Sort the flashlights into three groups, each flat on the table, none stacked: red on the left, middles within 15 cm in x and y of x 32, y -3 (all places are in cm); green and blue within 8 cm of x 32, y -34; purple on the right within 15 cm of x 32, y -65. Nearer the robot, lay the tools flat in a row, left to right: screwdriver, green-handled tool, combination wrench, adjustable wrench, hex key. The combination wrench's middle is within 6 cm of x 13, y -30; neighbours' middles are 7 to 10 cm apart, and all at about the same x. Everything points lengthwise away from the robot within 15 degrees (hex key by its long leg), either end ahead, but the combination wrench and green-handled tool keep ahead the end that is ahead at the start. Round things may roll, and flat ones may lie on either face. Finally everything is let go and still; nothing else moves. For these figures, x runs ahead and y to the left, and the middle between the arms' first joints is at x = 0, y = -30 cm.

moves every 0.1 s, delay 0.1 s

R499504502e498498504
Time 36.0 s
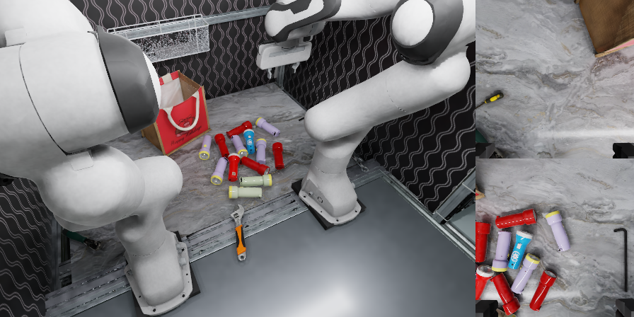C546 R538628480498600498590502543079e591543378 L405630413502600497591499542078e453543310

R497514509500497500500e492493514
R493530518500494500500e484486531
R491550526500490499500e473480552
R489572531499487498500e462476573
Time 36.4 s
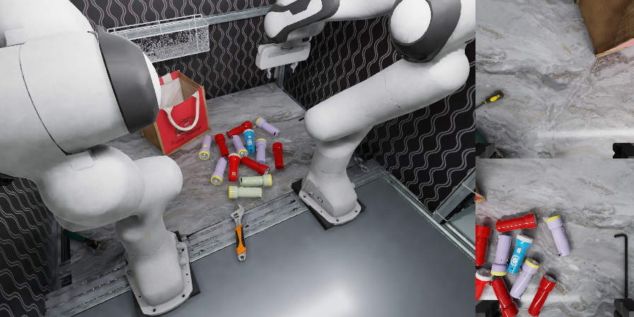C546 R536629482497600501589502546077e589542381 L405630413502600497591499542078e453543310

R490588531498484497500e454478589
R493598528497483496500e449484600
R496601522497482496500e448493603
R500597516497483497500e451503599
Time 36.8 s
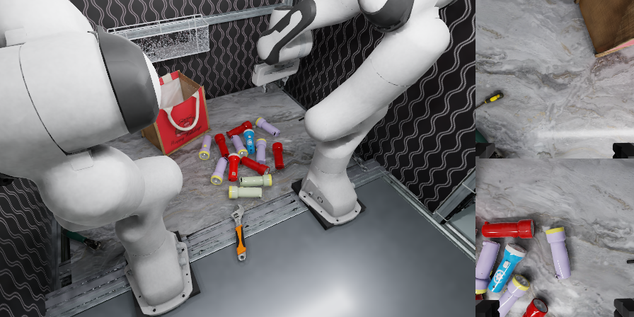C546 R533651490497600502581501558077e579537400 L405630413502600497591499542078e453543310

R503587509498484497500e457510588
R505571504498487498500e466514571
R505549502499490498500e477513550
R504528502499494499500e487508529
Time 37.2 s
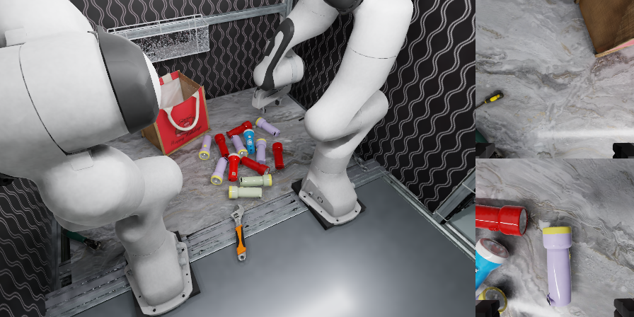C546 R533675492499600500572500569077e567538423 L405630413502600497591499542078e453543310

R502512504500496499500
R501503504
R501501504
R502501503
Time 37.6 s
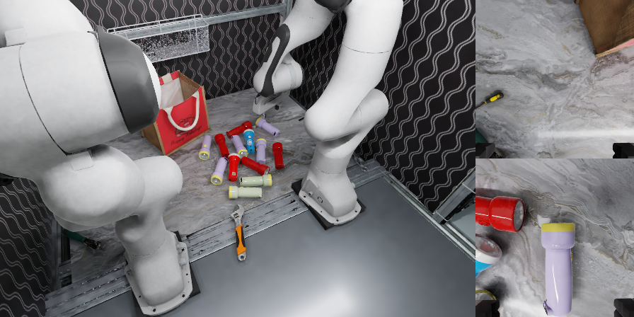C546 R533680492500600500570500571077e564539429 L405630413502600497591499542078e453543310

R503502502
R503502502
R502502501
R501502501
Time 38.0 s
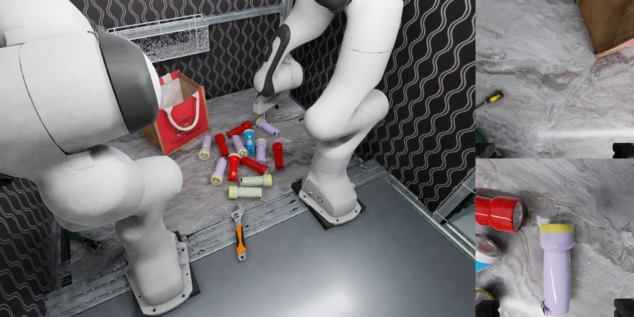C546 R533680493500600500569500572077e564539429 L405630413502600497591499542078e453543310

R500502500
R500502500
R500502500
R500502500
hold
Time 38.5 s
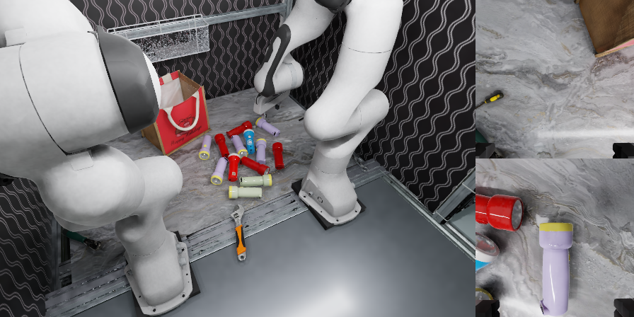C546 R534680493500600500569500573077e564540429 L405630413502600497591499542078e453543310

hold
hold
hold
hold
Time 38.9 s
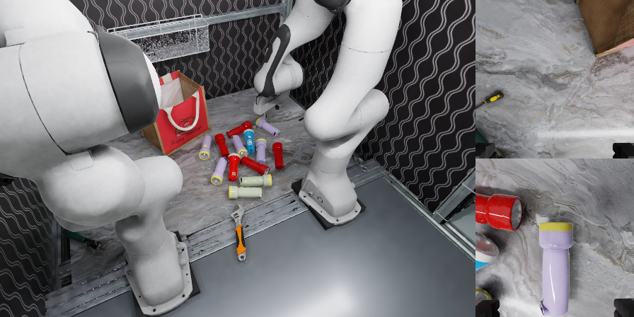C546 R534680493500600500569500573077e564540430 L405630413502600497591499542078e453543310

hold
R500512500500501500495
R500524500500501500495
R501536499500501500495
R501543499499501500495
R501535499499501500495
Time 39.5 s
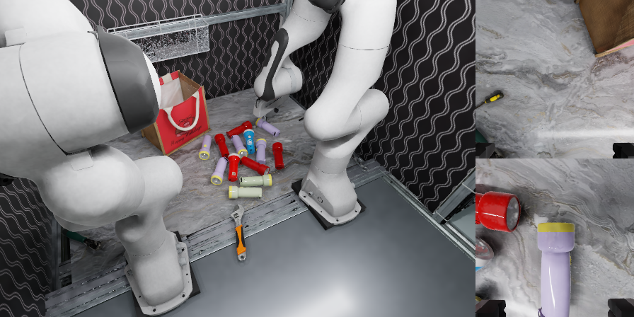C546 R534685493500600501569499573069e562542435 L405630413502600497591499542078e453543310

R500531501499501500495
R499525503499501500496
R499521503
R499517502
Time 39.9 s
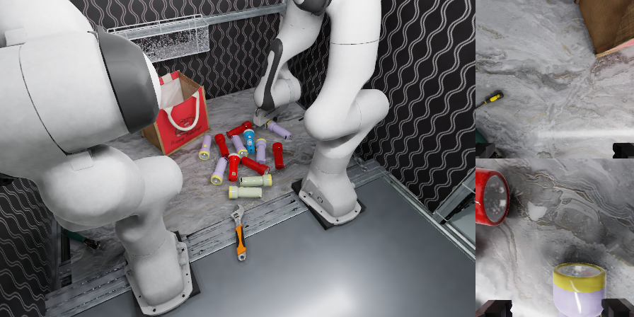C546 R534695493500600500569500572055e557547444 L405630413502600497591499542078e453543310

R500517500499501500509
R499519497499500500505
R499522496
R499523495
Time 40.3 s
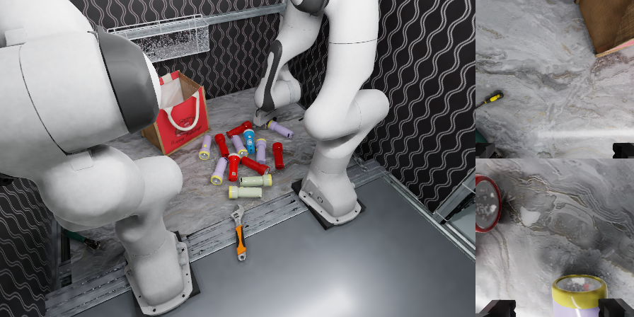C546 R534696495499600502570499572056e557548446 L405630413502600497591499542078e453543310

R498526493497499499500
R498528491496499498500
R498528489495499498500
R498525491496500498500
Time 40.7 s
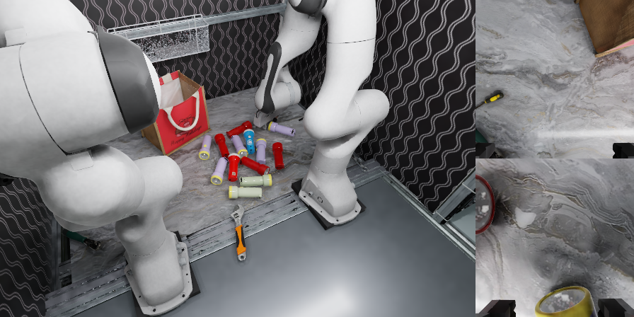C546 R534698495499600503570499572056e556549448 L405630413502600497591499542078e453543310

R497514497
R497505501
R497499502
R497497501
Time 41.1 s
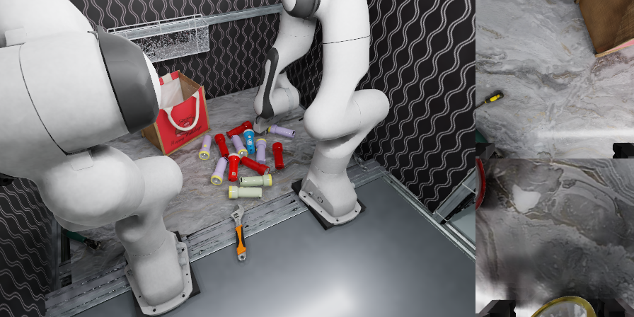C546 R534705493500600499569501572056e554554453 L405630413502600497591499542078e453543310

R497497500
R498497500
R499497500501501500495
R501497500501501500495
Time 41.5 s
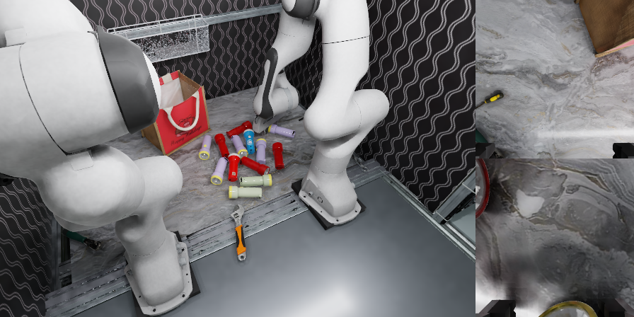C546 R533704493500600499569500573056e553554453 L405630413502600497591499542078e453543310

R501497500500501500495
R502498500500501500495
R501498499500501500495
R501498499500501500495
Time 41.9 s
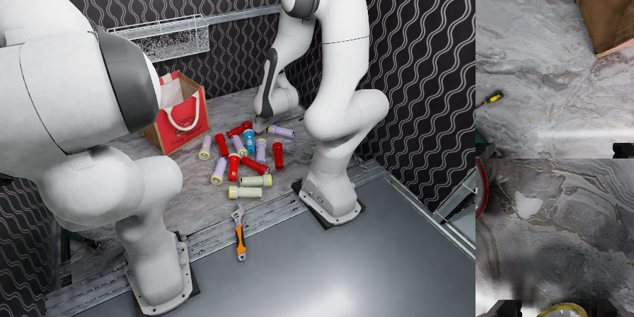C546 R534704493500600500569500572042e553554453 L405630413502600497591499542078e453543310

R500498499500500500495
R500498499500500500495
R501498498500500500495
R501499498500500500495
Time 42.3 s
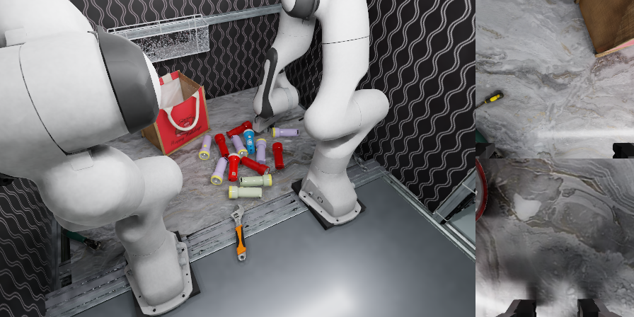C546 R534704494500600500569500572028e553553453 L405630413502600497591499542078e453543310

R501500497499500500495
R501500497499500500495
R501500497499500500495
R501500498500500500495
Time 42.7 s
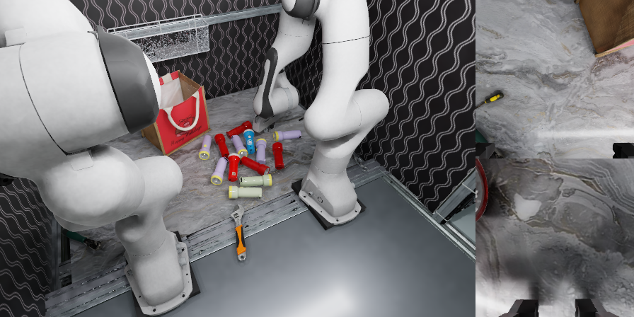C546 R534704493500600500569500572021e553553453 L405630413502600497591499542078e453543310

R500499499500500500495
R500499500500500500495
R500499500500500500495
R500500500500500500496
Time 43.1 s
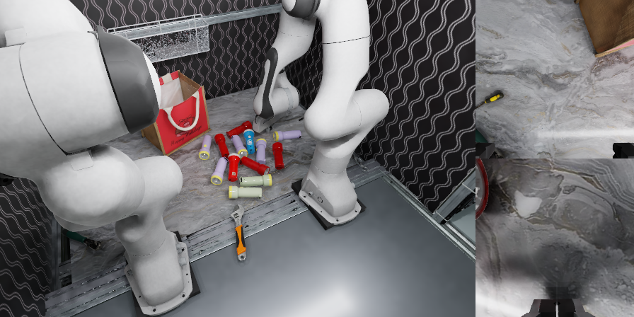C546 R534704493500600500569500572001e553553453 L405630413502600497591499542078e453543310

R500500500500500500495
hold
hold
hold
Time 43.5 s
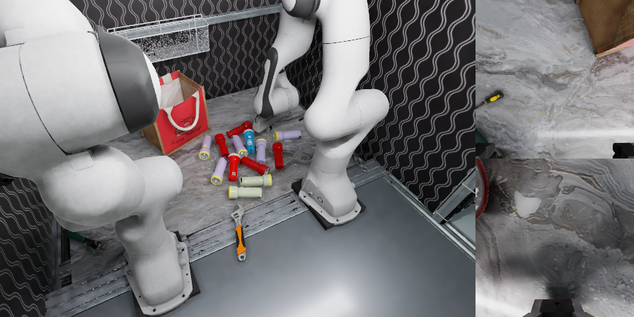C546 R534704493500600500570500572000e553553453 L405630413502600497591499542078e453543310

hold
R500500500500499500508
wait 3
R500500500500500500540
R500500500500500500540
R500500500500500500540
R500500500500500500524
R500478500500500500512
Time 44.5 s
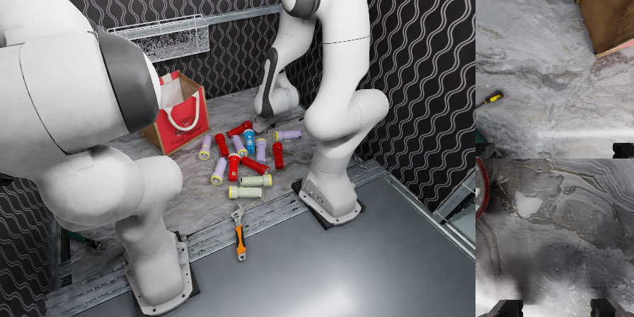C546 R534704493500600500569500572049e553552452 L405630413502600497591499542078e453543310

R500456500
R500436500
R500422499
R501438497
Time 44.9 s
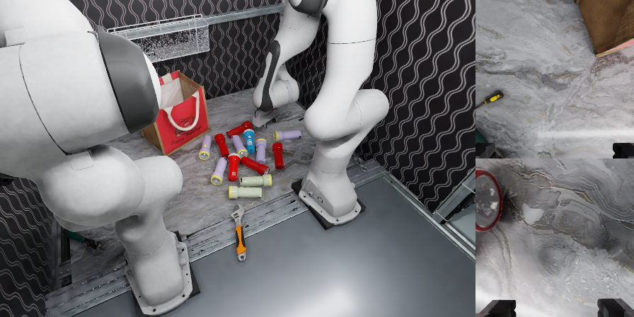C546 R533694494501600499569500572055e557547445 L405630413502600497591499542078e453543310

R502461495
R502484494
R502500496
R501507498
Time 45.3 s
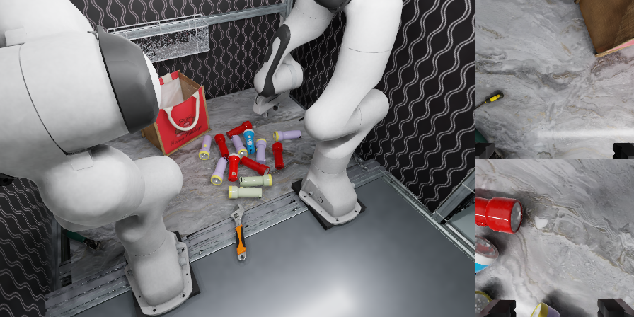C546 R533680493500600501569500572055e564540430 L405630413502600497591499542078e453543310

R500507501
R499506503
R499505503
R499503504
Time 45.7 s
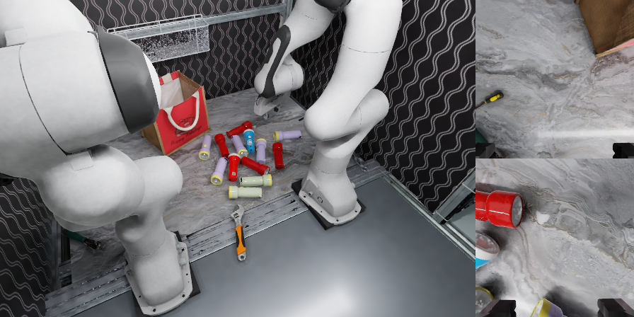C546 R534681492500600500569500572055e564540430 L405630413502600497591499542078e453543310

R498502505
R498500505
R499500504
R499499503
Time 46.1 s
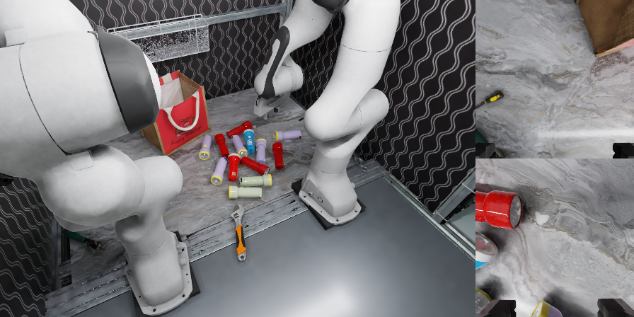C546 R534682492500600500569500572055e563540431 L405630413502600497591499542078e453543310

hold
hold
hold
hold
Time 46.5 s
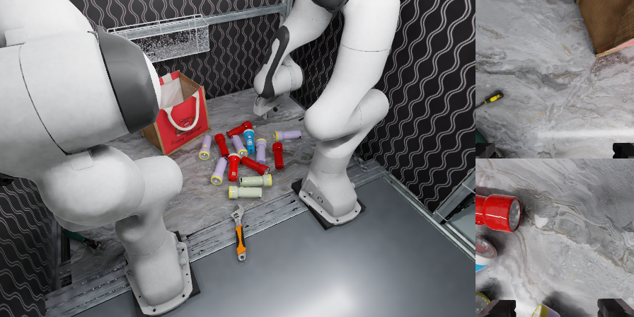C546 R534682493500600500569500572055e563540431 L405630413502600497591499542078e453543310

hold
R506500497499492500500
R511500494499484500500
R516500492499478500500
R519500488500475500500
R520499486500474500500
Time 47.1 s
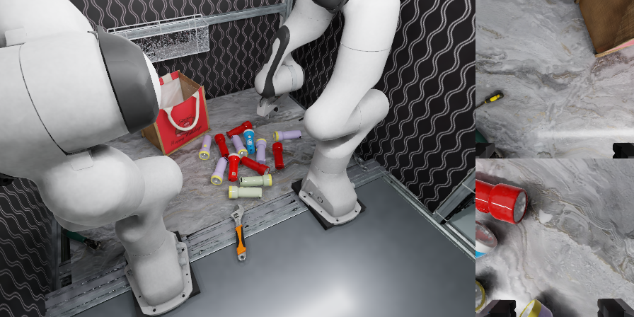C546 R536682493500600500557500582055e564540431 L405630413502600497591499542078e453543310

R520498485501474500500
R519496484501474500500
R519494484501474500500
R520492483501473500500
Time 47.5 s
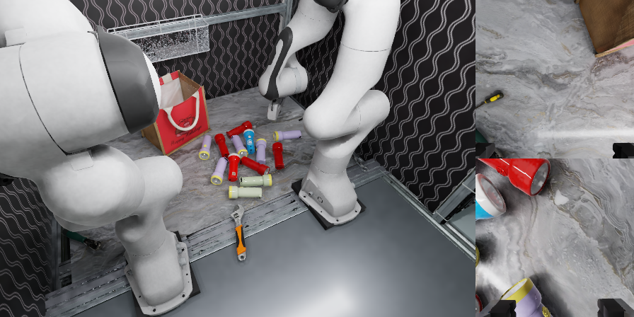C546 R541684491500600498532502595055e565540432 L405630413502600497591499542078e453543310

R520491484502473501500
R516490486502481501500
R516491487502483501500
R515491487502484500500
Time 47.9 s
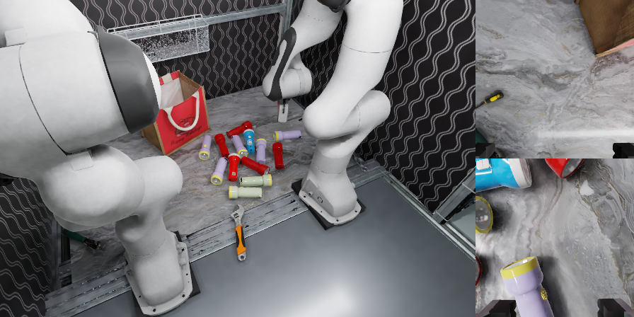C546 R544684489500600498509502600055e566540430 L405630413502600497591499542078e453543310

R515492488502484500500
R512492489502489500500
R512492489502489500500
R513492489502488500500
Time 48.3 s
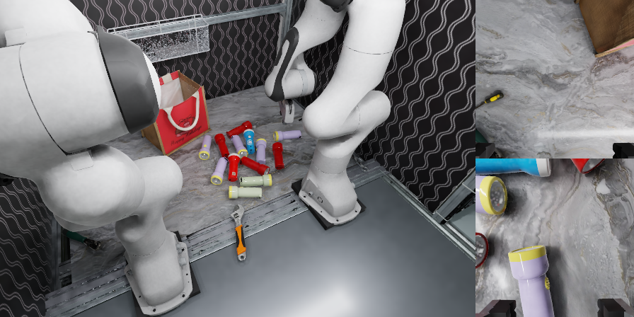C546 R547684487500600498493502600055e567539429 L405630413502600497591499542078e453543310

R514493489502486500500
R514493489502487500500
R512493490502491500500
R509492491502495500500
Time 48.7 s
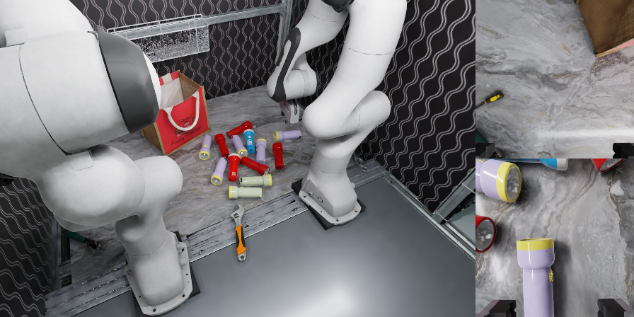C546 R549684486500600498481502598055e568539428 L405630413502600497591499542078e453543310

R507492492502497500500
R506492493
R506493493
R506493493
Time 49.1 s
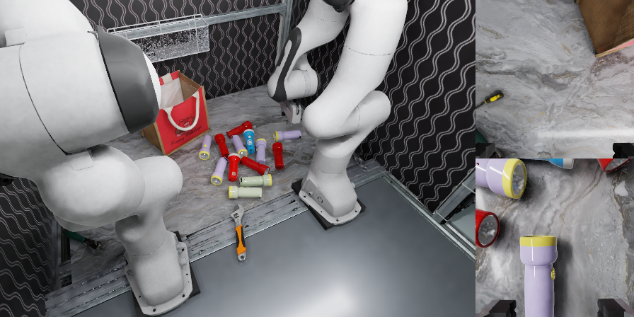C546 R550683486500600498478502598055e568539427 L405630413502600497591499542078e453543310

R505493493
R504494495
R502496497
hold
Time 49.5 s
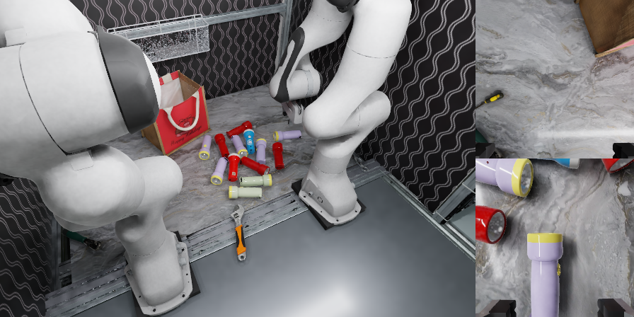C546 R551682484500600499477501597055e570538424 L405630413502600497591499542078e453543310

hold
R499503502
R499503502
R499503502
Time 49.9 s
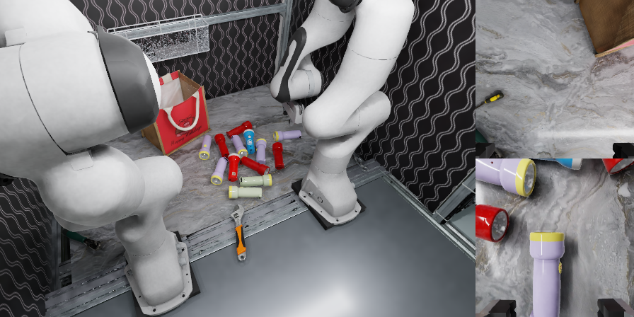C546 R551681484500600500476500597055e571537422 L405630413502600497591499542078e453543310

R499503502
R499503502
R499503502
R499503502
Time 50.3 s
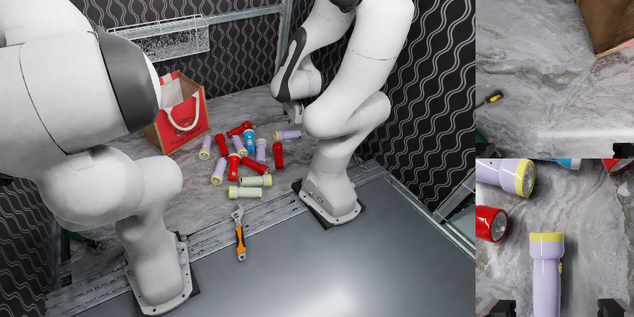C546 R551681484500600500477500597055e571537422 L405630413502600497591499542078e453543310

R499503502
R499502503
R499502503
R499501503
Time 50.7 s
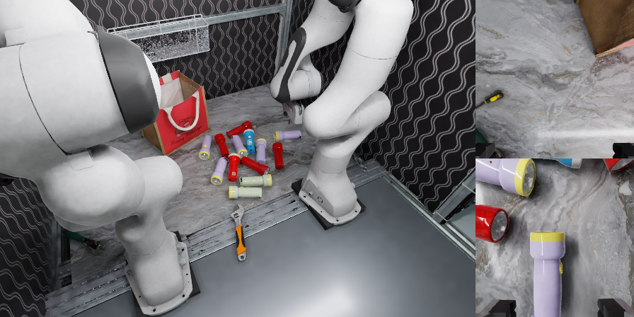C546 R551682484500600499477501597055e570537423 L405630413502600497591499542078e453543310

hold
hold
hold
hold
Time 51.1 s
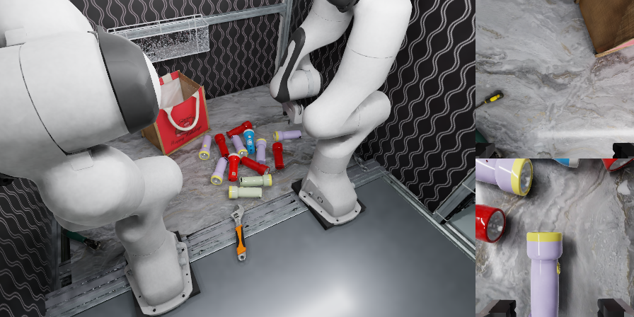C546 R551682484500600499477501597055e570538425 L405630413502600497591499542078e453543310

hold
R501510496
R502521493501501500500
R503532490
R504540487
R504533488
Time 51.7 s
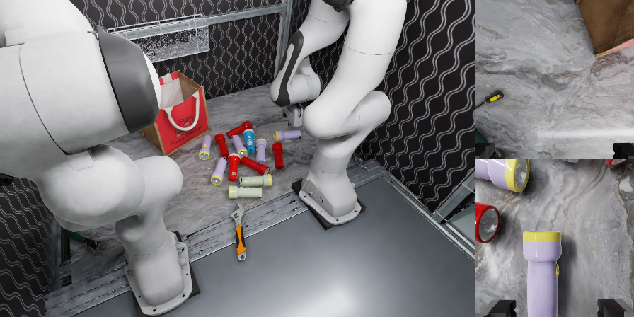C546 R552686484500600501478499597055e568539430 L405630413502600497591499542078e453543310

R503530491
R502525495
R500522498
R500517500
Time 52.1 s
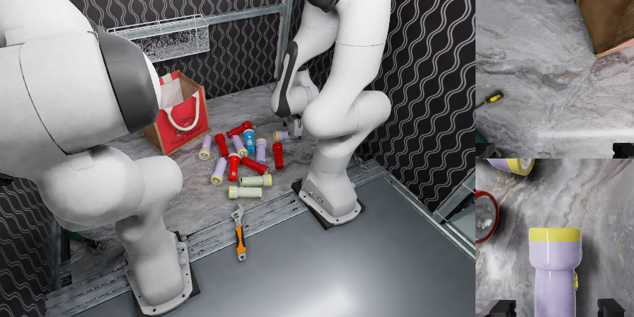C546 R552695481501600500477500597055e564543440 L405630413502600497591499542078e453543310

R500515501
R500513502
R500512502
R500510502
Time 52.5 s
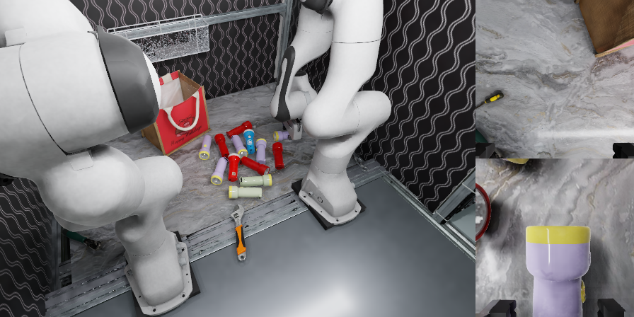C546 R552700481501600500477500597055e562547447 L405630413502600497591499542078e453543310

R500510502
R500510502
R500509502
R500507501
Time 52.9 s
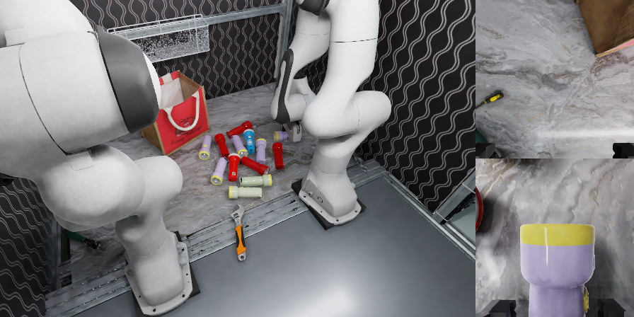C546 R552702481501600500477500597055e561549450 L405630413502600497591499542078e453543310

R500505501
R500502501
hold
hold
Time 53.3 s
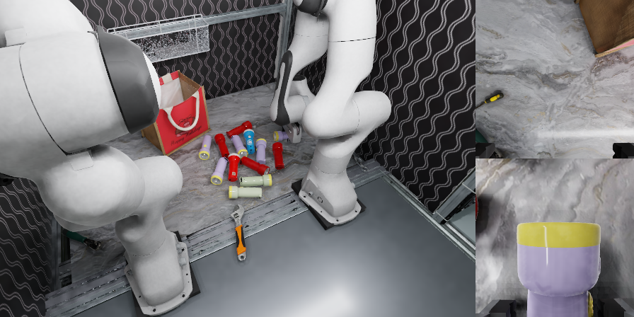C546 R552704481501600500477500597055e560551452 L405630413502600497591499542078e453543310

hold
hold
R501500501500502501495
R501500501500501500495
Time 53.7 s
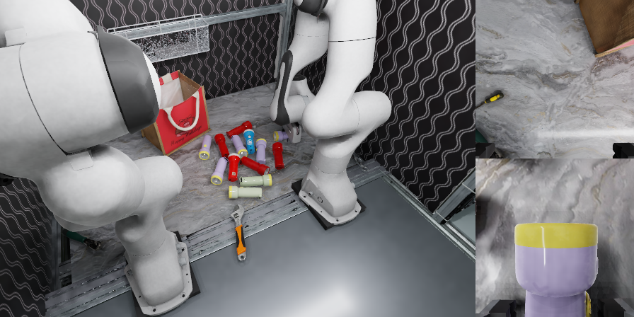C546 R552704481500600500477500597055e561551452 L405630413502600497591499542078e453543310

R501500500500501500495
R500500500500500500495
R500500500500499500495
R500500500500499500495
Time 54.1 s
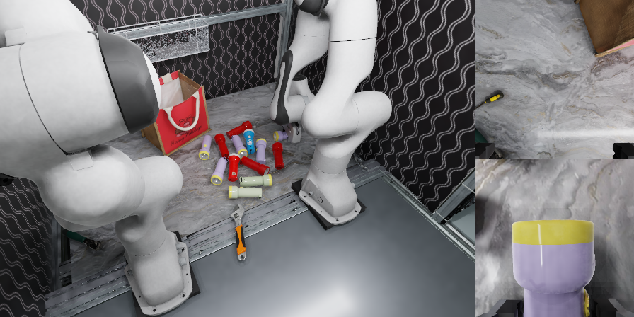C546 R552704481500600500479500598042e561551453 L405630413502600497591499542078e453543310

R500500500500499500495
R501500500500499500495
R501500500500499500495
R501500500500499500495
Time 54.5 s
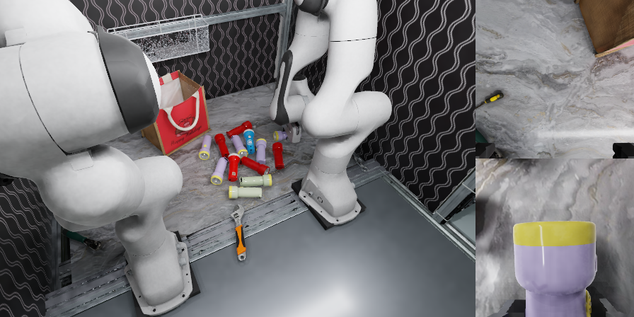C546 R552704481500600500479500598036e561551453 L405630413502600497591499542078e453543310

R501500500500500500495
R500500500500500500495
R500500500500500500508
hold
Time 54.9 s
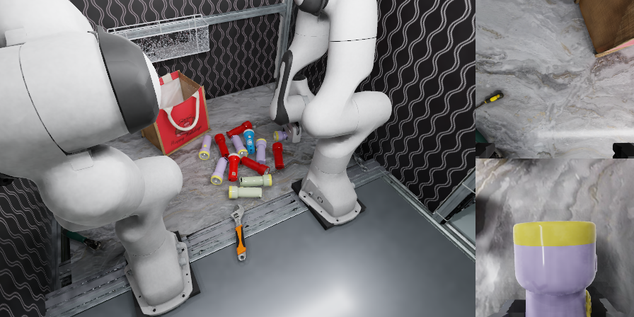C546 R552704481500600500479500598036e561551453 L405630413502600497591499542078e453543310

hold
hold
R499479504500501500490
R497457509500503500490
R495448513500509500490
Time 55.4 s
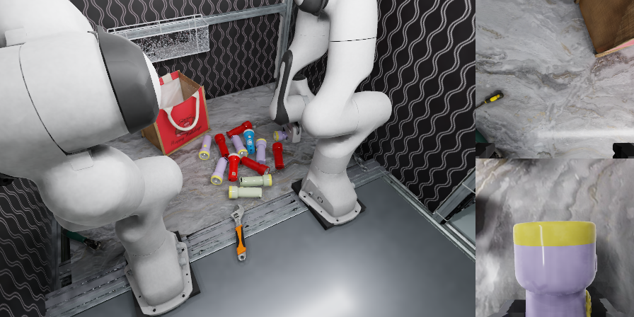C546 R552704481500600500479500598036e561551452 L405630413502600497591499542078e453543310

R492443516500514500490
R490452515501520500490
R488464513501524500490
R487478511500527500490
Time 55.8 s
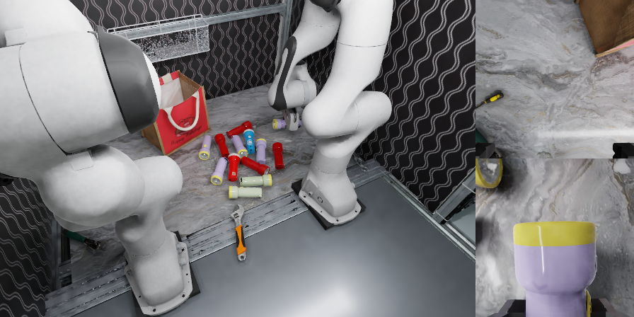C546 R551692487500600500488500599036e565543439 L405630413502600497591499542078e453543310

R487488511499527500490
R488493512498528499490
R488495514498528499490
R488496515498528499490
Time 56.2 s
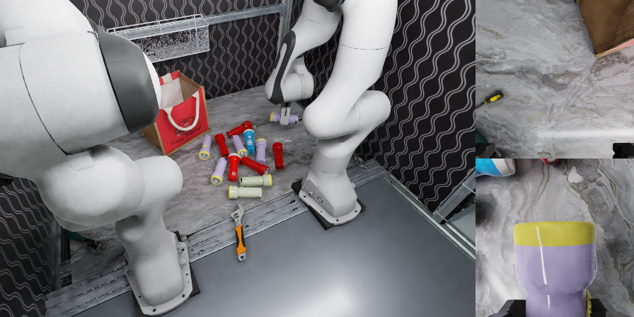C546 R547687491499600501518499598036e565541435 L405630413502600497591499542078e453543310

R488498515499528499490
R488500515498528499490
R488501515498528499490
R487501515498528499490
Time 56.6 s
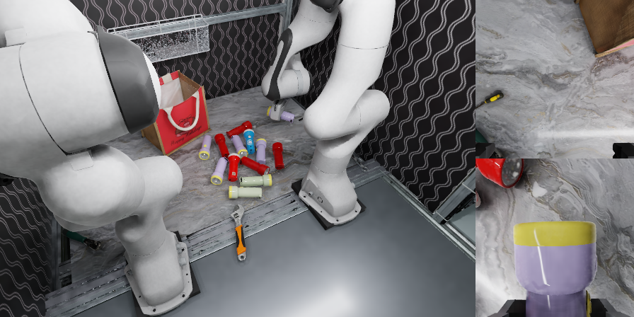C546 R544686496499600501543499590036e564542436 L405630413502600497591499542078e453543310

R487501516498528499490
R487501515498528499490
R487502515498528499490
R488504516499528499490
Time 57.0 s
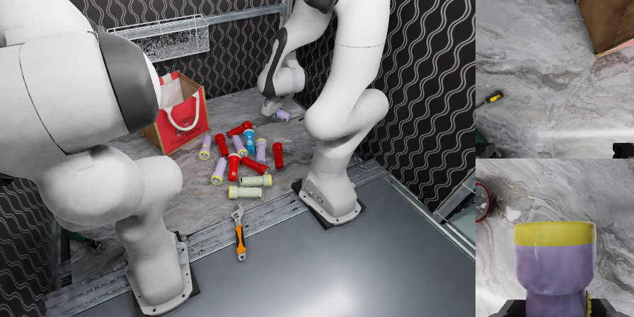C546 R541686501499600501566500575036e561543439 L405630413502600497591499542078e453543310

R488507516499528499490
R489518514498525499490
R490525513498522499490
R492524510499516499490
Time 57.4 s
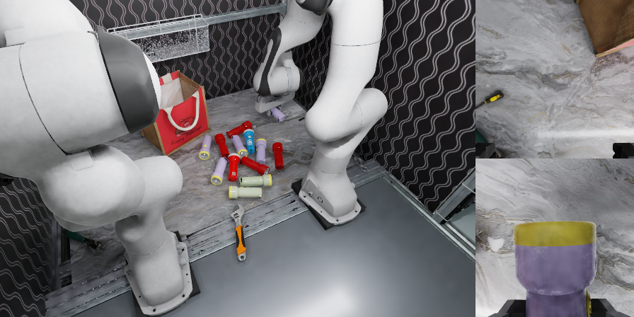C546 R538689505499600501583500556036e558546442 L405630413502600497591499542078e453543310

R493525507500511499490
R493523505500507499490
R493519503500505500490
R494514503500504500490
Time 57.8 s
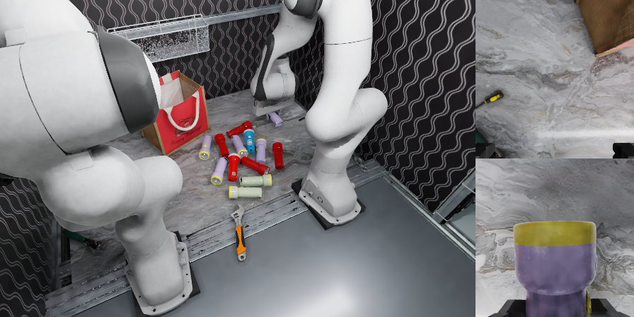C546 R537697506500600500588500548036e554551449 L405630413502600497591499542078e453543310

R495510503500503500490
R497508503500503500490
R497507503501503500490
R497507503
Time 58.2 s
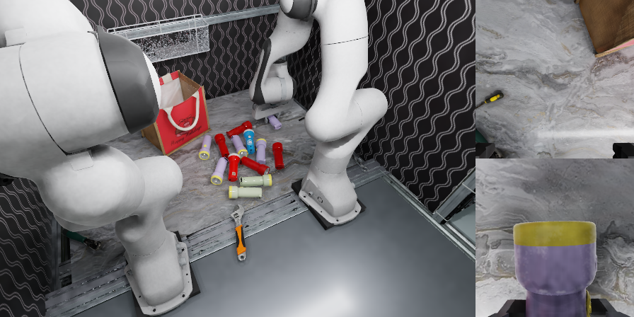C546 R537701506500600499588500547036e552553452 L405630413502600497591499542078e453543310

R497507503
R497507503
R497505503
R497502503
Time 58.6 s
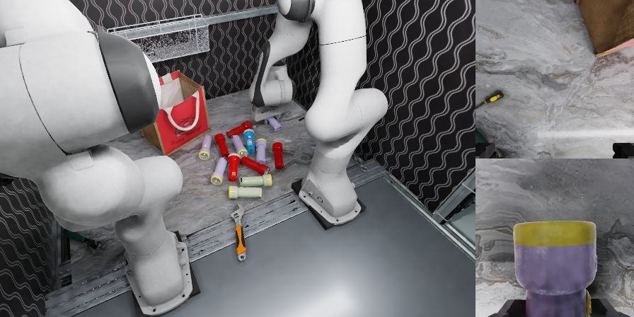C546 R537703506501600500588500547036e551555454 L405630413502600497591499542078e453543310

R497500503
R497499502
R497499502
R497499502
R497499502
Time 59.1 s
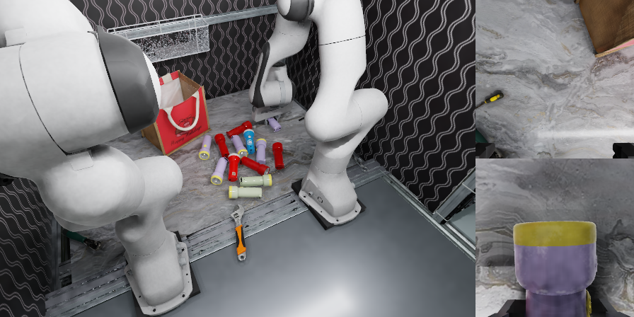C546 R537704507500600500589500546036e551556455 L405630413502600497591499542078e453543310

R498499501
hold
hold
hold
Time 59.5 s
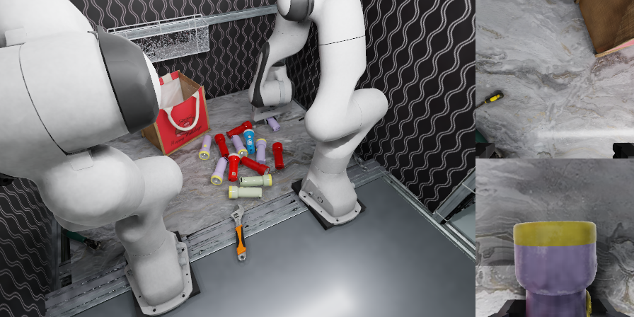C546 R536704507500600500589500545036e551556455 L405630413502600497591499542078e453543310

hold
R500499500499500500522 L514505503500501500479
R500499500499500500522 L527510507500503500479
R500499500499500500518 L540516510500504500493
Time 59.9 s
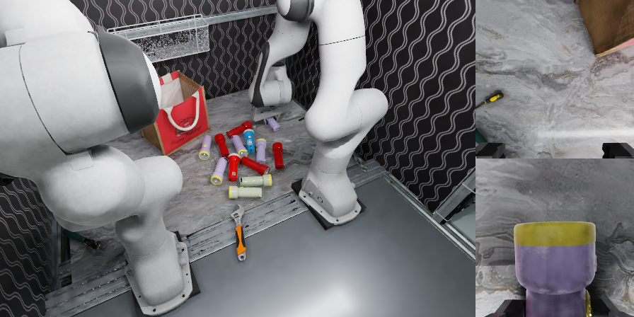C546 R536704507500600500589500545048e551556455 L406631413502600497591500542056e453543310

L536514509501502500510
L538517509501502500500
L539517510502502499500
L544519511502502499500
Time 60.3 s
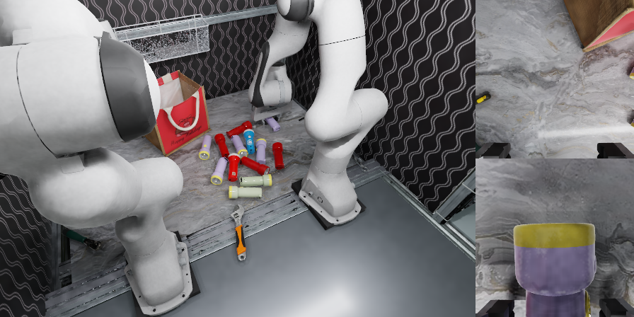C546 R536704507500600500590500545057e551556455 L416634416501600497593501537057e452543310

L534516509
R501486499 L536518509501501499500
R501474499499499499500 L538519511500501499500
R502462498 L544521513500502499500
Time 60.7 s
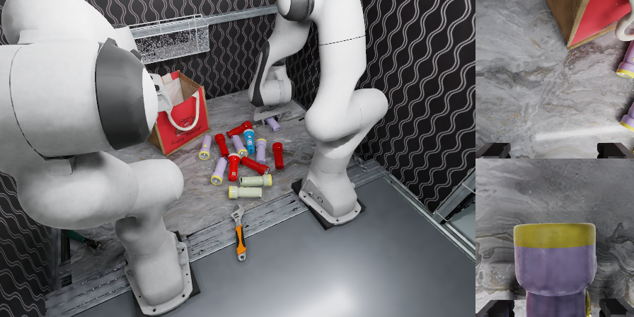C546 R536703507500600499590500544057e551555454 L426637418500600498594500534057e451543310

R502464498 L535518511
R503464494497499498500 L537519511500501499500
R505468488493499496500 L538520511500501498500
R508469485491499494500 L544521513500502498500
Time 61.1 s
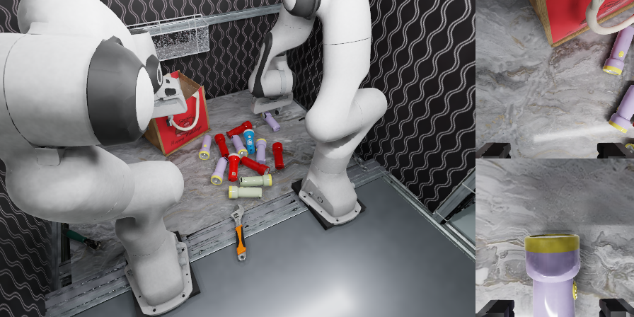C546 R536695509500600497590501544057e553551449 L435641420500600498595501531057e450542313

R507476488494499495500 L535518510
R507479491494499495500 L537518511500501499500
R507483491492498494500 L539518513500501498500
R508484490490498493500 L545519515500502498500
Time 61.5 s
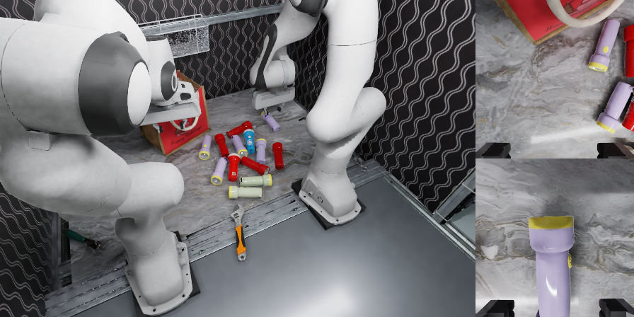C546 R538688505504599487590502544057e556547443 L446646423499600498596501528057e449540318

R506487493493498494500 L537515513
R506488494492499494500 L540516514499501498500
R506488493491498493500 L542517515499501498500
R508487492490498493500 L548519517500502498500
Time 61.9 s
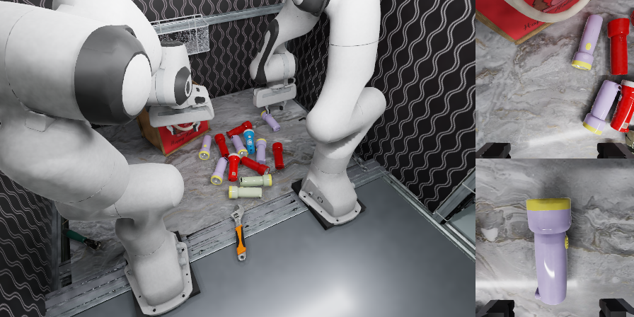C546 R540685503509597476590502544057e557546442 L456650425499600499597502524057e449539324

R506489495493498494500 L539516514
R504492497497498496500 L541517514499501497500
R503495498499498497500 L542517514499502497500
R502497498500498497500 L547519516499502498500
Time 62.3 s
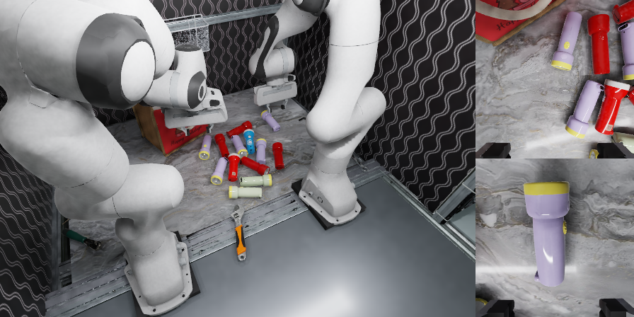C546 R541683502513594468590503543057e557546442 L466654428499600499598501521057e449537331

R502497498501498497500 L539516513
R502497499501498497500 L540517514499502499500
R501497499 L541518515499502499500
R500498499 L545520516500503499500
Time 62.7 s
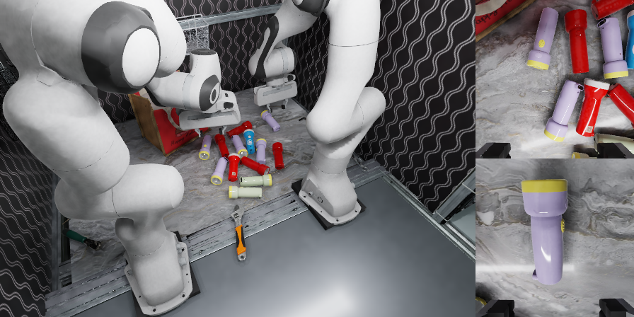C546 R541683502514594469590501544057e557546442 L476657430500600499598500519057e449537339

R501498499 L537517513
R501498499 L540518514499502499500
R501499499 L541519515499503499500
L547520516500503499500
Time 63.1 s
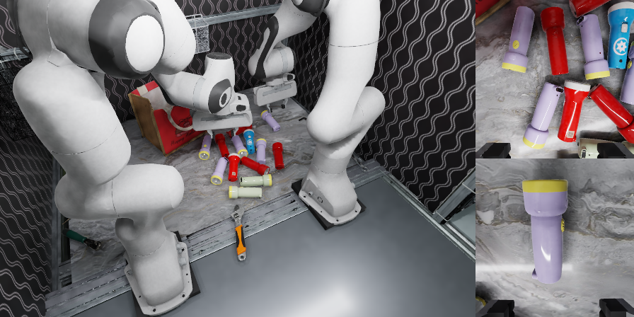C546 R541682502516594469589500545057e557545441 L487661433499600499599501515057e449538350

L539517513
L541518513499502498500
L542519514499502499500
L548520516499503499500
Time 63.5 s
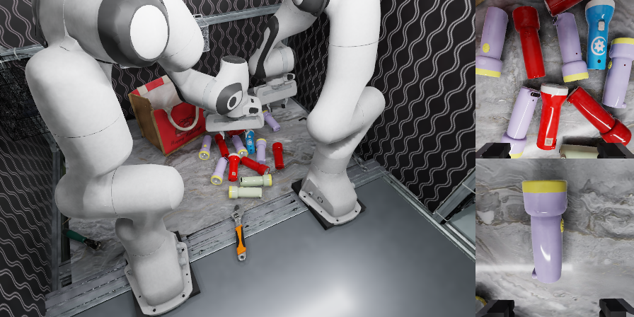C546 R541682502516594469589500545057e557545441 L497665436499600500599501511057e449540360

L540517513
L541519513499502498500
L541521514499502499500
L545522516500503500500
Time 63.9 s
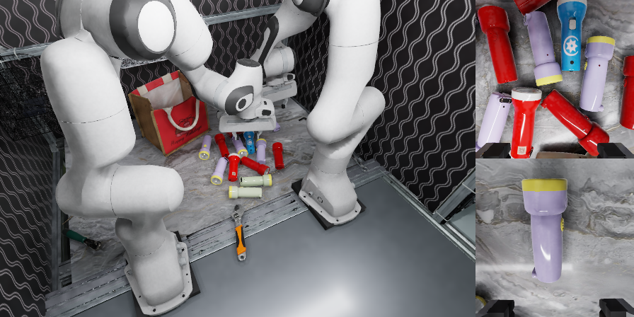C546 R542682501516594469589500545057e557545441 L508669439500600500600500508057e450544370

L537518514
L539519514499502500500
L540520515499502500500
L541520516500502501500
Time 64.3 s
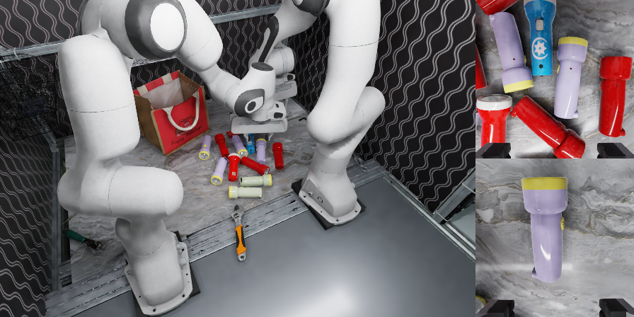C546 R542682501516594469589500545057e557545441 L519673441501600500600499504057e453548379

L535518514
L532518513500501501500
L528516512500501501500
L525514512
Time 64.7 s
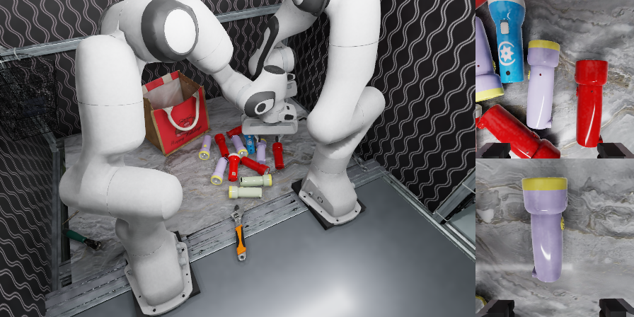C546 R542682501516594469589500545057e557545441 L529677444501600500600499501057e457553385

L522513511500501501500
L519512510
L516510509
L514510508
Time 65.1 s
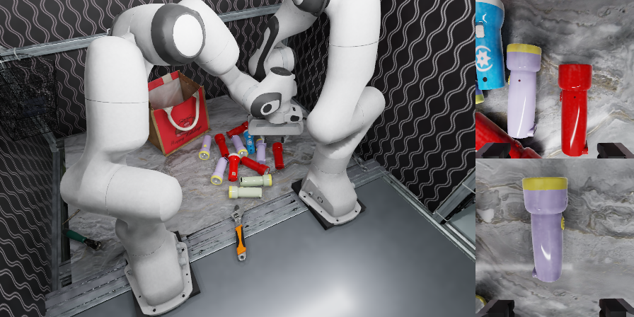C546 R541682501516594469589500545057e557545441 L534679446501600499600499500057e459557389

L514509507501500501500
L514509507
L513509507
L511508506
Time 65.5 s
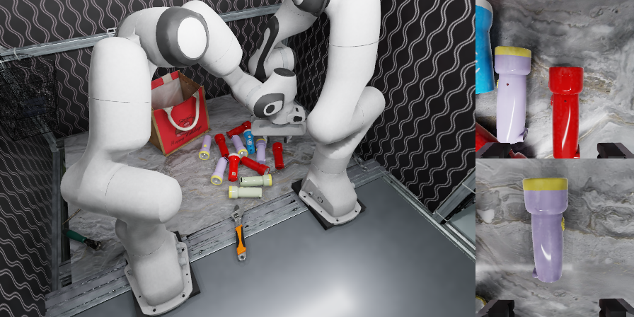C546 R541682501516594469589500545057e557545441 L536680446501600499600499499057e461559390

L508507506
L505506505
L504505505
L504504504
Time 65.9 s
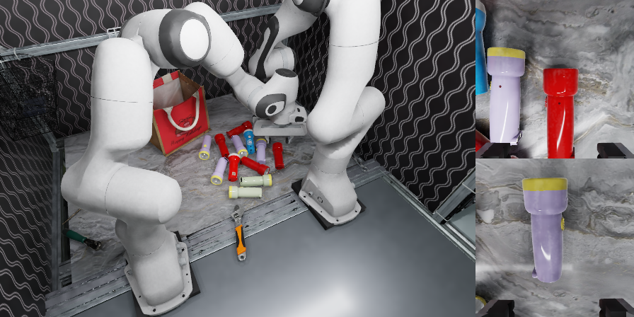C546 R541682501516594469589500545057e557545441 L538681447502600499600498499057e461560391

L504504503
L504503502
L502502501
hold
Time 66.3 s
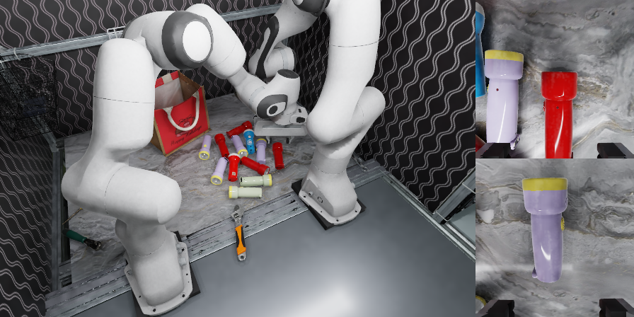C546 R541682501516594469589500545057e557545441 L539682448500600500600500499057e462561392

hold
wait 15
L500510500500501500500
L502521500
L503532500
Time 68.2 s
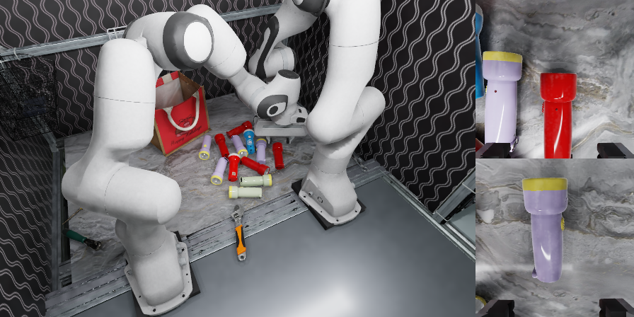C546 R541682501516594469589500545057e557545441 L539683448500600500600500499057e463562393

L505542499
L507538499
L508537500499500499500
L509533503
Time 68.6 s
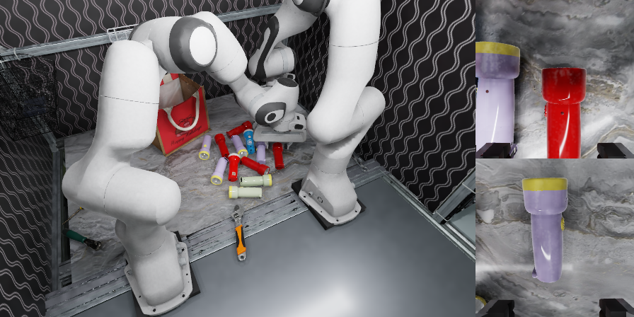C546 R541682501516594469589500545057e557545441 L538690447499600500600501498057e464565395

L509530505
L509525506
L509523505
L509521505
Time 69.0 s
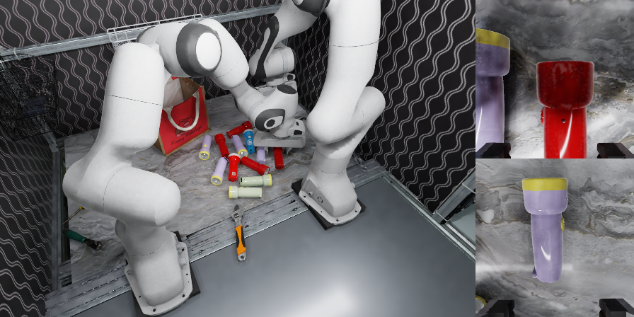C546 R541682501516594469589500545057e557545441 L538696447499600499600501498057e466568397

L508520504
L508519504
L508520504
L508520504
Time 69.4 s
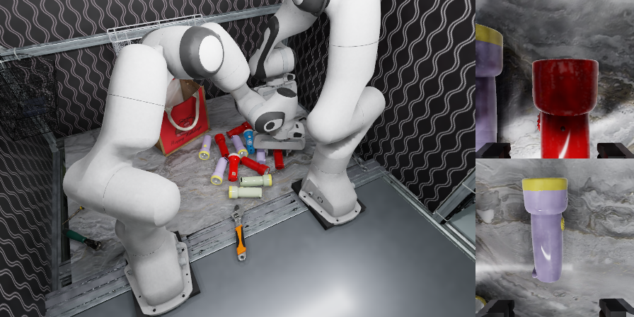C546 R541682501516594469589500545057e557545441 L538699447499600499600501498057e467570399

L508519504
L508517504
L508514504
L507512504
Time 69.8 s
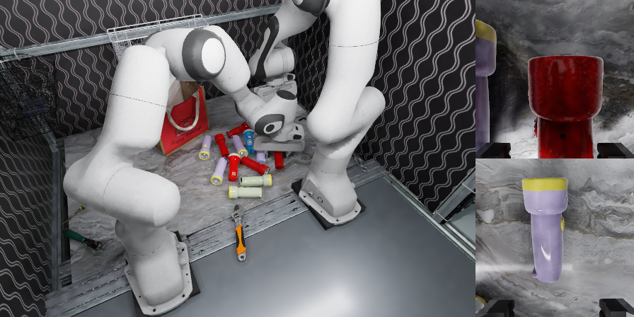C546 R541682501516594469589500545057e557545441 L539701447499600499600501498057e468572399

L507511504
L507511504
L506510503
L505508502
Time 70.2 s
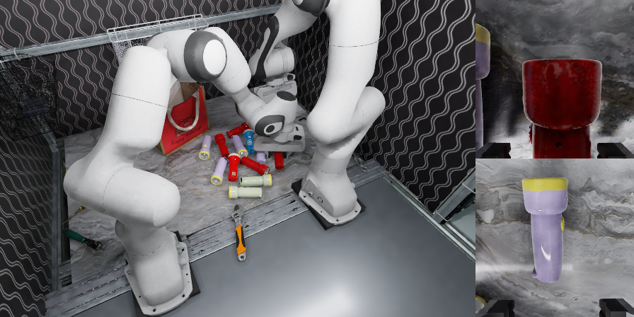C546 R541682501516594469589500545057e557545441 L539702448499600500600501498057e468572400

L503504501500500499495
L501501501500500500495
L499498501500500500495
L498497500500500500495
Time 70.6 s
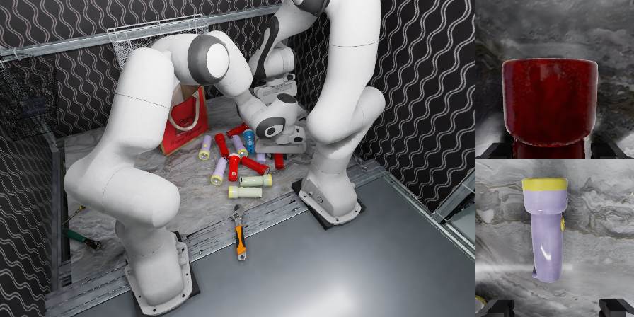C546 R541682501516594469589500545057e557545441 L541705448500600499600500498049e470575401

L498497500500500500495
L498497499500500500495
L498497499500500500495
L498497499500500500495
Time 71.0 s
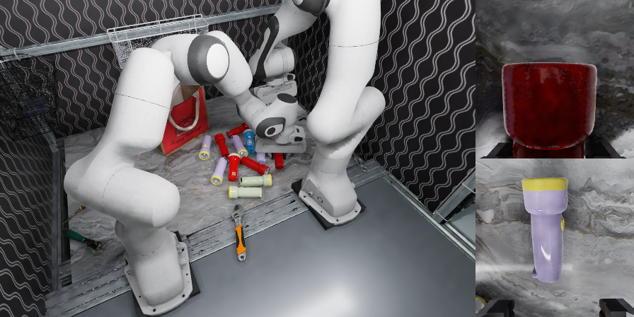C546 R541682501516594469589500545057e557545441 L541705448500600500600500498039e470575401

L498497499500500500495
L498497499500500500495
L498497499500500500495
L498497499500500500508
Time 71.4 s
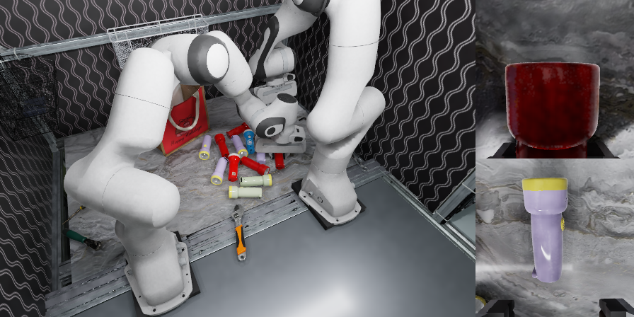C546 R541682501516594469589500545057e557545441 L541705448500600500600500498035e470575401

L498497499
L498497499
L498498498
L498499497
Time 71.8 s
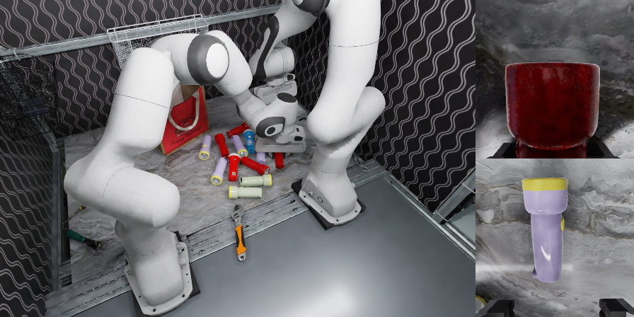C546 R541682501516594469589500545057e557545441 L541704449500600500600500499035e470575401

L498500497
L499500497
hold
hold
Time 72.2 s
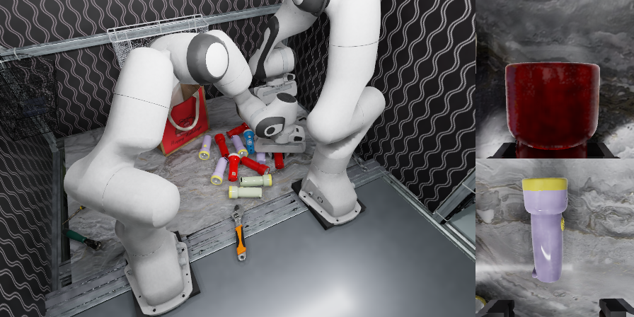C546 R541682501516594469589500545057e557545441 L540704448500600500600500498035e469574401

hold
hold
L500480500500500500490
L499459500
L493451498
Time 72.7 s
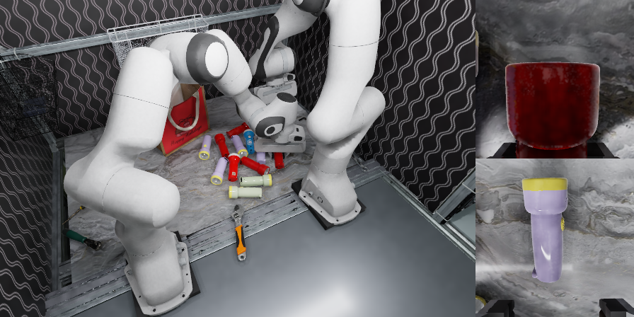C546 R541682501516594469589500545057e557545441 L540703448500600500600500498035e469573400

L486449496499499501490
L473461490499497501490
L464474486498496501490
L456487481497496501490
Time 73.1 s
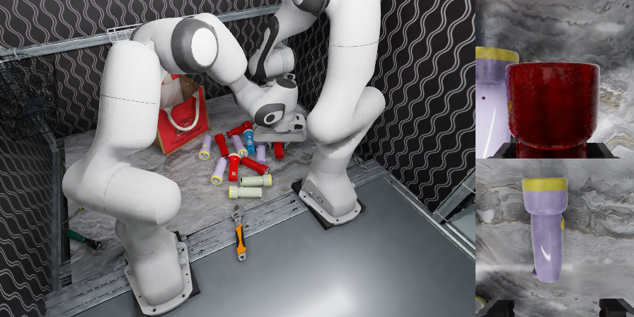C546 R541682501516594469589500545057e557545441 L538690449500600502600500500035e465565395

L454495478497495500490
L454497477498495499490
L467498481499496498490
L468496481499496498490
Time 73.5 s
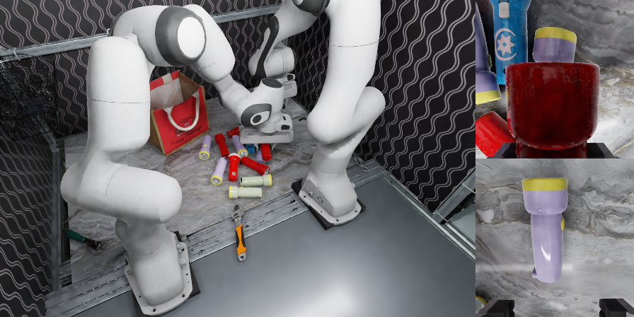C546 R541682501516594469589500545057e557545441 L523688443498600501600502506035e458557389

L467495480499495498490
L463495479499495499490
L470495483500496499490
L468495483500496499490
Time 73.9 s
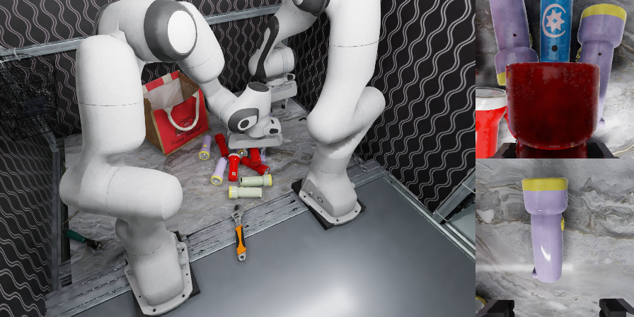C546 R541682501516594469589500545057e557545441 L513688437499600500599501511035e455553385

L467494482500495498490
L463495480500494498490
L470495485500496499490
L468494485500496499490
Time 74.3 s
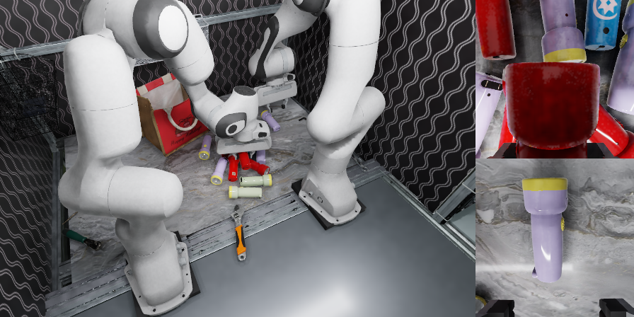C546 R541682501516594469589500545057e557545441 L503688431499600499599501517035e452549380

L467494485501496499490
L463494483501496499490
L470495487501497499490
L467494489501496499490
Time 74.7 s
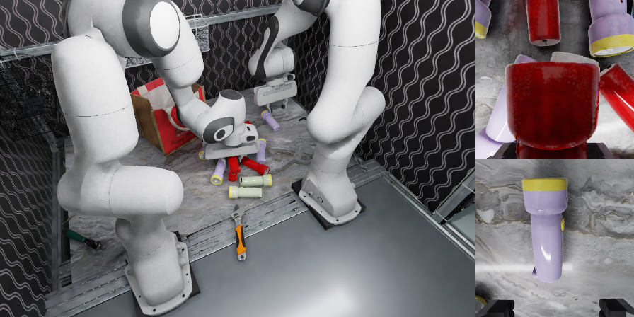C546 R541682501516594469589500545057e557545441 L492688426499600499598501522035e449546375

L465494491501496499490
L460494491501495499490
L468494494501497499490
L465494497501496499490
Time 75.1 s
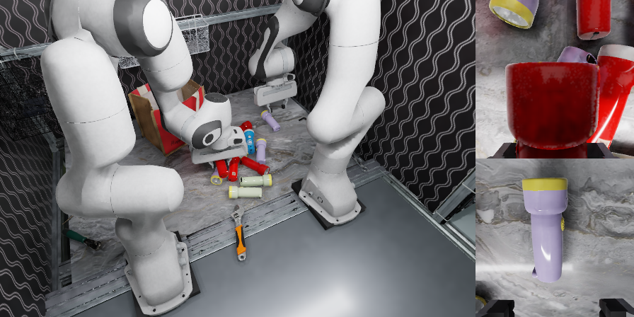C546 R541682501516594469589500545057e557545441 L483688422499600499596501527035e447543371

L464494500502496499490
L459495501502495499490
L467495502502497499490
L465495507501497499490
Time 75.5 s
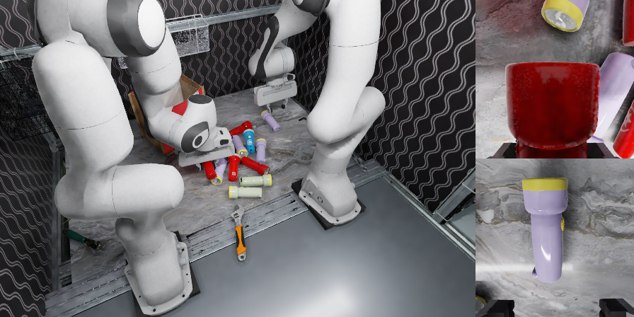C546 R541682501516594469589500545057e557545441 L470687419499600499595501533035e444541366

L463495511501496499490
L458495515502496499490
L466496514502497499490
L465497516501497499490
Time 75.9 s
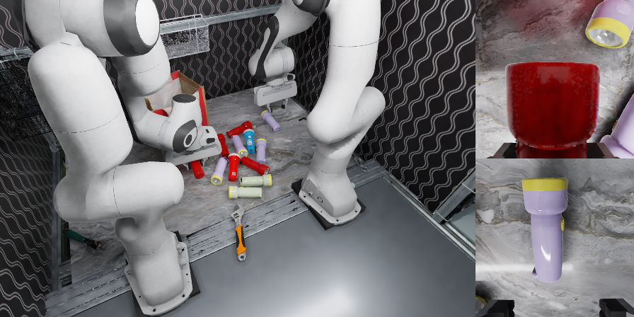C546 R541682501516594469589500545057e557545441 L458687420499600499593501537035e442541364

L465498519501496499490
L462498523501496500490
L461503526501496500490
L463507529501497499490
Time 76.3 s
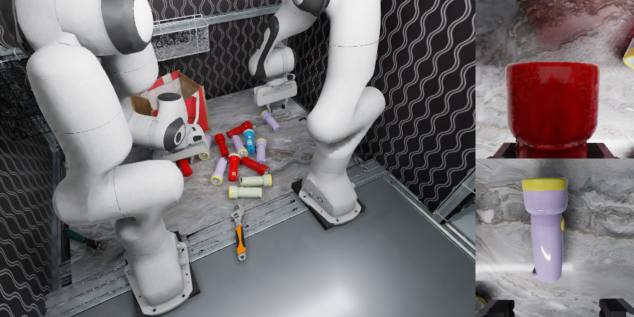C546 R541682501516594469589500545057e557545441 L449687422500600499591501541035e439541365

L471519528
L479529526500500499490
L489530522
L496534518
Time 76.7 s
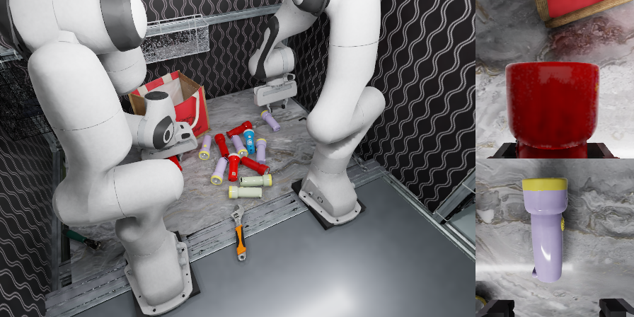C546 R541682501516594469589500545057e557545441 L438687426498600501590501545035e435541367

L502533517
L503530516
L502525516
L501522515
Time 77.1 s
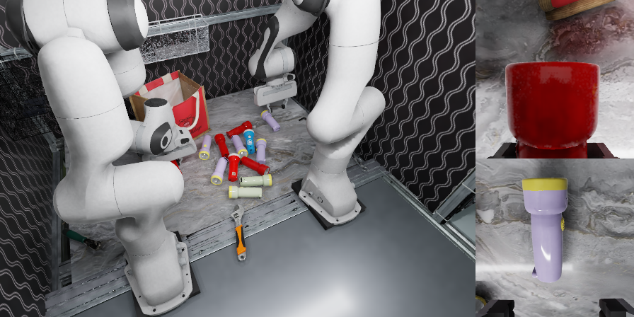C546 R541682501516594469589500545057e557545441 L436694427500600500589500545035e432546376

L500520515
L499519515
L499519514
L500519514
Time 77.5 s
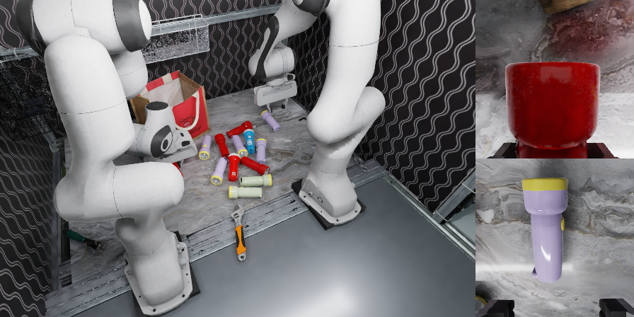C546 R541682501516594469589500545057e557545441 L437698427500600500589500545035e432548380

L500519514
L500517514
L500514514
L499512513
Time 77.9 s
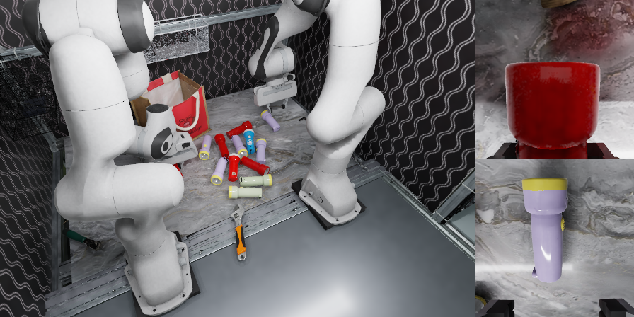C546 R541682501516594469589500545057e557545441 L437700427500600500589500545035e433550383

L499511513
L499510513
L499510513
L500510512
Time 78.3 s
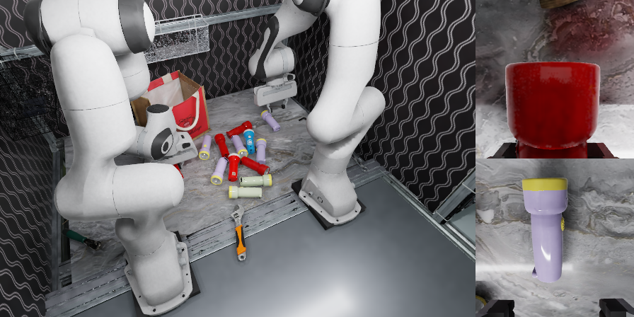C546 R541682501516594469589500545057e557545441 L436701428500600500589500545035e433550384

L500508508
L500506504
L500502501
hold
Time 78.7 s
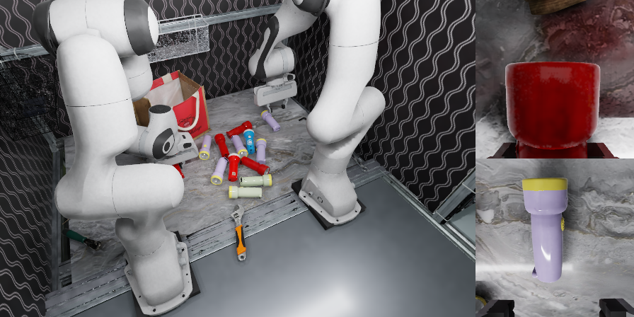C546 R541682501516594469589500545057e557545441 L437704431500600500590500544035e433553388

L499496499
L499496499
L499496499
L499496499
L500496498
L500496498
L500496498
L500496498
L500496498
L500497497
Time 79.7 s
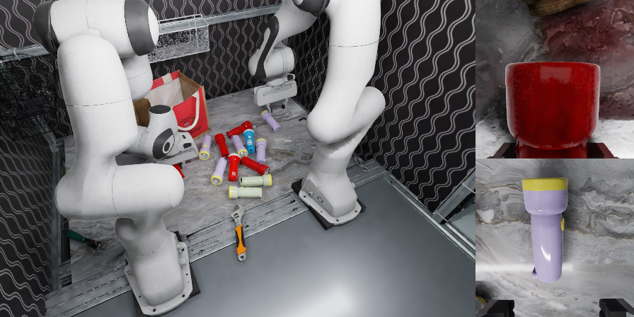C546 R541682501516594469589500545057e557545441 L436704431500600500590500545035e433553388

L500498496
L500499496
L500500498
hold
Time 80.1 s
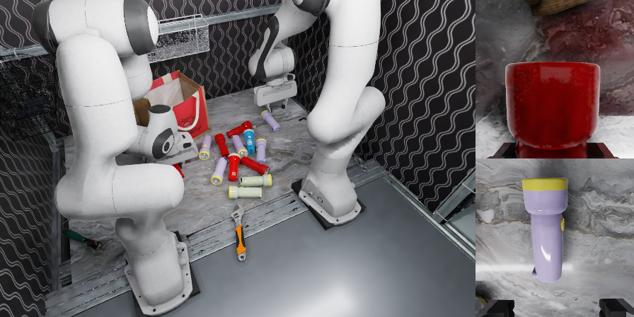C546 R541682501516594469589500545057e557545441 L437703431500600500590500545035e433553387

hold
hold
L499500500500500500523
L499500500500500500523
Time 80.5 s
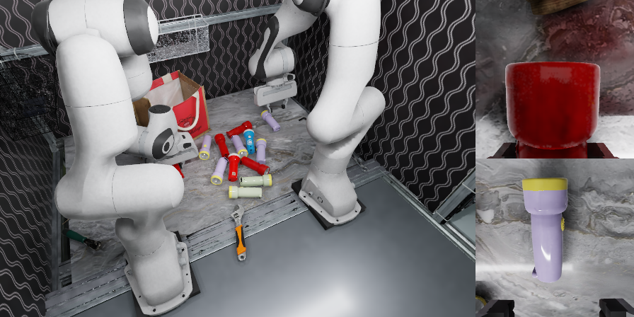C546 R541682501516594469589500545057e557545441 L437703430500600500590500545037e433552387

R487500492502501501500 L500500500500500500519
R475500484504502502500
R463500476506503503500 L500500500
R467499475505503502500
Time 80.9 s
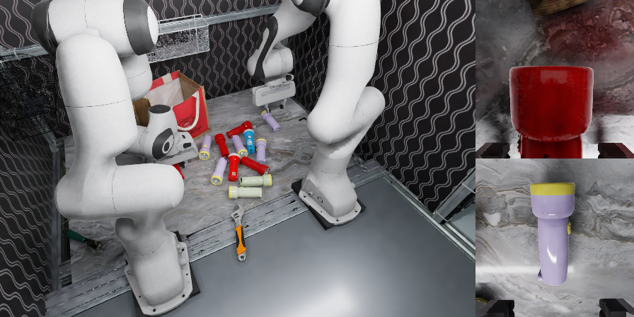C546 R538683501514595471589500545057e556545441 L437703431500600500590500545058e433552387

R466497471505504502500 L500487501
R466495470506505503500 L501473501
R463494469507505503500 L502460502
R471494473506505502500 L502462501
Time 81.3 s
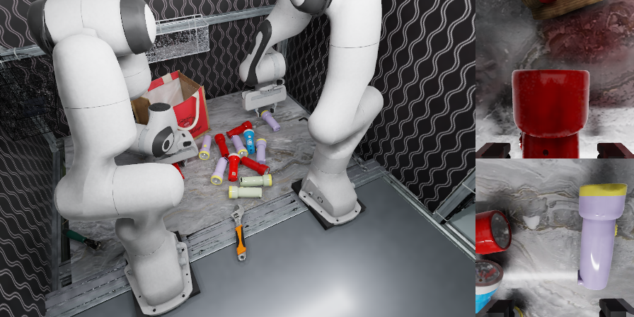C546 R527683494512596475590500544057e554544438 L437700431500600500589501545058e433550384

R469495471506505502500 L502459500
R468495471506505503500 L503459499
R464496469506505503500 L505457499
R472496473505505502500 L504465499
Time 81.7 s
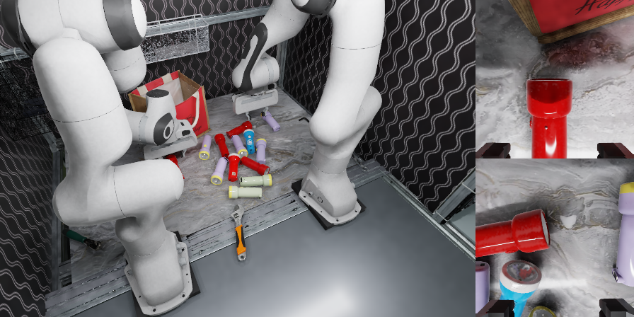C546 R517683488509598481591500542057e553543434 L437689433499600500589501546058e433544372

R471496472505505502500 L504463501
R469495472506505503500 L504462503
R465495470507505503500 L505459505
R472495474506505502500 L506466505
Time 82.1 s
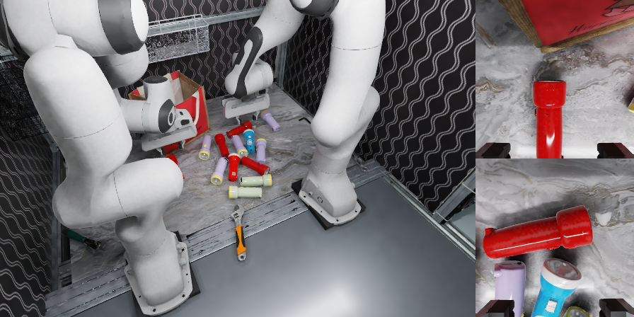C546 R506683481507599485592500540057e551543432 L437678433499600499589502546058e438539360

R471496472505505502500 L506464509
R470496472506505502500 L508462512
R466496471507505503500 L509458516500501497500
R473497475506504502500 L510465515500502497500
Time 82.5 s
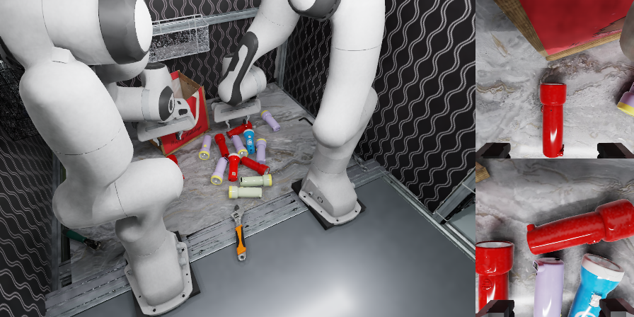C546 R496683474503599490593500537057e549543429 L436667434497600499589503546058e443537349

R472498475506503501500 L510464518501502497500
R472499475506503501500 L509464519501502496500
R467499475507503501500 L508461522500502496500
R473500479506503501500 L508468519500502496500
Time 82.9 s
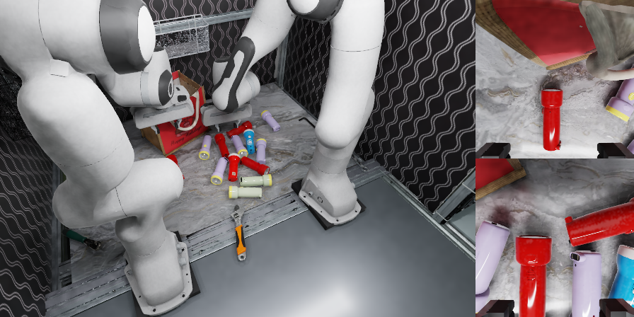C546 R486682467500600495594501534057e547543426 L436657438496600499589504546058e445537343

R482502487505502500500 L505467523501502495500
R491503495503501499500 L502466527501502495500
R497503501 L500464530500502495500
R499504504 L496464535500502495500
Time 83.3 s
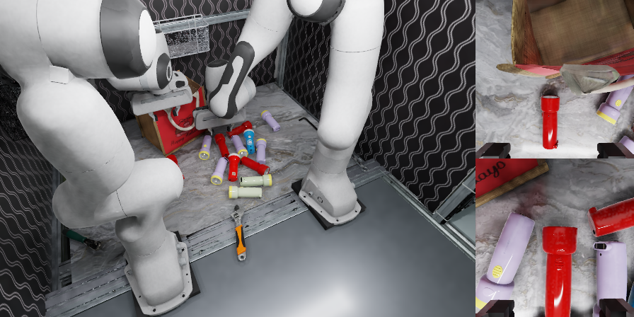C546 R481681461499600498595501533057e546543424 L436648442496600500588504547058e446537340

R499504504 L492466539500503496500
R499504504 L490471539500503496500
R499503503 L492482533499503496500
R499503502 L493490532499503497500
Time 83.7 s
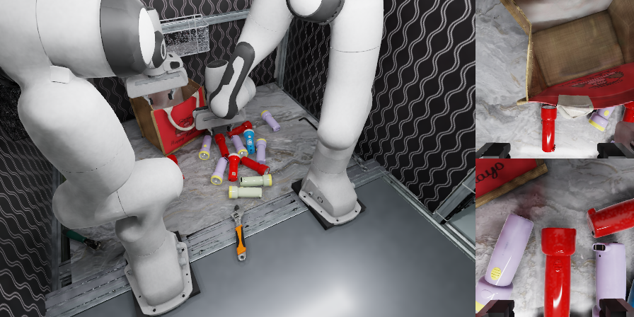C546 R481681462500600499595500532057e545543424 L432635450497600501588502547058e445537340

R499502502 L494497531498504497500
L494499531498504497500
L495500529498504497500
L496501527498504497500
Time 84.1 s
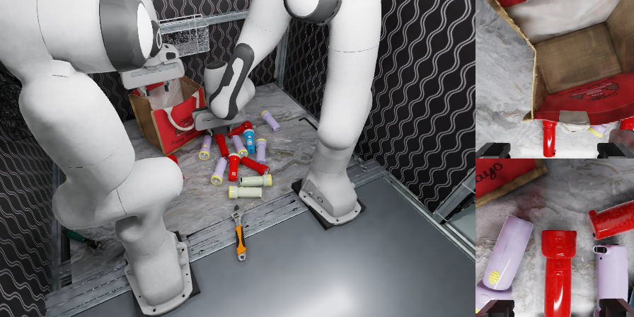C546 R480682462500600500595500532057e544544425 L429631455497600501588502548058e444537343

L497501524498504497500
L498502523499504497500
L498502522499504497500
L498502521499503497500
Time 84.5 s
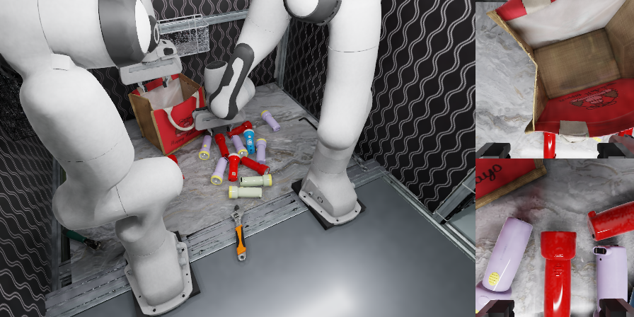C546 R480682463500600500595500532057e544544425 L427629459497600501588502547058e442537346

L499502520498503497500
L500503518498504497500
L502505517499504497500
L503506515499504497500
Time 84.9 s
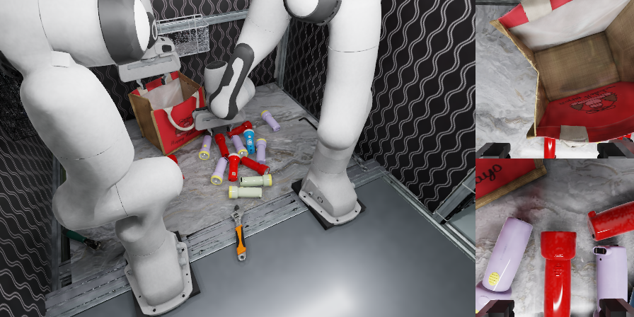C546 R480682463500600500595500532057e544544425 L426628460498600501588502548058e442537348

L503507514499504497500
L503507513499504497500
L503507513499504497500
L503507512499503497500
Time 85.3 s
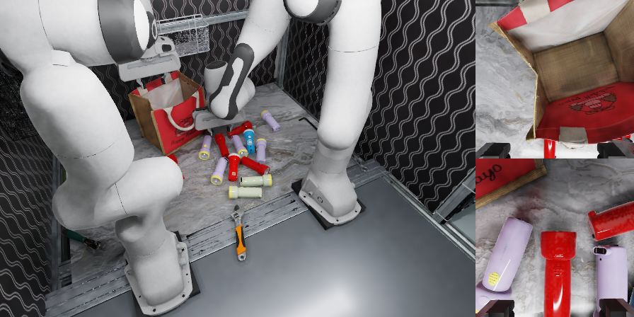C546 R480682463500600500595500532057e544544425 L426628461498600501589502546058e441537349

L503506510
L503504506
L503501502
L503498499
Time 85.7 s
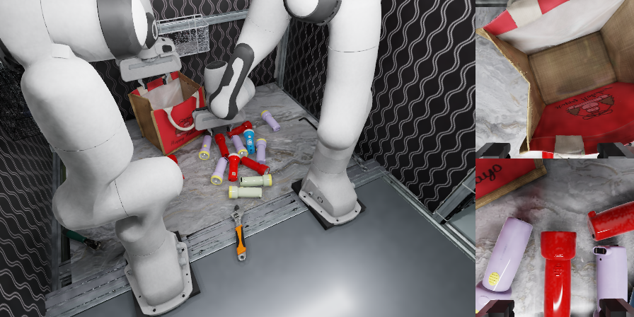C546 R480682463500600500595500532057e544544425 L426630465500600499590500544058e439538353

L503496497
L502496497
L502497496
L501497496
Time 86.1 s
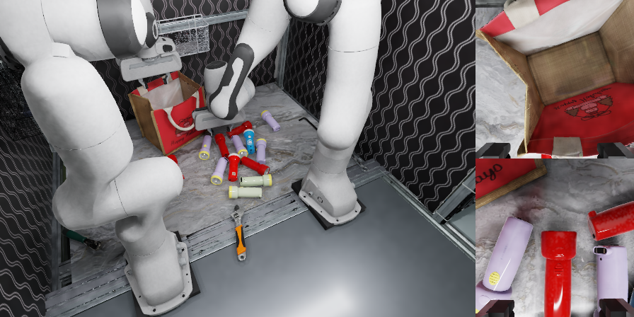C546 R480682463500600500595500532057e544544425 L426630465500600499590500544058e439538353

L501497496
L500497496
L500498496
L500499496
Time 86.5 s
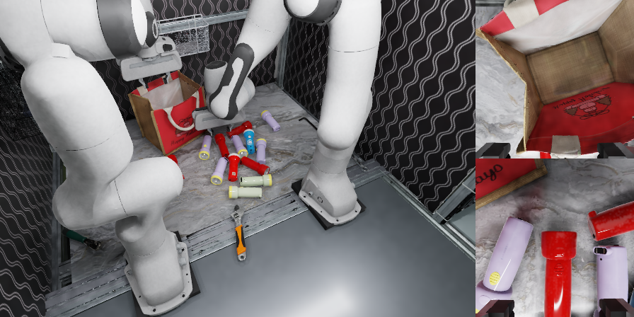C546 R480682463500600500595500532057e544544425 L426629465501600500590500545058e439538353

L500501497
L500502497
L500503497
L500502498
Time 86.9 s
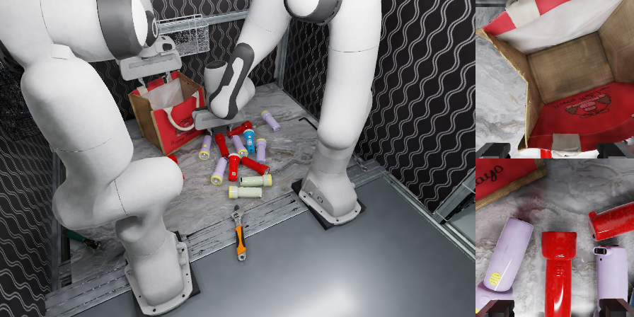C546 R480682463500600500595500532057e544544425 L426629465501600500589500545058e440538352

hold
hold
hold
hold
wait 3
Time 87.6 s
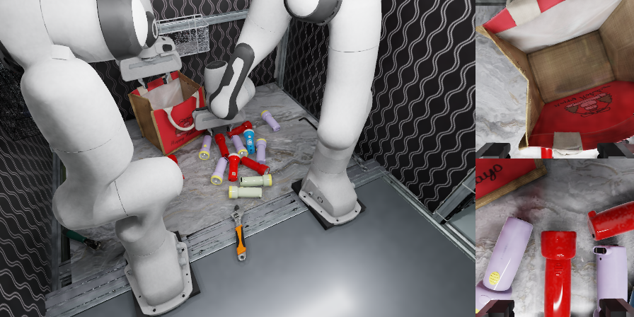C546 R480682463500600500595500532057e544544425 L426629464500600500590500545058e440537352

R501510500500501500500
R502522500500502500500
R502532501
R501541502500503500500
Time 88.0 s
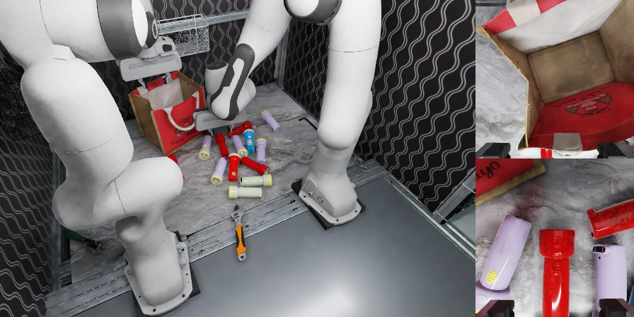C546 R481683462500600500595500532057e544544425 L426629464500600500590500545058e440537352

R499537502
R497537503
R495534503
R493530504
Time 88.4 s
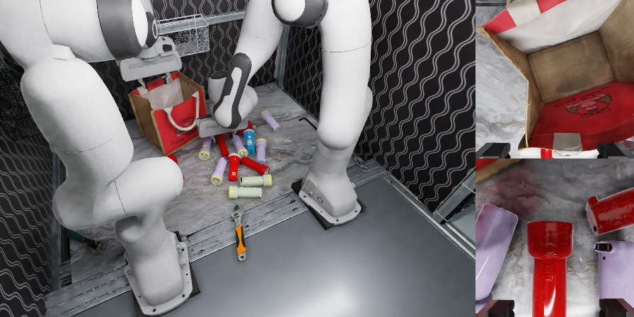C546 R483692462500600500595500531057e538548429 L426629464500600500590500545058e440537352

R492525505
R491523506
R490522506
R490521506
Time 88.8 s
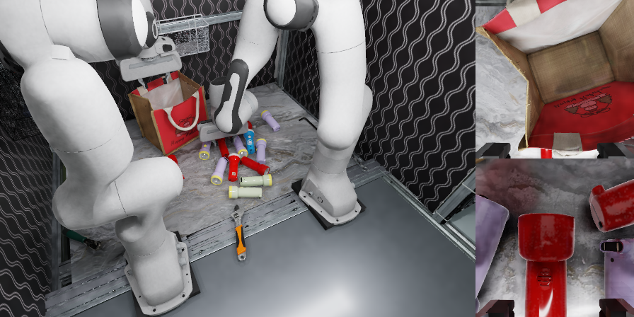C546 R484696461500600500595500531057e535550431 L426629464500600500590500545058e440537352

R491520505
R491520505
R491521505
R491519505
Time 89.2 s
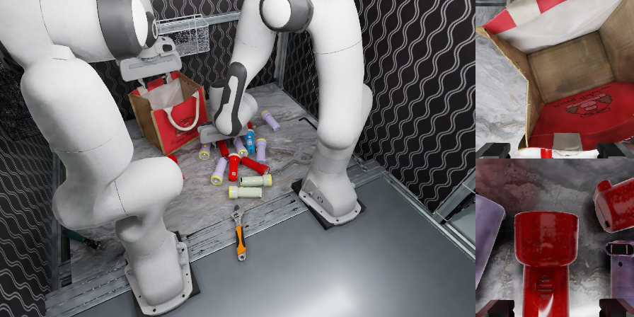C546 R484699461500600500595500531057e533552432 L426629464500600500590500545058e440537352

R491518505
R492515505
R492513505
R492512505
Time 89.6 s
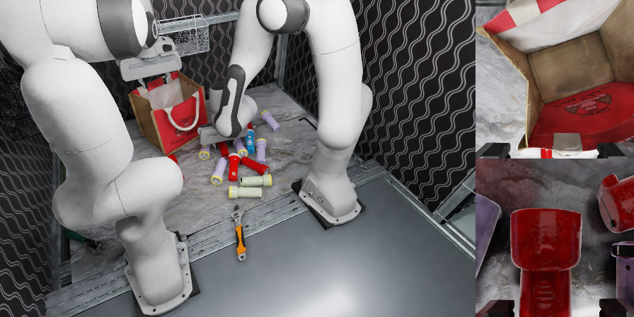C546 R483701462501600500595499531057e531554433 L426629464500600500590500545058e440537352

R492511505
R492511505
R493510504
R495509503500502500495
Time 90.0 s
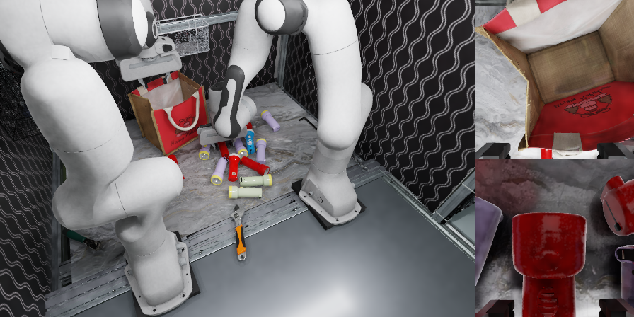C546 R482702462500600500595500530057e530555434 L426629464500600500590500545058e440537352

R497505502500501500495
R499501500500501500495
R500498500500501500495
R501496499500501501495
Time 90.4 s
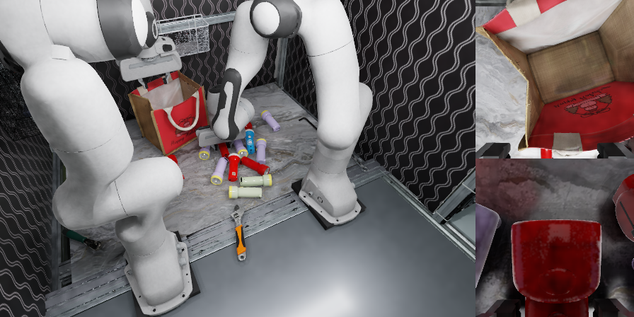C546 R481705463501600500596499529048e528557435 L426629464500600500590500545058e440537352

R501496499500500501495
R501496499500500500495
R502496498500500500495
R502496498500499500495
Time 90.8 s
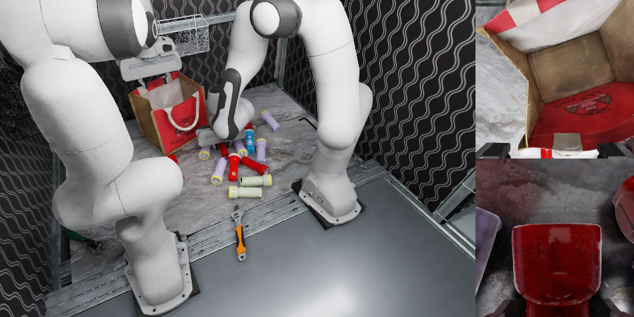C546 R481705463500600500596500529037e528557435 L426629464500600500590500545058e440537352

R502496498500499500495
R502496498500499500495
R502497498500499500495
R502497498500499500508
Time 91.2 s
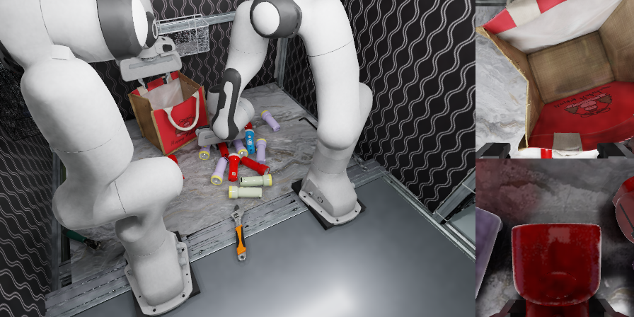C546 R481704463500600500596500528034e528557435 L426629464500600500590500545058e440537352

R503498498
R502498499
R501499499
hold
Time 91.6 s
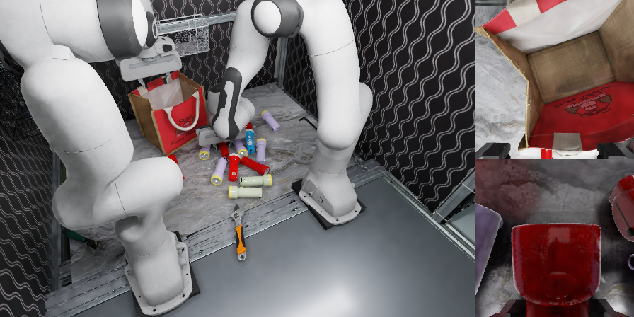C546 R481704463500600500596500529034e528556435 L426629464500600500590500545058e440537352

hold
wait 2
R499481500500500500490
R498460500
R494451496
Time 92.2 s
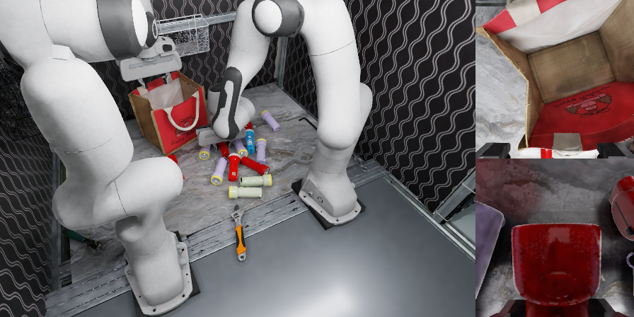C546 R481702463500600500596500529034e530555433 L426629464500600500590500545058e440537352

R491449492
R485459483500499500490
R480473477500499499490
R474487470500499499490
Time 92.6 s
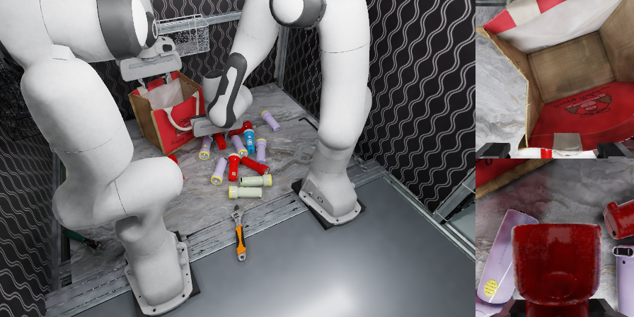C546 R478690461499600500595501531034e537548428 L426629464500600500590500545058e440537352

R470497466500499499490
R466501465
R473502477
R471503479501500499490
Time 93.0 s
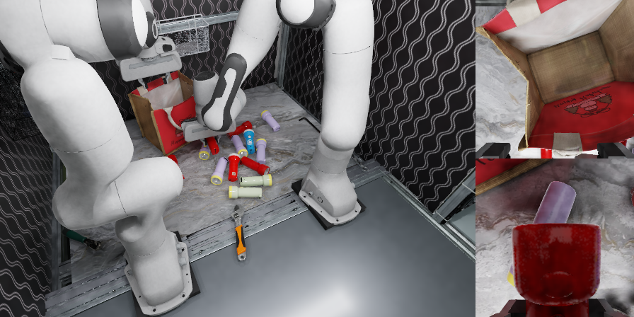C546 R470685449499600499594501535034e538546422 L426629464500600500590500545058e440537352

R469505479501499499490
R465506475
R470508481
R467509480501499498490
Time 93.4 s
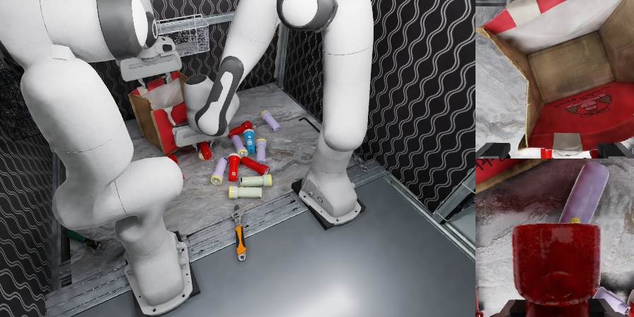C546 R464684440499600499593502536034e536546419 L426629464500600500590500545058e440537352

R465510480501498498490
R460509477
R466509484
R462510485502499498490
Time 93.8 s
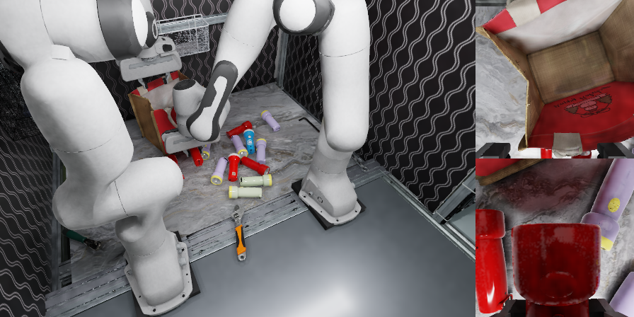C546 R456684432499600498592502539034e533548417 L426629464500600500590500545058e440537352

R459510487502498498490
R453510487502498499490
R446511490503498499490
R443512493503498499490
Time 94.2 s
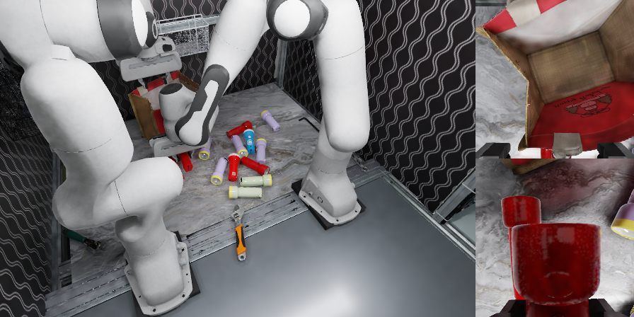C546 R447683425499600497591502541034e529551416 L426629464500600500590500545058e440537352

R443513497503498498490
R445518502503498498490
R448523506503499498490
R456532508503499499490
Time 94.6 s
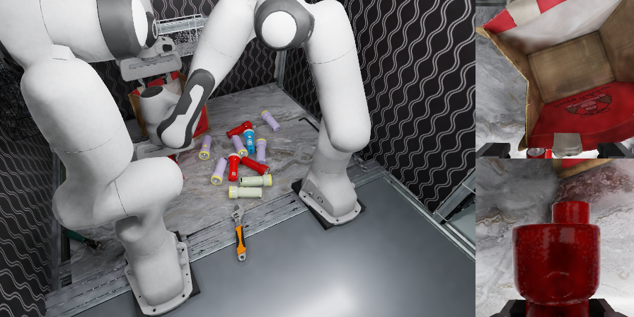C546 R434684421499600497590502544034e522556415 L426629464500600500590500545058e440537352

R464539509503500499490
R474535509503500499490
R481534508504500499490
R485530508504500499490
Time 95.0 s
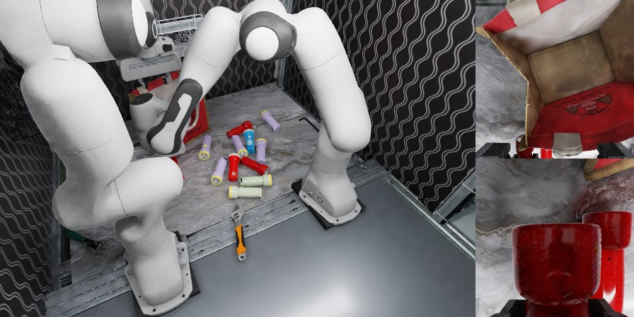C546 R426691422500600497589502545034e514563416 L426629464500600500590500545058e440537352

R487527508504500500490
R488523508504501501490
R489521508504501501490
R489520508504501501490
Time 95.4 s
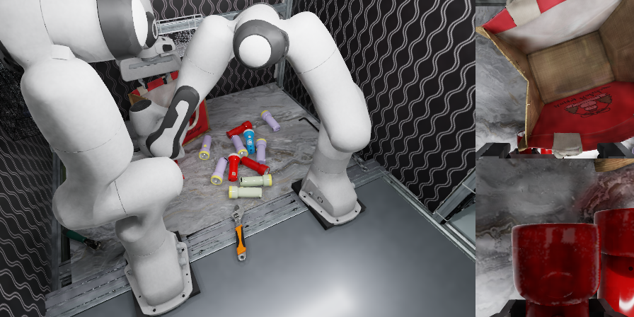C546 R425696421501600496589501545034e511567417 L426629464500600500590500545058e440537352

R489520508504501501490
R489520509504501501490
R490520509504501501490
R490520509504501501490
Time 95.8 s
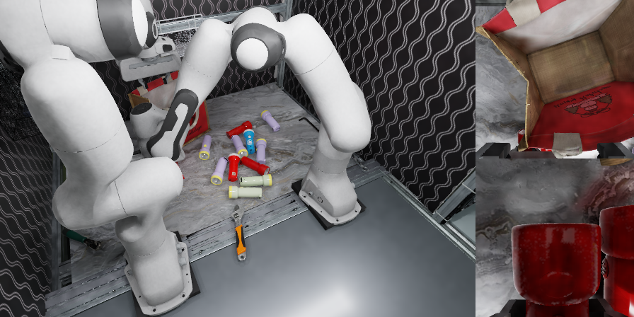C546 R425699421501600496589501545034e510569417 L426629464500600500590500545058e440537352

R490517509504501501490
R490514509504501501490
R490512509504501501490
R491510509504501501490
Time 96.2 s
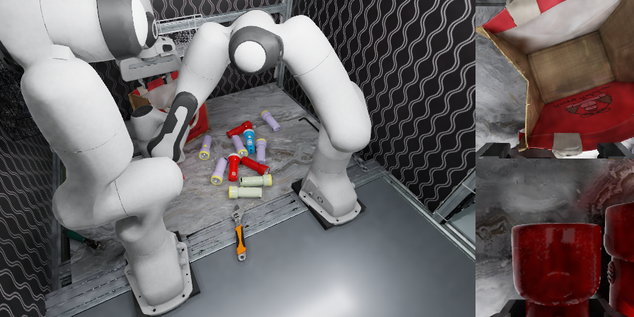C546 R425701421501600496589501545034e509570417 L426629464500600500590500545058e440537352

R492509508504500501490
R495508505
R497505502
hold
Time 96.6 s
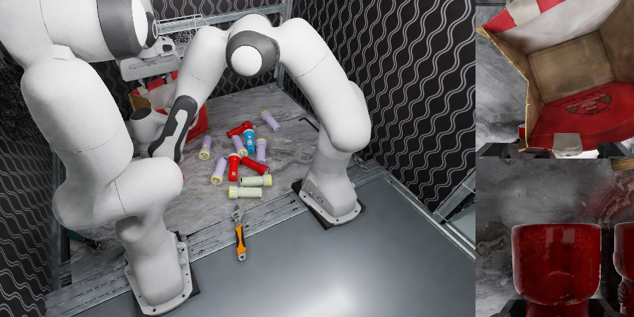C546 R423703424500600500589500545034e507573417 L426629464500600500590500545058e440537352

R500498499
R501496499
R501497500
R502497500
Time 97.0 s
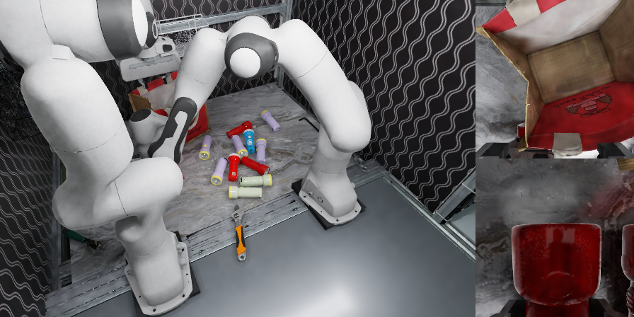C546 R422704423500600500589500545034e507574417 L426629464500600500590500545058e440537352

R502497500
R502497500
R502497500
R502497500
R503498500
R503498500
R503499500
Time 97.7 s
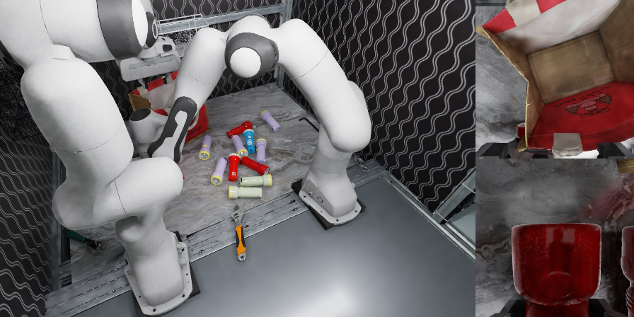C546 R422704424499600500589500545034e507573417 L426629464500600500590500545058e440537352

R504500499
R504500499
R504500499
R503499500
R501499500
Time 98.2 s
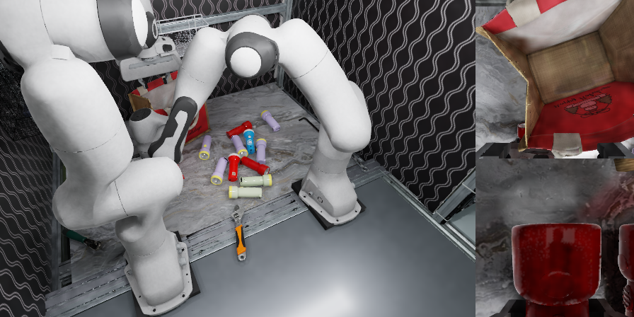C546 R422704423500600500589500545034e507573417 L426629464500600500590500545058e440537352

hold
hold
hold
R500501500500500499515
R500500500500500499515
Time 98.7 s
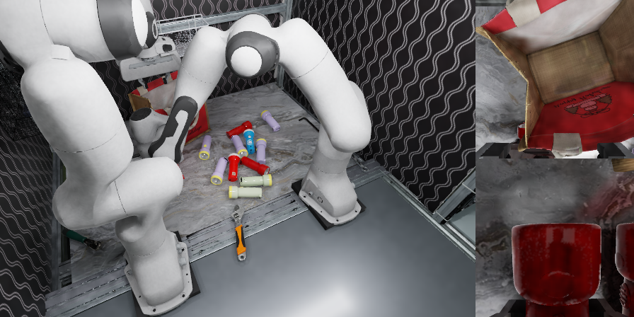C546 R422703423500600500589500545034e507573417 L426629464500600500590500545058e440537352

R500500500500500500514
hold
R501480501
R502460502
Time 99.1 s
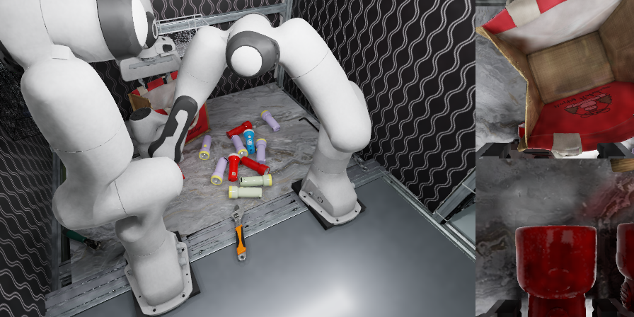C546 R423703423500600500589500545048e508572417 L426629464500600500590500545058e440537352

R509449505
R517445508
R533449515
R546456521
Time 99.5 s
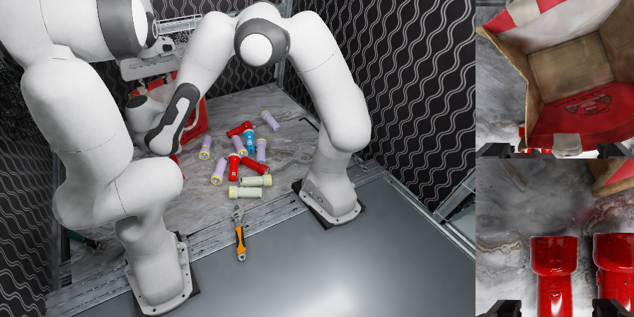C546 R423690425500600501589499545048e514564417 L426629464500600500590500545058e440537352

R551466525
R551471525
R547475523
R534482515
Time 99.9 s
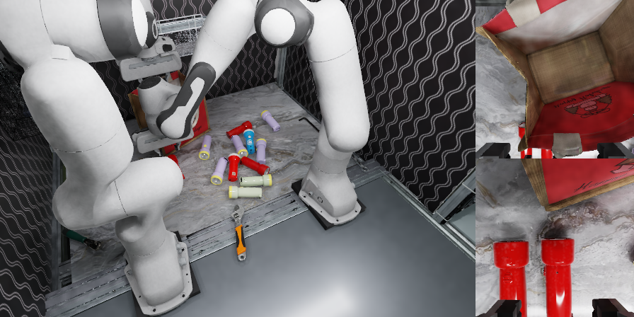C546 R434680432501600502590498544048e524555418 L426629464500600500590500545058e440537352

R532482514497499501500
R532481515497499501500
R534479519497499501500
R528482515497499501500
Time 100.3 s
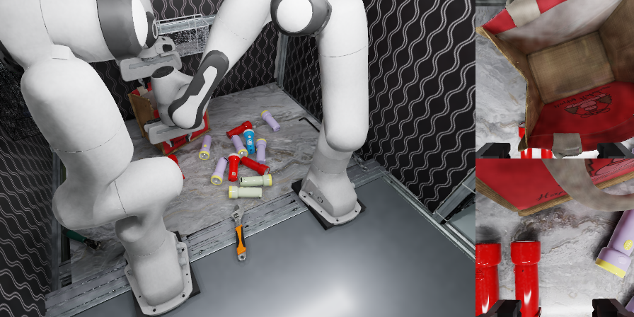C546 R444674437501600503590498544048e532548418 L426629464500600500590500545058e440537352

R529480517497499502500
R530478518496499502500
R533476520496499501500
R527480517496500501500
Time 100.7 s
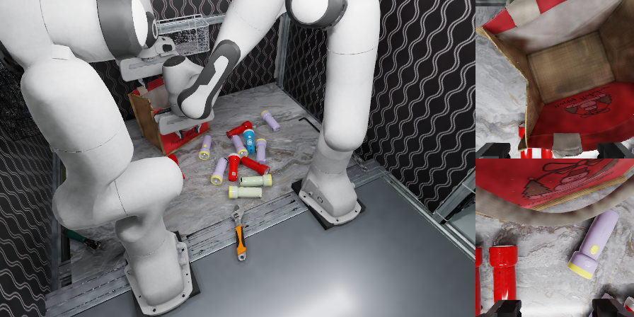C546 R453669444501600503590497545048e540544418 L426629464500600500590500545058e440537352

R527479518495500501500
R527479519494499501500
R530477523493499500500
R523481519494499501500
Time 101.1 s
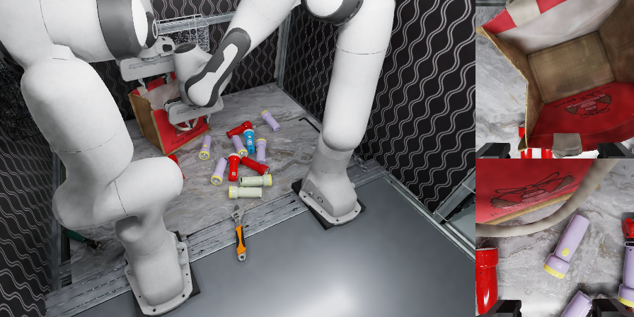C546 R462662451503600501590497544048e549540417 L426629464500600500590500545058e440537352

R523480520493500501500
R523479521492499500500
R525478524491499500500
R519481520492499501500
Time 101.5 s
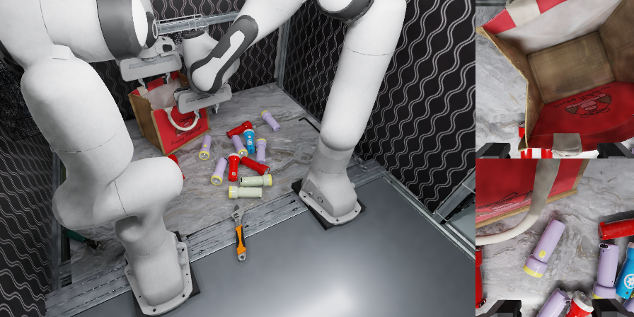C546 R470656459506600497590496544048e556539417 L426629464500600500590500545058e440537352

R517480523491499501500
R516479524491499500500
R517476528490499500500
R510480524492499501500
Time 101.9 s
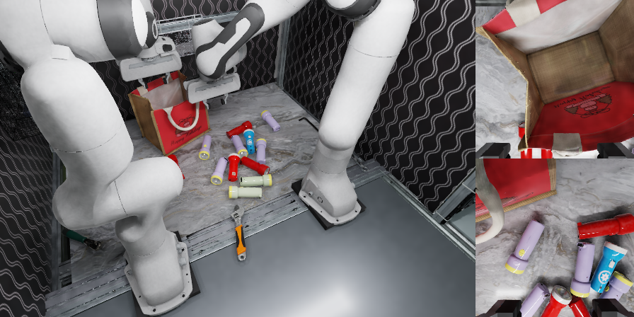C546 R478651465508599493590496544048e560538416 L426629464500600500590500545058e440537352

R509479527491500502500
R509478528491499501500
R511476532490499501500
R507480526491499502500
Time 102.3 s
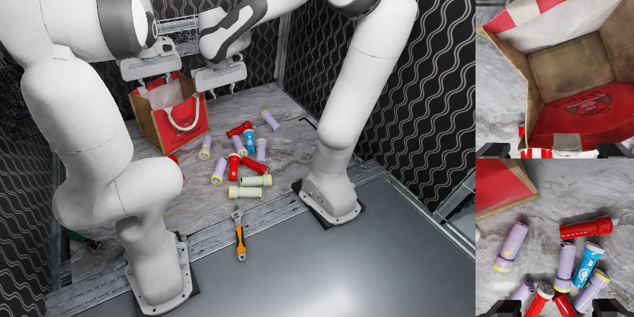C546 R484646473511599487590495544048e563537417 L426629464500600500590500545058e440537352

R506479529491499502500
R506479530491499502500
R507479532490499501500
R503483529491499502500
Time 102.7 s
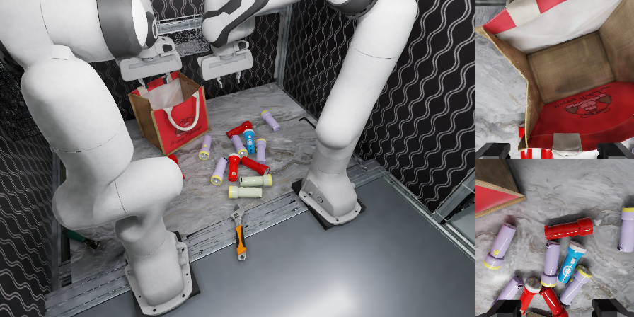C546 R491638482514597481590495544048e564537418 L426629464500600500590500545058e440537352

R500487528492499502500
R497491526492498502500
R495493523493498502500
R494495522493498502500
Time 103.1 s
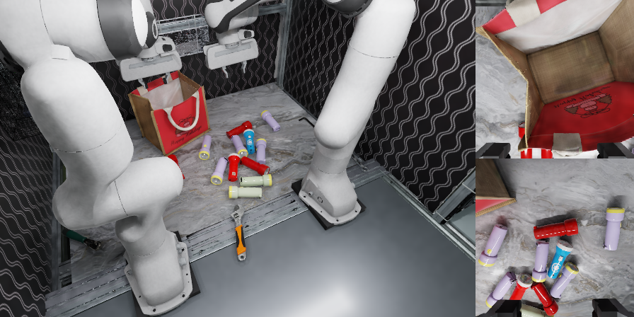C546 R496632489516596477590496543048e564538420 L426629464500600500590500545058e440537352

R493496519493498502500
R492497517494498503500
R491498515494498503500
R491498514495499503500
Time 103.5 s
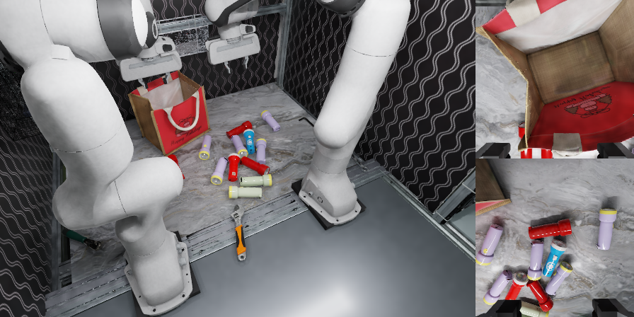C546 R497631493517595474590495544048e562538422 L426629464500600500590500545058e440537352

R491498513495499503500
R492498514495498503500
R491499512495498504500
R490501510495498504500
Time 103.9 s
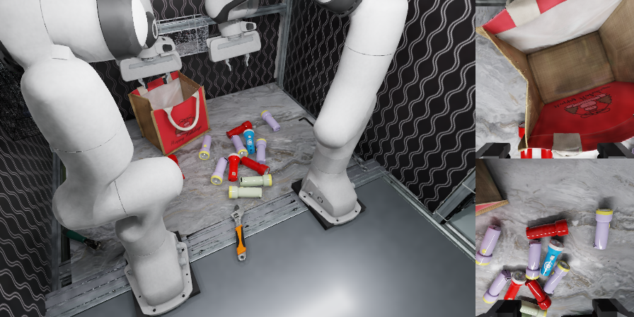C546 R498629495518595473590495543048e561538423 L426629464500600500590500545058e440537352

R489502508496498504500
R488503506496498504500
R488503506496498504500
R488503506496498504500
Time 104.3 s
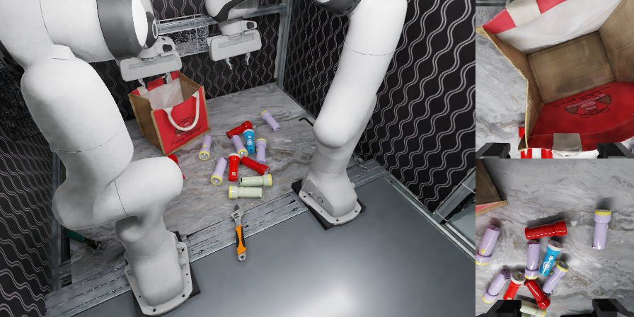C546 R499629497518594472590496544048e561539424 L426629464500600500590500545058e440537352

R489502506496499503500
R492502505497499502500
R495501502
R498500500
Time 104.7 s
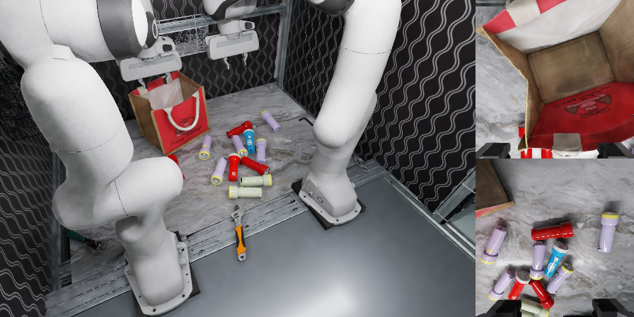C546 R496629498516594469589500545048e559540426 L426629464500600500590500545058e440537352

R500499498
R501498497
R501498497
R502498498
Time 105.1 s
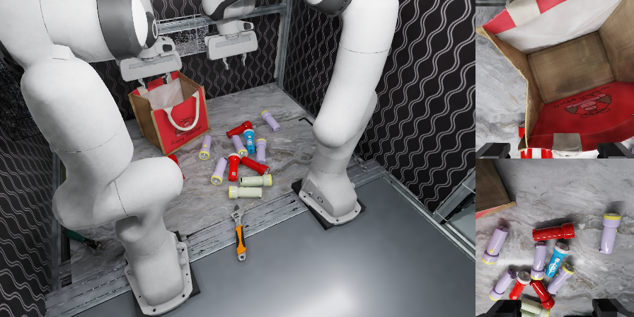C546 R495630499516594469589500545048e558540427 L426629464500600500590500545058e440537352

R502498498
R502498498
R502498498
R502498498
R501499498
R501500498
R501501498
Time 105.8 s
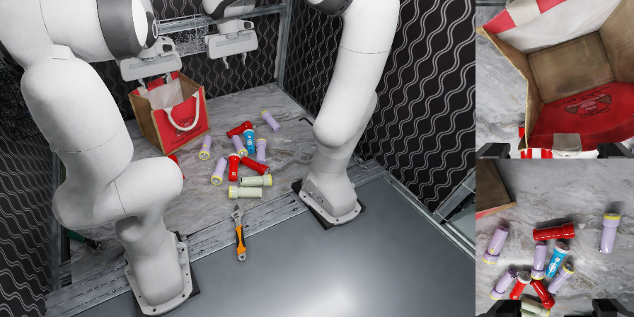C546 R495629498515594469589500545048e558540426 L426629464500600500590500545058e440537352

R501502498
R501502498
R501502498
hold
hold
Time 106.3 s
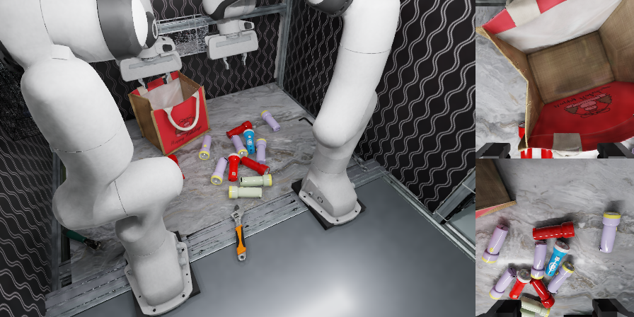C546 R496629498516594469589500545048e558540426 L426629464500600500590500545058e440537352

hold
hold
L514505496499498500491
L527509492499496500491
L540513488498494499500
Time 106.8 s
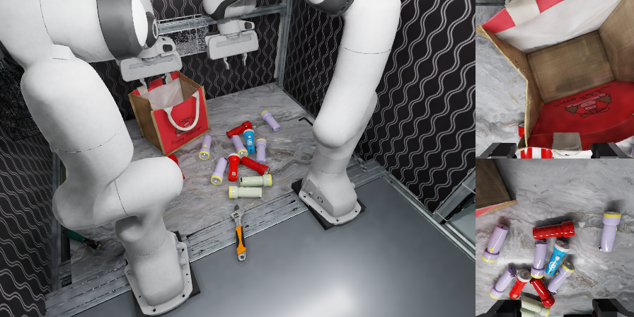C546 R496629498516594469589500545048e559540426 L427629464500600499590500545047e440537352

L534512488499494499500
L535514485499493499500
L535515484499492499500
L539517482499491499500
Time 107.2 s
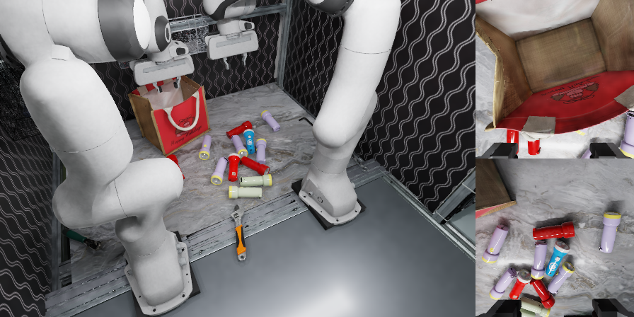C546 R496629498515594469589500545048e559540426 L438633462502600497588500548048e441538352

L530513485500493500500
L532515485500493500500
L533516485501493500500
L538519483501492499500
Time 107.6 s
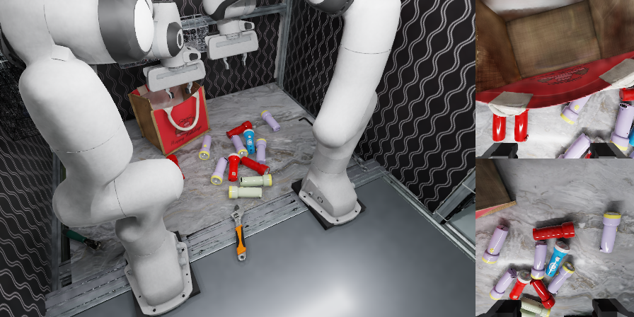C546 R496629498515594469589500545048e559540426 L449636459503600494585501552048e443538352

L529516486501493499500
L530519485501493499500
L530521486500492499500
L536525485500492499500
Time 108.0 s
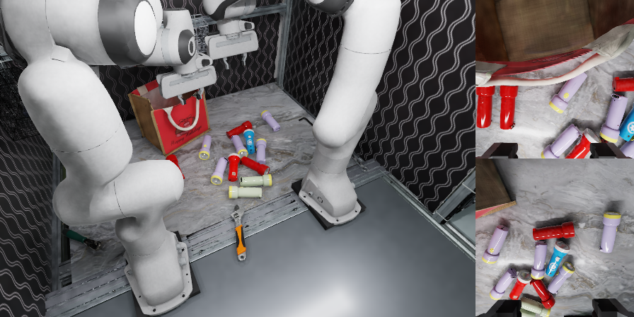C546 R496629498515594469589500545048e559540426 L458640456504600493583501555048e444538352

L528521488500493499500
L529523488500493499500
L530525488500493499500
L534529487500492499500
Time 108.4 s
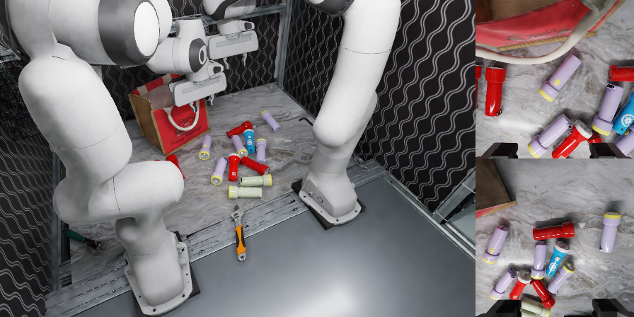C546 R496629498515594469589500545048e559540426 L468646452505599491580501560048e445538354

L527524489500493499500
L528526489500493499500
L528527489500493499500
L532531487500492498500
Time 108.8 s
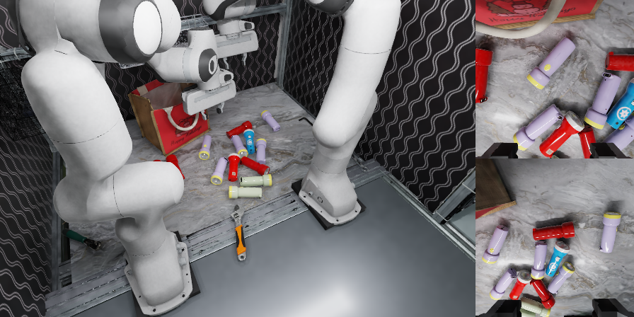C546 R496629498515594469589500545048e559540426 L477652450506599490577501563048e445539357

L525525489501494499500
L526527488500494499500
L527529489500493499500
L531532488500493499500
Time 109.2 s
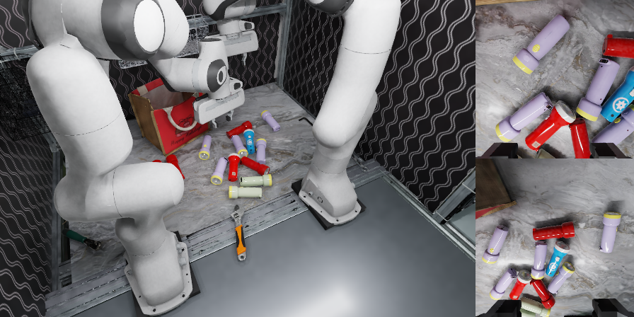C546 R496629498515594469589500545048e559540426 L486659447509599489574501567048e446540362

L523526490501494500500
L524529490501495500500
L524530490501495500500
L526532490501494500500
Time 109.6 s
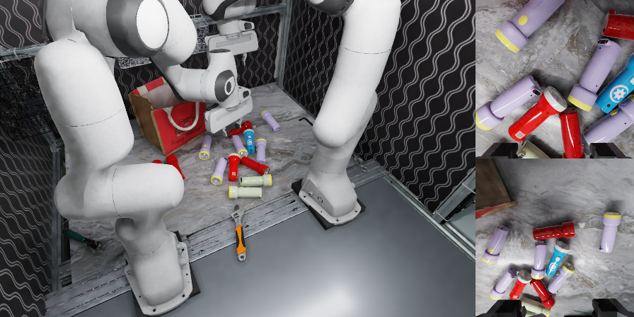C546 R496629498515594469589500545048e559540426 L495666444511599488571500570048e446542369

L522527491501495501500
L520525492501496501500
L517521494501497501500
L515518497501497500500
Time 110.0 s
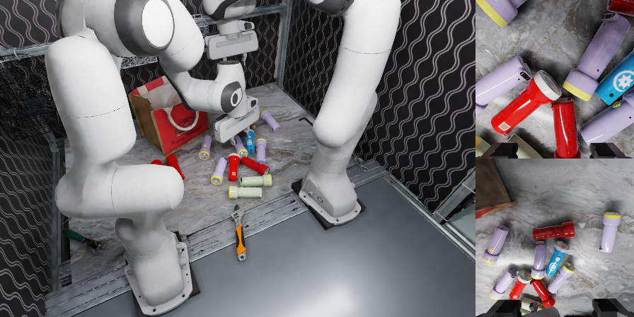C546 R496629498515594469589500545048e559540426 L501673442512598487568501573048e447545374

L513516499502497500500
L511514501502497500500
L508512502502497501500
L507510502502497501500
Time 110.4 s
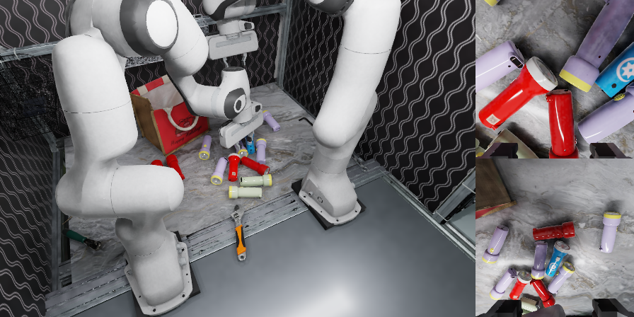C546 R496629498515594469589500545048e559540426 L506678440513598487567501574048e448547379

L507509502502497501500
L507509502502498501500
L507509501
L505508502
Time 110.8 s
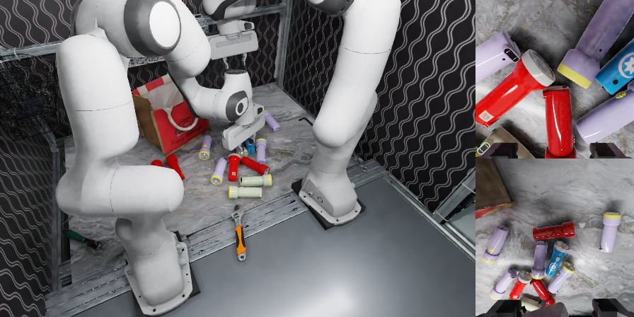C546 R496629498515594469589500545048e559540426 L508680439513598487566501575048e449549380

L503506503
L502504504502498501500
L501503504503498501500
L500502504503498501500
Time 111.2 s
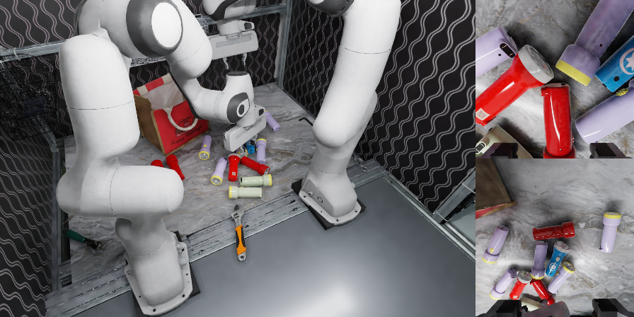C546 R496629498515594469589500545048e559540426 L509681439513598486566501575048e449549382

L500502502
hold
hold
hold
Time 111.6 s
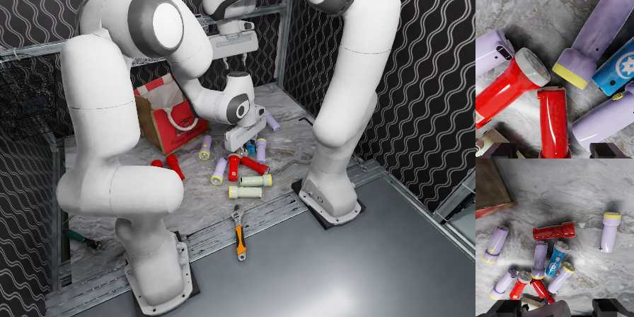C546 R496629498515594469589500545048e559540426 L509682440513599489565500576048e450550382

hold
hold
L498511499503498504500
L497523500506495508500
L497533498507494509500
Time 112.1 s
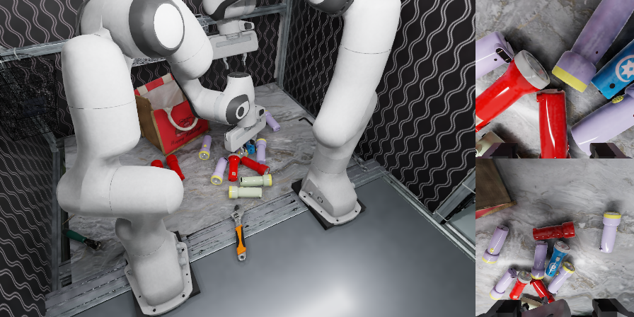C546 R496629498515594469589500545048e559540426 L508683441511599491564500577048e451550383

L499538496507494509500
L499529496504496506500
L499525498503497504500
L499520502502498502500
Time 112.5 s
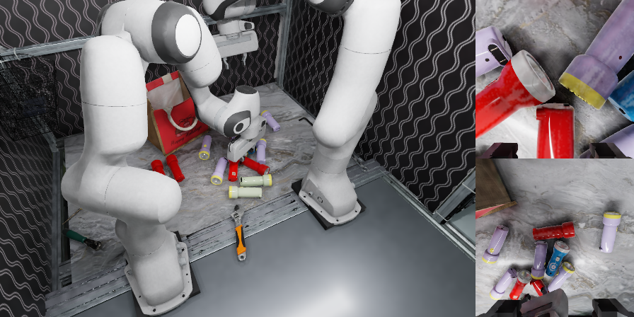C546 R496629498515594469589500545048e559540426 L508693439502600498559501580048e457554386

L498517505
L499514505
L501513505
L502511505
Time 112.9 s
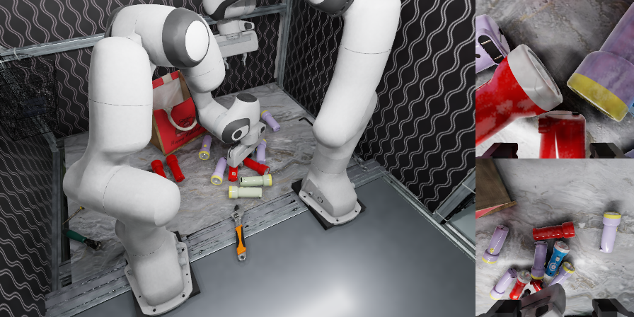C546 R496629498515594469589500545048e559540426 L507698439501600499559500581048e460557389

L503510505501499501500
L503508505
L503508505
L503508505
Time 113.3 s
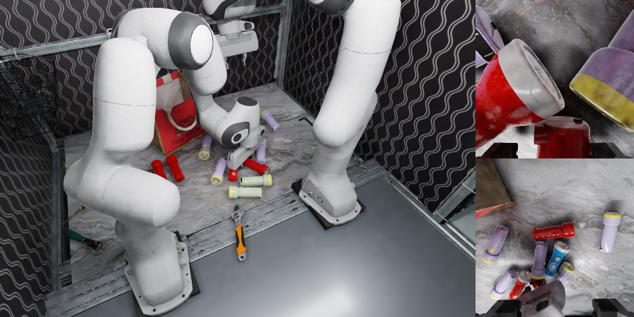C546 R496629498515594469589500545048e559540426 L507701439500600500558500581048e461559390

L502507505
L501506505
L501504505
L502501505
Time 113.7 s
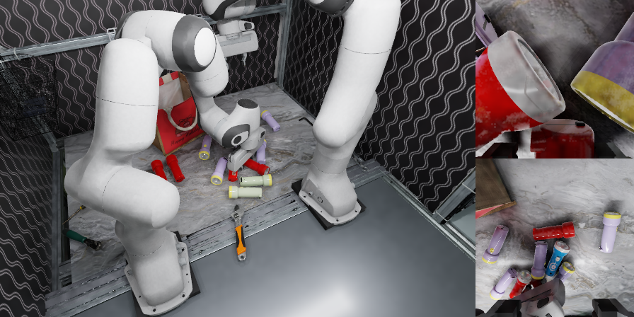C546 R496629498515594469589500545048e559540426 L507704439500600500558500581048e463560391

L502500505
L502499505
L502499504
L501500503
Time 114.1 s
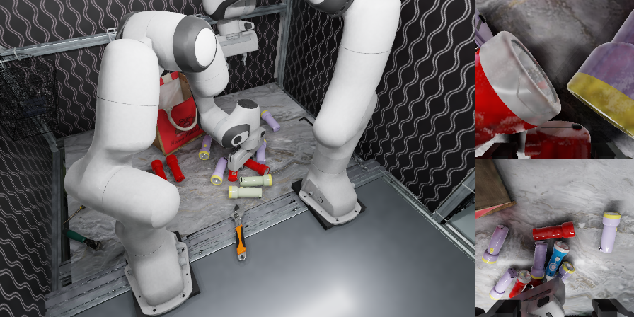C546 R496629498515594469589500545048e559540426 L507704439500600500558500582048e463561392

L500500501500500500495
L500501500499500500495
L500501500499500500495
L500500500499500500495
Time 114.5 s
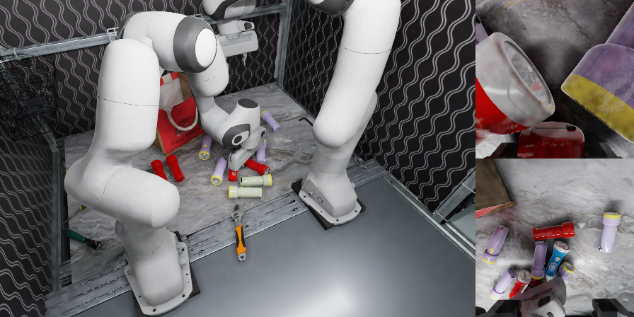C546 R496629498516594469589500545048e559540426 L508704440500600500558500582039e463561392

L500500500500500500495
L499499500500500500495
L499499499500500500495
L499499499500500500495
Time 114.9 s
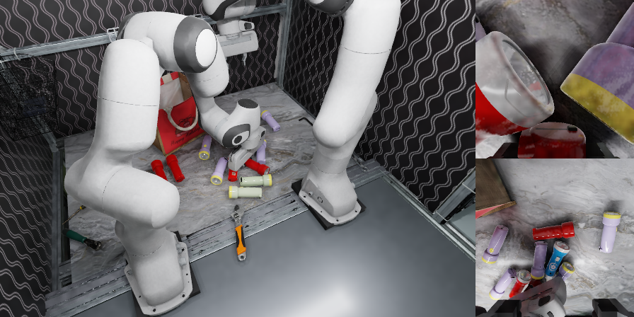C546 R496629498516594469589500545048e558540426 L508704440500600500558500582035e463561392

L499499499500500500508
hold
hold
hold
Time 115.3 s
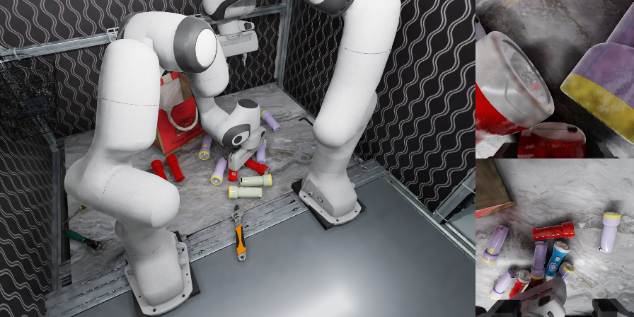C546 R496629498516594469589500545048e558540426 L508704440500600500558500582035e463561392

L498478499500500500490
L497457499
L491448498500501500490
L485443496500502500490
L469452491500504500490
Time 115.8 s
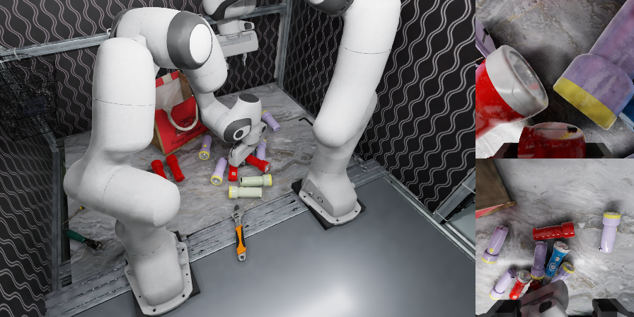C546 R496629498516594469589500545048e558540426 L508699441500600500557500582035e461558390

L456465486499506500490
L462479484499505499490
L459487483499505499490
L459491484499506499490
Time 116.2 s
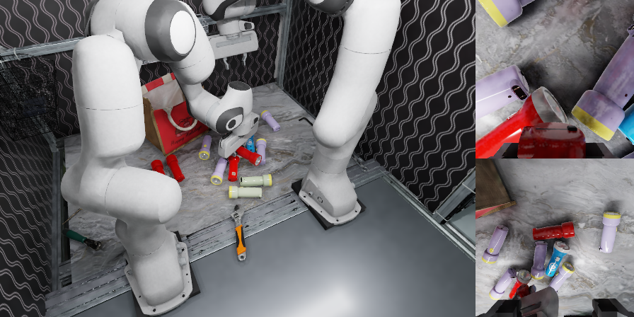C546 R496629498516594469589500545048e558540426 L498689441498600500561501579035e454550382

L455492484500507498490
L463492487501506498490
L461491486501506498490
L459490486501506498490
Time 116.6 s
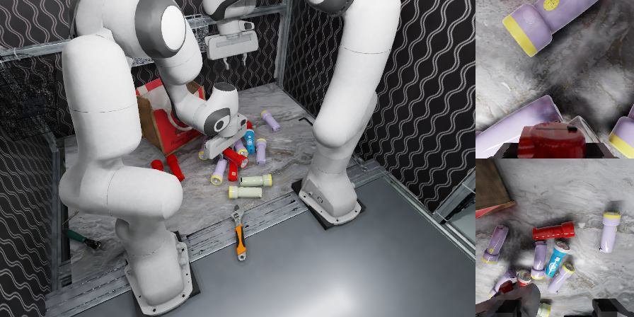C546 R496629498516594469589500545048e558540426 L487689439498600499565502576035e450548380

L455490486501507498490
L462490487502505498490
L460490487502505498490
L459490486502506498490
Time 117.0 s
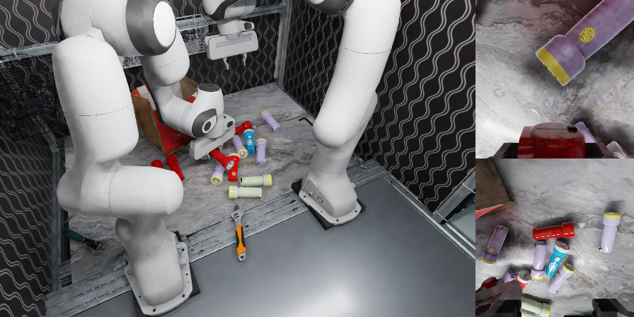C546 R496629498516594469589500545048e558540426 L474689437498600498569502572035e445546377

L455490486502507498490
L462490488502506499490
L461490487502506499490
L459491487502506499490
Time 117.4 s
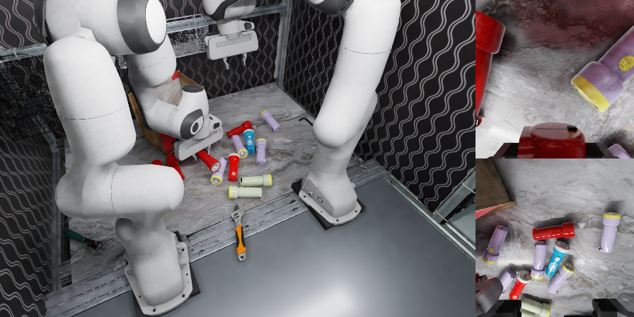C546 R496629498516594469589500545048e558540426 L462688435499600498573502568035e441545375

L455491487502507499490
L461492488503505499490
L459492488503505499490
L458492488503506499490
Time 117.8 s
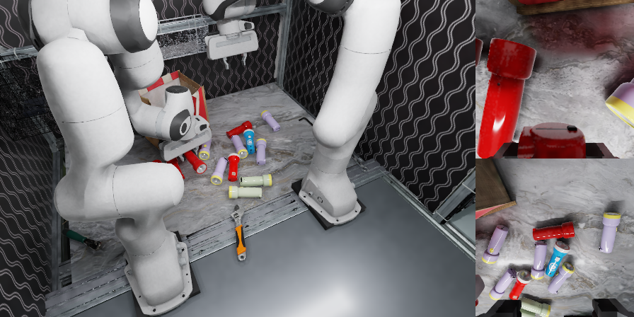C546 R496629498516594469589500545048e558540426 L451688433500600498577502563035e438544372

L453491487502507500490
L461491488502506500490
L459491488502505500490
L459492488502506500490
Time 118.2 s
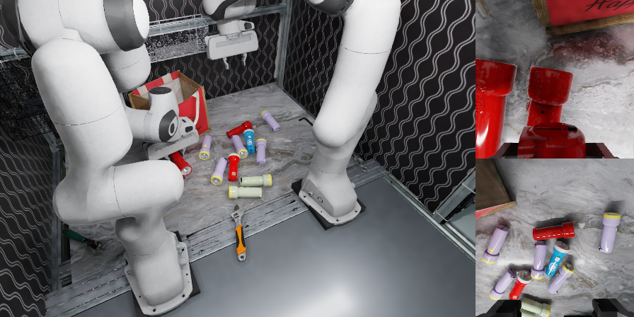C546 R496629498516594469589500545048e558540426 L438688431500600498581501559035e435543370

L454492487503507500490
L462492488503505500490
L460493488503505500490
L459493488502506500490
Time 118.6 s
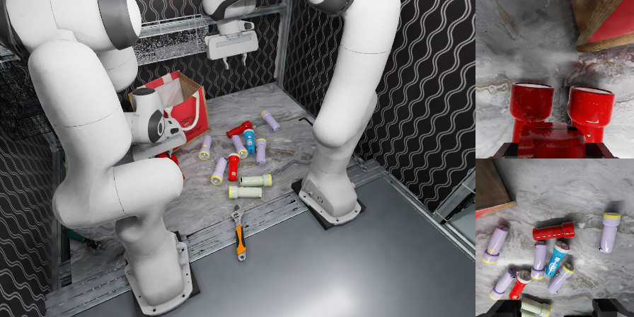C546 R496629498516594469589500545048e558540426 L428688430500600498584501555035e432543369

L455493488502507500490
L464493489502505500490
L465497490502505500490
L467501492502505500490
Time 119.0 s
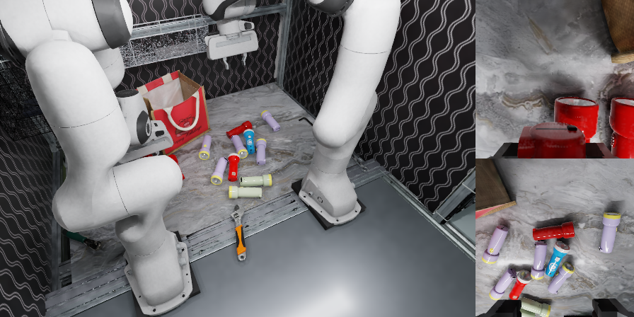C546 R496629498516594469589500545048e558540426 L414688427500600498587501549035e428543368

L471512494502505500490
L476521495502504500490
L484524497502503500490
L491528499501503500490
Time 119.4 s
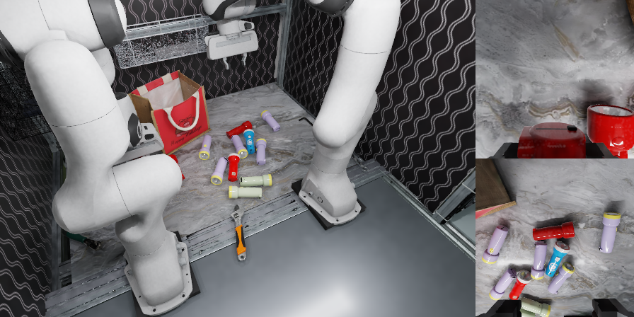C546 R496629498516594469589500545048e558540426 L406690425500600499588501547035e425544369

L495527502
L497524504
L498519505
L499516505
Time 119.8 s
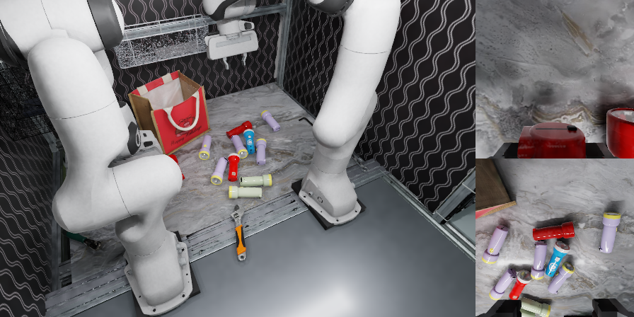C546 R496629498516594469589500545048e558540426 L405696424500600499589500546035e421547375

L498514504
L498513504
L498512503
L499512503
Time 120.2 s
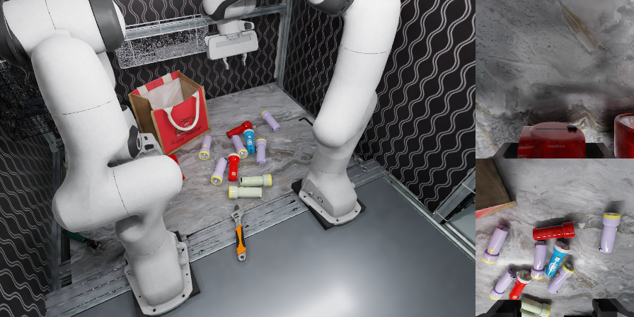C546 R496629498516594469589500545048e558540426 L404700424500600499589500545035e419550379

L499511503
L499509503
L499506504
L499504504
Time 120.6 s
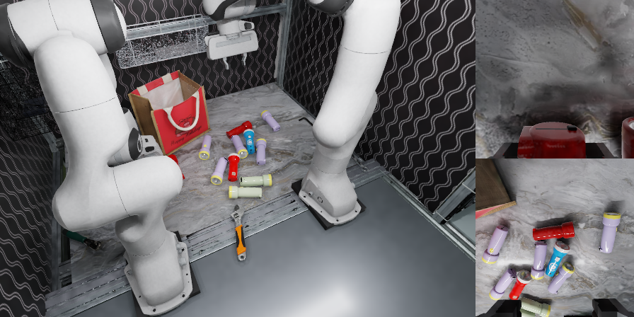C546 R496629498516594469589500545048e558540426 L404702424500600499589500545035e419551382

L499503504
L499502503
L499502503
L499502502
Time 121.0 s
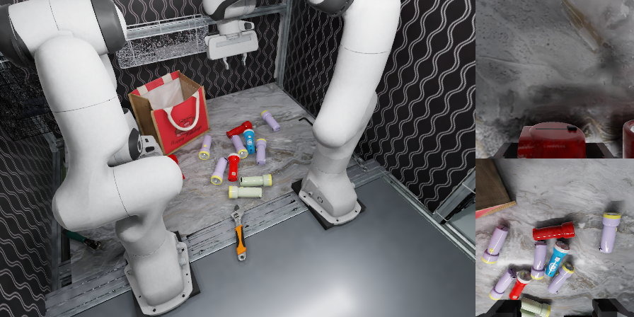C546 R496629498516594469589500545048e558540426 L404703424500600499589500545035e419552382

L500502502
hold
hold
hold
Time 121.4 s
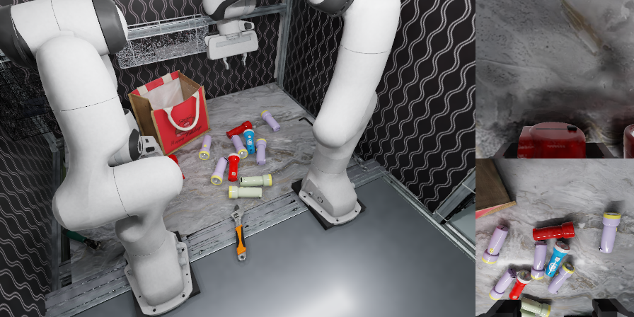C546 R496629498516594469589500545048e558540426 L404703425500600500589501545035e419552383

hold
hold
L500499499500500500514
L500499499500500500512
L500499499500500500510
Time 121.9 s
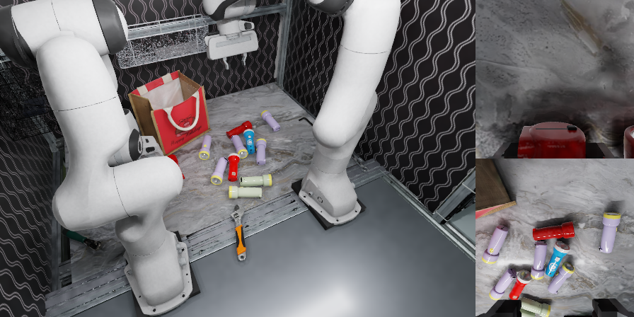C546 R496629498516594469589500545048e558540426 L404703425500600500589501545035e419553383

hold
L499480498
L498461497500501499500
L493452493498504499500
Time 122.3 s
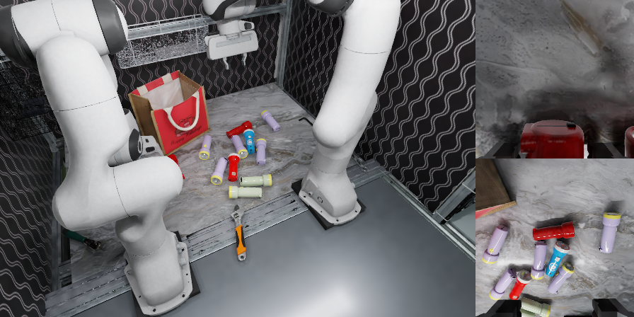C546 R496629498516594469589500545048e558540426 L404703425500600500589500545044e419552382

L488447487497507498500
L479454476495512498500
L475464467494516498500
L472475460492520497500
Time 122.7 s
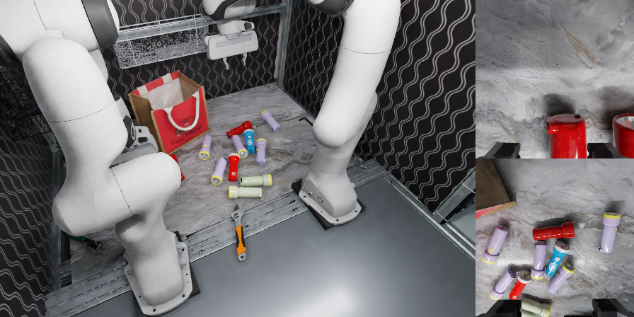C546 R496629498516594469589500545048e558540426 L399691425500600497593501538044e420545371

L471483458491522496500
L470487459491523496500
L468488460490524497500
L466488461490525499500
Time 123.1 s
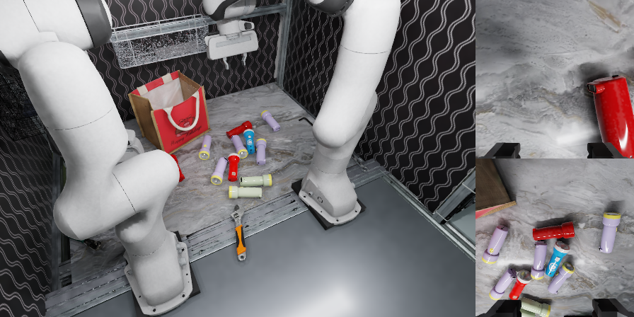C546 R496629498516594469589500545048e558540426 L389687414502599488598501518044e421542364

L465488463490525499500
L464487464490525500500
L466487467490523500500
L474488475492518500500
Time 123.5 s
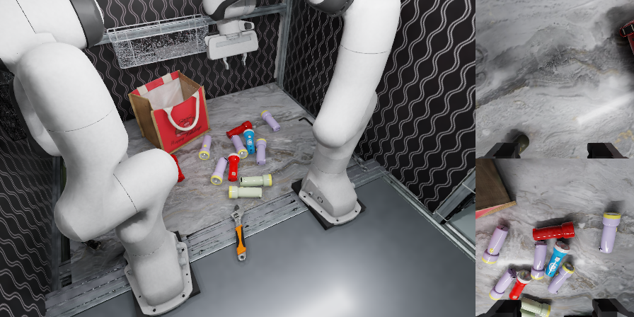C546 R496629498516594469589500545048e558540426 L379686404497598478600501494044e419542361

L479489478494515500500
L482489481494514500500
L484490482495513500500
L485490483495512500500
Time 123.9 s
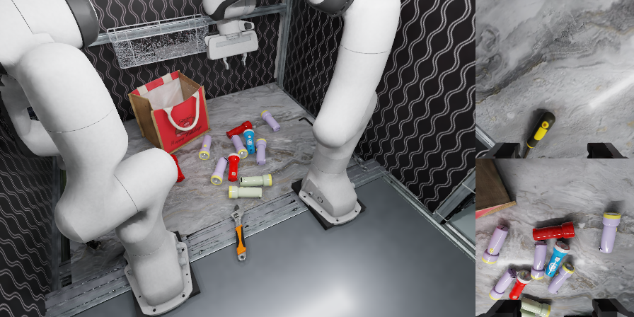C546 R496629498516594469589500545048e558540426 L372685398493596473598502479044e418542359

L488490486496509499500
L491490487496508499500
L492491488497507499500
L492491488497507500500
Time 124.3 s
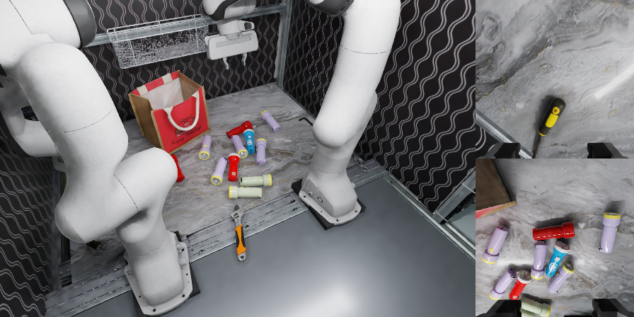C546 R496629498516594469589500545048e558540426 L368685395490595471596501472044e417542359

L492491488497507500500
L491491488497507500500
L493491490497506500500
L495491491498505499500
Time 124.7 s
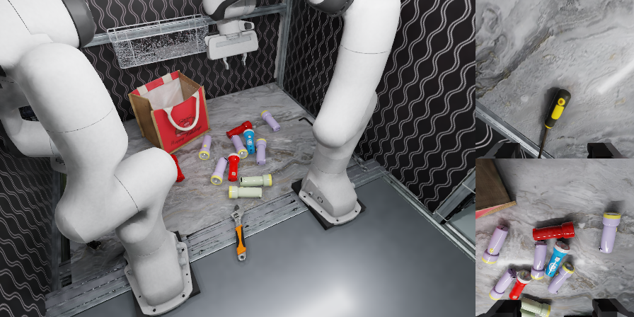C546 R496629498516594469589500545048e558540426 L366685393488594469594501467044e417542358

L498491493498503499500
L499492494498503499500
L499492494498502499500
L499492494
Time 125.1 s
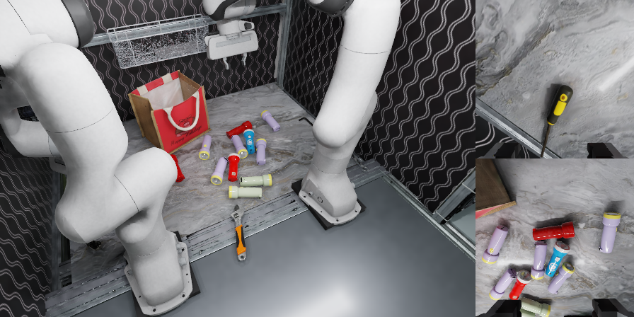C546 R496629498516594469589500545048e558540426 L365684393488594469594501466044e416542358

L499492496
L500494497
L502496499
L504499500
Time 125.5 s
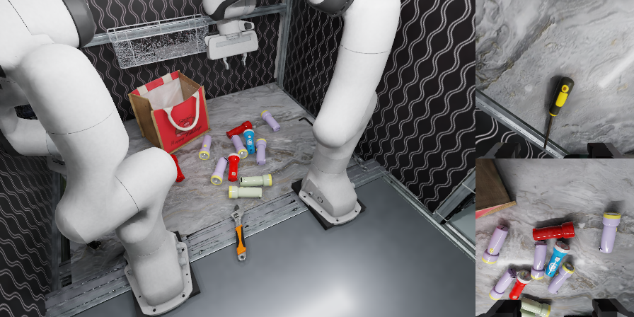C546 R496629498516594469589500545048e558540426 L364682391487594468593500464044e418541357

L506501500
L506502500
L505502499
L503502499
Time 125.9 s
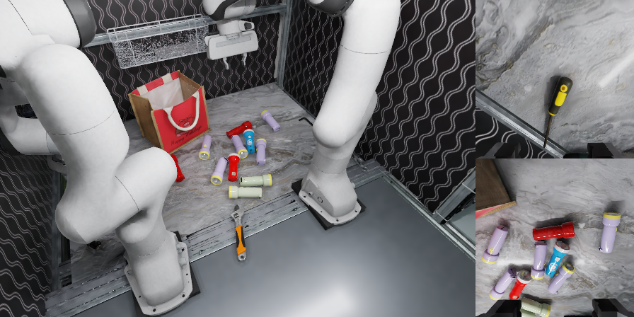C546 R496629498516594469589500545048e558540426 L365682392487594467593500463044e418541356

hold
hold
hold
hold
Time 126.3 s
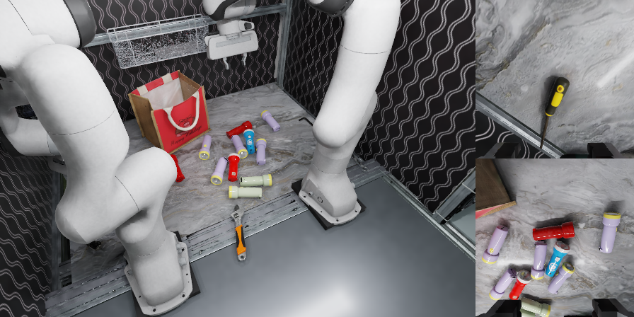C546 R496629498516594469589500545048e558540426 L365682391488594467593499464044e418541356

L499508499501504500500
L498517497501508500500
L498528494501511500500
L496538492500513500500
L496545492499510500500
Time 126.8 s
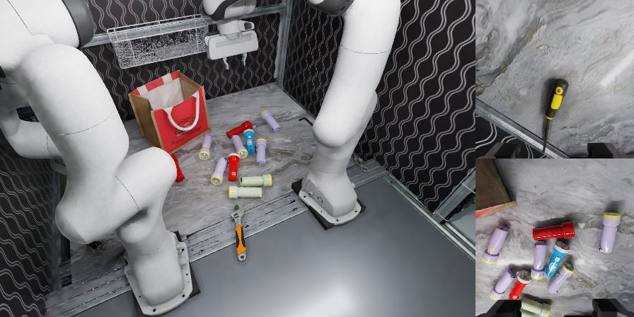C546 R496629498516594469589500545048e558540426 L366684391485594470590500457044e417542357

L496546495499507500500
L496543498499504500500
L493532502
L491528504
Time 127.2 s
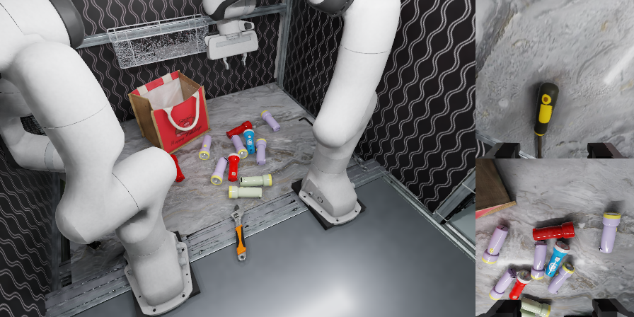C546 R496629498516594469589500545048e558540426 L367693388484594471587500451044e410545361

L490524505
L491523505
L492523504
L492523504
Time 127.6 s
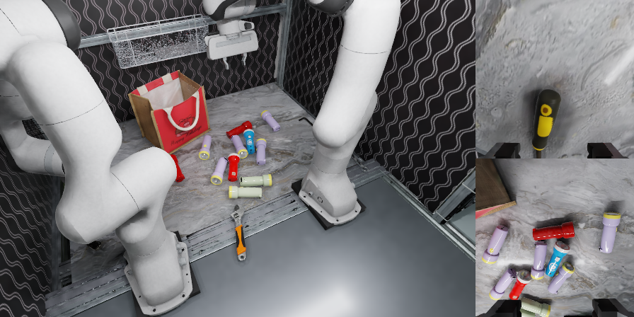C546 R496629498516594469589500545048e558540426 L367698388484595471587499450044e406548364

L492521504
L492519504
L492516504
L492514503
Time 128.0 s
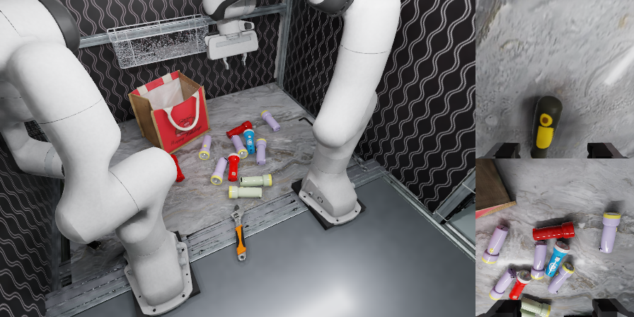C546 R496629498516594469589500545048e558540426 L366700388485595471587499450044e404549366

L493513503
L493514503
L493514503
L494514503
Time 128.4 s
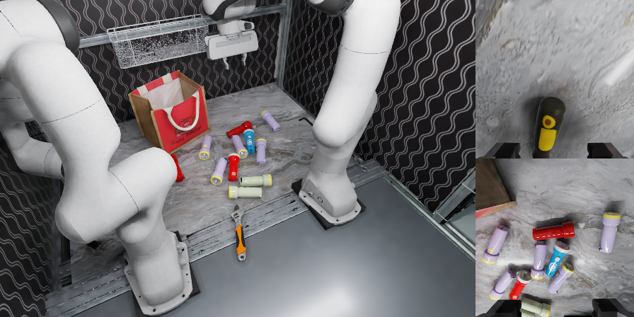C546 R496629498516594469589500545048e558540426 L366701388484594471587500450044e404550367

L495513502
L496512502
L496511501
L496510501
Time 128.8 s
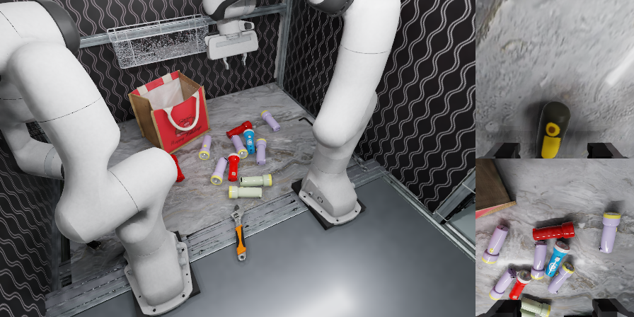C546 R496629498516594469589500545048e558540426 L365702388484594471587500450044e403551368

L496509501
L496509501
L497509501
L497508502
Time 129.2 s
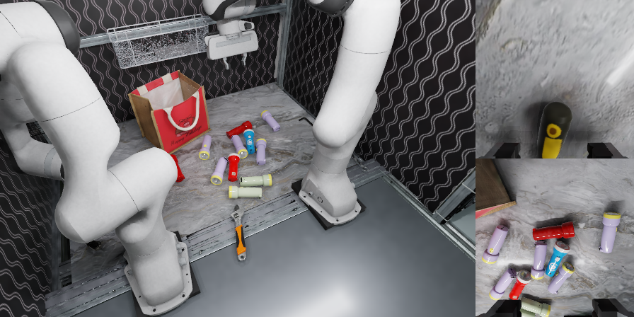C546 R496629498516594469589500545048e558540426 L365703388483594471587500450044e402552369

L498507501
L499504501
L499501500500501500495
L500498500500501500495
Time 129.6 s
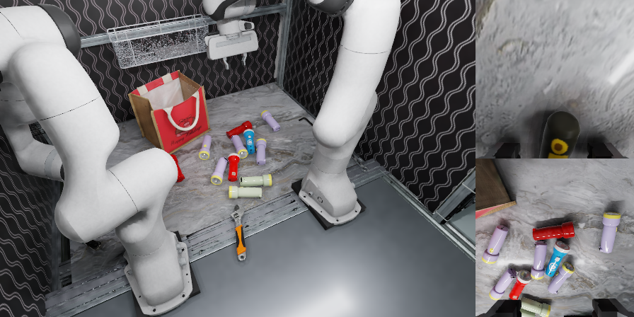C546 R496629498516594469589500545048e558540426 L365705389483594470586500450044e401553371

L500497500500500500495
L501497499500500500495
L501497499500500500495
L501497499500500500495
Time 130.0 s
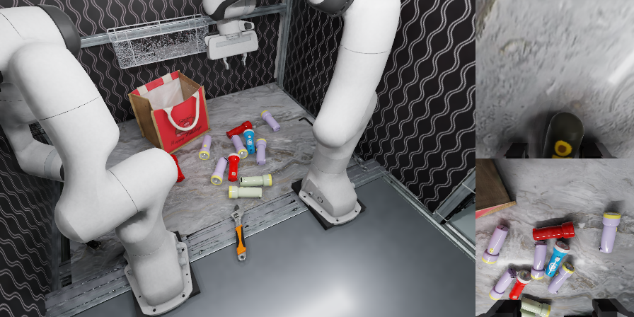C546 R496629498516594469589500545048e558540426 L364705389483594470586500450030e400554371

L501497499500500500495
L501497499500500500495
L501497499500500500495
L501497499500500500495
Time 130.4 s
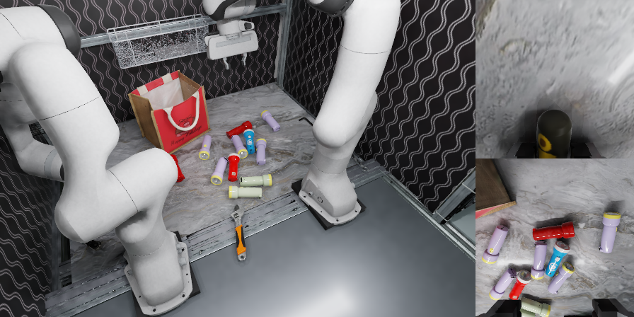C546 R496629498516594469589500545048e558540426 L364705389483594470586500450022e400554371

L501497499500500500495
L501497499500500500495
L501497499500500500495
L501497499500500500495
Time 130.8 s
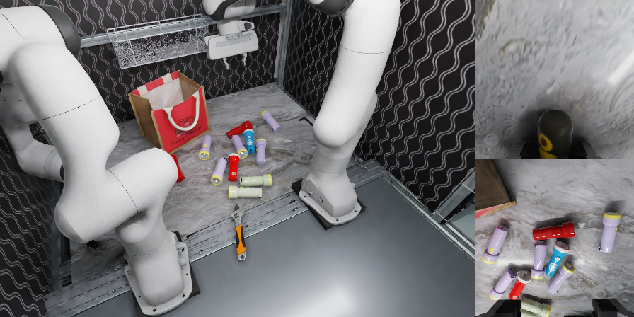C546 R496629498516594469589500545048e558540426 L364705389483594470586500450017e400554371

L502498499500500500508
L502498499
L502499499
hold
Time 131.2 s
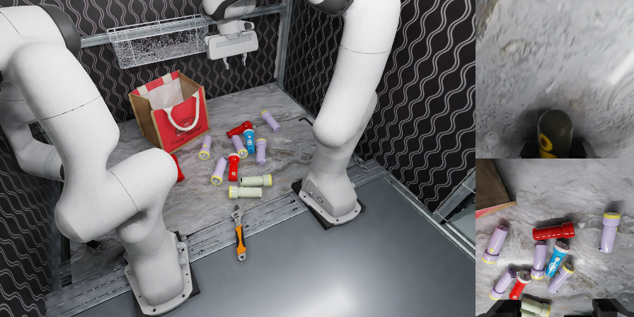C546 R496629498516594469589500545048e558540426 L364705389482594471586500450017e401553371

hold
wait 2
L500480500500500500490
L501460500
L507451501500498500490
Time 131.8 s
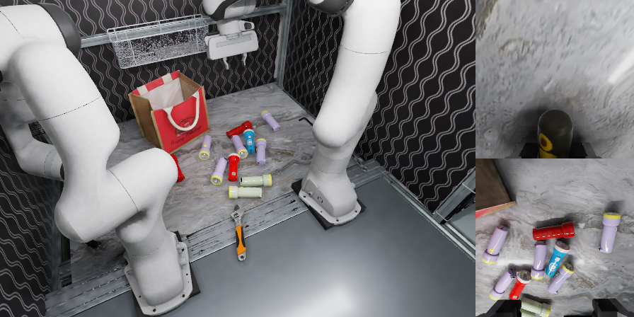C546 R496629498516594469589500545048e558540426 L365703389483594470586500450017e403552369

L512449500501496500490
L524459500501492500490
L534471500501489499490
L543484502500486499490
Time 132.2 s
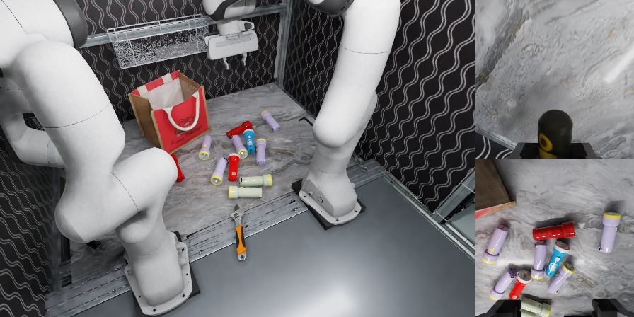C546 R496629498516594469589500545048e558540426 L368690390483594469589501454017e413544361

L549493505500484499490
L548497507500483500490
L549499509500482500490
L548499509501481500490
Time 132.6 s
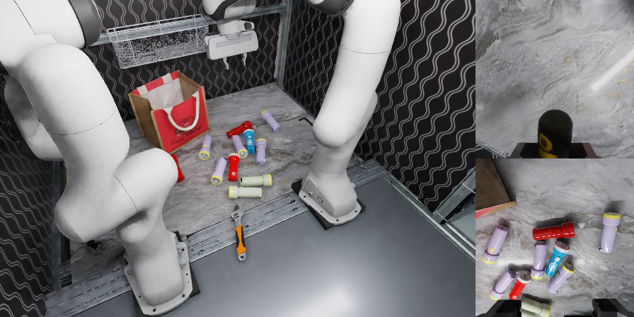C546 R496629498516594469589500545048e558540426 L381688390489594467595499467017e420541357

L545498509501482501490
L546497509501481501490
L547497509500481501490
L546496509501482501490
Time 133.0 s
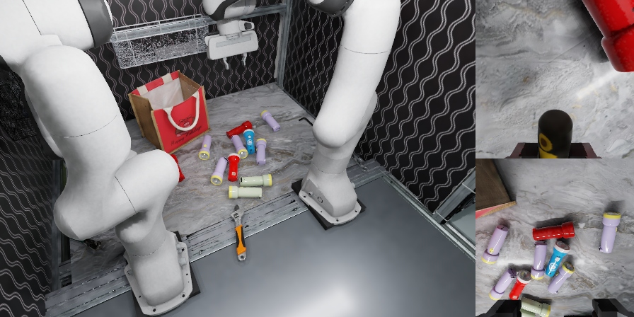C546 R496629498516594469589500545048e558540426 L395688393496594466599499484017e425540358

L547497509501482501490
L548497509501481501490
L546497509500481501490
L546497509500481502490
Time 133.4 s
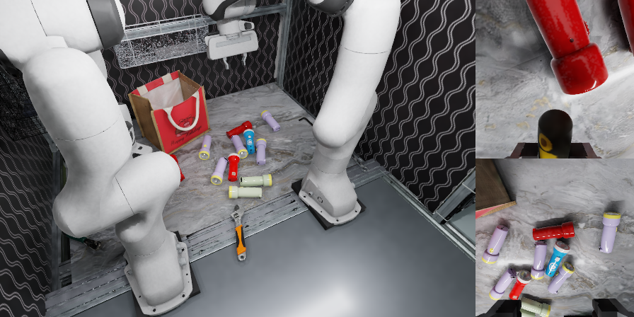C546 R496629498516594469589500545048e558540426 L409688395502594465600499502017e430539357

L547497510501481502490
L546497510501482501490
L547497509501482501490
L548498509501481501490
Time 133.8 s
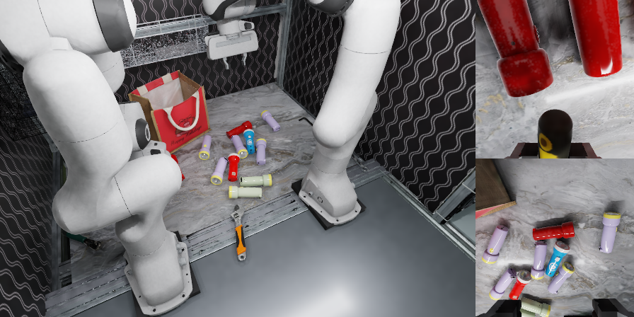C546 R496629498516594469589500545048e558540426 L421688397507594466598499518017e434539357

L542499508501483501490
L538503507501484501490
L535508505501485501490
L528519501501488501490
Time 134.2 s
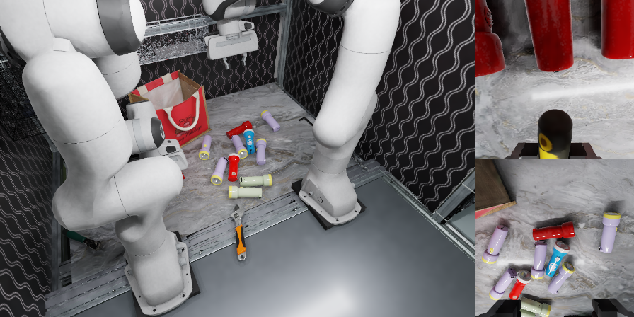C546 R496629498516594469589500545048e558540426 L434688398513593467594499533017e437539357

L522528498501490501490
L516529498500493500490
L512531497500494499490
L510530499499495499490
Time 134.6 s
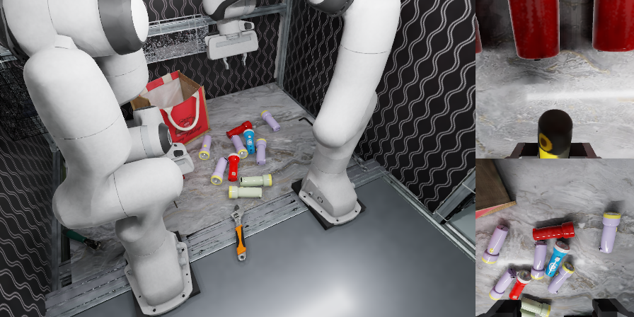C546 R496629498516594469589500545048e558540426 L439692397513594469591501541017e437540362

L508528500500496499490
L507524501500497499490
L506521501
L505519502
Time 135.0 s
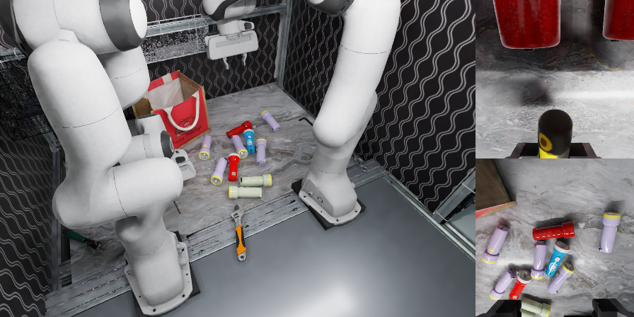C546 R496629498516594469589500545048e558540426 L441697395514594469591500542017e435542369

L504518503
L503518503
L503518503
L503518503
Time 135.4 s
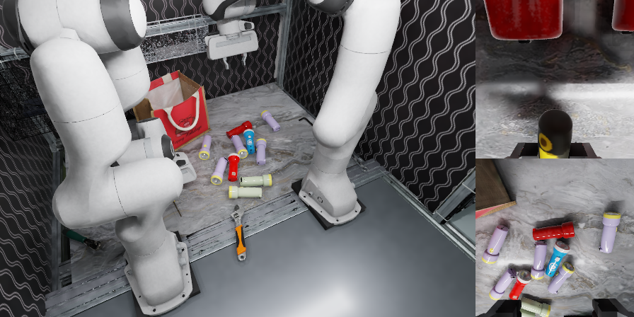C546 R496629498516594469589500545048e558540426 L441700394515594470590500543017e433544373

L503515504
L503513505
L503511506
L502510507
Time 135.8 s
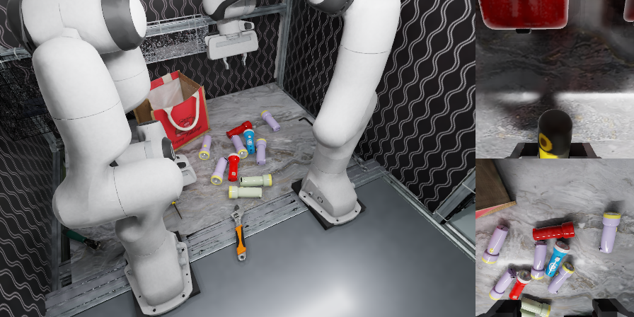C546 R496629498516594469589500545048e558540426 L441702393515594469590500544017e432545376

L502510507
L502510507
L503509506
L503508505
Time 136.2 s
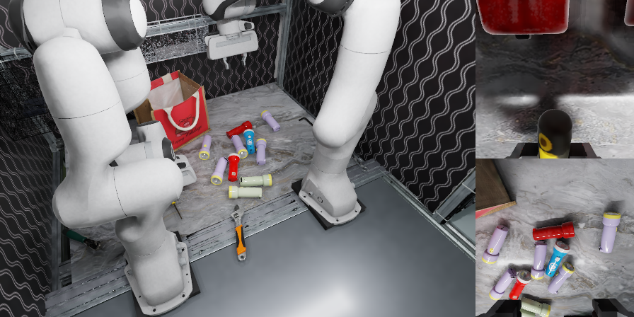C546 R496629498516594469589500545048e558540426 L441702394515594470590500544017e432546377

L503505503
L501503502
hold
L499498500
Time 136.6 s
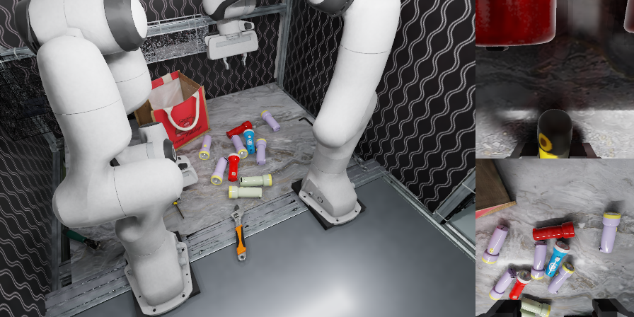C546 R496629498516594469589500545048e558540426 L442705395516594469590500544017e431548380

L499497499
L499497499
L499497499
L499497499
L499497499
L499497499
L499497499
L499497499
L499497499
L499497499
L500497498
L500498498
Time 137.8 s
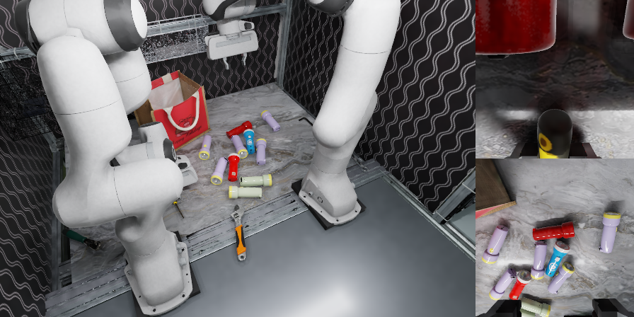C546 R496629498516594469589500545048e558540426 L442704395515594470590500544017e431548380

L500499498
hold
hold
hold
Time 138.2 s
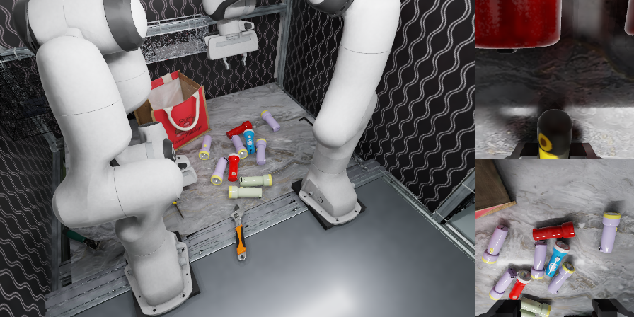C546 R496629498516594469589500545048e558540426 L441704395515594470590500544017e431548380

hold
L501500500499500500522
L501500500499500500522
L501499500499500500519
hold
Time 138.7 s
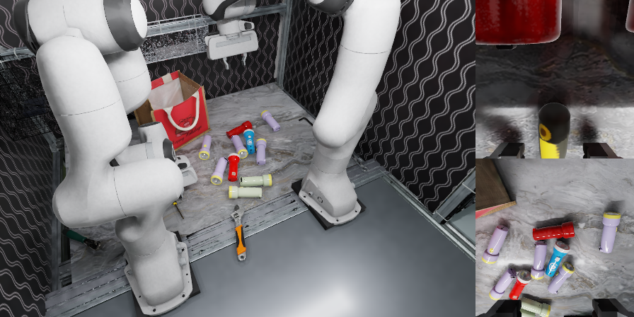C546 R496629498516594469589500545048e558540426 L442704394515594469590500544039e431547379

L500481508
L499463516500499500500
L493455519501497500500
L486453520502495500500
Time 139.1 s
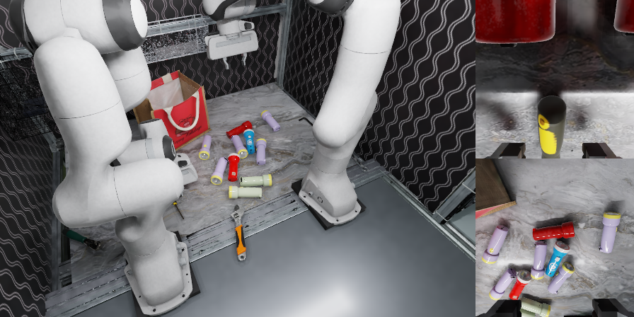C546 R496629498516594469589500545048e558540426 L442700395515593467590501544038e433545374

L473462513503491500500
L464473505502488500500
L457485497502486499529
L452493490501485498529
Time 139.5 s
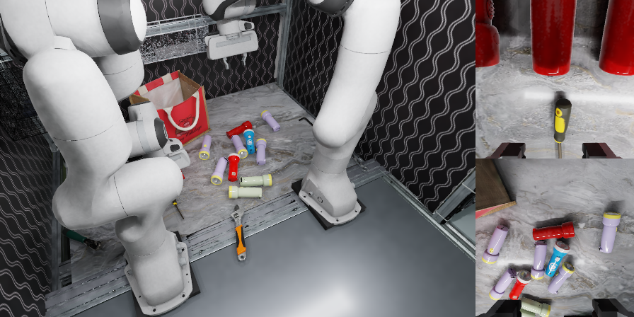C546 R496629498516594469589500545048e558540426 L435688400515594470586502550044e437539359

L450497486500486498516
L463499489500491498500
L464499487501492498500
L463498486501491498500
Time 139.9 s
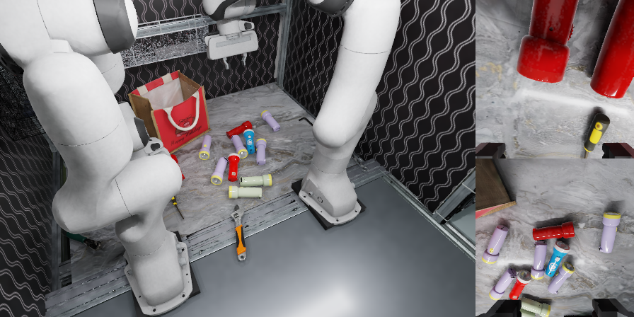C546 R496629498516594469589500545048e558540426 L423687397520594472578502562064e435538355

L457497483501489498500
L465497485501492498500
L465497482502492498500
L465497479502491499500
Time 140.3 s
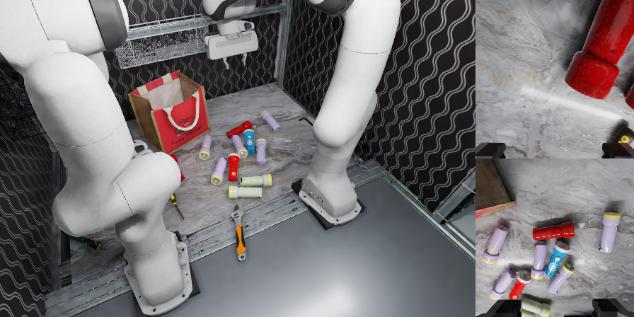C546 R496629498516594469589500545048e558540426 L412686393524594475570501571064e432538353

L460496475501489499500
L469497479501492499500
L469497475501491499500
L470497472502491499500
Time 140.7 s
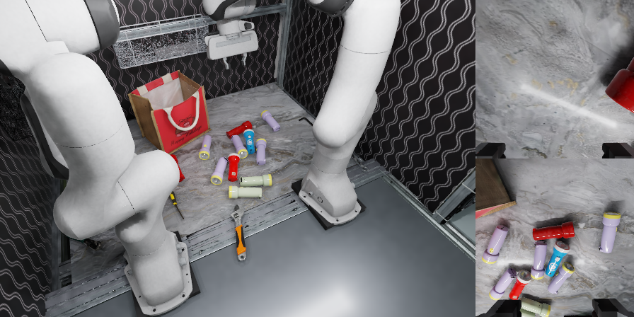C546 R496629498516594469589500545048e558540426 L403685387526594478562502579064e430538350

L466496467502489499500
L474497473502492499500
L475497470502491499500
L477497470502492499500
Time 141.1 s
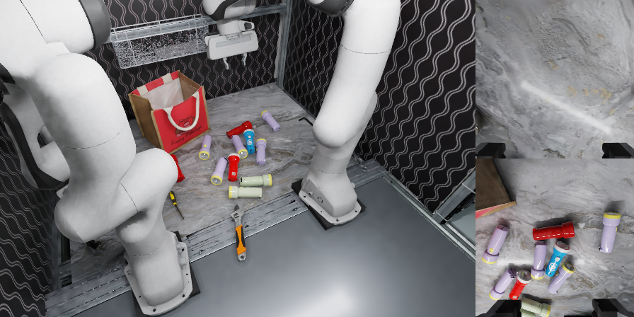C546 R496629498516594469589500545048e558540426 L394684379528594481552502585064e428538347

L477497468502492499500
L478497469502492499500
L485498478502495499500
L487498481502496499500
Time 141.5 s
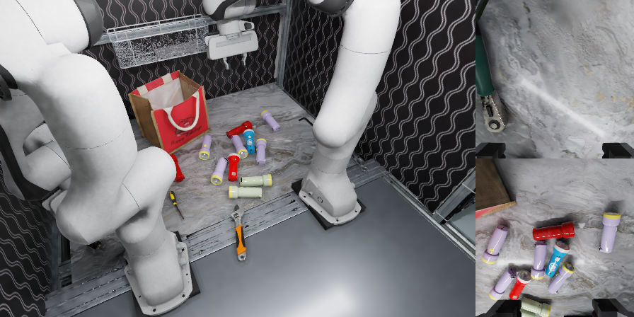C546 R496629498516594469589500545048e558540426 L388683371530594484544502590064e428537344

L489499484502497500500
L489499484
L489499485502498500500
L490499486502498499500
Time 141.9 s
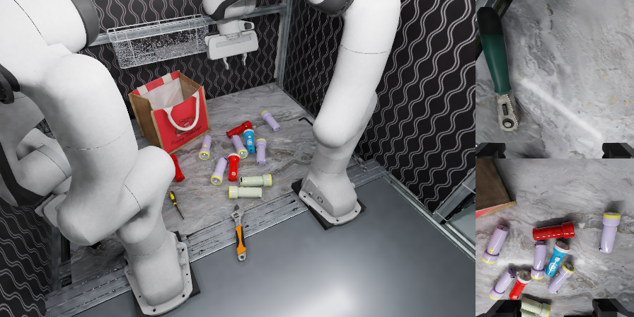C546 R496629498516594469589500545048e558540426 L386683368531594485540502592064e428537343

L490499487
L490499487502499499500
L489499487502498499500
L490499489
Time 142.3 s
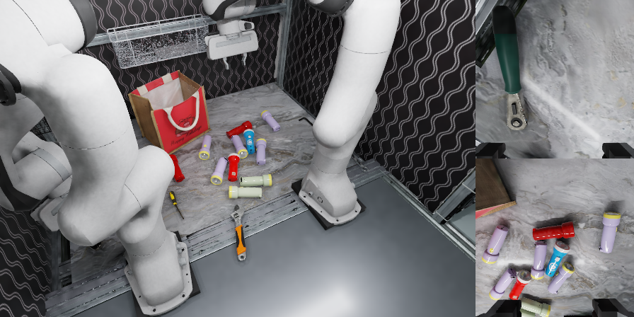C546 R496629498516594469589500545048e558540426 L385683365532594486537501593064e428537342

L491499491
L492499494
L493499495
L493499496
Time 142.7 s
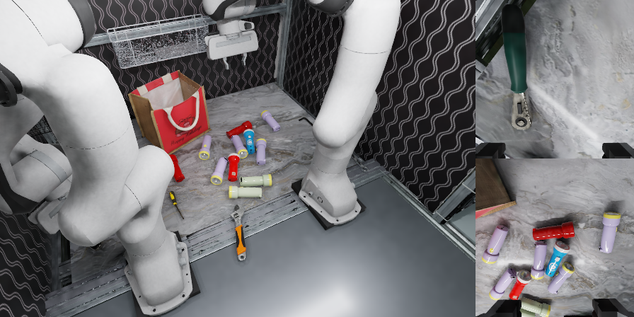C546 R496629498516594469589500545048e558540426 L384683363532594487535501594064e427537342

L494499496
L496500497
L498500499
hold
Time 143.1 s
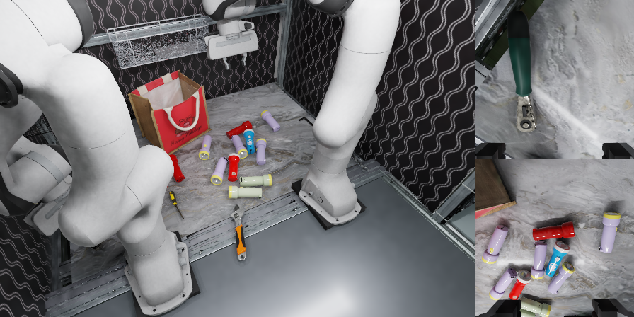C546 R496629498516594469589500545048e558540426 L382682362532594488536499593064e427537341

hold
hold
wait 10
L497509499499500500512
L494516497499500500512
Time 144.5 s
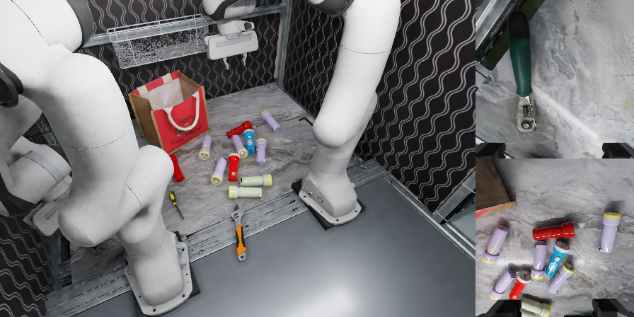C546 R496629498516594469589500545048e558540426 L382682362532594488536499593064e427537341

L491524495499500500507
L488530494
L488533493
L488535493500498500500
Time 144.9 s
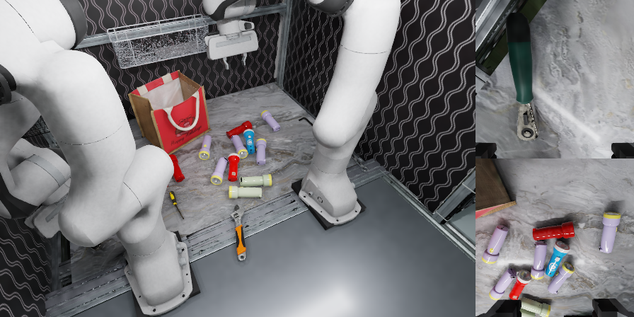C546 R496629498516594469589500545048e558540426 L381686362531594487537500593076e422538345

L489535494
L490534494
L492528495
L494525496
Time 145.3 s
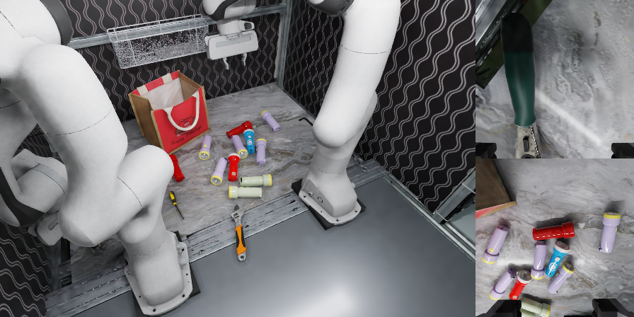C546 R496629498516594469589500545048e558540426 L379694360532594487536500593076e412542351

L495522498
L495519499
L496517499
L496516499
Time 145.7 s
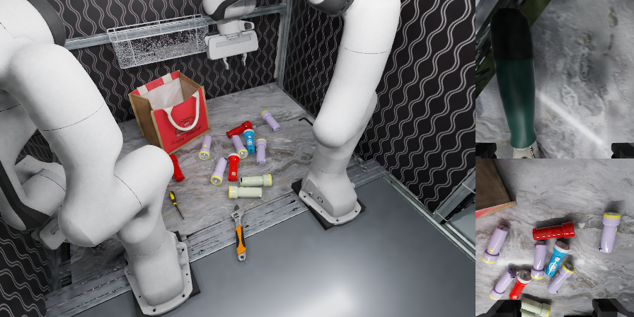C546 R496629498516594469589500545048e558540426 L379699360532594487537501593076e406545355

L496514498
L496512498
L496510498
L496508499
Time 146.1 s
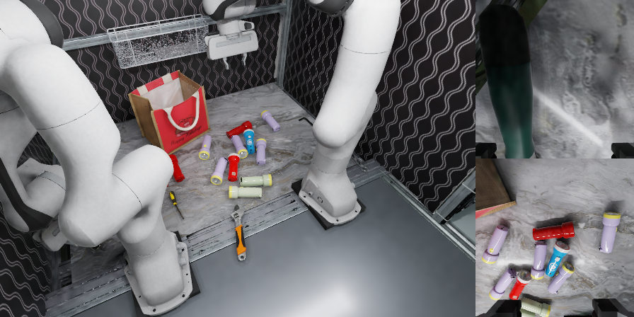C546 R496629498516594469589500545048e558540426 L379702360532594487537501593076e403547357

L497507499
L497507499
L497508499
L497508498
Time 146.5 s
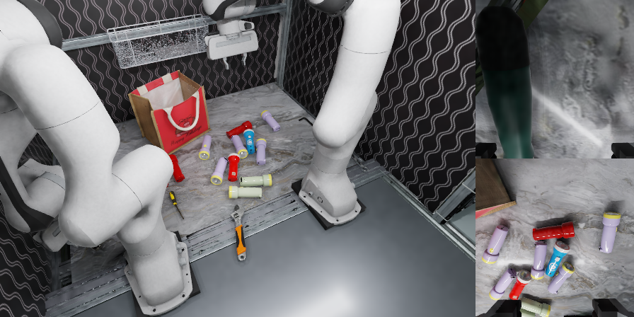C546 R496629498516594469589500545048e558540426 L379702360532594487536500593076e402547357

L498507498
L498505499
L499504500
L499503501
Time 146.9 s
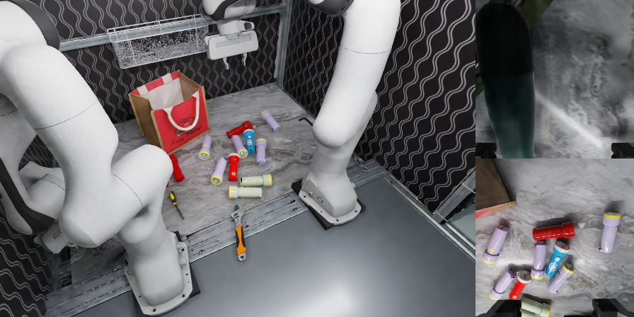C546 R496629498516594469589500545048e558540426 L378704359532594488536500593076e400549358

L499502500
L499502500
L499502500
hold
hold
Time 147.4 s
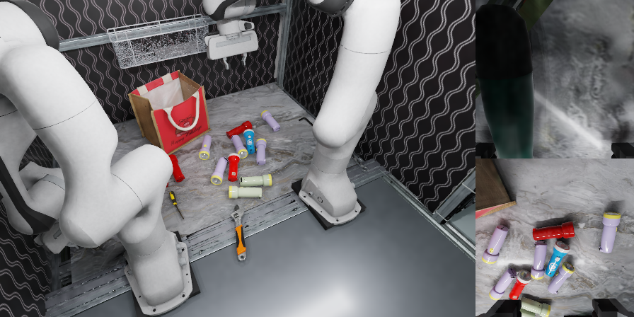C546 R496629498516594469589500545048e558540426 L378704360532594488536500593076e400549358

hold
L500500500500500500495
L500500500500500500495
L500499500500500500495
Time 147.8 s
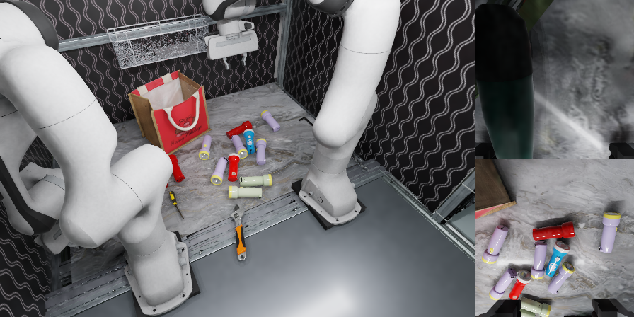C546 R496629498516594469589500545048e558540426 L378705360532594488535500594074e399549358

L500499500500500500495
L500499500500500500495
L500499500500500500495
L500499500500500500495
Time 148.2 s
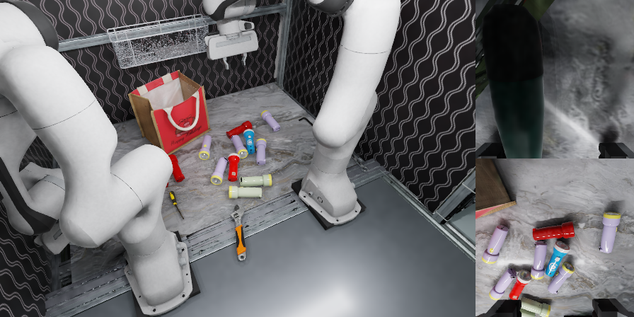C546 R496629498516594469589500545048e558540426 L378705360532594488535500594061e399549358

L500499500500500500495
L500499500500500500495
L500499500500500500495
L500499500500500500495
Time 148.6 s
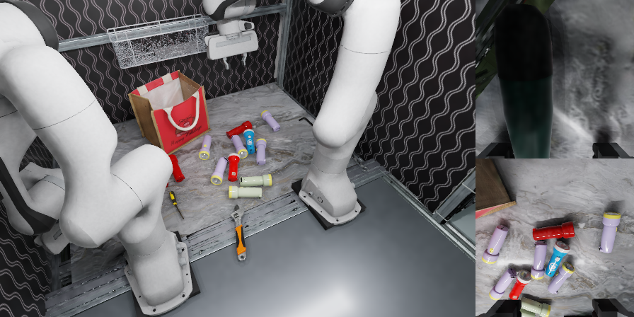C546 R496629498516594469589500545048e558540426 L378705360532594488535500594046e399549358

L500499500500500500495
L500499500500500500495
L500499500500500500495
L500499500500500500495
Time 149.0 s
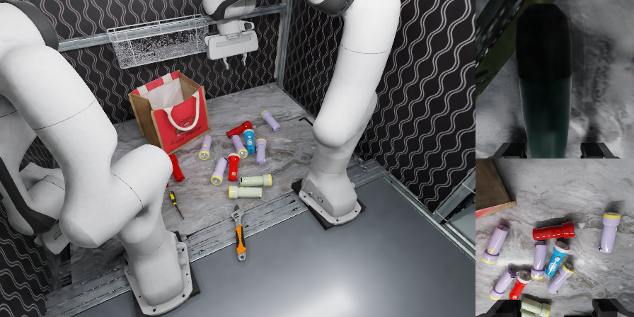C546 R496629498516594469589500545048e558540426 L378705360532594488535500594037e399549358

L500499500500500500495
L500499500500500500495
L500499500500500500495
L500499500500500500495
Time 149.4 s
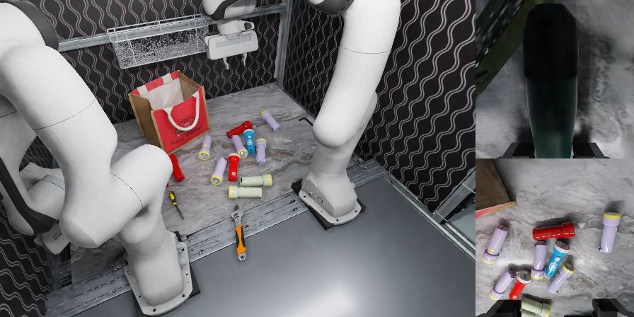C546 R496629498516594469589500545048e558540426 L378705360532594488535500594023e399549358

L500499500500500500495
L500499500500500500495
L500499500500500500495
L500499500500500500495
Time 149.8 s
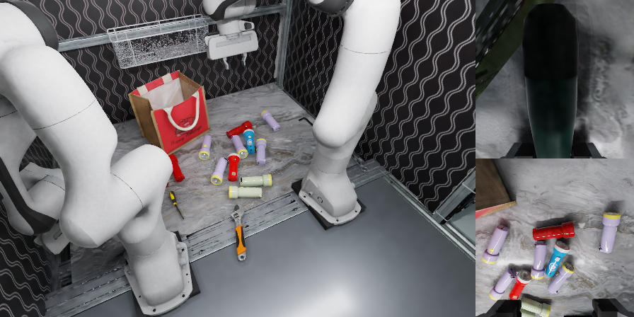C546 R496629498516594469589500545048e558540426 L378705360532594488535500594022e399549358

L500499500500500500495
L500499500500500500508
hold
hold
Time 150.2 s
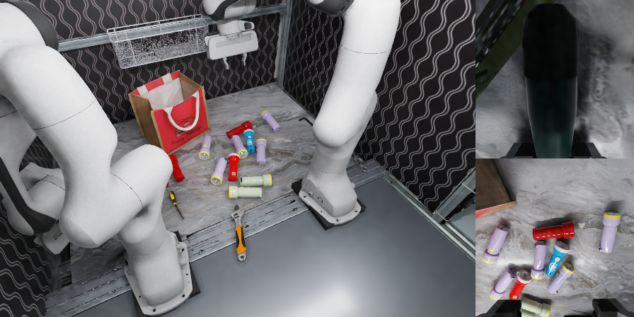C546 R496629498516594469589500545048e558540426 L378705360532594488535500594022e399549358

hold
L500484503500501499490
L500468506
L501458510
L502451513
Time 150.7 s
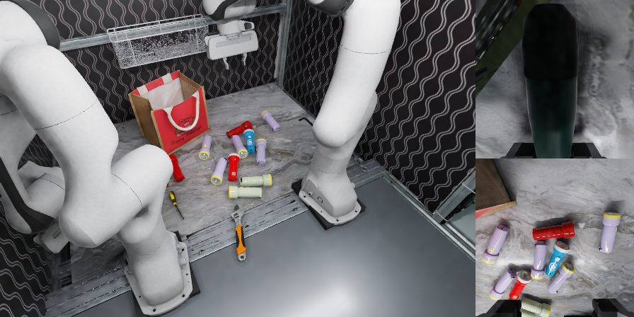C546 R496629498516594469589500545048e558540426 L378702360534593487536499593022e402548357

L509455518500502503490
L516462520500503503490
L527473524499506503490
L535482528499507502490
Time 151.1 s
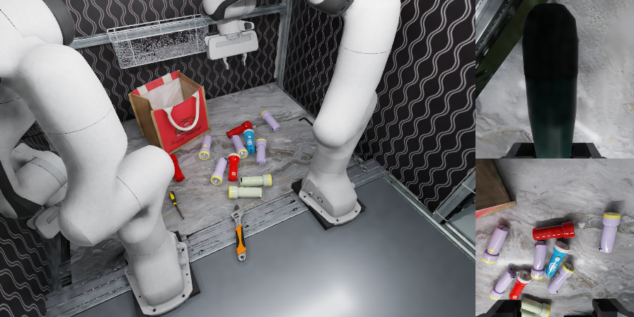C546 R496629498516594469589500545048e558540426 L378691366533594488539498592022e414541352

L535489528499507502490
L537493529499508502490
L537494530499508502490
L539495532499508502490
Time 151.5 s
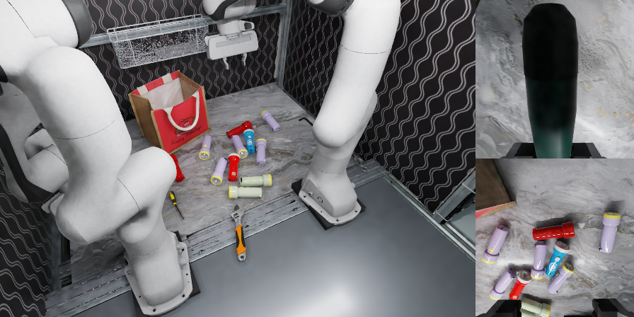C546 R496629498516594469589500545048e558540426 L386688374532594485546499589022e420540351

L531495525500505502490
L532495524500505502490
L534495523501505502490
L539495525501506502490
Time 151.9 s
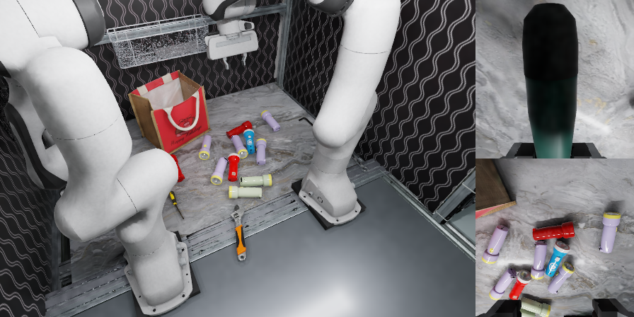C546 R496629498516594469589500545048e558540426 L396688384530593481555499583022e424539354

L532495519500505502490
L535495518500505502490
L537495517501506502490
L542495518501507502490
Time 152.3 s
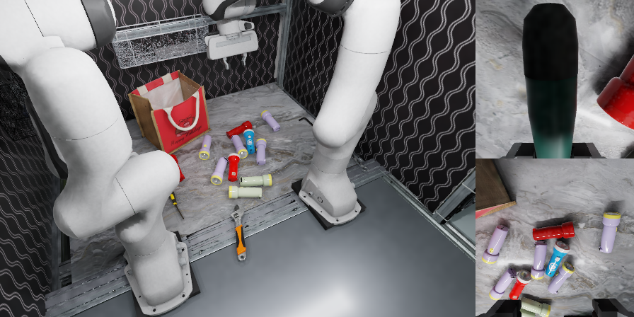C546 R496629498516594469589500545048e558540426 L405688391529593478562499578022e427539356

L534495513501505503490
L536495511500506503490
L538495509501506503490
L544496510501507503490
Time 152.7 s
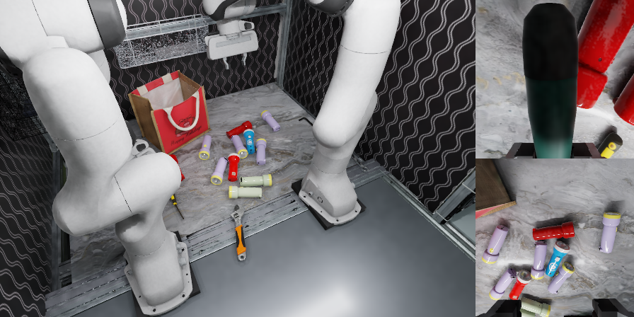C546 R496629498516594469589500545048e558540426 L416688397527593476569499573022e430539358

L536496507501505503490
L537496504501506503490
L538496503502506503490
L543496502502507503490
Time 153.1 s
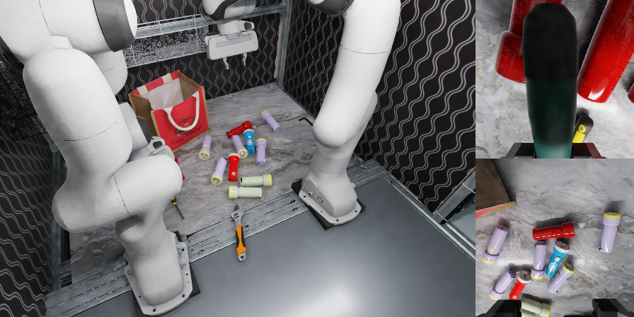C546 R496629498516594469589500545048e558540426 L428688400526593473575499566022e434539359

L534496501502505503490
L536496499502505504490
L537496497502506504490
L542496496502507504490
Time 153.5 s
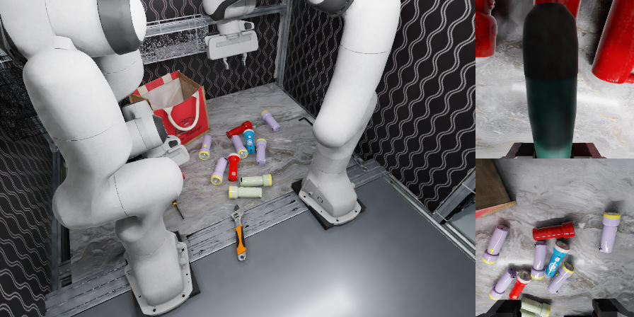C546 R496629498516594469589500545048e558540426 L440688402524593471580498560022e438539359

L534496496502505504490
L535497495502505503490
L536497494502505503490
L539498494502506503490
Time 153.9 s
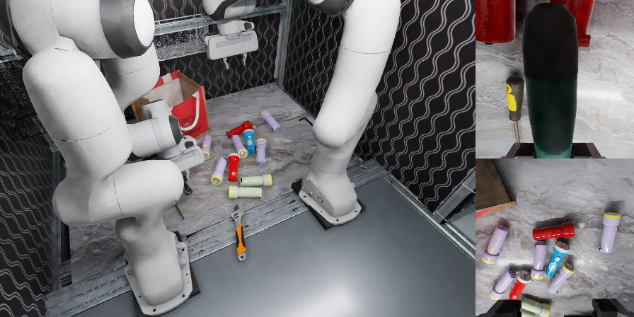C546 R496629498516594469589500545048e558540426 L452688401521593469585499553022e441539359

L539503493502506503490
L537508493502505503490
L527519491502503502490
L519528489501502502490
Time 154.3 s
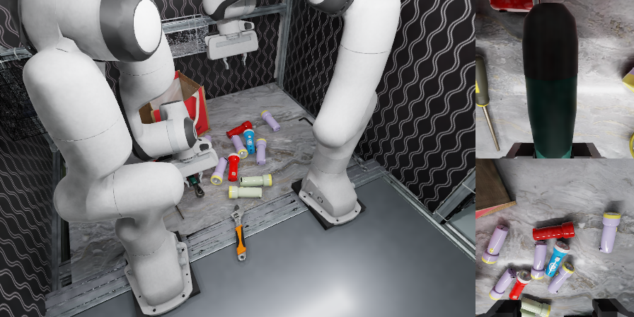C546 R496629498516594469589500545048e558540426 L463688400517594469589499545022e445539359

L511529489
L505530489
L503528490
L501525492
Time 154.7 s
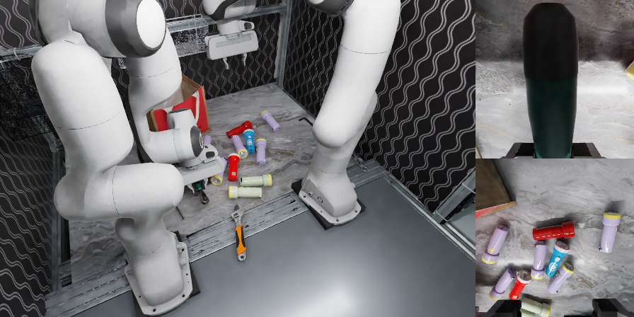C546 R496629498516594469589500545048e558540426 L466693397515594469590500543022e445541366

L501520494
L500517496
L500515497
L500514498
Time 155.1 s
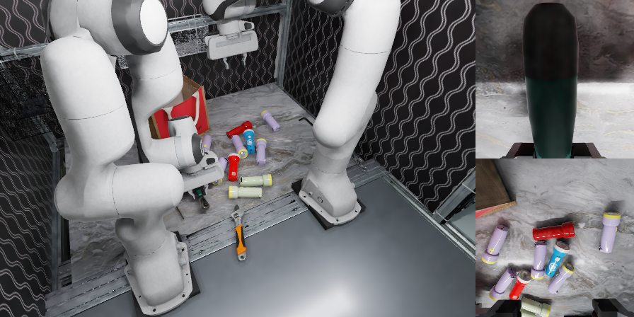C546 R496629498516594469589500545048e558540426 L466699395515594469590500544022e444545374

L500514498
L500514498
L500514498
L500512499
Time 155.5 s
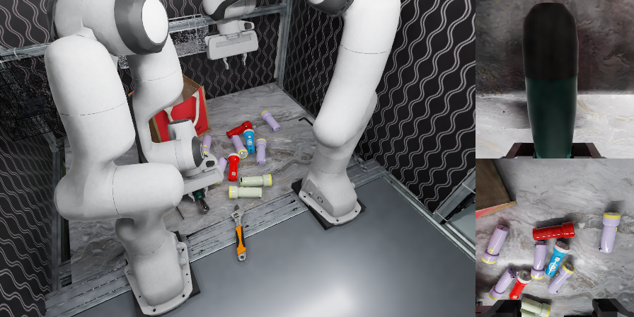C546 R496629498516594469589500545048e558540426 L465701394515594469589500545022e443546378

L501510500
L501507502
L502506503
L501505503
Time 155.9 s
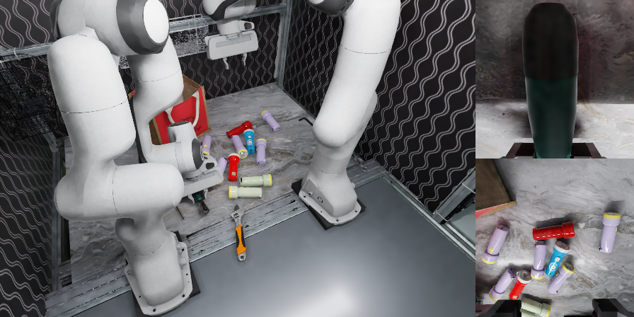C546 R496629498516594469589500545048e558540426 L465703393515594469589501546022e442548380

L501505502
L501505501
L501504500
L501503500
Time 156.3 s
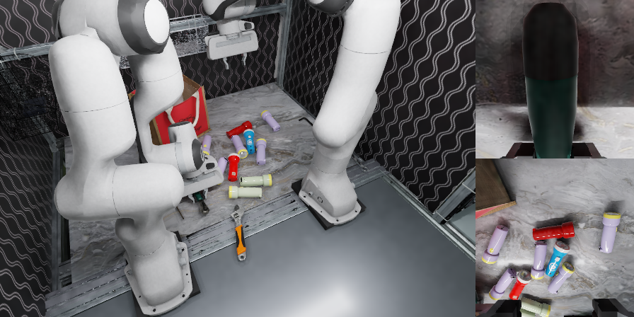C546 R496629498516594469589500545048e558540426 L465704394515594469590500544022e442548381

hold
hold
hold
hold
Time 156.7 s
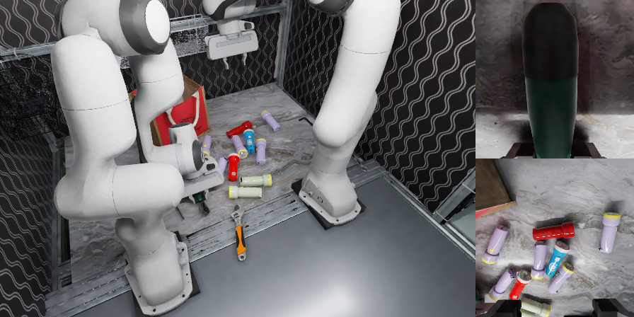C546 R496629498516594469589500545048e558540426 L465705394515594469590500544022e442549383

hold
hold
hold
hold
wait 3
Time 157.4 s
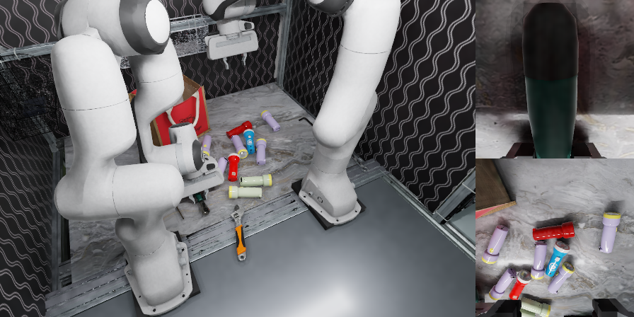C546 R496629498516594469589500545048e559540426 L465704394515594469589500545022e442549383

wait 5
R509490493 L500498500501500500514
R518480486 L500498500501500500509
R526470479 L500498500501500500508
R524473481
R529472478 L499500497
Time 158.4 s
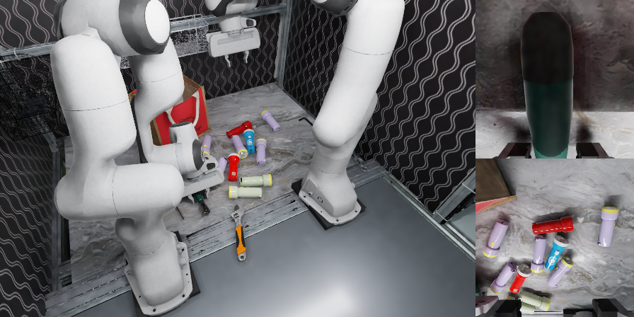C546 R498625496516593467589501545048e561539424 L466704395515594470590500545029e442549382

R533473476 L499500496
R537472473 L498501496
R531480479503500498500 L499500497
R536473474504500498500 L501481504
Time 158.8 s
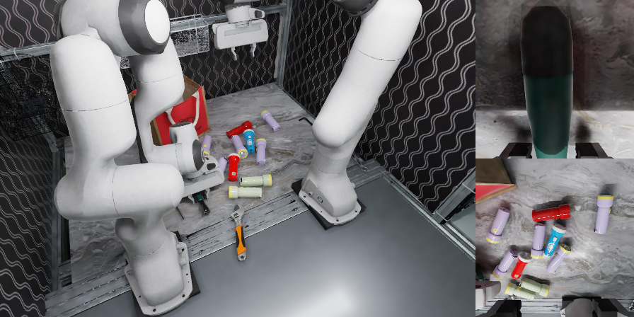C546 R505616490514593466589503545048e569537417 L466704394515594469590500544029e443548381

R542467470504500498500 L504462510500500500500
R545465468503500498500 L505457515500502500500
R545464468504500498500 L505458519501503500500
R543467469504500498500 L506464520502504501500
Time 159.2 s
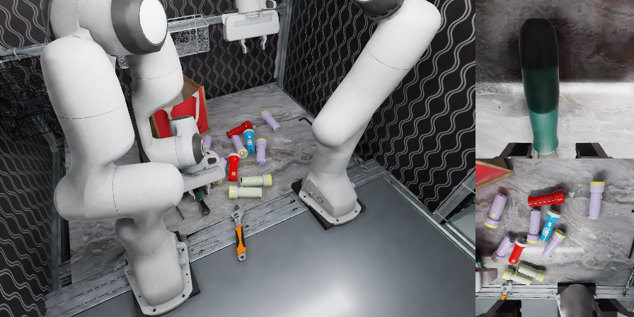C546 R514606483514593466589503545048e579536410 L467697396515594469590500543029e444544373

R532480477504501498500 L505478514501503500500
R521492485504501498500 L511485522500507500500
R513502493504500497500 L516490531500511500500
R509507497503500496500 L518493533499511500500
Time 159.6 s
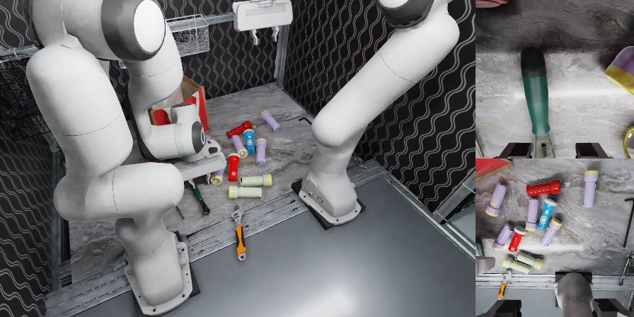C546 R521597477512594467589504545048e587537402 L467689401512595471592500539029e446540361

R507508499503500496500 L522495541499513499540
R507507500503500496500 L523498544499514499540
R505505500503500497500 L524502548499515498528
R503502500 L521506539497512498507
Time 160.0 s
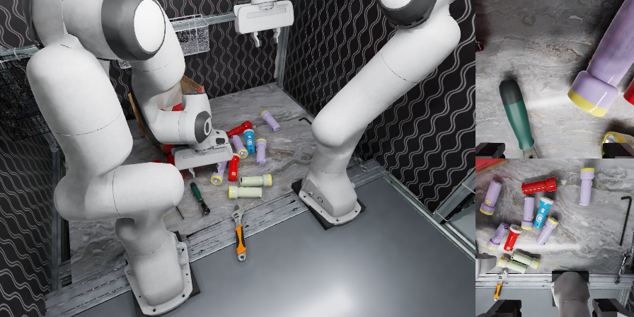C546 R522599477515593467589502545048e588537401 L471686409507596473596501528065e446540362

L522509540497512498500
L522510542497513499500
L524510548497515499500
L520510540497512499500
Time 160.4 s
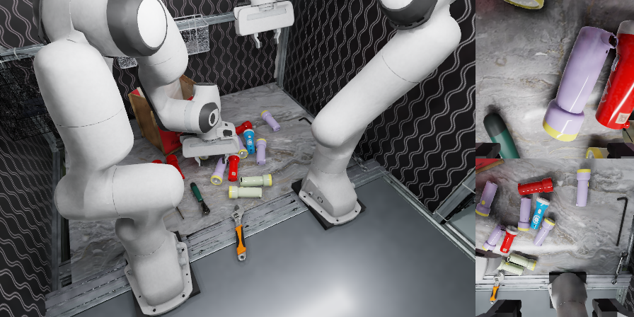C546 R523599477516594469589499545048e588537401 L477684422503597474599501513071e445542369

L520510542497512499500
L520511544498513499500
L521510549498515499500
L517511542498513499500
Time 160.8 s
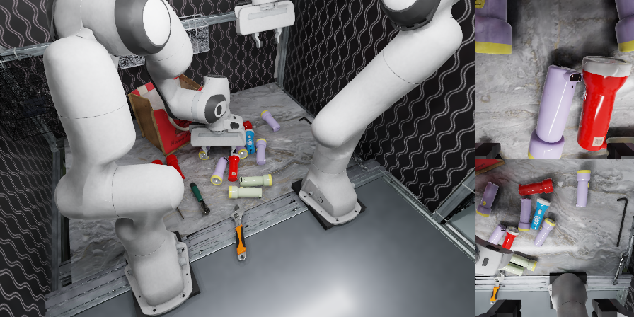C546 R523599476515594470589500545048e589537400 L482683431500597475600501503071e445545375

L517511544497514499500
L517512545498516500500
L518512550498518500500e510528539
L515513543498515500500
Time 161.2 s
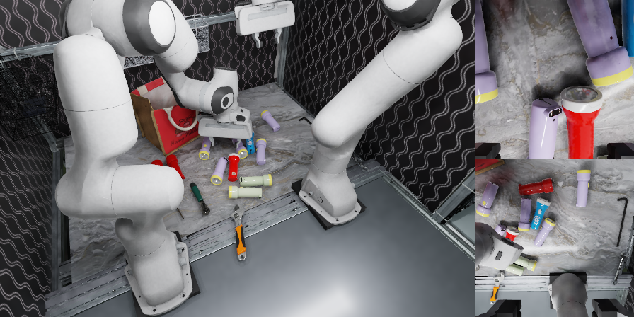C546 R523599476516594470589500545048e589537400 L487682443497597477599501489071e446549382

L516514544498515500500
L516514546498516500500
L517513551499518500500
L513514544498515500500
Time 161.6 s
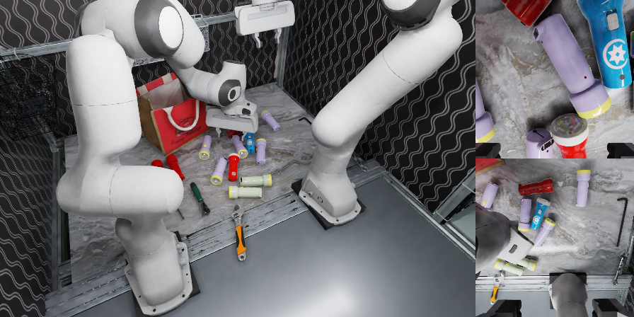C546 R523599476516594470589500545048e589537400 L493681454494598479597500476071e448553388

L514515545498515500500
L514515547498516500500
L516515551499518500500
L513515544499515501500
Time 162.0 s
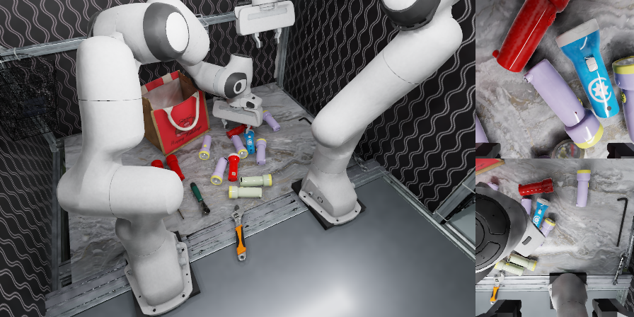C546 R523599476516594470589500545048e589537400 L498680465493598481593500463071e449558394

L514516545499515501500
L514516547499516501500
L515516550499517501500
L512516544499515501500
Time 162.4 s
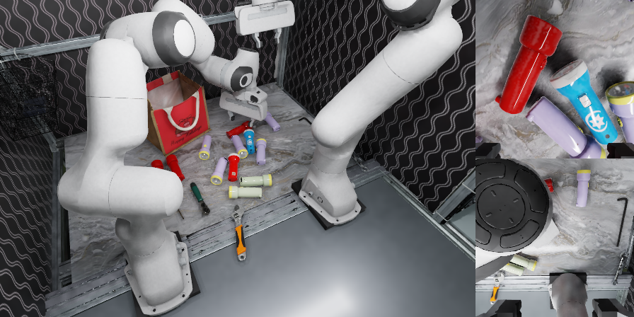C546 R523599476516594470589500545048e589537400 L502679476491598484587500450071e451564399

L511518541499513501500
L509519537499512501500
L507518534499511501500
L505518530498510502500
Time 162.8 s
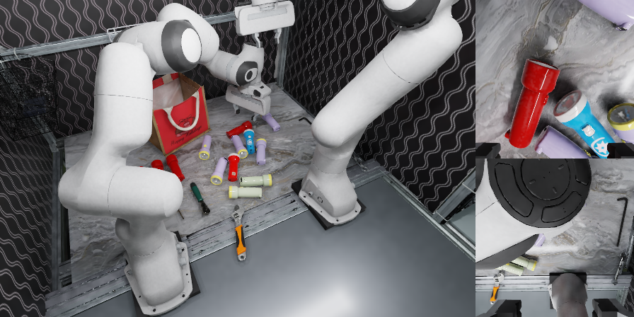C546 R523599476516594470589500545048e589537400 L507678485491599487581499441071e453571404

L503517526498509502500
L502517523499508502500
L501517521499507502500
L500517519499507502500
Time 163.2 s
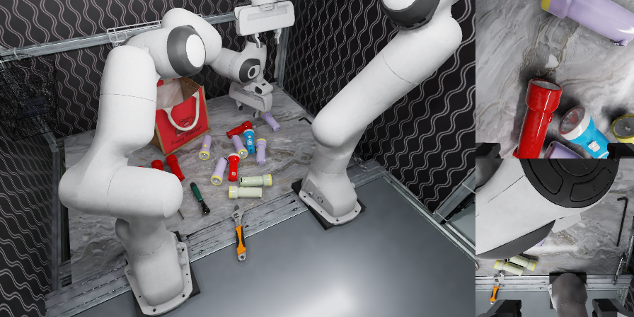C546 R523599477516594469589500545048e589537400 L509678491491599487577499437071e455575406

L499517518499507503500
L499518518499507503500
L499518515498506503500
L498518512498505502500
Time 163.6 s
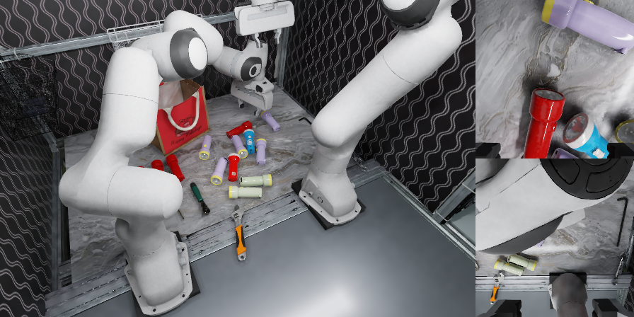C546 R523599477516594469589500545048e589537400 L510678493491599488575499434071e456577407

L496518510498504502500
L495518509498503503500
L495518508498503503500
L495517508499503503500
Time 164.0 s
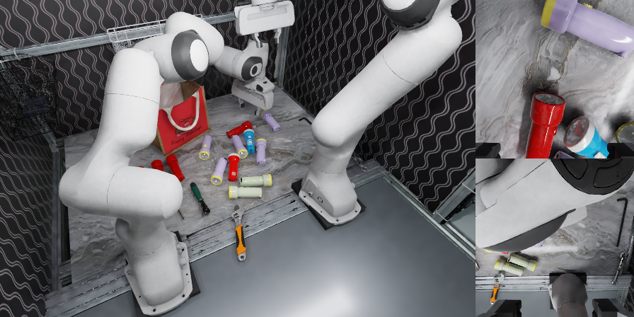C546 R523599477516594470589500545048e589537400 L511678494491599488574499433071e456578408

L497516508499503502500
L498511506
L500505504
L500499503
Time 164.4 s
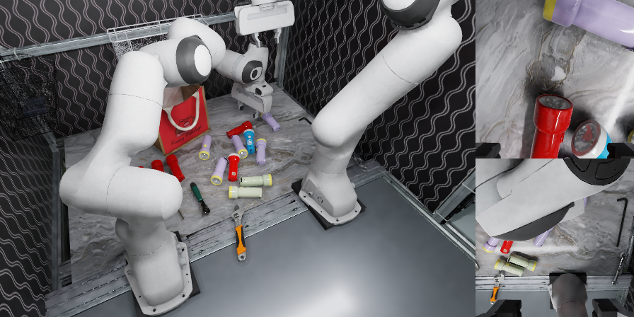C546 R523599477516594470589500545048e589537400 L510683496488598487572500431071e458582410

L500495501
L499495500
L499496498
L499498497
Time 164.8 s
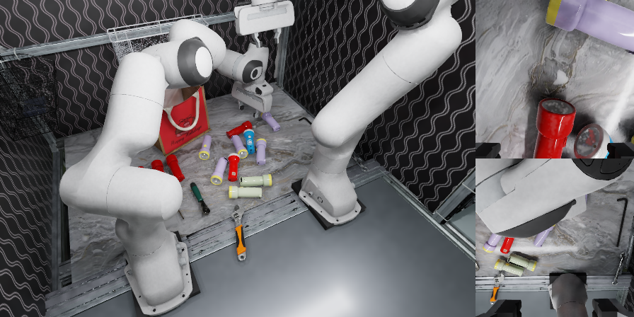C546 R523599477516594470589500545048e588537401 L510683497488598487572500431071e458583410

L499498497
L499498497
L498498497
L498498497
L498498497
L498499497
L499499497
L499500497
L499500498
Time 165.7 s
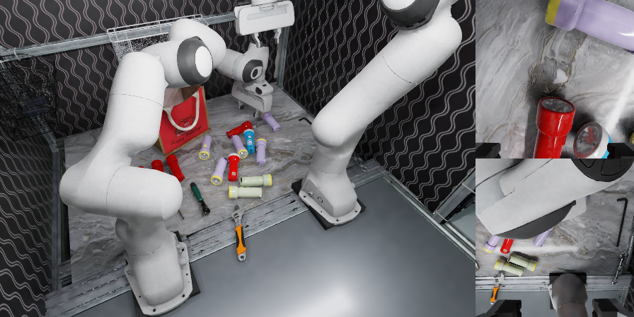C546 R523599477516594470589500545048e588537401 L510682497488598487572500431071e458583410

hold
hold
hold
hold
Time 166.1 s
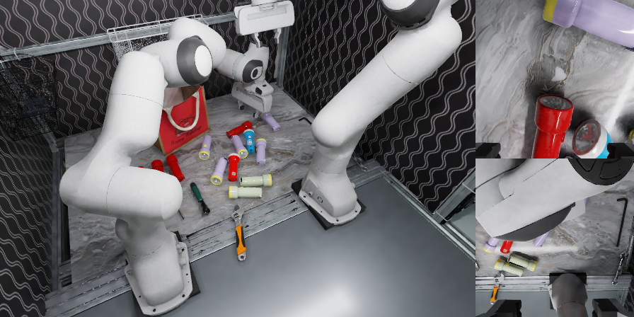C546 R523599477516594470589500545048e588537401 L510682496487598487572500430071e458582410

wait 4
R509500504 L498501486501495500467
R519500509 L495501471501491501467
R527500513 L493500458501488501482
R533500515 L490497449501487502500
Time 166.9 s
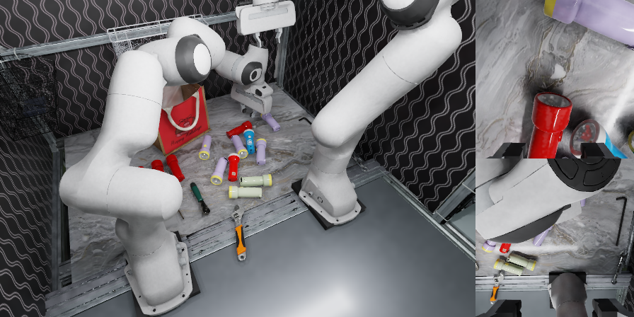C546 R525599478516594469590500544048e589537401 L509683493488598487575501434034e457580408

R534500515 L489495445501486502506
R534499514 L489493445501485502500
R524498508 L489493445501485501500
R515498503 L490494445501484501500
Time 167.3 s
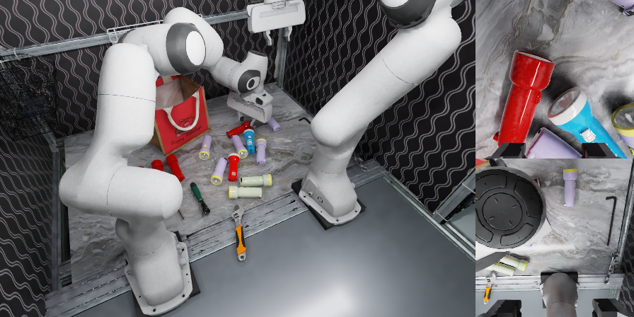C546 R533600482515594468590500544048e589537401 L507684481486598488581504442037e455571403

R507498499 L490494447501484501500
R505498498 L490495447501484501500
R504498498 L491495448501484501500
R504498498 L492494450501485501500
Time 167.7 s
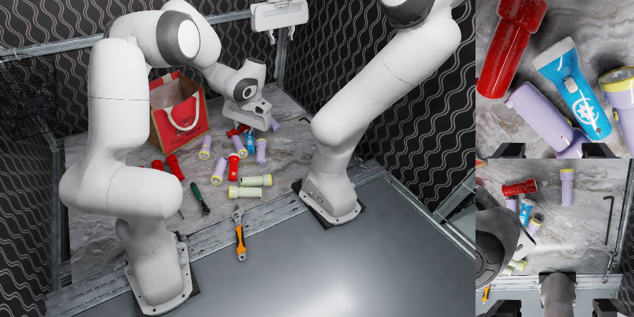C546 R535600484515593468590500543048e589537401 L504684464486598487589507456037e454561395

R504498497 L493494450501485501500
R503499497 L494493450501485501500
R502500497 L496493450501485501500
R501501497 L497493450501485501500
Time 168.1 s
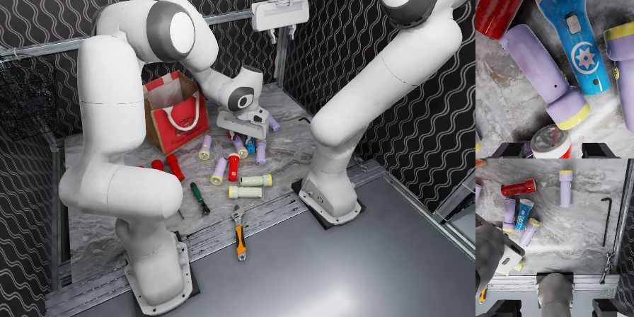C546 R536599484516594469589500545048e590537400 L500684452485598486594509467037e453555389

R501503497 L497493450501485501500
R501504498 L498493453501485501500
R501504499 L500493466501489501500
R500502500 L502492472501490501500
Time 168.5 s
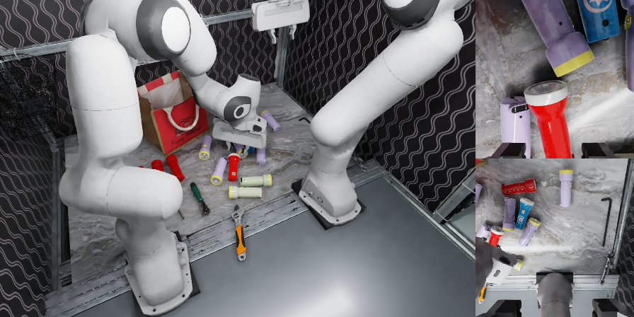C546 R536599483516594469589500545048e591538399 L497684435485598484598512482037e453549380

L503493477501491500500
L505494479500492500500
L505494481500493500500
L506494484500494499500
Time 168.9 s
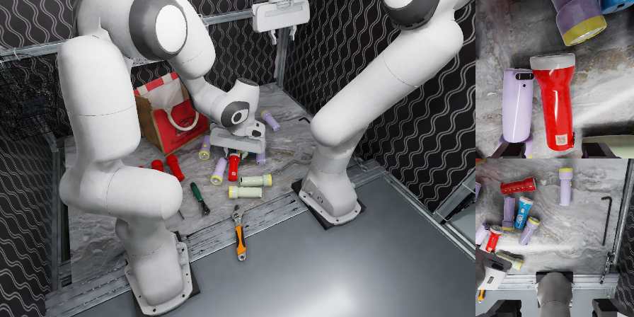C546 R537599483516594469589500545048e591538399 L496683429485597484598514488037e453547376

L507494487501495499500
L508494489501495499500
L508494490501495499500
L509494490501495499500
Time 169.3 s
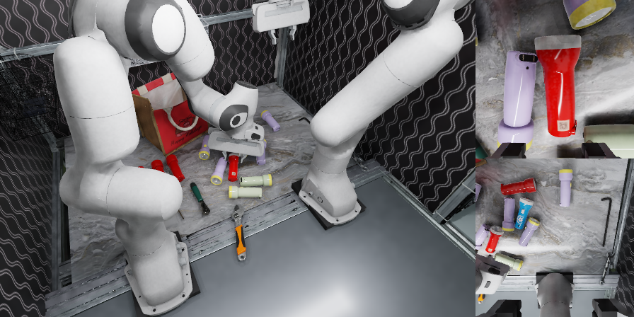C546 R537599483516594469589500545048e591538399 L495683424485597483599514493037e453545373

L509494491500496499500
L509494494500497499500
L509494497
L510494499
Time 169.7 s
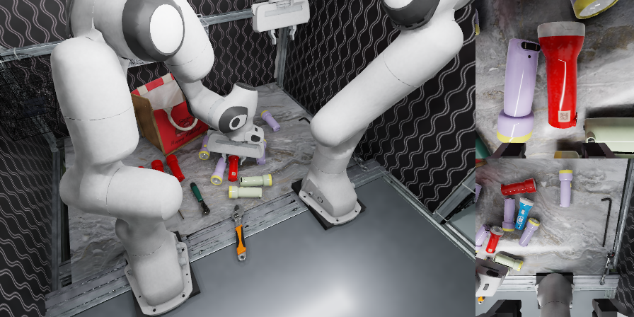C546 R536599483516594470589500545048e591538399 L494683421485597483599515495037e453544371

L511494500
L511495500
L510495500
L507496501
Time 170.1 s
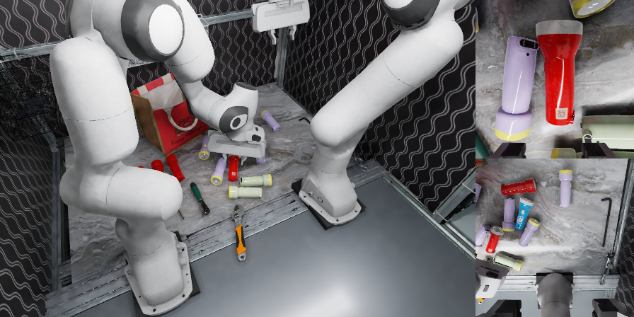C546 R536599483516594470589500545048e591538399 L495683421485597483599514496037e453544371

L504498502
L502499503
L501501503
L500501502
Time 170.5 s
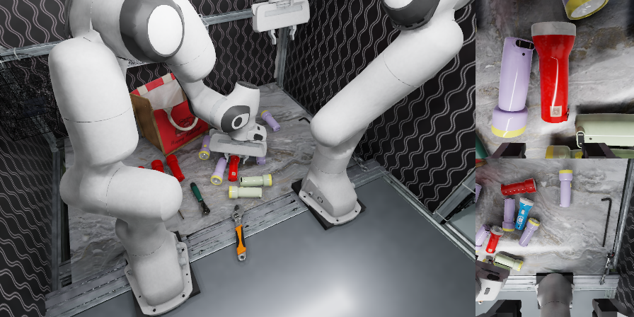C546 R536599483516594470589500545048e591538399 L497682421486598483599513497037e453544370

L500501501
L500502501
L499502501
L499502501
L500502501
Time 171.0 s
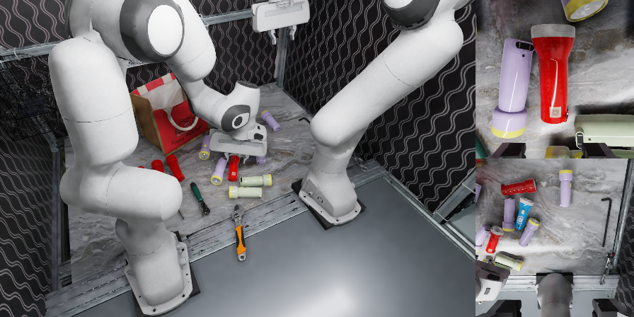C546 R536599483516594470589500545048e591538399 L497681421486598483599513497037e453544370

L500502501
L500502501
L500503501
L500503500
L500503500
L500502501
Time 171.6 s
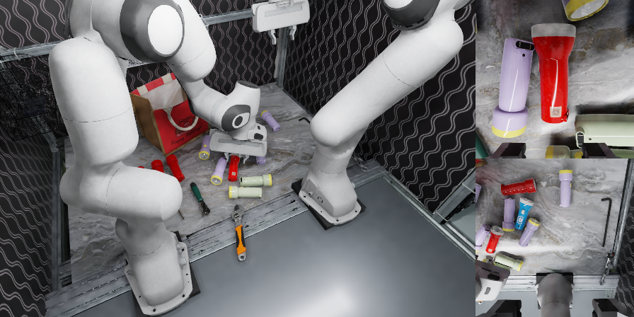C546 R536599483516594470589500545048e591538399 L497682421486597483599514497037e453544370

hold
hold
hold
hold
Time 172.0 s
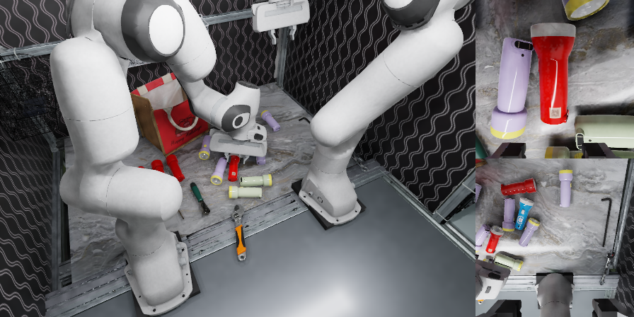C546 R536599483516594470589500545048e591538399 L497682421486597482599514497037e453544371

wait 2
L500511504506501496520
L500522509511501491520
L498534510514502489511
L496541506514501489500
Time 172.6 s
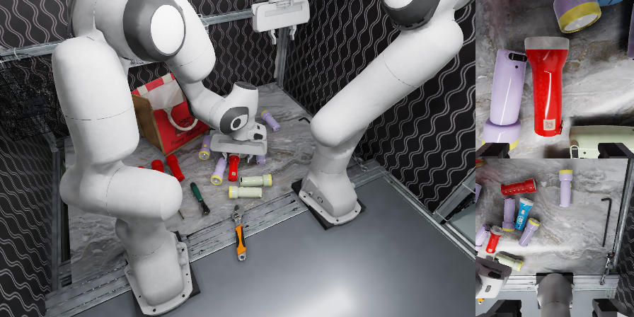C546 R536599483516594470589500545048e591538399 L498684424491599489600508497059e453545373

L497533500509501492500
L500526496505501495500
L502519496503501498500
L503513497503501499500
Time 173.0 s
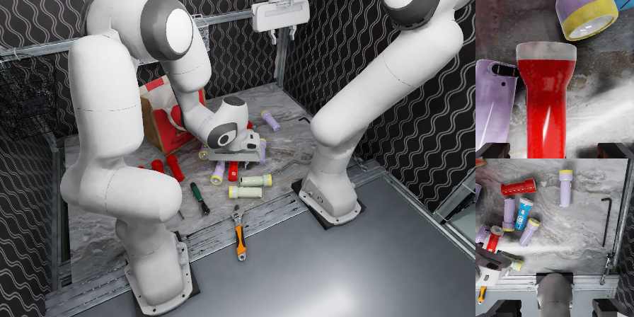C546 R536599483516594470589500545048e591538399 L496695426499600497600501498058e454550381

L504510498
L504507498
L504505499
L504503500
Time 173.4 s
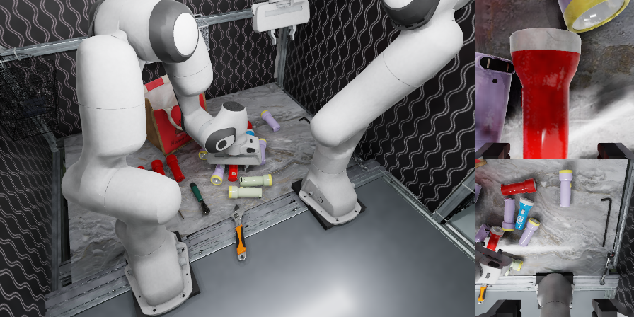C546 R536599483516594470589500545048e591538399 L496698425500600498600500498058e456552383

L504501500
L504501500
L504502500
L504502500
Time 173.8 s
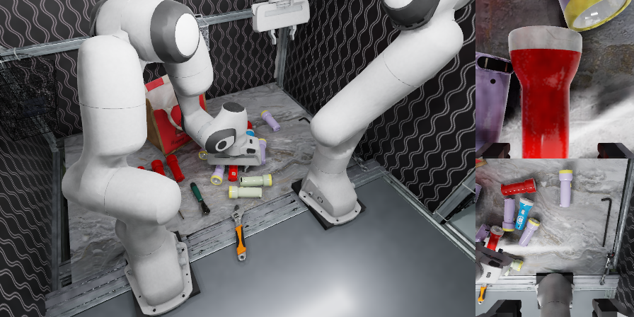C546 R536599483516594470589500545048e591538399 L496698426500600499600500498058e456552384

L504503499
L503503500
L503503500
L503502500
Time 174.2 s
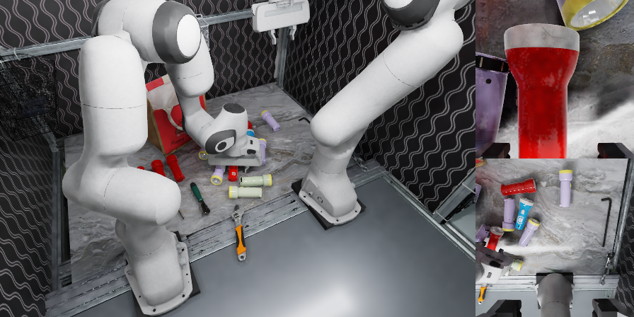C546 R536599483516594470589500545048e591538399 L496699425500600499600500497058e457553384

L503502500
L503501500
L502501500
L498500500
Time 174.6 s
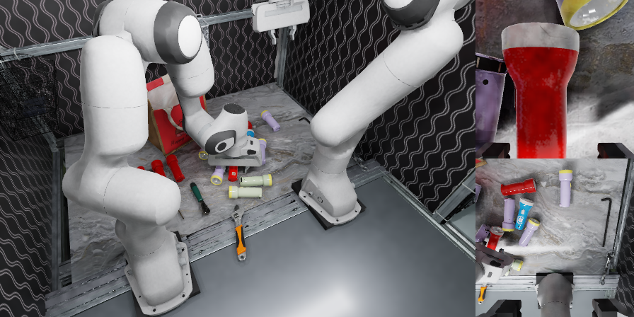C546 R536599483516594470589500545048e591538399 L497700426500600499600500497058e457553385

L495500500
L492500500
L490500499
L489500498
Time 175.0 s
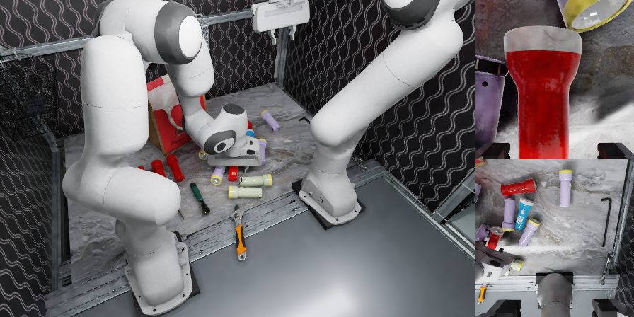C546 R536599483516594470589500545048e591538399 L496700426500600500600500497058e457553385

L491500497
L493499496
L494499495
L494499495
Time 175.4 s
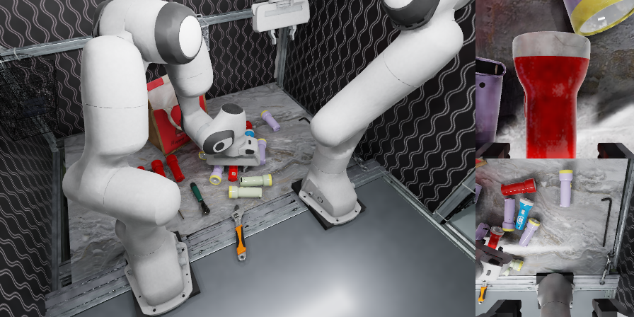C546 R536599483516594470589500545048e591538399 L495700427500600500600500498058e457553385

L496499495
L498499495
L498499496
L498499496
L498499496
L498499496
L498499496
L498499496
L498499496
L498498497
L499498499
L499498500
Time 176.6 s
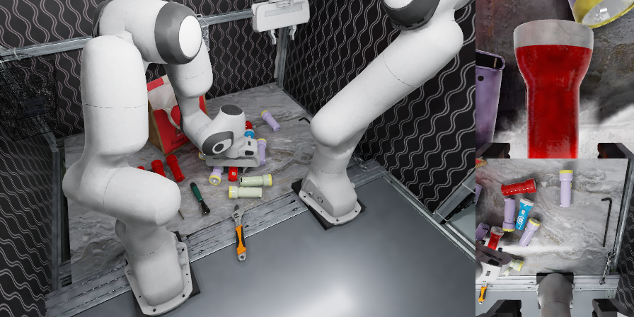C546 R536599483516594470589500545048e591538399 L494700426500600500600500498058e457553385

L500497500
L500498500
L500498500
L500498500
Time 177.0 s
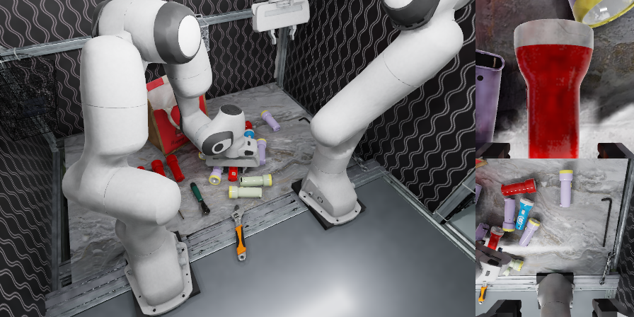C546 R536599483516594470589500545048e591538399 L494700426500600500600500497058e456553385

L500498500
L500498500
L500498500
L499498500
L499498500
L499498500
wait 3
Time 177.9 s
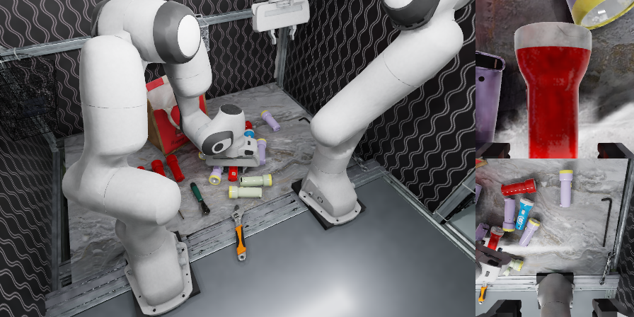C546 R536599483516594470589500545048e591538399 L494700426500600500600500497058e456553385

hold
hold
L500499498494500501495
L499497496488501501495
L500500496486501501495
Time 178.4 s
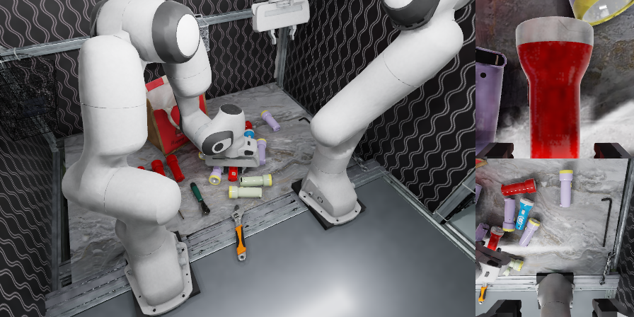C546 R536599483516594470589500545048e591538399 L494700424499600497600501496052e455553385

L501504501488500500500
L503508503491500499500
L506511503493499499500
L509515502494499499500
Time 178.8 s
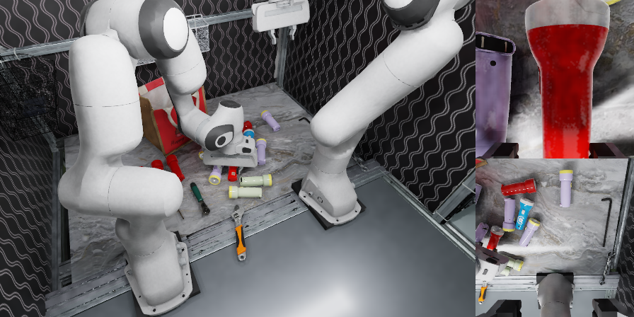C546 R536599483516594470589500545048e591538399 L492699423498599488600502494047e450552385

L510518503495499499500
L510519503495498498500
L510518504496498498500
L509516505497498498500
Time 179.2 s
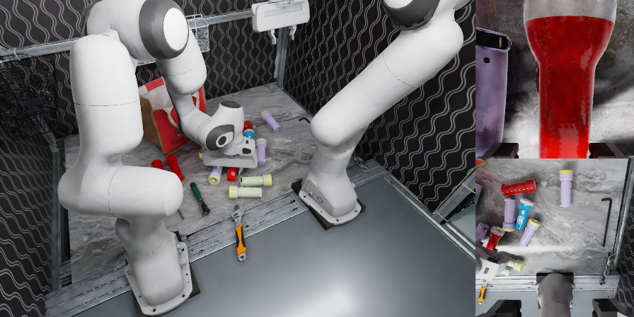C546 R536599483516594470589500545048e591538399 L492700422497599486600502494047e450553386

L509514505497498498500
L508512506498498498500
L508511506498498498500
L508511506498498498500
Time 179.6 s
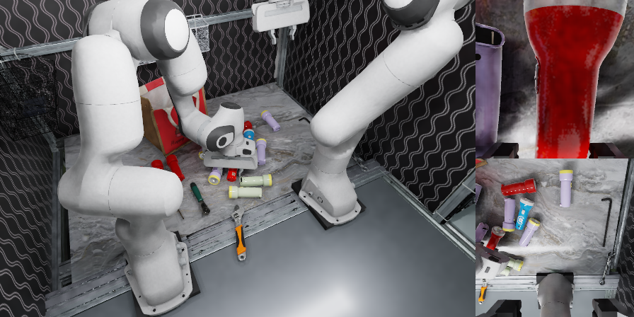C546 R536599483516594470589500545048e591538399 L492701422498599484600501494047e450554388

L507511505
L506509504498499499495
L503506502499500500495
L501502501500500500495
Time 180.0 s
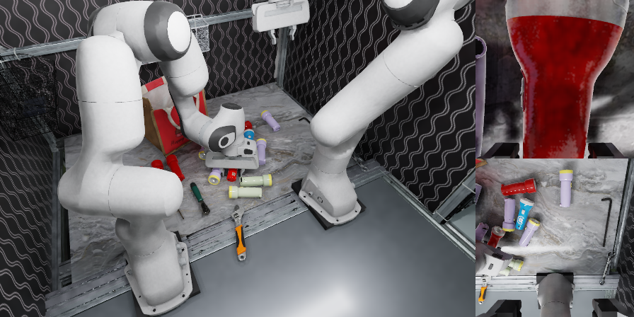C546 R536599483516594469589500545048e591538399 L494704423499598482600500496041e451556391

L500499500500501500495
L500496499501501501495
L500496499501501501495
L499496499501500501495
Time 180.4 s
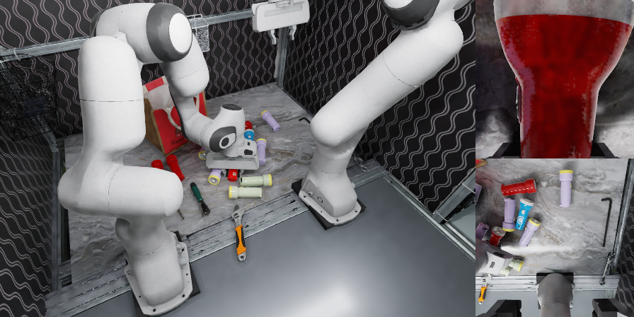C546 R536599483516594470589500545048e591538399 L494705424500598482600499495036e451557392

L499496499501500501495
L498496499501500500508
L498496499
L498496499
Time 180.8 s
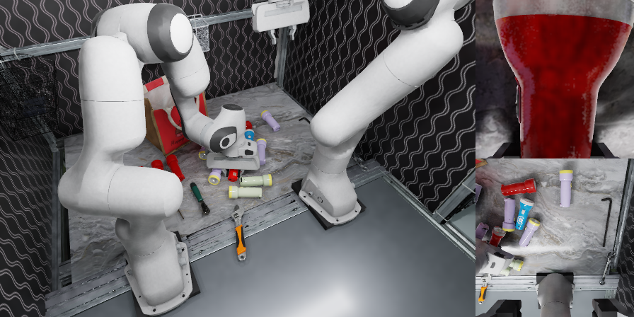C546 R536599483516594470589500545048e591538399 L494705424499598482600500495036e451557392

L498496499
L498496499
L498497498
L498499497
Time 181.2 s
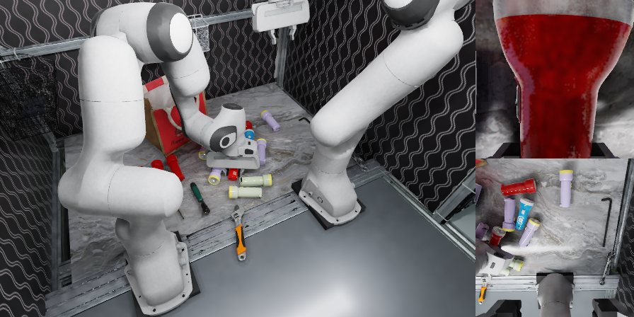C546 R536599483516594470589500545048e591538399 L494704424499598483600500495036e451557391

L498500497
L499500498
hold
hold
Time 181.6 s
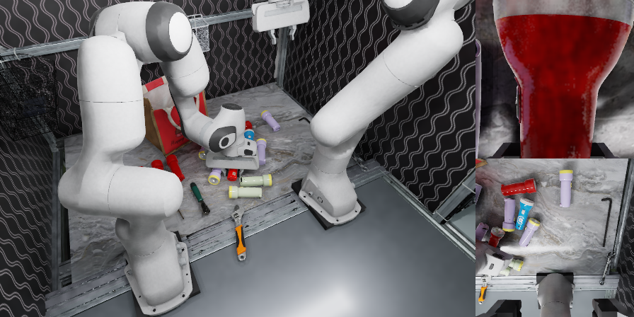C546 R536599483516594470589500545048e591538399 L494704423499599483600500495036e451556391

hold
hold
R495513495501501501516 L500487501500499500490
R489526490503502502516 L499474501
R483539485504503502511 L498461500
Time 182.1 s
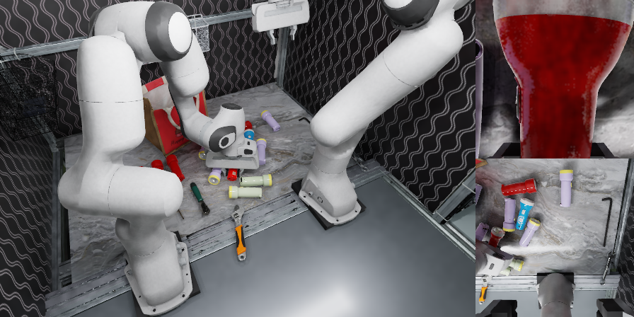C546 R536600483515594469590500544059e590538399 L494703424500599483600499496035e451555390

R486536485504502502500 L496465499
R487539482505502502500 L491468497
R486539481506502503500 L488474496499501502490
R484542479507502504500 L487478495
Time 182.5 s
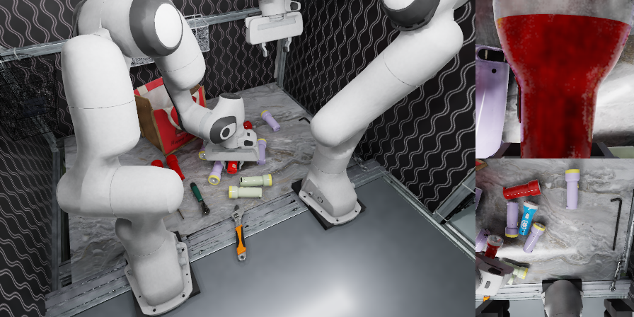C546 R531608481514595471591499542064e590538399 L494694425500599484600499497035e448550383

R489534481506501504500 L490484496
R490534479506502504500 L485487496499500500490
R489535478507502504500 L480490495
R486539476508503505500 L474491495499499500490
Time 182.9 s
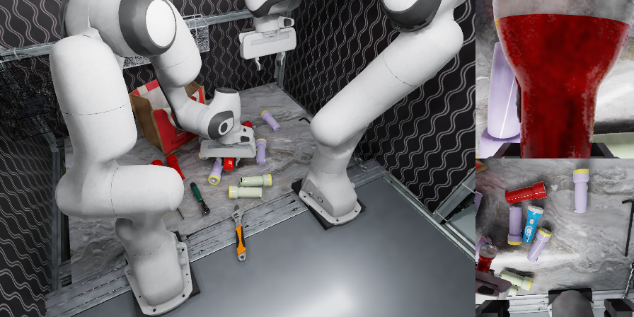C546 R526619477513596474591499540064e589538399 L490689424500599484600500499035e447546377

R490531478506502504500 L479492496
R490533478506501504500 L472493495499498501490
R489534478507501504500 L466495494499497500490
R486538478508502505500 L458496493499497500490
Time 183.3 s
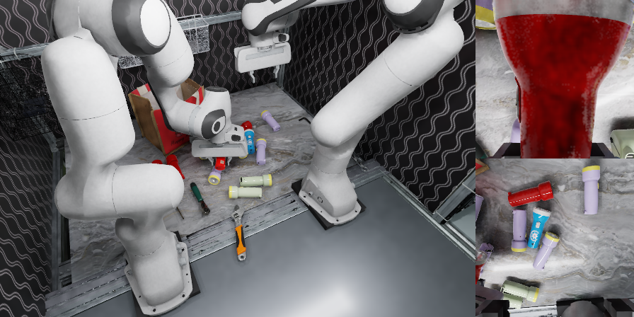C546 R521630473510597478593499538064e589538398 L482687423501599483600500503035e445544373

R490532480506502504500 L465496494
R490534480506502503500 L463496494501498500490
R488536481506502503500 L462496495501497500490
R485540480507502503500 L457497494501496500490
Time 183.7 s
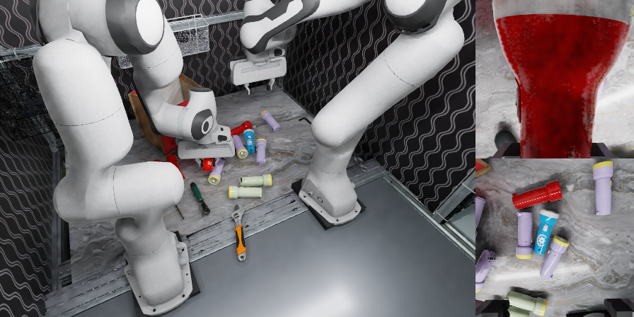C546 R517639468507598483594499535064e588537398 L470687420501598482600500508035e443542369

R488535483505501503500 L464497496
R487537482505501502500 L463498495501497500490
R486539483505501502500 L462498494501497500490
R484543482506502503500 L457498493501496500490
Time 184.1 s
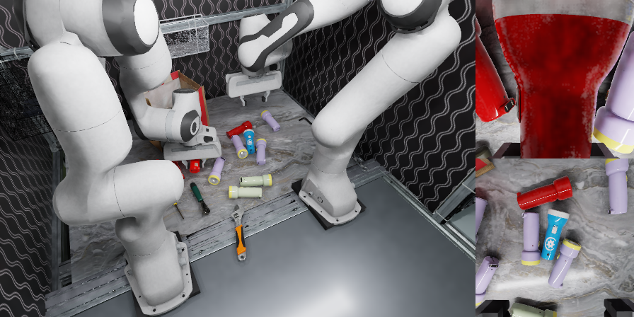C546 R513649464505599487595500533064e585537400 L459687418502598482599500513035e441541365

R488536484505501502500 L465497495
R488538483505501502500 L463497494501497500490
R487538483505501502500 L462497493501497500490
R485542482506502503500 L457497492501496500490
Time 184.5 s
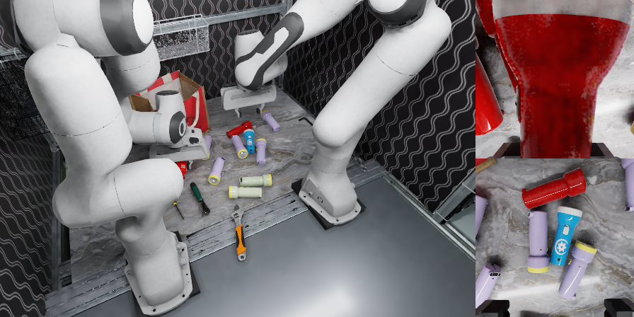C546 R509658460504599491595499531064e580536403 L448687416503598482598500518035e440540363

R488535484504501502500 L465498493
R488537483504501502500 L463498492500497499490
R487538484505501502500 L462498492500497499490
R485541482506501502500 L457498490500497500490
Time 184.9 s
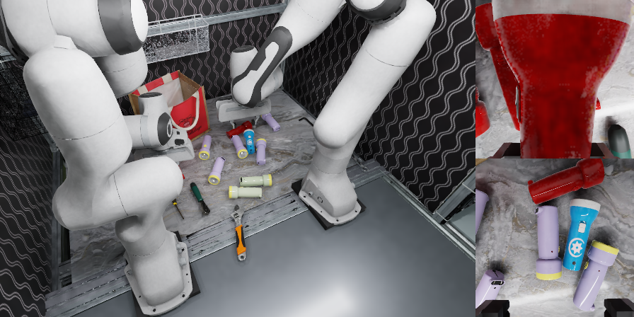C546 R503669455502600495596500528064e570536410 L435687413504598483597500524035e437539360

R489534484505500502500 L465498492
R495524488503499501500 L463498491501498500490
R500512495503498501500 L461498490501498500490
R501503499503497501500 L456498488500498501490
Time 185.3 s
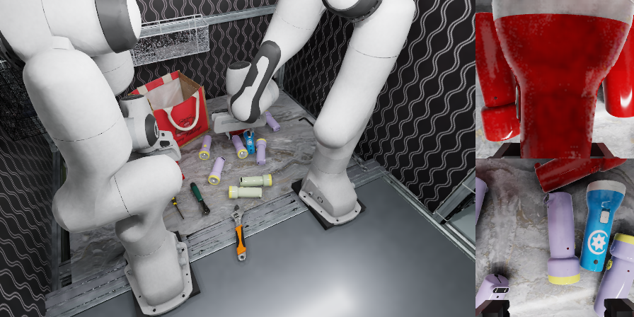C546 R500678451501600497597500524064e560538415 L424687410506598483595499530035e435539359

R501498501503497501500 L463498490500499501490
R501497501503497501500 L462498489500499501490
R501497501503497501500 L461498488500499501490
R501498500503497501500 L456498486500498501490
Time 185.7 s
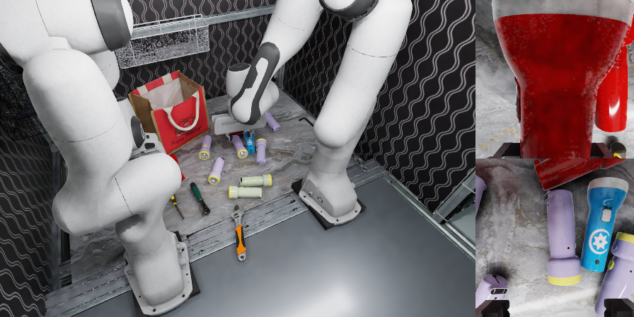C546 R500679451501600498597500525064e559538416 L413686406507598484594499535035e432539357

R502498500 L463498488
R504499499 L461498488500499501490
R505499499 L459499488500499501490
R505499499 L454499487500498501490
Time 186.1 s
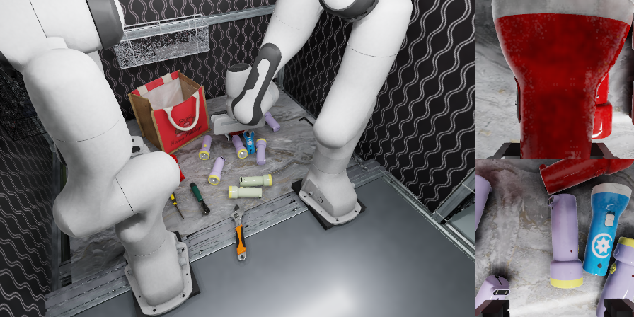C546 R499679451500600500596500527064e559538416 L402686401508598484592499540035e429539356

R504498500 L463499491
R502498500 L463504493499499501490
R501498501 L464509494499500501490
L467521495498500500490
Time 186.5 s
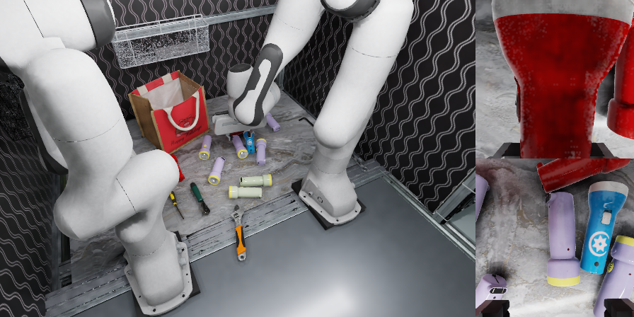C546 R500679451500600500596500527064e559538416 L393686397508599486589499545035e426539355

L471530496
L478532499498502499490
L484535502497503499490
L488534504497503499490
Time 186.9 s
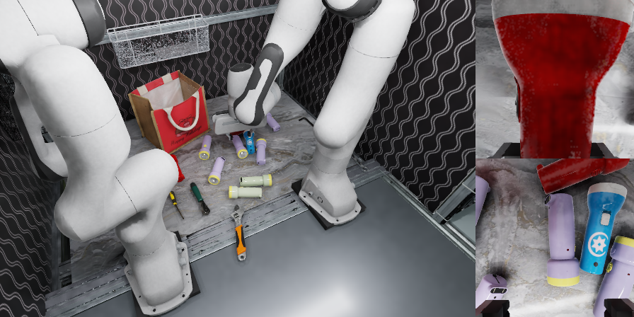C546 R500678451500600500596500527064e560538415 L387689394507599487588500547035e421541357

L489532505498503499490
L490527505498502499490
L491524505498502499490
L491522505498502500490
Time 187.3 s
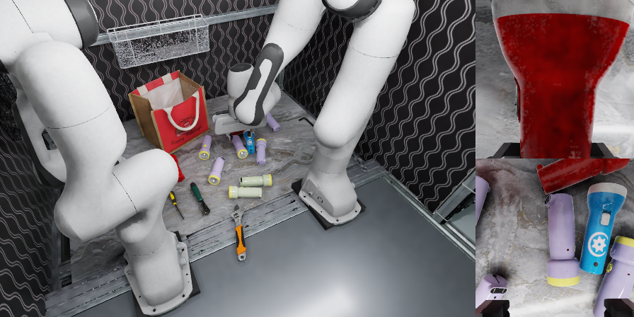C546 R500678451500600500596500527064e560538415 L386695394508599486588499547035e415544363

L491521504498502500490
L492520504498502500490
L493520504498502500490
L493520505498502500490
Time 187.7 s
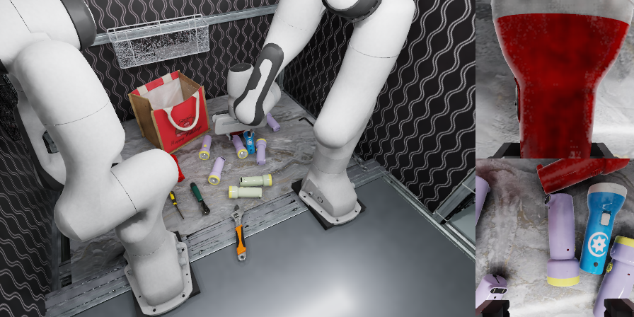C546 R500678451500600500596500527064e560538415 L386698394508599487588499547035e412546366

L493518505498502500490
L494516505497502500490
L494513505497502500490
L494512506
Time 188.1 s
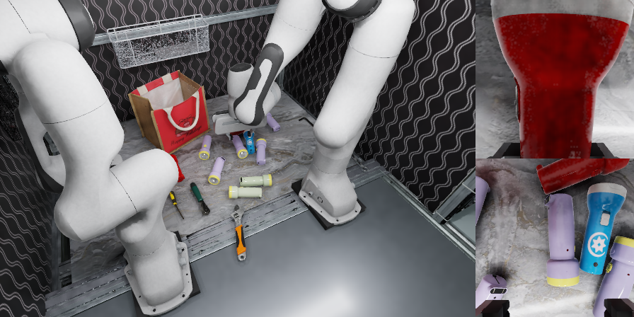C546 R500678451500600500596500527064e560538415 L385700394508599486589499546035e411547368

L494511506
L494511505
L496511504
L498509502
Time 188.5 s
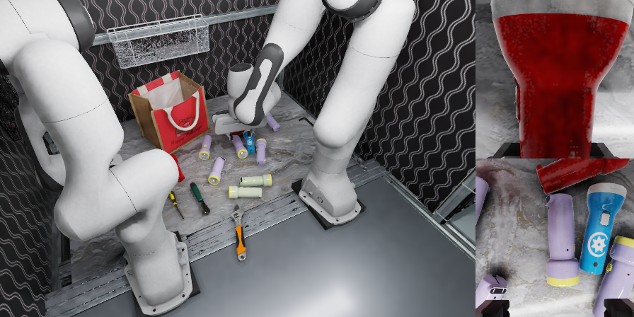C546 R500678451500600500596500527064e560538415 L384701395507599486589500545035e410548369

L499506501
hold
hold
L500496499
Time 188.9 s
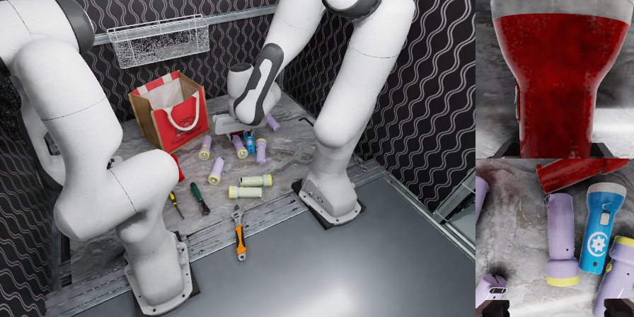C546 R500679451500600500596500527064e560538415 L384704395508598484589500545035e408550372

L501495499
L501495499
L501495499
L501495499
L501495499
L501496499
L501496499
L502497498
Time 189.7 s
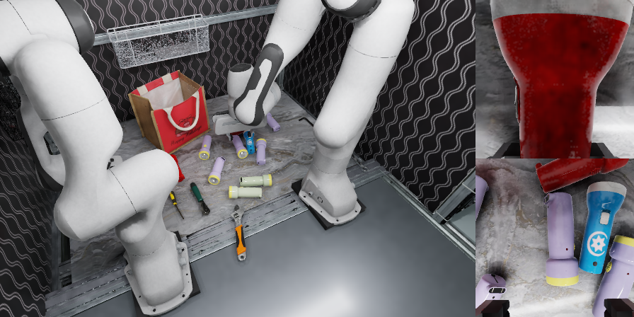C546 R501679451500600500596500527064e560538415 L383704396508598484589500545035e408550372

L502499498
L502500498
L502500498
hold
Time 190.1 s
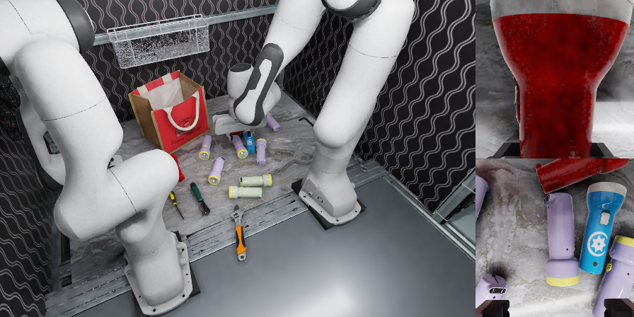C546 R500679451500600500596500527064e560538415 L384703395508598484589500545035e408549371

hold
hold
hold
hold
R500512500 L499500501501500500521
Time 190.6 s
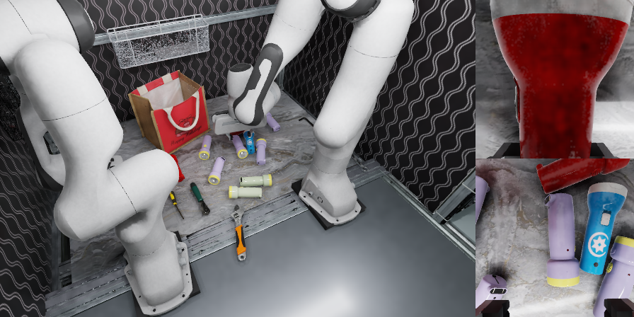C546 R500679451500600500596500527064e559538416 L384703395508598484589500545035e408549371

R499524500 L500500501501500500521
R499536501500499500500 L500500500501500500517
R498544501
R498540501 L501486500
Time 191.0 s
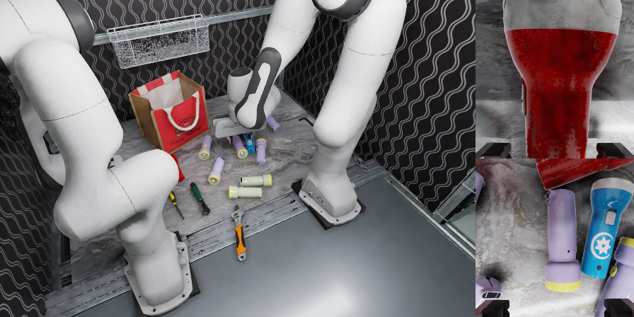C546 R501684451500600501596500529064e555539420 L384703395508598484589500545055e409549370

R497532502 L501471500
R496522502 L501463500
R495513500 L501453499
R495508499 L501448498
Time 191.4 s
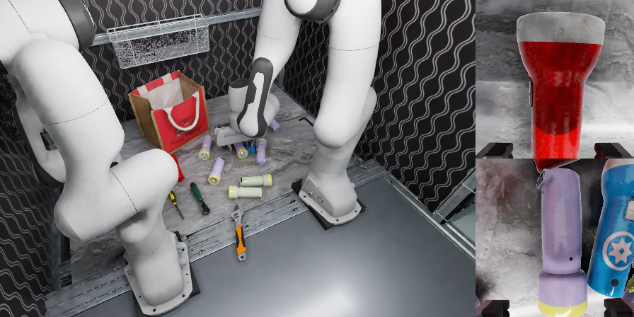C546 R501694452501600499596499529064e545544428 L383697396507598484589501545054e413546365

R495504498 L503452498
R496503499 L504466498
R497502499 L505481498
R497501499 L506494499
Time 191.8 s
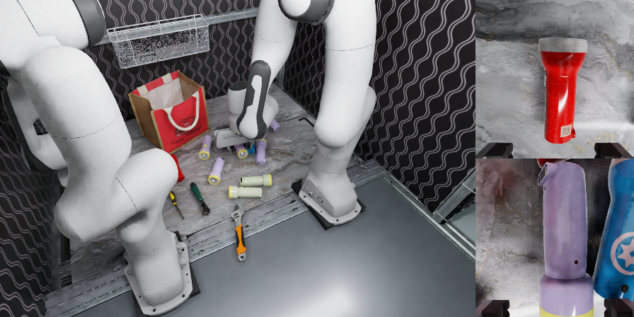C546 R501696452501600499596499529064e543546429 L382685395506599484589502545054e423540355

R497501499 L505501499500500497500
R497501499 L504503501500500497500
R497501499 L502502501
R498502499 L501502502
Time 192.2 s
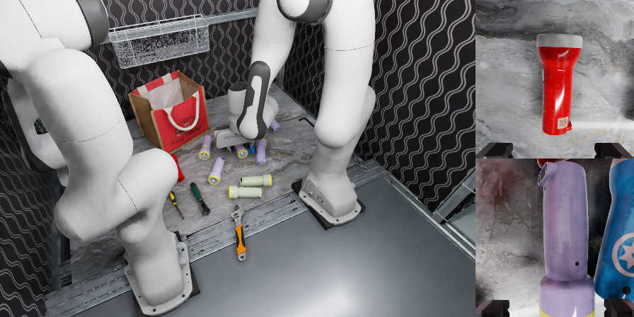C546 R500696452501600499596499529064e542546430 L384683395507599485589501545054e425539352

R499503499 L500502502
R499503499 L499502502
R499502500 L499502502
L499502501
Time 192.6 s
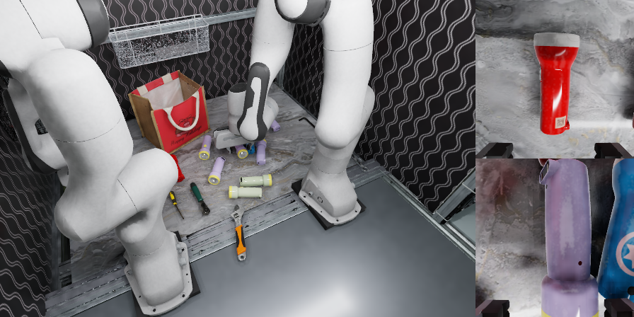C546 R500697451501600500596500529064e541547430 L384683395507599485589500545054e426539353

R499501500 L499501501
L499501501
L498501502
R496500499 L498501502
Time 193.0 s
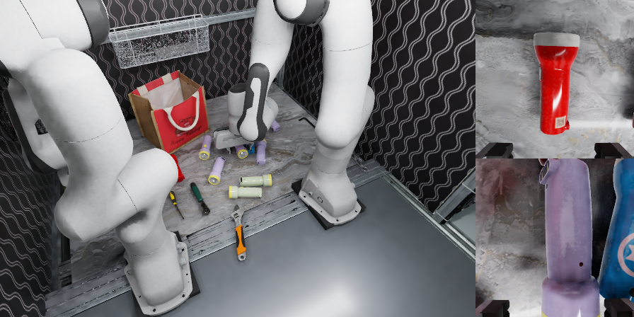C546 R500697451500600500596500528064e540547430 L384683395508599485589500545054e425539353

R494500498 L498501502
R491500498 L499501501
R490500497 L499500501
R489500497
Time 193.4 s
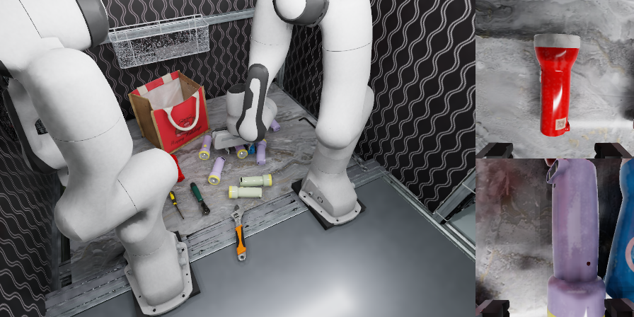C546 R498697451500600500596500528064e540547430 L384684395508599485589500545054e425539353

R487501496
R488501496
R490501496
R494501497
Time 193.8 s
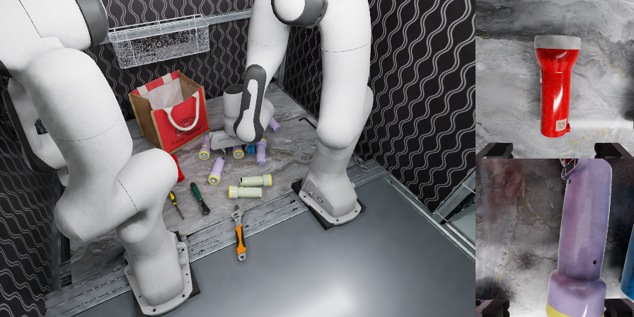C546 R495697450499600501596501529064e539548429 L384684395508599485589500545054e425539353

R497501498
hold
hold
R501497500
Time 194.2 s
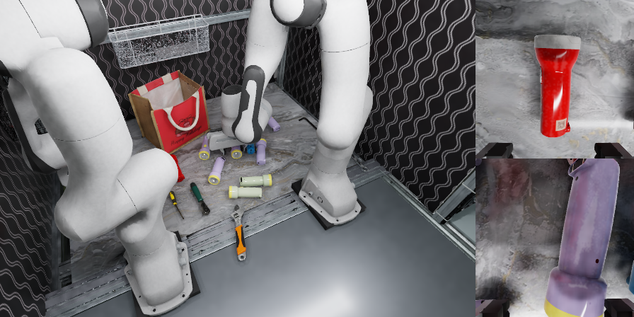C546 R494697450499600501596501529064e538548429 L384684395508599485589500545054e425539353

R503494500
R503491500
R504488500
R505485501
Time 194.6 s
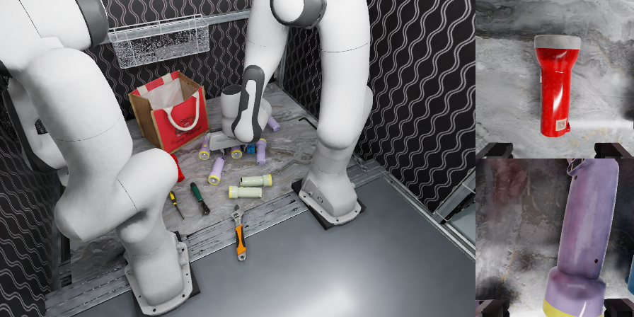C546 R494697450500600500596500529064e538548429 L384684395508599485589500545054e425539353

R506484501
R506485501
R506486500
R506488499
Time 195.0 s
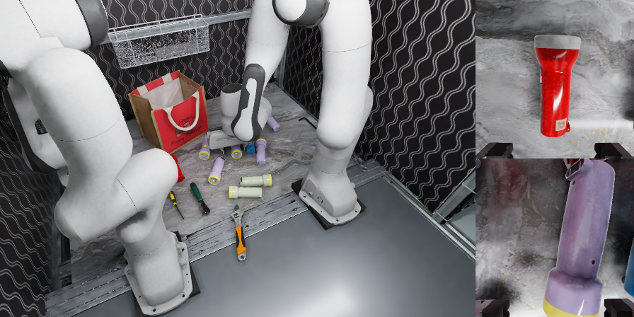C546 R494696450500600501596500528064e539547428 L384684395508599485589500545054e425539353

R506490498
R507490498
R507490498
R507491499
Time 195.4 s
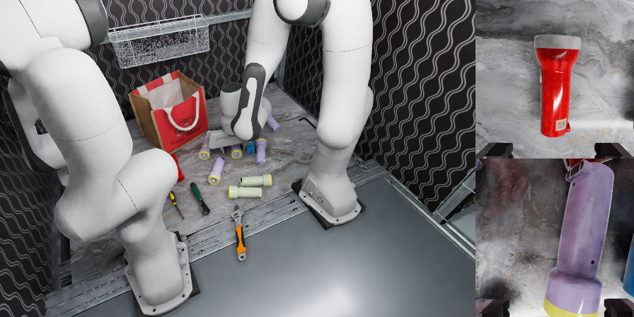C546 R494695450500600500596500528064e540547428 L384684395508599485589500545054e425539353

R506492499
R505495499
R502498499
hold
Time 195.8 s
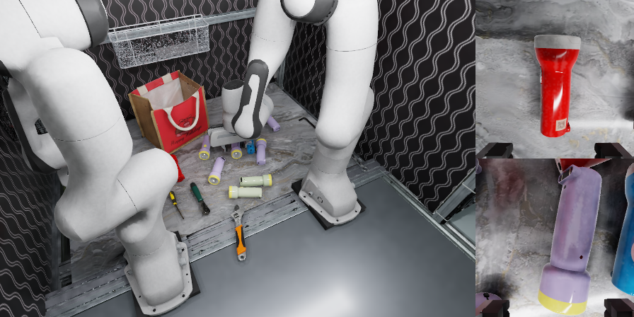C546 R495693450500600500596500528064e543545427 L384684395508599485589500545054e425539353

R499503500
R498503500
R498503500
R498503500
R498503500
R498503500
R498503500
R498503500
R498503500
R498503501
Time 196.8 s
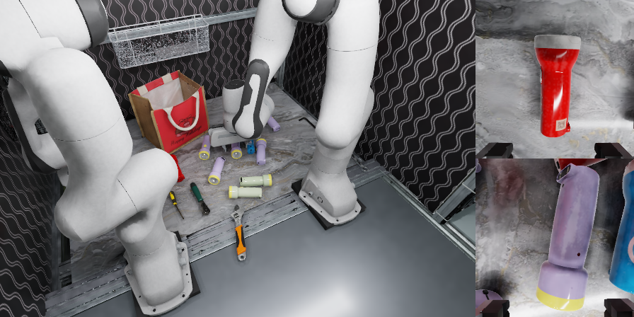C546 R496693450500600500596500528064e543545427 L384684395508599485589500545054e425539353

R498502501
R497501501
R497500501
R498500501
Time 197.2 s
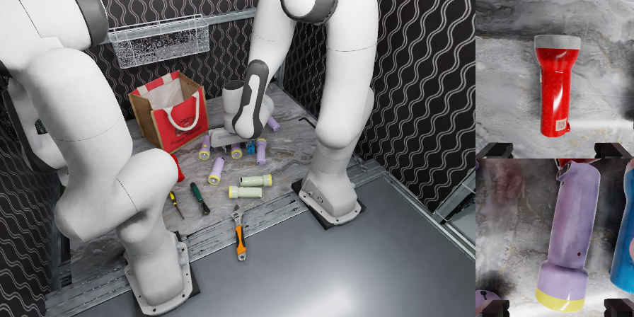C546 R496693450501600500596500528064e543545427 L384684395508599485589500545054e425539353

hold
hold
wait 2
R501500510500505500495
R502501520500510500495
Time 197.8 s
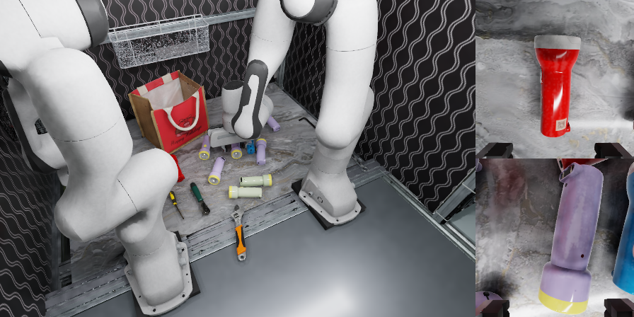C546 R495693450500600500596500528064e543545427 L384683395508599485589500545054e425539353

R503505528500514500495
R503509531500515500496
R503509523500512500500
R502513516500509500500
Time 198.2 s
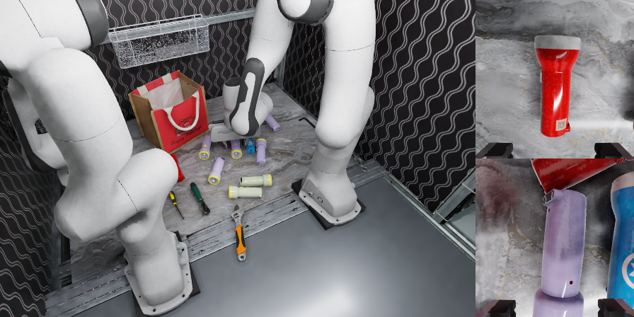C546 R496694456500600500598500519056e542546429 L384683395508599485589500545054e425539353

R501515509500507500505
R500513505499505500505
R499513504499504500500
R499512503500504500500
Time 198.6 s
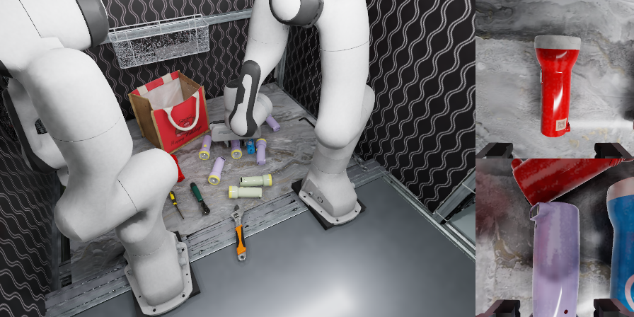C546 R496697460500600500599500513050e539548432 L384683395508599485589500545054e425539353

R499509503500503500500
R499509502500503500500
R499509502
R499506502
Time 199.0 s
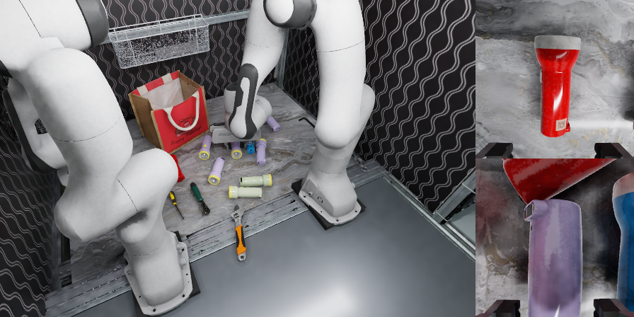C546 R496701460500600500599500512050e536551434 L384683395508599485589500545054e425539353

R499506501
R499505501
R499504501
R499504501
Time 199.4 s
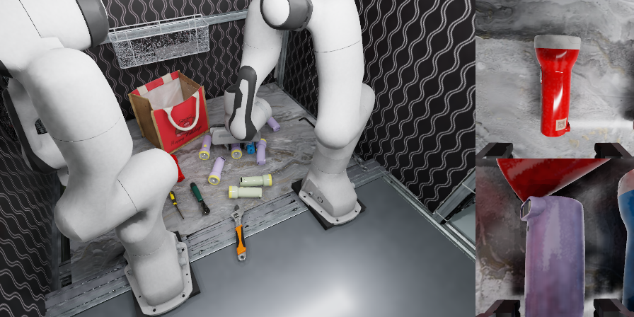C546 R496703460500600500599500512050e534552435 L384683395508599485589500545054e425539353

R498502501
R498501501
hold
hold
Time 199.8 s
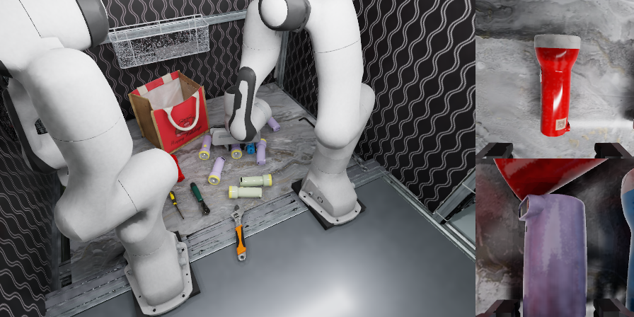C546 R496704460500600500599500512050e534553436 L384683395508598485589500545054e425539353

hold
hold
R500500500500501500495
R500500500500501500495
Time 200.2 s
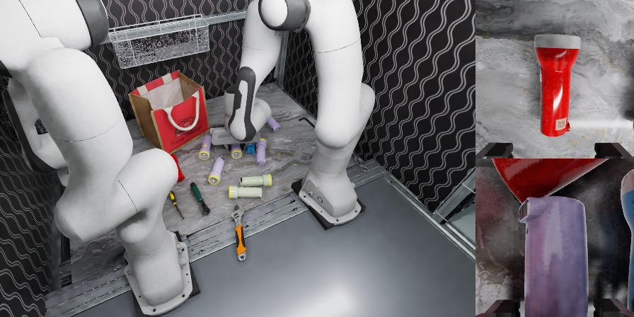C546 R496704461500600500600500510050e533553436 L384683395508598485589500545054e425539353

R500500499500500500495
R500500499500500500495
R500500499500499500495
R500500499500499500495
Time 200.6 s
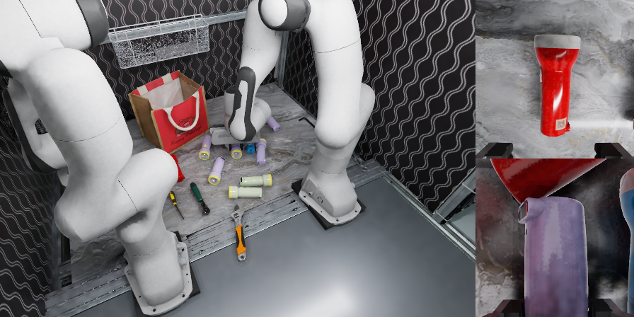C546 R496704461500600500600500509041e533553436 L384683395508599485589500545054e425539353

R500500499500499500495
R500500499500499500495
R500500500500499500495
R500500500500499500508
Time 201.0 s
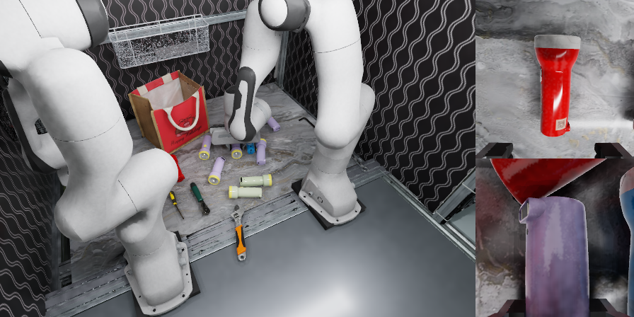C546 R496704461500600500600500509036e533553436 L384683395508599485589500545054e425539353

hold
hold
hold
R501478501500500500490
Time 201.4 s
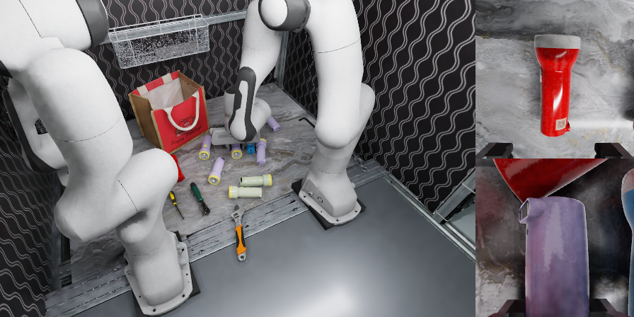C546 R496704460500600500600500510036e534553436 L384683395508599485589500545054e425539353

R503457502
R507447507500498500490
R512442511500497500490
R524451519500493500490
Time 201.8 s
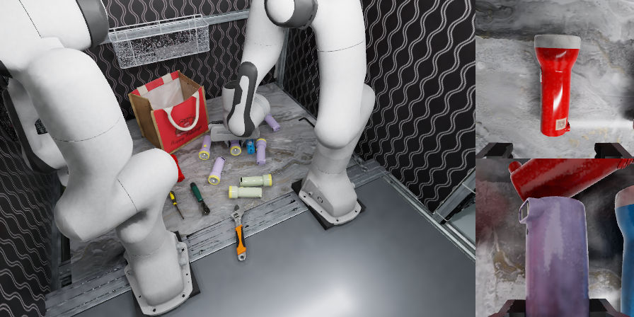C546 R495700462500600500600500510035e537550434 L384683395508599485589500545054e425539353

R535463526500491500490
R533477521499492500490
R535486523499491500490
R534491524498490500490
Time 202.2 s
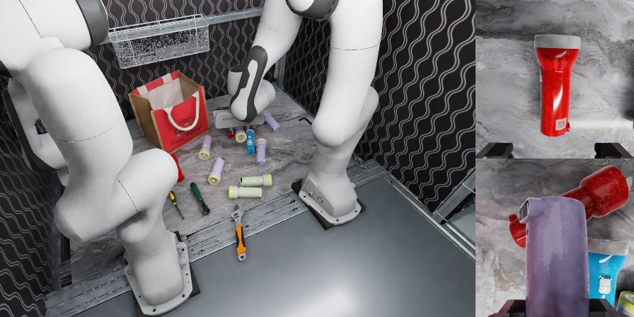C546 R500688471500600501598500517035e548544431 L384683395508599485589500545054e425539353

R535493527498489500490
R529493521498491500490
R528493523498491500490
R528493526498491500490
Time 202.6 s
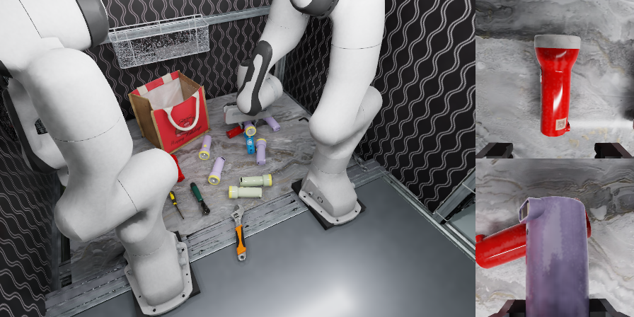C546 R509688480500600501596500527035e552544433 L384683395508599485589500545054e425539353

R530493531498489500490
R524493527498492500490
R524498528498492500490
R523503528498492500490
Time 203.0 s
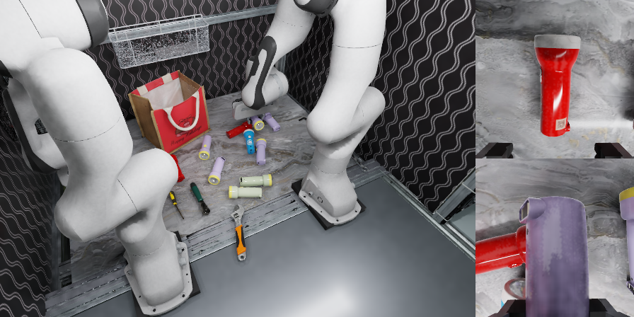C546 R517687488500600502593499537035e555544436 L384683395508599485589500545054e425539353

R519516524498493500490
R516525520498494500490
R510525513498496501490
R505527509498498501490
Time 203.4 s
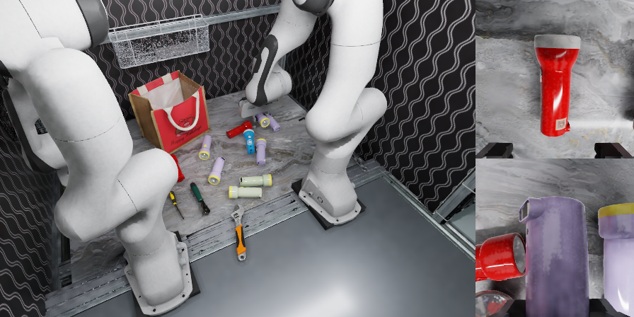C546 R523690494501600501590499543035e555546441 L384683395508599485589500545054e425539353

R502524506
R500520505
R499515504
R499512504
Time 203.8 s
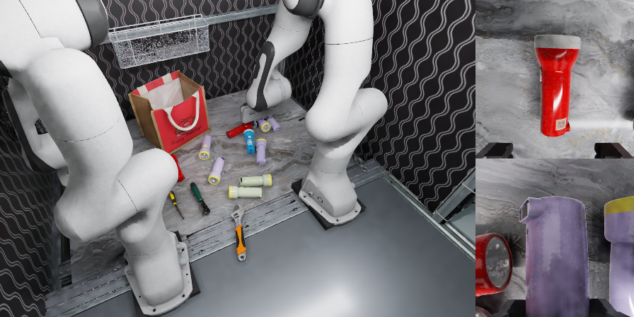C546 R524698495501600500590499544035e552550447 L384683395508599485589500545054e425539353

R499509504
R500508503
R500508503
R500508503
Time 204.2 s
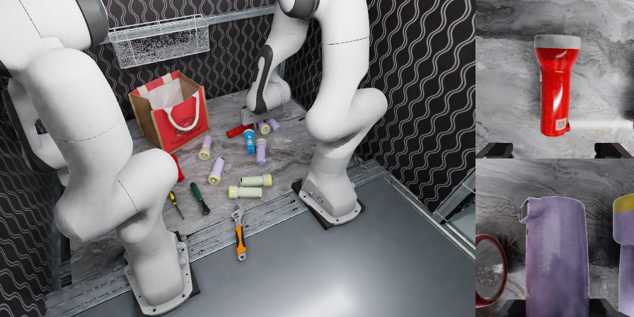C546 R524701496501600500590499544035e550552450 L384683395508599485589500545054e425539353

R500508503
R500506503
R500503503
R500501503
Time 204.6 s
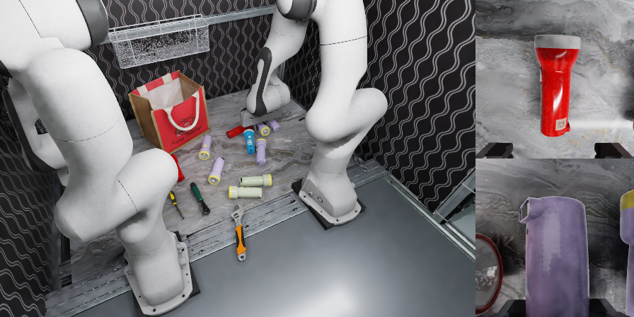C546 R524703495501600500590499544035e549554452 L384683395508599485589500545054e425539353

R500499503
R500498503
R500498503
R500499503
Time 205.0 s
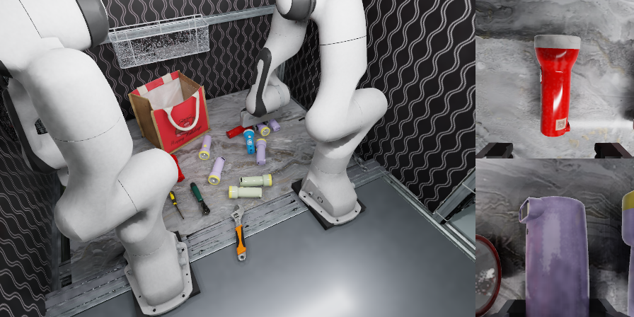C546 R524703496501600500590499544035e549554452 L384683395508599485589500545054e425539353

hold
hold
hold
hold
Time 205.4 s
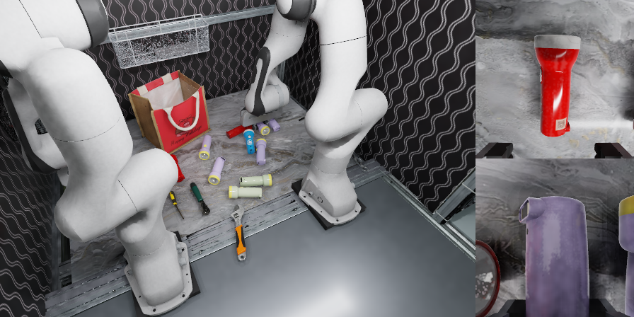C546 R524703497500600500590500544035e549554452 L384683395508599485589500545054e425539353

hold
hold
R500500499500499500514 L515500503499508499508
R501499499500499500509 L529500505498516499508
R501499499500500500507 L529500505498516499505
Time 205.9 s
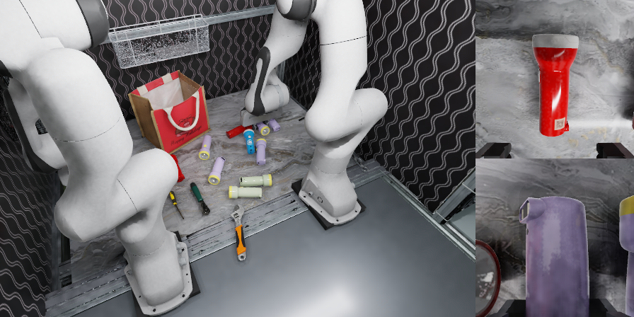C546 R524703496500600500590500545041e549554452 L385684395508598484590500543059e425539353

L535499506498520500500
L538497506497523500500
L528497504498519500500
R502484499 L529497505498519501500
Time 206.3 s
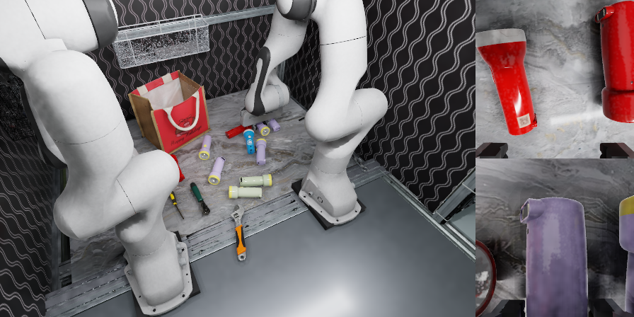C546 R524703497500600500589500545043e550554452 L396684398506598482596499526061e429538353

R503469499 L529497504497520501500
R503461499 L527497504497519501500
R510456498 L533497506496523501500
R516456495 L538497507496526501500
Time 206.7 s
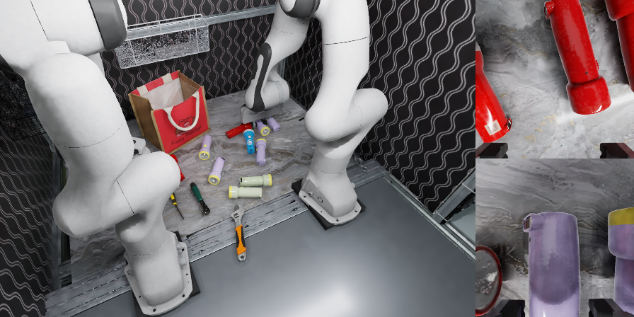C546 R523698498499600500590500544043e552551449 L405684400503598480600499510061e433538352

R530463493 L542497509496528501500
R541470492 L544497511496529501500
R535480492 L530497507496522501500
R539485492 L524497507496520502500
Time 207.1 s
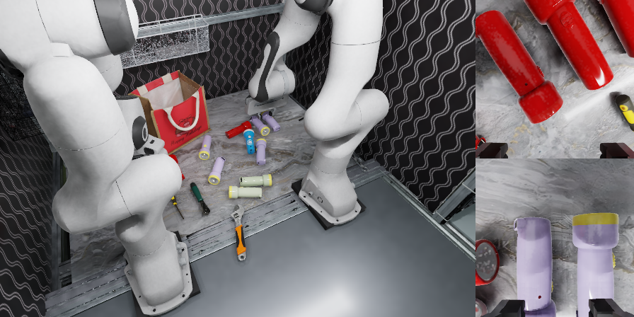C546 R530689499499600500590501544043e558545442 L418684403497597478599499485061e436538352

R541488493 L521497507496519502500
R546489494 L522497509497520502500
R551488495 L525497512497521502500
R552487495 L527497515497521502500
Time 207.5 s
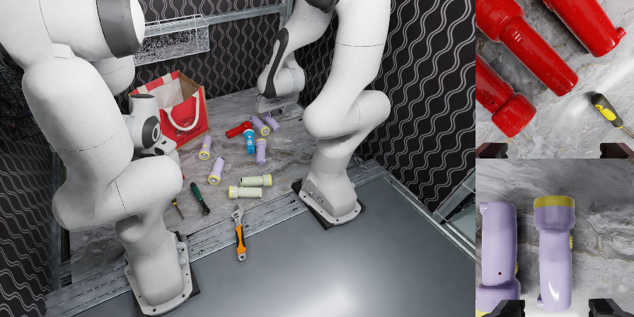C546 R542687500499600500590501544043e563543439 L426684405493597477595500468061e439538352

R551487495 L526496517496521502500
R550487494 L526497519496521502500
R549487494 L526498520496522502500
R548487494 L526499520496521502500
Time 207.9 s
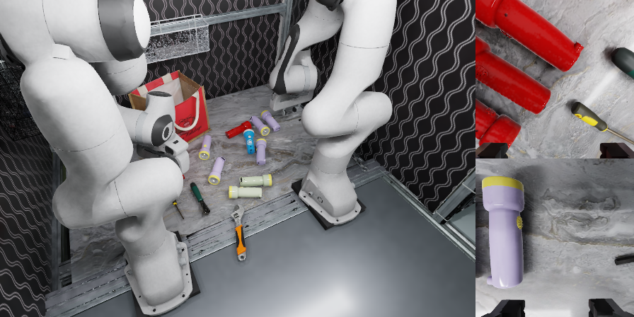C546 R557685501500600500590500544043e568542437 L434683408487597478587501451061e441538353

R533489493 L531501523495524502500
R518492492 L535502526495526502500
R505494492 L539504530494528502500
R499495492 L541506533494529502500
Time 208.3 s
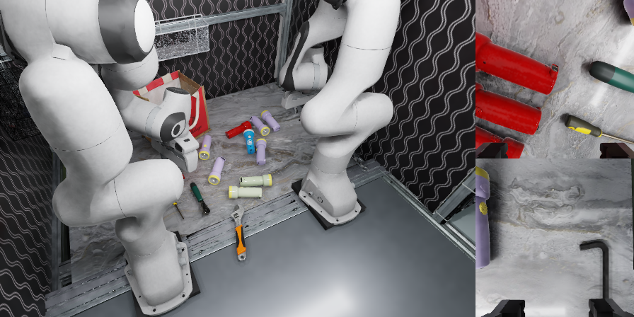C546 R568683502500600500590500544043e572541435 L442681412479596481574503433061e443538353

R498495492 L541508535494529502500
R498495492 L540509537494529502500
R498495493 L540509539494523501500
R498496495 L539509542494517501500
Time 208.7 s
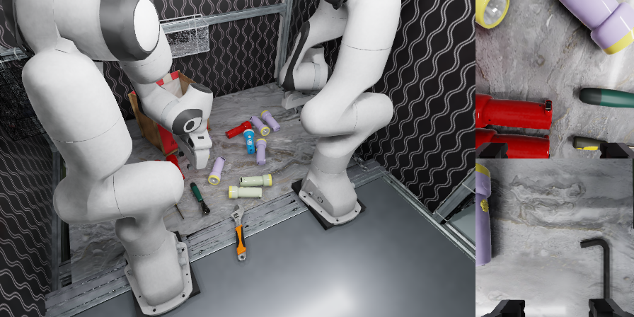C546 R568683501500600500590500544043e572540434 L453680420471595487552504415061e444539359

R499497497 L539509543495512501500
L538510546496508500500
L537511547496505500500
R501501501 L536511548496503500500
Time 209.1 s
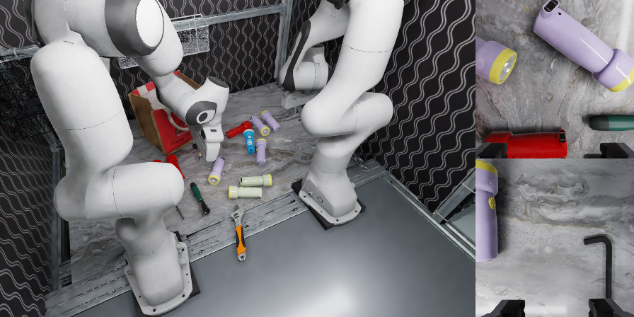C546 R567682499499600500589501545043e572540432 L463679430469594489542503409061e444542367

R501502501 L528512539497501501500
R500502501 L527512541
R500502501 L527512543
R500502501 L529511547
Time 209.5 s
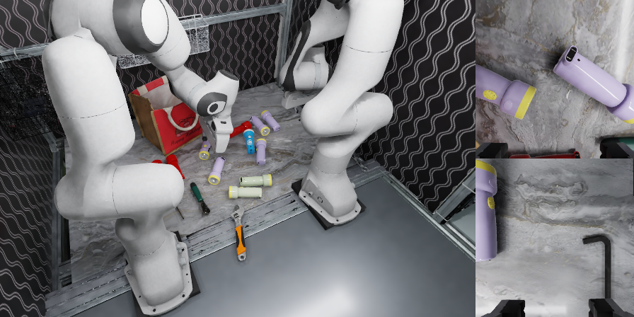C546 R567682499499600500590501544043e572540432 L470679440469594488540501408061e444546376

R500502501 L524511541
R500502501 L524512543
R500502501 L523513546
R500502501 L524512551
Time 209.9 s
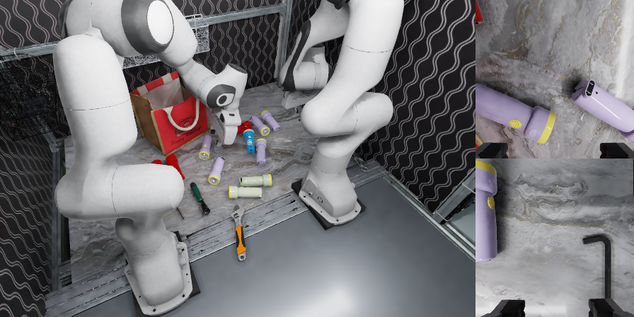C546 R567682499499600500590501544043e572540432 L477679450470594488539501408061e444550383

R500502501 L519513544
R500502501 L519514546
R500502501 L519514547
R500502501 L520513550
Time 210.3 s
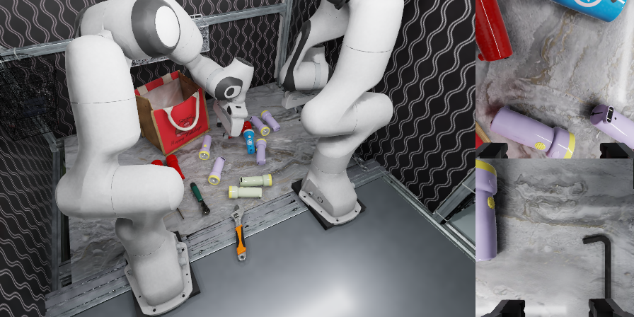C546 R567682499499600500590501544043e572540432 L483679461470594488540501408061e445555390

R500501502 L517513545
R500501502 L515514542
R500500502 L512514538
R500500503 L510514535
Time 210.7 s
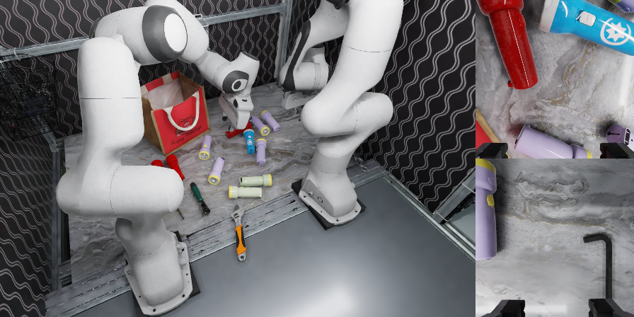C546 R567682499499600499590501544043e572540432 L487678470470594488541501409061e447560396

R500500503 L508513532
R500500503 L506512528
L504512524
L503512522
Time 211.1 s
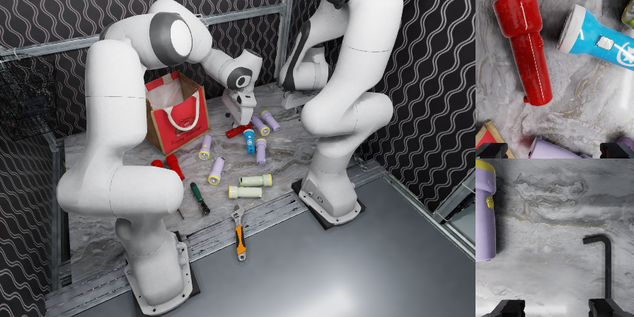C546 R567682499499600500590501544043e572540433 L491679477470594487541501409061e449565400

L502512521
L502512520
L502512520
L501512518
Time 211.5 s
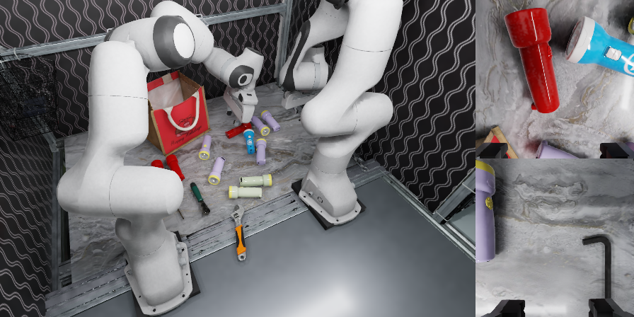C546 R567682500500600500590501544043e572540433 L492679481470595487541501409061e450568402

L499512515
L498512512
L497512511
L497511510
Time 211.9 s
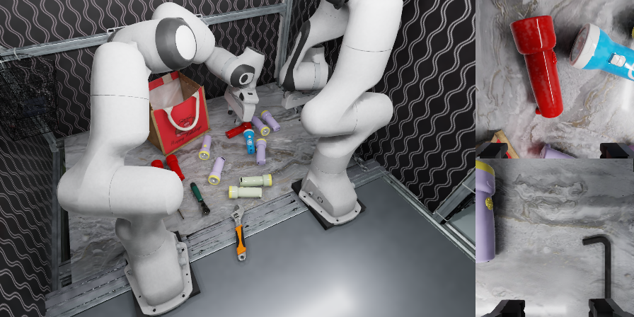C546 R567682500500600500590501544043e572540433 L493679482470595487541501409061e450569403

L497511510
L498510509
L500508507
L500504505
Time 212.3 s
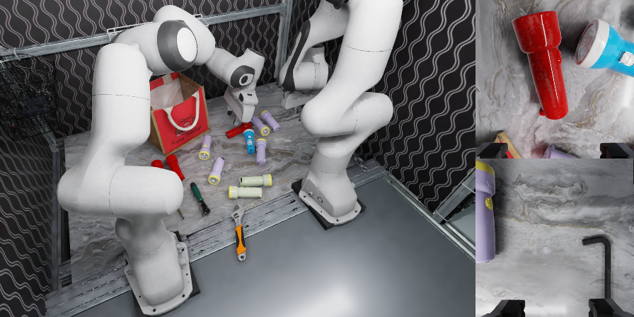C546 R567682500500600500590500544043e572540433 L492681484468594486540500408061e450571405

L501500502
L500497500
L500496499
L500496498
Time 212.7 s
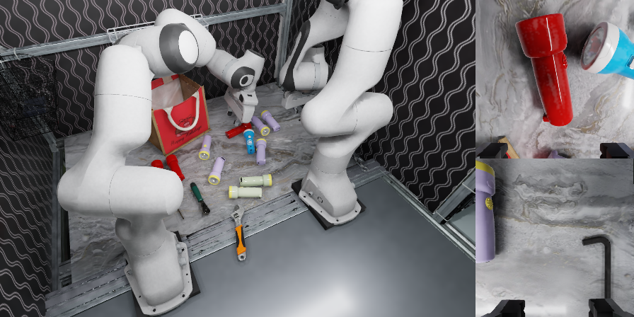C546 R567682500500600500590500544043e572540433 L492683485468594486540500409061e451573406

L499497498
L499497497
L498497498
L498497498
L498497498
L498498497
L499498497
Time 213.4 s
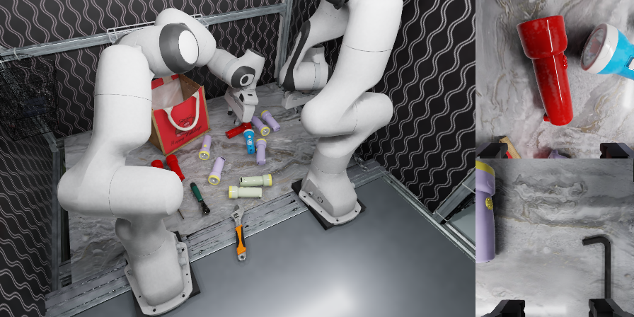C546 R567682500500600500590501544043e572540433 L492682485468594486540500408061e451573406

L499500497
L499500497
L499501497
L499501498
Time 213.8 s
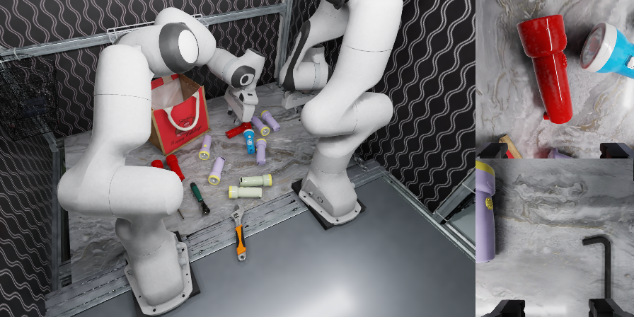C546 R567682500500600500590501544043e572540433 L492682485468594486540500408061e451573406

hold
hold
hold
hold
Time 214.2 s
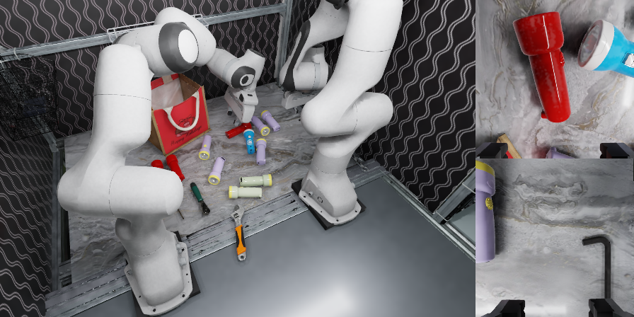C546 R567682500500600500590501544043e572540433 L492682484468594486540500408061e451573406

L501511502500500499500
L503522502
L504532502500501499500
L505540503
L506544504500502499500
L507542505
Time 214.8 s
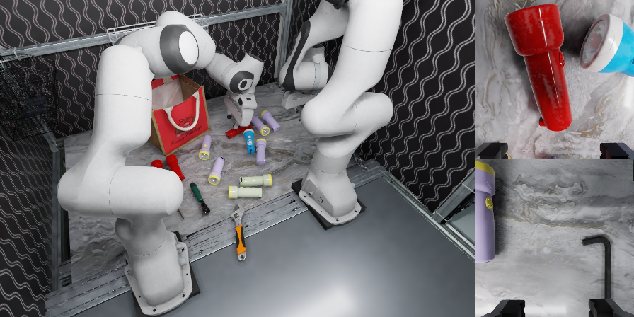C546 R567682500500600500590501544043e572540433 L491687484468594486539500408061e451575407

L507536505
L507530507
L507524508
L507520509
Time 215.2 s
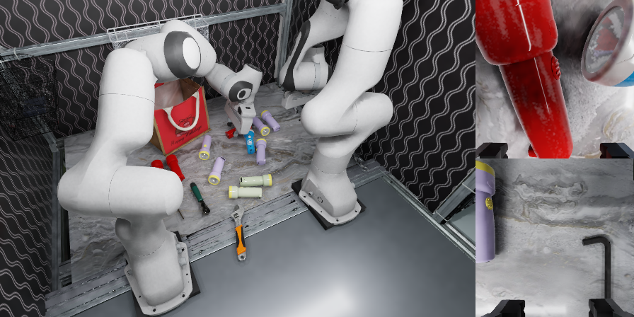C546 R567682500500600500590501544043e572540433 L491696483469594486537498407061e451579409

L507516510
L508516510
L508517511
L508517510
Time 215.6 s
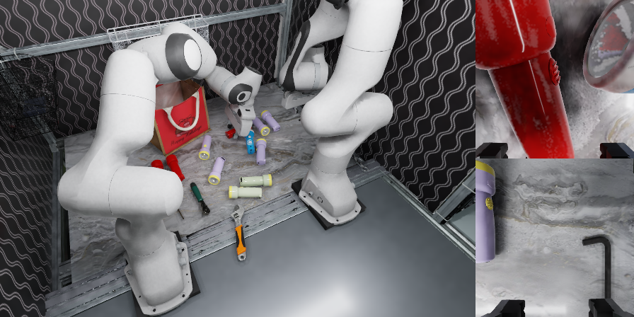C546 R567682500500600500590501544043e572540433 L491699482469594486537498407061e451580410

L507517510
L507515510
L507513510
L507512510
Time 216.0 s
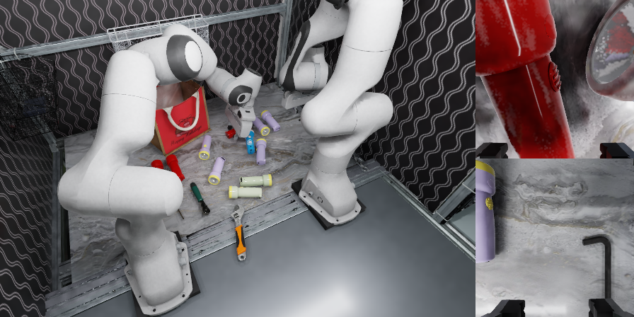C546 R567682500500600500590501544043e572540433 L491700482469594486537498407061e452581411

L507512510
L507513510
L507512509
L506510508
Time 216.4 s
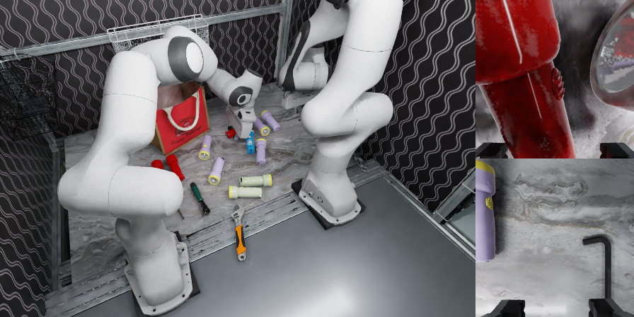C546 R567682500500600500590501544043e572540433 L492702483469594486537499407061e452582411

L505507508
L505505508
L504504508
L504504508
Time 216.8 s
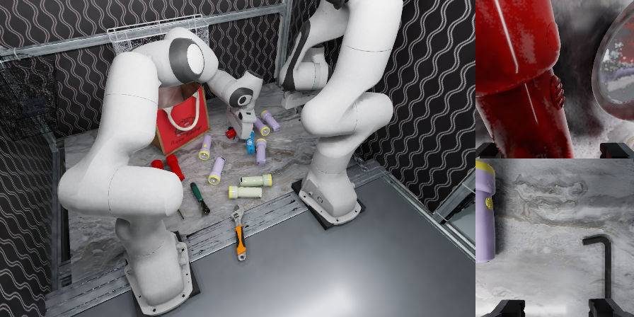C546 R567682500500600500590501544043e572540433 L492703483469594486537498407061e452583411

L504505507
L503504505500499501495
L502503502500499501495
L500501500500500501495
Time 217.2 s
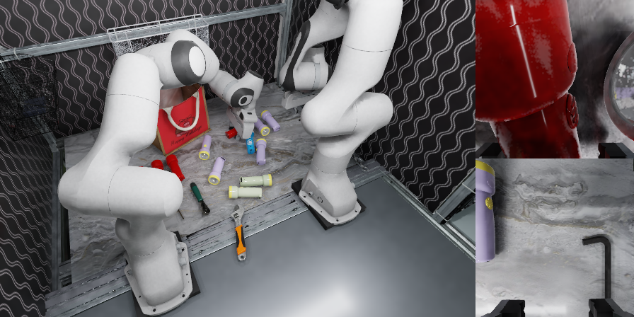C546 R567682500500600500590501544043e572540433 L493704485469594487538500408056e453585412

L499499499499500501495
L498497499499500501495
L498497499499500500495
L499497499500500500495
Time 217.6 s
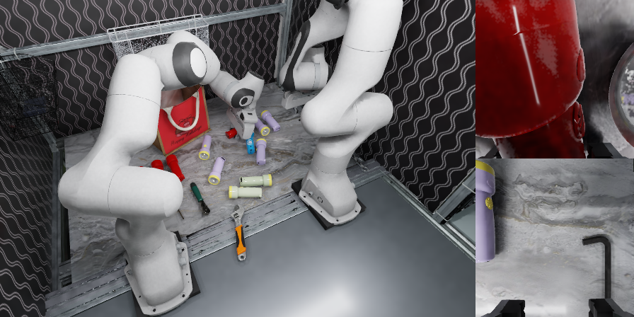C546 R567682500500600500590501544043e572540433 L493705485468594487538500408044e453586413

L500498498500500500495
L500498498500500500495
L500498498500500500495
L500498498500500500495
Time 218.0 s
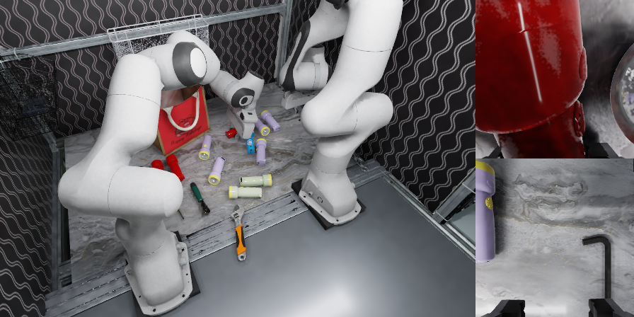C546 R567682500500600500590501544043e572540433 L493704485468594487538500408040e453586413

L500498498500500500508
L500498498
L500498498
L500498498
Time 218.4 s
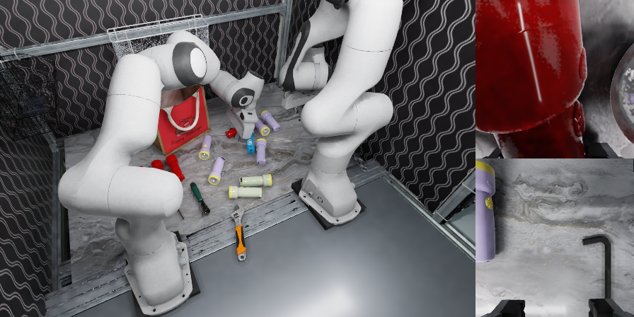C546 R567682500500600500590501544043e572540433 L493704485468594487538500408039e454586412

L500498498
L499498498
L499498498
L499498498
L499499498
L499499498
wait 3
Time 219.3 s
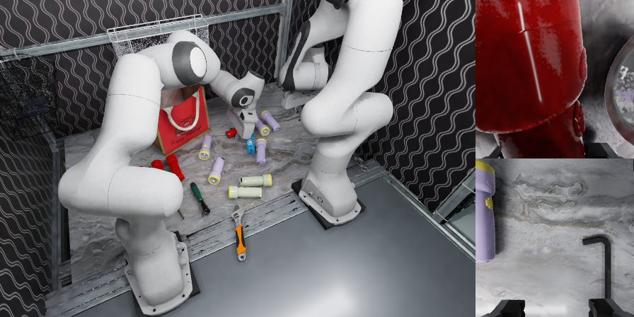C546 R567682500500600500590501544043e572540433 L493704485468594487538500408040e454585412

hold
hold
L499486500500500499490
L499471499
L499462499
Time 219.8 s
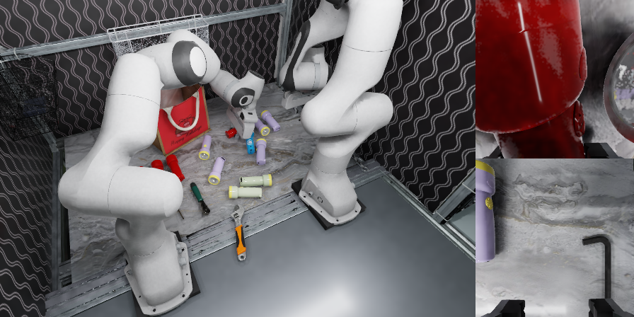C546 R567682500500600500590501544043e572540433 L493703485468594487538501408039e453584412

L497458492
L496459485
L492469473497501498490
L489477463497501498490
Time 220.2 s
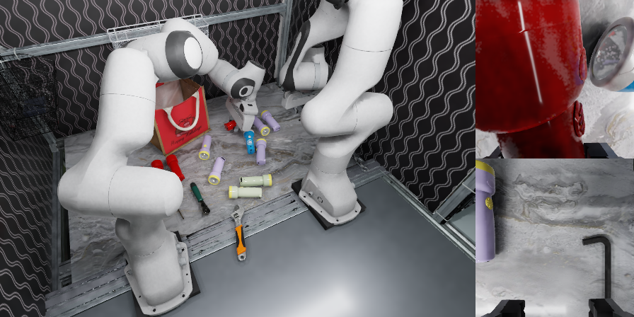C546 R567682500500600500590501544043e572540433 L492691484467594489539503408039e452577408

L485487455497501498490
L484493451498500498490
L483496449
L489497462
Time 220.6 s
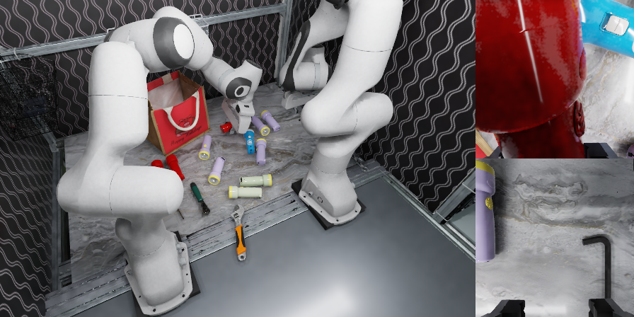C546 R567682500500600500590501544043e572540433 L489687475466593487538501407039e449568403

L489496463500500497490
L489496463500500497490
L487496459500499497490
L490496467500499497490
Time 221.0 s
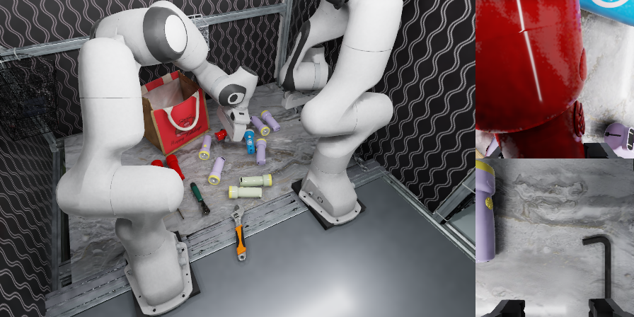C546 R567682500500600500590501544043e572540433 L483688461466593487537500407039e447561396

R488499490500502499514 L487495466500499497490
R477499481499505499514 L486494465501499497490
R466499473498507499510 L483495461501499497490
R469498477499506499500 L488495469501499497490
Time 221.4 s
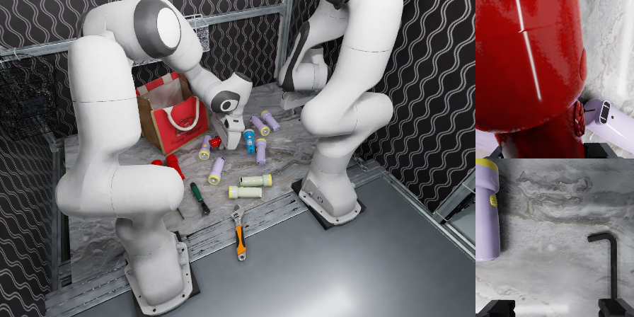C546 R565683497499600499591501542056e572540432 L478688450466593486538500407039e445555391

R467497476499506499500 L485494469
R467496475499507498500 L484493469
R464497472499508498500 L480494466
R471497477499506498500 L485494474
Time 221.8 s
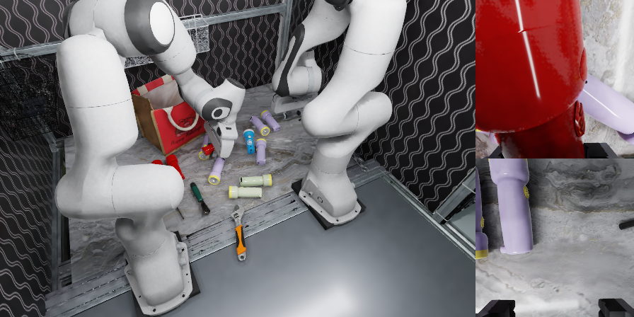C546 R555683490500600497593502537056e570539428 L472688440466593486538500408039e443550384

R470497476499506498500 L484493476501497497490
R469497475499507498500 L484493478501495497490
R465497471498509498500 L482494477501493497490
R471497477498507498500 L487494484501495498490
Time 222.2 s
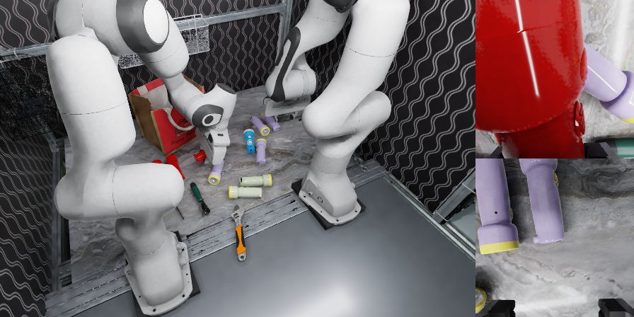C546 R546683483500600496595501531056e568538425 L465688431467593484542499409039e442547378

R470497475498507499500 L489494487502492498490
R468497474498508499500 L490494490502488498490
R463497470497510499500 L489495490502485498490
R470497476498508499500 L492496495502489498490
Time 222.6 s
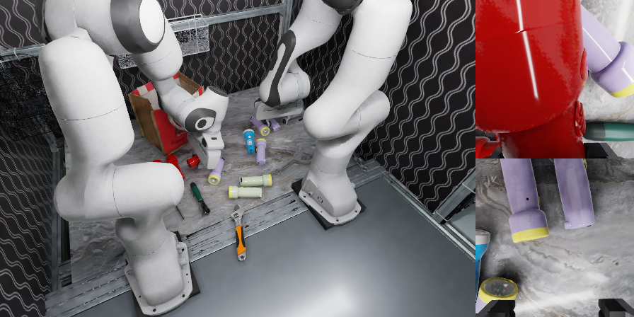C546 R538683476501600495597501525056e566538422 L460687424469593481550499413039e442544374

R469496474497508499500 L491496495502488497490
R468496473497509499500 L489496495502486497490
R464497470497510499500 L486496494502484498490
R470497476498508499500 L489496497502488498490
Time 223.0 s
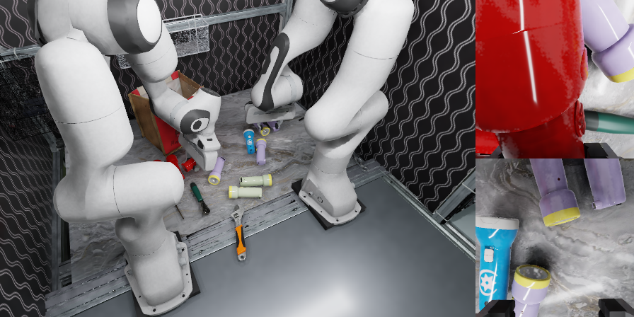C546 R529683469500600493598501518056e564537420 L456687420472593477561499421039e441543371

R468497474498508499500 L489496497503488498490
R467497473497508499500 L488496497503486498490
R462497470497510499500 L485496496503484498490
R469497477497508499500 L489496499502488498490
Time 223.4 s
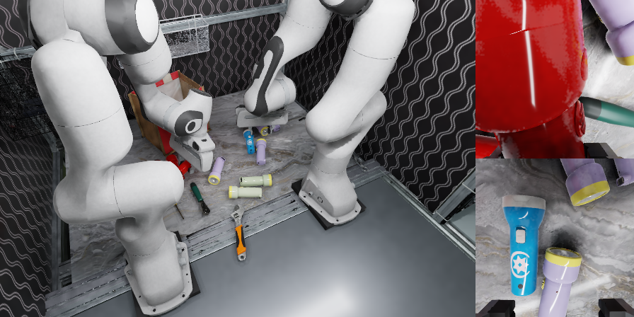C546 R520683461500600492599501512056e562537418 L451687417475593473572499431039e440542369

R465496476497508499500 L487495499502488498490
R462497476496508499500 L486495499503487499490
R457497472496510499500 L483496498503485499490
R464498478496508499500 L488496500503488499490
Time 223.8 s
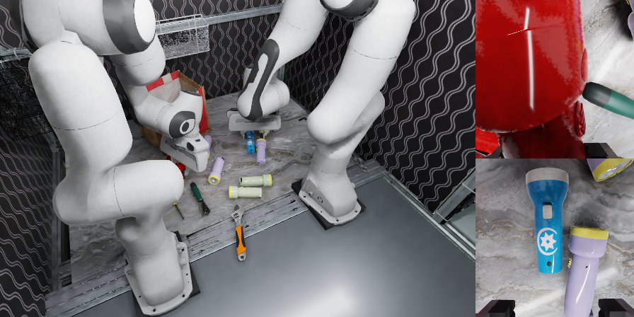C546 R512682454500600491600501505056e561537415 L446687414479593470581499441039e439541367

R462499476496508499500 L486496500503488498490
R460501474495509499500 L485496500503486498490
R455502470495510499500 L482496499503484498490
R462504475495508499500 L486496502503488499490
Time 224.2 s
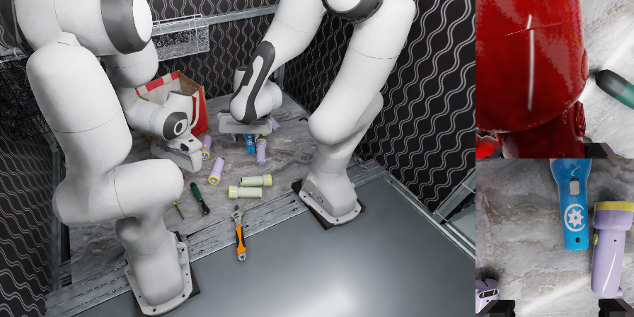C546 R505681448499600490600501499056e560537414 L441687411482593468587500451039e438541365

R461505473495508499500 L484496502503488499490
R459506472494509499500 L483496502503487499490
R454506469494510499500 L480496501503484499490
R461506474494508499500 L484497503503488499490
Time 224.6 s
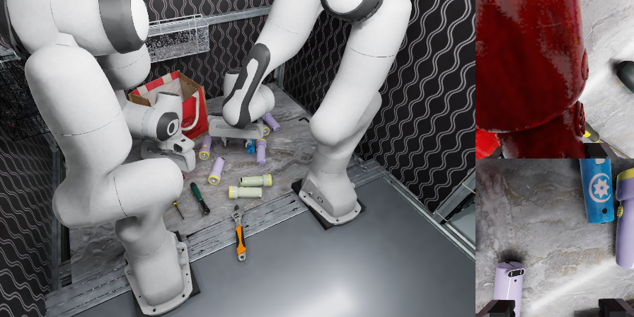C546 R495680440497599489600502492056e557538414 L435687409487593466594500465039e437540363

R460506472494508499500 L483497503503487499490
R459507471494509499500 L482497503503486499490
R454506468494510499500 L479496503503484499490
R462506473495508499500 L483496504503488499490
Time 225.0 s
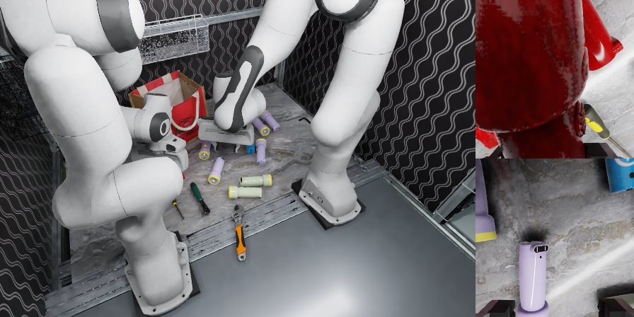C546 R486680433496599487599502485056e553539415 L429687406492593464598500479039e435540362

R472507481496505499500 L477496503503485499490
R483507490497503498500 L471496502503481499490
R489507495497503498500 L464497501503477499490
R490506497498502498500 L458497500502475499490
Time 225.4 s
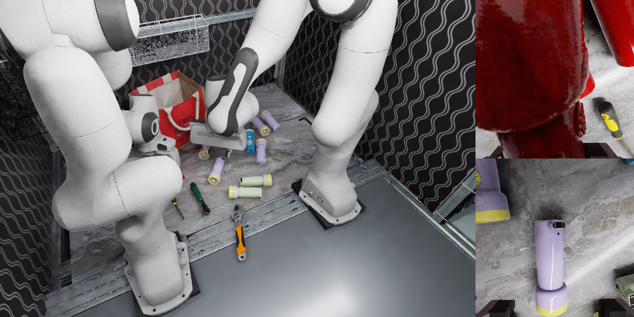C546 R480680428495599485598502481056e550540416 L422687404498593464600500496039e433540361

R490505497498502499500 L456498500502474500490
R491505497 L456499502502473500490
R494504498 L459503505502475500490
R497503499 L460508508502477500490
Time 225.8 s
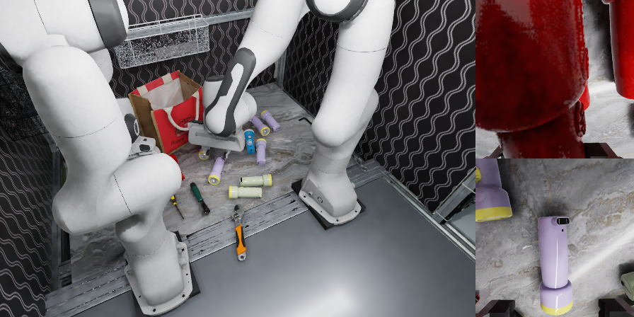C546 R479681428495599484598501479056e549541417 L411687401507593464598500520039e430540360

L467519511502481500490
L474528513501485499490
R501498500 L482529514501490498490
R501498500 L488532515500494498490
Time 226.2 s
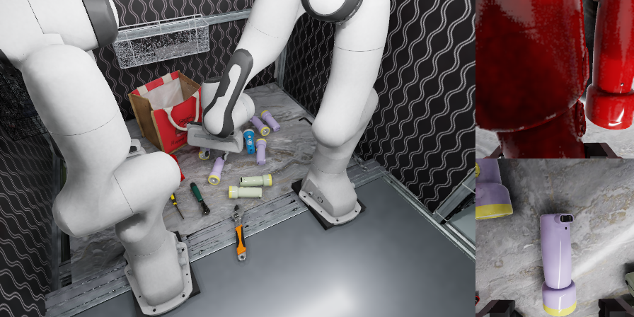C546 R477682427496598483598500479056e547542419 L401688398512594468592501540039e426540360

R501498500 L491531516500497498490
R502498500 L492529516
R502498500 L492524515
R501498500 L491522515
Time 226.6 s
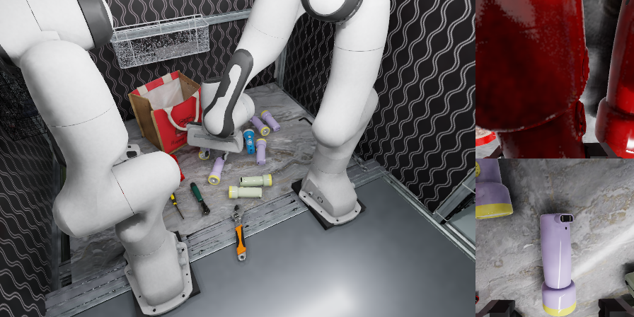C546 R477682427496598483598500479056e547542419 L400695398515594469590500544039e420544367

R501498500 L491520514
R501498500 L491519514
R501498500 L491519514
R501498500 L491518514
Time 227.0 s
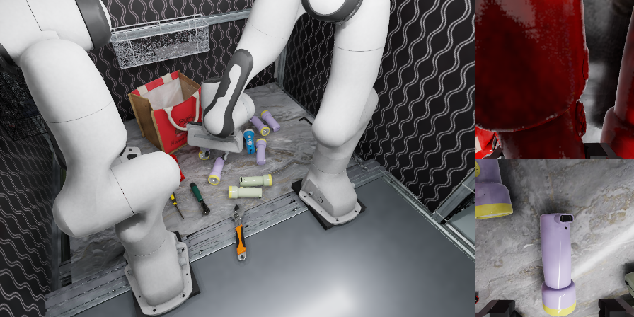C546 R477682427496598483598500479056e547542419 L400698398516594469589500545039e417546371

R501498500 L492518514
R502498500 L492516514
R502499500 L492514513
L492512513
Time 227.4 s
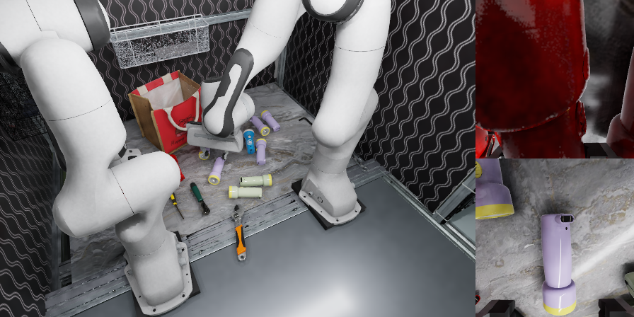C546 R477682427496598483598500480056e547541418 L400701399516594469589499545039e415547373

R502500500 L491510513
R502501500 L491509513
R502501500 L492509513
R502501500 L493509512
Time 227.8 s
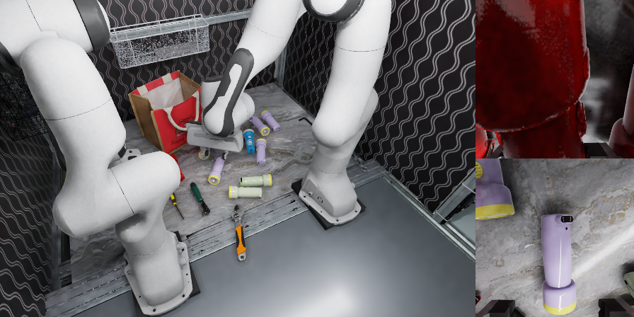C546 R477681427496598483598500480056e547541418 L400701399516594469589499545039e415548373

L496508508
L498506504
L500502501
hold
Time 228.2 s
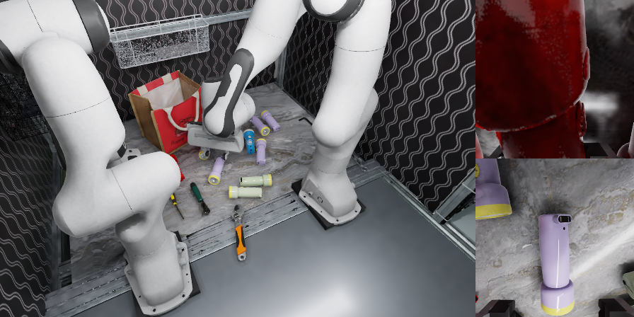C546 R478682427496598483598500480056e547541418 L398704402516594469589499545039e413550376

L500496499
L500496499
L500496499
L500496499
L500496499
L500496499
L500496499
L500496499
L501497498
L501497498
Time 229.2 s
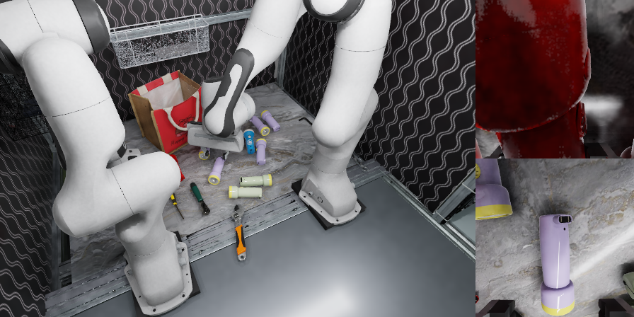C546 R478682427496599483598500480056e548541418 L398704402516594469590499544038e413551377

L502498497
L502499497
L502499497
hold
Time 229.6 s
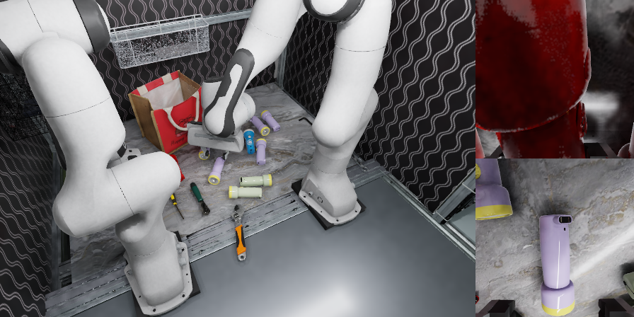C546 R478682427496599483598500479056e548541418 L398703402516594469590500544038e413550376

hold
hold
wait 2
R500511500500499500500 L500500501500499500514
R499522501500498500500 L500500501500499500508
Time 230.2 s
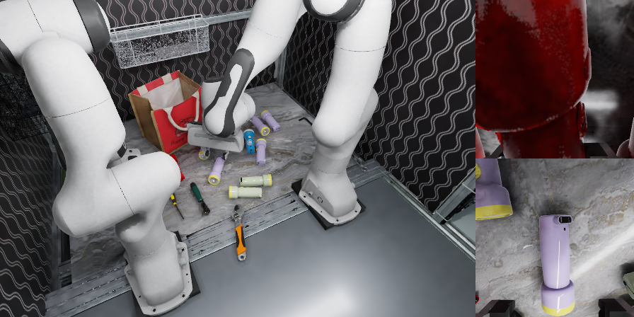C546 R478682427496599483598500479056e548541418 L398703402516594469590500544038e413550376

R499534501499497499500 L500500501500499500506
R498543501499496499500
R497546500498497498500 L500485500
R495545499498498499500 L500471500
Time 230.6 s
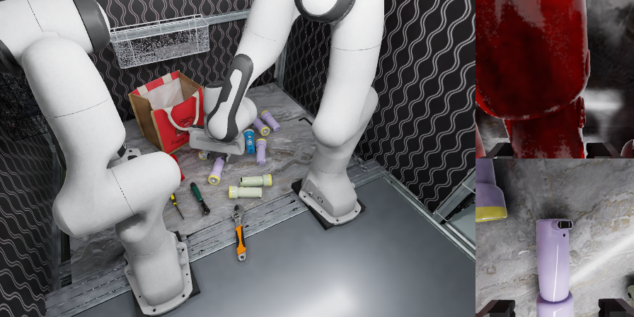C546 R479687428496599485598501482056e543544422 L398703402516594469590500545043e414549375

R492539499 L500463501
R490531500 L501460501
R490524500 L503463500
R490518501 L505469499
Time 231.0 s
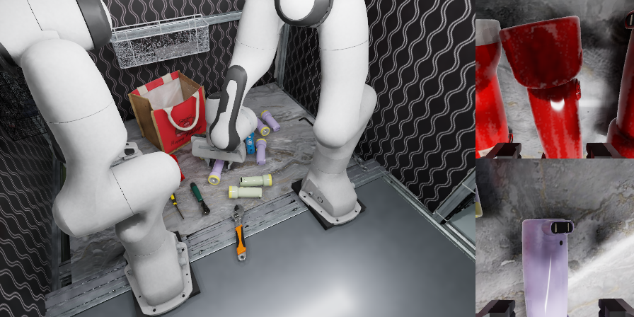C546 R480696428496599484599501483056e536549428 L397694402515593468590501544043e419545369

R491515501 L505476499
R491513501 L505482499
R492513501 L505487500
R492513501 L504490500502500497500
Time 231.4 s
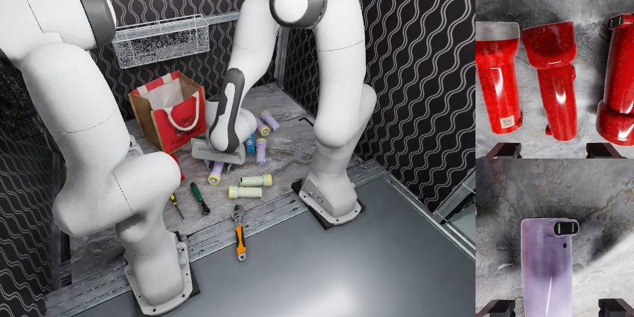C546 R480698428496599484599501483056e533550429 L397686402514594468589502545043e424541361

R492512501 L504493501502501497500
R492515501 L504496501502501497500
R492517501 L504498501502501497500
R493517501 L504499501502500497500
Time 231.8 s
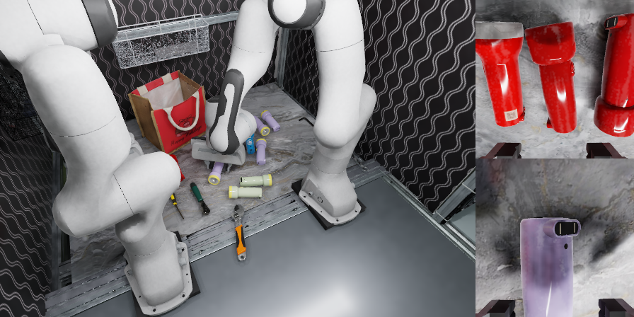C546 R479699428496599484599501483056e533551429 L397684402514594468589503545043e426540359

R493517501 L504500501502500497500
R493514501 L504500501502501497500
R492512501 L503500501
R492511502
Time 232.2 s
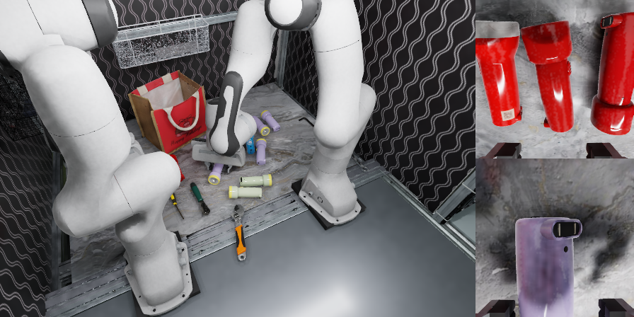C546 R480701428496599484598501483056e531552430 L398684402515594469589501545043e426540359

R492510502
R493509501
R496508500
R498505500499500499495
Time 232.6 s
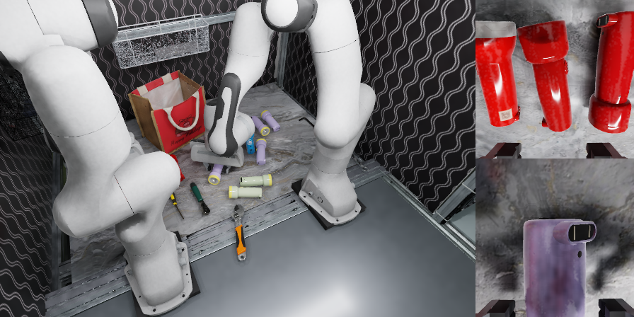C546 R478702428497599484599501483056e530554431 L398684402516594469590499544043e426540359

R499501500500500500495
R500498500500500500495
R501497500500500500495
R501496500500500500495
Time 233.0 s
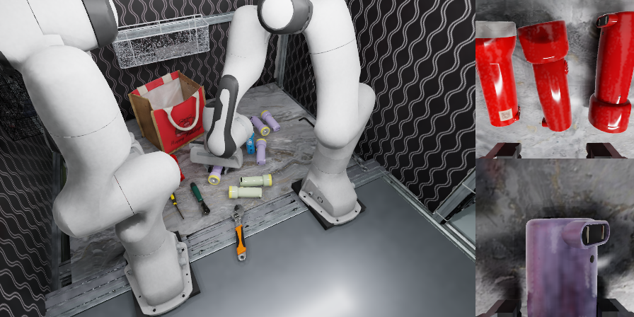C546 R477704428497598483599500483048e528555432 L398684402516594469590499544043e426540359

R501496500500500500495
R501496500500500500495
R501496500500500500495
R501496500500500500495
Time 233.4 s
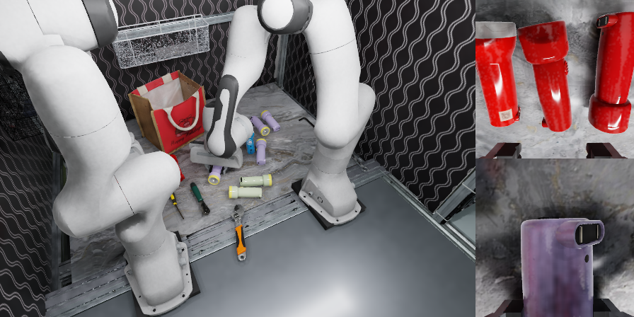C546 R477704428497598483599500483038e528555432 L398684402516594469590499544043e426540359

R501496500500500500495
R501497500500500500495
R502497499500500500495
R502498499500500500508
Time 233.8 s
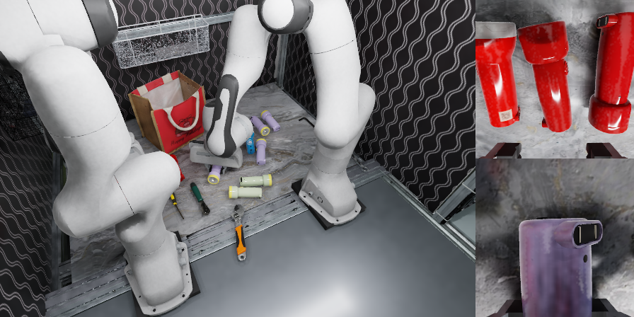C546 R477704428497598483599500483036e528555432 L398684402516594470590499544043e426540359

R503499499
R504499499
R504500499
R503500500
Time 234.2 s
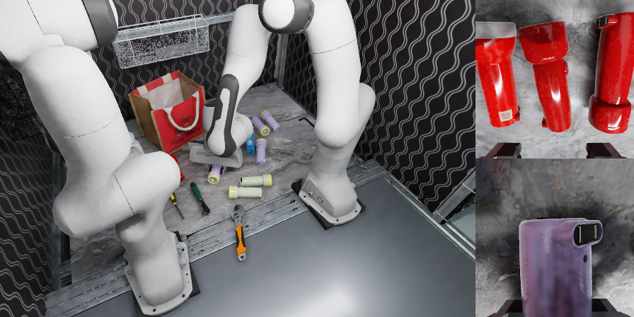C546 R477704428497598483599501484036e528555432 L398684402516594470590499544043e426540359

hold
hold
hold
hold
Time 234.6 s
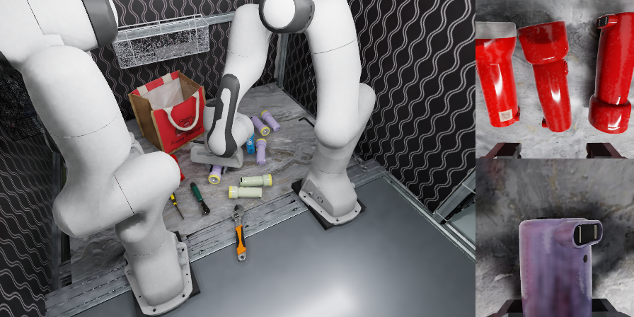C546 R478704428497598483599500484036e529555432 L398684402516594470590499544043e426540359

hold
R500487500500500500490 L515500501499500500524
R501474500 L530500502499500500524
R502462501 L544499504500499500512
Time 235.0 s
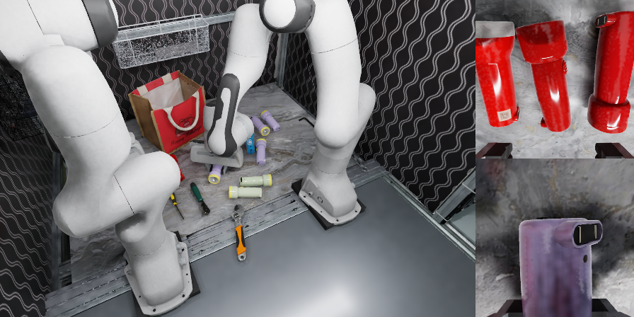C546 R478703428497598483599500484036e530554431 L399684402516594469590499544062e426540359

R502464502 L539498503
R506468504501500500490 L540496503
R510474504500499500490 L540495502
R512478504 L545495503
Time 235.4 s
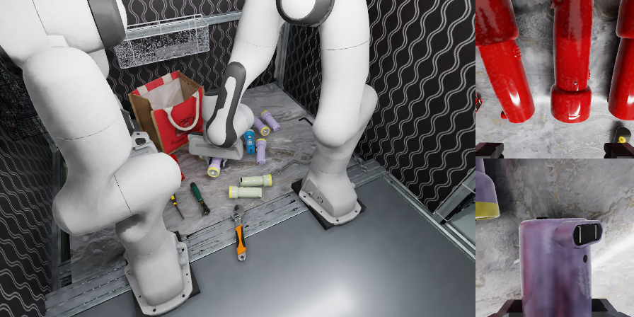C546 R478693429497599483599500485036e538548427 L411685403517594469590498544067e430539359

R509484504 L537495502
R513488508500497500490 L538495502
R518490511500496501490 L540496502
R522492513499495501490 L544496503
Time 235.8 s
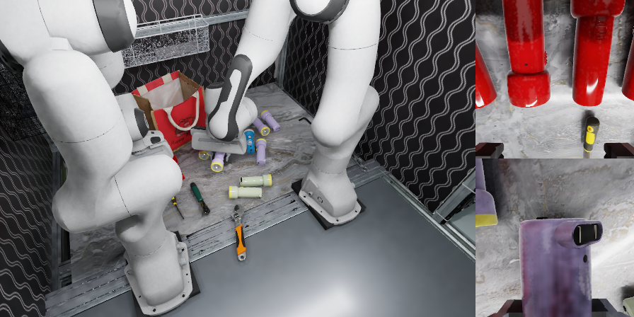C546 R481688430498599483599499485036e543544424 L422684404517594469590498544067e434539357

R519493511499496501490 L537496502
R524495515500494501490 L538496503
R529496518500493501490 L540496503
R536497521499492501490 L545496503
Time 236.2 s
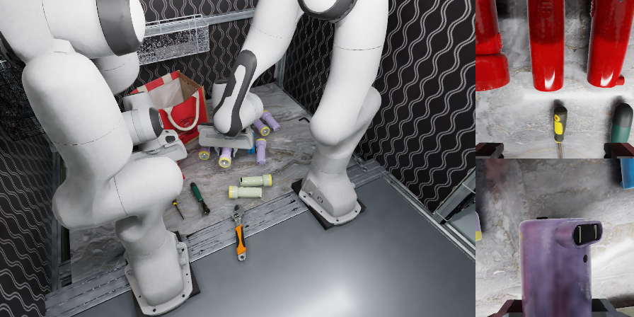C546 R488687435499599483600499491036e548542422 L435684405517594469590498544067e438538356

R530497518499493501490 L537497502
R531496520500493501490 L538497503
R531496521500493501490 L540496503500497502500
R535497523500492501490 L545496504500496502500
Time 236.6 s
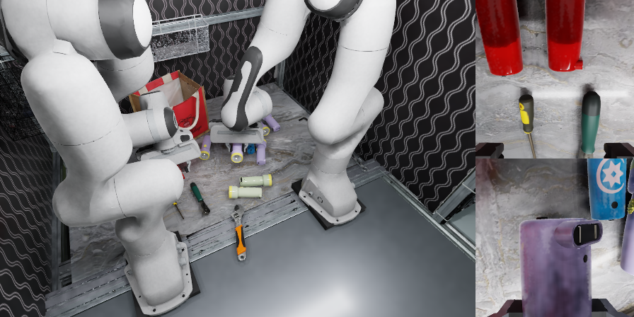C546 R499687441501598483600499498036e552540422 L447684406517594469590499544067e441538356

R529497520500493502490 L538496505501497502500
R531497521500493502490 L537496507502493502500
R532497522500492502490 L536496508503489502500
R536497524499492501490 L538496509503485502500
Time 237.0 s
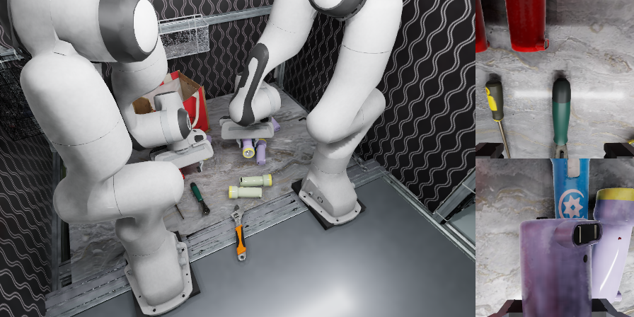C546 R509687447502599483600499505036e555539421 L458684406516594471588499548067e444538356

R529497521499493501490 L532496507503488502500
R530497522500493501490 L533497507503487503500
R532497524500491501490 L534497507503485503500
R537497526501490501490 L538497507503484503500
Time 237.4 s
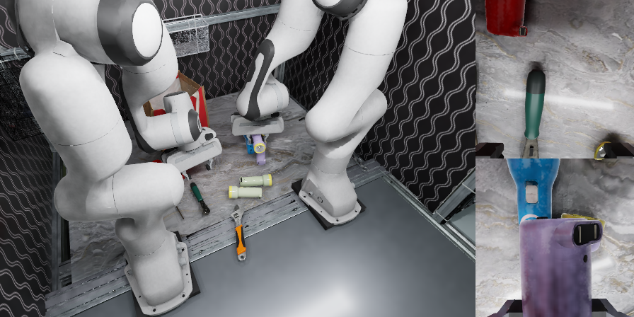C546 R519687454502598482599500511036e559539421 L466683408517596477581500559067e446538355

R531497522501491500490 L533498505502487502500
R532497523501491500490 L535498505502487502500
R533497524500491500490 L537499506502485502500
R537498527500490501490 L541499507502483502500
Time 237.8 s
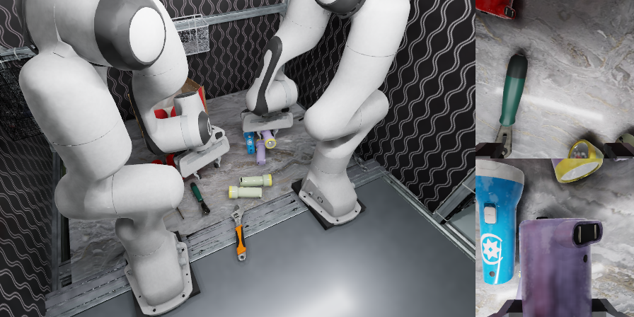C546 R529686460504598483598499518036e562538421 L474682409516597483572500569067e448538354

R531498523500491501490 L536500506501487501500
R533498524500491501490 L539501506500487501500
R534498524501490500490 L540503507500485501500
R538498527501490500490 L544504507500484502500
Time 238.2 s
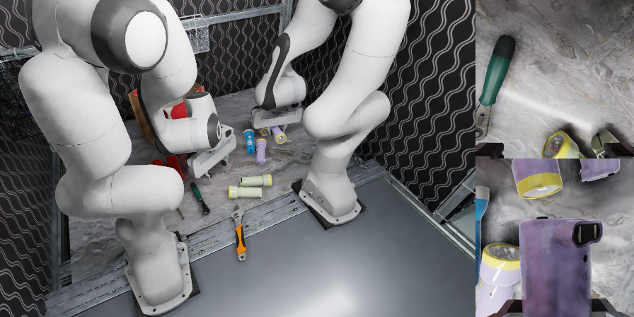C546 R537686466504598482597500524036e564538423 L481681409515598488564499577067e450538353

R531498523501492500490 L538505506500488501500
R532498525500491500490 L540506506499487501500
R533499527500490500490 L541506506499486502500
R536499531500489500490 L545506507499484503500
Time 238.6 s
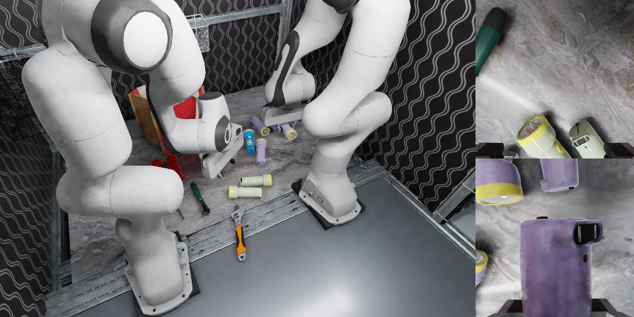C546 R549686472506598483595500532036e568538424 L491681411513599494550499587067e451539355

R529499528500492501490 L538506506499488502500
R527504527500493501490 L542506507499486502500
R525509526500492500490 L545507508499483503500
R520511523499493500490 L542507509499484503500
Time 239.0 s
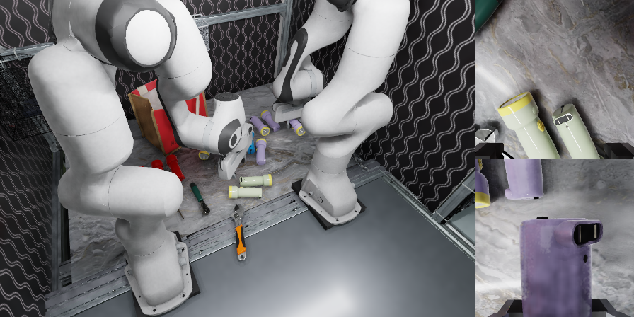C546 R557685477506599484593500537036e570538425 L500680411511599497539499592067e452540358

R517521521499494500490 L547508509499483503500
R514530520499494500490 L549508509499481504500
R511532518499495500490 L543509509498483505500
R508533516499496500490 L541509509497484505500
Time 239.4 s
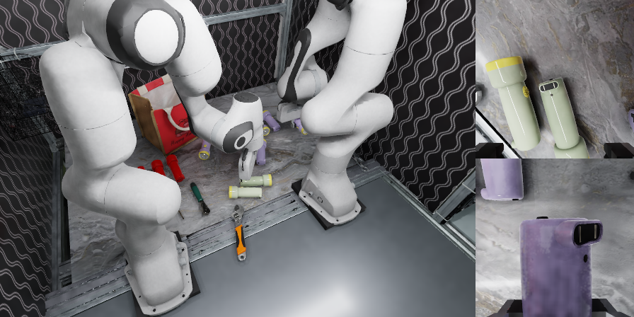C546 R563688480507599485591500542036e571539430 L513679412508600501520497598067e455542362

R506531515499496500490 L536509509497486506500
R504528514500497500490 L531509510498487506500
R504524513501497500490 L527510510498489506500
R503521513 L523510509499491505500
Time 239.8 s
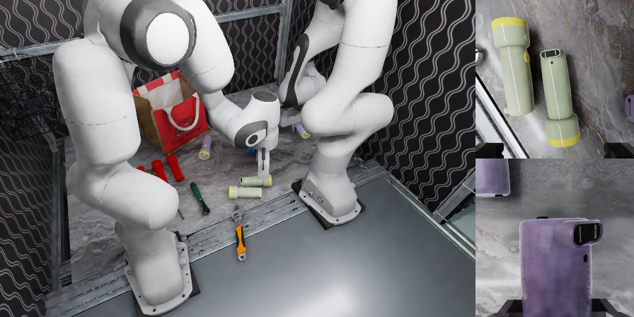C546 R564694481507598483590501543036e570542439 L522679413504600501506499600067e459544365

R503516512 L516510509499494504500
R502516512 L510510508499496503500
R502517512 L506509508499498503500
R502518512 L504509507499498503500
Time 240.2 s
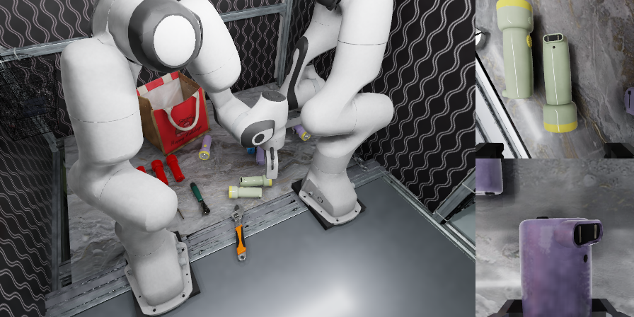C546 R564697481507598484590501543036e570544443 L527680413503600500501500600067e461545367

R502519511 L504508507499499503500
R502520511 L504508507499499503500
R501520511 L505507506
R501517511 L504506504
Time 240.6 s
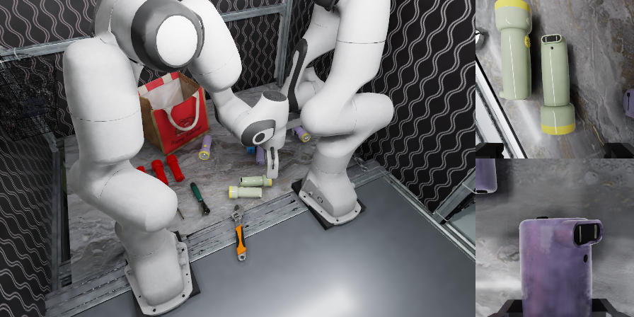C546 R565699481507598484590501543036e570545445 L526680414502600500500500600067e462545368

R501514511 L503504502
R501512511
R501510511
R501509511 L498497499
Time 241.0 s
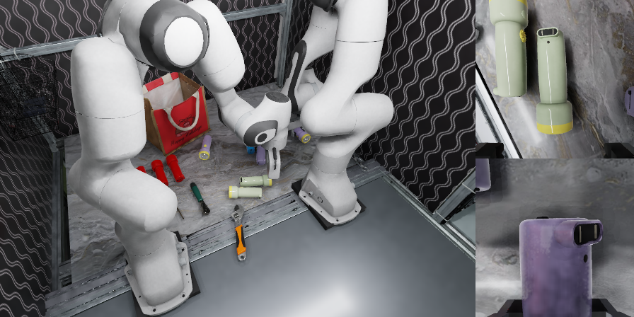C546 R565701482506598483590501543036e569547448 L528682415500600499499501600067e464547370

R500509509 L498497499
R500508506 L498497499
R499505503 L498497499
R499502500 L498497499
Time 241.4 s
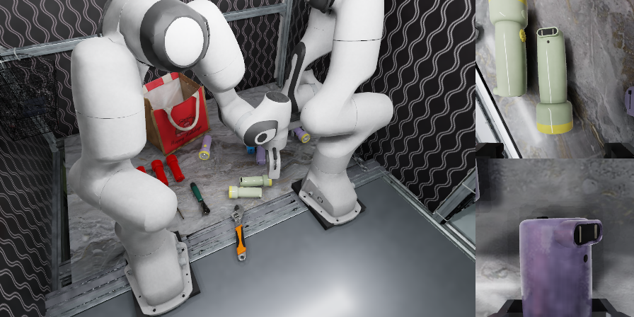C546 R565703484507599485589500545036e568549451 L528682415500600499499501600067e464547371

L498497499
R500497499 L498497499
R500496499 L498497499
R500496499 L498497499
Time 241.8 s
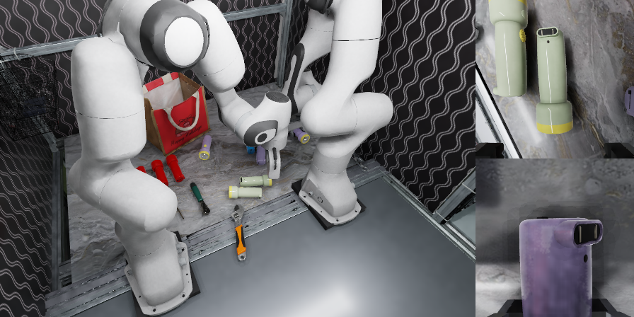C546 R565704484508598484589500545036e568550452 L528682415500600499499501600067e464547371

R500496499 L498498499
R500496499 L498499498
R500496499 L498499498
R500496499 L498500498
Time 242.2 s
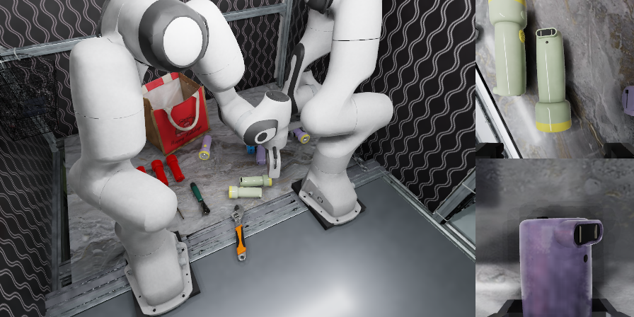C546 R565704484508598484589500545036e568550452 L528682415501600499499501600067e463547370

R500497499 L498500498
R500498498
R501498497
R501499496
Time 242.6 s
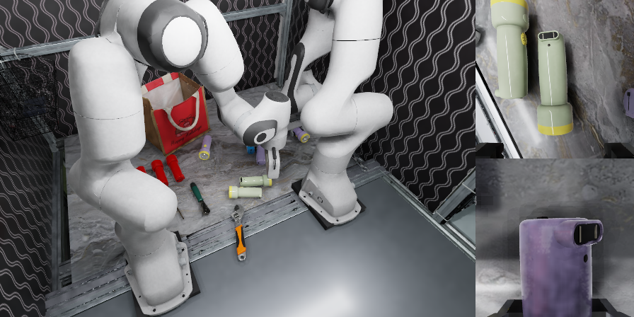C546 R565703485507599485589500545036e568549452 L527682415500600499499501600067e463546370

R501499497
R501500498
hold
hold
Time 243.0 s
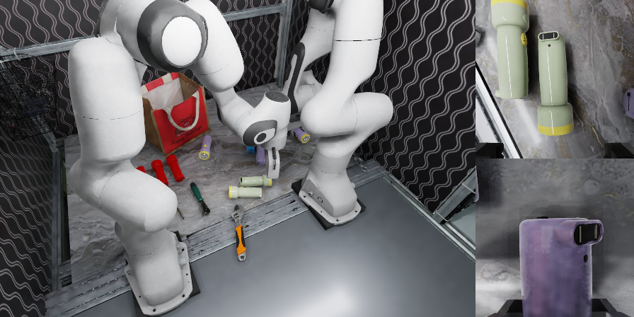C546 R565703484507599485589500545036e568549451 L527682415500600499499501600067e463546369

hold
R500500500499500500522 L500512501500498500500
R500500500499500500522 L500523501500497500500
R500500500499500500518 L499534501500496500500
R500500501 L500544502500496499500
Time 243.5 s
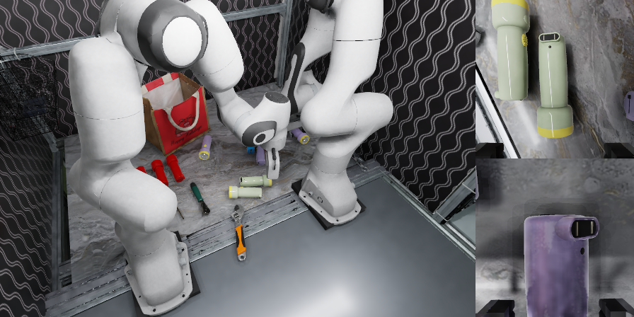C546 R565703484508598484589500545057e568549451 L526683415500600500498500600067e464547370

R500485501 L502548502499497499500
R500471501 L503547502
R499463502 L504542503
R499459501 L506533505
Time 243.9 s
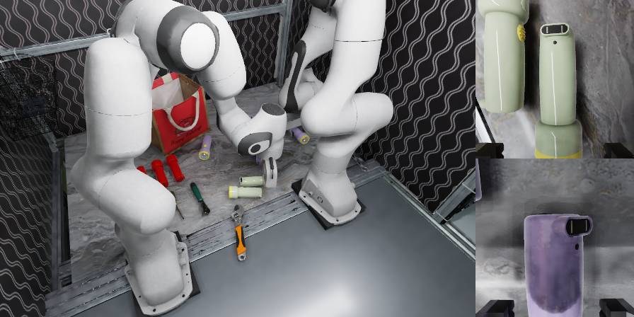C546 R565700484508598483590500544058e569547447 L525693414500600500495500600067e468551375

R498462498 L508525507
R498469495 L508520508
R498476494 L508517508
R497482495 L507516508
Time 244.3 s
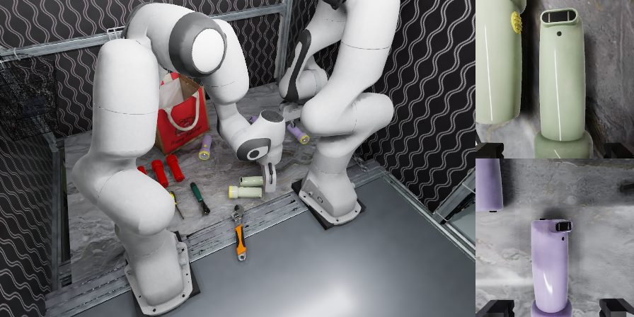C546 R566689485510598484590498545058e571541435 L525697413500600500495500600067e470554378

R497487496 L507516507
R497489497 L507516507
R496492497 L507515507
R496495497 L507517507
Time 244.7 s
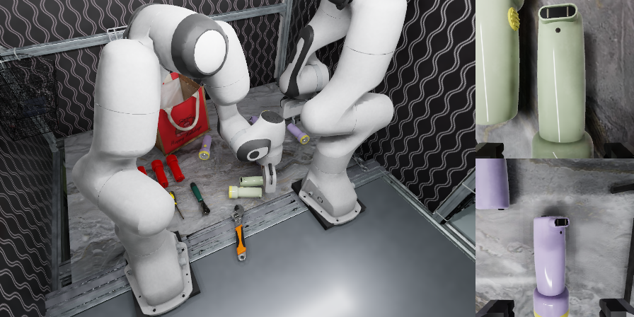C546 R566685485510598484589498545058e572539429 L525698413500600500495500600067e471554379

R496498497 L506520507
R496500497 L506520507
R496501497 L506520507
R496501498 L506517507
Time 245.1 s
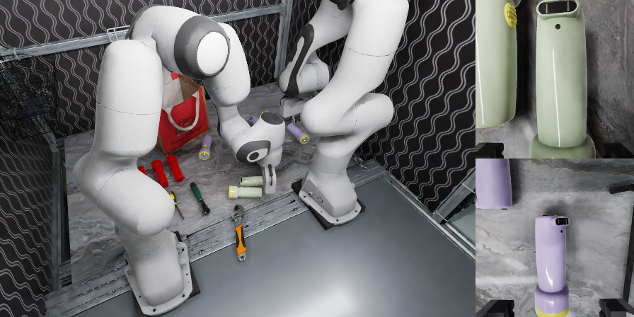C546 R566683485509598484589499545058e572538427 L525700414500600500495500600067e472555379

R498500499 L507515507
L507513507
L506512507
L505512506
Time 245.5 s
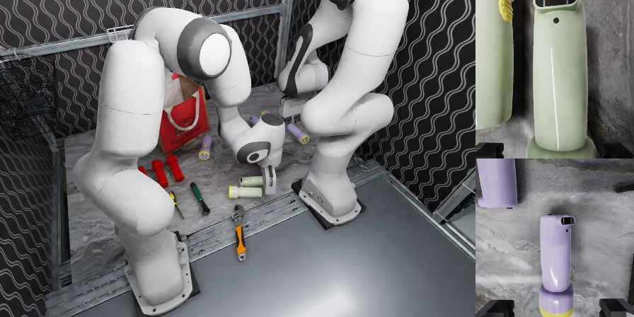C546 R565683484508598484589501545058e572538427 L525701414500600500495500600067e473556380

L504510504
L502506502500499500495
L501502500500499500495
L500498500500500500495
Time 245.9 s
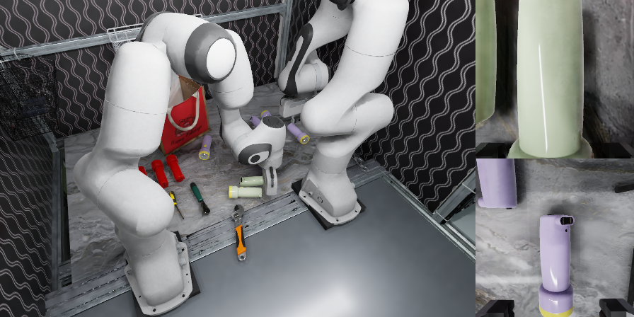C546 R565683484508598484589501545058e572538427 L527705415500600499494501600061e475559383

L500496499500500500495
L499495500500500500495
L499496499500500500495
L498496499500500500495
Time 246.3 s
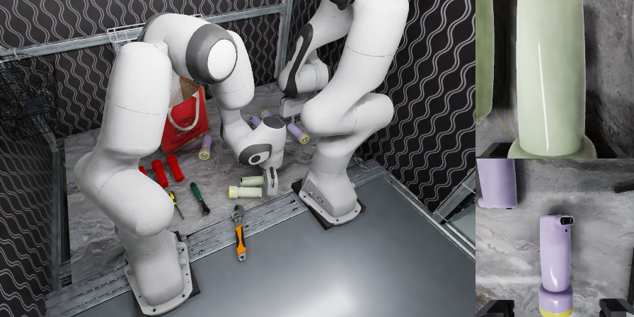C546 R565683484507598484589501545058e572538427 L527705416500600500494501600051e475560383

L498496499500500500495
L498496499500500500495
L498496499500500500495
L498496499500500500495
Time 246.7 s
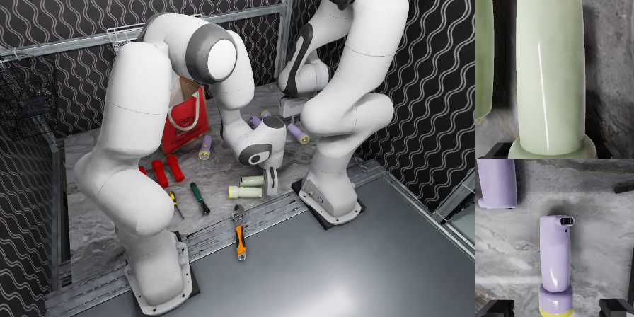C546 R565683484507598484589501545058e572538427 L527705416501600500494500600044e475560383

L498497498500500500508
L498497498
L497498497
L497499497
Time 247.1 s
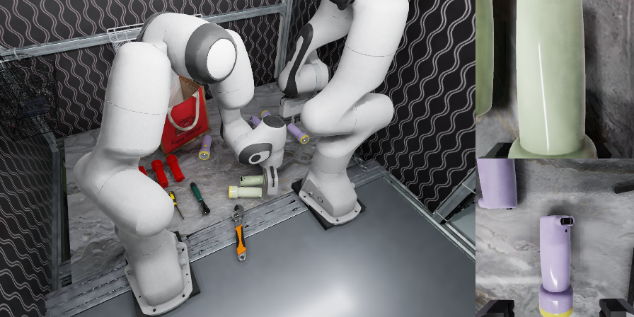C546 R565683484507598484589501545058e572538427 L527704416501600500494500600044e475559382

L498499498
hold
hold
hold
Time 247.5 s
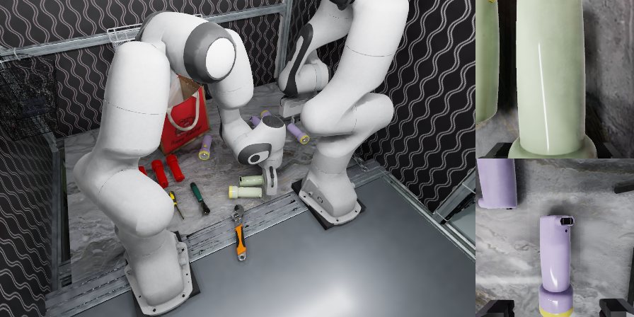C546 R565683484507598484589501545058e572538427 L527704415501600500494500600044e474558382

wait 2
L499479501500501501490
L498458502
L494449507500506500490
L489448512500511500490
L480461518501518499490
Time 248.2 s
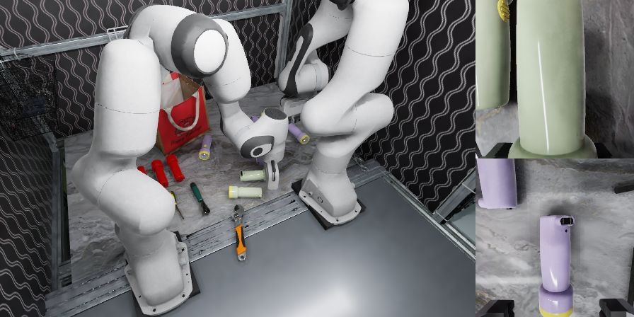C546 R565683484507598484589501545058e572538427 L527695416500600499497501600043e470554379

L474476522500522500490
L472490524499525499490
L474498525499526499490
L476501525498527499490
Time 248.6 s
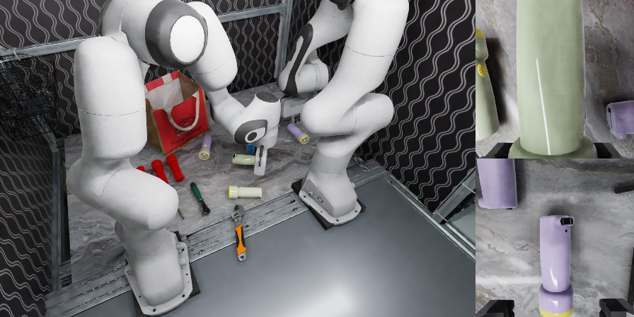C546 R565683484507598484589501545058e572538427 L519686423499600501519499598043e461548375

L478502525499528499490
L479502526499528499490
L480502527499528499490
L480502529500528500490
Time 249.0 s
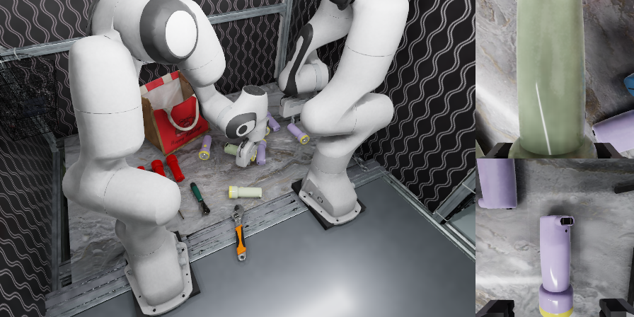C546 R565683484507598484589501545058e572538427 L510686431500600500545500589043e457548377

L481503531500529500490
L482503533500529500490
L483504535500529499490
L484510535500529499490
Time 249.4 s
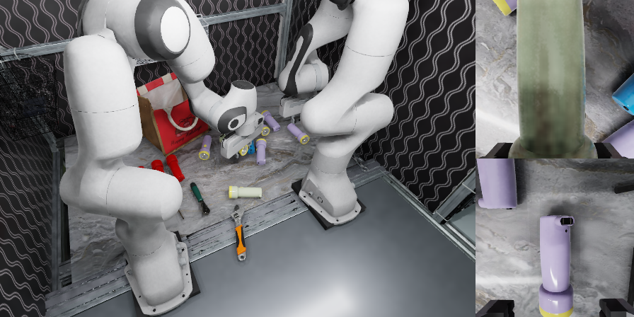C546 R565683484507598484589501545058e572538427 L502685438499600500568500574043e453548379

L484515535499529499490
L489528531499524499490
L494536526499519499490
L501536520499513499490
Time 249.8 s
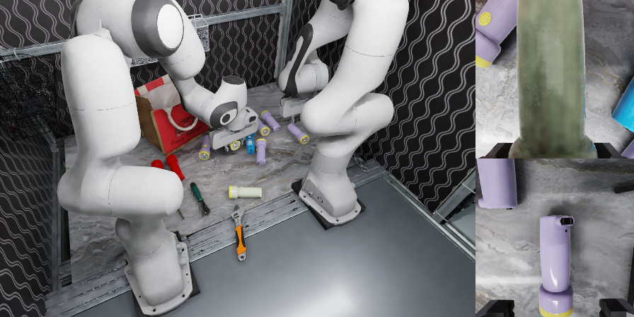C546 R565683484507598484589501545058e572538427 L494686445499600501584501554043e449550382

L505537516499509498490
L507534514500506498490
L507531514500504498490
L507526513501503498490
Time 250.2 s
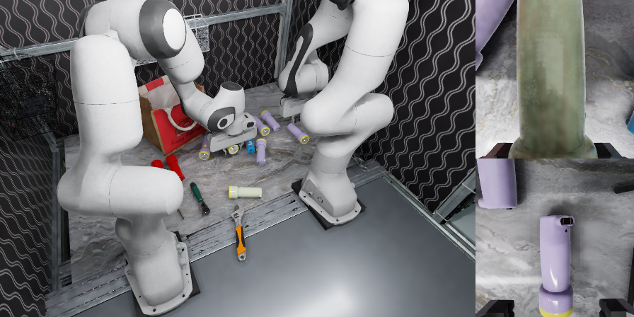C546 R565683484507598484589501545058e572538427 L493693446499600499588501548043e448554389

L507524512501503499490
L507522512501503499490
L507522511501503499490
L507521511
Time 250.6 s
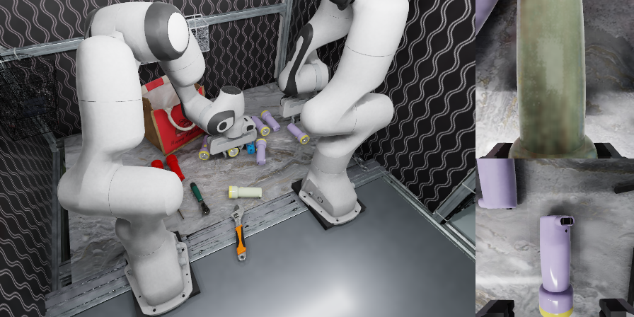C546 R565683484507598484589501545058e572538427 L493697447499600498588501547043e449557392

L506522511
L506522511
L506519511
L506516510
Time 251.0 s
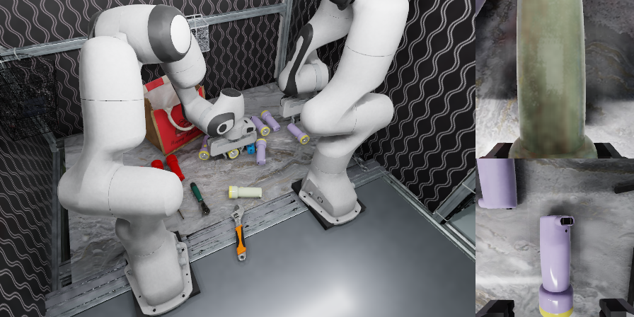C546 R565683484507598484589501545058e572538427 L493699447500600498589501546043e449558394

L507514510
L506513510
L506512510
L506512510
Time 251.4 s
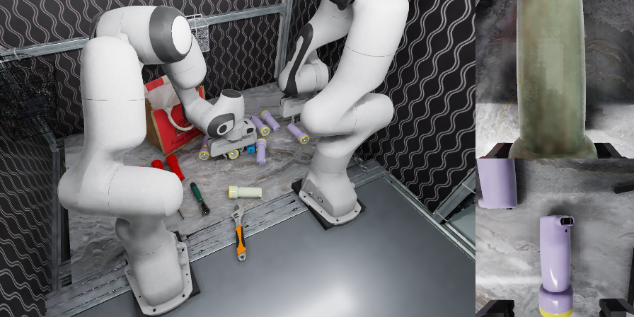C546 R565683484507598484589501545058e572538427 L494700447500600498589501546043e450559394

L505512508
L504510506
L503506503
L501501501
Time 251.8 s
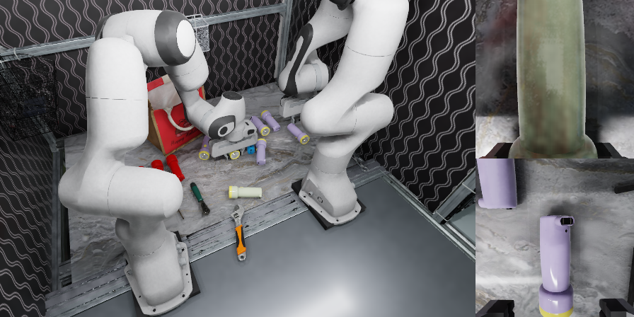C546 R565683484507598484589501545058e572538427 L495703449500600499590500544043e451562397

L500498500
L499495500
L499495499
L499496499
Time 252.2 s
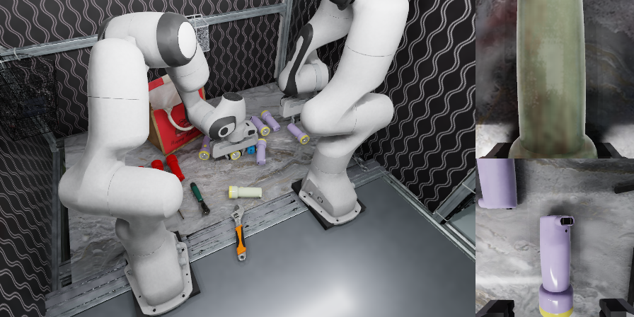C546 R565683484507598484589501545058e572538427 L495704450501600499590500545043e451563398

L499496498
L499496498
L499496498
L499496498
L499497498
L498497497
L498499496
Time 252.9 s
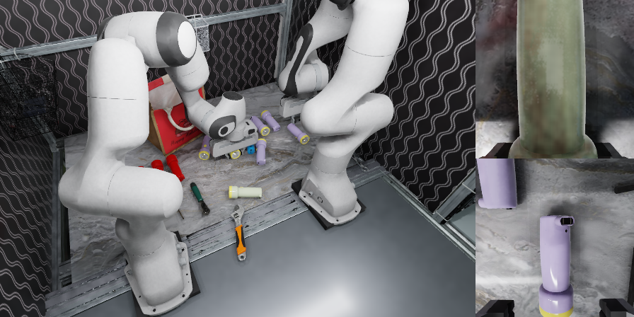C546 R565683484507598484589501545058e572538427 L495704450501600500589500545043e451562397

L498499496
L499500497
L499500498
hold
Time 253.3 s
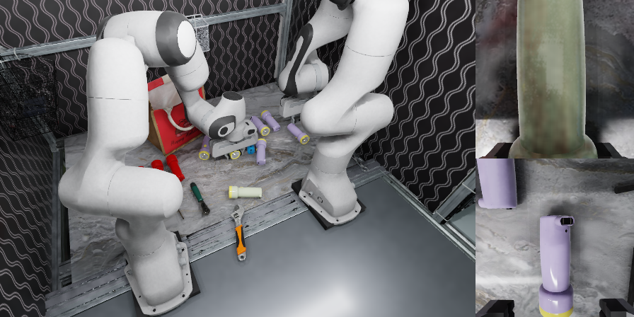C546 R565683484507598484589501545058e572538427 L495703450500600500590500545043e451562397

hold
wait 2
L500500500500499500525
L500500500500500500525
L500499500500500500519
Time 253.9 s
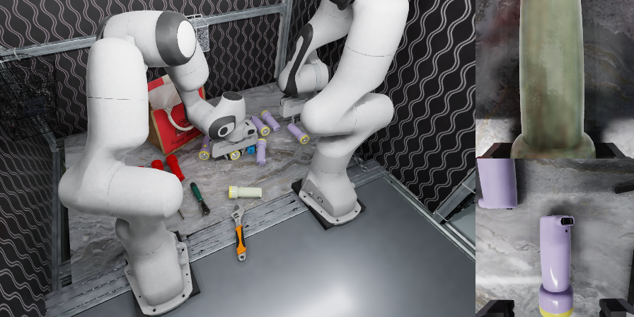C546 R565683484507598484589501545058e572538427 L495703449500600500589500545057e451562397

hold
L499485500
L498471499
L497458499
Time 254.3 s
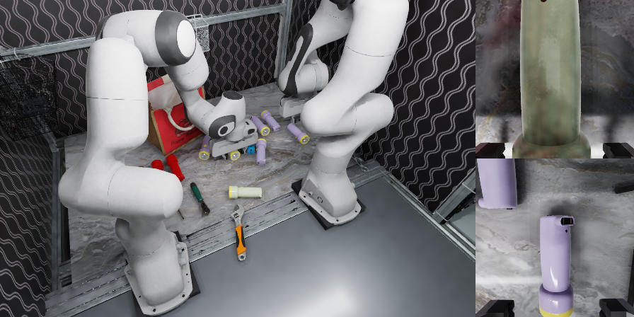C546 R565683484507598484589501545058e572538427 L495702450500600500589500545065e451561396

R488500491499504499500 L491454498
R476500481498508499500 L485457496
R466499472497511498500 L481463495
R469498474497510499500 L484475494
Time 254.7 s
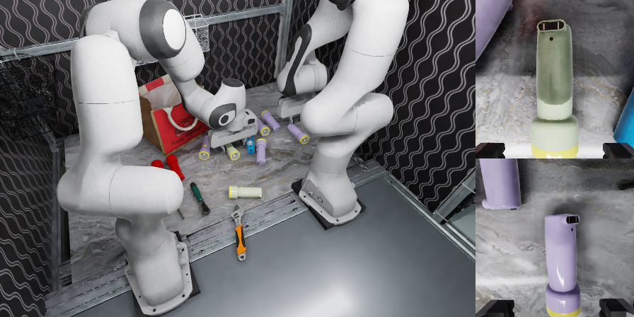C546 R562684482507598483591500541058e571538427 L493690450499600501589501546065e448554388

R468495472497510499500 L479476493
R468493470496512499500 L474475493
R466491467496513499500 L468472493
R472490472497510499500 L472475495
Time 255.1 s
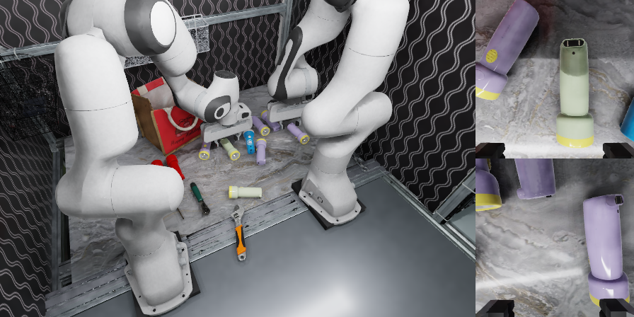C546 R552685475506597479595500530058e569538426 L487682449499600500589501546065e445548381

R472489472498510499500 L470473494
R471489470497512499500 L470472493
R467489467497513499500 L467470492
R473490472497510499500 L473475493
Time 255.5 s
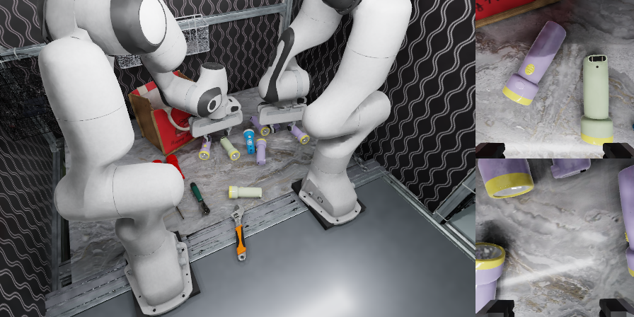C546 R542685467505597475598500519058e566538423 L478675447499600499589501546065e443543372

R472490471497510499500 L471473494
R471490470497512500500 L470472493
R468490469497513500500 L469471493
R473490473497510500500 L473474495
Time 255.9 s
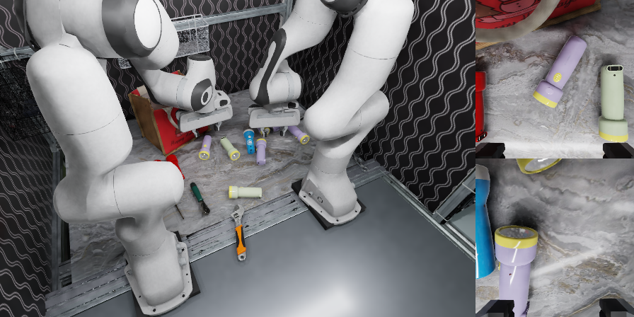C546 R533684459503596471600500508058e564537420 L469667446499600499589502546065e444540362

R476490475498509500500 L475476496
R480491479498508500500 L479480496
R482491481498508501500 L481483497
R484491483498507501500 L484485498
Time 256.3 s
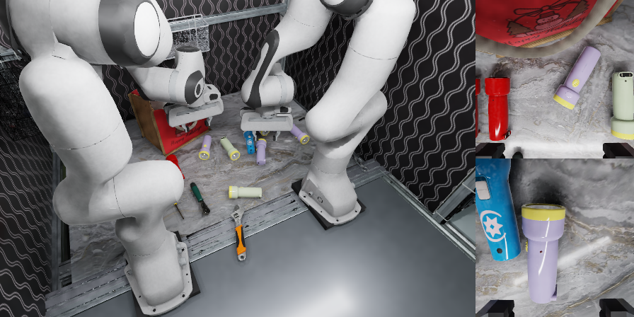C546 R526684453501595469600499500058e563537418 L462661444498600499589502546065e445538353

R486491486498505501500 L486487499
R488491488498504500500 L489489499501501497500
R489491490499504501500 L491491500501501497500
R489491491499504501500 L492492500500502497500
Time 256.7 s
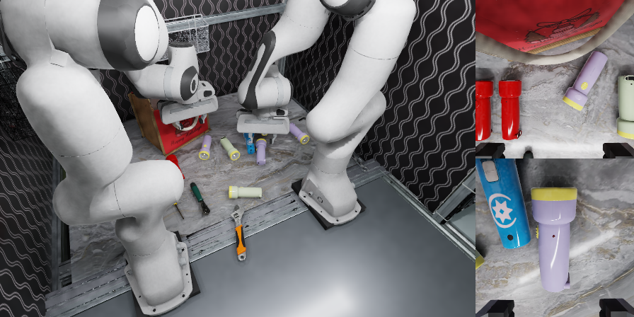C546 R522684449499594467600499494058e562537417 L457658443498600499589502546065e446537349

R489491491499504501500 L493492500500502497500
R489491492499503501500 L493492500500502497500
R490491493499503501500 L494493501501502497500
R492491495 L496494501501502497500
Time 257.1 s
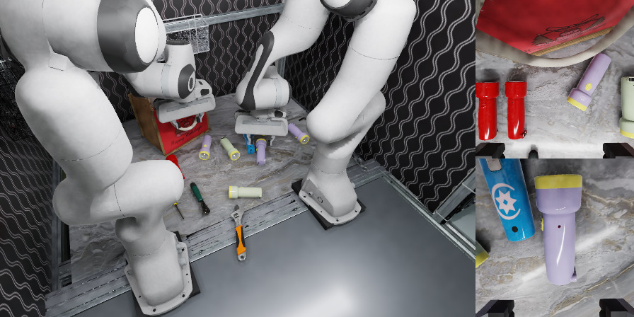C546 R520684446498594467600499491058e562537416 L455656443498600499589503546065e446537347

R493491497 L498496501501502497500
R494491498 L499497501500502497500
R494491498 L500498501500501497500
R495492498 L500498502500501497500
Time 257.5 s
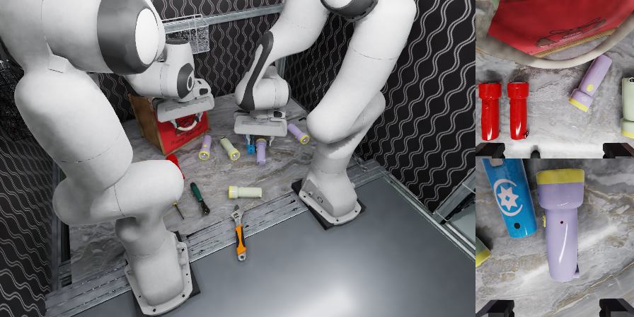C546 R519683446498594466599499490058e562537415 L454655442498600500589502546065e446537346

R497494499 L500498502500501497500
R499496500 L499498502
L500499502
R502501500
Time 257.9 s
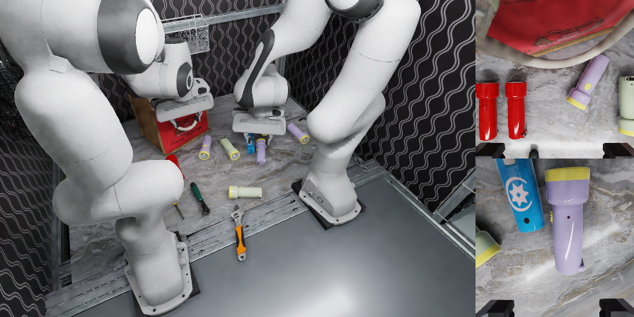C546 R517681445496594466599500489058e563537413 L454655443500600500589500545065e446537345

R503503500
R503503500
R503503500
R503503500
R503503500
R502502500
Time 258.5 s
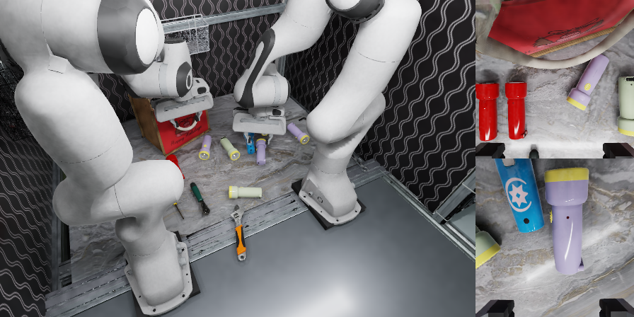C546 R518681445496594466599500489058e563537413 L454655443500600500589500545065e446537345

R501502500
hold
hold
hold
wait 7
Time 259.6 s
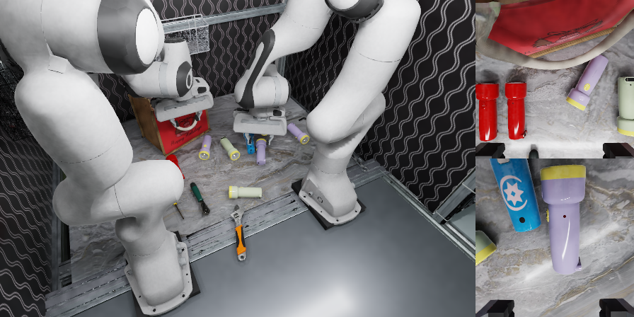C546 R518681445497594466599499489058e563537413 L454654443500600500589500545065e446537345

R499508508
R499516514
R500523517504499500500
R500529519507498499500
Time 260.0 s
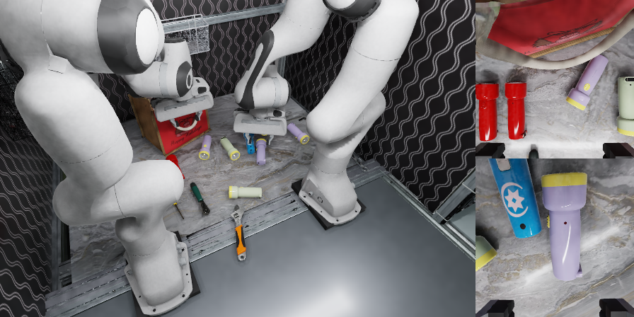C546 R519682446496594467599500489058e562537414 L454654443500600500589500545065e446537345

R502532510510497498500
R504532500510497498500
R503523495507497498500
R503521490505498499500
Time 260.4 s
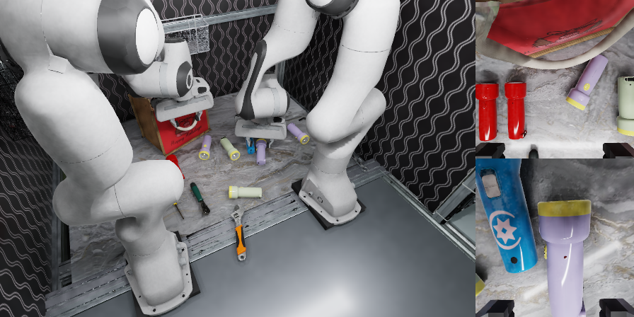C546 R520692451497597477600501491058e555540425 L454654443500600500589500545065e446537345

R503518490504499499500
R504517491504499500500
R503512493
R503512495
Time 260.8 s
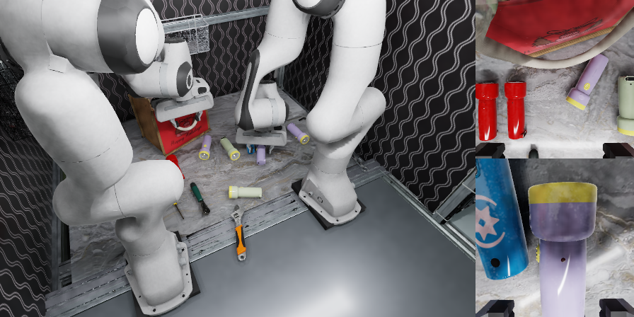C546 R521697448498598481600500493058e549544432 L454655443500600499589500545065e446537346

R502510498
R502510500
R500509501
R499509502e490509511
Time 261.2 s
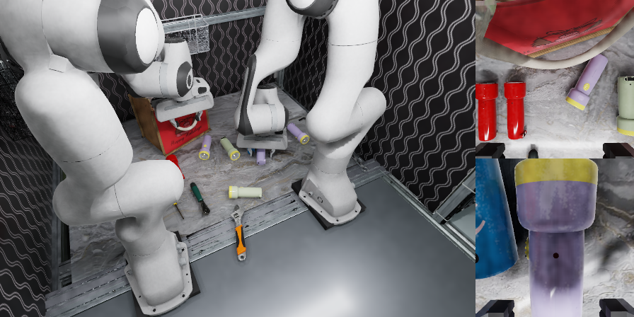C546 R522700447499598482600500494058e547546435 L454655443501600499589500545065e446537346

R497510502e490509511
R495508503
R494507502
R494505502
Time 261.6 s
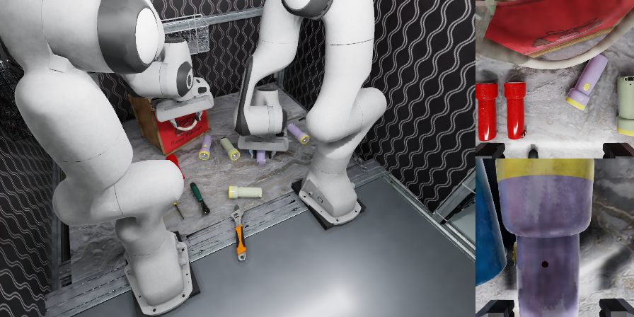C546 R523702447499598482600500493058e545548438 L454655443501600499589500545065e446537346

R495503502
R495501502
R495500502
R495500502
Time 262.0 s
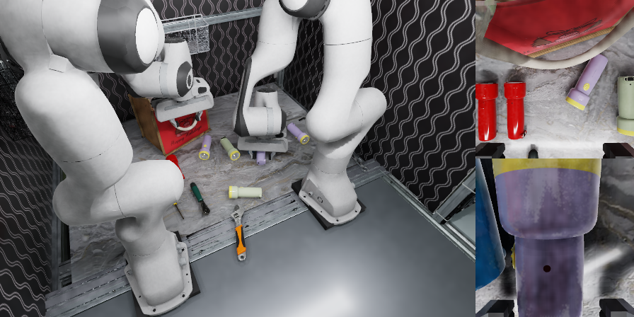C546 R523704447499598482600500493058e544549440 L454655443501600499589500545065e446537346

R496500501
R497500500501500500495
R499501500501500499495
R500501500500500499495
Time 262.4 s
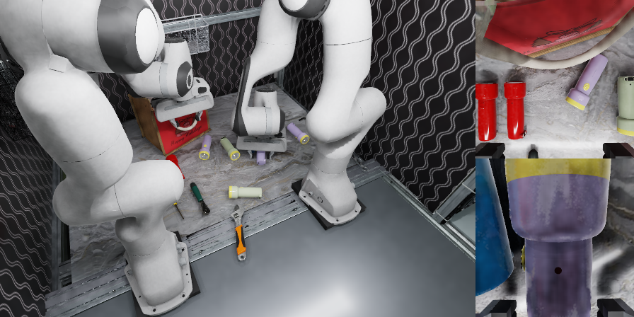C546 R521703447498598482600501493052e544549440 L454655443501600499589500545065e446537346

R501501501500500499495
R501500501500501500495
R500500500500501500495
R500500500500501500495
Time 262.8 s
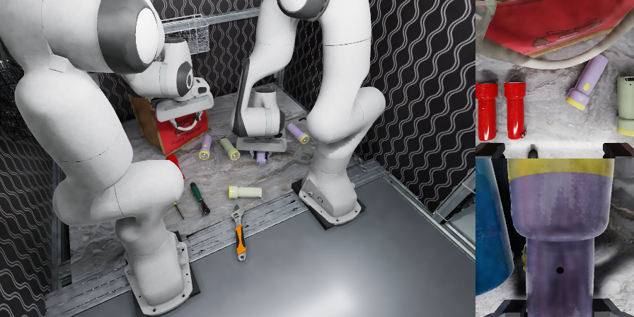C546 R521704447499599483600500494040e543549439 L454655443501600499589500545065e446537346

R500500500500501500495
R500500500500501500495
R500500500500501500495
R500500500500500500495
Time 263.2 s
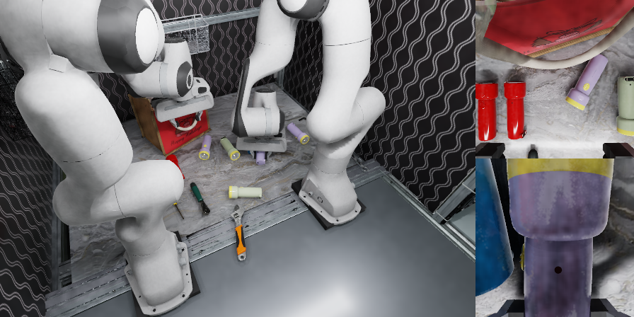C546 R521704447499599483600500493036e543549439 L454655443501600499589500545065e446537346

R500500500500500500495
R500500500500500500508
hold
hold
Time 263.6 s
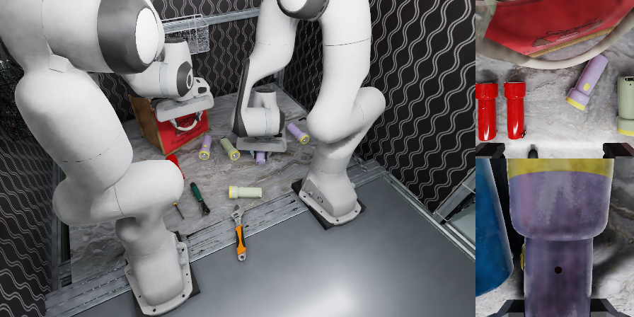C546 R521704447499599483600500493036e543549439 L454655443501600499589500545065e446537346

hold
R496480504500499500490
R492461509
R494451512
R496444513501497501490
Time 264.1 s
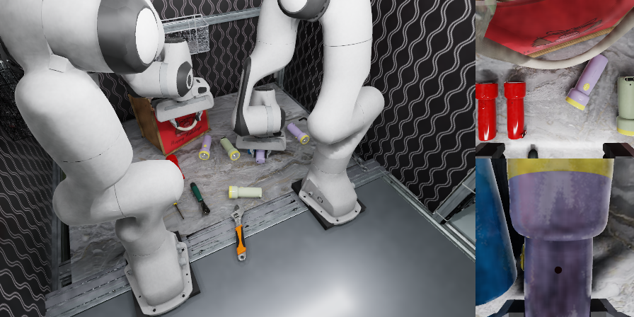C546 R521702449500598482600498492036e544548436 L454655443501600499589500545065e446537346

R508449513501494502490
R521459514500492501490
R532472520500491500490
R536482526499490500490
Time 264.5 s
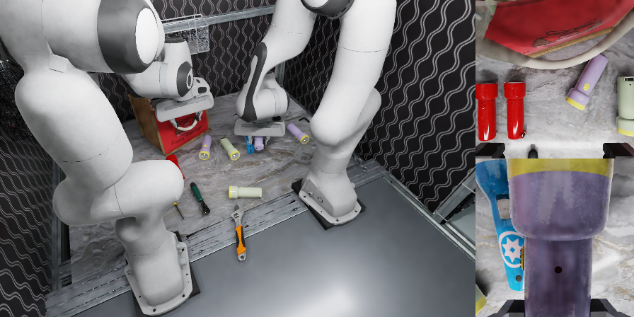C546 R520690456499599483600500497036e555540425 L454654443501600499589500545065e446537346

R536488529499489500490
R534491532499487500490
R530491535499487500490
R526492538499486500490
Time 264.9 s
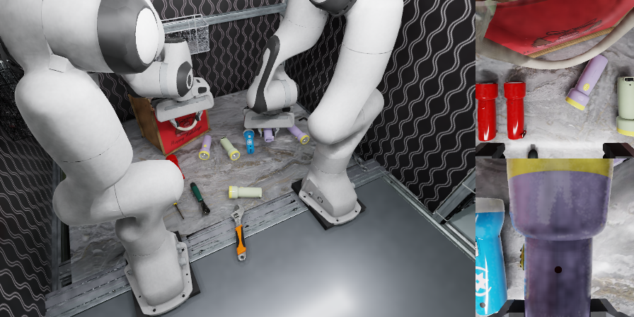C546 R530688466501599484600500505036e560539426 L454654443501600500589500545065e446537346

R523493540498486500490
R522495542498486500490
R522497543498486499490
R521499544498485499490
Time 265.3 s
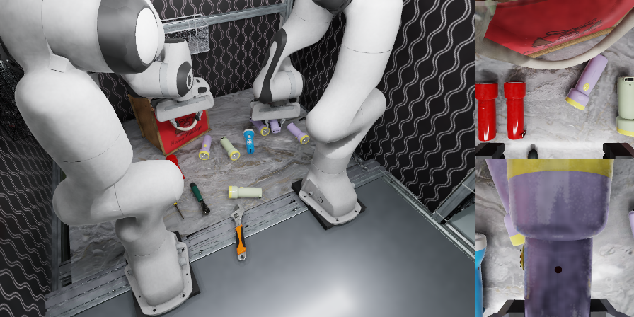C546 R537686478502599485599501516036e563540429 L454654443501600500589500545065e446537346

R521500544498485499490
R520500544498485499490
R520500545498486498490
R520500546498486498490
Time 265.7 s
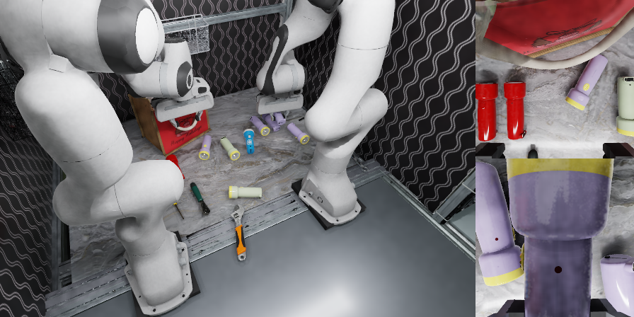C546 R543686492503599485596501527036e563542435 L454654443501600500589500545065e446537346

R519500543498486498490
R517504540497487499490
R516507536497488499490
R512517528498489499490
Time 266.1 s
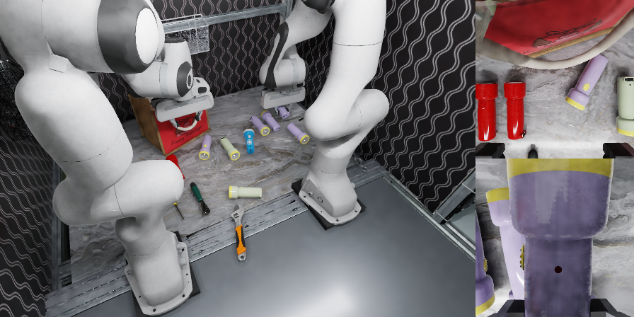C546 R548687504505599486593501536036e562545443 L454654443501600500589500545065e446537346

R509523522498491498490
R505520513498493498490
R502520509499494499490
R500517506500495499490
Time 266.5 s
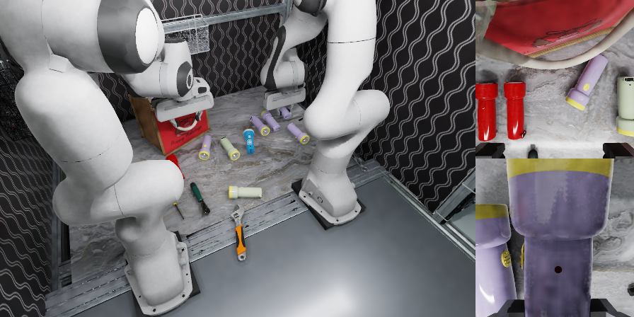C546 R551694510507598484591500541036e560550451 L454654443501600500589500545065e446537346

R500514505500496500490
R499509504500496500490
R498506504500496501490
R498504504500497501490
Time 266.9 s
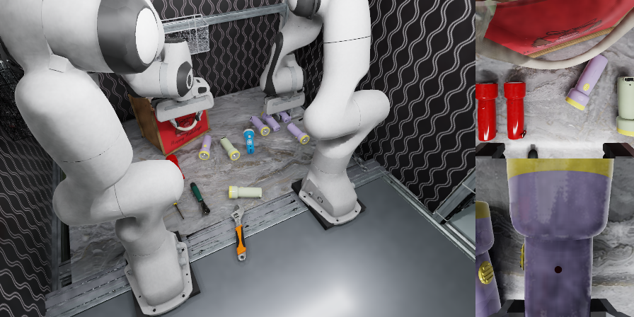C546 R552700510508598484591499542036e558554455 L454654443501600500589500545065e446537346

R498504504500497501490
R498504504
R497504504500497501490
R497504504500497501490
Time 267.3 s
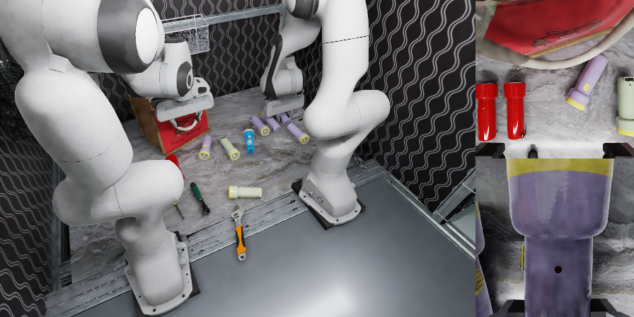C546 R552702511508598484590499543036e558555457 L454654443501600500589500545065e446537346

R497502503
R497499503
R497498503
R497498503
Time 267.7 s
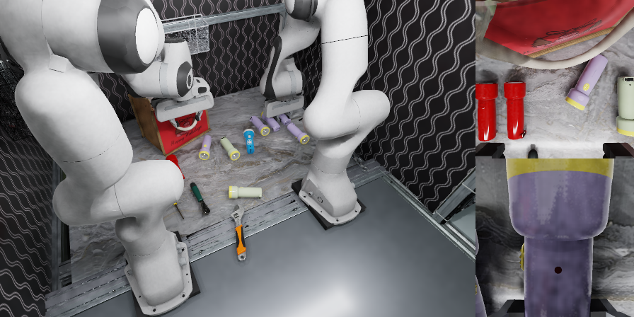C546 R552704511508598484590499543036e557556458 L454654443501600500589500545065e446537346

R497498503
R497498502
R498498501
R499498500
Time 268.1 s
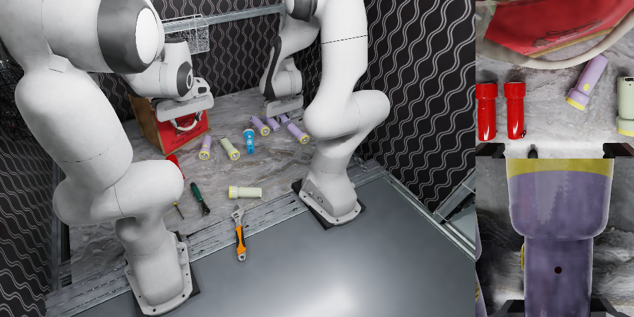C546 R552704511508598484589500545036e557556459 L454654443501600500589500545065e446537346

R499498500
R500498499
R500498499
R500498499
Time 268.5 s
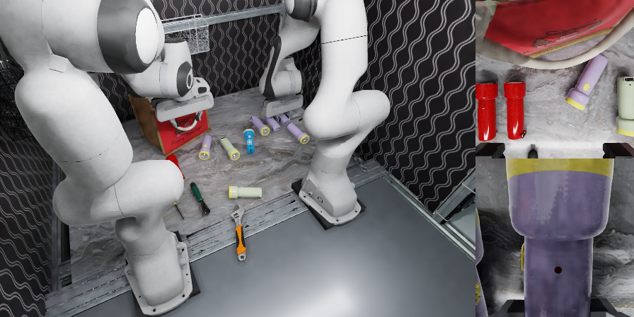C546 R551704512508598484589500545036e557556459 L454654443501600500589500545065e446537346

R500498499
R500498499
R500498499
R500498499
R500498500
R500498500
R500498500
R500498500
R500498500
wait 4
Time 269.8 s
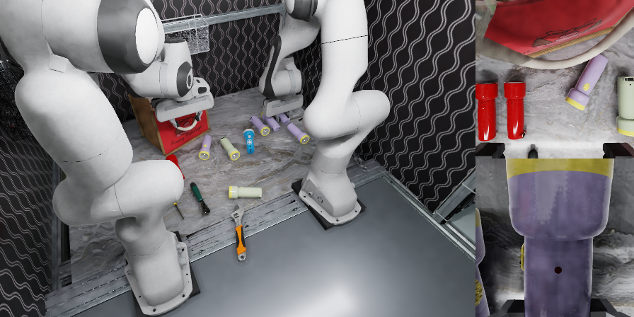C546 R551703512508598484589500545036e557556458 L454655443501600500589500545065e446537346

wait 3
R500500499500500500514
R500500499500500500513
R500500499500500500512
hold
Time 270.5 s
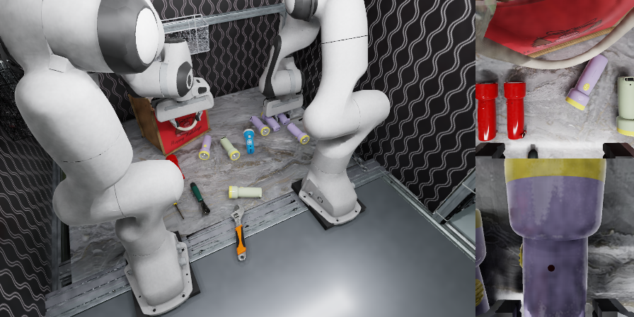C546 R551703512508598484589500545048e557556458 L454655443501600500589500545065e446537346

R502480498
R504460497
R510453495499500499500
R515451492499500498500
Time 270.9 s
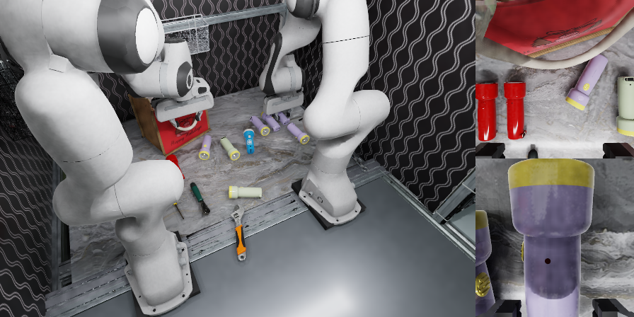C546 R551701512508598483589501545048e558555457 L454655443501600500589500545065e446537346

R528461486497499497500
R538473482496499496500
R537485483496498495500
R540492483495498495523
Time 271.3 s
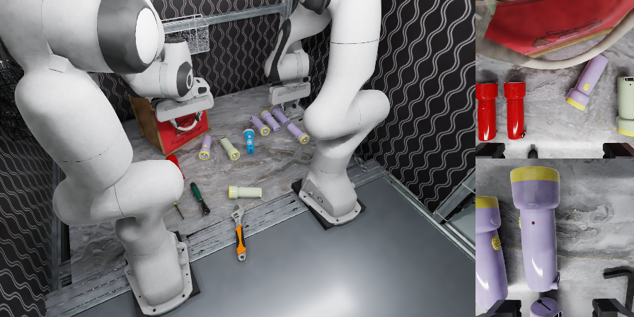C546 R558686510507598479590502543048e563547446 L454655443501600500589500545065e446537346

R539495485495498495523
R538496486495498495514
R535496489496498495500
R530495490497498496500
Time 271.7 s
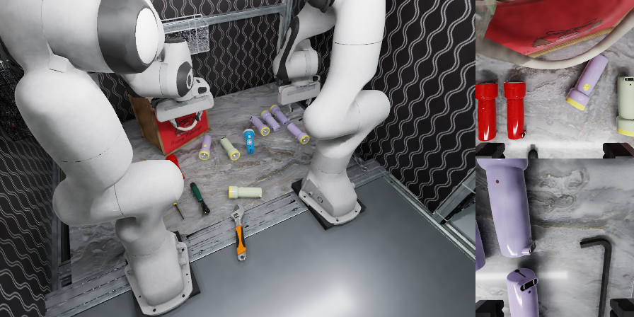C546 R568685506510596474591502542072e566545444 L454655443501600500589500545065e446537346

R525496492498498496500
R521496493499498496500
R518497494499498496500
R517497494499498497500
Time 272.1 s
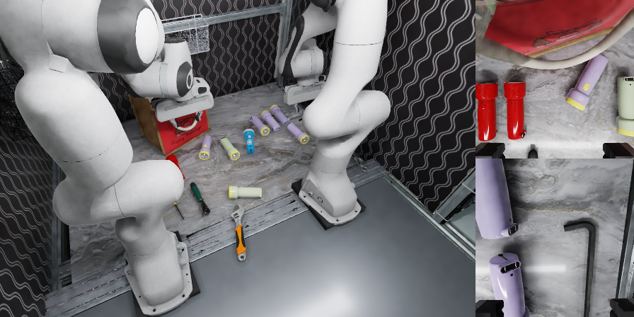C546 R574684504511595471591502542072e568544443 L454655443501600500589500545065e446537346

R517497494499497497500
R517497494499497497500
R517497495499497496500
R514498496500498496500
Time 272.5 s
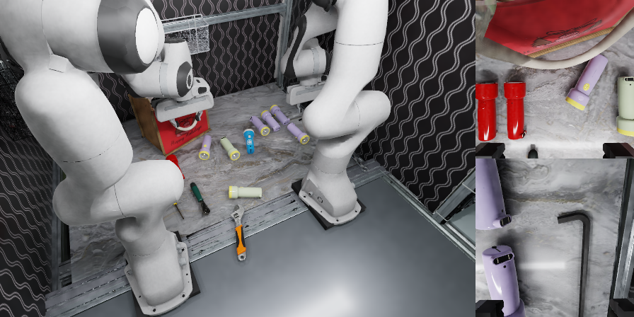C546 R576683503512594469591503542072e569544443 L454655443501600500589500545065e446537346

R512498497500498497500
R509499497500498497500
R509499497500498497500
R508499498501498497500
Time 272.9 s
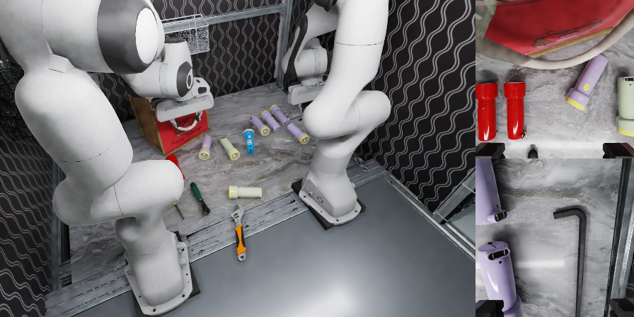C546 R577683503512594468591503542072e569544443 L454655443501600500589500545065e446537346

R508499498501498497500
R507499498501498498500
R504499499
hold
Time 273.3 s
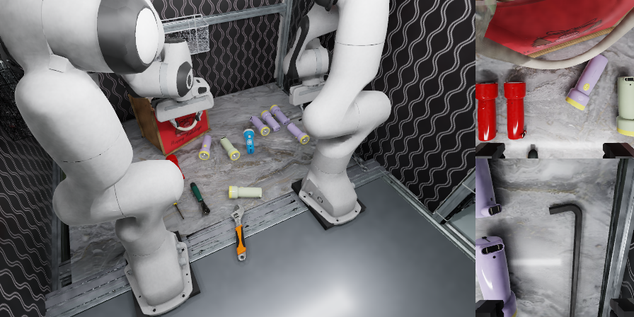C546 R579683502514594468590501544072e570544442 L454655443501600500589500545065e446537346

hold
R498501501
R498502501
R498502501
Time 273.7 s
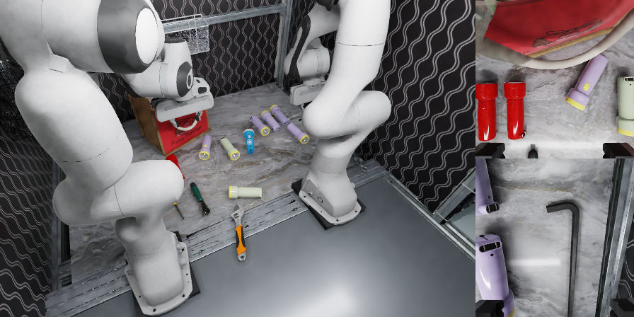C546 R580682502515594469590501544072e570544442 L454655443501600500589500545065e446537346

hold
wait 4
R501507501
R501513501
R500519502
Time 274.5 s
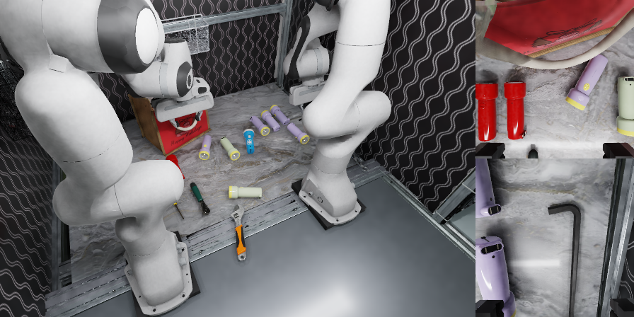C546 R579683502515594470590500544072e570544442 L454655443501600500589500545065e446537346

R500524502
R500527502
R500528503499501500500
R500528503
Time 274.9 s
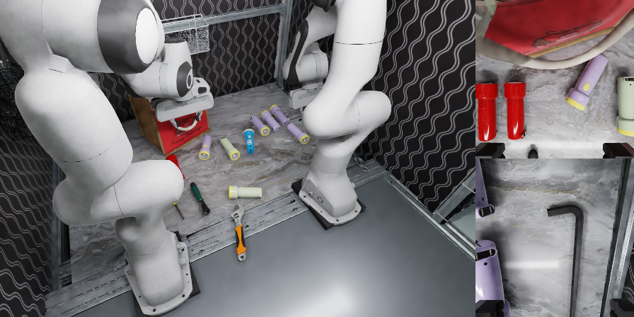C546 R579687502515594470589499545072e569545445 L454655443501600500589500545065e446537346

R499527504
R499526505498503500500
R499526506498503501500
R498525508499503501500
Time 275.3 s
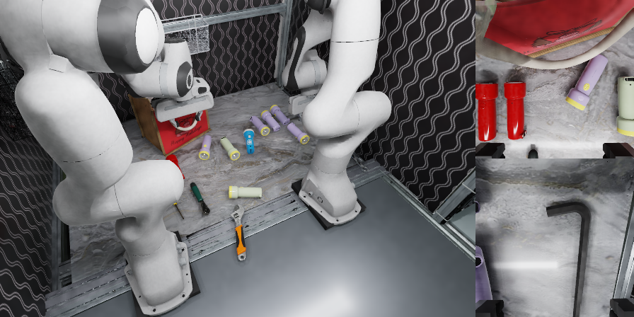C546 R580693501516594470589499545072e567548450 L454655443501600500589500545065e446537346

R498524509
R499521509
R499519508
R499516508
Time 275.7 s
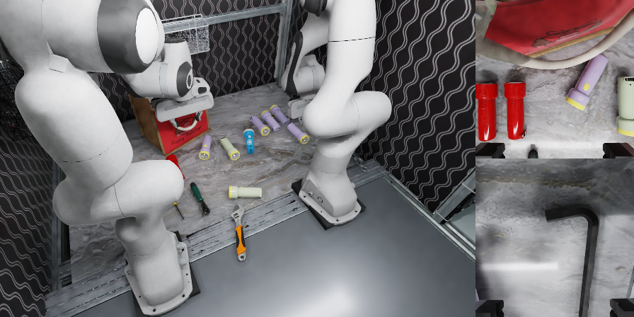C546 R580698501517594470589499545072e566551454 L454655443501600500589500545065e446537346

R499514508
R499512508
R499511508
R499510508
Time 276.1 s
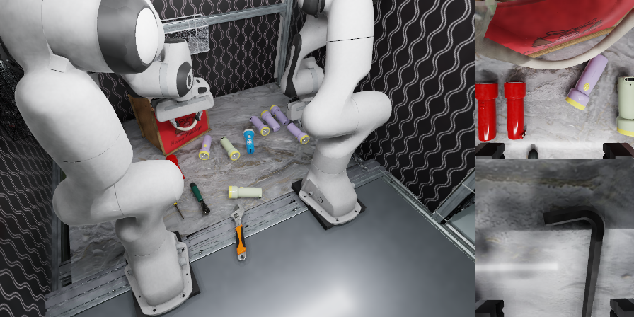C546 R580701501517594470589498545072e566553456 L454655443501600500589500545065e446537346

R499509508
R499509508
R499509507
R499510507
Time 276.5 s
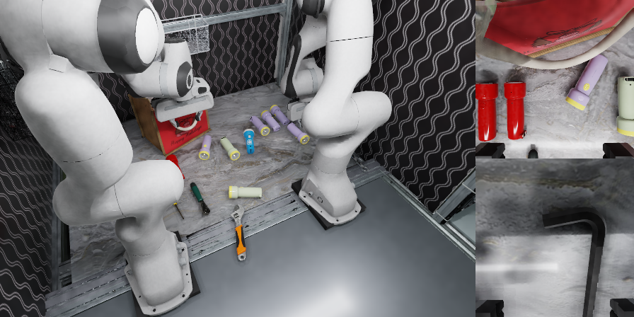C546 R580702501517594470589498545072e565554457 L454655443501600500589500545065e446537346

R499510507
R499510507
R499510508
R499509508
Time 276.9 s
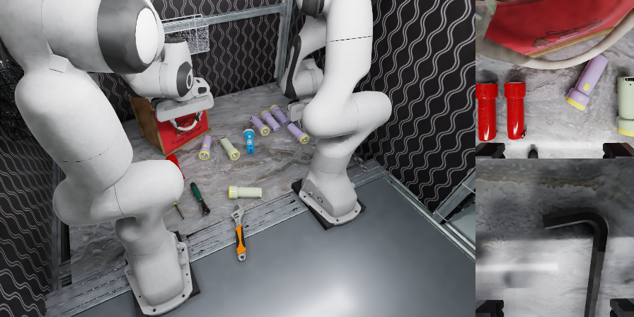C546 R580703501517594470589498545072e565554458 L454655443501600500589500545065e446537346

R499509508
R499508507
R499508507
R499508507
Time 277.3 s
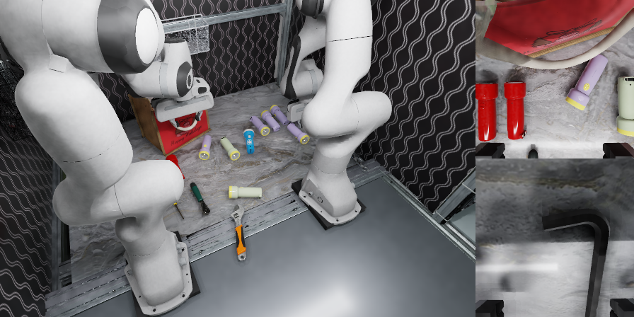C546 R580703501517594470589498545072e565554458 L454655443501600500589500545065e446537346

R499507507
R500507507
R500505505
R501503502499500501495
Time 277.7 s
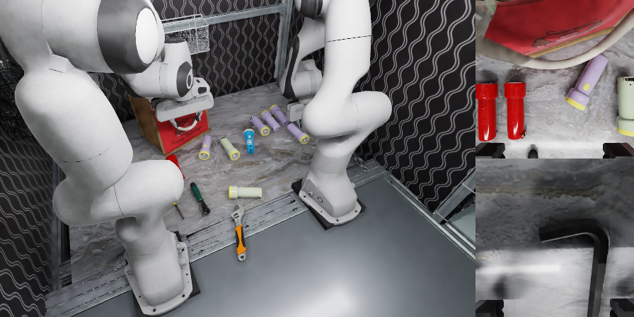C546 R579704503515594470590499543072e565556460 L454655443501600500589500545065e446537346

R500500500499500500495
R500498499499500500495
R499497499499500500495
R499497498499500500495
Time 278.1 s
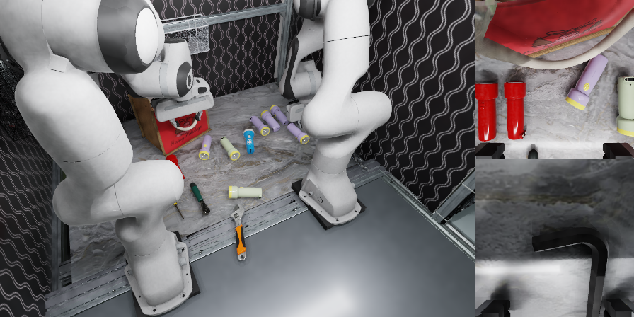C546 R579706503515594469590500543063e564557461 L454655443501600500589500545065e446537346

R499497498499500500495
R499497499500500500495
R499497499500500500495
R500497499500500500495
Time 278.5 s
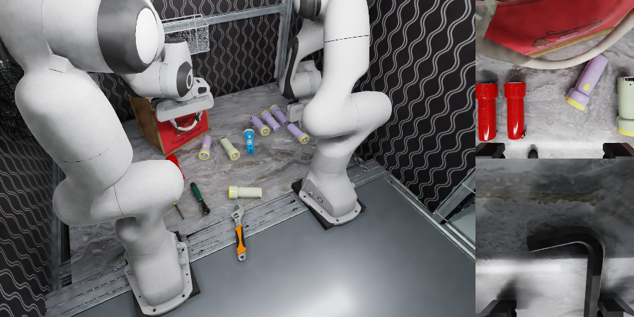C546 R579706503515594469590500543049e564557461 L454655443501600500589500545065e446537346

R500497499500500500495
R499497500500500500495
R499497500500499500495
R500497500501499500495
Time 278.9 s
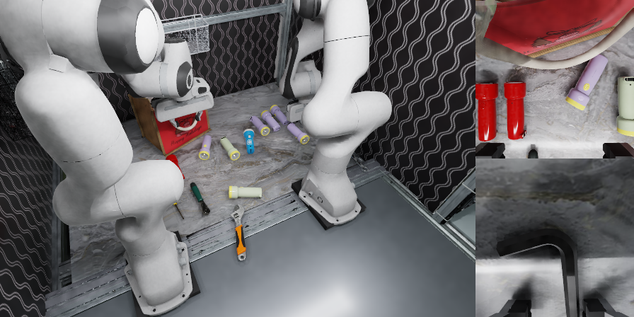C546 R579706503515594468590500543034e564557461 L454655443501600500589500545065e446537346

R500498500501500500495
R500498499500500500495
R500499498500500500495
R500500498500500500495
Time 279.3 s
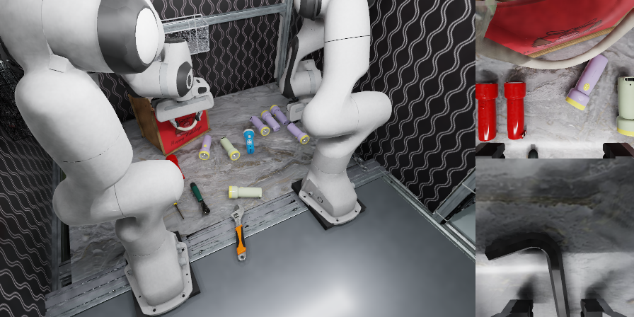C546 R579705503515594469590500543027e564556461 L454655443501600500589500545065e446537346

R500500498500500500495
R500500498500500500495
R500500498500500500495
R500500498500500500495
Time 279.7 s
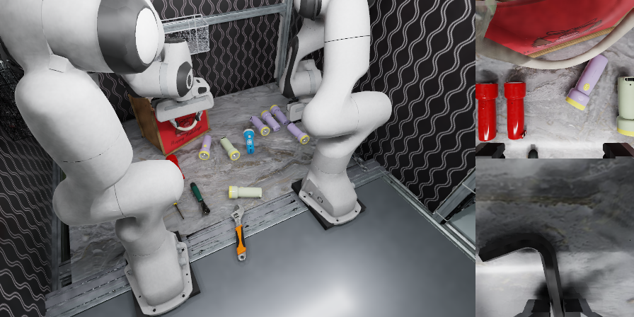C546 R579705503515594469590500543009e564556461 L454655443501600500589500545065e446537346

R500500498500500500495
R500500498500500500495
R500500499500500500495
R500500499500500500495
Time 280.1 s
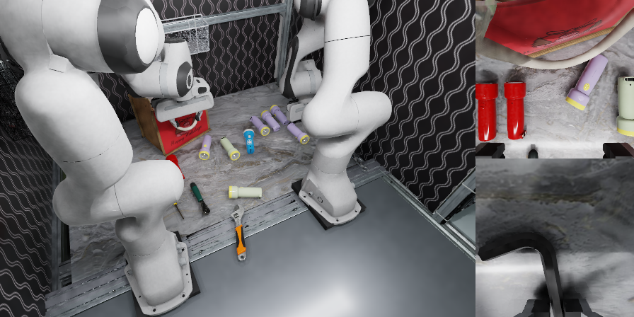C546 R579705503515594469590500543009e565556460 L454655443501600500589500545065e446537346

R500500500500500500508
hold
hold
hold
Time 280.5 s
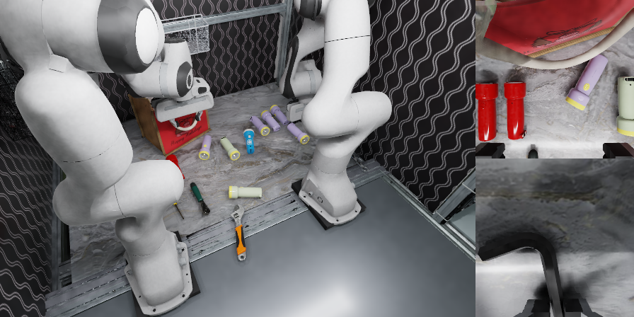C546 R579705503515594469590500543009e565556460 L454655443500600500589500545065e446537346

R500492500501500500490
R500483500
R500475500
R500469499
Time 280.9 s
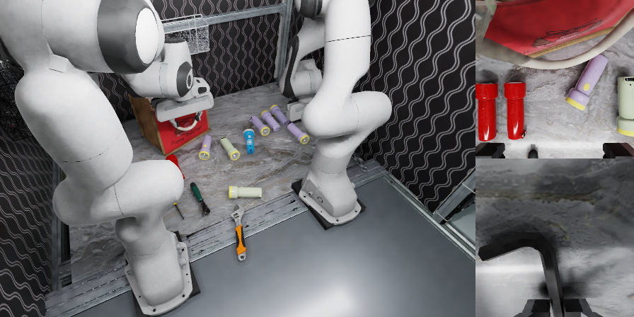C546 R579703503514594469590500543009e565555459 L454655443500600500589500545065e446537346

R499466497
R498466495
R494468489
R491470484
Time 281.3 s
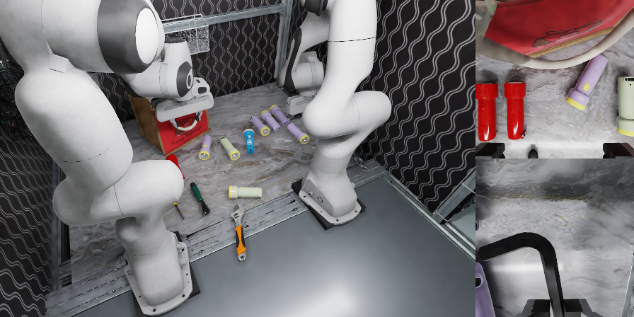C546 R578695503513594469591502542009e566550452 L454655443500600500589500545065e446537346

R483478476
R477484469
R478489470500500497491
R475493468500500497491
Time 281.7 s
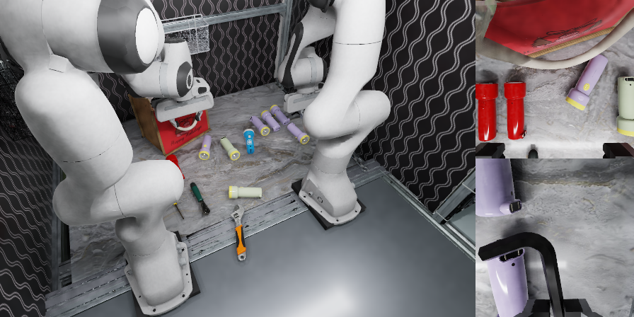C546 R572689496512594469590503543009e567545444 L454655443500600500589500545065e446537346

R474495468501500497491
R472496467501501497491
R479497476502501497491
R478497476503501498491
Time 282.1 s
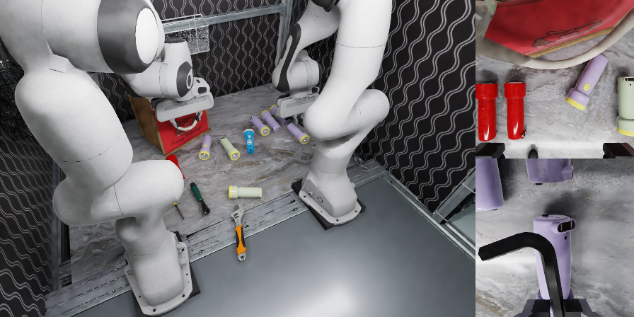C546 R564688485513593467590503543009e566542438 L454655443500600500589500545065e446537346

R476497475503501498491
R472497470503501498491
R476497477503501499491
R474497475503502499491
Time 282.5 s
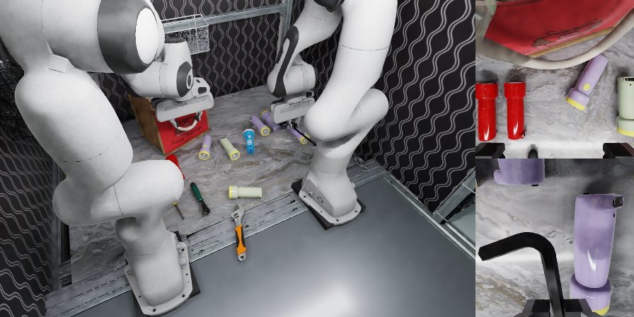C546 R557688477515593467590501544009e566541434 L454655443500600500589500545065e446537346

R472497474502503500491
R468498470502503500491
R474498477502503500491
R473498476503503500491
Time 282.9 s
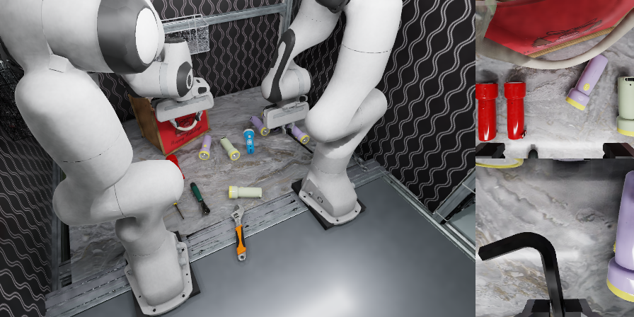C546 R550688469515593467590501544009e565540430 L454655443500600500589500545065e446537346

R472497474503503500491
R468497470503503500491
R474497476502503500491
R472497475502503500491
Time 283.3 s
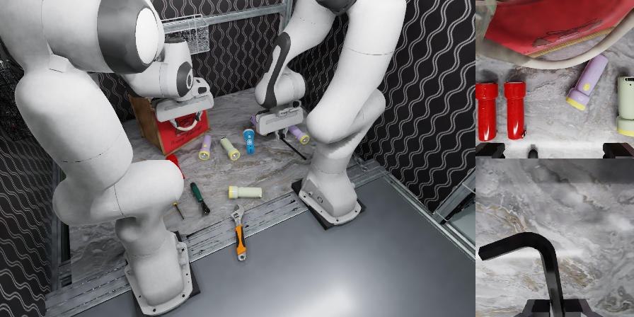C546 R541688459515593467590501544009e563539426 L454655443500600500589500545065e446537346

R471498474502503500491
R467498471503503500491
R473498477503503500491
R472499475503503500491
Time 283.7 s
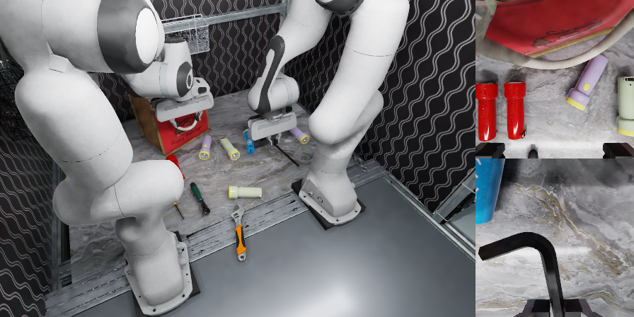C546 R534688450515593467590501543009e562538422 L454655443500600500589500545065e446537346

R471499474502503500491
R468499470502503500491
R475499478502503500491
R476503479502503500491
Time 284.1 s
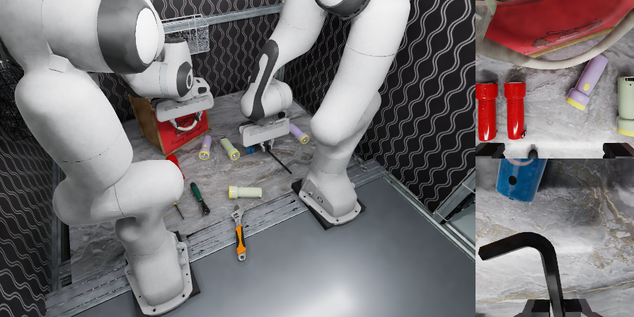C546 R526688442515593467591500542009e560538419 L454655443500600500589500545065e446537346

R476507480502503500491
R478519483502503500491
R481528485502502500491
R486529490
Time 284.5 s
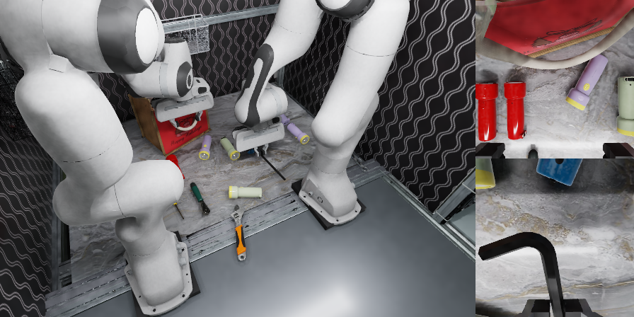C546 R521688436514594468591501542009e558538417 L454655443500600500589500545065e446537346

R491532494
R491530498499503498491
R489528500
R487523501
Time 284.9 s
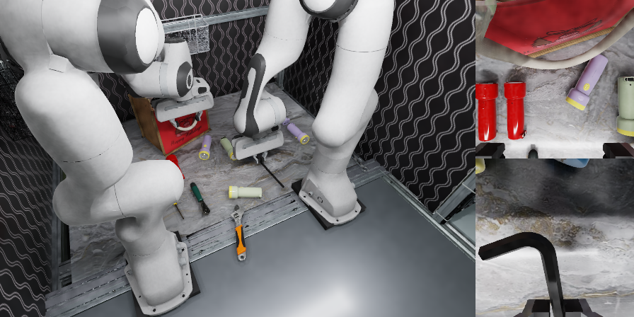C546 R520695433514594470591499541009e550541423 L454655443500600500589500545065e446537346

R487521501
R487519502
R488518502
R489518502
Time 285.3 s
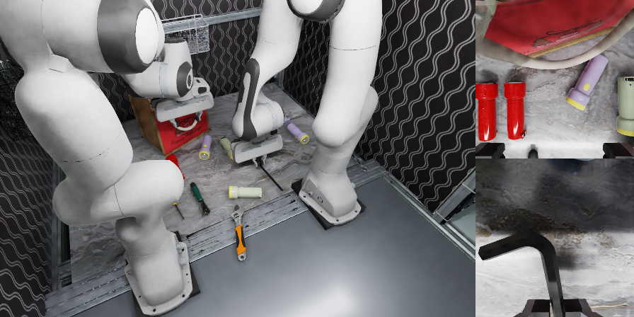C546 R520699433515594470591498540009e545544427 L454655443500600500589500545065e446537346

R489518502
R489518502
R489515502
R489513502
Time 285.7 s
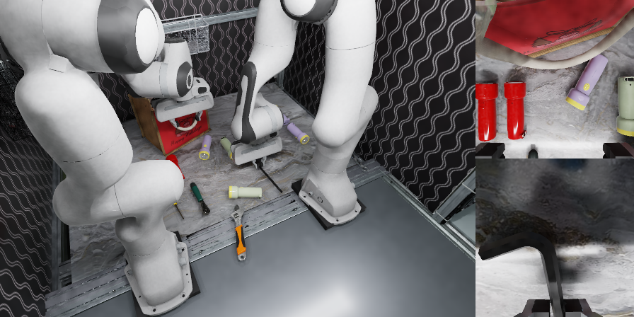C546 R520701433515594470591498541009e542546429 L454655443500600500589500545065e446537346

R490510502
R490509502
R490508503
R490508503
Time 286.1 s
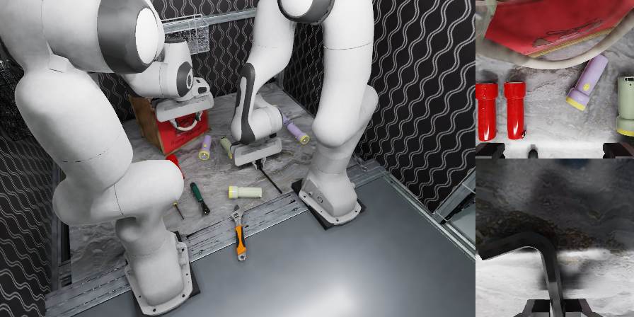C546 R519702433515594470591498541009e541547430 L454655443500600500589500545065e446537346

R491508503
R494507502
R497505501
R500502500
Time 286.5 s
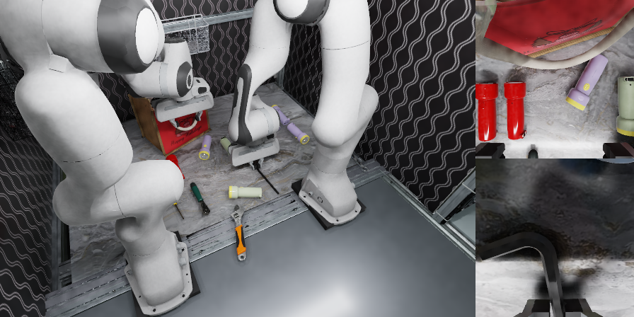C546 R517704433514594469592499540009e539548432 L454655443500600500589500545065e446537346

hold
hold
hold
R501498500500499500521 L496487507
R501498500500499500521 L493474514
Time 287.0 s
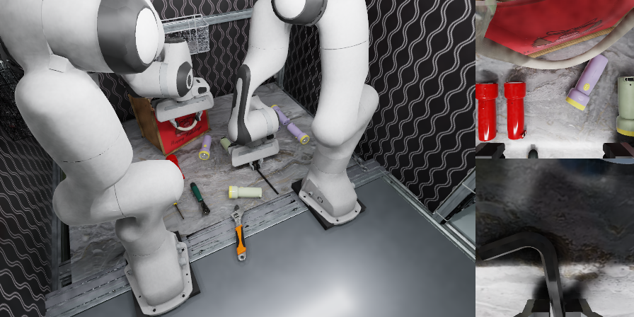C546 R517705433514594468592500540009e538549433 L454655443500600500589500545065e446537346

R501498500500499500520 L490462521
L491464520
R501498500 L490463523
R501498500 L489464525
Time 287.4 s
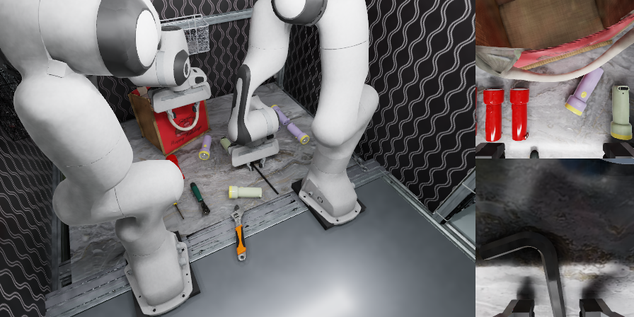C546 R517705433514594468592500540030e538549433 L452646447500600501588500547065e446537343

R501498500 L487463529499503500500
R501498500 L488470526498503499500
R499479500 L485472532498503499500
R498460501501500500500 L482473539498503499500
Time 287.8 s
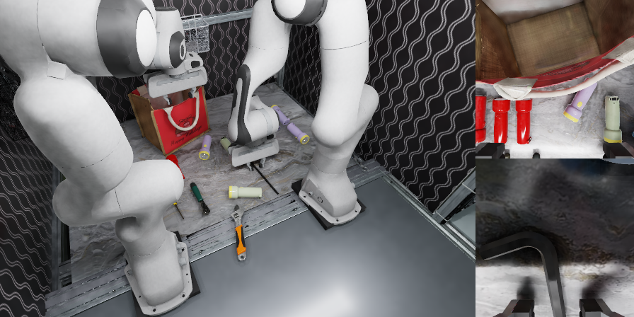C546 R517705433514594468592500540030e539548432 L449636453499600502588500547065e446537343

R494454503502500501500 L479482548498503499500
R491453504504500501500 L477491554497503498500
R494461503505500500500 L480501553496503497500
R486470504506501500500 L486508541495503497500
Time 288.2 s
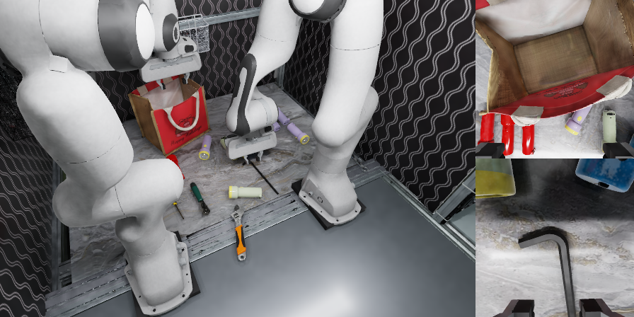C546 R513695435512594468591502540030e547543425 L443627462497600504588501548065e444537346

R477477507508501500500 L493510529496504497500
R480485506506501500500 L497509519496504497500
R472489508506501500540 L499506512497504498500
R465492511507502500540 L499503509497503498500
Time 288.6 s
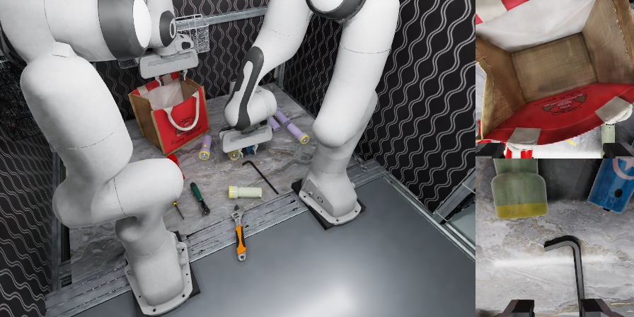C546 R507688436510596474592502540037e552540419 L440629469499600502588500547065e441538354

R457492514508502501533 L499502509498503498500
R452494515509502501512 L499503509498503498500
R450497516509502502500 L499504508
R450500516509502502500 L500504505
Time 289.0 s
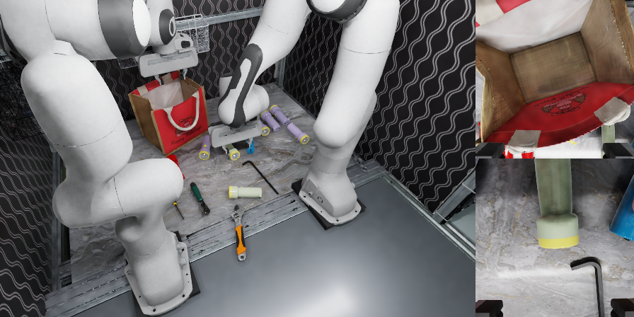C546 R496684440507598481592501540073e552540419 L440629470500600501589500545065e440538356

R450502517508502502500 L501503502
R449503517508502501500
R451504517508502501500 L502498498
R462505513506502501500 L502497497
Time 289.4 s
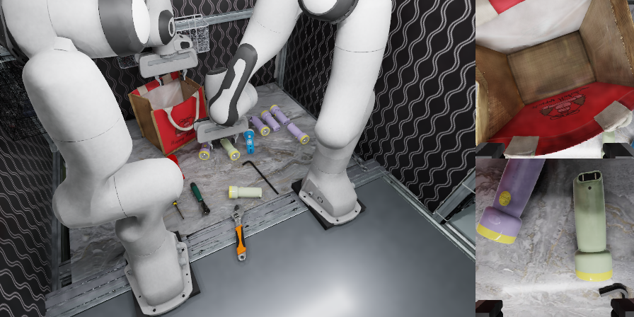C546 R482682444503599489592501539073e548542421 L440630472501600499590500544065e439539359

R467506511506502501500 L501497497
R472506509505502500500 L500498497
R474504509505502500500 L499498497
R476504508505502500500 L499498497
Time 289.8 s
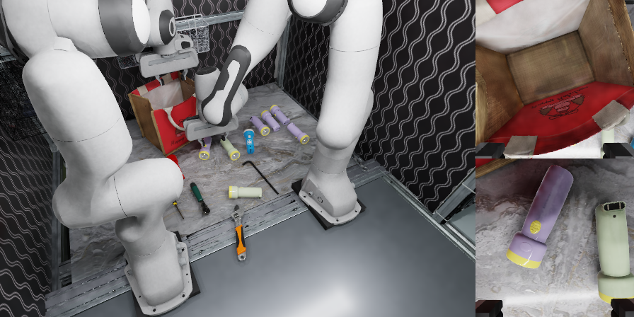C546 R474682447502600494592501538073e543544423 L440630472501600499590500544065e439539359

R479504507505502500500 L500498497
R482504506504502500500 L500498497
R484505505504501500500 L501498497
R485504505503501500500 L501499497
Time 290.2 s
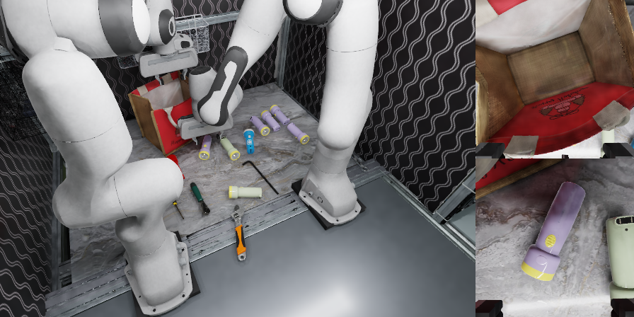C546 R469681449501600496593501538073e541545423 L440630472501600499590500544065e439539358

R485504505503501500500 L501500497
R486504505503501500500 L501502498
R488505504503502500500 L501502498
R491506503503502499500 L501502498
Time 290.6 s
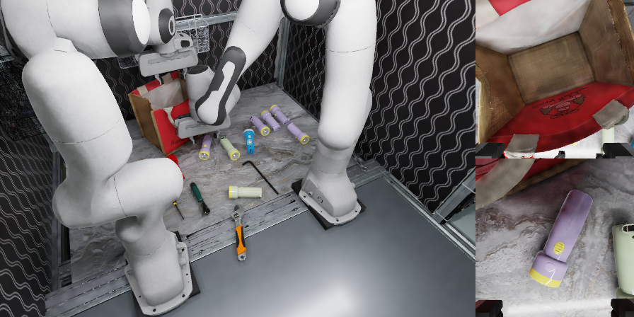C546 R466681449500600498593501538073e540545424 L440629471500600500590500544065e439539358

R493506502503501499500
R494506502
R495505502
R495505502
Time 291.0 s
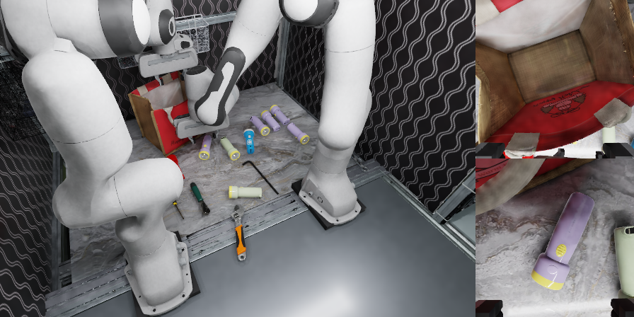C546 R465681450500600499593501538073e539546424 L440630471500600499590500544065e440539358

R495505502
R496504501
R497502501
R499500500
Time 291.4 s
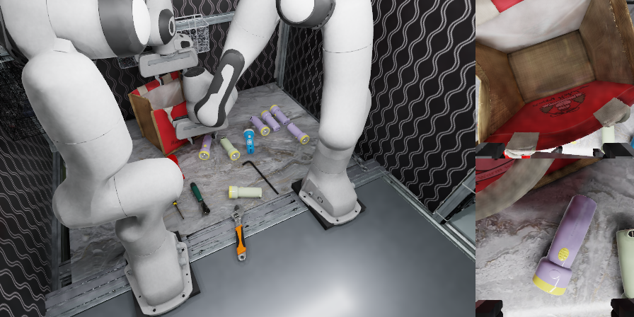C546 R464682450500600500593500537073e538546424 L440629471501600499590500545065e440539357

hold
R501498500
R501498500
R501498500
R501498500
R501498500
R501498500
R501498500
R501498500
R501498500
R501498500
R501498500
R502499500
R502499499
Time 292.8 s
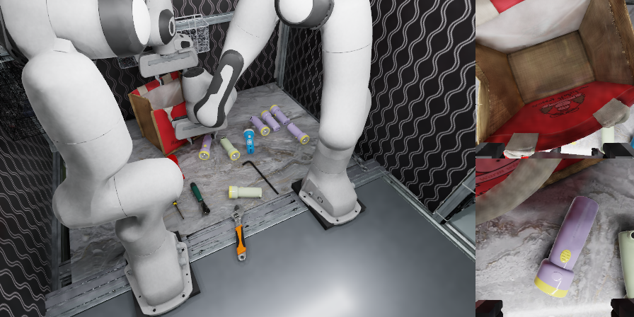C546 R464682450500600500593500537073e538547424 L440629471501600500590500544065e440539357

R502500499
R502500499
R502500499
R502511499
R501523500
R500534500
R498543500
R497537500
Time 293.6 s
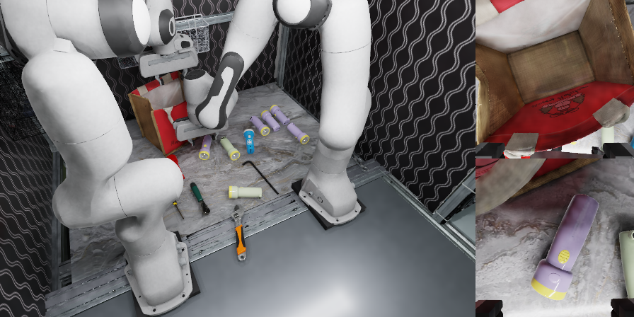C546 R464685450500600501593500537073e536548425 L440629471501600500590500544065e440539357

R495536500
R493532501
R491529502
R491524502
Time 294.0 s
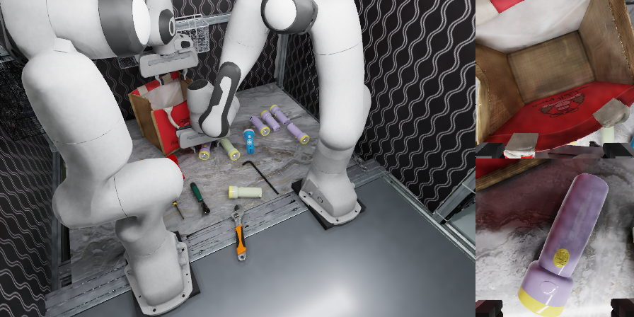C546 R466693450500600500593499537073e531552428 L440629471501600500590500544065e440539357

R491523502
R491521503
R491520503
R491519503
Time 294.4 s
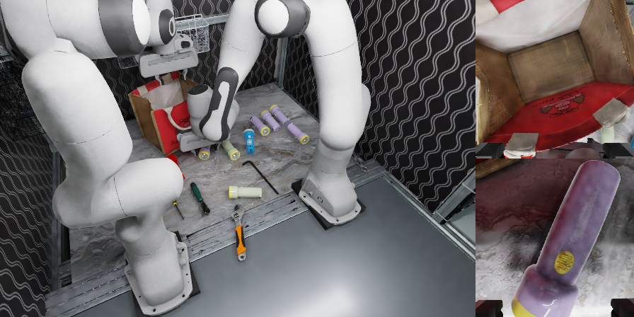C546 R466698450500600500593500537073e528554429 L440629471501600500590500545065e440539357

R491519503
R492519502
R492518502
R492516502
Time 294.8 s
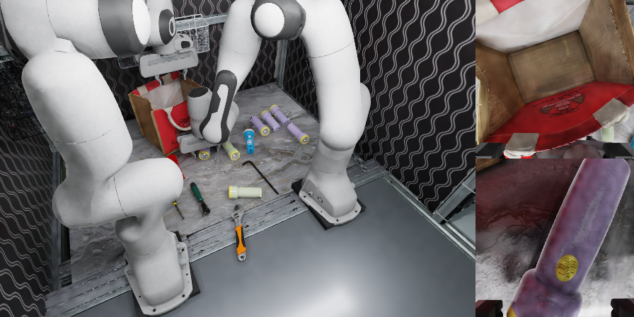C546 R465700450500600500593500537073e526556430 L440629471501600500590500545065e440539357

R492514502
R492512503
R492510503
R492510503
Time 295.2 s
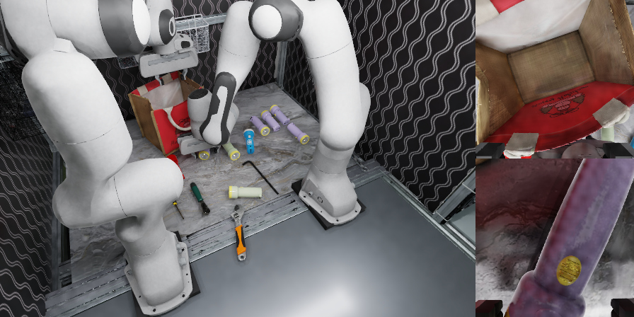C546 R465702450501600500593499537073e525557430 L440629471501600500590500545065e440539357

R493510502
R494509502
R495508501500500500495
R497505501500500500495
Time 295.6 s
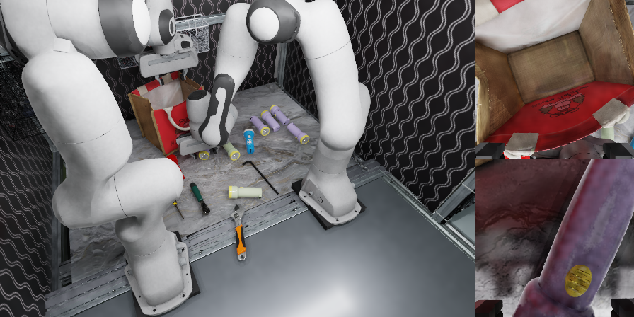C546 R464703450500600500593500537073e523558430 L440629471501600500590500545065e440539357

R499501500500500500495
R500498500500500500495
R501496500500500500495
R501496500500500500495
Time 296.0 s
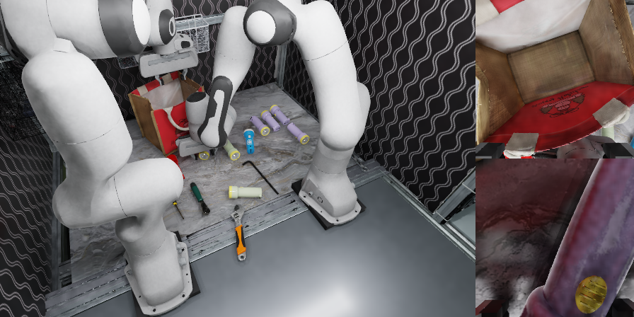C546 R463705450500600500593500537060e522560431 L440629471501600500590500545065e440539357

R502496500500500500495
R502496499500500500495
R502496499500500500495
R502496499500500500495
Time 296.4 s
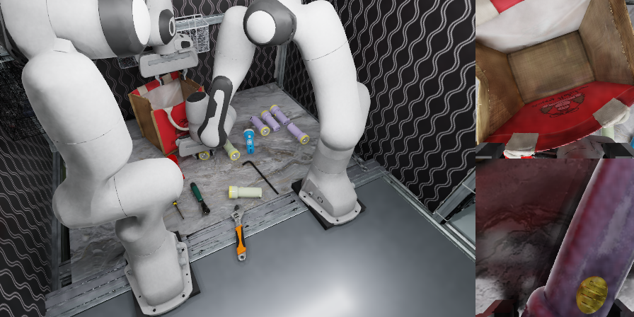C546 R463705450500600500593500537051e522560431 L440629471501600500590500545065e440539357

R502496499500500500495
R502497499500500500495
R502497499499500500508
R503498499
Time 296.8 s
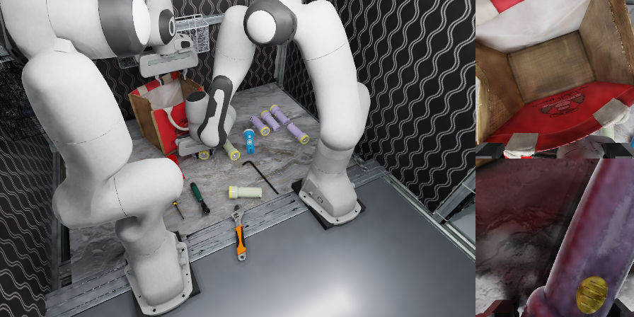C546 R463704451500600500593500537051e522560431 L440629471501600500590500545065e440539357

R504499499
R503500499
R503500499
hold
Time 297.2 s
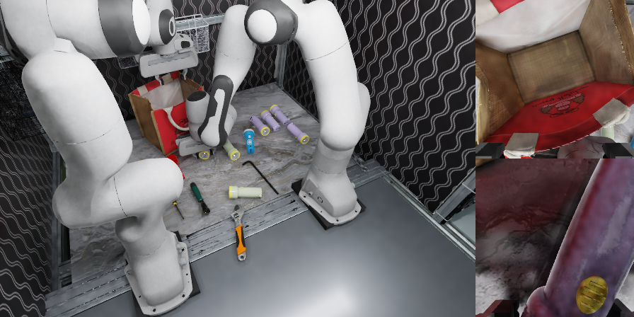C546 R463704450500600500593500537051e522559431 L440629471501600500590500545065e440539357

hold
hold
hold
hold
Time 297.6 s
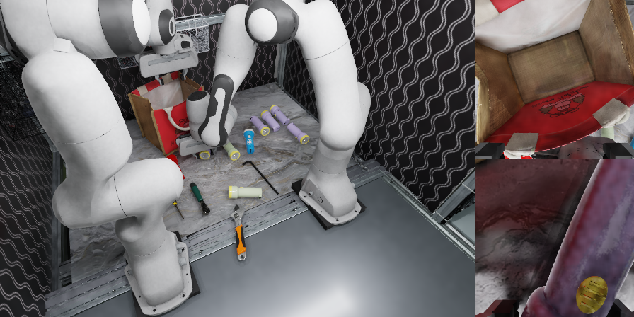C546 R464704450500600500593500536051e523559431 L440629471501600500590500545065e440539357

hold
hold
R500485501500500500490
R500470501
R501461501
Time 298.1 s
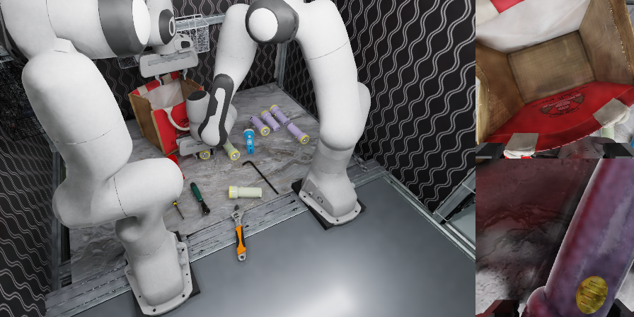C546 R464703450501600500593500537051e524558431 L440629471501600500590500545065e440539357

R506456503500500501490
R512458504500499501490
R524468509500498500490
R532477513500497500490
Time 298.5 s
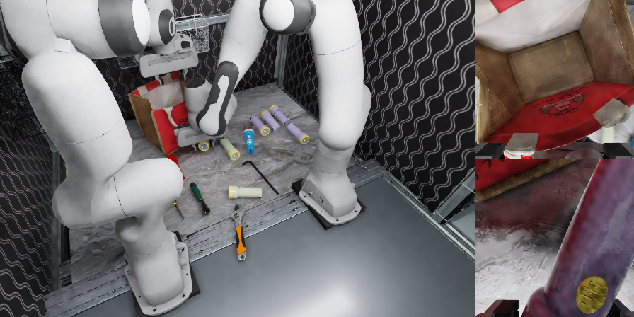C546 R464691452500600500592499539051e532552428 L440629471501600500590500545065e440539357

R540488518499497500490
R543495520499496501490
R544498521499496501490
R531499515500497502490
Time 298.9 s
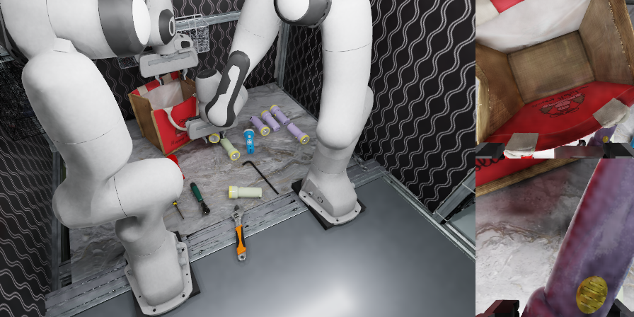C546 R476687458502600500590498543051e540547428 L440629471501600500590500545065e440539357

R529499514500497502490 L508507492501495501490
R530498515500497503490 L517514483502491502490
R535498518500496503490 L524520474503488502500
R528498516500498503490 L520516474503491502506
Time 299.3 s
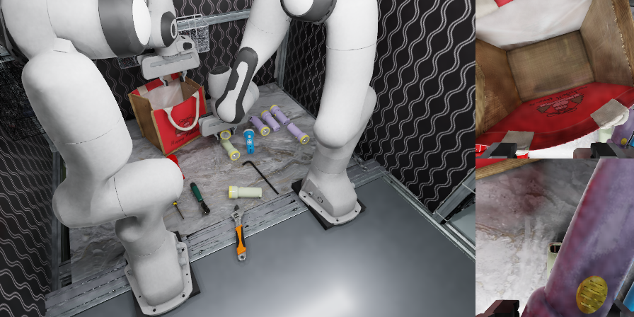C546 R486687463502600499588498547051e544545429 L442632470501600500587499550052e440539357

R530498517501498502490 L520514469504490503500
R531498518501497502490 L520511465504489504500
R535498521501496502490 L522512461505487504500
R528498518501497503490 L517508466504490504500
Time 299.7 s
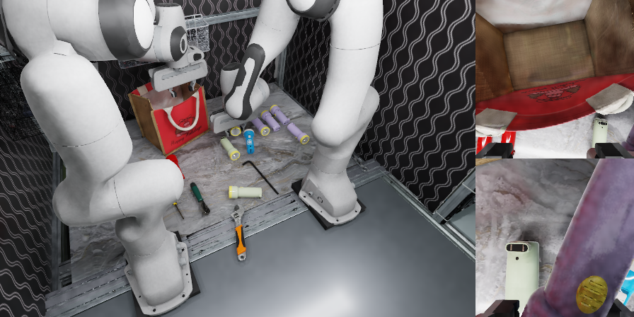C546 R495687468502600499586499550051e548544430 L449638466500600502582499557054e442538355

R531498519501497503490 L518510465504490504500
R533497520501497503490 L518511465504489505500
R537498522502496502490 L521514463505487505500
R529498519502498502490 L515511469504490505500
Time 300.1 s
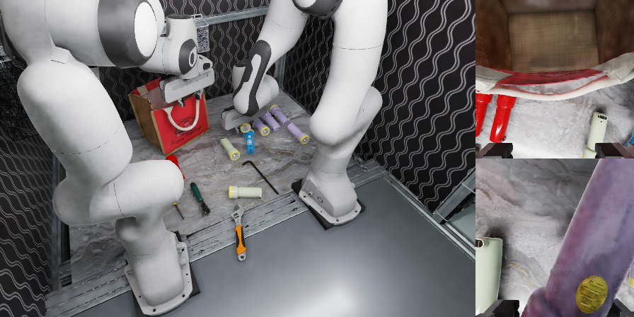C546 R506687474502600498583499555051e552543431 L457643457497600504574499568054e445537350

R530498520502497502490 L515511468504490505500
R532498520502496502490 L514512467504489506500
R536498523502496502490 L517514465505488507500
R529498519502498502490 L512510470504491506500
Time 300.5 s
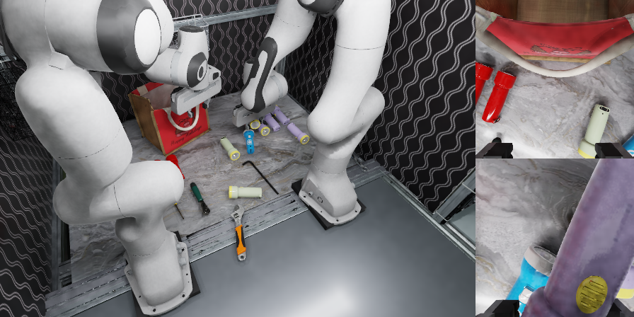C546 R515687479502600498581499558051e555542432 L463648451495600505566499575054e447537347

R531498520502498502490 L513511469504491507500
R532498521502497502490 L512512469505490507500
R537498523502496502490 L515515467505488508500
R529498520502497502490 L510511472504491507500
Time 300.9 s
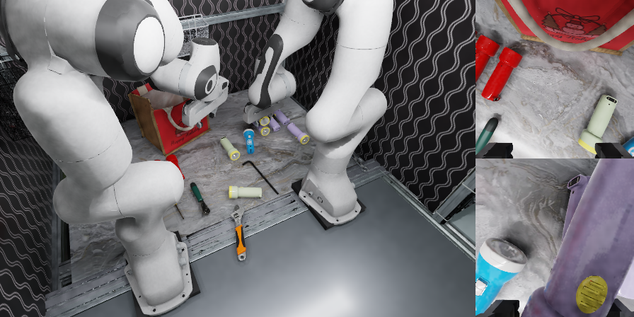C546 R527687485502600498578500562051e559542434 L472654442492599506555500583054e449537345

R531498521502497502490 L511512472504491508500
R532498521502497502490 L511512472505490508500
R537498524502496501490 L515515469505488508500
R529498521502498501490 L510512474504492507500
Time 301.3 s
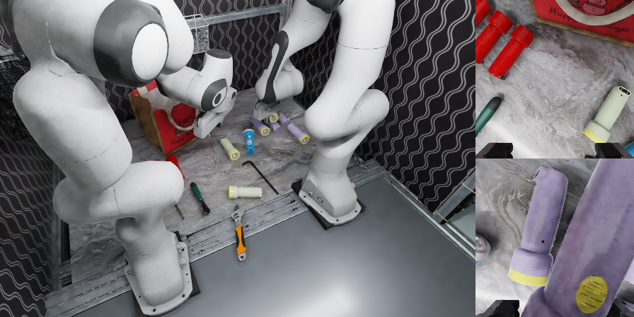C546 R535687490501600498575500566051e562542435 L477658436488599506547501588054e451537344

R531498523502498501490 L510513474504491507500
R532498525502497501490 L510515475504490507500
R536498529502496501490 L514518472504488508500
R528498526502497501490 L510515478503492507500
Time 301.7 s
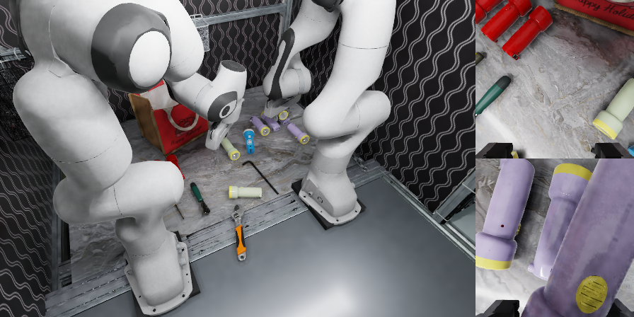C546 R547686495501600498572500569051e565542436 L485663427482598506535500594054e453538343

R530500527501497501490 L512518477502491506500
R531502528501497501490 L513521476501490506500
R535503530500496501490 L516525473500487506500
R533507529 L520528470499487506500
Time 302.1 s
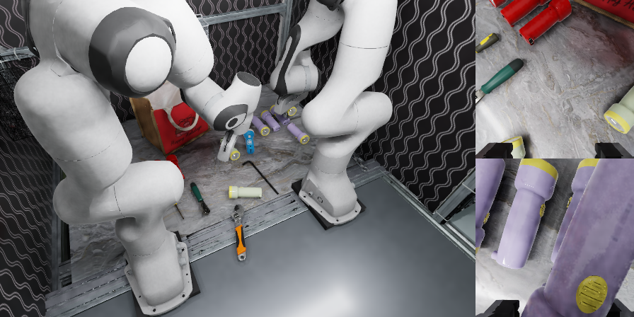C546 R557685501500600500569500573051e569542437 L491667419477597508524498597054e455538343

R530512527500498500490 L523528469499486506500
R524516525 L526527471498486505500
R517524521499499500490 L528526473498485504500
R512528519 L529525474497486504500
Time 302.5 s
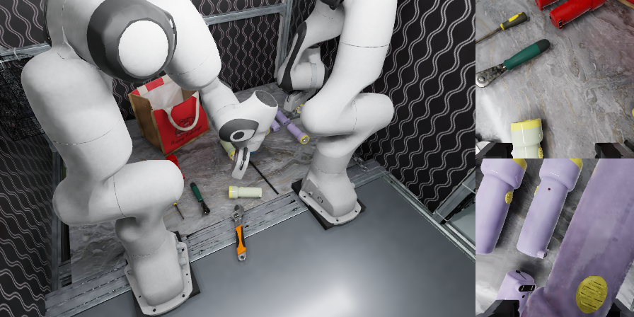C546 R566685506500600500566500575051e571543440 L498674409470595506510497599054e454539353

R509530518500499500490 L528523476497487504500
R506528517 L522519481497490503500
R504529515 L513512491498494503500
R502529514 L504506500499497502500
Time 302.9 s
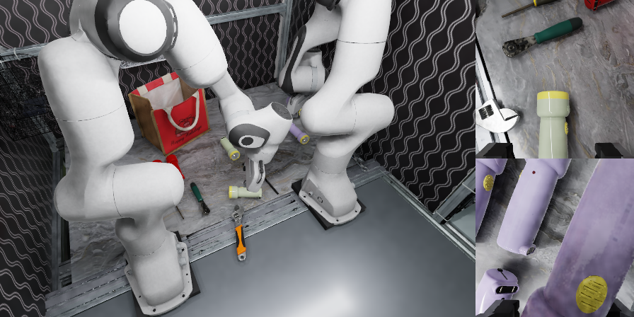C546 R569691507500600499565501576051e571546446 L506681401468595499497500600054e451543368

R501528513 L499502505
R500524513 L497500507
R500522513 L497499506
R500520513 L498499505501501502500
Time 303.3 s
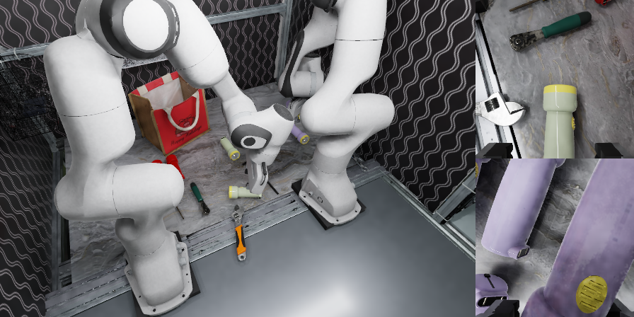C546 R569696507500600498565501576051e571549451 L507682400468595497494501600054e451544371

R501519513 L499500504
R501519512 L499500503
R501519512
R501519511
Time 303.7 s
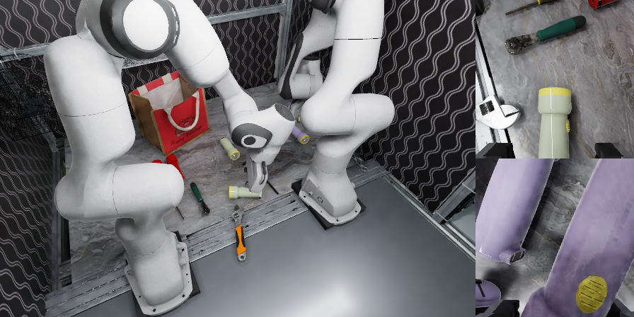C546 R569699508500600498565501576051e571551454 L507681401466594499495500600054e451544371

R500516511
R500513511
R500511512
R500509512
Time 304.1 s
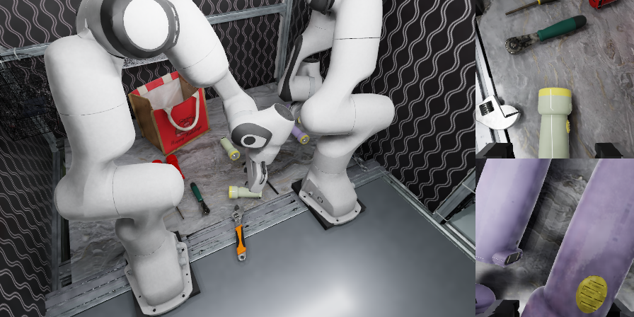C546 R570701508500600498565501576051e571552456 L506682401466594498495500600054e451545372

R500509511
R501509511
R501509509
R500508506
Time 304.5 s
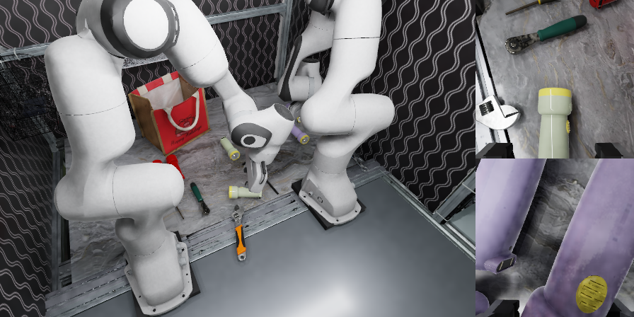C546 R569701509500600499565501576051e571553457 L506682401466594498495501600054e451545372

R500505504
R500502501
hold
R500496499
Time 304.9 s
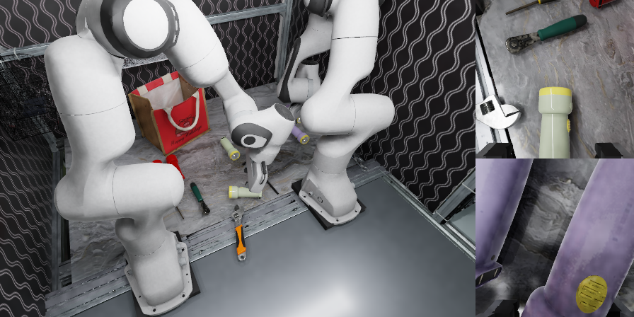C546 R570704511500600499566500576051e570555460 L507682401466594498495501600054e451545372

R500496499
R500496499
R500496499
R500496499
R500496499
R500496499
R500497498
R500498497
R500499496
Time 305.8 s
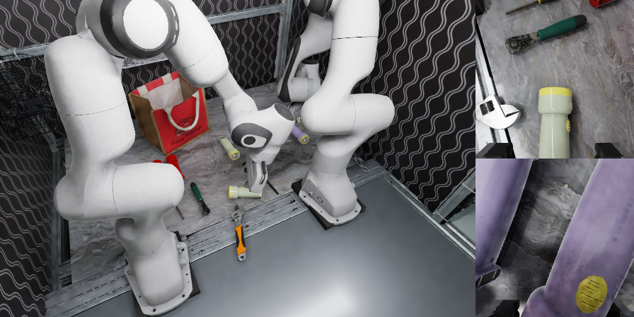C546 R570703512500600500566500576051e571555460 L507682401466594498495500600054e451545372

R500500496
R500500496
R500500497
hold
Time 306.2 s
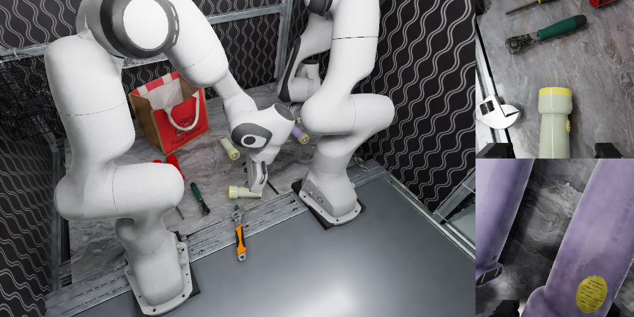C546 R570703511500600500566500576051e571555459 L507682401466594498495500600054e451545372

hold
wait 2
R500500500500500500514 L498511500
R500500500500500500512 L496522500501501501500
R500500500500500500510 L495533500
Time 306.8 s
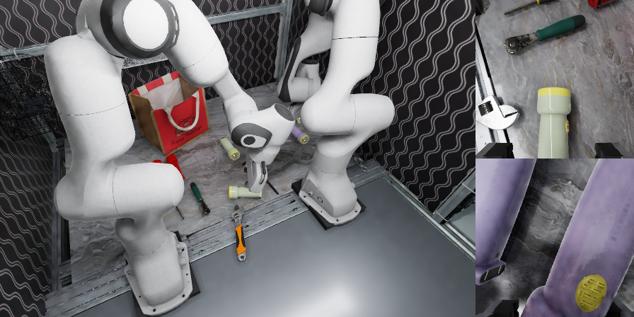C546 R570703511500600500566500576057e571555459 L506682402466594499496499600054e451545373

R500500500 L497543496
R500485500 L500545494496499498500
R500471500 L503543494496499498500
R500463500 L505537497497498498500
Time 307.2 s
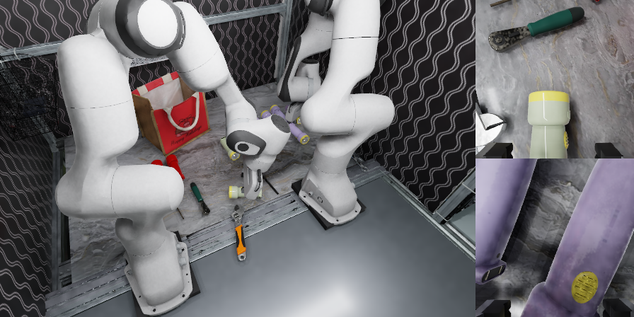C546 R569702511500600499566501576062e571553458 L503691402465593501498498600054e452549381

R500459499 L506528499498498499500
R501462498 L507521500
R501469497 L506516501
R501477497 L506513501
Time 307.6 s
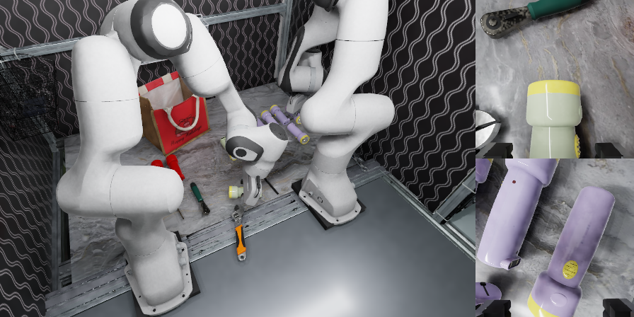C546 R569691511499600500566501575062e571547449 L503698401465594499497500600054e453555388

R501483497 L505511501
R501488498 L504511500
R501490499 L504511500
R502493500 L504510500
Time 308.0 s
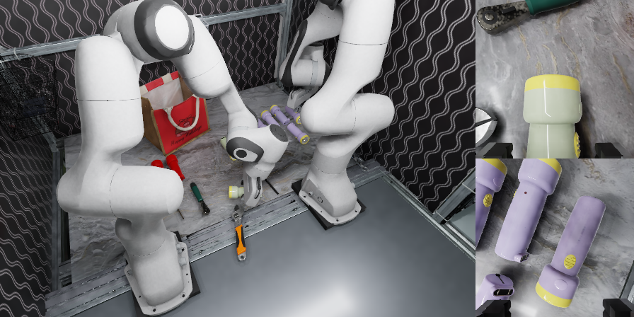C546 R569685511498600500566501575062e572544442 L504699401465594499497500600054e454556389

R502495500 L504512500
R502498500 L504515500
L504515500
L504514500
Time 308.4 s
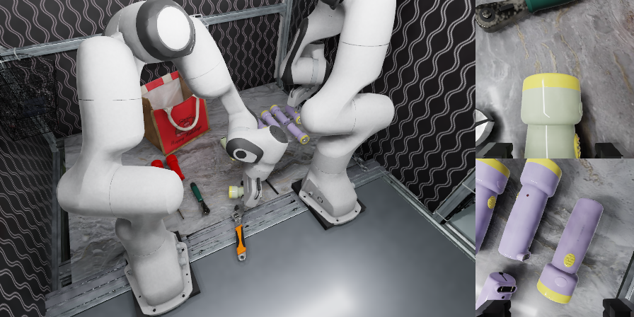C546 R569684511498600500566501575062e572543441 L504700402465594500497499600055e454556390

L505512500
L505510500
L505509500
L504508500
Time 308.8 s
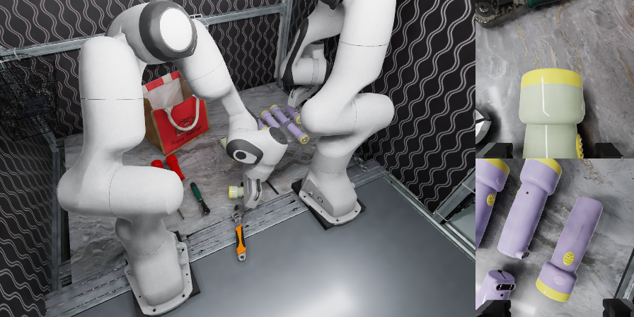C546 R570684511499600500565501576062e572543441 L504702401465594499497500600055e455558392

L504507500
L503507500
L503505499499500499495
L502503500500500499495
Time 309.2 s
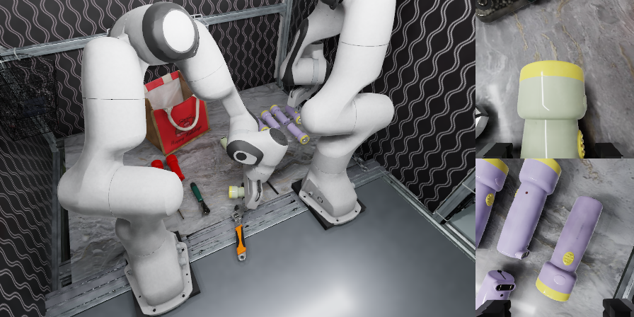C546 R569684511500600500565500576062e572543441 L504703401465594499496500600053e455559392

L501501500500500500495
L499499501500500500495
L499498501500500500495
L499498500500500500495
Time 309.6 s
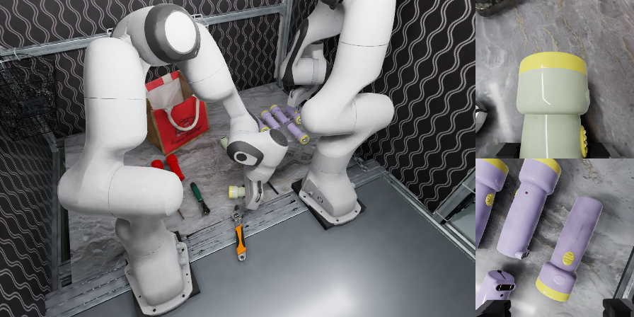C546 R569684511500600500565500576062e572543441 L505704401466594498496500600040e456560393

L499498500500500500495
L499498500500500500495
L499498500500500500495
L499498500500500500495
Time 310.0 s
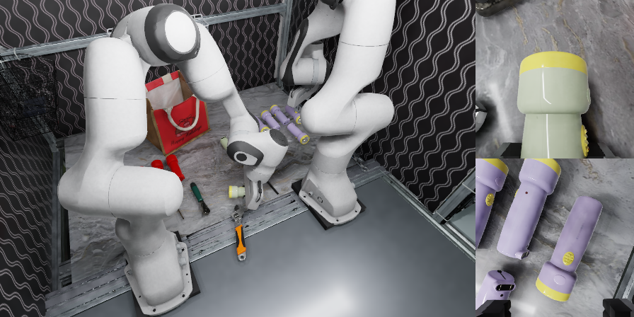C546 R569684511500600500565500576062e572543441 L505704401466594498496500600036e456560393

L499498500500500500495
L499498500500500500508
L499498500
L499498500
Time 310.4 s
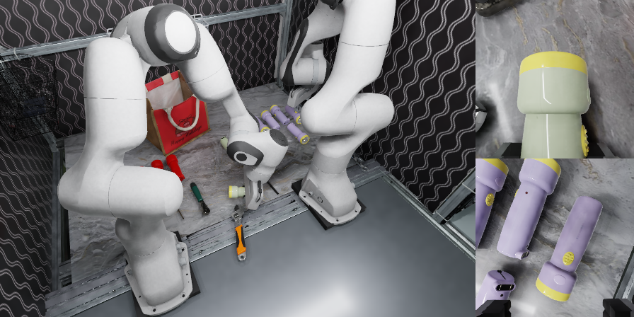C546 R569684511500600500565500576062e572543441 L505704401466594498496500600036e456560393

L499498500
L499498500
L499498500
L499498500
L499498500
L499498500
L499498500
L500498499
L500498499
L500499499
hold
L499500498
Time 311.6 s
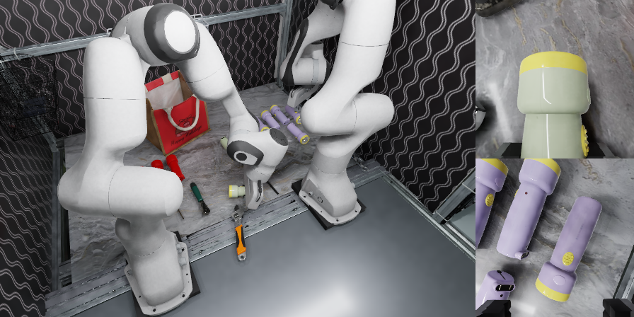C546 R569684511500600500565500576062e572543441 L505704402466594499496500600036e456559393

L498500498
L499500498
hold
hold
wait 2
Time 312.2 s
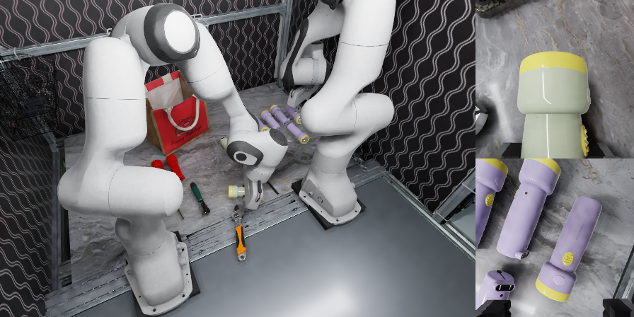C546 R570684511500600500566500576062e572543441 L505704401466594498496500600036e455559392

L499478501500501500490
L499457502
L495449510501505500490
L488449517504509502490
L479462527504515502490
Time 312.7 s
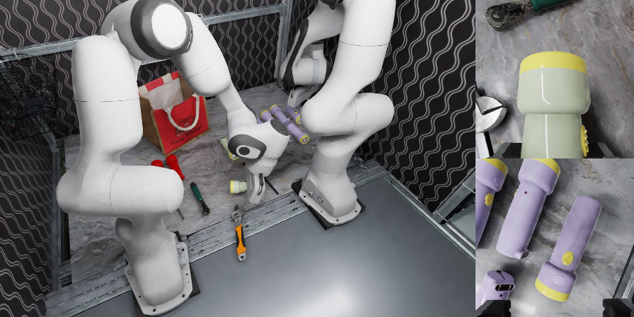C546 R570684511500600500566500575062e572543441 L507697401468595495497504600036e453554388

L475475532503520502490
L474487538502523502490
L475495541501525501490
L484500531501519500490
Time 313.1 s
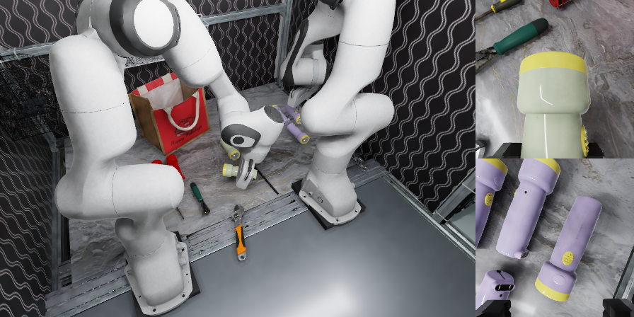C546 R570684511500600500566500575062e572543441 L499686411466594506518501598036e450546376

L484503532500519500490
L484503536501522500490
L488502530501518499490
L486502535501519499490
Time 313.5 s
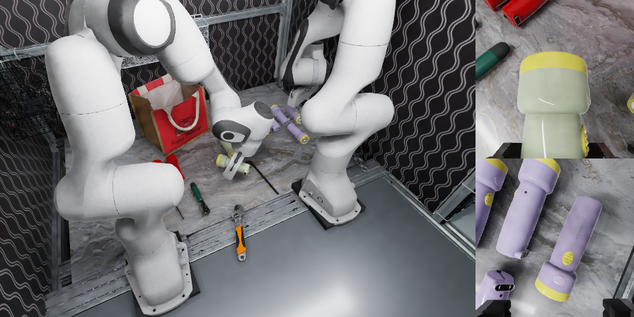C546 R570684511500600500566500575062e572543441 L493686420468594512537501593036e447546376

L485501540501522499490
L489501534502518500490
L487501538502519500490
L486501542502522500490
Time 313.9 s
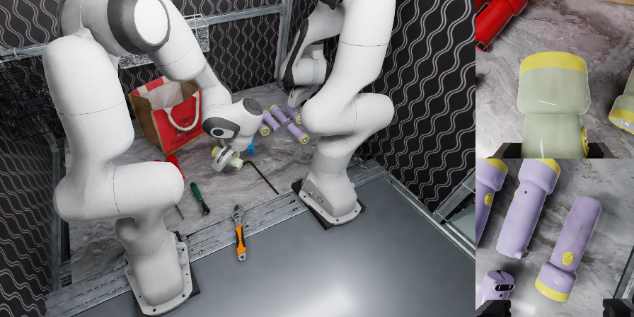C546 R570684511500600500566500575062e572543441 L488685428471594517554502584036e445546377

L491502535502518499490
L488503539501519499490
L486504543501522499490
L490506535500517499490
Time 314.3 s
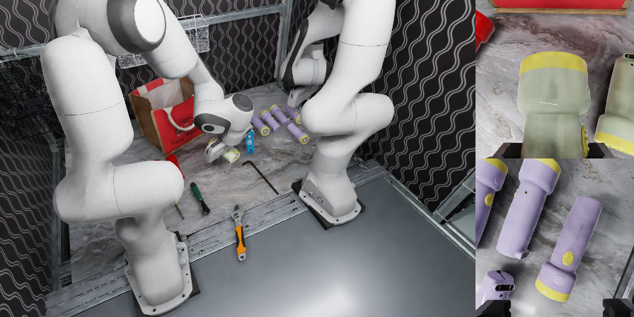C546 R570684511500600500566500576062e572543441 L483684436475594523569501572036e442546378

L489510538500518499490
L488514540500520499490
L490524540499520499490
L490534538499518498490
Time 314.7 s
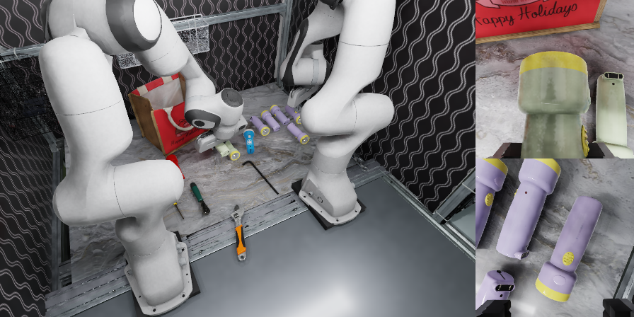C546 R570684511500600500566500576062e572543441 L478683445479593529582501557036e439547379

L495543529498512498490
L500546521498508498490
L504544515498505498490
L506539513499503498490
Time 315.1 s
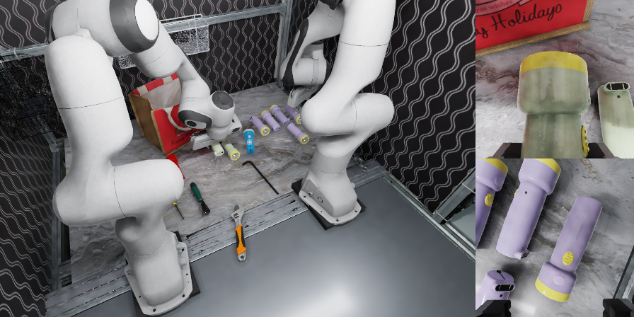C546 R570684511500600500566500576062e572543441 L475690451483594531588501547036e435552387

L506532512
L506527512
L505524511
L504524510
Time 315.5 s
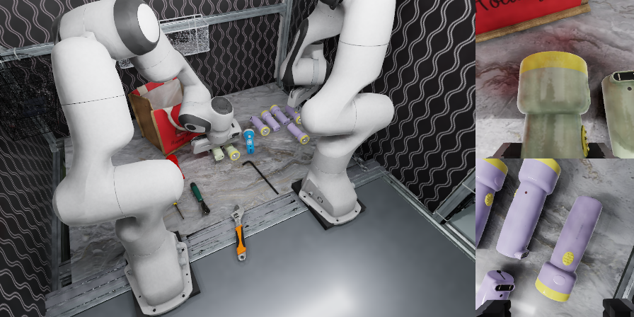C546 R570684511500600500566500576062e572543441 L475695452484594529590501544036e433557392

L504524510
L503524509
L503525509
L503522509
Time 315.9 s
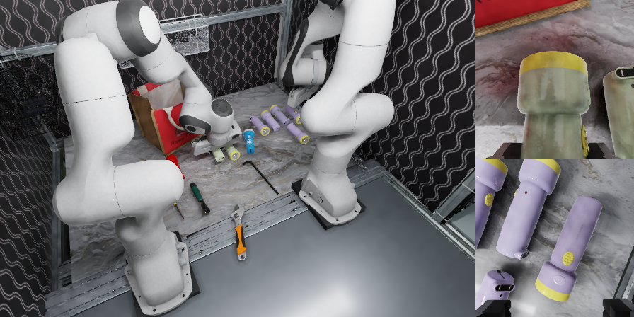C546 R570684511500600500566500576062e572543441 L475698452485594530590501544036e433558394

L503520510
L503518510
L503516510
L502516509
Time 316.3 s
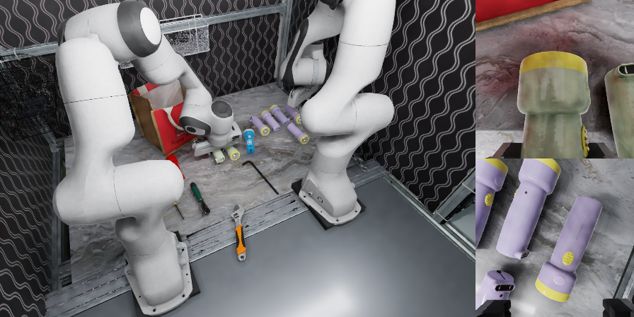C546 R570684511500600500566500576062e572543441 L475699452485594529590500544036e433560395

L502516509
L502515507
L503513504
L502509501
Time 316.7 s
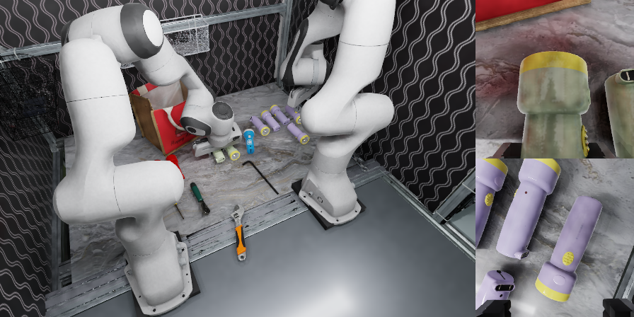C546 R570684511500600500566500576062e572543441 L476701454484594531589500545036e433561397

L501504500
hold
L499496500
L498496499
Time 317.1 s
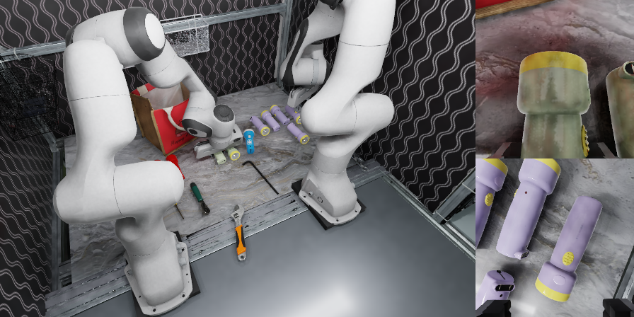C546 R570684511500600500566500576062e572543441 L476704455485594530589500545036e433564400

L498496499
L499496499
L499496499
L499496499
L498496499
L499496499
L499496499
L499496499
L499497498
L499498497
L499499496
L499499496
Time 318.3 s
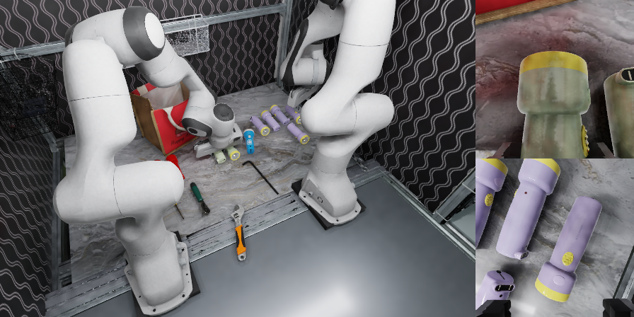C546 R570684511500600500566500576062e572543441 L476703455485594531589500545036e433563399

L499500497
hold
hold
hold
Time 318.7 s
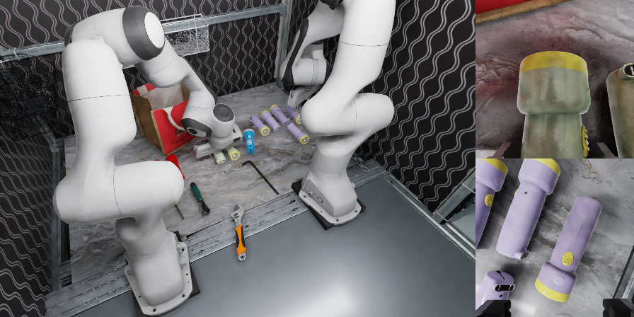C546 R570684511500600500566500576062e572543441 L476703454484594531589500545036e433563399

hold
L500500500500500500514
L500500500500500500509
L501499500500500500507
hold
R488499491500505500495 L501496500
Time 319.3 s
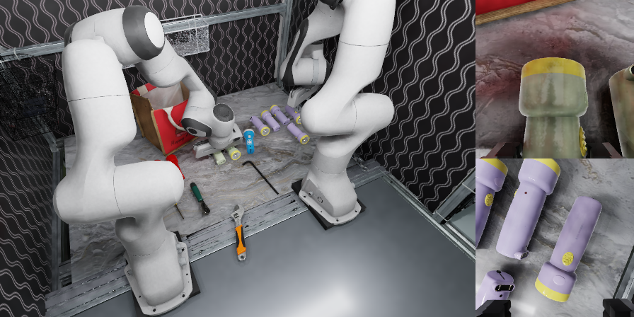C546 R570684511500600500566500576062e572543441 L476703454484594531589500545042e433563399

R475499483500509500495 L501492499
R464499474500514500500 L500488499
R466498474500512500500 L500489498
R465496470501512500500 L500484497
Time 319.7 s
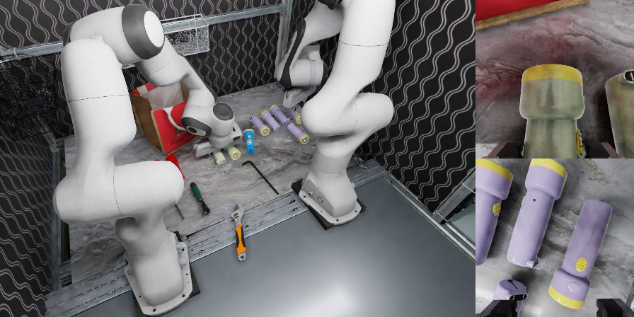C546 R564685508500600499571501570054e570543440 L476701455484593532589499545041e434561397

R465493468501514500500 L499480496
R463491465502516500500 L499476496
R470491470502513500500 L499479497
R469491469502513500500 L497471496
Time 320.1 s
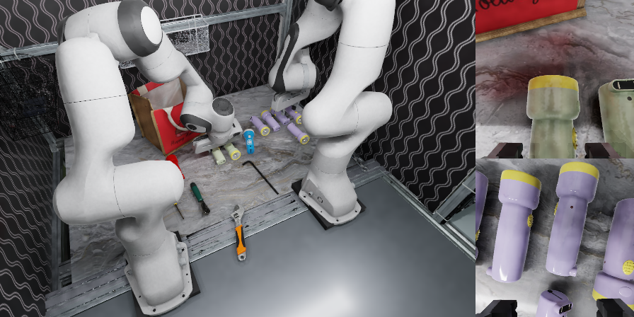C546 R555685503500600498578501562054e568542438 L476697454485594532589499546041e434558394

R468491468502514500500 L495464495
R464492465501516500500 L494456495
R471492470501513500500 L494462496
R470492469501513500500 L491460495
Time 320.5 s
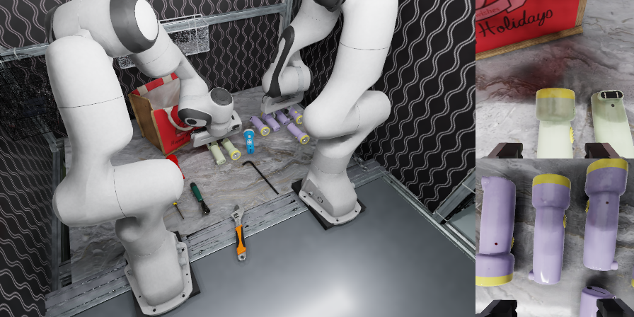C546 R543684495500600498587501550054e565541434 L475686454485594531589499546041e435552386

R470492469502514500500 L490459494
R466493466502516500500 L489456494
R473493471502513500500 L491464496
R472493470502513500500 L488462497
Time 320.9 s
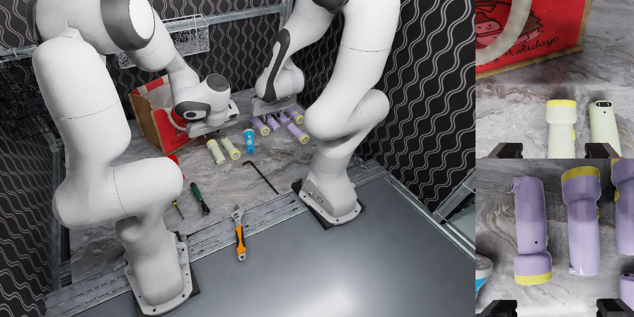C546 R533684488500600499592500539054e563540431 L473675454485594531589500546041e437545374

R471493469502514500500 L487461497
R467493467501516500500 L486457498
R474494471501513501500 L488464499
R473494470501513501500 L485463501
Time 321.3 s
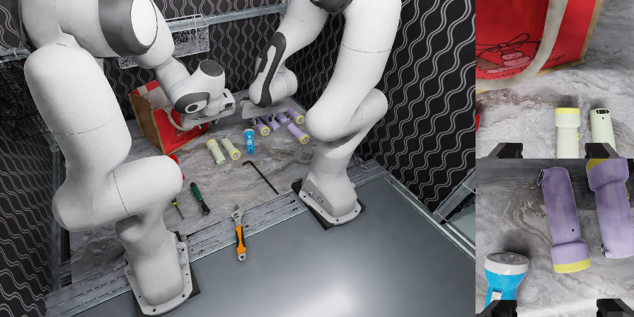C546 R525684482501600499596500528054e561540429 L470665454485594529589500546041e441540363

R473494470501515500500 L485463502
R468493467501517500500 L483460504
R475493472501513500500 L486468503
R485493481501508500500 L484467505
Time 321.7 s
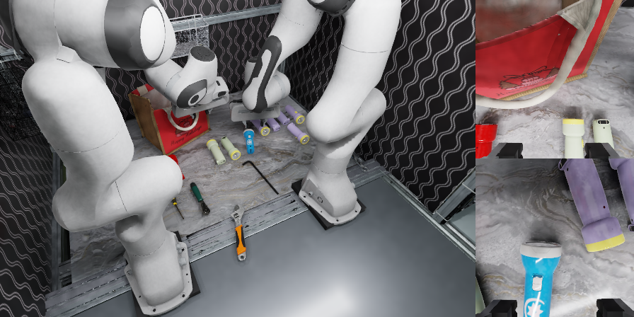C546 R514683473500600499599500514054e559540426 L463653456484594531589499546041e447538350

R496494490501505500500 L483468508
R503494496501504500500 L480465511
R504495497501503500500 L485472510
R504495497501503500500 L484473516498502499500
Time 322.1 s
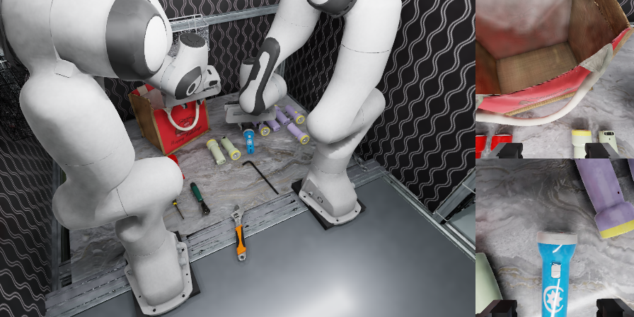C546 R511683470500600499599500511054e558540425 L456644457483593532589500546041e449537343

R504495497501503500500 L483475520497502499500
R504495497 L480475524497502498500
R504496496 L485480522497502498500
R503497496 L487484522497502498500
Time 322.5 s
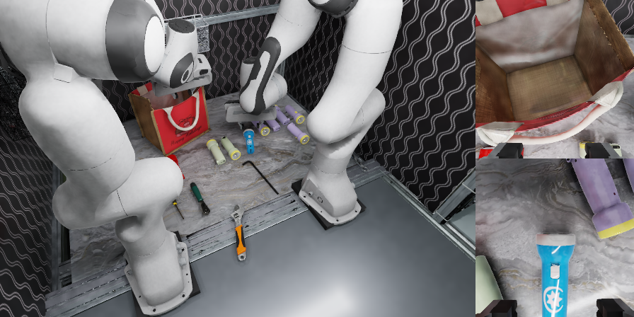C546 R511682470500600500600500508054e558539424 L448636462482593532588501547041e449537341

R502499496 L490489520497503498500
R501500497 L491492520497503497500
L491495520497502497500
L493497519497502497500
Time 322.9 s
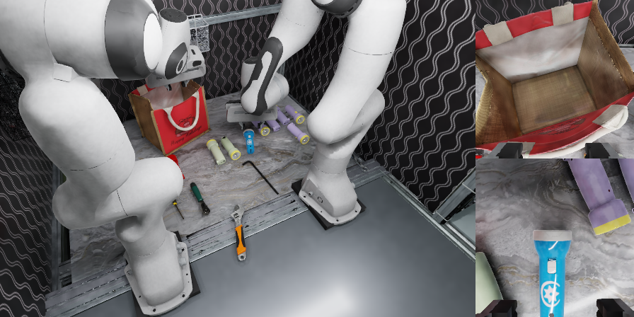C546 R512681469500600500600500508054e559539423 L444631465481592533588501547041e448537341

L495500518496502497500
R499501501 L497501518496503497500
R499501501 L497502517496503497500
R499501501 L497502518496503497500
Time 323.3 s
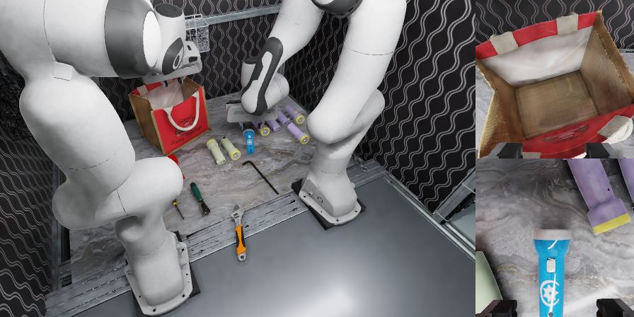C546 R512681469500600500600500508054e559539423 L441629467481592533588501547041e447537342

R499501501 L497502517496502497500
R499501501 L499503516496502496500
R499501501 L501504514497502497500
R499501501 L502505513497503497500
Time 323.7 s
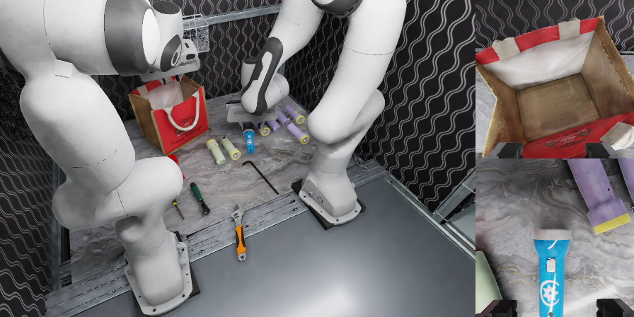C546 R512681469500600500600500508054e559539423 L439628469481593533588501547041e446537343

R499501501 L503506512497503497500
R499501501 L503506511497503497500
R499501501 L503506511497503497500
R499501501 L503506510497502497500
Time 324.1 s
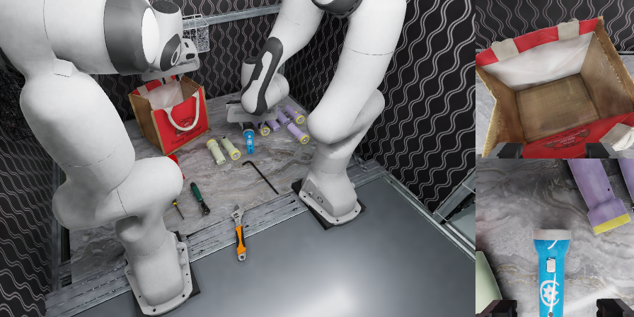C546 R512681469500600500600500508054e559539423 L439628469482593533589501546041e446537344

R499501501 L503505508497501497500
R499501501 L502503505
R499501501 L502501502
R499501501 L502499499
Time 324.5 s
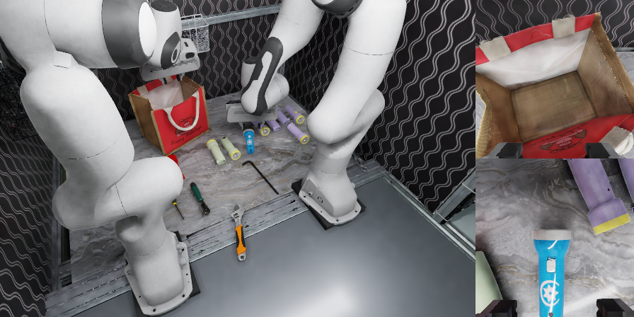C546 R512681469500600500600500508054e559539423 L439630472485594530589500545041e444537348

L502498497
L502497496
L500497496
L499497496
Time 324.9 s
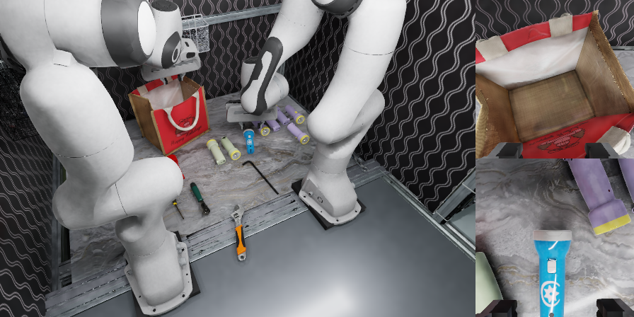C546 R512681469500600500600500508054e559539423 L440630472486594530590499545041e444537349

L498497496
L499497496
L499497496
L500498497
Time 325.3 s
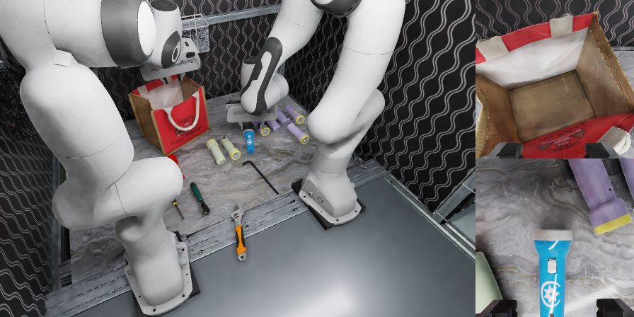C546 R512682469500600500600500508054e559539423 L440629472486594530589499545041e444537348

L500499497
L500501497
L500502497
L500503498
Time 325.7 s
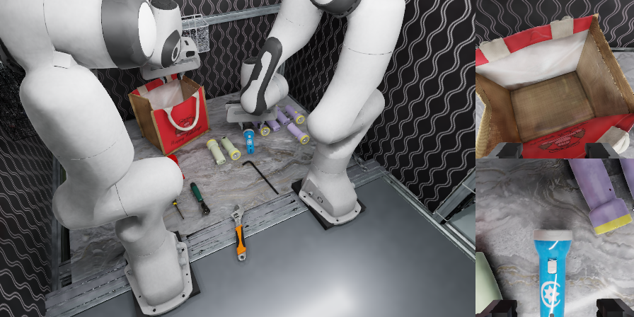C546 R512682469500600500600500508054e559539423 L439628472485594530589500545041e444537348

L500502499
hold
hold
hold
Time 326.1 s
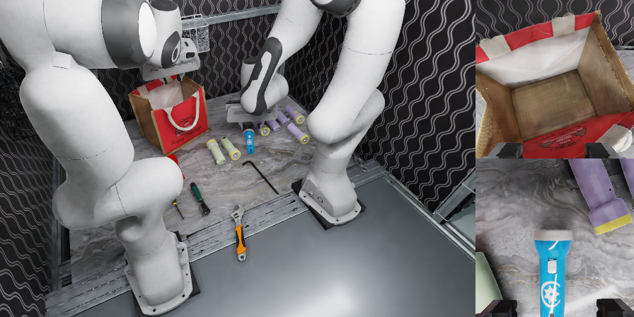C546 R512682469500600500600500508054e559539423 L439629471485594530589500545041e444537347

hold
R499511501
R498522502500501500500
R497533502
R497541503
R496534502
R495532502
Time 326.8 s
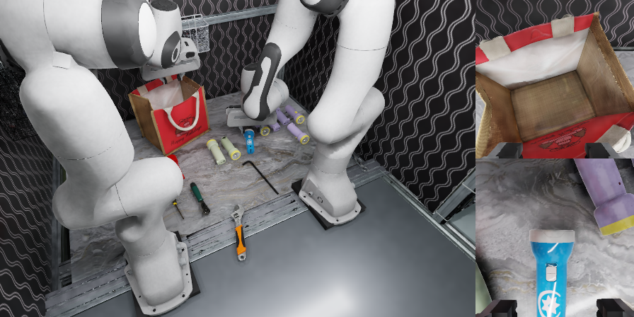C546 R512689470500600500600500509054e555542430 L439629472485594530589500545041e444537347

R494527501
R494523501
R495518500501502500500
R496515500
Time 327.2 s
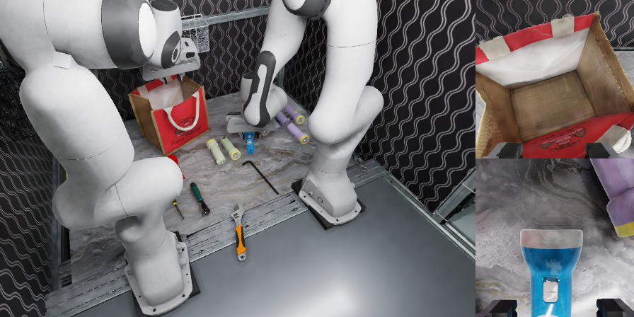C546 R512696470501600499600500508054e549546438 L439629472485594530589500545041e444537347

R496513500
R496512500
R496510500
R496510500
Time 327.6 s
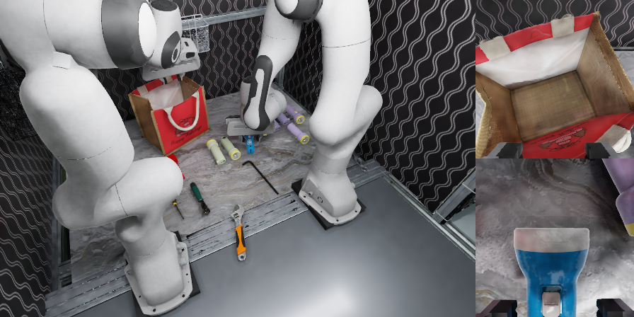C546 R511700470501600499600499508054e545549441 L439629472485594530589500545041e444537347

R496510500
R497509500
R497508500
R497505500
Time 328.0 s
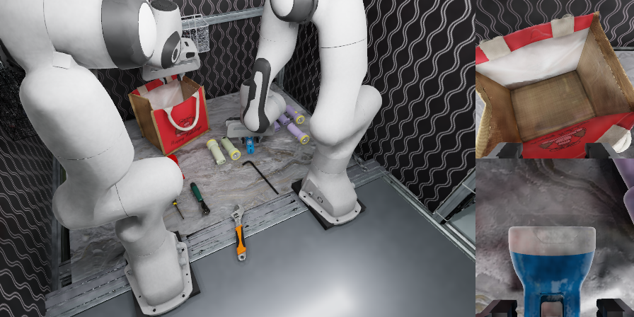C546 R511703470501600499600499508054e543551442 L439629472485594530589500545041e444537347

R497503500
R496501500
R496501500
R497501500
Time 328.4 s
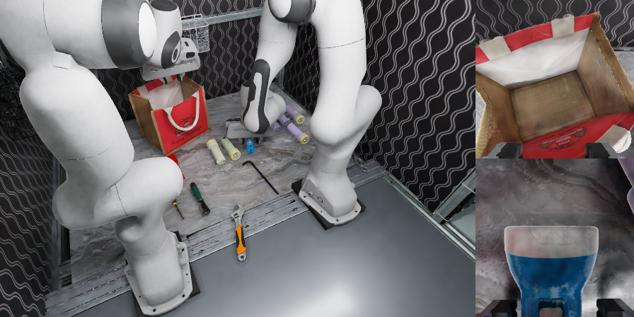C546 R511704470501600499600499507054e542552443 L439629472485594530589500545041e444537347

R497501500
R498501499501501501495
R499501500500501501495
R500500500500500500495
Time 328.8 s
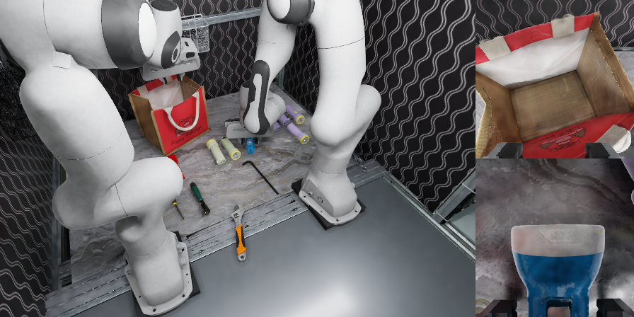C546 R510704470500600500600500506049e541552443 L439629472485594530589500545041e444537347

R501500500500500500495
R501499501500500500495
R501499501500500500495
R500499500500500500495
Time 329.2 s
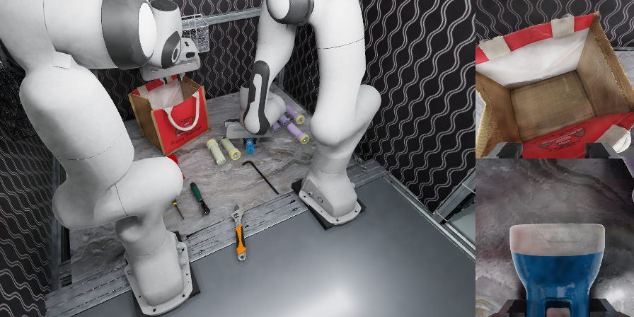C546 R510704470500600500600500506036e541552443 L439629472485594530589500545041e444537347

R500499500500500500495
R500499500500500500495
R500499500500500500495
R500499500500500500495
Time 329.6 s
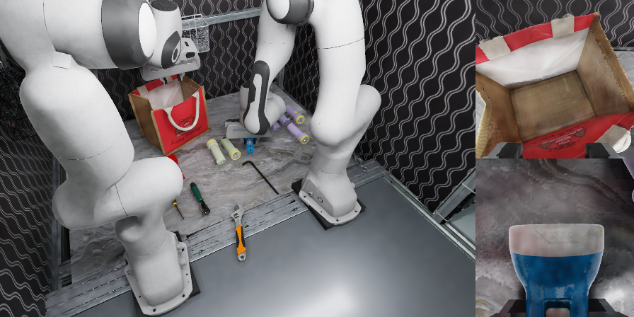C546 R510704470500600500600500506034e541552443 L439629472485594530589500545041e444537347

R499479500500500500466
R498458499500499500466
R494448497500498500467
R491443494
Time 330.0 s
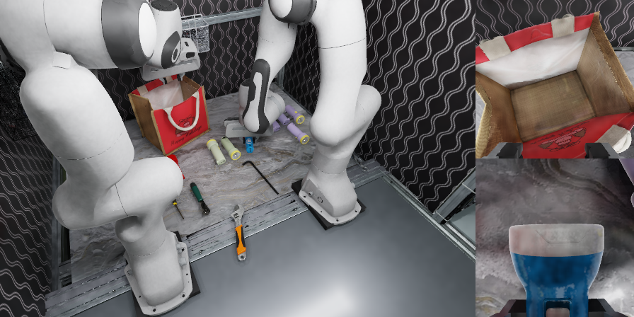C546 R509701470500600500600500507034e543550441 L439629472485594530589500545041e444537347

R484452487500495500490
R479464479500493500490
R472479473499490500490
R467489470498490500490
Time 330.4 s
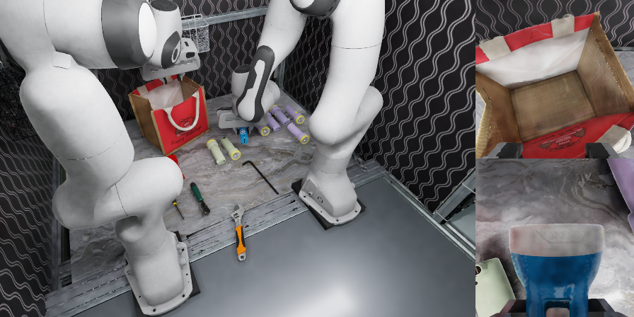C546 R503689470500600501599500511034e551544432 L439629472485594530589500545041e444537347

R462494471498490499490
R470496479498493499490
R467497481498493499490
R465499481498493499490
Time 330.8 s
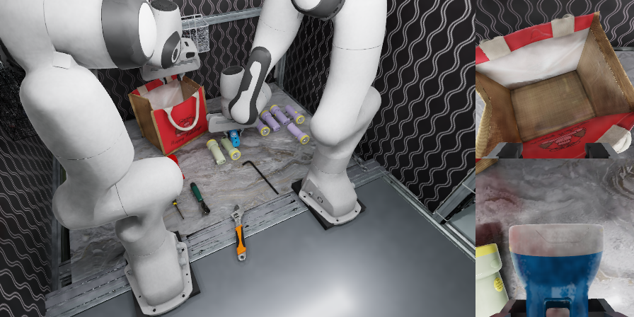C546 R492686462499600502597500523034e549543428 L439629472485594530589500545041e444537347

R459501478498491499490
R467503482498494499490
R465504481498493499490
R464504480498492498490
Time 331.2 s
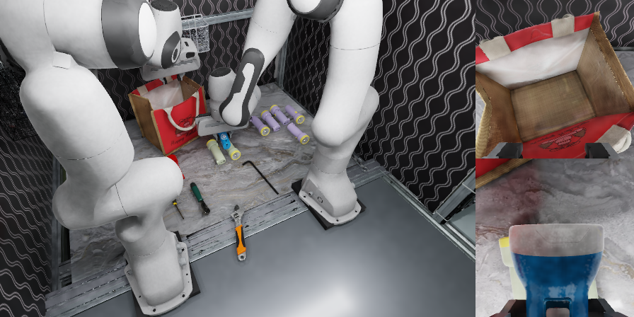C546 R483685457499600502595501530034e546544428 L439629472485594530589500545041e444537347

R459504479498490498490
R458507478499490498490
R459511479499490498490
R467522483499493498490
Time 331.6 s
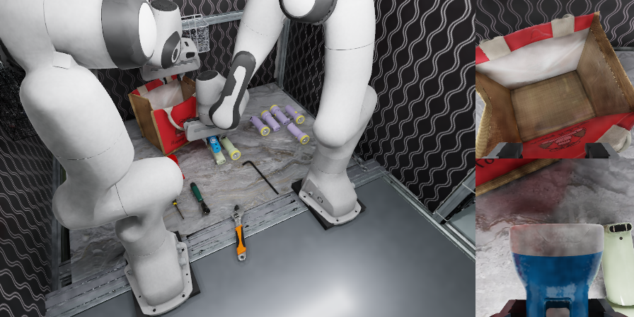C546 R471686451499600501592501539034e540547428 L439629472485594530589500545041e444537347

R476529487499495498490
R485527492499497498490
R491527496
R493524499
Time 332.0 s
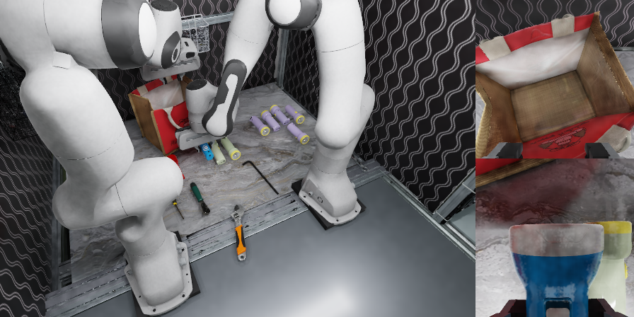C546 R465692447500600500590500544034e533551431 L439629472485594530589500545041e444537347

R495520499
R495515498
R495512497
R495510497
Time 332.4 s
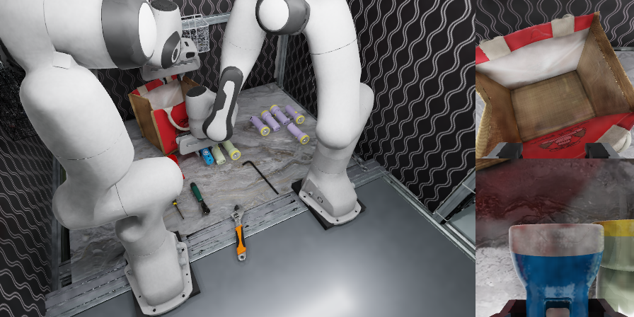C546 R465698447501600500590499544034e529555433 L439629472485594530589500545041e444537347

R495510497
R496510498
R496510498
R496510498
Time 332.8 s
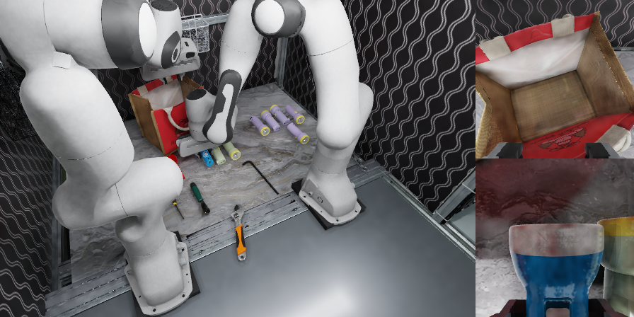C546 R464701447501600500590499544034e526557433 L439629472485594530589500545041e444537347

R496507498
R496504498
R496502497
R496500497
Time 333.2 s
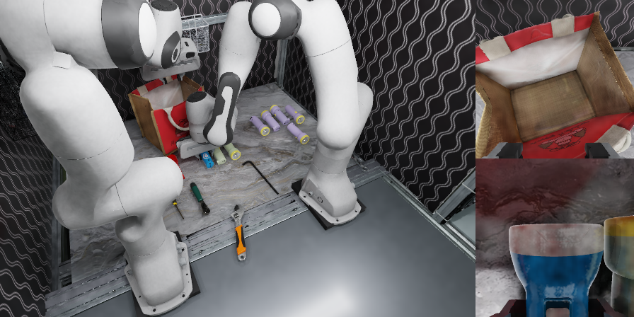C546 R464703447501600500590499544034e525558434 L439629472485594530589500545041e444537347

R497500498
R498500498
hold
hold
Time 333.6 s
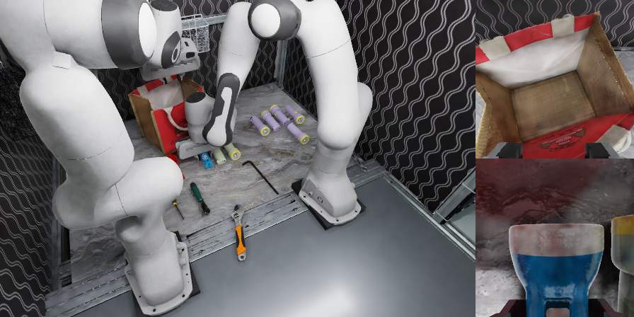C546 R463703447500600500590500545034e525559433 L439629472485594530589500545041e444537347

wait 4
R500500500500499500514
R500499500500499500510
R500499500500499500510
hold
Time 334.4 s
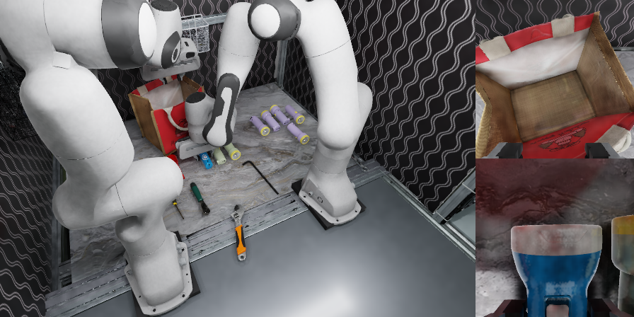C546 R463703447500600500590500545041e525559433 L439629472485594530589500545041e444537347

R502484500
R503470500
R504463500
R512458500498499499500
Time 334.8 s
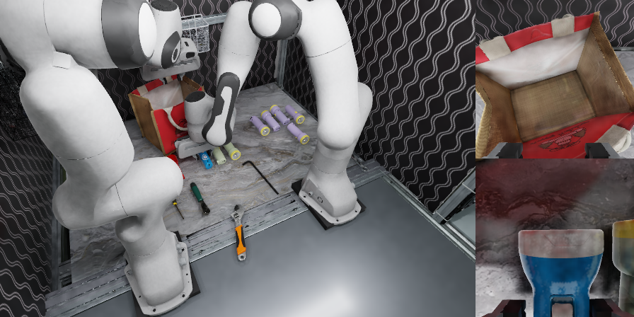C546 R462701447500600501589500545042e526558433 L439629472485594530589500545041e444537347

R522457500497498498500
R538464500494497497500
R550471500493496496500
R559479500491495495532
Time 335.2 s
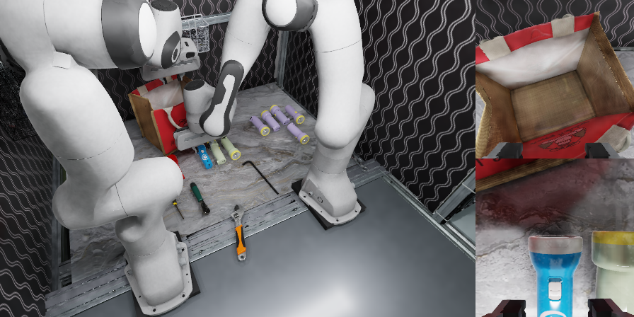C546 R464692448500600499588500547042e533552432 L439629472485594530589500545041e444537347

R563485500491495494532
R564488500491494494520
R549490497493496496500
R548490496493496496500 L507506488498501499500
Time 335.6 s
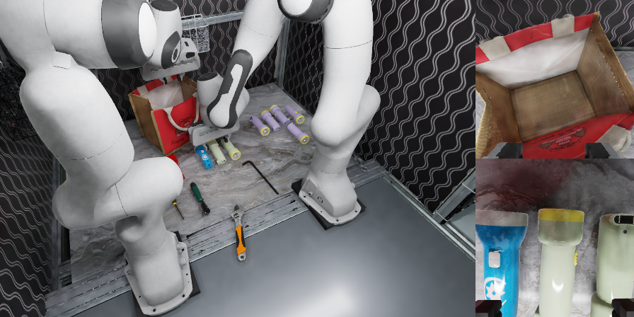C546 R479689451506599492586499552075e542547431 L439629472485594530589500545041e444537347

R550490496493495496500 L514512476495502498500
R556490496492495495500 L520517465493503497500
R546490497493496497500 L518513467494503497500
R548490497493496497500 L519511461493504497500
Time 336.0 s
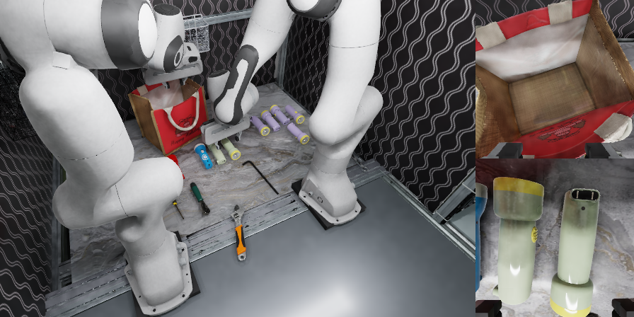C546 R490688452510598486583499556075e547544430 L443633468486595527590500544041e445537347

R550490496493496496500 L519509457493504497500
R555490496492495495500 L521509451492504496500
R545491495494496496500 L516505458494503497500
R547491497493496497500 L516505456494503497500
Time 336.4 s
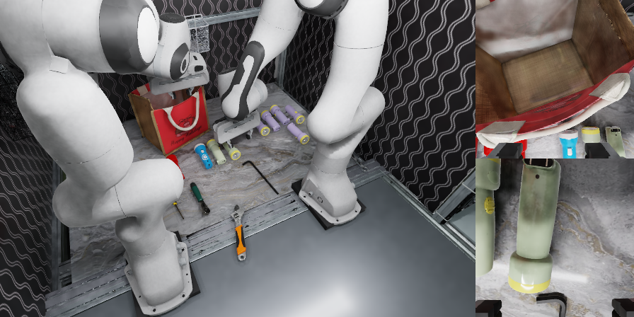C546 R500688453515597482580499560075e550543429 L448638461490597521591501541041e446537345

R549491497493496496500 L516506455493504497500
R556491497492496496500 L519509451492504496500
R545491497494497497500 L515506459494503496500
R547491497494497497500 L515507458494503496500
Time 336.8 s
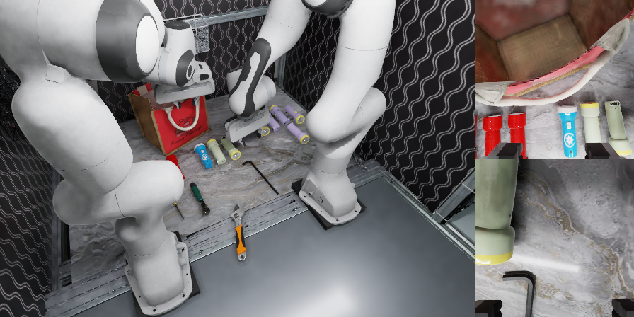C546 R514687455521595477577499564075e555541427 L454643451493599514592501538041e447537340

R549491497493495496500 L516508456494504496500
R555491497492494495500 L518510452493504496500
R546492498494495496500 L514506460494504496500
R548492498495495496500 L515506459494504496500
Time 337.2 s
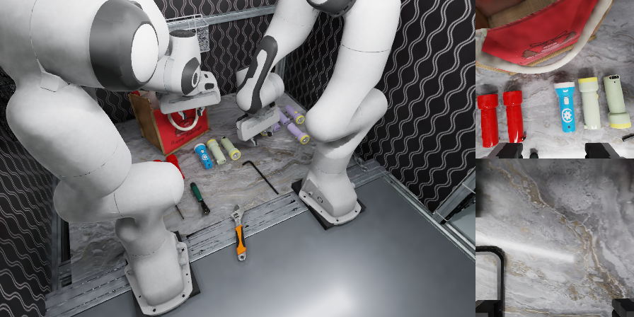C546 R525686456526592472575500567075e558540426 L460647441495600507594502535041e448537336

R550492498495494495500 L516507457494504496500
R556491498494493494500 L519509453493504495500
R545492496495495496500 L514506460494503496500
R546491496494495496500 L515506459494503496500
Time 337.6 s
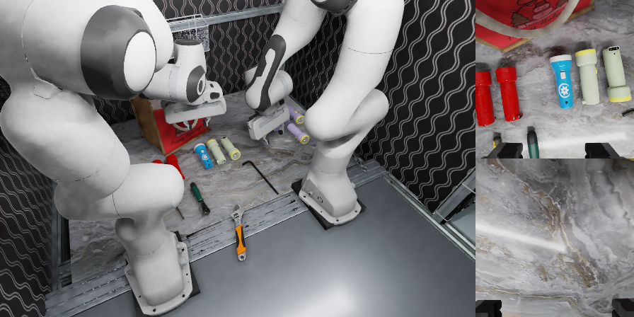C546 R535686457531590470571499570075e560539426 L464651434497600502594502533041e448537334

R548491496494494496500 L516507458494503496500
R554491497493493495500 L519510454493504495500
R544492496494495496500 L515506461494504496500
R545492495494496496500 L515507460494504496500
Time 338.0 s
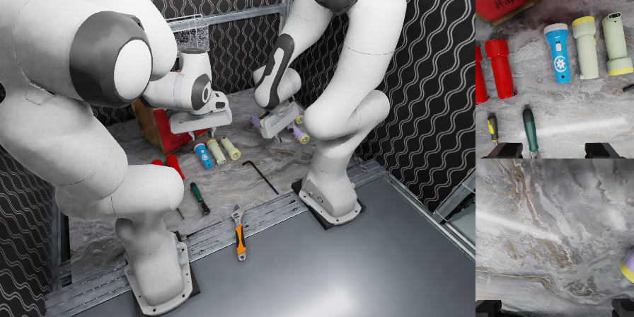C546 R549685459538586467567499574075e564539426 L470656423500600494595502530041e448537331

R547492495494495495500 L516508459494504496500
R553492495493494495500 L519510454493504495500
R542493494494495496500 L515507462494503496500
R543493494494496496500 L515507461494504496500
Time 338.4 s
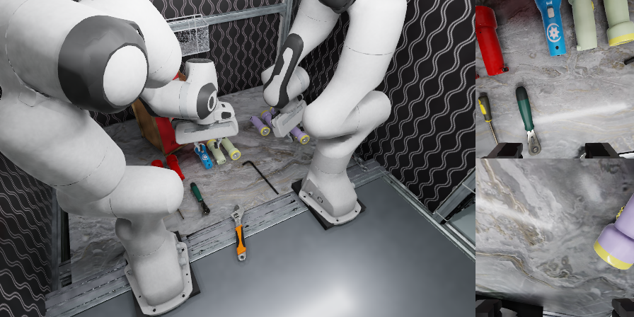C546 R561684461545582465564498577075e566539427 L475660414501599487596502527041e447537330

R545492494494495496500 L516508460493504496500
R550492494493494495500 L519510455492504495500
R540493493494496497500 L515508463494503496500
R541494492494496496500 L516509462494503496500
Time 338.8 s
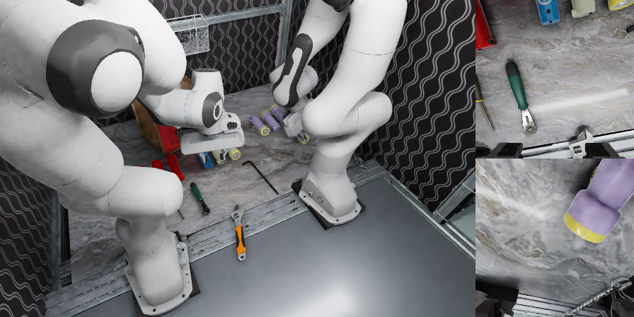C546 R573683463551578464560498580075e569539428 L481664404502598480597503524041e447537329

R543494493493495495500 L517511461493503496500
R549494493492494494500 L520514457491504495500
R538496492493496496500 L516511465493503496500
R539497493493497497500 L517513464492503496500e503500501
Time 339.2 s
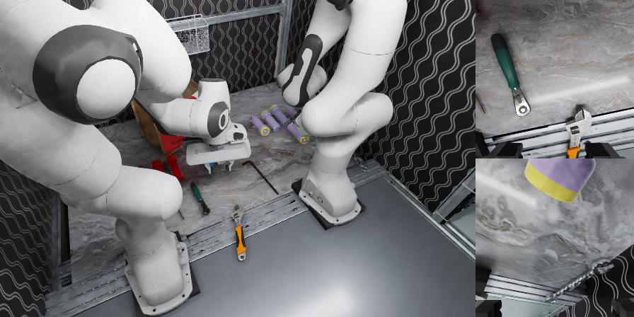C546 R585682464558574465555497583075e571539429 L485667395503597474598502521041e447538329

R541498494493496496500 L519515462491503496500e505500506
R547498495492495494500 L522518458489504495500
R537499494492496496500 L517515466491503496500
R523500493493498498500 L518516464491503496500
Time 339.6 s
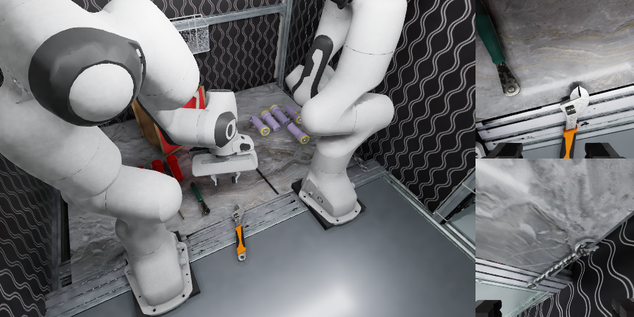C546 R597681465563570466551496586075e574539429 L491671386503595468598503518041e448538330

R511501494494499499500 L519517463490503496500
R505500495495500499500 L521518461490503495500
R504500495496500500500 L518515468492503496500
R503500495496500500500 L516514472493502496500
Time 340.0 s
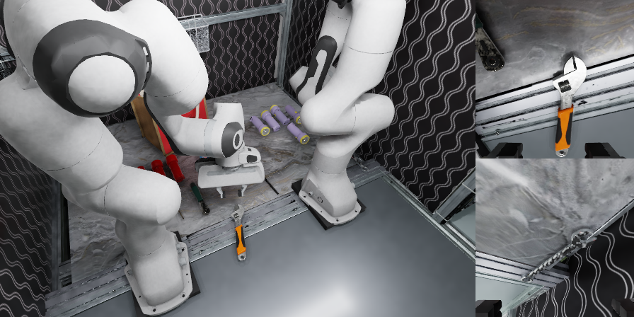C546 R600681465564568465550497586075e575539430 L495675377503592461599503515041e450537334

R503500495496500500500 L515511476494502496500
R503500495497500500500 L515510478494501496500
R502501496 L515508480494501496500
R501501498 L514507483495501496500
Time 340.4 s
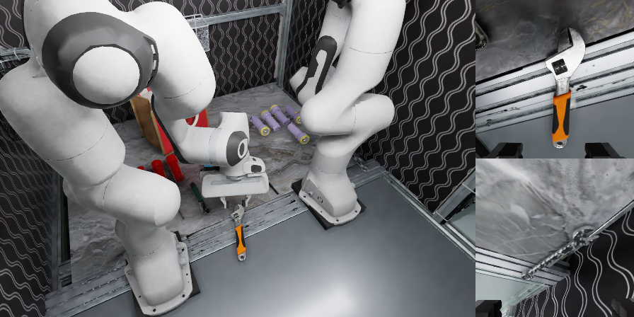C546 R601681464565567464550499587075e575539431 L498679370502590456599503512041e452537339

L513506485495501496500
L513505487496501496500
L512505488496500496500
L512504488496500496500
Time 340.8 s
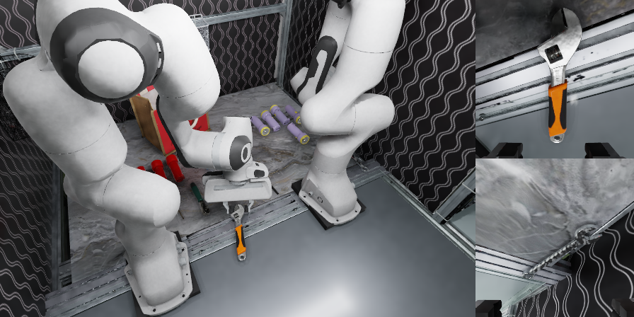C546 R601681463564567463550500587075e575539431 L500680366502589454599503511041e453538341

L511504488496500496500
L510503490497500496500
L508502493497500496500
L507501495498500496500
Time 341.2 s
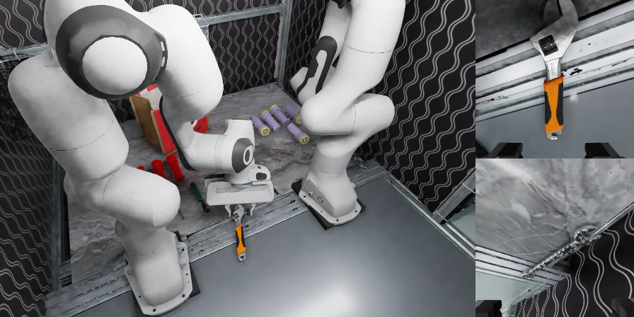C546 R601681464564567463550500587075e575539431 L502681364502588452599503510041e454538343

L507501496498500496500
L506501496498499496500
L506500496498499497500
L505501496
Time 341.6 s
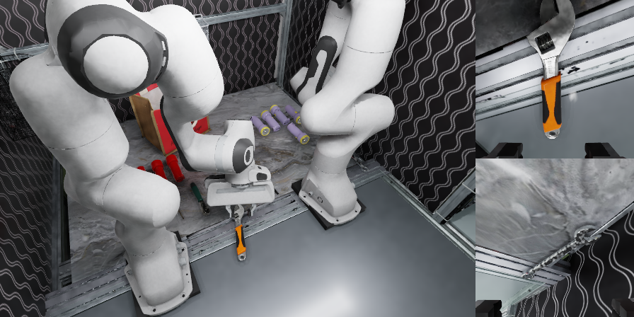C546 R601681464564567463550500587075e575539431 L502682364503587451599502510041e454538344

L503500498
L502500499
hold
hold
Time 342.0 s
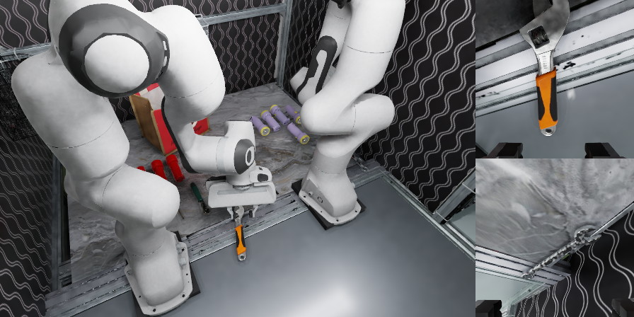C546 R601681464564567463550500587075e575539431 L503682363505587450599501510041e455538345

hold
L497510501
L495521500
L493530498
L491537496
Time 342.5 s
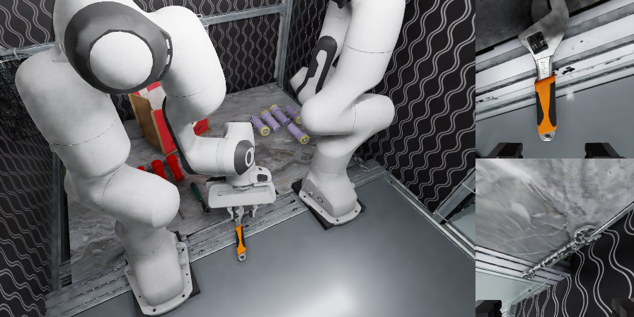C546 R601681464564567463550500587075e575539431 L503684364505587452599500511041e456539348

L492538495
L494534496
L497528497
L501517499
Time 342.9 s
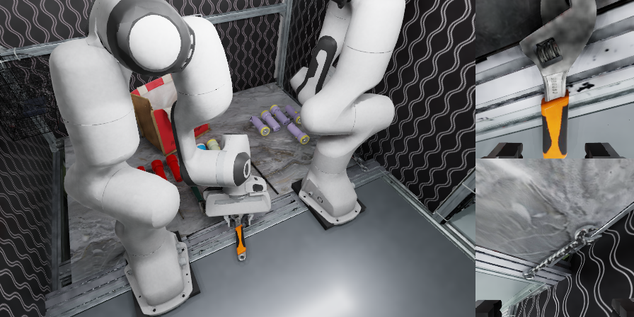C546 R601681463564567463550500586075e575539431 L500694363505587451599501511041e461543362

L503513501
L504510502
L503509502
L502508502
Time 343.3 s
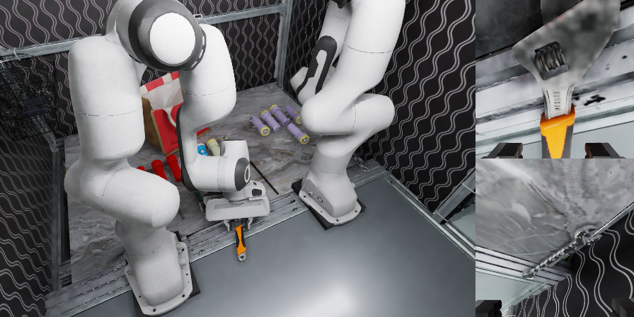C546 R601681463564567463550500586075e575539431 L500699362506587450599501512041e464547370

L502508501
L502508501
L502506502
L502505502
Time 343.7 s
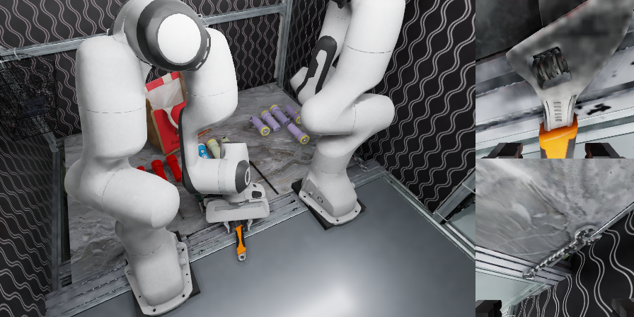C546 R601681463564567463550500586075e575539431 L500701362505587450599501512041e465549373

L503504502
L503502502
L503501502
L502500502
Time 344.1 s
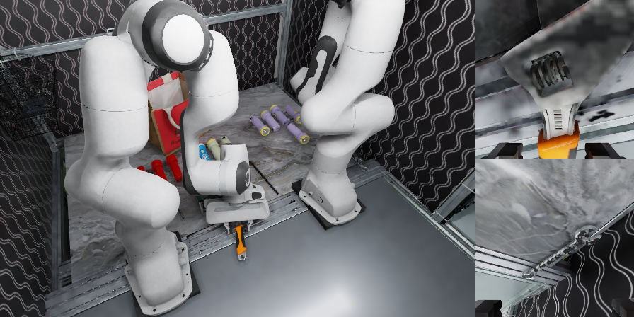C546 R601681463564567463550500586075e575539431 L500703362506586450599501513041e466550375

L502501502
L502501502
L502501502e504500498
L501501502e504500497
hold
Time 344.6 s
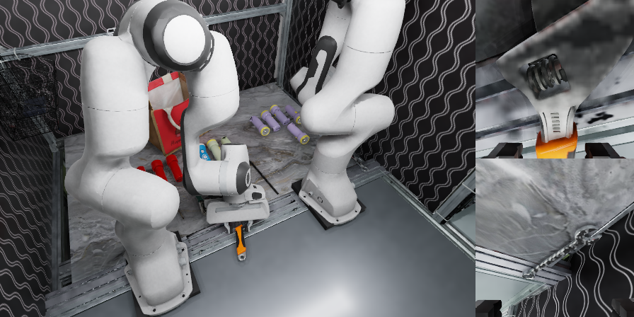C546 R601681463564567463550500586075e575539431 L500703362505587450599501512041e466550375

L502499500
L503499499
L502499500
L502499500
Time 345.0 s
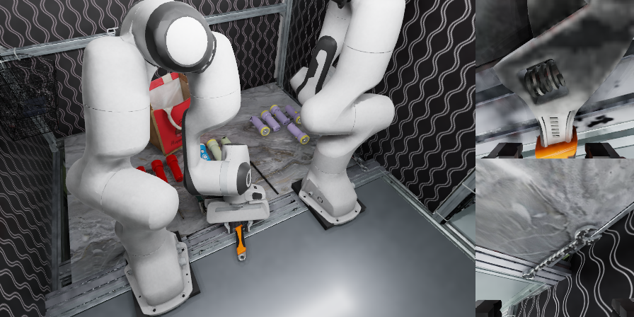C546 R601681463564567463550500586075e575539431 L501703363505587451599501511041e467551375

L501499499499499499495
L500499499499499499495
L500499499500499500495
L500499500500499500495
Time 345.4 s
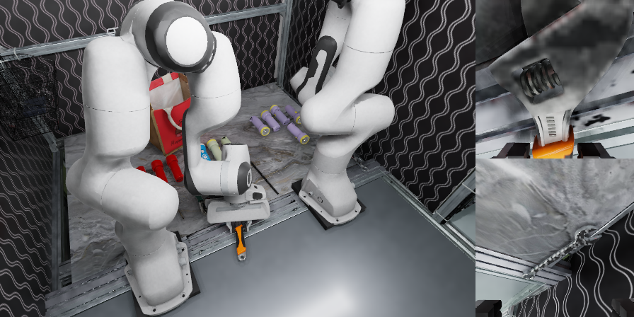C546 R601681464564567463550500586075e575539431 L501703363505587450599500511033e467551375

L500499500500499500495
L500499500500499500495
L500499500500500500495
L500499500500500500495
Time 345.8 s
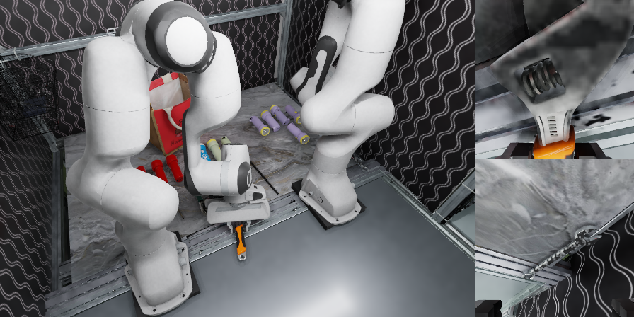C546 R601681464564567463550500586075e575539431 L501703363505587450599500511027e467551375

L500499500500500500495
L500499500500500500495
L500499500500500500495
L500499500500500500508
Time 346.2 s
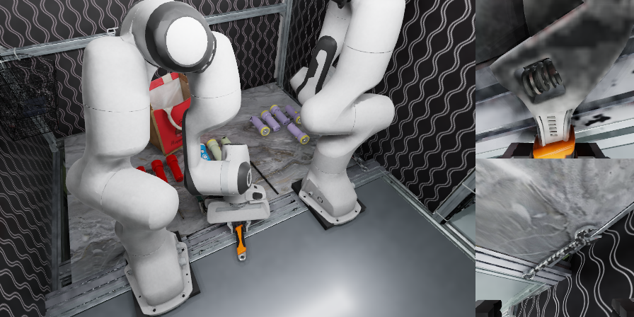C546 R601681464564567463550500586075e575539431 L501703363505587450599500511026e467551375

hold
hold
hold
L500479501500500500490
L500460502
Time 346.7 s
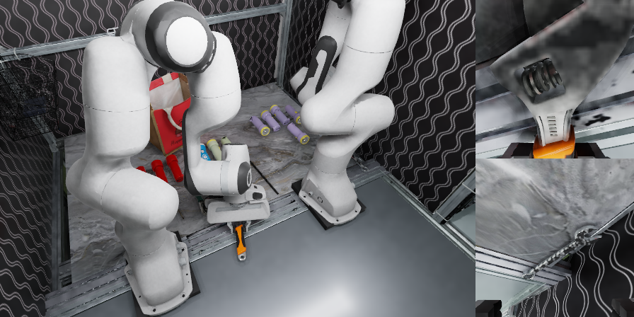C546 R601681464564567463550500586075e575539431 L501703362505586450599500511026e467550374

L500451510501498500490
L498448518504497500490
L493457530506495501490
L489468537505493503490
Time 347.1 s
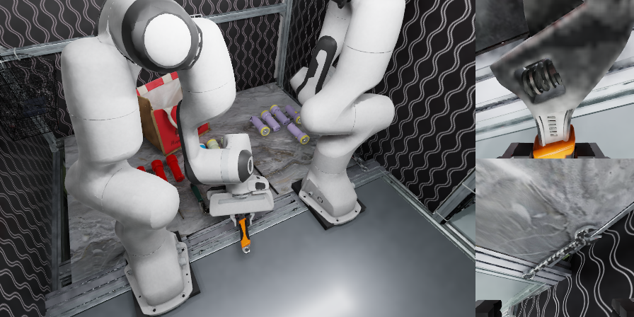C546 R601681464564567463550500586075e575539431 L504693365509584447599498513025e462544365

L488481544504492504490
L489490548502491504490
L493494551501490503490
L497496537501493502490
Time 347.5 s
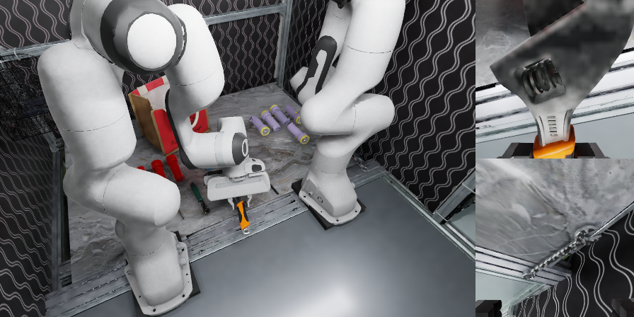C546 R601681464564567463550500586075e575539431 L502687377512586451598498521025e456541359

L500499537500493502490
L501501539500493503490
L502502545499492503490
L502503536499494503490
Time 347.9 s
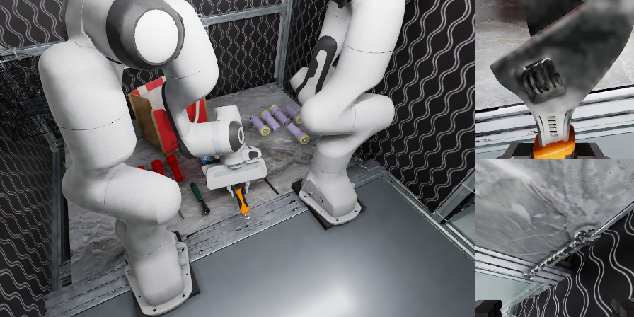C546 R601681464564567463550500586075e575539431 L501685388516587453596498528025e455542362

L502504538498493502490
L501505540498492502490
L501505545499492503490
L501508547499492503490
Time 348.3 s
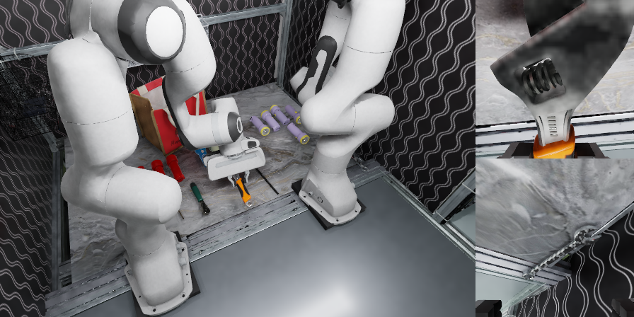C546 R601681464564567463550500586075e575539431 L501685398520587454594497535025e454543367

L501512546499492503490
L502523536499494502490
L502530527499496503490
L501528517499497503490
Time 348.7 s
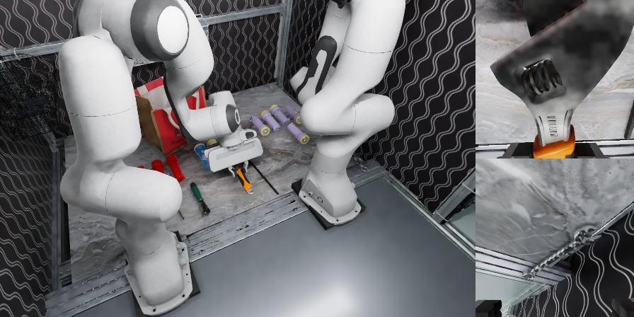C546 R601681464564567463550500586075e575539431 L501688411524586456590497543025e454547376

L501529511500499503490
L501526508
L501522507
L500517507
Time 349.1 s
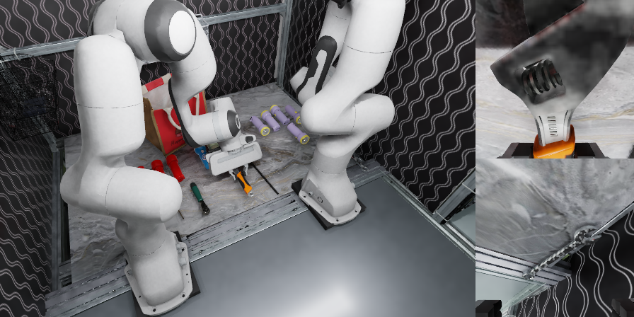C546 R601681464564567463550500586075e575539431 L501695413524586455589499545025e455552384

L500515507
L499513507
L499513506
L499513505502501502490
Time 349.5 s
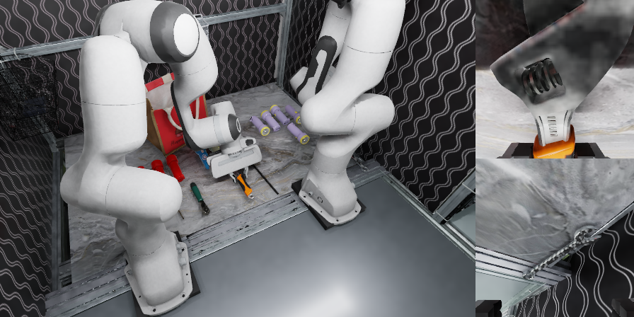C546 R601681464564567463550500586075e575539431 L502699414525586454589499546025e455555388

L499513505502502502490
L499513505502502502490
L499510505502502502490
L499507505502502502490
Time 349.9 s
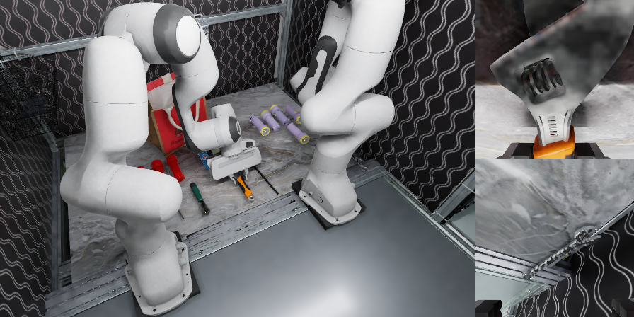C546 R601681464564567463550500586075e575539431 L502702414525585454588500547025e456556389

L499505505502502502490
L499504505502503502490
L499503505502503502490
L499503505502503502490
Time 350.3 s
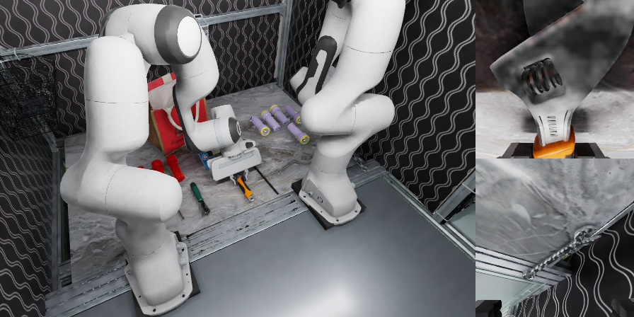C546 R601681464564567463550500586075e575539431 L502702414525585454588500547025e456557390

L500503504
L501503502
L501502500
hold
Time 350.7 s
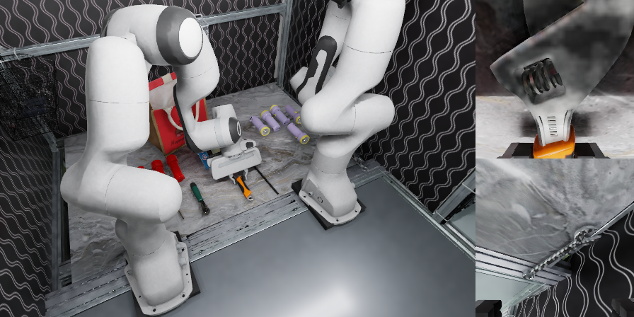C546 R601681464564567463550500586075e575539431 L501703415522586455590500544025e456557391

hold
hold
hold
hold
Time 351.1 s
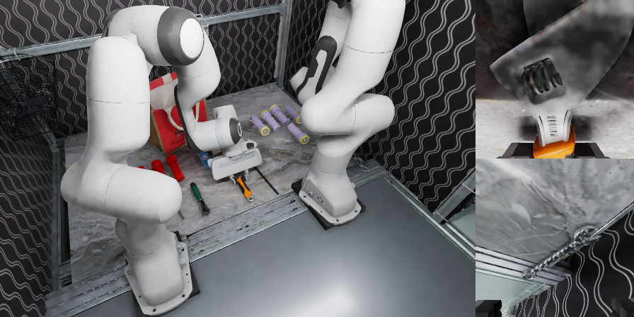C546 R601681464564567463550500586075e575539431 L502704415522587455590500544025e457558391

R507506495499499499500 L500499500500499500521
R514512490 L500498500500499499521
R521518486499498498500 L500498500500500499517
R527524484499497498500
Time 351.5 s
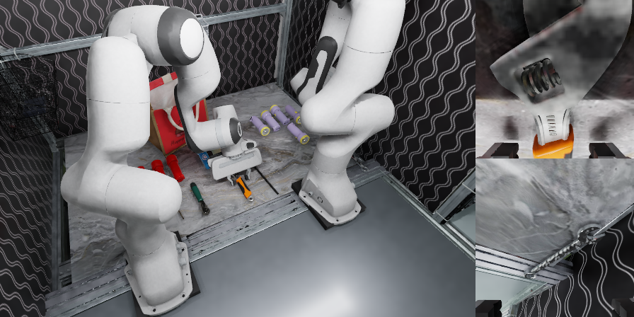C546 R602682462565567463550500587075e575540432 L502704415522587455589501545047e457558391

R527527484498498498500 L498484499
R526527486498498498500 L497469499
R522525490498498499500 L496459498
R521524491498498499500 L489450497501500500500
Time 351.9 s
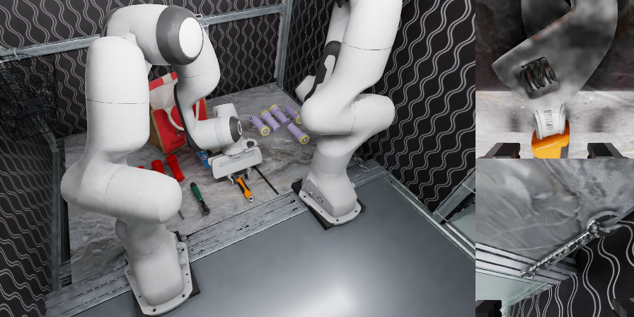C546 R608686457567565463549499587075e577541436 L502701416522586455590500544045e456556389

R521524492498498499500 L481447494
R520523494 L469451489502500502500
R519522495499498499500 L459456486503500502500
R516520498 L458465486503500503500
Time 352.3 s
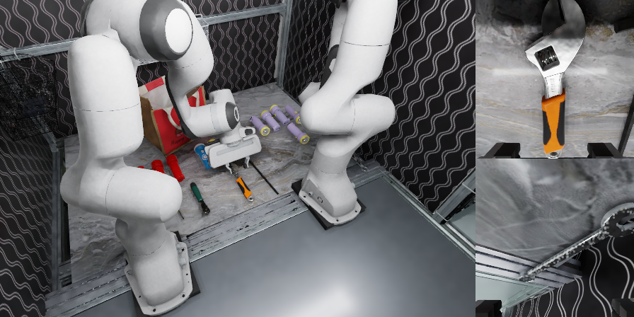C546 R611690454567564463548500588075e578543441 L500690418523587456589499545045e454549380

R515520501 L455469485503500503515
R513520503 L453471485503501502515
R513520503 L452471486503501502508
R513521503 L450470486504502501500
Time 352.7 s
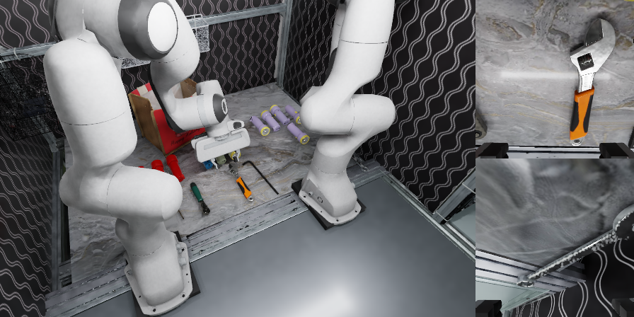C546 R613693452568564463548500588075e579545445 L490681416521588459589500546060e449543369

R512521504 L449469486504502501500
R512521504 L450468485504502501500
R511521504 L451468485504502501500
R511520504 L451469485504502501500
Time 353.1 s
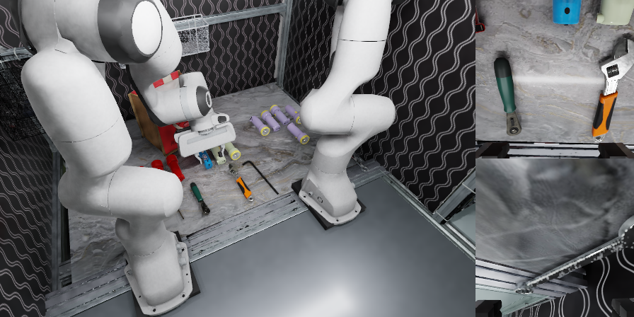C546 R614696452568563463548500588075e579547449 L475672415519590461588501547059e445539356

R510519504 L452470484504503501500
R510518504 L452470484504503501500
R510517504 L453471484505502500500
R510517504 L454471484505502500500
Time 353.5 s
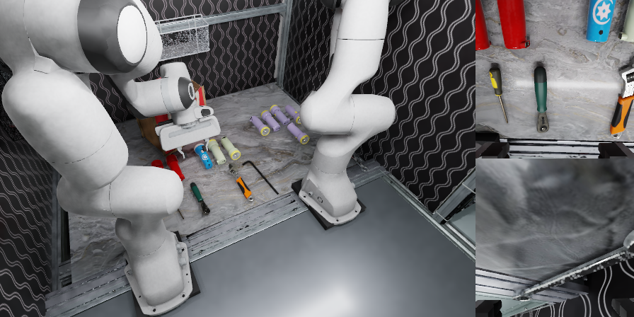C546 R614698452568563463548500588075e579549452 L462664414517592464589502546059e442537343

R509516504 L454472484505502500500
R509515504 L455472484504502500500
R509514504 L456472484504502500500
R509513504 L456473485504502500500
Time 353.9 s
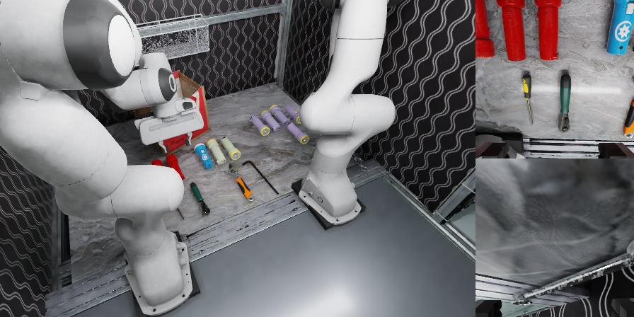C546 R614699452568563463548500588075e579550454 L450656412516593467588501547059e441537333

R509513504 L457473485505502500500
R509512504 L457474485505503500500
R508512503 L458474485505503500500
R506510501 L458474485504503500500
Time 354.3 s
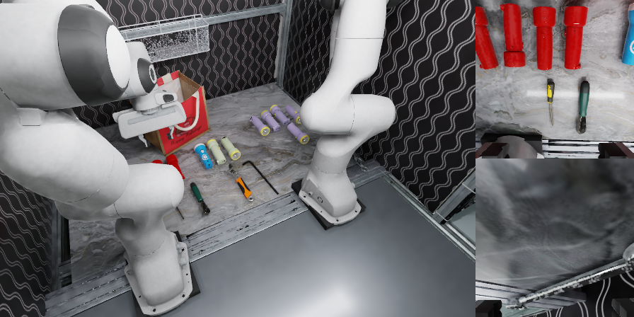C546 R615700452568563464547499588075e579551455 L437648411514594470588501547059e442538323

R503507500 L459473486504502500500
R501504500 L459472487504502500500
R499501501 L461473489504502500500
R498499501 L466475491503503500500
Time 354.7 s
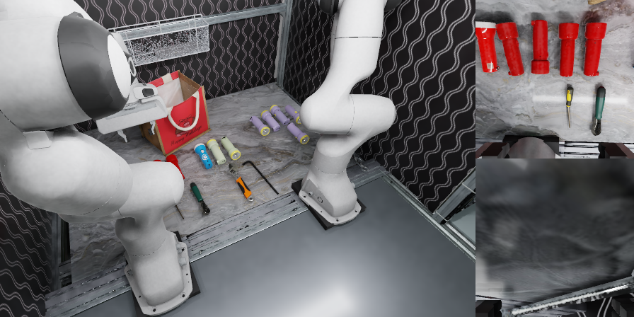C546 R617704452568563463547501588075e580555459 L422640408512596474588501547059e443540316

R498497501 L472479492503503500500
R498497501 L483486493502503499500
R498498501 L492492494501503499500
R498498501 L498496494500503498500
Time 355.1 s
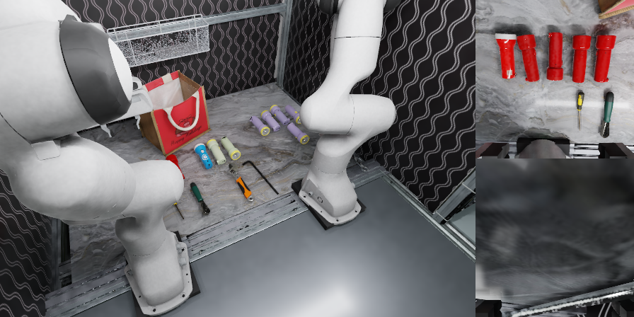C546 R617704452568563463547501588075e580555460 L414635407511597477588501547059e444541313

R498498501 L500498494500503499500
R498498501 L500498494500503499500
R498498501 L500498494500503499500
R498498501 L500498495500503499500
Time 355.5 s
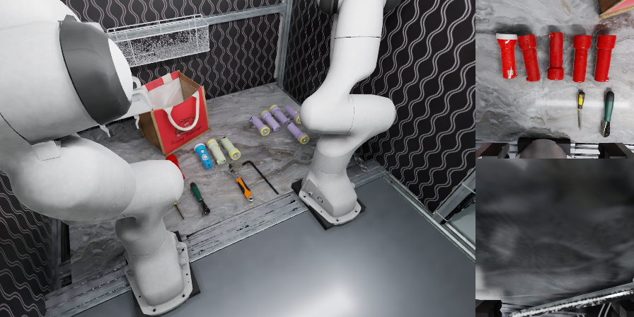C546 R617704452568563463547501588075e580555460 L414635407511597477588501547059e445541312

R498498501 L499498496
R498498501 L499499497
R498498501 L500500498
R498498501500499499495
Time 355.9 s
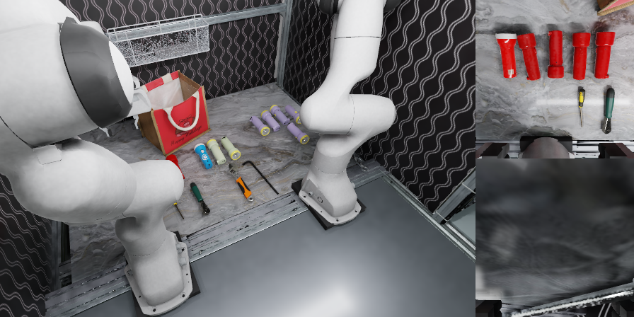C546 R617704452568563463547501588075e580555460 L414634406511597477589500545059e445541311

R498498501500499499495 L501502499
R499498500500499499495 L501502499
R500498500500499499495 L501502499
R501498499500500499495 L500502499
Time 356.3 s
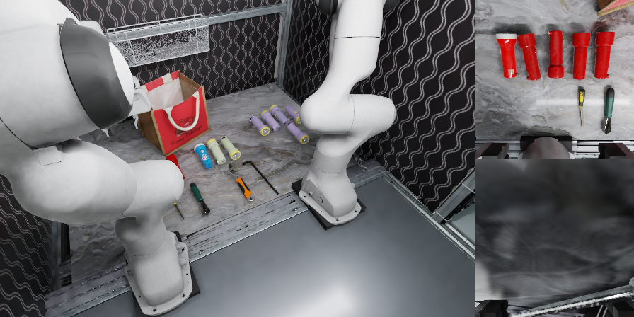C546 R616704453569563464546500589066e580555460 L414634406511597477589500545059e445542311

R501498498500500499495
R501498498500500500495
R501498498499500500495
R501498498500500500495
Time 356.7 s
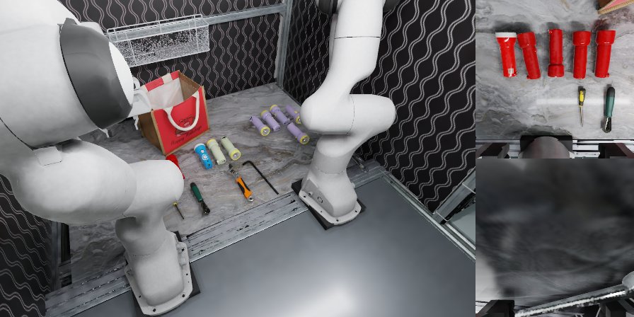C546 R616704453569563464546500589052e580555460 L414634405512596476589500545059e445542311

R498498498500503501496
R495498497501505503495
R492498496502508504495
R490498495503511505505
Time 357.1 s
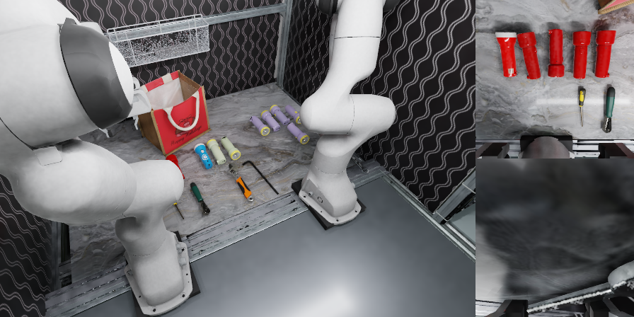C546 R616704453569563464546500589040e580555460 L414634405512596476589500545059e445542311

R488498494503513506500
R488499494503514507500
R487499494503514508500
R487499495503514508500
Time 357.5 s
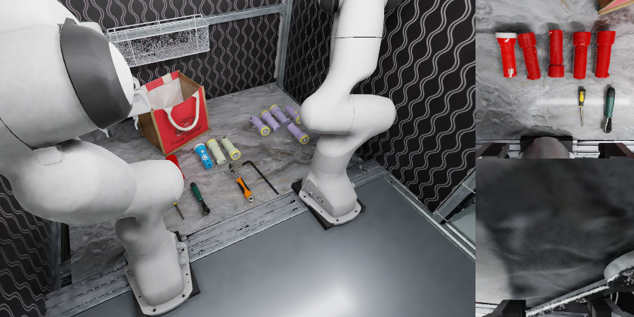C546 R615704452565565461553498585042e580554458 L414634405512597477589500545059e445542311

R486500495503513508500
R486500495502513508500
R486500495502512508500
R486500495503512508500
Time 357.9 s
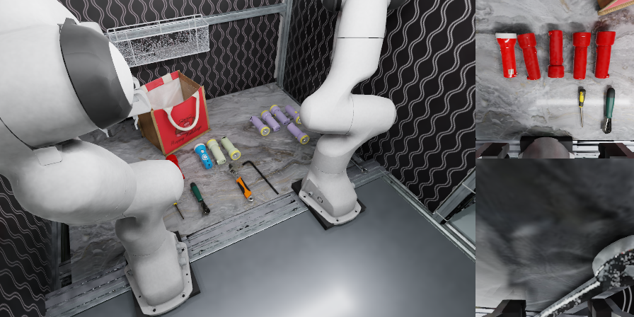C546 R612704451558569457561497579042e582553457 L414634405511597477589500545059e445542311

R488500497502510507500e511495491
R491500497501507506500e510496492
R493500498500505505500
R495499498500504505500
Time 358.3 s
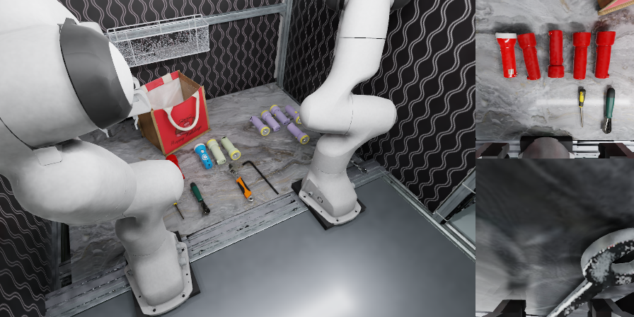C546 R610704451552572455567497574042e583552455 L414634405511597477589500545059e445542311

R495499499500504504500
R495499499500503504500
R496499499500503504495
R497499500500502503495
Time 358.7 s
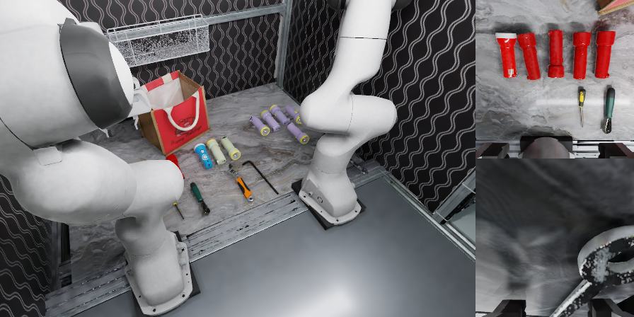C546 R609704450550574454569499572042e584552455 L414634405511597477589500545059e445542311

R499499500500501502495
R499500500500500500495
R500500500500500500495
R500501500499500500495
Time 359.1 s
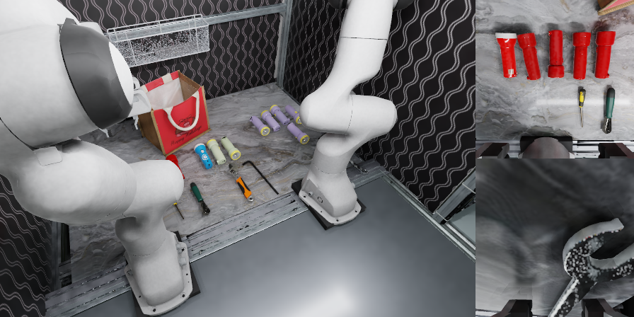C546 R609704450548575453570500572033e585551454 L414634405511597477589500545059e445542311

R500501500499500500495
R500501500500500499495
R501501500500500499495
R501501500500500499495
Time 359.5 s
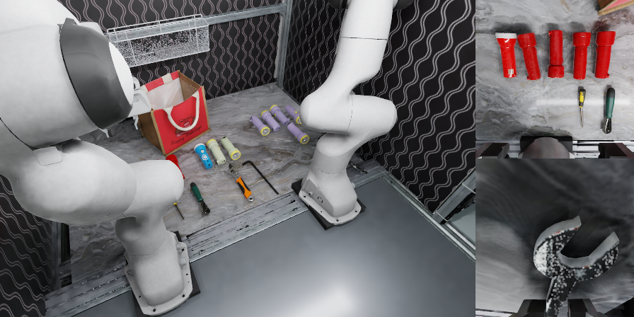C546 R609704450547575453570501571016e585551454 L414634405511597477589500545059e445542311

R501501500500500499495
R501501500500500499495
R501501500500500499495
R501501500500500499495
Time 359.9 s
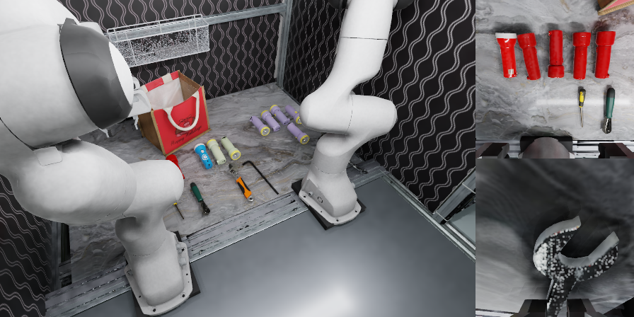C546 R609704450547575453570501571013e585551454 L414634405511597477589500545059e445542311

R501501500500500499495
R501501500500500499508
hold
hold
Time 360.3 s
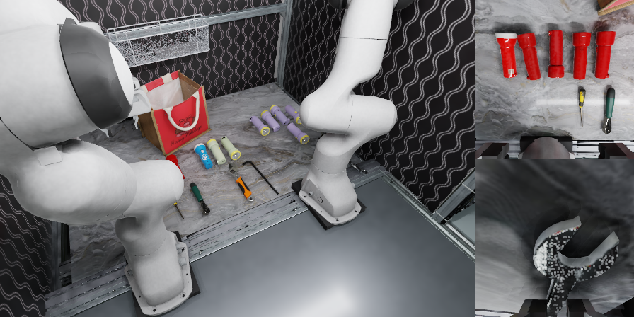C546 R609704450547575453570501571013e585551454 L414634405511597477589500545059e445542311

hold
R499492503500499499490
R498483506
R496475509
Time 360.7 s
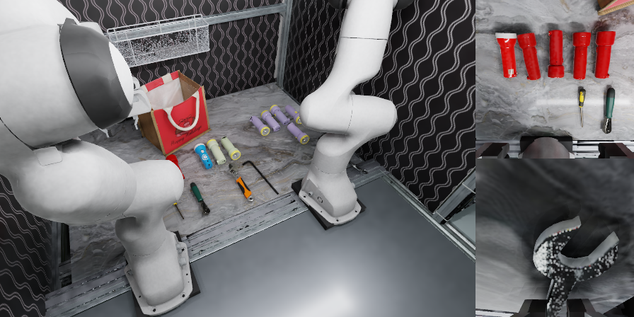C546 R609703450548574453570500571013e585551453 L414634405511597477589500545059e445542311

R494468512
R491463513
R489461511
R482462510
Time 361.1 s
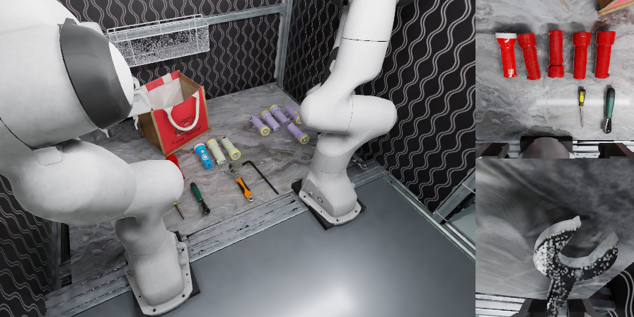C546 R608699453549573453571499571013e583548449 L414634405511597477589500545059e445542311

R476465509500499502490
R465472508
R457478508500500502490
R460484505
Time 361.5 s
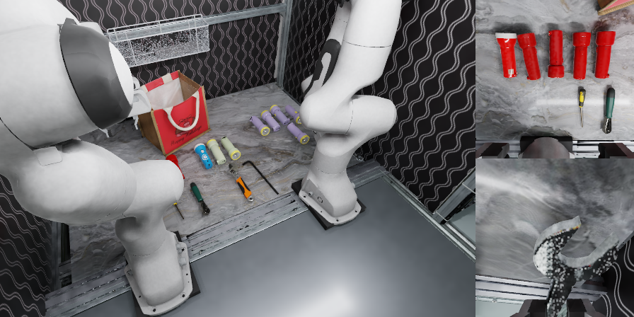C546 R601690457548574452571499570013e579542439 L414634405511597477589500545059e445542311

R459489504
R458492504499500502490
R455493505
R465493507
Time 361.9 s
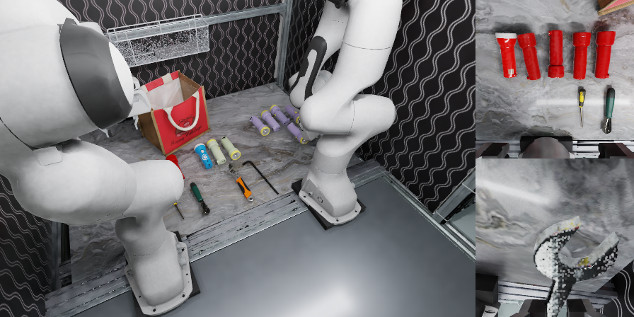C546 R588688458547574452572500570013e574541436 L414634405511597477589500545059e445542311

R463493509500501500490
R461494509
R455495508500503500490
R462496507
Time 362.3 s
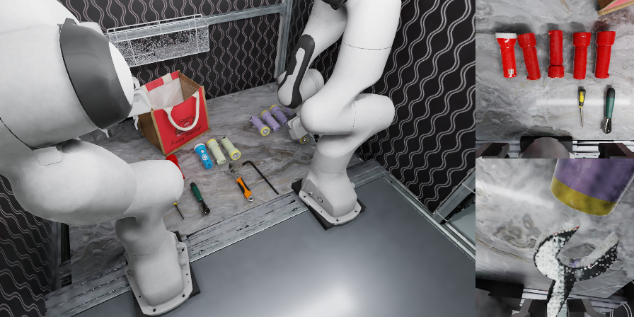C546 R576687459546574452572500569013e570541436 L414634405511597477589500545059e445542311

R460498506
R458499504
R452500503499503500490
R460501503
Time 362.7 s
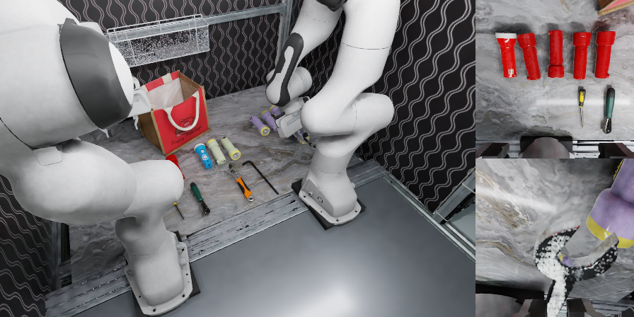C546 R565686459546575452573499569013e566541435 L414634405511597477589500545059e445542311

R458502501
R456502500498503500490
R451502498498503501490
R459501499498503501490
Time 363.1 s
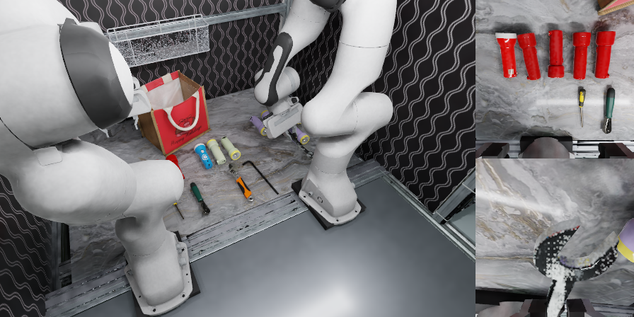C546 R553686458545575452574499567013e563542436 L414634405511597477589500545059e445542311

R458501496498502500490
R457500493498503500490
R452500490498503500490
R460500492498503501490
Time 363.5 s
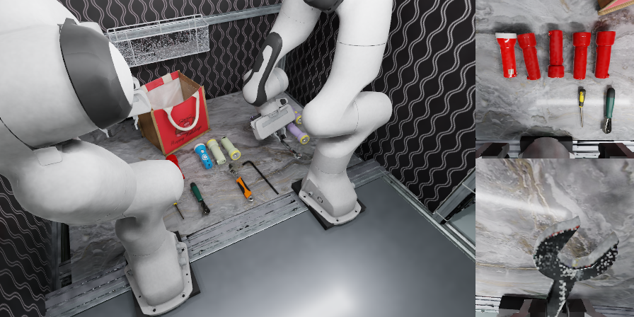C546 R541686456545575451575499566013e559543438 L414634405511597477589500545059e445542311

R459500490498502501490
R458501487498503501490
R454500484498503500490
R461500487498503500490
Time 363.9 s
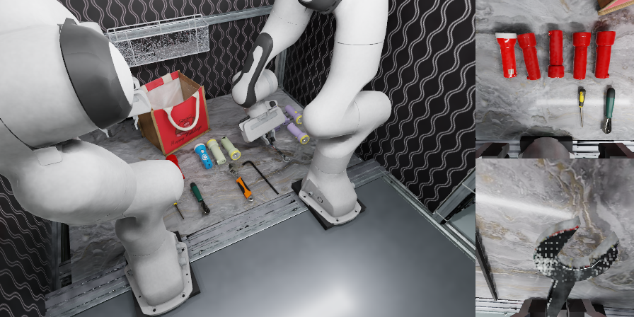C546 R532686452544575450576499565013e556544438 L414634405511597477589500545059e445542311

R460500484498502500490
R460500481498503501490
R457500478498503501490
R464500482498503501490
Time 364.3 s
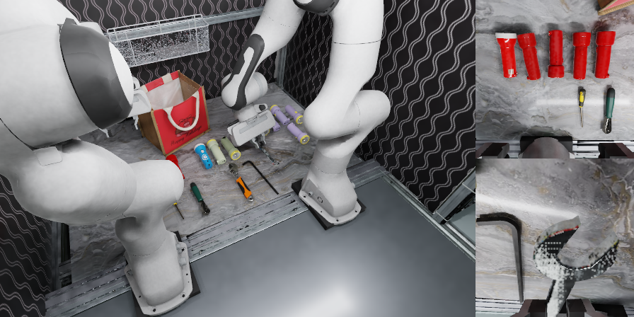C546 R520686446543575450577498564013e552546439 L414634405511597477589500545059e445542311

R463500480498503501490
R462500477498503501490
R458500474498503501490
R464500478498503501490
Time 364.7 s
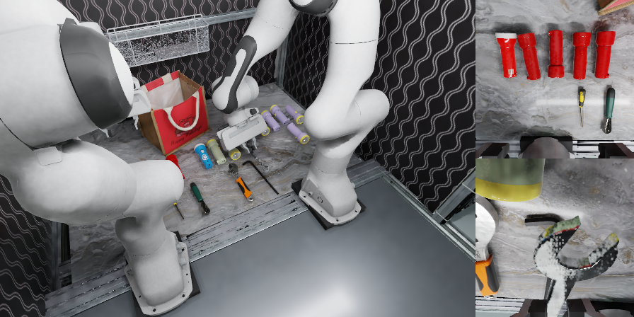C546 R511686439543575449578498563013e549547439 L414634405511597477589500545059e445542311

R463500476498503501490
R463501474498503501490
R460501471498503502490
R466501476499503502490e484507500
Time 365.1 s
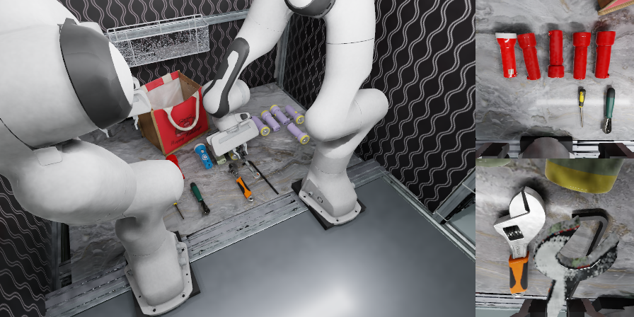C546 R502686431542574448579498562013e545548439 L414634405511597477589500545059e445542311

R465502474499503502490e483508500
R464503473499503502490
R461503470499503502490
R461507469498503502490
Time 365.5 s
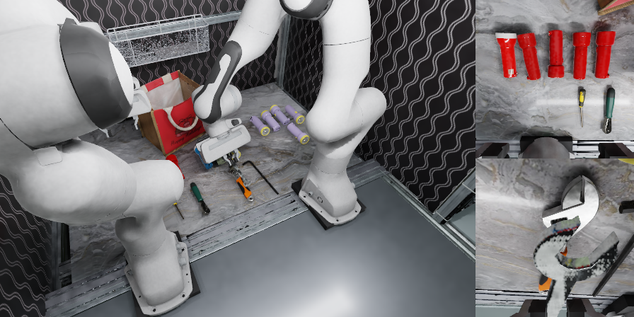C546 R495686423542574448579498561013e542549438 L414634405511597477589500545059e445542311

R462511469498504502490
R467521475498504502490
R473528482498503501490
R480525489497503501490
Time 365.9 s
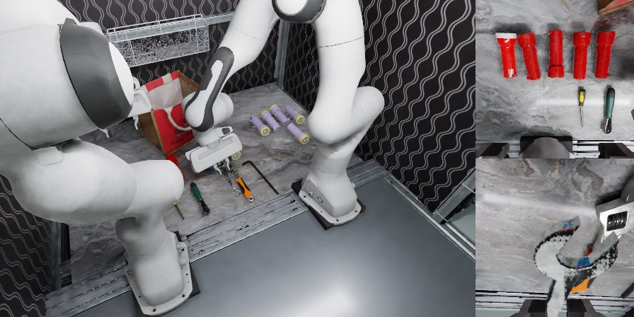C546 R486689413541575448580498560013e536553439 L414634405511597477589500545059e445542311

R485526496498502501490
R488525502
R490523505
R491518505
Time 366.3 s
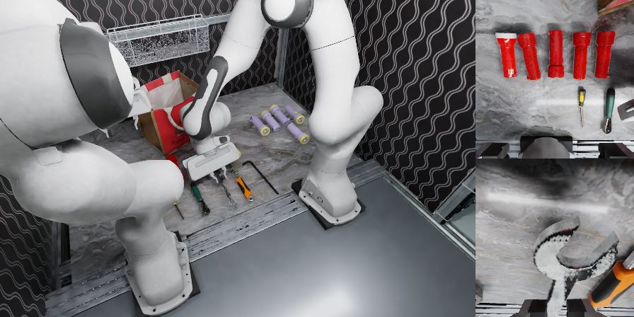C546 R484695409540573445582499558013e531558442 L414634405511597477589500545059e445542311

R491516505
R492514505
R492514506
R493514506
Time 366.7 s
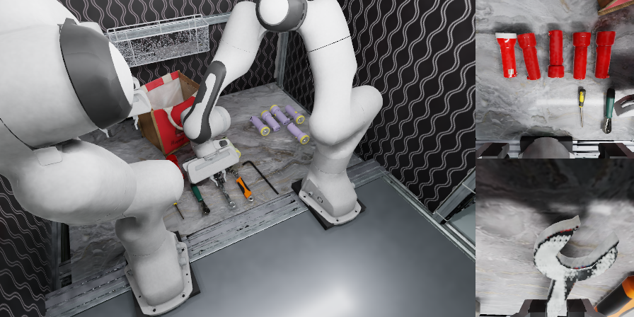C546 R483699409539573444582499557013e528561444 L414634405511597477589500545059e445542311

R493513506
R493513506
R492511506
R492508506
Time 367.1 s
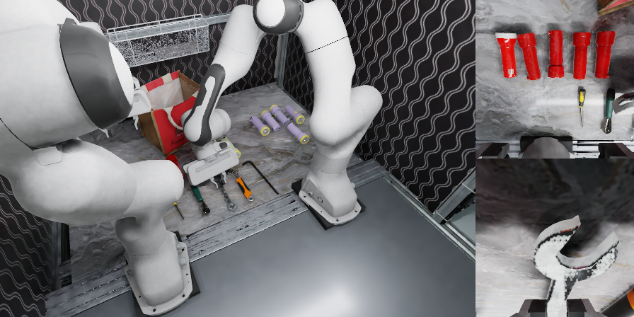C546 R483702409539573444582499557013e527563445 L414634405511597477589500545059e445542311

R492506506
R493505506
R493505507
R494505507
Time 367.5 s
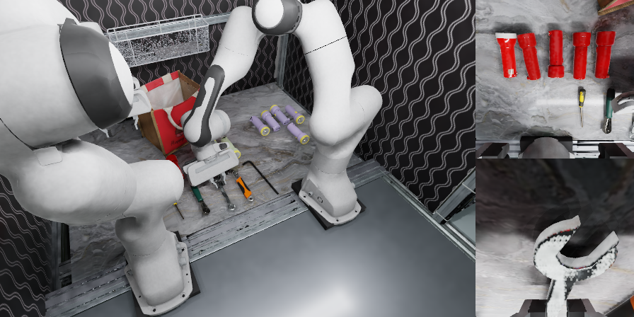C546 R483702409539573444582500557013e526564446 L414634405511597477589500545059e445542311

R494504505
R496503503
R498502501
hold
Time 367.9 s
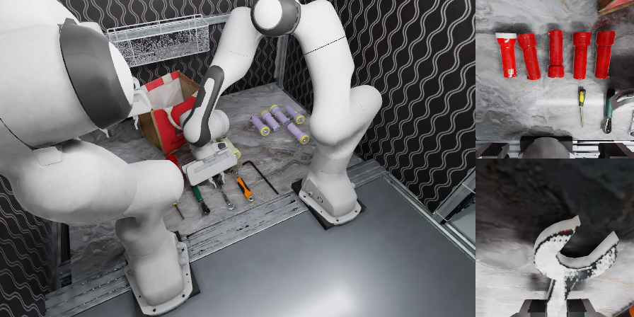C546 R482703410539574445582500558013e526565446 L414634405511597477589500545059e445542311

hold
hold
R501500500500500500522
R501500500500500500522
R501499500500500500520
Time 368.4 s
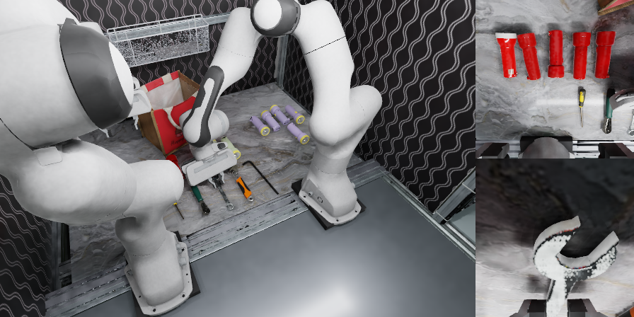C546 R481703410539574446581500558024e526565446 L414634405511597477589500545059e445542311

hold
R501479501
R502458502
R506444507501501501500
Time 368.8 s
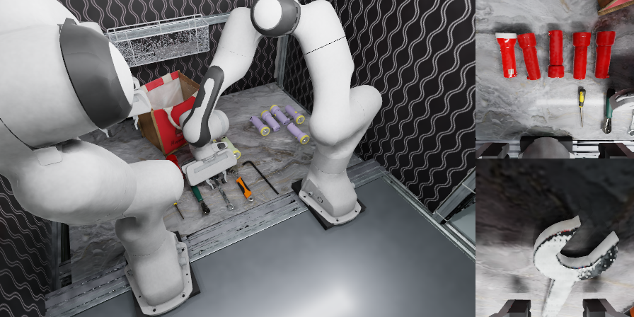C546 R481703410539574446581500558035e527564445 L414634405511597477589500545059e445542311

R510435513502502502500
R522433523505504503500
R533436530506504504500
R543439536508504506500
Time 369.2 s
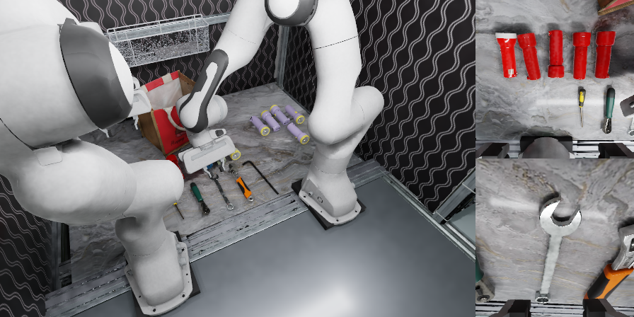C546 R480688415538576448582499558035e535555440 L414634405511597477589500545059e445542311

R547441540508504507500
R549443541509505507500
R549444540509505507500
R548445539509504508500
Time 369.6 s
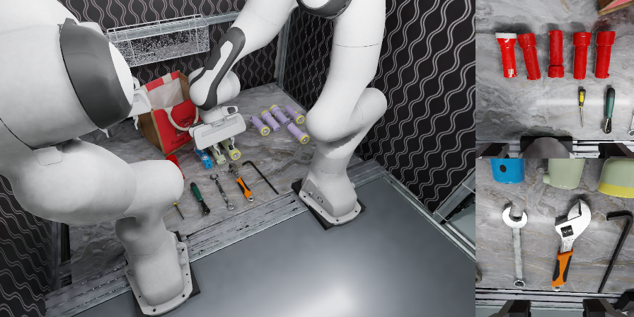C546 R488675427533582453583499555035e548543428 L414634405511597477589500545059e445542311

R547446538509504508500
R546447538509504508500
R545448537509505508500
R544449536509505509500
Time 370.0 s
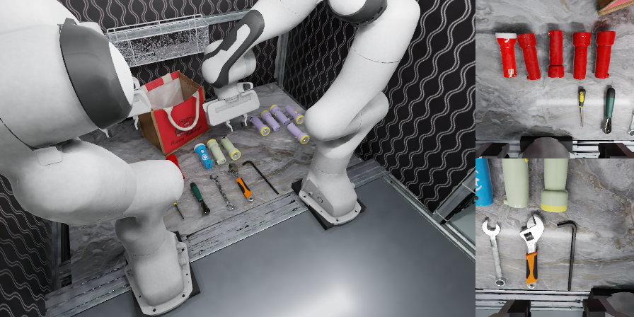C546 R500658443526589462585497552035e562537408 L414634405511597477589500545059e445542311

R544450536509504509500
R544451536509503508500
R544452536509503507500
R545452537510502506500
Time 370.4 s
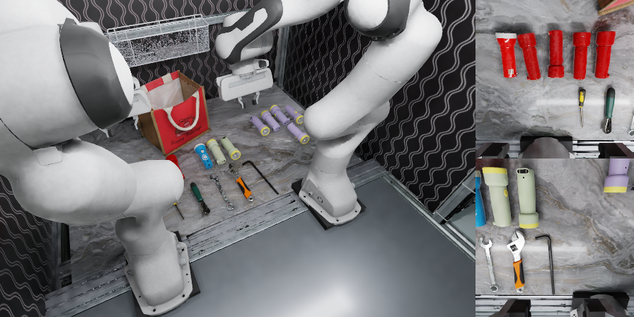C546 R510643457517594469588499547035e571537394 L414634405511597477589500545059e445542311

R544453537510502506500
R532466524507501504500
R520478510503500502500
R510490499
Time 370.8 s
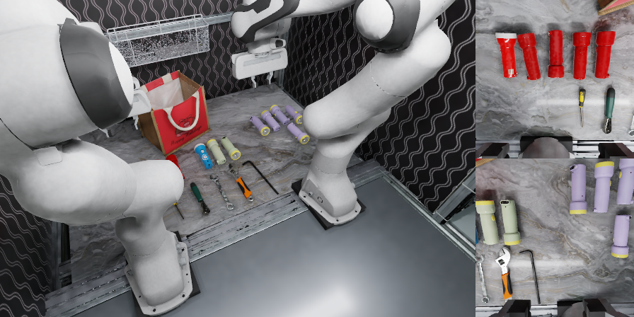C546 R519632468511597478590500544035e575539386 L414634405511597477589500545059e445542311

R506497495
R505498495499497500500
R505498495499497500500
R504498495
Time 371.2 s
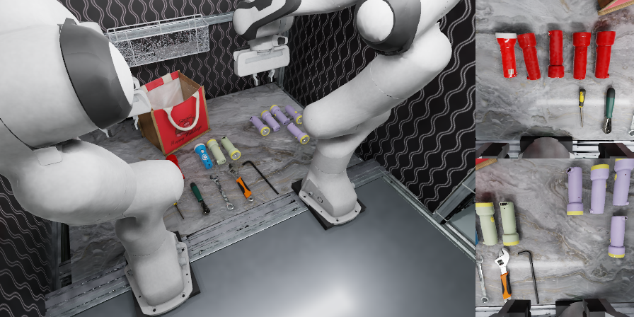C546 R521630469511597478590500544035e575539384 L414634405511597477589500545059e445542311

R504498496
R503498498
R502499498
R502501499
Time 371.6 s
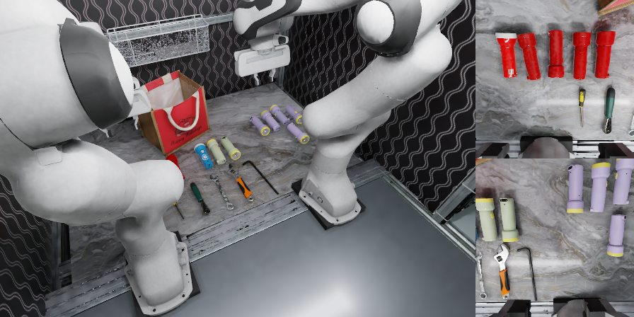C546 R522629468512597478589500545035e575539383 L414634405511597477589500545059e445542311

R501502498
R500503498
R500502499
R499502499
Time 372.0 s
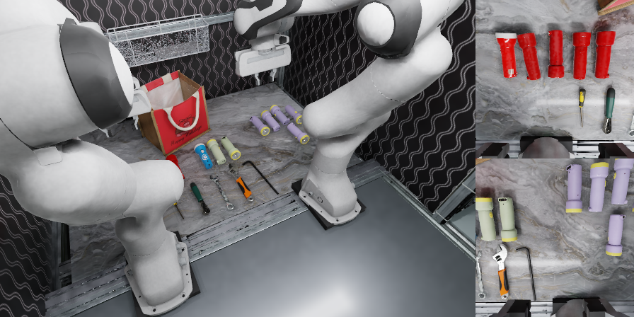C546 R522629468512597478589499545035e575540382 L414634405511597477589500545059e445542311

hold
hold
R498500500
R498500501
R498500501
R498500500
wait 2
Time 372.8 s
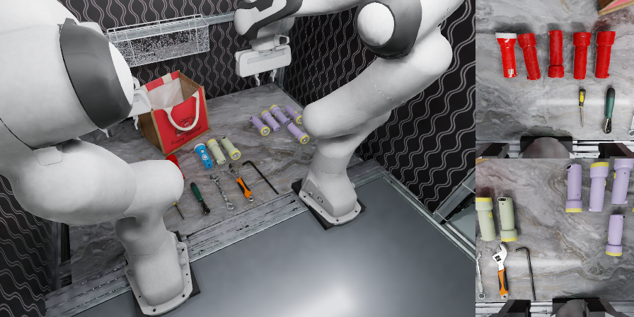C546 R522629468512597479589499545035e575540382 L414634405511597477589500545059e445542311

hold
hold
hold
hold
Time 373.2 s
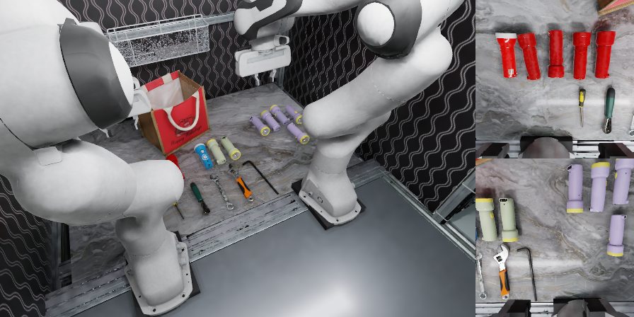C546 R522629468511597478589500545035e575540382 L414634405511597477589500545059e445542311

hold
hold
hold
hold
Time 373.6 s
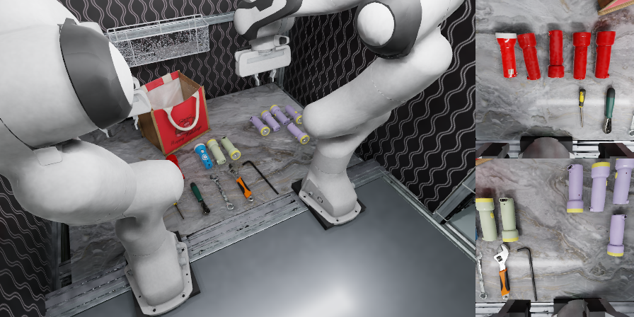C546 R522629468511597478589500545035e575540382 L414634405511597477589500545059e445542311

hold
hold
hold
hold
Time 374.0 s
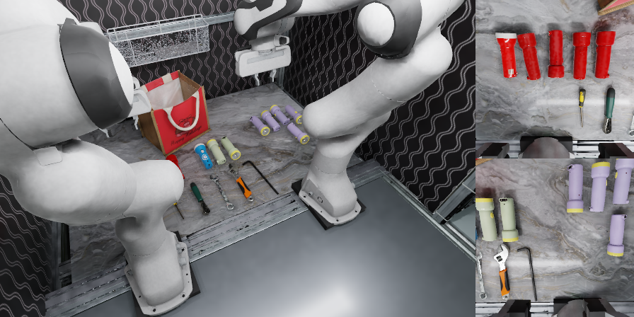C546 R522629468511597478589500545035e575540382 L414634405511597477589500545059e445542311

done
